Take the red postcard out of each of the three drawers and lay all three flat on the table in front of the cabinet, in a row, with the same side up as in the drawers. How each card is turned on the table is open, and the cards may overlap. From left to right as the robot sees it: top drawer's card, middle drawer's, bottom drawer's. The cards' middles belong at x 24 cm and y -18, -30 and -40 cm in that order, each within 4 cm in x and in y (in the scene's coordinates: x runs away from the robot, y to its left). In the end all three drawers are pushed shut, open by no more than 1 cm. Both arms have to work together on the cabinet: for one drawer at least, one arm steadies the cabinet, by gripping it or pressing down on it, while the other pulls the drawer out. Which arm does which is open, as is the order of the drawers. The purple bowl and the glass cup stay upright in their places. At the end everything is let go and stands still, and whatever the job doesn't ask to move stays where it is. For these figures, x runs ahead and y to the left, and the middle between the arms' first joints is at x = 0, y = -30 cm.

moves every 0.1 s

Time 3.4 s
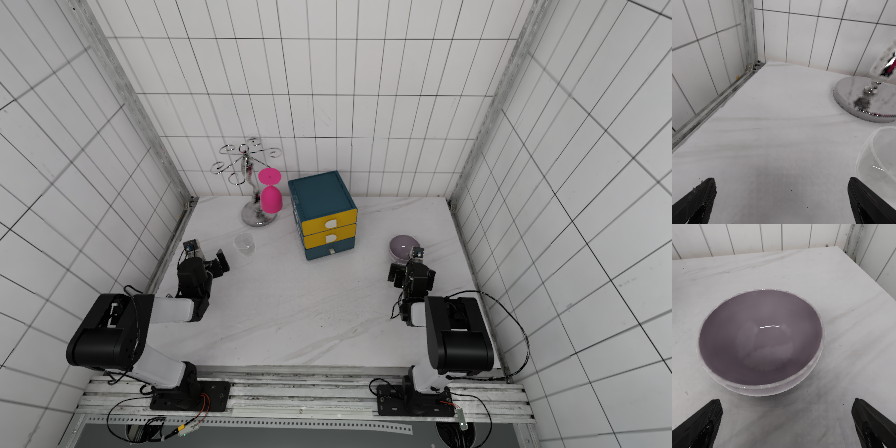C550 R561709378518546587598501480095 L388700383473534590595495531094

R489481494502497499500 L512486486498507501487
R479462487503495499500 L525472472496515502487
R467448485506492499500 L536458462494521503481
R459446486506491499500 L544456460492525503487
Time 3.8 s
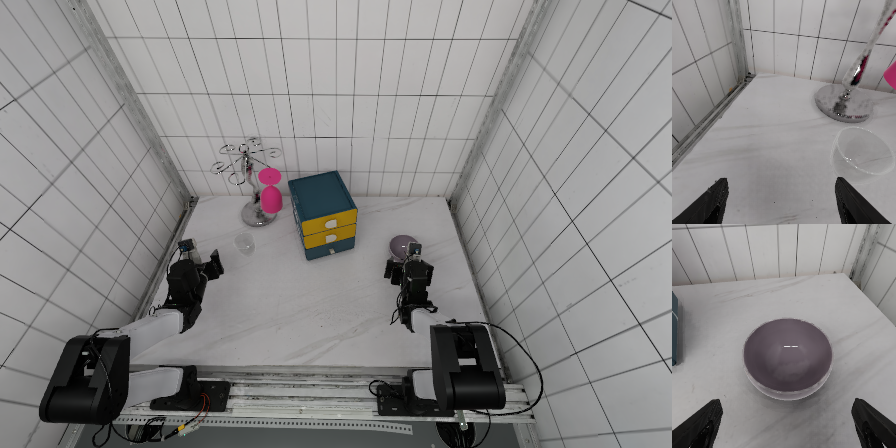C550 R554695375512538592599502487095 L393687376482530594598495520073

R455462491502490498500 L551472464487527504481
R452468498500490498500 L556481469484528504487
R450465504502490499500 L562482480485528504483
R449460506505490500500 L564479487487527504490
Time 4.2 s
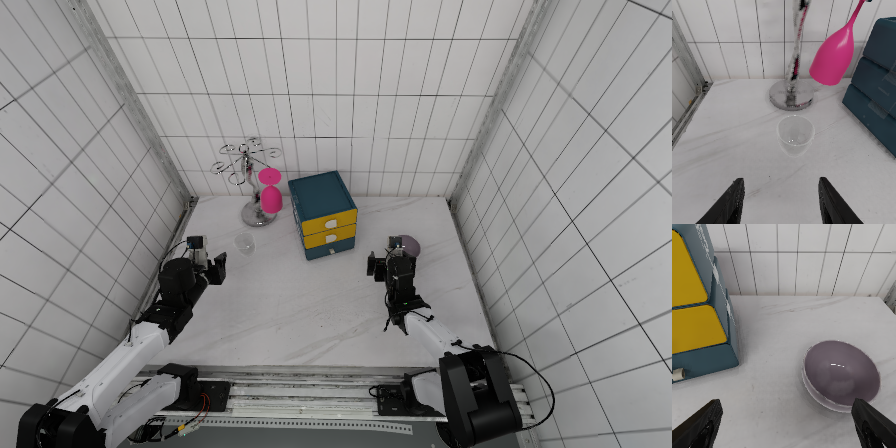C550 R536685375498535594600500502095 L411675368508537592600499492050

R455464505506491500495 L557480493491523503486
R461469505506493500495 L549482497493520502491
R464475506505494500500 L542483499495517502495
R475483506503496500500 L530486500497512501500
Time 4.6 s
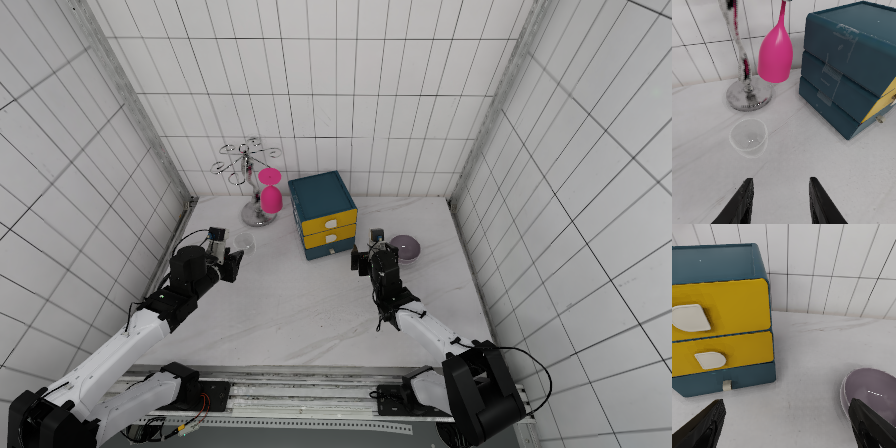C550 R522677377487530595599500513090 L426671367525544586596500472038

R473487506504496500485 L531481502499512500490
R468488506505495501485 L534477503500513500490
R458487507507492501493 L541472505500515500495
R468483508507494502500 L532476504501512500500
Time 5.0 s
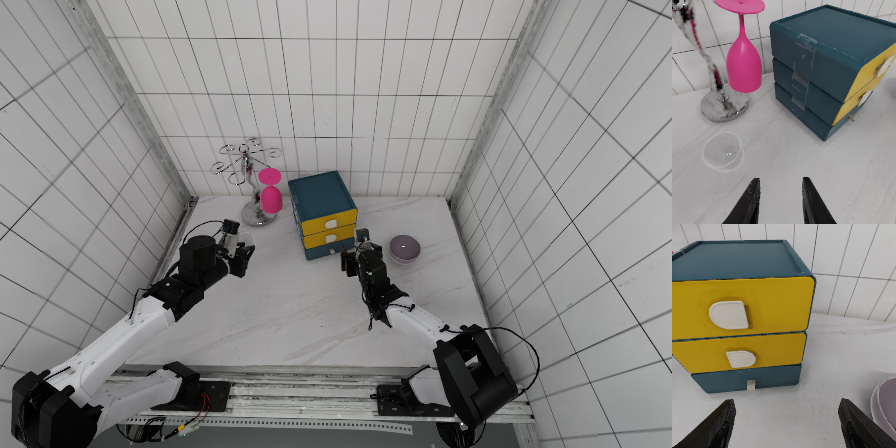C550 R512679377480530593598499521076 L437666369535546581592500460029

R469481509509495503483 L531478508501512500491
R466482509509494503482 L532480512500513500491
R456485509510492503490 L539477517500515500495
R466486507508494503500 L531479511501513499500
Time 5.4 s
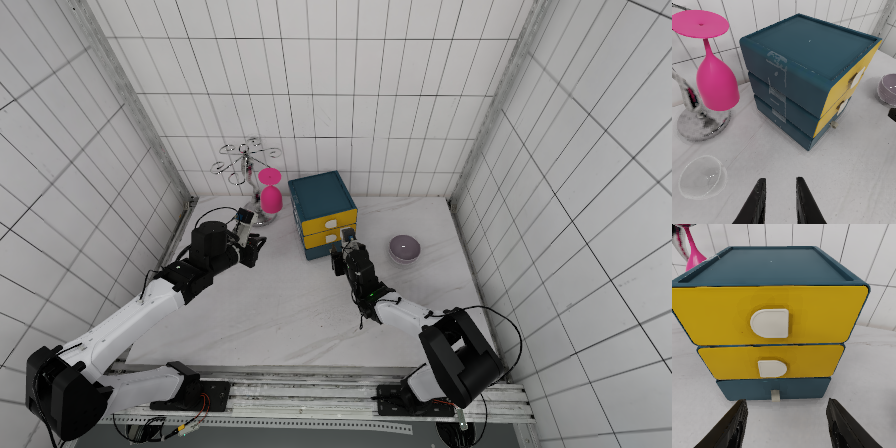C550 R501680379473526592596500529059 L446662373544548576587500450020

R481482506508497503500 L528481515502512499493
R493479505507500503500 L528482520501513499493
R496480505506500502500 L533481529501514499500
R496483504505500502500 L525484521501511499500
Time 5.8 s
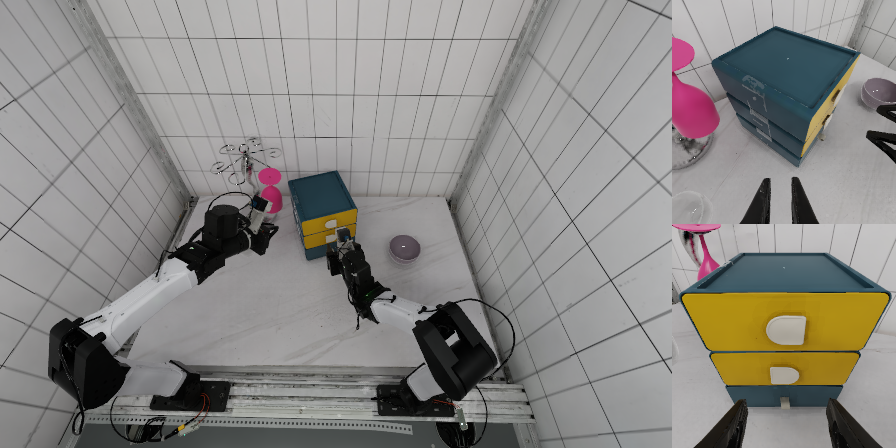C550 R499679380471524593595500530059 L454659380551548571581500442014

R497484504504501501500 L522486521502511499500
R497485504504501501500 L521486525502511499500
R497485504504501501500 L524484535502512499500
R497486504504500501500 L518488527501509499500
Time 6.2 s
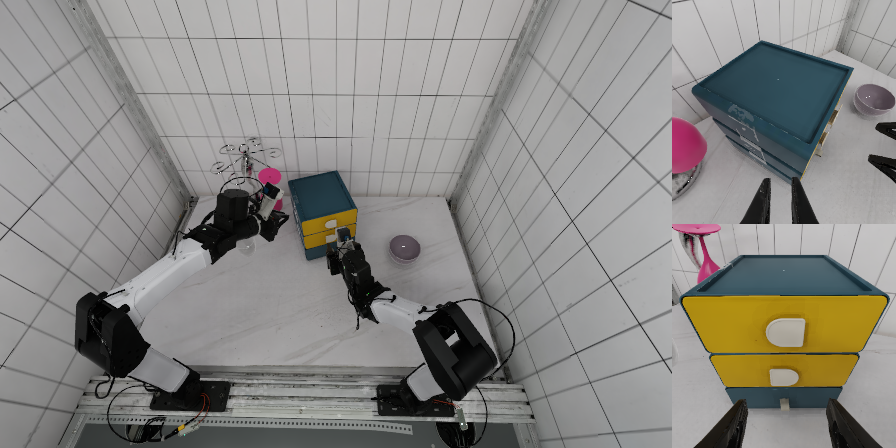C550 R499678380471523593595500530059 L462657390558548566575500434014

R497486504504500501500 L518489525501510499493
R496486503504500501500 L517488523501510499493
R496487503503500501500 L519486527501510499500
R496487503503500501500 L516491523500509500500
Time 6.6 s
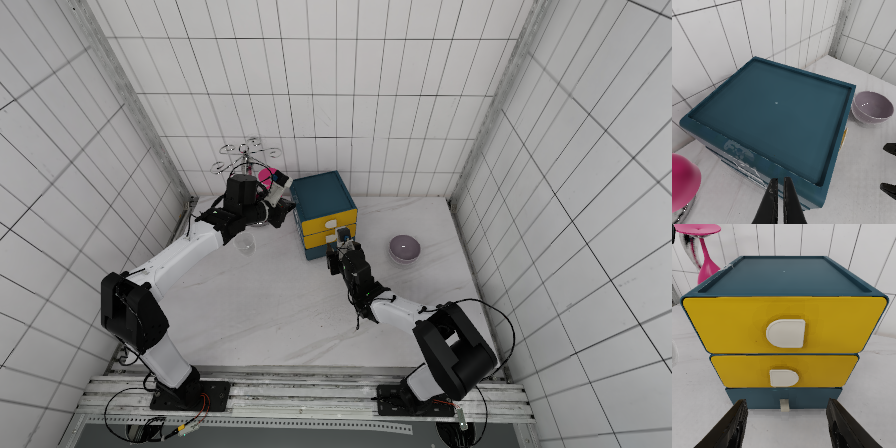C550 R499678380471523593595500530059 L467655399563547562570500428003

R496487503503500501500 L512494514499507500500
R497487503503500501500 L509498509500506500496
R497487503503500501500 L507501508500506500500
R497489503 L507501509500505499500
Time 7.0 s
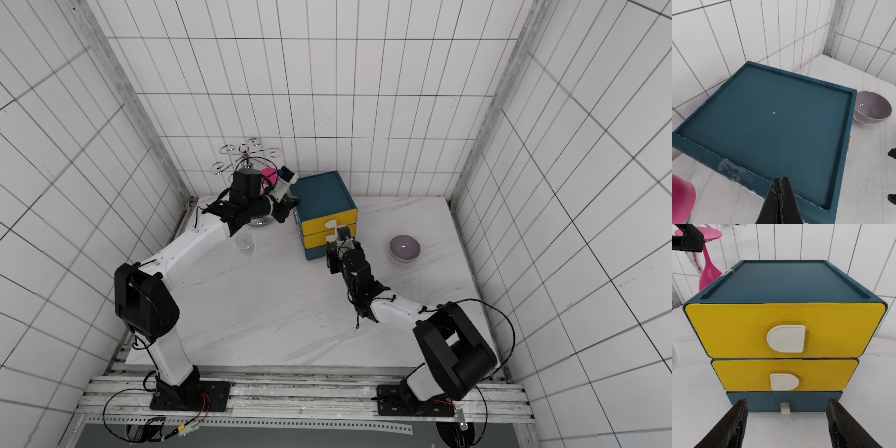C550 R498677380471522593595500530059 L470656403566548558566500425000

R498492502 L506501509500504499500
R498492502 L506500508501504499500
R498492502 L506498507501504499500
R498492502 L506497508501504499500
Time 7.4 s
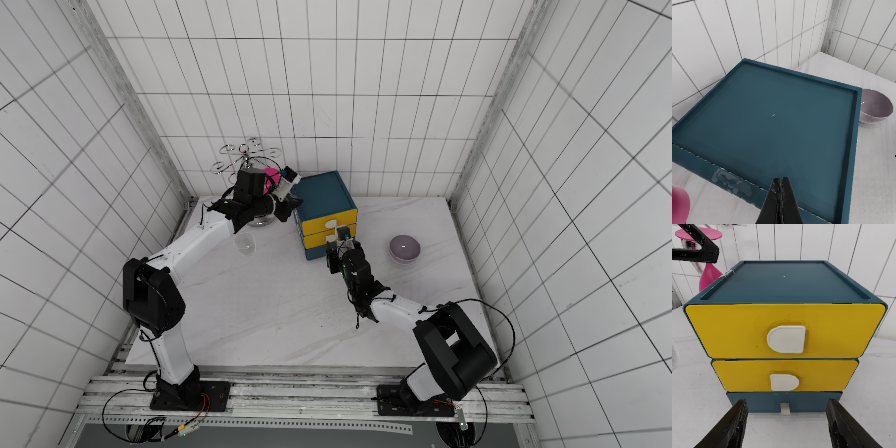C550 R498677380471522593595500530059 L472659405567549556565499424000

R498492502 L505497508501504499500
R498492502 L503496506501503499500
R498492502 L502496503
R498494501 L502495502
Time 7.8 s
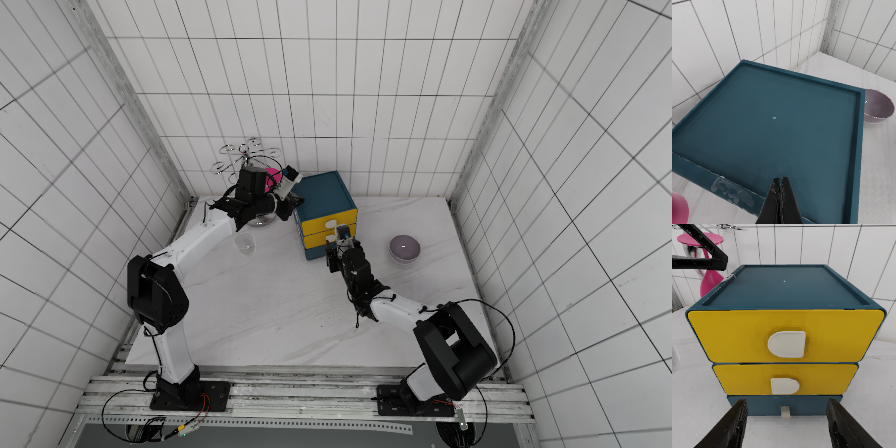C550 R498675381471521593595500530059 L472659406568549555564499423000

R499497500 L502494501
L502494502
L502494502
L502494502
L502494502
L502494502
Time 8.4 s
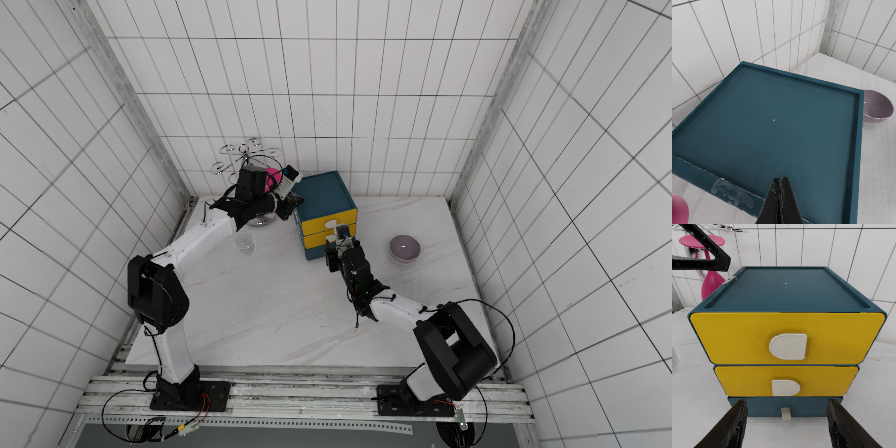C550 R498675381471520593595500530059 L472659406568548555563499422000

L501495501
hold
hold
hold
R496498511 L498507503
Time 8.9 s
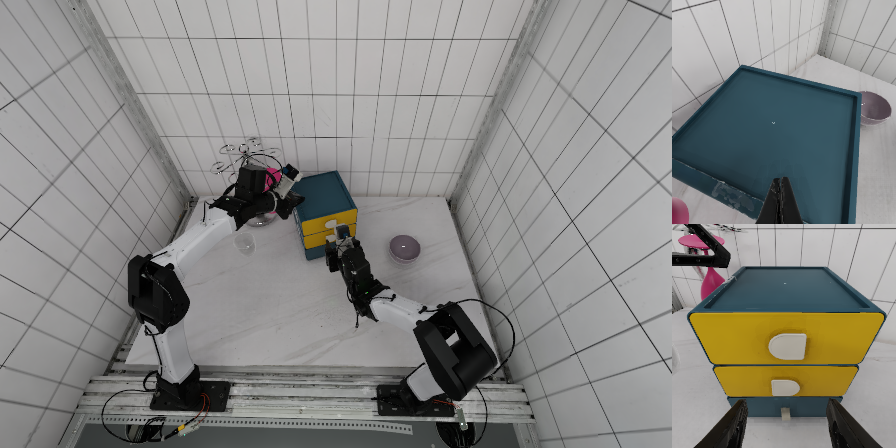C550 R498675381471520593595500530059 L473658407569548555562499422000

R492497521 L497514505500499500500
R492498521 L497515505
R493502520 L498518504
R496504518 L500517503
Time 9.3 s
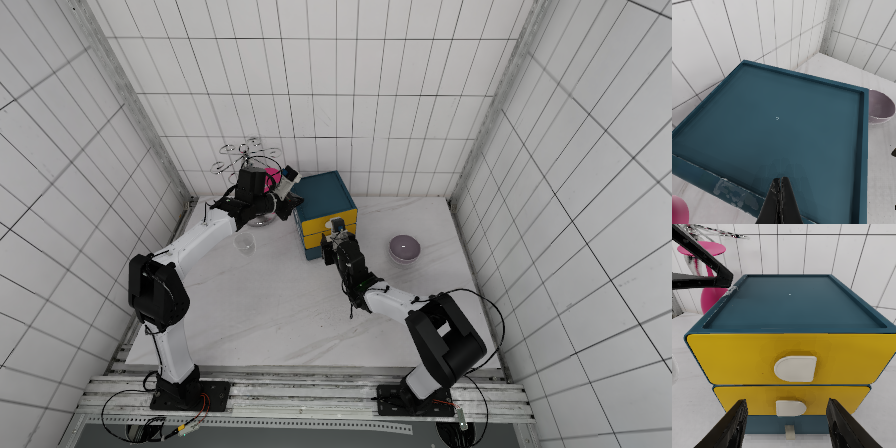C550 R495673386471519594595500530059 L472661407568548555563499422000

R495503520 L500515502
R496503516 L500512502
R497504513 L500513502
R498505511 L500513502
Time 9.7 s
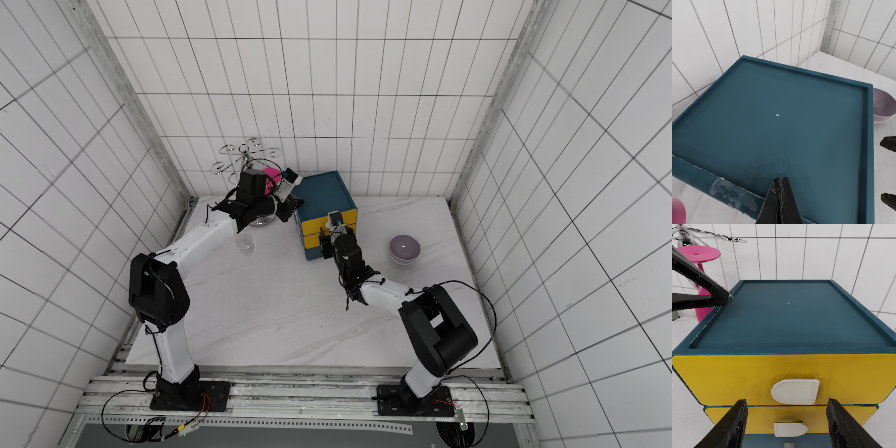C550 R493672391471518594596500529059 L472663408569548555563499422000

R498506511 L500515501
R498507509 L499514501
R498508508498498499500 L499510501
R499508509 L499508501
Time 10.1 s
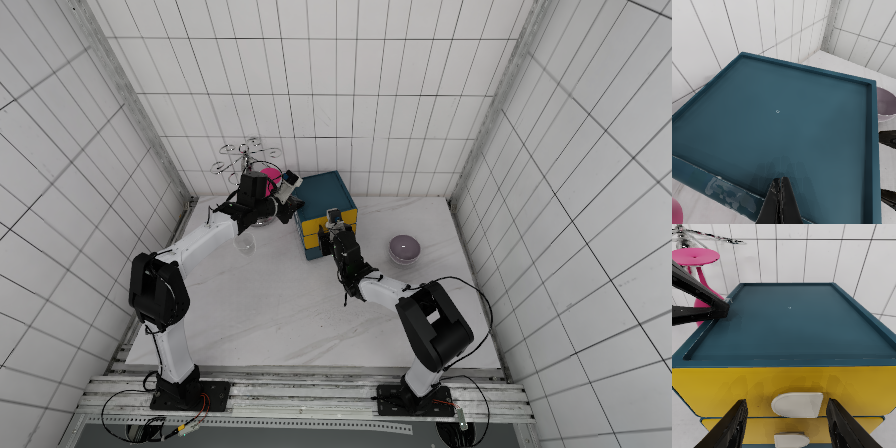C550 R492672393471518594595500530059 L472664408569548555563499422000

R499508511 L499508500
R499507509 L500508500
R499507506 L500508500
R500507504 L500508500
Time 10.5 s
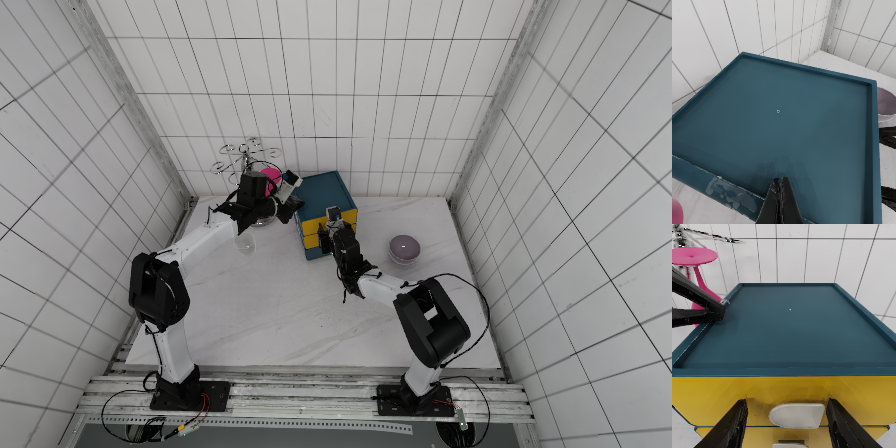C550 R492672395470518594595500530059 L472664408569547555563499422000

R500507503 L500509500
R500507503 L500508500
R501507503 L499508500
R501507503 L499508499
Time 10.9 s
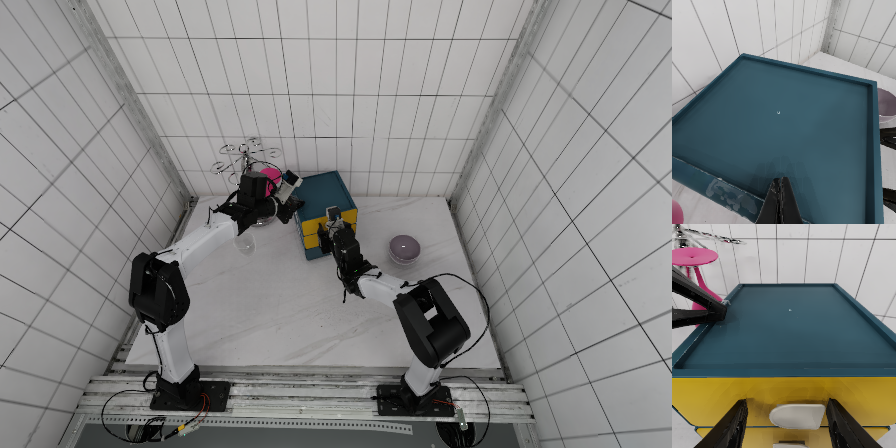C550 R492672395470518594595500530059 L472664408569547556563500422000

R501508503 L499508499
R501507503 L499508499
R501507503 L499508499
R501508503 L499508499
R501507503 L499508499
R501507503 L499508499
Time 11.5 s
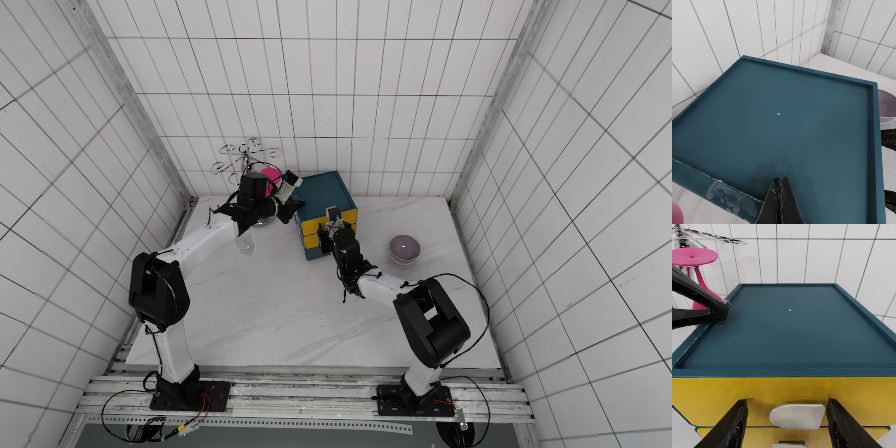C550 R492672395470518594595500530059 L472664408569546556563500422000

R501507503 L499508498
R501508503 L498508498
R501507503498499499462 L499509499
R501507503498499499462 L500510500
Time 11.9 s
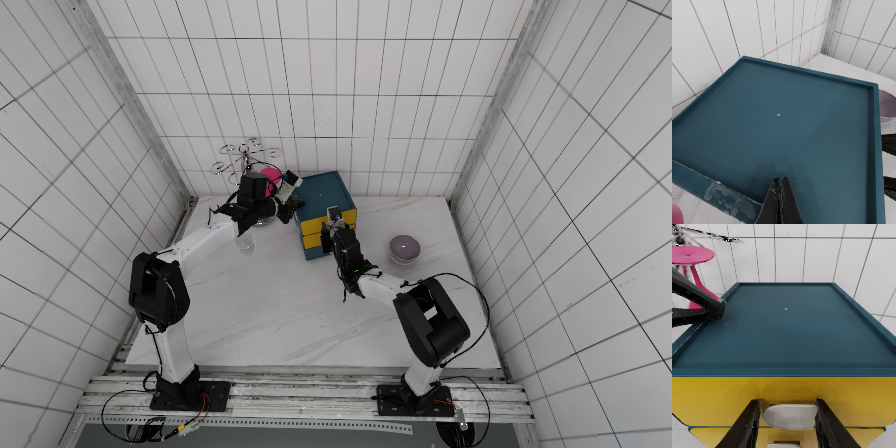C550 R493673396471518594595500530039 L472664408569545556563500422000

R499506501498499499480 L500510500
R499506501498499499484 L500510500
R499506501498499499484 L500510500
R500506502498499499484 L500510500
R500506502 L500510500
R499506501 L499510500497499501500
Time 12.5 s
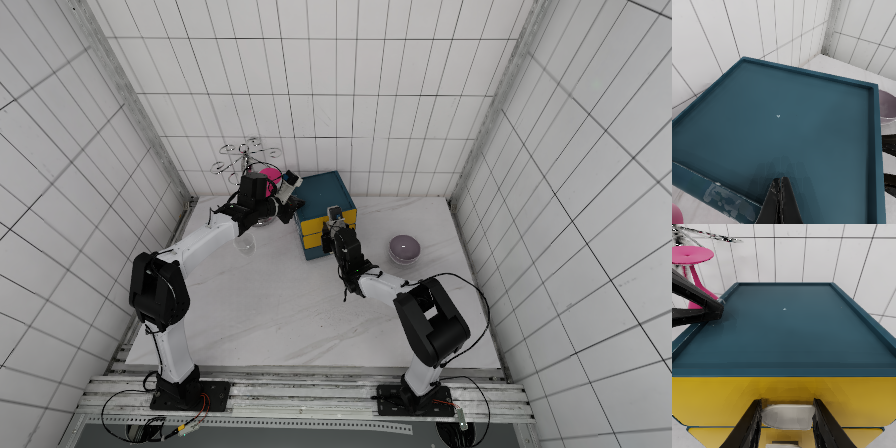C550 R493673396471518594595500530038 L472664409569545556563500422000

R498506501 L499509500497499501500
R499506501 L499509499497499501500
R499506501 L499509499497499501500
R499506501 L499509499497499501500
R499506501 L498509499497499501500
R499506501 L498509499497499501500
R499506501 L498509499497499501500
R503506488 L499509499497499501500
R508506475 L499509499497499501500
R513506462 L499509499497499501500
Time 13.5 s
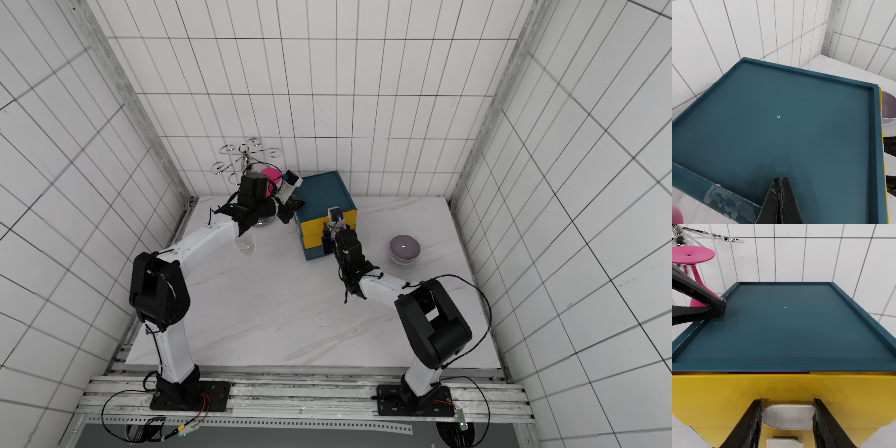C550 R494673393470518594595500530038 L472664409569545556563501422000

R517506454 L499509499497499501500
R517506453 L499509498497499501500
R517505454 L498509498497500501500
R517505454 L498509498497500501500
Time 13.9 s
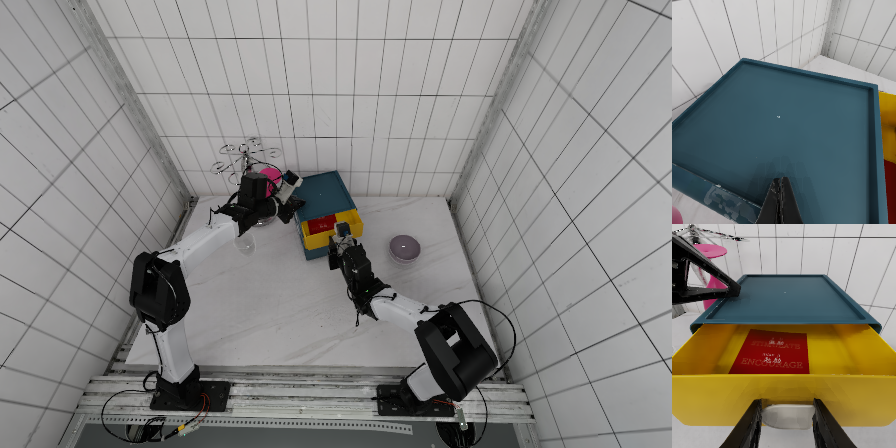C550 R498673380470518594595500531038 L472664409570545556563501422000

R517505454 L498509498497500501500
R515504457 L499509498497500502500
R514504462 L499509498497500502500
R512504468 L499509498497500502500
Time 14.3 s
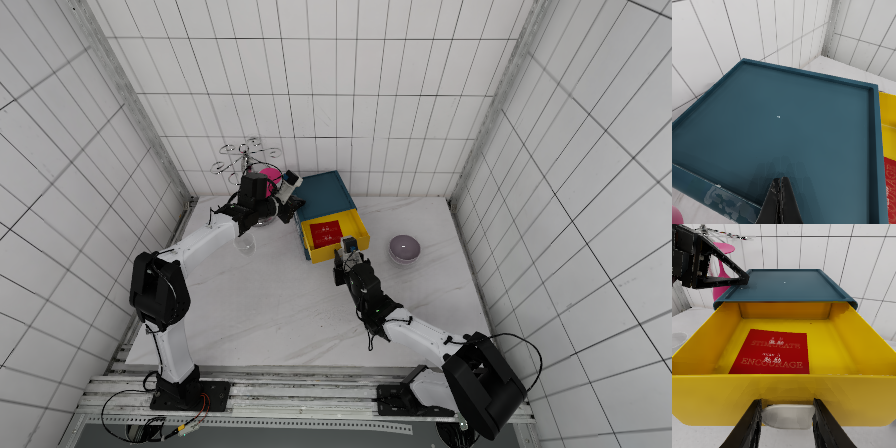C550 R502673368470519594595500531038 L472664409569544557563501422000

R508504478 L499509498496500502500
R507504481 L499509497496500501500
R506504483 L498509498496500501500
R506504481 L499509498496500501500
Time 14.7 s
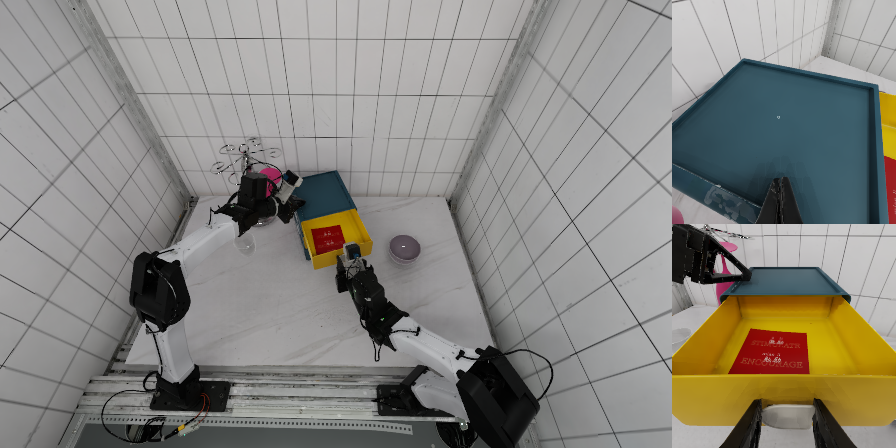C550 R504672363470519593595500530038 L472664409569544557563501422000

R506504483 L499509497496500502500
R506504484 L499509498496500502500
R506504485 L499509498496500502500
R505504485 L499509497496500502500
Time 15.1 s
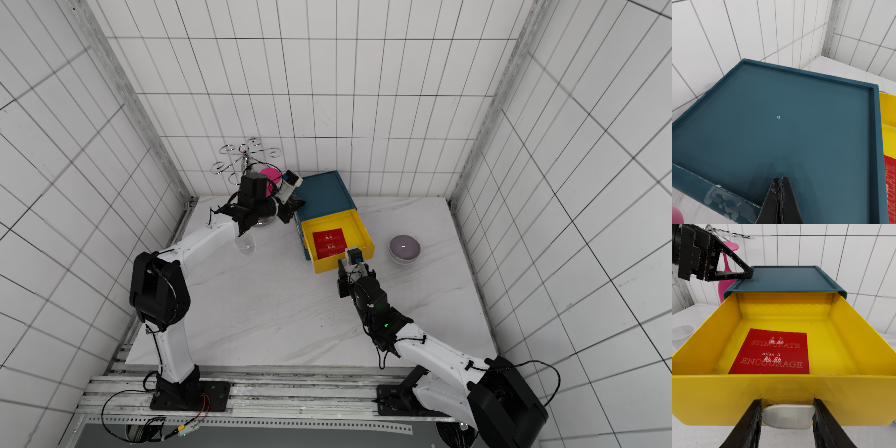C550 R505672360470519593595500530038 L472664409569544557563501422000

R505504486 L499509497496500502500
R504504489 L498509498496500501500
R503504492 L498509498496500501500
R502504494 L499509497496500502500
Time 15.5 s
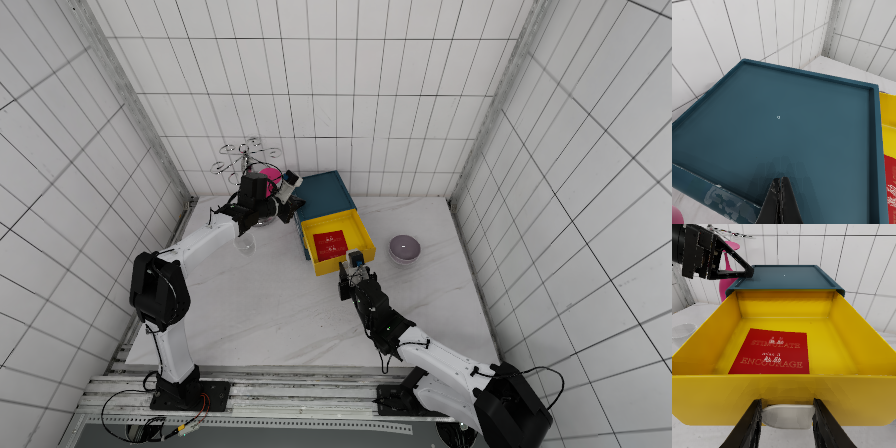C550 R505673358470520593595500530038 L472664409569544557563501422000

R502504494 L499509497496500502500
R502504494 L499509498496500502500
R502503494 L498509498496500501500
R502503494 L499509498496500501500
R502503494 L499509497497500502500
R502503494 L499509498496500502500
R502503494 L498509498497500502500
R501503495 L498509498496500501500
R501502497 L499508498497500501500
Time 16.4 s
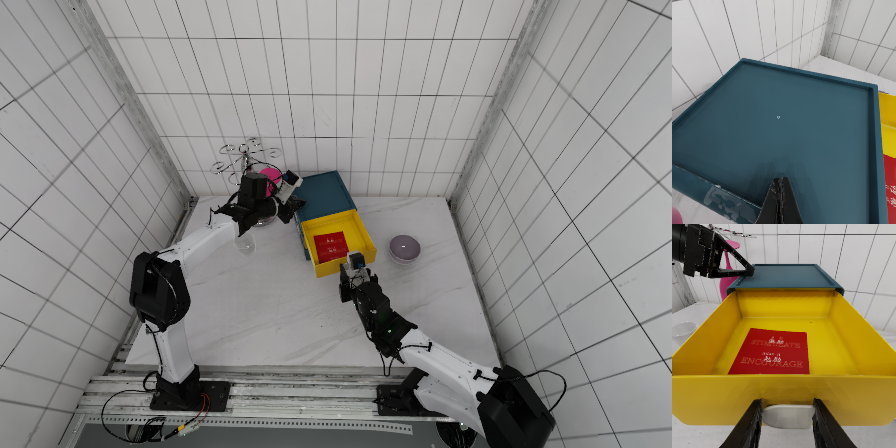C550 R506673357470520593595500530038 L473664409570544556563501422000

R500502499 L499509497497500501500
R500502499 L499509498497500502500
R500502499 L499509498497500502500
R500502499 L499508498497500501500
R500502499 L499508498496500501500
R500502499 L499508498497500501500
R500502500 L499508498497500502500
R500502500 L499509498497499502500
R500502500 L499509498497500501500
R500502500 L498509498497500501500
R500502500500500500520 L498508498497499501500
R500502500500500500520 L499509498497500502500
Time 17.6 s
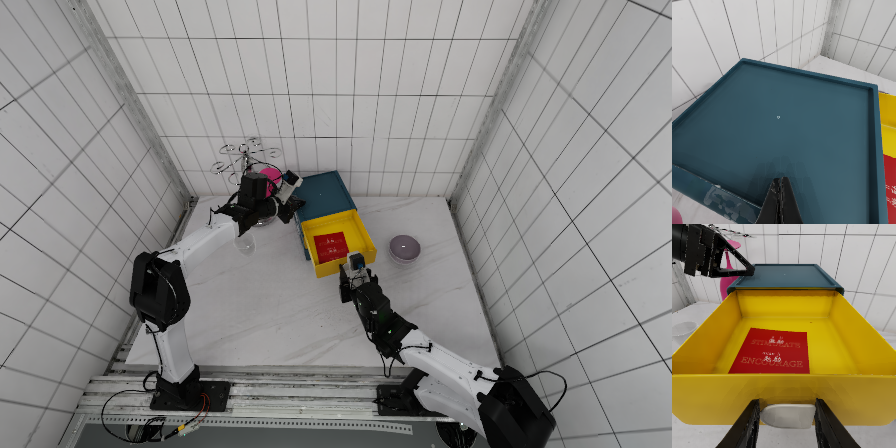C550 R506673357470520593595500531041 L473664409570544556563501422000

R500502500500500500515 L499509498497500501500
R500499501 L498509498497500501500
R500498502 L499509498497500501500
R500497502 L499509498497500502500
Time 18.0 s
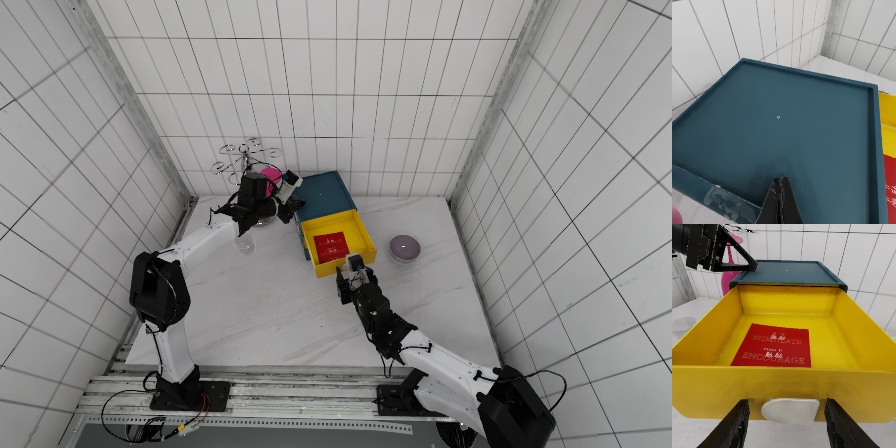C550 R505674356469520593595498532056 L473664409570544556563501422000

R504486493497501501500 L499509498497500502500
R507475485495501500500 L499508498497500501500
R506462489487502498500 L499508498496500501500
R505456499481504496500 L499508498497500501500
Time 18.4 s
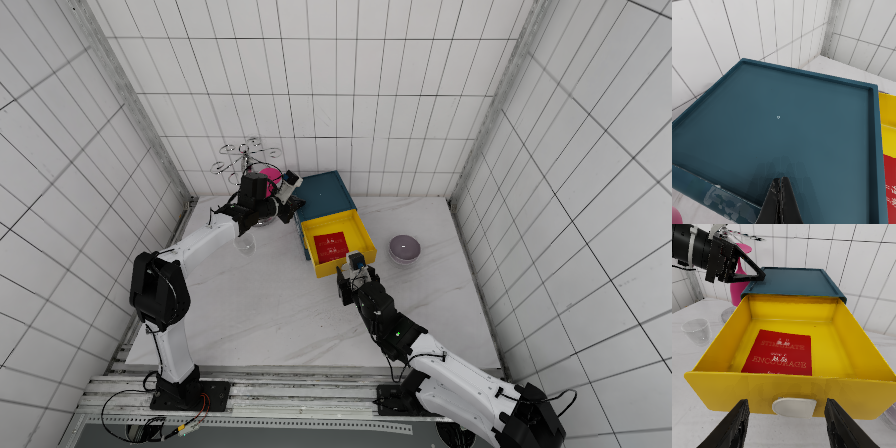C550 R505667352467522592594497534056 L473664409570544556563501422000

R503468508474505492500 L499508498497500502500
R503487509469504489500 L499509498497500502500
R503508514465503487500 L499508498497500501500
R502514516464503487500 L499509498496500501500
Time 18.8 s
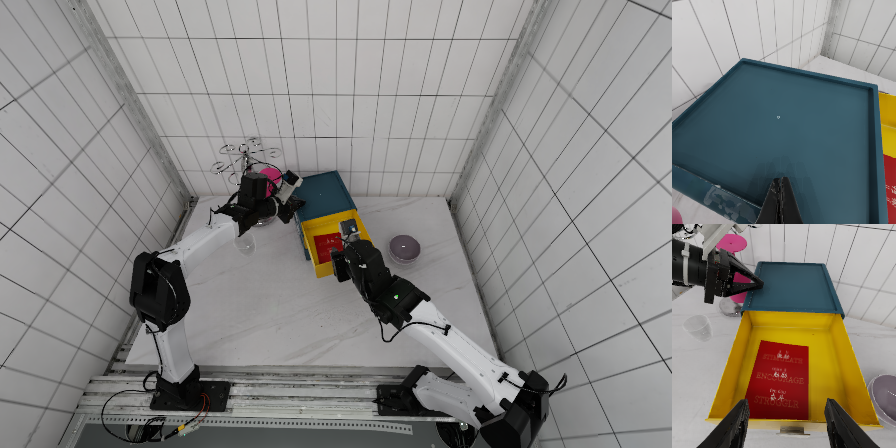C550 R503652358471542586594498533056 L473664409570544556563501422000

R500517518467502490500 L499509498496500501500
R499517516471502492500 L499509498497500502500
R500519513475502494500 L499509498497499502500
R502514505482503496500 L499509498497499502500
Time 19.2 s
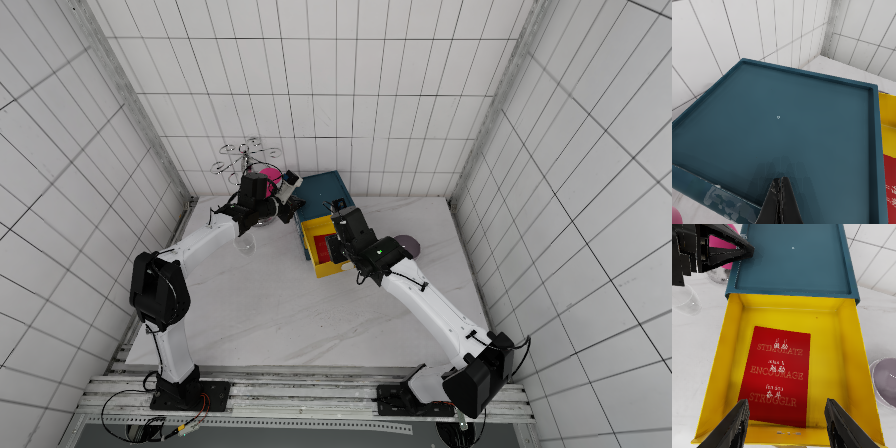C550 R501655366477567571594497534056 L473664409570544556563501422000

R502509505486503498500 L498509498497500501500
R503505506488504499500 L497508498497499501500
R501502510489504499500 L498508498497499501500
R502504510490504499500 L499509498497500501500
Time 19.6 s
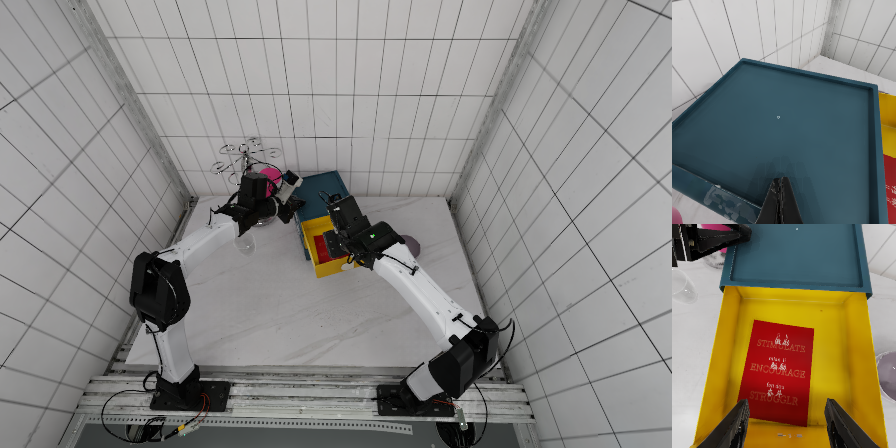C550 R500657368479575562594498535056 L473664409570544556563501422000

R502505508490504499500 L498509498497500501500
R503504508491504499500 L498509498497500501500
R503503509491504499500 L499509498497500502500
R503503508492504499500 L499509498497500502500
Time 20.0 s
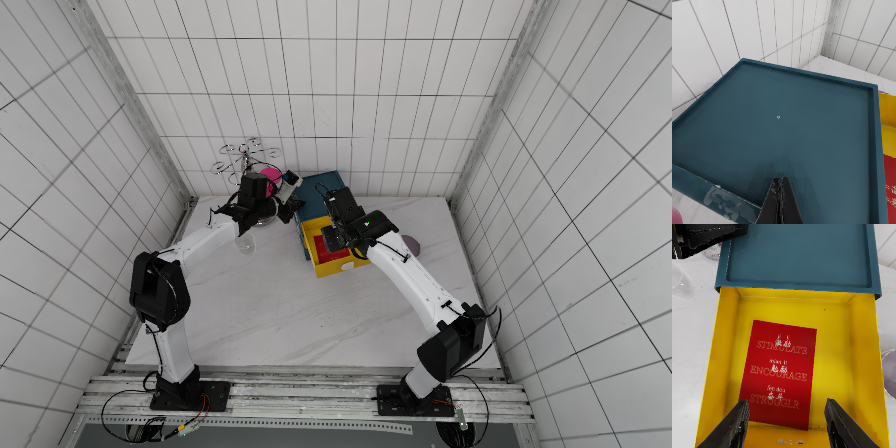C550 R499658371480580557594498535056 L473664409570544556563501422000

R504503504494504499500 L499509498497500501500
R505503502495504500500 L499509498496500501500
R506501501497504500500 L499509498496500501500
R505500502498504501500 L499509498497500502500
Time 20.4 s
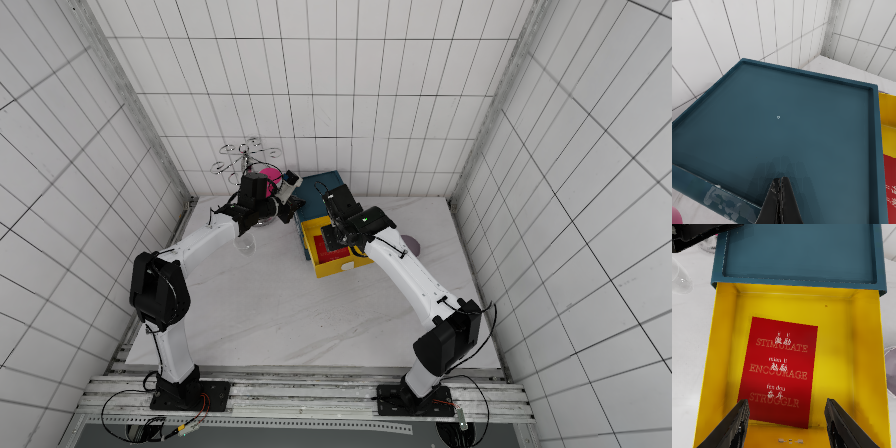C550 R499659371481582555594498535056 L473664409570544556563501422000

R505499503498505501500 L499509498497499502500
R505499503498505501500 L499509498497499502500
R504499503498505501500 L498509498497500501500
R504499504498505501500 L497509498497499501500
R504499504498505501500 L498508498497499501500
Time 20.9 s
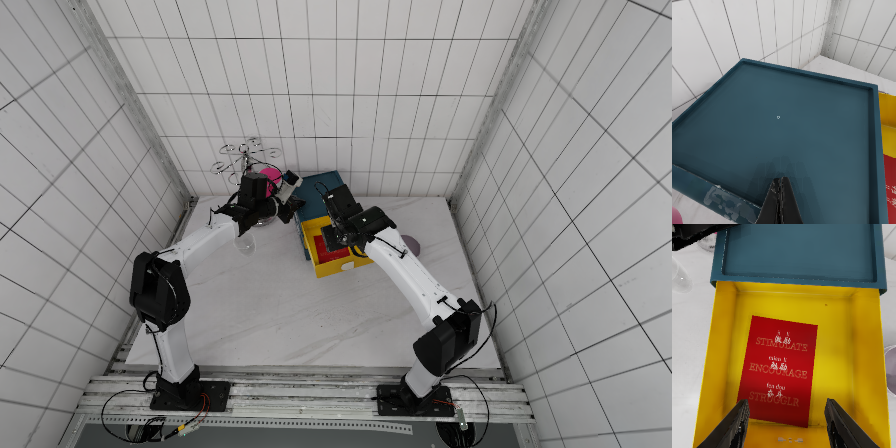C550 R499659371481582554594498535056 L473664409570544556563501422000

R504499504498505501500 L499508497497500501500
R504500504498505501500 L498509498496500502500
R504500504498505501500 L498509498496500502500
R504500505498505501500 L499509497496500502500
R495507502492504505482 L499508497496500501500
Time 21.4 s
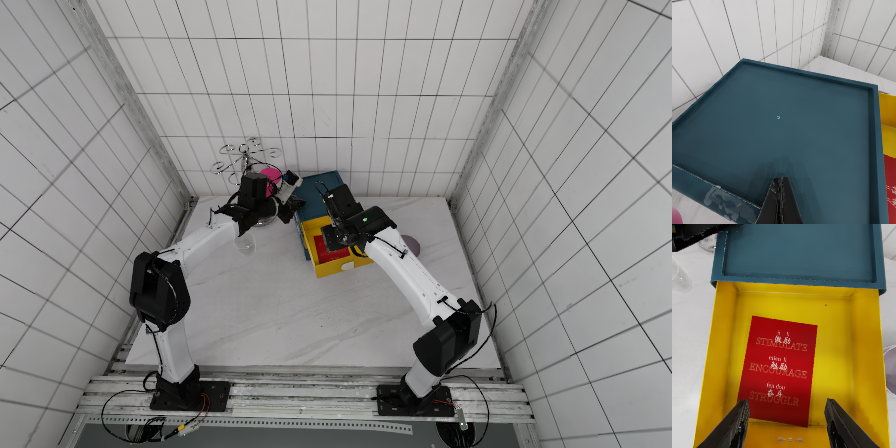C550 R499659371481582554594498535056 L473664409570544556563501422000

R487514499485503509482 L499508497496500501500
R479520497480503512472 L498509498496500502500
R477524494476503513481 L499509497496500502500
R476525491475503513476 L499508497496500502500
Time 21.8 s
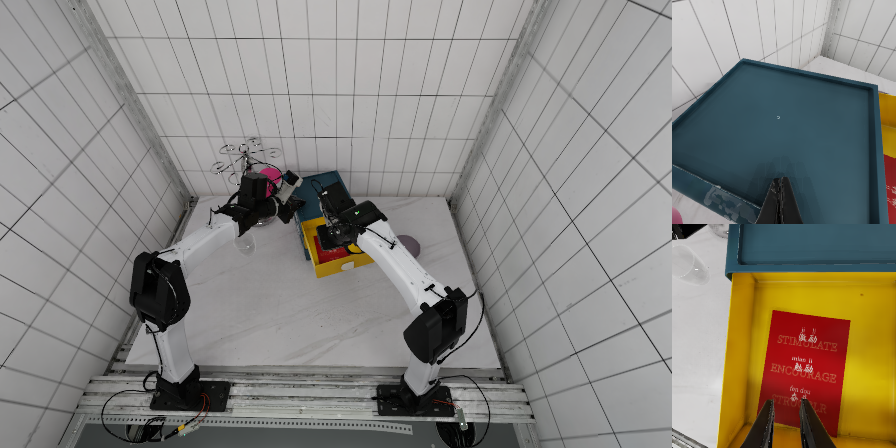C550 R492665370473587541593513536016 L473664409570544556563501422000

R476524490475503514486 L499509497496500502500
R484517492481504510495 L498508498496500501500
R488516494486505507496 L498508498496500501500
R490515495491505505500 L499508497496500502500
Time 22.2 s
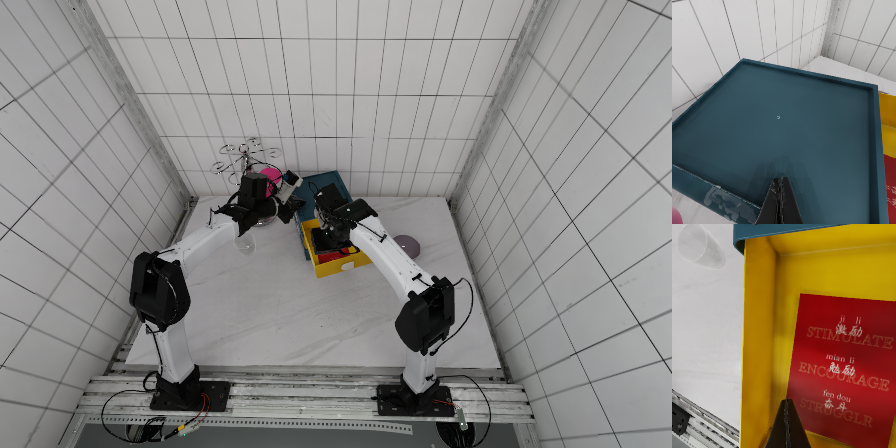C550 R486670368465590527591525533000 L473664409570544556563501422000

R493512498493505504500 L499508498496499502500
R495516499495505502500 L499509498496499502500
R494515499496504501500 L498508498497500501500
R493516499497504501500 L497508498496499501500
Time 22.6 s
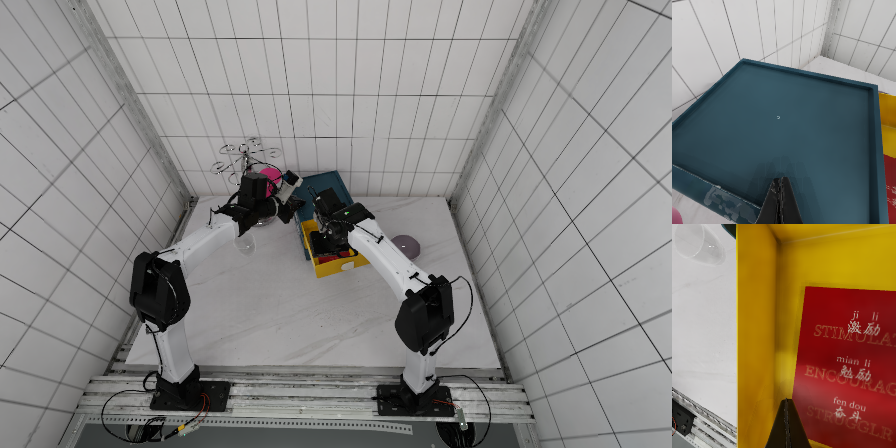C550 R485675367463590524591528531000 L473664409570544556563501422000

R495510500497504501500 L498509498496500502500
R497508502498505501500 L499508497496500502500
R498507502498505501500 L499508497496500502500
R497510501497504501500 L499508497496500501500
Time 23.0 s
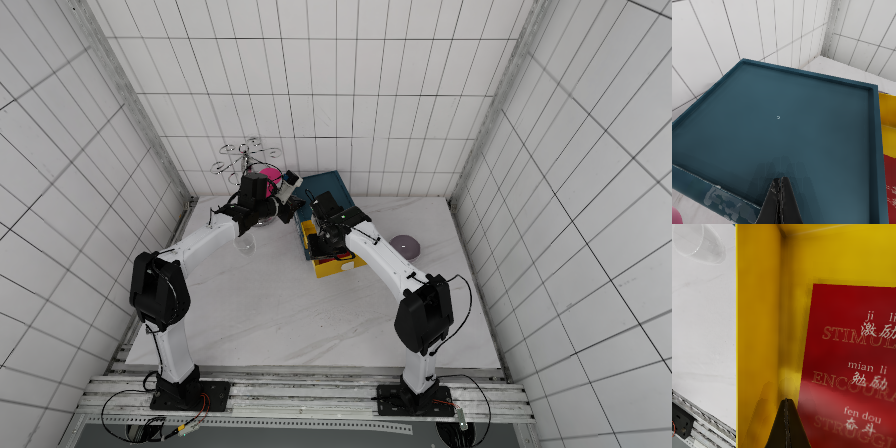C550 R483677367463590524590529531000 L473664409570544556563501422000

R497511500497504500500 L498508498497500501500
R497509500498504500500 L498509498496500502500
R498508500498504500500 L499509497496500502500
R500506501498505500500 L499509497496500502500
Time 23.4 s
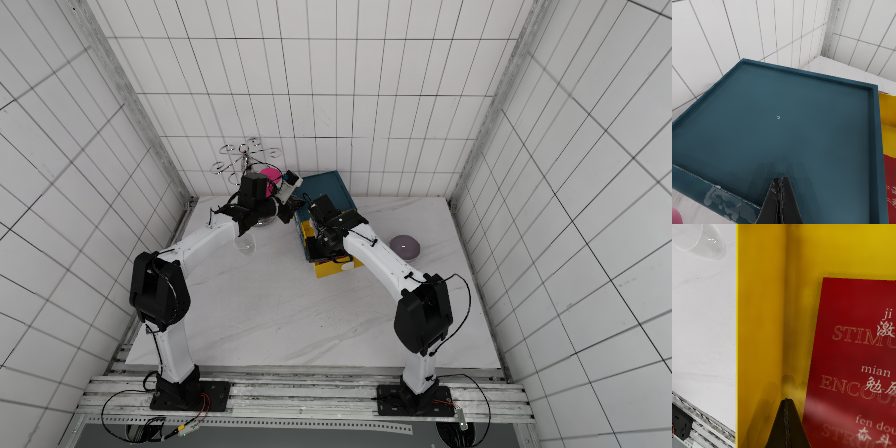C550 R481679366462590524590529532000 L473664409570544556563501422000

R502503502498505500500 L499509497496500502500
R503502502498505500500 L498508498496500501500
R503502502498504500500 L498509498496500501500
R503503501497504500500 L499507498497500501500
R503503501497504500500 L499507498497499501500
R504503501498505500500 L499508498497499501500
R503503501498505500500 L499508498497500501500
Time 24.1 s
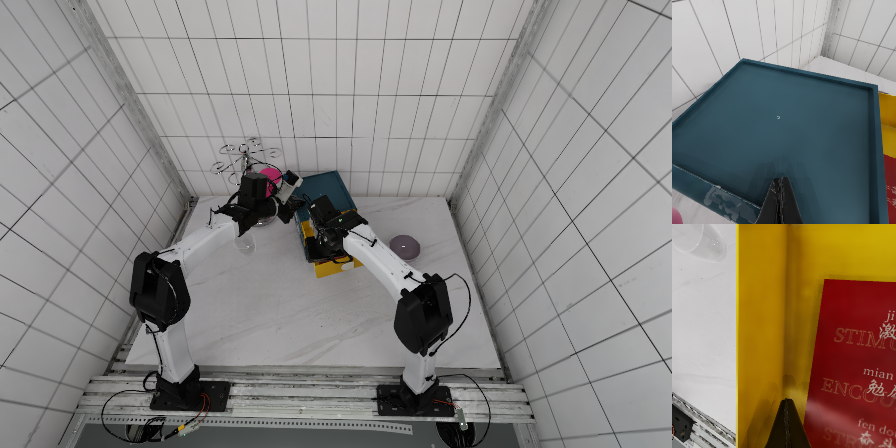C550 R481680367462589524590530531000 L473664409570544556563501422000

R504502501498505499500 L498508498497500501500
R503500502498504500500 L498509498496500502500
R503499502498504500500 L499509497496500502500
R503499502498504500500 L499508498497500501500
R503499502498504500500 L499507498497500501500
R503499502498504500500 L499507498497500501500
R503499502498504500500 L499508498497500501500
R503503502498504500500 L499507498497500501500
R503506502498504500500 L499508498497500501500
R506509501498504500500 L499508498497500502500
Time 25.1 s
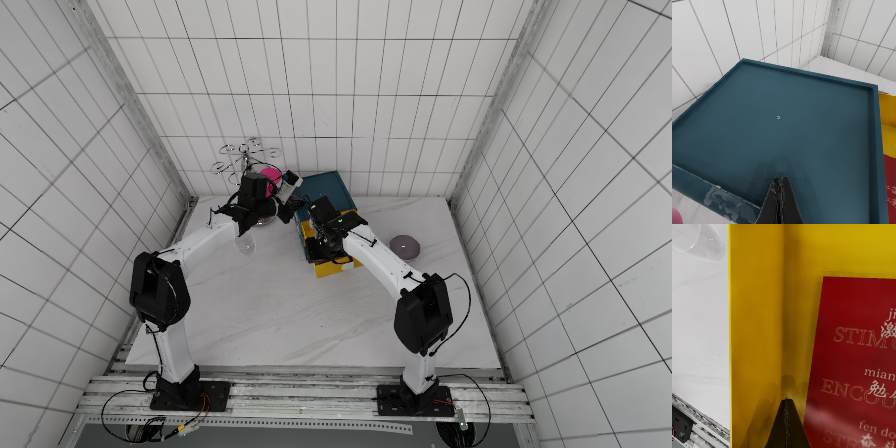C550 R481680367462589524590530531000 L473664409570544556563501422000

R508512500498504500500 L499508498497500502500
R512508503498504500500 L499508498497500501500
R515502505499503500500 L499507498497500501500
R519502506498503500500 L499507498497500501500
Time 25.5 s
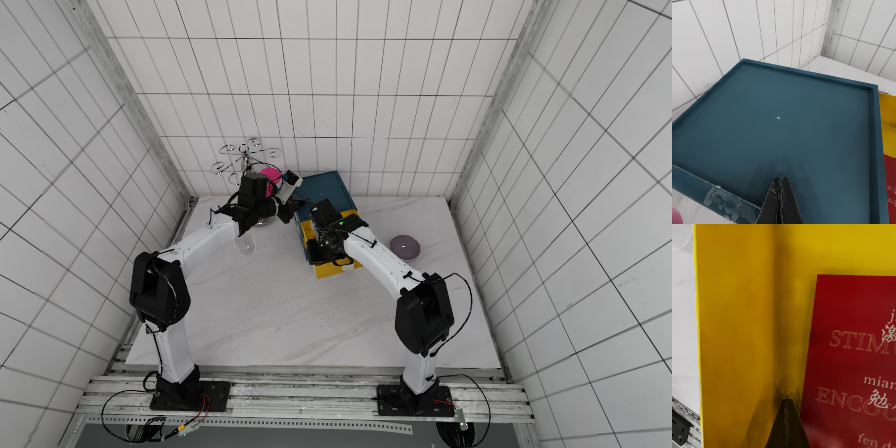C550 R482683367462589524590531530000 L473664409570544556563501422000

R521502507498503499500 L499508497497500501500
R522502507 L499508498497500501500
R522502506 L499508497497500501500
R522502505 L499509497496500502500
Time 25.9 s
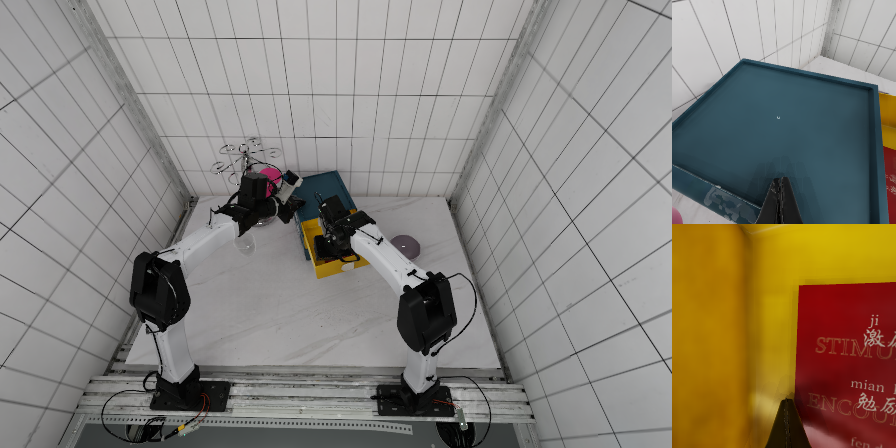C550 R487683370461589525591531528000 L473664409570544556563501422000

R522502504 L499509497496500502500
R522502504 L499508498497500501500
R521502503 L499507498497500501500
R515494500501501497500 L499507498497500501500
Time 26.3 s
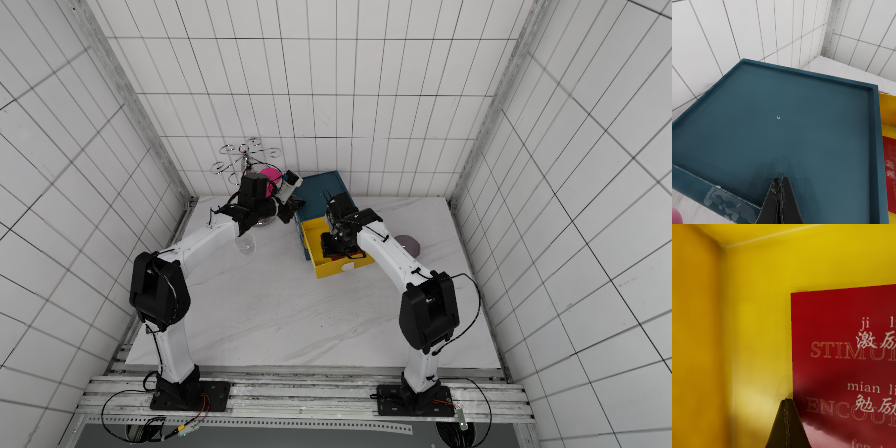C550 R492683373462589525591531528000 L473664409570544556563501422000

R508485497504502496500 L499508498497500501500
R506473495508502494514 L499507498497500501500
R505462496512503493508 L499508498497500501500
R512452498516504491529 L499508497497500501500
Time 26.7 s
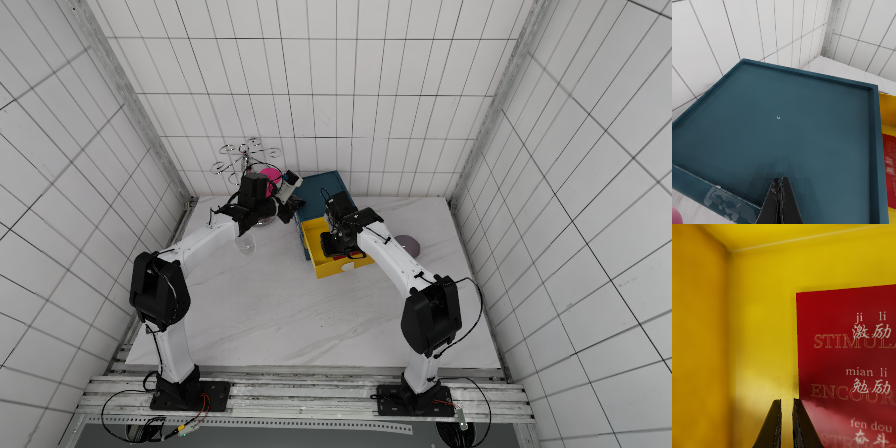C550 R492679372466589529592525530011 L473664409570544556563501422000

R520447501520505489521 L499508497497500502500
R529447502521505486538 L499508497496500502500
R532448503521505484525 L499508497496500501500
R525463503515504487514 L498507498497500501500
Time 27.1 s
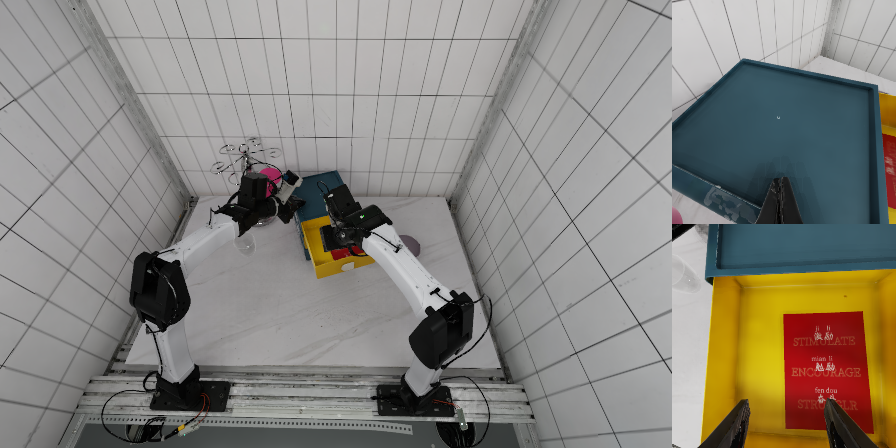C550 R497663372477584549594508532056 L473664409570544556563501422000

R519478502509504491500 L499507498497500501500
R513491501504503494500 L499507498497500501500
R509495501502503496500 L499507498497500501500
R507494500502502498500 L499507498497500501500
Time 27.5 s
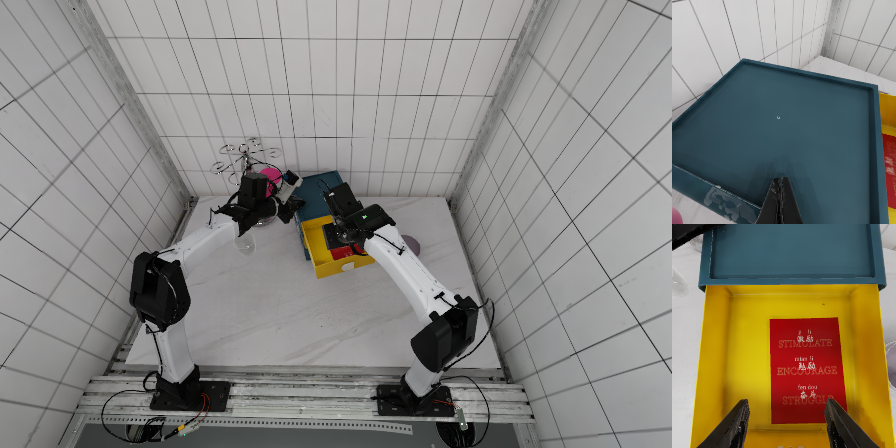C550 R500660372482583553595501531056 L473664409570544556563501422000

R506494500 L499507498497500501500
R505494500 L499507498497500501500
R505494500 L499508498497500501500
R505494500 L499507498497499501500
R505494500 L499507498497499501500
R505494500 L499507498497500501500
R505494500 L499507498
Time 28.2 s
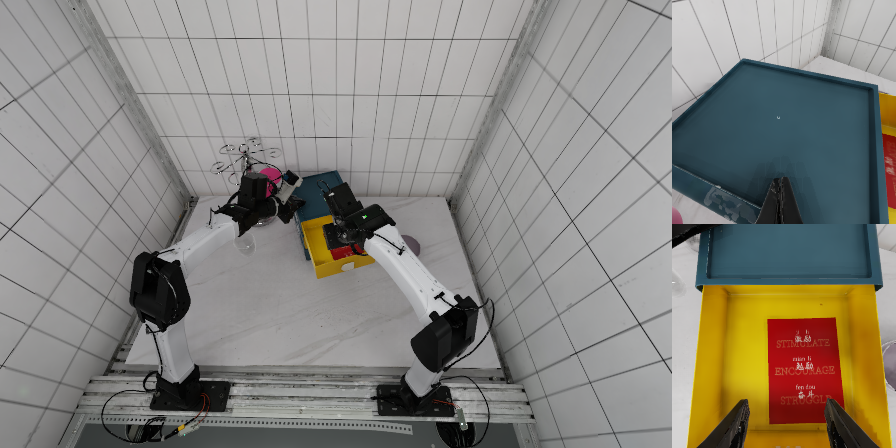C550 R500660372483583553595500530056 L473664409570544556563501422000

R504494499 L499507498497500501500
R502495499 L499507498497500501500
R502495500 L499507498497500501500
R501496500 L499507498497500501500
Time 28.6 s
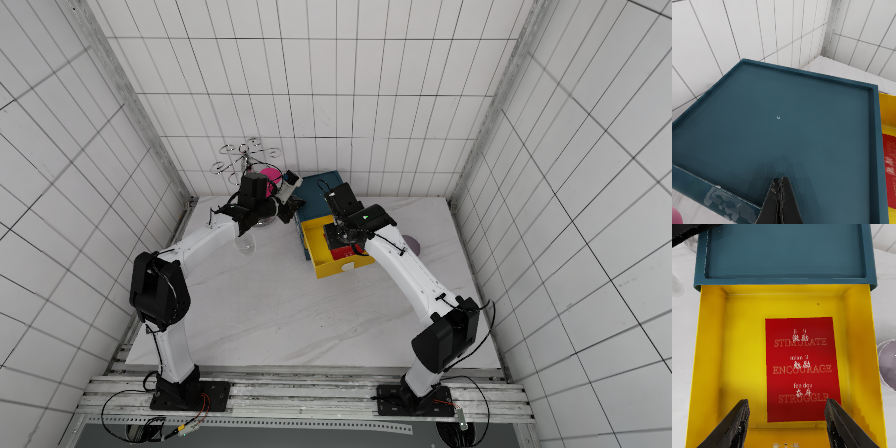C550 R501660372484583554595499530056 L473664409570544556563501422000

R501497500 L499507498497500501500
R501497500 L499507498497500501500
R501497500 L499506498
R501497500 L499507498
R501497500 L499506498
R501497500 L499506498
R501497501 L499506498
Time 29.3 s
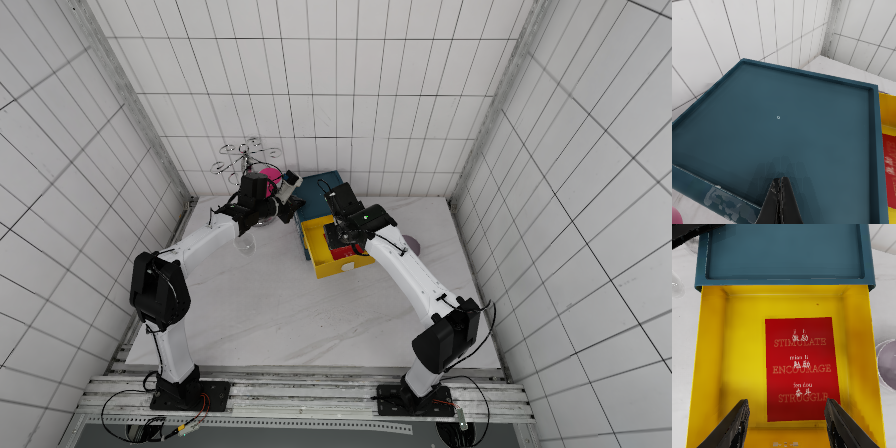C550 R501659372483582554595499530056 L473664409570544556563501422000

R500498501 L499506499
L499506498
L499506498
L499506498
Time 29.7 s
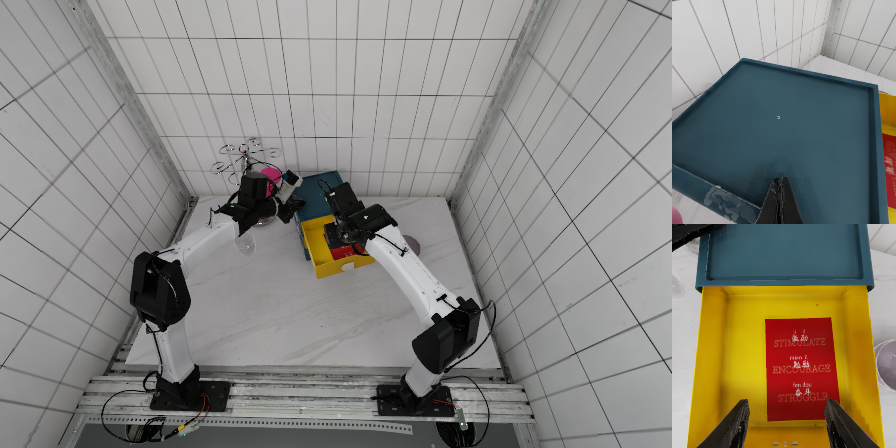C550 R501659372483582554595499530056 L473664409570545556563501422000

L499506498
L499506498
L499506498
L499506498
L499506498
R494514504499498498500 L499506498
R488527509499496497500 L499506498
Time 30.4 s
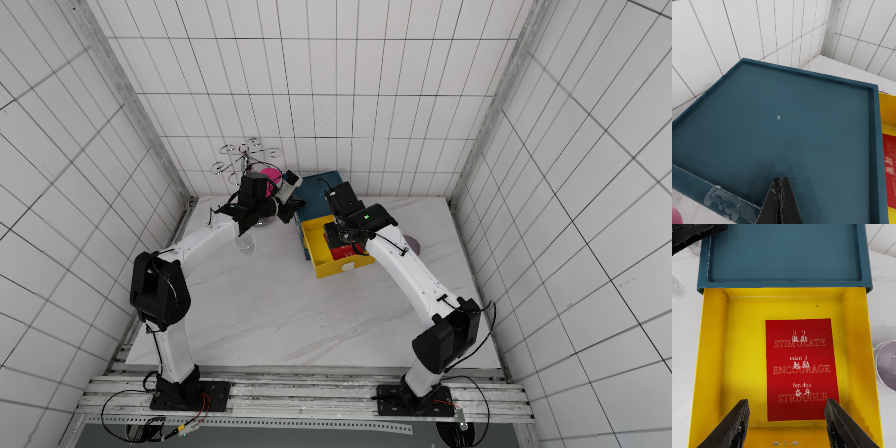C550 R501659372483582555595499530056 L473664409570545556563501422000

R485532510499495496500 L499506499
R483541512498494495500 L499506499
R483541512497494494500 L499506498
R485537511498494495500 L499506499
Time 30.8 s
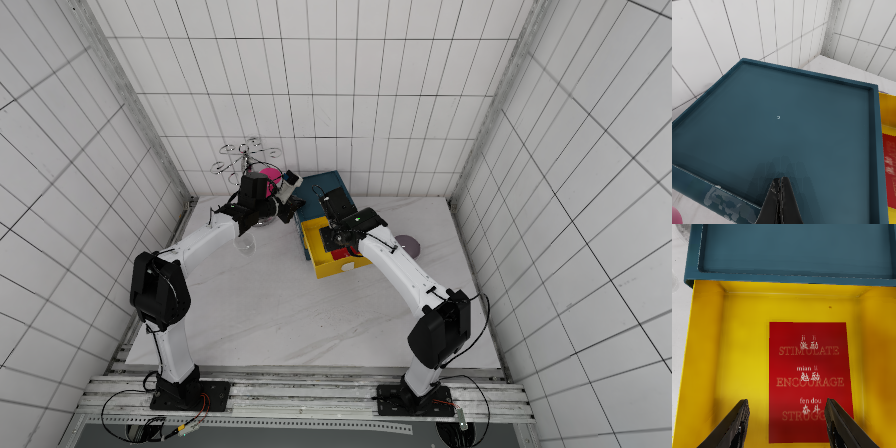C550 R497667375484583553594497533056 L473664409570545556563501422000

R487532509499495496500 L499506498
R492529506498496496500 L499506498
R495526505498497496500 L499506499
R497525504497498496500 L499506498
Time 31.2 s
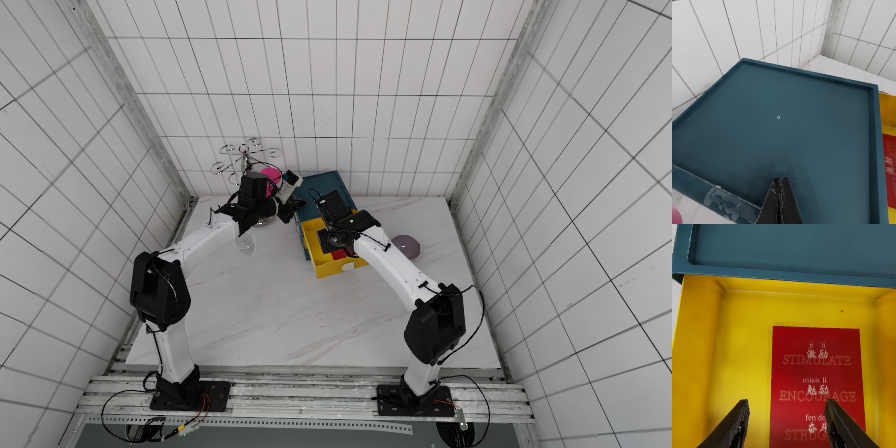C550 R496671377484584552593495536056 L473664409570545556563501422000

R499524503497499497500 L499506498
R500524502496499497500 L499506499
R501525502496499497500 L499506498
R502526503496500496500 L499506498
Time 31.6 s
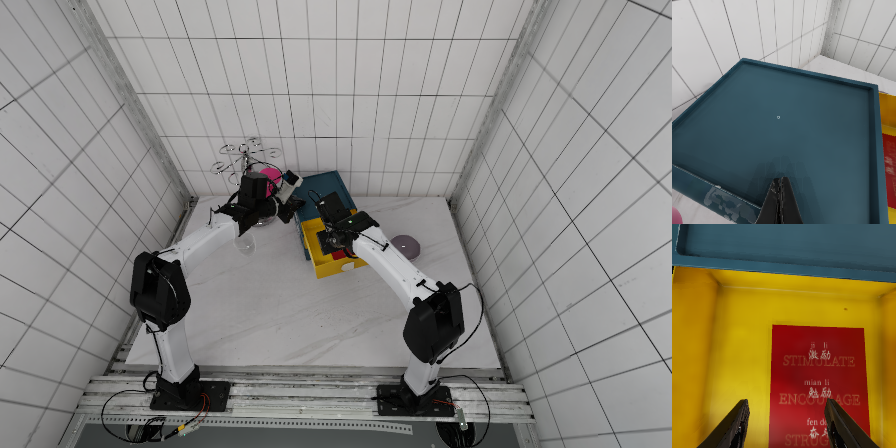C550 R496673377485584552593495536056 L473664409570545556563501422000

R502526502496499496500 L499506499
R501523502496499497500 L499506499
R500520501497499497500 L499506498
R500518501497499498500 L499506498
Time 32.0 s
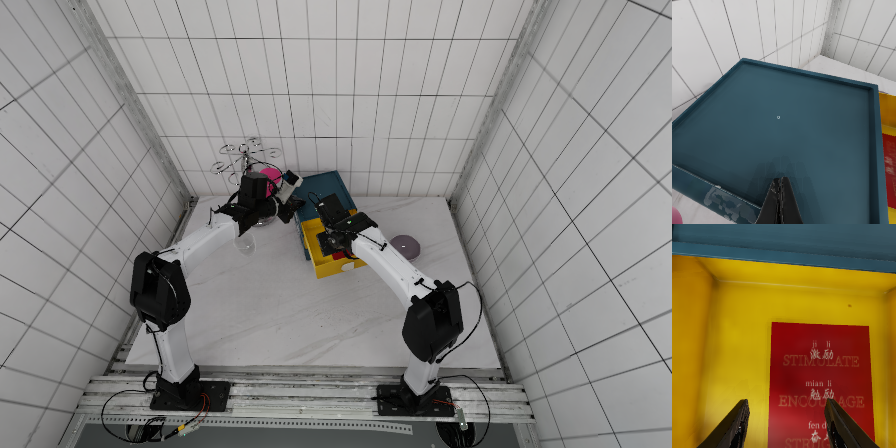C550 R496675377486585551593494536056 L473664409570545556563501422000

R500518501497499498500 L499506499
R500518501497499497500 L499506499
R500518501497499497500 L499506498
R500518501497499497500 L499506498
R501518501497499498500 L499506498
R501517501497499498500 L499506499
R500515501497499498500 L499506498
R500511501 L499506498
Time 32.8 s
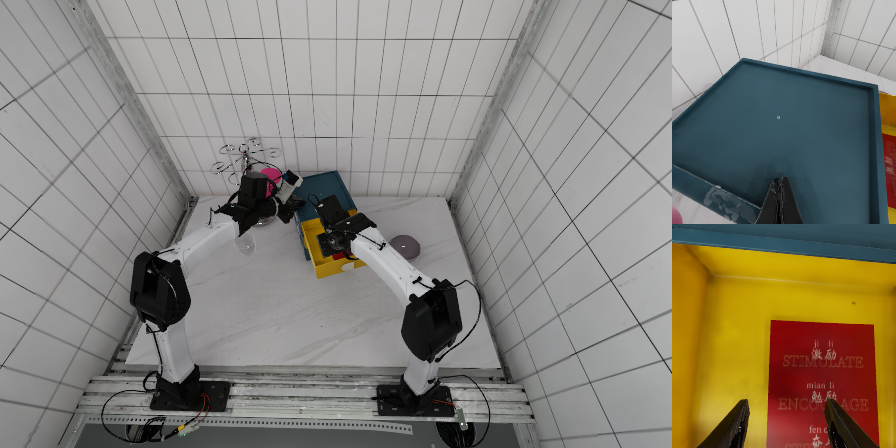C550 R496677377487586550593494536056 L473664409570545556563501422000

R500510501 L499506499
R500509501 L499506498
R500509501 L499506498
R500509501 L499506499
R500509501 L499506499
R500509501 L499506498
R500508500 L499506498
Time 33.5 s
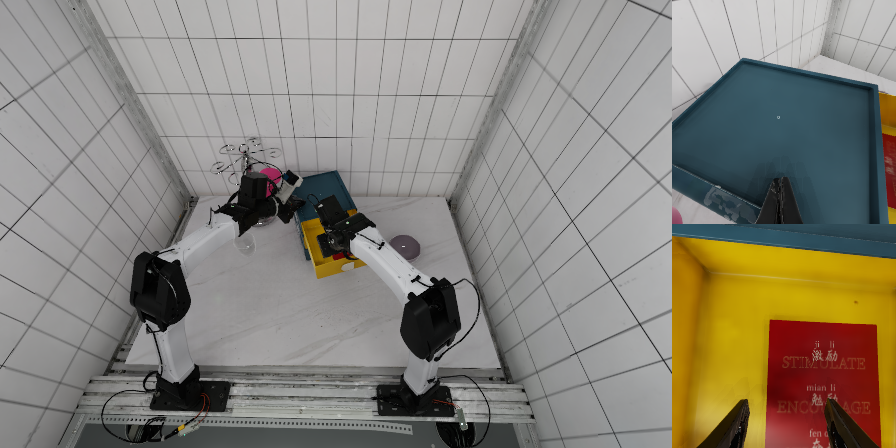C550 R496678377487586549593493536056 L473664409570545556563501422000

R500506500 L499506499
R499504499 L499506499
R499503499 L499506498
R499503499 L499506498
R499503499 L499506499
R499503499 L499506498
R499503499 L499506499
R499503499 L499506498
R499503499 L499506498
R499502499 L499506498
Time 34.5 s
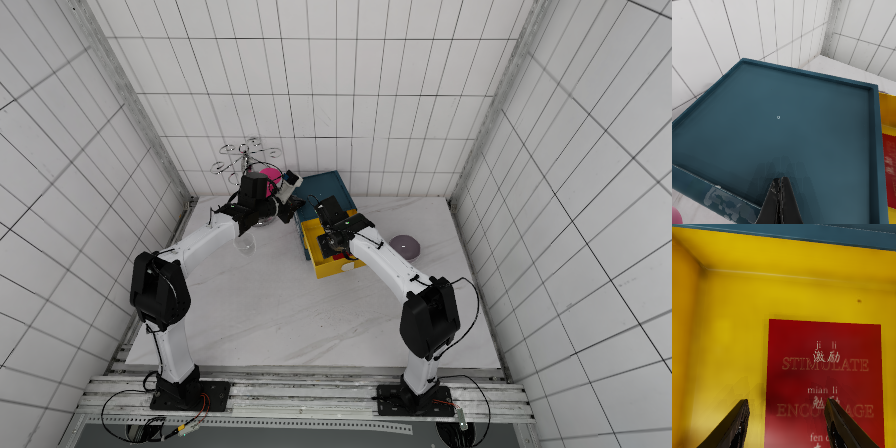C550 R496679377487587548593493537056 L473664409570545556563501422000

L499506499
L499506498
L499506498
L499506498
R501504500 L499510498
R502508500499501499500 L499514499
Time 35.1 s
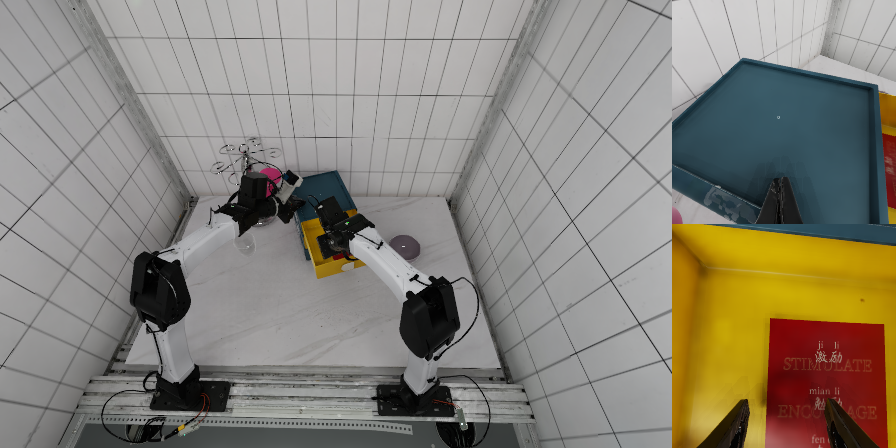C550 R496680377487587548593493537056 L473664409570545556563501422000

R503510498498501498500 L499514498
R503509497 L499514498
R506508498498501499500 L499514498
R508506498 L499514498497499502500
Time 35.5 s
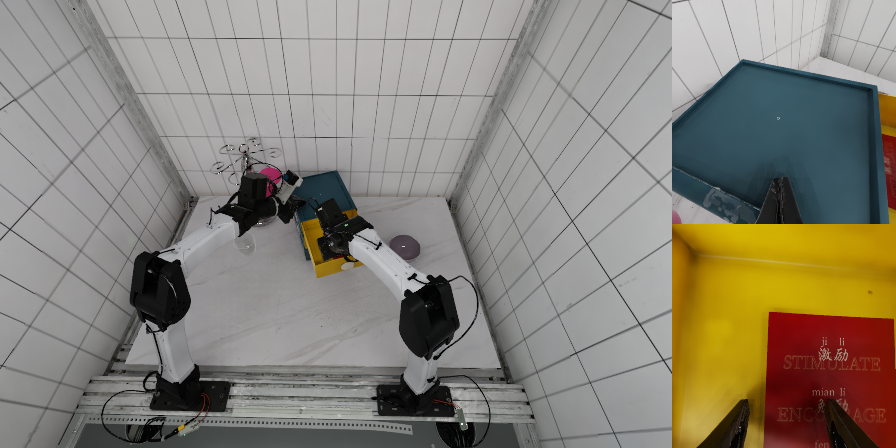C550 R496682378487587548593494537056 L473664409570544556562501422000

R513506496497503498500 L499514497497499502500
R517506496497503497500 L499514498497499502500
R521506496497504497500 L498514498497499502500
R524505496497505496500 L498514498497499502500
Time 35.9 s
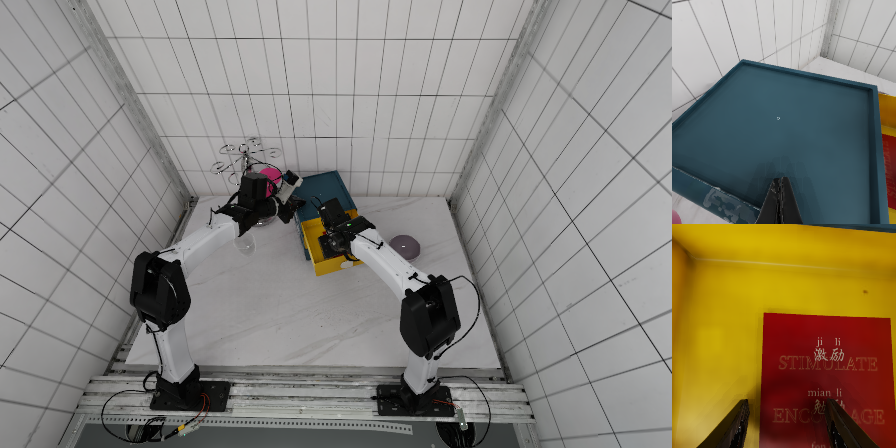C550 R497682379485586549593496536056 L473664409570544556562501422000

R525505495497506496500 L498514498497499502500
R525505495497506495500 L498514498497499502500
R523501495498505496500 L498514498497499502500
R522497495499505496500 L498513498497499502500
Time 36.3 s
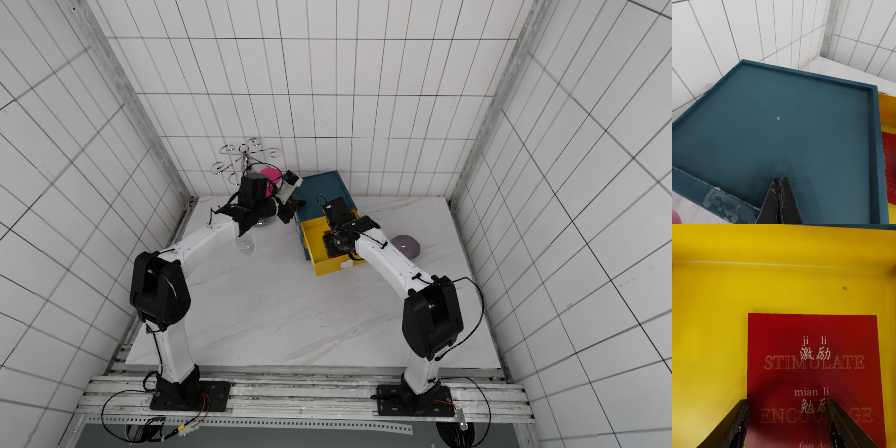C550 R500682381486586549594496533056 L473664409570544556562501422000

R519493494500504497500 L498514498497499502500
R515488493502503498500 L498514498497499502500
R513484493503503499500 L498514498497499502500
R512479494504502500500 L498514498497499502500
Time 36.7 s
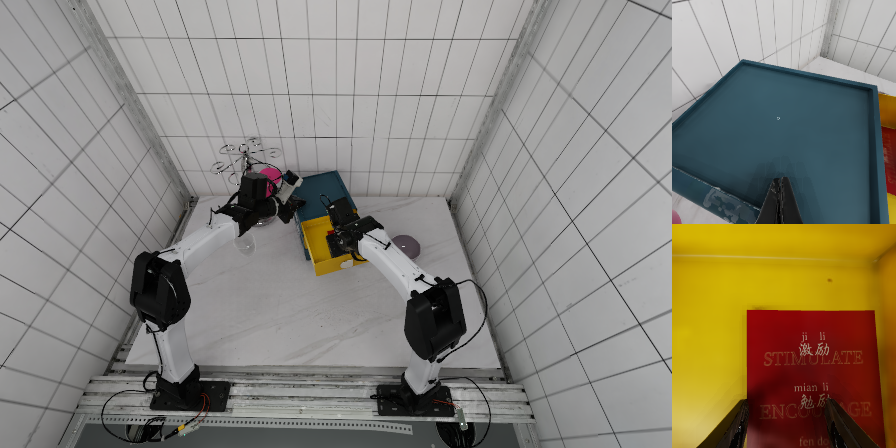C550 R503682380488586550595495531056 L473664409570544556562501422000

R511475496506503501500 L498514498497499502500
R511473498507503501500 L498514498497499502500
R512472498507503500500 L498514498497499502500
R512473500508503500500 L498513498497499502500
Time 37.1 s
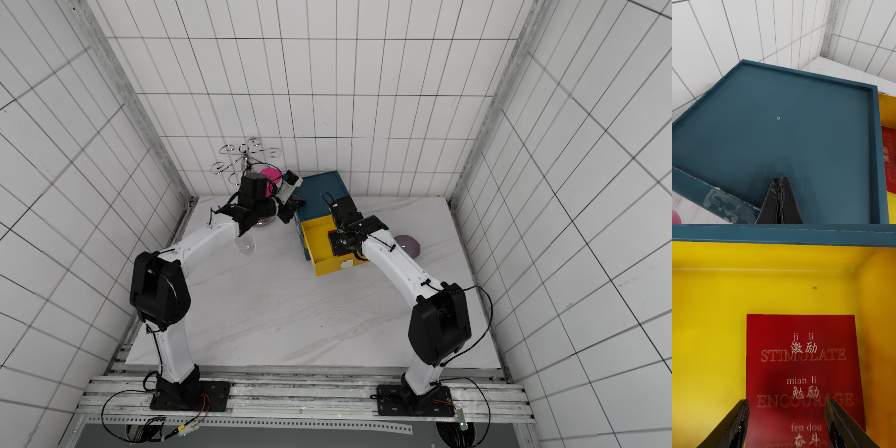C550 R504678380488584553595495530056 L473664409570544556562501422000

R513473500508504500500 L498514498497499502500
R513471501509504500500 L498514498497499502500
R514471501509504499500 L498514498497499502500
R514471501509505499500 L498514498497499502500
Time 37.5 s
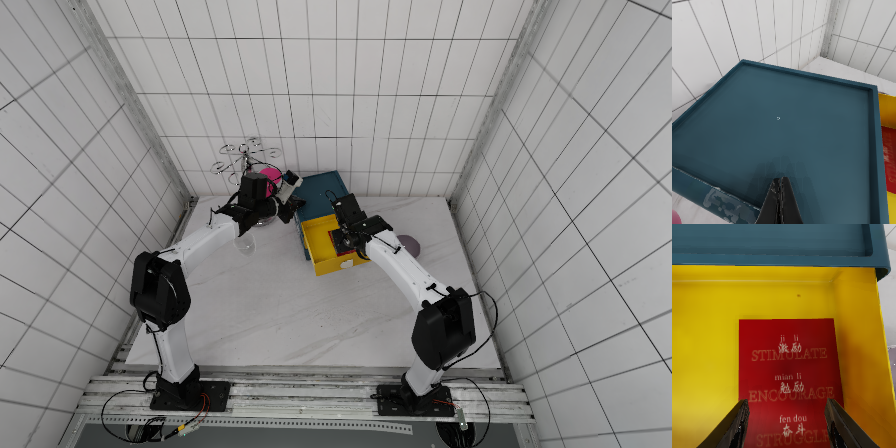C550 R506674380490582556596493527056 L473664409570544556562501422000

R515472501509505499500 L499514498497499502500
R516471501509505500500 L498514498497499502500
R517471501509505500500 L498514498497499502500
R517471501509505500500 L498514498497499502500
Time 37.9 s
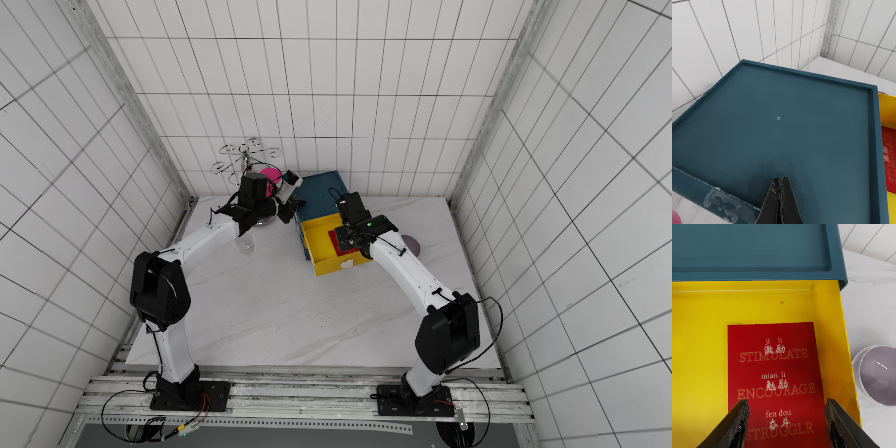C550 R510670380493579561597491523056 L473664409570544556562501422000

R517473501509505500500 L499514498497499502500
R517474502508505500500 L498514498497499502500
R518475502508505501500 L498514498497499502500
R518475502508505501500 L498514498497499502500
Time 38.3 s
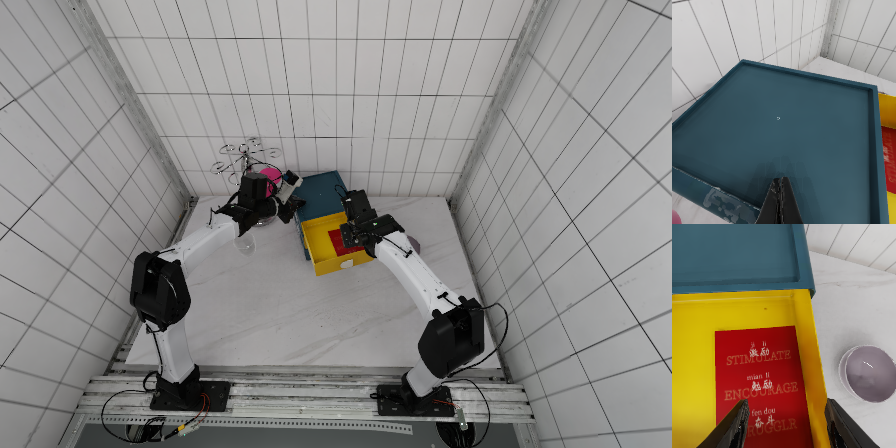C550 R514667381495577564598490520056 L473664409570544556562501422000

R517475501508505501500 L498514498497499502500
R517475501508505501500 L498514498497499502500
R517477501507505502500 L498514498497499502500
R516479501506505502500 L498514498497499502500
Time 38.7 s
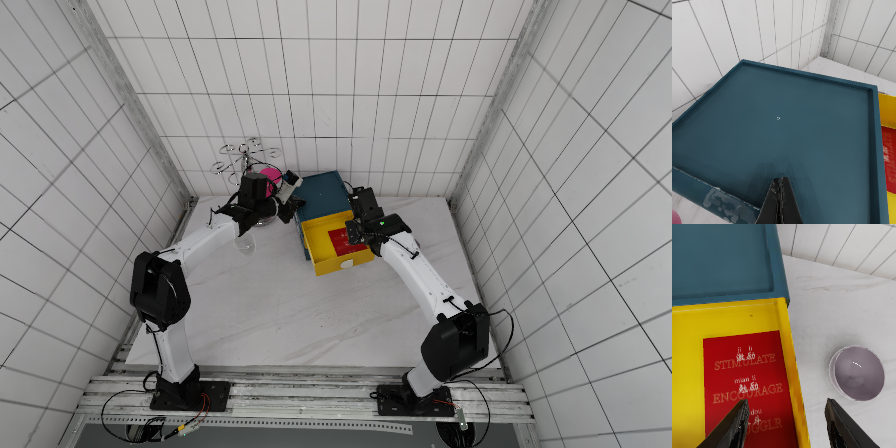C550 R518664382497575566598490515056 L473664409570544556562501422000

R514481500505504502500 L498514498497499502500
R512481500505503503500 L498514498497499502500
R512481499505503503500 L499513498497499502500
R511480499505503504500 L499514498497499502500
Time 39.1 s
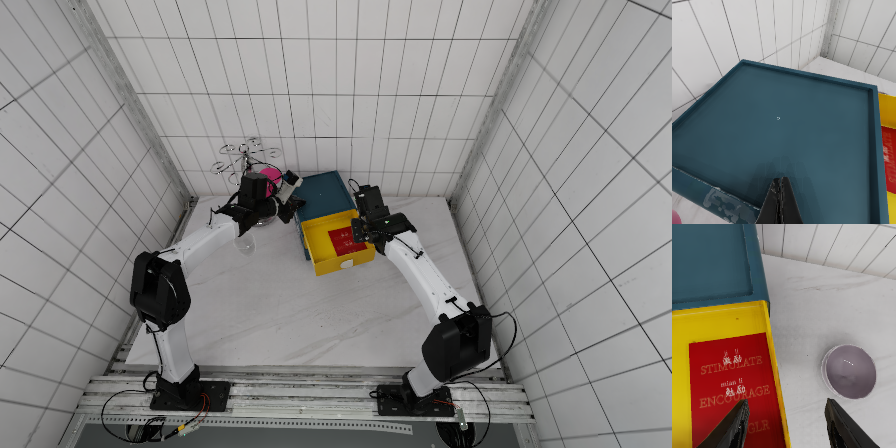C550 R522663383499575567599490512056 L473664409570544556562501422000

R508481498505502504500 L498514498497499502500
R505482498505501504500 L497513498497499502500
R502483497505500503500 L498514498497499502500
R501484497505500503500 L498514498497499502500
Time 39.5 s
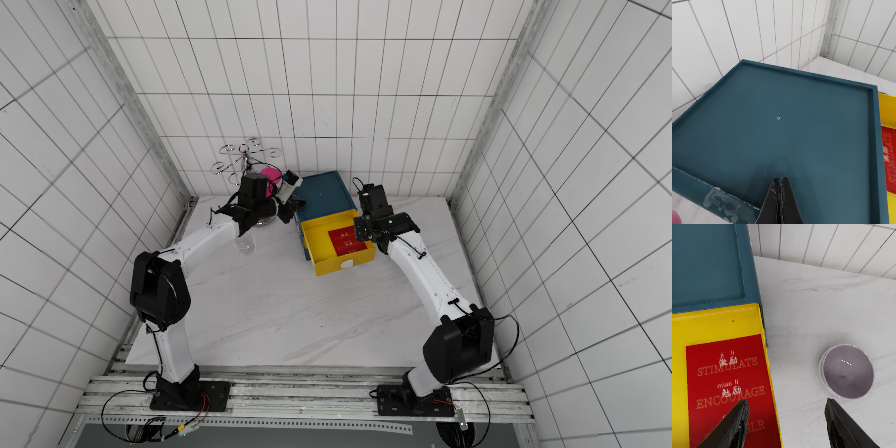C550 R523662383499574567599492511056 L473664409570544556562501422000

R501484497504500502500 L498514498497499502500
R501485497504501502500 L498514498497499502500
R502485497504501502500 L499514498497499502500
R502485497504501502500 L498514498497499502500
R502485497504501502500 L498514498497499502500
R501485497504501502500 L498514498497499502500
R501485497504501502500 L498514498497499502500
R502486498504500502500 L498513498497499502500
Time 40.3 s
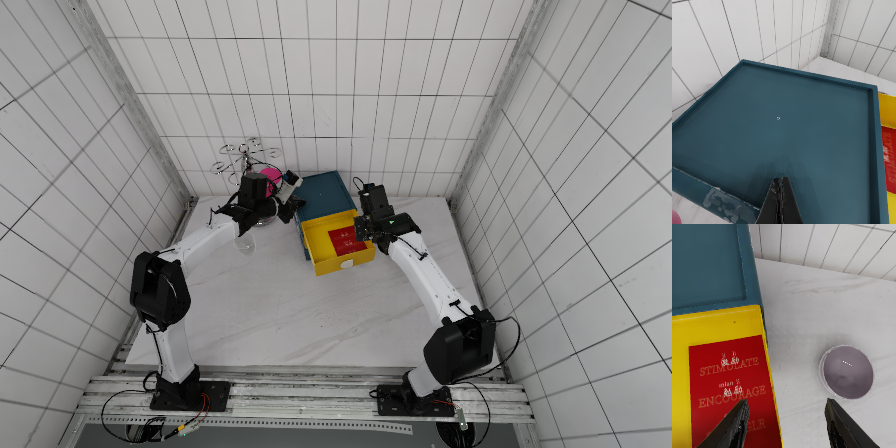C550 R523661383498574568599492511056 L473664409570544556562501422000

R502488498503501501500 L498514498497499502500
R501488498503500501500 L498514498497499502500
R501489499503501501500 L498514498497499502500
R501489499503501501500 L498514498497499502500
R501489498503501501500 L499514498497499502500
R501489499503501501500 L498514498497499502500
R501489499503501501500 L498514498497499502500
R502489499503501501500 L498514498497499502500
R502489499503501501500 L498513498497499502500
R502489499503501501500 L498514498497499502500
R501489499503501501500 L498514498497499502500
R491484493499494502500 L498514498497499502500
R480480488494488504500 L498514498497499502500
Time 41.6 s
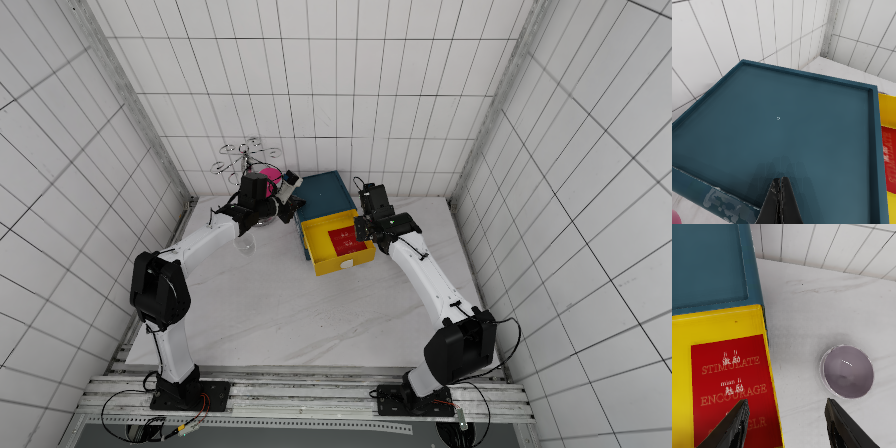C550 R522660382496574567599493513056 L473664409570544556562501422000

R468480482491484504500 L498514498497499502500
R462489480488483503500 L498514498497499502500
R463506478486485500500 L498514498497499502500
R468515478487490499500 L498513498497499502500
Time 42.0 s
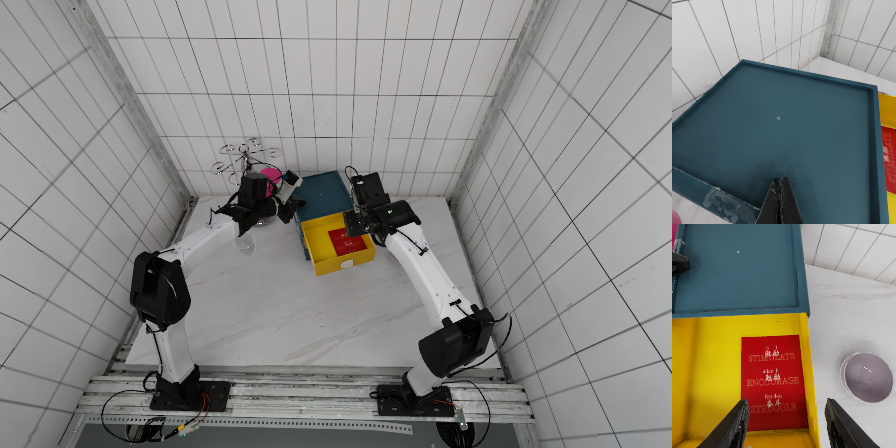C550 R512654379484577561596499527056 L473664409570544556562501422000

R475516481490495498500 L499513498497499502500
R479511485494498499500 L499514498497499502500
R483508490496500500500 L498514498497499502500
R487507494497501499500 L498514498497499502500
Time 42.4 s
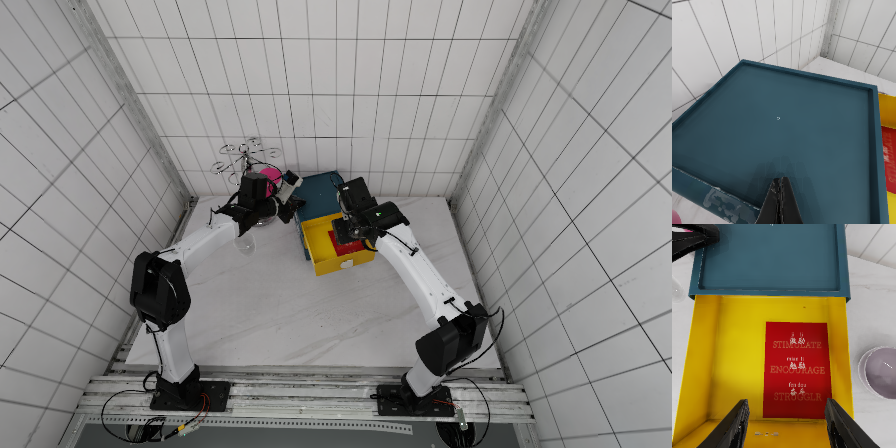C550 R505656374481580556595500532056 L473664409570544556562501422000

R490507496497502499500 L498514498497499502500
R491508496497502499500 L498514498497499502500
R492507496498502499500 L498514498497499502500
R492506496498503499500 L498513498497499502500
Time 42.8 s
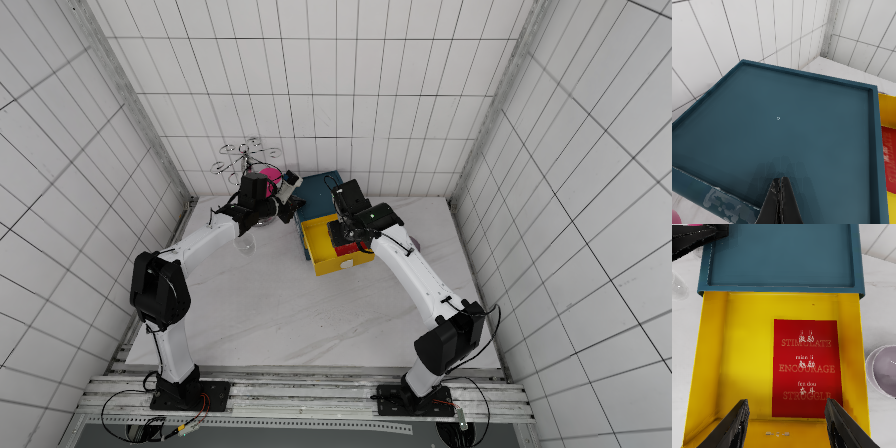C550 R502657373481581555595500533056 L473664409570544556562501422000

R492506496498502499500 L498514498497499502500
R494506498498502498500 L498514498497499502500
R497506499498502498500 L498514498497499502500
R499506500498502498500 L498514498497499502500
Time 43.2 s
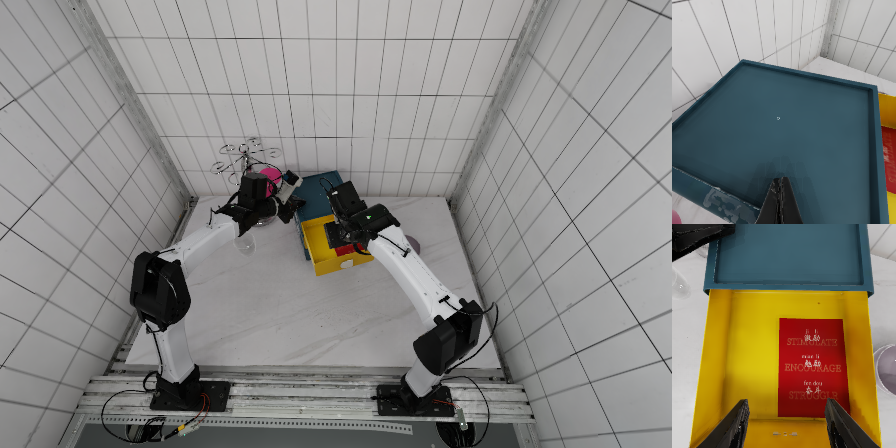C550 R501658372481581555595500532056 L473664409570544556562501422000

R500504500498502499500 L498514498497499502500
R499504500 L498514498497499502500
R499504500 L498513498497499502500
R499504500 L498514498497499502500
R499504500 L498514498497499502500
R499504500 L498514498497499502500
R499503500 L498514498497499502500
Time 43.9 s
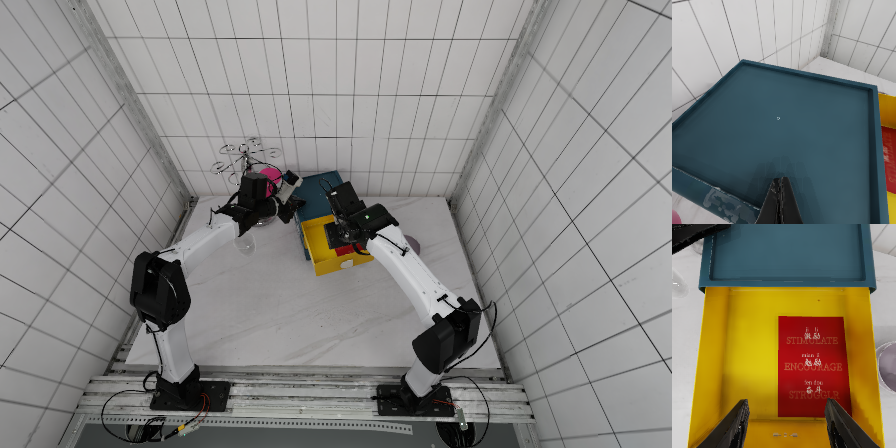C550 R501659372482582554595500531056 L473664409570544556562501422000

L498513498497499502500
R500497500 L498514498497499502500
R500497500 L498514498497499502500
R500498500 L498514498497499502500
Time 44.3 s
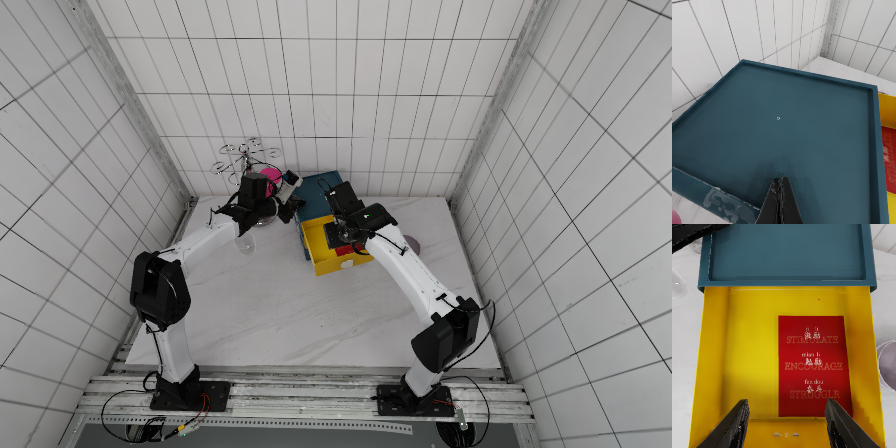C550 R501659372483583554595500531056 L473664409570544556562501422000

L499514498497499502500
L499513498497499502500
R497513506500499498500 L498514498497499502500
R494526512500498496500 L498514498497499502500
R493531513500497496500 L498514498497499502500
R494536514499497495500 L498513498497499502500
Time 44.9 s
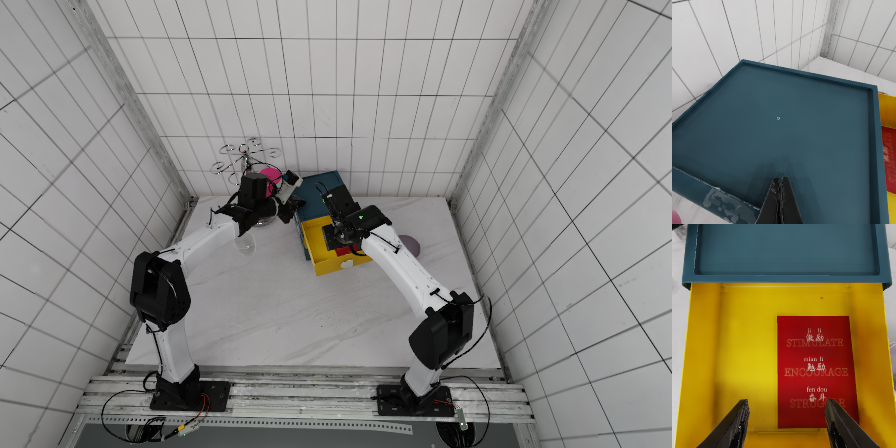C550 R500665374485584552595498531056 L473664409570544556562501422000

R494531513500496496500 L498514498497499502500
R495526513502496497500 L498514498497499502500
R496522511502497497500 L498514498497499502500
R500520509501498497500 L498514498497499502500
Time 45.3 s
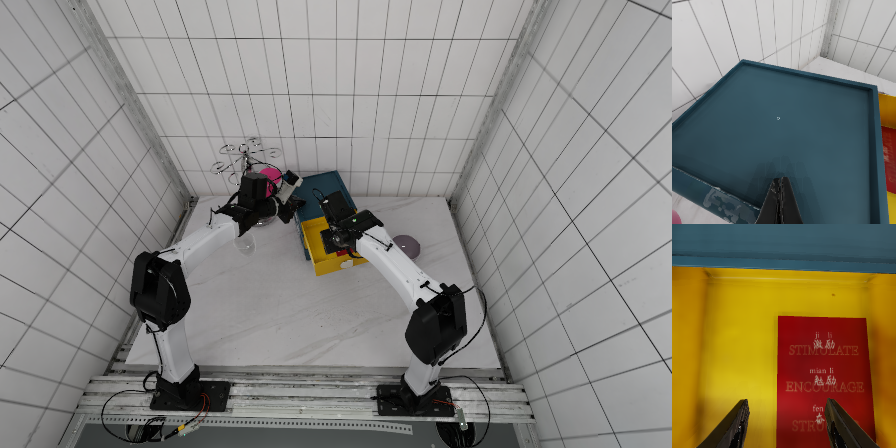C550 R498672377486585551595496532056 L473664409570544556562501422000

R501517508500498497500 L498514498497499502500
R503516506499498497500 L498514498497499502500
R504514504499499497500 L498513498497499502500
R505515503499499497500 L498514498497499502500
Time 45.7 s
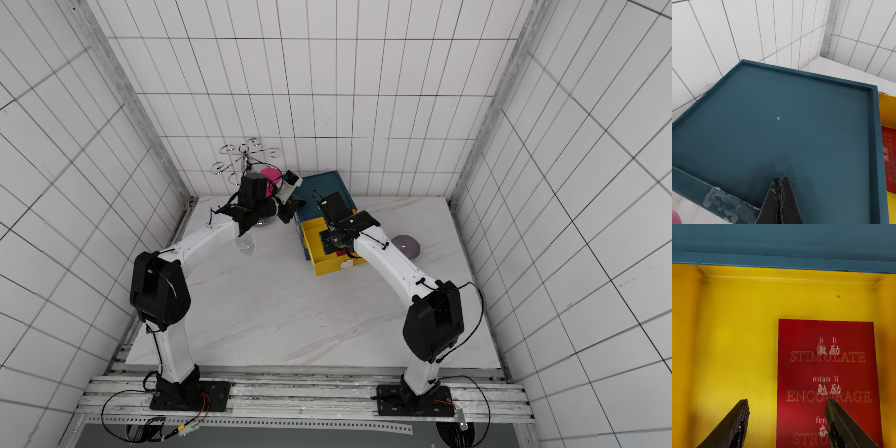C550 R498675378487585551594495533056 L473664409570544556562501422000

R506515503498499497500 L498514498497499502500
R507517503498499497500 L498514498497499502500
R506516503498499497500 L498513498497499502500
R506514502 L498514498497499502500
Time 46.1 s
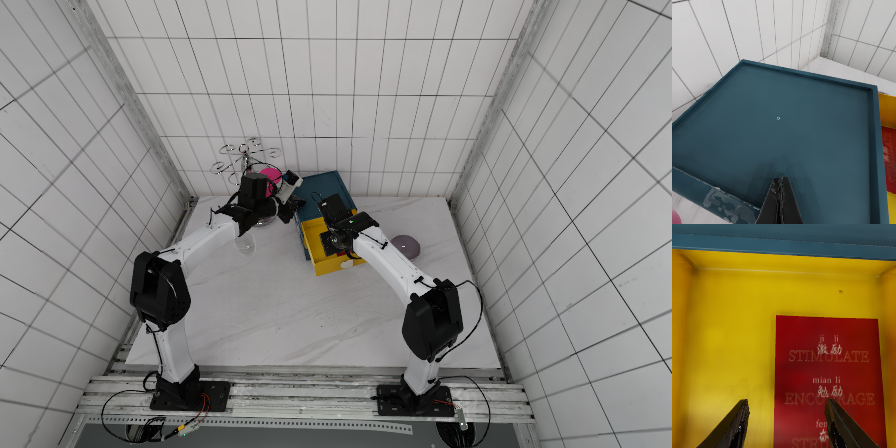C550 R498677378488586550594494533056 L473664409570544556562501422000

R505511502 L498514498497499502500
R505509502 L498514498497499502500
R505509502 L498514498497499502500
R504509502 L499514498497499502500
R504509502 L499514498497499502500
R504509501 L498514498497499502500
R504509501 L498514498497499502500
R504509501 L498514498497499502500
R504509501 L498514498497499502500
R504509501 L498514498497499502500
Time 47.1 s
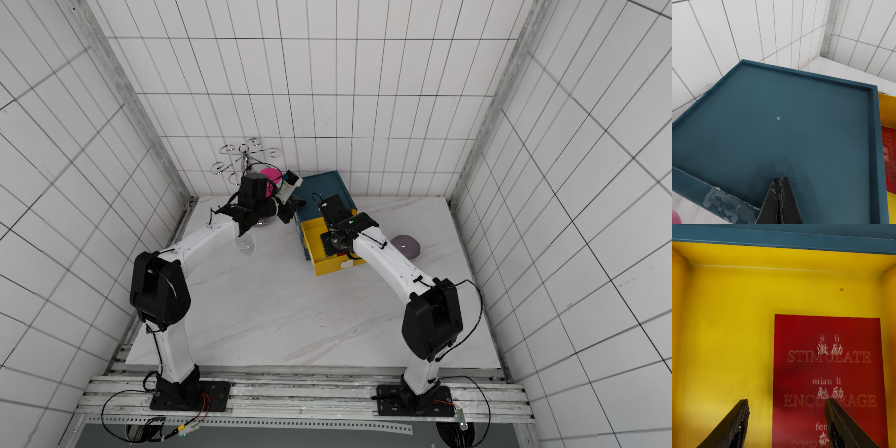C550 R499678378489586549594494533056 L473664409570544556562501422000

R504507501 L498514498497499502500
R502503502 L498513498497499502500
L498514498497499502500
L498514498497499502500
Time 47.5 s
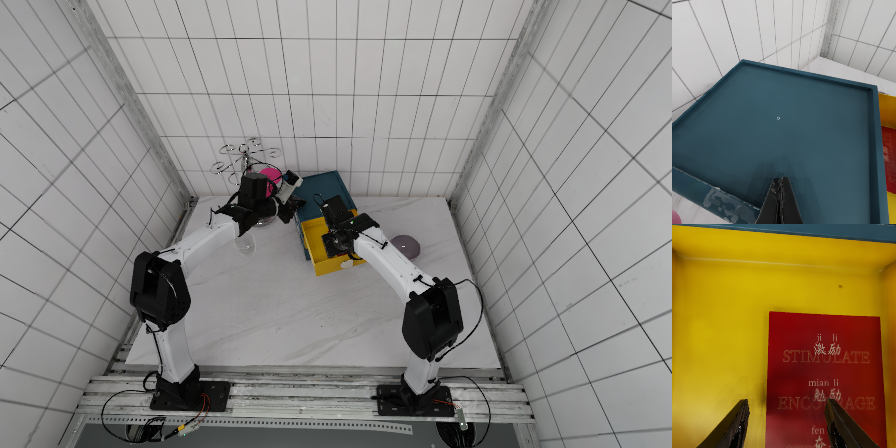C550 R500679378489586549594493534056 L473664409570544556562501422000

L498514498497499502500
L498514498497499502500
R500505500499501500500 L498514498497499502500
R501508500498501499500 L498514498497499502500
R502510498 L499514498497499502500
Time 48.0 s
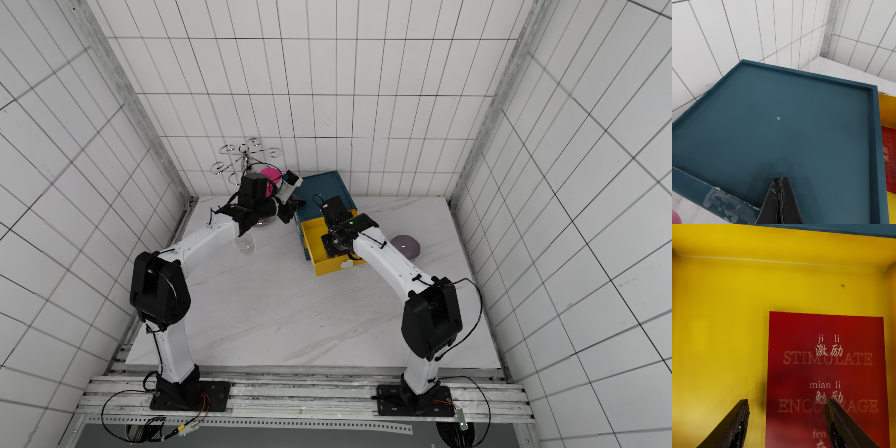C550 R500680379490587548594493534056 L473664409570544556562501422000

R504511496497501499500 L499514498497499502500
R506509495 L498514498497499502500
R508507494 L498514498497499502500
R512507494497502499500 L498514498497499502500
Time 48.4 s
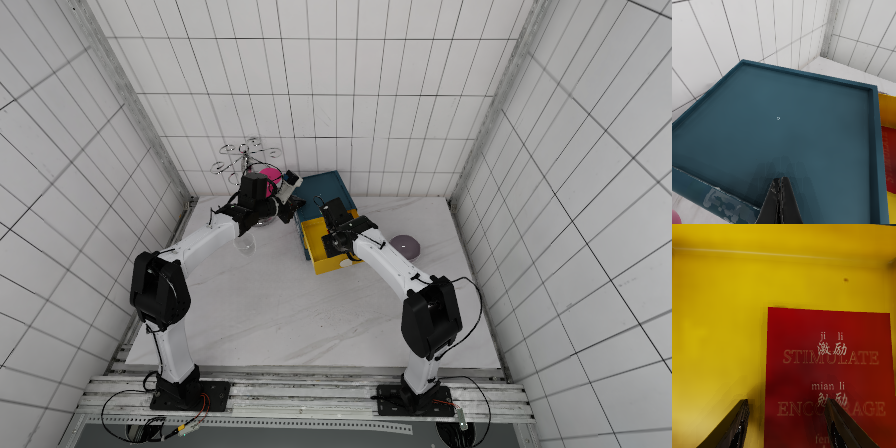C550 R500682380489586550594493533056 L473664409570544556562501422000

R516507493496503498500 L498514498497499502500
R517503493496504498500 L498514498497499502500
R517500493498504498500 L498514498497499502500
R515495493499503499500 L498514498497499502500
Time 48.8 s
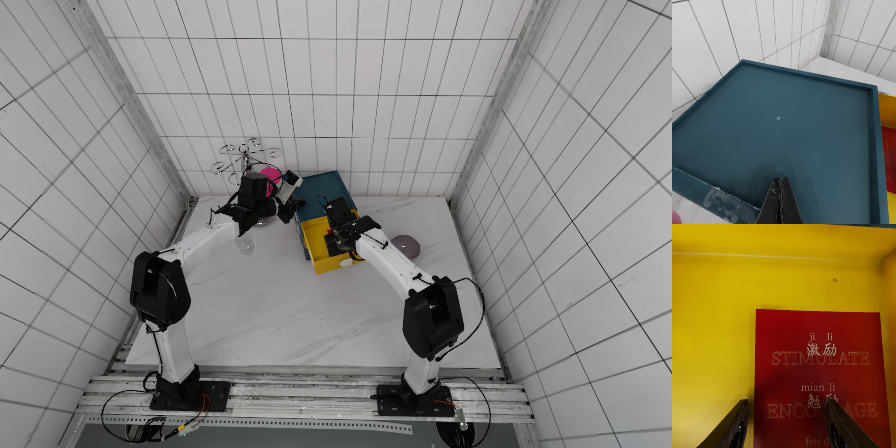C550 R501682380489586550595494531056 L473664409570544556562501422000

R513490492501503500500 L498514498497499502500
R512486492501502500500 L498514498497499502500
R510482492503502501500 L498514498497499502500
R510477494504502502500 L498514498497499502500
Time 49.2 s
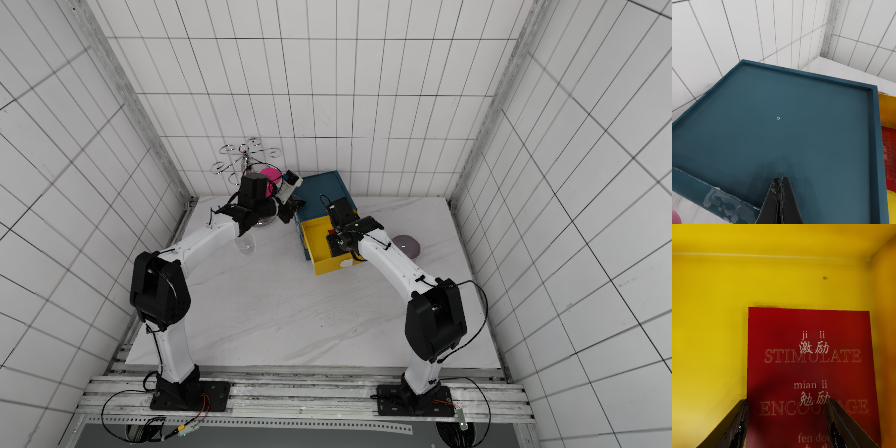C550 R503681380489586551595494531056 L473664409570544556562501422000

R510475495506502502500 L498514498497499502500
R512473497507503502500 L498514498497499502500
R513474498507504501500 L498514498497499502500
R514474500507504500500 L498514498497499502500
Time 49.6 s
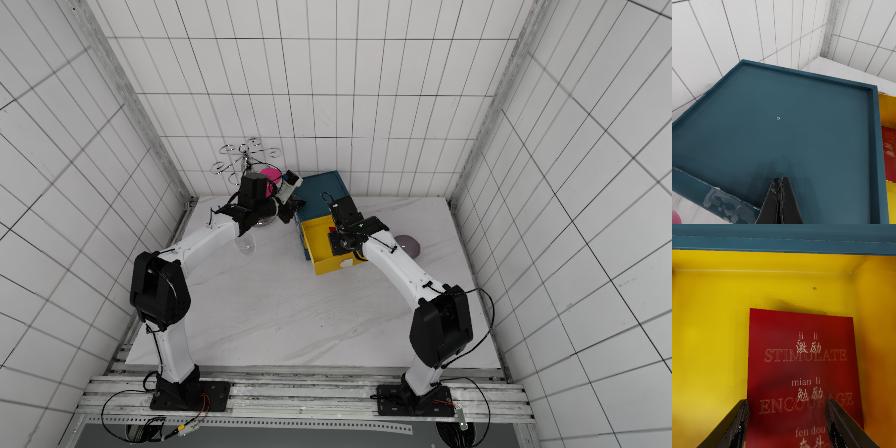C550 R504676379487583554595495530056 L473664409570544556562501422000

R516475501508505499500 L498514498497499502500
R518474501508506499500 L498514498497499502500
R520472502509506498500 L498514498497499502500
R522473502509507498500 L499514498497499502500
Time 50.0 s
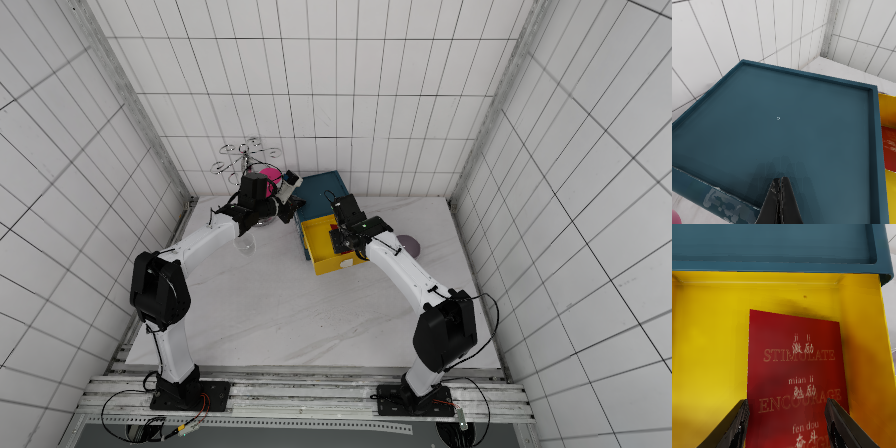C550 R505672379487581558596494529056 L473664409570544556562501422000

R523474502509507497500 L499514498497499502500
R525476503508508497500 L498514498497499502500
R526477503508508497500 L498514498497499502500
R528479503507509497500 L498514498497499502500
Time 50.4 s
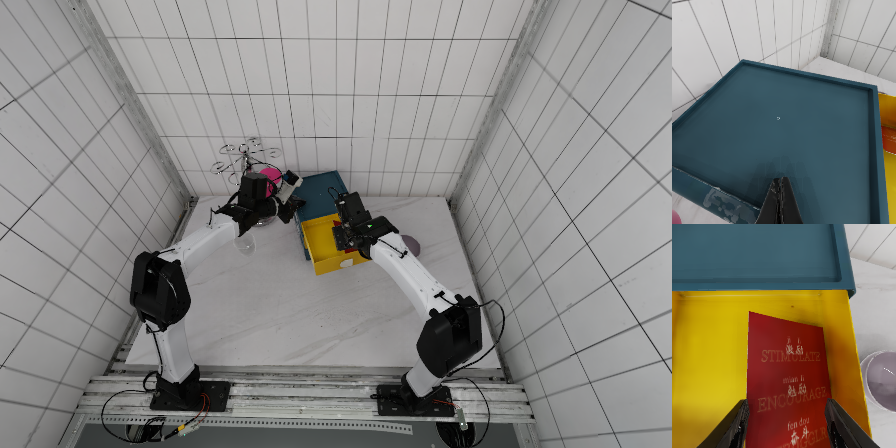C550 R507668380488577562596494526057 L473664409570544556562501422000

R529479503507509497500 L498514498497499502500
R531480503506509496500 L498514498497499502500
R531482502506510496500 L498514498497499502500
R532484502505510496500 L498514498497499502500
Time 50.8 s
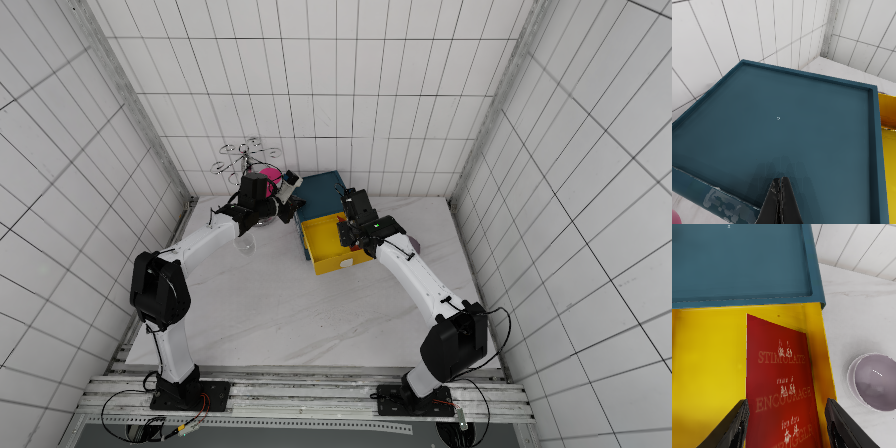C550 R511663381489574566597494522057 L473664409570544556562501422000

R532485501504510496500 L498514498497499502500
R528490500503509496500 L498514498497499502500
R527492499502508496500 L498514498497499502500
R526494499501508496500 L498514498497499502500
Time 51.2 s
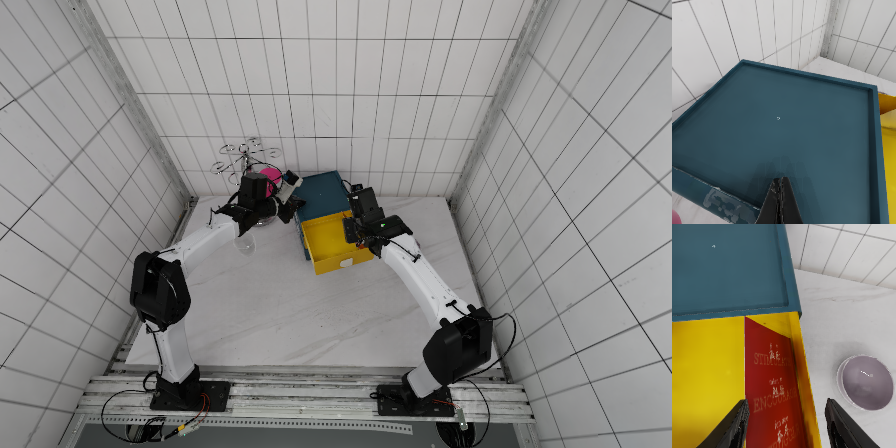C550 R515660382492571570598494518057 L473664409570544556562501422000

R526495498500507497500 L498514498497499502500
R525496497499507497500 L498514498497499502500
R524497496499506498500 L498514498497499502500
R522499495498505499500 L498514498497499502500
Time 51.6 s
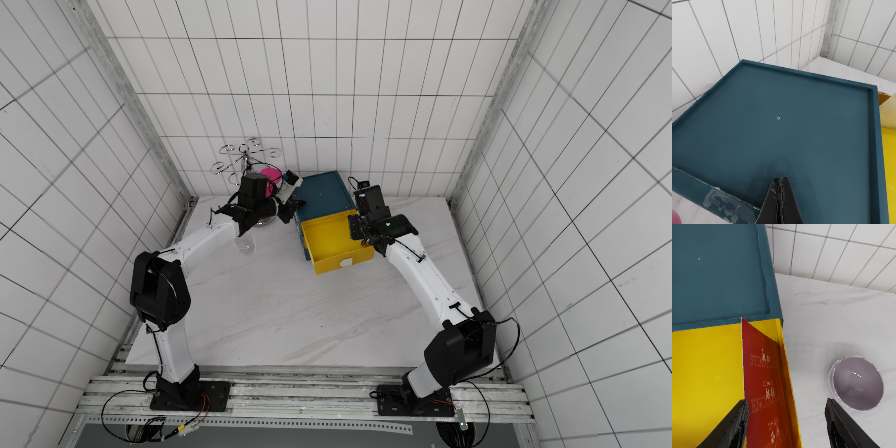C550 R519658384494570572599494514057 L473664409570544556562501422000

R520500494497505499500 L498514498497499502500
R514502493497503498500 L498514498497499502500
R509504491496502498500 L498514498497499502500
R507504491496501498500 L499514498497499502500
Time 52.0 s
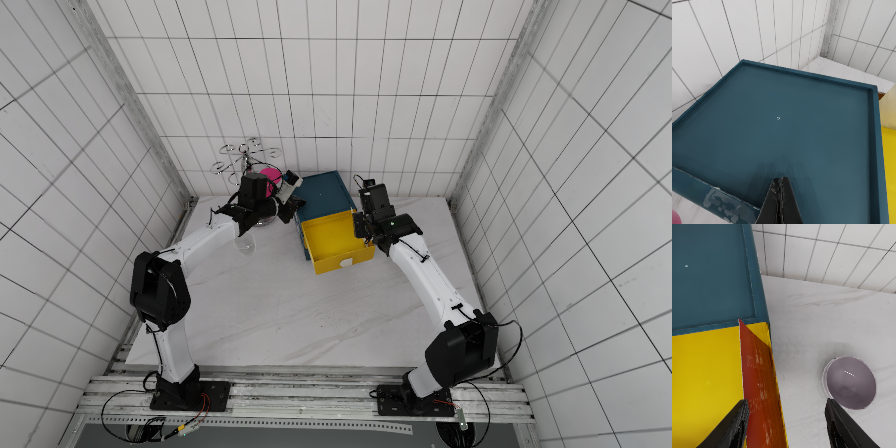C550 R522657384496569572599495511057 L473664409570544556562501422000

R507504491496501498500 L498514498497499502500
R507504491496501498500 L498514498497499502500
R507504491496501498500 L498514498497499502500
R507504491496501498500 L498514498497499502500
R506503491497501498500 L498514498497499502500
R505503492497501498500 L498514498497499502500
R504503494 L498514498497499502500
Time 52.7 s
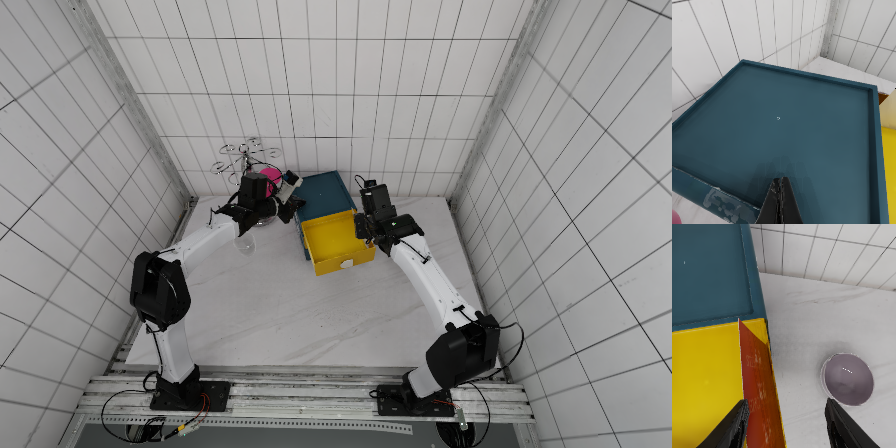C550 R522657383496570572599494511057 L473664409570544556562501422000

R503503496 L498514498497499502500
R503503497 L498514498497499502500
R503503497 L498514498497499502500
R503503497 L498514498497499502500
R503502497 L498514498497499502500
R503503497 L499514498497499502500
R503503497 L499514498497499502500
R503502497 L498514498497499502500
R503503497 L498514498497499502500
R503502497 L498514498497499502500
R501501499499500499500 L497504495500494499500
R500500501500500500500 L495494492504489496500
L492484490506484494500
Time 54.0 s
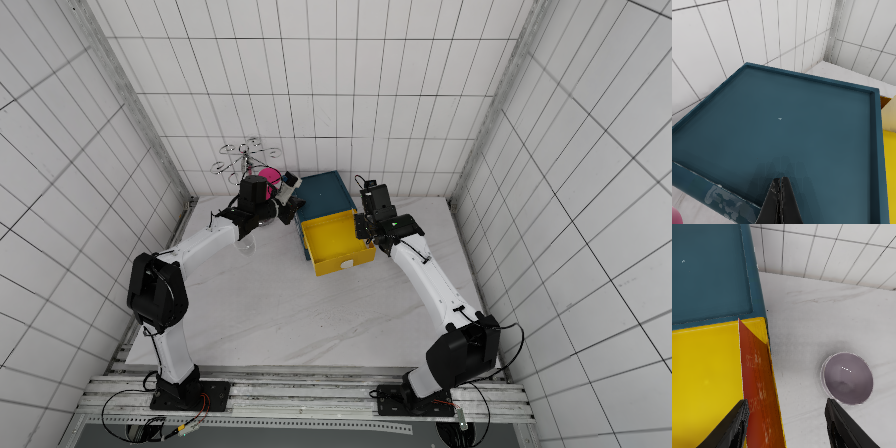C550 R523657383496570571599494511057 L473664409569541559564502423000

L491475488507481492500
L493476492506486494500
L494468493509487492500
L495462494511488492500
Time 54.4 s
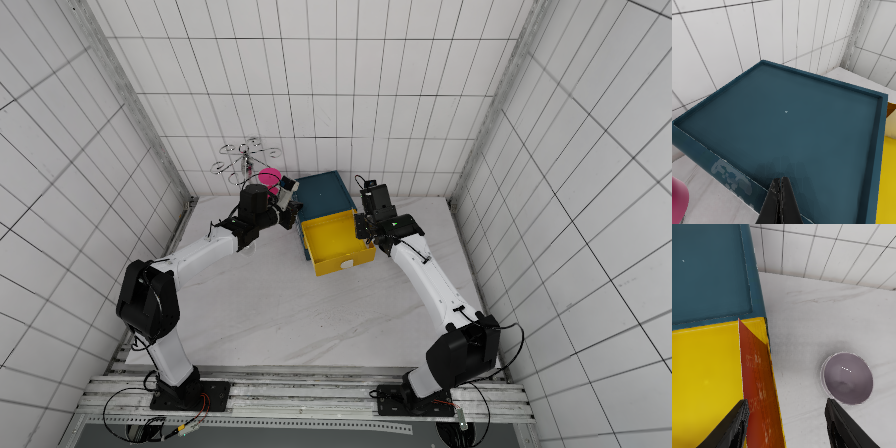C550 R523657383496570571599494511057 L471664406561538570576500434000

L494458492512488491500
L495457494511491492500
L496454495512492492500
L497451496513493492500
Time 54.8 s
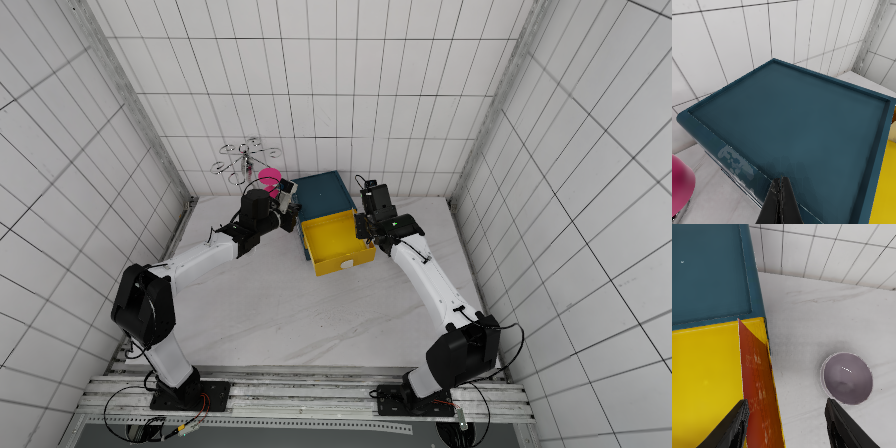C550 R523657383496570572599494511057 L470664404555537575581500441000

L497448495515493491500
L497446495515493491500
L497443495516494490500
L498440495517494490500
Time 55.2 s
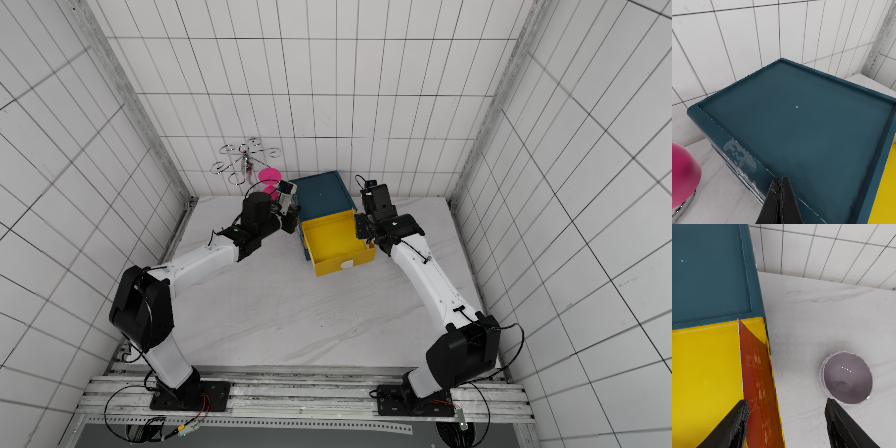C550 R523657383496570571599494511057 L469664404550537579584500446000

L498439495517495490500
L499439496517497490500
L499439496517498490500
L499439496517499490500
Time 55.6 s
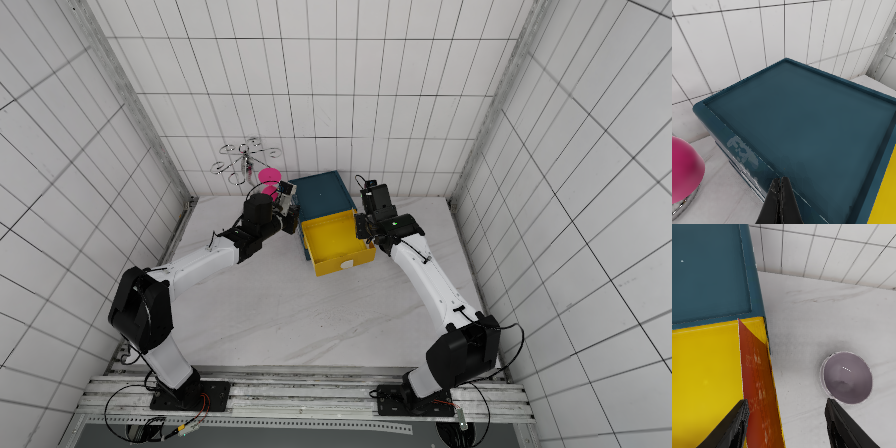C550 R523657383496570571599494511057 L469664403547536580586500449000

L500439496517499490500
L500439496517500490500
L500439497517500490500
L500439497517500490500
L500439497517500490500
L500439497517500490500
L500439497517500490500
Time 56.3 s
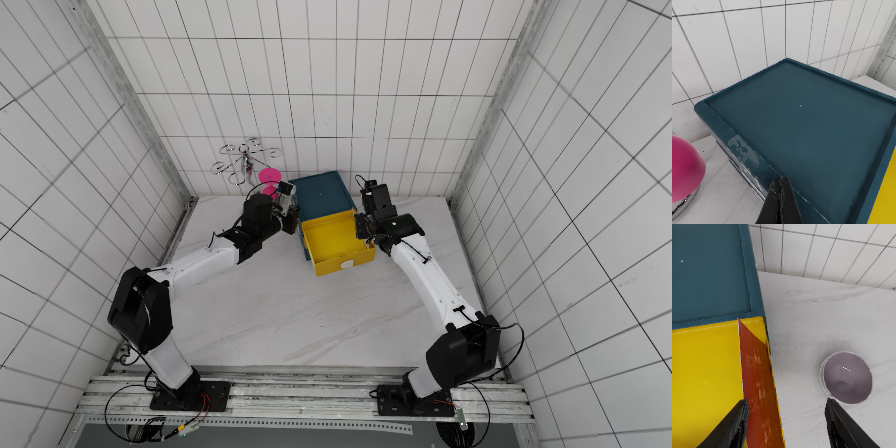C550 R523657383496570571599494511057 L468664403547536581586500449000

L500439497517500490500
L501440497517500490500
L502443499516500491500
L503454501514500492500
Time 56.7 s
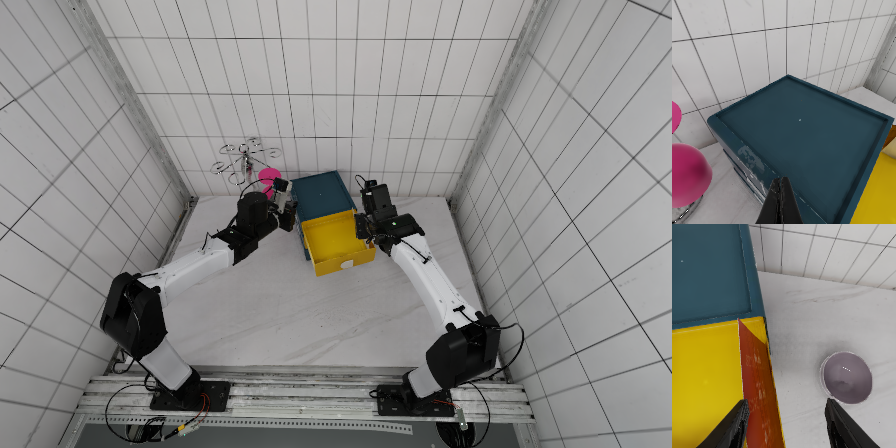C550 R523657383496570571599494511057 L467657402548531582587500450000

L504466503512501494500
L504469503511501494500
L504469503511501494500
L504470503510501494500
L504470503510501494500
L504470503510501494500
L504470503510501494500
L504470503510501495500
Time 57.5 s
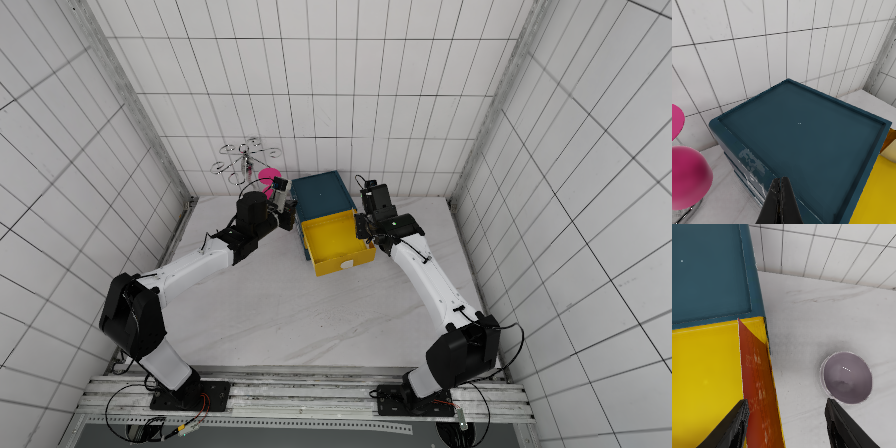C550 R523657383496570571599494511057 L467656402548529583587500450000

L504471503510501495500
L503474502509501495500
L503475502508501496500
L503477502508500496500
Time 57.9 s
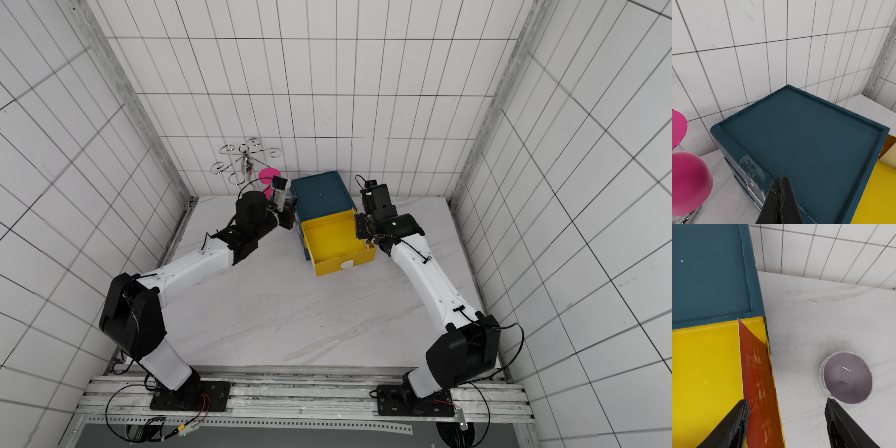C550 R523657383496570571599494511057 L468654402548527583587500450000

L503478502507500496500
L503478502507500497500
L503479501507501497500
L503479501507501497500
L503479501507501497500
L502479501507501497500
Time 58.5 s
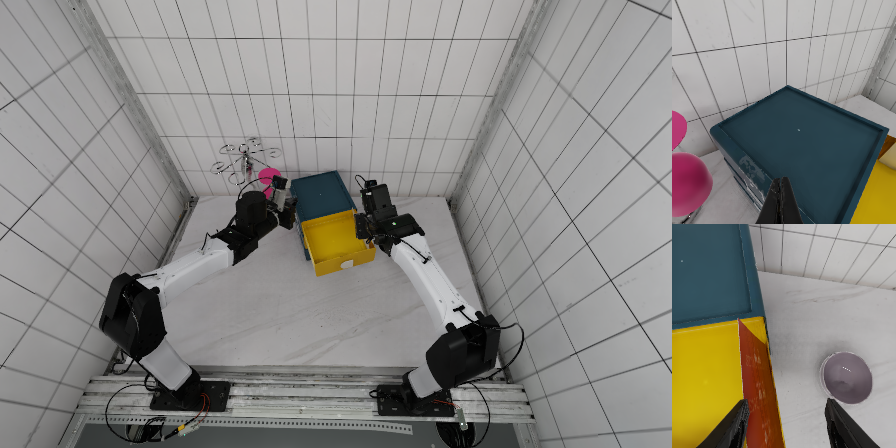C550 R523657383496570571599494511057 L468654402548526584587500450000

L502479501507501497500
L502481501506500497500
L502482501506500497500
L502483501505500497500
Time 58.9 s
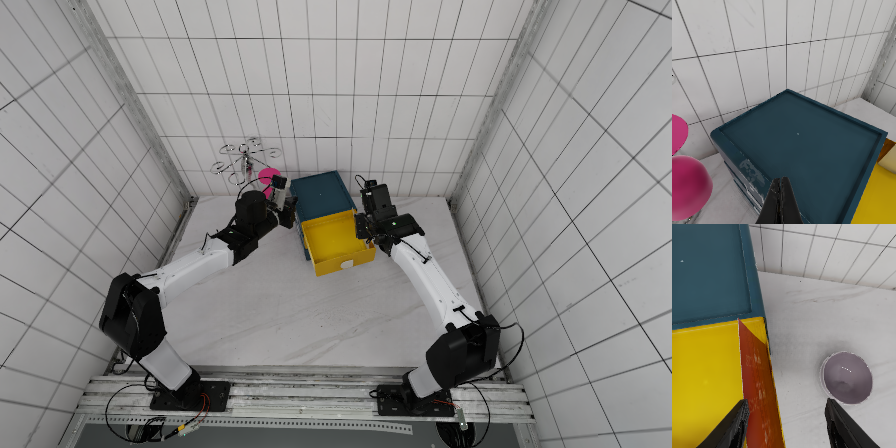C550 R523657383496570571599494511057 L468653402548525584587500450000

L502483501505501498500
L502484501505501498500
L502484501505501498500
L501484501505500498500
L510484488502505500500
L519485476499511502500
L520486475498511502500
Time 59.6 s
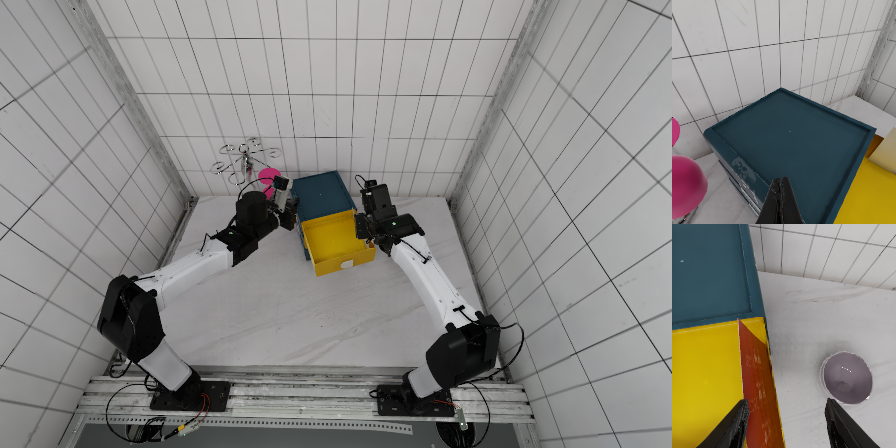C550 R523657383496570571599494511057 L471652399552527581585500447000

L523487472497513503500
L522490473496513504500
L521493473496513505500
L516493480498511504500
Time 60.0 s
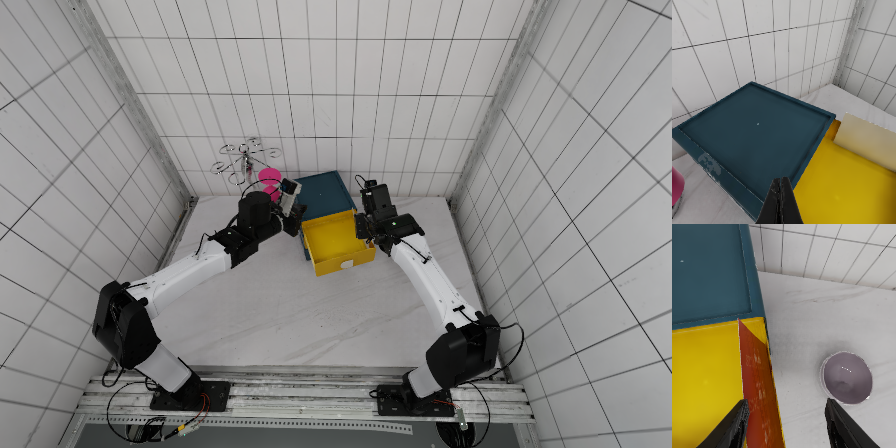C550 R523657383496570571599494511057 L476651392559532574579499438000

L513493483498509503500
L511492486499508502500
L512491485499508502500
L512489486500508501500
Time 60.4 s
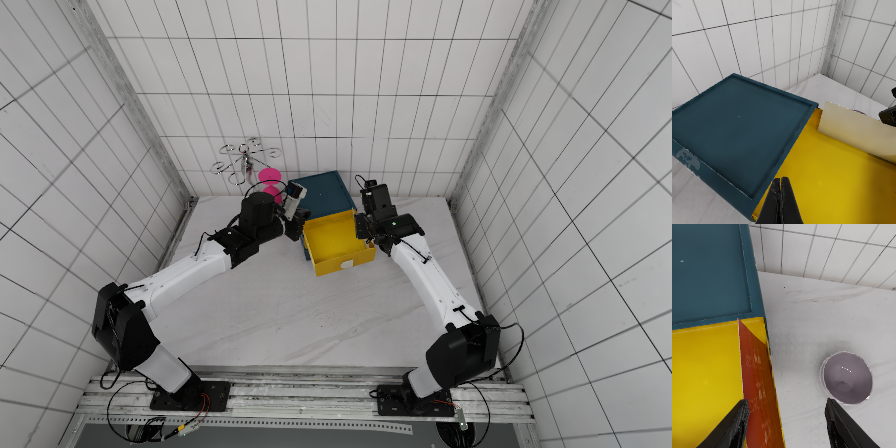C550 R523657383496570571599494511057 L479652387562537569574499433000

L510488488500507501500
L509488489501506501500
L508488490501506501500
L509488490501506500500
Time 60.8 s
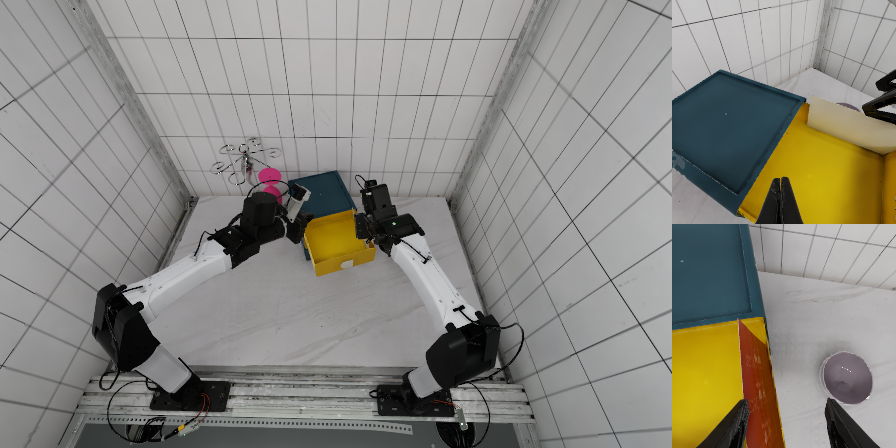C550 R523657383496570571599494511057 L481653384564541565571499430000

L508488491501505500500
L506487494502504499500
L504487496502504499500
L503487498503503499500
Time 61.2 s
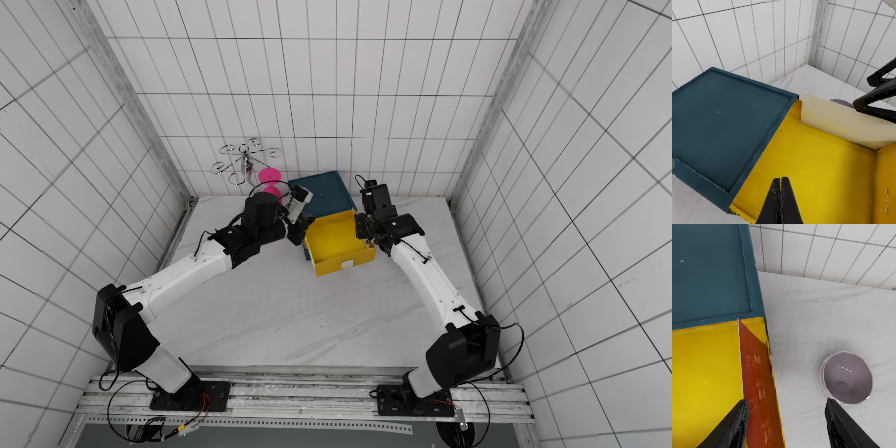C550 R523657383496570571599494511057 L482653382566543562569498428000

L503486498503503499500
L503486499503502499500
L502487499503502498500
L502487500504502498500
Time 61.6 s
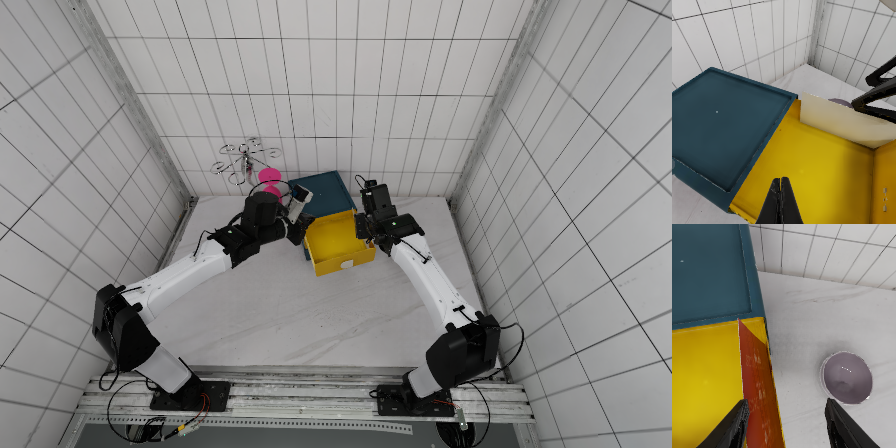C550 R523657383496570571599494511057 L482653382566543562569499428000

L503487500504502498500
L503487500504502498500
L502487500504502498500
L502487500504502498500
L503487500504502498500
L503487500504502498500
L503487500504502498500
L514495505505502497500
L525504510506502496500
L531509513506502496500
L536522518504500496500
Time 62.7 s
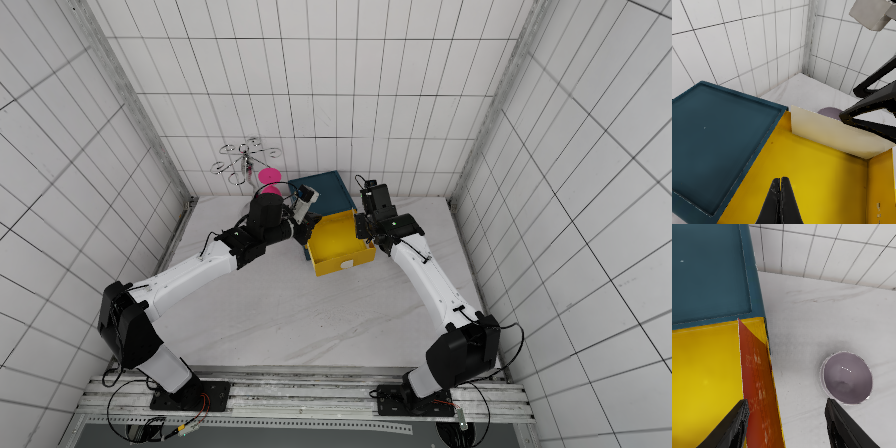C550 R523657383496570571599494511057 L487651382569538562567499426000

L536529522504499497500
L532524521504498496500
L532520521505498495500
L531514521505498495500
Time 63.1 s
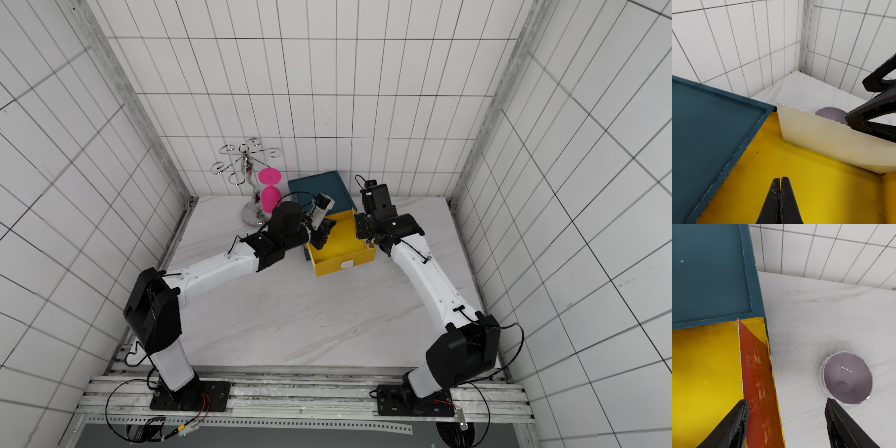C550 R523657383496570571599494511057 L498662386570537561566500425000

L526508518505498495500
L524506517504498495500
L520504515504498495500
L520504515504498496500
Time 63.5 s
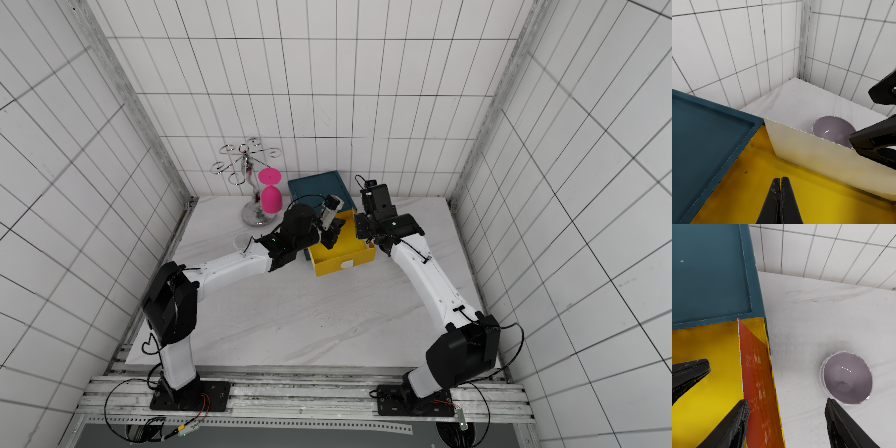C550 R523657383496570571599494511057 L504664389571533562566500425000

L515506512502498497500
L514507510502498498500
L512507510501498498500
L513507510501498498500
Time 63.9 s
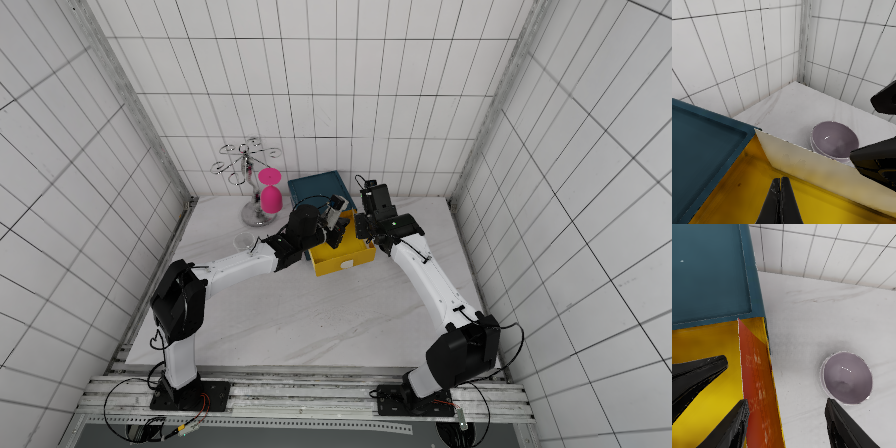C550 R523657383496570571599494511057 L508665390571531563566500425000

L513509510
L512510509
L512510509501499498500
L510509508
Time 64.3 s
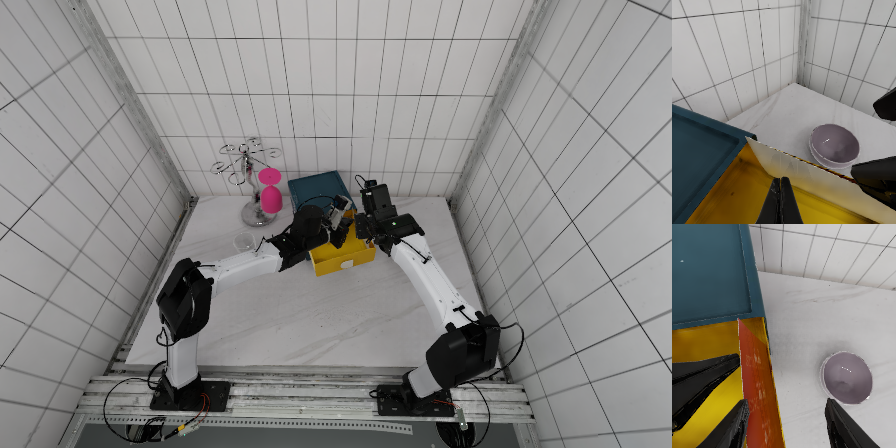C550 R523657383496570571599494511057 L511666391572530563566500425000

L508508508
L506506507
L506505506
L505505506
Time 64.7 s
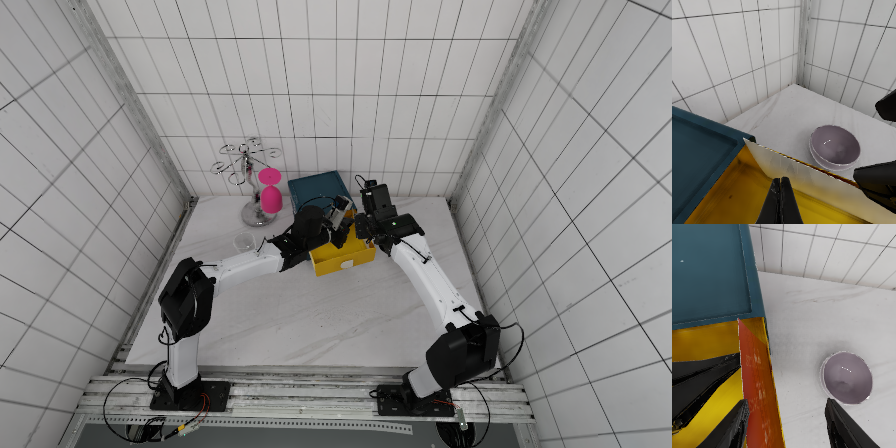C550 R523657383496570571599494511057 L511666391572529563566500425000

L505506506
L505506506
L505506506
L505507506
L504507505
L503505503
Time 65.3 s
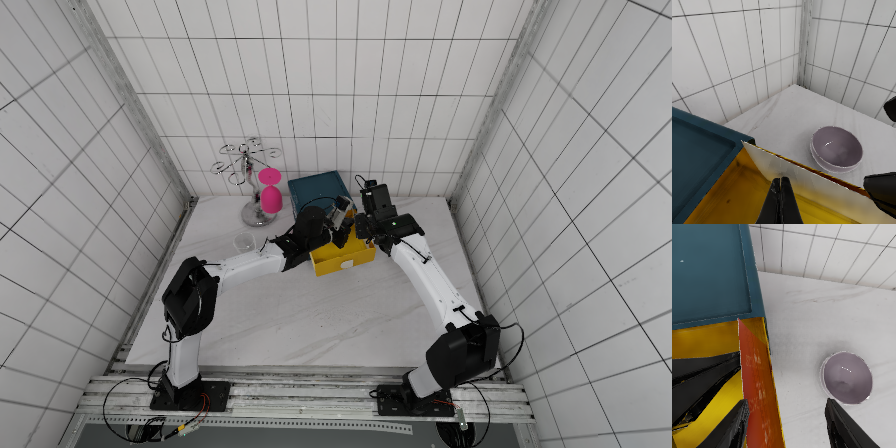C550 R523657383496570571599494511057 L512668392571529564567500425000

L502502502
L501501502
L501501501
L501501501
L502501501
L502501501
L501501501
L501501501
L502501501
L501501501
R500495501 L501501501
R499483503 L502501501
R498471505 L502502501
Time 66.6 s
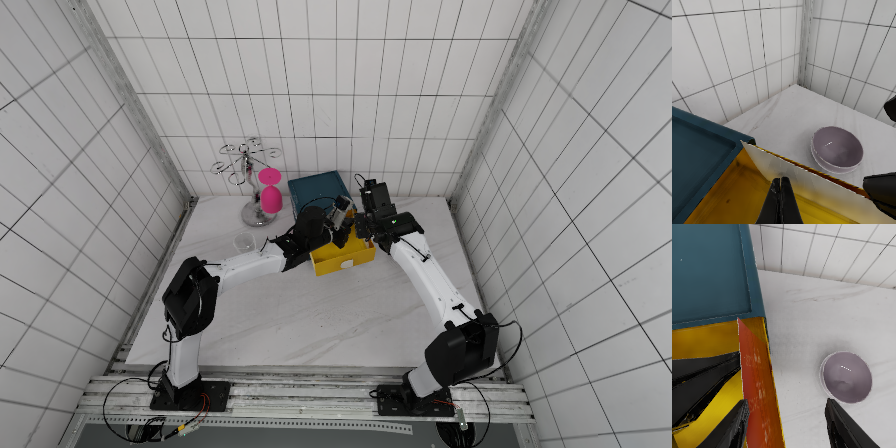C550 R523657383497571570599494511057 L512668393571529564567500426000

R499467504 L502501501
R499468502504500502500 L501502501
R500470501507500503500 L501502501
R499471503508500504500 L501502501
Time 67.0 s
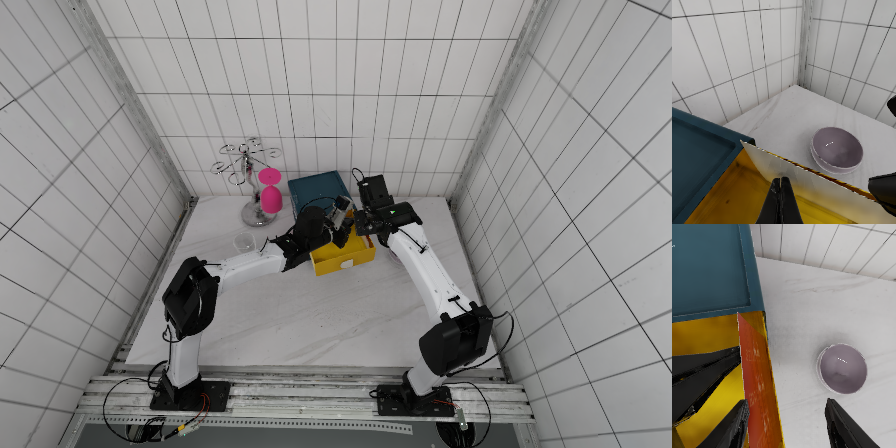C550 R523657383499576564599491512057 L512668393571528564567500426000

R498470505509500504500 L501502501
R498469507510501505500 L501502501
R497468508511501505500 L501503501
R497469508511501505500 L501503501
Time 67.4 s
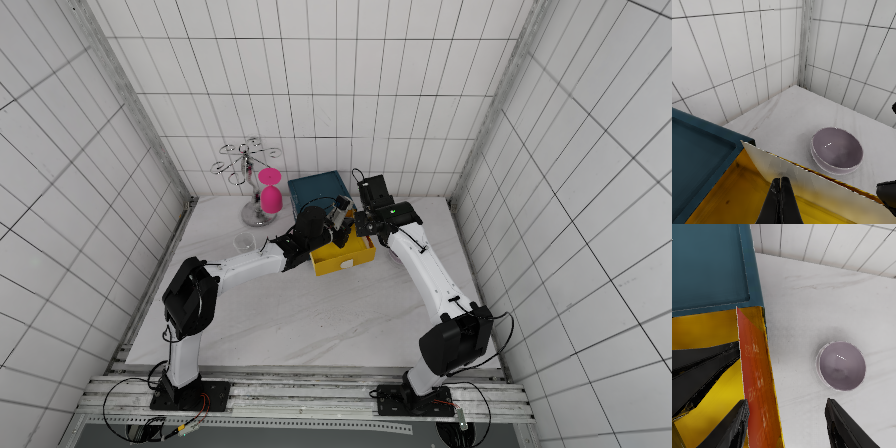C550 R523657382499577564599491512057 L512667393571528564567500426000

R497469509511501505500 L501503501
R497469509511501505500 L501503501
R497469509511501505500 L501503501
R497469509511501505500 L501503501
R497469509511501505500 L501502501
R497472508510501505500
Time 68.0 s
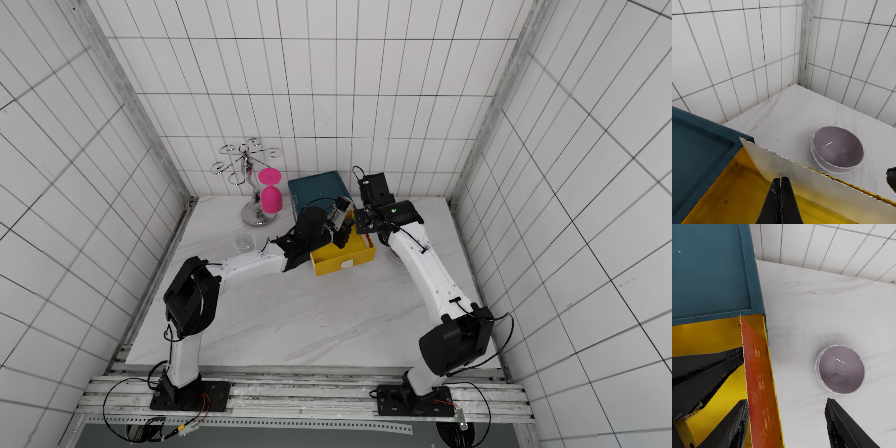C550 R523655383499576565599492512057 L512668393571529564567500426000

R498479506508500504500
R499486503506500503500 L500498500
R500489501504500502500
R500489500504500502500
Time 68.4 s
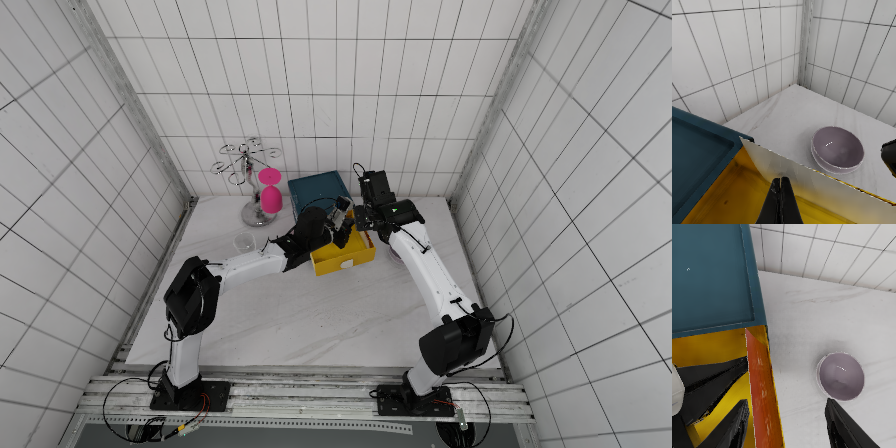C550 R522652384497573568599493512057 L513668393571529564567500426000

R500490500504500502500
R500490500504501502500
R500490500504501502500
R500491500503500502500
R501491500503500502500
R500491499503500502500
R500490499503500502500
R500491499503500502500
R500491499503500502500
R500491499503500502500
R500491499503500502500
R500491499503500502500
R500491499503500502500
R500491499503500502500
R500494499
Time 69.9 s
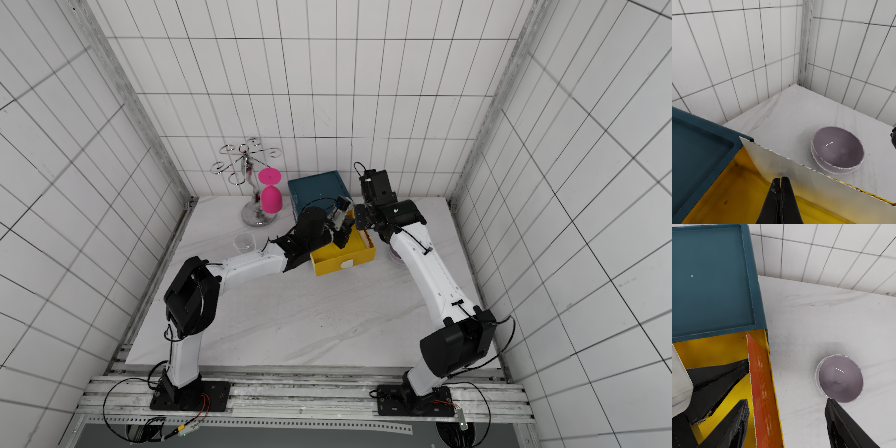C550 R522650384497571570599493511057 L513668393571529564567500426000

R500497500
hold
R499502500
R499502500
R499502500
R499502500
R499502500
R499502500
R499502500
R499502500
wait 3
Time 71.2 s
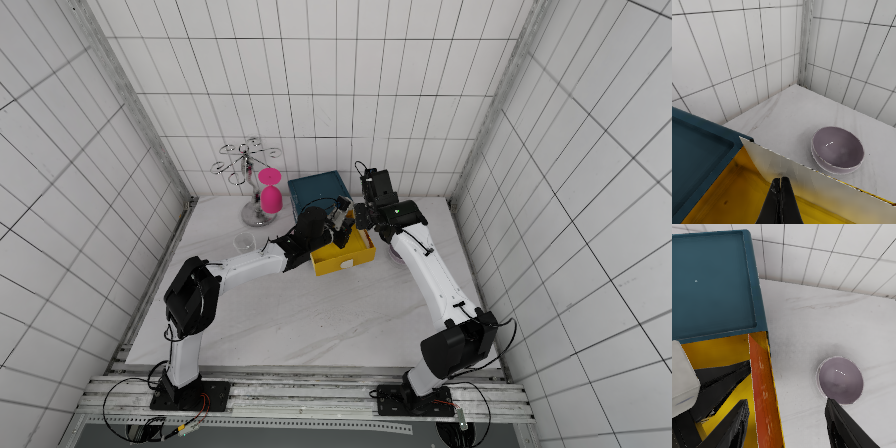C550 R522649384496570571599494511057 L513668393571529564567500426000

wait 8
R495504496496494499493
R490506492492487499493
R488511490490483499490
R487514489489481498494
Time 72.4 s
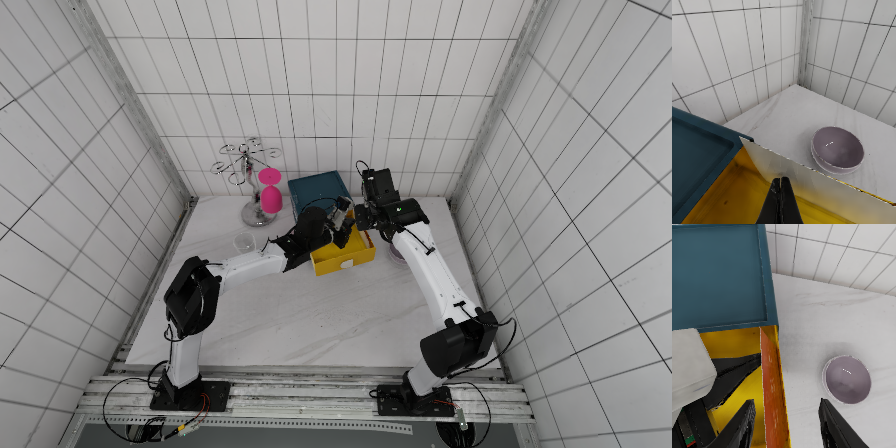C550 R520650383489573567598496520046 L513668393571529564567500426000

R490521491491485498500
R492524494493489498500
R496521496496493498500
R498519498497496498500
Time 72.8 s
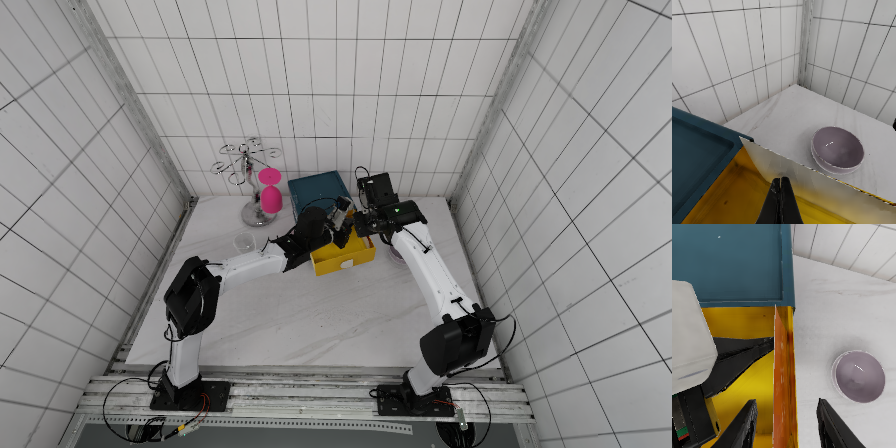C550 R519657381484578560596497528045 L513668393571529564567500426000

R498512500500497499500
R499508501501497499500
R499503500502497499500
R500501500502498499500
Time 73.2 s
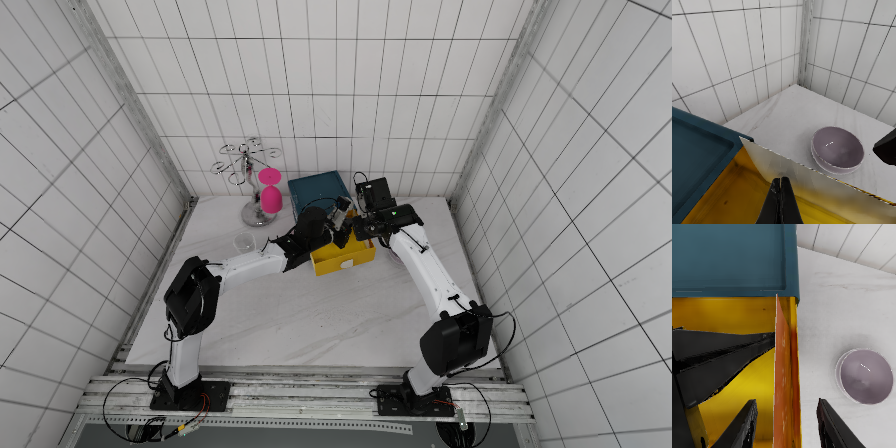C550 R518661381484579559596497529045 L513668393571529564567500426000

R500501499502498500500
R501503498
R501503498
hold
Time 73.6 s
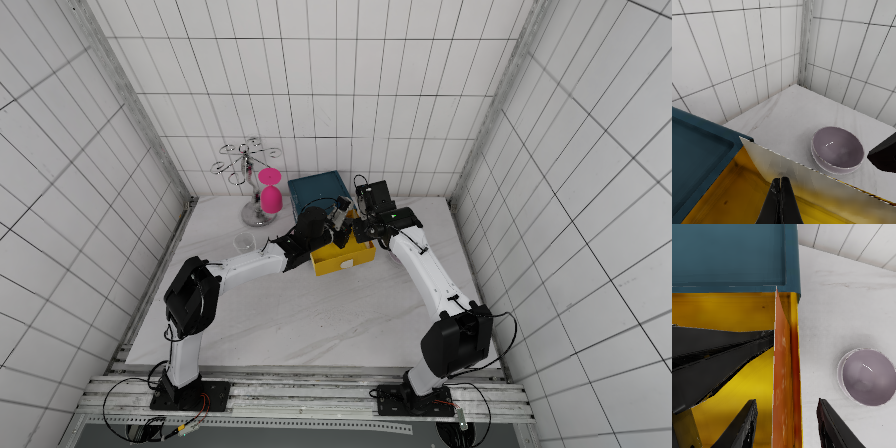C550 R518663381484579559596498529045 L513668393571529564567500426000

R500497499502498499500
R500496499502498499500
R500496498
R500496498
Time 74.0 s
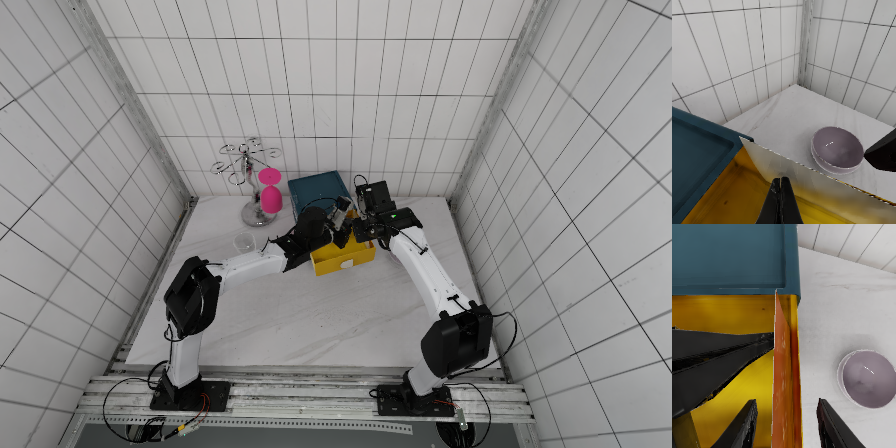C550 R518663382484579559596498529045 L513668393571529564567500426000

R500497497
R501497497
R501497497
R500496497
R500497497
R500496497
R501496497
R501497497
R501497497501498499460
R500496497501498499460
R500496497501498499477
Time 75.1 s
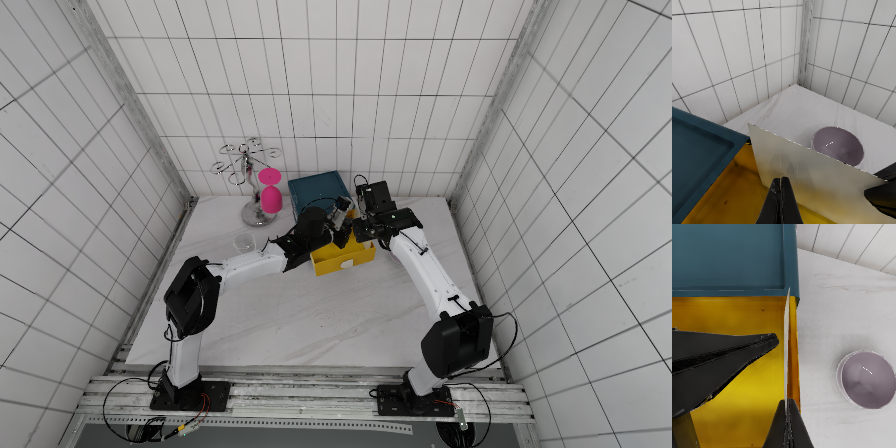C550 R518663382484578560596497529002 L513668393571529564567500426000

R500498497
R500498497
R500498497
R500498497
R500498497
R500498497
R500498497
R500498497
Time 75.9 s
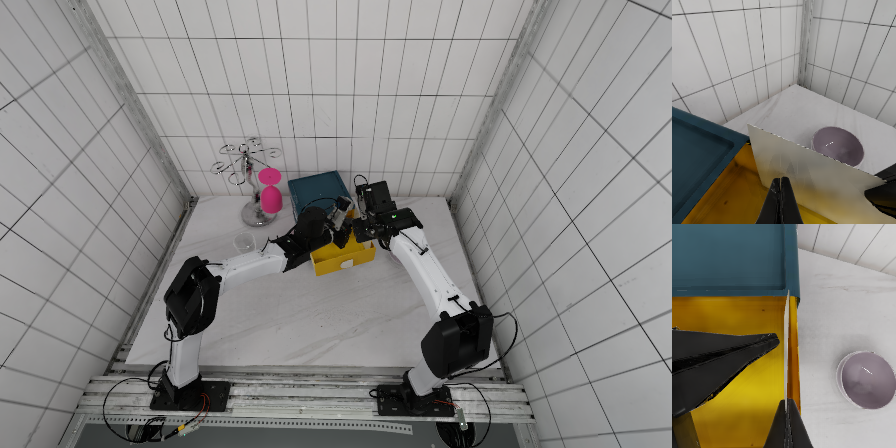C550 R518663382484578560596497529002 L513668393571529564567500426000

R500498497
R501499497
R501499498
hold
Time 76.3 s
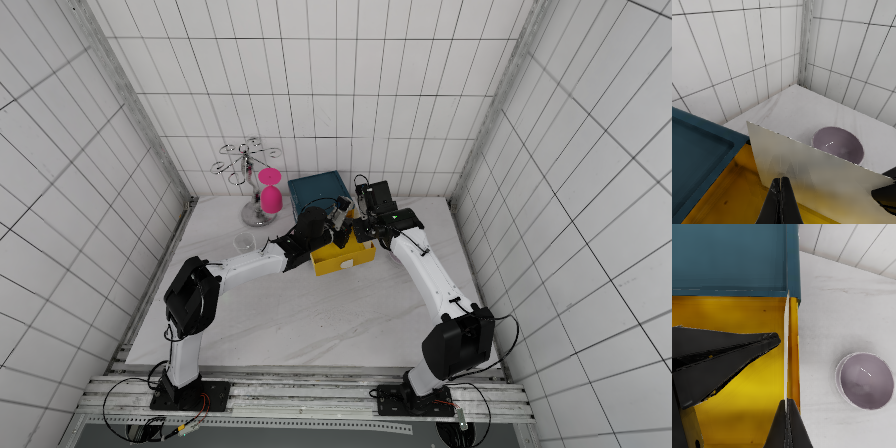C550 R518662381483578561595497530002 L513668393571529564567500426000

R500502499
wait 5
L487494494499500501500
L475488488499500502500
L463484482498500503500
L468489484498500503500
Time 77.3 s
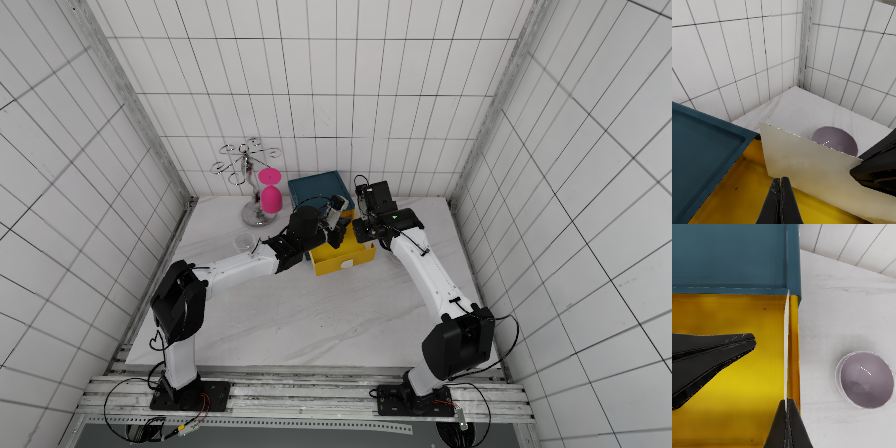C550 R518662381484578560595497531002 L509664390571528564567500426000

L469495482497500504500
L471506477495502506500
L468513469492503508500
L475512477494503507500
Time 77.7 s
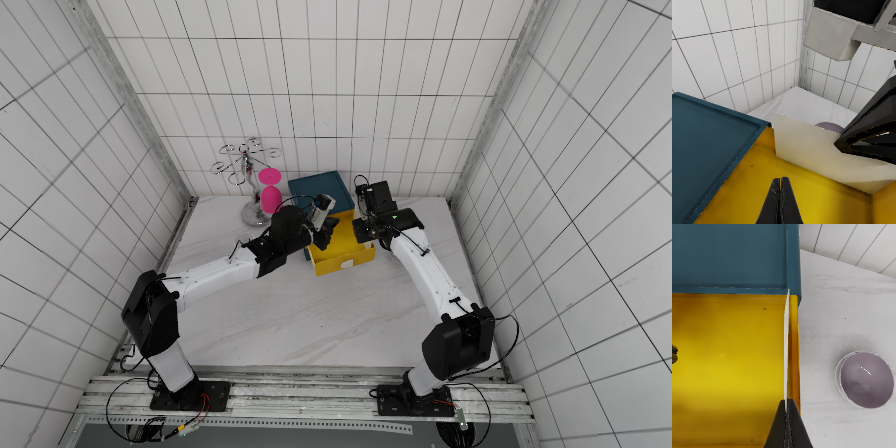C550 R518662381484578560595497531002 L499656383571528564567500426000

R500492500 L482509472495503505500
R501484500 L488513465495504505500
R501476500 L489519456494505506500
R500480502 L493517464495504506500
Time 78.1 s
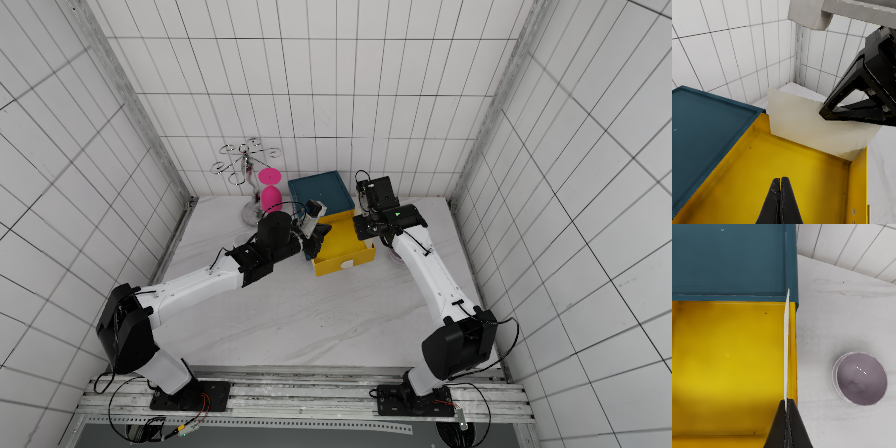C550 R519656380483577561595497531002 L494654373573530562565500424000

R500484501 L494513464496504505500
R500488501 L493514463496504505500
R500483501 L491518456495504506500
R500486501 L492517466495503506500
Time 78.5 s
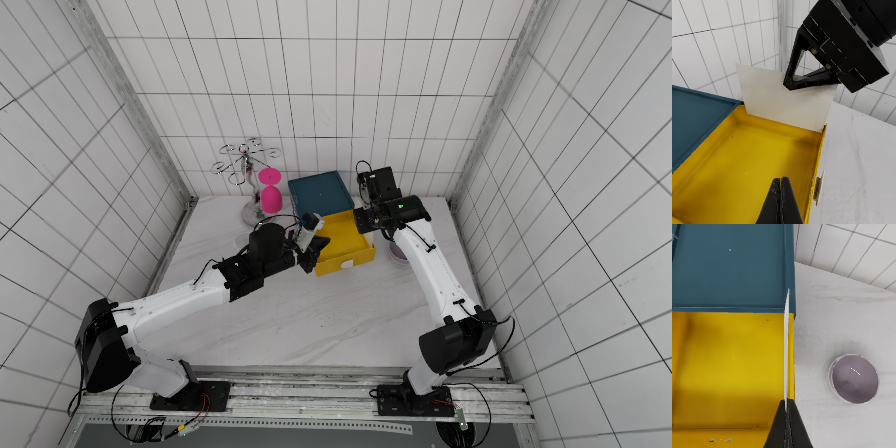C550 R519650381483577562595497531002 L493652361576530557560500420000

R501485500 L492519467496502505500
R501485500 L491526466496502505500
R501482501 L490533460495502506500
R506484499499500499500 L493540472497501503500
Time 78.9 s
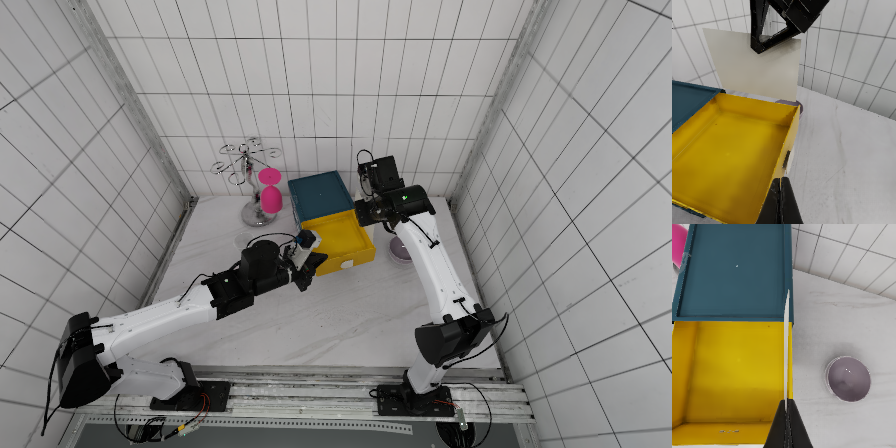C550 R519643381483576562595497530002 L492655349578532554556500417000

R511487497 L495548488
R514490496500500498500 L496558500499498500500
R510492498 L498545503
R514496496502498499500 L496531518500497499500
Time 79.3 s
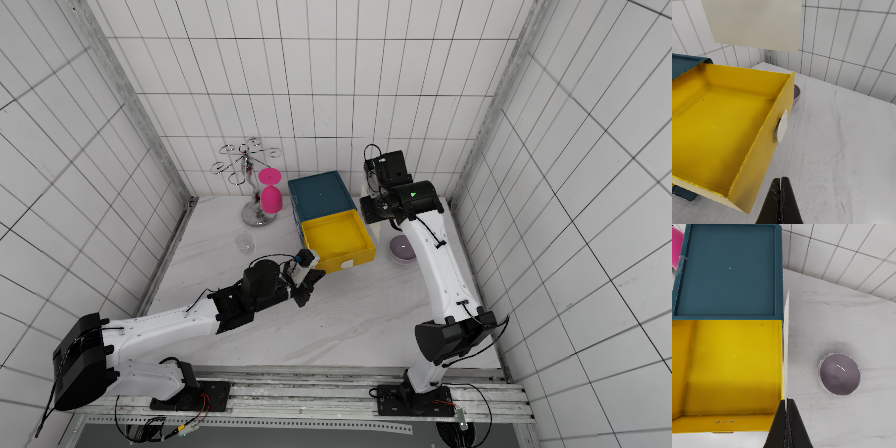C550 R522640380484577562595496529002 L490668346578533553556500417000

R520496494504498499500 L492518532501496498500
R522495493506498499500 L490516535501496499500
R522490493509498499500 L487517537500497501500
R521488496510497500500 L488515535499499502500
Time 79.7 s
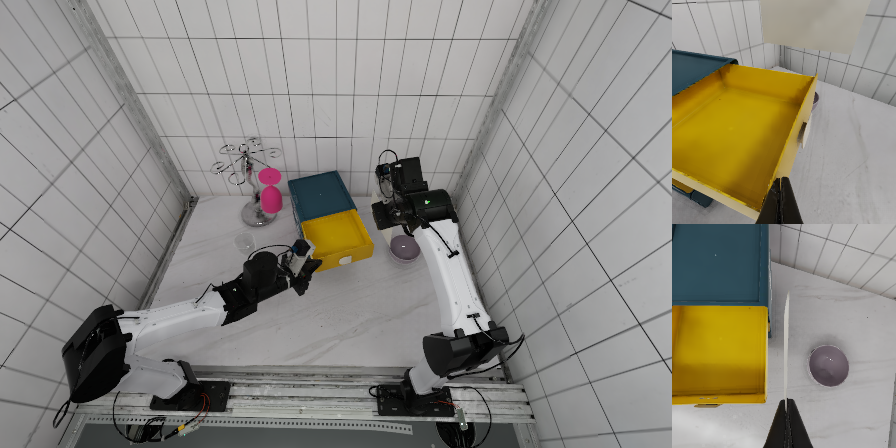C550 R530641376486576563596494529002 L487670357575530559562499421000

R519490498510497500500 L489512535499499502500
R512491502508497500500 L489508538500498501500
R501492504506497500500 L489508539500499501500
R497493506505497500500 L489509536499499502500
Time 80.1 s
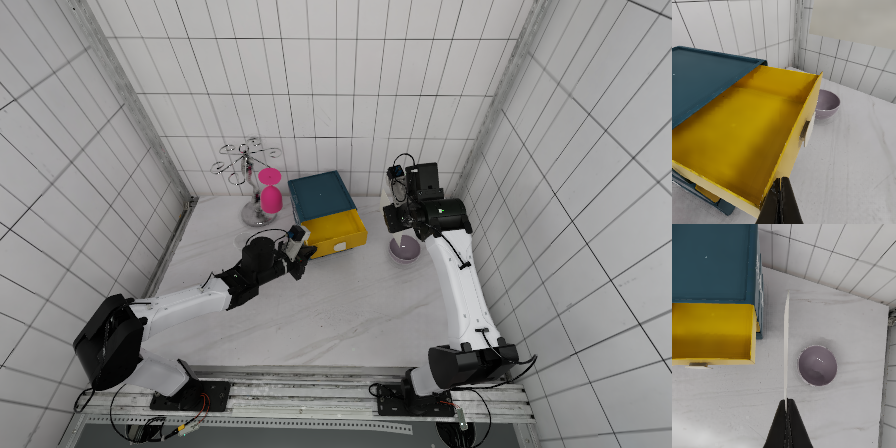C550 R536639374486573567596492528002 L483670370573530562565499424000

R496495505503498501500 L488509537499499502500
R497496504503498501500 L489509535499499502500
R497496504503498501500 L490511532
R497496504 L492513525498500502500
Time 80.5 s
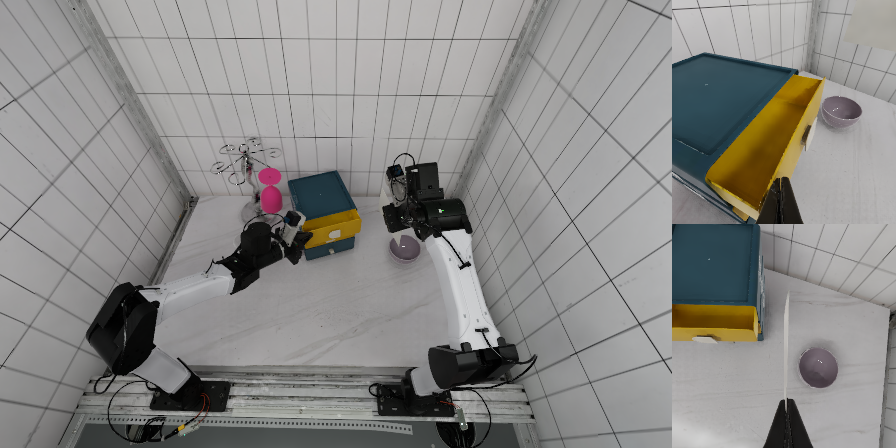C550 R535639375485573567595492529002 L480669380571529564567499426000

R498496504 L494514520498496503500
R498497503 L495514517498494503500
R498497503 L494514517498492503500
R498496503 L493515517497491502500
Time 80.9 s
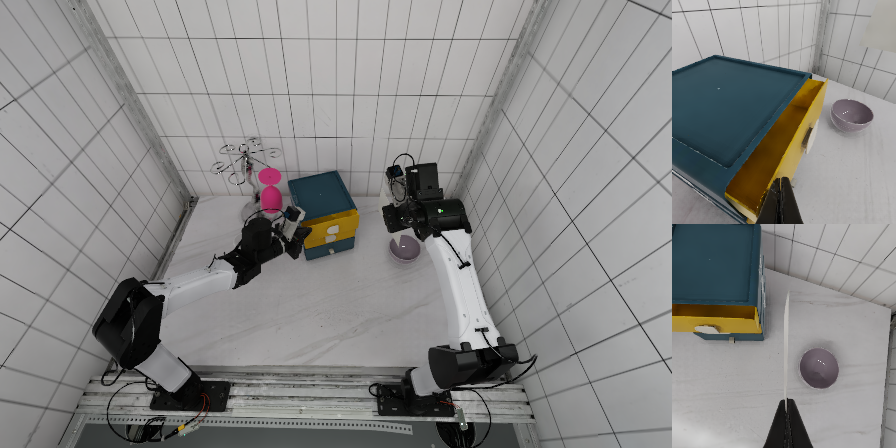C550 R535639375485573567595493530002 L479669385569529567570500428000

R498495503 L494515514497492502500
R498495503 L494515513497491502500
R498495503 L493515514497490502500
R498495503 L493515515497489502500
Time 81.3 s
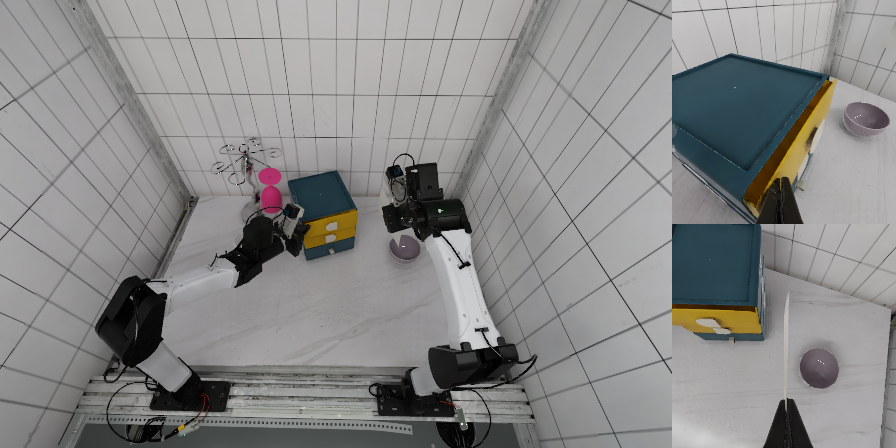C550 R535639375485573567595493530002 L477669388564529571574500433000

R499495503 L494515515497488502500
R499495503 L494515513497489502500
R499495503 L495515510497492501500
R498495503 L496515508497494501500
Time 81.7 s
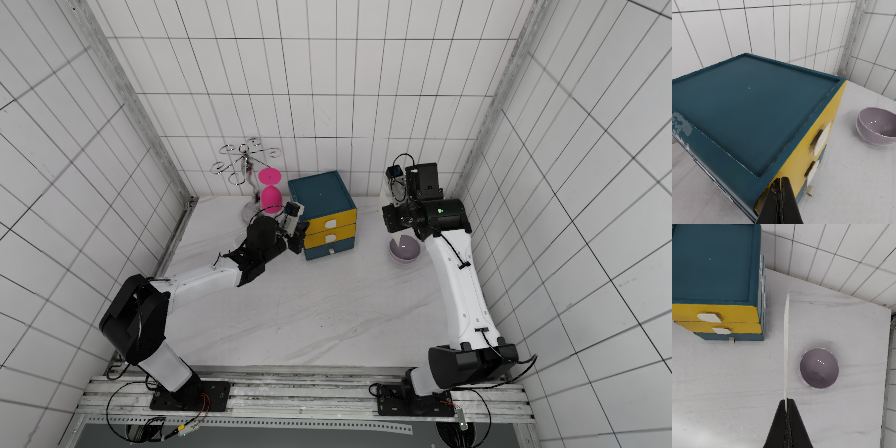C550 R535639375485573567595493530002 L476669390558529576580500440000

R498495503 L497515506497496502500
R498495502 L497515506497497502500
R499496502 L497515506497497502500
R499496502 L497515506497497502500
R499496502 L497515506497497502500
R499496502 L497514506497497502500
R499496502 L497515506497498502500
R499496502 L497515506497498502500
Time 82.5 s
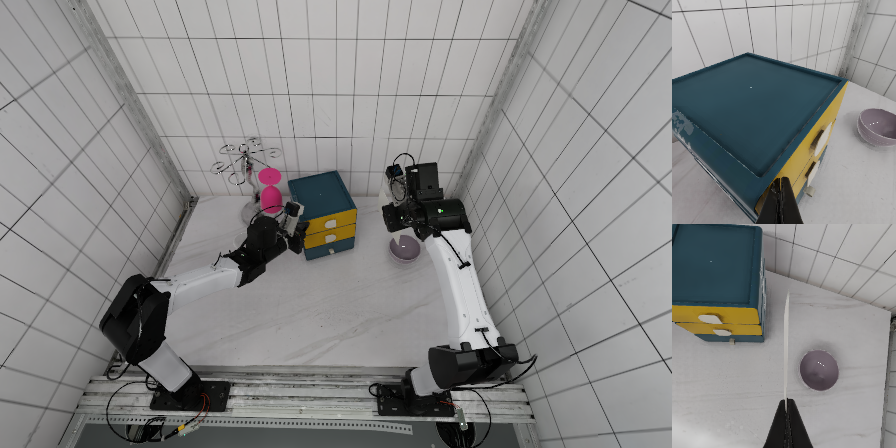C550 R535639375484572568595492530002 L476669391557529577580500441000

R498497501 L497515506497498502500
R499497501 L498515505497498502500
L498514505497498502500
L498513504497498502500
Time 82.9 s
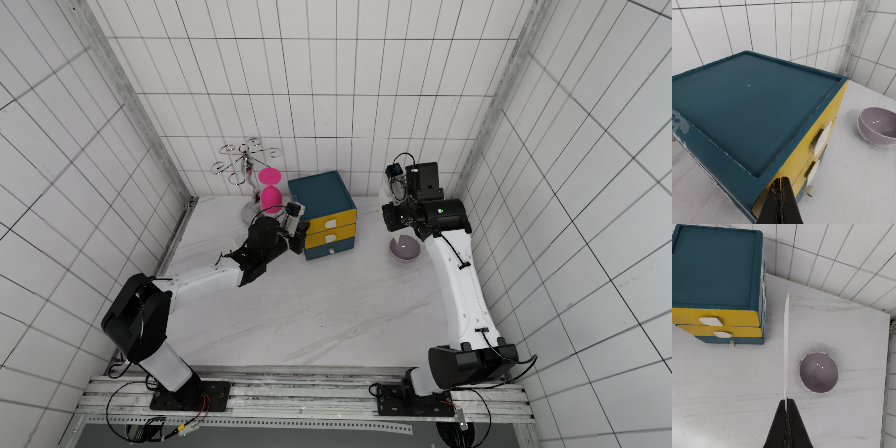C550 R535638376484571569595492531002 L477670391557529577580500440000

L498511503498498502500
L498511503498498502500
L497511504498498501500
L496511504498498502500
L497511504498498502500
L498511503498498502500
L498511503498498502500
L497511504498498502500
L496511504498498502500
L496511504498498502500
L497511503498498502500
L497507493497506502500
L496503483497513502500
L495489478495517504500
L494475473494519506500
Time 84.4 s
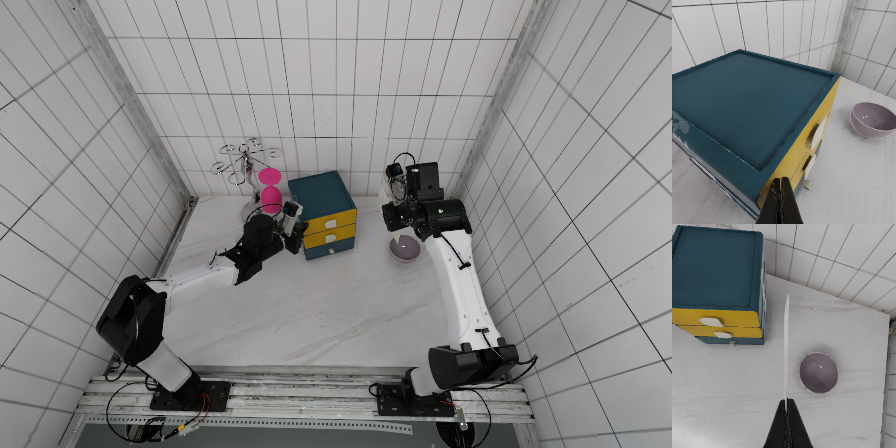C550 R535638376484571569595492531002 L475668389562532572576500435000

L498477476495516505500
L500473486494512506500
L498479495490508508500
L495484501489506510500
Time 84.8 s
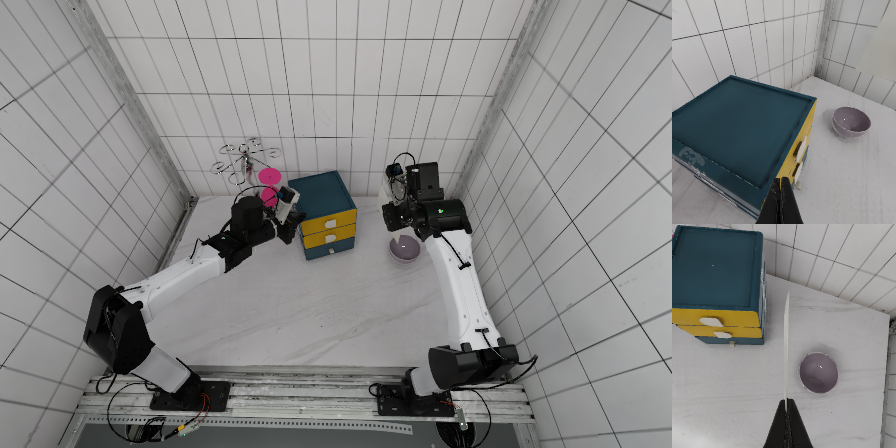C550 R535638376484571569595492531002 L475652387568532566569501428000

R497503496502496497500 L493501515489505509500
R494505492504491494500 L492527526487505510500
R493507490506488493500 L493544533486505510500
R490505490507485492500 L493544535487506509500
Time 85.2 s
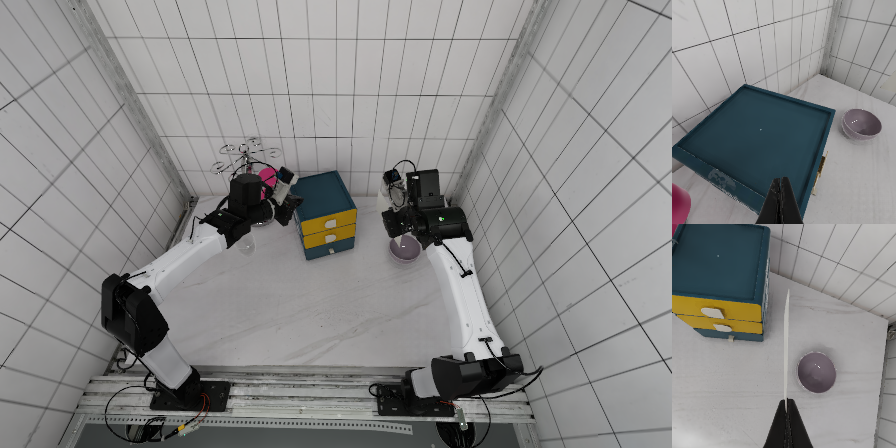C550 R534640373482570570592487537002 L473650398567540563568501427000

R488505491508483491500 L494532534490507507500
R487505493508483491500 L496521533493508505500
R485508491509481490500 L498517519495507503500
R484508489510479489500 L500520504494506503500
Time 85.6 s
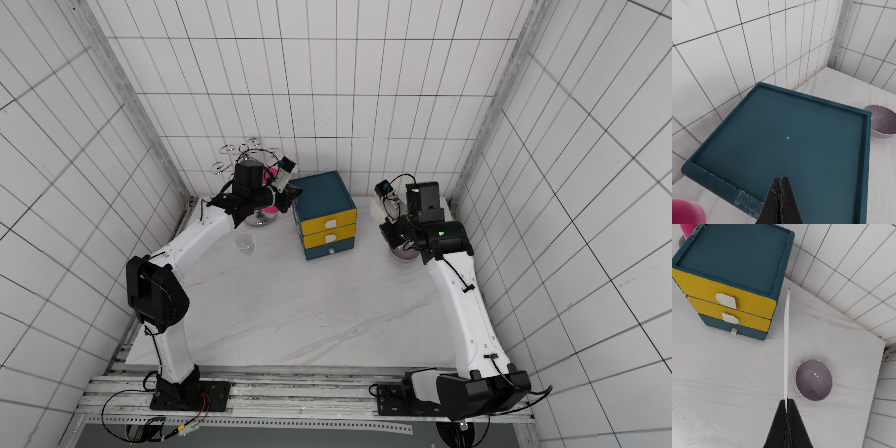C550 R532642370478567571585477548002 L471652410567543561567502426000

R483509487511476488500 L502520494494505502500
R482508487512475487500 L502517495495504502500
R481508487513475487500 L502515496495503502500
R480510486513475487499 L501516496495503502500
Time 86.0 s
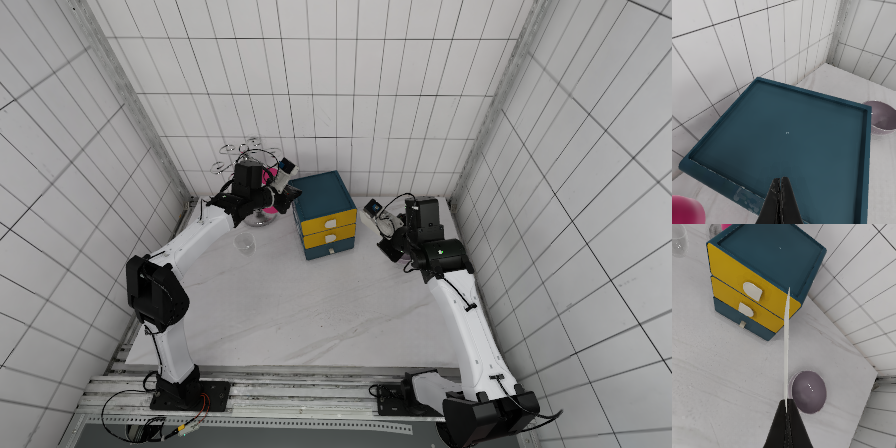C550 R527646364469562572566460564002 L471654410567545559566501425000

R479511486513475487500 L501515496496503501500
R478512486512475487500 L502514497496503501500
R476513486512474487500 L502515497496503501500
R474515485513475488500 L502514497496503501500
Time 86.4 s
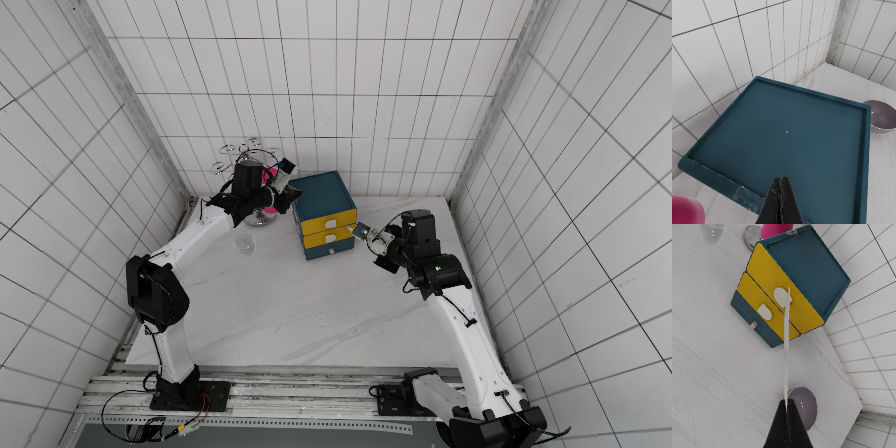C550 R521649359459559570544446572002 L471654409567545559566501425000

R471518483513475488500 L502514497496503501500
R469519482513475488500 L501514497496503501500
R466520484514477489500 L501514497496503501500
R465522485514479490500 L502515497496503501500
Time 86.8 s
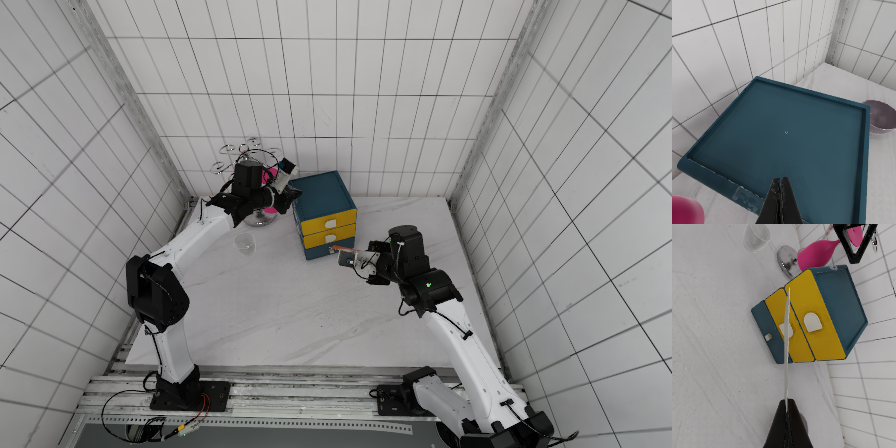C550 R511656352448556565517433572002 L471654409567545559566501424000

R471519489511484492500 L502514497496503501500
R472517493511488494500 L501514497496503501500
R471517495511490495499 L501515497496503501500
R467523492511490495500 L501515497496503501500
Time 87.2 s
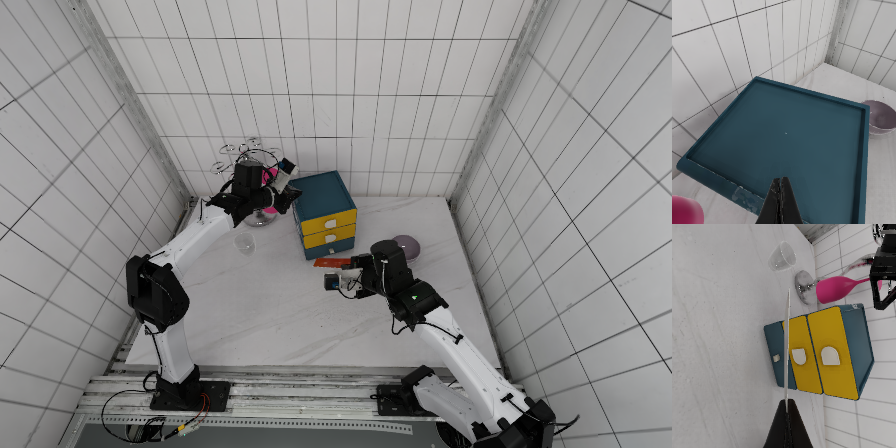C550 R502662348442554561502427568002 L471654409567545559565501424000

R476517496509494496500 L502515497496503502500
R476515498509495497500 L502515497496503502500
R473515498510494498500 L502514497496502501500
R466522494510492497499 L501514498496502501500
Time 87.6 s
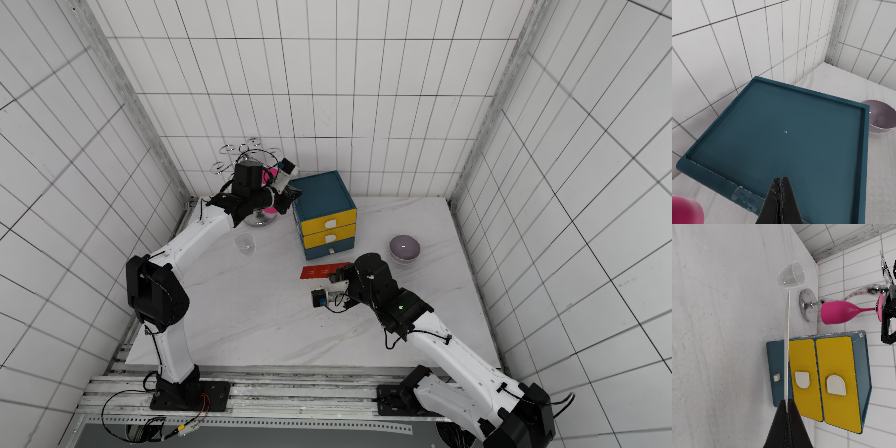C550 R493668344437551559493421561002 L471654409567545559565501424000

R474521497507495497500 L501514498496502501500
R474520499508495497500 L501514498496502501500
R472518498509495497500 L501514498496502501500
R466523494510492496500 L501514498496502501500
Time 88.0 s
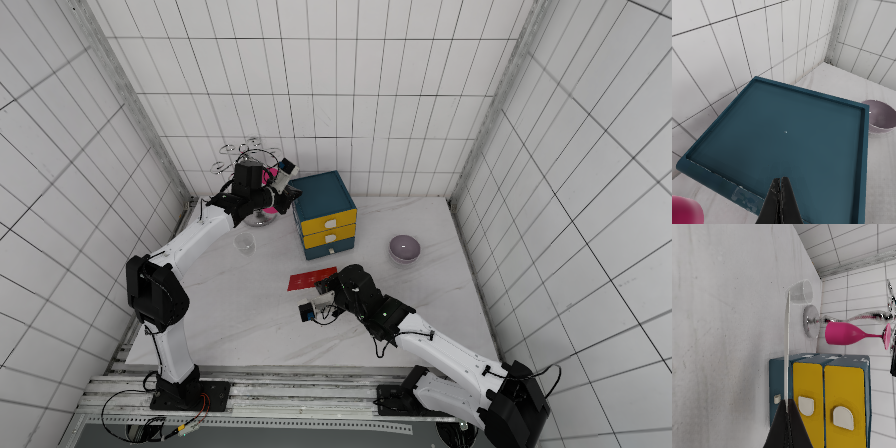C550 R484674342434549556485417554002 L471654409568545559565501424000

R474520496508494497500 L501514498496502501500
R474519497509495497500 L501513498496502501500
R471518496510494498500 L501511498497501501500
R464523492510492497500 L500507498
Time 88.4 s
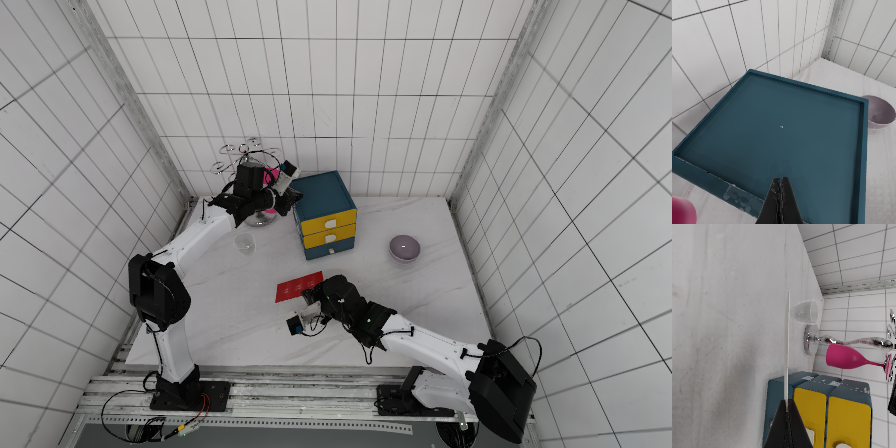C550 R475681339430548554477414546002 L471657409568547556564499423000

R474521495508494497500 L500503499
R474519496508494498500 L499503499
R471518495509494498500 L499503499
R465524491510491497500 L499503499
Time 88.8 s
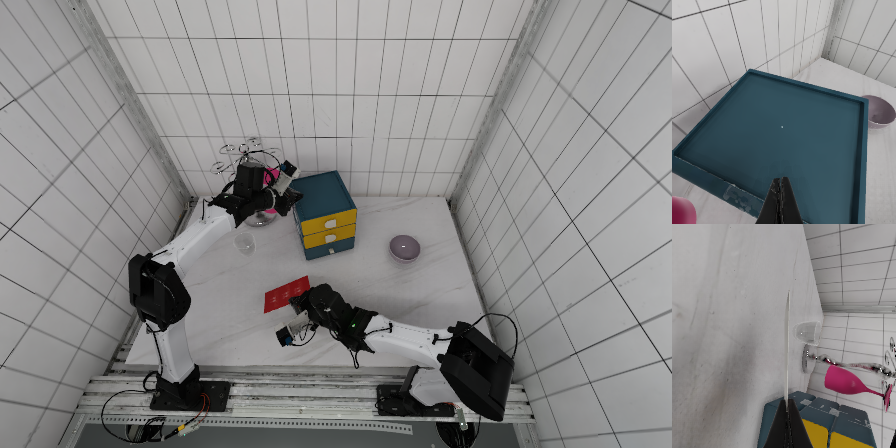C550 R464689335426547549468412536002 L471657409568547556564499423000

R473521492508494497500 L500503499
R476521495508495498500 L500503499
R477522497508495499500 L500503499
R477526496507495499500 L499503499
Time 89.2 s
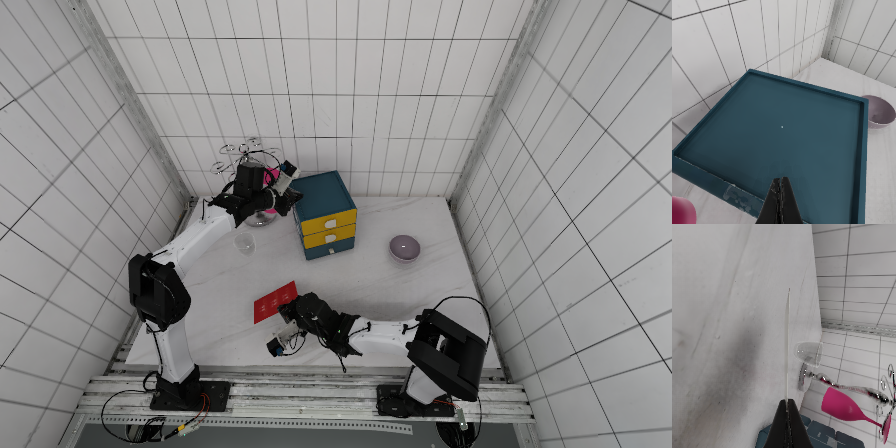C550 R457694333424545547464411528002 L471657409568547556564499423000

R483528498505497499500 L500503499
R488522500504499500500 L500503499
R492520502 L499503499
R496516502 L499503499
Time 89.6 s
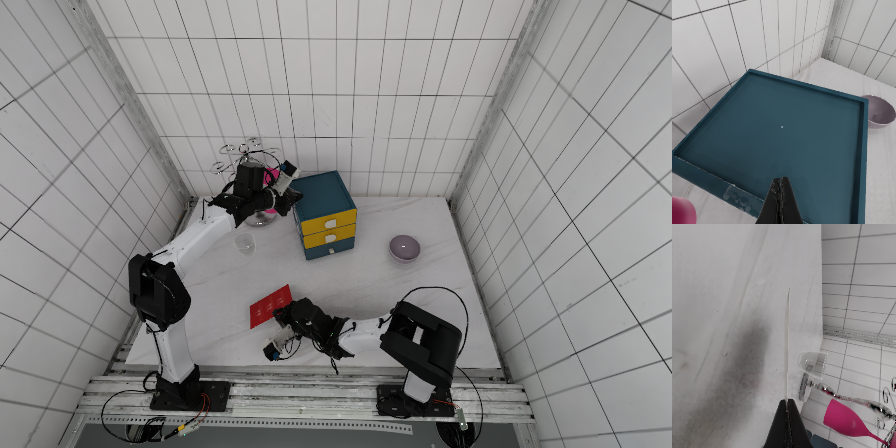C550 R452702333423544546462410523002 L471657409568547556564499423000

R498517501 L499503499
R499516500 L500503499
R499518500 L500503499
R500520500 L500502499
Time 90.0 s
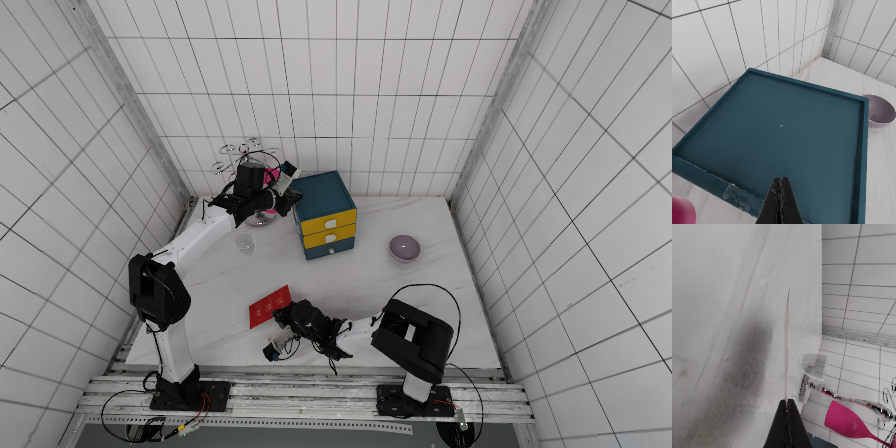C550 R451704333422543546463410522002 L471657409568547556564499423000

R500520500
R500520499
R501518499
R501514499
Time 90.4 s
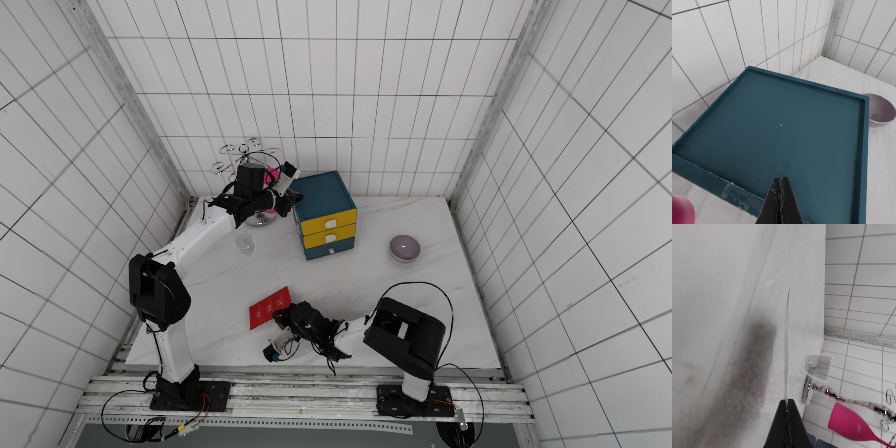C550 R450707334422543546463410522002 L471658409568548556564499423000

R501512499
R502512499
R502513499
R502513498499500497500
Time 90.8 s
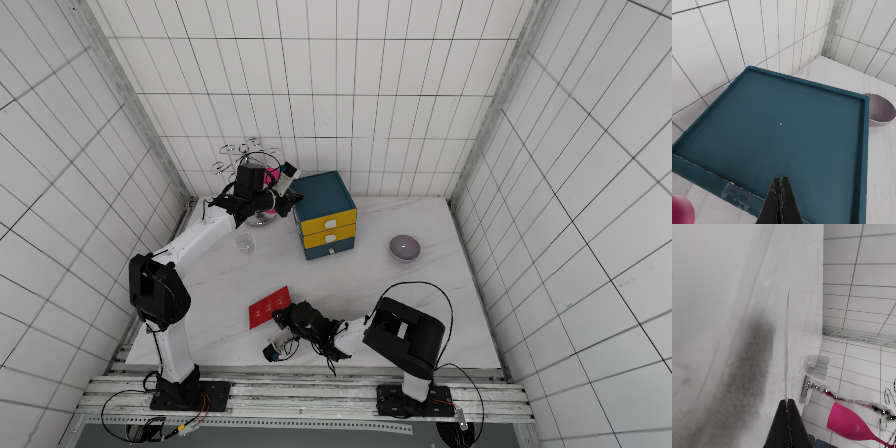C550 R450706334422542546464409522002 L471658409568548556564499423000

R502514498499500497500
R502514498499501497500
R503514499499501497500
R503514499499501497500
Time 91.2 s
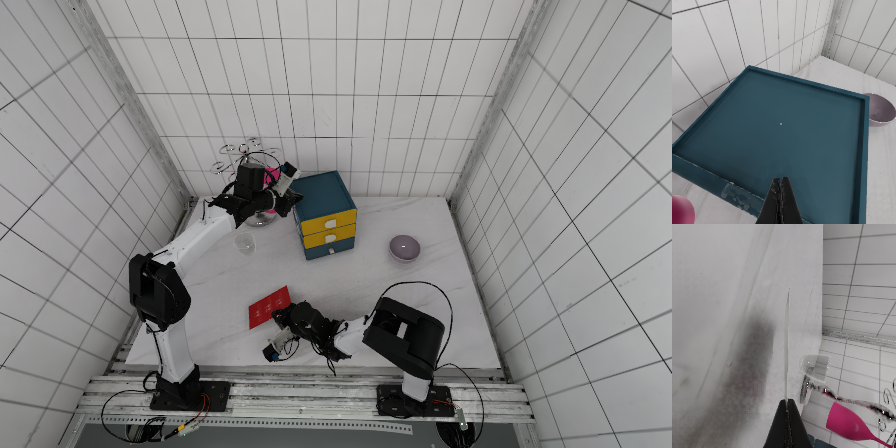C550 R450706334422542546464409521002 L471658409568548556564499423000

R503514498498501497500
R503514498498501497500
R503514498498501497500
R503514498498501497500
R503514498498501497540
R503514498498501497540
R503513498499501497525
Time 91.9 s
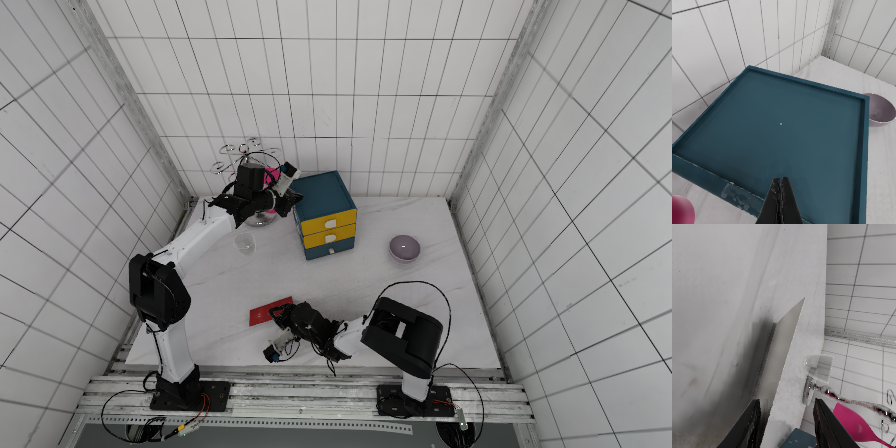C550 R450707334422543546463410522040 L471658409568548556564499423000

R501508499
R500503500
hold
R502503499496500493500
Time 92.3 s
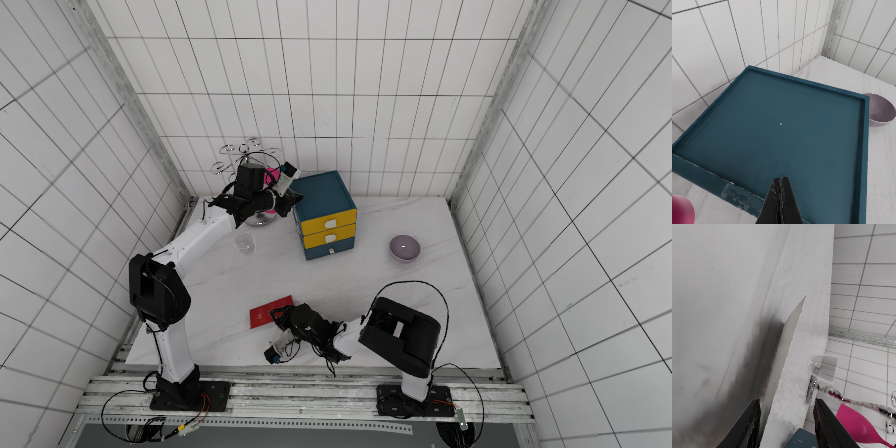C550 R451710333424545546461411523040 L471658409568548556564499423000

R505507497492500486500
R506509496488500479500
R507504496487500478500
R510506495485501476500
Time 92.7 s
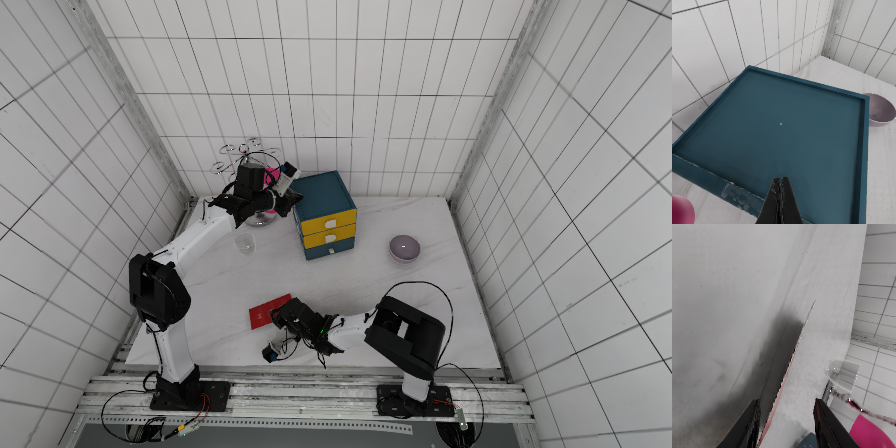C550 R451712333431558542449419529040 L471658409568548556564499423000

R516512492484501473500
R520516490483501472500
R521518489482500471500
R527520485482500471500
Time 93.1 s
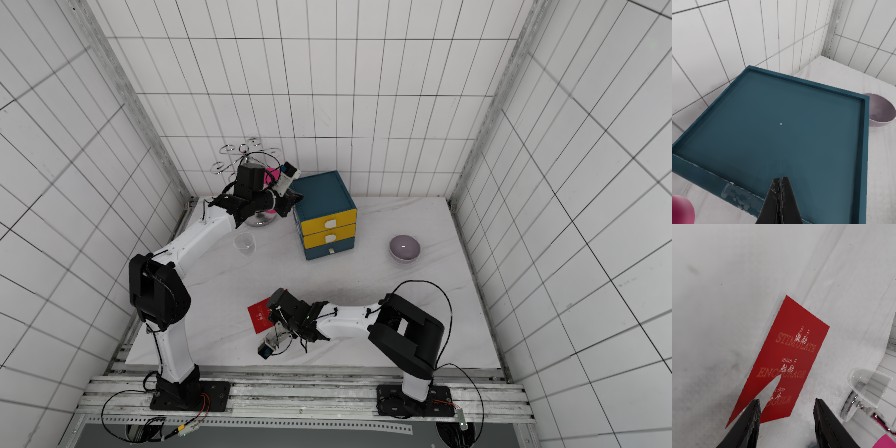C550 R452712333447578534432437539040 L471658409568548556564499423000

R533520482482501471500
R541507479485505481500
R543493480488510492500
R534483487491516502500
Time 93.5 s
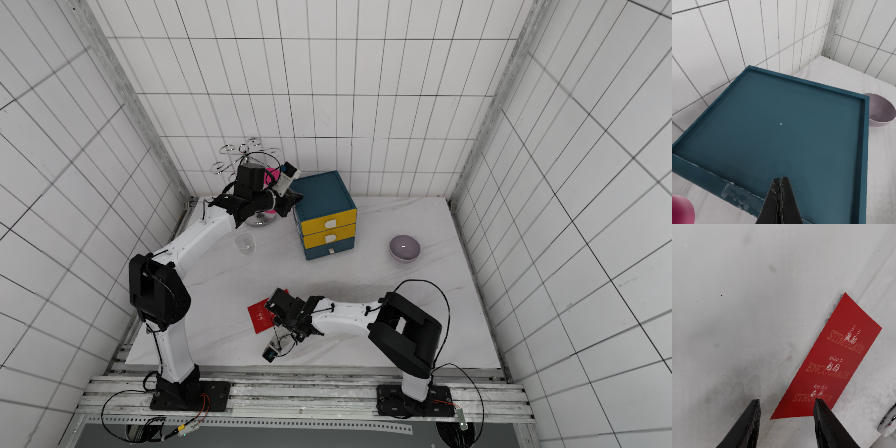C550 R459716329462589526425454547040 L471658409568548556564499423000

R521475495493521509500
R507474503494524513500
R504478506494525513500
R504479508495525514500
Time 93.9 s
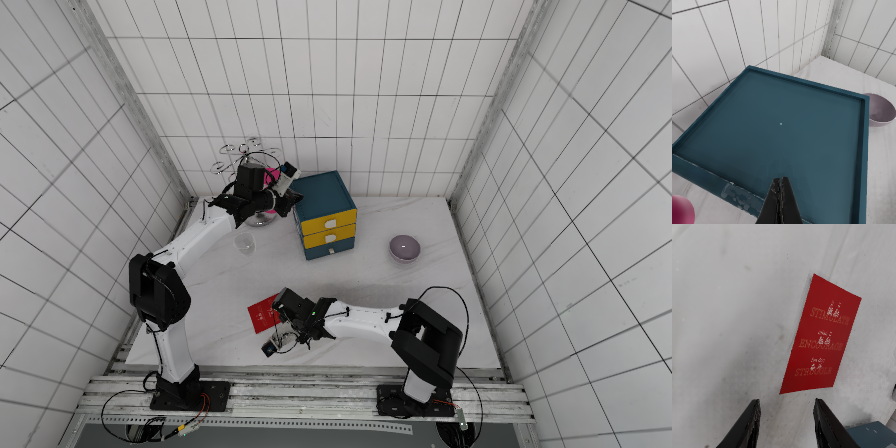C550 R463709328457585530443449564040 L471658409568548556564499423000

R503476509496526516500
R503475512497526517500
R503475514497525518500
R505476517497524519500
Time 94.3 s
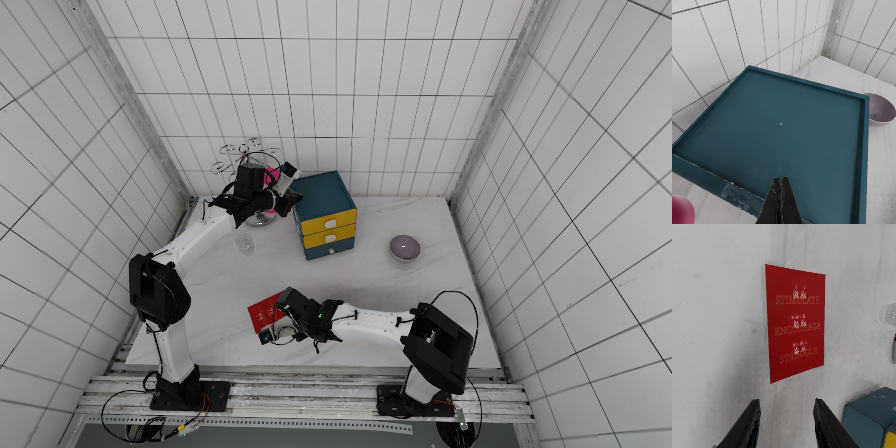C550 R463704330454580538464444575040 L471658409568548556564499423000

R507477519497524520500
R510479523497524522500
R513480528498524523500
R515481532499523524500
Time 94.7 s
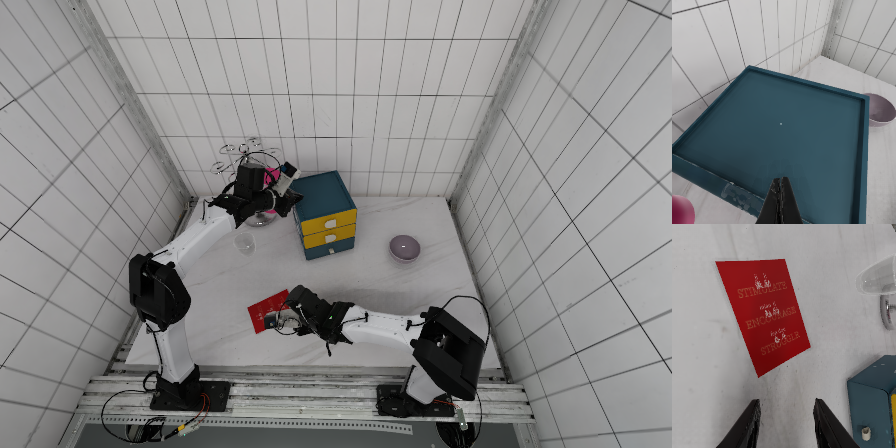C550 R466702335450573547491442581040 L471658409568548556564499423000

R515481533500521525500
R515479534500520526506
R515478535501519527506
R513477534501519528505
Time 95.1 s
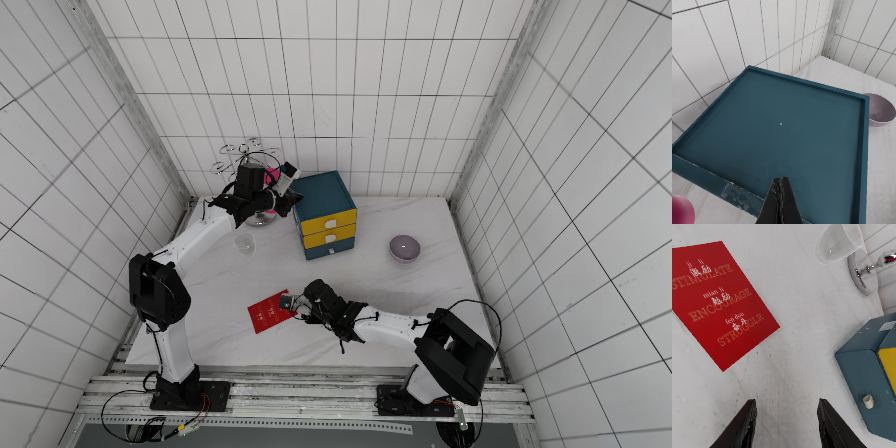C550 R474701346449562559523444579046 L471658409568548556564499423000

R513476533501518528500
R512475533501518528500
R513476533502518528500
R513478533502517528500
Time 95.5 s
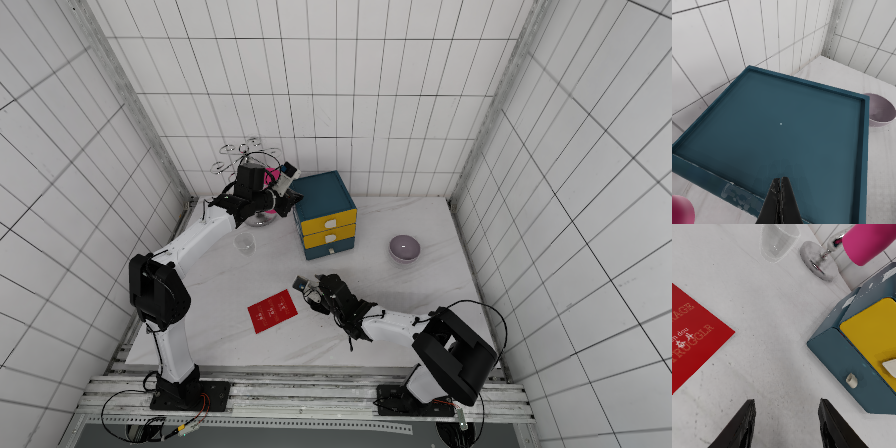C550 R480698355449551569547450572047 L471658409568548556564499423000

R514482533501517527500
R515484533501517527506
R516483533501518527506
R517483533501518527505
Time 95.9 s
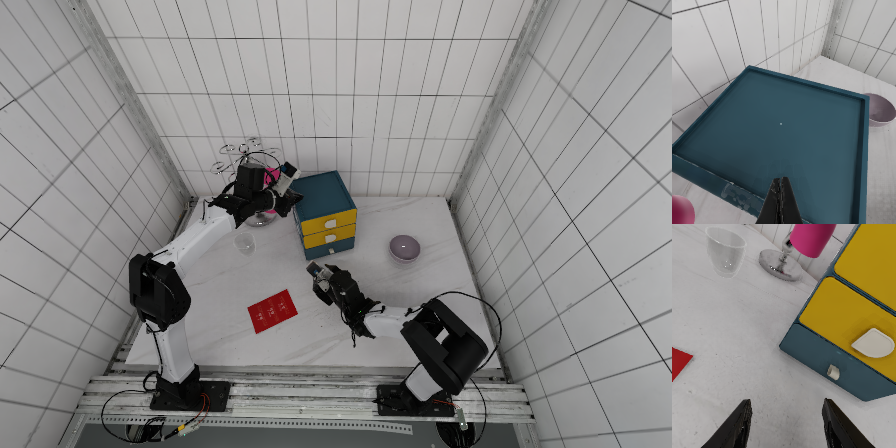C550 R486697365452538579571465560053 L471658409568548556564499423000

R518483534501518527500
R519483532502518525500
R517484528502516523500
R515484524502514520500
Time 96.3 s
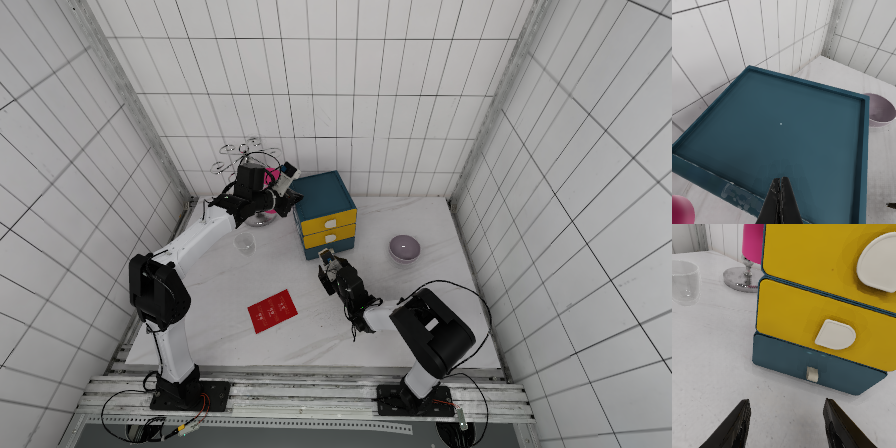C550 R491696373459530586586481547054 L471658409568548556564499423000

R510485518502510515500
R509486516502509513500
R508486515502508511500
R508487516502508511500
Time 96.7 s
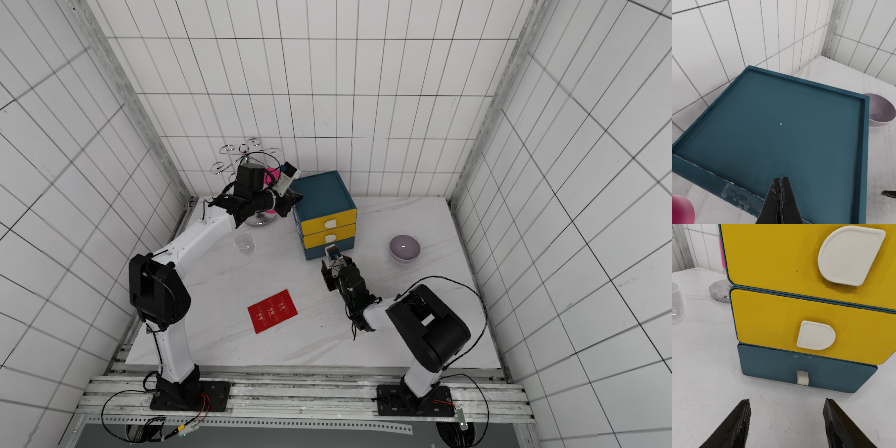C550 R494695376463526589591489540054 L471658409568548556564499423000

R508487516503508510500
R507486517503507510500
R506485516503507509500
R507484516503507509500
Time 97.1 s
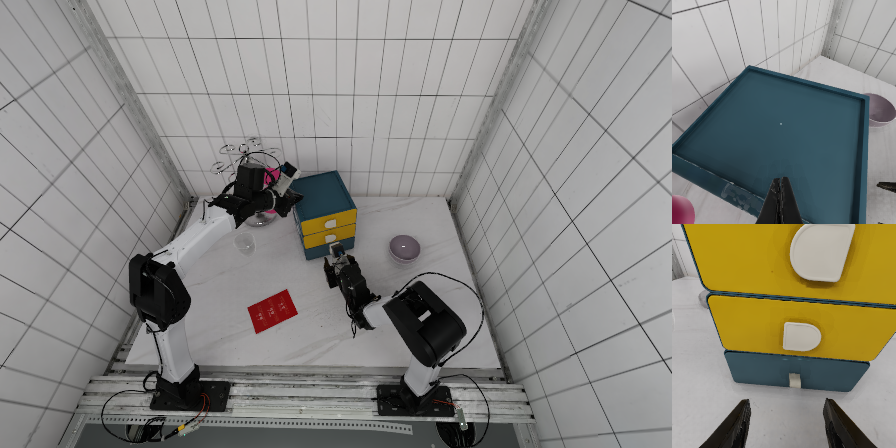C550 R496695379467524591593495535054 L471658409568548556564499423000

R504485513503506508500
R503487511503504506500
R502488509503503504500
R502488508503502503500
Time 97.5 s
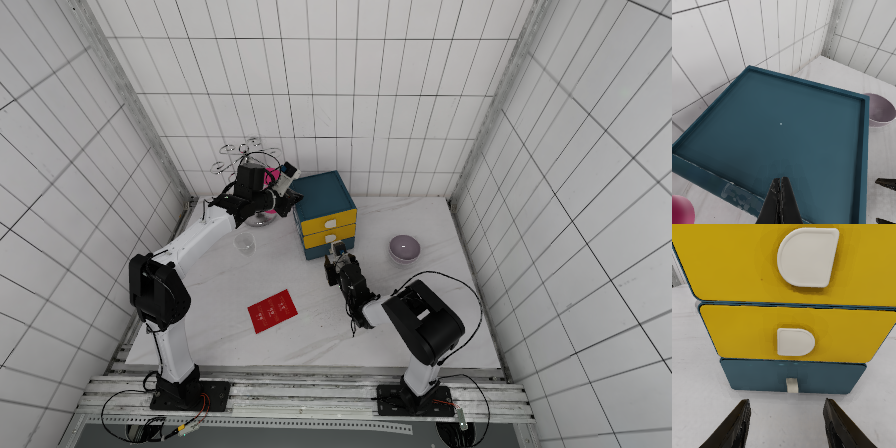C550 R496695380468523592594498533054 L471658409568548556564499423000

R502488508503502503500
R502489508503502503500
R502489508502502503500
R502489508502502503500
R501489507502502503500
R501489507502502503500
R501489507502502502500
R501490507502502502500
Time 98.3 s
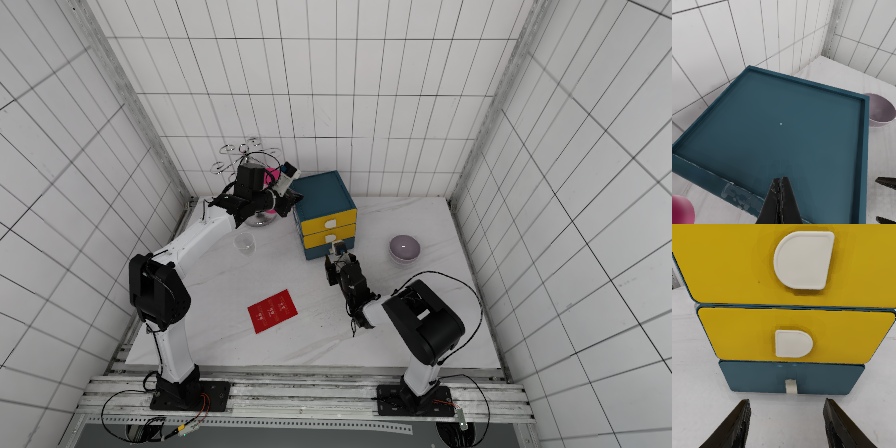C550 R496694380468522592594498533054 L471658409568548556564499423000

R501490507502502502500
R501490507502502502500
R501490507502502502500
R501490507502502502500
R501492506502501502500
R502496503
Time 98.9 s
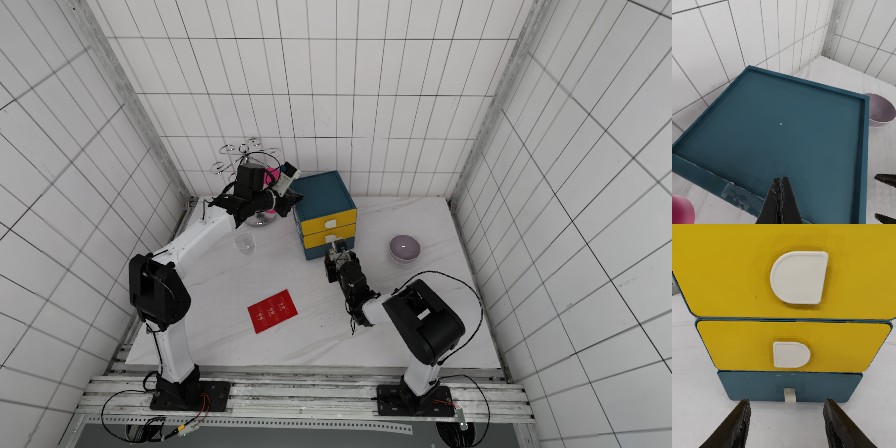C550 R496692382469520593595499532054 L471658409568548556564499423000

R501498501
hold
hold
R497499511500501501500 L501507501
R494500520 L502512502
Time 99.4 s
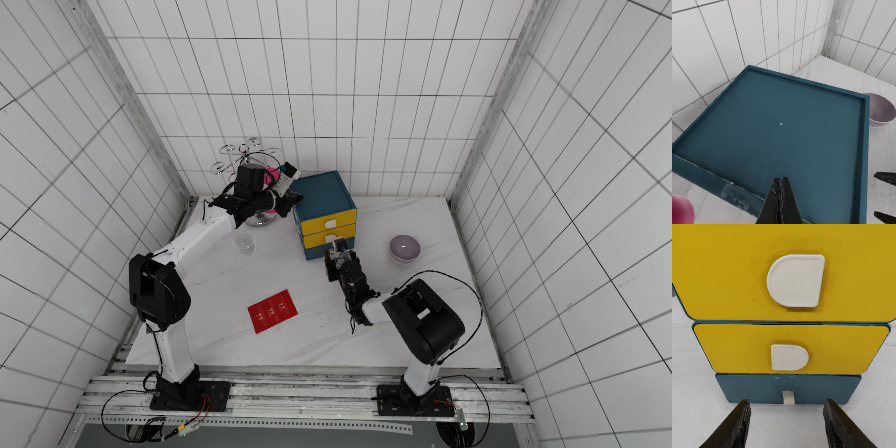C550 R496692382470520593595499531054 L471658409568548556564499423000

R493501525 L503516503
R496505517 L502510503
R496506512498500499500 L502508504
R495506510 L502507504
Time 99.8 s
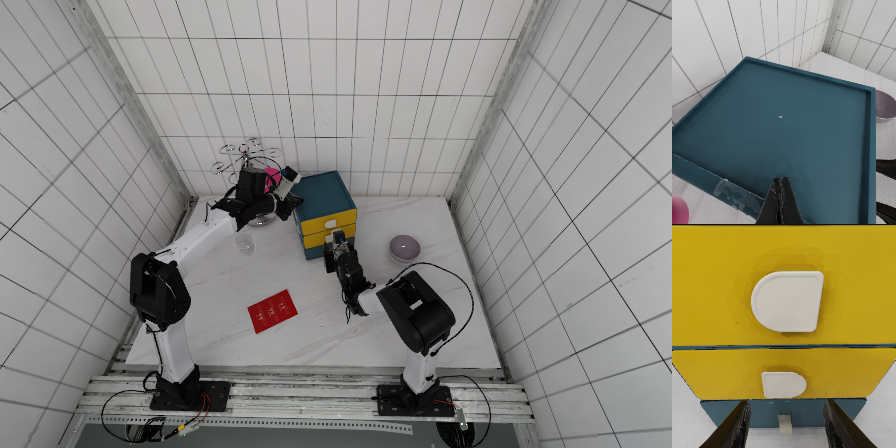C550 R495691389472518594596500529054 L471662409568548555564498423000

R494506511 L502509503
R495507510 L502509503
R497508506 L502507503501501500500
R497508505 L502507503
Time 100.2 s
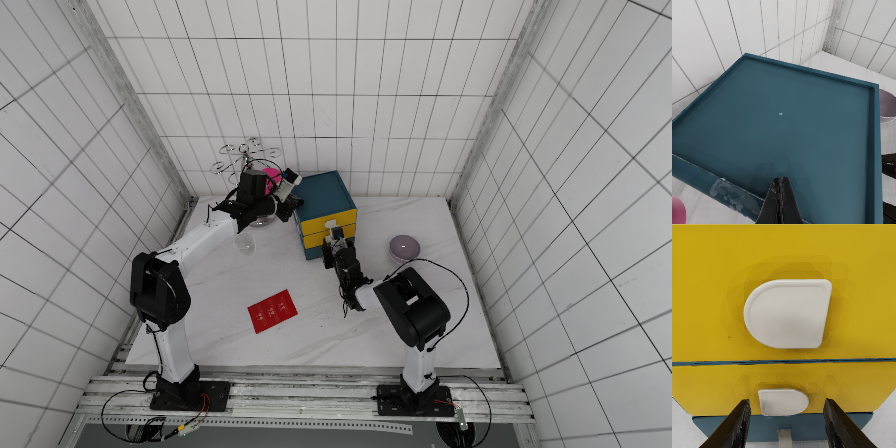C550 R494691393473518594596500528054 L471663409568548556564499423000

R496507505 L502509502
R495506507 L502512502
R495506507 L501512502
R496506505 L501509501
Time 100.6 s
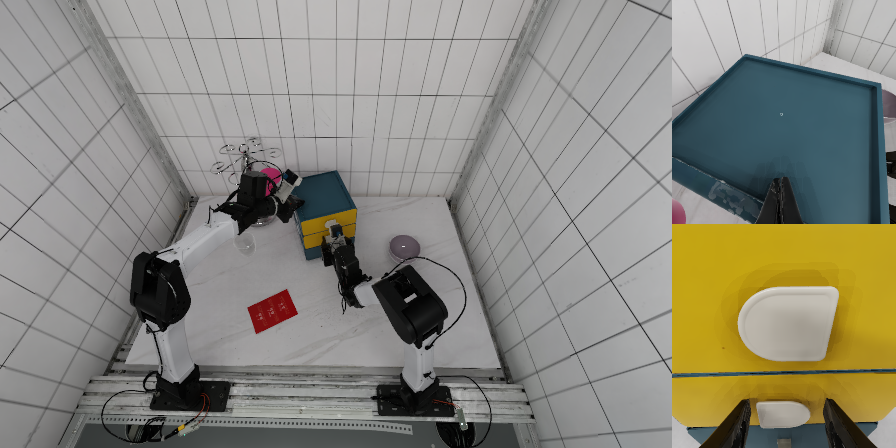C550 R494691395473518595596500528054 L472664409568546556564500423000

R497507502 L501510500
R498507500 L501510499
R498507499 L501510499
R498507499 L501510499
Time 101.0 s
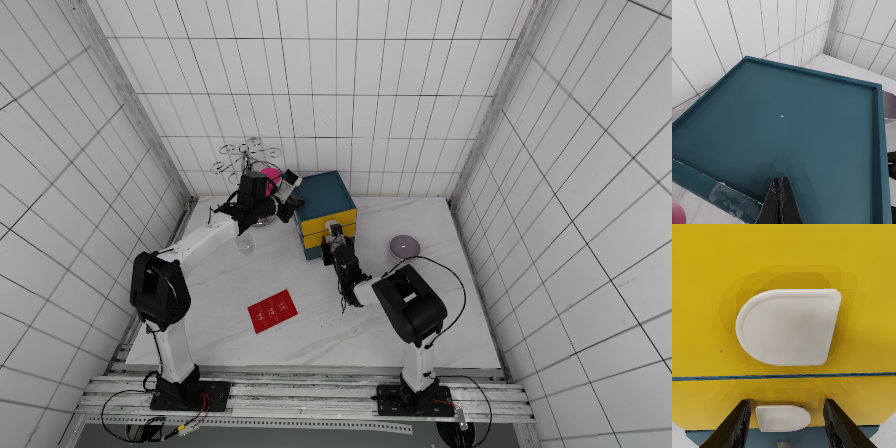C550 R494691396473518594596500528054 L472664409569546557564500423000

R498507499 L501510499497500501500
R498507499 L500510499497500501500
R498507499 L500510499497500501500
R498506499 L500509499497500501500
R499505500 L500509499497500501500
R500502500 L500510499497500501500
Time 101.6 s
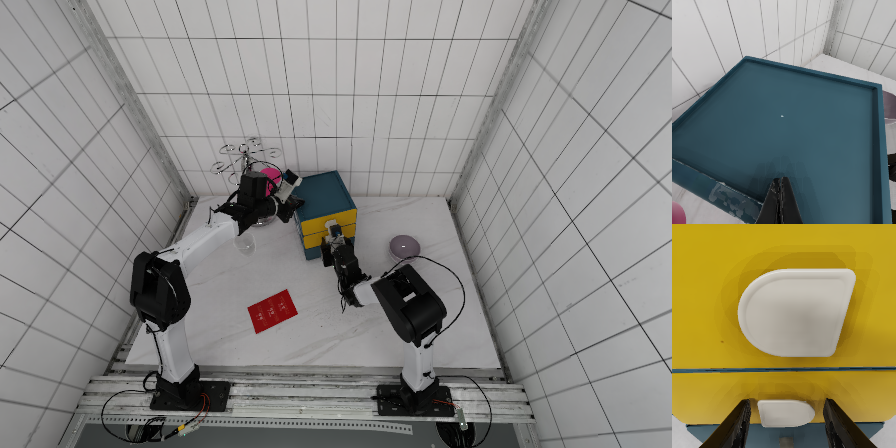C550 R493692396472520594596500529054 L472664409569546557564500423000

L500510499497500501500
L500510499497500501500
L500510499497500501500
R500500500501500500466 L500510500497500501500
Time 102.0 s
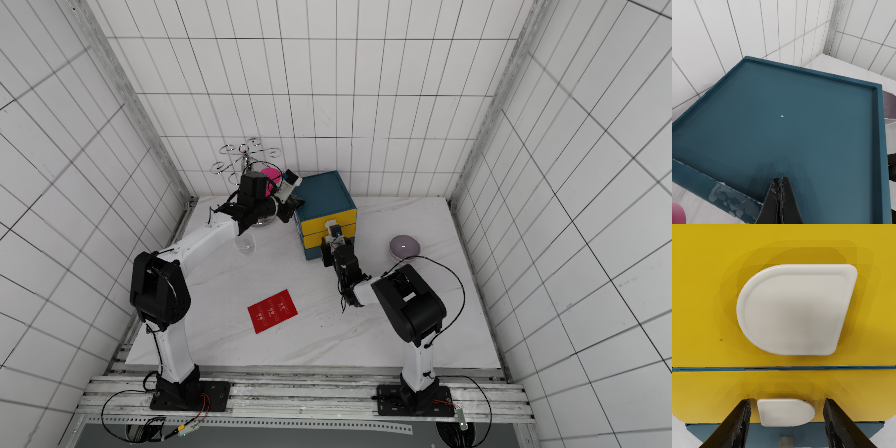C550 R493693396471520594596500529047 L472664409569546557564500423000

R500500500501500500466 L500510501497500501500
R500499500501500500482 L500510501
R500499500501500500484 L500510501
R500500500501500500483 L500510500
R500499500501500500483 L500510500
L500510500
L500510500
L500510500
L500509500
L500509500
L500509500
L500509500
L500509500
L501509500
L501509500
L501508500
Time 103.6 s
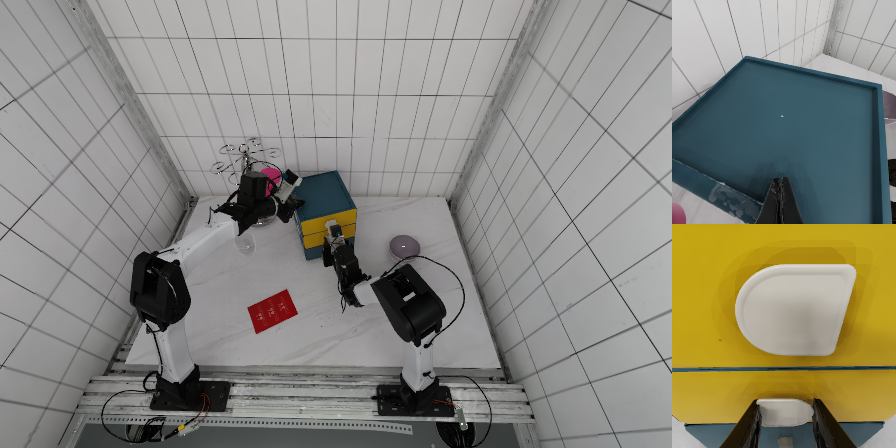C550 R493693396472520594596500529038 L472664409569546557564500423000

R504500486 L500509500
R509500473 L500509500
R514500461499500499490 L500508500
R516500456497501499490 L500508500
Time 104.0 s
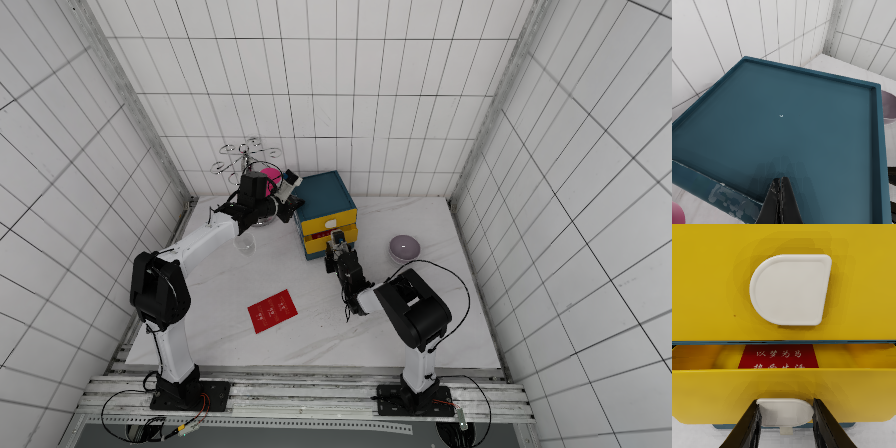C550 R496693389471519594596500530038 L472664409569546556563500423000

R516499456495501498490 L500508500
R515499457493501498490 L500509501
R515499456493501497490 L500509500
R515499456493501497490 L500508500
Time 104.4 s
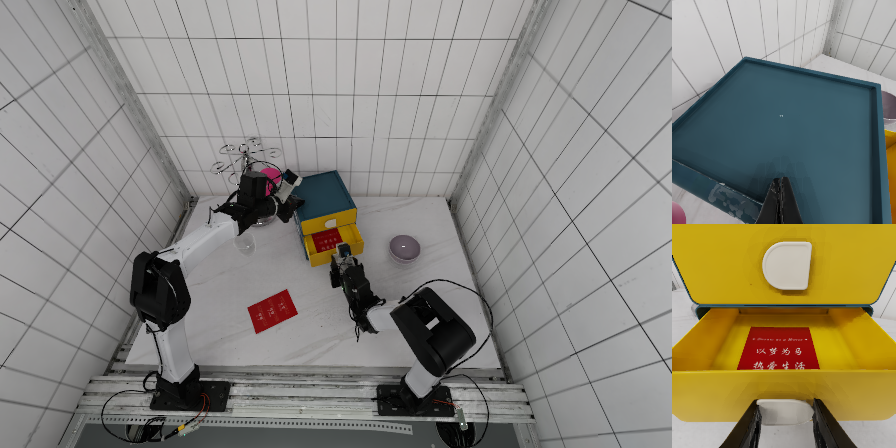C550 R500692375471523593595499530038 L472664409569545557563500423000

R515500458493501498490 L500509500
R513499464494501498490 L500509500
R510499470495501498490 L500509500
R507499480496501499490 L500509500
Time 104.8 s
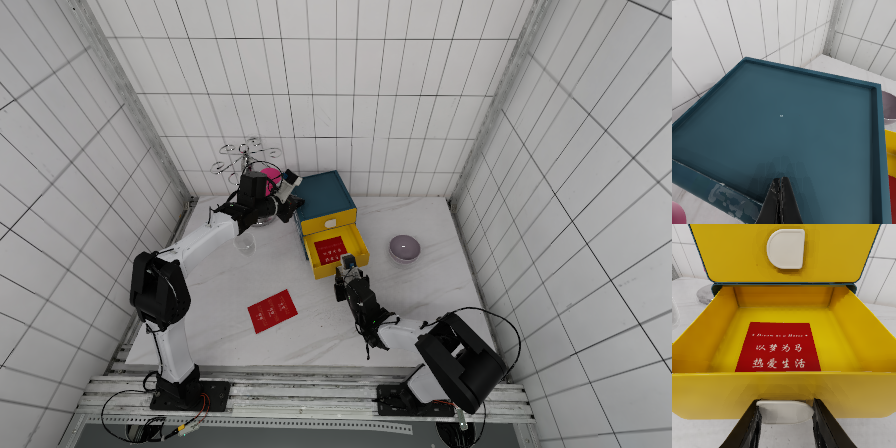C550 R503692365472528592596499530038 L472664410569545557563500423000

R506499483497501499490 L500509500
R506499484497501499490 L500509500
R506500482497501499490 L500509500
R506500483 L500509500
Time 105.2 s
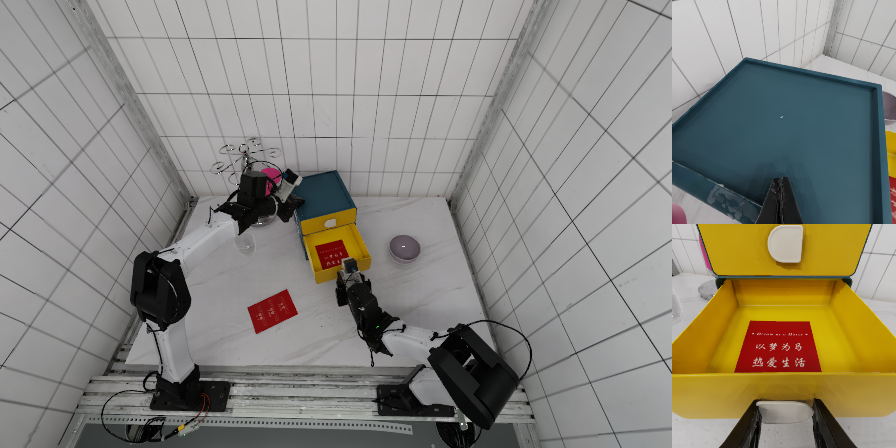C550 R504692361472530591596499529038 L472664410569545557563500423000

R506500485 L499509499
R506500486 L499509499
R506500487497501499490 L499509499
R505500487 L499509499
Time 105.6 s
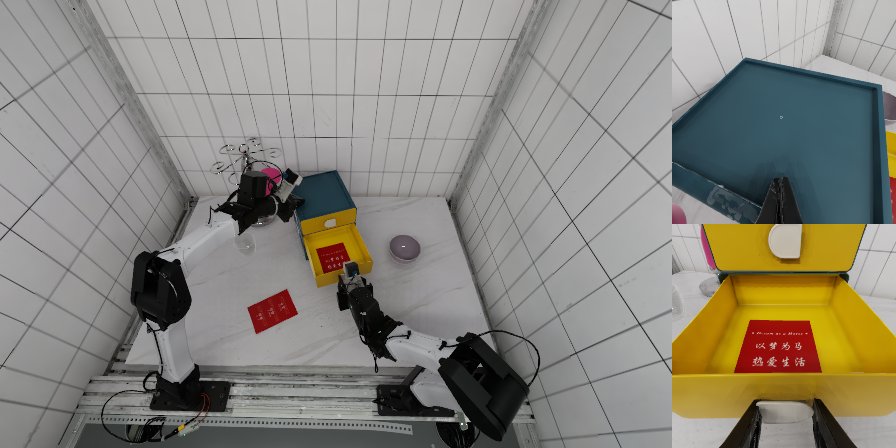C550 R505692358473531591596499529038 L472664410569545557563500423000

R504500490 L499509499
R504501493 L499509498
R504501495 L499509498
R503500495 L499508499
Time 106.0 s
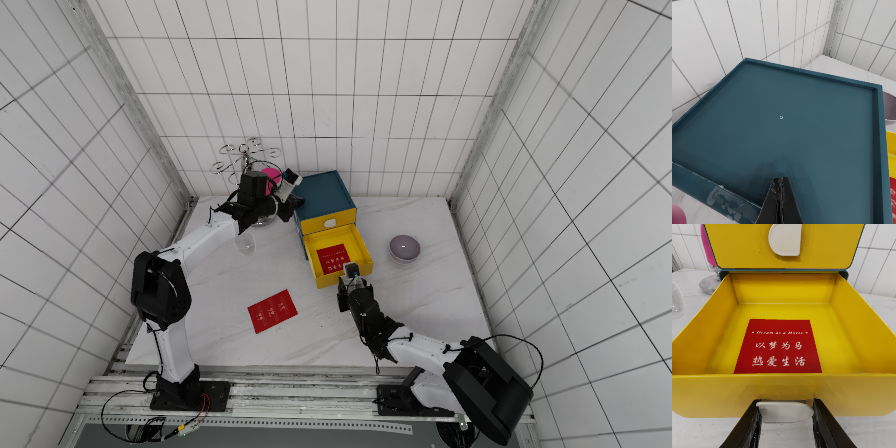C550 R505692357473532591596499529038 L472664410569545557563500423000

R503500495 L499508499
R503500495 L499508499
R503500495 L499507499
R503500495 L499508499
R503500496 L499508499
R503500497 L499508499
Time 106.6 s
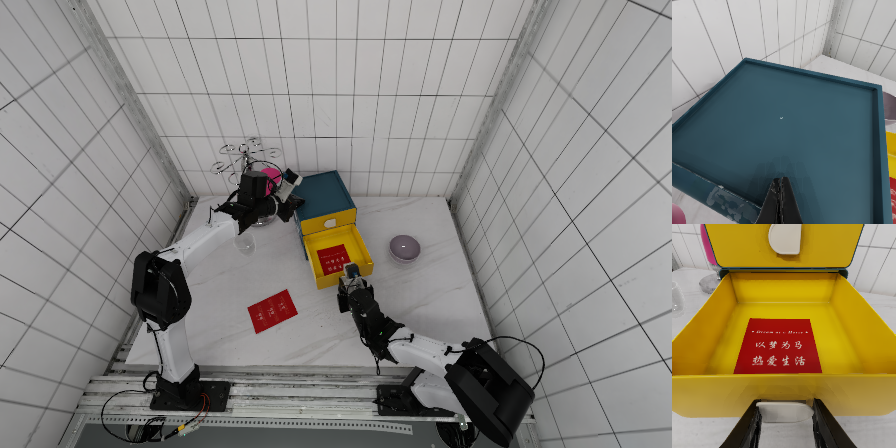C550 R505692356473533591596499529038 L472664410569545556563500423000

R502500497 L499508499
R503500497 L499508499
R503500497 L499507499
R502500497 L499507499
R502499497 L499507499
R502499497 L499507499
R502500497 L499507500
R502500497 L499507500
R502499497 L499507500
R502499497500500500519 L499507500
R502499498500500500519 L499507500
R502498498500500500516 L499506500
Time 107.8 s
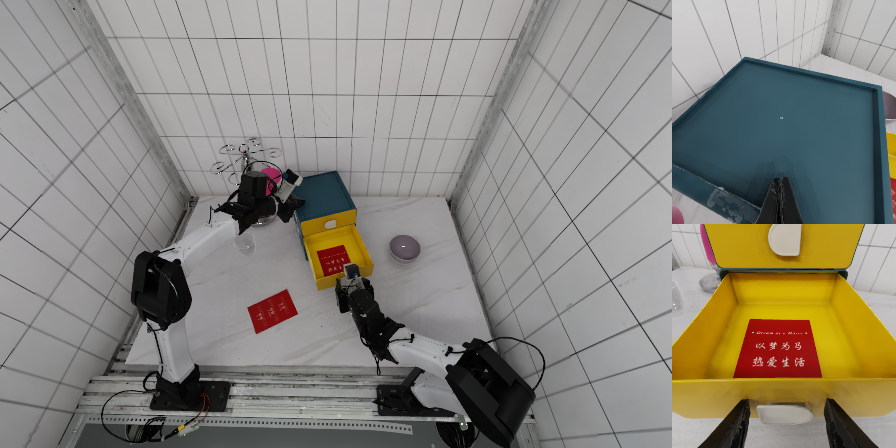C550 R505692356473533590596499529055 L472664410569545556563500422000

R502499498 L499505499
R502500498 L499505499
R502500498 L499505499
R505489489497500499500 L499505499
R508477481494500498500 L499505499
R506462486487500496500 L499505499
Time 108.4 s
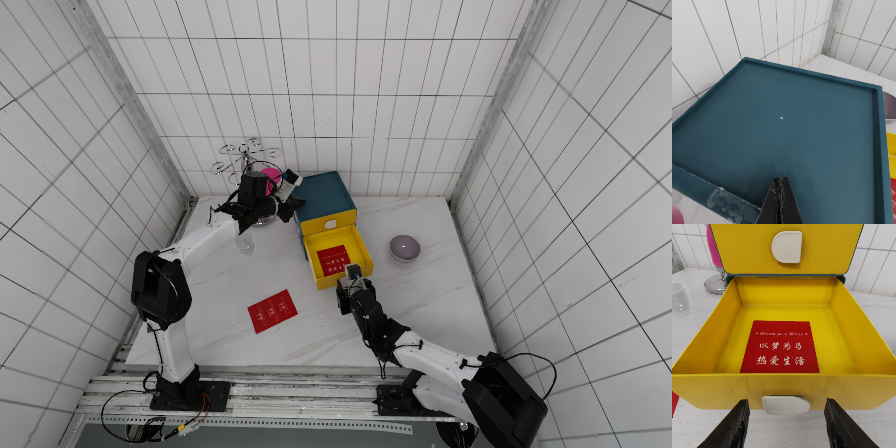C550 R506686353471533590595500530056 L472664410569545556563500422000

R504457496479502492500 L499505499
R502475507471502487500 L499505499
R502497510466500484500 L499505499
R503522513464500483500 L499505499
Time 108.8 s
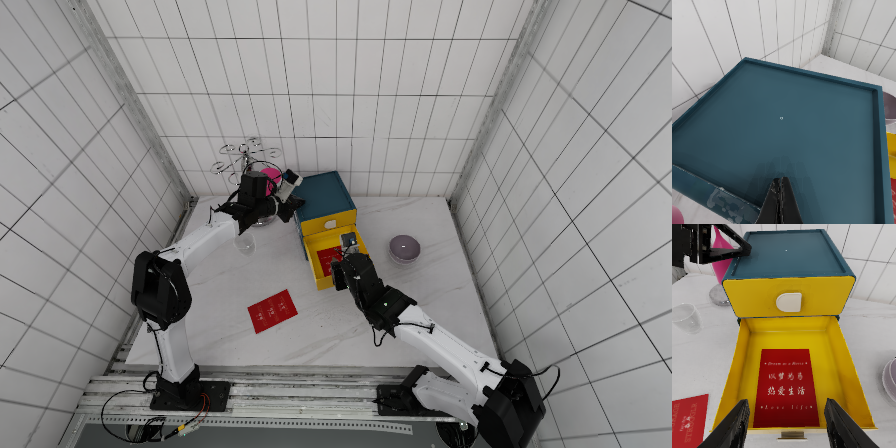C550 R503668360475549584596501528056 L472664410569545556563500422000

R501531512466499485500 L499505499
R500528510472498489500 L499505499
R500521507477498492500 L499505499
R500513504482499494500 L499505499
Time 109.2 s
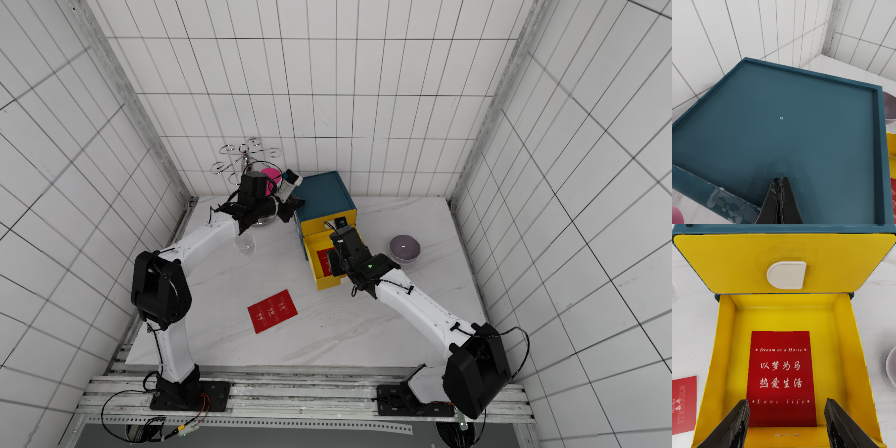C550 R501674367480570568596499529056 L472664410569545556563500422000

R500509503486499496500 L499505499
R501508502488499496500 L499505499
R502508501489500496500 L499505499
R502506502491500496500 L499505499
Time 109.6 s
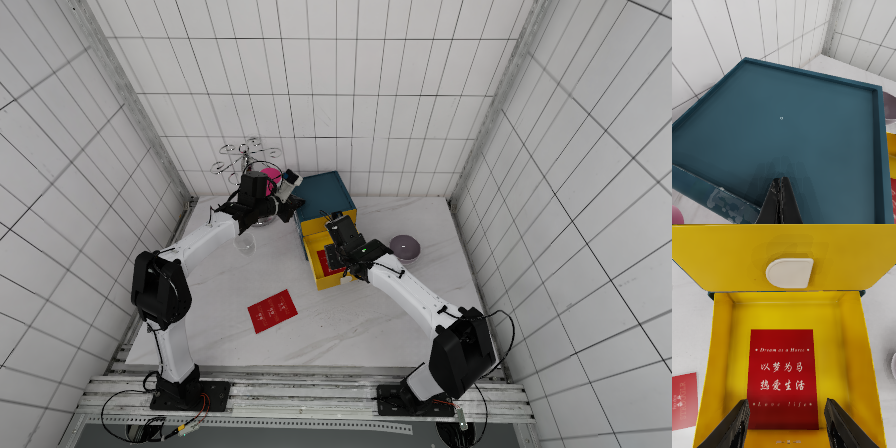C550 R500676370482577562596500529056 L472664410569545556563500422000

R502505501491500497500 L499505499
R503504502492500497500 L499505499
R503504501492500497500 L499505499
R503504498494500497500 L499505499
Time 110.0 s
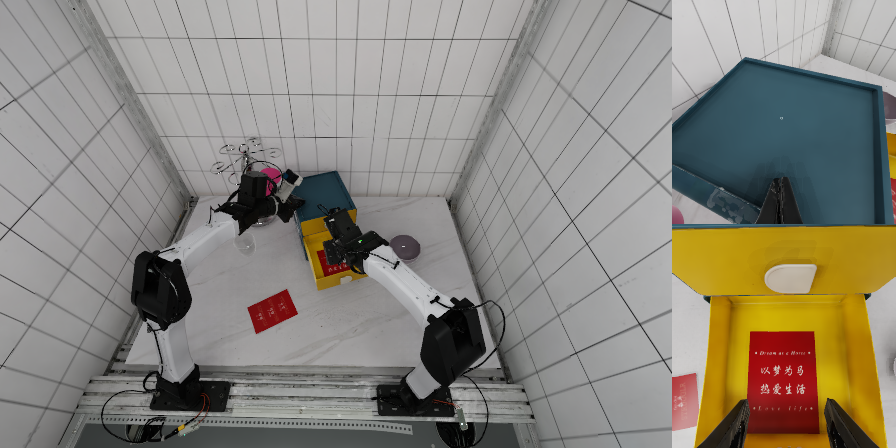C550 R499676373483580558596500529056 L472664410569545556563500422000

R504504496495500498500 L499505499
R505503495496500498500 L499505499
R504502496496500498500 L499505499
R504502496497500498500 L499505499
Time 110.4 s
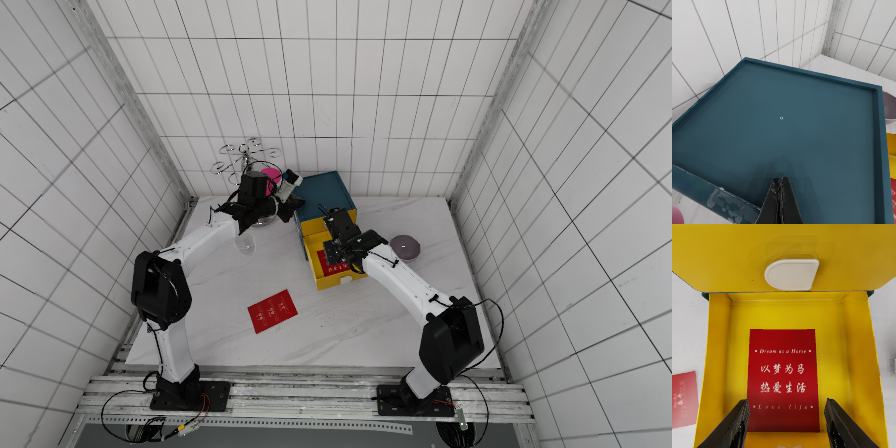C550 R499677372483581557596500529056 L472664410569545556563500422000

R504501496497500499500 L499505499
R504501496497500499500 L499505499
R504501496497500499500 L499505499
R504501497497500498500 L499505499
R505501497497500498500 L499505499
R505501497497500498500 L499505499
R504501497497500498500 L499505499
R504501497 L499505499
R504501497 L499505499
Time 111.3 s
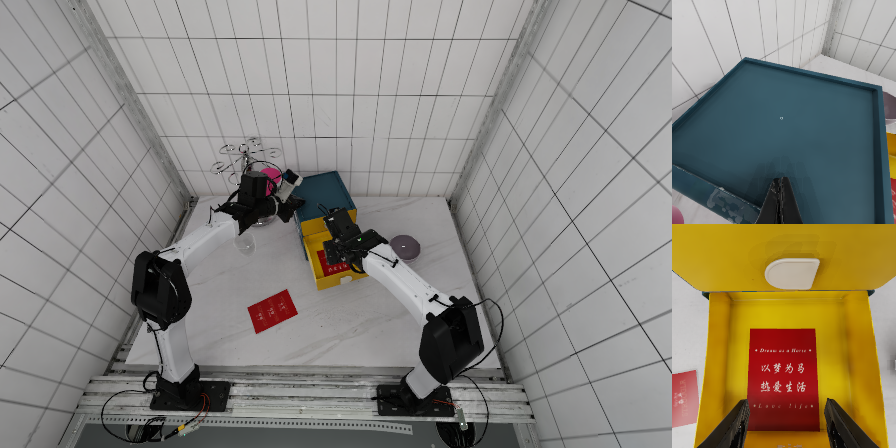C550 R499677372483581556596500529056 L472664410569545556563500422000

R496509494491499503482 L499505499
R489516492485498507482 L499505499
R483523489479498510472 L499505499
R480526486476498511481 L499505499
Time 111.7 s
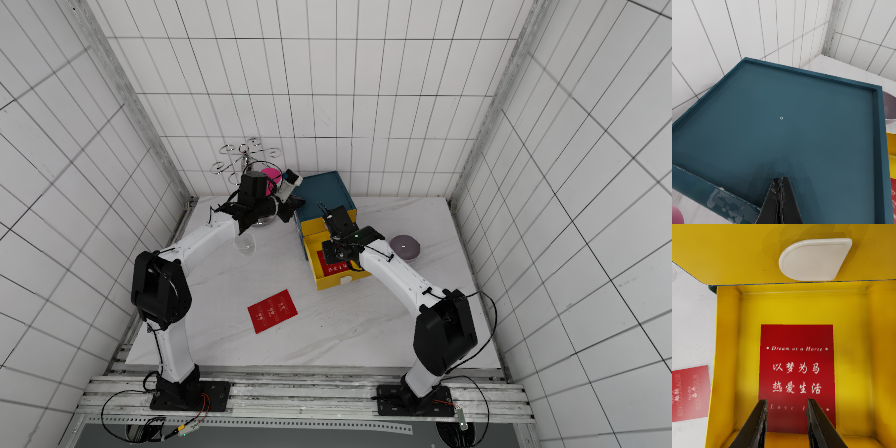C550 R496680372478584549595507531030 L472664410569545556563500422000

R478526483475498512476 L499505499
R477526482475498513486 L499505499
R484518484481499510495 L499505499
R488516486486500507496 L499505499
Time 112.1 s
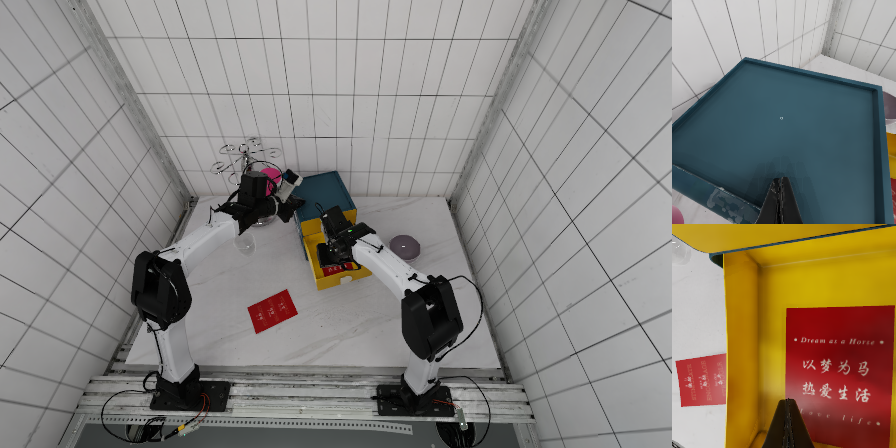C550 R490689370467589532592524529003 L472664410569545556563500422000

R490515488490500504500 L499505499
R493513490493501502500 L499505499
R495518491494501501500 L499505499
R496520490494501500500 L499505499
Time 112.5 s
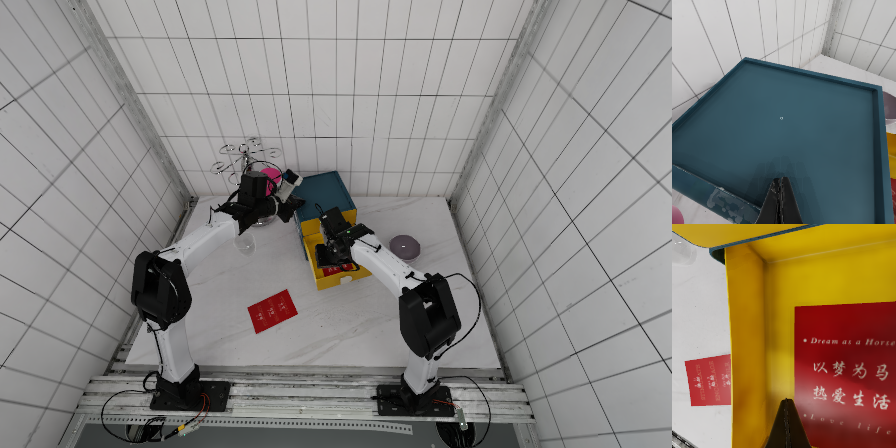C550 R487691369463588529592529527000 L472664410569545556563500422000

R495520489495500499500 L499505499
R496516491495500499500 L499505499
R497515492496500499500 L499505499
R498515492496500499500 L499505499
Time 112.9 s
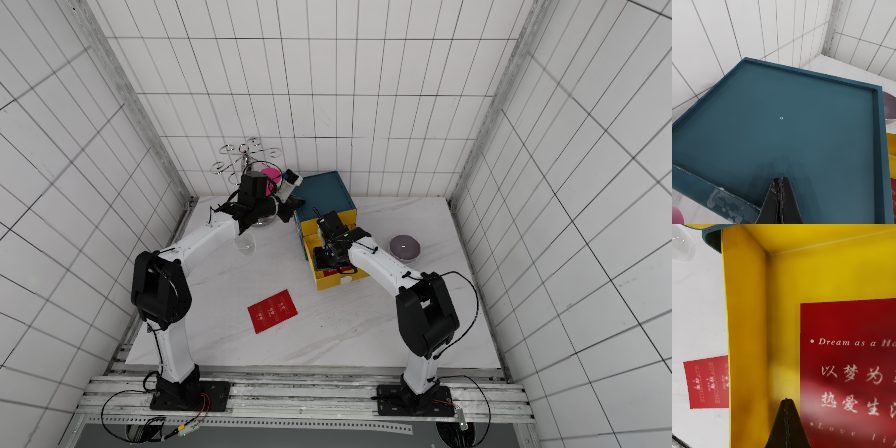C550 R486694369462588528591530527000 L472664410569545556563500422000

R498517491495500498500 L499505499
R497518490495500498500 L499505499
R497518491495500498500 L499505499
R500515491496500498500 L499505499
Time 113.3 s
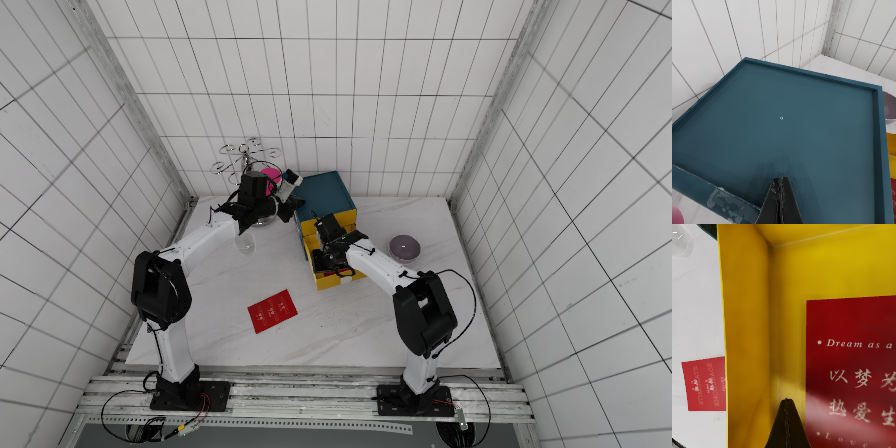C550 R484696368462588528591530528000 L472664410569545556563500422000

R501512492496501498500 L499505499
R502510492496501498500 L499505499
R503509492496500498500 L499505499
R503509492496500498500 L499505499
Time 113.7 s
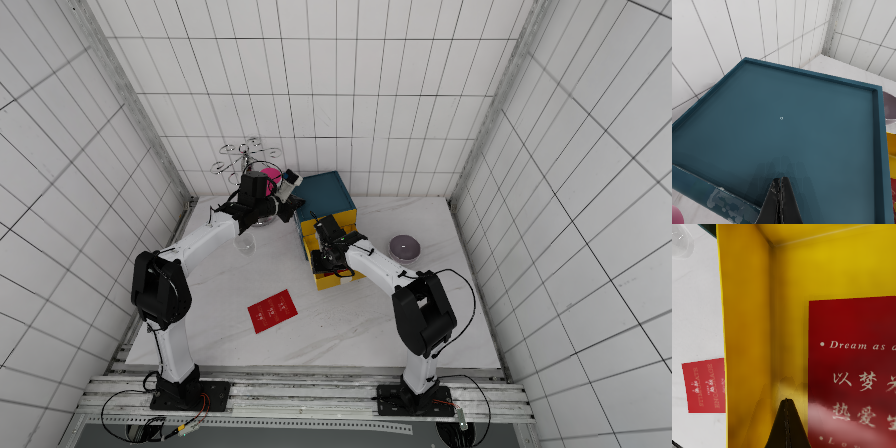C550 R484697368462588528591531527000 L472664410569545556563500422000

R503509492496500497500 L499505499
R504509492496500497500 L499505499
R504509492495500497500 L499505499
R503509492495500498500 L499505499
R503509492495500498500 L499505499
R504509492496500497500 L499505499
R504509492496500497500 L499505499
R504509492496500497500 L499505499
R504509492495500497500 L499505499
R503509492495500498500 L499505499
R503508492496500498500 L499505499
R504508492496500498500 L499505499
R504508492496500498500 L499505499
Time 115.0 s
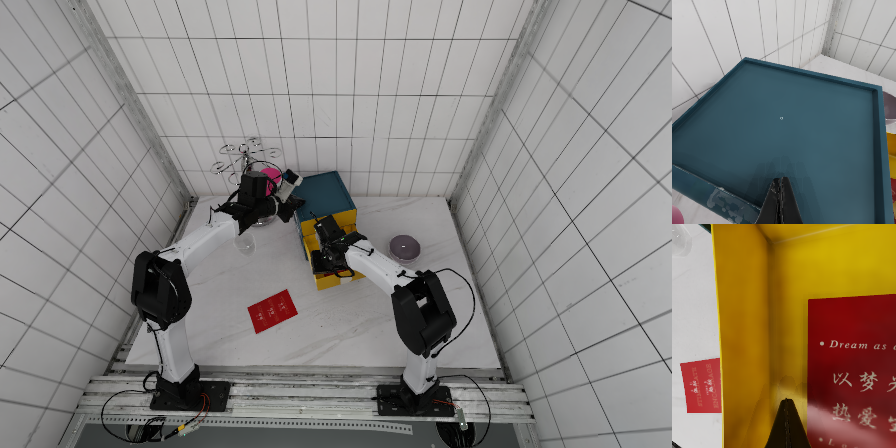C550 R484697368462588528591531527000 L472664410569545556563500422000

R503507492496500498500 L499505499
R503506493496500498500 L499505499
R503506493496500498500 L499505499
R503506493496500498500 L499505499
R503506493496500498500 L499505499
R503506493496500498500 L499505499
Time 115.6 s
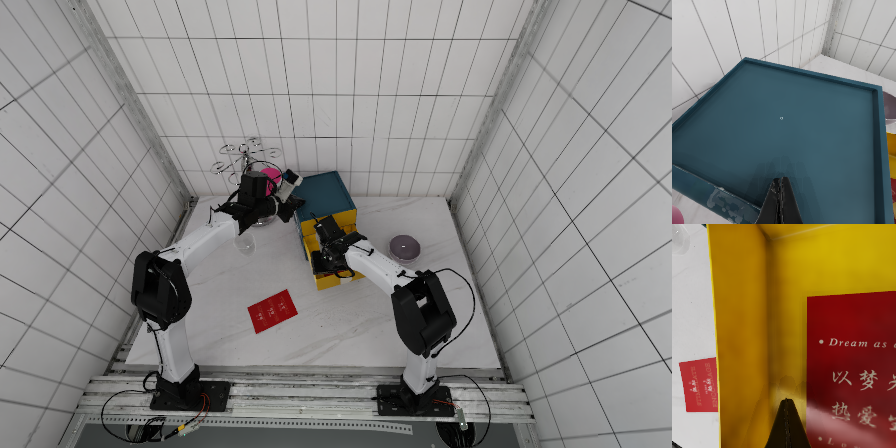C550 R484698368462589527591531527000 L472664410569545556563500422000

R503505494497500498500 L499505499
R502504495 L499505499
R501503497 L499505499
R500502497 L499505499
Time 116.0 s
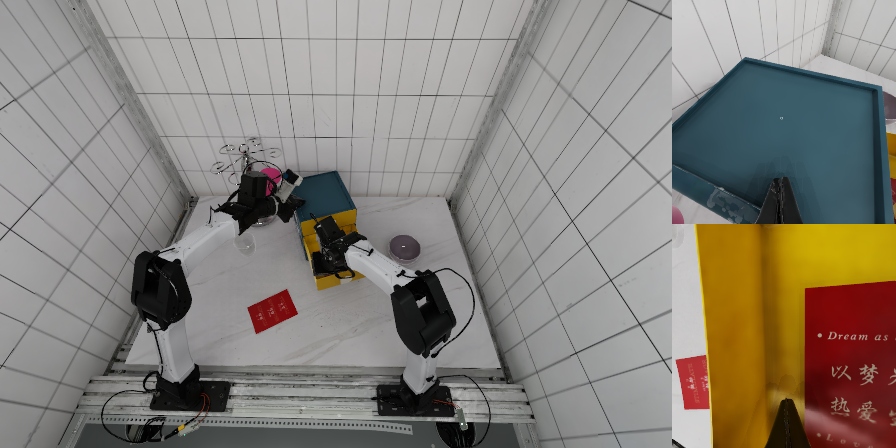C550 R484698367463590525592530527000 L472664410569545556563500422000

R500502498 L499505499
R500502498 L499505499
R501502498 L499505499
R501502498 L499505499
R501502498 L499505499
R501502498 L499505499
R501502498 L499505499
R501502499 L499505499
R501502499 L499505499
L499505499
L499505499
L499505499
L499505499
L499505499
L499505499
R500504500 L499505499
R501508500 L499505499
R503510499 L499505499
R506513498 L499505499
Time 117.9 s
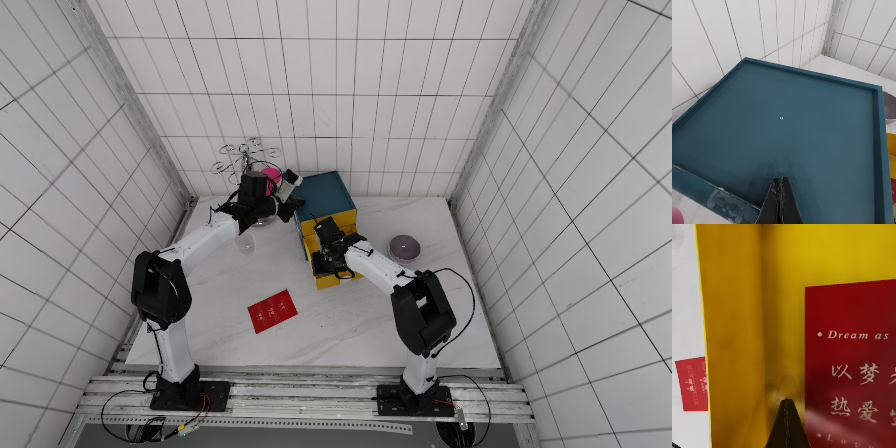C550 R484698367463589527592530527000 L472664410569545556563500422000

R512513499 L499505499
R517514501497500499500 L499505499
R520515502496499498500 L499505499
R525516503495500497500 L499505499
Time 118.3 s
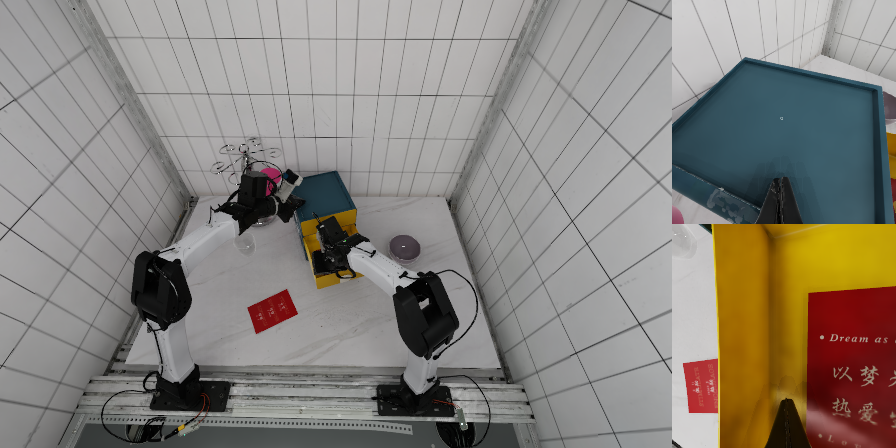C550 R484697369459587529590533528000 L472664410569545556563500422000

R529517504495500496500 L499505499
R529517504495500495500 L499505499
R529517503495499495500 L499505499
R528517502495499495500 L499505499
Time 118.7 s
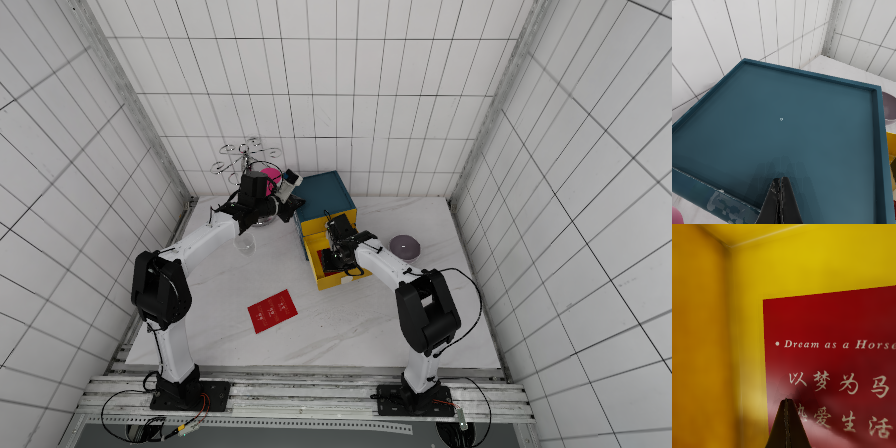C550 R492700371462588527591532525000 L472664410570545556563500422000

R520509503498498497500 L499505499
R516505505499497498500 L499505499
R515505507499498497500 L499505499
R515505508499498497500 L499505499
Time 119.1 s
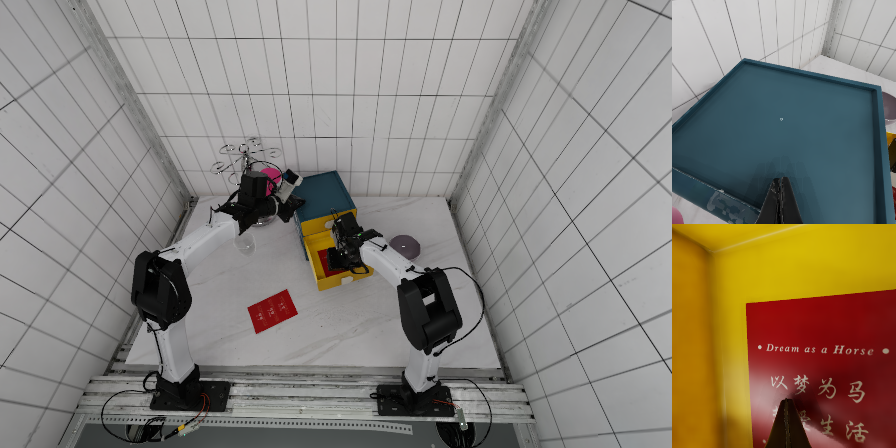C550 R495701373460588526591533526000 L472664410570545556563500422000

R509495506502499496500 L499505499
R506487503505501495500 L499505499
R504475500509502492514 L499505499
R504464500513503491508 L499505499
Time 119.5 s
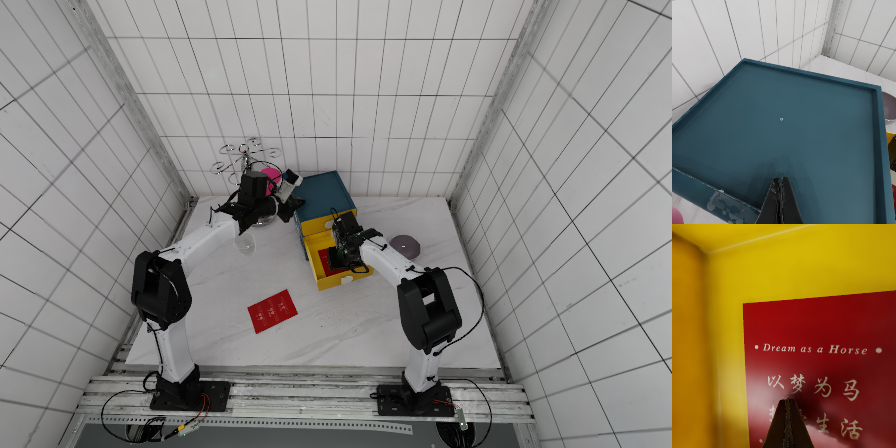C550 R496700372464589527592529527007 L472664410570545556563500422000

R509451499518503489528 L499505499
R514440503523504488521 L499505499
R518432506526504487539 L499505499
R520431506527504486526 L499505499
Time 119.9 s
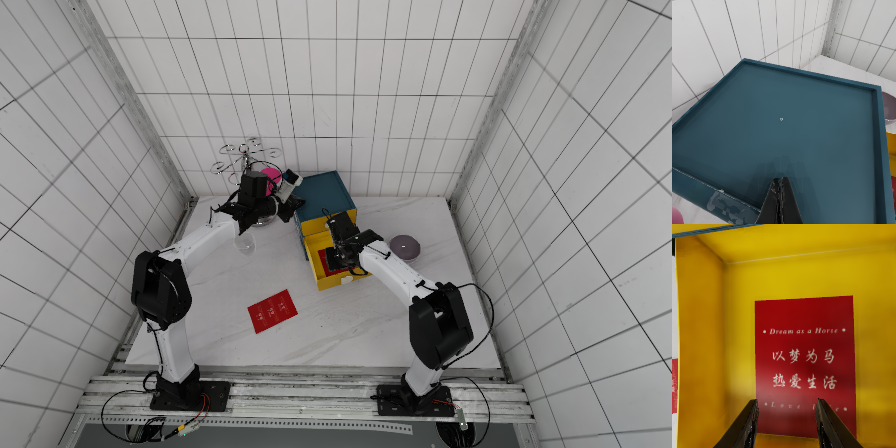C550 R498688370477588541595512529049 L472664410570545556563500422000

R515447507521503489513 L499505499
R512464507514502493500 L499505499
R509477507509501496500 L499505499
R506481506507500498500 L499505499
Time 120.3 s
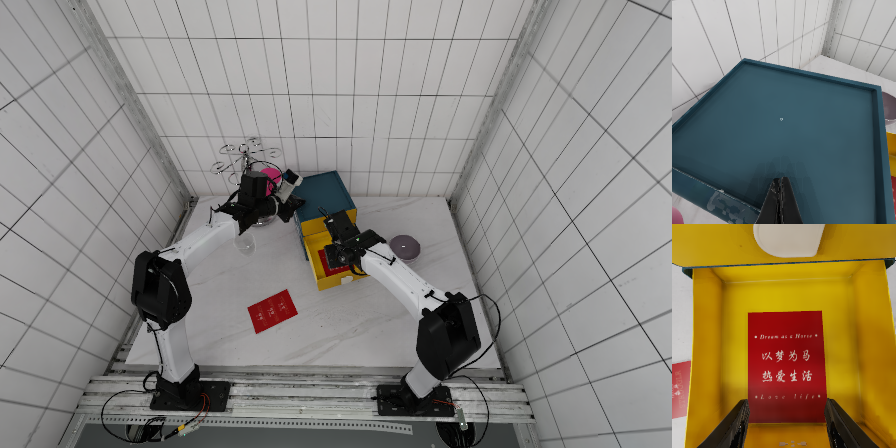C550 R500682370484585550596501528056 L472664410570545556563500422000

R504481506506500500500 L499505499
R503481506506500500500 L499505499
R502481506506500501500 L499505499
R502480506506500501500 L499505499
R502480506506500501500 L499505499
R502480506506500501500 L499505499
R502480506506500501500 L499505499
R502480506506500501500 L499505499
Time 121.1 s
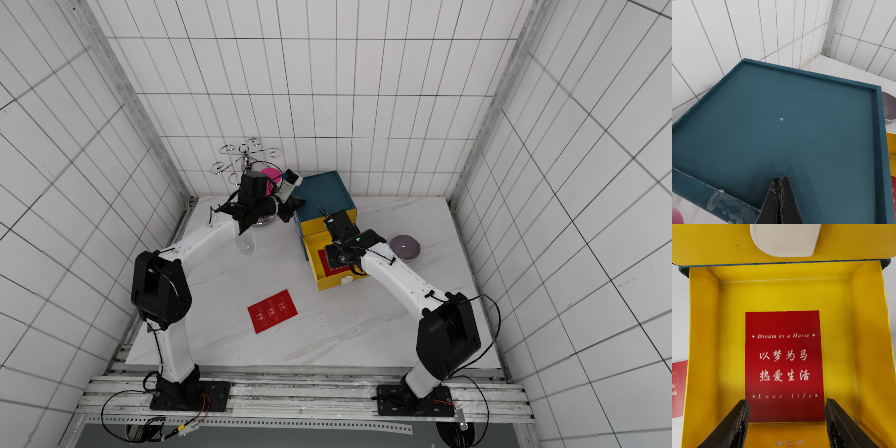C550 R501682370485585551596500528056 L472664410570545556563500422000

R502481506506500501500 L499505499
R501485504505500501500 L499505499
R501490502503500501500 L499505499
R500495502 L499505499
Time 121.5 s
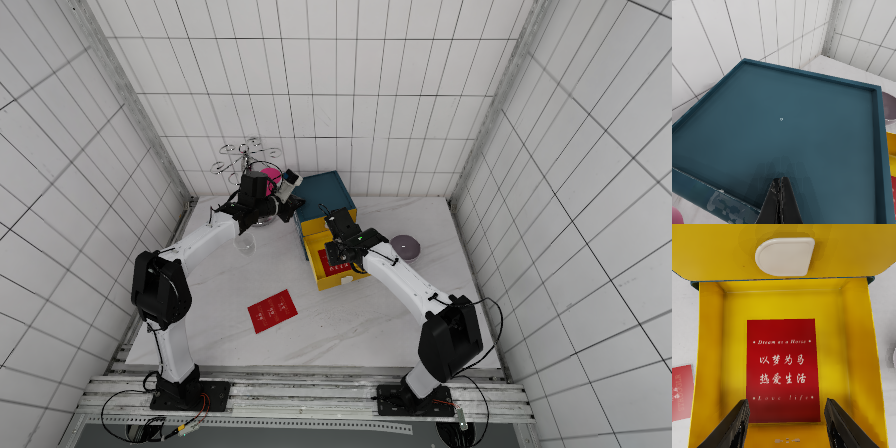C550 R501678371485583553596500528056 L472664410570545556563500422000

R500496502 L499505499
R500496502 L499505499
R500496502 L499505499
R500496502 L499505499
R499496501 L499505499
R499496501 L499505499
R499496501 L499505499
R500496501 L499505499
R500496502 L499505499
R499497501 L499505499
R499497501 L499505499
R499497501 L499505499
R500497501 L499505499
R500497501 L499505499
L499505499
L499505499
L499505499
L499505499
L499505499
R492506498494499504482 L499505499
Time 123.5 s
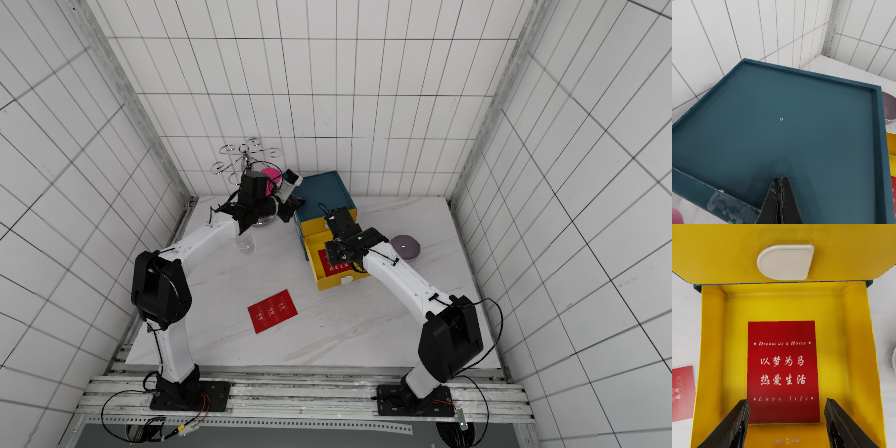C550 R501677371484583554596500529052 L472664410570545556563500422000

R484514496488498508482 L499505499
R477522493482497512472 L499505499
R474535491476497513481 L499505499
R473543488472497513476 L499505499
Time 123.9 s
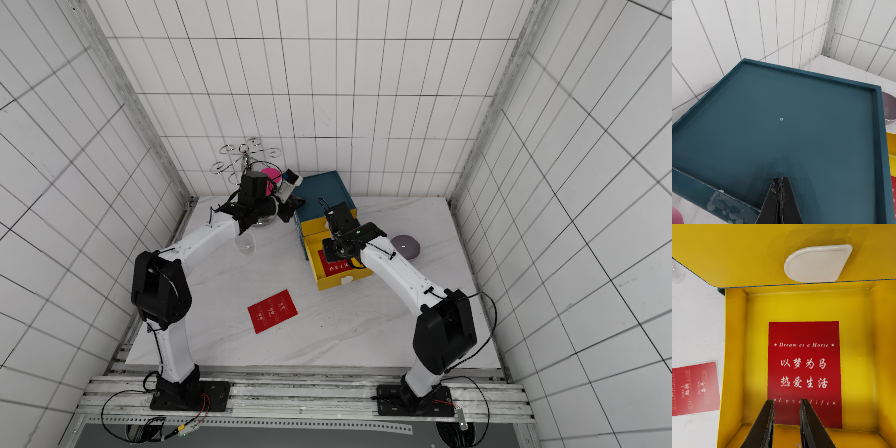C550 R495680372474586544594513531016 L472664410570545556563500422000

R471543486472497513486 L499505499
R474539485478498511489 L499505499
R477536485484499508500 L499505499
R481534486489500505500 L499505499
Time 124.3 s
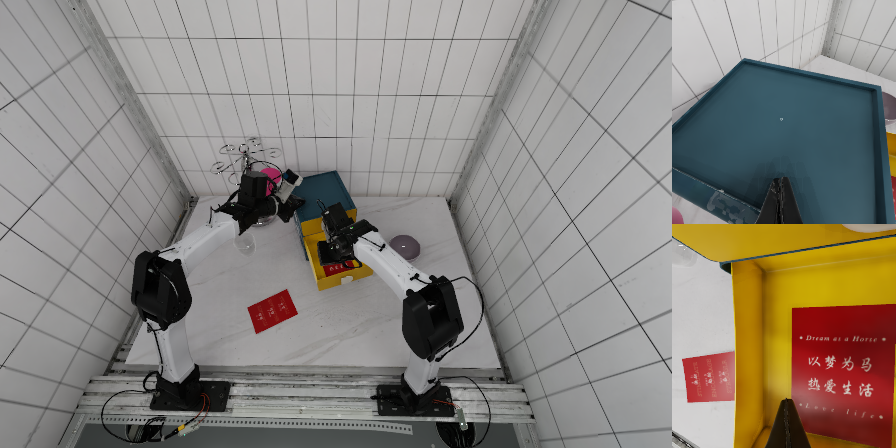C550 R489687370465588531592527529000 L472664410570545556563500422000

R485536489491501502500 L499505499
R487536489492500501500 L499505499
R489534491493500500500 L499505499
R492532492494501500500 L499505499
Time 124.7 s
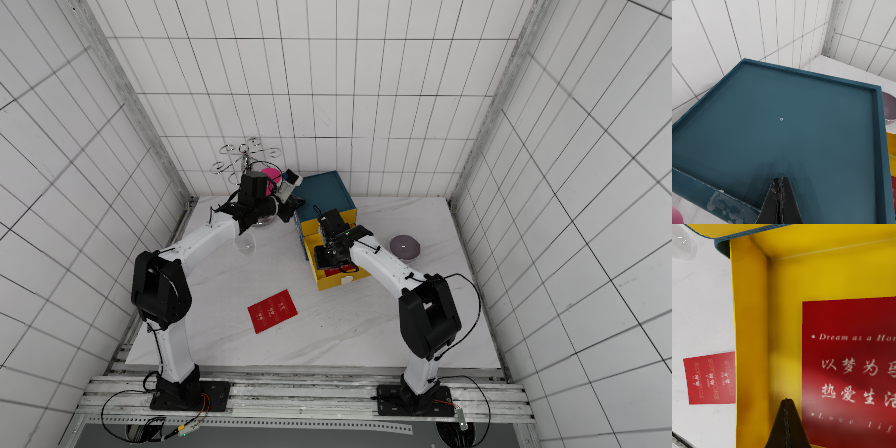C550 R487691369463588529591528529000 L472664410570545556563500422000

R493531492494501500500 L499505499
R494530492494501499500 L499505499
R495530492494500499500 L499505499
R496530493494500499500 L499505499
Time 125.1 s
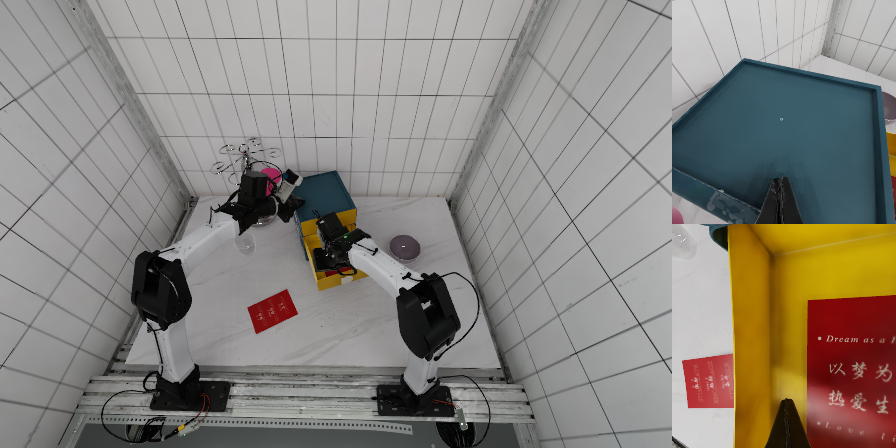C550 R485693368462588529591529529000 L472664410570545556563500422000

R498532492493500499500 L499505499
R498529492493501499500 L499505499
R498526492494500499500 L499505499
R498523492494500499500 L499505499
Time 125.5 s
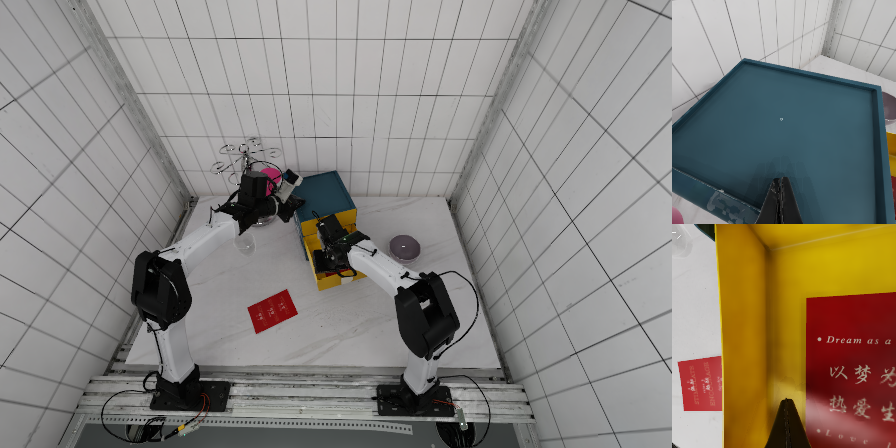C550 R485696368462588529591529529000 L472664410570545556563500422000

R498523492494500499500 L499505499
R499522492493500498500 L499505499
R499523491493500498500 L499505499
R499523491493500498500 L499505499
R499522491493500498500 L499505499
R499522491493500498500 L499505499
R499522491493500498500 L499505499
R499522491493500498500 L499505499
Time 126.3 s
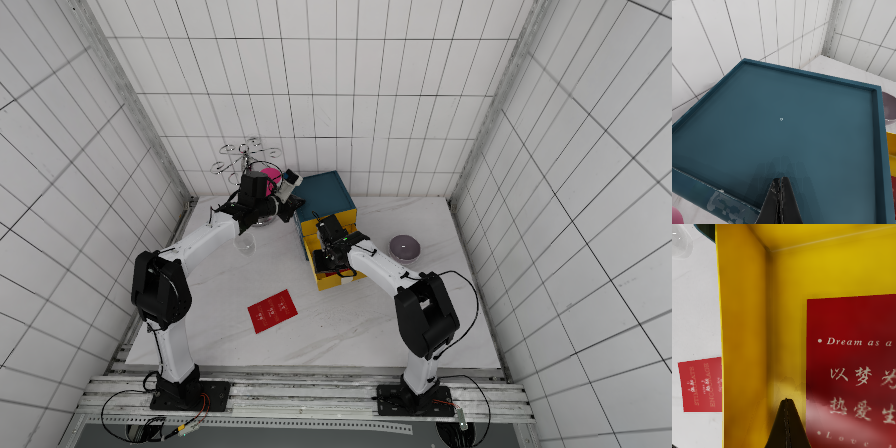C550 R485696369462588529591529529000 L472664410570545556563500422000

R499522491493500498500 L499505499
R499520492494500499500 L499505499
R500514493496500499500 L499505499
R500506496 L499505499
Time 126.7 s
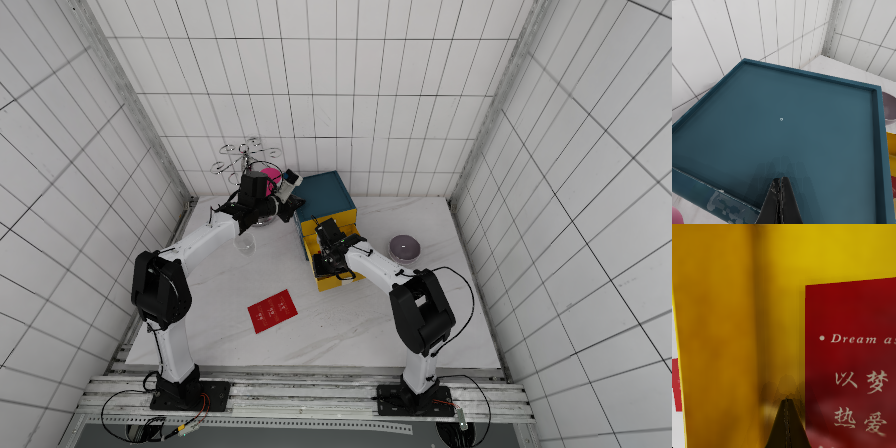C550 R485701367464590525592529528000 L472664410570545556563500422000

R499502497 L499505499
R500502497 L499505499
R500502497 L499505499
R500502498 L499505499
R500502498 L499505499
R500502498 L499505499
R500502498 L499505499
R500502498 L499505499
R500502498 L499505499
R500502498 L499505499
R501504496 L499505499
R502506495 L499505499
R506507496 L499505499
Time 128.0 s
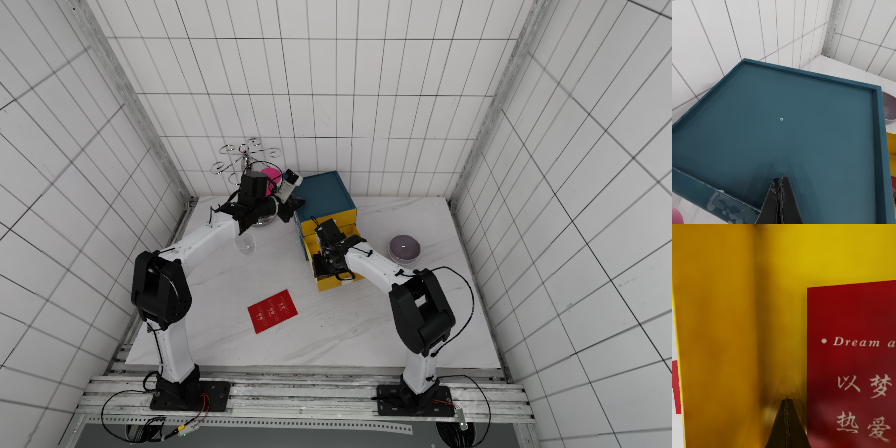C550 R485701367463589526591530528000 L472664410570545556563500422000

R511506497 L499505499
R517507498497500499500 L499505499
R520506499497500499500 L499505499
R523506501497500498500 L499505499
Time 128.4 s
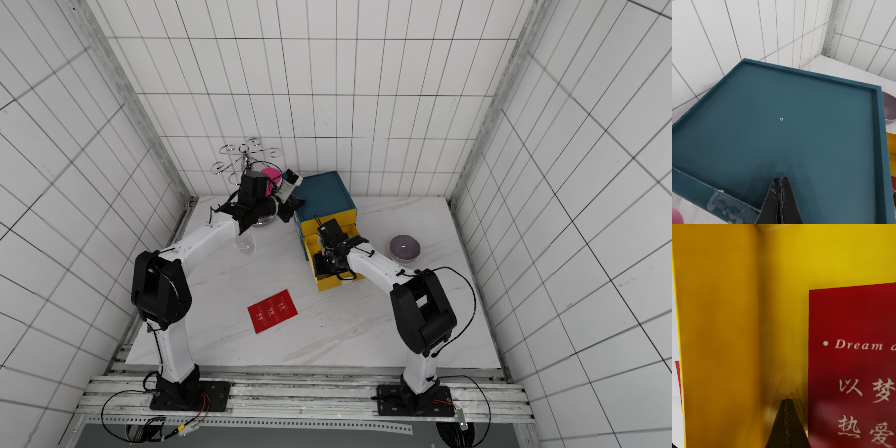C550 R484701368459588526590533528000 L472664410570545556563500422000

R527506502498500496500 L499505499
R530506503499500495500 L499505499
R530506503499500495500 L499504499
R530506502499500494500 L499505499
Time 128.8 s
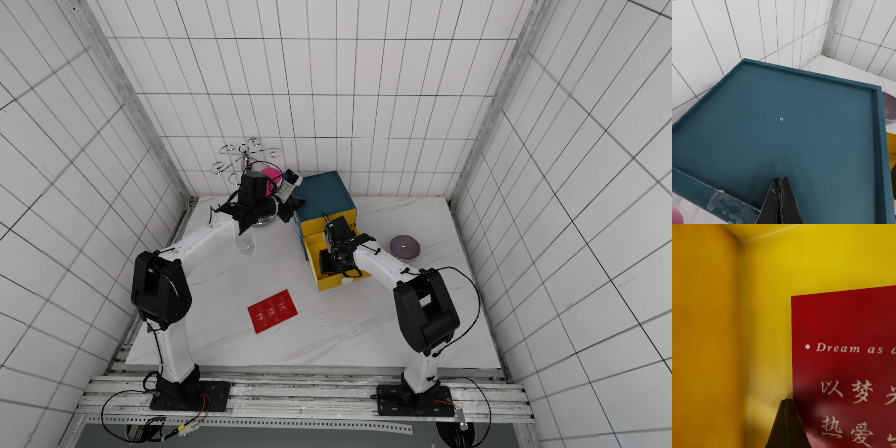C550 R489701370458587526589535528000 L472664410570545556563500422000

R531506502499500494500 L499505499
R529506502498500494500 L499505499
R527506502498500494500 L499504499
R525506502498499494500 L499505499
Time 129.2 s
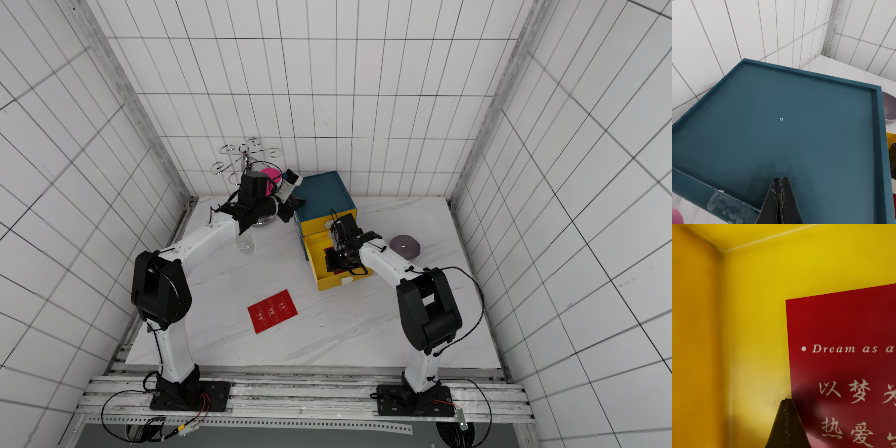C550 R493701372457587526589536528000 L472664410570545556563500422000

R523506503498499493500 L499505499
R518496501501501492500 L499505499
R513487500504502491500 L499505499
R508476500508502491514 L499504499
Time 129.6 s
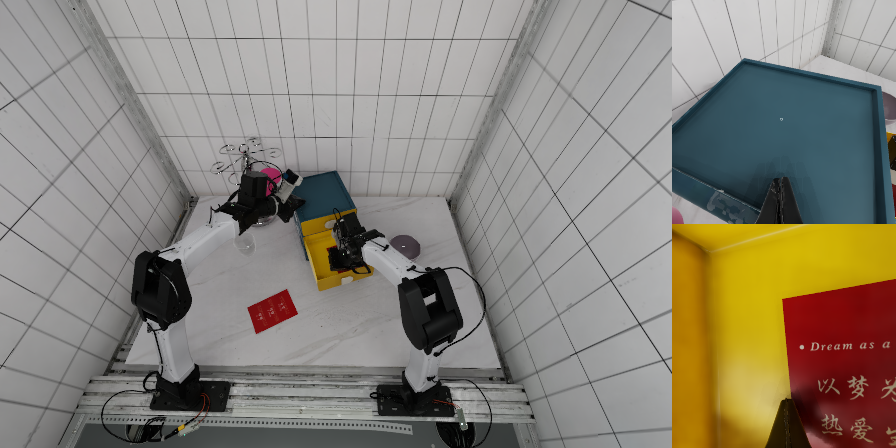C550 R496701373460588526590532528001 L472664410570545556563500422000

R506465501512503490507 L499505499
R509451501517503488527 L499505499
R515440503522504487521 L499505499
R520433505526505486540 L499505499
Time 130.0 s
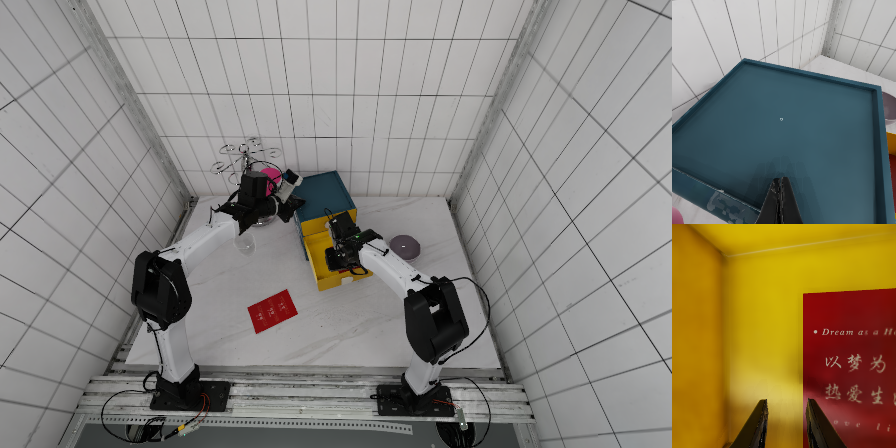C550 R497692370471589536594518530036 L472664410570545556563500422000

R523432505527505484527 L499505499
R519449506521504488514 L499505499
R515466507514503491500 L499505499
R512480507508502494500 L499505499
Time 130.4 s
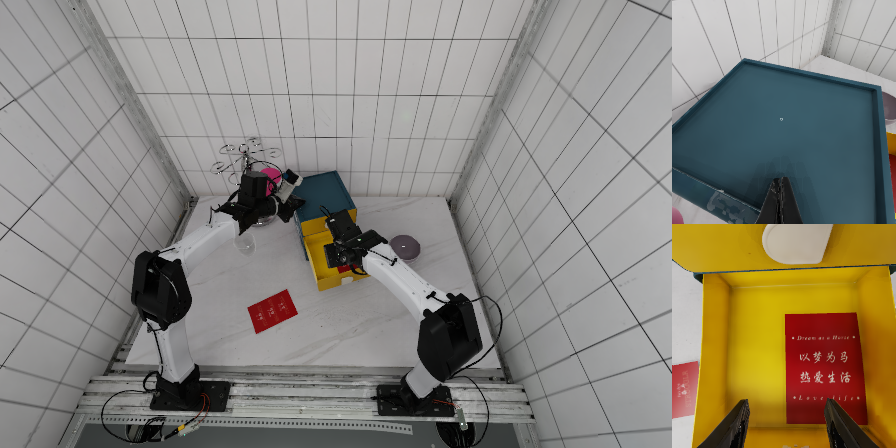C550 R500681371481584550596504529056 L472664410570545556563500422000

R509484506506501496500 L499504499
R506483505505500498500 L499505499
R504483505505500499500 L499505499
R504483505505500499500 L499504499
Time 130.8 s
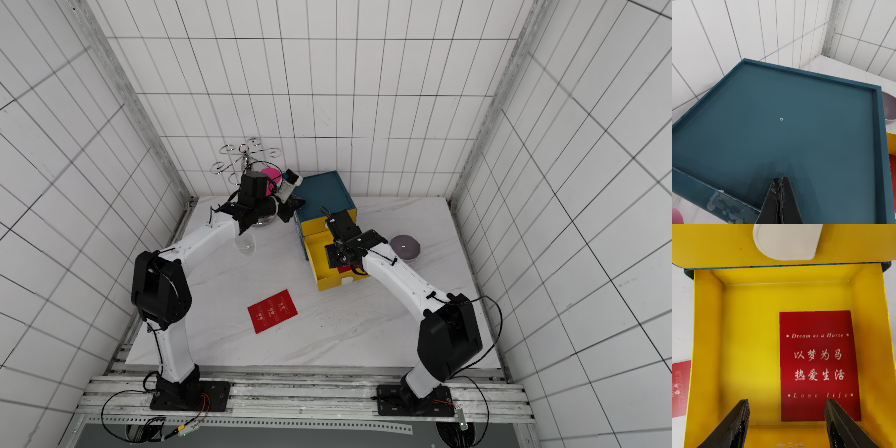C550 R501682370483585550596502529056 L472664410570545556563500422000

R504483506506500499500 L499505499
R504483506506500499500 L499505499
R503483506506500499500 L499504499
R503483506505500500500 L499504499
R503483506505500500500 L499505499
R503483506505500500500 L499505499
R501491508505499499500 L499505499
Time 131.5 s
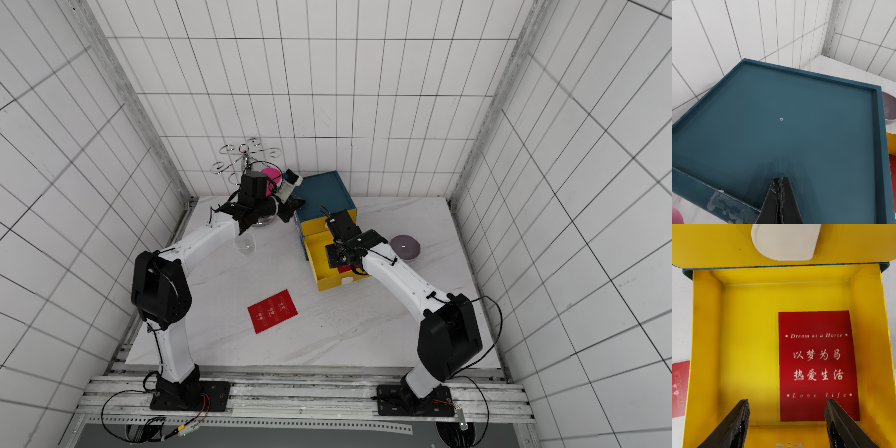C550 R501681370484585551596501529056 L472664410570545556563500422000

R499499511505498498500 L499505499
R497508514505497497500 L499504499
R496516516504497497500 L499505499
R496524515503497496500 L499505499
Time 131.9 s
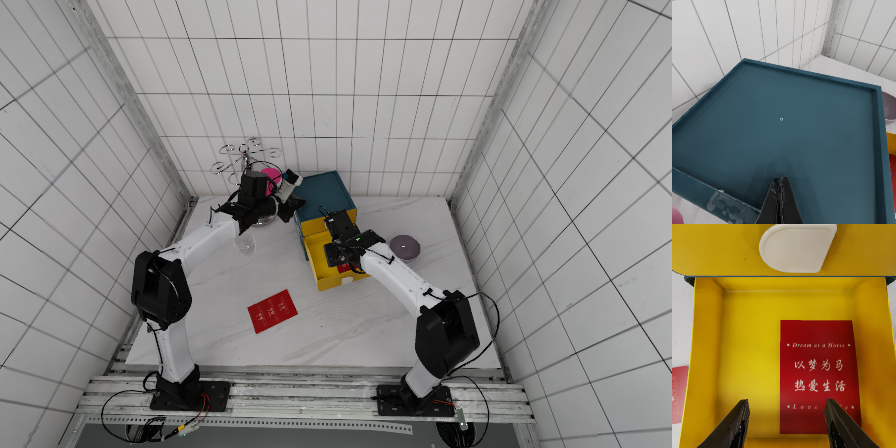C550 R500682373483584552595500531056 L472664410570545556563500422000

R496527514502497495500 L499505499
R498524513503498496500 L499505499
R499520513503498496500 L499505499
R501513510503499497500 L499505499
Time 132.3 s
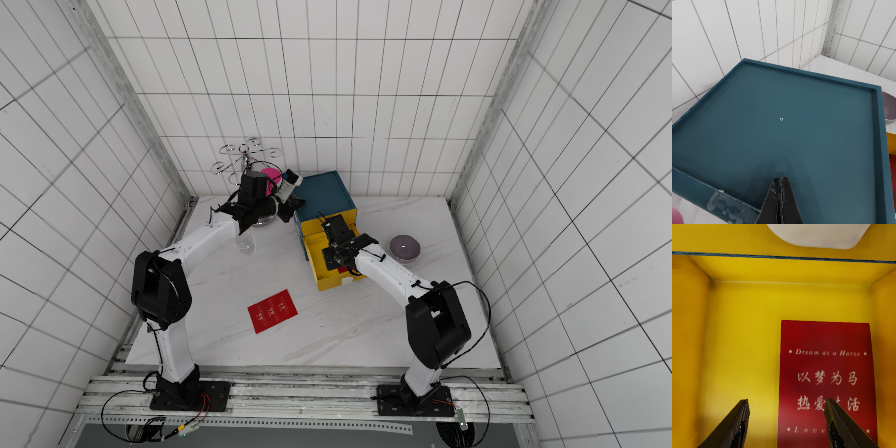C550 R498691375485585551594497534056 L472664410570545556563500422000

R502510509502500497500 L499505499
R504511507 L499505499
R505510506 L499504499
R506511505500501497500 L499505499
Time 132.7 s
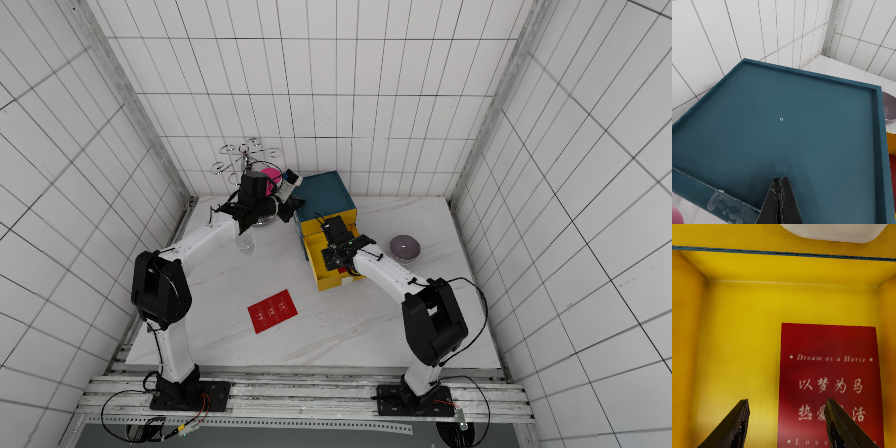C550 R498693376485585551594496534056 L472664410570545556563500422000

R507511505499501497500 L499504499
R507510505499501497500 L499505499
R507510505499501497500 L499505499
R507510505499501497500 L499504499
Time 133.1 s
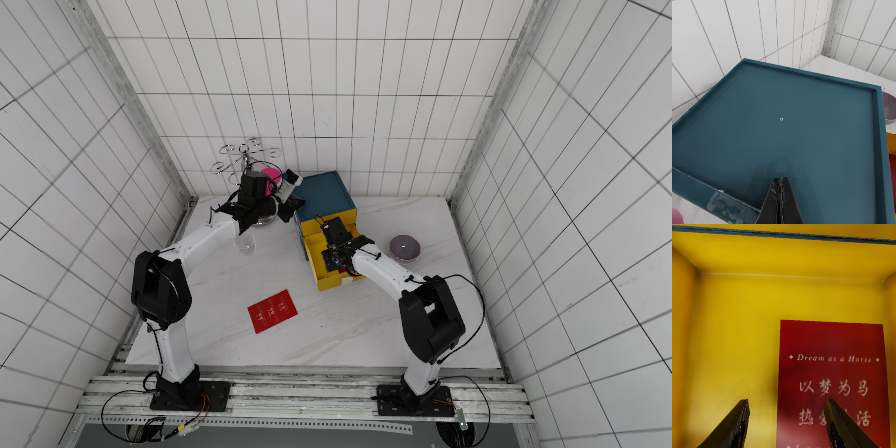C550 R498696376486586549594495534056 L472664410570545556563500422000

R507509504500501497500 L499504499
R507507504 L499504499
R506505504 L499504499
R506504504 L499505499
R506504503 L499505499
R506504503 L499505499
R506504503 L499504499
R506505503 L499504499
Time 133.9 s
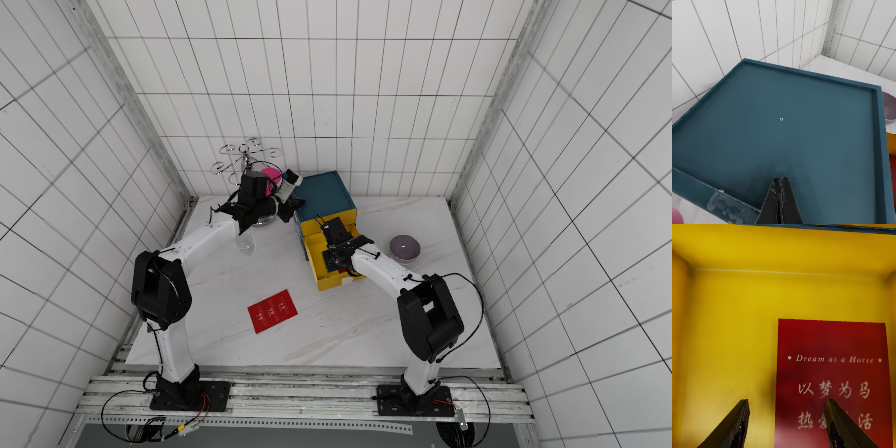C550 R499697376487586549594495534056 L472664410570545556563500422000

R506504503 L499504499
R505504503 L499504499
R504503503 L499505499
R504503503 L499505499
R504503503 L499505499
R504503502 L499504499
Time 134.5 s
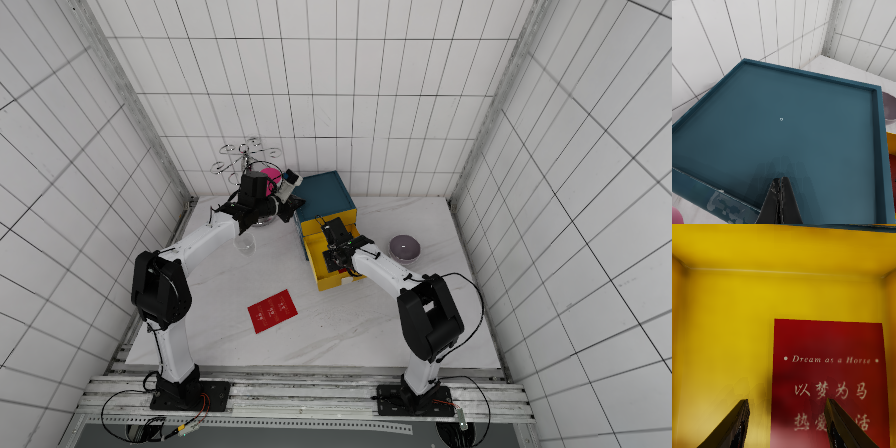C550 R499697377488586549594494533056 L472664410570545556563500422000

R503503502 L499505499
R502503501 L499504499
R502502501 L499505499
R502502501 L499505499
R502502501 L499505499
R502502501 L499505499
R502502501 L499504499
R502502501 L499504499
R502502501 L499505499
L499505499
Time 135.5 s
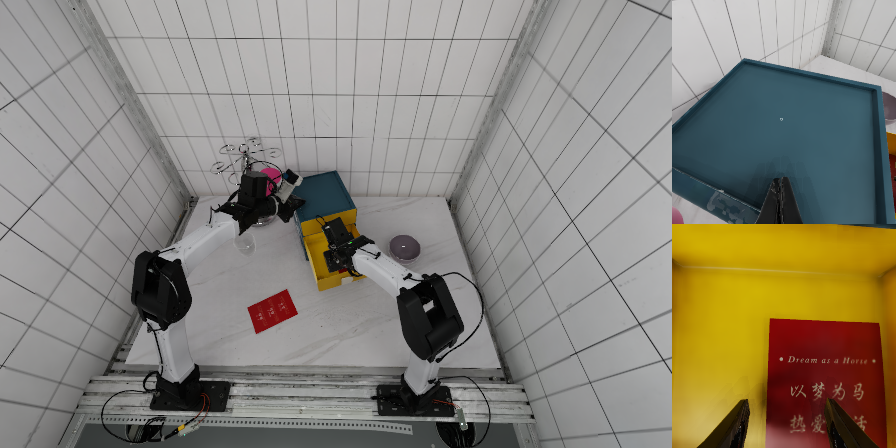C550 R500698377489586549594493533056 L472664410570545556563500422000

L499505499
L499505499
L499505499
R500504500499500500500 L499510499
R501508500498500499500 L499514499
R502511498497500499500 L499514499
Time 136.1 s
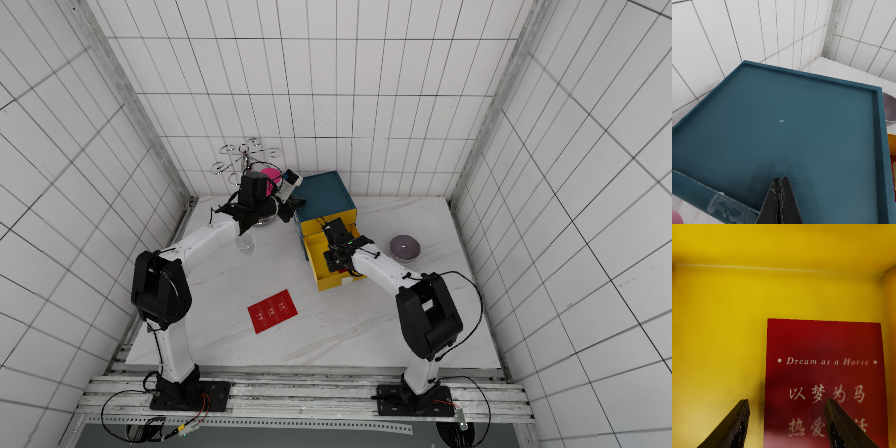C550 R501699377490587549594493533056 L473664410570543557563501422000

R503512496497500498500 L498514498497500502500
R505509495497501499500 L498514497496500502500
R507508495497501499500 L498514497496500502500
R511508495497502499500 L498514497496500502500
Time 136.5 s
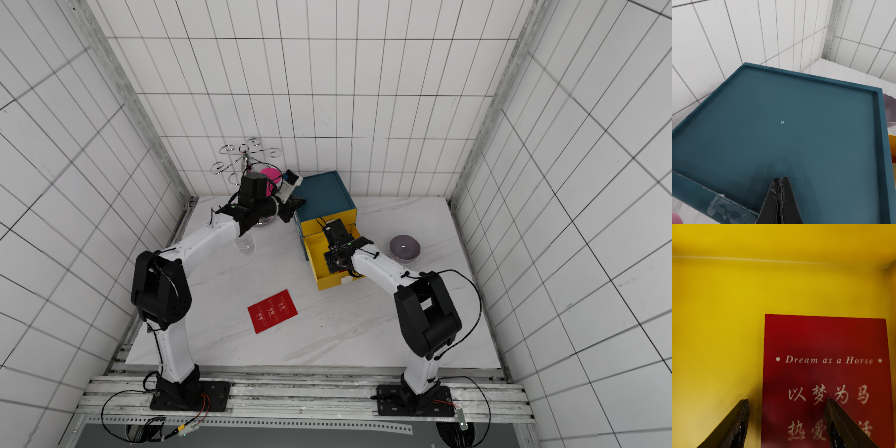C550 R501701378490587549594493533056 L473664410570543557563501422000

R515508495496503498500 L498514497496500502500
R517504495497503498500 L497514496495500502500
R517500495497503498500 L497514496495499502500
R514496493499502499500 L498514496495500502500
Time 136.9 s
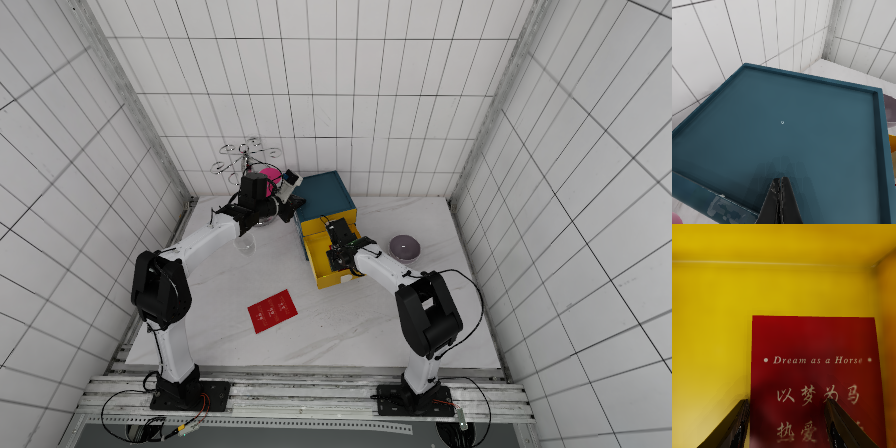C550 R503701380489586550595494531056 L473664411570542557563501422000

R512491493500502499500 L498514496495500502500
R510486492501502500500 L497514496495500502500
R510482494 L497514496495499502500
R511477495503502500500 L497514496495500502500
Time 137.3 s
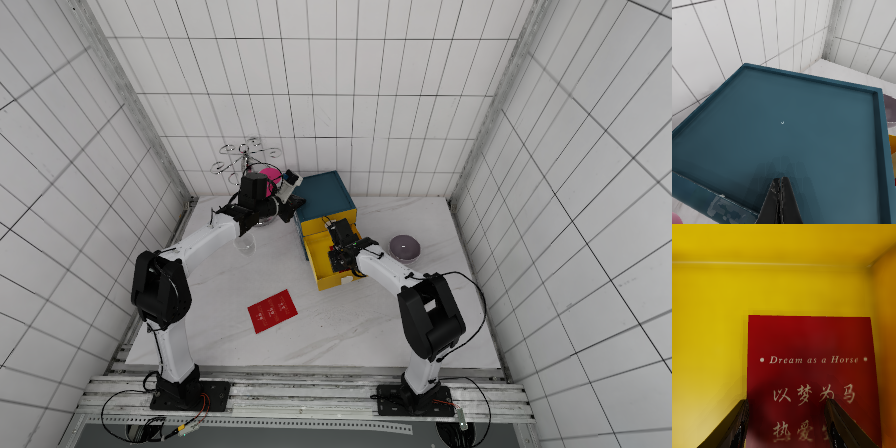C550 R503700378489586550595495531056 L473664411570542557563502422000

R511474497504503501500 L497514496495500502500
R513472499506504500500 L497514496495500502500
R514473500506504499500 L498514496495500502500
R516475501506505498500 L498514496495500502500
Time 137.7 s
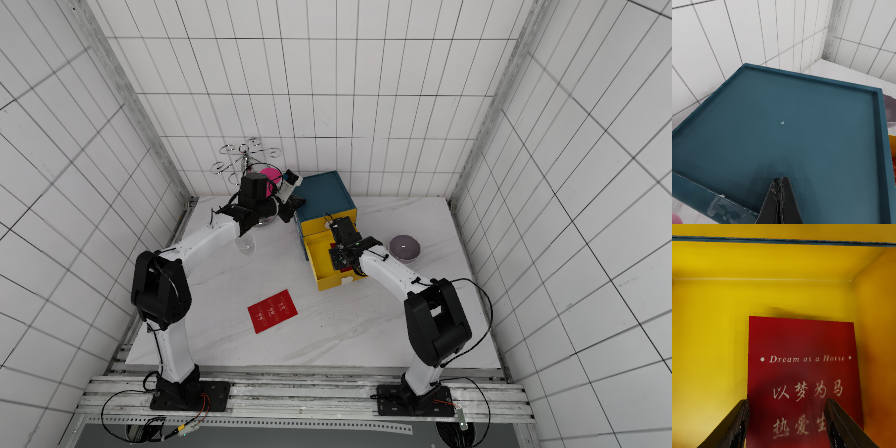C550 R504695378488584553595495530056 L473664411570542557563502422000

R517475502507505498500 L498514496495500502500
R519475502507506497500 L497514496495499502500
R521475502507506497500 L497514496495499502500
R523476502507507497500 L497514496495500502500
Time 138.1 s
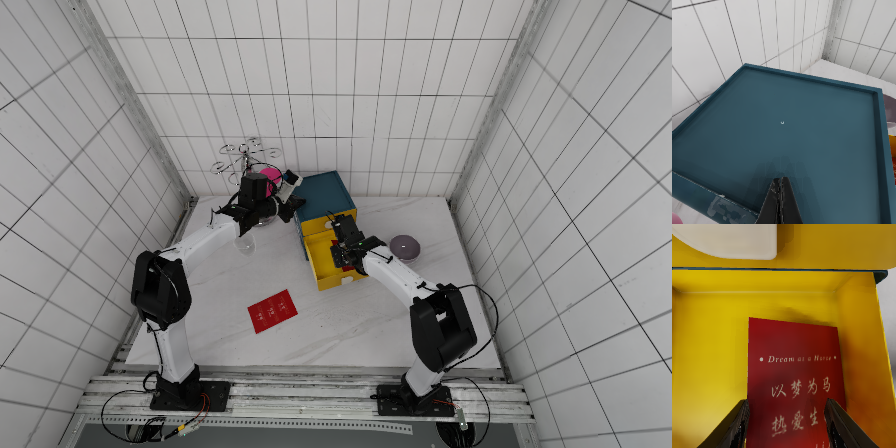C550 R505690379488581557596494528056 L473664411570542557563502422000

R524477502506507496500 L497514496495500502500
R526479502506508496500 L497514496495500503500
R527481501505508496500 L498514496495500502500
R528481502505508496500 L498514496495500502500
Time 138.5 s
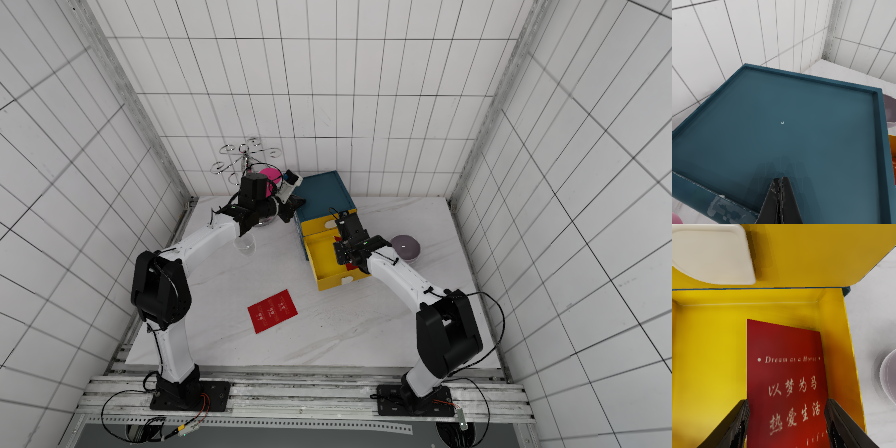C550 R508686379489579561596493526056 L473664411570542557563502422000

R529483501504509495500 L497514496495499502500
R530484501504509495500 L497515496495499502500
R530486501503509495500 L497514496495499502500
R532486501503509495500 L497514496495499503500
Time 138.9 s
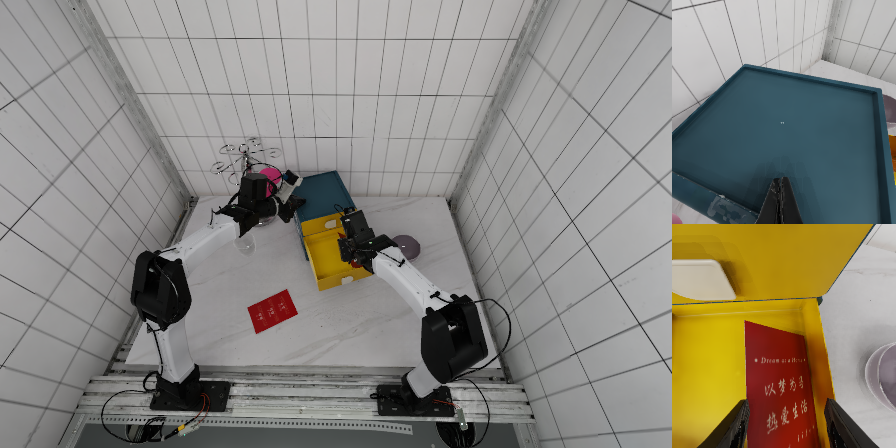C550 R511682380491576564597493522056 L473664411570542557563502422000

R532487501503509495500 L497515496494499503500
R532490500502509496500 L497514496494499503500
R530492499501508496500 L497514496494499503500
R526495498499507496500 L497514496494499503500
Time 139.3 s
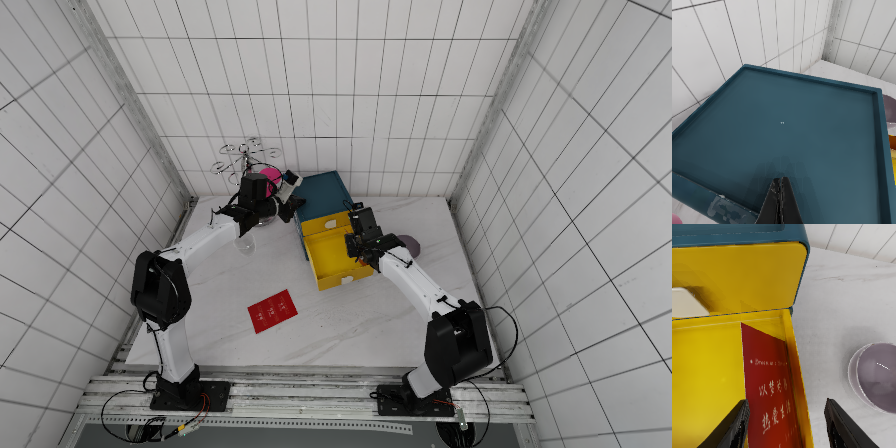C550 R516678382493574567598493517056 L473664411570542557563502422000

R523498497498506497500 L497515496494499503500
R521499496498506497500 L497514496494499503500
R522499495497505498500 L497514496495499503500
R519501494497505498500 L497514496494499503500
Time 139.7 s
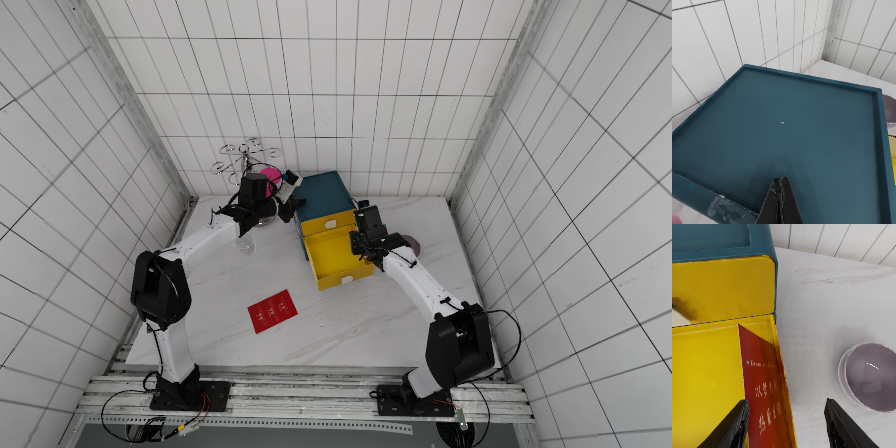C550 R520677383495572569599494513056 L473664411570542557563502422000

R515502493496504498500 L497514496494499503500
R510504491496502498500 L497514496494499503500
R508504491496502498500 L497514496494499503500
R508504491496502498500 L497514496494499503500
R508504491496501498500 L497514496494499503500
R508504491496502498500 L497514496494499503500
R508504491496501498500 L497514496494499503500
R508504491496501498500 L497514496494500503500
R507504491496501498500 L497514496494499503500
R507504491496501498500 L497514496494499503500
R507504490496501498500 L497514496494499503500
R507504490496501498500 L497514496494499503500
R507504490495501498500 L497514496494499503500
R505503493497501498500 L496504493498494500500
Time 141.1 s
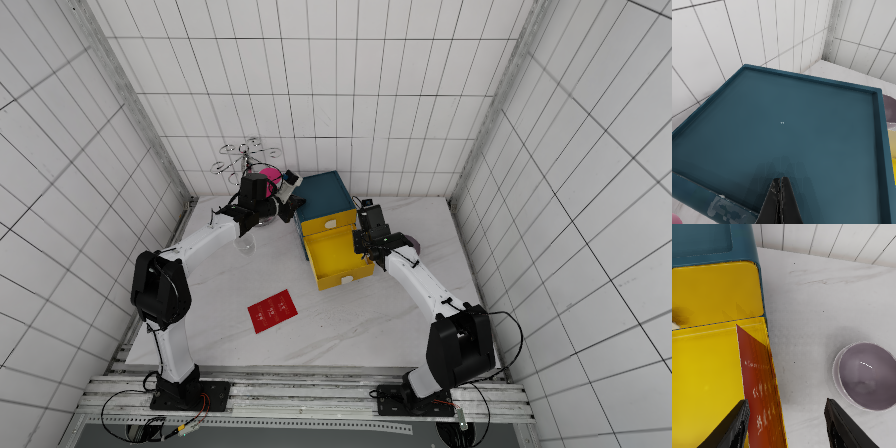C550 R522676384497572569599494511056 L473664411570541558563502422000

R503502495498501499500 L494494489501489497500
R502501497499500499500 L493484486504485494500
R500500499500500500500 L492475484505483492500
L495476490504488493500
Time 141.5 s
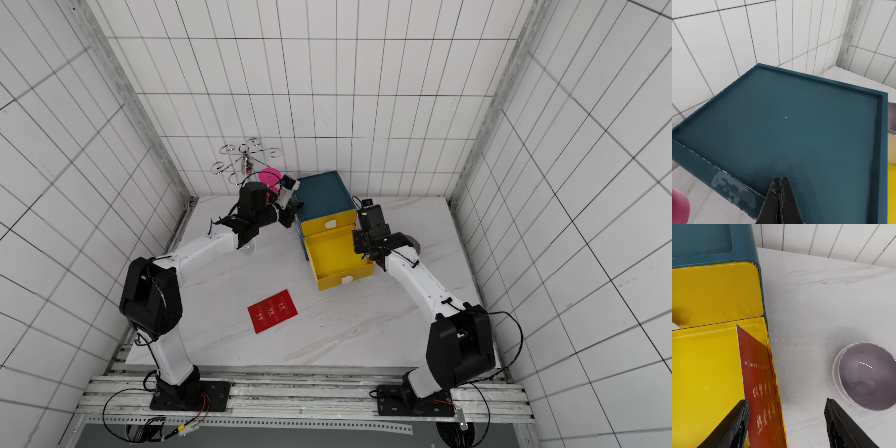C550 R522676384497572570599494511056 L471664408564538567571503430000

L496468492506489492500
L496462493508489492500
L496457491510489491500
L497457492510492492500
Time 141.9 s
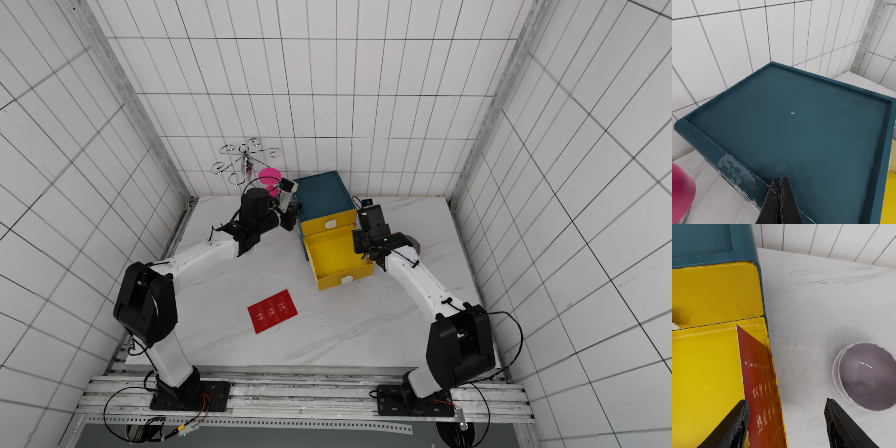C550 R522676384497572570599494511056 L470664406556536575580501440000

L498454493511494492500
L499451494512495491500
L499449493512495491500
L499446492513495491500
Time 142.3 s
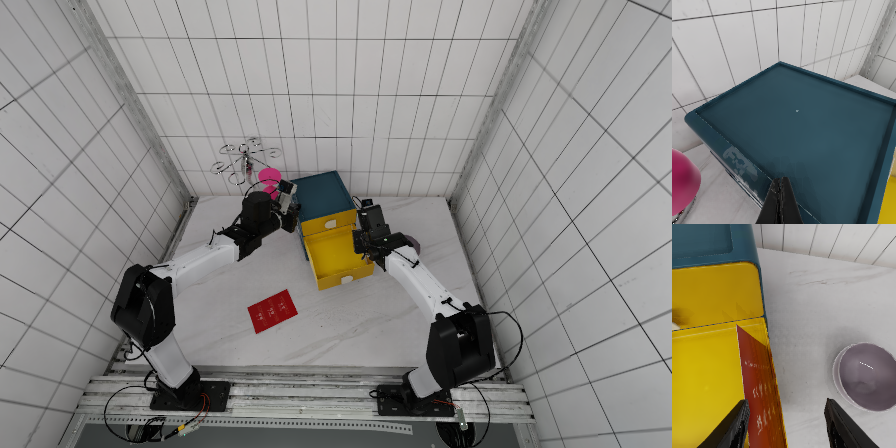C550 R522676384497572570599494511056 L469664405552535578583501444000

L499443492514496490500
L499440492515496490500
L500439493515497490500
L501439494515498490500
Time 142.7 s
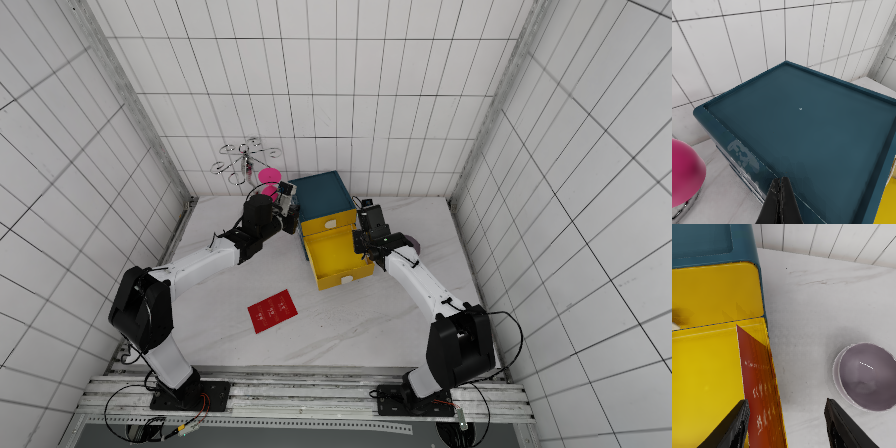C550 R522676384497572570599494511056 L469664404547535581586502449000

L501439495515500490500
L501439495515501490500
L502439495514501490500
L502439495514501490500
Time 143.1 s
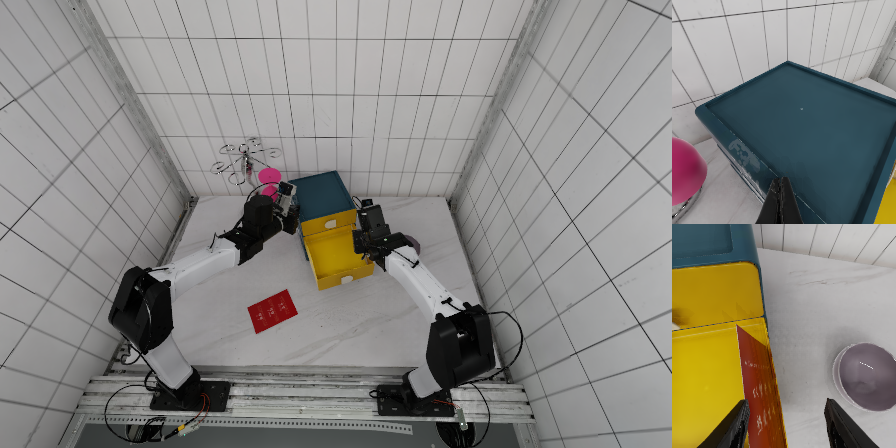C550 R522676384497572570599494511056 L469664404546534582587501450000

L501439495514501490500
L501439495515502490500
L502439495515502490500
L502439495515502491500
L502439495515502491500
L502439495515502491500
L502439495515502491500
L502439495515502491500
R500500500 L500500500500500500500
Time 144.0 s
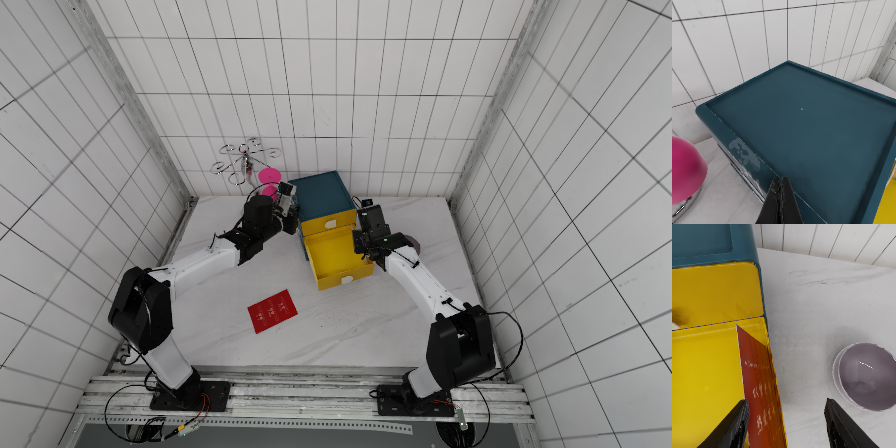C550 R522676384497572570599494511056 L468664403546535582587501451000

L500500500
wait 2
L501483500505501497500
L502454498512501493500
L502438496515502490500
L502440496515502490500
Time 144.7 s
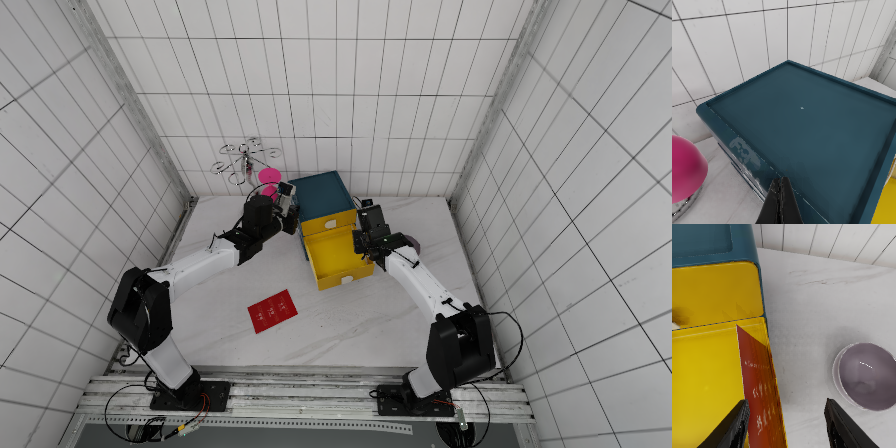C550 R522676384497572570599494511056 L468664403546535582587501451000

L503441496515502490500
L503445498514501491500
L503450499513501491500
L503451499513501492500
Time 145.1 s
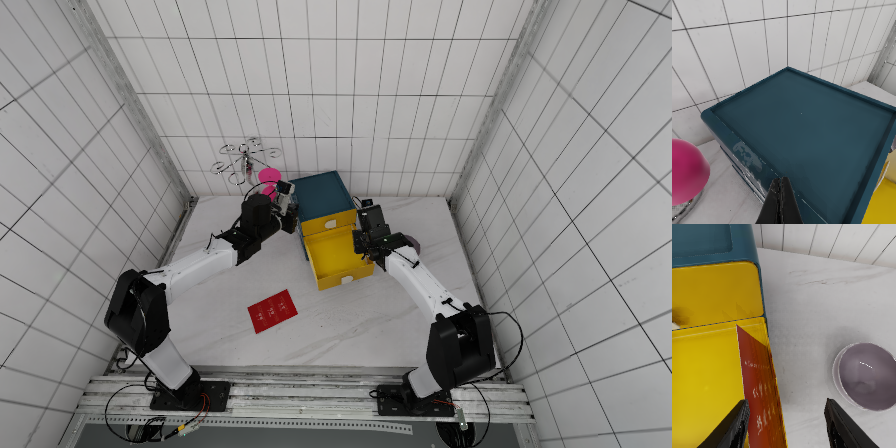C550 R522676384497572570599494511056 L468661403546533582587501450000

L503451499513501492500
L503451499513501492500
L503451499513501492500
L503451499513502492500
L503451499513502491500
L503451499513501491500
L502451500513501492500
L502451500513501492500
L502451500513501492500
L500500500500500500500
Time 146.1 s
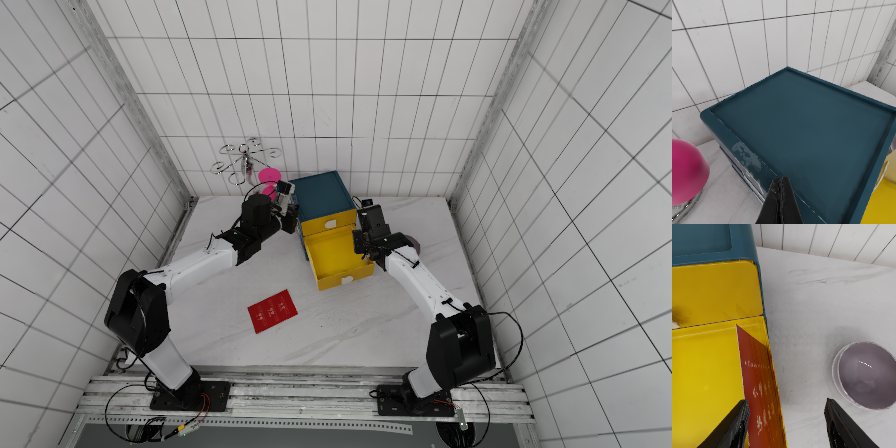C550 R522676384497572569599494511056 L468661402546534582587501450000

hold
L501496500
L502487503504500498500
L502487503504500498500
L503479503506501496500
L503470503509501495500
L503470503509501495500
L503471503509501495500
L503471503509501495500
L503471503509501494500
L503471503509501494500
L503471503509501495500
L503471503509501495500
L503471503509501495500
L503471503508501495500
L503471503509501495500
L503471503509501495500
L503471503509501495500
L503471503509501495500
L503471503509501495500
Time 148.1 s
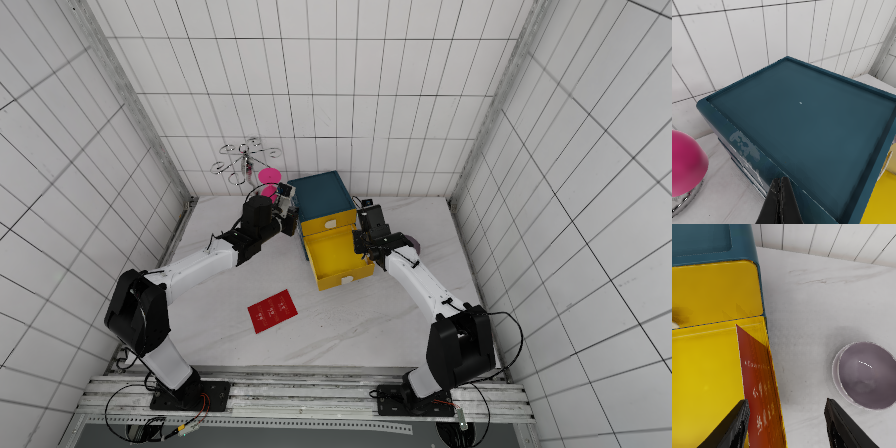C550 R522676384497572569599493511056 L468664402546536581587501450000

L503471503508500495500
L502473503508500495500
L501476502507500496500
L501477501506500496500
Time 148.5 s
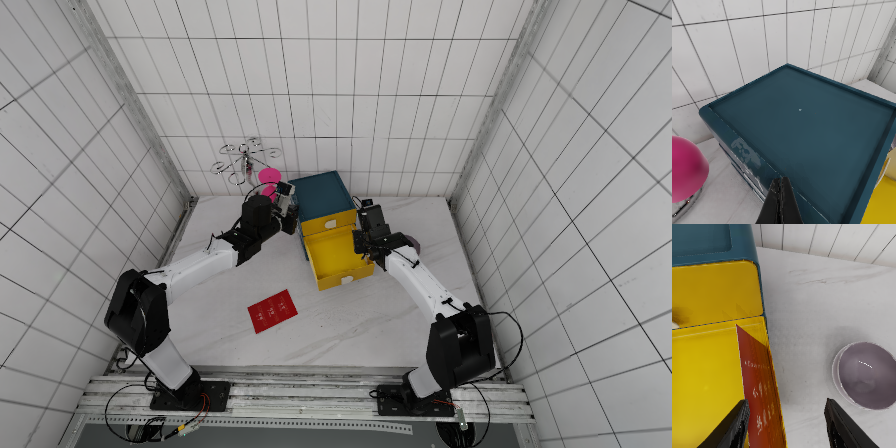C550 R522676384497572569599493511056 L468662402546534582587501450000

L501479501505500496500
L501479501505500497500
L501479501505500497500
L501479501505500497500
L501479501505500497500
L501479501505500497500
L501479501505500497500
L501479501505500497500
L501479501505500497500
L501479501505500497500
L501481501505500497500
L501484500504500497500
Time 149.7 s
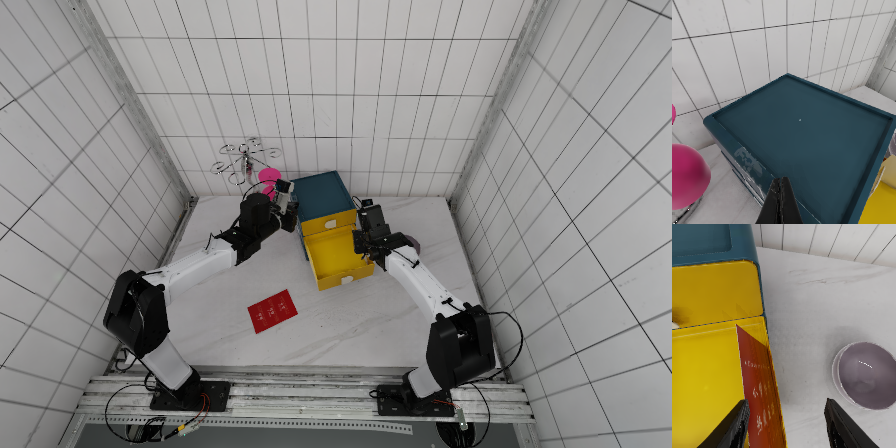C550 R522676384497572569599493511056 L468659403547531583587501450000

L500492500
L501498500
hold
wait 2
L515499478497509502500
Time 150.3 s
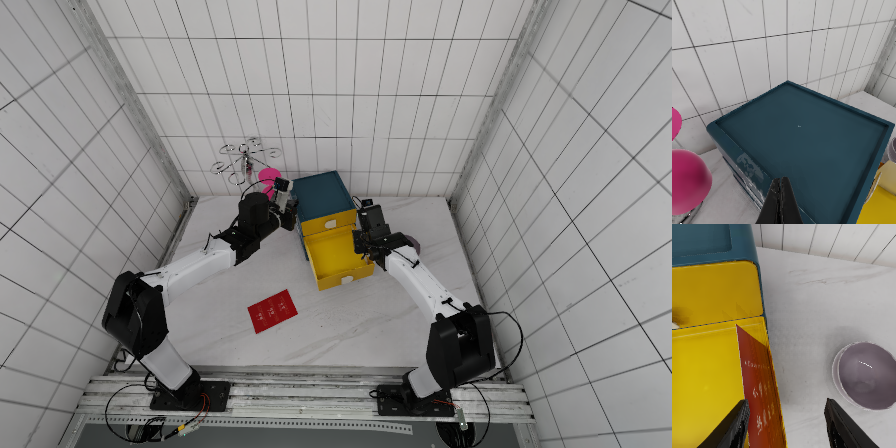C550 R522676384497572569599493511056 L468656402548528583587501450000

L539496435493527505500
L547495413491535506500
L535501429492528505500
L515517461492516506500
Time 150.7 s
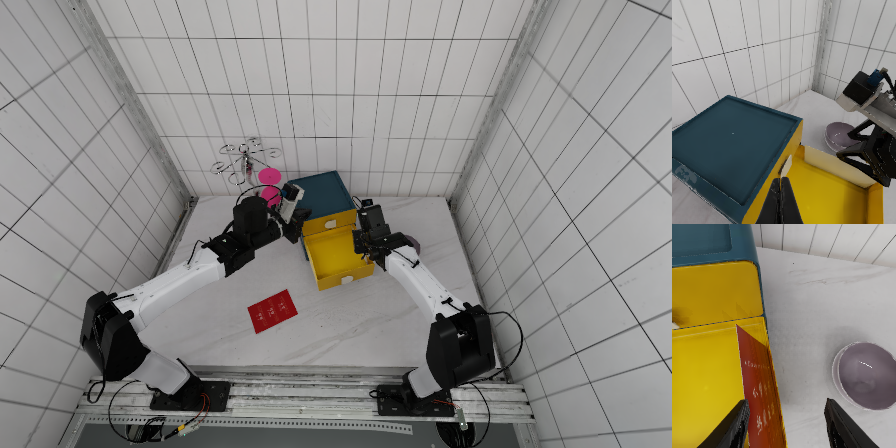C550 R522676384497572569599493511056 L481645381569526568570501429000

L502535488491507507500
L498542498490503508500
L498537500492502507500
L498532501493501506500
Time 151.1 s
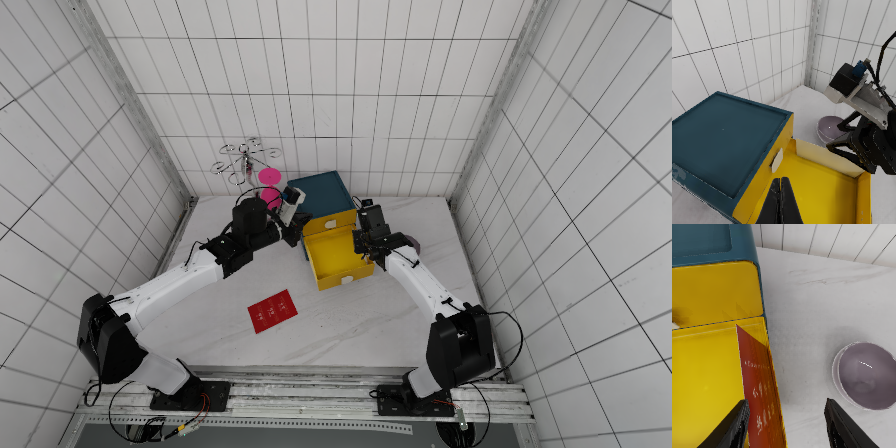C550 R522676384497572569599493511056 L481647379570529565568501426000

L498531501493501506500
L498531501493501505500
L498531501493501505500
L498530502493501505500
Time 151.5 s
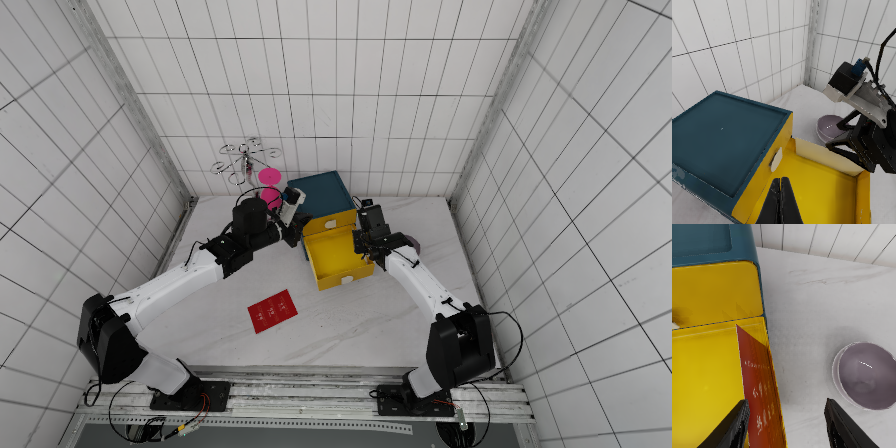C550 R522676384497572569599493511056 L481647379571530564567501426000

L498530502494500505500
L498530502494500505500
L498530502494500505500
L498529502494500505500
L498529502494500505500
L498529502494500505500
L498529502494500505500
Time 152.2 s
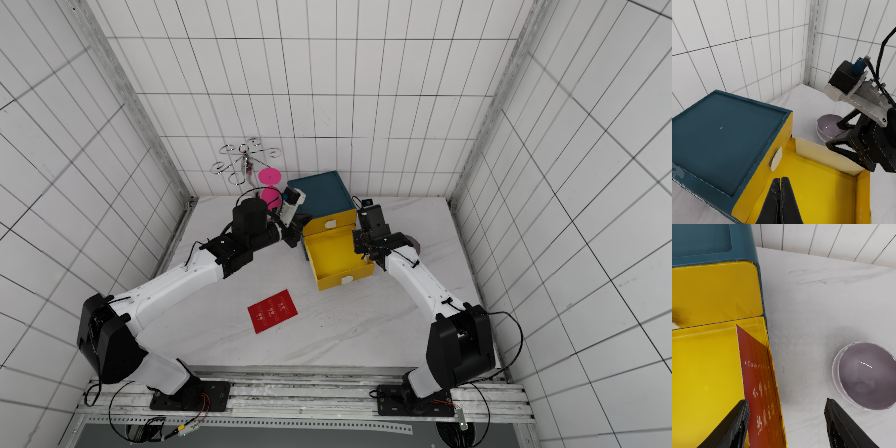C550 R522676384497572569599493511056 L481648379571530564567501426000

L498529502494500505500
L499526502494500505500
L499520502495500504500
L500511501497501502500
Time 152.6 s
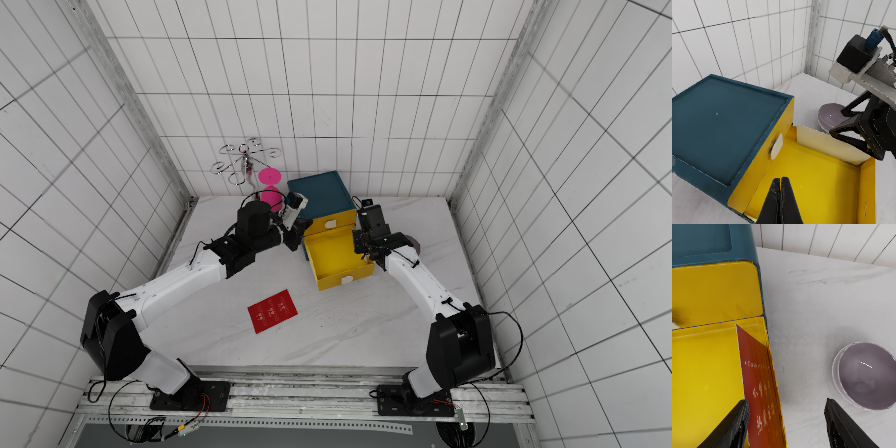C550 R522676384497572569599493511056 L481654380569536563567500426000

L499505500
L500503500
L500503500
L500503500
L501503500
L501503500
L501503499
L501503499
L501503500
L501503499
L501503500
L505517502
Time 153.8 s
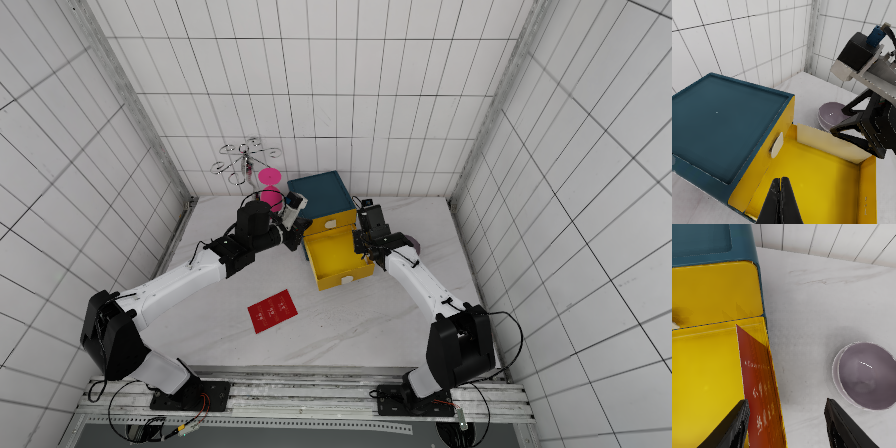C550 R522676384497572569599493511056 L480654380569536563567500426000

L509531504498500502500
L513543506498500502500
L511533506
L518524508
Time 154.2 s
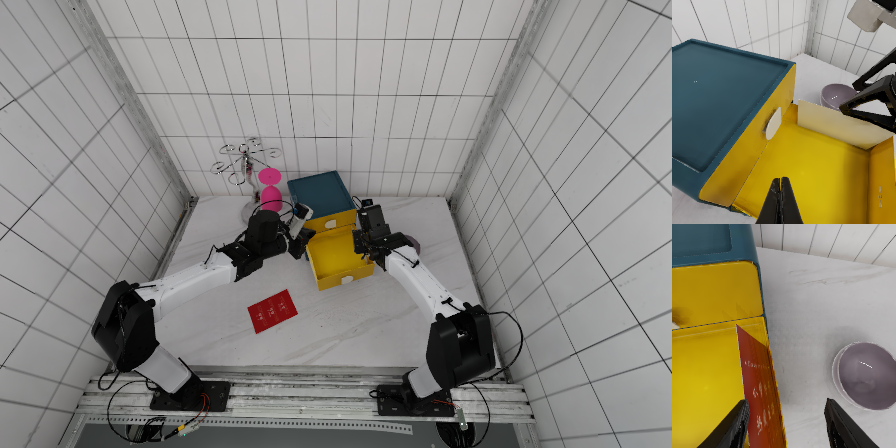C550 R522676384497572569599493511056 L482668381568543560567498426000

L526515512505500496500
L530513515506500495500
L533516516506499495500
L535513518507498494500
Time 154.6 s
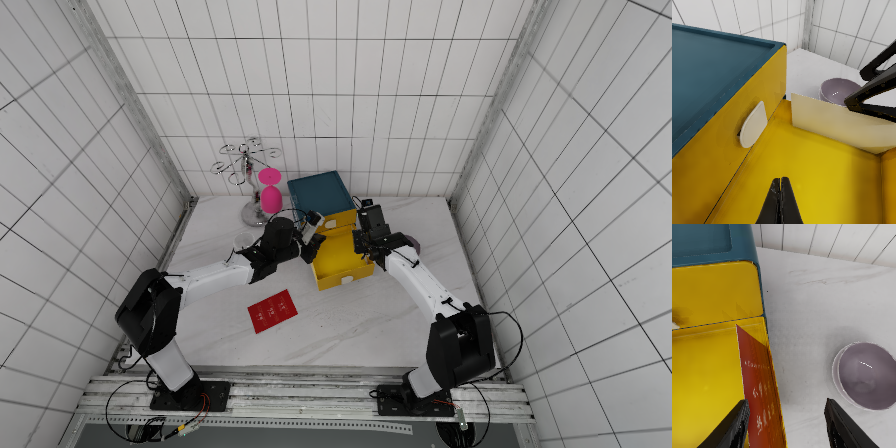C550 R522676384497572569599493511056 L490679383569542559566500425000

L534504518508498493500
L536499519508498491500
L534493520508498491500
L529488517508498491500
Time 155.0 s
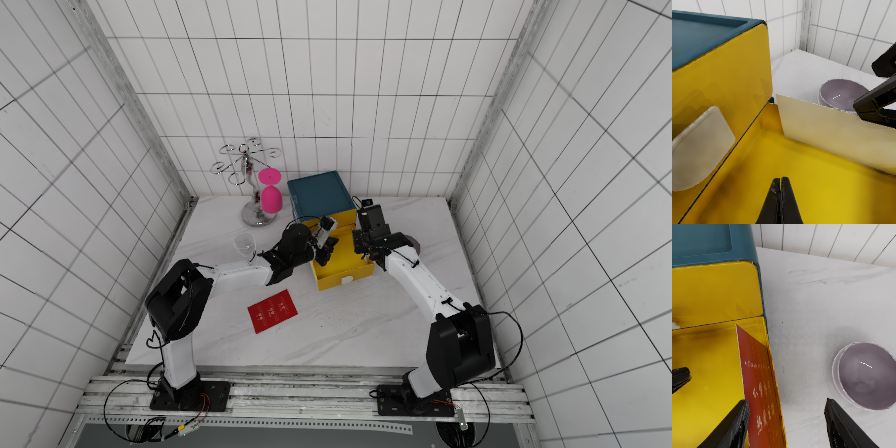C550 R522676384497572569599493511056 L500686387570538561565500424000

L526489515507498492500
L523490512506498493500
L523490512505498494500
L518491509504498495500
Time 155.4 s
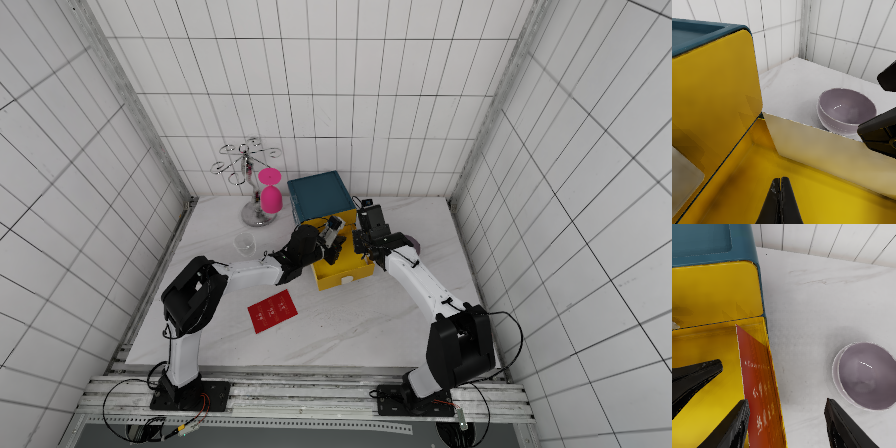C550 R522676384497572569599493511056 L506687390571534562566501425000

L515491507504498495500
L513491507503498495500
L514492507503498495500
L515492507503499495500
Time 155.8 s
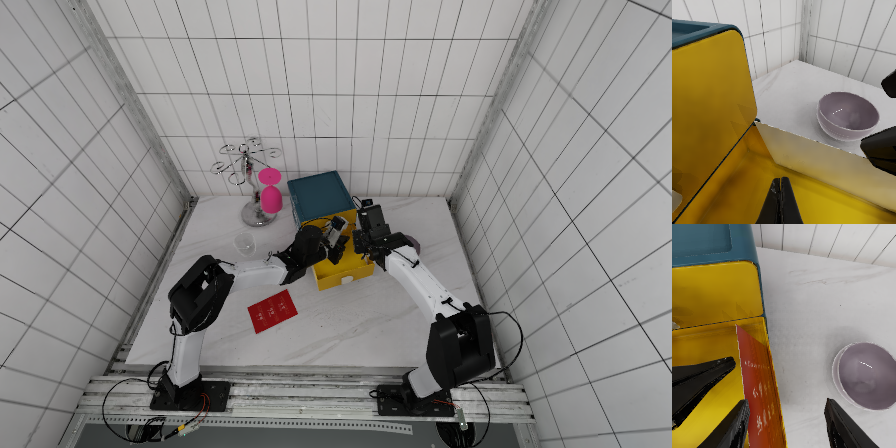C550 R522676384497572569599493511056 L508688391571533563566501425000

L515493506503499496500
L515493506503499496500
L513492506503499496500
L510491504503499496500
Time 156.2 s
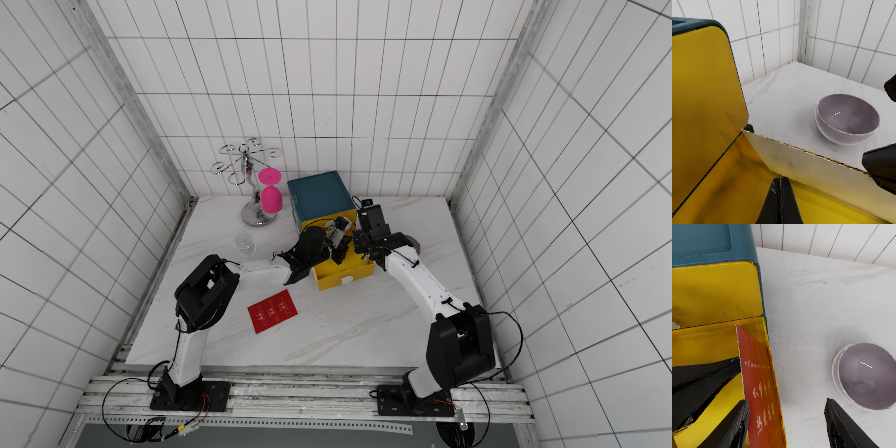C550 R522676384497572569599493511056 L511689391571532563566501425000

L507490504502499496500
L506489504502498496500
L506490503502498496500
L506490503502499496500
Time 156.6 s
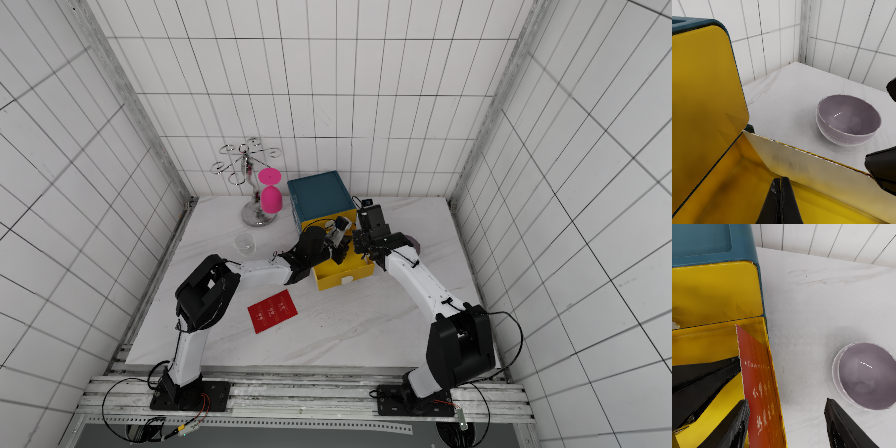C550 R522676384497572569599493511056 L511689392571532563566501425000

L507490503502499497500
L507491503502499497500
L507490503502499497500
L506491502502499497500
L506492502502499497500
L506492502502499497500
L506492502502499497500
L507492502502499497500
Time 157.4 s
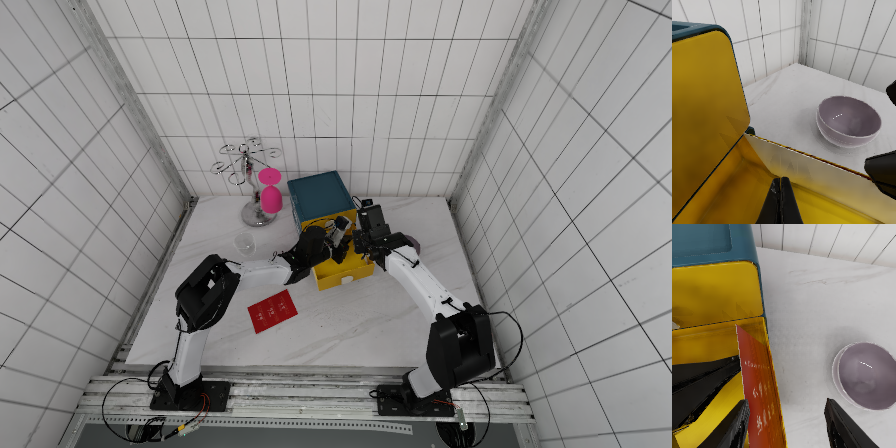C550 R522676384497572569599493511056 L511689392571531563567501425000

L506492502502499497500
L506492502501500497500
L505493502
L504494503
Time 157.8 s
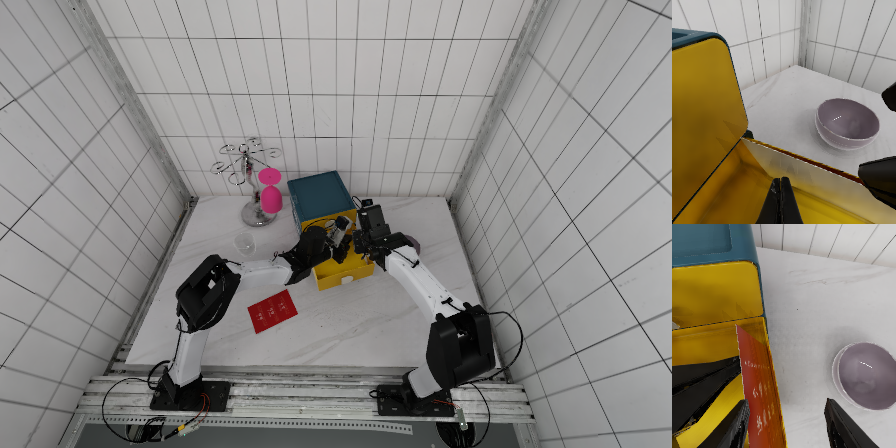C550 R522676384497572569599493511056 L512688392571530564567501425000

L504495503
L504495502
L504495502
L504495502
L504495502
L504495502
L503495502
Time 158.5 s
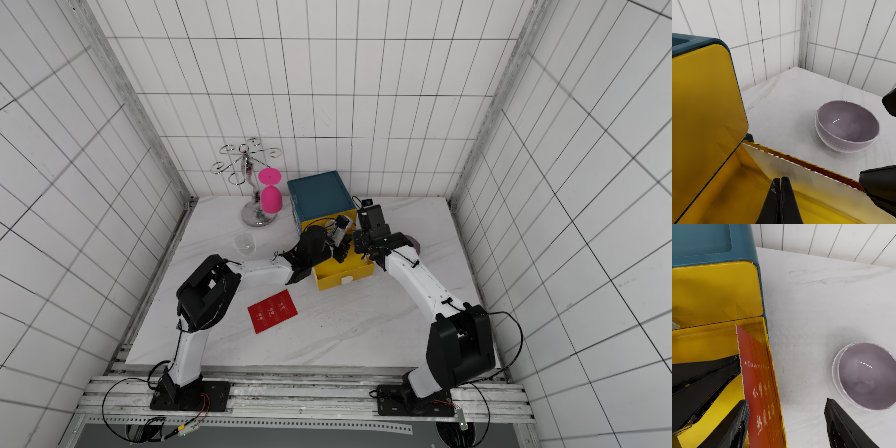C550 R522676384497572569599493511056 L512687392571530564567500426000

L502497501
L502497500
L502497500
L502498500
L502498500
L502497500
L502497500
L502497500
L502498500
L502498500
L501498500
R499491501 L501497500
R499475504 L501497500
R498466505 L501498500
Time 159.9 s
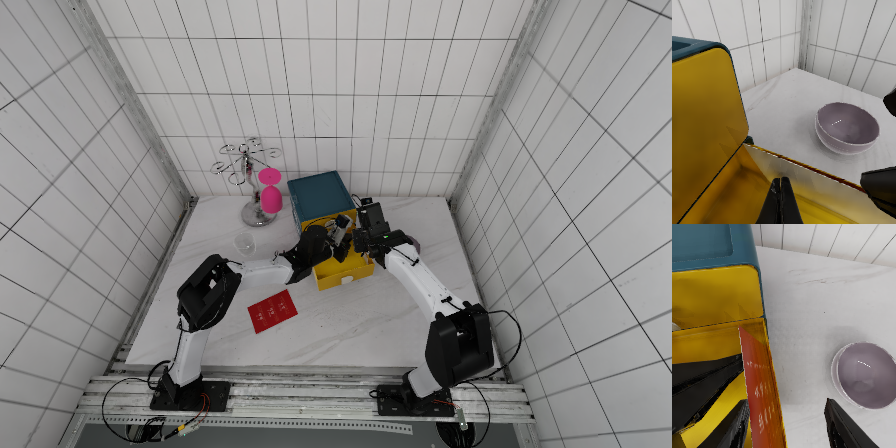C550 R522675384497573569599493511056 L512687392571529564567500426000

R499470504 L501498500
R500483499
R502497496
R501497497
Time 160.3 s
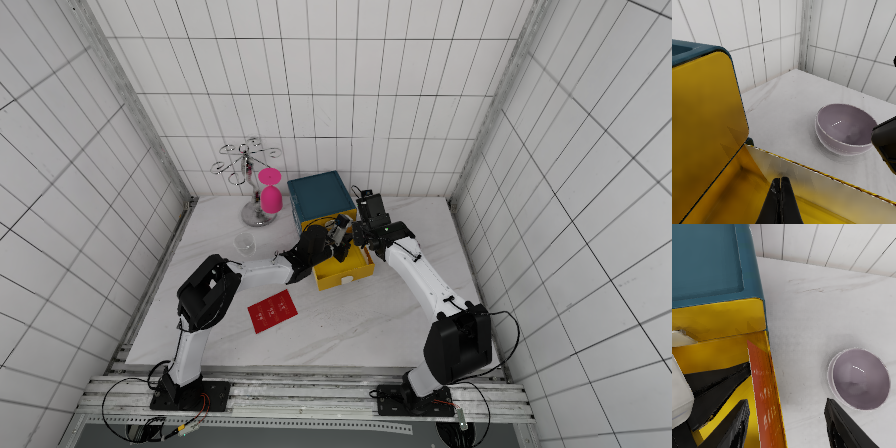C550 R522669385497572569599493511056 L512687393571529564567500426000

R500495499
R499494500
R500494501
R500493501
R500493501
R499493501
R499493501
R499493501
R500493501
R500493501
R496496495498493501493
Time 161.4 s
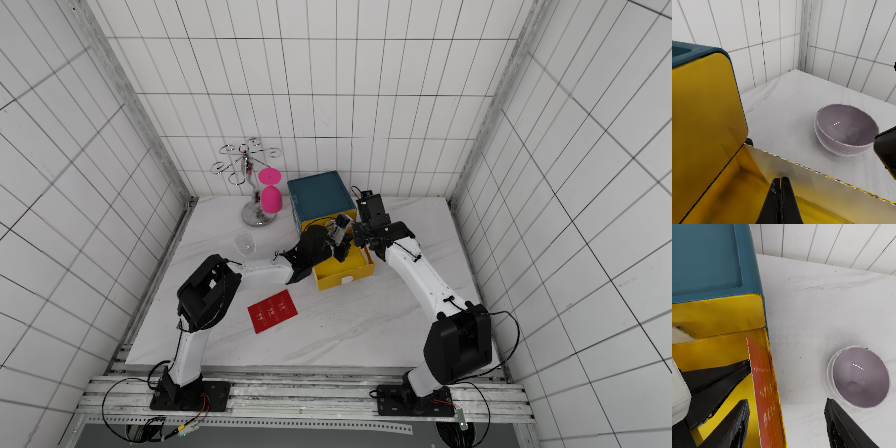C550 R522669385497573568599493511055 L513687392571529564567500426000

R493499490495486501493
R490505486493483501491
R489507485493482502495
R490511488496486502500
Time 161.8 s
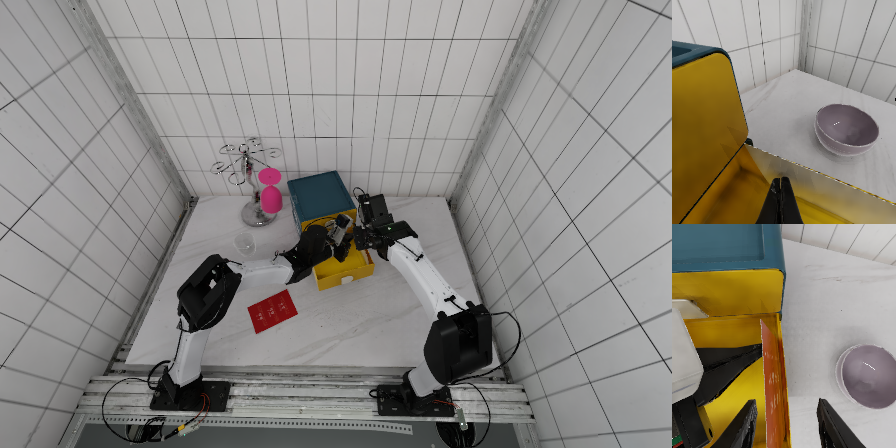C550 R520672382489578562597495524045 L513687392571529564567500426000

R493514492498490502500
R496513494499494501500
R496505498502496502500
R496500502504497502500
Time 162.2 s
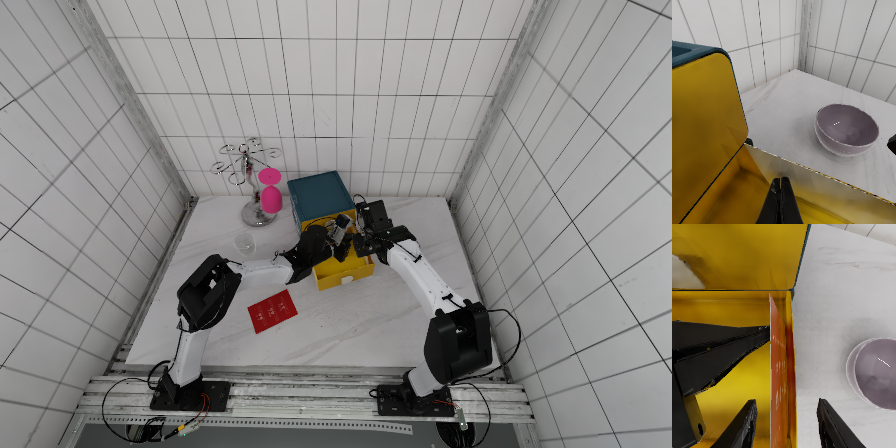C550 R520679380486581558596496529045 L513687392571529564567500426000

R497501502504498502500
R497500502504498502500
R497500502504498502500
R497500501504498502500
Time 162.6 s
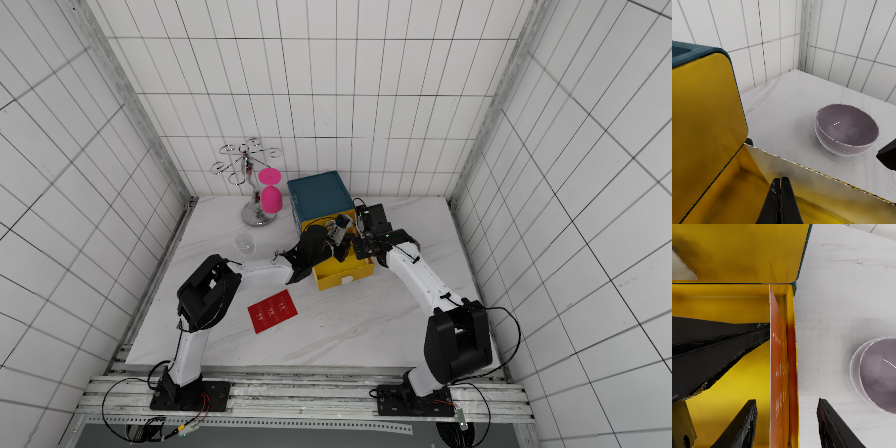C550 R520682380486581558596496529045 L513687392571529564567500426000

R497499501504498502500
R498496501504498502500
R497492502504498502500
R497490502504498502500
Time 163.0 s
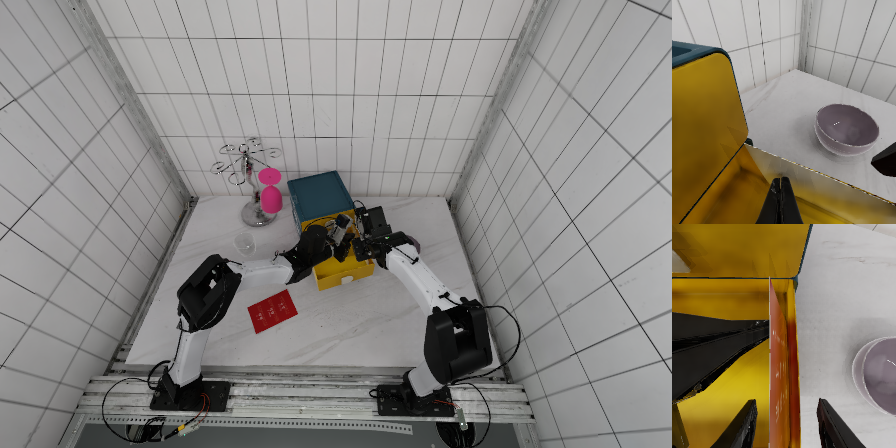C550 R520684380486580558596496529045 L513687392571529564567500426000

R498491501504498502500
R498491501503498502500
R498491500503499502500
R498491500503499502500
R498491500503499502500
R498491500503499502500
R498491500503499502500
R498491500503499502500
R498491500503499502500
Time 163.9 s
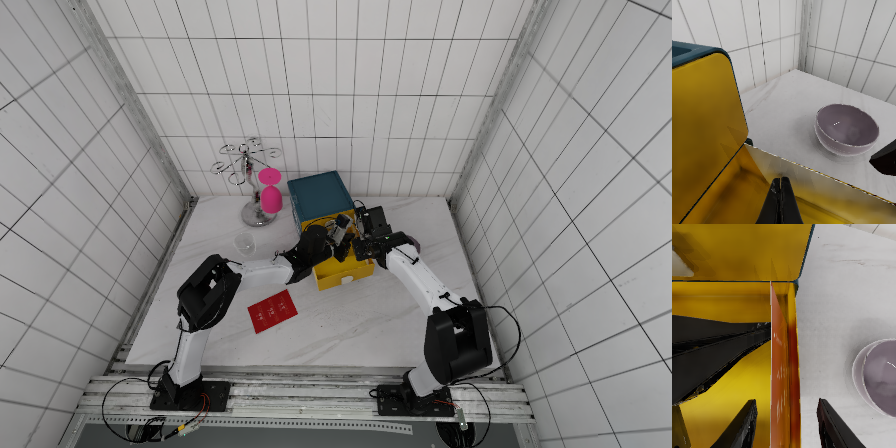C550 R519683380485580559595496530045 L513687392571529564567500426000

R499492500503499502500
R499495500
hold
hold
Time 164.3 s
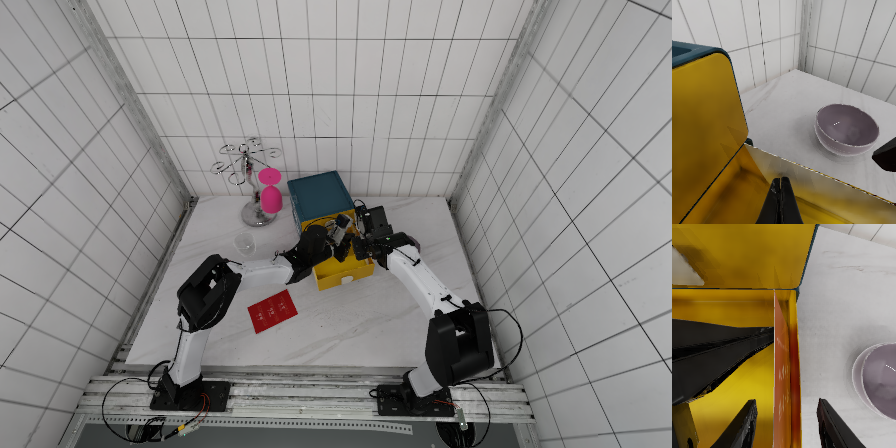C550 R519681380484578560595496530045 L513687392571529564567500426000

hold
R500499499500499500460
R501499499500500500460
R501499499500500500477
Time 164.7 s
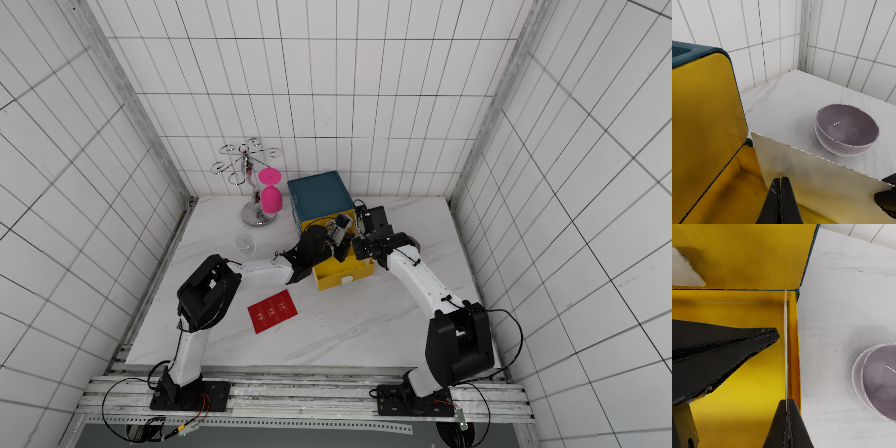C550 R519681380484578560595496530002 L513687392571529564567500426000

hold
hold
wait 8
L488495494500499501500
L475489488499500502500
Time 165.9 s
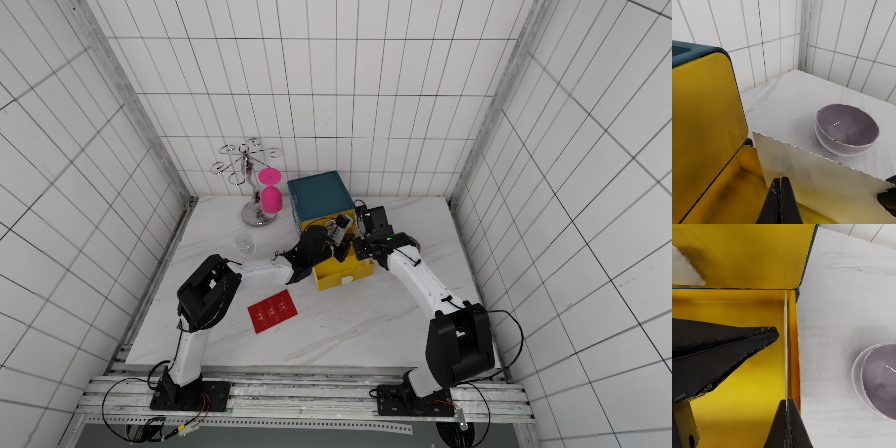C550 R519681380484578560595496530002 L512687392571530564567500426000

L463484482498500503500
L459473476
L459465474500501501500
L462470472
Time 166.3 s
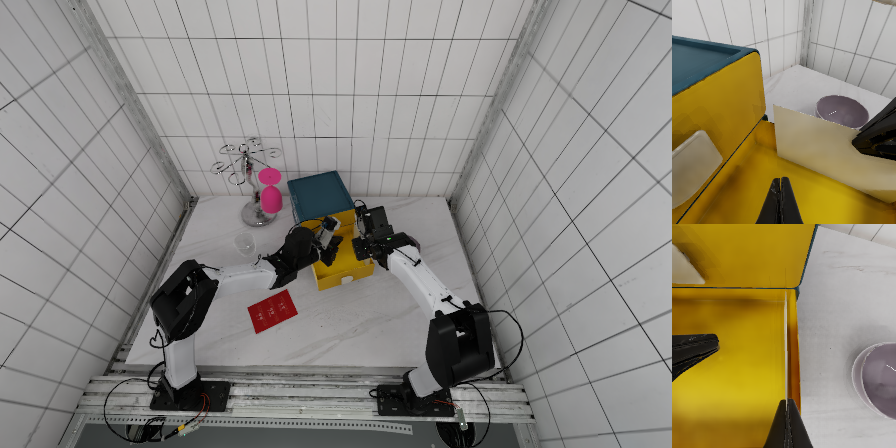C550 R519681380484578560595496530002 L501681385570531564567499426000

R500491500 L472483464498503503500
R500483500 L479493457497505504500
R500474501 L485498453497506504500
R500467502 L489498449498506504500
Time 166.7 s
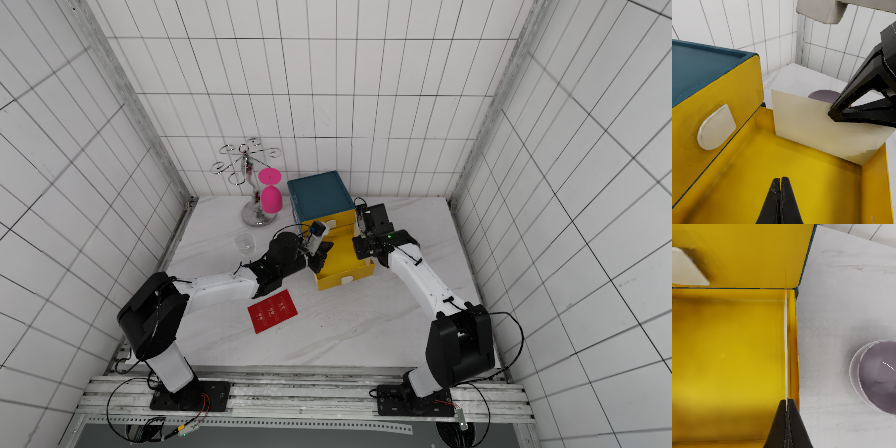C550 R519679379484579559595496530002 L495677377571532562566499425000

R500465503 L491496448498506503500
R500469501 L490496449499506503500
R500471500 L488497451499505503500
R500472500 L487499452499504503500
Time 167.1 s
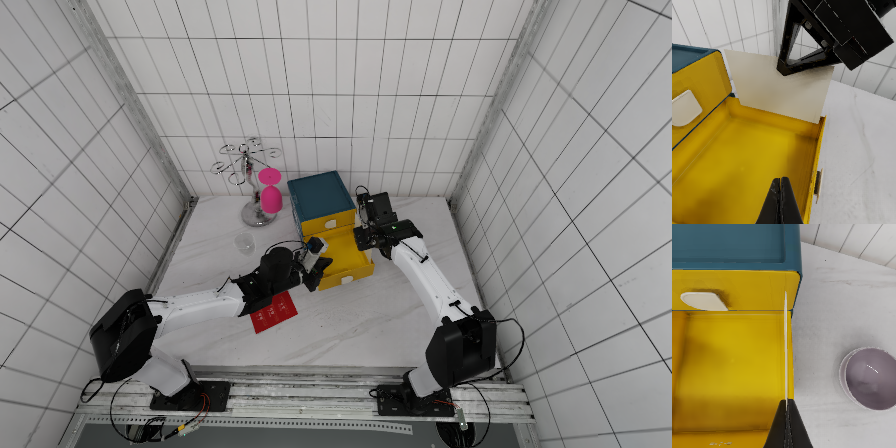C550 R519668380484577561595497530002 L494675358577533555559500419000

R500473500 L487500453498503503500
R505477499500499499500 L488516463499502502500
R510483498 L489531473500500501500
R513489498500499498500 L490540482500499500500
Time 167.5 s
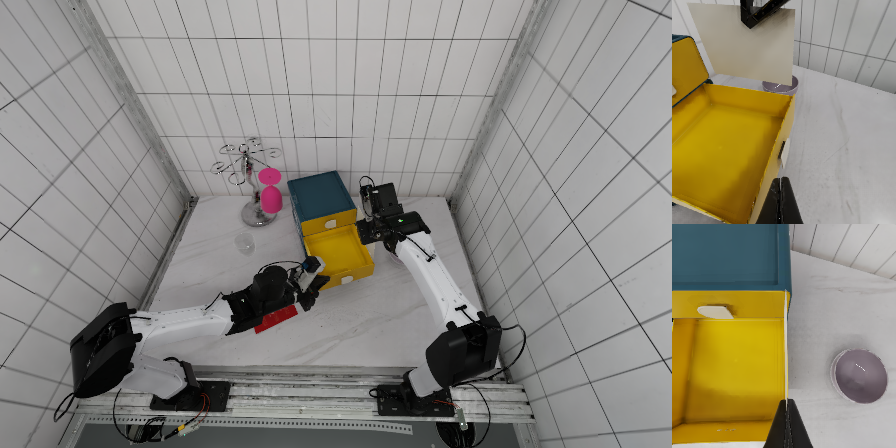C550 R522661379484577561596497529002 L492679346578535551555500416000

R518489496503499498500 L491538498
R523489494506498499500 L492533513503497496500
R521490494507498499500 L493523517503497495500
R521493495508498499500 L487511526503496496500
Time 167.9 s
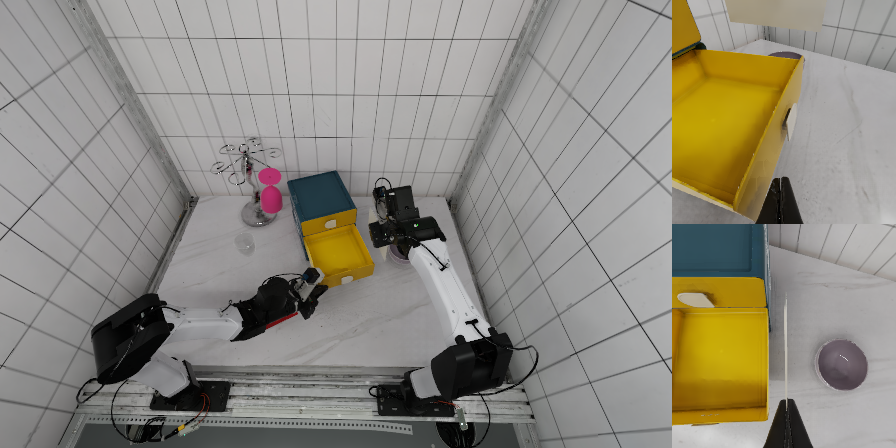C550 R530658376486576564596495528002 L491693348577536553557500418000

R519494498508497499500 L486496532503497495500
R517496500507497499500 L487491532503497496500
R510494503506497499500 L487492535503498497500
R500493506506496500500 L487493538503498499500
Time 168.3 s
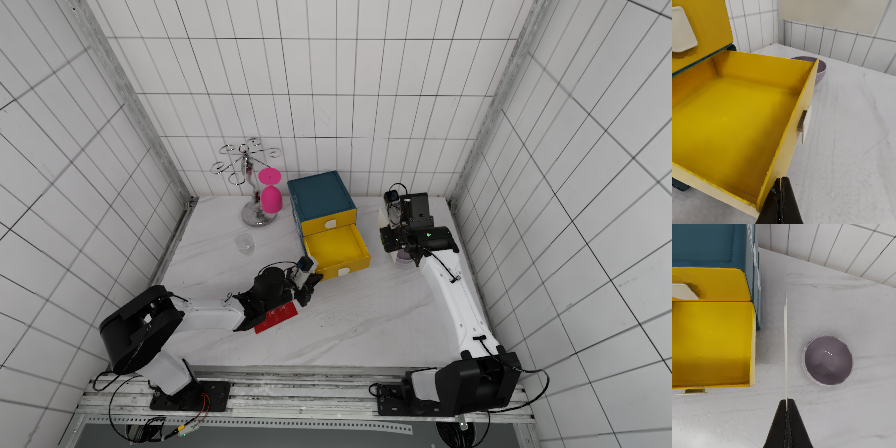C550 R536658373486573567596493527002 L487692359575533557561499421000

R496495506504496500500 L488494534503498499500
R496497506503497500500 L487494535502498499500
R496496505503498500500 L487496535502498500500
R497496505503499500500 L488496533
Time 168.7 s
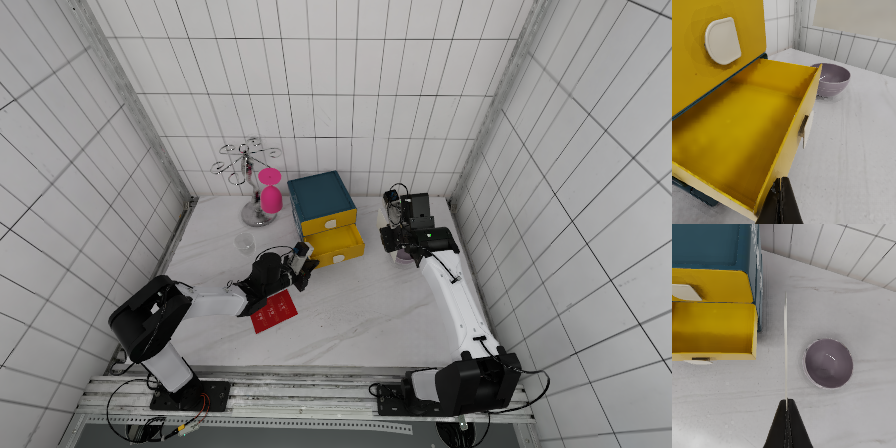C550 R536658374485573567595493529002 L484692370573532560564499423000

R497497505 L486498534501498501500
R498497505 L487500530500498501500
R498497505 L488502527
R498496505 L489503521499499502500
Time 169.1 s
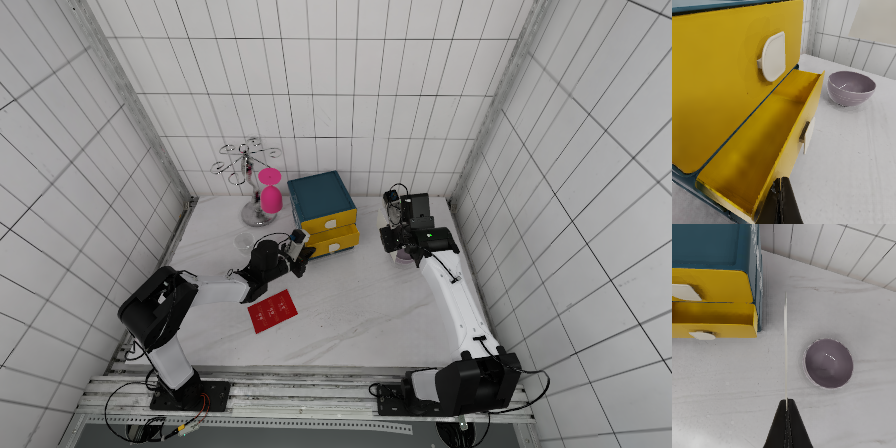C550 R536658374485573567595492529002 L480690382571530564567499426000

R498496505 L490504517499495502500
R498496505 L491504514499492502500
R498496505 L491504514499490502500
R498496505 L491504513499490502500
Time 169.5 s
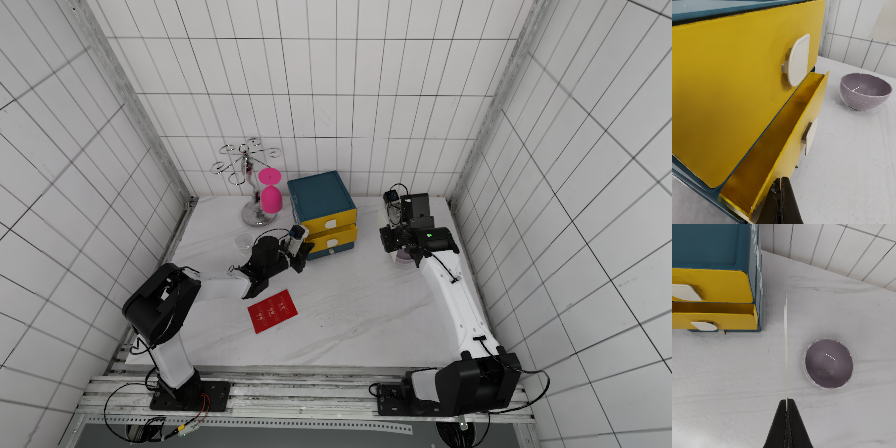C550 R536658374485573567595492529002 L479690386568530567570500429000

R498496505 L490504513498489501500
R498496505 L490504512498488501500
R498497505 L491504512498488501500
R498498503 L491504512498487501500
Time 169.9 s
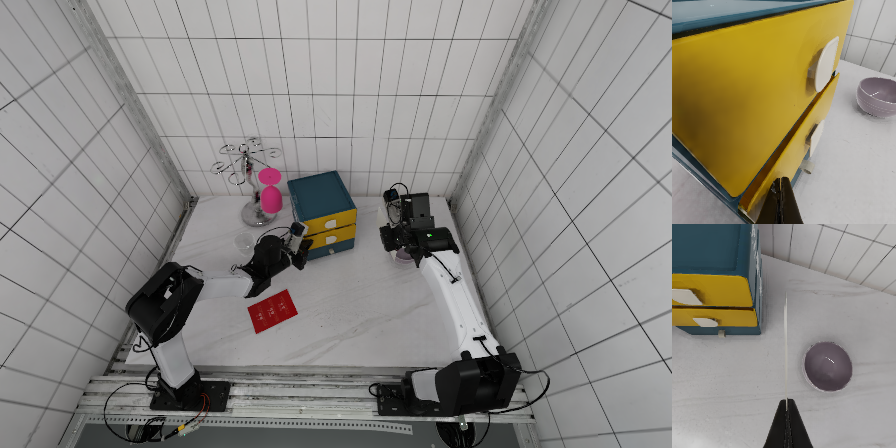C550 R536657375485571569595492529002 L478690390561530573576500436000

R499499502 L492504510498489501500
L492504507498492501500
L493504504498495501500
L494504502498496501500
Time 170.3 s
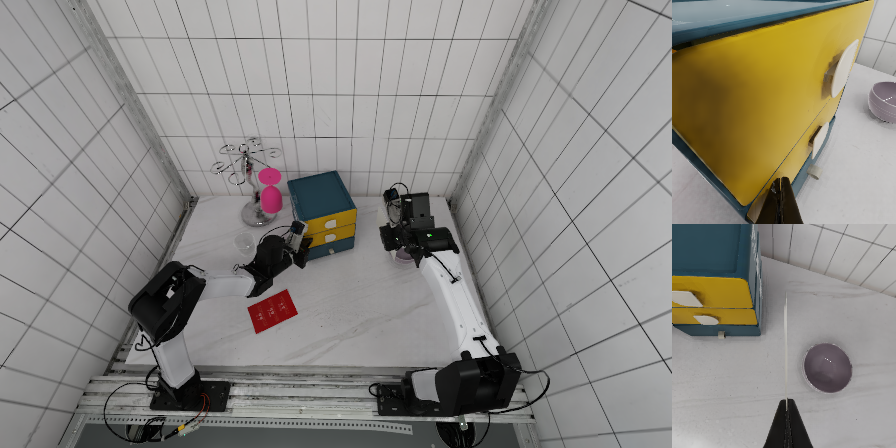C550 R536657375485571569595492529002 L477690391558530576580500440000

L494504502498497501500
L494504502498497501500
L494504502498497502500
L494504502499497502500
L494504502499497502500
L494504502499497501500
L494504502498497501500
L494504502499498501500
L494504502499498502500
L494504502499498502500
L494500492498505502500
L493496483498512502500
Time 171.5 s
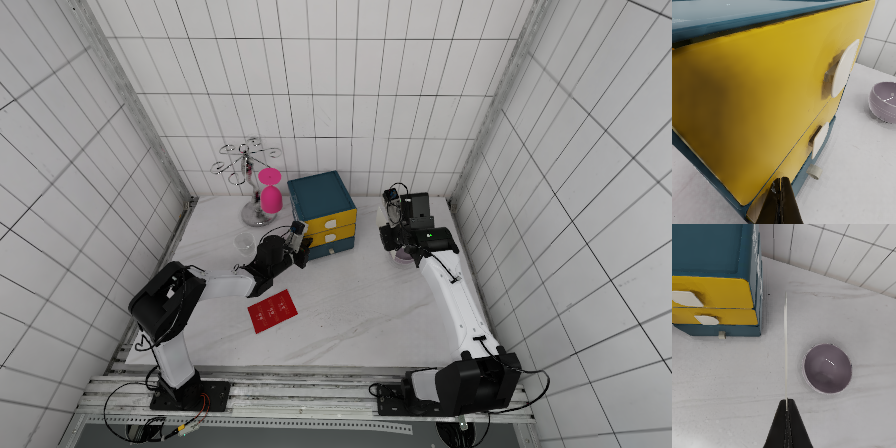C550 R536657375485571569595492529002 L477690391557530576580500440000

L493483476497517503500
L492468471497519504500
L494455476497515504500
L497452482496511504500
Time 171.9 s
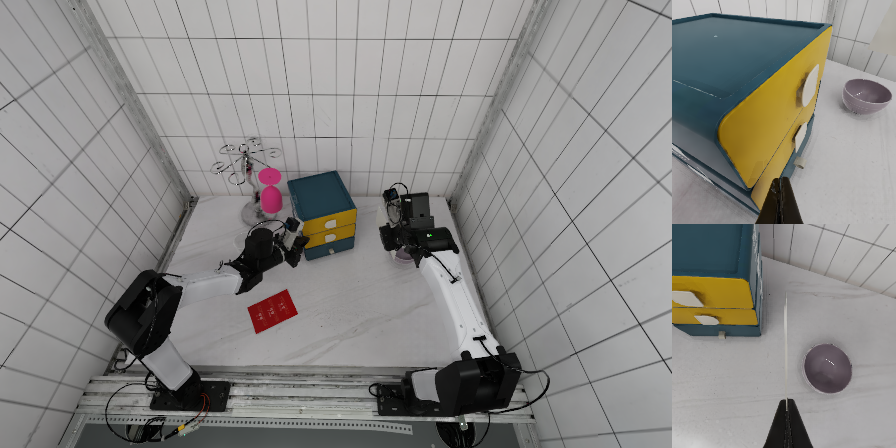C550 R536657375485571569595492529002 L476680386567532566570500429000

L498458489495506505500
R497503497502495497500 L495464490494504506500
R494505493504490495500 L492467490493502507500
R492507490506487493500 L492467490493502506500
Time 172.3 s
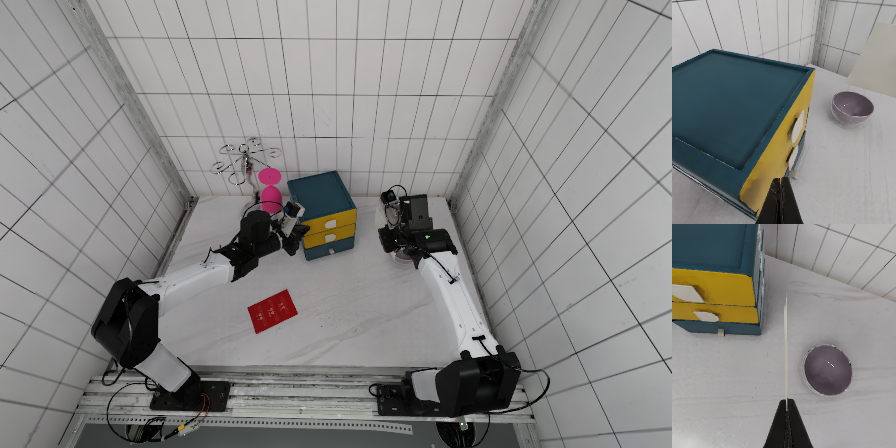C550 R535658375484571569594489532002 L477668386569535564568500426000

R490504486508484492500 L490464497493502506500
R489499486510482492500 L489464504493502506500
R490497489510484493500 L488472505494502506500
R490499489509484493500 L488495516493503506500
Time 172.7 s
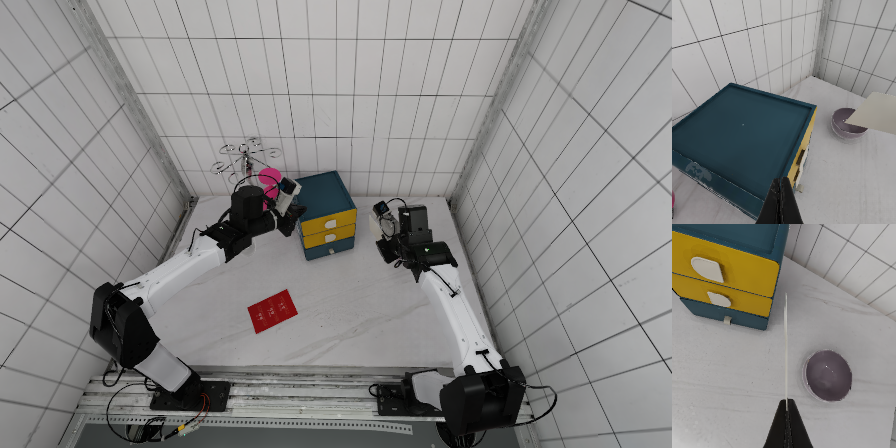C550 R533661371480569570587480545002 L476650389569535564568501426000

R489501489509484493500 L489520525490504508500
R489502488509484493500 L490531531489504508500
R488502487509483493500 L490527533491504506500
R488501487510482492500 L491517531494506505500
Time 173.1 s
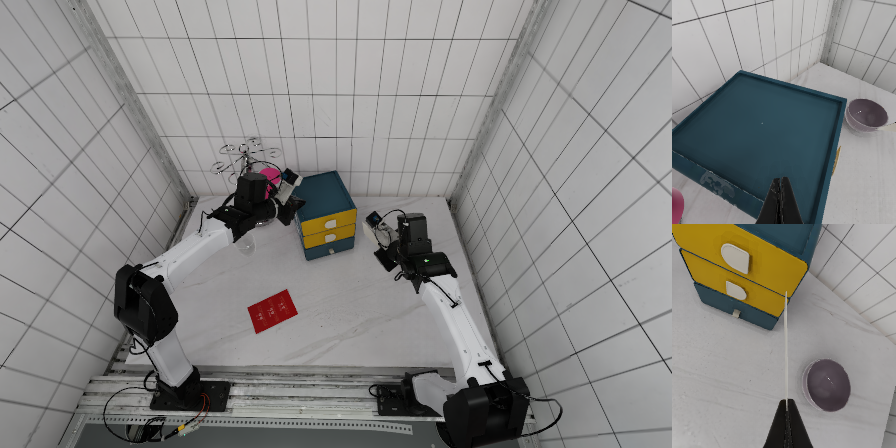C550 R529663367474565571576469557002 L474656402567544560567500426000

R488501488509483493500 L493508530496506503500
R487503486510481492500 L494505517497505502500
R485504484511479491500 L496507502496504502500
R483506481512477489500 L498507493496504502500
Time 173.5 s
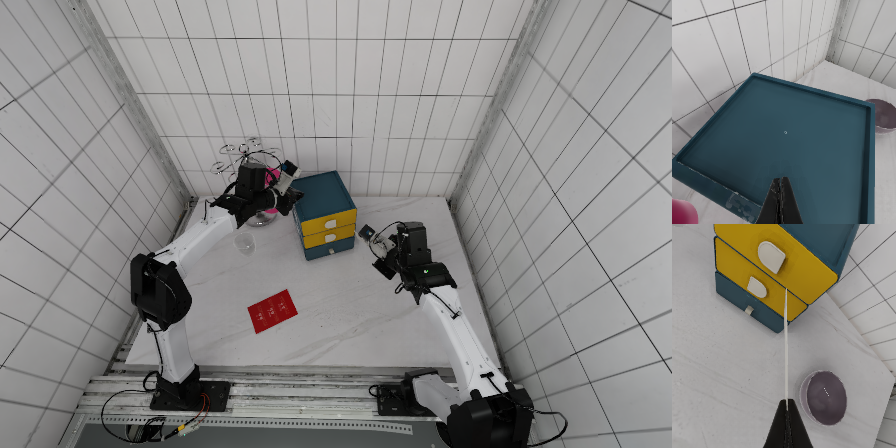C550 R526666364467563571562458566002 L472657410567546558565500424000

R482506481513476489500 L498503493498503501500
R480507481514476489500 L498502495498503501500
R480509480514476489500 L498502495
R478510479514476489500 L498502495
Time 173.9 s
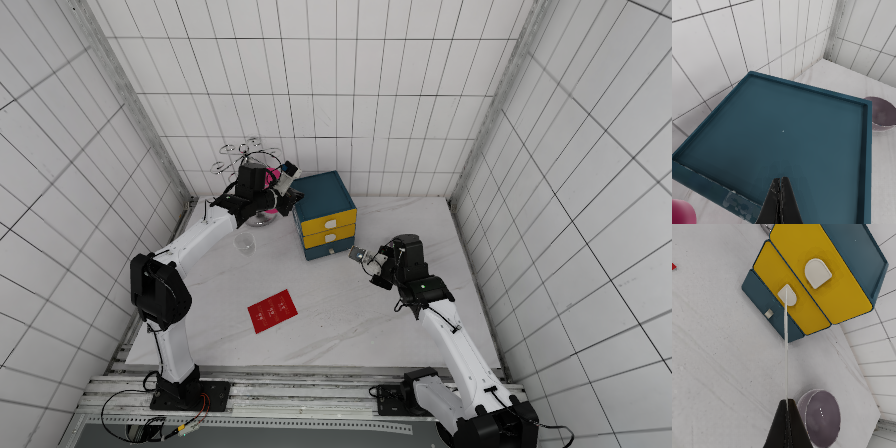C550 R520670358458560569539444573002 L472657410568546557565500424000

R477510479515476489500 L498502496
R475512478515476489500 L498502496
R474514478516477489500 L498502496
R471516477517478490500 L499502496
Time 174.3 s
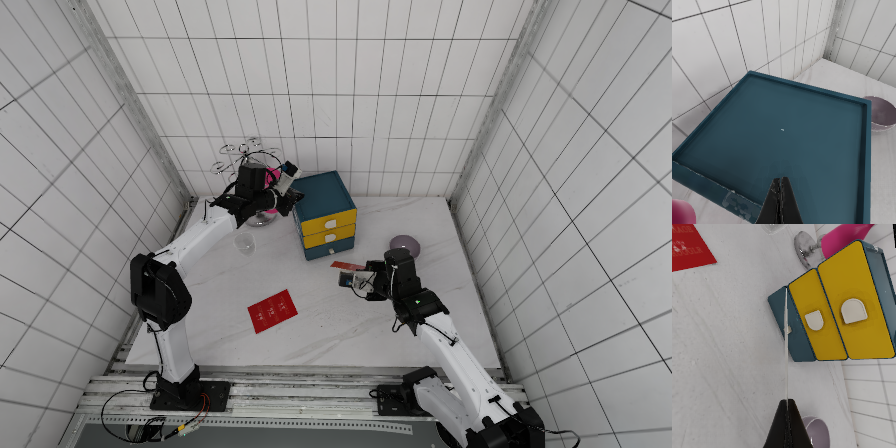C550 R512676351449557564514431571002 L472657409568546557564500424000

R470517477517479491500 L498502496
R470517479518481492500 L498502496
R471516481518484492500 L498502496
R478511487516489494500 L498502496
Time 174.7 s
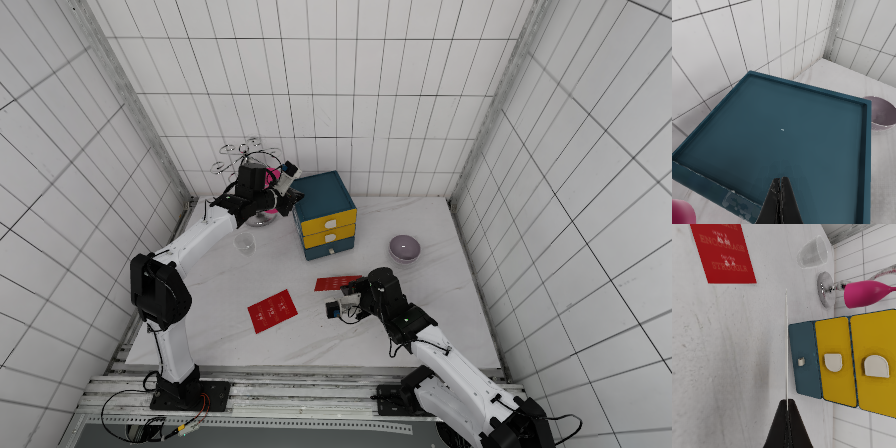C550 R501684342440554559490422562002 L472657409568547557564500423000

R478510488516490495500 L498502496
R477511489517490496500 L498501497
R479511489515491497500 L498501497
R478513489514490496500 L498500497
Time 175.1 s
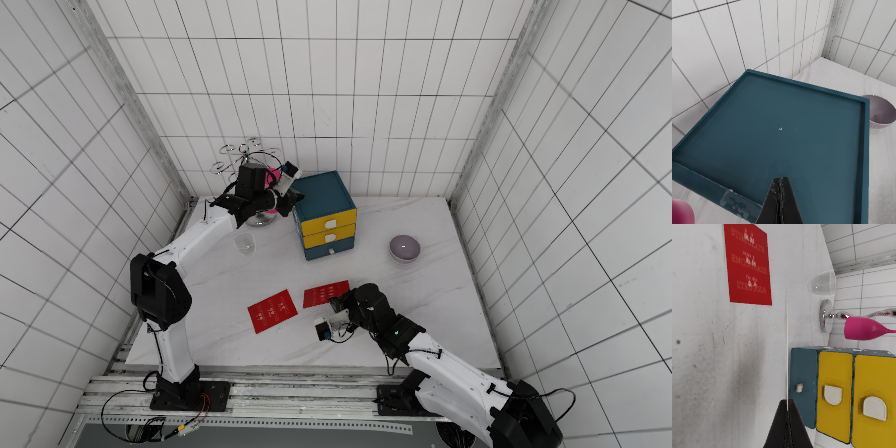C550 R493689336434550556478416549002 L472657409568547556564499423000

R476513489515490496500 L499501497
R478512490514491497500 L499501497
R479517490513492497500 L499500497
R481517495513494498500 L498500498
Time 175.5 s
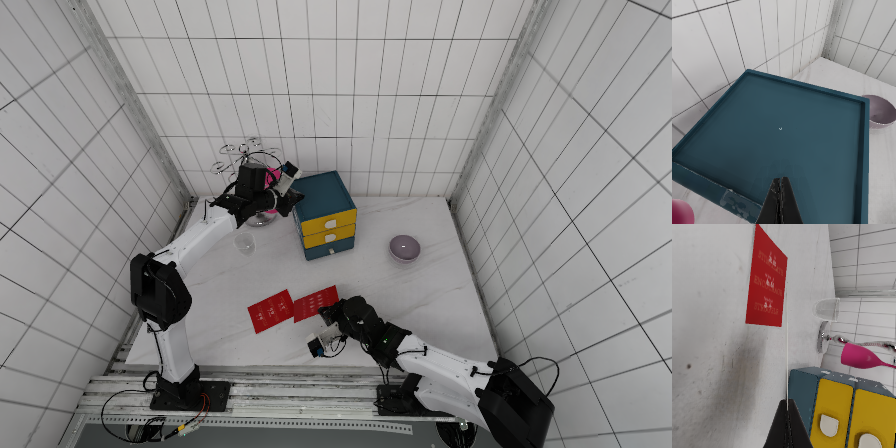C550 R485697331430549553467413537002 L472657409568547556564499423000

R483515496511494499500 L498500498
R488514501509497501500 L499500498
R492508504507499503500 L499500497
R494508505506500503500 L499501497
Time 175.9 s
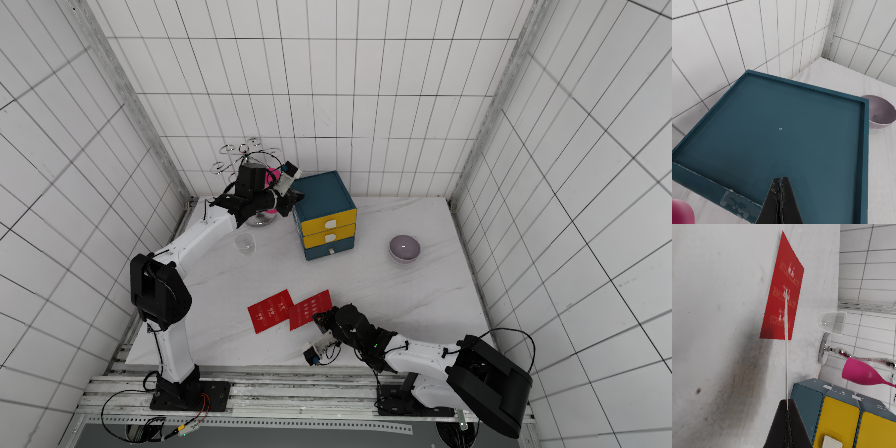C550 R481703330429548552462413530002 L472657409568547556564500423000

R496504503504501503500 L498501498
R498503503503501503500 L499501497
R499503503502501503500 L499501497
R500506503 L499501497
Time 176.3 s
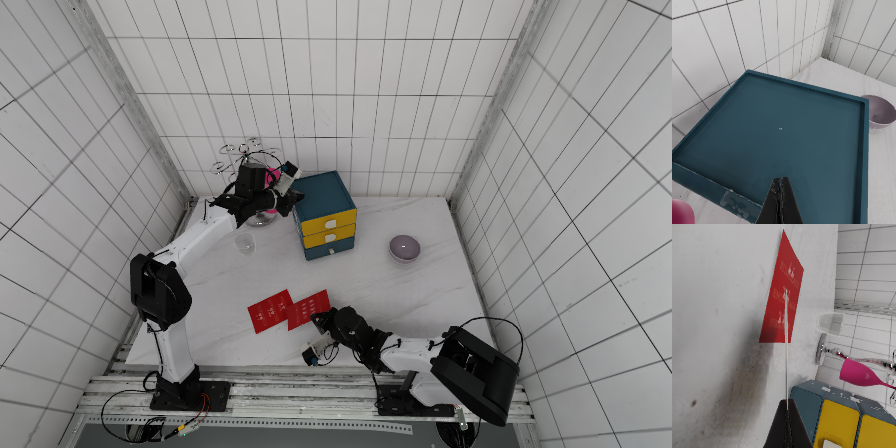C550 R480706331429546553463411527002 L472657409568547556564500423000

R501508502 L498501498
R501508502 L498501498
R501508502 L499501498
R501506502 L499500498
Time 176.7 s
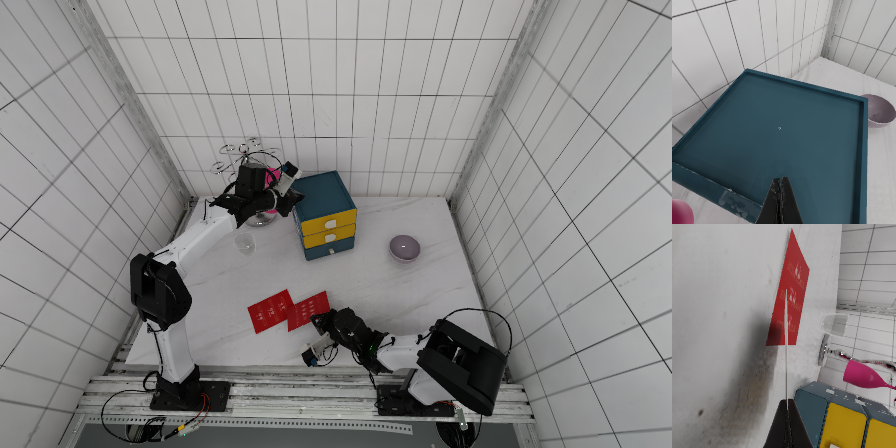C550 R479709331428546553463411527002 L472657409568547556563499423000

R502502502 L499500498
R503500501
R503501501
R504502500
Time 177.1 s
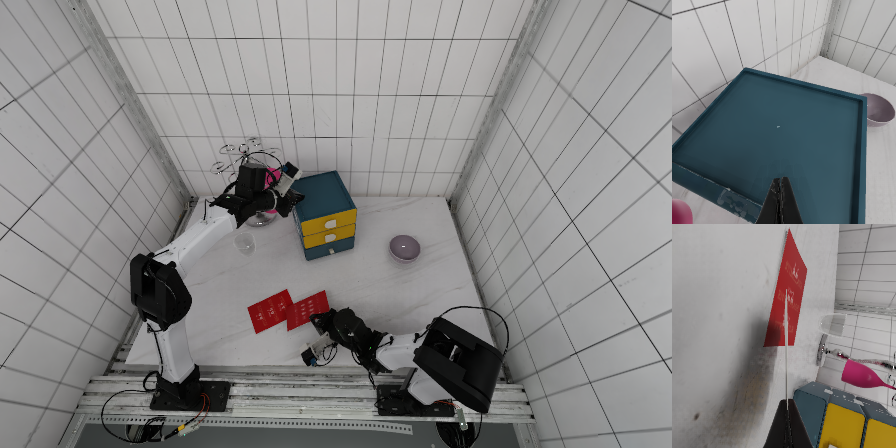C550 R479708332428544553464410527002 L472658408568548555563499422000

R504503500
R504503500
R504503500
R504503500
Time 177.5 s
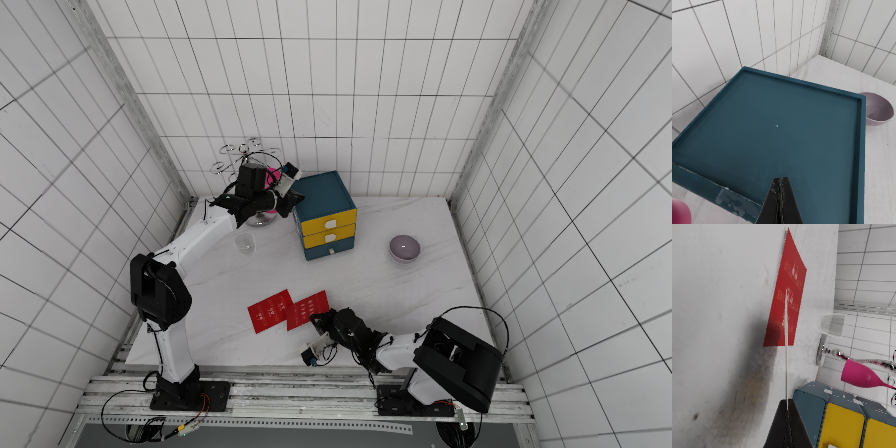C550 R479708332428544553464410526002 L472658408569548555563499422000

R504503500
R504503500
R504503500
R502501501
R501500501
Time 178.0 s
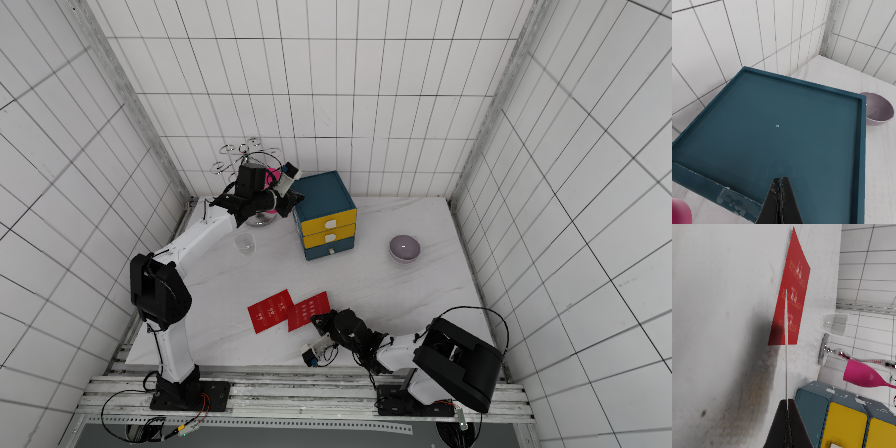C550 R479709331428545553464411527002 L472658408569548555563499422000

hold
hold
R501500501500500501540
R501500501500500501540
R501500501500500500525
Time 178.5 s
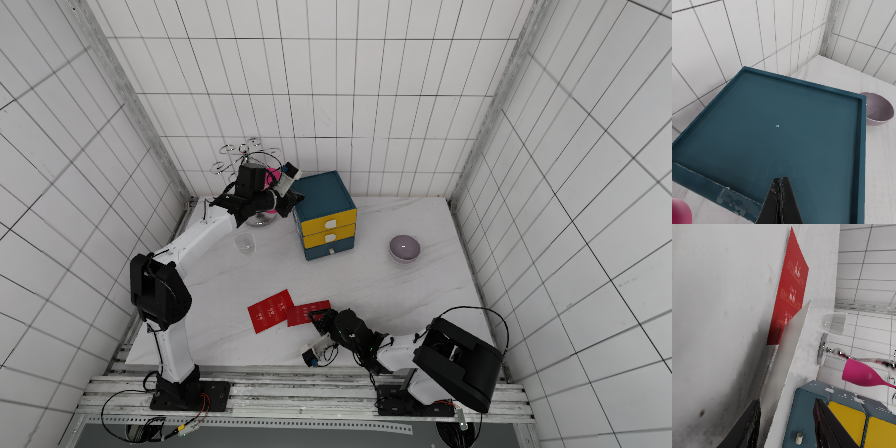C550 R479709331428544554464410526040 L472658408569548555563499422000

hold
hold
hold
R502505498495500493500
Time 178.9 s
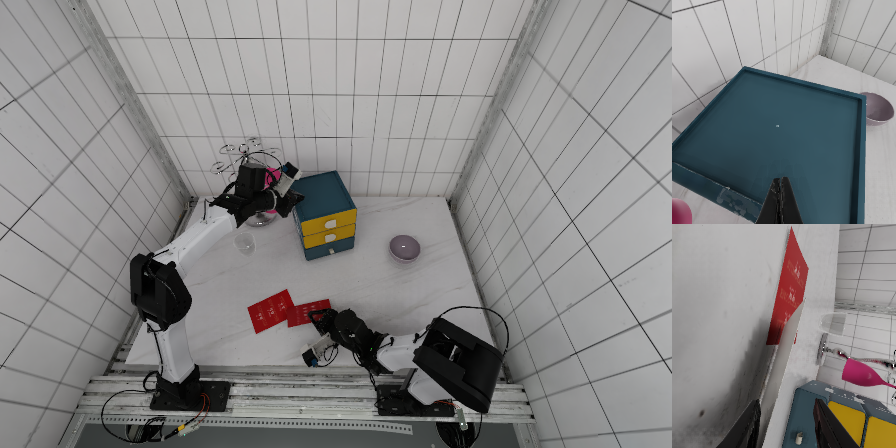C550 R479709331428544554465410526040 L472658408569548555563499422000

R505508496490500486500
R506509496486500480500
R508510495484500477500
R513519491481500474500
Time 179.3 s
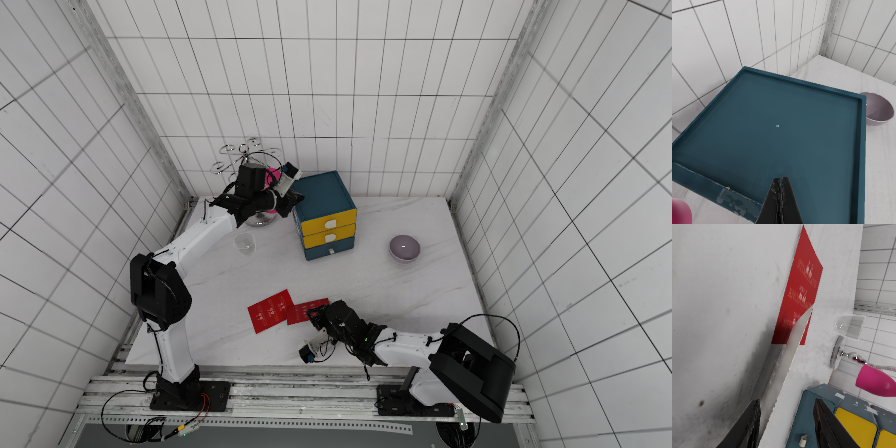C550 R479708332435559549453419535040 L472658408569548555563499422000

R518526487480500471500
R520527486479500471500
R520526486479500470500
R527520481480500472500
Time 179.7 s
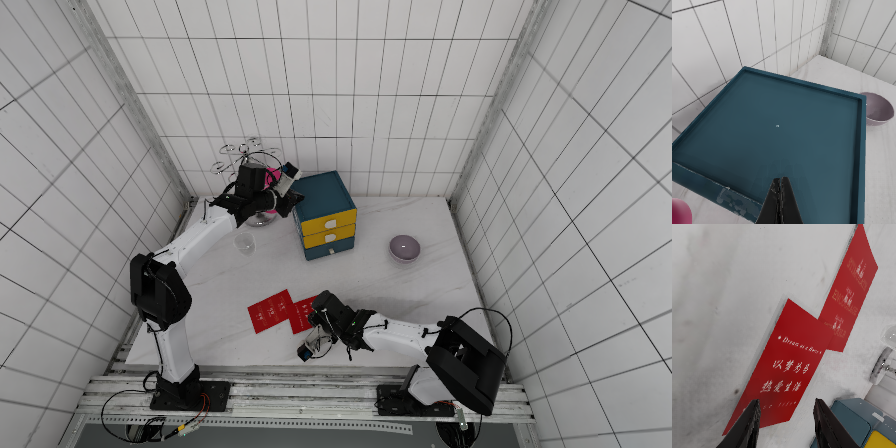C550 R481713330452580537436440547040 L472658408569548555563499422000

R534514476482500475500
R537501475486506486500
R536490478490512496500
R524480487493518506500
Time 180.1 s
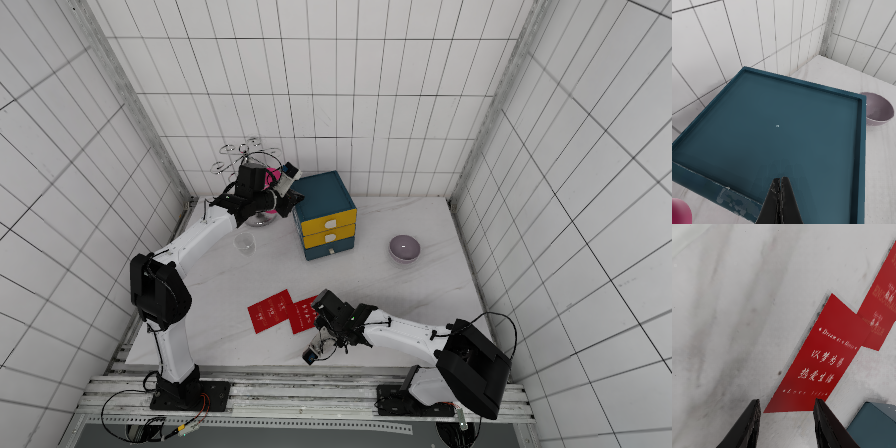C550 R488711325462587530433451556040 L472658408569548555563499422000

R516481495494523510500
R510487499493525510500
R507489502493526511500
R506488505494527513500
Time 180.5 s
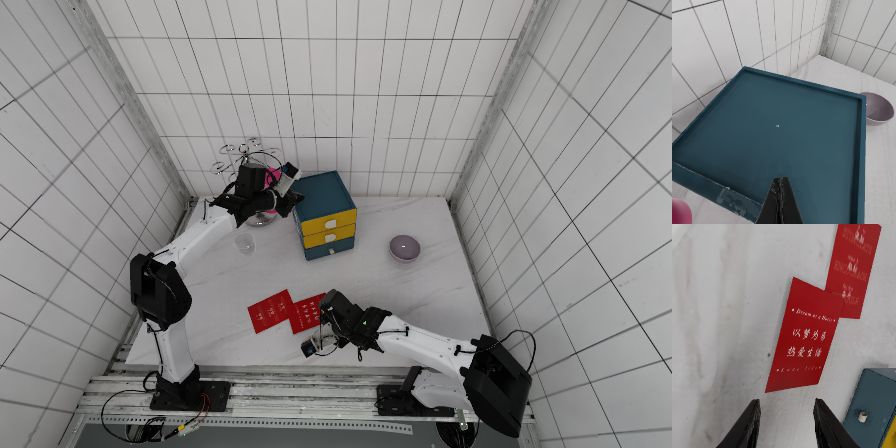C550 R490706326458583536450446568040 L472658408569548555563499422000

R504486508495527515500
R503487511496526517500
R501487514497526518500
R501489519497525519500
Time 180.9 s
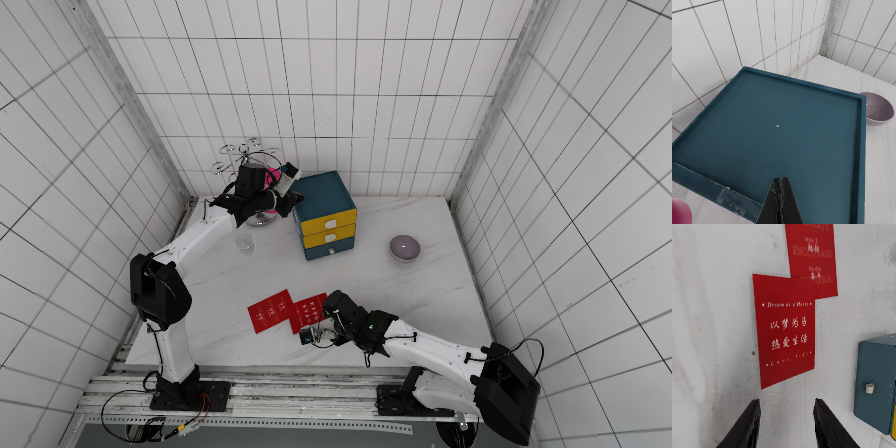C550 R491702329456577545479442579040 L472658408569548555563499422000

R500490522498524521500
R501493527498524523500
R501495530499523524500
R499495534500521526500
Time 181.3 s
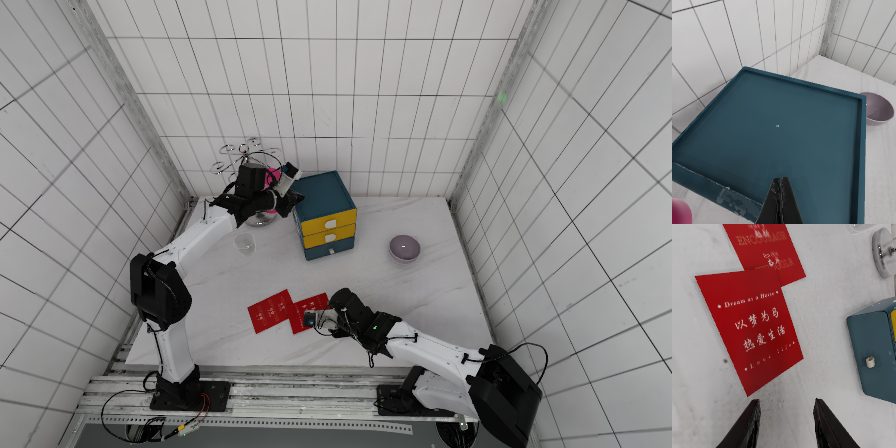C550 R493702336454570555508442581040 L472658408569548555563499422000

R497496536501520527500
R496498536501518527500
R494496536501517529500
R493492537502517530500
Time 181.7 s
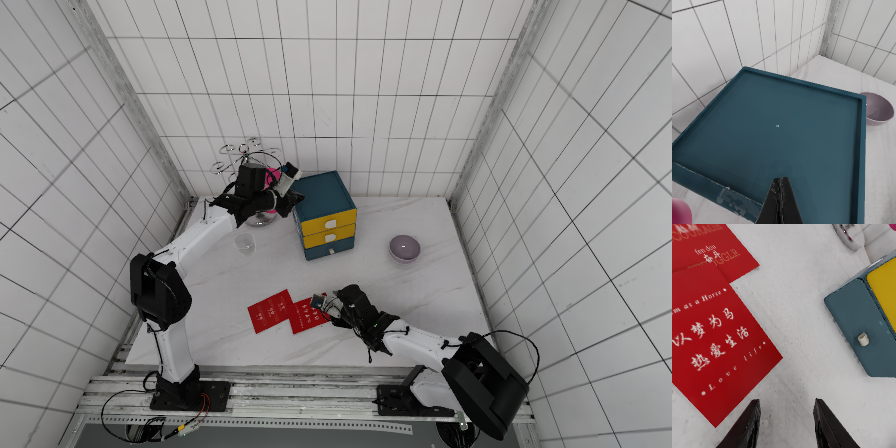C550 R495706347454560565536446576040 L472658408569548555563499422000

R493490537503517530500
R493489538504517531500
R495489538504517531500
R497488538505518531500
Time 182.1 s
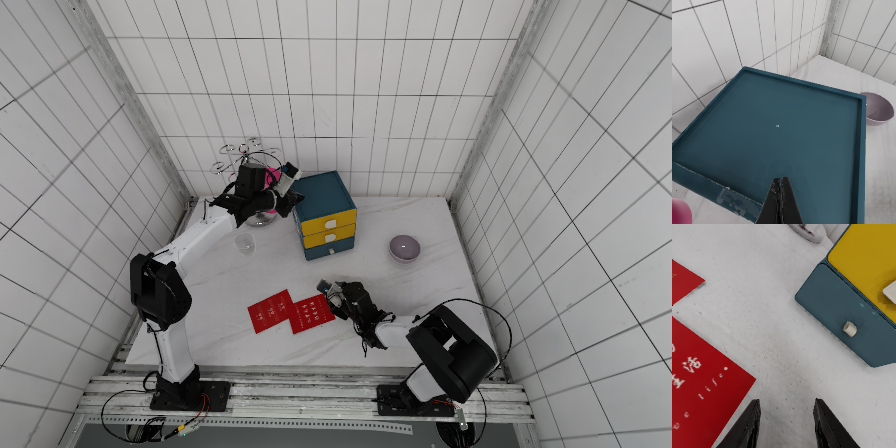C550 R495710357454550574560457567040 L472658408569548555563499422000

R498486538505518531500
R498486538506518531500
R500486540506519530500
R500483540506519529500
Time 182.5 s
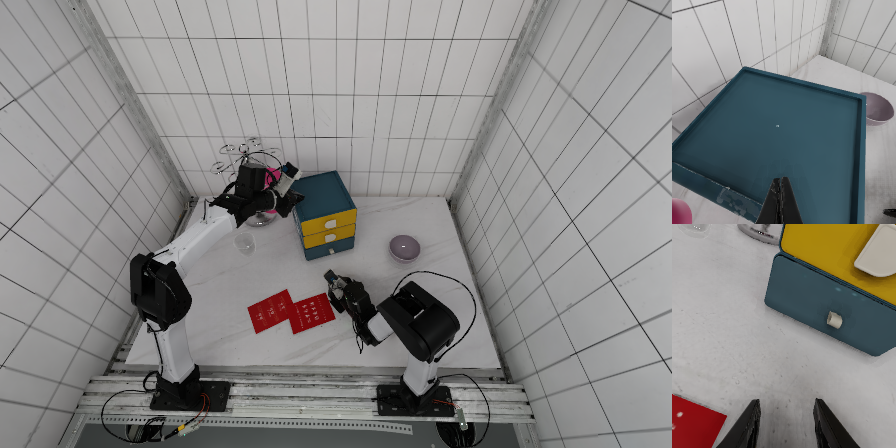C550 R496714366458540581579472555040 L472658408569548555563499422000

R499478539507517528500
R500478534507515525500
R501482523506511518500
R501486519504509515500
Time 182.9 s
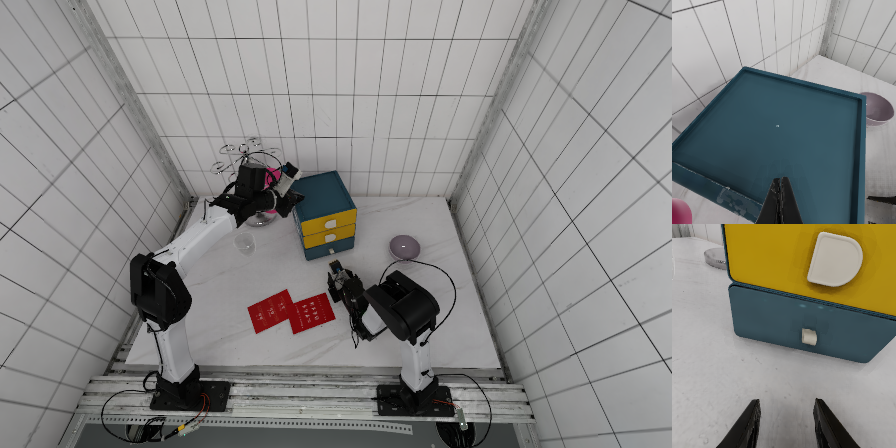C550 R496712374462529588589485543040 L472658408569548555563499422000

R501488517503508513500
R501491517503508512500
R502495516502508511500
R503496515502507510500
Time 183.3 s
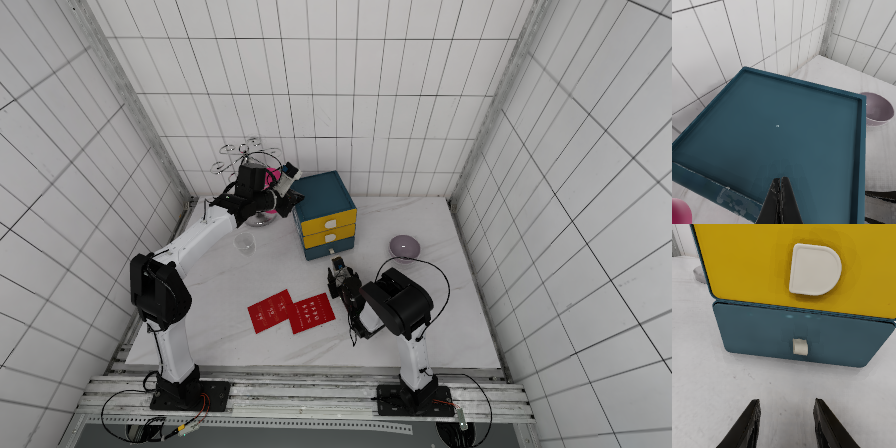C550 R496711378466525591592492537040 L472658408569548555563499422000

R503495515502507510500
R502494514502507510500
R501494511502505508500
R501495508502504506500
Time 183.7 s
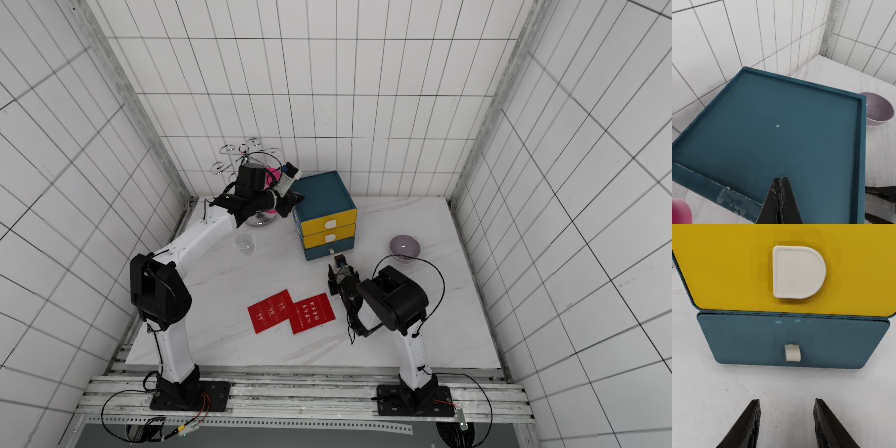C550 R497711380468522592594497533040 L472658408569548555563499422000

R501495506501503504500
R501496506501502503500
R500496505501502503500
R500496505501502503500
R500496505501502503500
R500496505501502503500
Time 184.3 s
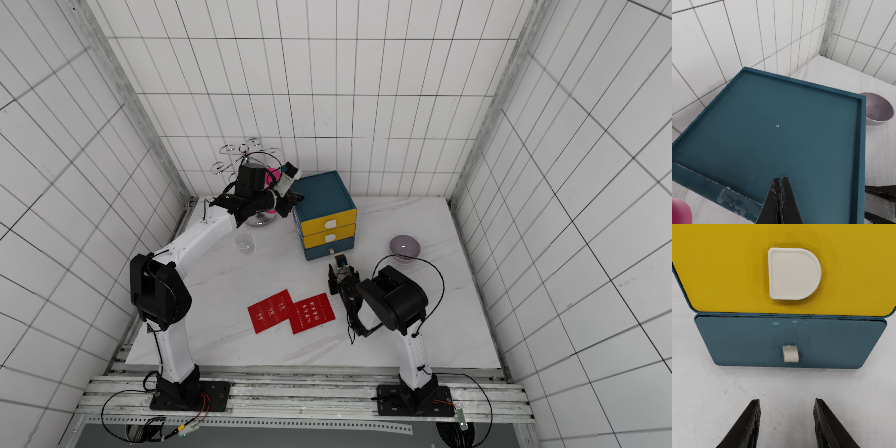C550 R497711380469522593595498532040 L472658408569548555563499422000

R500496505501502503500
R500497504
R500498503
R500498503
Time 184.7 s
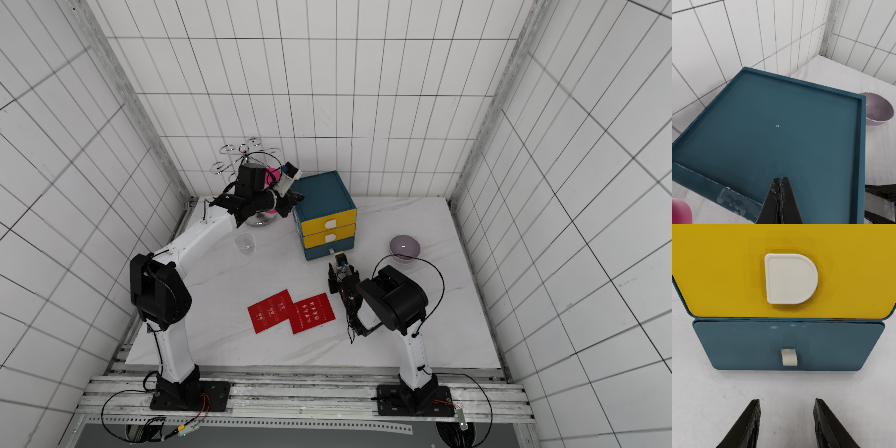C550 R497710381470521593595499531040 L472658408569548555563499422000

R500499503
hold
hold
hold
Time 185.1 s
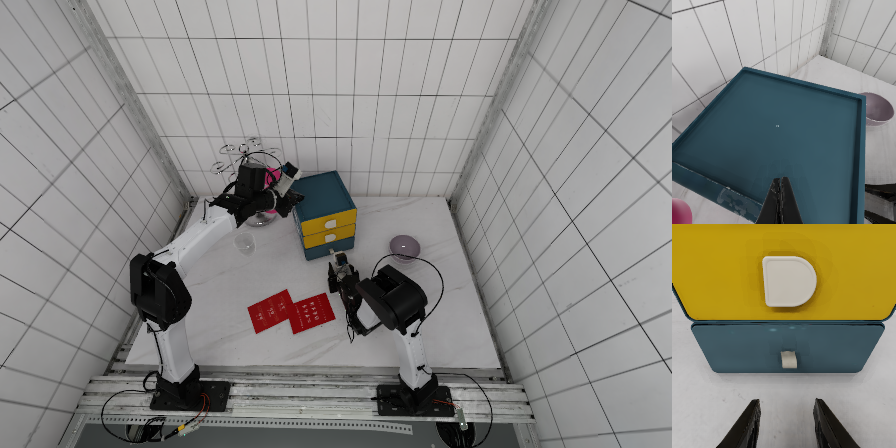C550 R497710382470520593595500531040 L472658408569548555563499422000

hold
R497500511 L501507501
R494501519 L501513502
R492503523 L502518502
R493507519 L501522501
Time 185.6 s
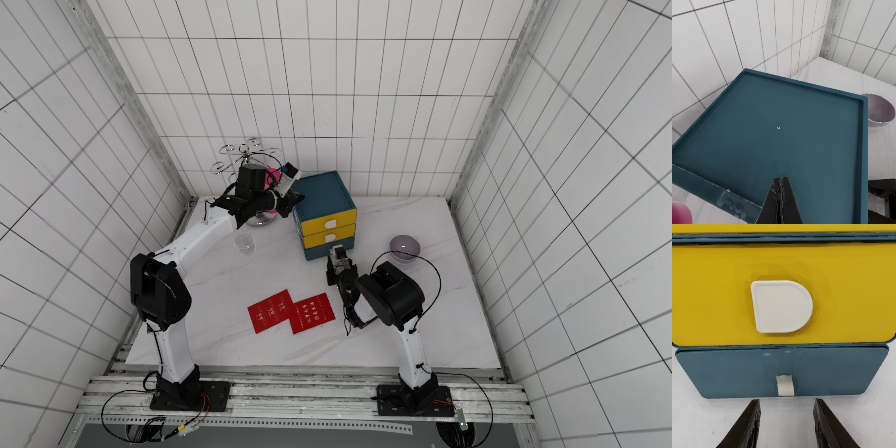C550 R496708387472516594596501529040 L472658409569547555563500422000

R493511513497499497500 L501521500
R494511510497499497500 L501518500
R494510507497498497500 L501516501
R496509504497498497500 L501515500
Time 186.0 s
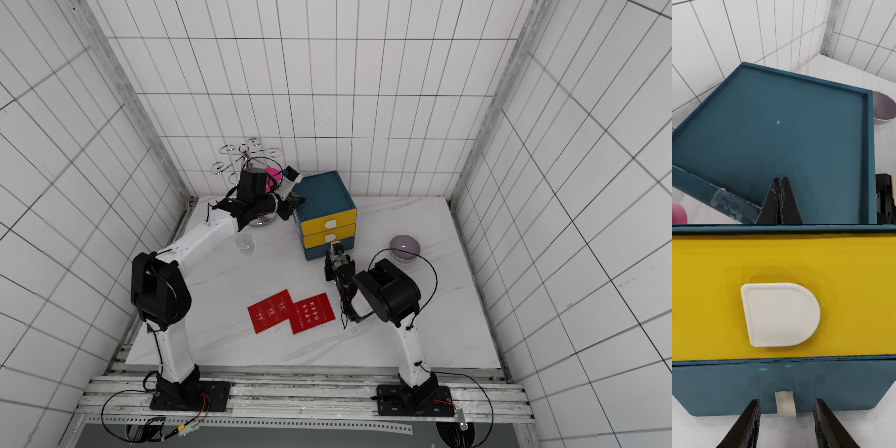C550 R495709392473517595596501528040 L472661409569547555563500422000

R496508505497498497500 L501516500
R496508505497498497500 L500518499
R495508506497498497500 L500520499
R495509505497498497500 L500519499
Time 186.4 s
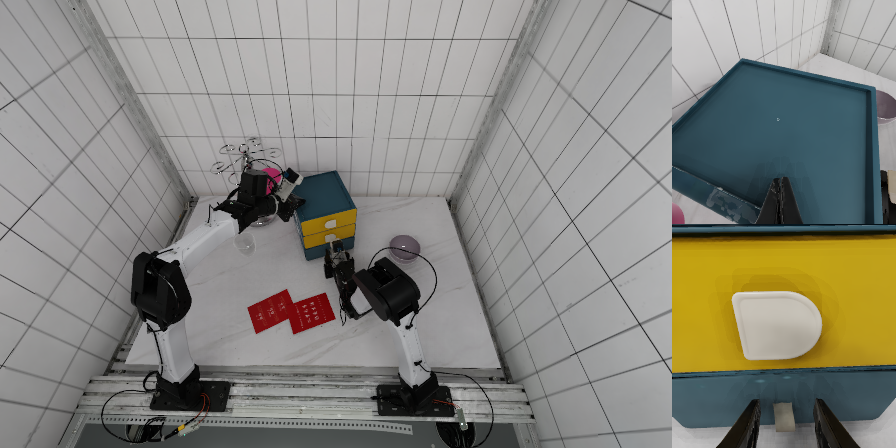C550 R494709395473516595596501527040 L473663409569547555563500422000

R496509503497498497500 L500515499
R497509500497498497500 L500513499
R498509498497497497500 L500512499
R498508498497497497500 L500512499
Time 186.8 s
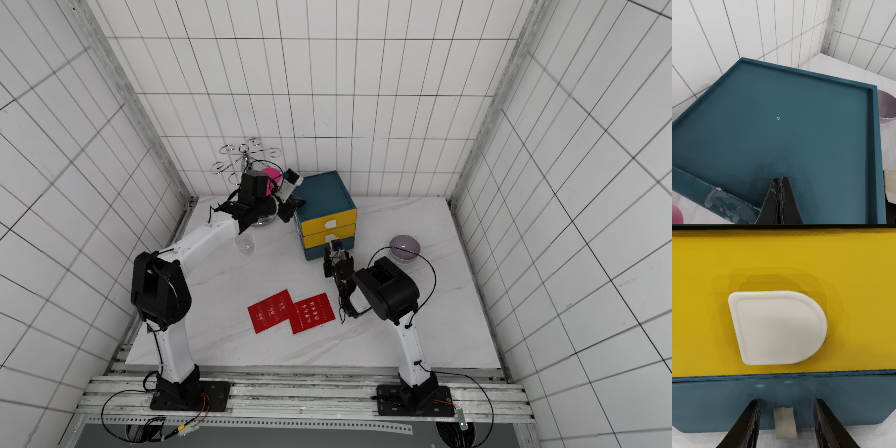C550 R494709396473517595596501527040 L473664409569546556563500422000

R498508498497498497500 L500512499
R498507498497498497500 L500513499
R498507498498498498500 L500513499
R497506498498498498500 L500513499
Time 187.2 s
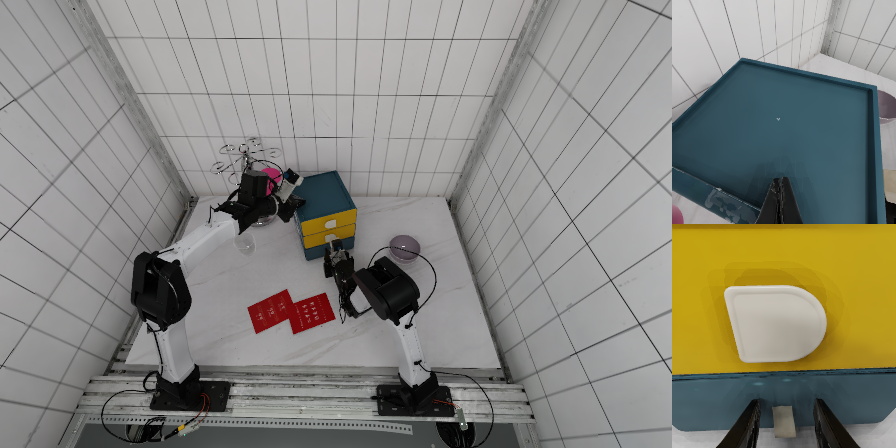C550 R494710396473518595596501528040 L473664409569546556563500422000

R497506498498498498500 L500513499
R497505498498498498500 L500513499
R497505498498498498500 L500511499
R497505498498497498500 L500509499
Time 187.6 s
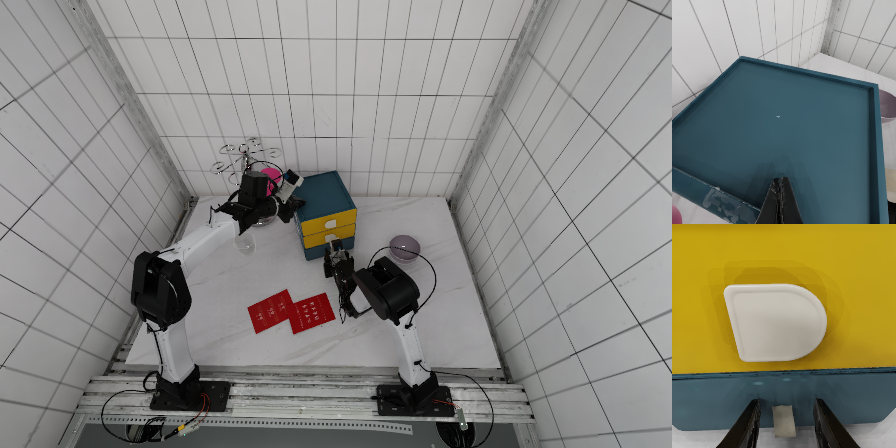C550 R494710396473518595596501528040 L473664409569546556563500422000

R497505498498497498500 L500509499
R497505498498498498500 L500509499
R498505498498498498500 L500509499
R498505498498498498500 L500509499
R497505498498498498500 L500509499
R497505498498498498500 L500509498
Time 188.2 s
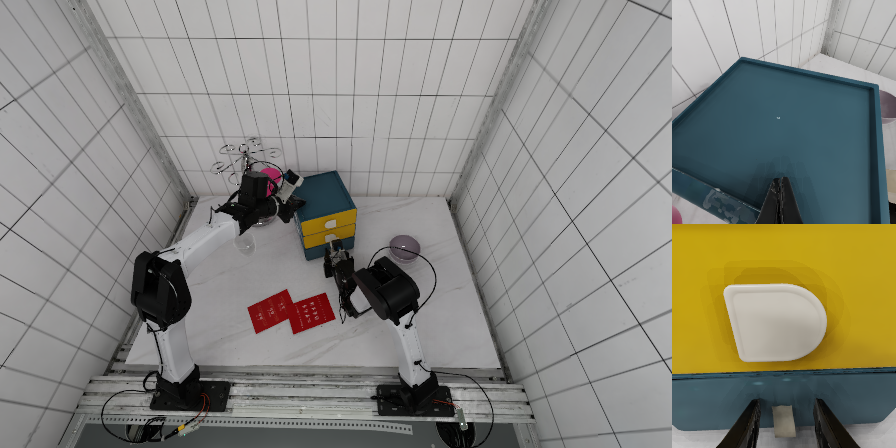C550 R494710396473518595596501528040 L473664409569546556563500422000

R497505498498498498500 L500509498
R497505498498498498500 L499509498
R497505498498498498500 L499509498
R497504498498498498500 L499509498
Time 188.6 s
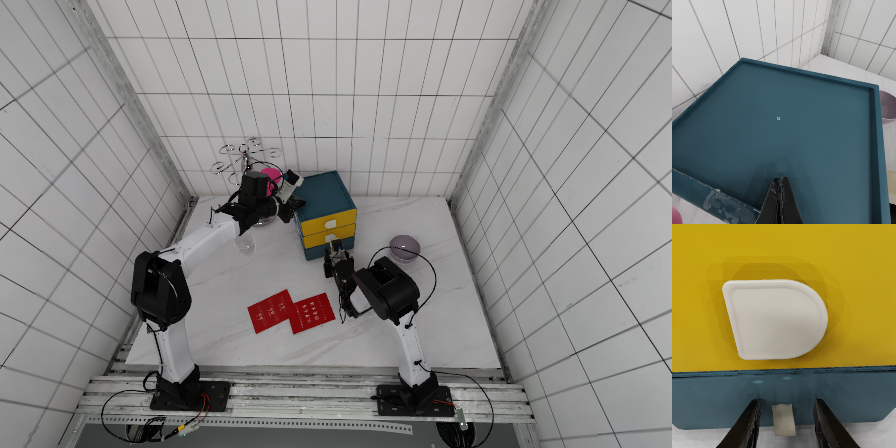C550 R494710395473519594596501528040 L473664409569545556563500422000

R498504498 L499509498497500501500
R498503498 L499509498497500501500
R498502498 L499509498497500501500
R498502498 L499509498497500501500
R498502498 L499509498497500501500
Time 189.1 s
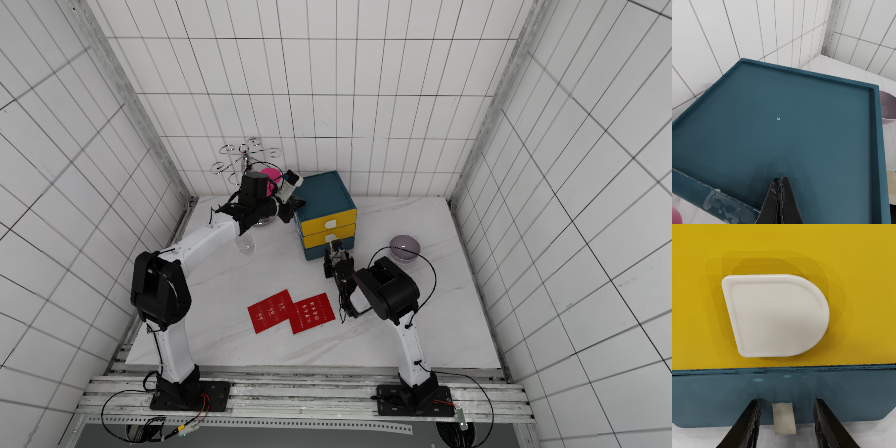C550 R494710395473519594596500528040 L473664409569545556563501422000

R498502498 L500509498497500501500
R498502499 L499509498497500502500
L500509498497500502500
L500509498497500501500
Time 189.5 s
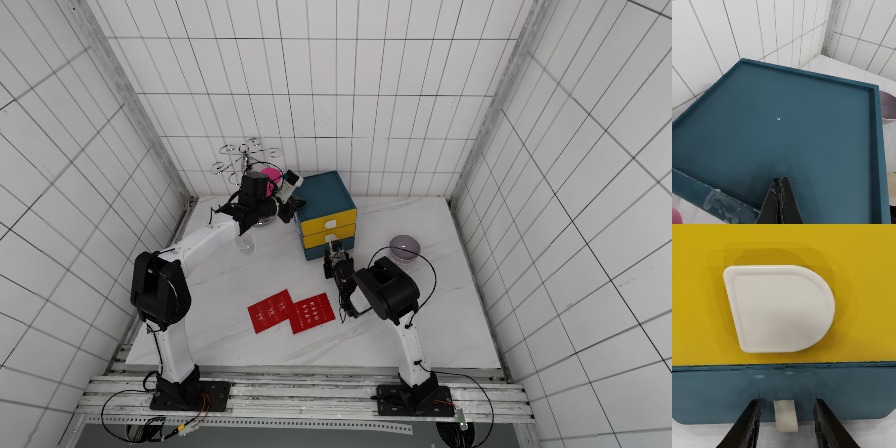C550 R494711395472520594596500529040 L473664409569545556563501422000

L499509498497500501500
R499499499500499499460 L499510499497500501500
R499499500500499500460 L500511500497500502500
R500499500501500500483 L500511500497500502500
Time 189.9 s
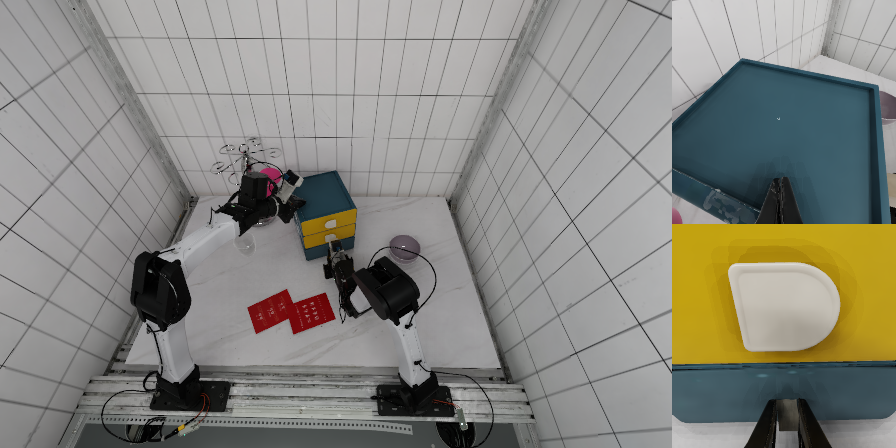C550 R493711395471520594596500529017 L473664409569545556563501422000

R500499500501500500484 L500511500497500501500
R500499500501500499484 L500511500497500501500
R500499500501500499484 L500510500497500501500
L500511500497500502500
L500511500497500502500
L500510500497500501500
L500511500497500501500
L500511500497500501500
L500511500497500502500
L500511500497500502500
L500511500497500501500
L500510500497500501500
R505499487 L500510500497500501500
R510499474 L500511500497500502500
R515499462498501499490 L500511500497500502500
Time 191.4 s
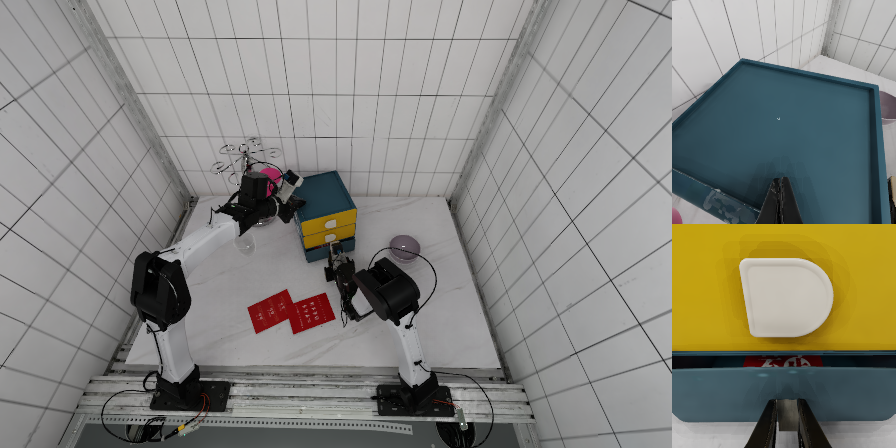C550 R494711393470519594595500530017 L473664409569545556563501422000

R517499457494501498490 L500511500497500501500
R517499457490502497490 L500511500497500501500
R517499458487502496490 L500511500496500502500
R517502457485502495490 L500513499496500502500
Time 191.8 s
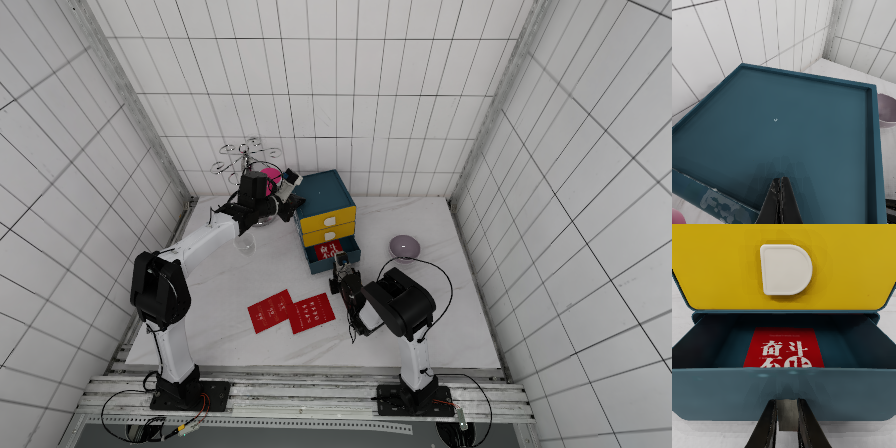C550 R499708378470525592595500531017 L472663410570543558563502422000

R517507456483502494490 L500515497495500502500
R514512467486502495490 L499518496493500503500
R514516469485502495490 L500520494492500503500
R513518469485502495490 L501521494492500503500
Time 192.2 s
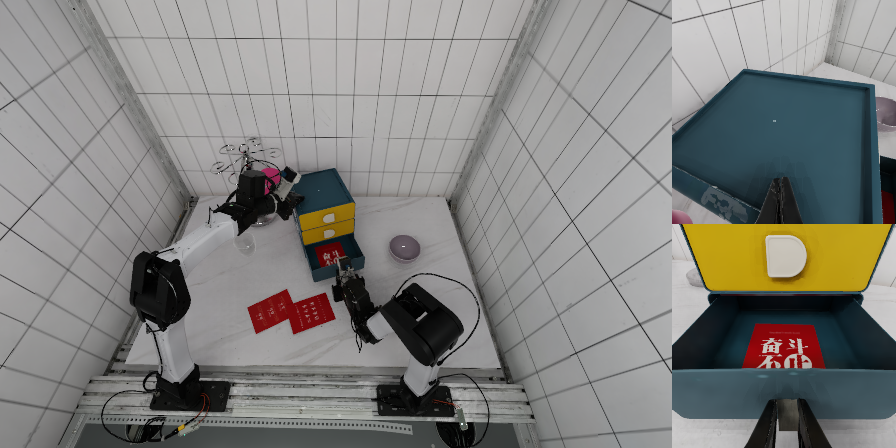C550 R501706371471532590595500531017 L472662411570541559564503423000

R515519466484502494490 L501521494492500503500
R512519473486502495490 L501521494492500503500
R512519476487502495490 L501522494492501503500
R511519477487502496490 L501522494492501503500
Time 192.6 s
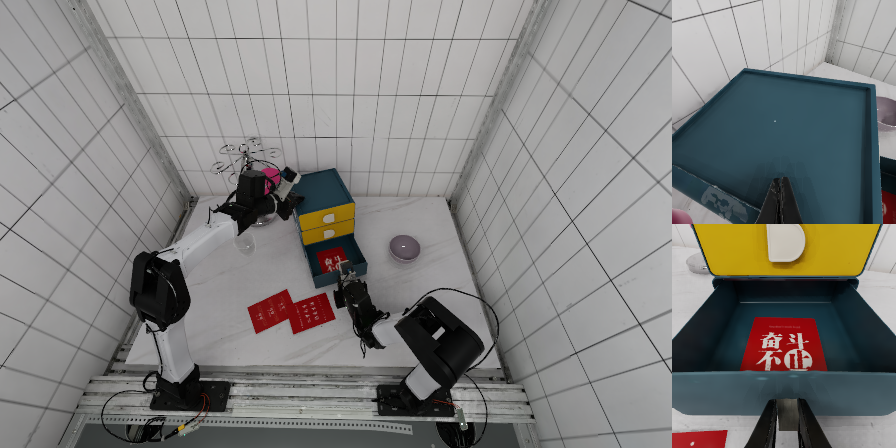C550 R503706364472539588595500530017 L472662411569541559564503423000

R512519476488502496490 L501521494492501503500
R512518477488502496490 L501520495492501503500
R511518479489502496490 L501520495492500503500
R511517480490502496490 L501520495493500503500
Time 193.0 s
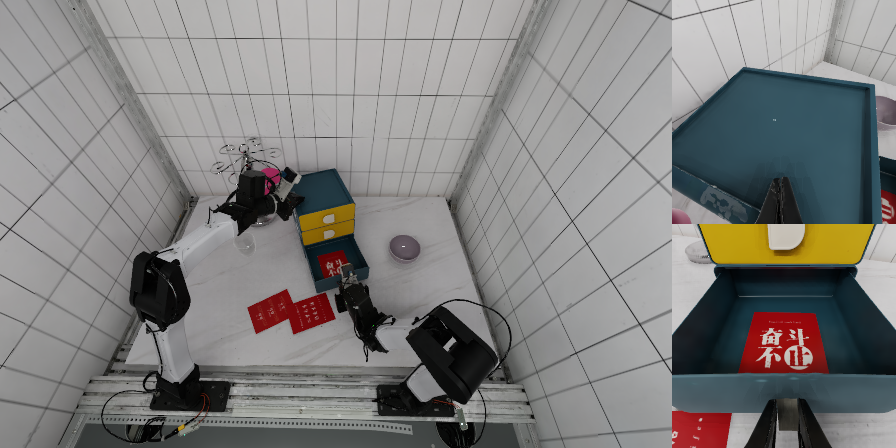C550 R504706360473544586595500530017 L472662411570542558563502423000

R511517480490502496490 L501520496493500503500
R511516481490502497490 L501519496493500503500
R510516484491502497490 L500519496493500503500
R509516486492501497490 L500519496493500503500
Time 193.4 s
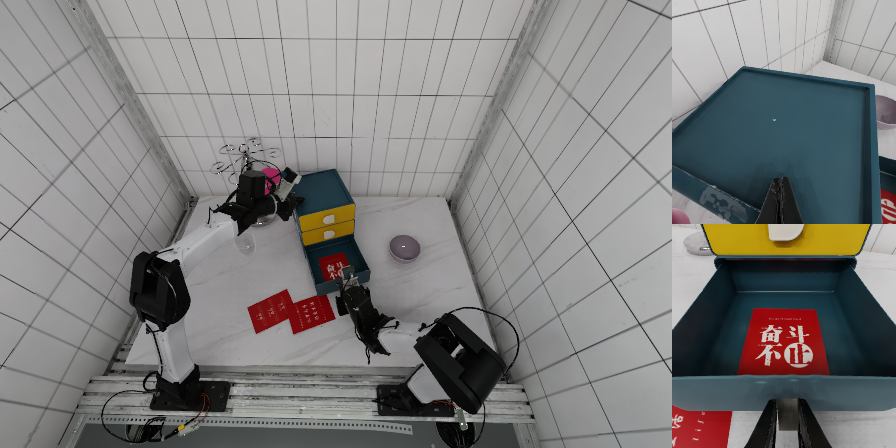C550 R504706358473547584595500530017 L472662410570542558563502422000

R508515488493501498490 L500519497493500503500
R507514489494502498490 L500518497494500503500
R507513490494502498490 L500518498494499503500
R507512490495502498490 L500518498494499503500
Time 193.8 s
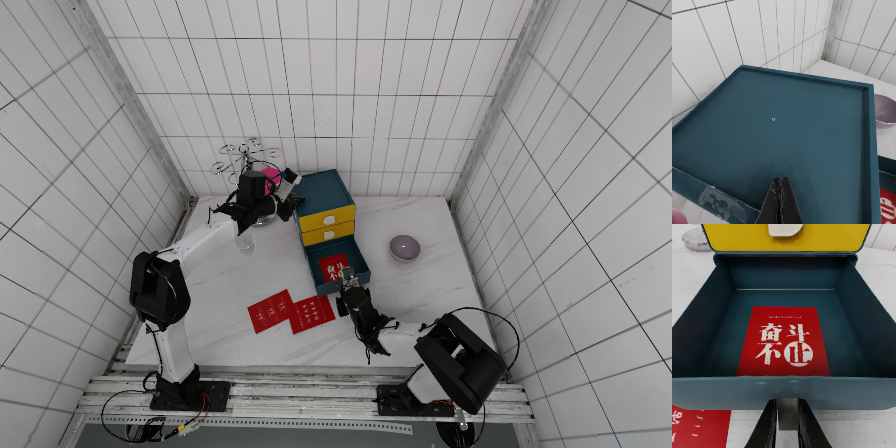C550 R505707357474548584595500530017 L472662410570543557563501422000

R507512491495502498490 L499518498494499503500
R507511491495502498490 L500517498494499503500
R507511491495501498490 L500517499495499503500
R507511491495501498490 L499517499495499503500
R507511491495502498490 L500517498494499503500
R507511491495502498490 L500517498495499503500
R507511491495502498490 L500517498495499503500
R507511491495501498490 L500517498494499503500
R507511491495501498490 L500517498494499503500
R506511492495501498490 L500517498494500503500
R506511492495501498490 L500517498495500503500
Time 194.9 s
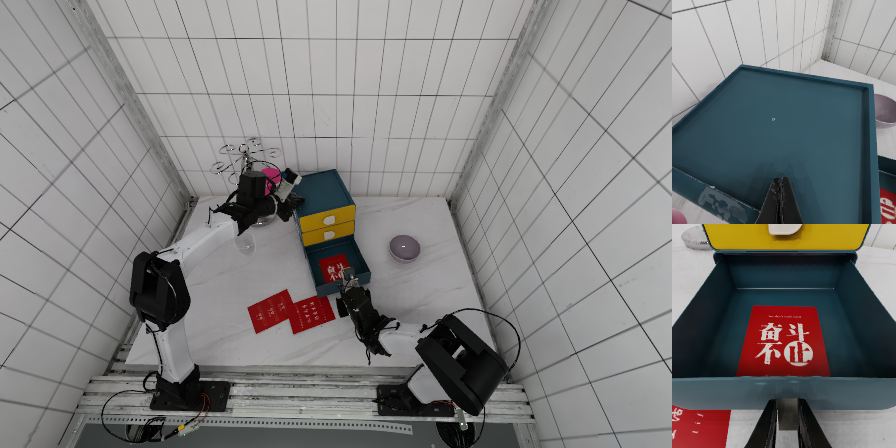C550 R505707357474548584595500530017 L472663410570543557563501422000

R506511493495501498490 L500517498495499503500
R506511493495502498490 L499517499495499503500
R506511493495501498490 L499517499494499503500
R506511493495501499490 L500517498495499503500
R506511493495501498490 L499517499495499503500
R506511493495501498490 L499517499495499503500
R506510493495501499490 L500517499495499503500
R506511493495501499490 L499517499495499503500
R506511493495501498490 L500517499495499503500
R506510493495501498520 L500517499495499503500
R506511493495501498520 L500517498495499503500
R505509494496502499517 L500516499495500503500
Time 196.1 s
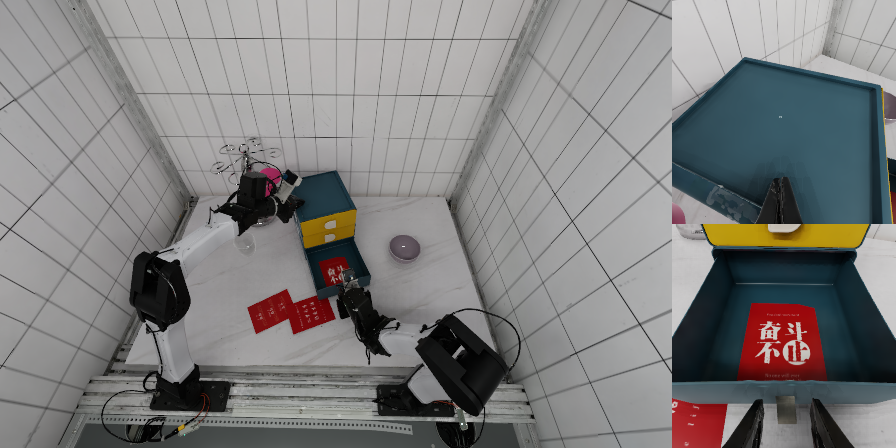C550 R506709356475551582595498530036 L472664409569545557563500422000

R503504496 L501510501497500502500
R503503497 L501510501497500502500
R503502497 L501510501497500502500
R506491488497502501500 L500510501497500501500
R509479480496502500500 L500510501497500501500
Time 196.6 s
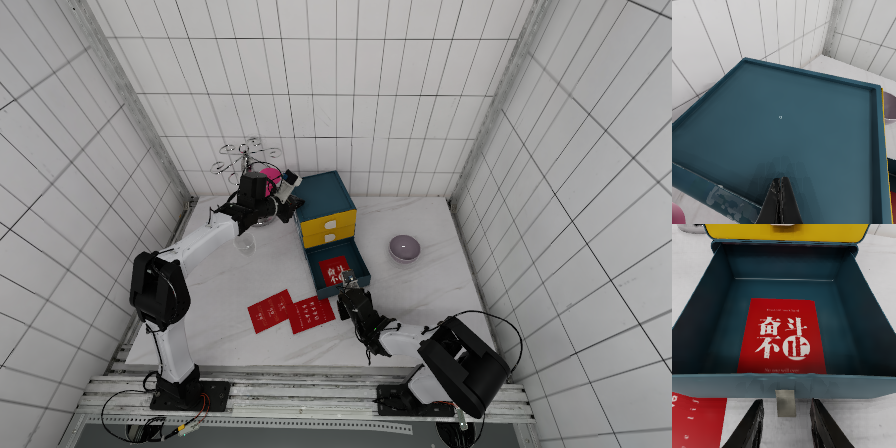C550 R506708354475552582595497531036 L472664409569545557563500422000

R506460487490502499500 L501510501497500502500
R504451499483503496500 L501510501497500502500
R498467517477503493510 L500510501497500502500
R498493521473502491510 L500510501497500502500
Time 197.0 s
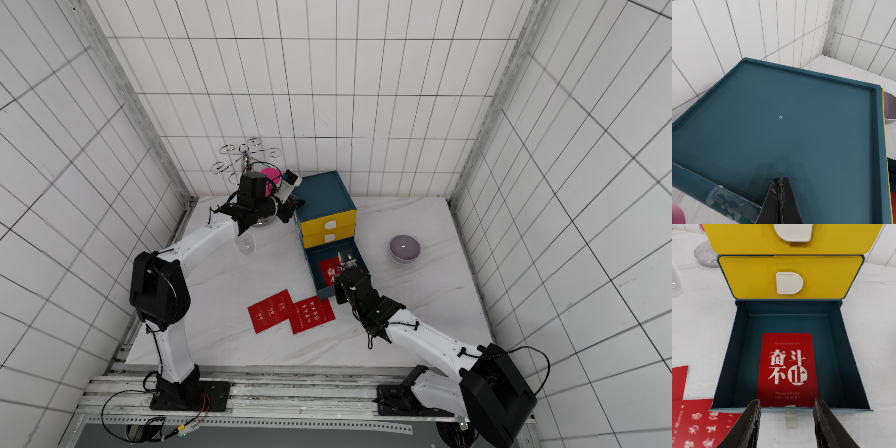C550 R503687359475556579595500530043 L472664409569545557563500422000

R501520516472501490505 L501510501497500501500
R500528510475500491511 L501510501497500501500
R498518508481500495511 L501510501497500502500
R495509510487500498506 L501511501497500502500
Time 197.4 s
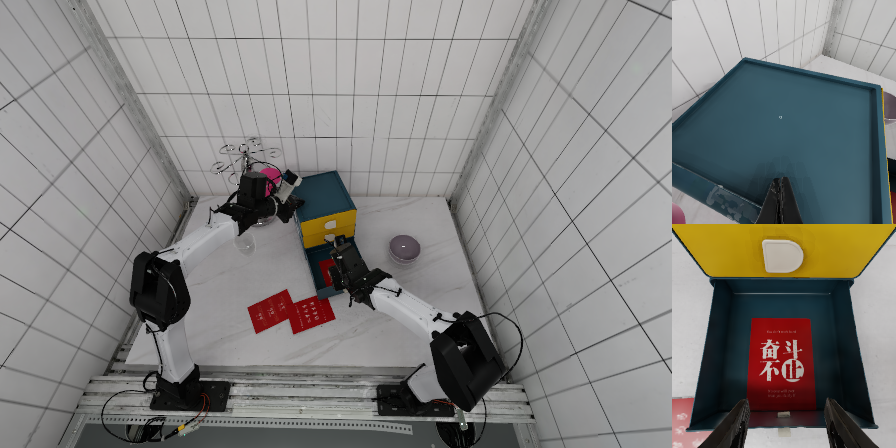C550 R503694365482574564596498530056 L472664409569545557563500422000

R496506510490500499500 L500510501497500502500
R497505508492500499500 L500510501497500501500
R497503507493500500500 L501510501497500502500
R497502507494500500500 L501510501497500502500
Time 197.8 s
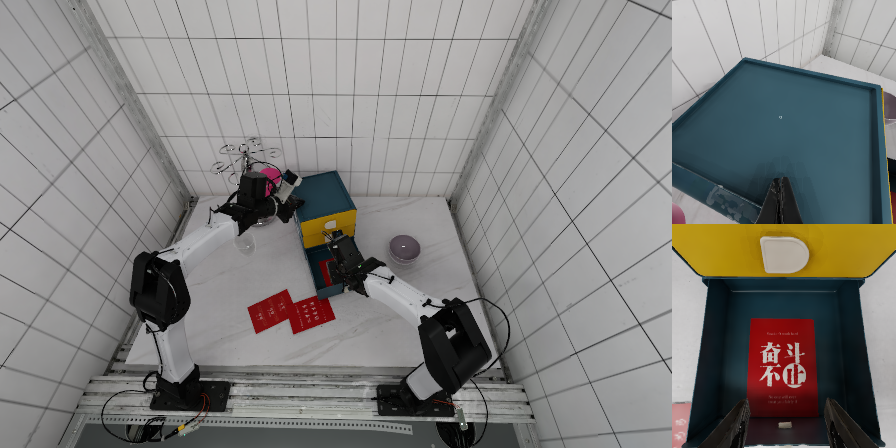C550 R501695369483579559595498530056 L472664409569545557563500422000

R497501507495501500500 L501510501497500502500
R498502507495501500500 L500510501497500502500
R498502506495501500500 L501510501497500501500
R500501504496501500500 L501510501497500501500
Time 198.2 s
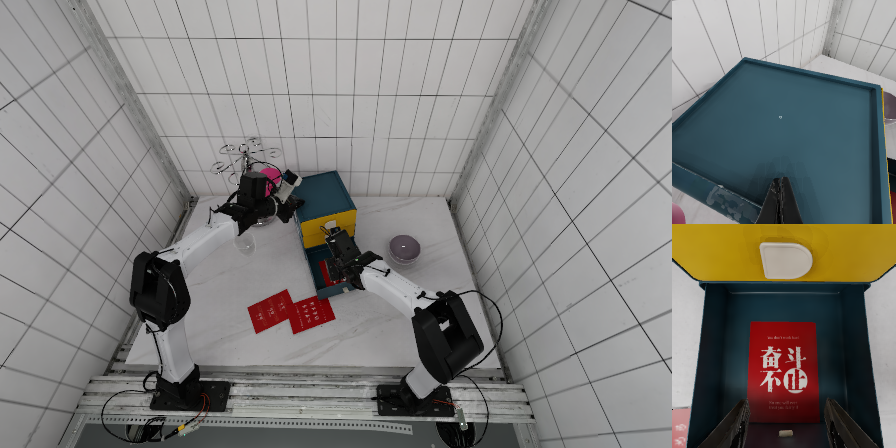C550 R500696371484581556595498530056 L472664409569545557563500422000

R500500502497501501500 L501510501497500501500
L501510501497500501500
L500510501497500502500
L501510501497500502500
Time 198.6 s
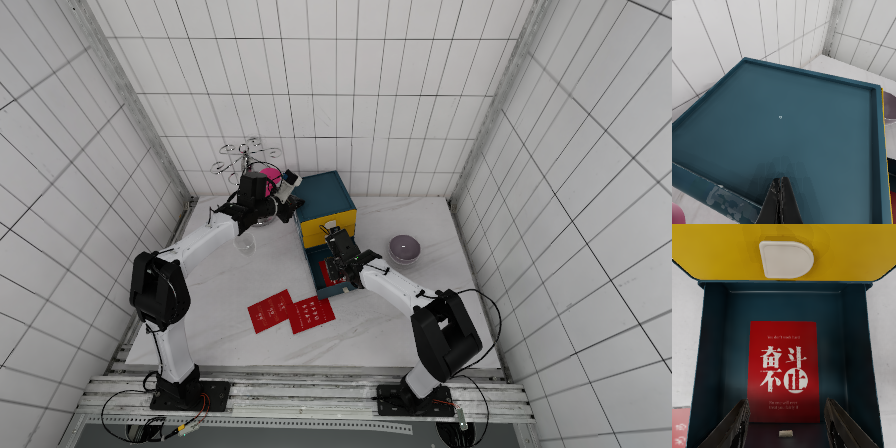C550 R500696371484582555595499530056 L472664409569545556563500422000

L501510501497500501500
L501510501
L501510501
L501510501
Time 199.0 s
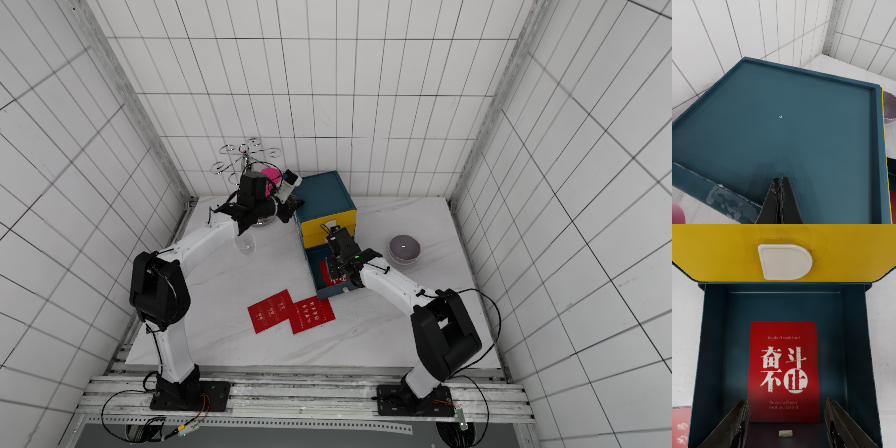C550 R500696371483582555595499530056 L472664409569545556563500422000

L501510501
L501510501
L501510501
L501509501
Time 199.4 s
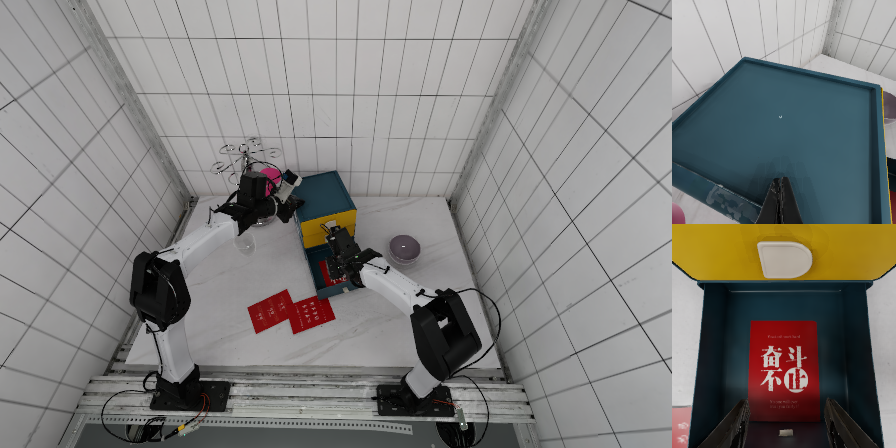C550 R500696371483582554595500530056 L472664409569545556563500422000

R492508499494500504482 L500509501
R484516496488498508482 L500509501
R478523494483497512471 L500509501
R476526490480497514480 L500509501
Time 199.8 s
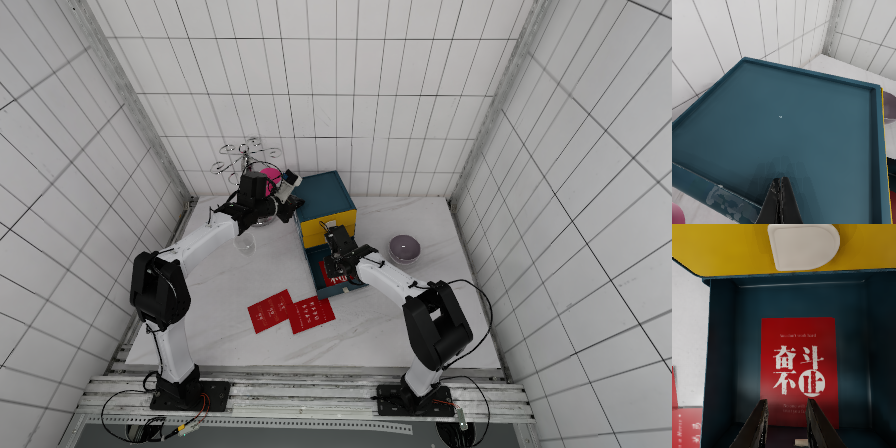C550 R497701371477586545595510530024 L472664409569545556563500422000

R474526488480497515477 L500509501
R472526487480496515487 L500509501
R475525486485497511489 L500509500
R478523487491498508500 L499509500
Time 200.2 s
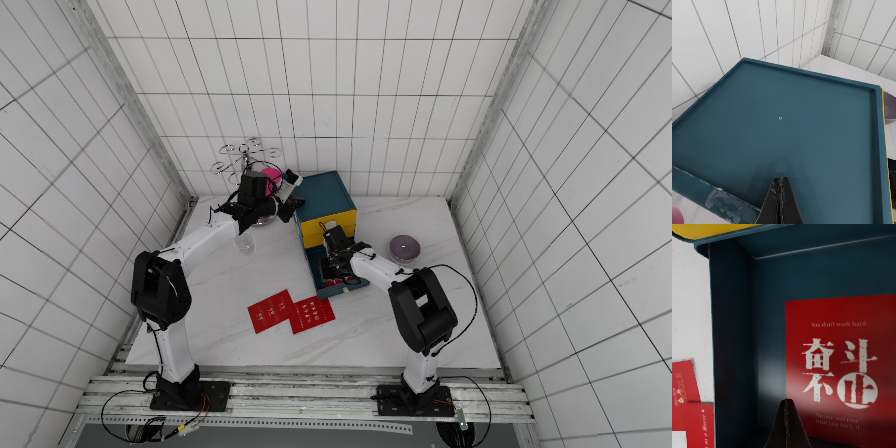C550 R490709369466589529593526527000 L472664410569545556563500422000

R482520489496498505500 L499509500
R485518492499499503500 L499509500
R488519490 L499509500
R492520490 L499509500
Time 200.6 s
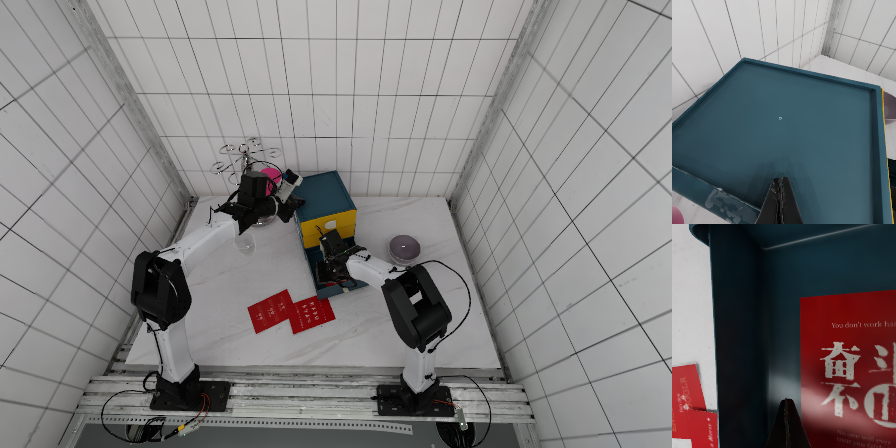C550 R486713369463589528592530527000 L472664410570545556563500422000

R495518492 L499509500
R496517493 L499509499
R497516493 L499508499
R498516492 L499508499
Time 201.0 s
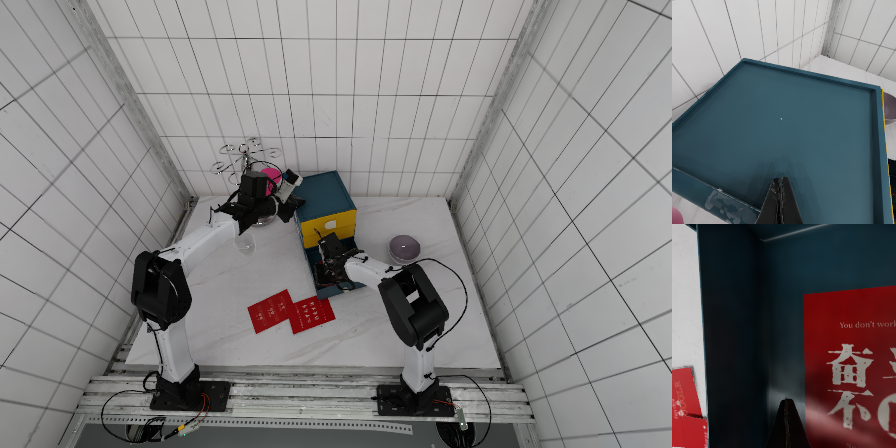C550 R485716368462588528591530527000 L472664410570545556563500422000

R499517492 L499509499
R499518492 L499508499
R499515492 L499508499
R500515491 L499508499
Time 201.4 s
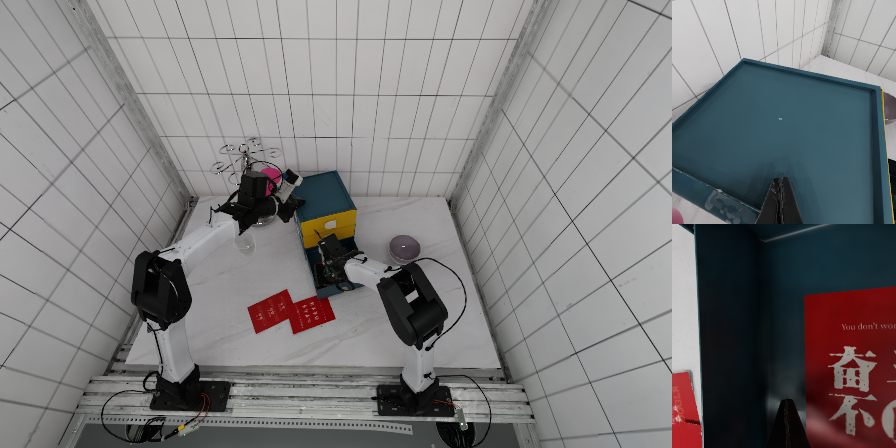C550 R485716369462587530591531527000 L472664410570545556563500422000

R501516489497498498500 L499508499
R501516489497498498500 L499508499
R501516488497498498500 L499507499
R501516488497498498500 L499506499
R501516488497498498500 L499507499
R501516488497498498500 L499507499
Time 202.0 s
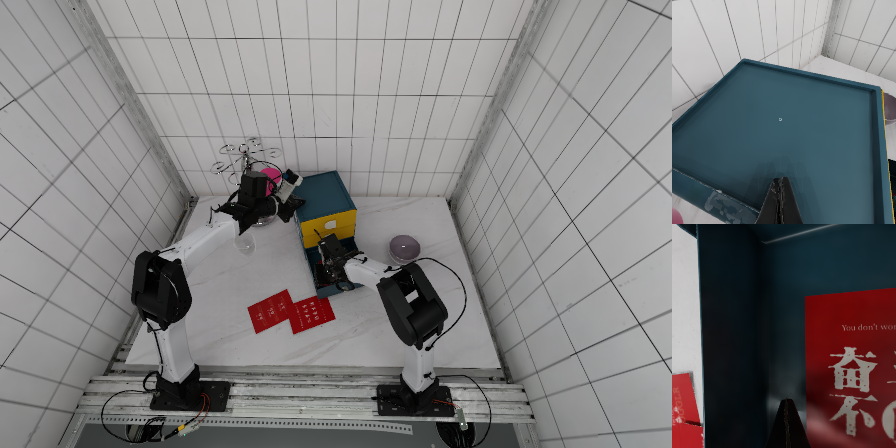C550 R485716370462587531591531527000 L472664410570545556563500422000

R502516488497498498500 L499507499
R502516487496498498500 L499506499
R502516485495498497500 L499507499
R503516485494498497500 L498507499
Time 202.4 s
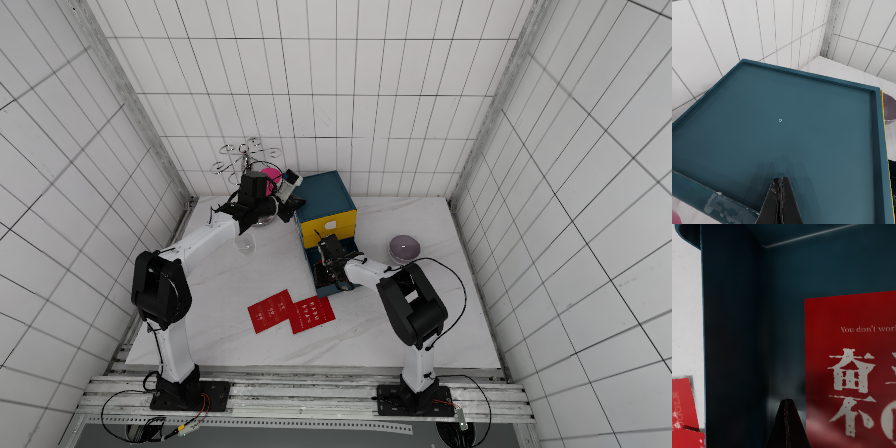C550 R484716370461586533591530527000 L473664410570544556562500422000

R503516485494498497500 L498507499
R500500500500500500500 L498507499
L498507499
L498507499
R500501498 L499507499
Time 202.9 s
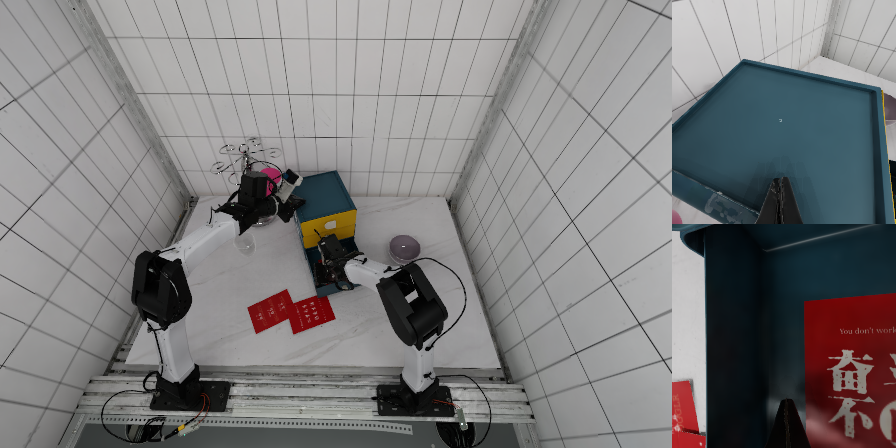C550 R484716371461586534591530527000 L473664410570544556562500422000

R500502497 L499507499
R501502496 L499506498
R501503496 L499506498
R501503496 L499506498
R501503496 L499506498
R501502495497499498500 L499506498
R503500494496499495500 L499506498
R505497493495499491500 L499506498
R508492492494499486500 L499506498
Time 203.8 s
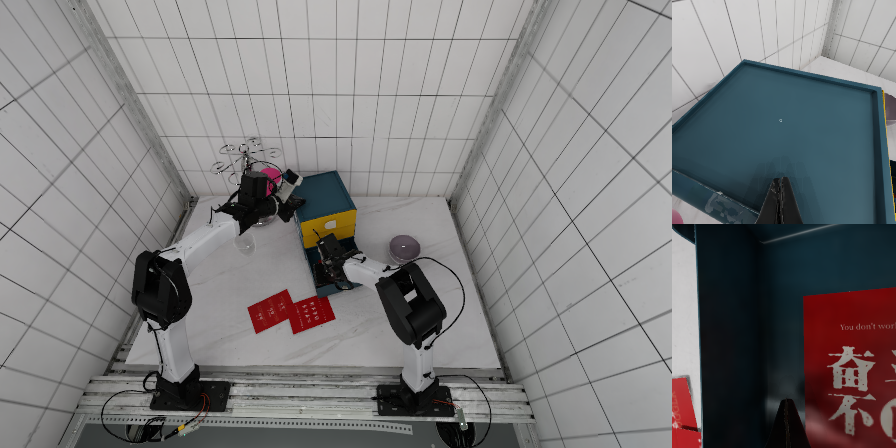C550 R485717370463587532592529527000 L472664410570544556563500422000

R511485491495499482500 L499506498
R515479490496498479500 L499506498
R520477488496497477500 L499506498
R524479487495497477500 L499506498
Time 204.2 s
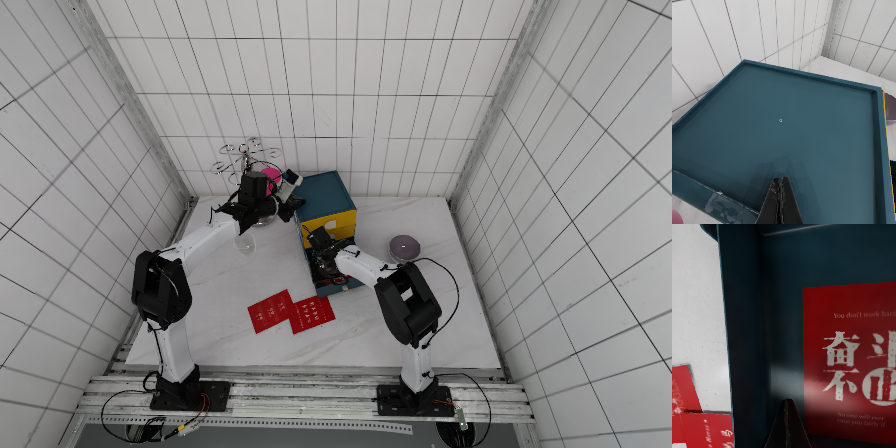C550 R485711368478594526595515527000 L472664410570544556563500422000

R525482486495497478500 L499506498
R522486488496497482500 L499506498
R517491491497497487500 L499506498
R513494495499498492500 L499506498
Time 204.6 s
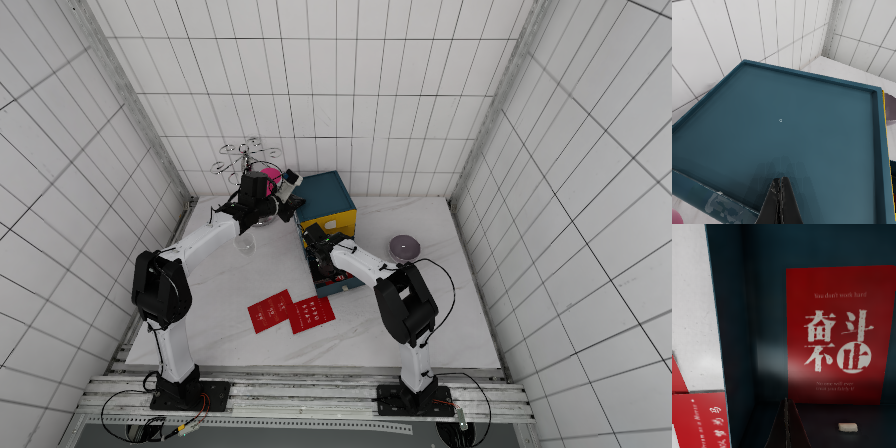C550 R489708365490597522596504528000 L472664410570544556563500422000

R509494498500498494500 L499506498
R506493501501498496500 L499506498
R505493501501498497500 L499506498
R504492502502498498500 L499506498
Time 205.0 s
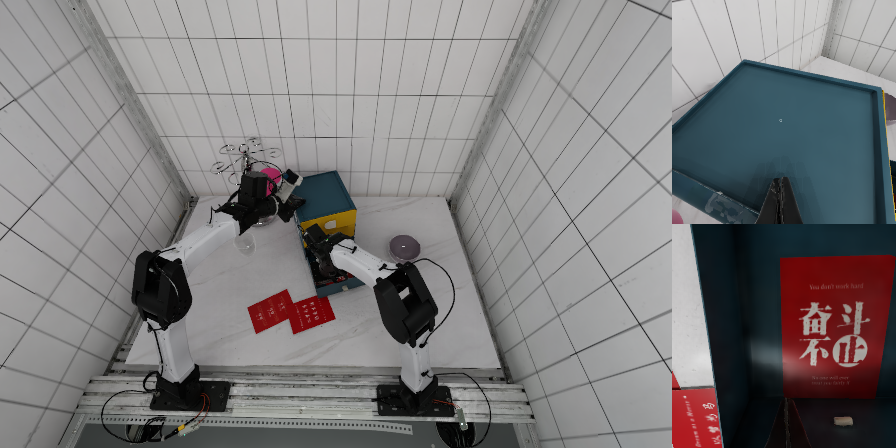C550 R490708364492598520596502528000 L472664410570544556563500422000

R503492502502498498500 L499506498
R503492503502498498500 L499506498
R503492503502498498500 L499506498
R503492503502498498500 L499506498
R503492503502498498500 L499506498
R503492503502498498500 L499506498
R503492503 L499506498
R502493502 L499506498
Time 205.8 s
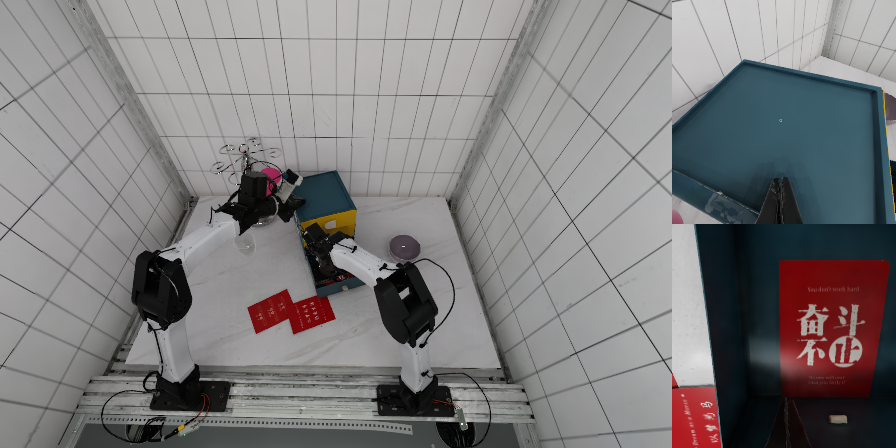C550 R491707365493598521595500530000 L472664410570544556563500422000

R502495501 L499506498
R501496500 L499506498
R501496501 L499506498
R501496501 L499506498
R500496501 L499506498
R500496501 L499506498
R501496501 L499506498
R500496501 L499506498
R500496501 L499506498
R500496501 L499506498
R502496495 L499506498
R504497490 L499506498
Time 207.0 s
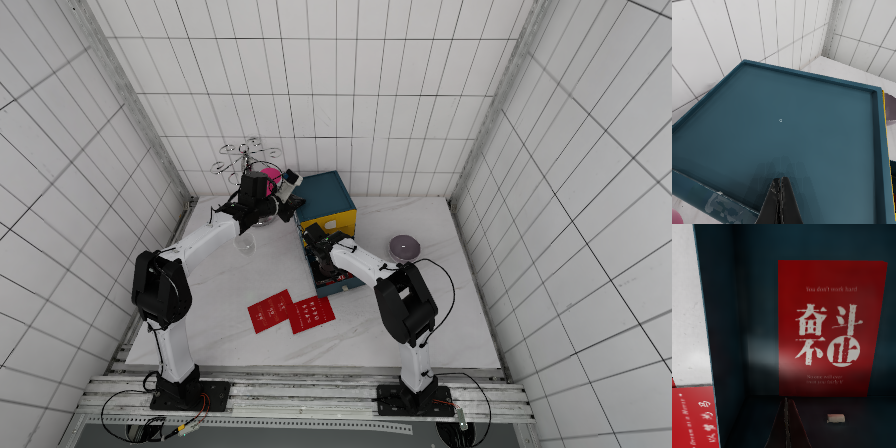C550 R491707365494598521595500530000 L472664410570544556563500422000

R506497484 L499506498
R508496480 L499506498
R505493483 L499506498
R504492488502502502500 L499506498
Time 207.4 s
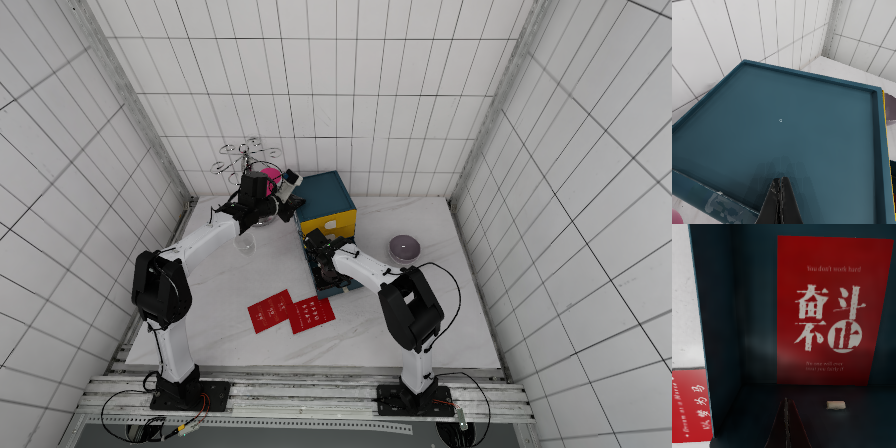C550 R493708360495598520595499532000 L472664410570544556563500422000

R503494490502502502500 L499506498
R504497489501502502500 L499506498
R503497490 L499506498
R502497493 L499506498
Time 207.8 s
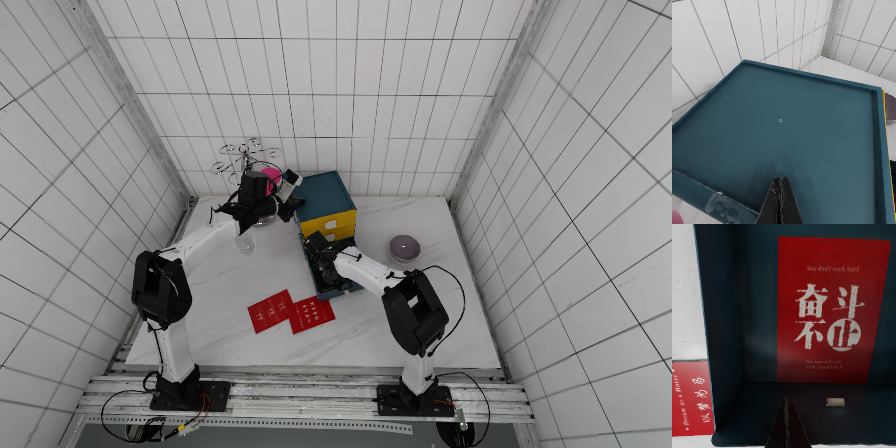C550 R493707358494598521595499532000 L472664410570544556563500422000

R498496505501503507500 L499506498
R495495513501503511500 L499506498
R495495513500502511500 L499506498
R493496515500502514500 L499506498
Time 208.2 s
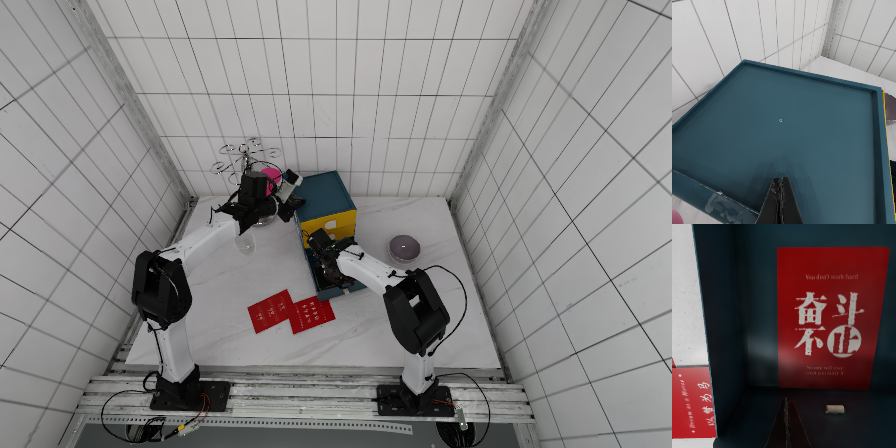C550 R493707360489597521595504530000 L472664410570544556563500422000

R490497515501501516500 L499506498
R488498515501500517500 L499506498
R490500511501500514500 L499506498
R491502508500499512500 L499506498
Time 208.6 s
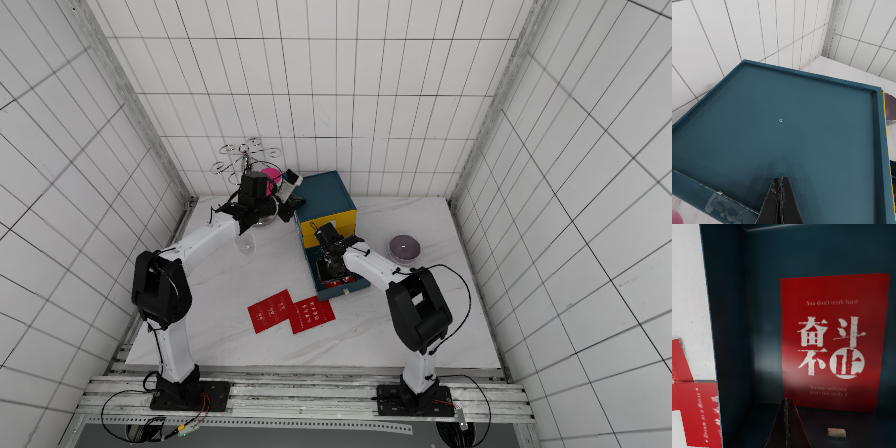C550 R492706365478595523595515528000 L472664410570544556563500422000

R491502506500499512500 L499506498
R491503506500499512500 L499506498
R493505507500500512500 L499506498
R492504507500500512500 L499506498
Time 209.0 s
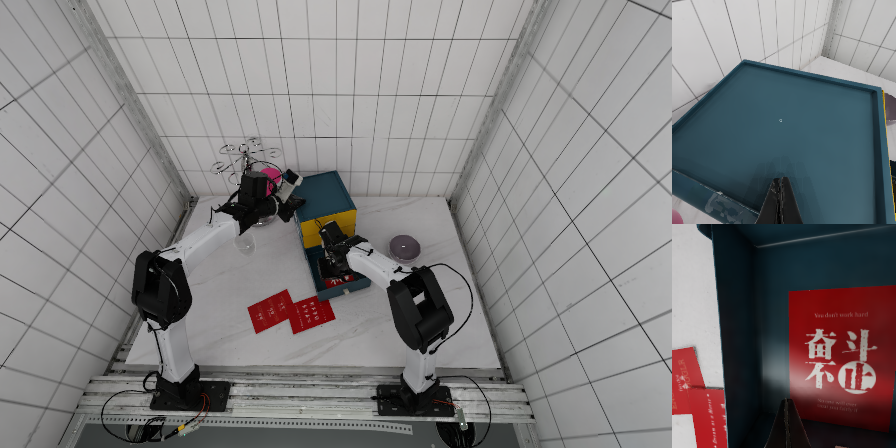C550 R490707367470593523593523528000 L472664410570544556563500422000

R493503505500500510500 L499506498
R494503503500499507500 L499506498
R496503500500499505500 L499506498
R497504499499499504500 L499506498
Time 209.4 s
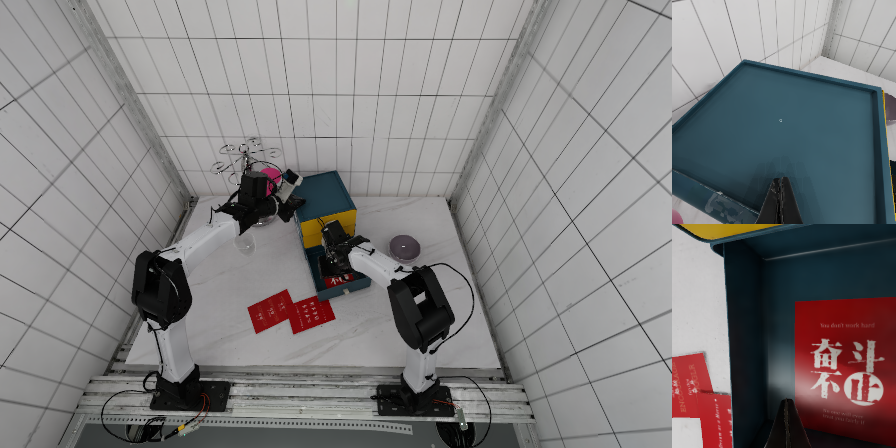C550 R489706369465591524592527528000 L472664410570544556563500422000

R498505498499500503500 L499506498
R499504498499500503500 L499506498
R499504498 L499506498
R499504498 L499506498
R499504499 L499506498
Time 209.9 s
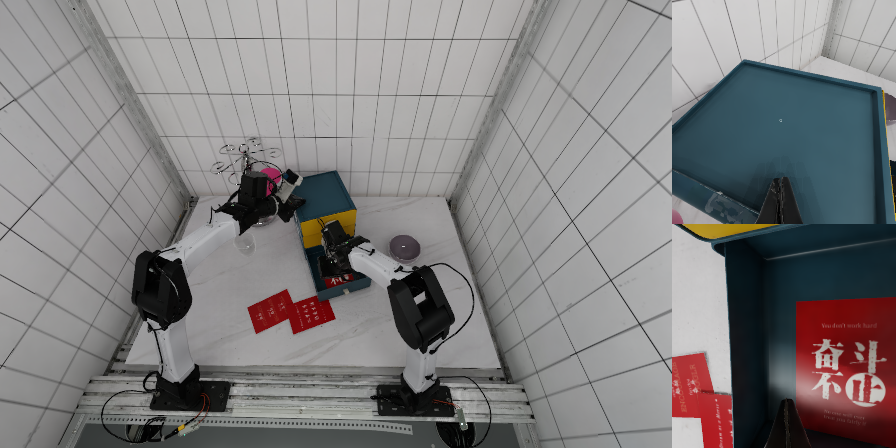C550 R489707369465590524592528528000 L472664410570544556563500422000

R499504499 L499506498
R500503499 L499506498
R500502499 L499506498
R500503499 L499506498
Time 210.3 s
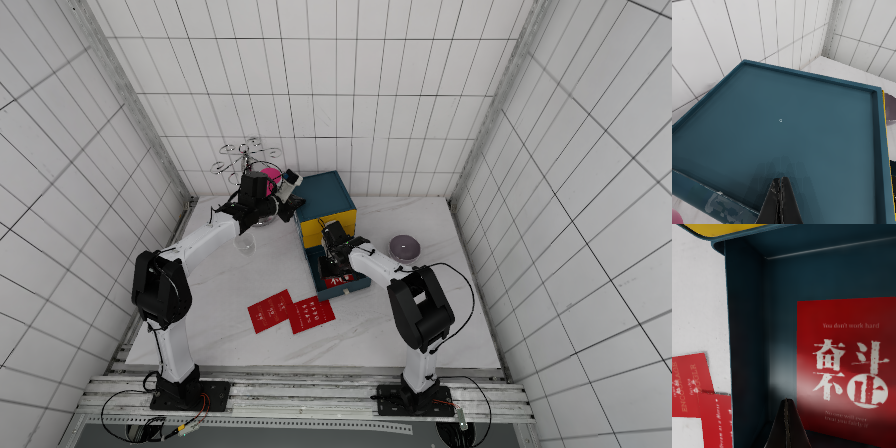C550 R489707368464590524591529528000 L472664410570544556563500422000

R500503499 L499506498
R500502499 L499506498
R500502499 L499506498
R500502499 L499506498
R500502499 L499506498
R500502499 L499506498
R500502499 L499506498
R496509497 L499506498
R493515496 L499506498
R490520495 L499506498
R488521497 L499506498
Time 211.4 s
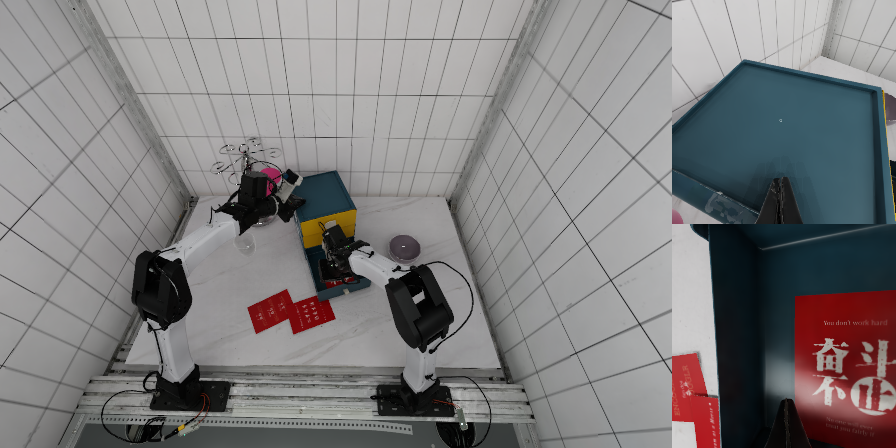C550 R489710368464590524591529528000 L472664410570544556563500422000

R488516497 L499506498
R489513498 L499506498
R491511499 L499506498
R492512499500501500500 L499506498
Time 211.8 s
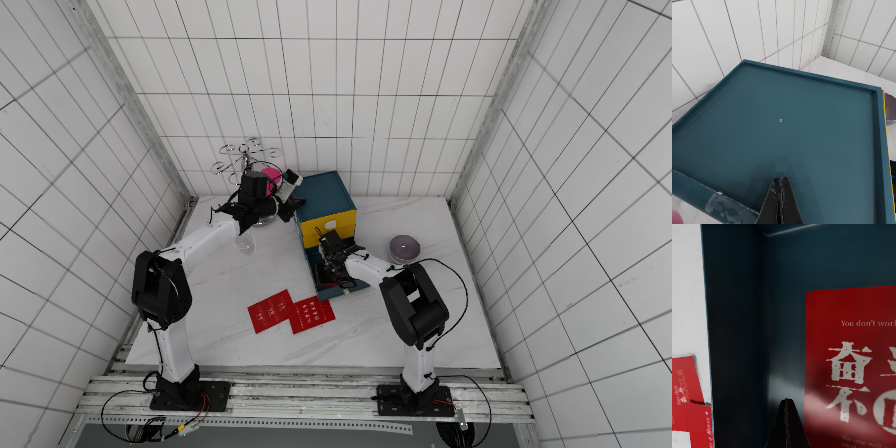C550 R486715367463590523591530529000 L472664410570544556563500422000

R494513498 L499506498
R496513499 L499506498
R498511499 L499506498
R498511499 L499506498
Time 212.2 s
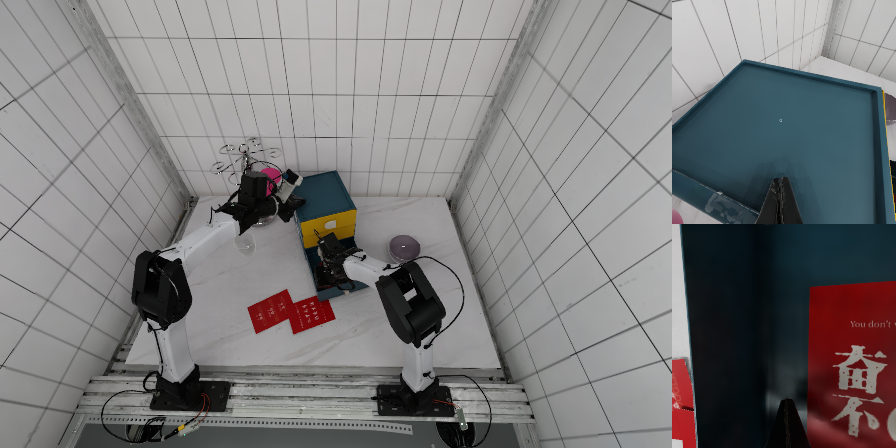C550 R485718367463590523591531529000 L472664410570544556563500422000

R498511499 L499506498
R498510499 L499506498
R498508498 L499506498
R499506498 L499506498
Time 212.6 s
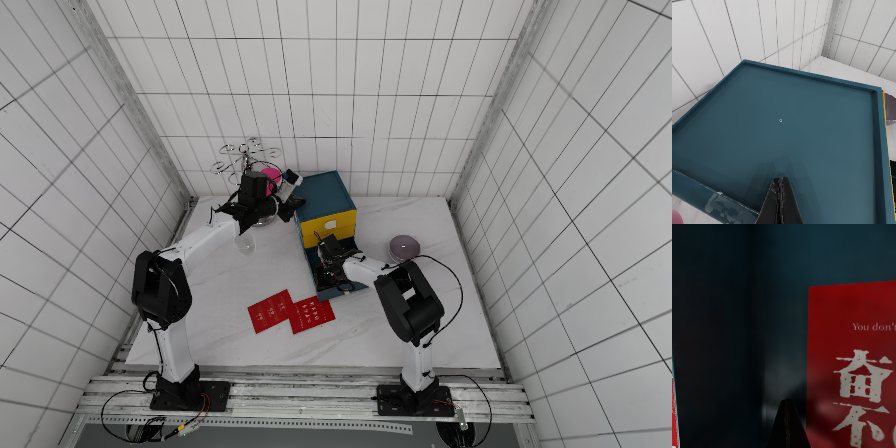C550 R485719367462590523591531529000 L472664410570544556563500422000

R499505498 L499506498
R499504497 L499506498
R499504497 L499506498
R499504497 L499506498
R499504497 L499506498
R499504497 L499506498
R499504498 L499506498
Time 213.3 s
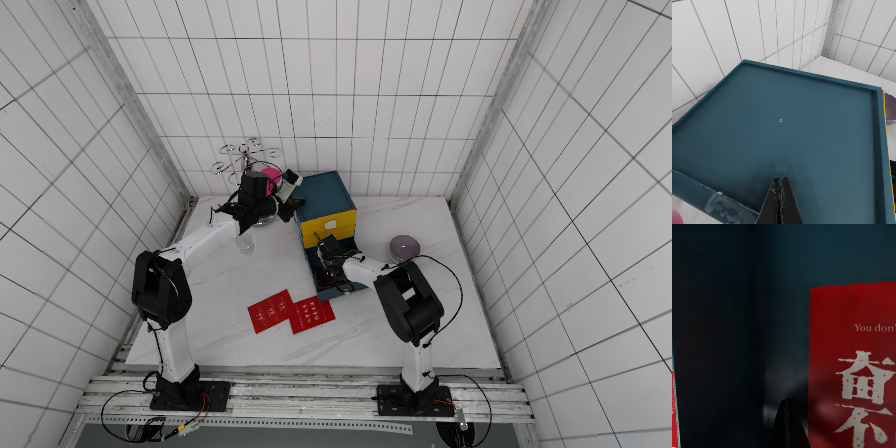C550 R485719367462590523591531529000 L472664410570544556563500422000

R500504498 L499506498
R501503499 L499506498
R501503498 L499506498
R501503498 L499506498
R501503498 L499506498
R501503498 L499506498
R501502498 L499506498
R501502498 L499506498
R501502498 L499506498
R501502498 L499506498
R501502498 L499506498
R503504497 L499506498
R504507495 L499506498
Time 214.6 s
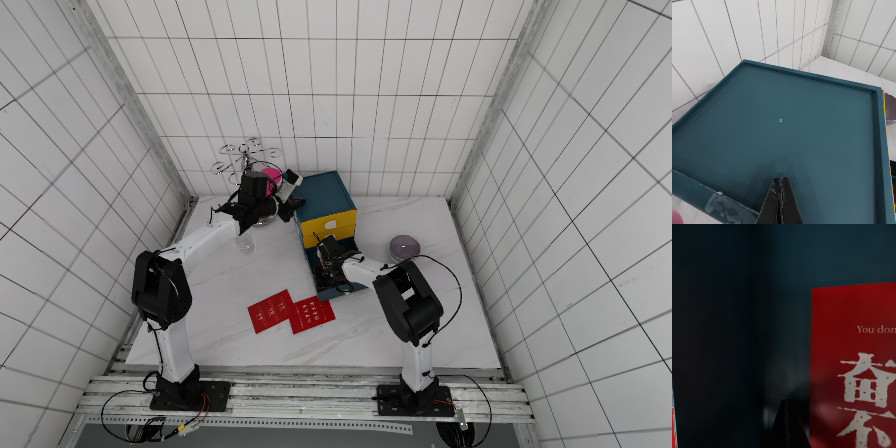C550 R484720367462589524591531528000 L472664410570544556563500422000

R508507497 L499506498
R513508497 L499506498
R519507499 L499506498
R523507500497500498500 L499506498
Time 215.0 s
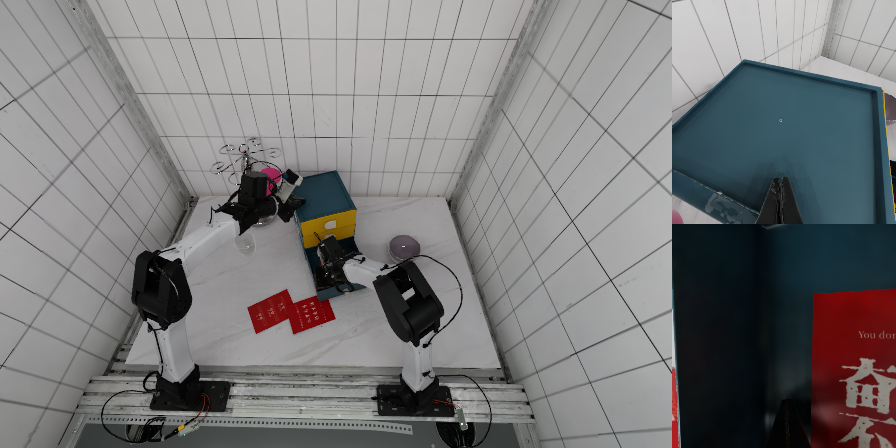C550 R484720368459588526590533529000 L472664410570544556563500422000

R527507501497499497500 L499506498
R532508503497500495500 L499506498
R534508504498500494500 L499506498
R534508503498500494500 L499506498
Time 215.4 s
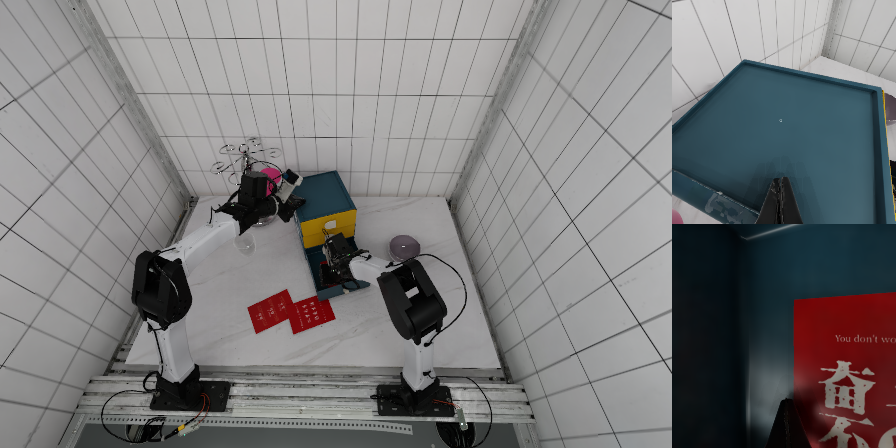C550 R488720370457587525589535529000 L472664410570544556563500422000

R531508503498499494500 L499506498
R529508503498499494500 L499506498
R527508504498500494500 L499506498
R525507504498500494500 L499506498
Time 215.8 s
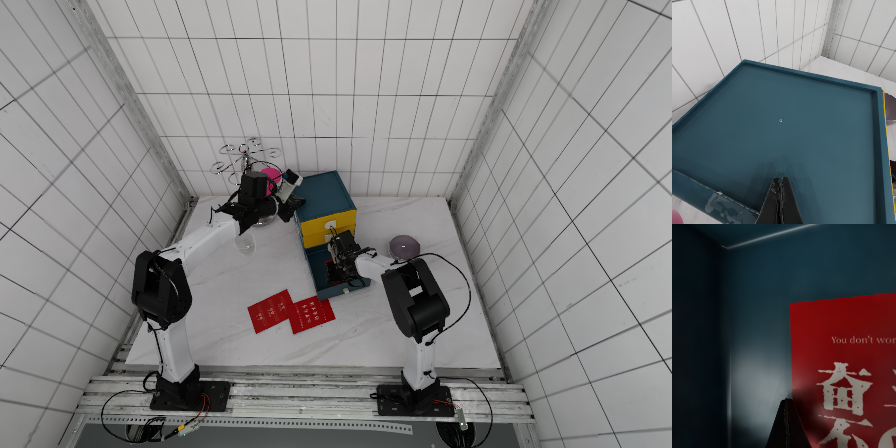C550 R492720372457587525589536529000 L472664410570544556563500422000

R519498502501501493500 L499506498
R514489500504502491500 L499506498
R510478499508503490514 L499506498
R509467499511504489507 L499506498
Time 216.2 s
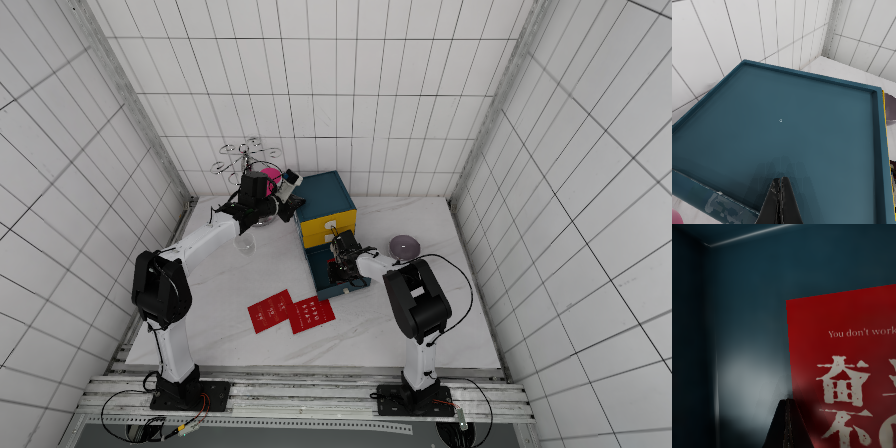C550 R495719372463589527591529528006 L472664410570544556563500422000

R510453499517503488527 L499506498
R514442501521503487520 L499506498
R519437503524503486540 L499506498
R522437504525503485527 L499506498
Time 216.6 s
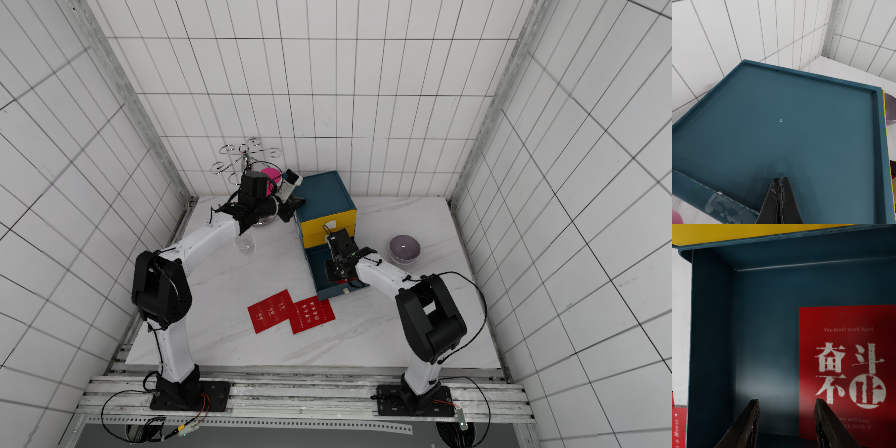C550 R497705371475587543594513530049 L472664410570544556563500422000

R518456504519503488514 L499506498
R514473504512502492500 L499506498
R511486504507501495500 L499506498
R509490503504500497500 L499506498
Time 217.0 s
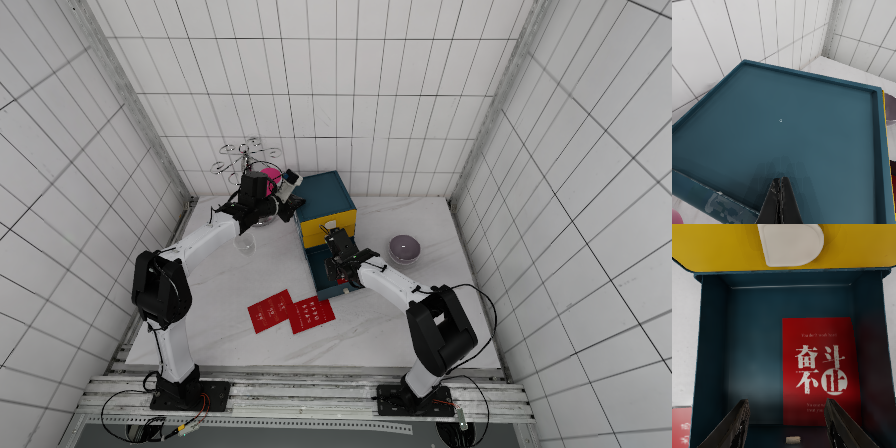C550 R500699370482584551596502529056 L472664410570544556563500422000

R506488503504500498500 L499506498
R504487504505499499500 L499506498
R503487504505499499500 L499506498
R502486505505499500500 L499506498
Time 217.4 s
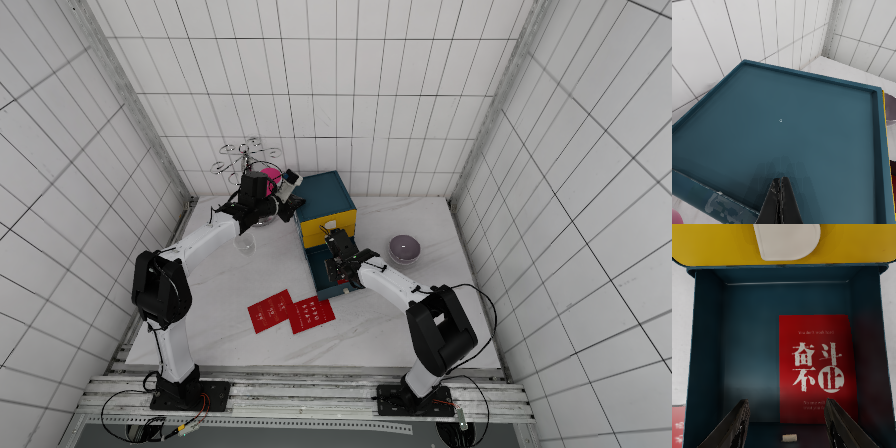C550 R500699370484585551596501529056 L472664410570544556563500422000

R502486505505499500500 L499506498
R502486504505499500500 L499506498
R502486504505499500500 L499506498
R502486504505499500500 L499506498
R502486504505499501500 L499506498
R500494507504498500500 L499506498
R498502510504497499500 L499506498
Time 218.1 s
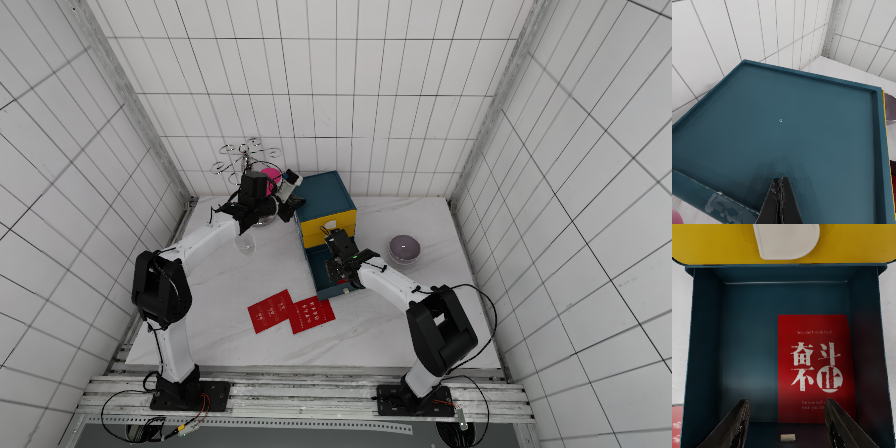C550 R501700370484585551596500529056 L472664410570544556563500422000

R496510513504497498500 L499506498
R495518516504497498500 L499506498
R494522516503497497500 L499506498
R494521517503497498500 L499506498
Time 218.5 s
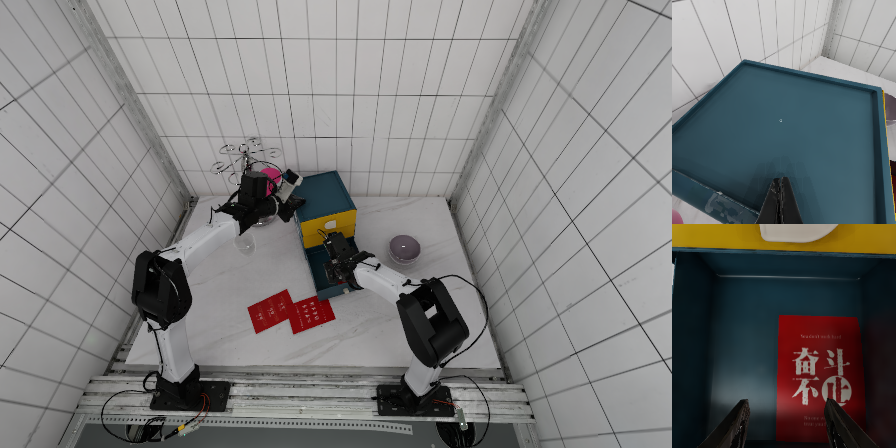C550 R499707372485585550595497532056 L472664410570544556563500422000

R495516517504497498500 L499506498
R496513516504497499500 L499506498
R498507513504498499500 L499506498
R500506512503499499500 L499506498
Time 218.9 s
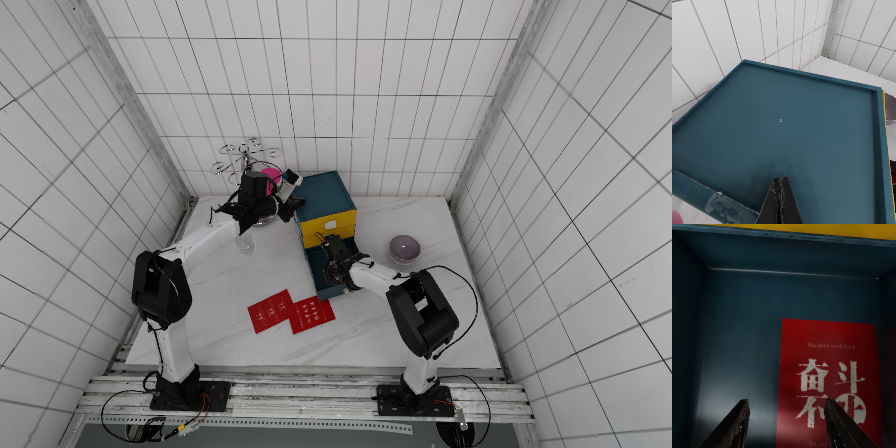C550 R498712374486586550594495535056 L472664410570544556563500422000

R502505511 L499506498
R502504510502500499500 L499506498
R503504508501501499500 L499506498
R504505508 L499506498
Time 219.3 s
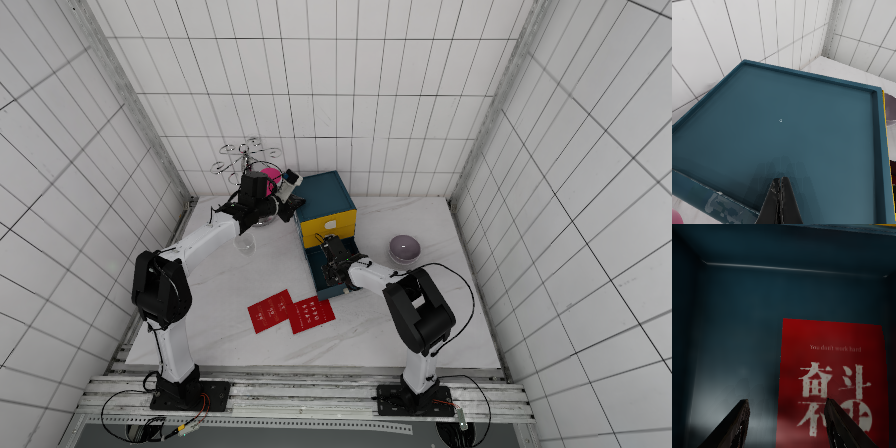C550 R498714375486586549593494536056 L472664410570544556563500422000

R504504508 L499506498
R505505509501501499500 L499506498
R505506509500501499500 L499506498
R505506508 L499506498
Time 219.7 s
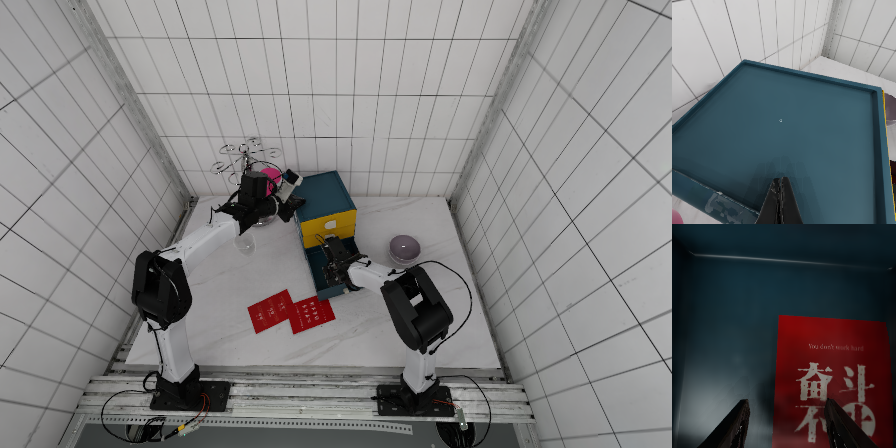C550 R499717375488587548594494535056 L472664410570544556563500422000

R503502508 L499506498
R502498508 L499506498
R501497508 L499506498
R501497508 L499506498
R501497508 L499506498
R501497508 L499506498
R501497508 L499506498
R500497507 L499506498
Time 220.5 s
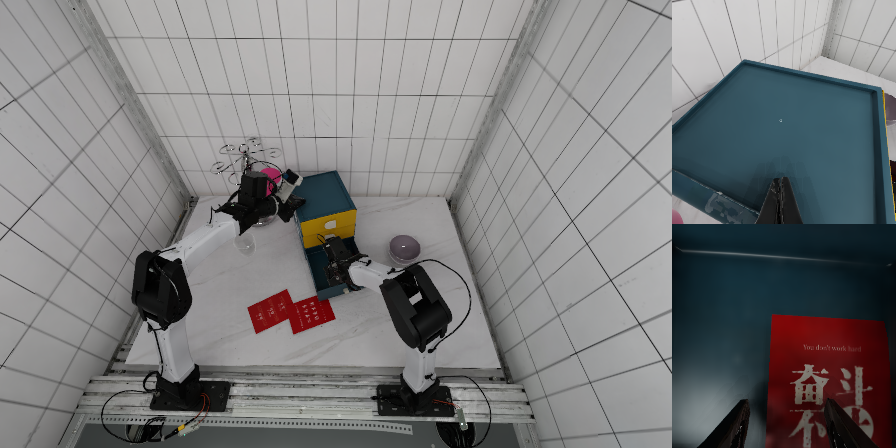C550 R500718376488587548594494534056 L472664410570544556563500422000

R499497505 L499506498
R498497504 L499506498
R498497503 L499506498
R498497503 L499506498
R498497503 L499506498
R498497503 L499506498
R499497503 L499506498
R498497503 L499506498
R498497503 L499506498
R498497503 L499506498
R498496503 L499506498
R498496503 L499506498
R498496503 L499506498
R498496503 L499506498
R498496503 L499506498
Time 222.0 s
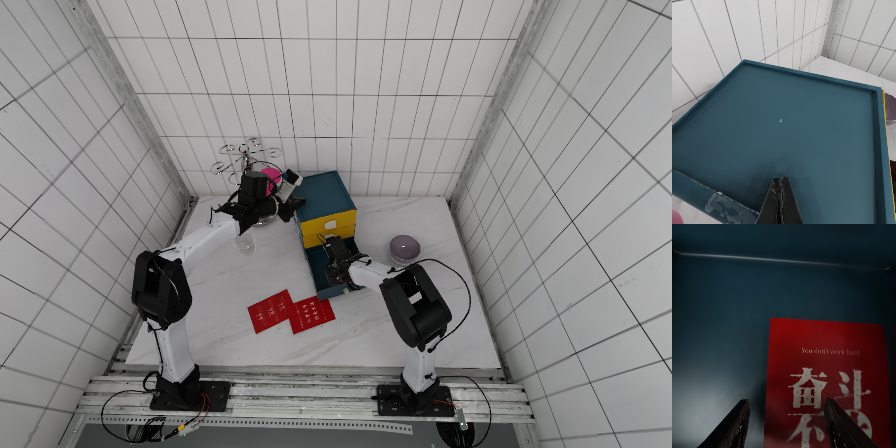C550 R500718377488587548594493535056 L472664410570544556563500422000

R499497502 L499506498
R500498501 L499506498
L499506498
L499506498
L499506498
L499506498
L499506498
L499506498
L499506498
L499506498
L499506498
L499506498
L499506498
L499506498
L499506498
L499506498
L499506498
L499506498
L499506498
L499506498
L499506498
L499506498
R500503500499501499500 L499510498
R501507501 L499514498
R502510499497501498500 L499514498
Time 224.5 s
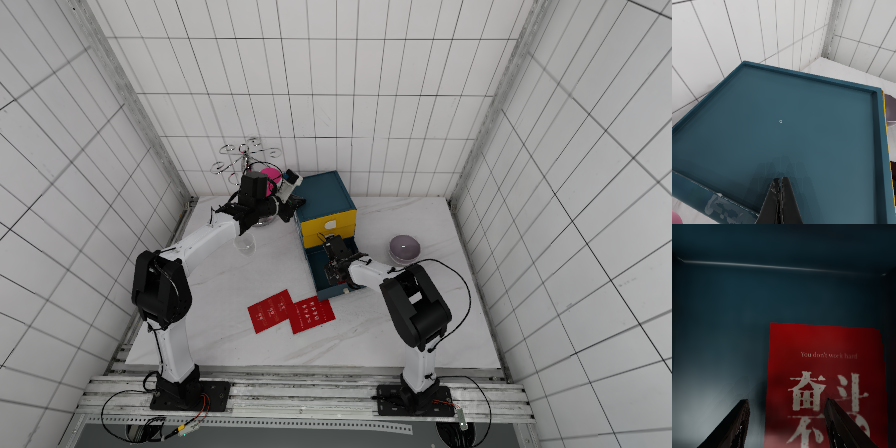C550 R500717377488586549594493534056 L473664410570544556562501422000

R503514497496501498500 L499514497497499502500
R506515496496501497500 L498514497496499502500
R508515494496501497500 L498514496496499502500
R511513496496502498500 L498514496496499502500
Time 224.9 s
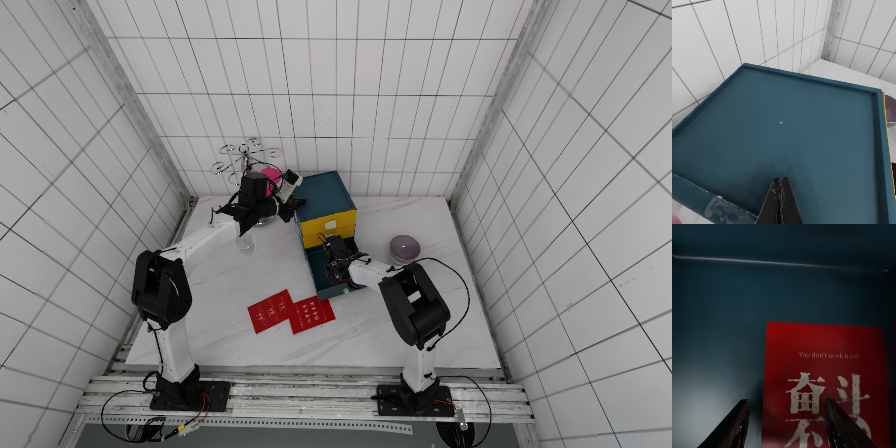C550 R500718377489587548594493534056 L473664411571542557562501422000

R514513496496503498500 L498514496496499502500
R515511497497503498500 L498514496495499503500
R513509496497503498500 L498515496495499503500
R509505495498502499500 L497514496495499503500
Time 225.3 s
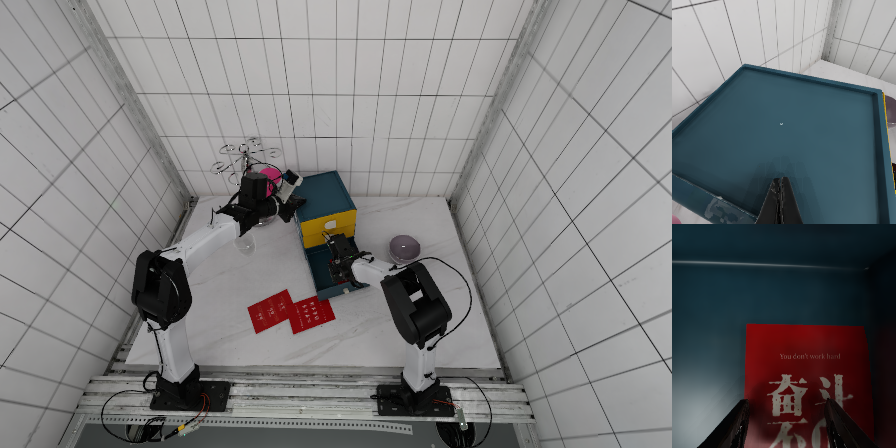C550 R503718379490587548595493531056 L473664411571542557562502422000

R506500495500501500500 L497514496495499503500
R506495494 L497515496495499503500
R505491494502501501500 L498514496495499503500
R505486496503501501500 L498514496495499503500
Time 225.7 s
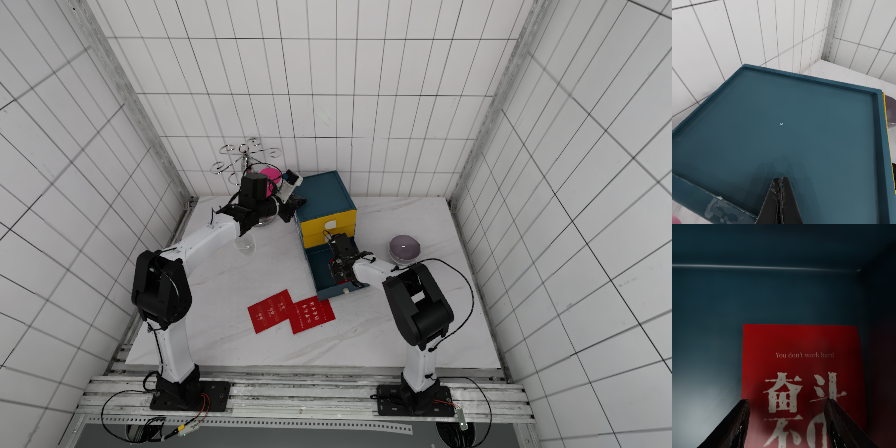C550 R504717379490587549595493530056 L473664411571542557562502422000

R506486496503501501500 L497514496495499503500
R507486497503502501500 L498514496495499503500
R508488496503502500500 L498514496495499503500
R510489496503502499500 L497514496495499503500
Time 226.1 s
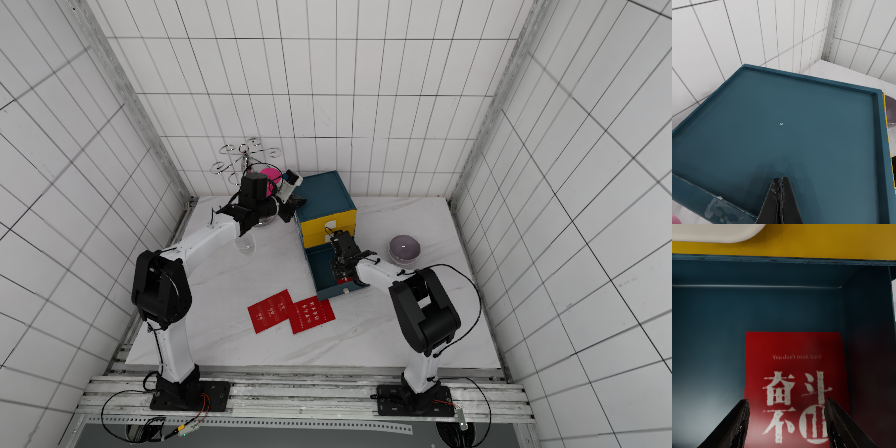C550 R505712380489584553595494529056 L473664411571542557562502422000

R511489496503503498500 L497514496495499503500
R512490497503503497500 L498514496495499503500
R513490496503503497500 L498514496495499503500
R514491496502503497500 L497515496495499503500
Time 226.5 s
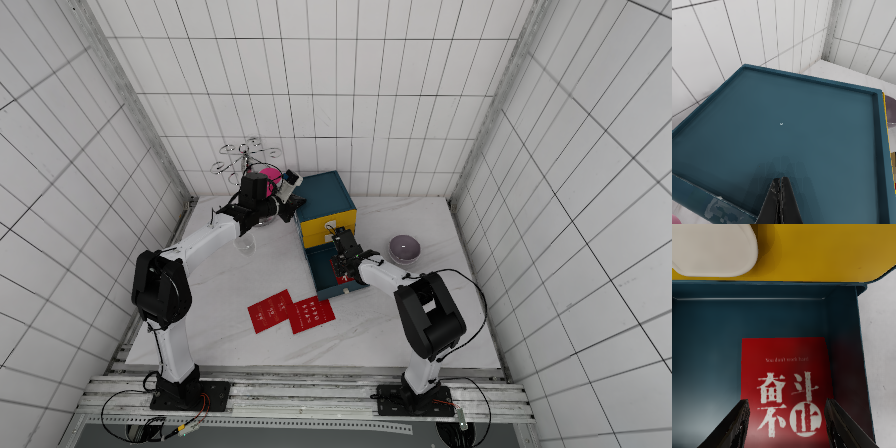C550 R506707380490581557596492527056 L473664411571542557562502422000

R515492495502504497500 L497514496495499503500
R516492495502504497500 L498514496495499503500
R516493495502504497500 L498514496495499503500
R517493495501504497500 L498514496495499503500
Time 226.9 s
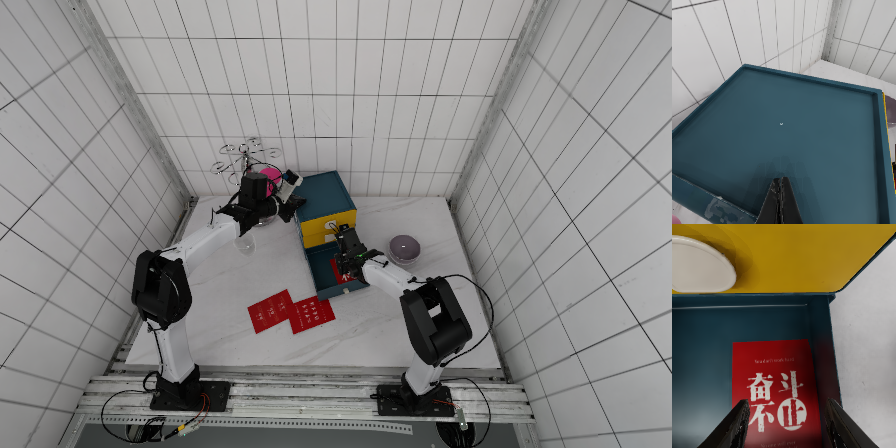C550 R509703381493579560597490524056 L473664411571542557562502422000

R517494495501504497500 L497515496495499503500
R517495495501504498500 L497515496495499503500
R517495495501504498500 L497514496495499503500
R517495496501504498500 L497514496495499503500
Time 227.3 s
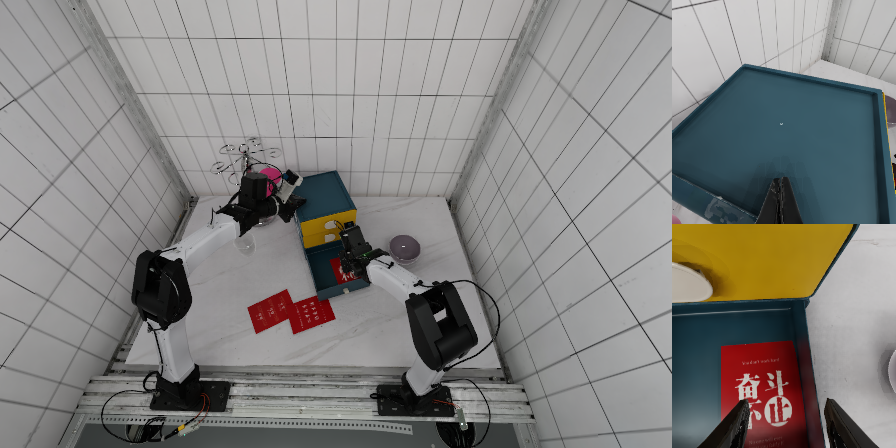C550 R513700381496577563597489520056 L473664411571542557562502422000

R517495496501504498500 L498514496495499503500
R517496496501504499500 L497514496495499503500
R517497496501504499500 L497514496495499503500
R517498496500504500500 L497515496495499503500
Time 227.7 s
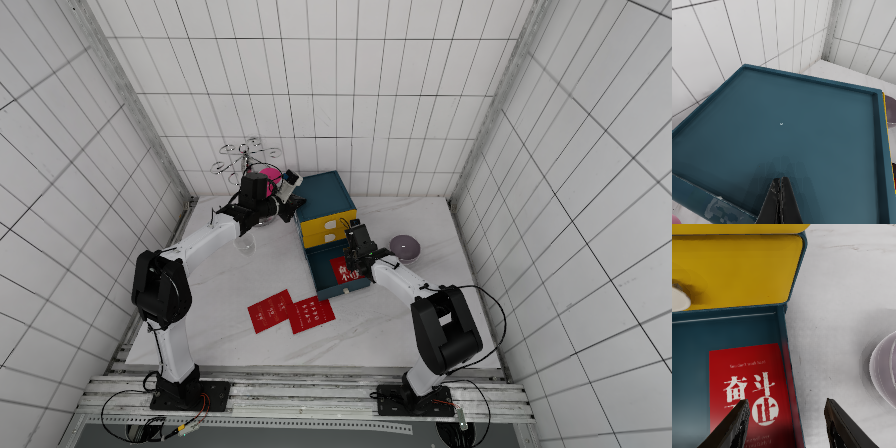C550 R517697382498576565598489516056 L473664411571542557562502422000

R515499496500503500500 L498515496495499503500
R513500495500503500500 L498514496495499503500
R511501495500502501500 L497515496495499503500
R510501495499501502500 L498514496495499503500
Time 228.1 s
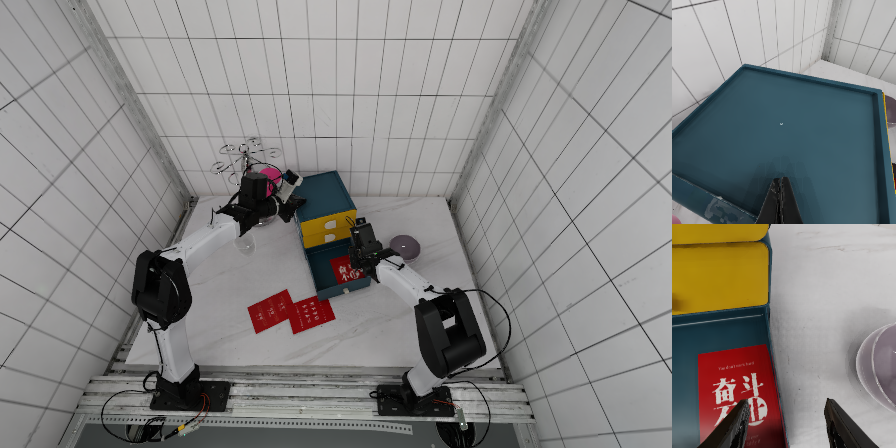C550 R521696382500575566599489512056 L473664411571542557562502422000

R510501496499502503500 L498514496495499503500
R506501496 L497514496495499503500
R502502495 L497514496495499503500
R500503494 L498515496495499503500
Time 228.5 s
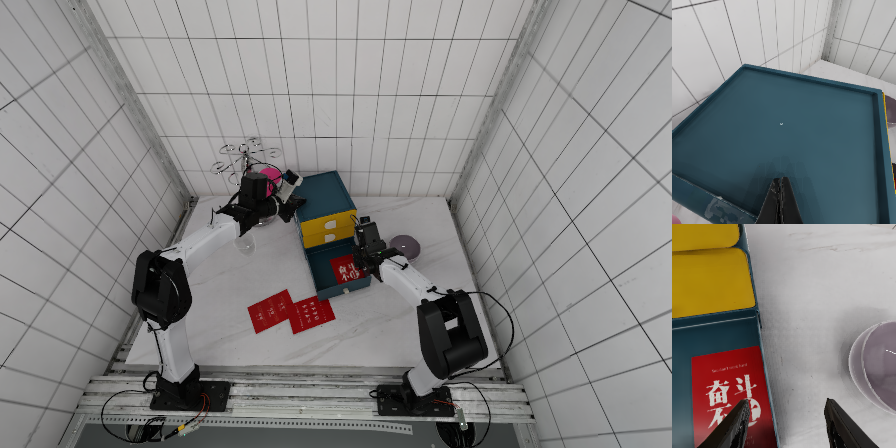C550 R523695383500575566599491511056 L473664411571542557562502422000

R500503494 L498515496495499503500
R500503494 L497514496495499503500
R500503494 L497514496495499503500
R500503494 L498514496495499503500
R500503495 L498515496495499503500
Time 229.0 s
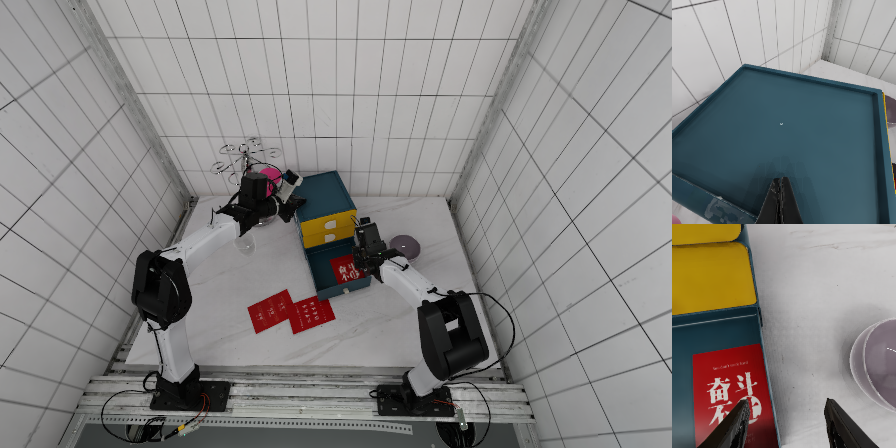C550 R523696382499575566599491511056 L473664411571542557562502422000

R500502497 L497514496495499503500
R500502498 L498514496495499503500
L497514496495499503500
L498514496495499503500
L497514496495499503500
L498514496495499503500
R488496494497493502500 L497515496495499503500
R477491489494487504500 L497514496495499503500
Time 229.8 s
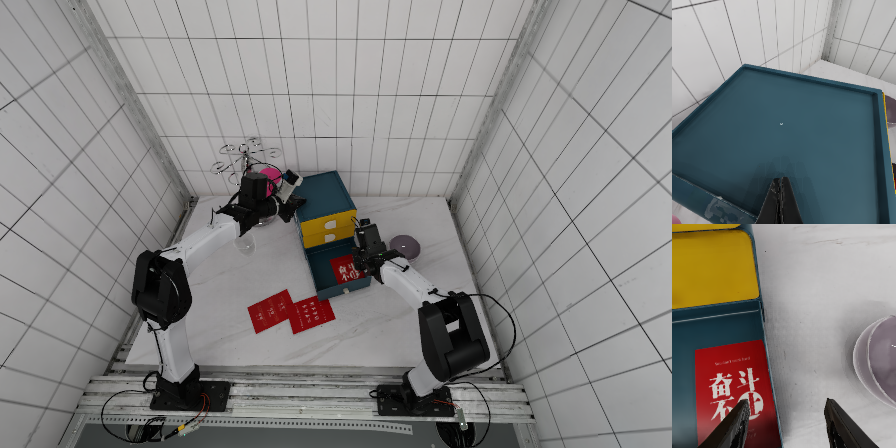C550 R523697381497577564599493513056 L473664411571542557562502422000

R465490483493484505500 L498515496495499503500
R459487483494483505500 L497515496495499503500
R458489484495485504500 L497514496495499503500
R464494486496490502500 L497514496495499503500
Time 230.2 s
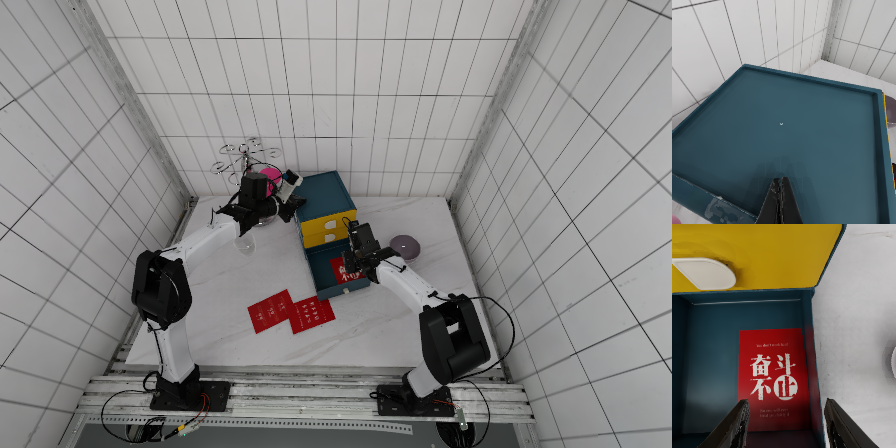C550 R512695376484580558596499527056 L473664411571542557562502422000

R472498490497494500500 L498515496495499503500
R477501492498497500500 L498514496495499503500
R481502495 L497514496495499503500
R485502498 L498514496495499503500
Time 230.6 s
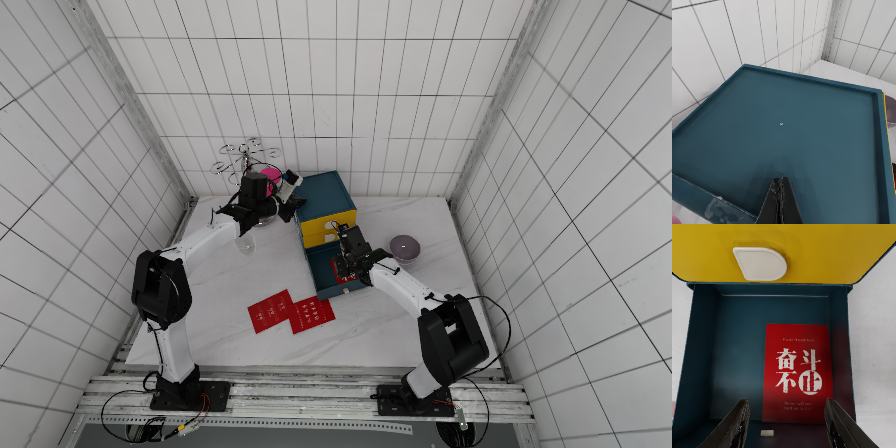C550 R505694372480581555595501533056 L473664411571542557562502422000

R488503500499502499500 L498514496495499503500
R489504501499502498500 L497514496495499503500
R490504501498502498500 L498514496495499503500
R489504501 L498514496495499503500
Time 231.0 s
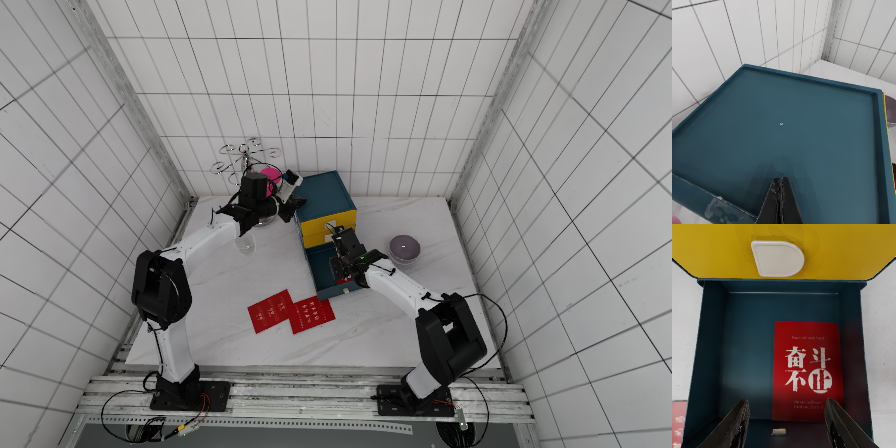C550 R502695371481582554595501532056 L473664411571542557562502422000

R490503502 L498514496495499503500
R492503503 L498514496495499503500
R495503504 L498514496495499503500
R497501505 L497514496495499503500
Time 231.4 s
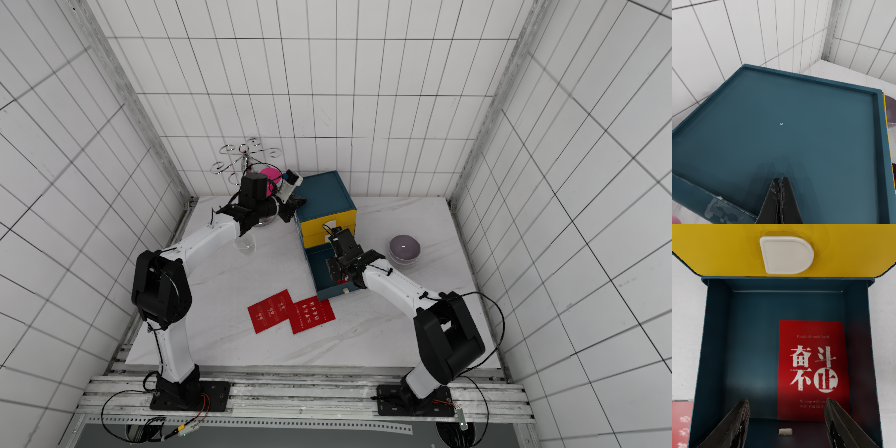C550 R501696370481582554595501532056 L473664411571542557562502422000

R497501505 L498514496495499503500
R496501505 L497515496495499503500
R496501505 L498515496495499503500
R496501505 L497514496495499503500
R496501505 L497514496495499503500
R496501505 L498515496495499503500
R497501503 L497515496495499503500
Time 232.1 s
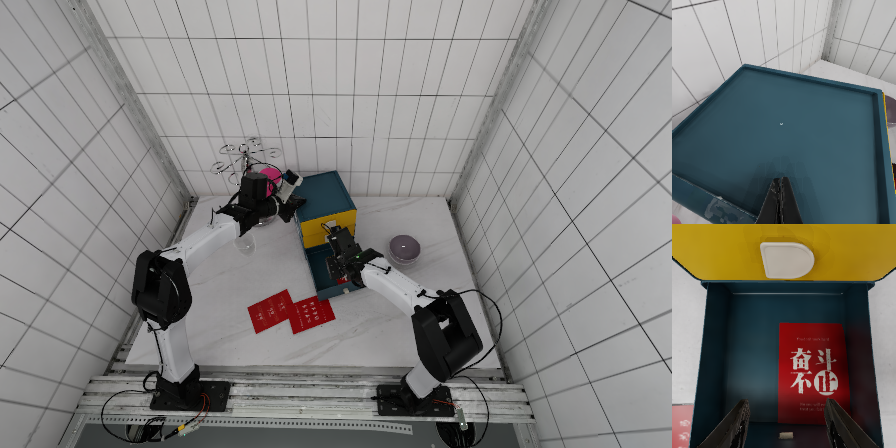C550 R500696371482582554595500531056 L473664411571542557562502422000

R499501501 L498514496495499503500
L498514496495499503500
L497514496495499503500
L497514496495499503500
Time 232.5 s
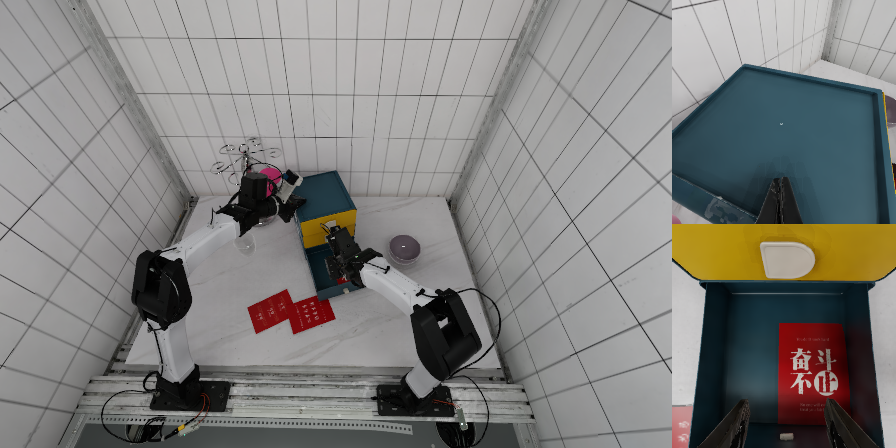C550 R500696371483582554595500531056 L473664411571542557562502422000

R506513505496501493478 L498514496495499503500
R512525509493501487478 L498515496495499503500
R517536512490502482466 L497515496495499503500
R523540510489501479477 L497514496495499503500
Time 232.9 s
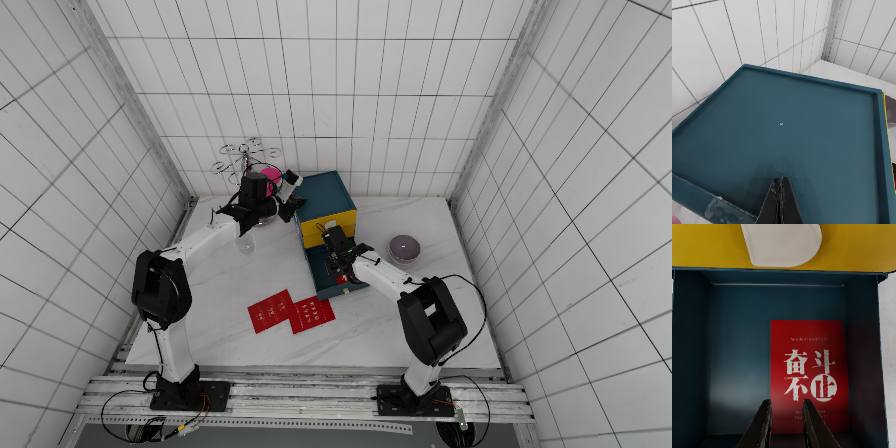C550 R501703374492587548595492530018 L473664411571542557562502422000

R520527505492500484488 L497515496495499503500
R519523504494500486488 L498515496495499503500
R517520503495500488488 L498515496495499503500
R513518504496500490500 L498514496495499503500
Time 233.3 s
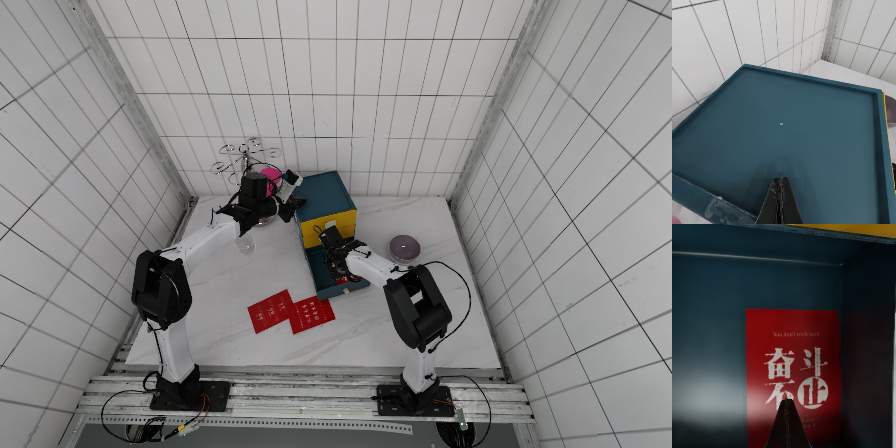C550 R505711376504591542594482530000 L473664411571542557562502422000

R512519502497499491500 L498514496495499503500
R510517500499499493500 L497514496495499503500
R508514500500499495500 L498514496495499503500
R506514500500499496500 L498514496495499503500
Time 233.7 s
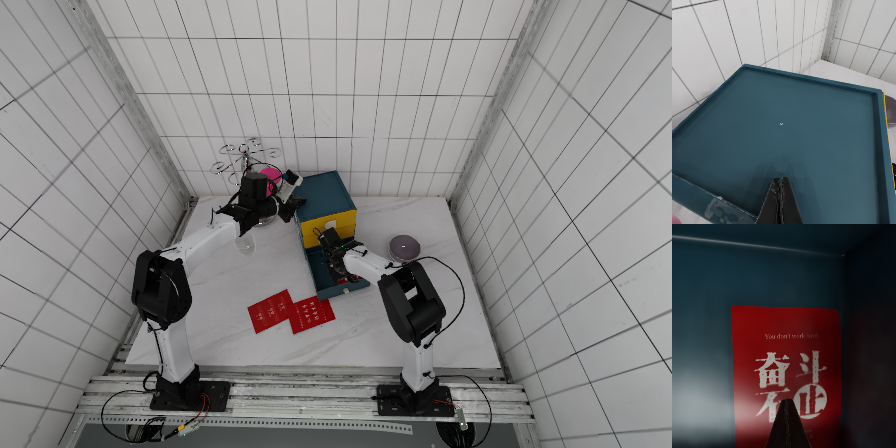C550 R506714377508591542593478529000 L473664411571542557562502422000

R507517498499499496500 L497514496495499503500
R508519497498499496500 L497514496495499503500
R508519496498499497500 L498514496495499503500
R508519496498499497500 L498514496495499503500
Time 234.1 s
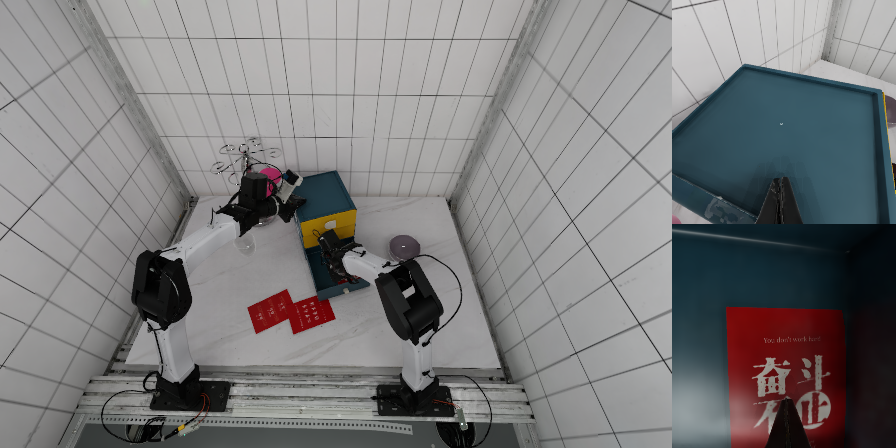C550 R506717377509590542593477529000 L473664411571542557562502422000

R508516496498499497500 L498514496495499503500
R507513496498499497500 L498514496495499503500
R507511496499499497500 L498514496495499503500
R508510496499499497500 L497514496495499503500
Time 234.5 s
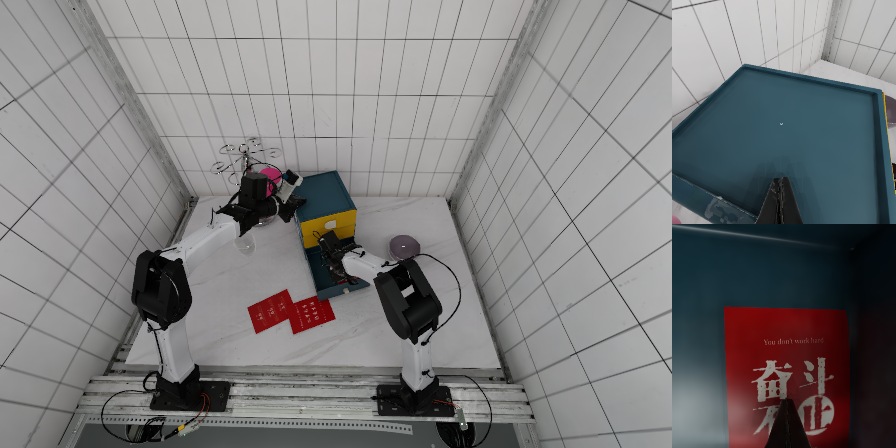C550 R506718377509590542593477529000 L473664411571542557562502422000

R508510495498499497500 L497514496495499503500
R507509495498499498500 L497514496495499503500
R507509495498499498500 L497514496495499503500
R507509495498499498500 L497514496495499503500
R507509495498499497500 L497514496495499503500
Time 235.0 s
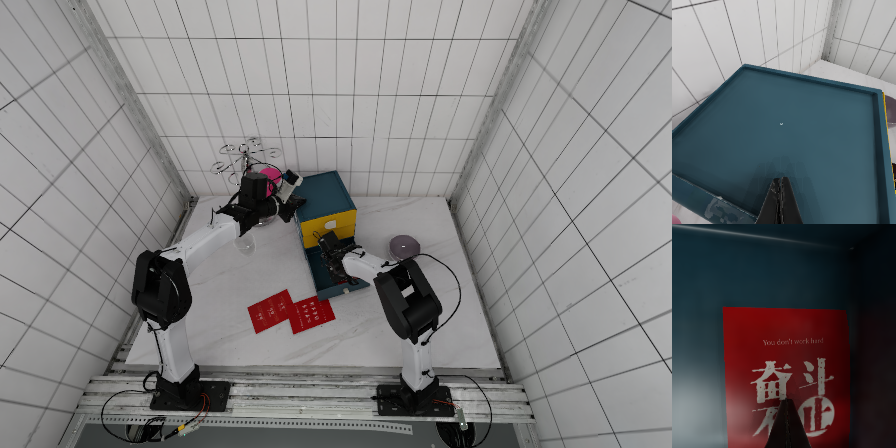C550 R506718377509590542593477529000 L473664411571542557562502422000

R507509495498499497500 L498514496495499503500
R506507495498499498500 L498514496495499503500
R506506497 L497514496495499503500
R506506497 L497515496495499503500
R505506497 L497515496495499503500
R504506496 L497514496495499503500
R504506496 L498514496495499503500
R504506496 L498515496495499503500
R504506497 L497514496495499503500
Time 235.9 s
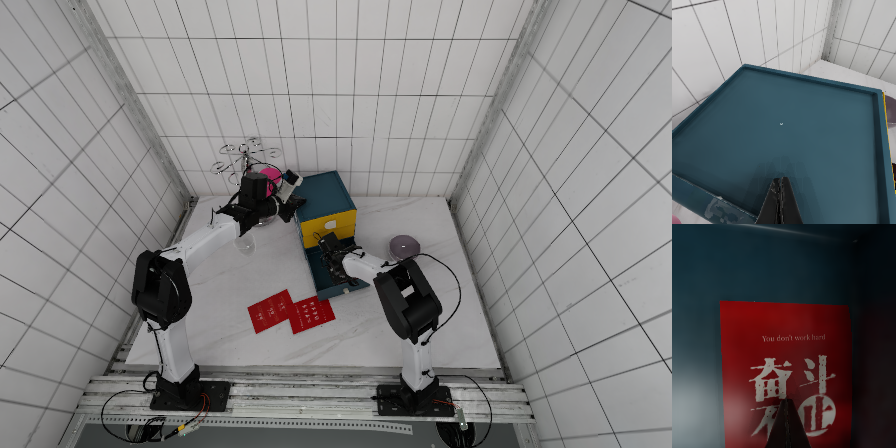C550 R507719376510590542593477529000 L473664411571542557562502422000

R504505497 L497515496495499503500
R504505497 L498514496495499503500
R503504498 L498514496495499503500
R503504497 L497515496495499503500
R503504497 L497515496495499503500
R503504498 L498514496495499503500
R503504498 L497514496495499503500
R503504497 L497514496495499503500
R503504497 L498514496495499503500
R503504497 L497515496495499503500
R504504498 L497514496495499503500
R503504498 L498514496495499503500
R503505497505498498500 L498514496495499503500
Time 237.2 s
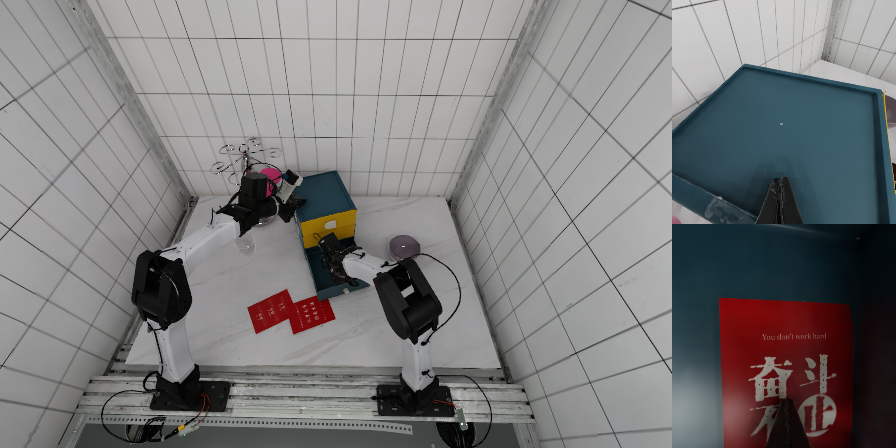C550 R507719377510590543593476529000 L473664411571542557562502422000

R503507497511496497500 L498514496495499503500
R506506497513496498500 L497514496495499503500
R506507496512495499500 L498515496495499503500
R505507497511495500500 L497514496495499503500
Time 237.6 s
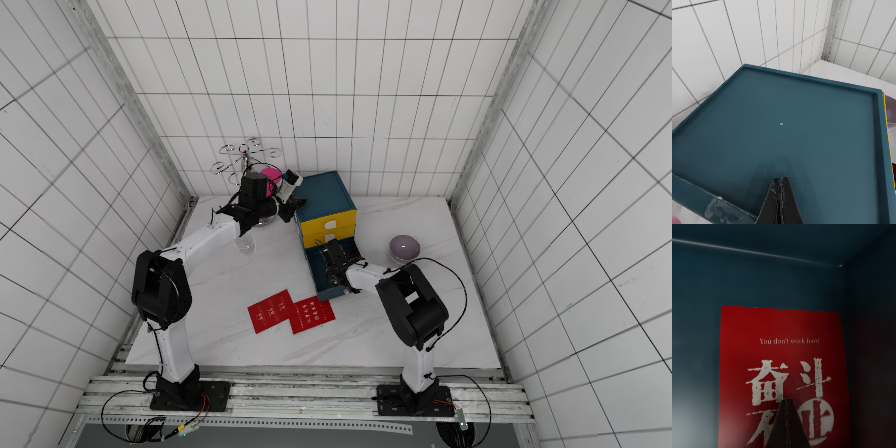C550 R507719378507582557592473527000 L473664411571542557562502422000

R505507497512494501500 L497514496495499503500
R505507493506495499500 L497515496495499503500
R505508490501496498500 L497515496495499503500
R506508488497497496500 L497515496495499503500
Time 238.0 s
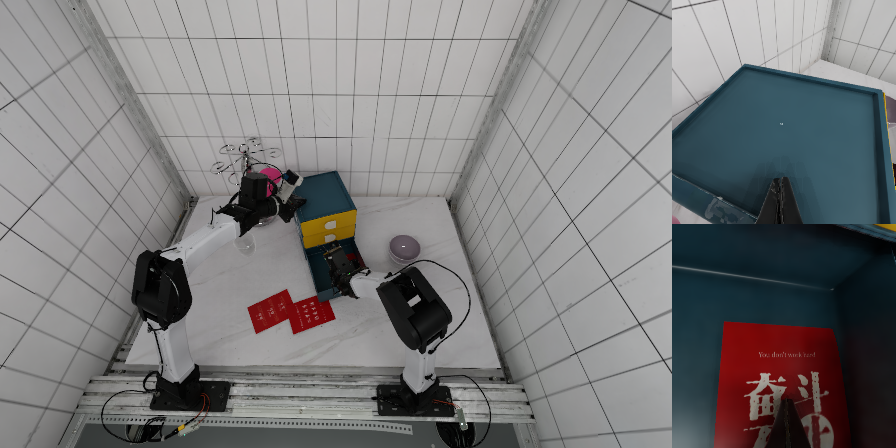C550 R507719380503574567592473527000 L473664411571542557562502422000

R507508487495498496500 L497514496495499503500
R507508487495499496500 L497514496495499503500
R507509487495499496500 L497514496495499503500
R507508487495499496500 L497514496495499503500
R507508487495499496500 L497514496495499503500
R507508487495499496500 L497514496495499503500
R507508487495499496500 L497515496495499503500
R507508487495499496500 L497514496495499503500
R507508487495499496500 L497514496495499503500
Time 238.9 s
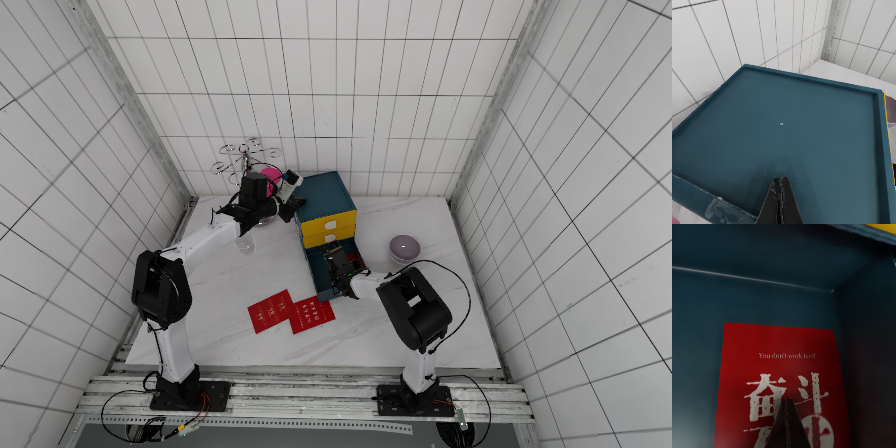C550 R507719380502574567592472527000 L473664410571542557562502422000

R507508487495499496500 L497514496495499503500
R506508489495499496500 L496514497495499503500
R505508491495499497500 L495514498495498503500
R505508492495499497500 L495514498495498503500
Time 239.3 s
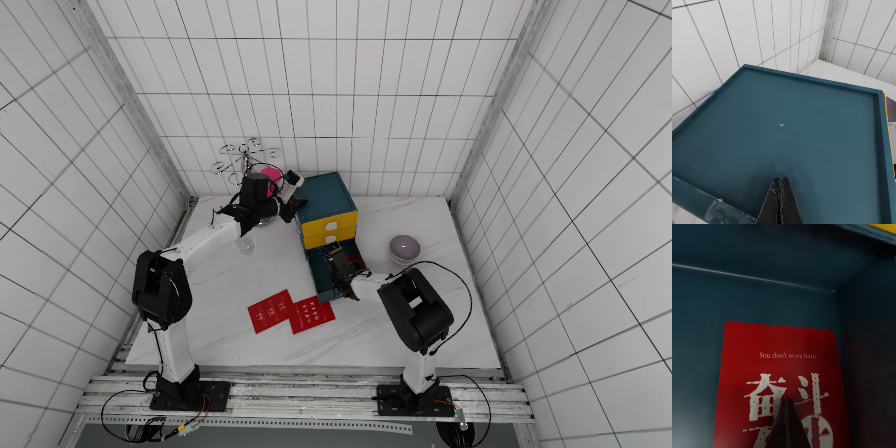C550 R507719379503574567592472528000 L474664410571542556561501421000

R505508492495499497500 L495514498495498503500
R505508492495499497500 L494514498495498503500
R505508492495499497500 L494514498495498503500
R505508492495500497500 L494514498495498503500
R504507492495500498500 L494514498495498503500
R504508492495500498500 L495514498495498503500
R504507492495500498500 L495514498495498503500
R504508492495500498500 L495514498495498503500
R504508492495500498500 L494514498495498503500
R503502495495500498500 L494514498495498503500
R502497497495500498500 L495514498495498503500
R501491499495500498500 L495514498495498503500
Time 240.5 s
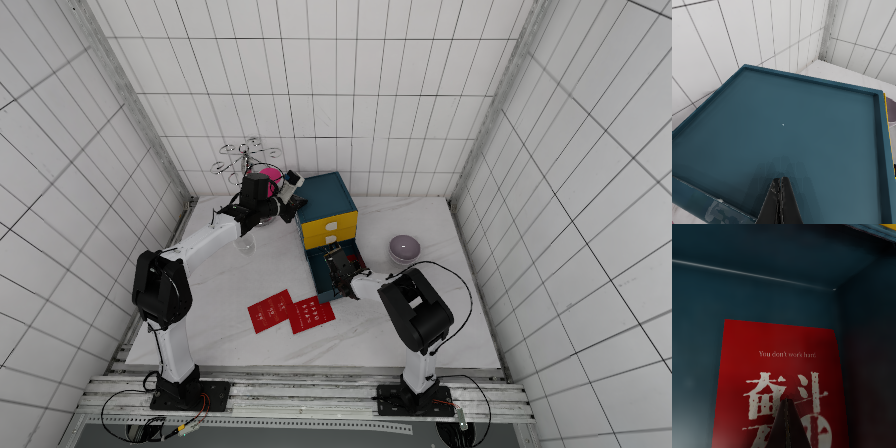C550 R508719378504576565591471529000 L474664410571542556561501421000

R499485502496500499500 L495514498495498503500
R496474502496500503500 L494514498495498503500
R493463501497500508500 L494514498496498503500
R486450497496500515523 L494514499496498503500
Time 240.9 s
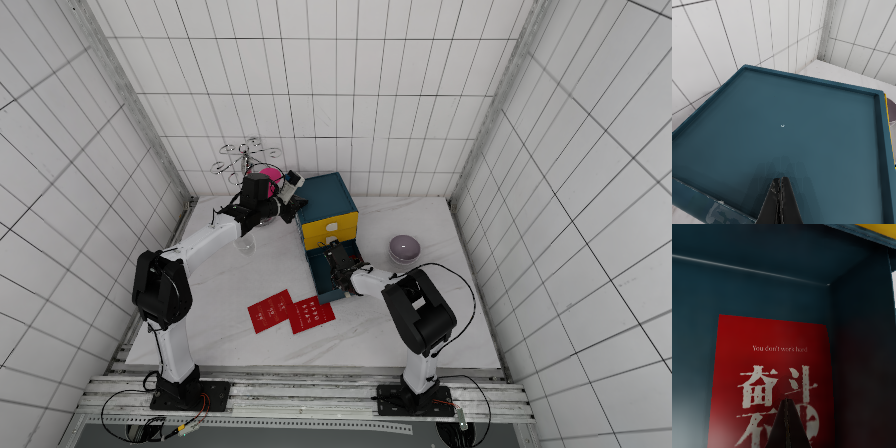C550 R509717377506579560591470529000 L474664410572542556561501421000

R479443492496500520523 L494515499496498503500
R471440491496501525540 L494514499495498503500
R465437493498502529534 L494514499495498503500
R469450500501502524522 L494514498496498503500
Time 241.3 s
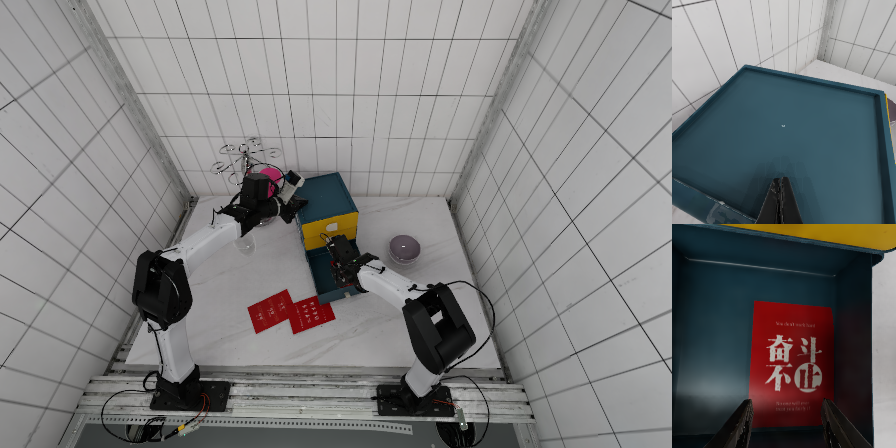C550 R506704368494586550594488533053 L474664410572542556561501421000

R474462507504502519506 L494514498496498503500
R478473514506502514500 L495514498495498503500
R480475518508502512500 L494514499495498503500
R480473521509502512500 L494514499495498503500
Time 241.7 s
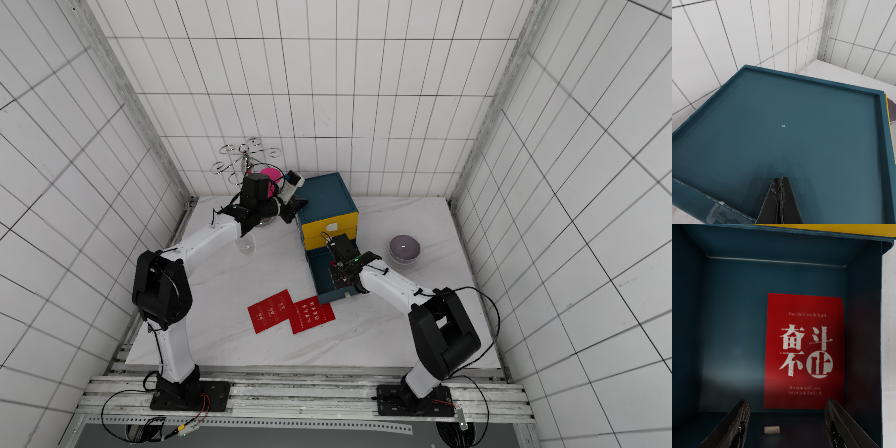C550 R505703365490588546594493533056 L475664410572542556561501421000

R480473522510502511500 L494514498495498503500
R480472523510502511500 L494514498495498503500
R480472524511502511500 L494514498495498503500
R480472524511502511500 L494514498496498503500
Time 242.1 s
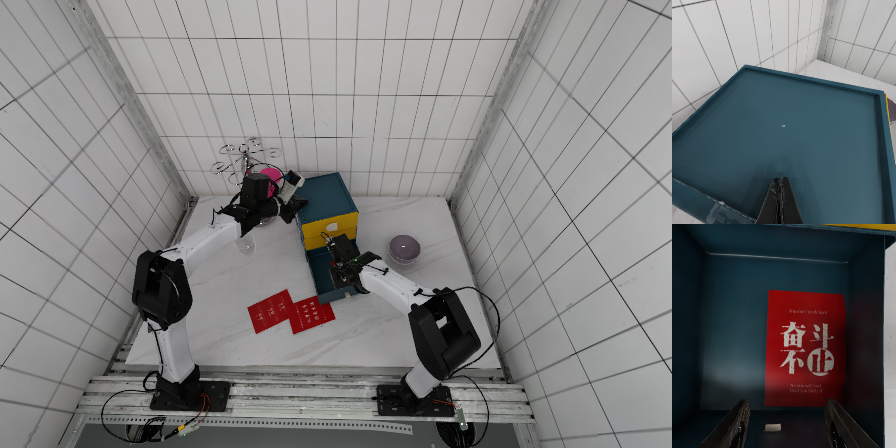C550 R505703365490589545594494532056 L474664410572542556561501421000

R480471525511502511500 L494514499496498503500
R480471525511502511500 L494514499495498503500
R480471525511502511500 L494514498495498503500
R479471525511501511500 L494514498495498503500
R500500500500500500500 L494514499495498503500
R500500500500500500500 L494514498496498503500
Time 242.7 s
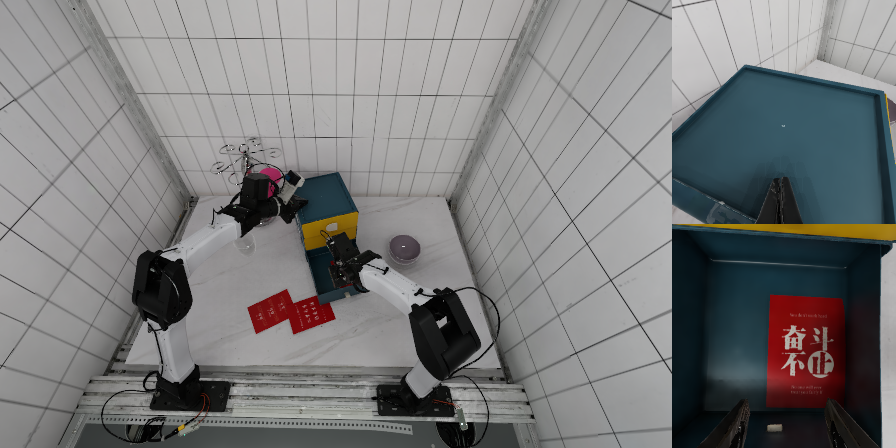C550 R505702364491589544594494532056 L474664410572542556561501421000

L494514498496498503500
R495495507503500502500 L494514499495498503500
R492492511505500504500 L494514498495498503500
R487485519509501507500 L494514498495498503500
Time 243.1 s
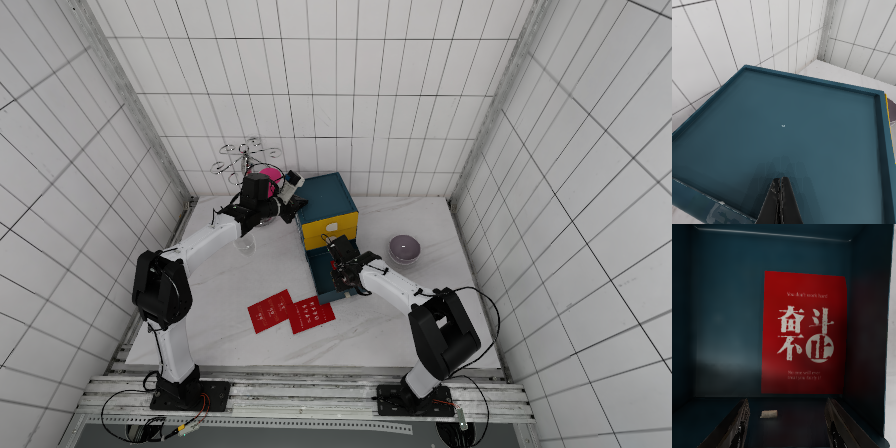C550 R507704362493591541594493532056 L475664410572542556561501421000

R477472531514501512500 L494515498495498503500
R473466536517502515500 L494514499495498503500
R474466535516501514500 L494514498495498503500
R477470530514501513500 L494514498495498503500
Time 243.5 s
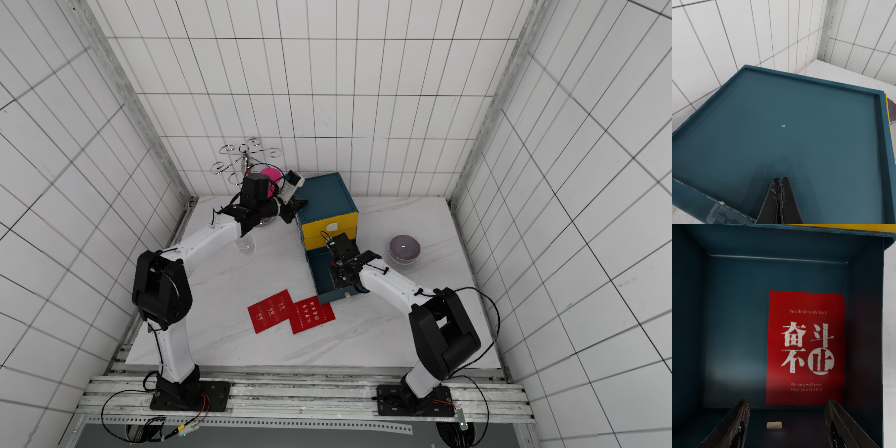C550 R504702365490589545595495532056 L475664410572542556561501421000

R481475525512501511500 L494514498495498503500
R483478522511501510500 L494514499495498503500
R484478521510501509500 L494514499496498503500
R485479521510501509500 L494514498496498503500
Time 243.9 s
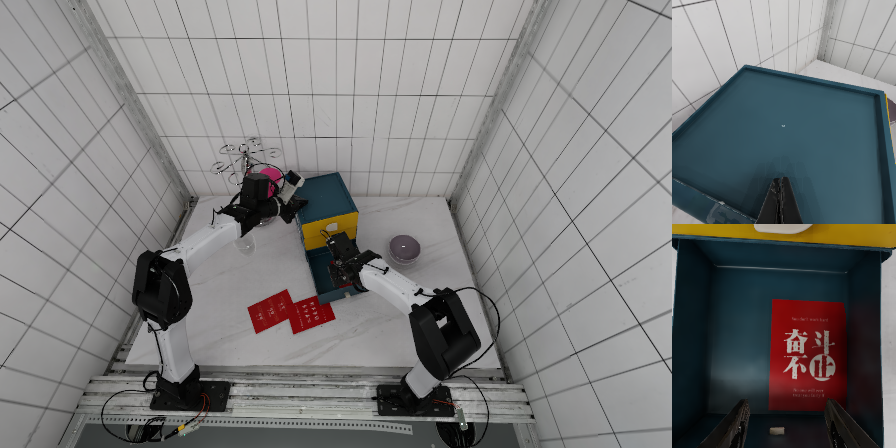C550 R504701366488588547595496532056 L475664410572542556561501421000

R485479520509501509500 L494514498495498503500
R485479520509501509500 L494514498495498503500
R485479520509501508500 L494514498495498503500
R486479520509501508500 L494514498495498503500
R486479520510502508500 L495514498495498503500
R486479520509502508500 L494514499496498503500
R486479520509501508500 L494514499495498503500
R486479520510501508500 L494514498495498503500
R486479520510501508500 L494514498495498503500
R500500500500500500500 L494514498495498503500
L494514498496498503500
L494514498495498503500
R495495507503500502500 L494514499495498503500
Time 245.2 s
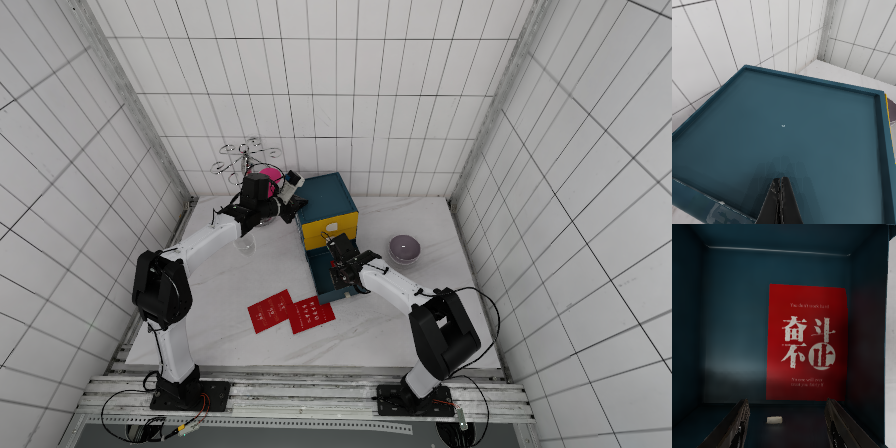C550 R505703364491590543595495532056 L475664410572542556561501421000

R493493510505500504500 L494514498495498503500
R493493510505500504500 L494514498495498503500
R493493511505500504500 L494514498495498503500
R490487514508501506500 L494514498495498503500
R484477521512501510500 L495514498495498503500
R481472524515501512500 L494514498495498503500
R483473522514501511500 L494514499496498503500
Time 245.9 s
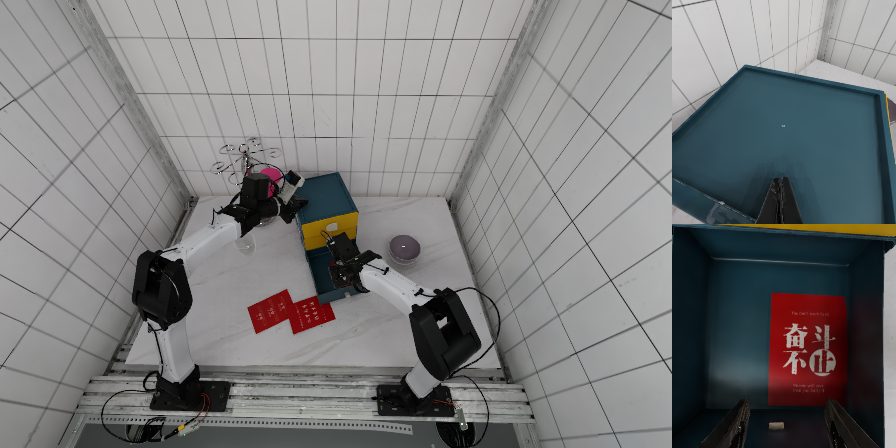C550 R504702365489589545595495532056 L475664410572542556561501421000

R485477518511501509500 L494515499495498503500
R488482514509501508500 L494514498495498503500
R489485513508501507500 L494514498496498503500
R490485513507501507500 L494514498496498503500
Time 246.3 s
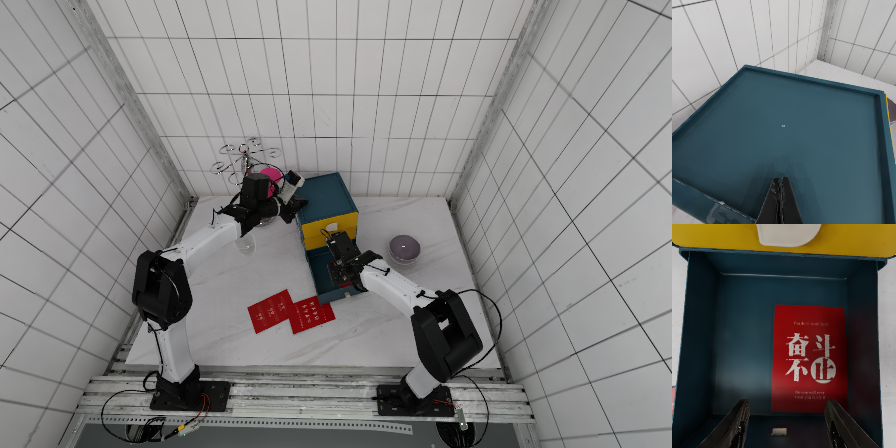C550 R503700366487586549595496532056 L475664410572542556561501421000

R490485512507501506500 L494514498495498503500
R490485512507501506500 L494515498495498503500
R491485512507501506500 L494514498495498503500
R491485512507502506500 L494514498495498503500
R491486512507502506500 L494514498495498503500
R491486512507502506500 L494514498495498503500
R491485512507501506500 L494514498495498503500
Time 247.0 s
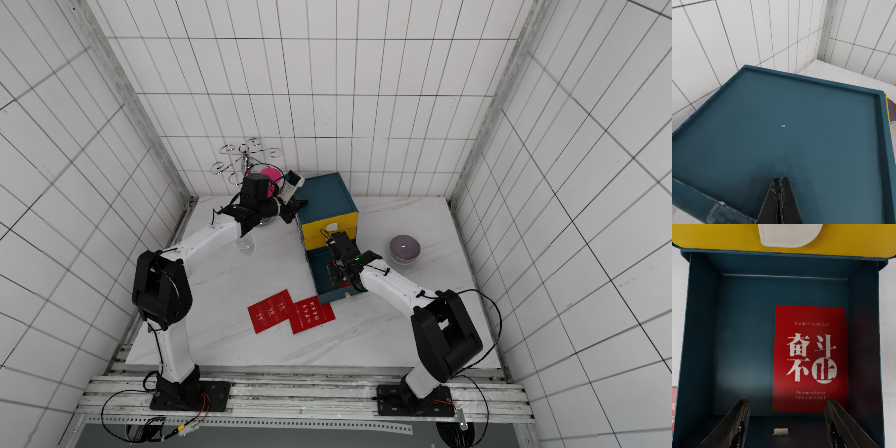C550 R503700366487586549595497532056 L475664410572542556561501421000

R491485512507501506500 L494514499496498503500
R491486512507501506500 L494514498495498503500
R491486512507501506500 L494514498495498503500
R500500500500500500500 L494514499495498503500
L494514498495498503500
L494514498495498503500
R497497504 L494514498495498503500
R495495507503500503500 L494514498495498503500
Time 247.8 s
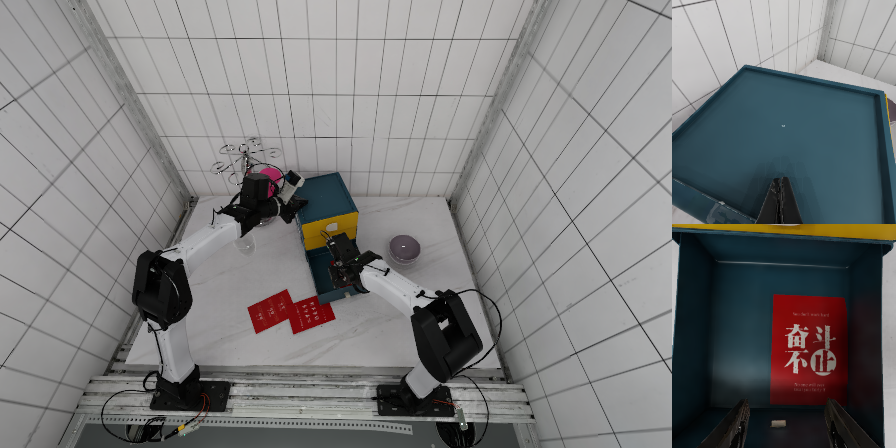C550 R504701365488588546595496532056 L475664410572542556561501421000

R495495507504500503500 L494514498495498503500
R495495507504500503500 L494515498495498503500
R492492511505501504500 L494514498495498503500
R487487521508502507500 L494514498495498503500
R484484525509503508500 L494514498495498503500
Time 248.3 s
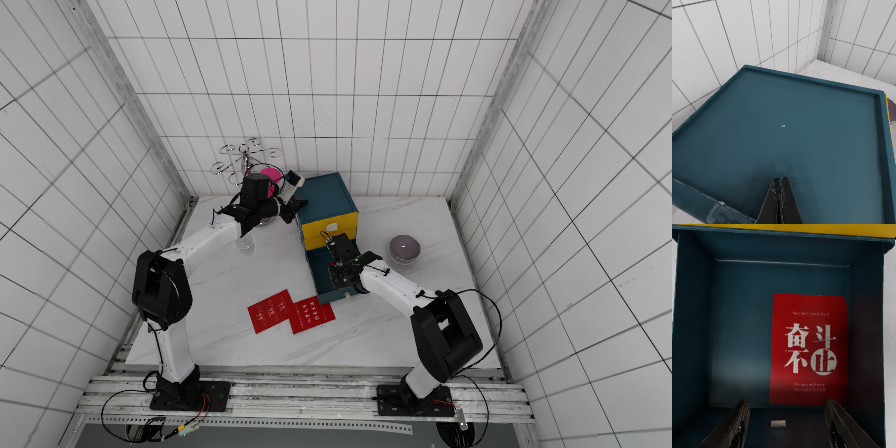C550 R504701364488588546595496532056 L475664410572542556561501421000

R485484524509503508500 L494514499495498503500
R487486521508503507500 L494514498495498503500
R489487519507502506500 L494514498495498503500
R490488517506502505500 L494514498495498503500
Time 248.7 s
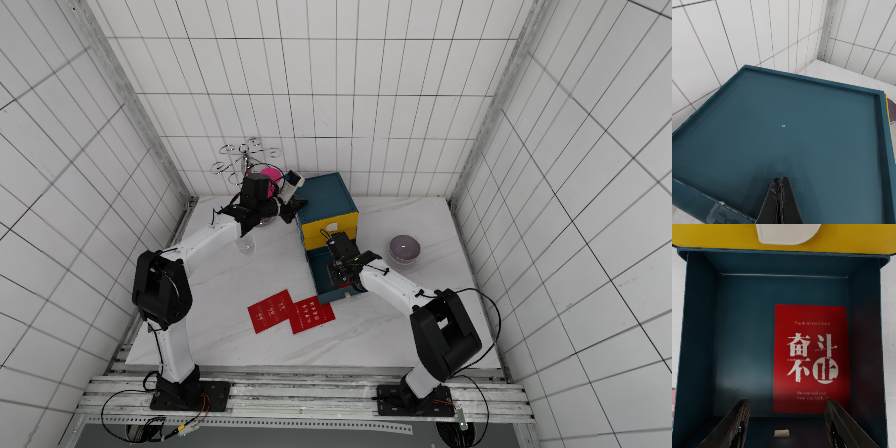C550 R503700366487587548595497531056 L475664410572542556561501421000

R490489516506502505500 L494514498495498503500
R490489516506502505500 L494514498495498503500
R491489516506502505500 L494514498495498503500
R491489516506502505500 L494514498495498503500
R491489516506502504500 L494514499495498503500
R491489516505502504500 L494514498495498503500
R491489515505502504500 L494514498495498503500
R491489515505502504500 L494514498495498503500
R492490514505502504500 L494514498495498503500
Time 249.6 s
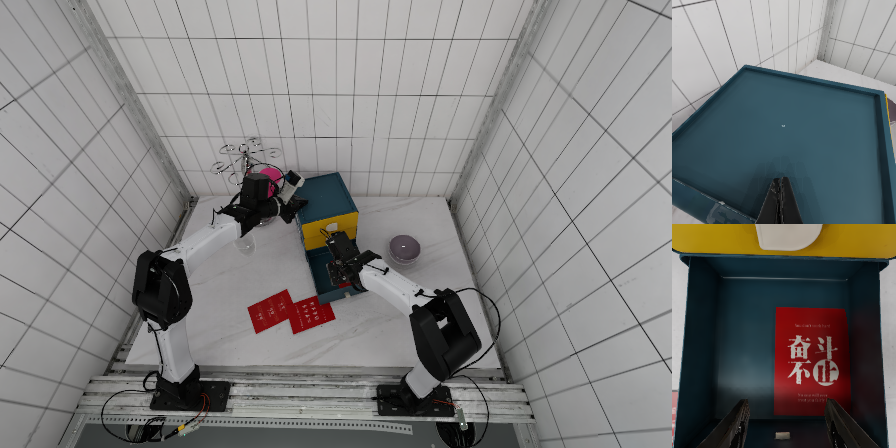C550 R502700367486586549595498531056 L475664410572542556561501421000

R492490514505501504500 L494514498495498503500
R492490514505501504500 L494514498495498503500
R492490514505501504500 L494514498495498503500
R492490514505501504500 L494514498495498503500
R492490514505501504500 L494514498495498503500
R492491513505501504500 L494514498495498503500
R494493511504501503500 L494514498495498503500
R497496506502501502500 L494514499495498503500
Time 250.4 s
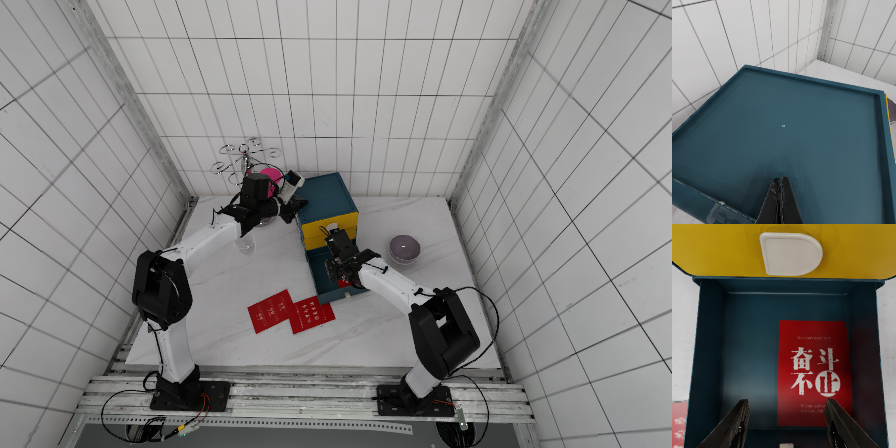C550 R501698370484584552595499530056 L475664410572542556561501421000

R499498504 L494514498495498503500
R499498503 L494515499495498503500
R499498503 L494514499495498503500
R499498503 L494514498495498503500
R500499503 L494514498495498503500
R500499502 L494514498495498503500
R499499502 L494514498495498503500
R499499502 L494514498495498503500
R499499502 L494514498495498503500
L494514498495498503500
L494514498495498503500
L494514498495498503500
L494514498495498503500
L494514498495498503500
L494514498495498503500
L494514498495498503500
R499508502500500499500 L494514498495498503500
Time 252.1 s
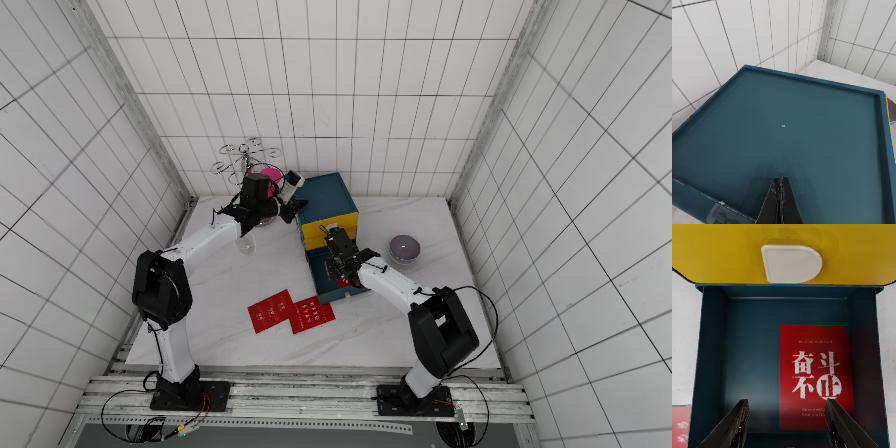C550 R500697371484583553595500530056 L475664410572542556561501421000

R498516504501499498500 L494514498495498503500
R498522506501498498500 L494514498495498503500
R500526506501498497500 L494515499495498503500
R502529505501497496500 L494514498495498503500
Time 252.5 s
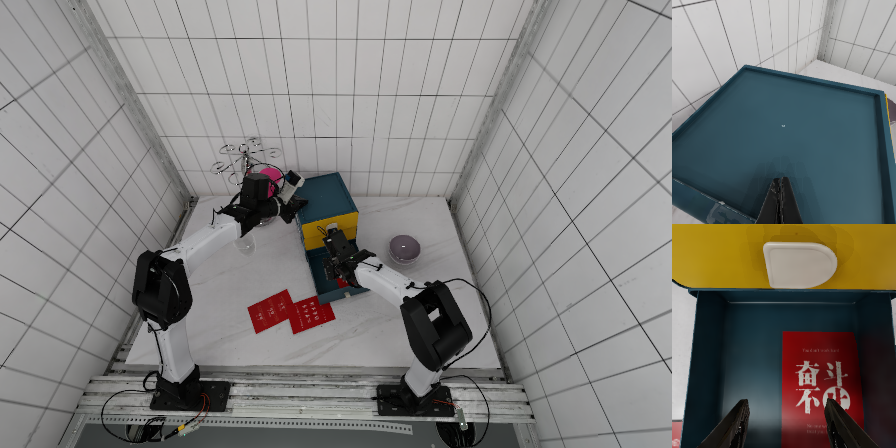C550 R498702373483583554595500530056 L475664410572542556561501421000

R501531504500496495500 L494514498495498503500
R503529503500497494500 L494514498495498503500
R505526502500497495500 L494514499495498503500
R506519499500498495500 L494514498495498503500
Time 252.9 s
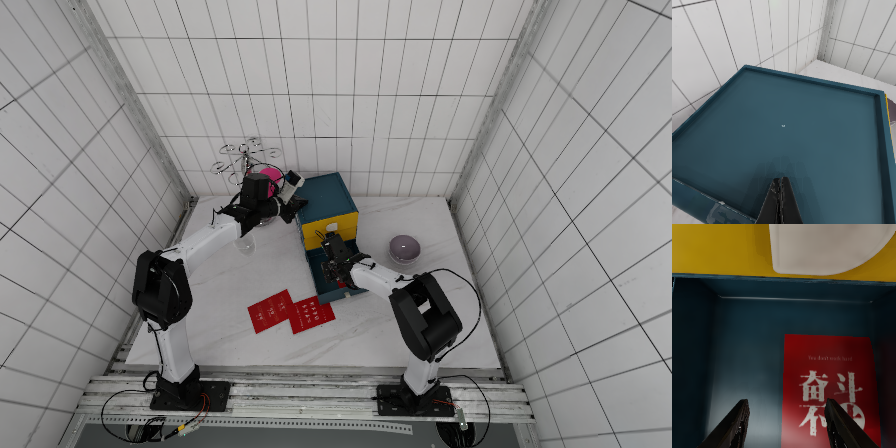C550 R497709375484583553595498532056 L475664410572542556561501421000

R508516498499499495500 L494514498495498503500
R509516498498499495500 L494514498495498503500
R509515497498499495500 L494514499495498503500
R510515496497499495500 L494514498495498503500
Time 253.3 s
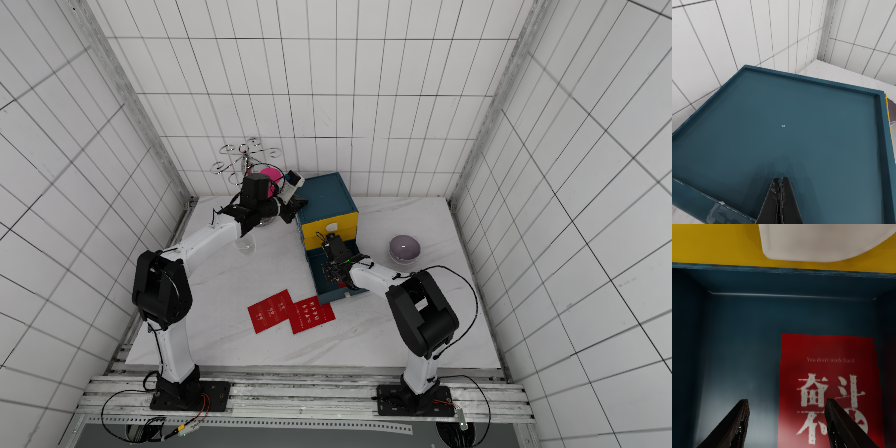C550 R498712376485584552595497532056 L475664410572542556561501421000

R509515496497499495500 L494514498495498503500
R509514496497499496500 L494514498495498503500
R509515496497500496500 L494514498495498503500
R509514496497500496500 L494514498495498503500
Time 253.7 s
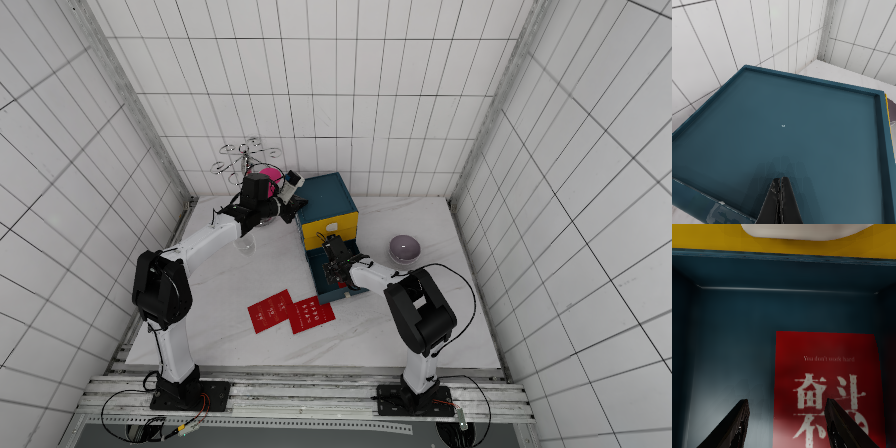C550 R499714376487585551595496532056 L475664410572542556561501421000

R508514496497499496500 L494514498495498503500
R508512496498499496500 L494514498495498503500
R507509496498499496500 L494514498495498503500
R506507495499499497500 L494515498495498503500
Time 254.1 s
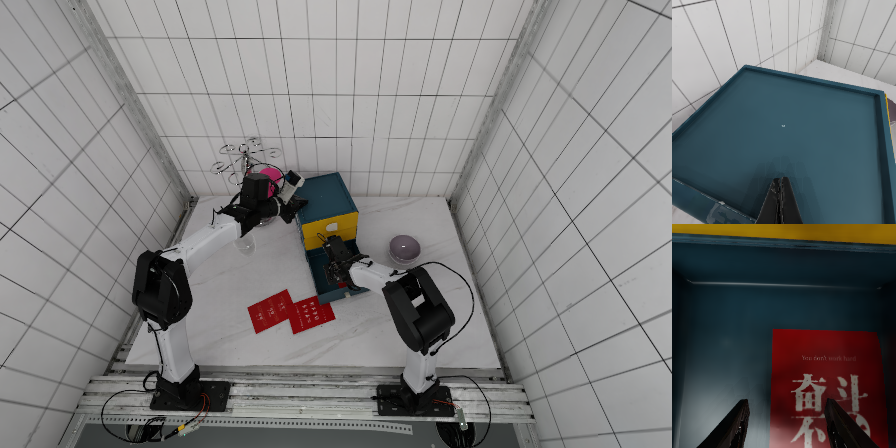C550 R499715376487586550595496531056 L475664410572542556561501421000

R506507495499499497500 L494514498495498503500
R506507495499499497500 L494514499495498503500
R506507495499499497500 L494514498495498503500
R506508494498499496500 L494514498495498503500
R506507495498499497500 L494514498495498503500
R506507495498499497500 L494514498495498503500
R506507495498499497500 L494514498495498503500
R505507495498499497500 L494514498495498503500
R506507495498499497500 L494514498495498503500
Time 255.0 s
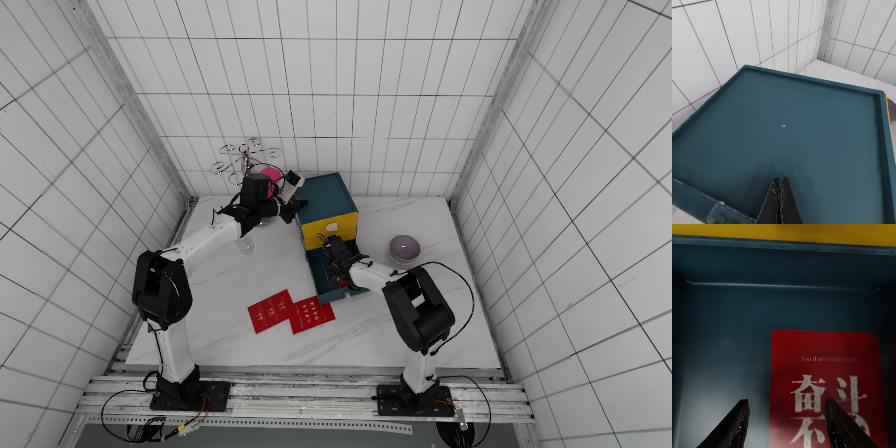C550 R500715376487585551595495531056 L475664410572542556561501421000

R505507495498499497500 L494514499495498503500
R505507495498499497500 L494514498496498503500
R505507494498499497500 L494514498495498503500
R505507494498499497500 L494515498495498503500
R505507495498499497500 L494514499495498503500
R505507495498500497500 L494514498495498503500
R505507495498500497500 L494515498495498503500
R505507495498500498500 L494514498495498503500
R505506495 L494514498495498503500
R504506494 L494514499495498503500
R504506495 L494514498495498503500
R504506494 L494514498495498503500
R504506494 L494514498495498503500
R504506494 L494514498495498503500
R504506495 L494514498495498503500
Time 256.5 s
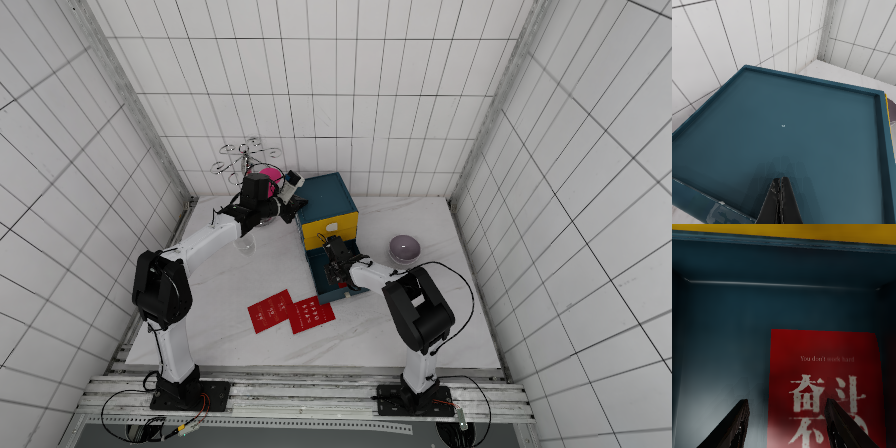C550 R500716376488586550595495532056 L475664410572542556561501421000

R504506495 L494514498495498503500
R503505496 L494514498495498503500
R503504496 L494514498495498503500
R503504496 L494514498495498503500
R503504496 L494514498495498503500
R503504496 L494514498495498503500
R503504496 L494514498495498503500
R503504497 L494514498495498503500
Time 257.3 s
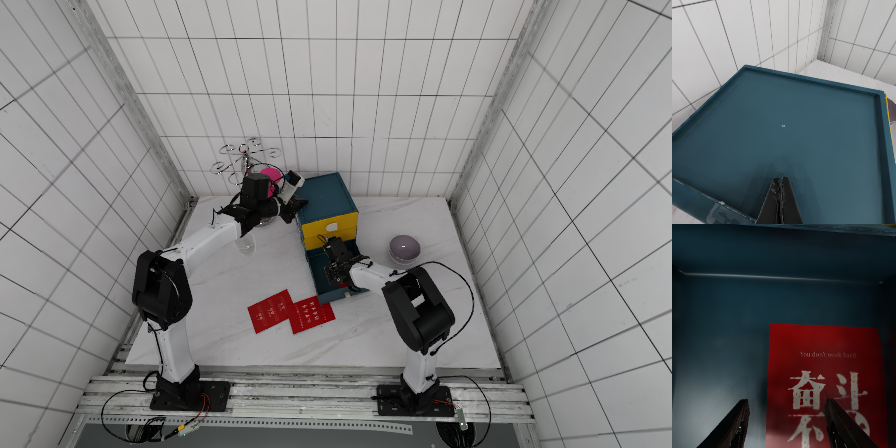C550 R500716375488586550595494532056 L475664410572542556561501421000

R502502498 L494514498495498503500
R501501499 L494514498495498503500
L494514499495498503500
L494514498495498503500
L494514498495498503500
L494514498495498503500
L494514498495498503500
L494515498495498503500
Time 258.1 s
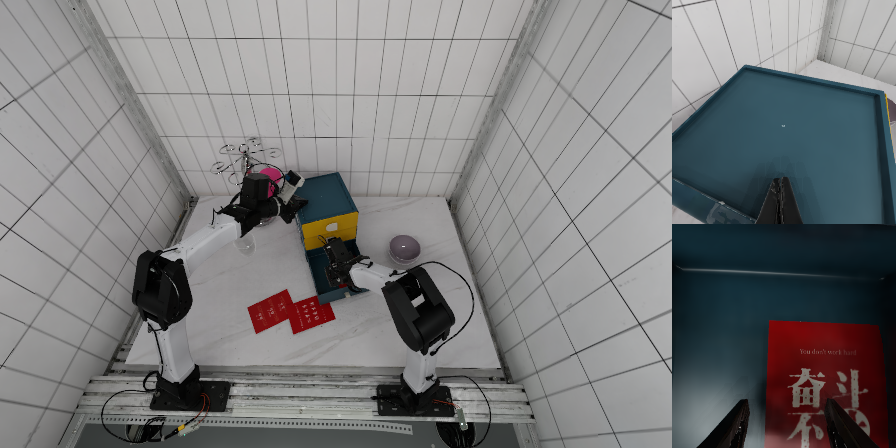C550 R501717375489586549595494532056 L475664410572542556561501421000

R501504500499500499500 L494515498495498503500
R502508500498500498500 L494515498495498503500
R502511498498500498500 L494515498495498503500
R503511497498500498500 L494515499495498503500
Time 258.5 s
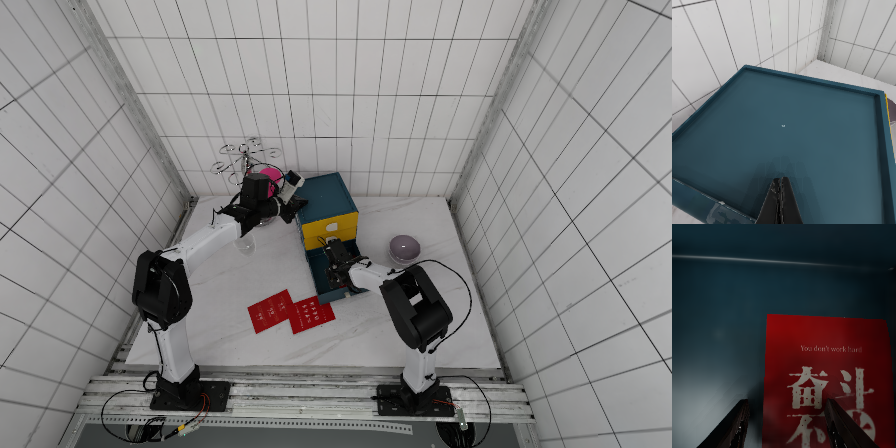C550 R501719374490588547594493532056 L475664410572542556561501421000

R505507498498501499500 L494515498495498503500
R508508497 L494515498495498503500
R512508498498502498500 L494514498495498503500
R515508498498503498500 L494514498495498503500
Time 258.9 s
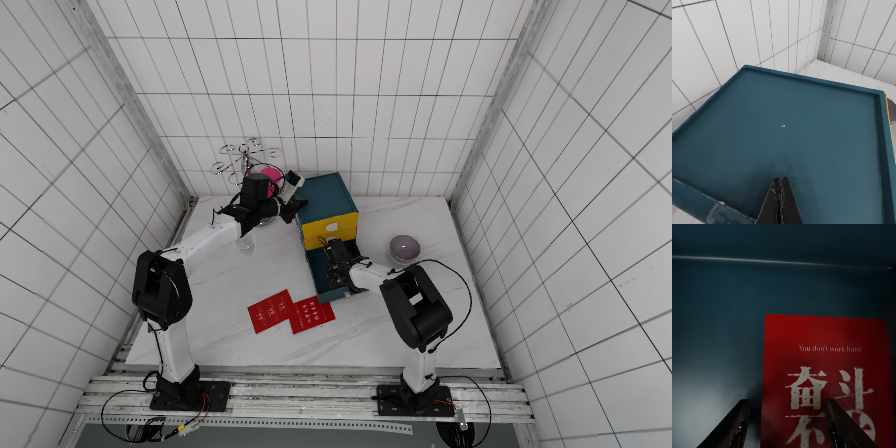C550 R501719375490587548595494532056 L475664410572542556561501421000

R516504499498503498500 L494515498495498503500
R516501499499503498500 L494515498495498503500
R513496498500503499500 L494514499495498503500
R510491497501502500500 L494515498495498503500
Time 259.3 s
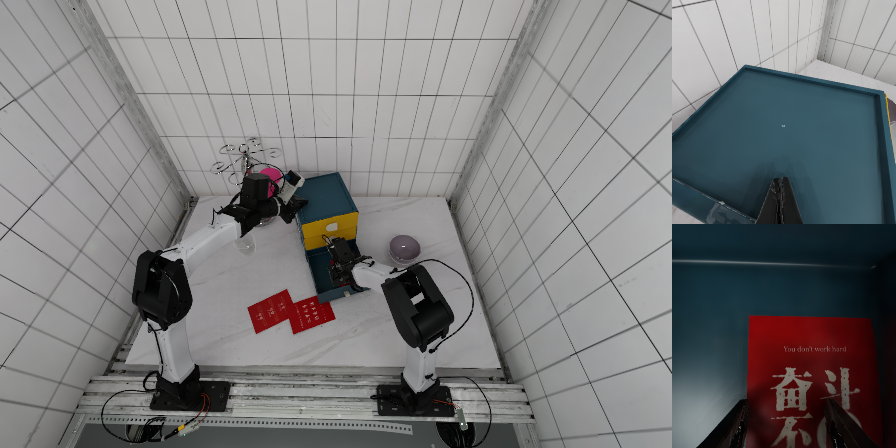C550 R504719376490587549595494530056 L475664410572542556561501421000

R509486496502502500500 L494515498495498503500
R509482498503502501500 L494515498495498503500
R510478500504503501500 L494515498495498503500
R510476502505503501500 L494515498495498503500
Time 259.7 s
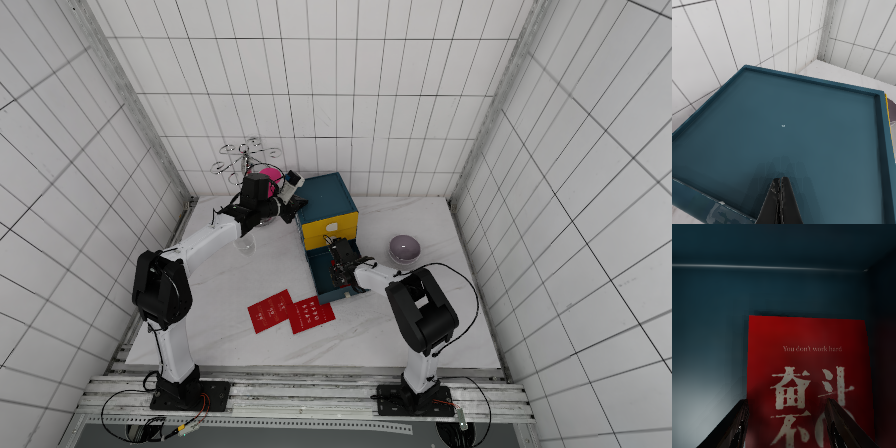C550 R504717375489586550595495530056 L475664410572542556561501421000

R512476503505504500500 L494515499495498503500
R513476504506504499500 L494515498495498503500
R515477504506505499500 L494515498495498503500
R516477505507505498500 L494514498495498503500
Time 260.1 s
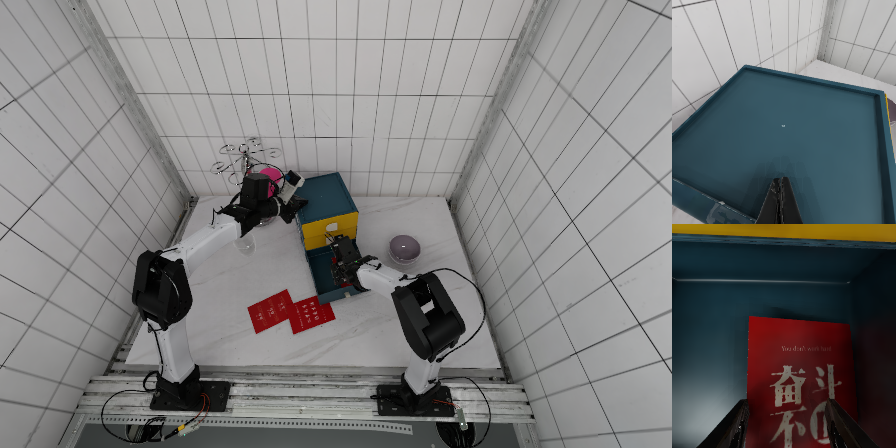C550 R505712375489584552596495529056 L475664410572542556561501421000

R518477505507506497500 L494515498495498503500
R520477505507506497500 L494515499495498503500
R522478505507507496500 L494515498495498503500
R523478505507507496500 L494514498495498503500
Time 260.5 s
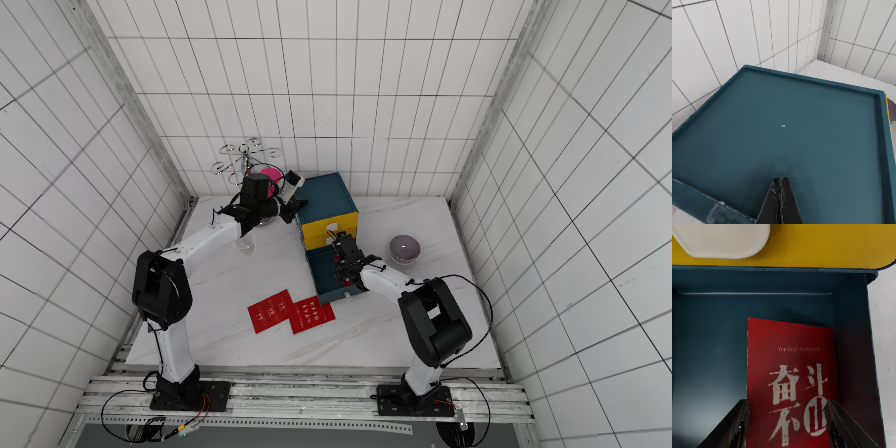C550 R507707376490582556596494527056 L475664410572542556561501421000

R525480505507508496500 L494515498495498503500
R526482504506508496500 L494515498495498503500
R527483504505508496500 L494515498495498503500
R528484504505509496500 L494515498495498503500
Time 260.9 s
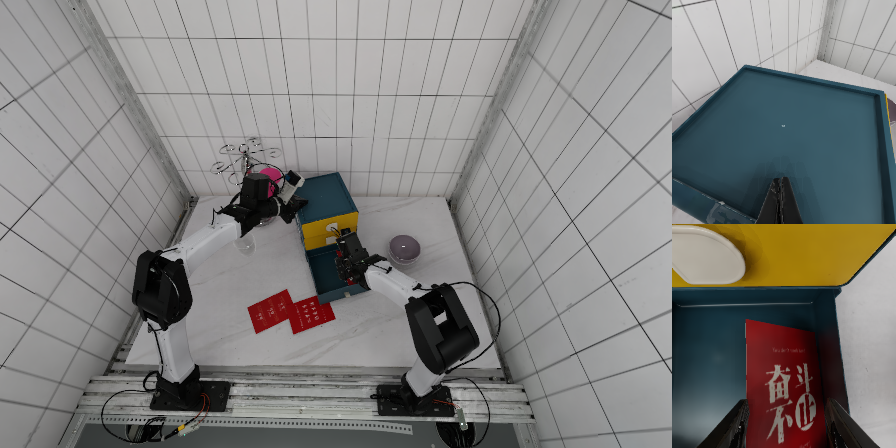C550 R509703376491580560597493524057 L475664410572542556561501421000

R529486504505509496500 L494515499495498503500
R529488503504509496500 L494515499495498503500
R530489502503509496500 L494514498495498503500
R530491502503509496500 L494515498495498503500
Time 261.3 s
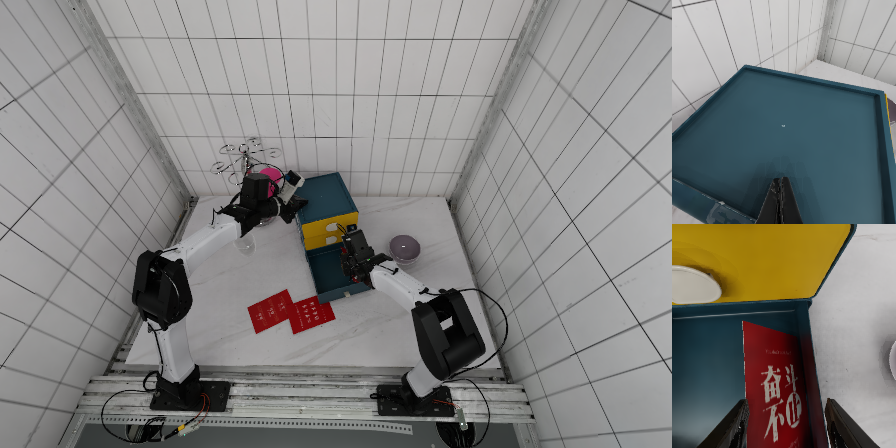C550 R514699378493577564598493519057 L475664410572542556561501421000

R529493501502508497500 L494515499495498503500
R527495499501508497500 L494515499495498503500
R524498498501507497500 L494515498495498503500
R522499498500506498500 L494515498495498503500
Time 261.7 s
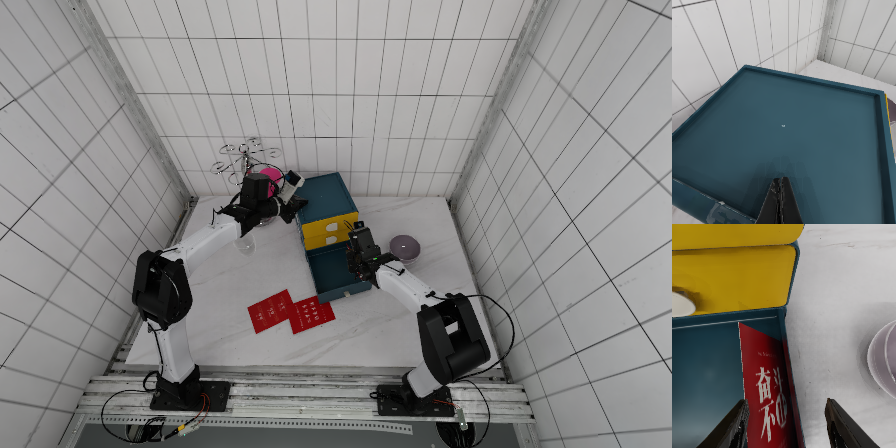C550 R519696379496575566599493514057 L475664410572542556561501421000

R521500497499505499500 L494515498495498503500
R521501497499505499500 L494514499495498503500
R517502496498504499500 L494515498495498503500
R511504494498502499500 L494515498495498503500
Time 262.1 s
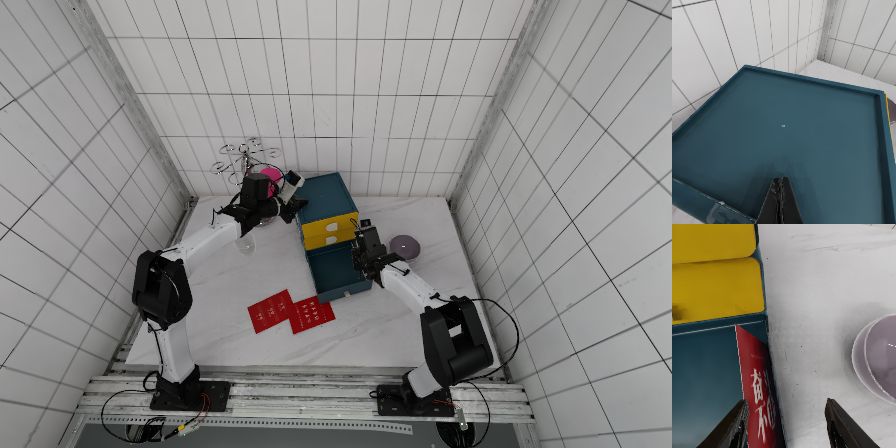C550 R523695380498574568599493510057 L475664410572542556561501421000

R507505493497501499500 L494515499495498503500
R506505493497501499500 L494514498495498503500
R506505493497501499500 L494515498495498503500
R506505493497501499500 L494515498495498503500
R506505493497501499500 L494515499495498503500
R506505493497501499500 L494515498495498503500
R506505493497501499500 L494515498495498503500
R505505493497501499500 L494515498495498503500
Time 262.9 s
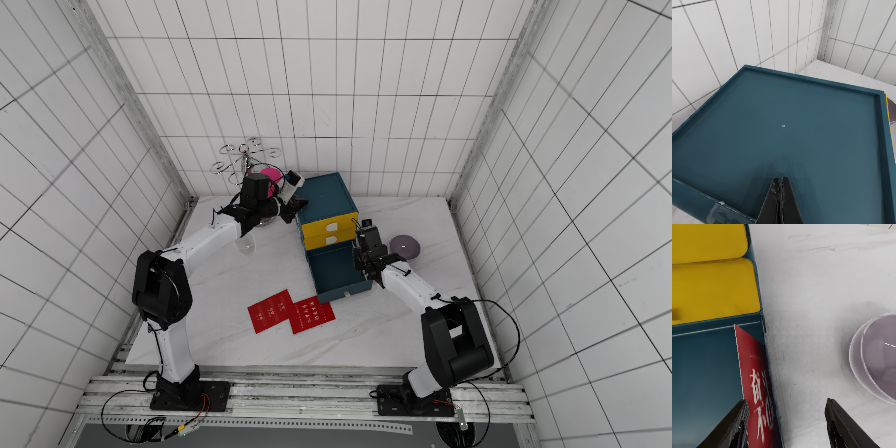C550 R524695380499573568599493509057 L475664410572542556561501421000

R503505494 L494515498495498503500
R502504495 L494515498495498503500
R502504496 L494514499495498503500
R501504496 L494514498495498503500
R502504496 L494515498495498503500
R502504496 L494515498495498503500
R501504496 L494515499495498503500
R502504496 L494515498495498503500
R502504496 L494515498495498503500
R501504496 L494515499495498503500
R501504496 L494515499495498503500
R501502497499500500500 L497509499498498502500
R500501499 L498504500499499501500
R500500500500500500500 L499501501501499500500
L498501502
L499498502
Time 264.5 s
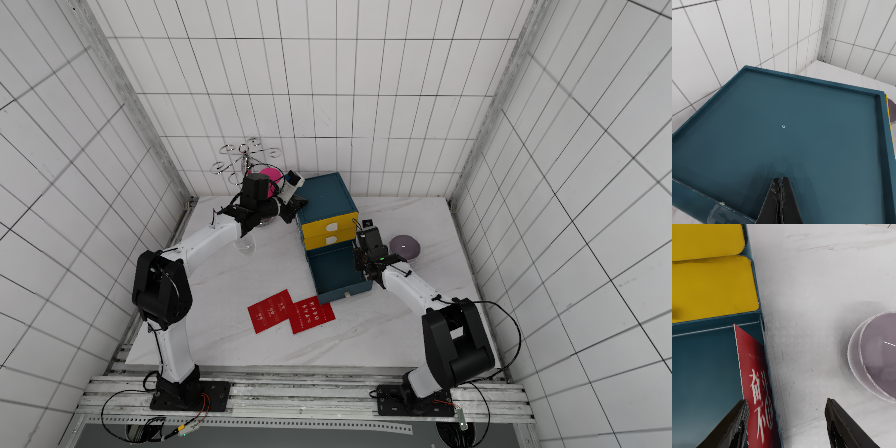C550 R524695380499573568599493509057 L475664410572541556561501421000

L499496503502499499500
L500493504503500499500
L501490504504500498500
L502488505505500498500
L502488505505500498500
L501490505504500498500
L501489504504500498500
L500490504504500498500
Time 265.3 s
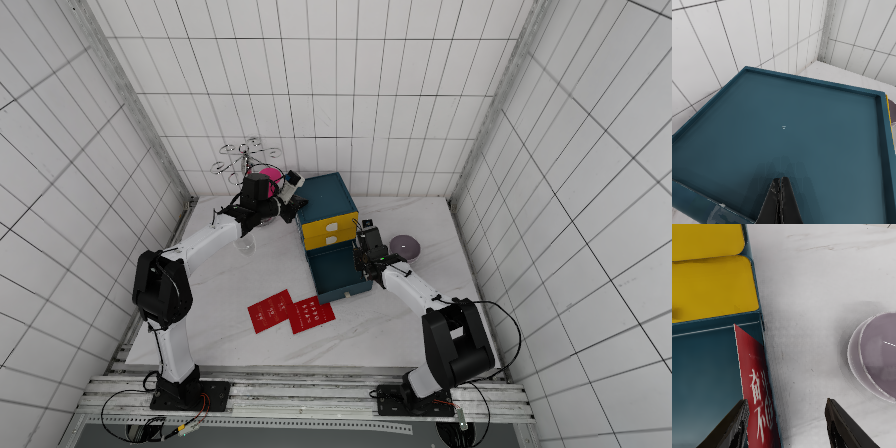C550 R524695380499573568599493509057 L475664410572541556561502421000

L500489504504500498500
L500490504504500498500
L501490504504500498500
L501490503504500498500
L501490503504500498500
L500490504504500498500
L500490504504500498500
L500490504504500498500
L501490503504500498500
L501490503504500498500
L501490503504500499500
L500490503503500499500
L500490503503500499500
L500490503503500499500
L501490503503500499500
L500490503503500499500
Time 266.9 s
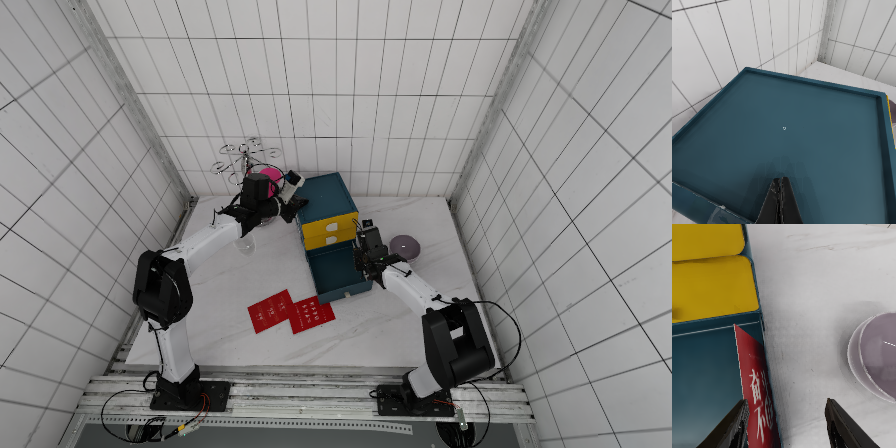C550 R524695380499573568599493509057 L475664410572541556561502421000

L500490502503500499500
L500490502503500499500
L501490502503500499500
L500490502503500499500
L500490502503500499500
L500490502503500499500
L501490502503500499500
L501490502503500499500
L500490502503500499500
L500486502503500499500
L500483502503500499500
L501483502503500499500
L500483502504500498500
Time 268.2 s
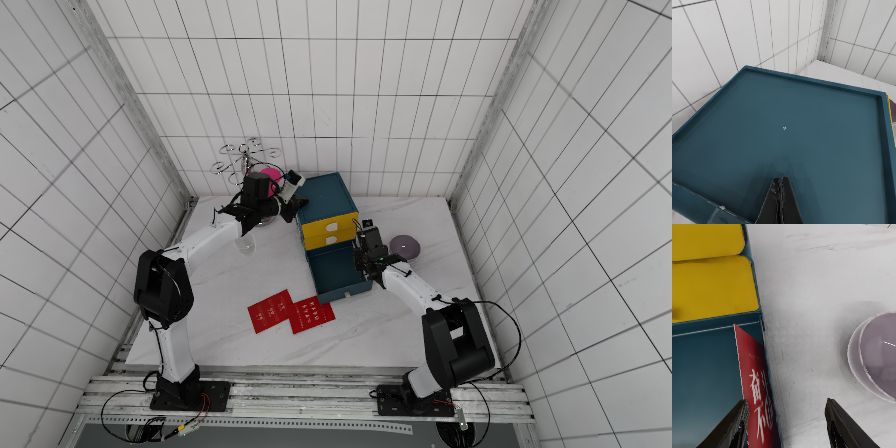C550 R524695380499573568599493509057 L475664410572542555561501421000

L500483502505500498500
L500483502505500498500
L501483502505500498500
L501483502505500498500
L501483502505500498500
L500483502505500498500
L500483502505500498500
L500483502505500498500
L501483502505500498500
L501483502505500498500
L501484502505500498500
L501484502505500498500
L500484502505500498500
L500484502505500498500
L501484502505500498500
L501484501505500498500
L501484501505500498500
L500484502505500498500
L500484502505500498500
L500484502505500498500
L501484501505500498500
L501484501505500498500
L501484501505500498500
L500484502505500498500
L500484502505500498500
L501476501505500498500
L501467500505499498500
L499463494505493497500
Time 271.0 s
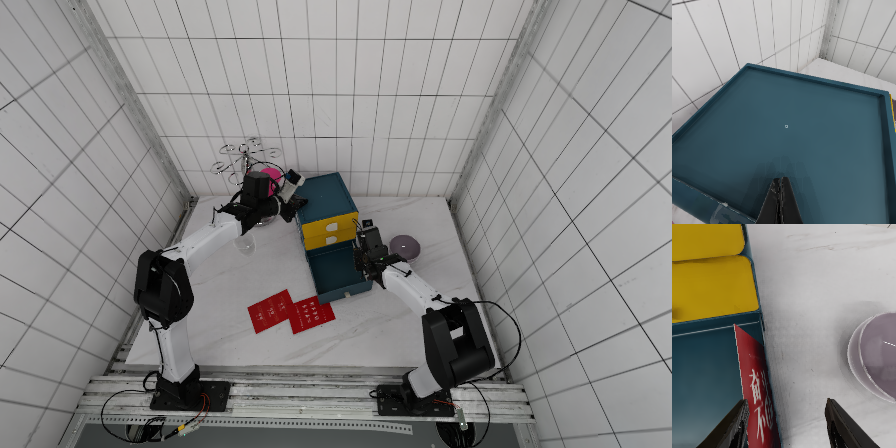C550 R524695380499573568599493509057 L474664410571543556562501421000

L498458488507487495500
L498456482508483493500
L498454479509483493500
L496452484510484492500
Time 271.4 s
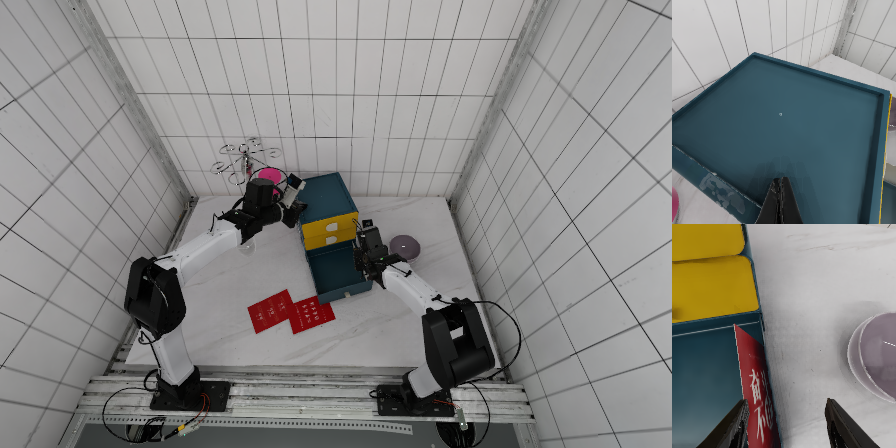C550 R524695380499573568599493509057 L474664405561546564572500431000

L496452493511488492500
L495450496512489491500
L495450495513490491500
L497448492513491491500
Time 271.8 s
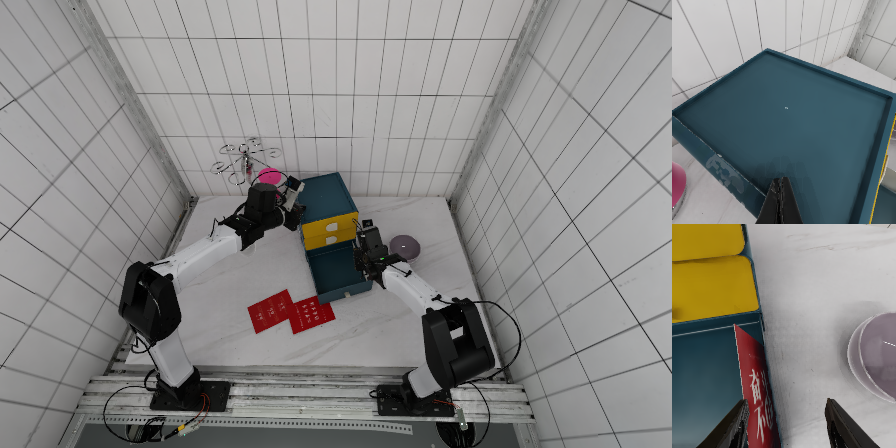C550 R524695380499573568599493509057 L473664403554546570579500439000

L498448490513491491500
L498447491513491491500
L498448492513493491500
L498448495513495491500
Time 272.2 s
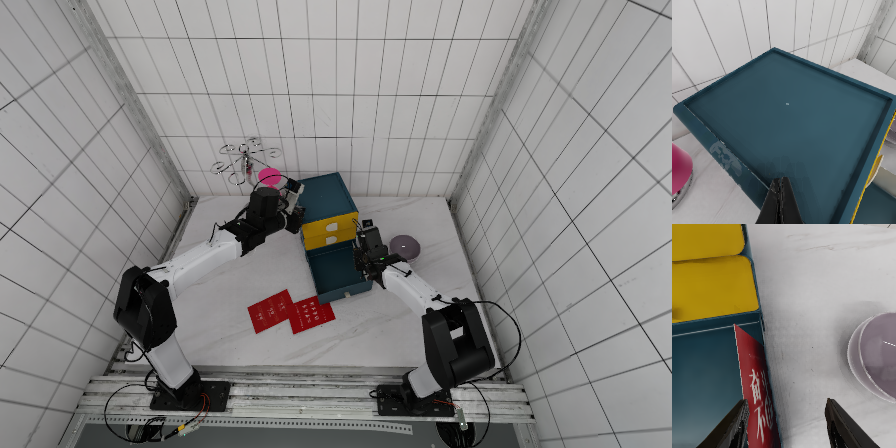C550 R524695380499573568599493509057 L473663401549546574583501445000

L498449497513497491500
L499451498513498491500
L500452497513499491500
L501451497513500491500
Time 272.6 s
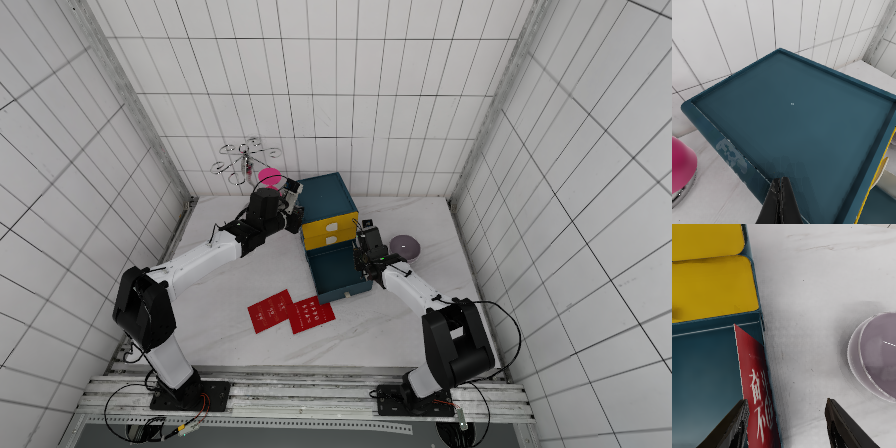C550 R524695380499573568599493509057 L472663401547546576585501447000

L502450497513500491500
L502449497513501491500
L502449497513501491500
L502449496513501491500
L502449496513501492500
L502449496513501492500
L502449496513501492500
L502449496513501492500
L502449497513501492500
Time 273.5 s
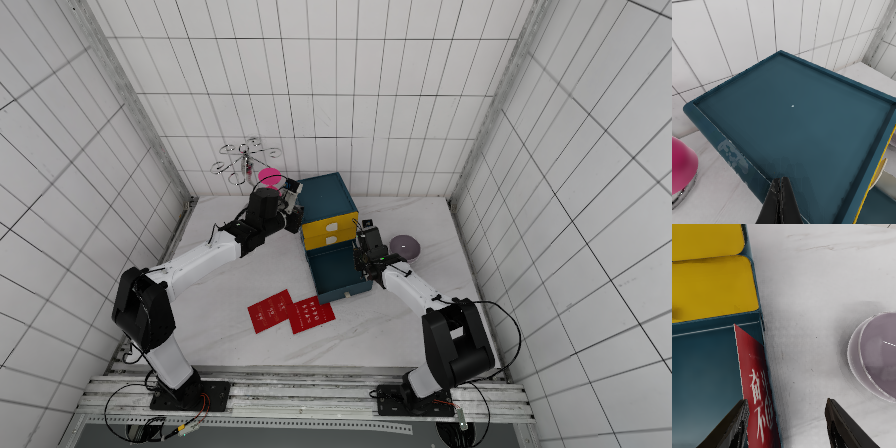C550 R524695380499573568599493509057 L472663401547545576585501447000

L502453497512501492500
L502464499509501494500
L503477500506500495500
L503482500505501496500
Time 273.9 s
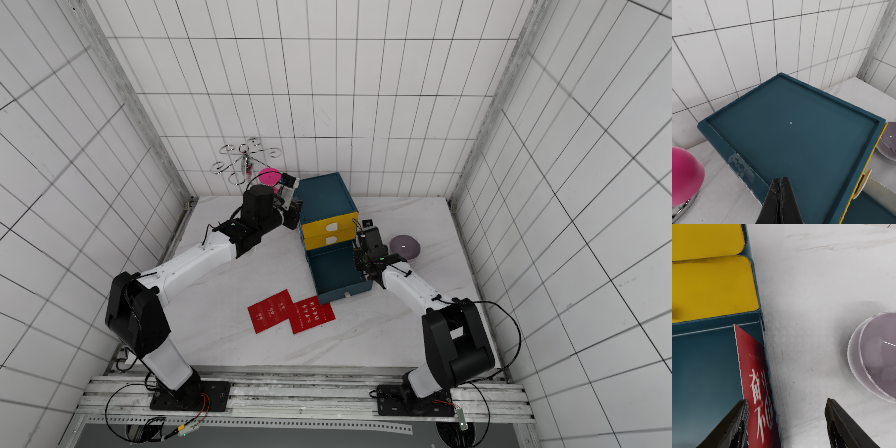C550 R524695380499573568599493509057 L472655400549538578585501447000

L503483501505500496500
L503483501505500496500
L503483501505500497500
L502484501504500497500
L502484501504500497500
L502484501504500497500
L502484501504500497500
L502484501504500497500
L501484501504500497500
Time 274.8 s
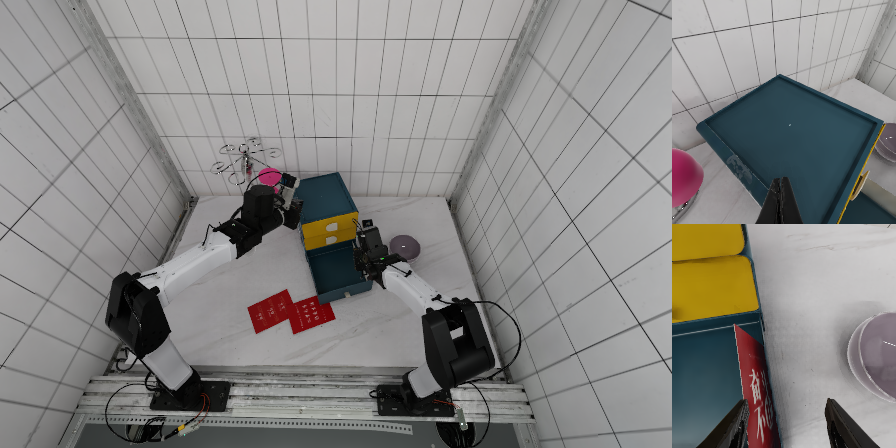C550 R524695380499573568599493509057 L472654400549537579585501447000

L501485501504500497500
L500486501504500497500
L500488500503500498500
L500489500503500498500
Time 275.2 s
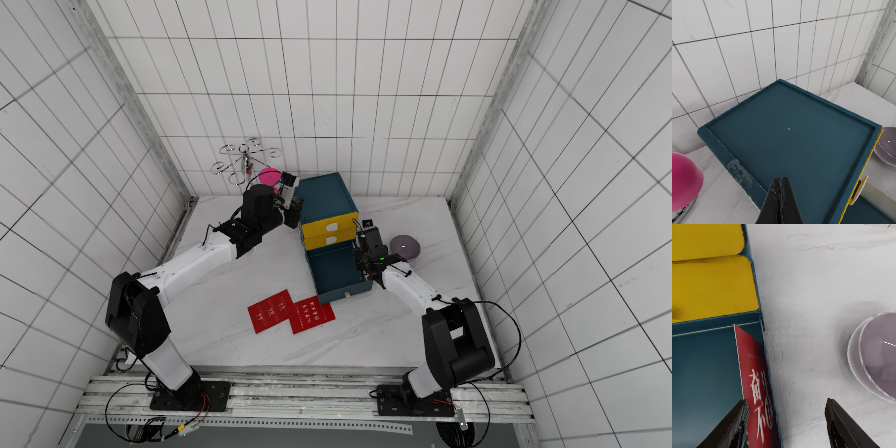C550 R524695380499573568599493509057 L473653400549536579585501447000

L500490500
L500490500
L500491500
L500491499
L500491499
L500491499
L499491499
L499491500
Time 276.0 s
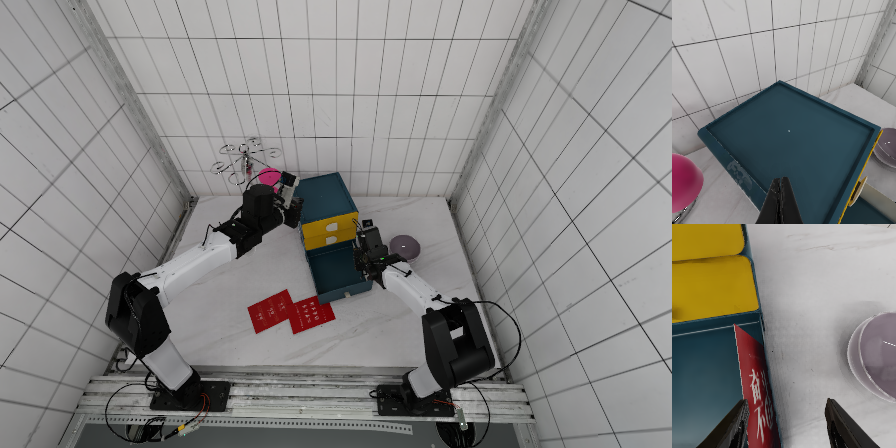C550 R524695380499573568599493509057 L473653400550535579585501447000

L499492500
L499493500
L500494500
L500494500
L499494500
L499494500
L499494500
L505496486499505500500
L510498471498510501500
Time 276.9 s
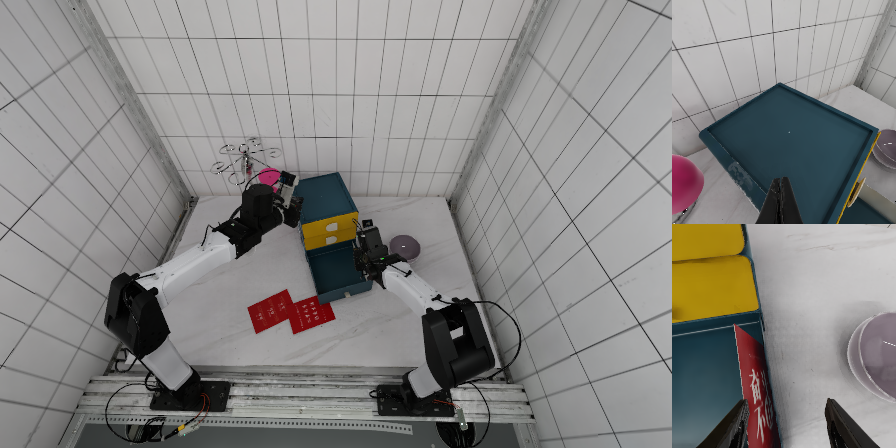C550 R524695380499573568599493509057 L473651399550534579584500446000

L515502458496515503500
L512509465495513503500
L514520465494514505500
L514531464492515507500
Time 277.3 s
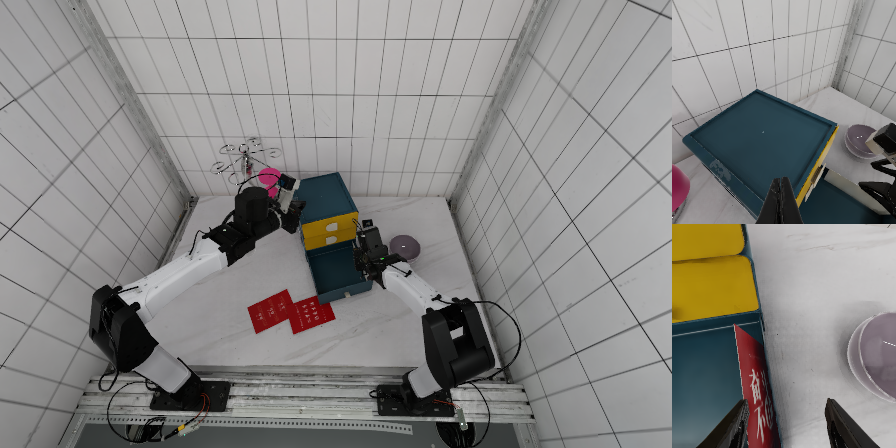C550 R524695380499573568599493509057 L476646390558532575579500438000

L517536456491517508500
L516542464493515507500
L512549475495512505500
L509556486496508504500
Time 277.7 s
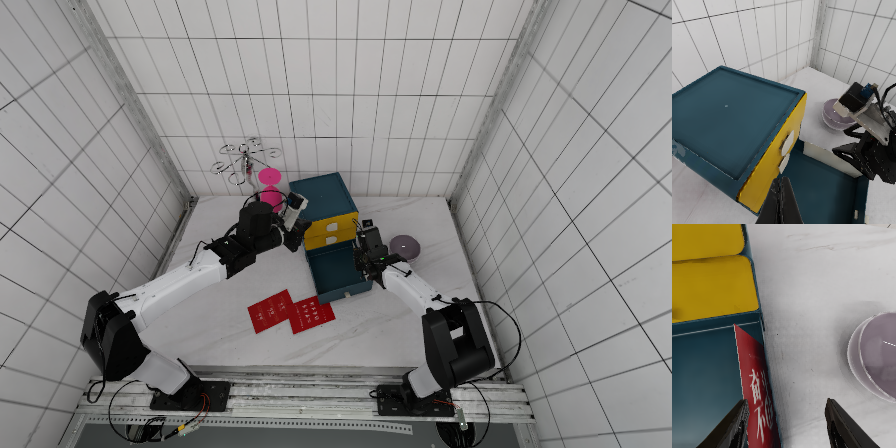C550 R524695380499573568599493509057 L480657379566540564570500428000

L508558494498506502500
L510553499500505500500
L511553502501504499500
L510542503501503500500
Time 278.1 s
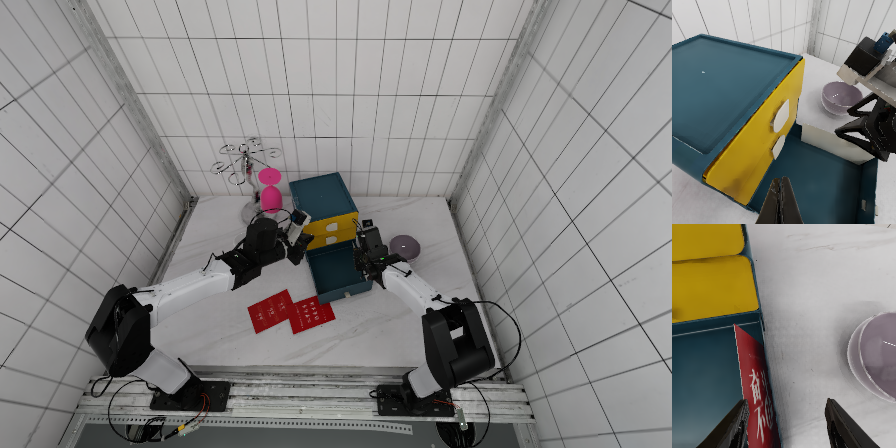C550 R524695380499573568599493509057 L481672378567541562568499427000

L511543503501503500500
L513542505502503499500
L514550505
L521553507501502500500
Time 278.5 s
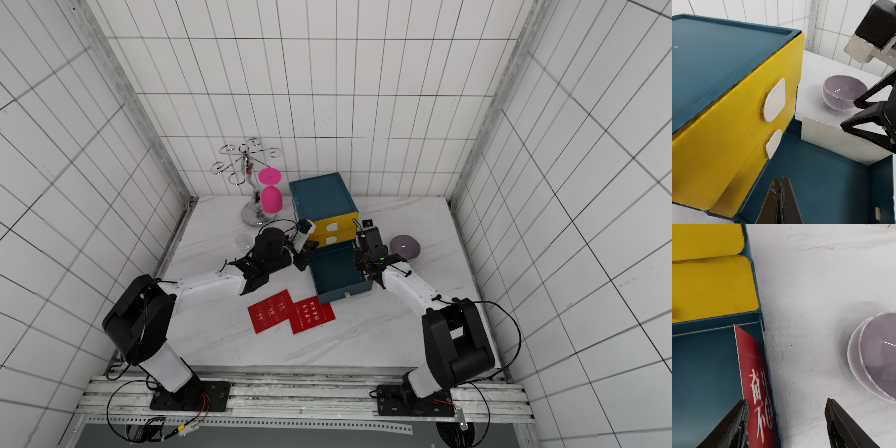C550 R524695380499573568599493509057 L484682380568539562567500426000

L528547510502502499500
L528535510503501498500
L530530514503500497500
L532523518504499495500
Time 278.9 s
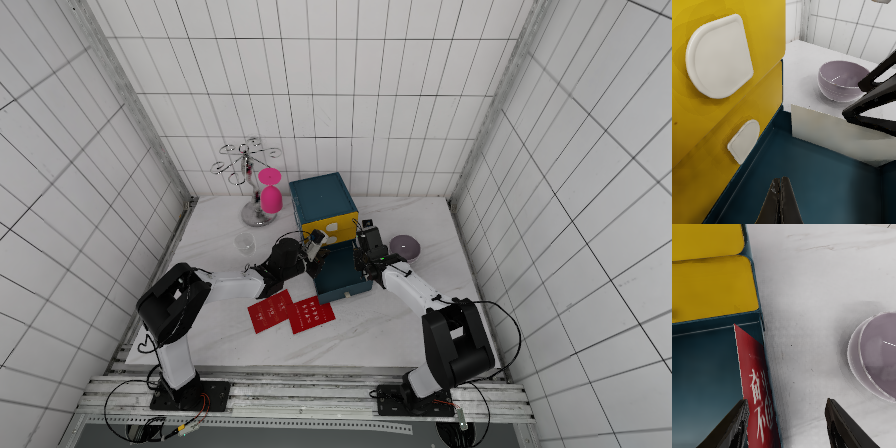C550 R524695380499573568599493509057 L492693381570538560565500424000

L529518517504499495500
L528522514503499496500
L525523512502499497500
L521520511
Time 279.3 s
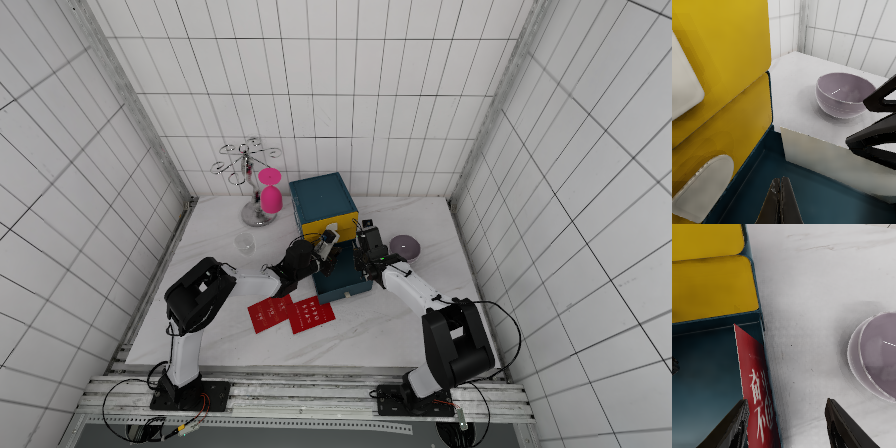C550 R524695380499573568599493509057 L502697385572531562566500425000

L518521509
L516520508500499500500
L515521508
L511522504
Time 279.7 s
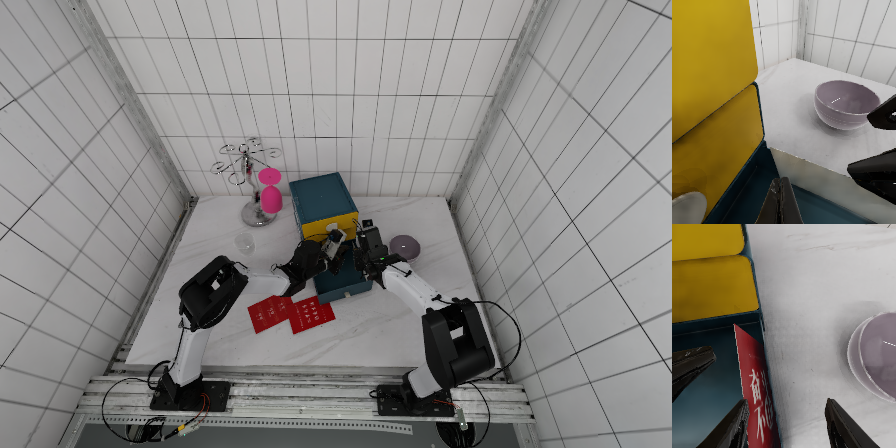C550 R524695380499573568599493509057 L508698388572528563566500425000

L508524503499500501500
L507523503
L508522504
L509522503
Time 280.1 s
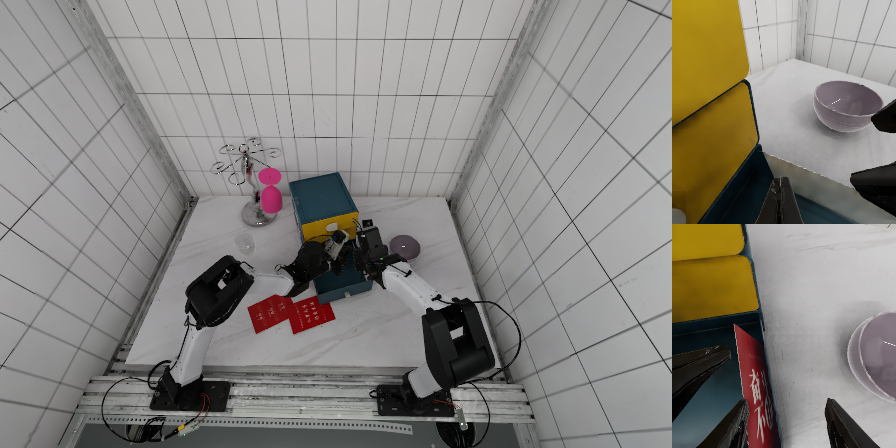C550 R524695380499573568599493509057 L511699389572526564566500425000

L509522503
L508523502
L505524501498500502500
L503524500497500502500
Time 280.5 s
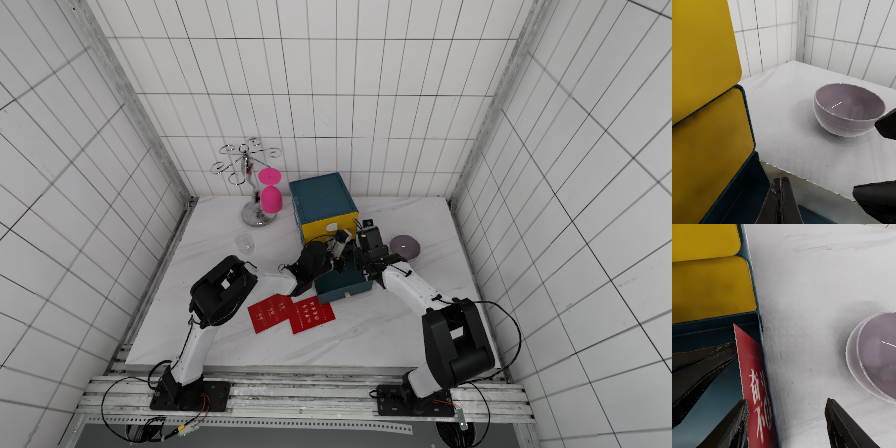C550 R524695380499573568599493508057 L513700390572526564566500425000

L503522499497500502500
L502520499498500502500
L502519499498501502500
L502519499498501502500
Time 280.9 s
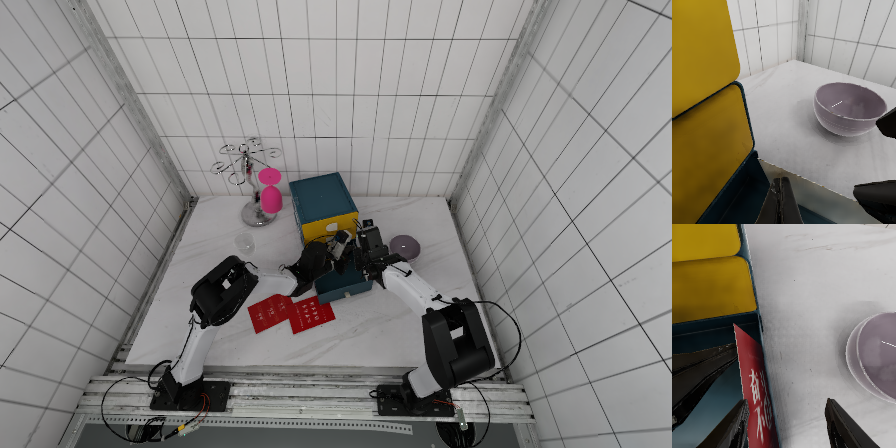C550 R524695380499573568599493508057 L513700390572526564567500425000

L502520499498501502500
L502519499498501502500
L502519499498501502500
L502519499498501502500
L502519499498501502500
L502520499498501502500
L502518499498501502500
L501512499
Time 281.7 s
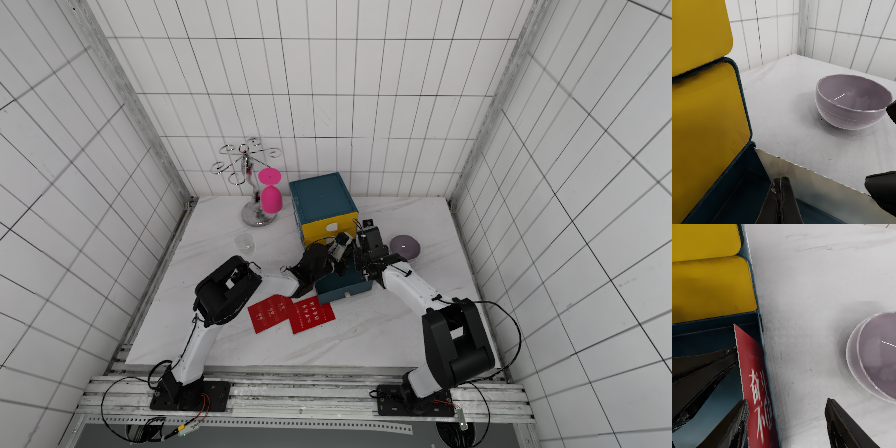C550 R524695380499573568599493508057 L513704390572527564567500426000

L501505499
L501504499
L501504499
L500504499
L500504499
L500504499
L500505499
L500505499
L500505500
L500504499
R500491501 L500505499
R499475504 L500505500
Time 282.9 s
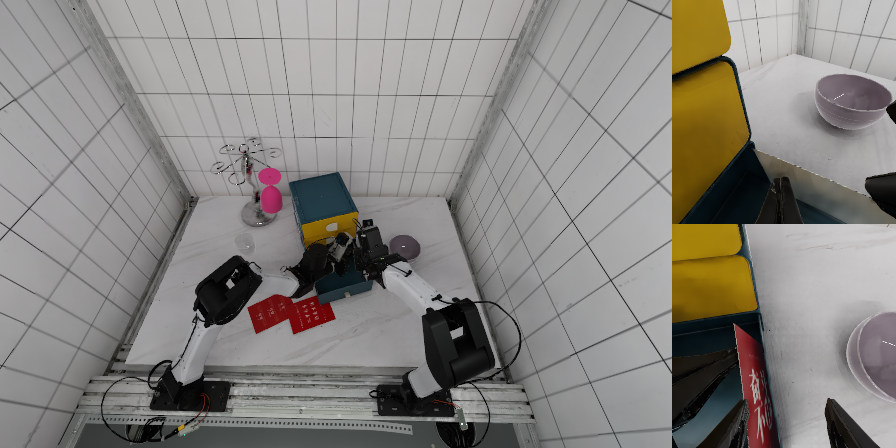C550 R524694380500575567599493509057 L513704390572527564567500426000

R498466505 L500504499
R498469506 L500504499
R497476507504500502500 L500505499
R498484505504500502500 L500504499
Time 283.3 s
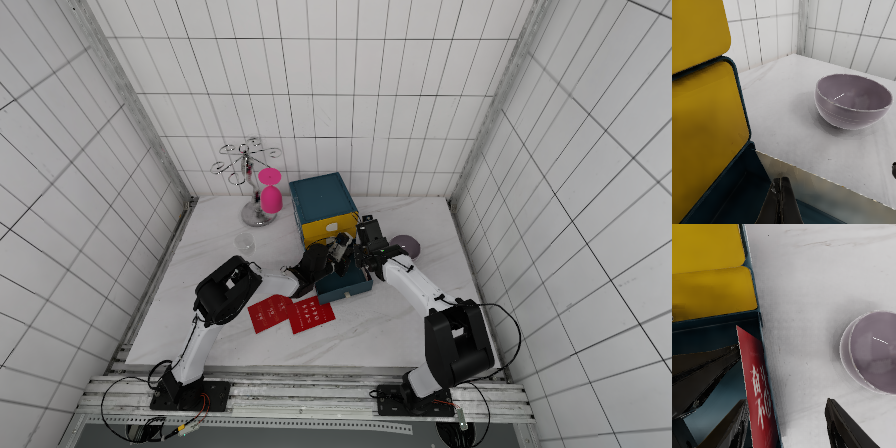C550 R525691379501578563599491509057 L513704390572527564567500426000

R497483507506500502500 L500504499
R496481510507500503500 L500504499
R496480511508500503500 L500504499
R496480511508500503500 L500504500
R495480511508500503500 L500504499
R495480511508500503500 L500504500
R496480511508500503500 L500503500
R496480511508500503500 L500503500
R496480511508500503500 L500503499
R496480511508500503500 L500503500
R496480511508500503500 L500503499
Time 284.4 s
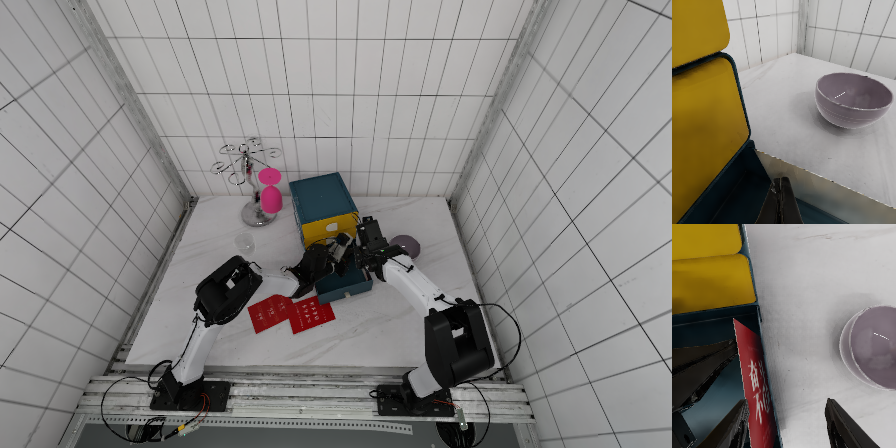C550 R525691378501578562599491509057 L513705390572528564567500426000

R496480511508500503500 L500502499
R496482510507500503500
R497486507506500502500 L500502500
R498490504504500501500 L500502500
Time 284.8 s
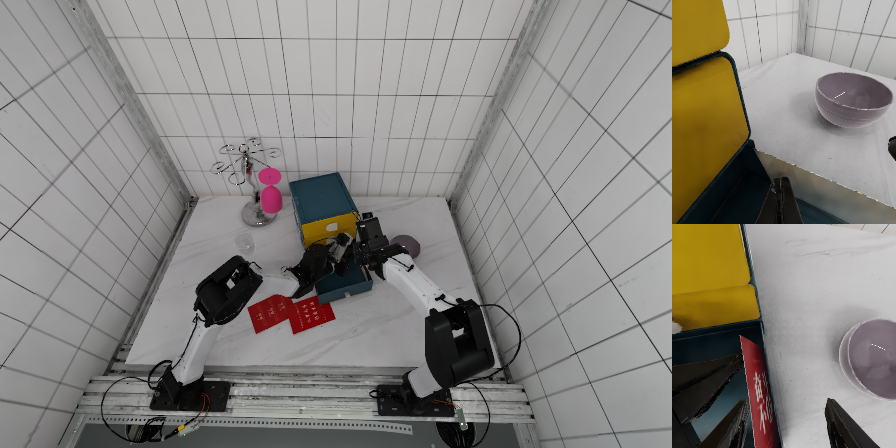C550 R524688381500576566599492509057 L513705390572528564567500426000

R499493501 L500502500
R501494501
R501494501
R501494501
R500494501
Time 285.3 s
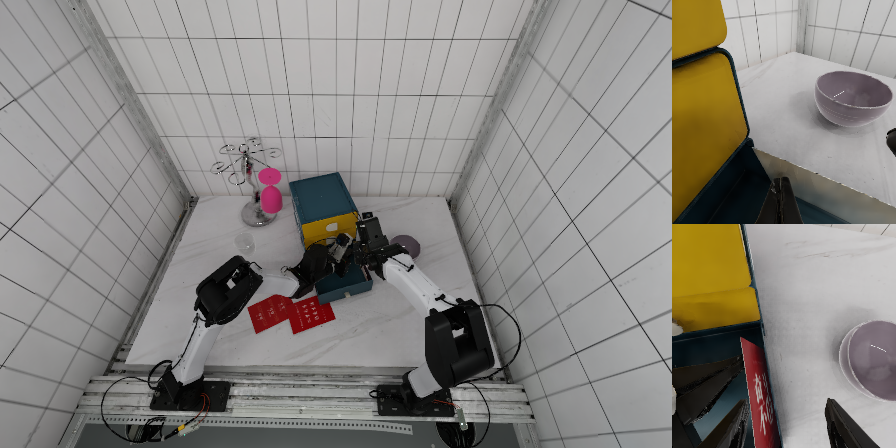C550 R524688381500575566599493509057 L513705390572528564566500425000

R501494501
R501494501
R501494501
R500494500
R500494500
R500494500
R501495501
R501495501
R501495501
R496498495499493501493
R491501490497486502493
R487507486495482502490
R487514484494481502494
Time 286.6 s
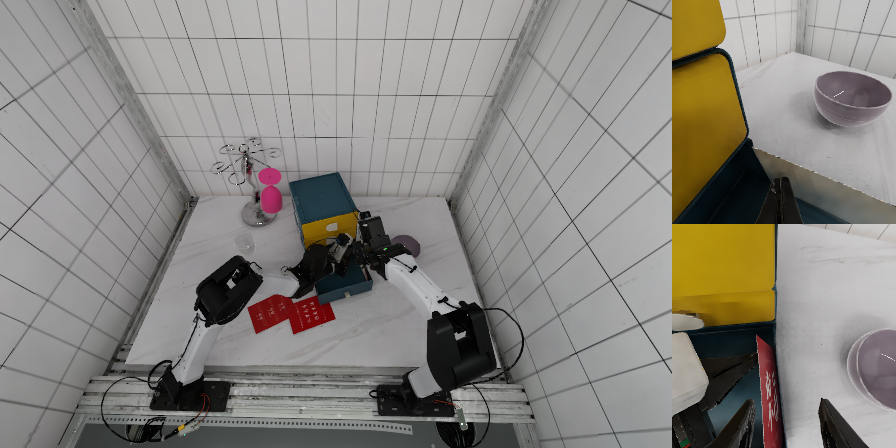C550 R521687380491575565598495520046 L513705390572528564566500425000

R491524485494486501500
R495530487495491500500
R498525491497495500500
R498520494498497500500
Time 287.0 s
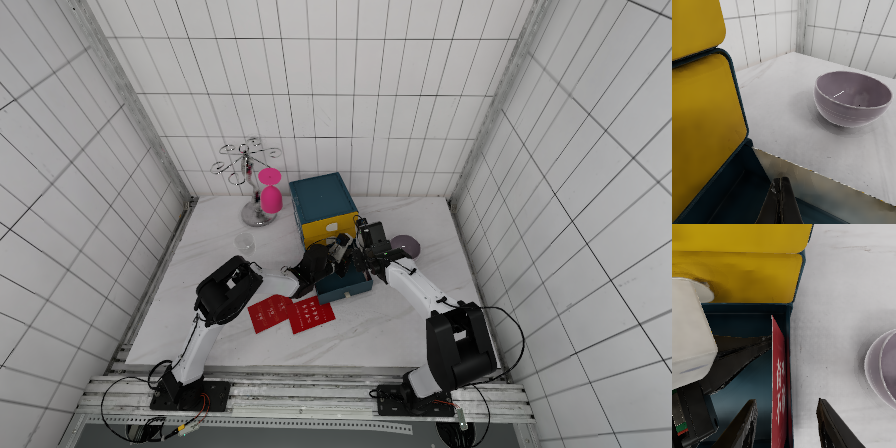C550 R520692377486578561596496528045 L513705390572528564566500425000

R499518497
R500519496
R500522495
R501523495
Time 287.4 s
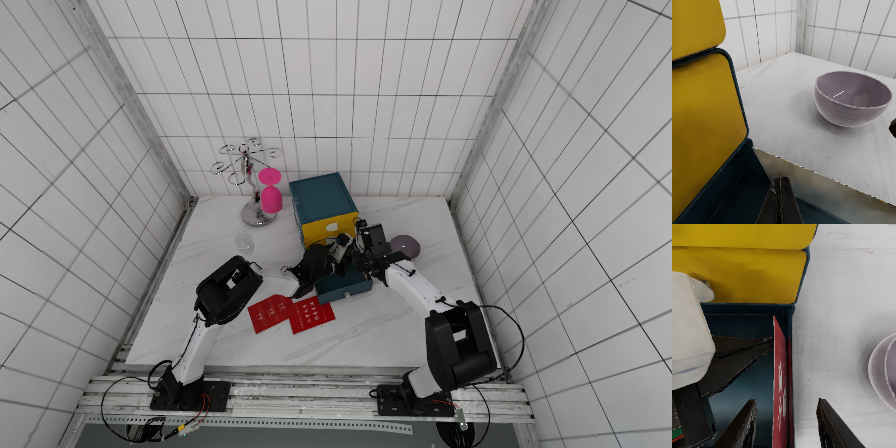C550 R519694378485576563596496528045 L513705390572528564566500425000

R501524495497499500500
R501523495497499500500
R501521495496499499500
R501518496496499499500
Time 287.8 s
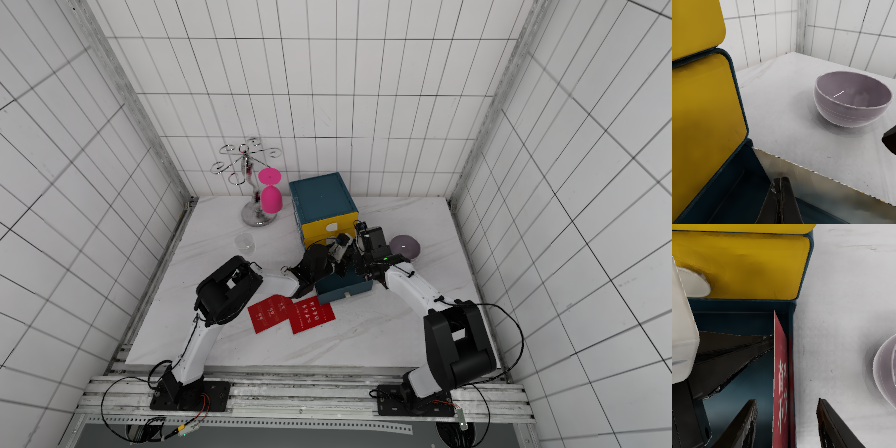C550 R519696378484576563596496529045 L513705390572528564566500425000

R501517496496499499500
R501516495497500499500
R501515495497500499500
R501515495496500499500
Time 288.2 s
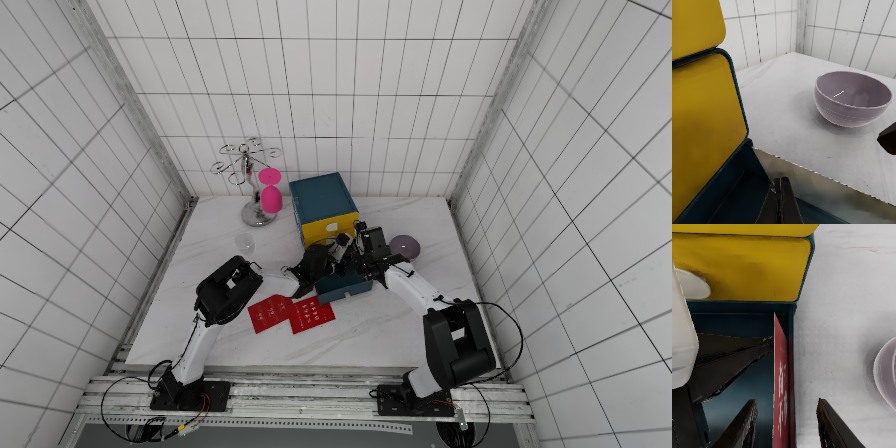C550 R519696378484576563596496529045 L513705390572528564566500425000

R501516494496500499500
R501516494496500500500
R501516494496500500500
R502516494495500499500
R501517493495500499500
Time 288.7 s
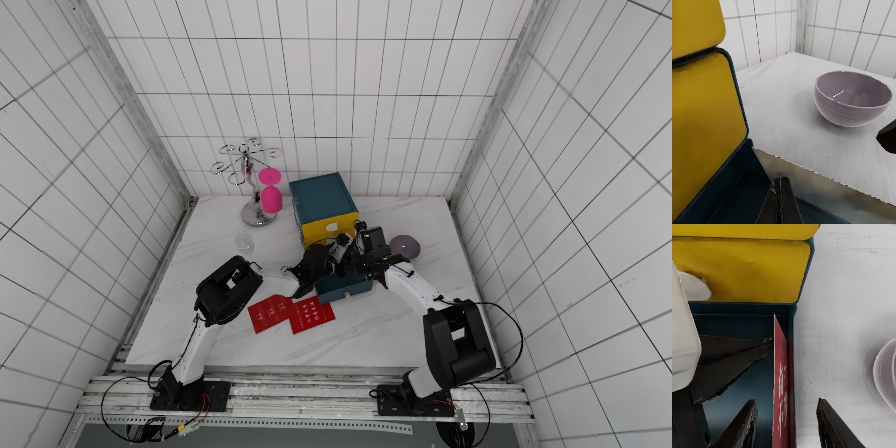C550 R519696378484575564596496529045 L513705390572528564566500425000

R501517493495500499500
R501517493495500499500
R502517493495500499500
R502517493495500499500
R502515493496500499500
R501513494496500500500
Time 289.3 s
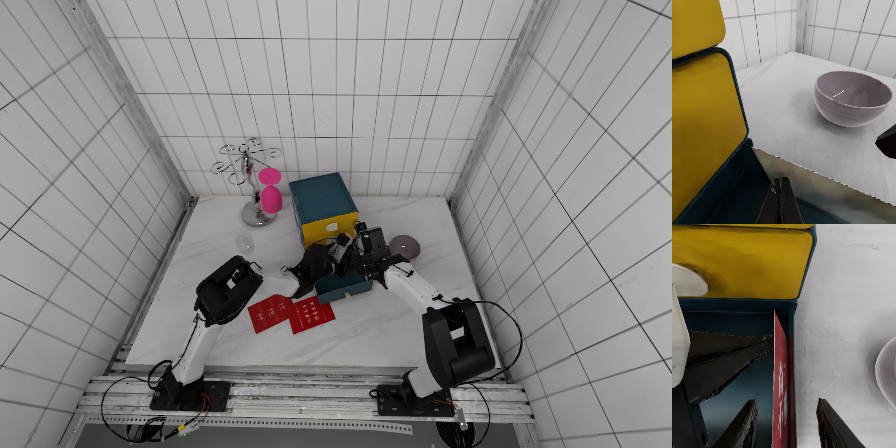C550 R519697378484576563596496529045 L513705390572528564566500425000

R501513494496500500500
R501512495497500500500
R501511495497500499500
R501512495497500499500
R501511495497500500500
R501511495497500500500
R501511495497500500500
R501511495497500499500
R501511495497500499500
R501511495497500500500
R501511495497500500500
R501511495497500500500
R501511495497500500500
R501511495497500499500
R501511495497500499500
R501511495497500500500
R501511495497500500500
R501511495497500500500
R501511495497500499500
R501511495497500499500
R501511495497500500493
R501512495497500500493
R501512495497500500489
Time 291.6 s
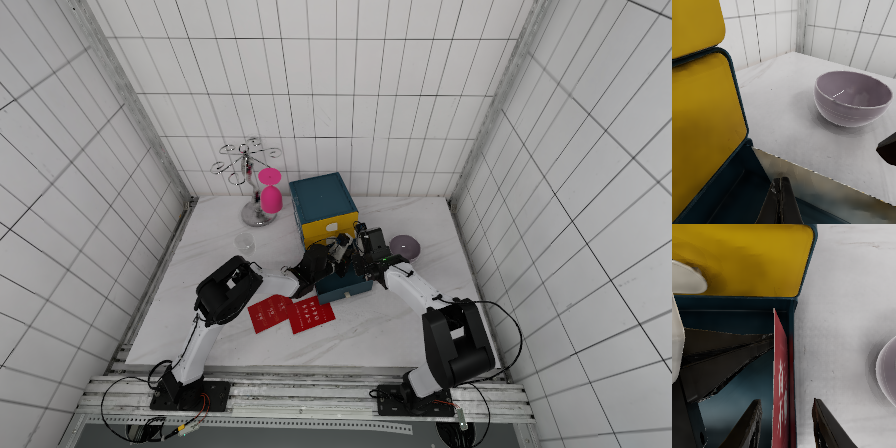C550 R519697378484576563596496529037 L513705390572528564566500425000

R501512495497500500493
R501512496497500500490
R501512496497500500493
R501512496497500500500
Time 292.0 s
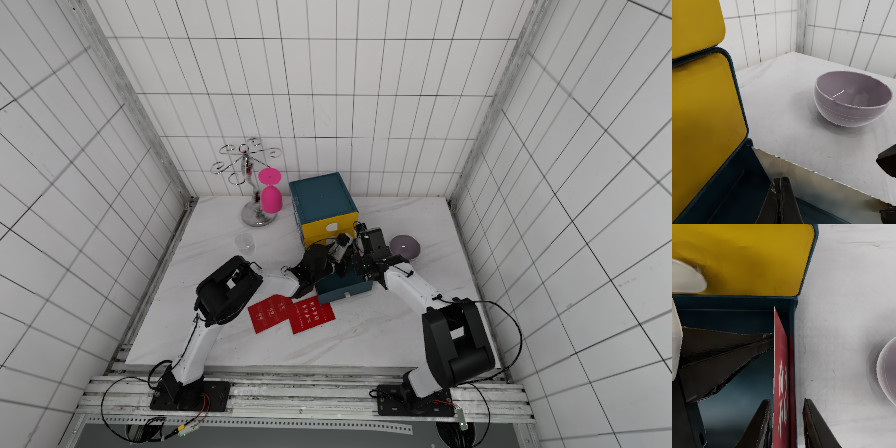C550 R519698378484576563596496529025 L513705390572528564566500425000

R501512495497500499500
R501511495497500499500
R501510496
R501507497
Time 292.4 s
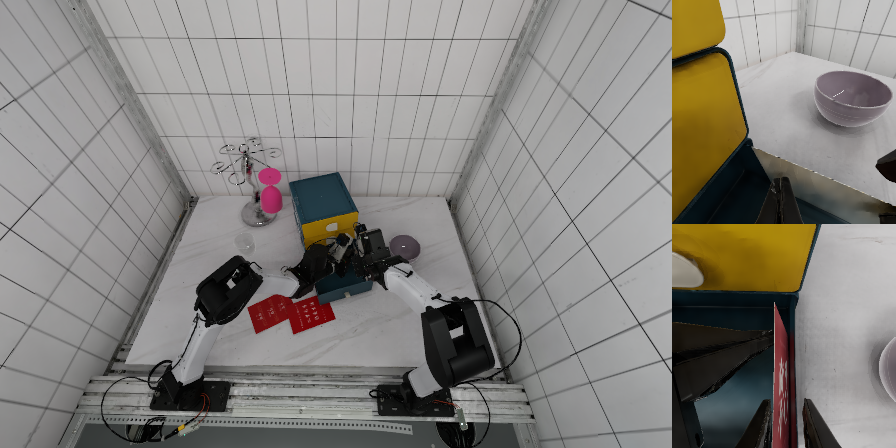C550 R519699377484577562596496529025 L513705390572528564566500425000

R501507497
R501507497
R501507497
R501507497
R501506497
R500504498
hold
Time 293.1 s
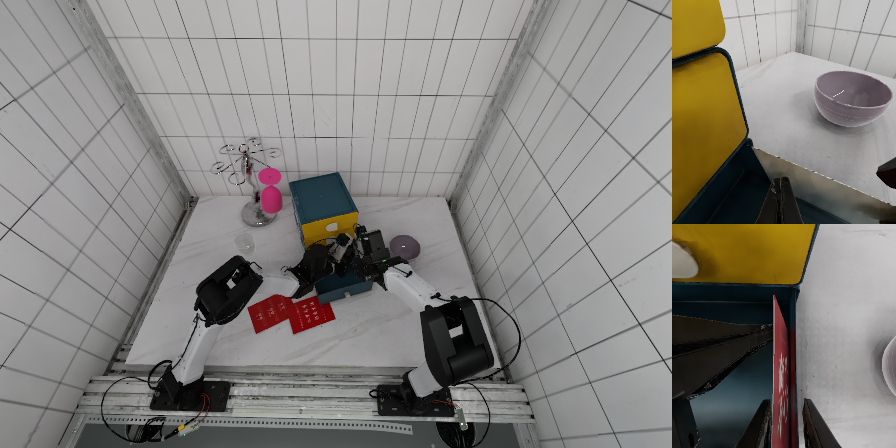C550 R520700377485578561596496529025 L513705390572528564566500425000

hold
R500501499500500500475
R500501499500500500475
R500501499500500500492
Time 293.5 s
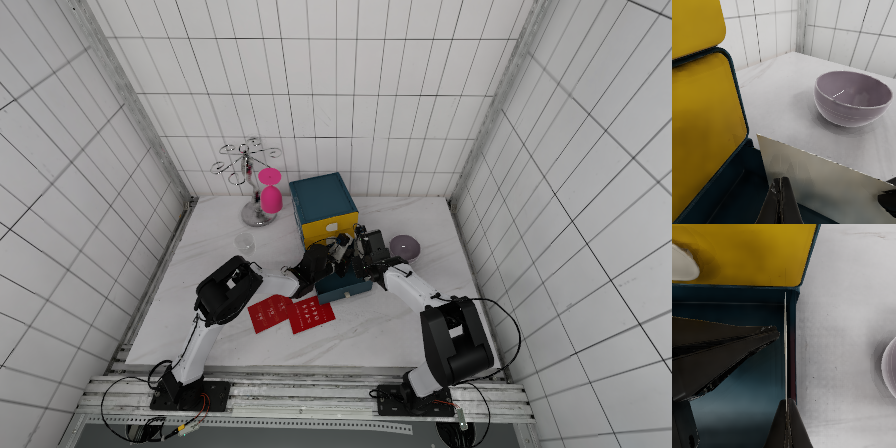C550 R520700377485578561596496529002 L513705390572528564566500425000

R500501498
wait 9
L487494494499500501500
L475489489498500502500
L464483482498500503500
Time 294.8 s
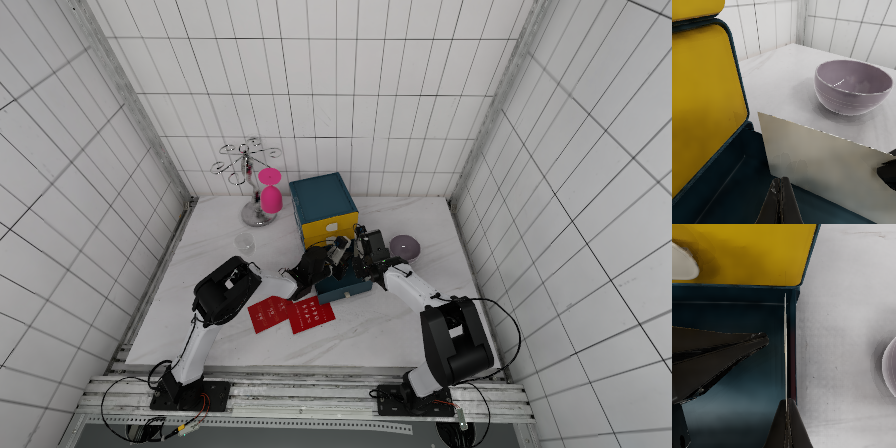C550 R520700377485578561596496529002 L509708387571533563566500425000

L472475488
L475466486502501498500
L475470479501502499500
L469477470499503501500
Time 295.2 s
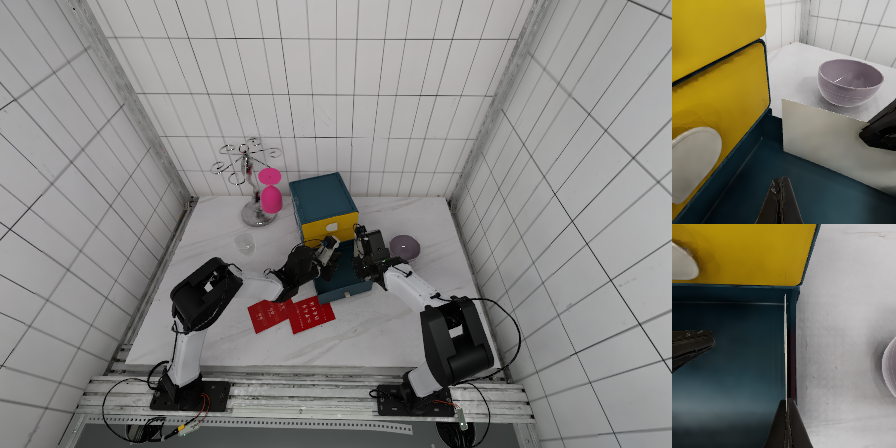C550 R520700377485578561596496529002 L500702382570534563567500425000

R501493499 L476477465499504500500
R501484499 L484478460500505499500
R501476499 L490484454500506500500
R500468500 L493489450500507500500
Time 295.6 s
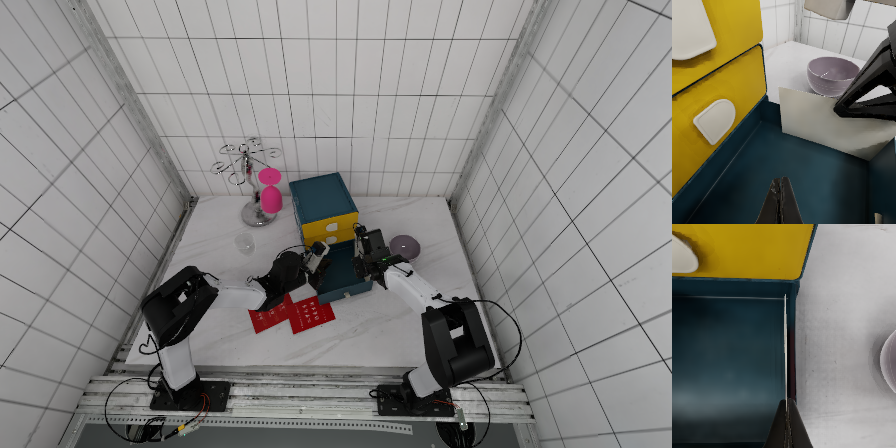C550 R520699376485580559595496529002 L494697372572535560564500423000

R499462503 L496489448500507500500
R500459503 L495488450500506500500
R500468503503500502500 L495489467500504499500
R500468503503500501500 L494490467500503499500
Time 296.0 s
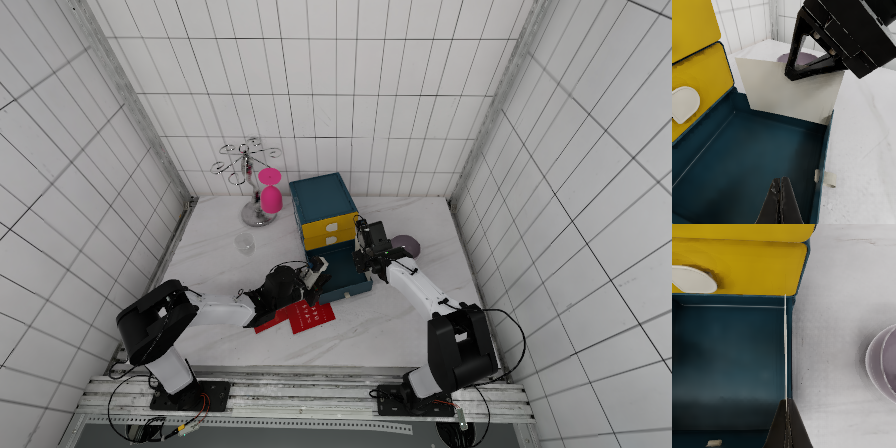C550 R520692375485580559596496529002 L493695358576536554558500419000

R500467503503500501500 L493493464500503500500
R500461503503500501500 L492495454499504501500
R500467503503500501500 L494492466
R504467502504500501500 L494507477500500498500
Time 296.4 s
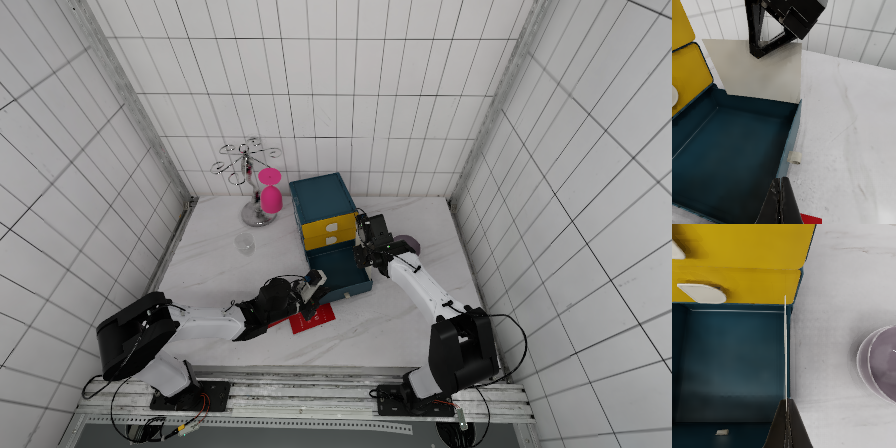C550 R520686376486580558596496529002 L492693346579536550553501415000

R509467500505500501500 L494525483500499497500
R511466500506499501500 L493535482
R518470497508499500500 L495535495501499496500
R523473497510498500500 L496526510504498492500
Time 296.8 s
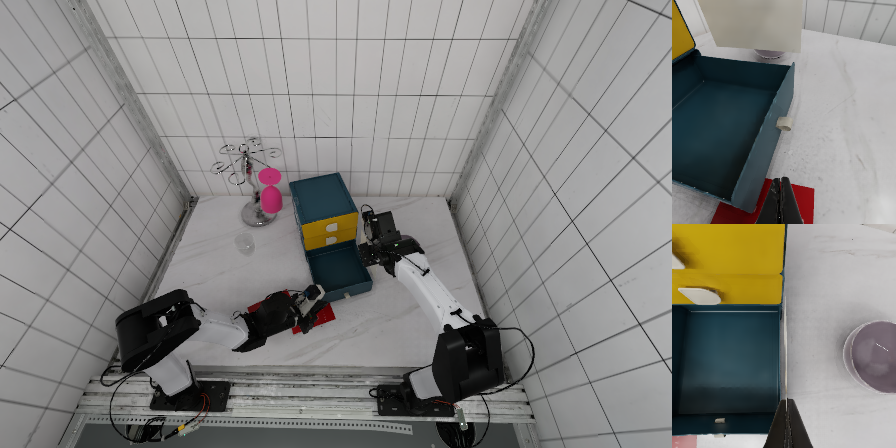C550 R525680374486579560596496527002 L490707342578540549553501415000

R520478499511497500500 L497514516505497491500
R521484498511496499500 L492501526505496491500
R519485500511495499500 L490486532505497492500
R517484502512495499500 L491482533505497492500
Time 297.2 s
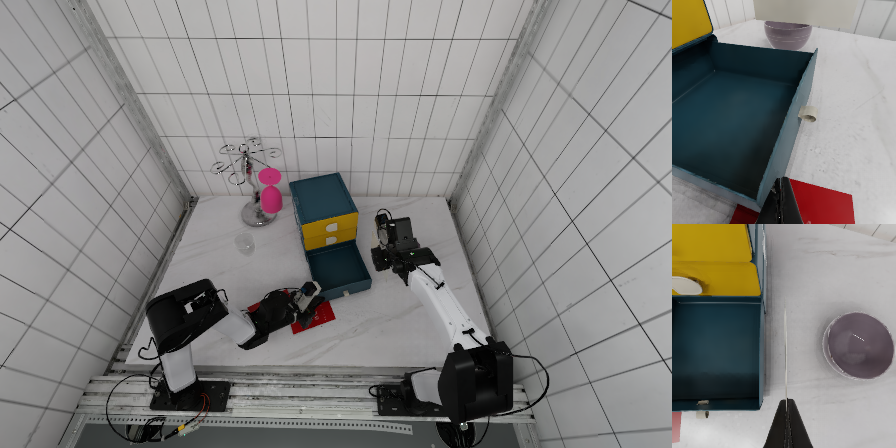C550 R534679370487577562596495526002 L487712350577536554557500418000

R510482505511496499500 L492486537504497494500
R500482508510496500500 L491490537503498496500
R496484509509496500500 L491493533503499497500
R497486509508497500500 L490494534502498498500
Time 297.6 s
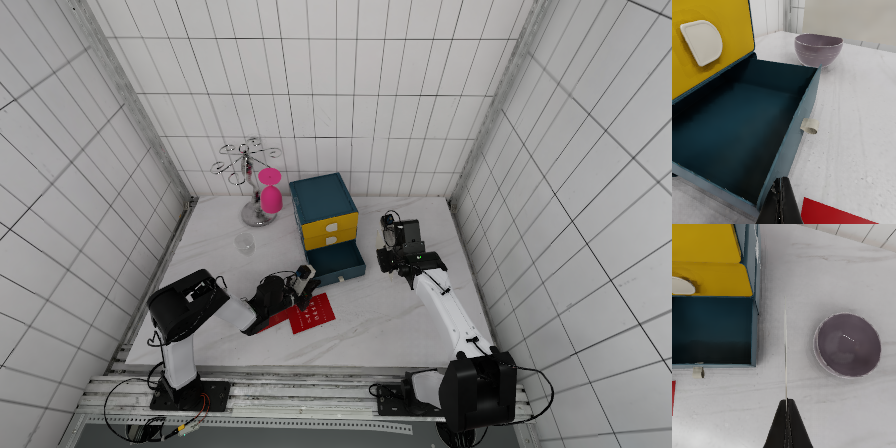C550 R536678370487575565596494527002 L484710363575531558562500421000

R497487508507497500500 L489498534501498499500
R497486508507497500500 L491499531
R497486508507497500500 L489500532500498500500
R497486508507497500500 L489502529500498500500
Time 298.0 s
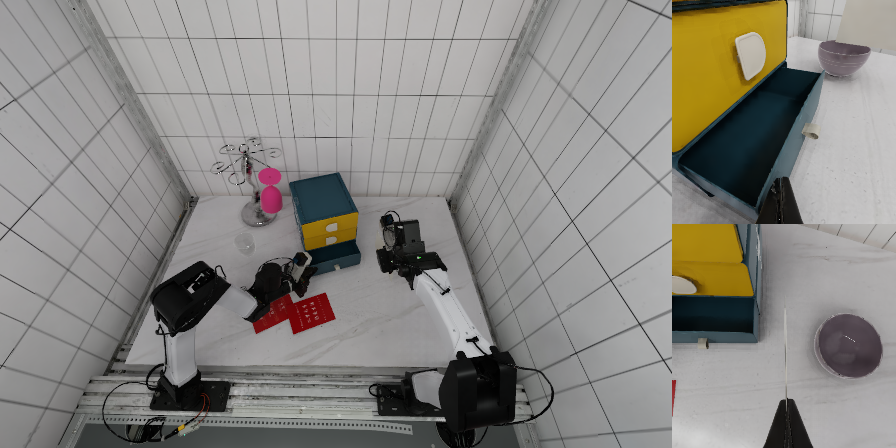C550 R536678370487575565596494527002 L481709375573530562565500424000

R497486508507498500500 L491502527
R497486508507498500500 L492503521500499500500
R497486508507498500500 L493503517499495500500
R498486508507498500500 L495503513499493500500
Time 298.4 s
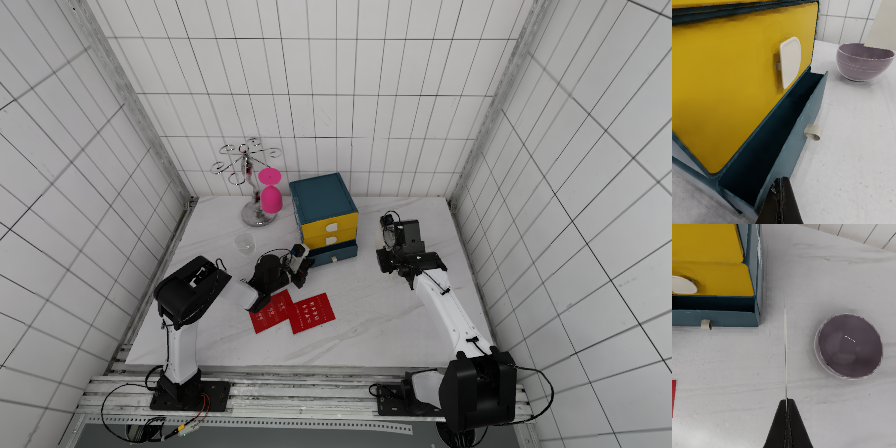C550 R536678370486575565596494527002 L479709382572529564566500425000

R498486508507498500500 L495503513499491500500
R498486508507498500500 L494502513500490500500
R498486508507498500500 L493502512499489499500
R498486508507498500500 L493502512499488499500
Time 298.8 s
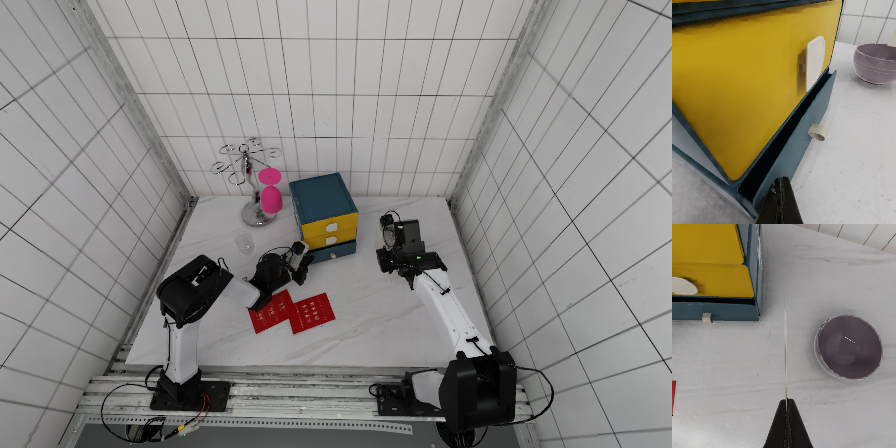C550 R536678370486575565596494528002 L478709385567529569571501430000

R498487507507498500500 L494501512500488499500
R498489506505498500500 L495501512500487499500
R499492504504499500500 L495501509500489499500
R499496502 L496500507500492498500
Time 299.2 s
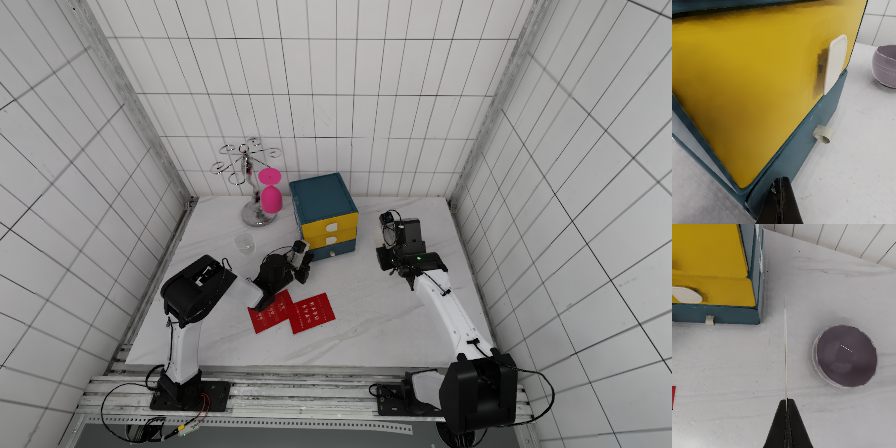C550 R535676371485572568595492529002 L477710388560529574577501437000

R499496502 L495499506500494498500
R500497501 L495498505500495498500
R500497501 L496498504500496498500
R500498501 L496498504501496499500
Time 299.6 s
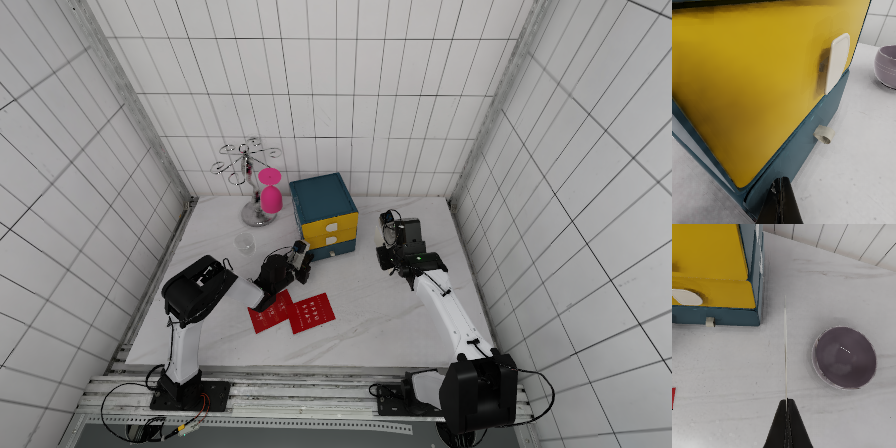C550 R535676372485571568595492529002 L477710388559529575578501438000

R500498501 L497498504501496499500
R500498501 L496498504501496499500
R500498501 L496498504501496499500
R500498501 L496498504501496499500
L496498504501496499500
L496498504501496499500
L496498504501496499500
L496498504501497499500
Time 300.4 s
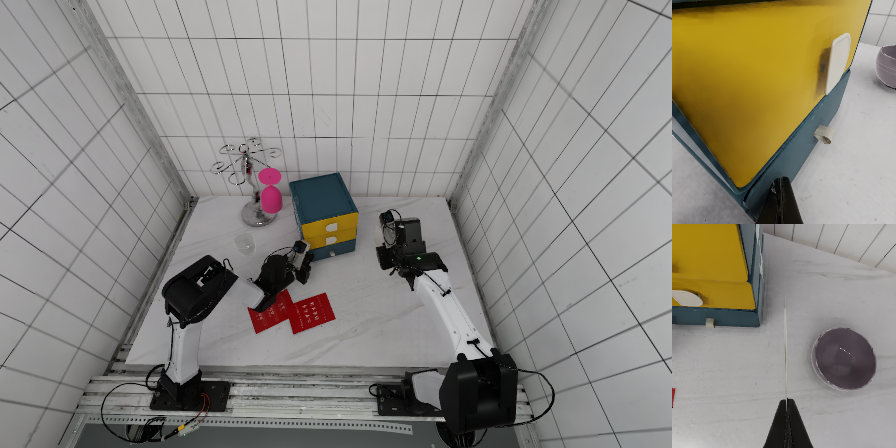C550 R535675372485571569595492529002 L477710388559529576579501438000

L496498504500497498500
L497498504500497498500
L499494494499505499500
L500489484499512500500
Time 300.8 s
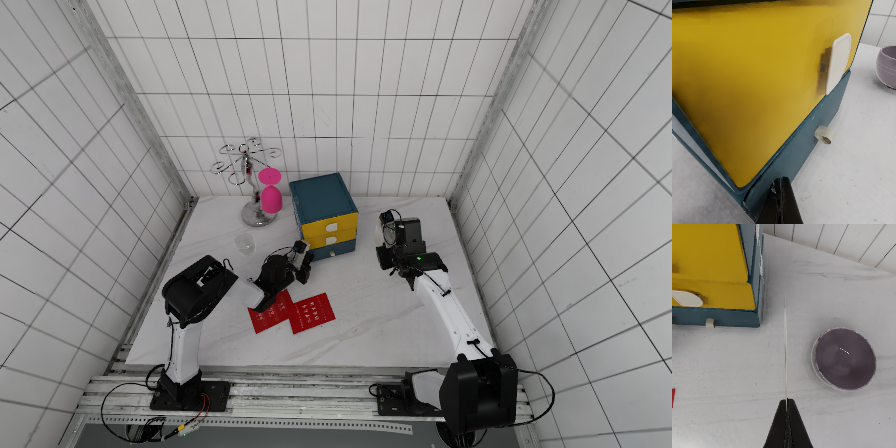C550 R535675372485571569595492529002 L477710388559530575578500438000

L502476478498517501500
L504462474498519501500
L507462478500516500500
R497500497502496498499 L507462482500512500500
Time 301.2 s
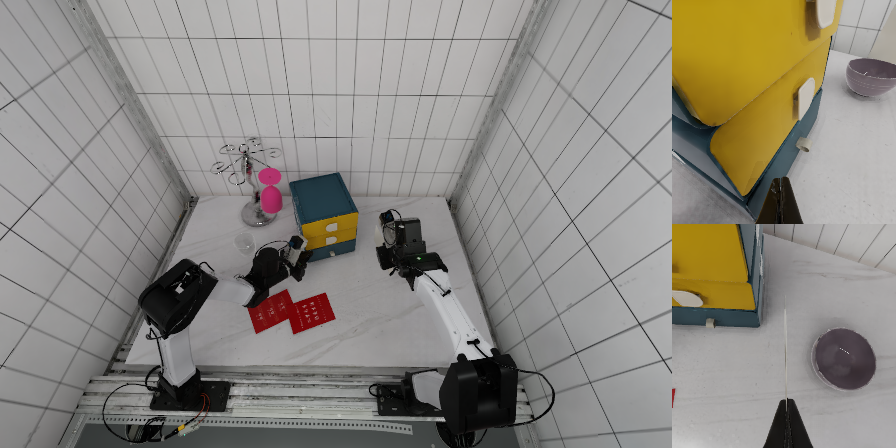C550 R535675372485571569595492529002 L477701384567529568571500430000

R495500494504491495500 L505468487497508502500
R494502491505488493500 L504464491497505502500
R492505490505485492500 L505450495499504500500
R490507490505484492500 L505446495500503500500
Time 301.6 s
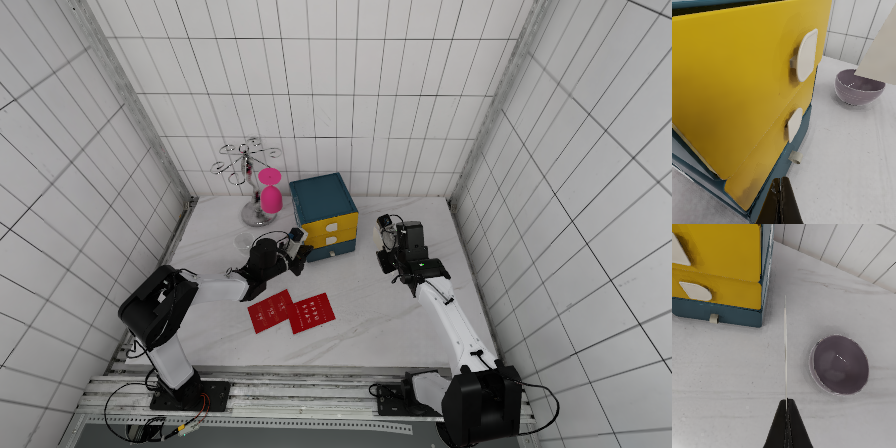C550 R534674370483568572591484538002 L479689383570530565568500427000

R489508490505484492500 L504451494499503501500
R487507488507481490500 L501458498498499501500
R486507487508479489500 L499464502497495501500
R484506486509477488500 L497477506497491501500
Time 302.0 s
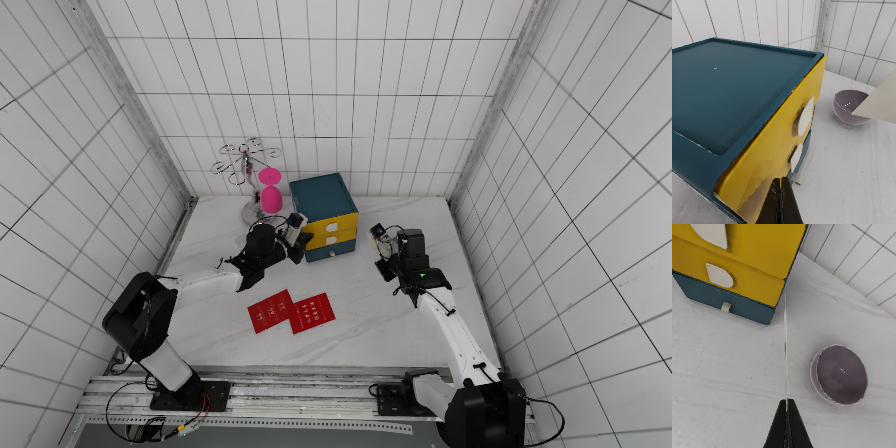C550 R532675366477564573582472551002 L480676386568530567570501428000

R484506486510476488500 L495487508498488501500
R483507486510475488500 L492493510498487500500
R483507485510475487500 L492494513499486500500
R483508485510475487500 L494493510499489499500
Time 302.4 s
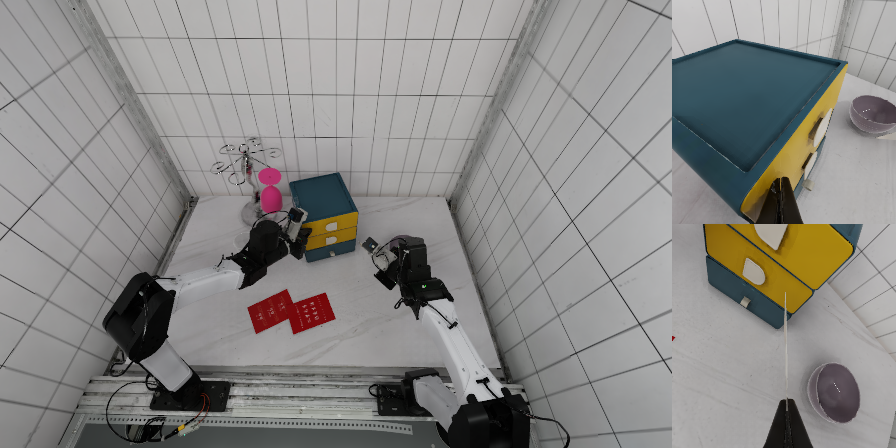C550 R529676363469561573567459562002 L478674388561532573577501436000

R482508484510475487500 L497495506499493499500
R482510482510475487500 L496497504500495499500
R482511481510475487500 L497497503500497499500
R482513480511475488500 L497497503
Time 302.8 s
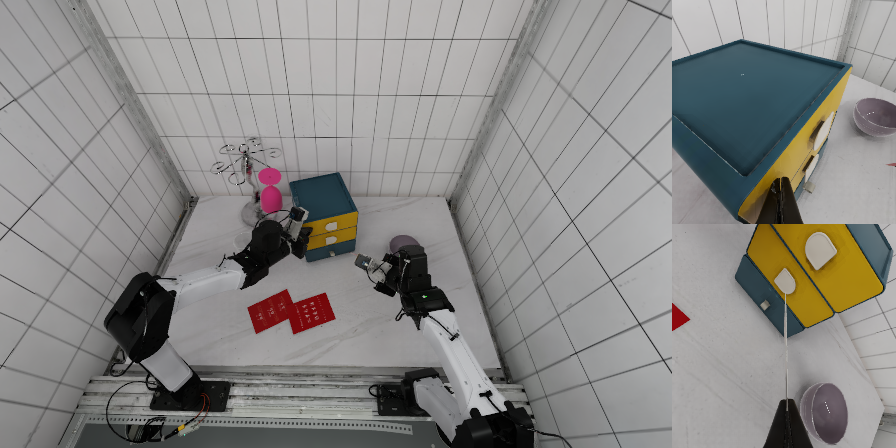C550 R524677358460557572542442570002 L479674389558532575579501438000

R482514480511475488500 L498497503
R482515479511476488500 L498497502
R481515478512476488500 L498497502
R481517476513476488500 L498497502
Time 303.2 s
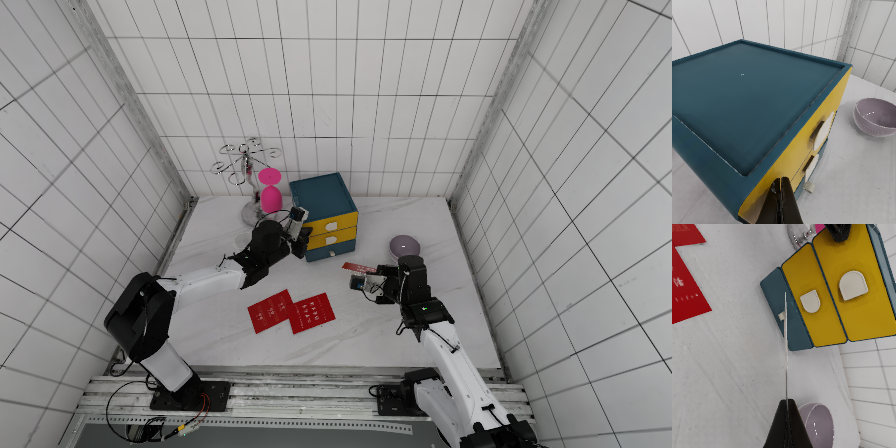C550 R521679353452554569522431569002 L479674389558532575579501438000

R482519475513477488500 L498497502
R482521474514478489500 L498497502
R482521473514478489500 L498497502
R482523472515478490499 L498497502
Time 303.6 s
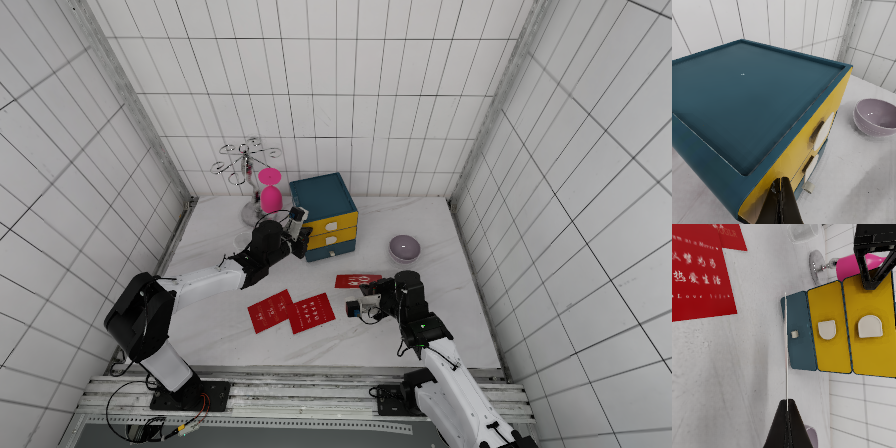C550 R515685344443550565496419559002 L479674389558532575579500439000

R482523472515479490500 L498497502
R481524472516479490500 L498497502
R481524472516479490500 L498497502
R483528475515481491500 L499497502
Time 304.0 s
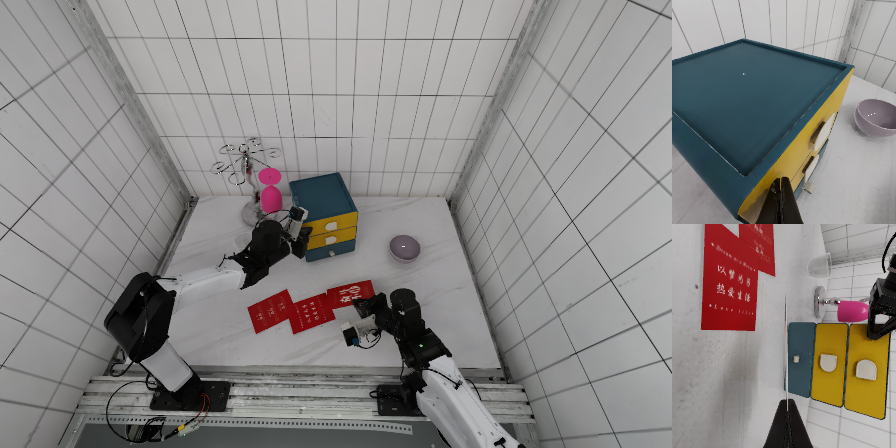C550 R509691335434545560477412541002 L478674389557532575580500440000

R485531479513484492500 L499498501
R489528485509489494500 L500498501
R492523493506493496500 L500498501
R495518500505497498500 L500498501
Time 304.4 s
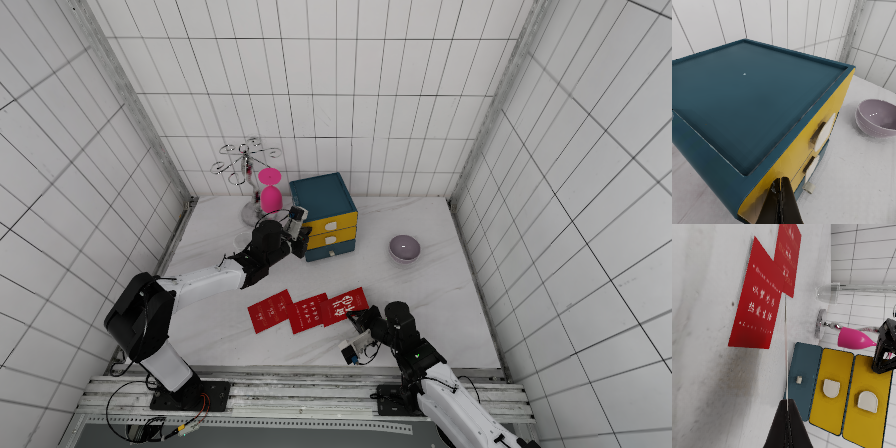C550 R506699330429543556467410529002 L478674389557532576580500440000

R496520502503499499500 L500498501
R497518501 L500498501
R498514501 L500498501
R498511501 L500498501
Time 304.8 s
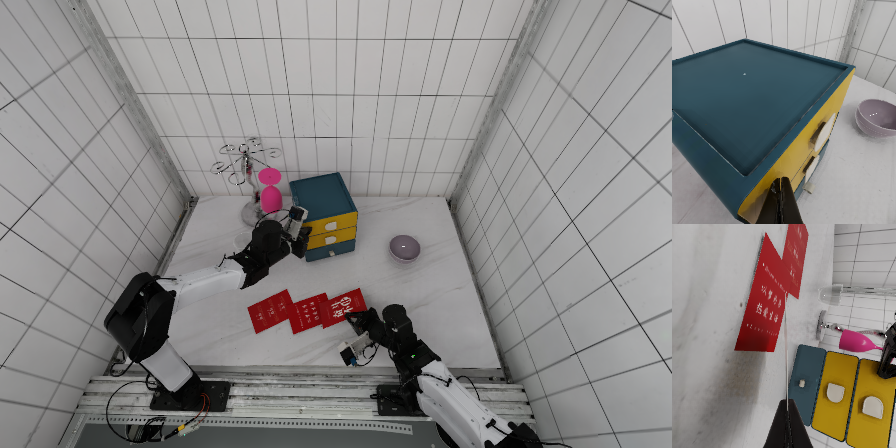C550 R505703331429542556467409526002 L478674389557532576580500440000

R498513500 L500498501
R499517499
R499516500
R499516500
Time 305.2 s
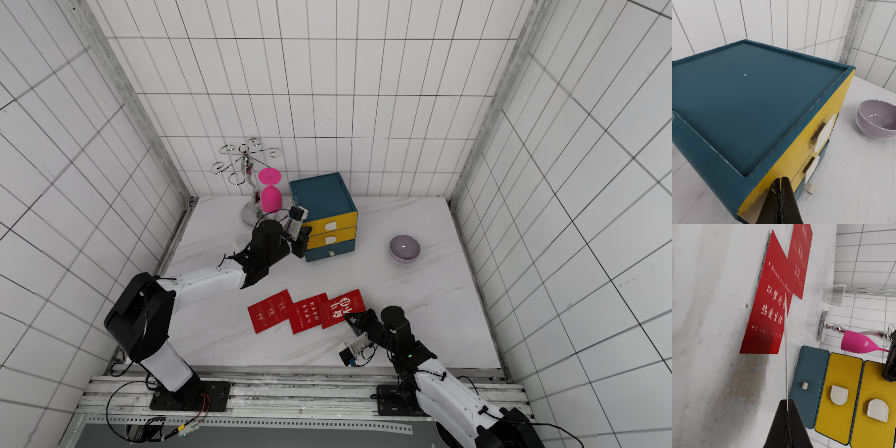C550 R504705331429542556467409526002 L478673389557532576580500440000

R499512499
R500508498
R500505498
R501507497
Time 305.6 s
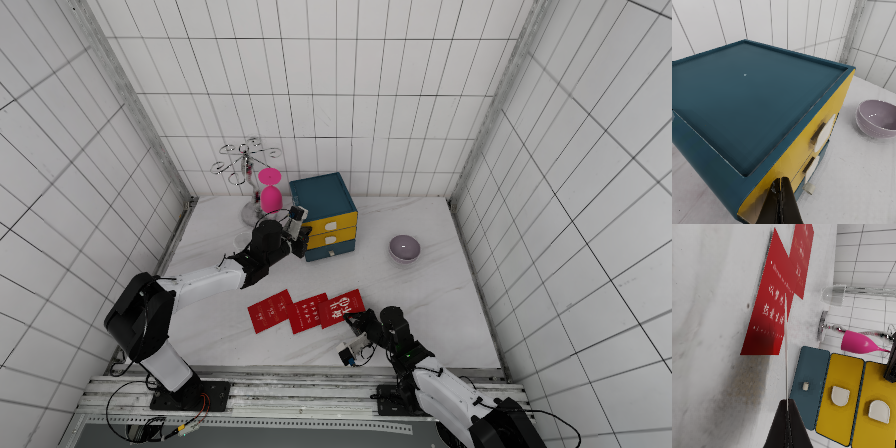C550 R504706332429541557467409525002 L478673389557532576580500440000

R501509497497500499500
R502509497497500499500
R502509496496500498500
R502510496496500498500
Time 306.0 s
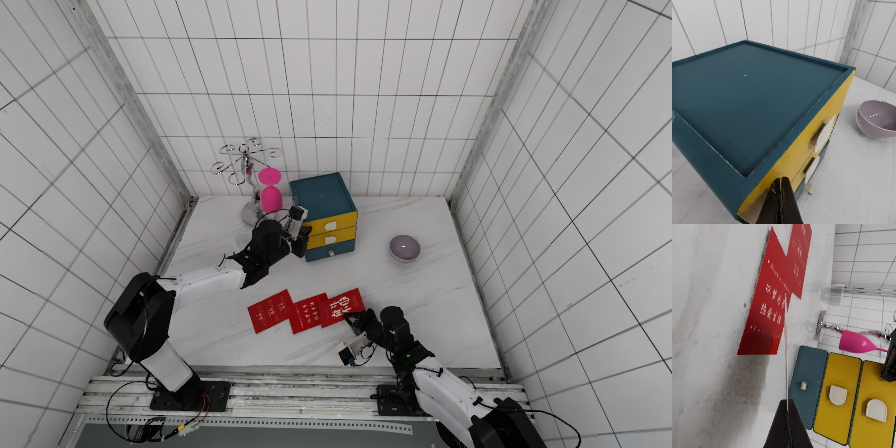C550 R504706332429541557467409524002 L478673389557532576580500440000

R501510496496500498500
R502511496496500498500
R502510496496500498500
R502509496496500499500
R502510496496500498500
R502511496496500498500
R501511496496500498500
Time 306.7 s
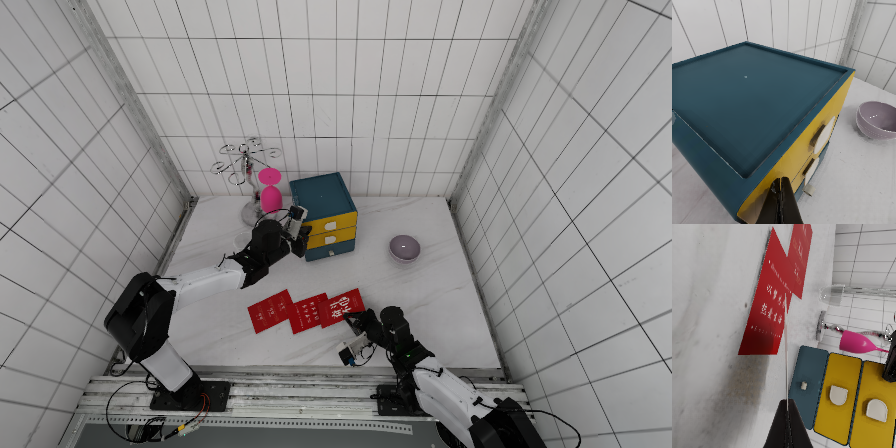C550 R504706332429541557467409524002 L478673390557531576580500440000

R502510496496500498500
R502509496496500499540 L502499488500507500500
R502509496496500499540 L503498477500515500500
R504514494491500492525 L494494466498515501500
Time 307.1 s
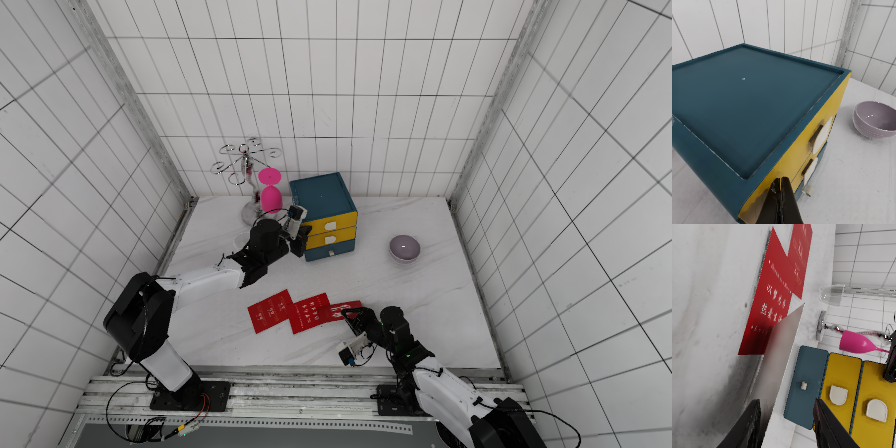C550 R504706332429542557467409525040 L477672389560531574578500437000

R506517492486500485500 L485491455497513502500
R506516493487500485500 L489491459496510503500
R507517493486501484500 L483495462494503504500
R510524489484501482500 L476505466491496506500
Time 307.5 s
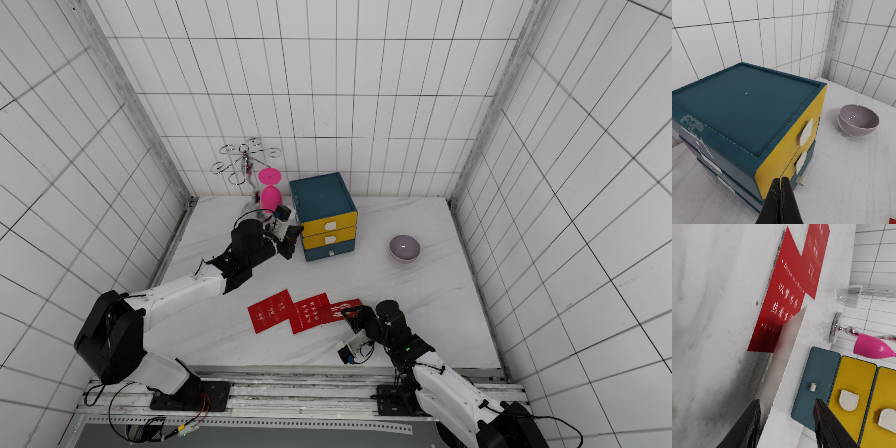C550 R505707332434553553457415531040 L472663381564528572575501433000

R510523489483501481500 L469512466488492508500
R510521490483501481500 L463509466488489508500
R512523489483501480500 L460508467487487507500
R513523488483501480500 L461513468486486508500
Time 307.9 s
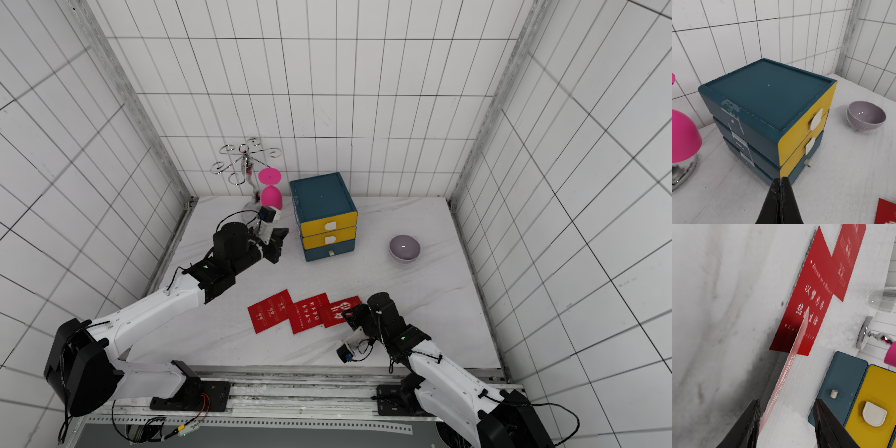C550 R506709331443568546446427541040 L462657375555531578582501442000

R514522487482501478500 L472520475487490507500
R515521486481501476500 L484527482488495507500
R522518481481500476500 L492528487490498506500
R530515475482501476500 L496525488491500504500
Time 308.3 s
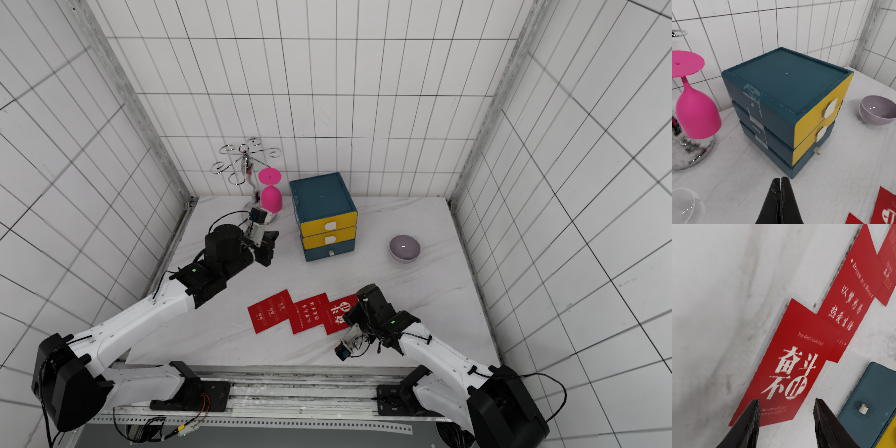C550 R508712329457583535434444551040 L457658373548536580586501448000

R535500471485502483500 L498522488493501503500
R535487470488503489500 L499521488493501503500
R532477471491503494500 L499520488493501503500
R525485476492502495500 L499520488493501503500
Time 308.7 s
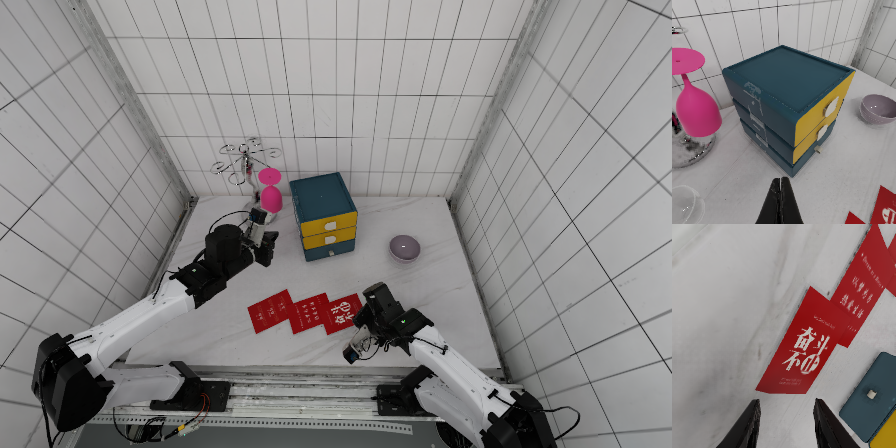C550 R515705325462586534433449554040 L456658373547537580586501449000

R518490477490501496500 L499520488493501503500
R514492479489501496500 L499519488494501503500
R510489482490502498500 L499519489494501503500
R508488485492502499500 L499519489494501503500
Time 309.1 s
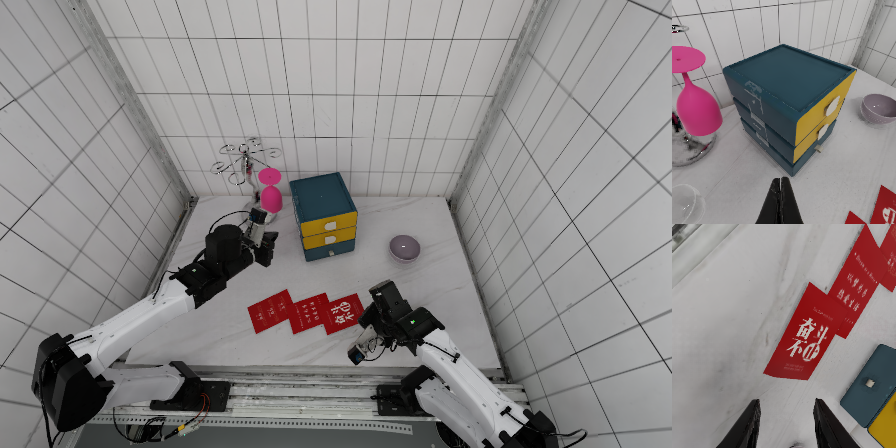C550 R518699323464587533433451556040 L456658373547537580586501449000

R507491485492501499500 L499519489494502503500
R507494486492502499500 L499519489494502503500
R506496486492501499500 L500519488494502503500
R506496487493501499500 L501519487494502503500
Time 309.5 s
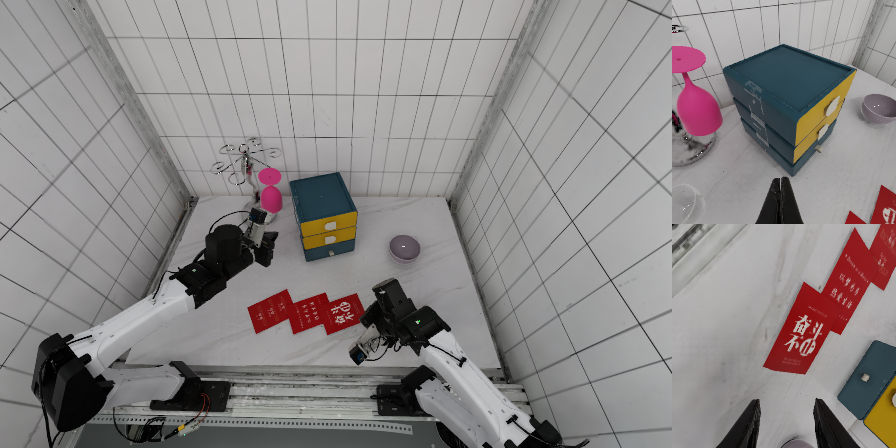C550 R518696322463587532434451557040 L456658373547537580586501449000

R505495488493502499500 L501519488494502503500
R505495489493502499500 L500519488494502503500
R504498490493502499500 L499519489494502503500
R504501490493502499500 L500519488494502503500
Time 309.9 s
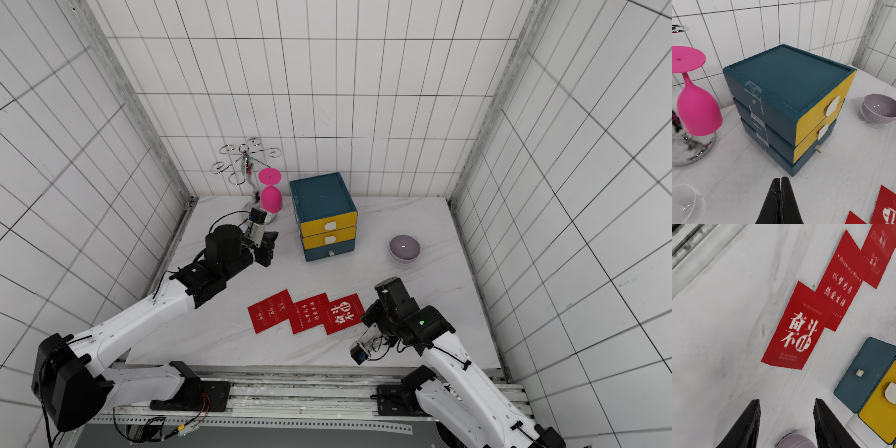C550 R519693321463587533435450557040 L456658373547537580586501449000

R503503490493501499500 L500519488494502503500
R503503491493501499500 L501519488494502503500
R503503491494501499500 L500519488494502503500
R503503492494501499500 L500519488494502503500
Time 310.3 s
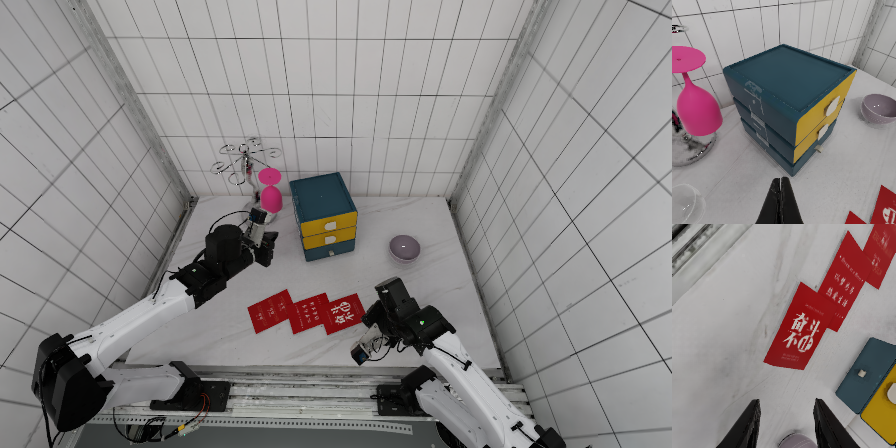C550 R519693321463587532435451558040 L456658373547537580586501449000

R502503492494501499500 L500519488494502503500
R502503492494501499500 L500519488494502503500
R502503492494501499500 L500519488494502503500
R502503492494501499500 L500516489495502503500
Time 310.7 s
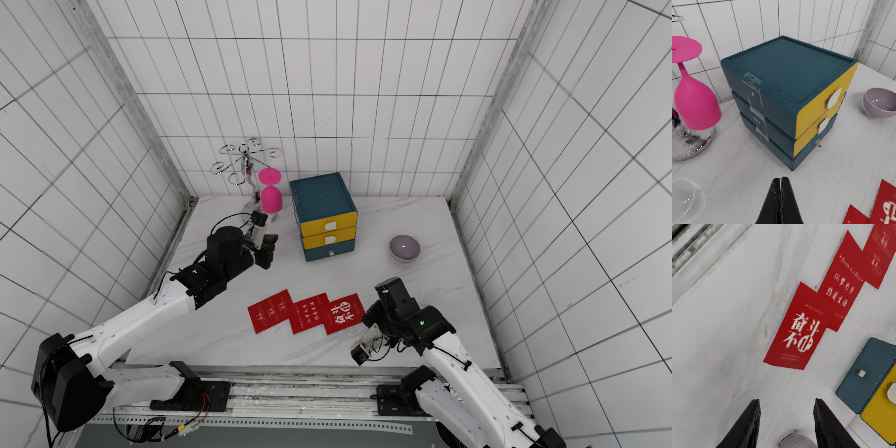C550 R519693321463587532435451558040 L456661372547540579586501449000

R502503492494501499500 L501509491496501501500
R502503493494501499500 L501502495
R501503494495501500500 L501499497
R501503496497501500500 L501499497
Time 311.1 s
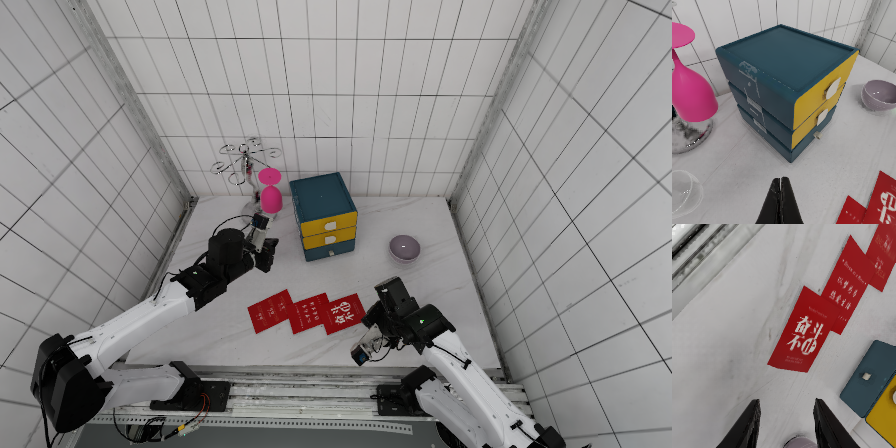C550 R519693319463588530435453560040 L456663370546543577586500449000

R501502498 L501498498
L501498498
L501498498
L501498498
L501498498
L501498498
L501498498
L501498498
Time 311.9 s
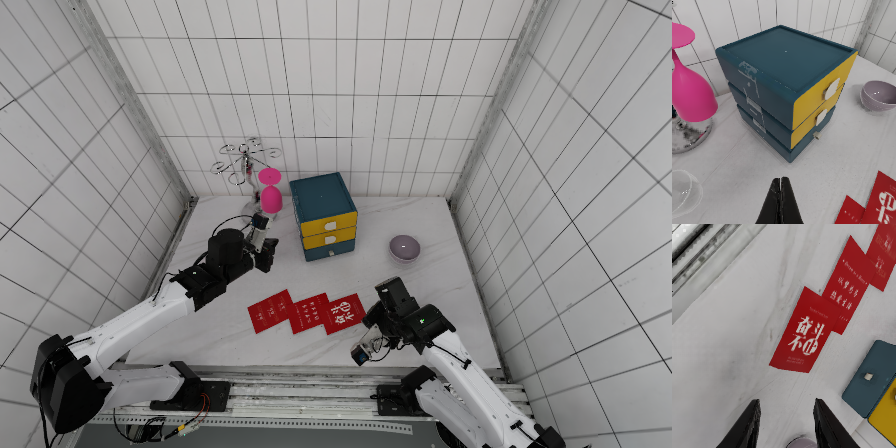C550 R519693319463588529435453560040 L456663370546543577586500449000

hold
hold
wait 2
L500500500500501500540
L500500500500501500540
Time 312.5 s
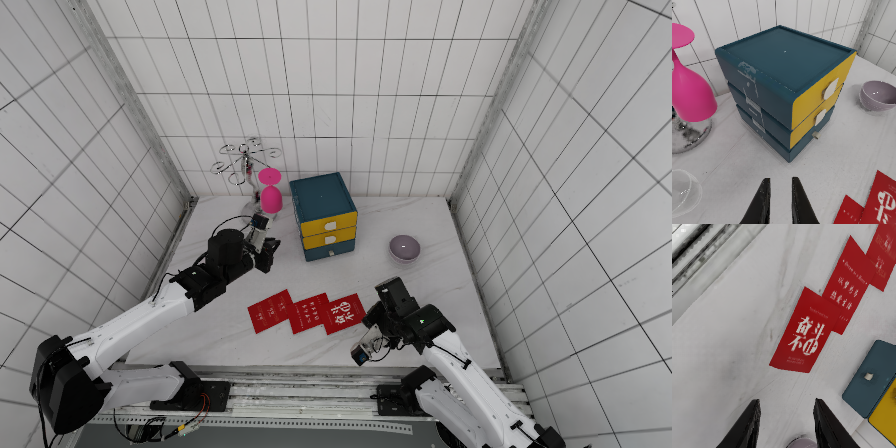C550 R520693319463588529436453561040 L456663370547543577586500448014

L500500500501500500540
L499500501501500501521
L499500501501500501514
hold
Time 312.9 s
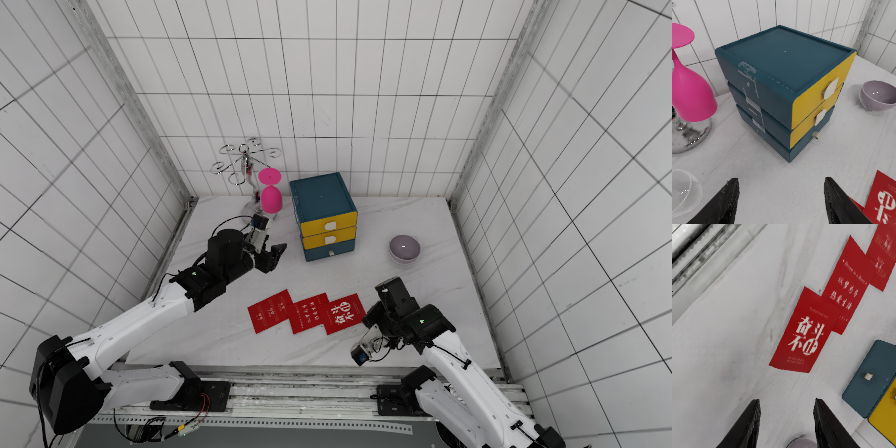C550 R520693319463588529436453561040 L456663370547543577586500448060

hold
hold
hold
hold
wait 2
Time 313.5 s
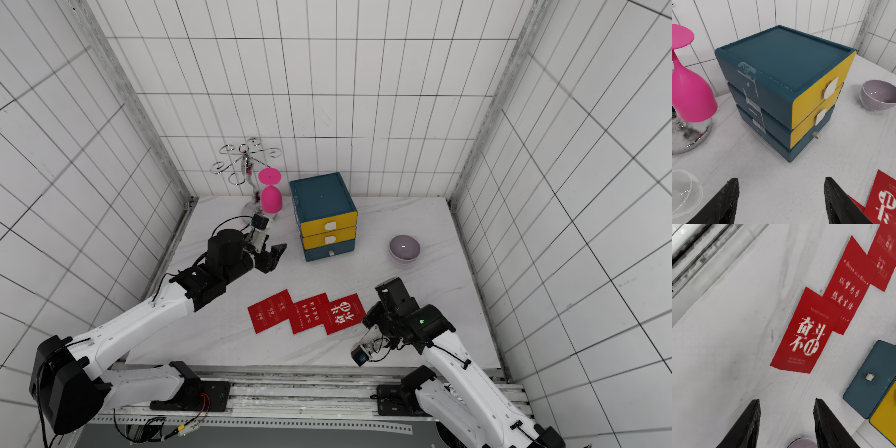C550 R520693319463588529436454561040 L456663370547543577585501448060

hold
hold
hold
hold
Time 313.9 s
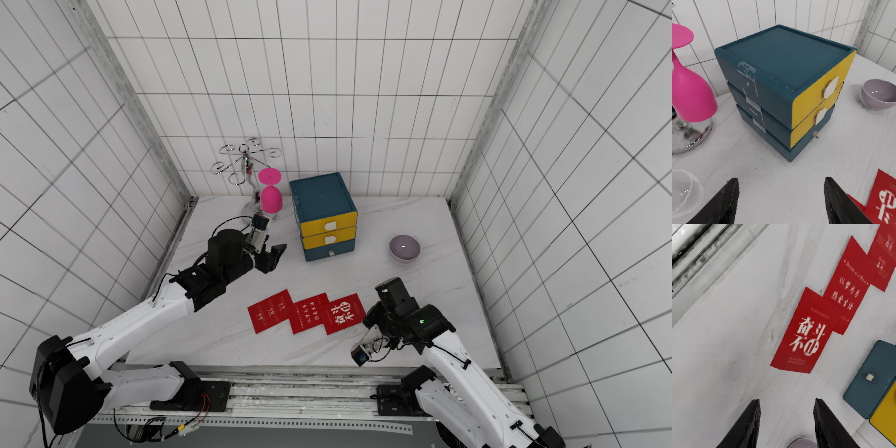C550 R520693319463588529436454561040 L456663369547543577585501448060

hold
hold
hold
hold
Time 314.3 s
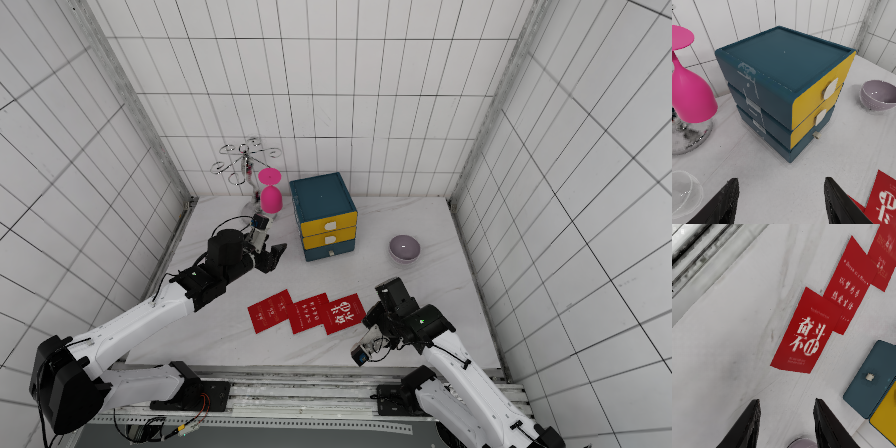C550 R520693319463588529436454561040 L456663370547543577585501448060

hold
hold
hold
hold
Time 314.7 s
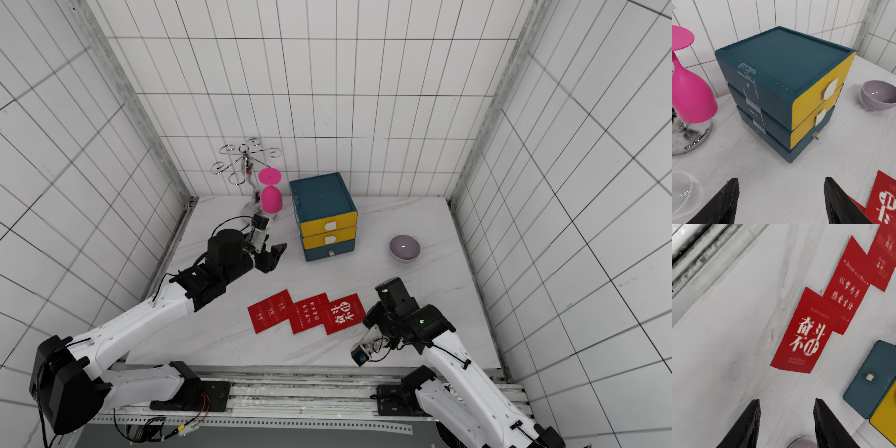C550 R520693319463588529436454561040 L456663370547542577585501448060

done
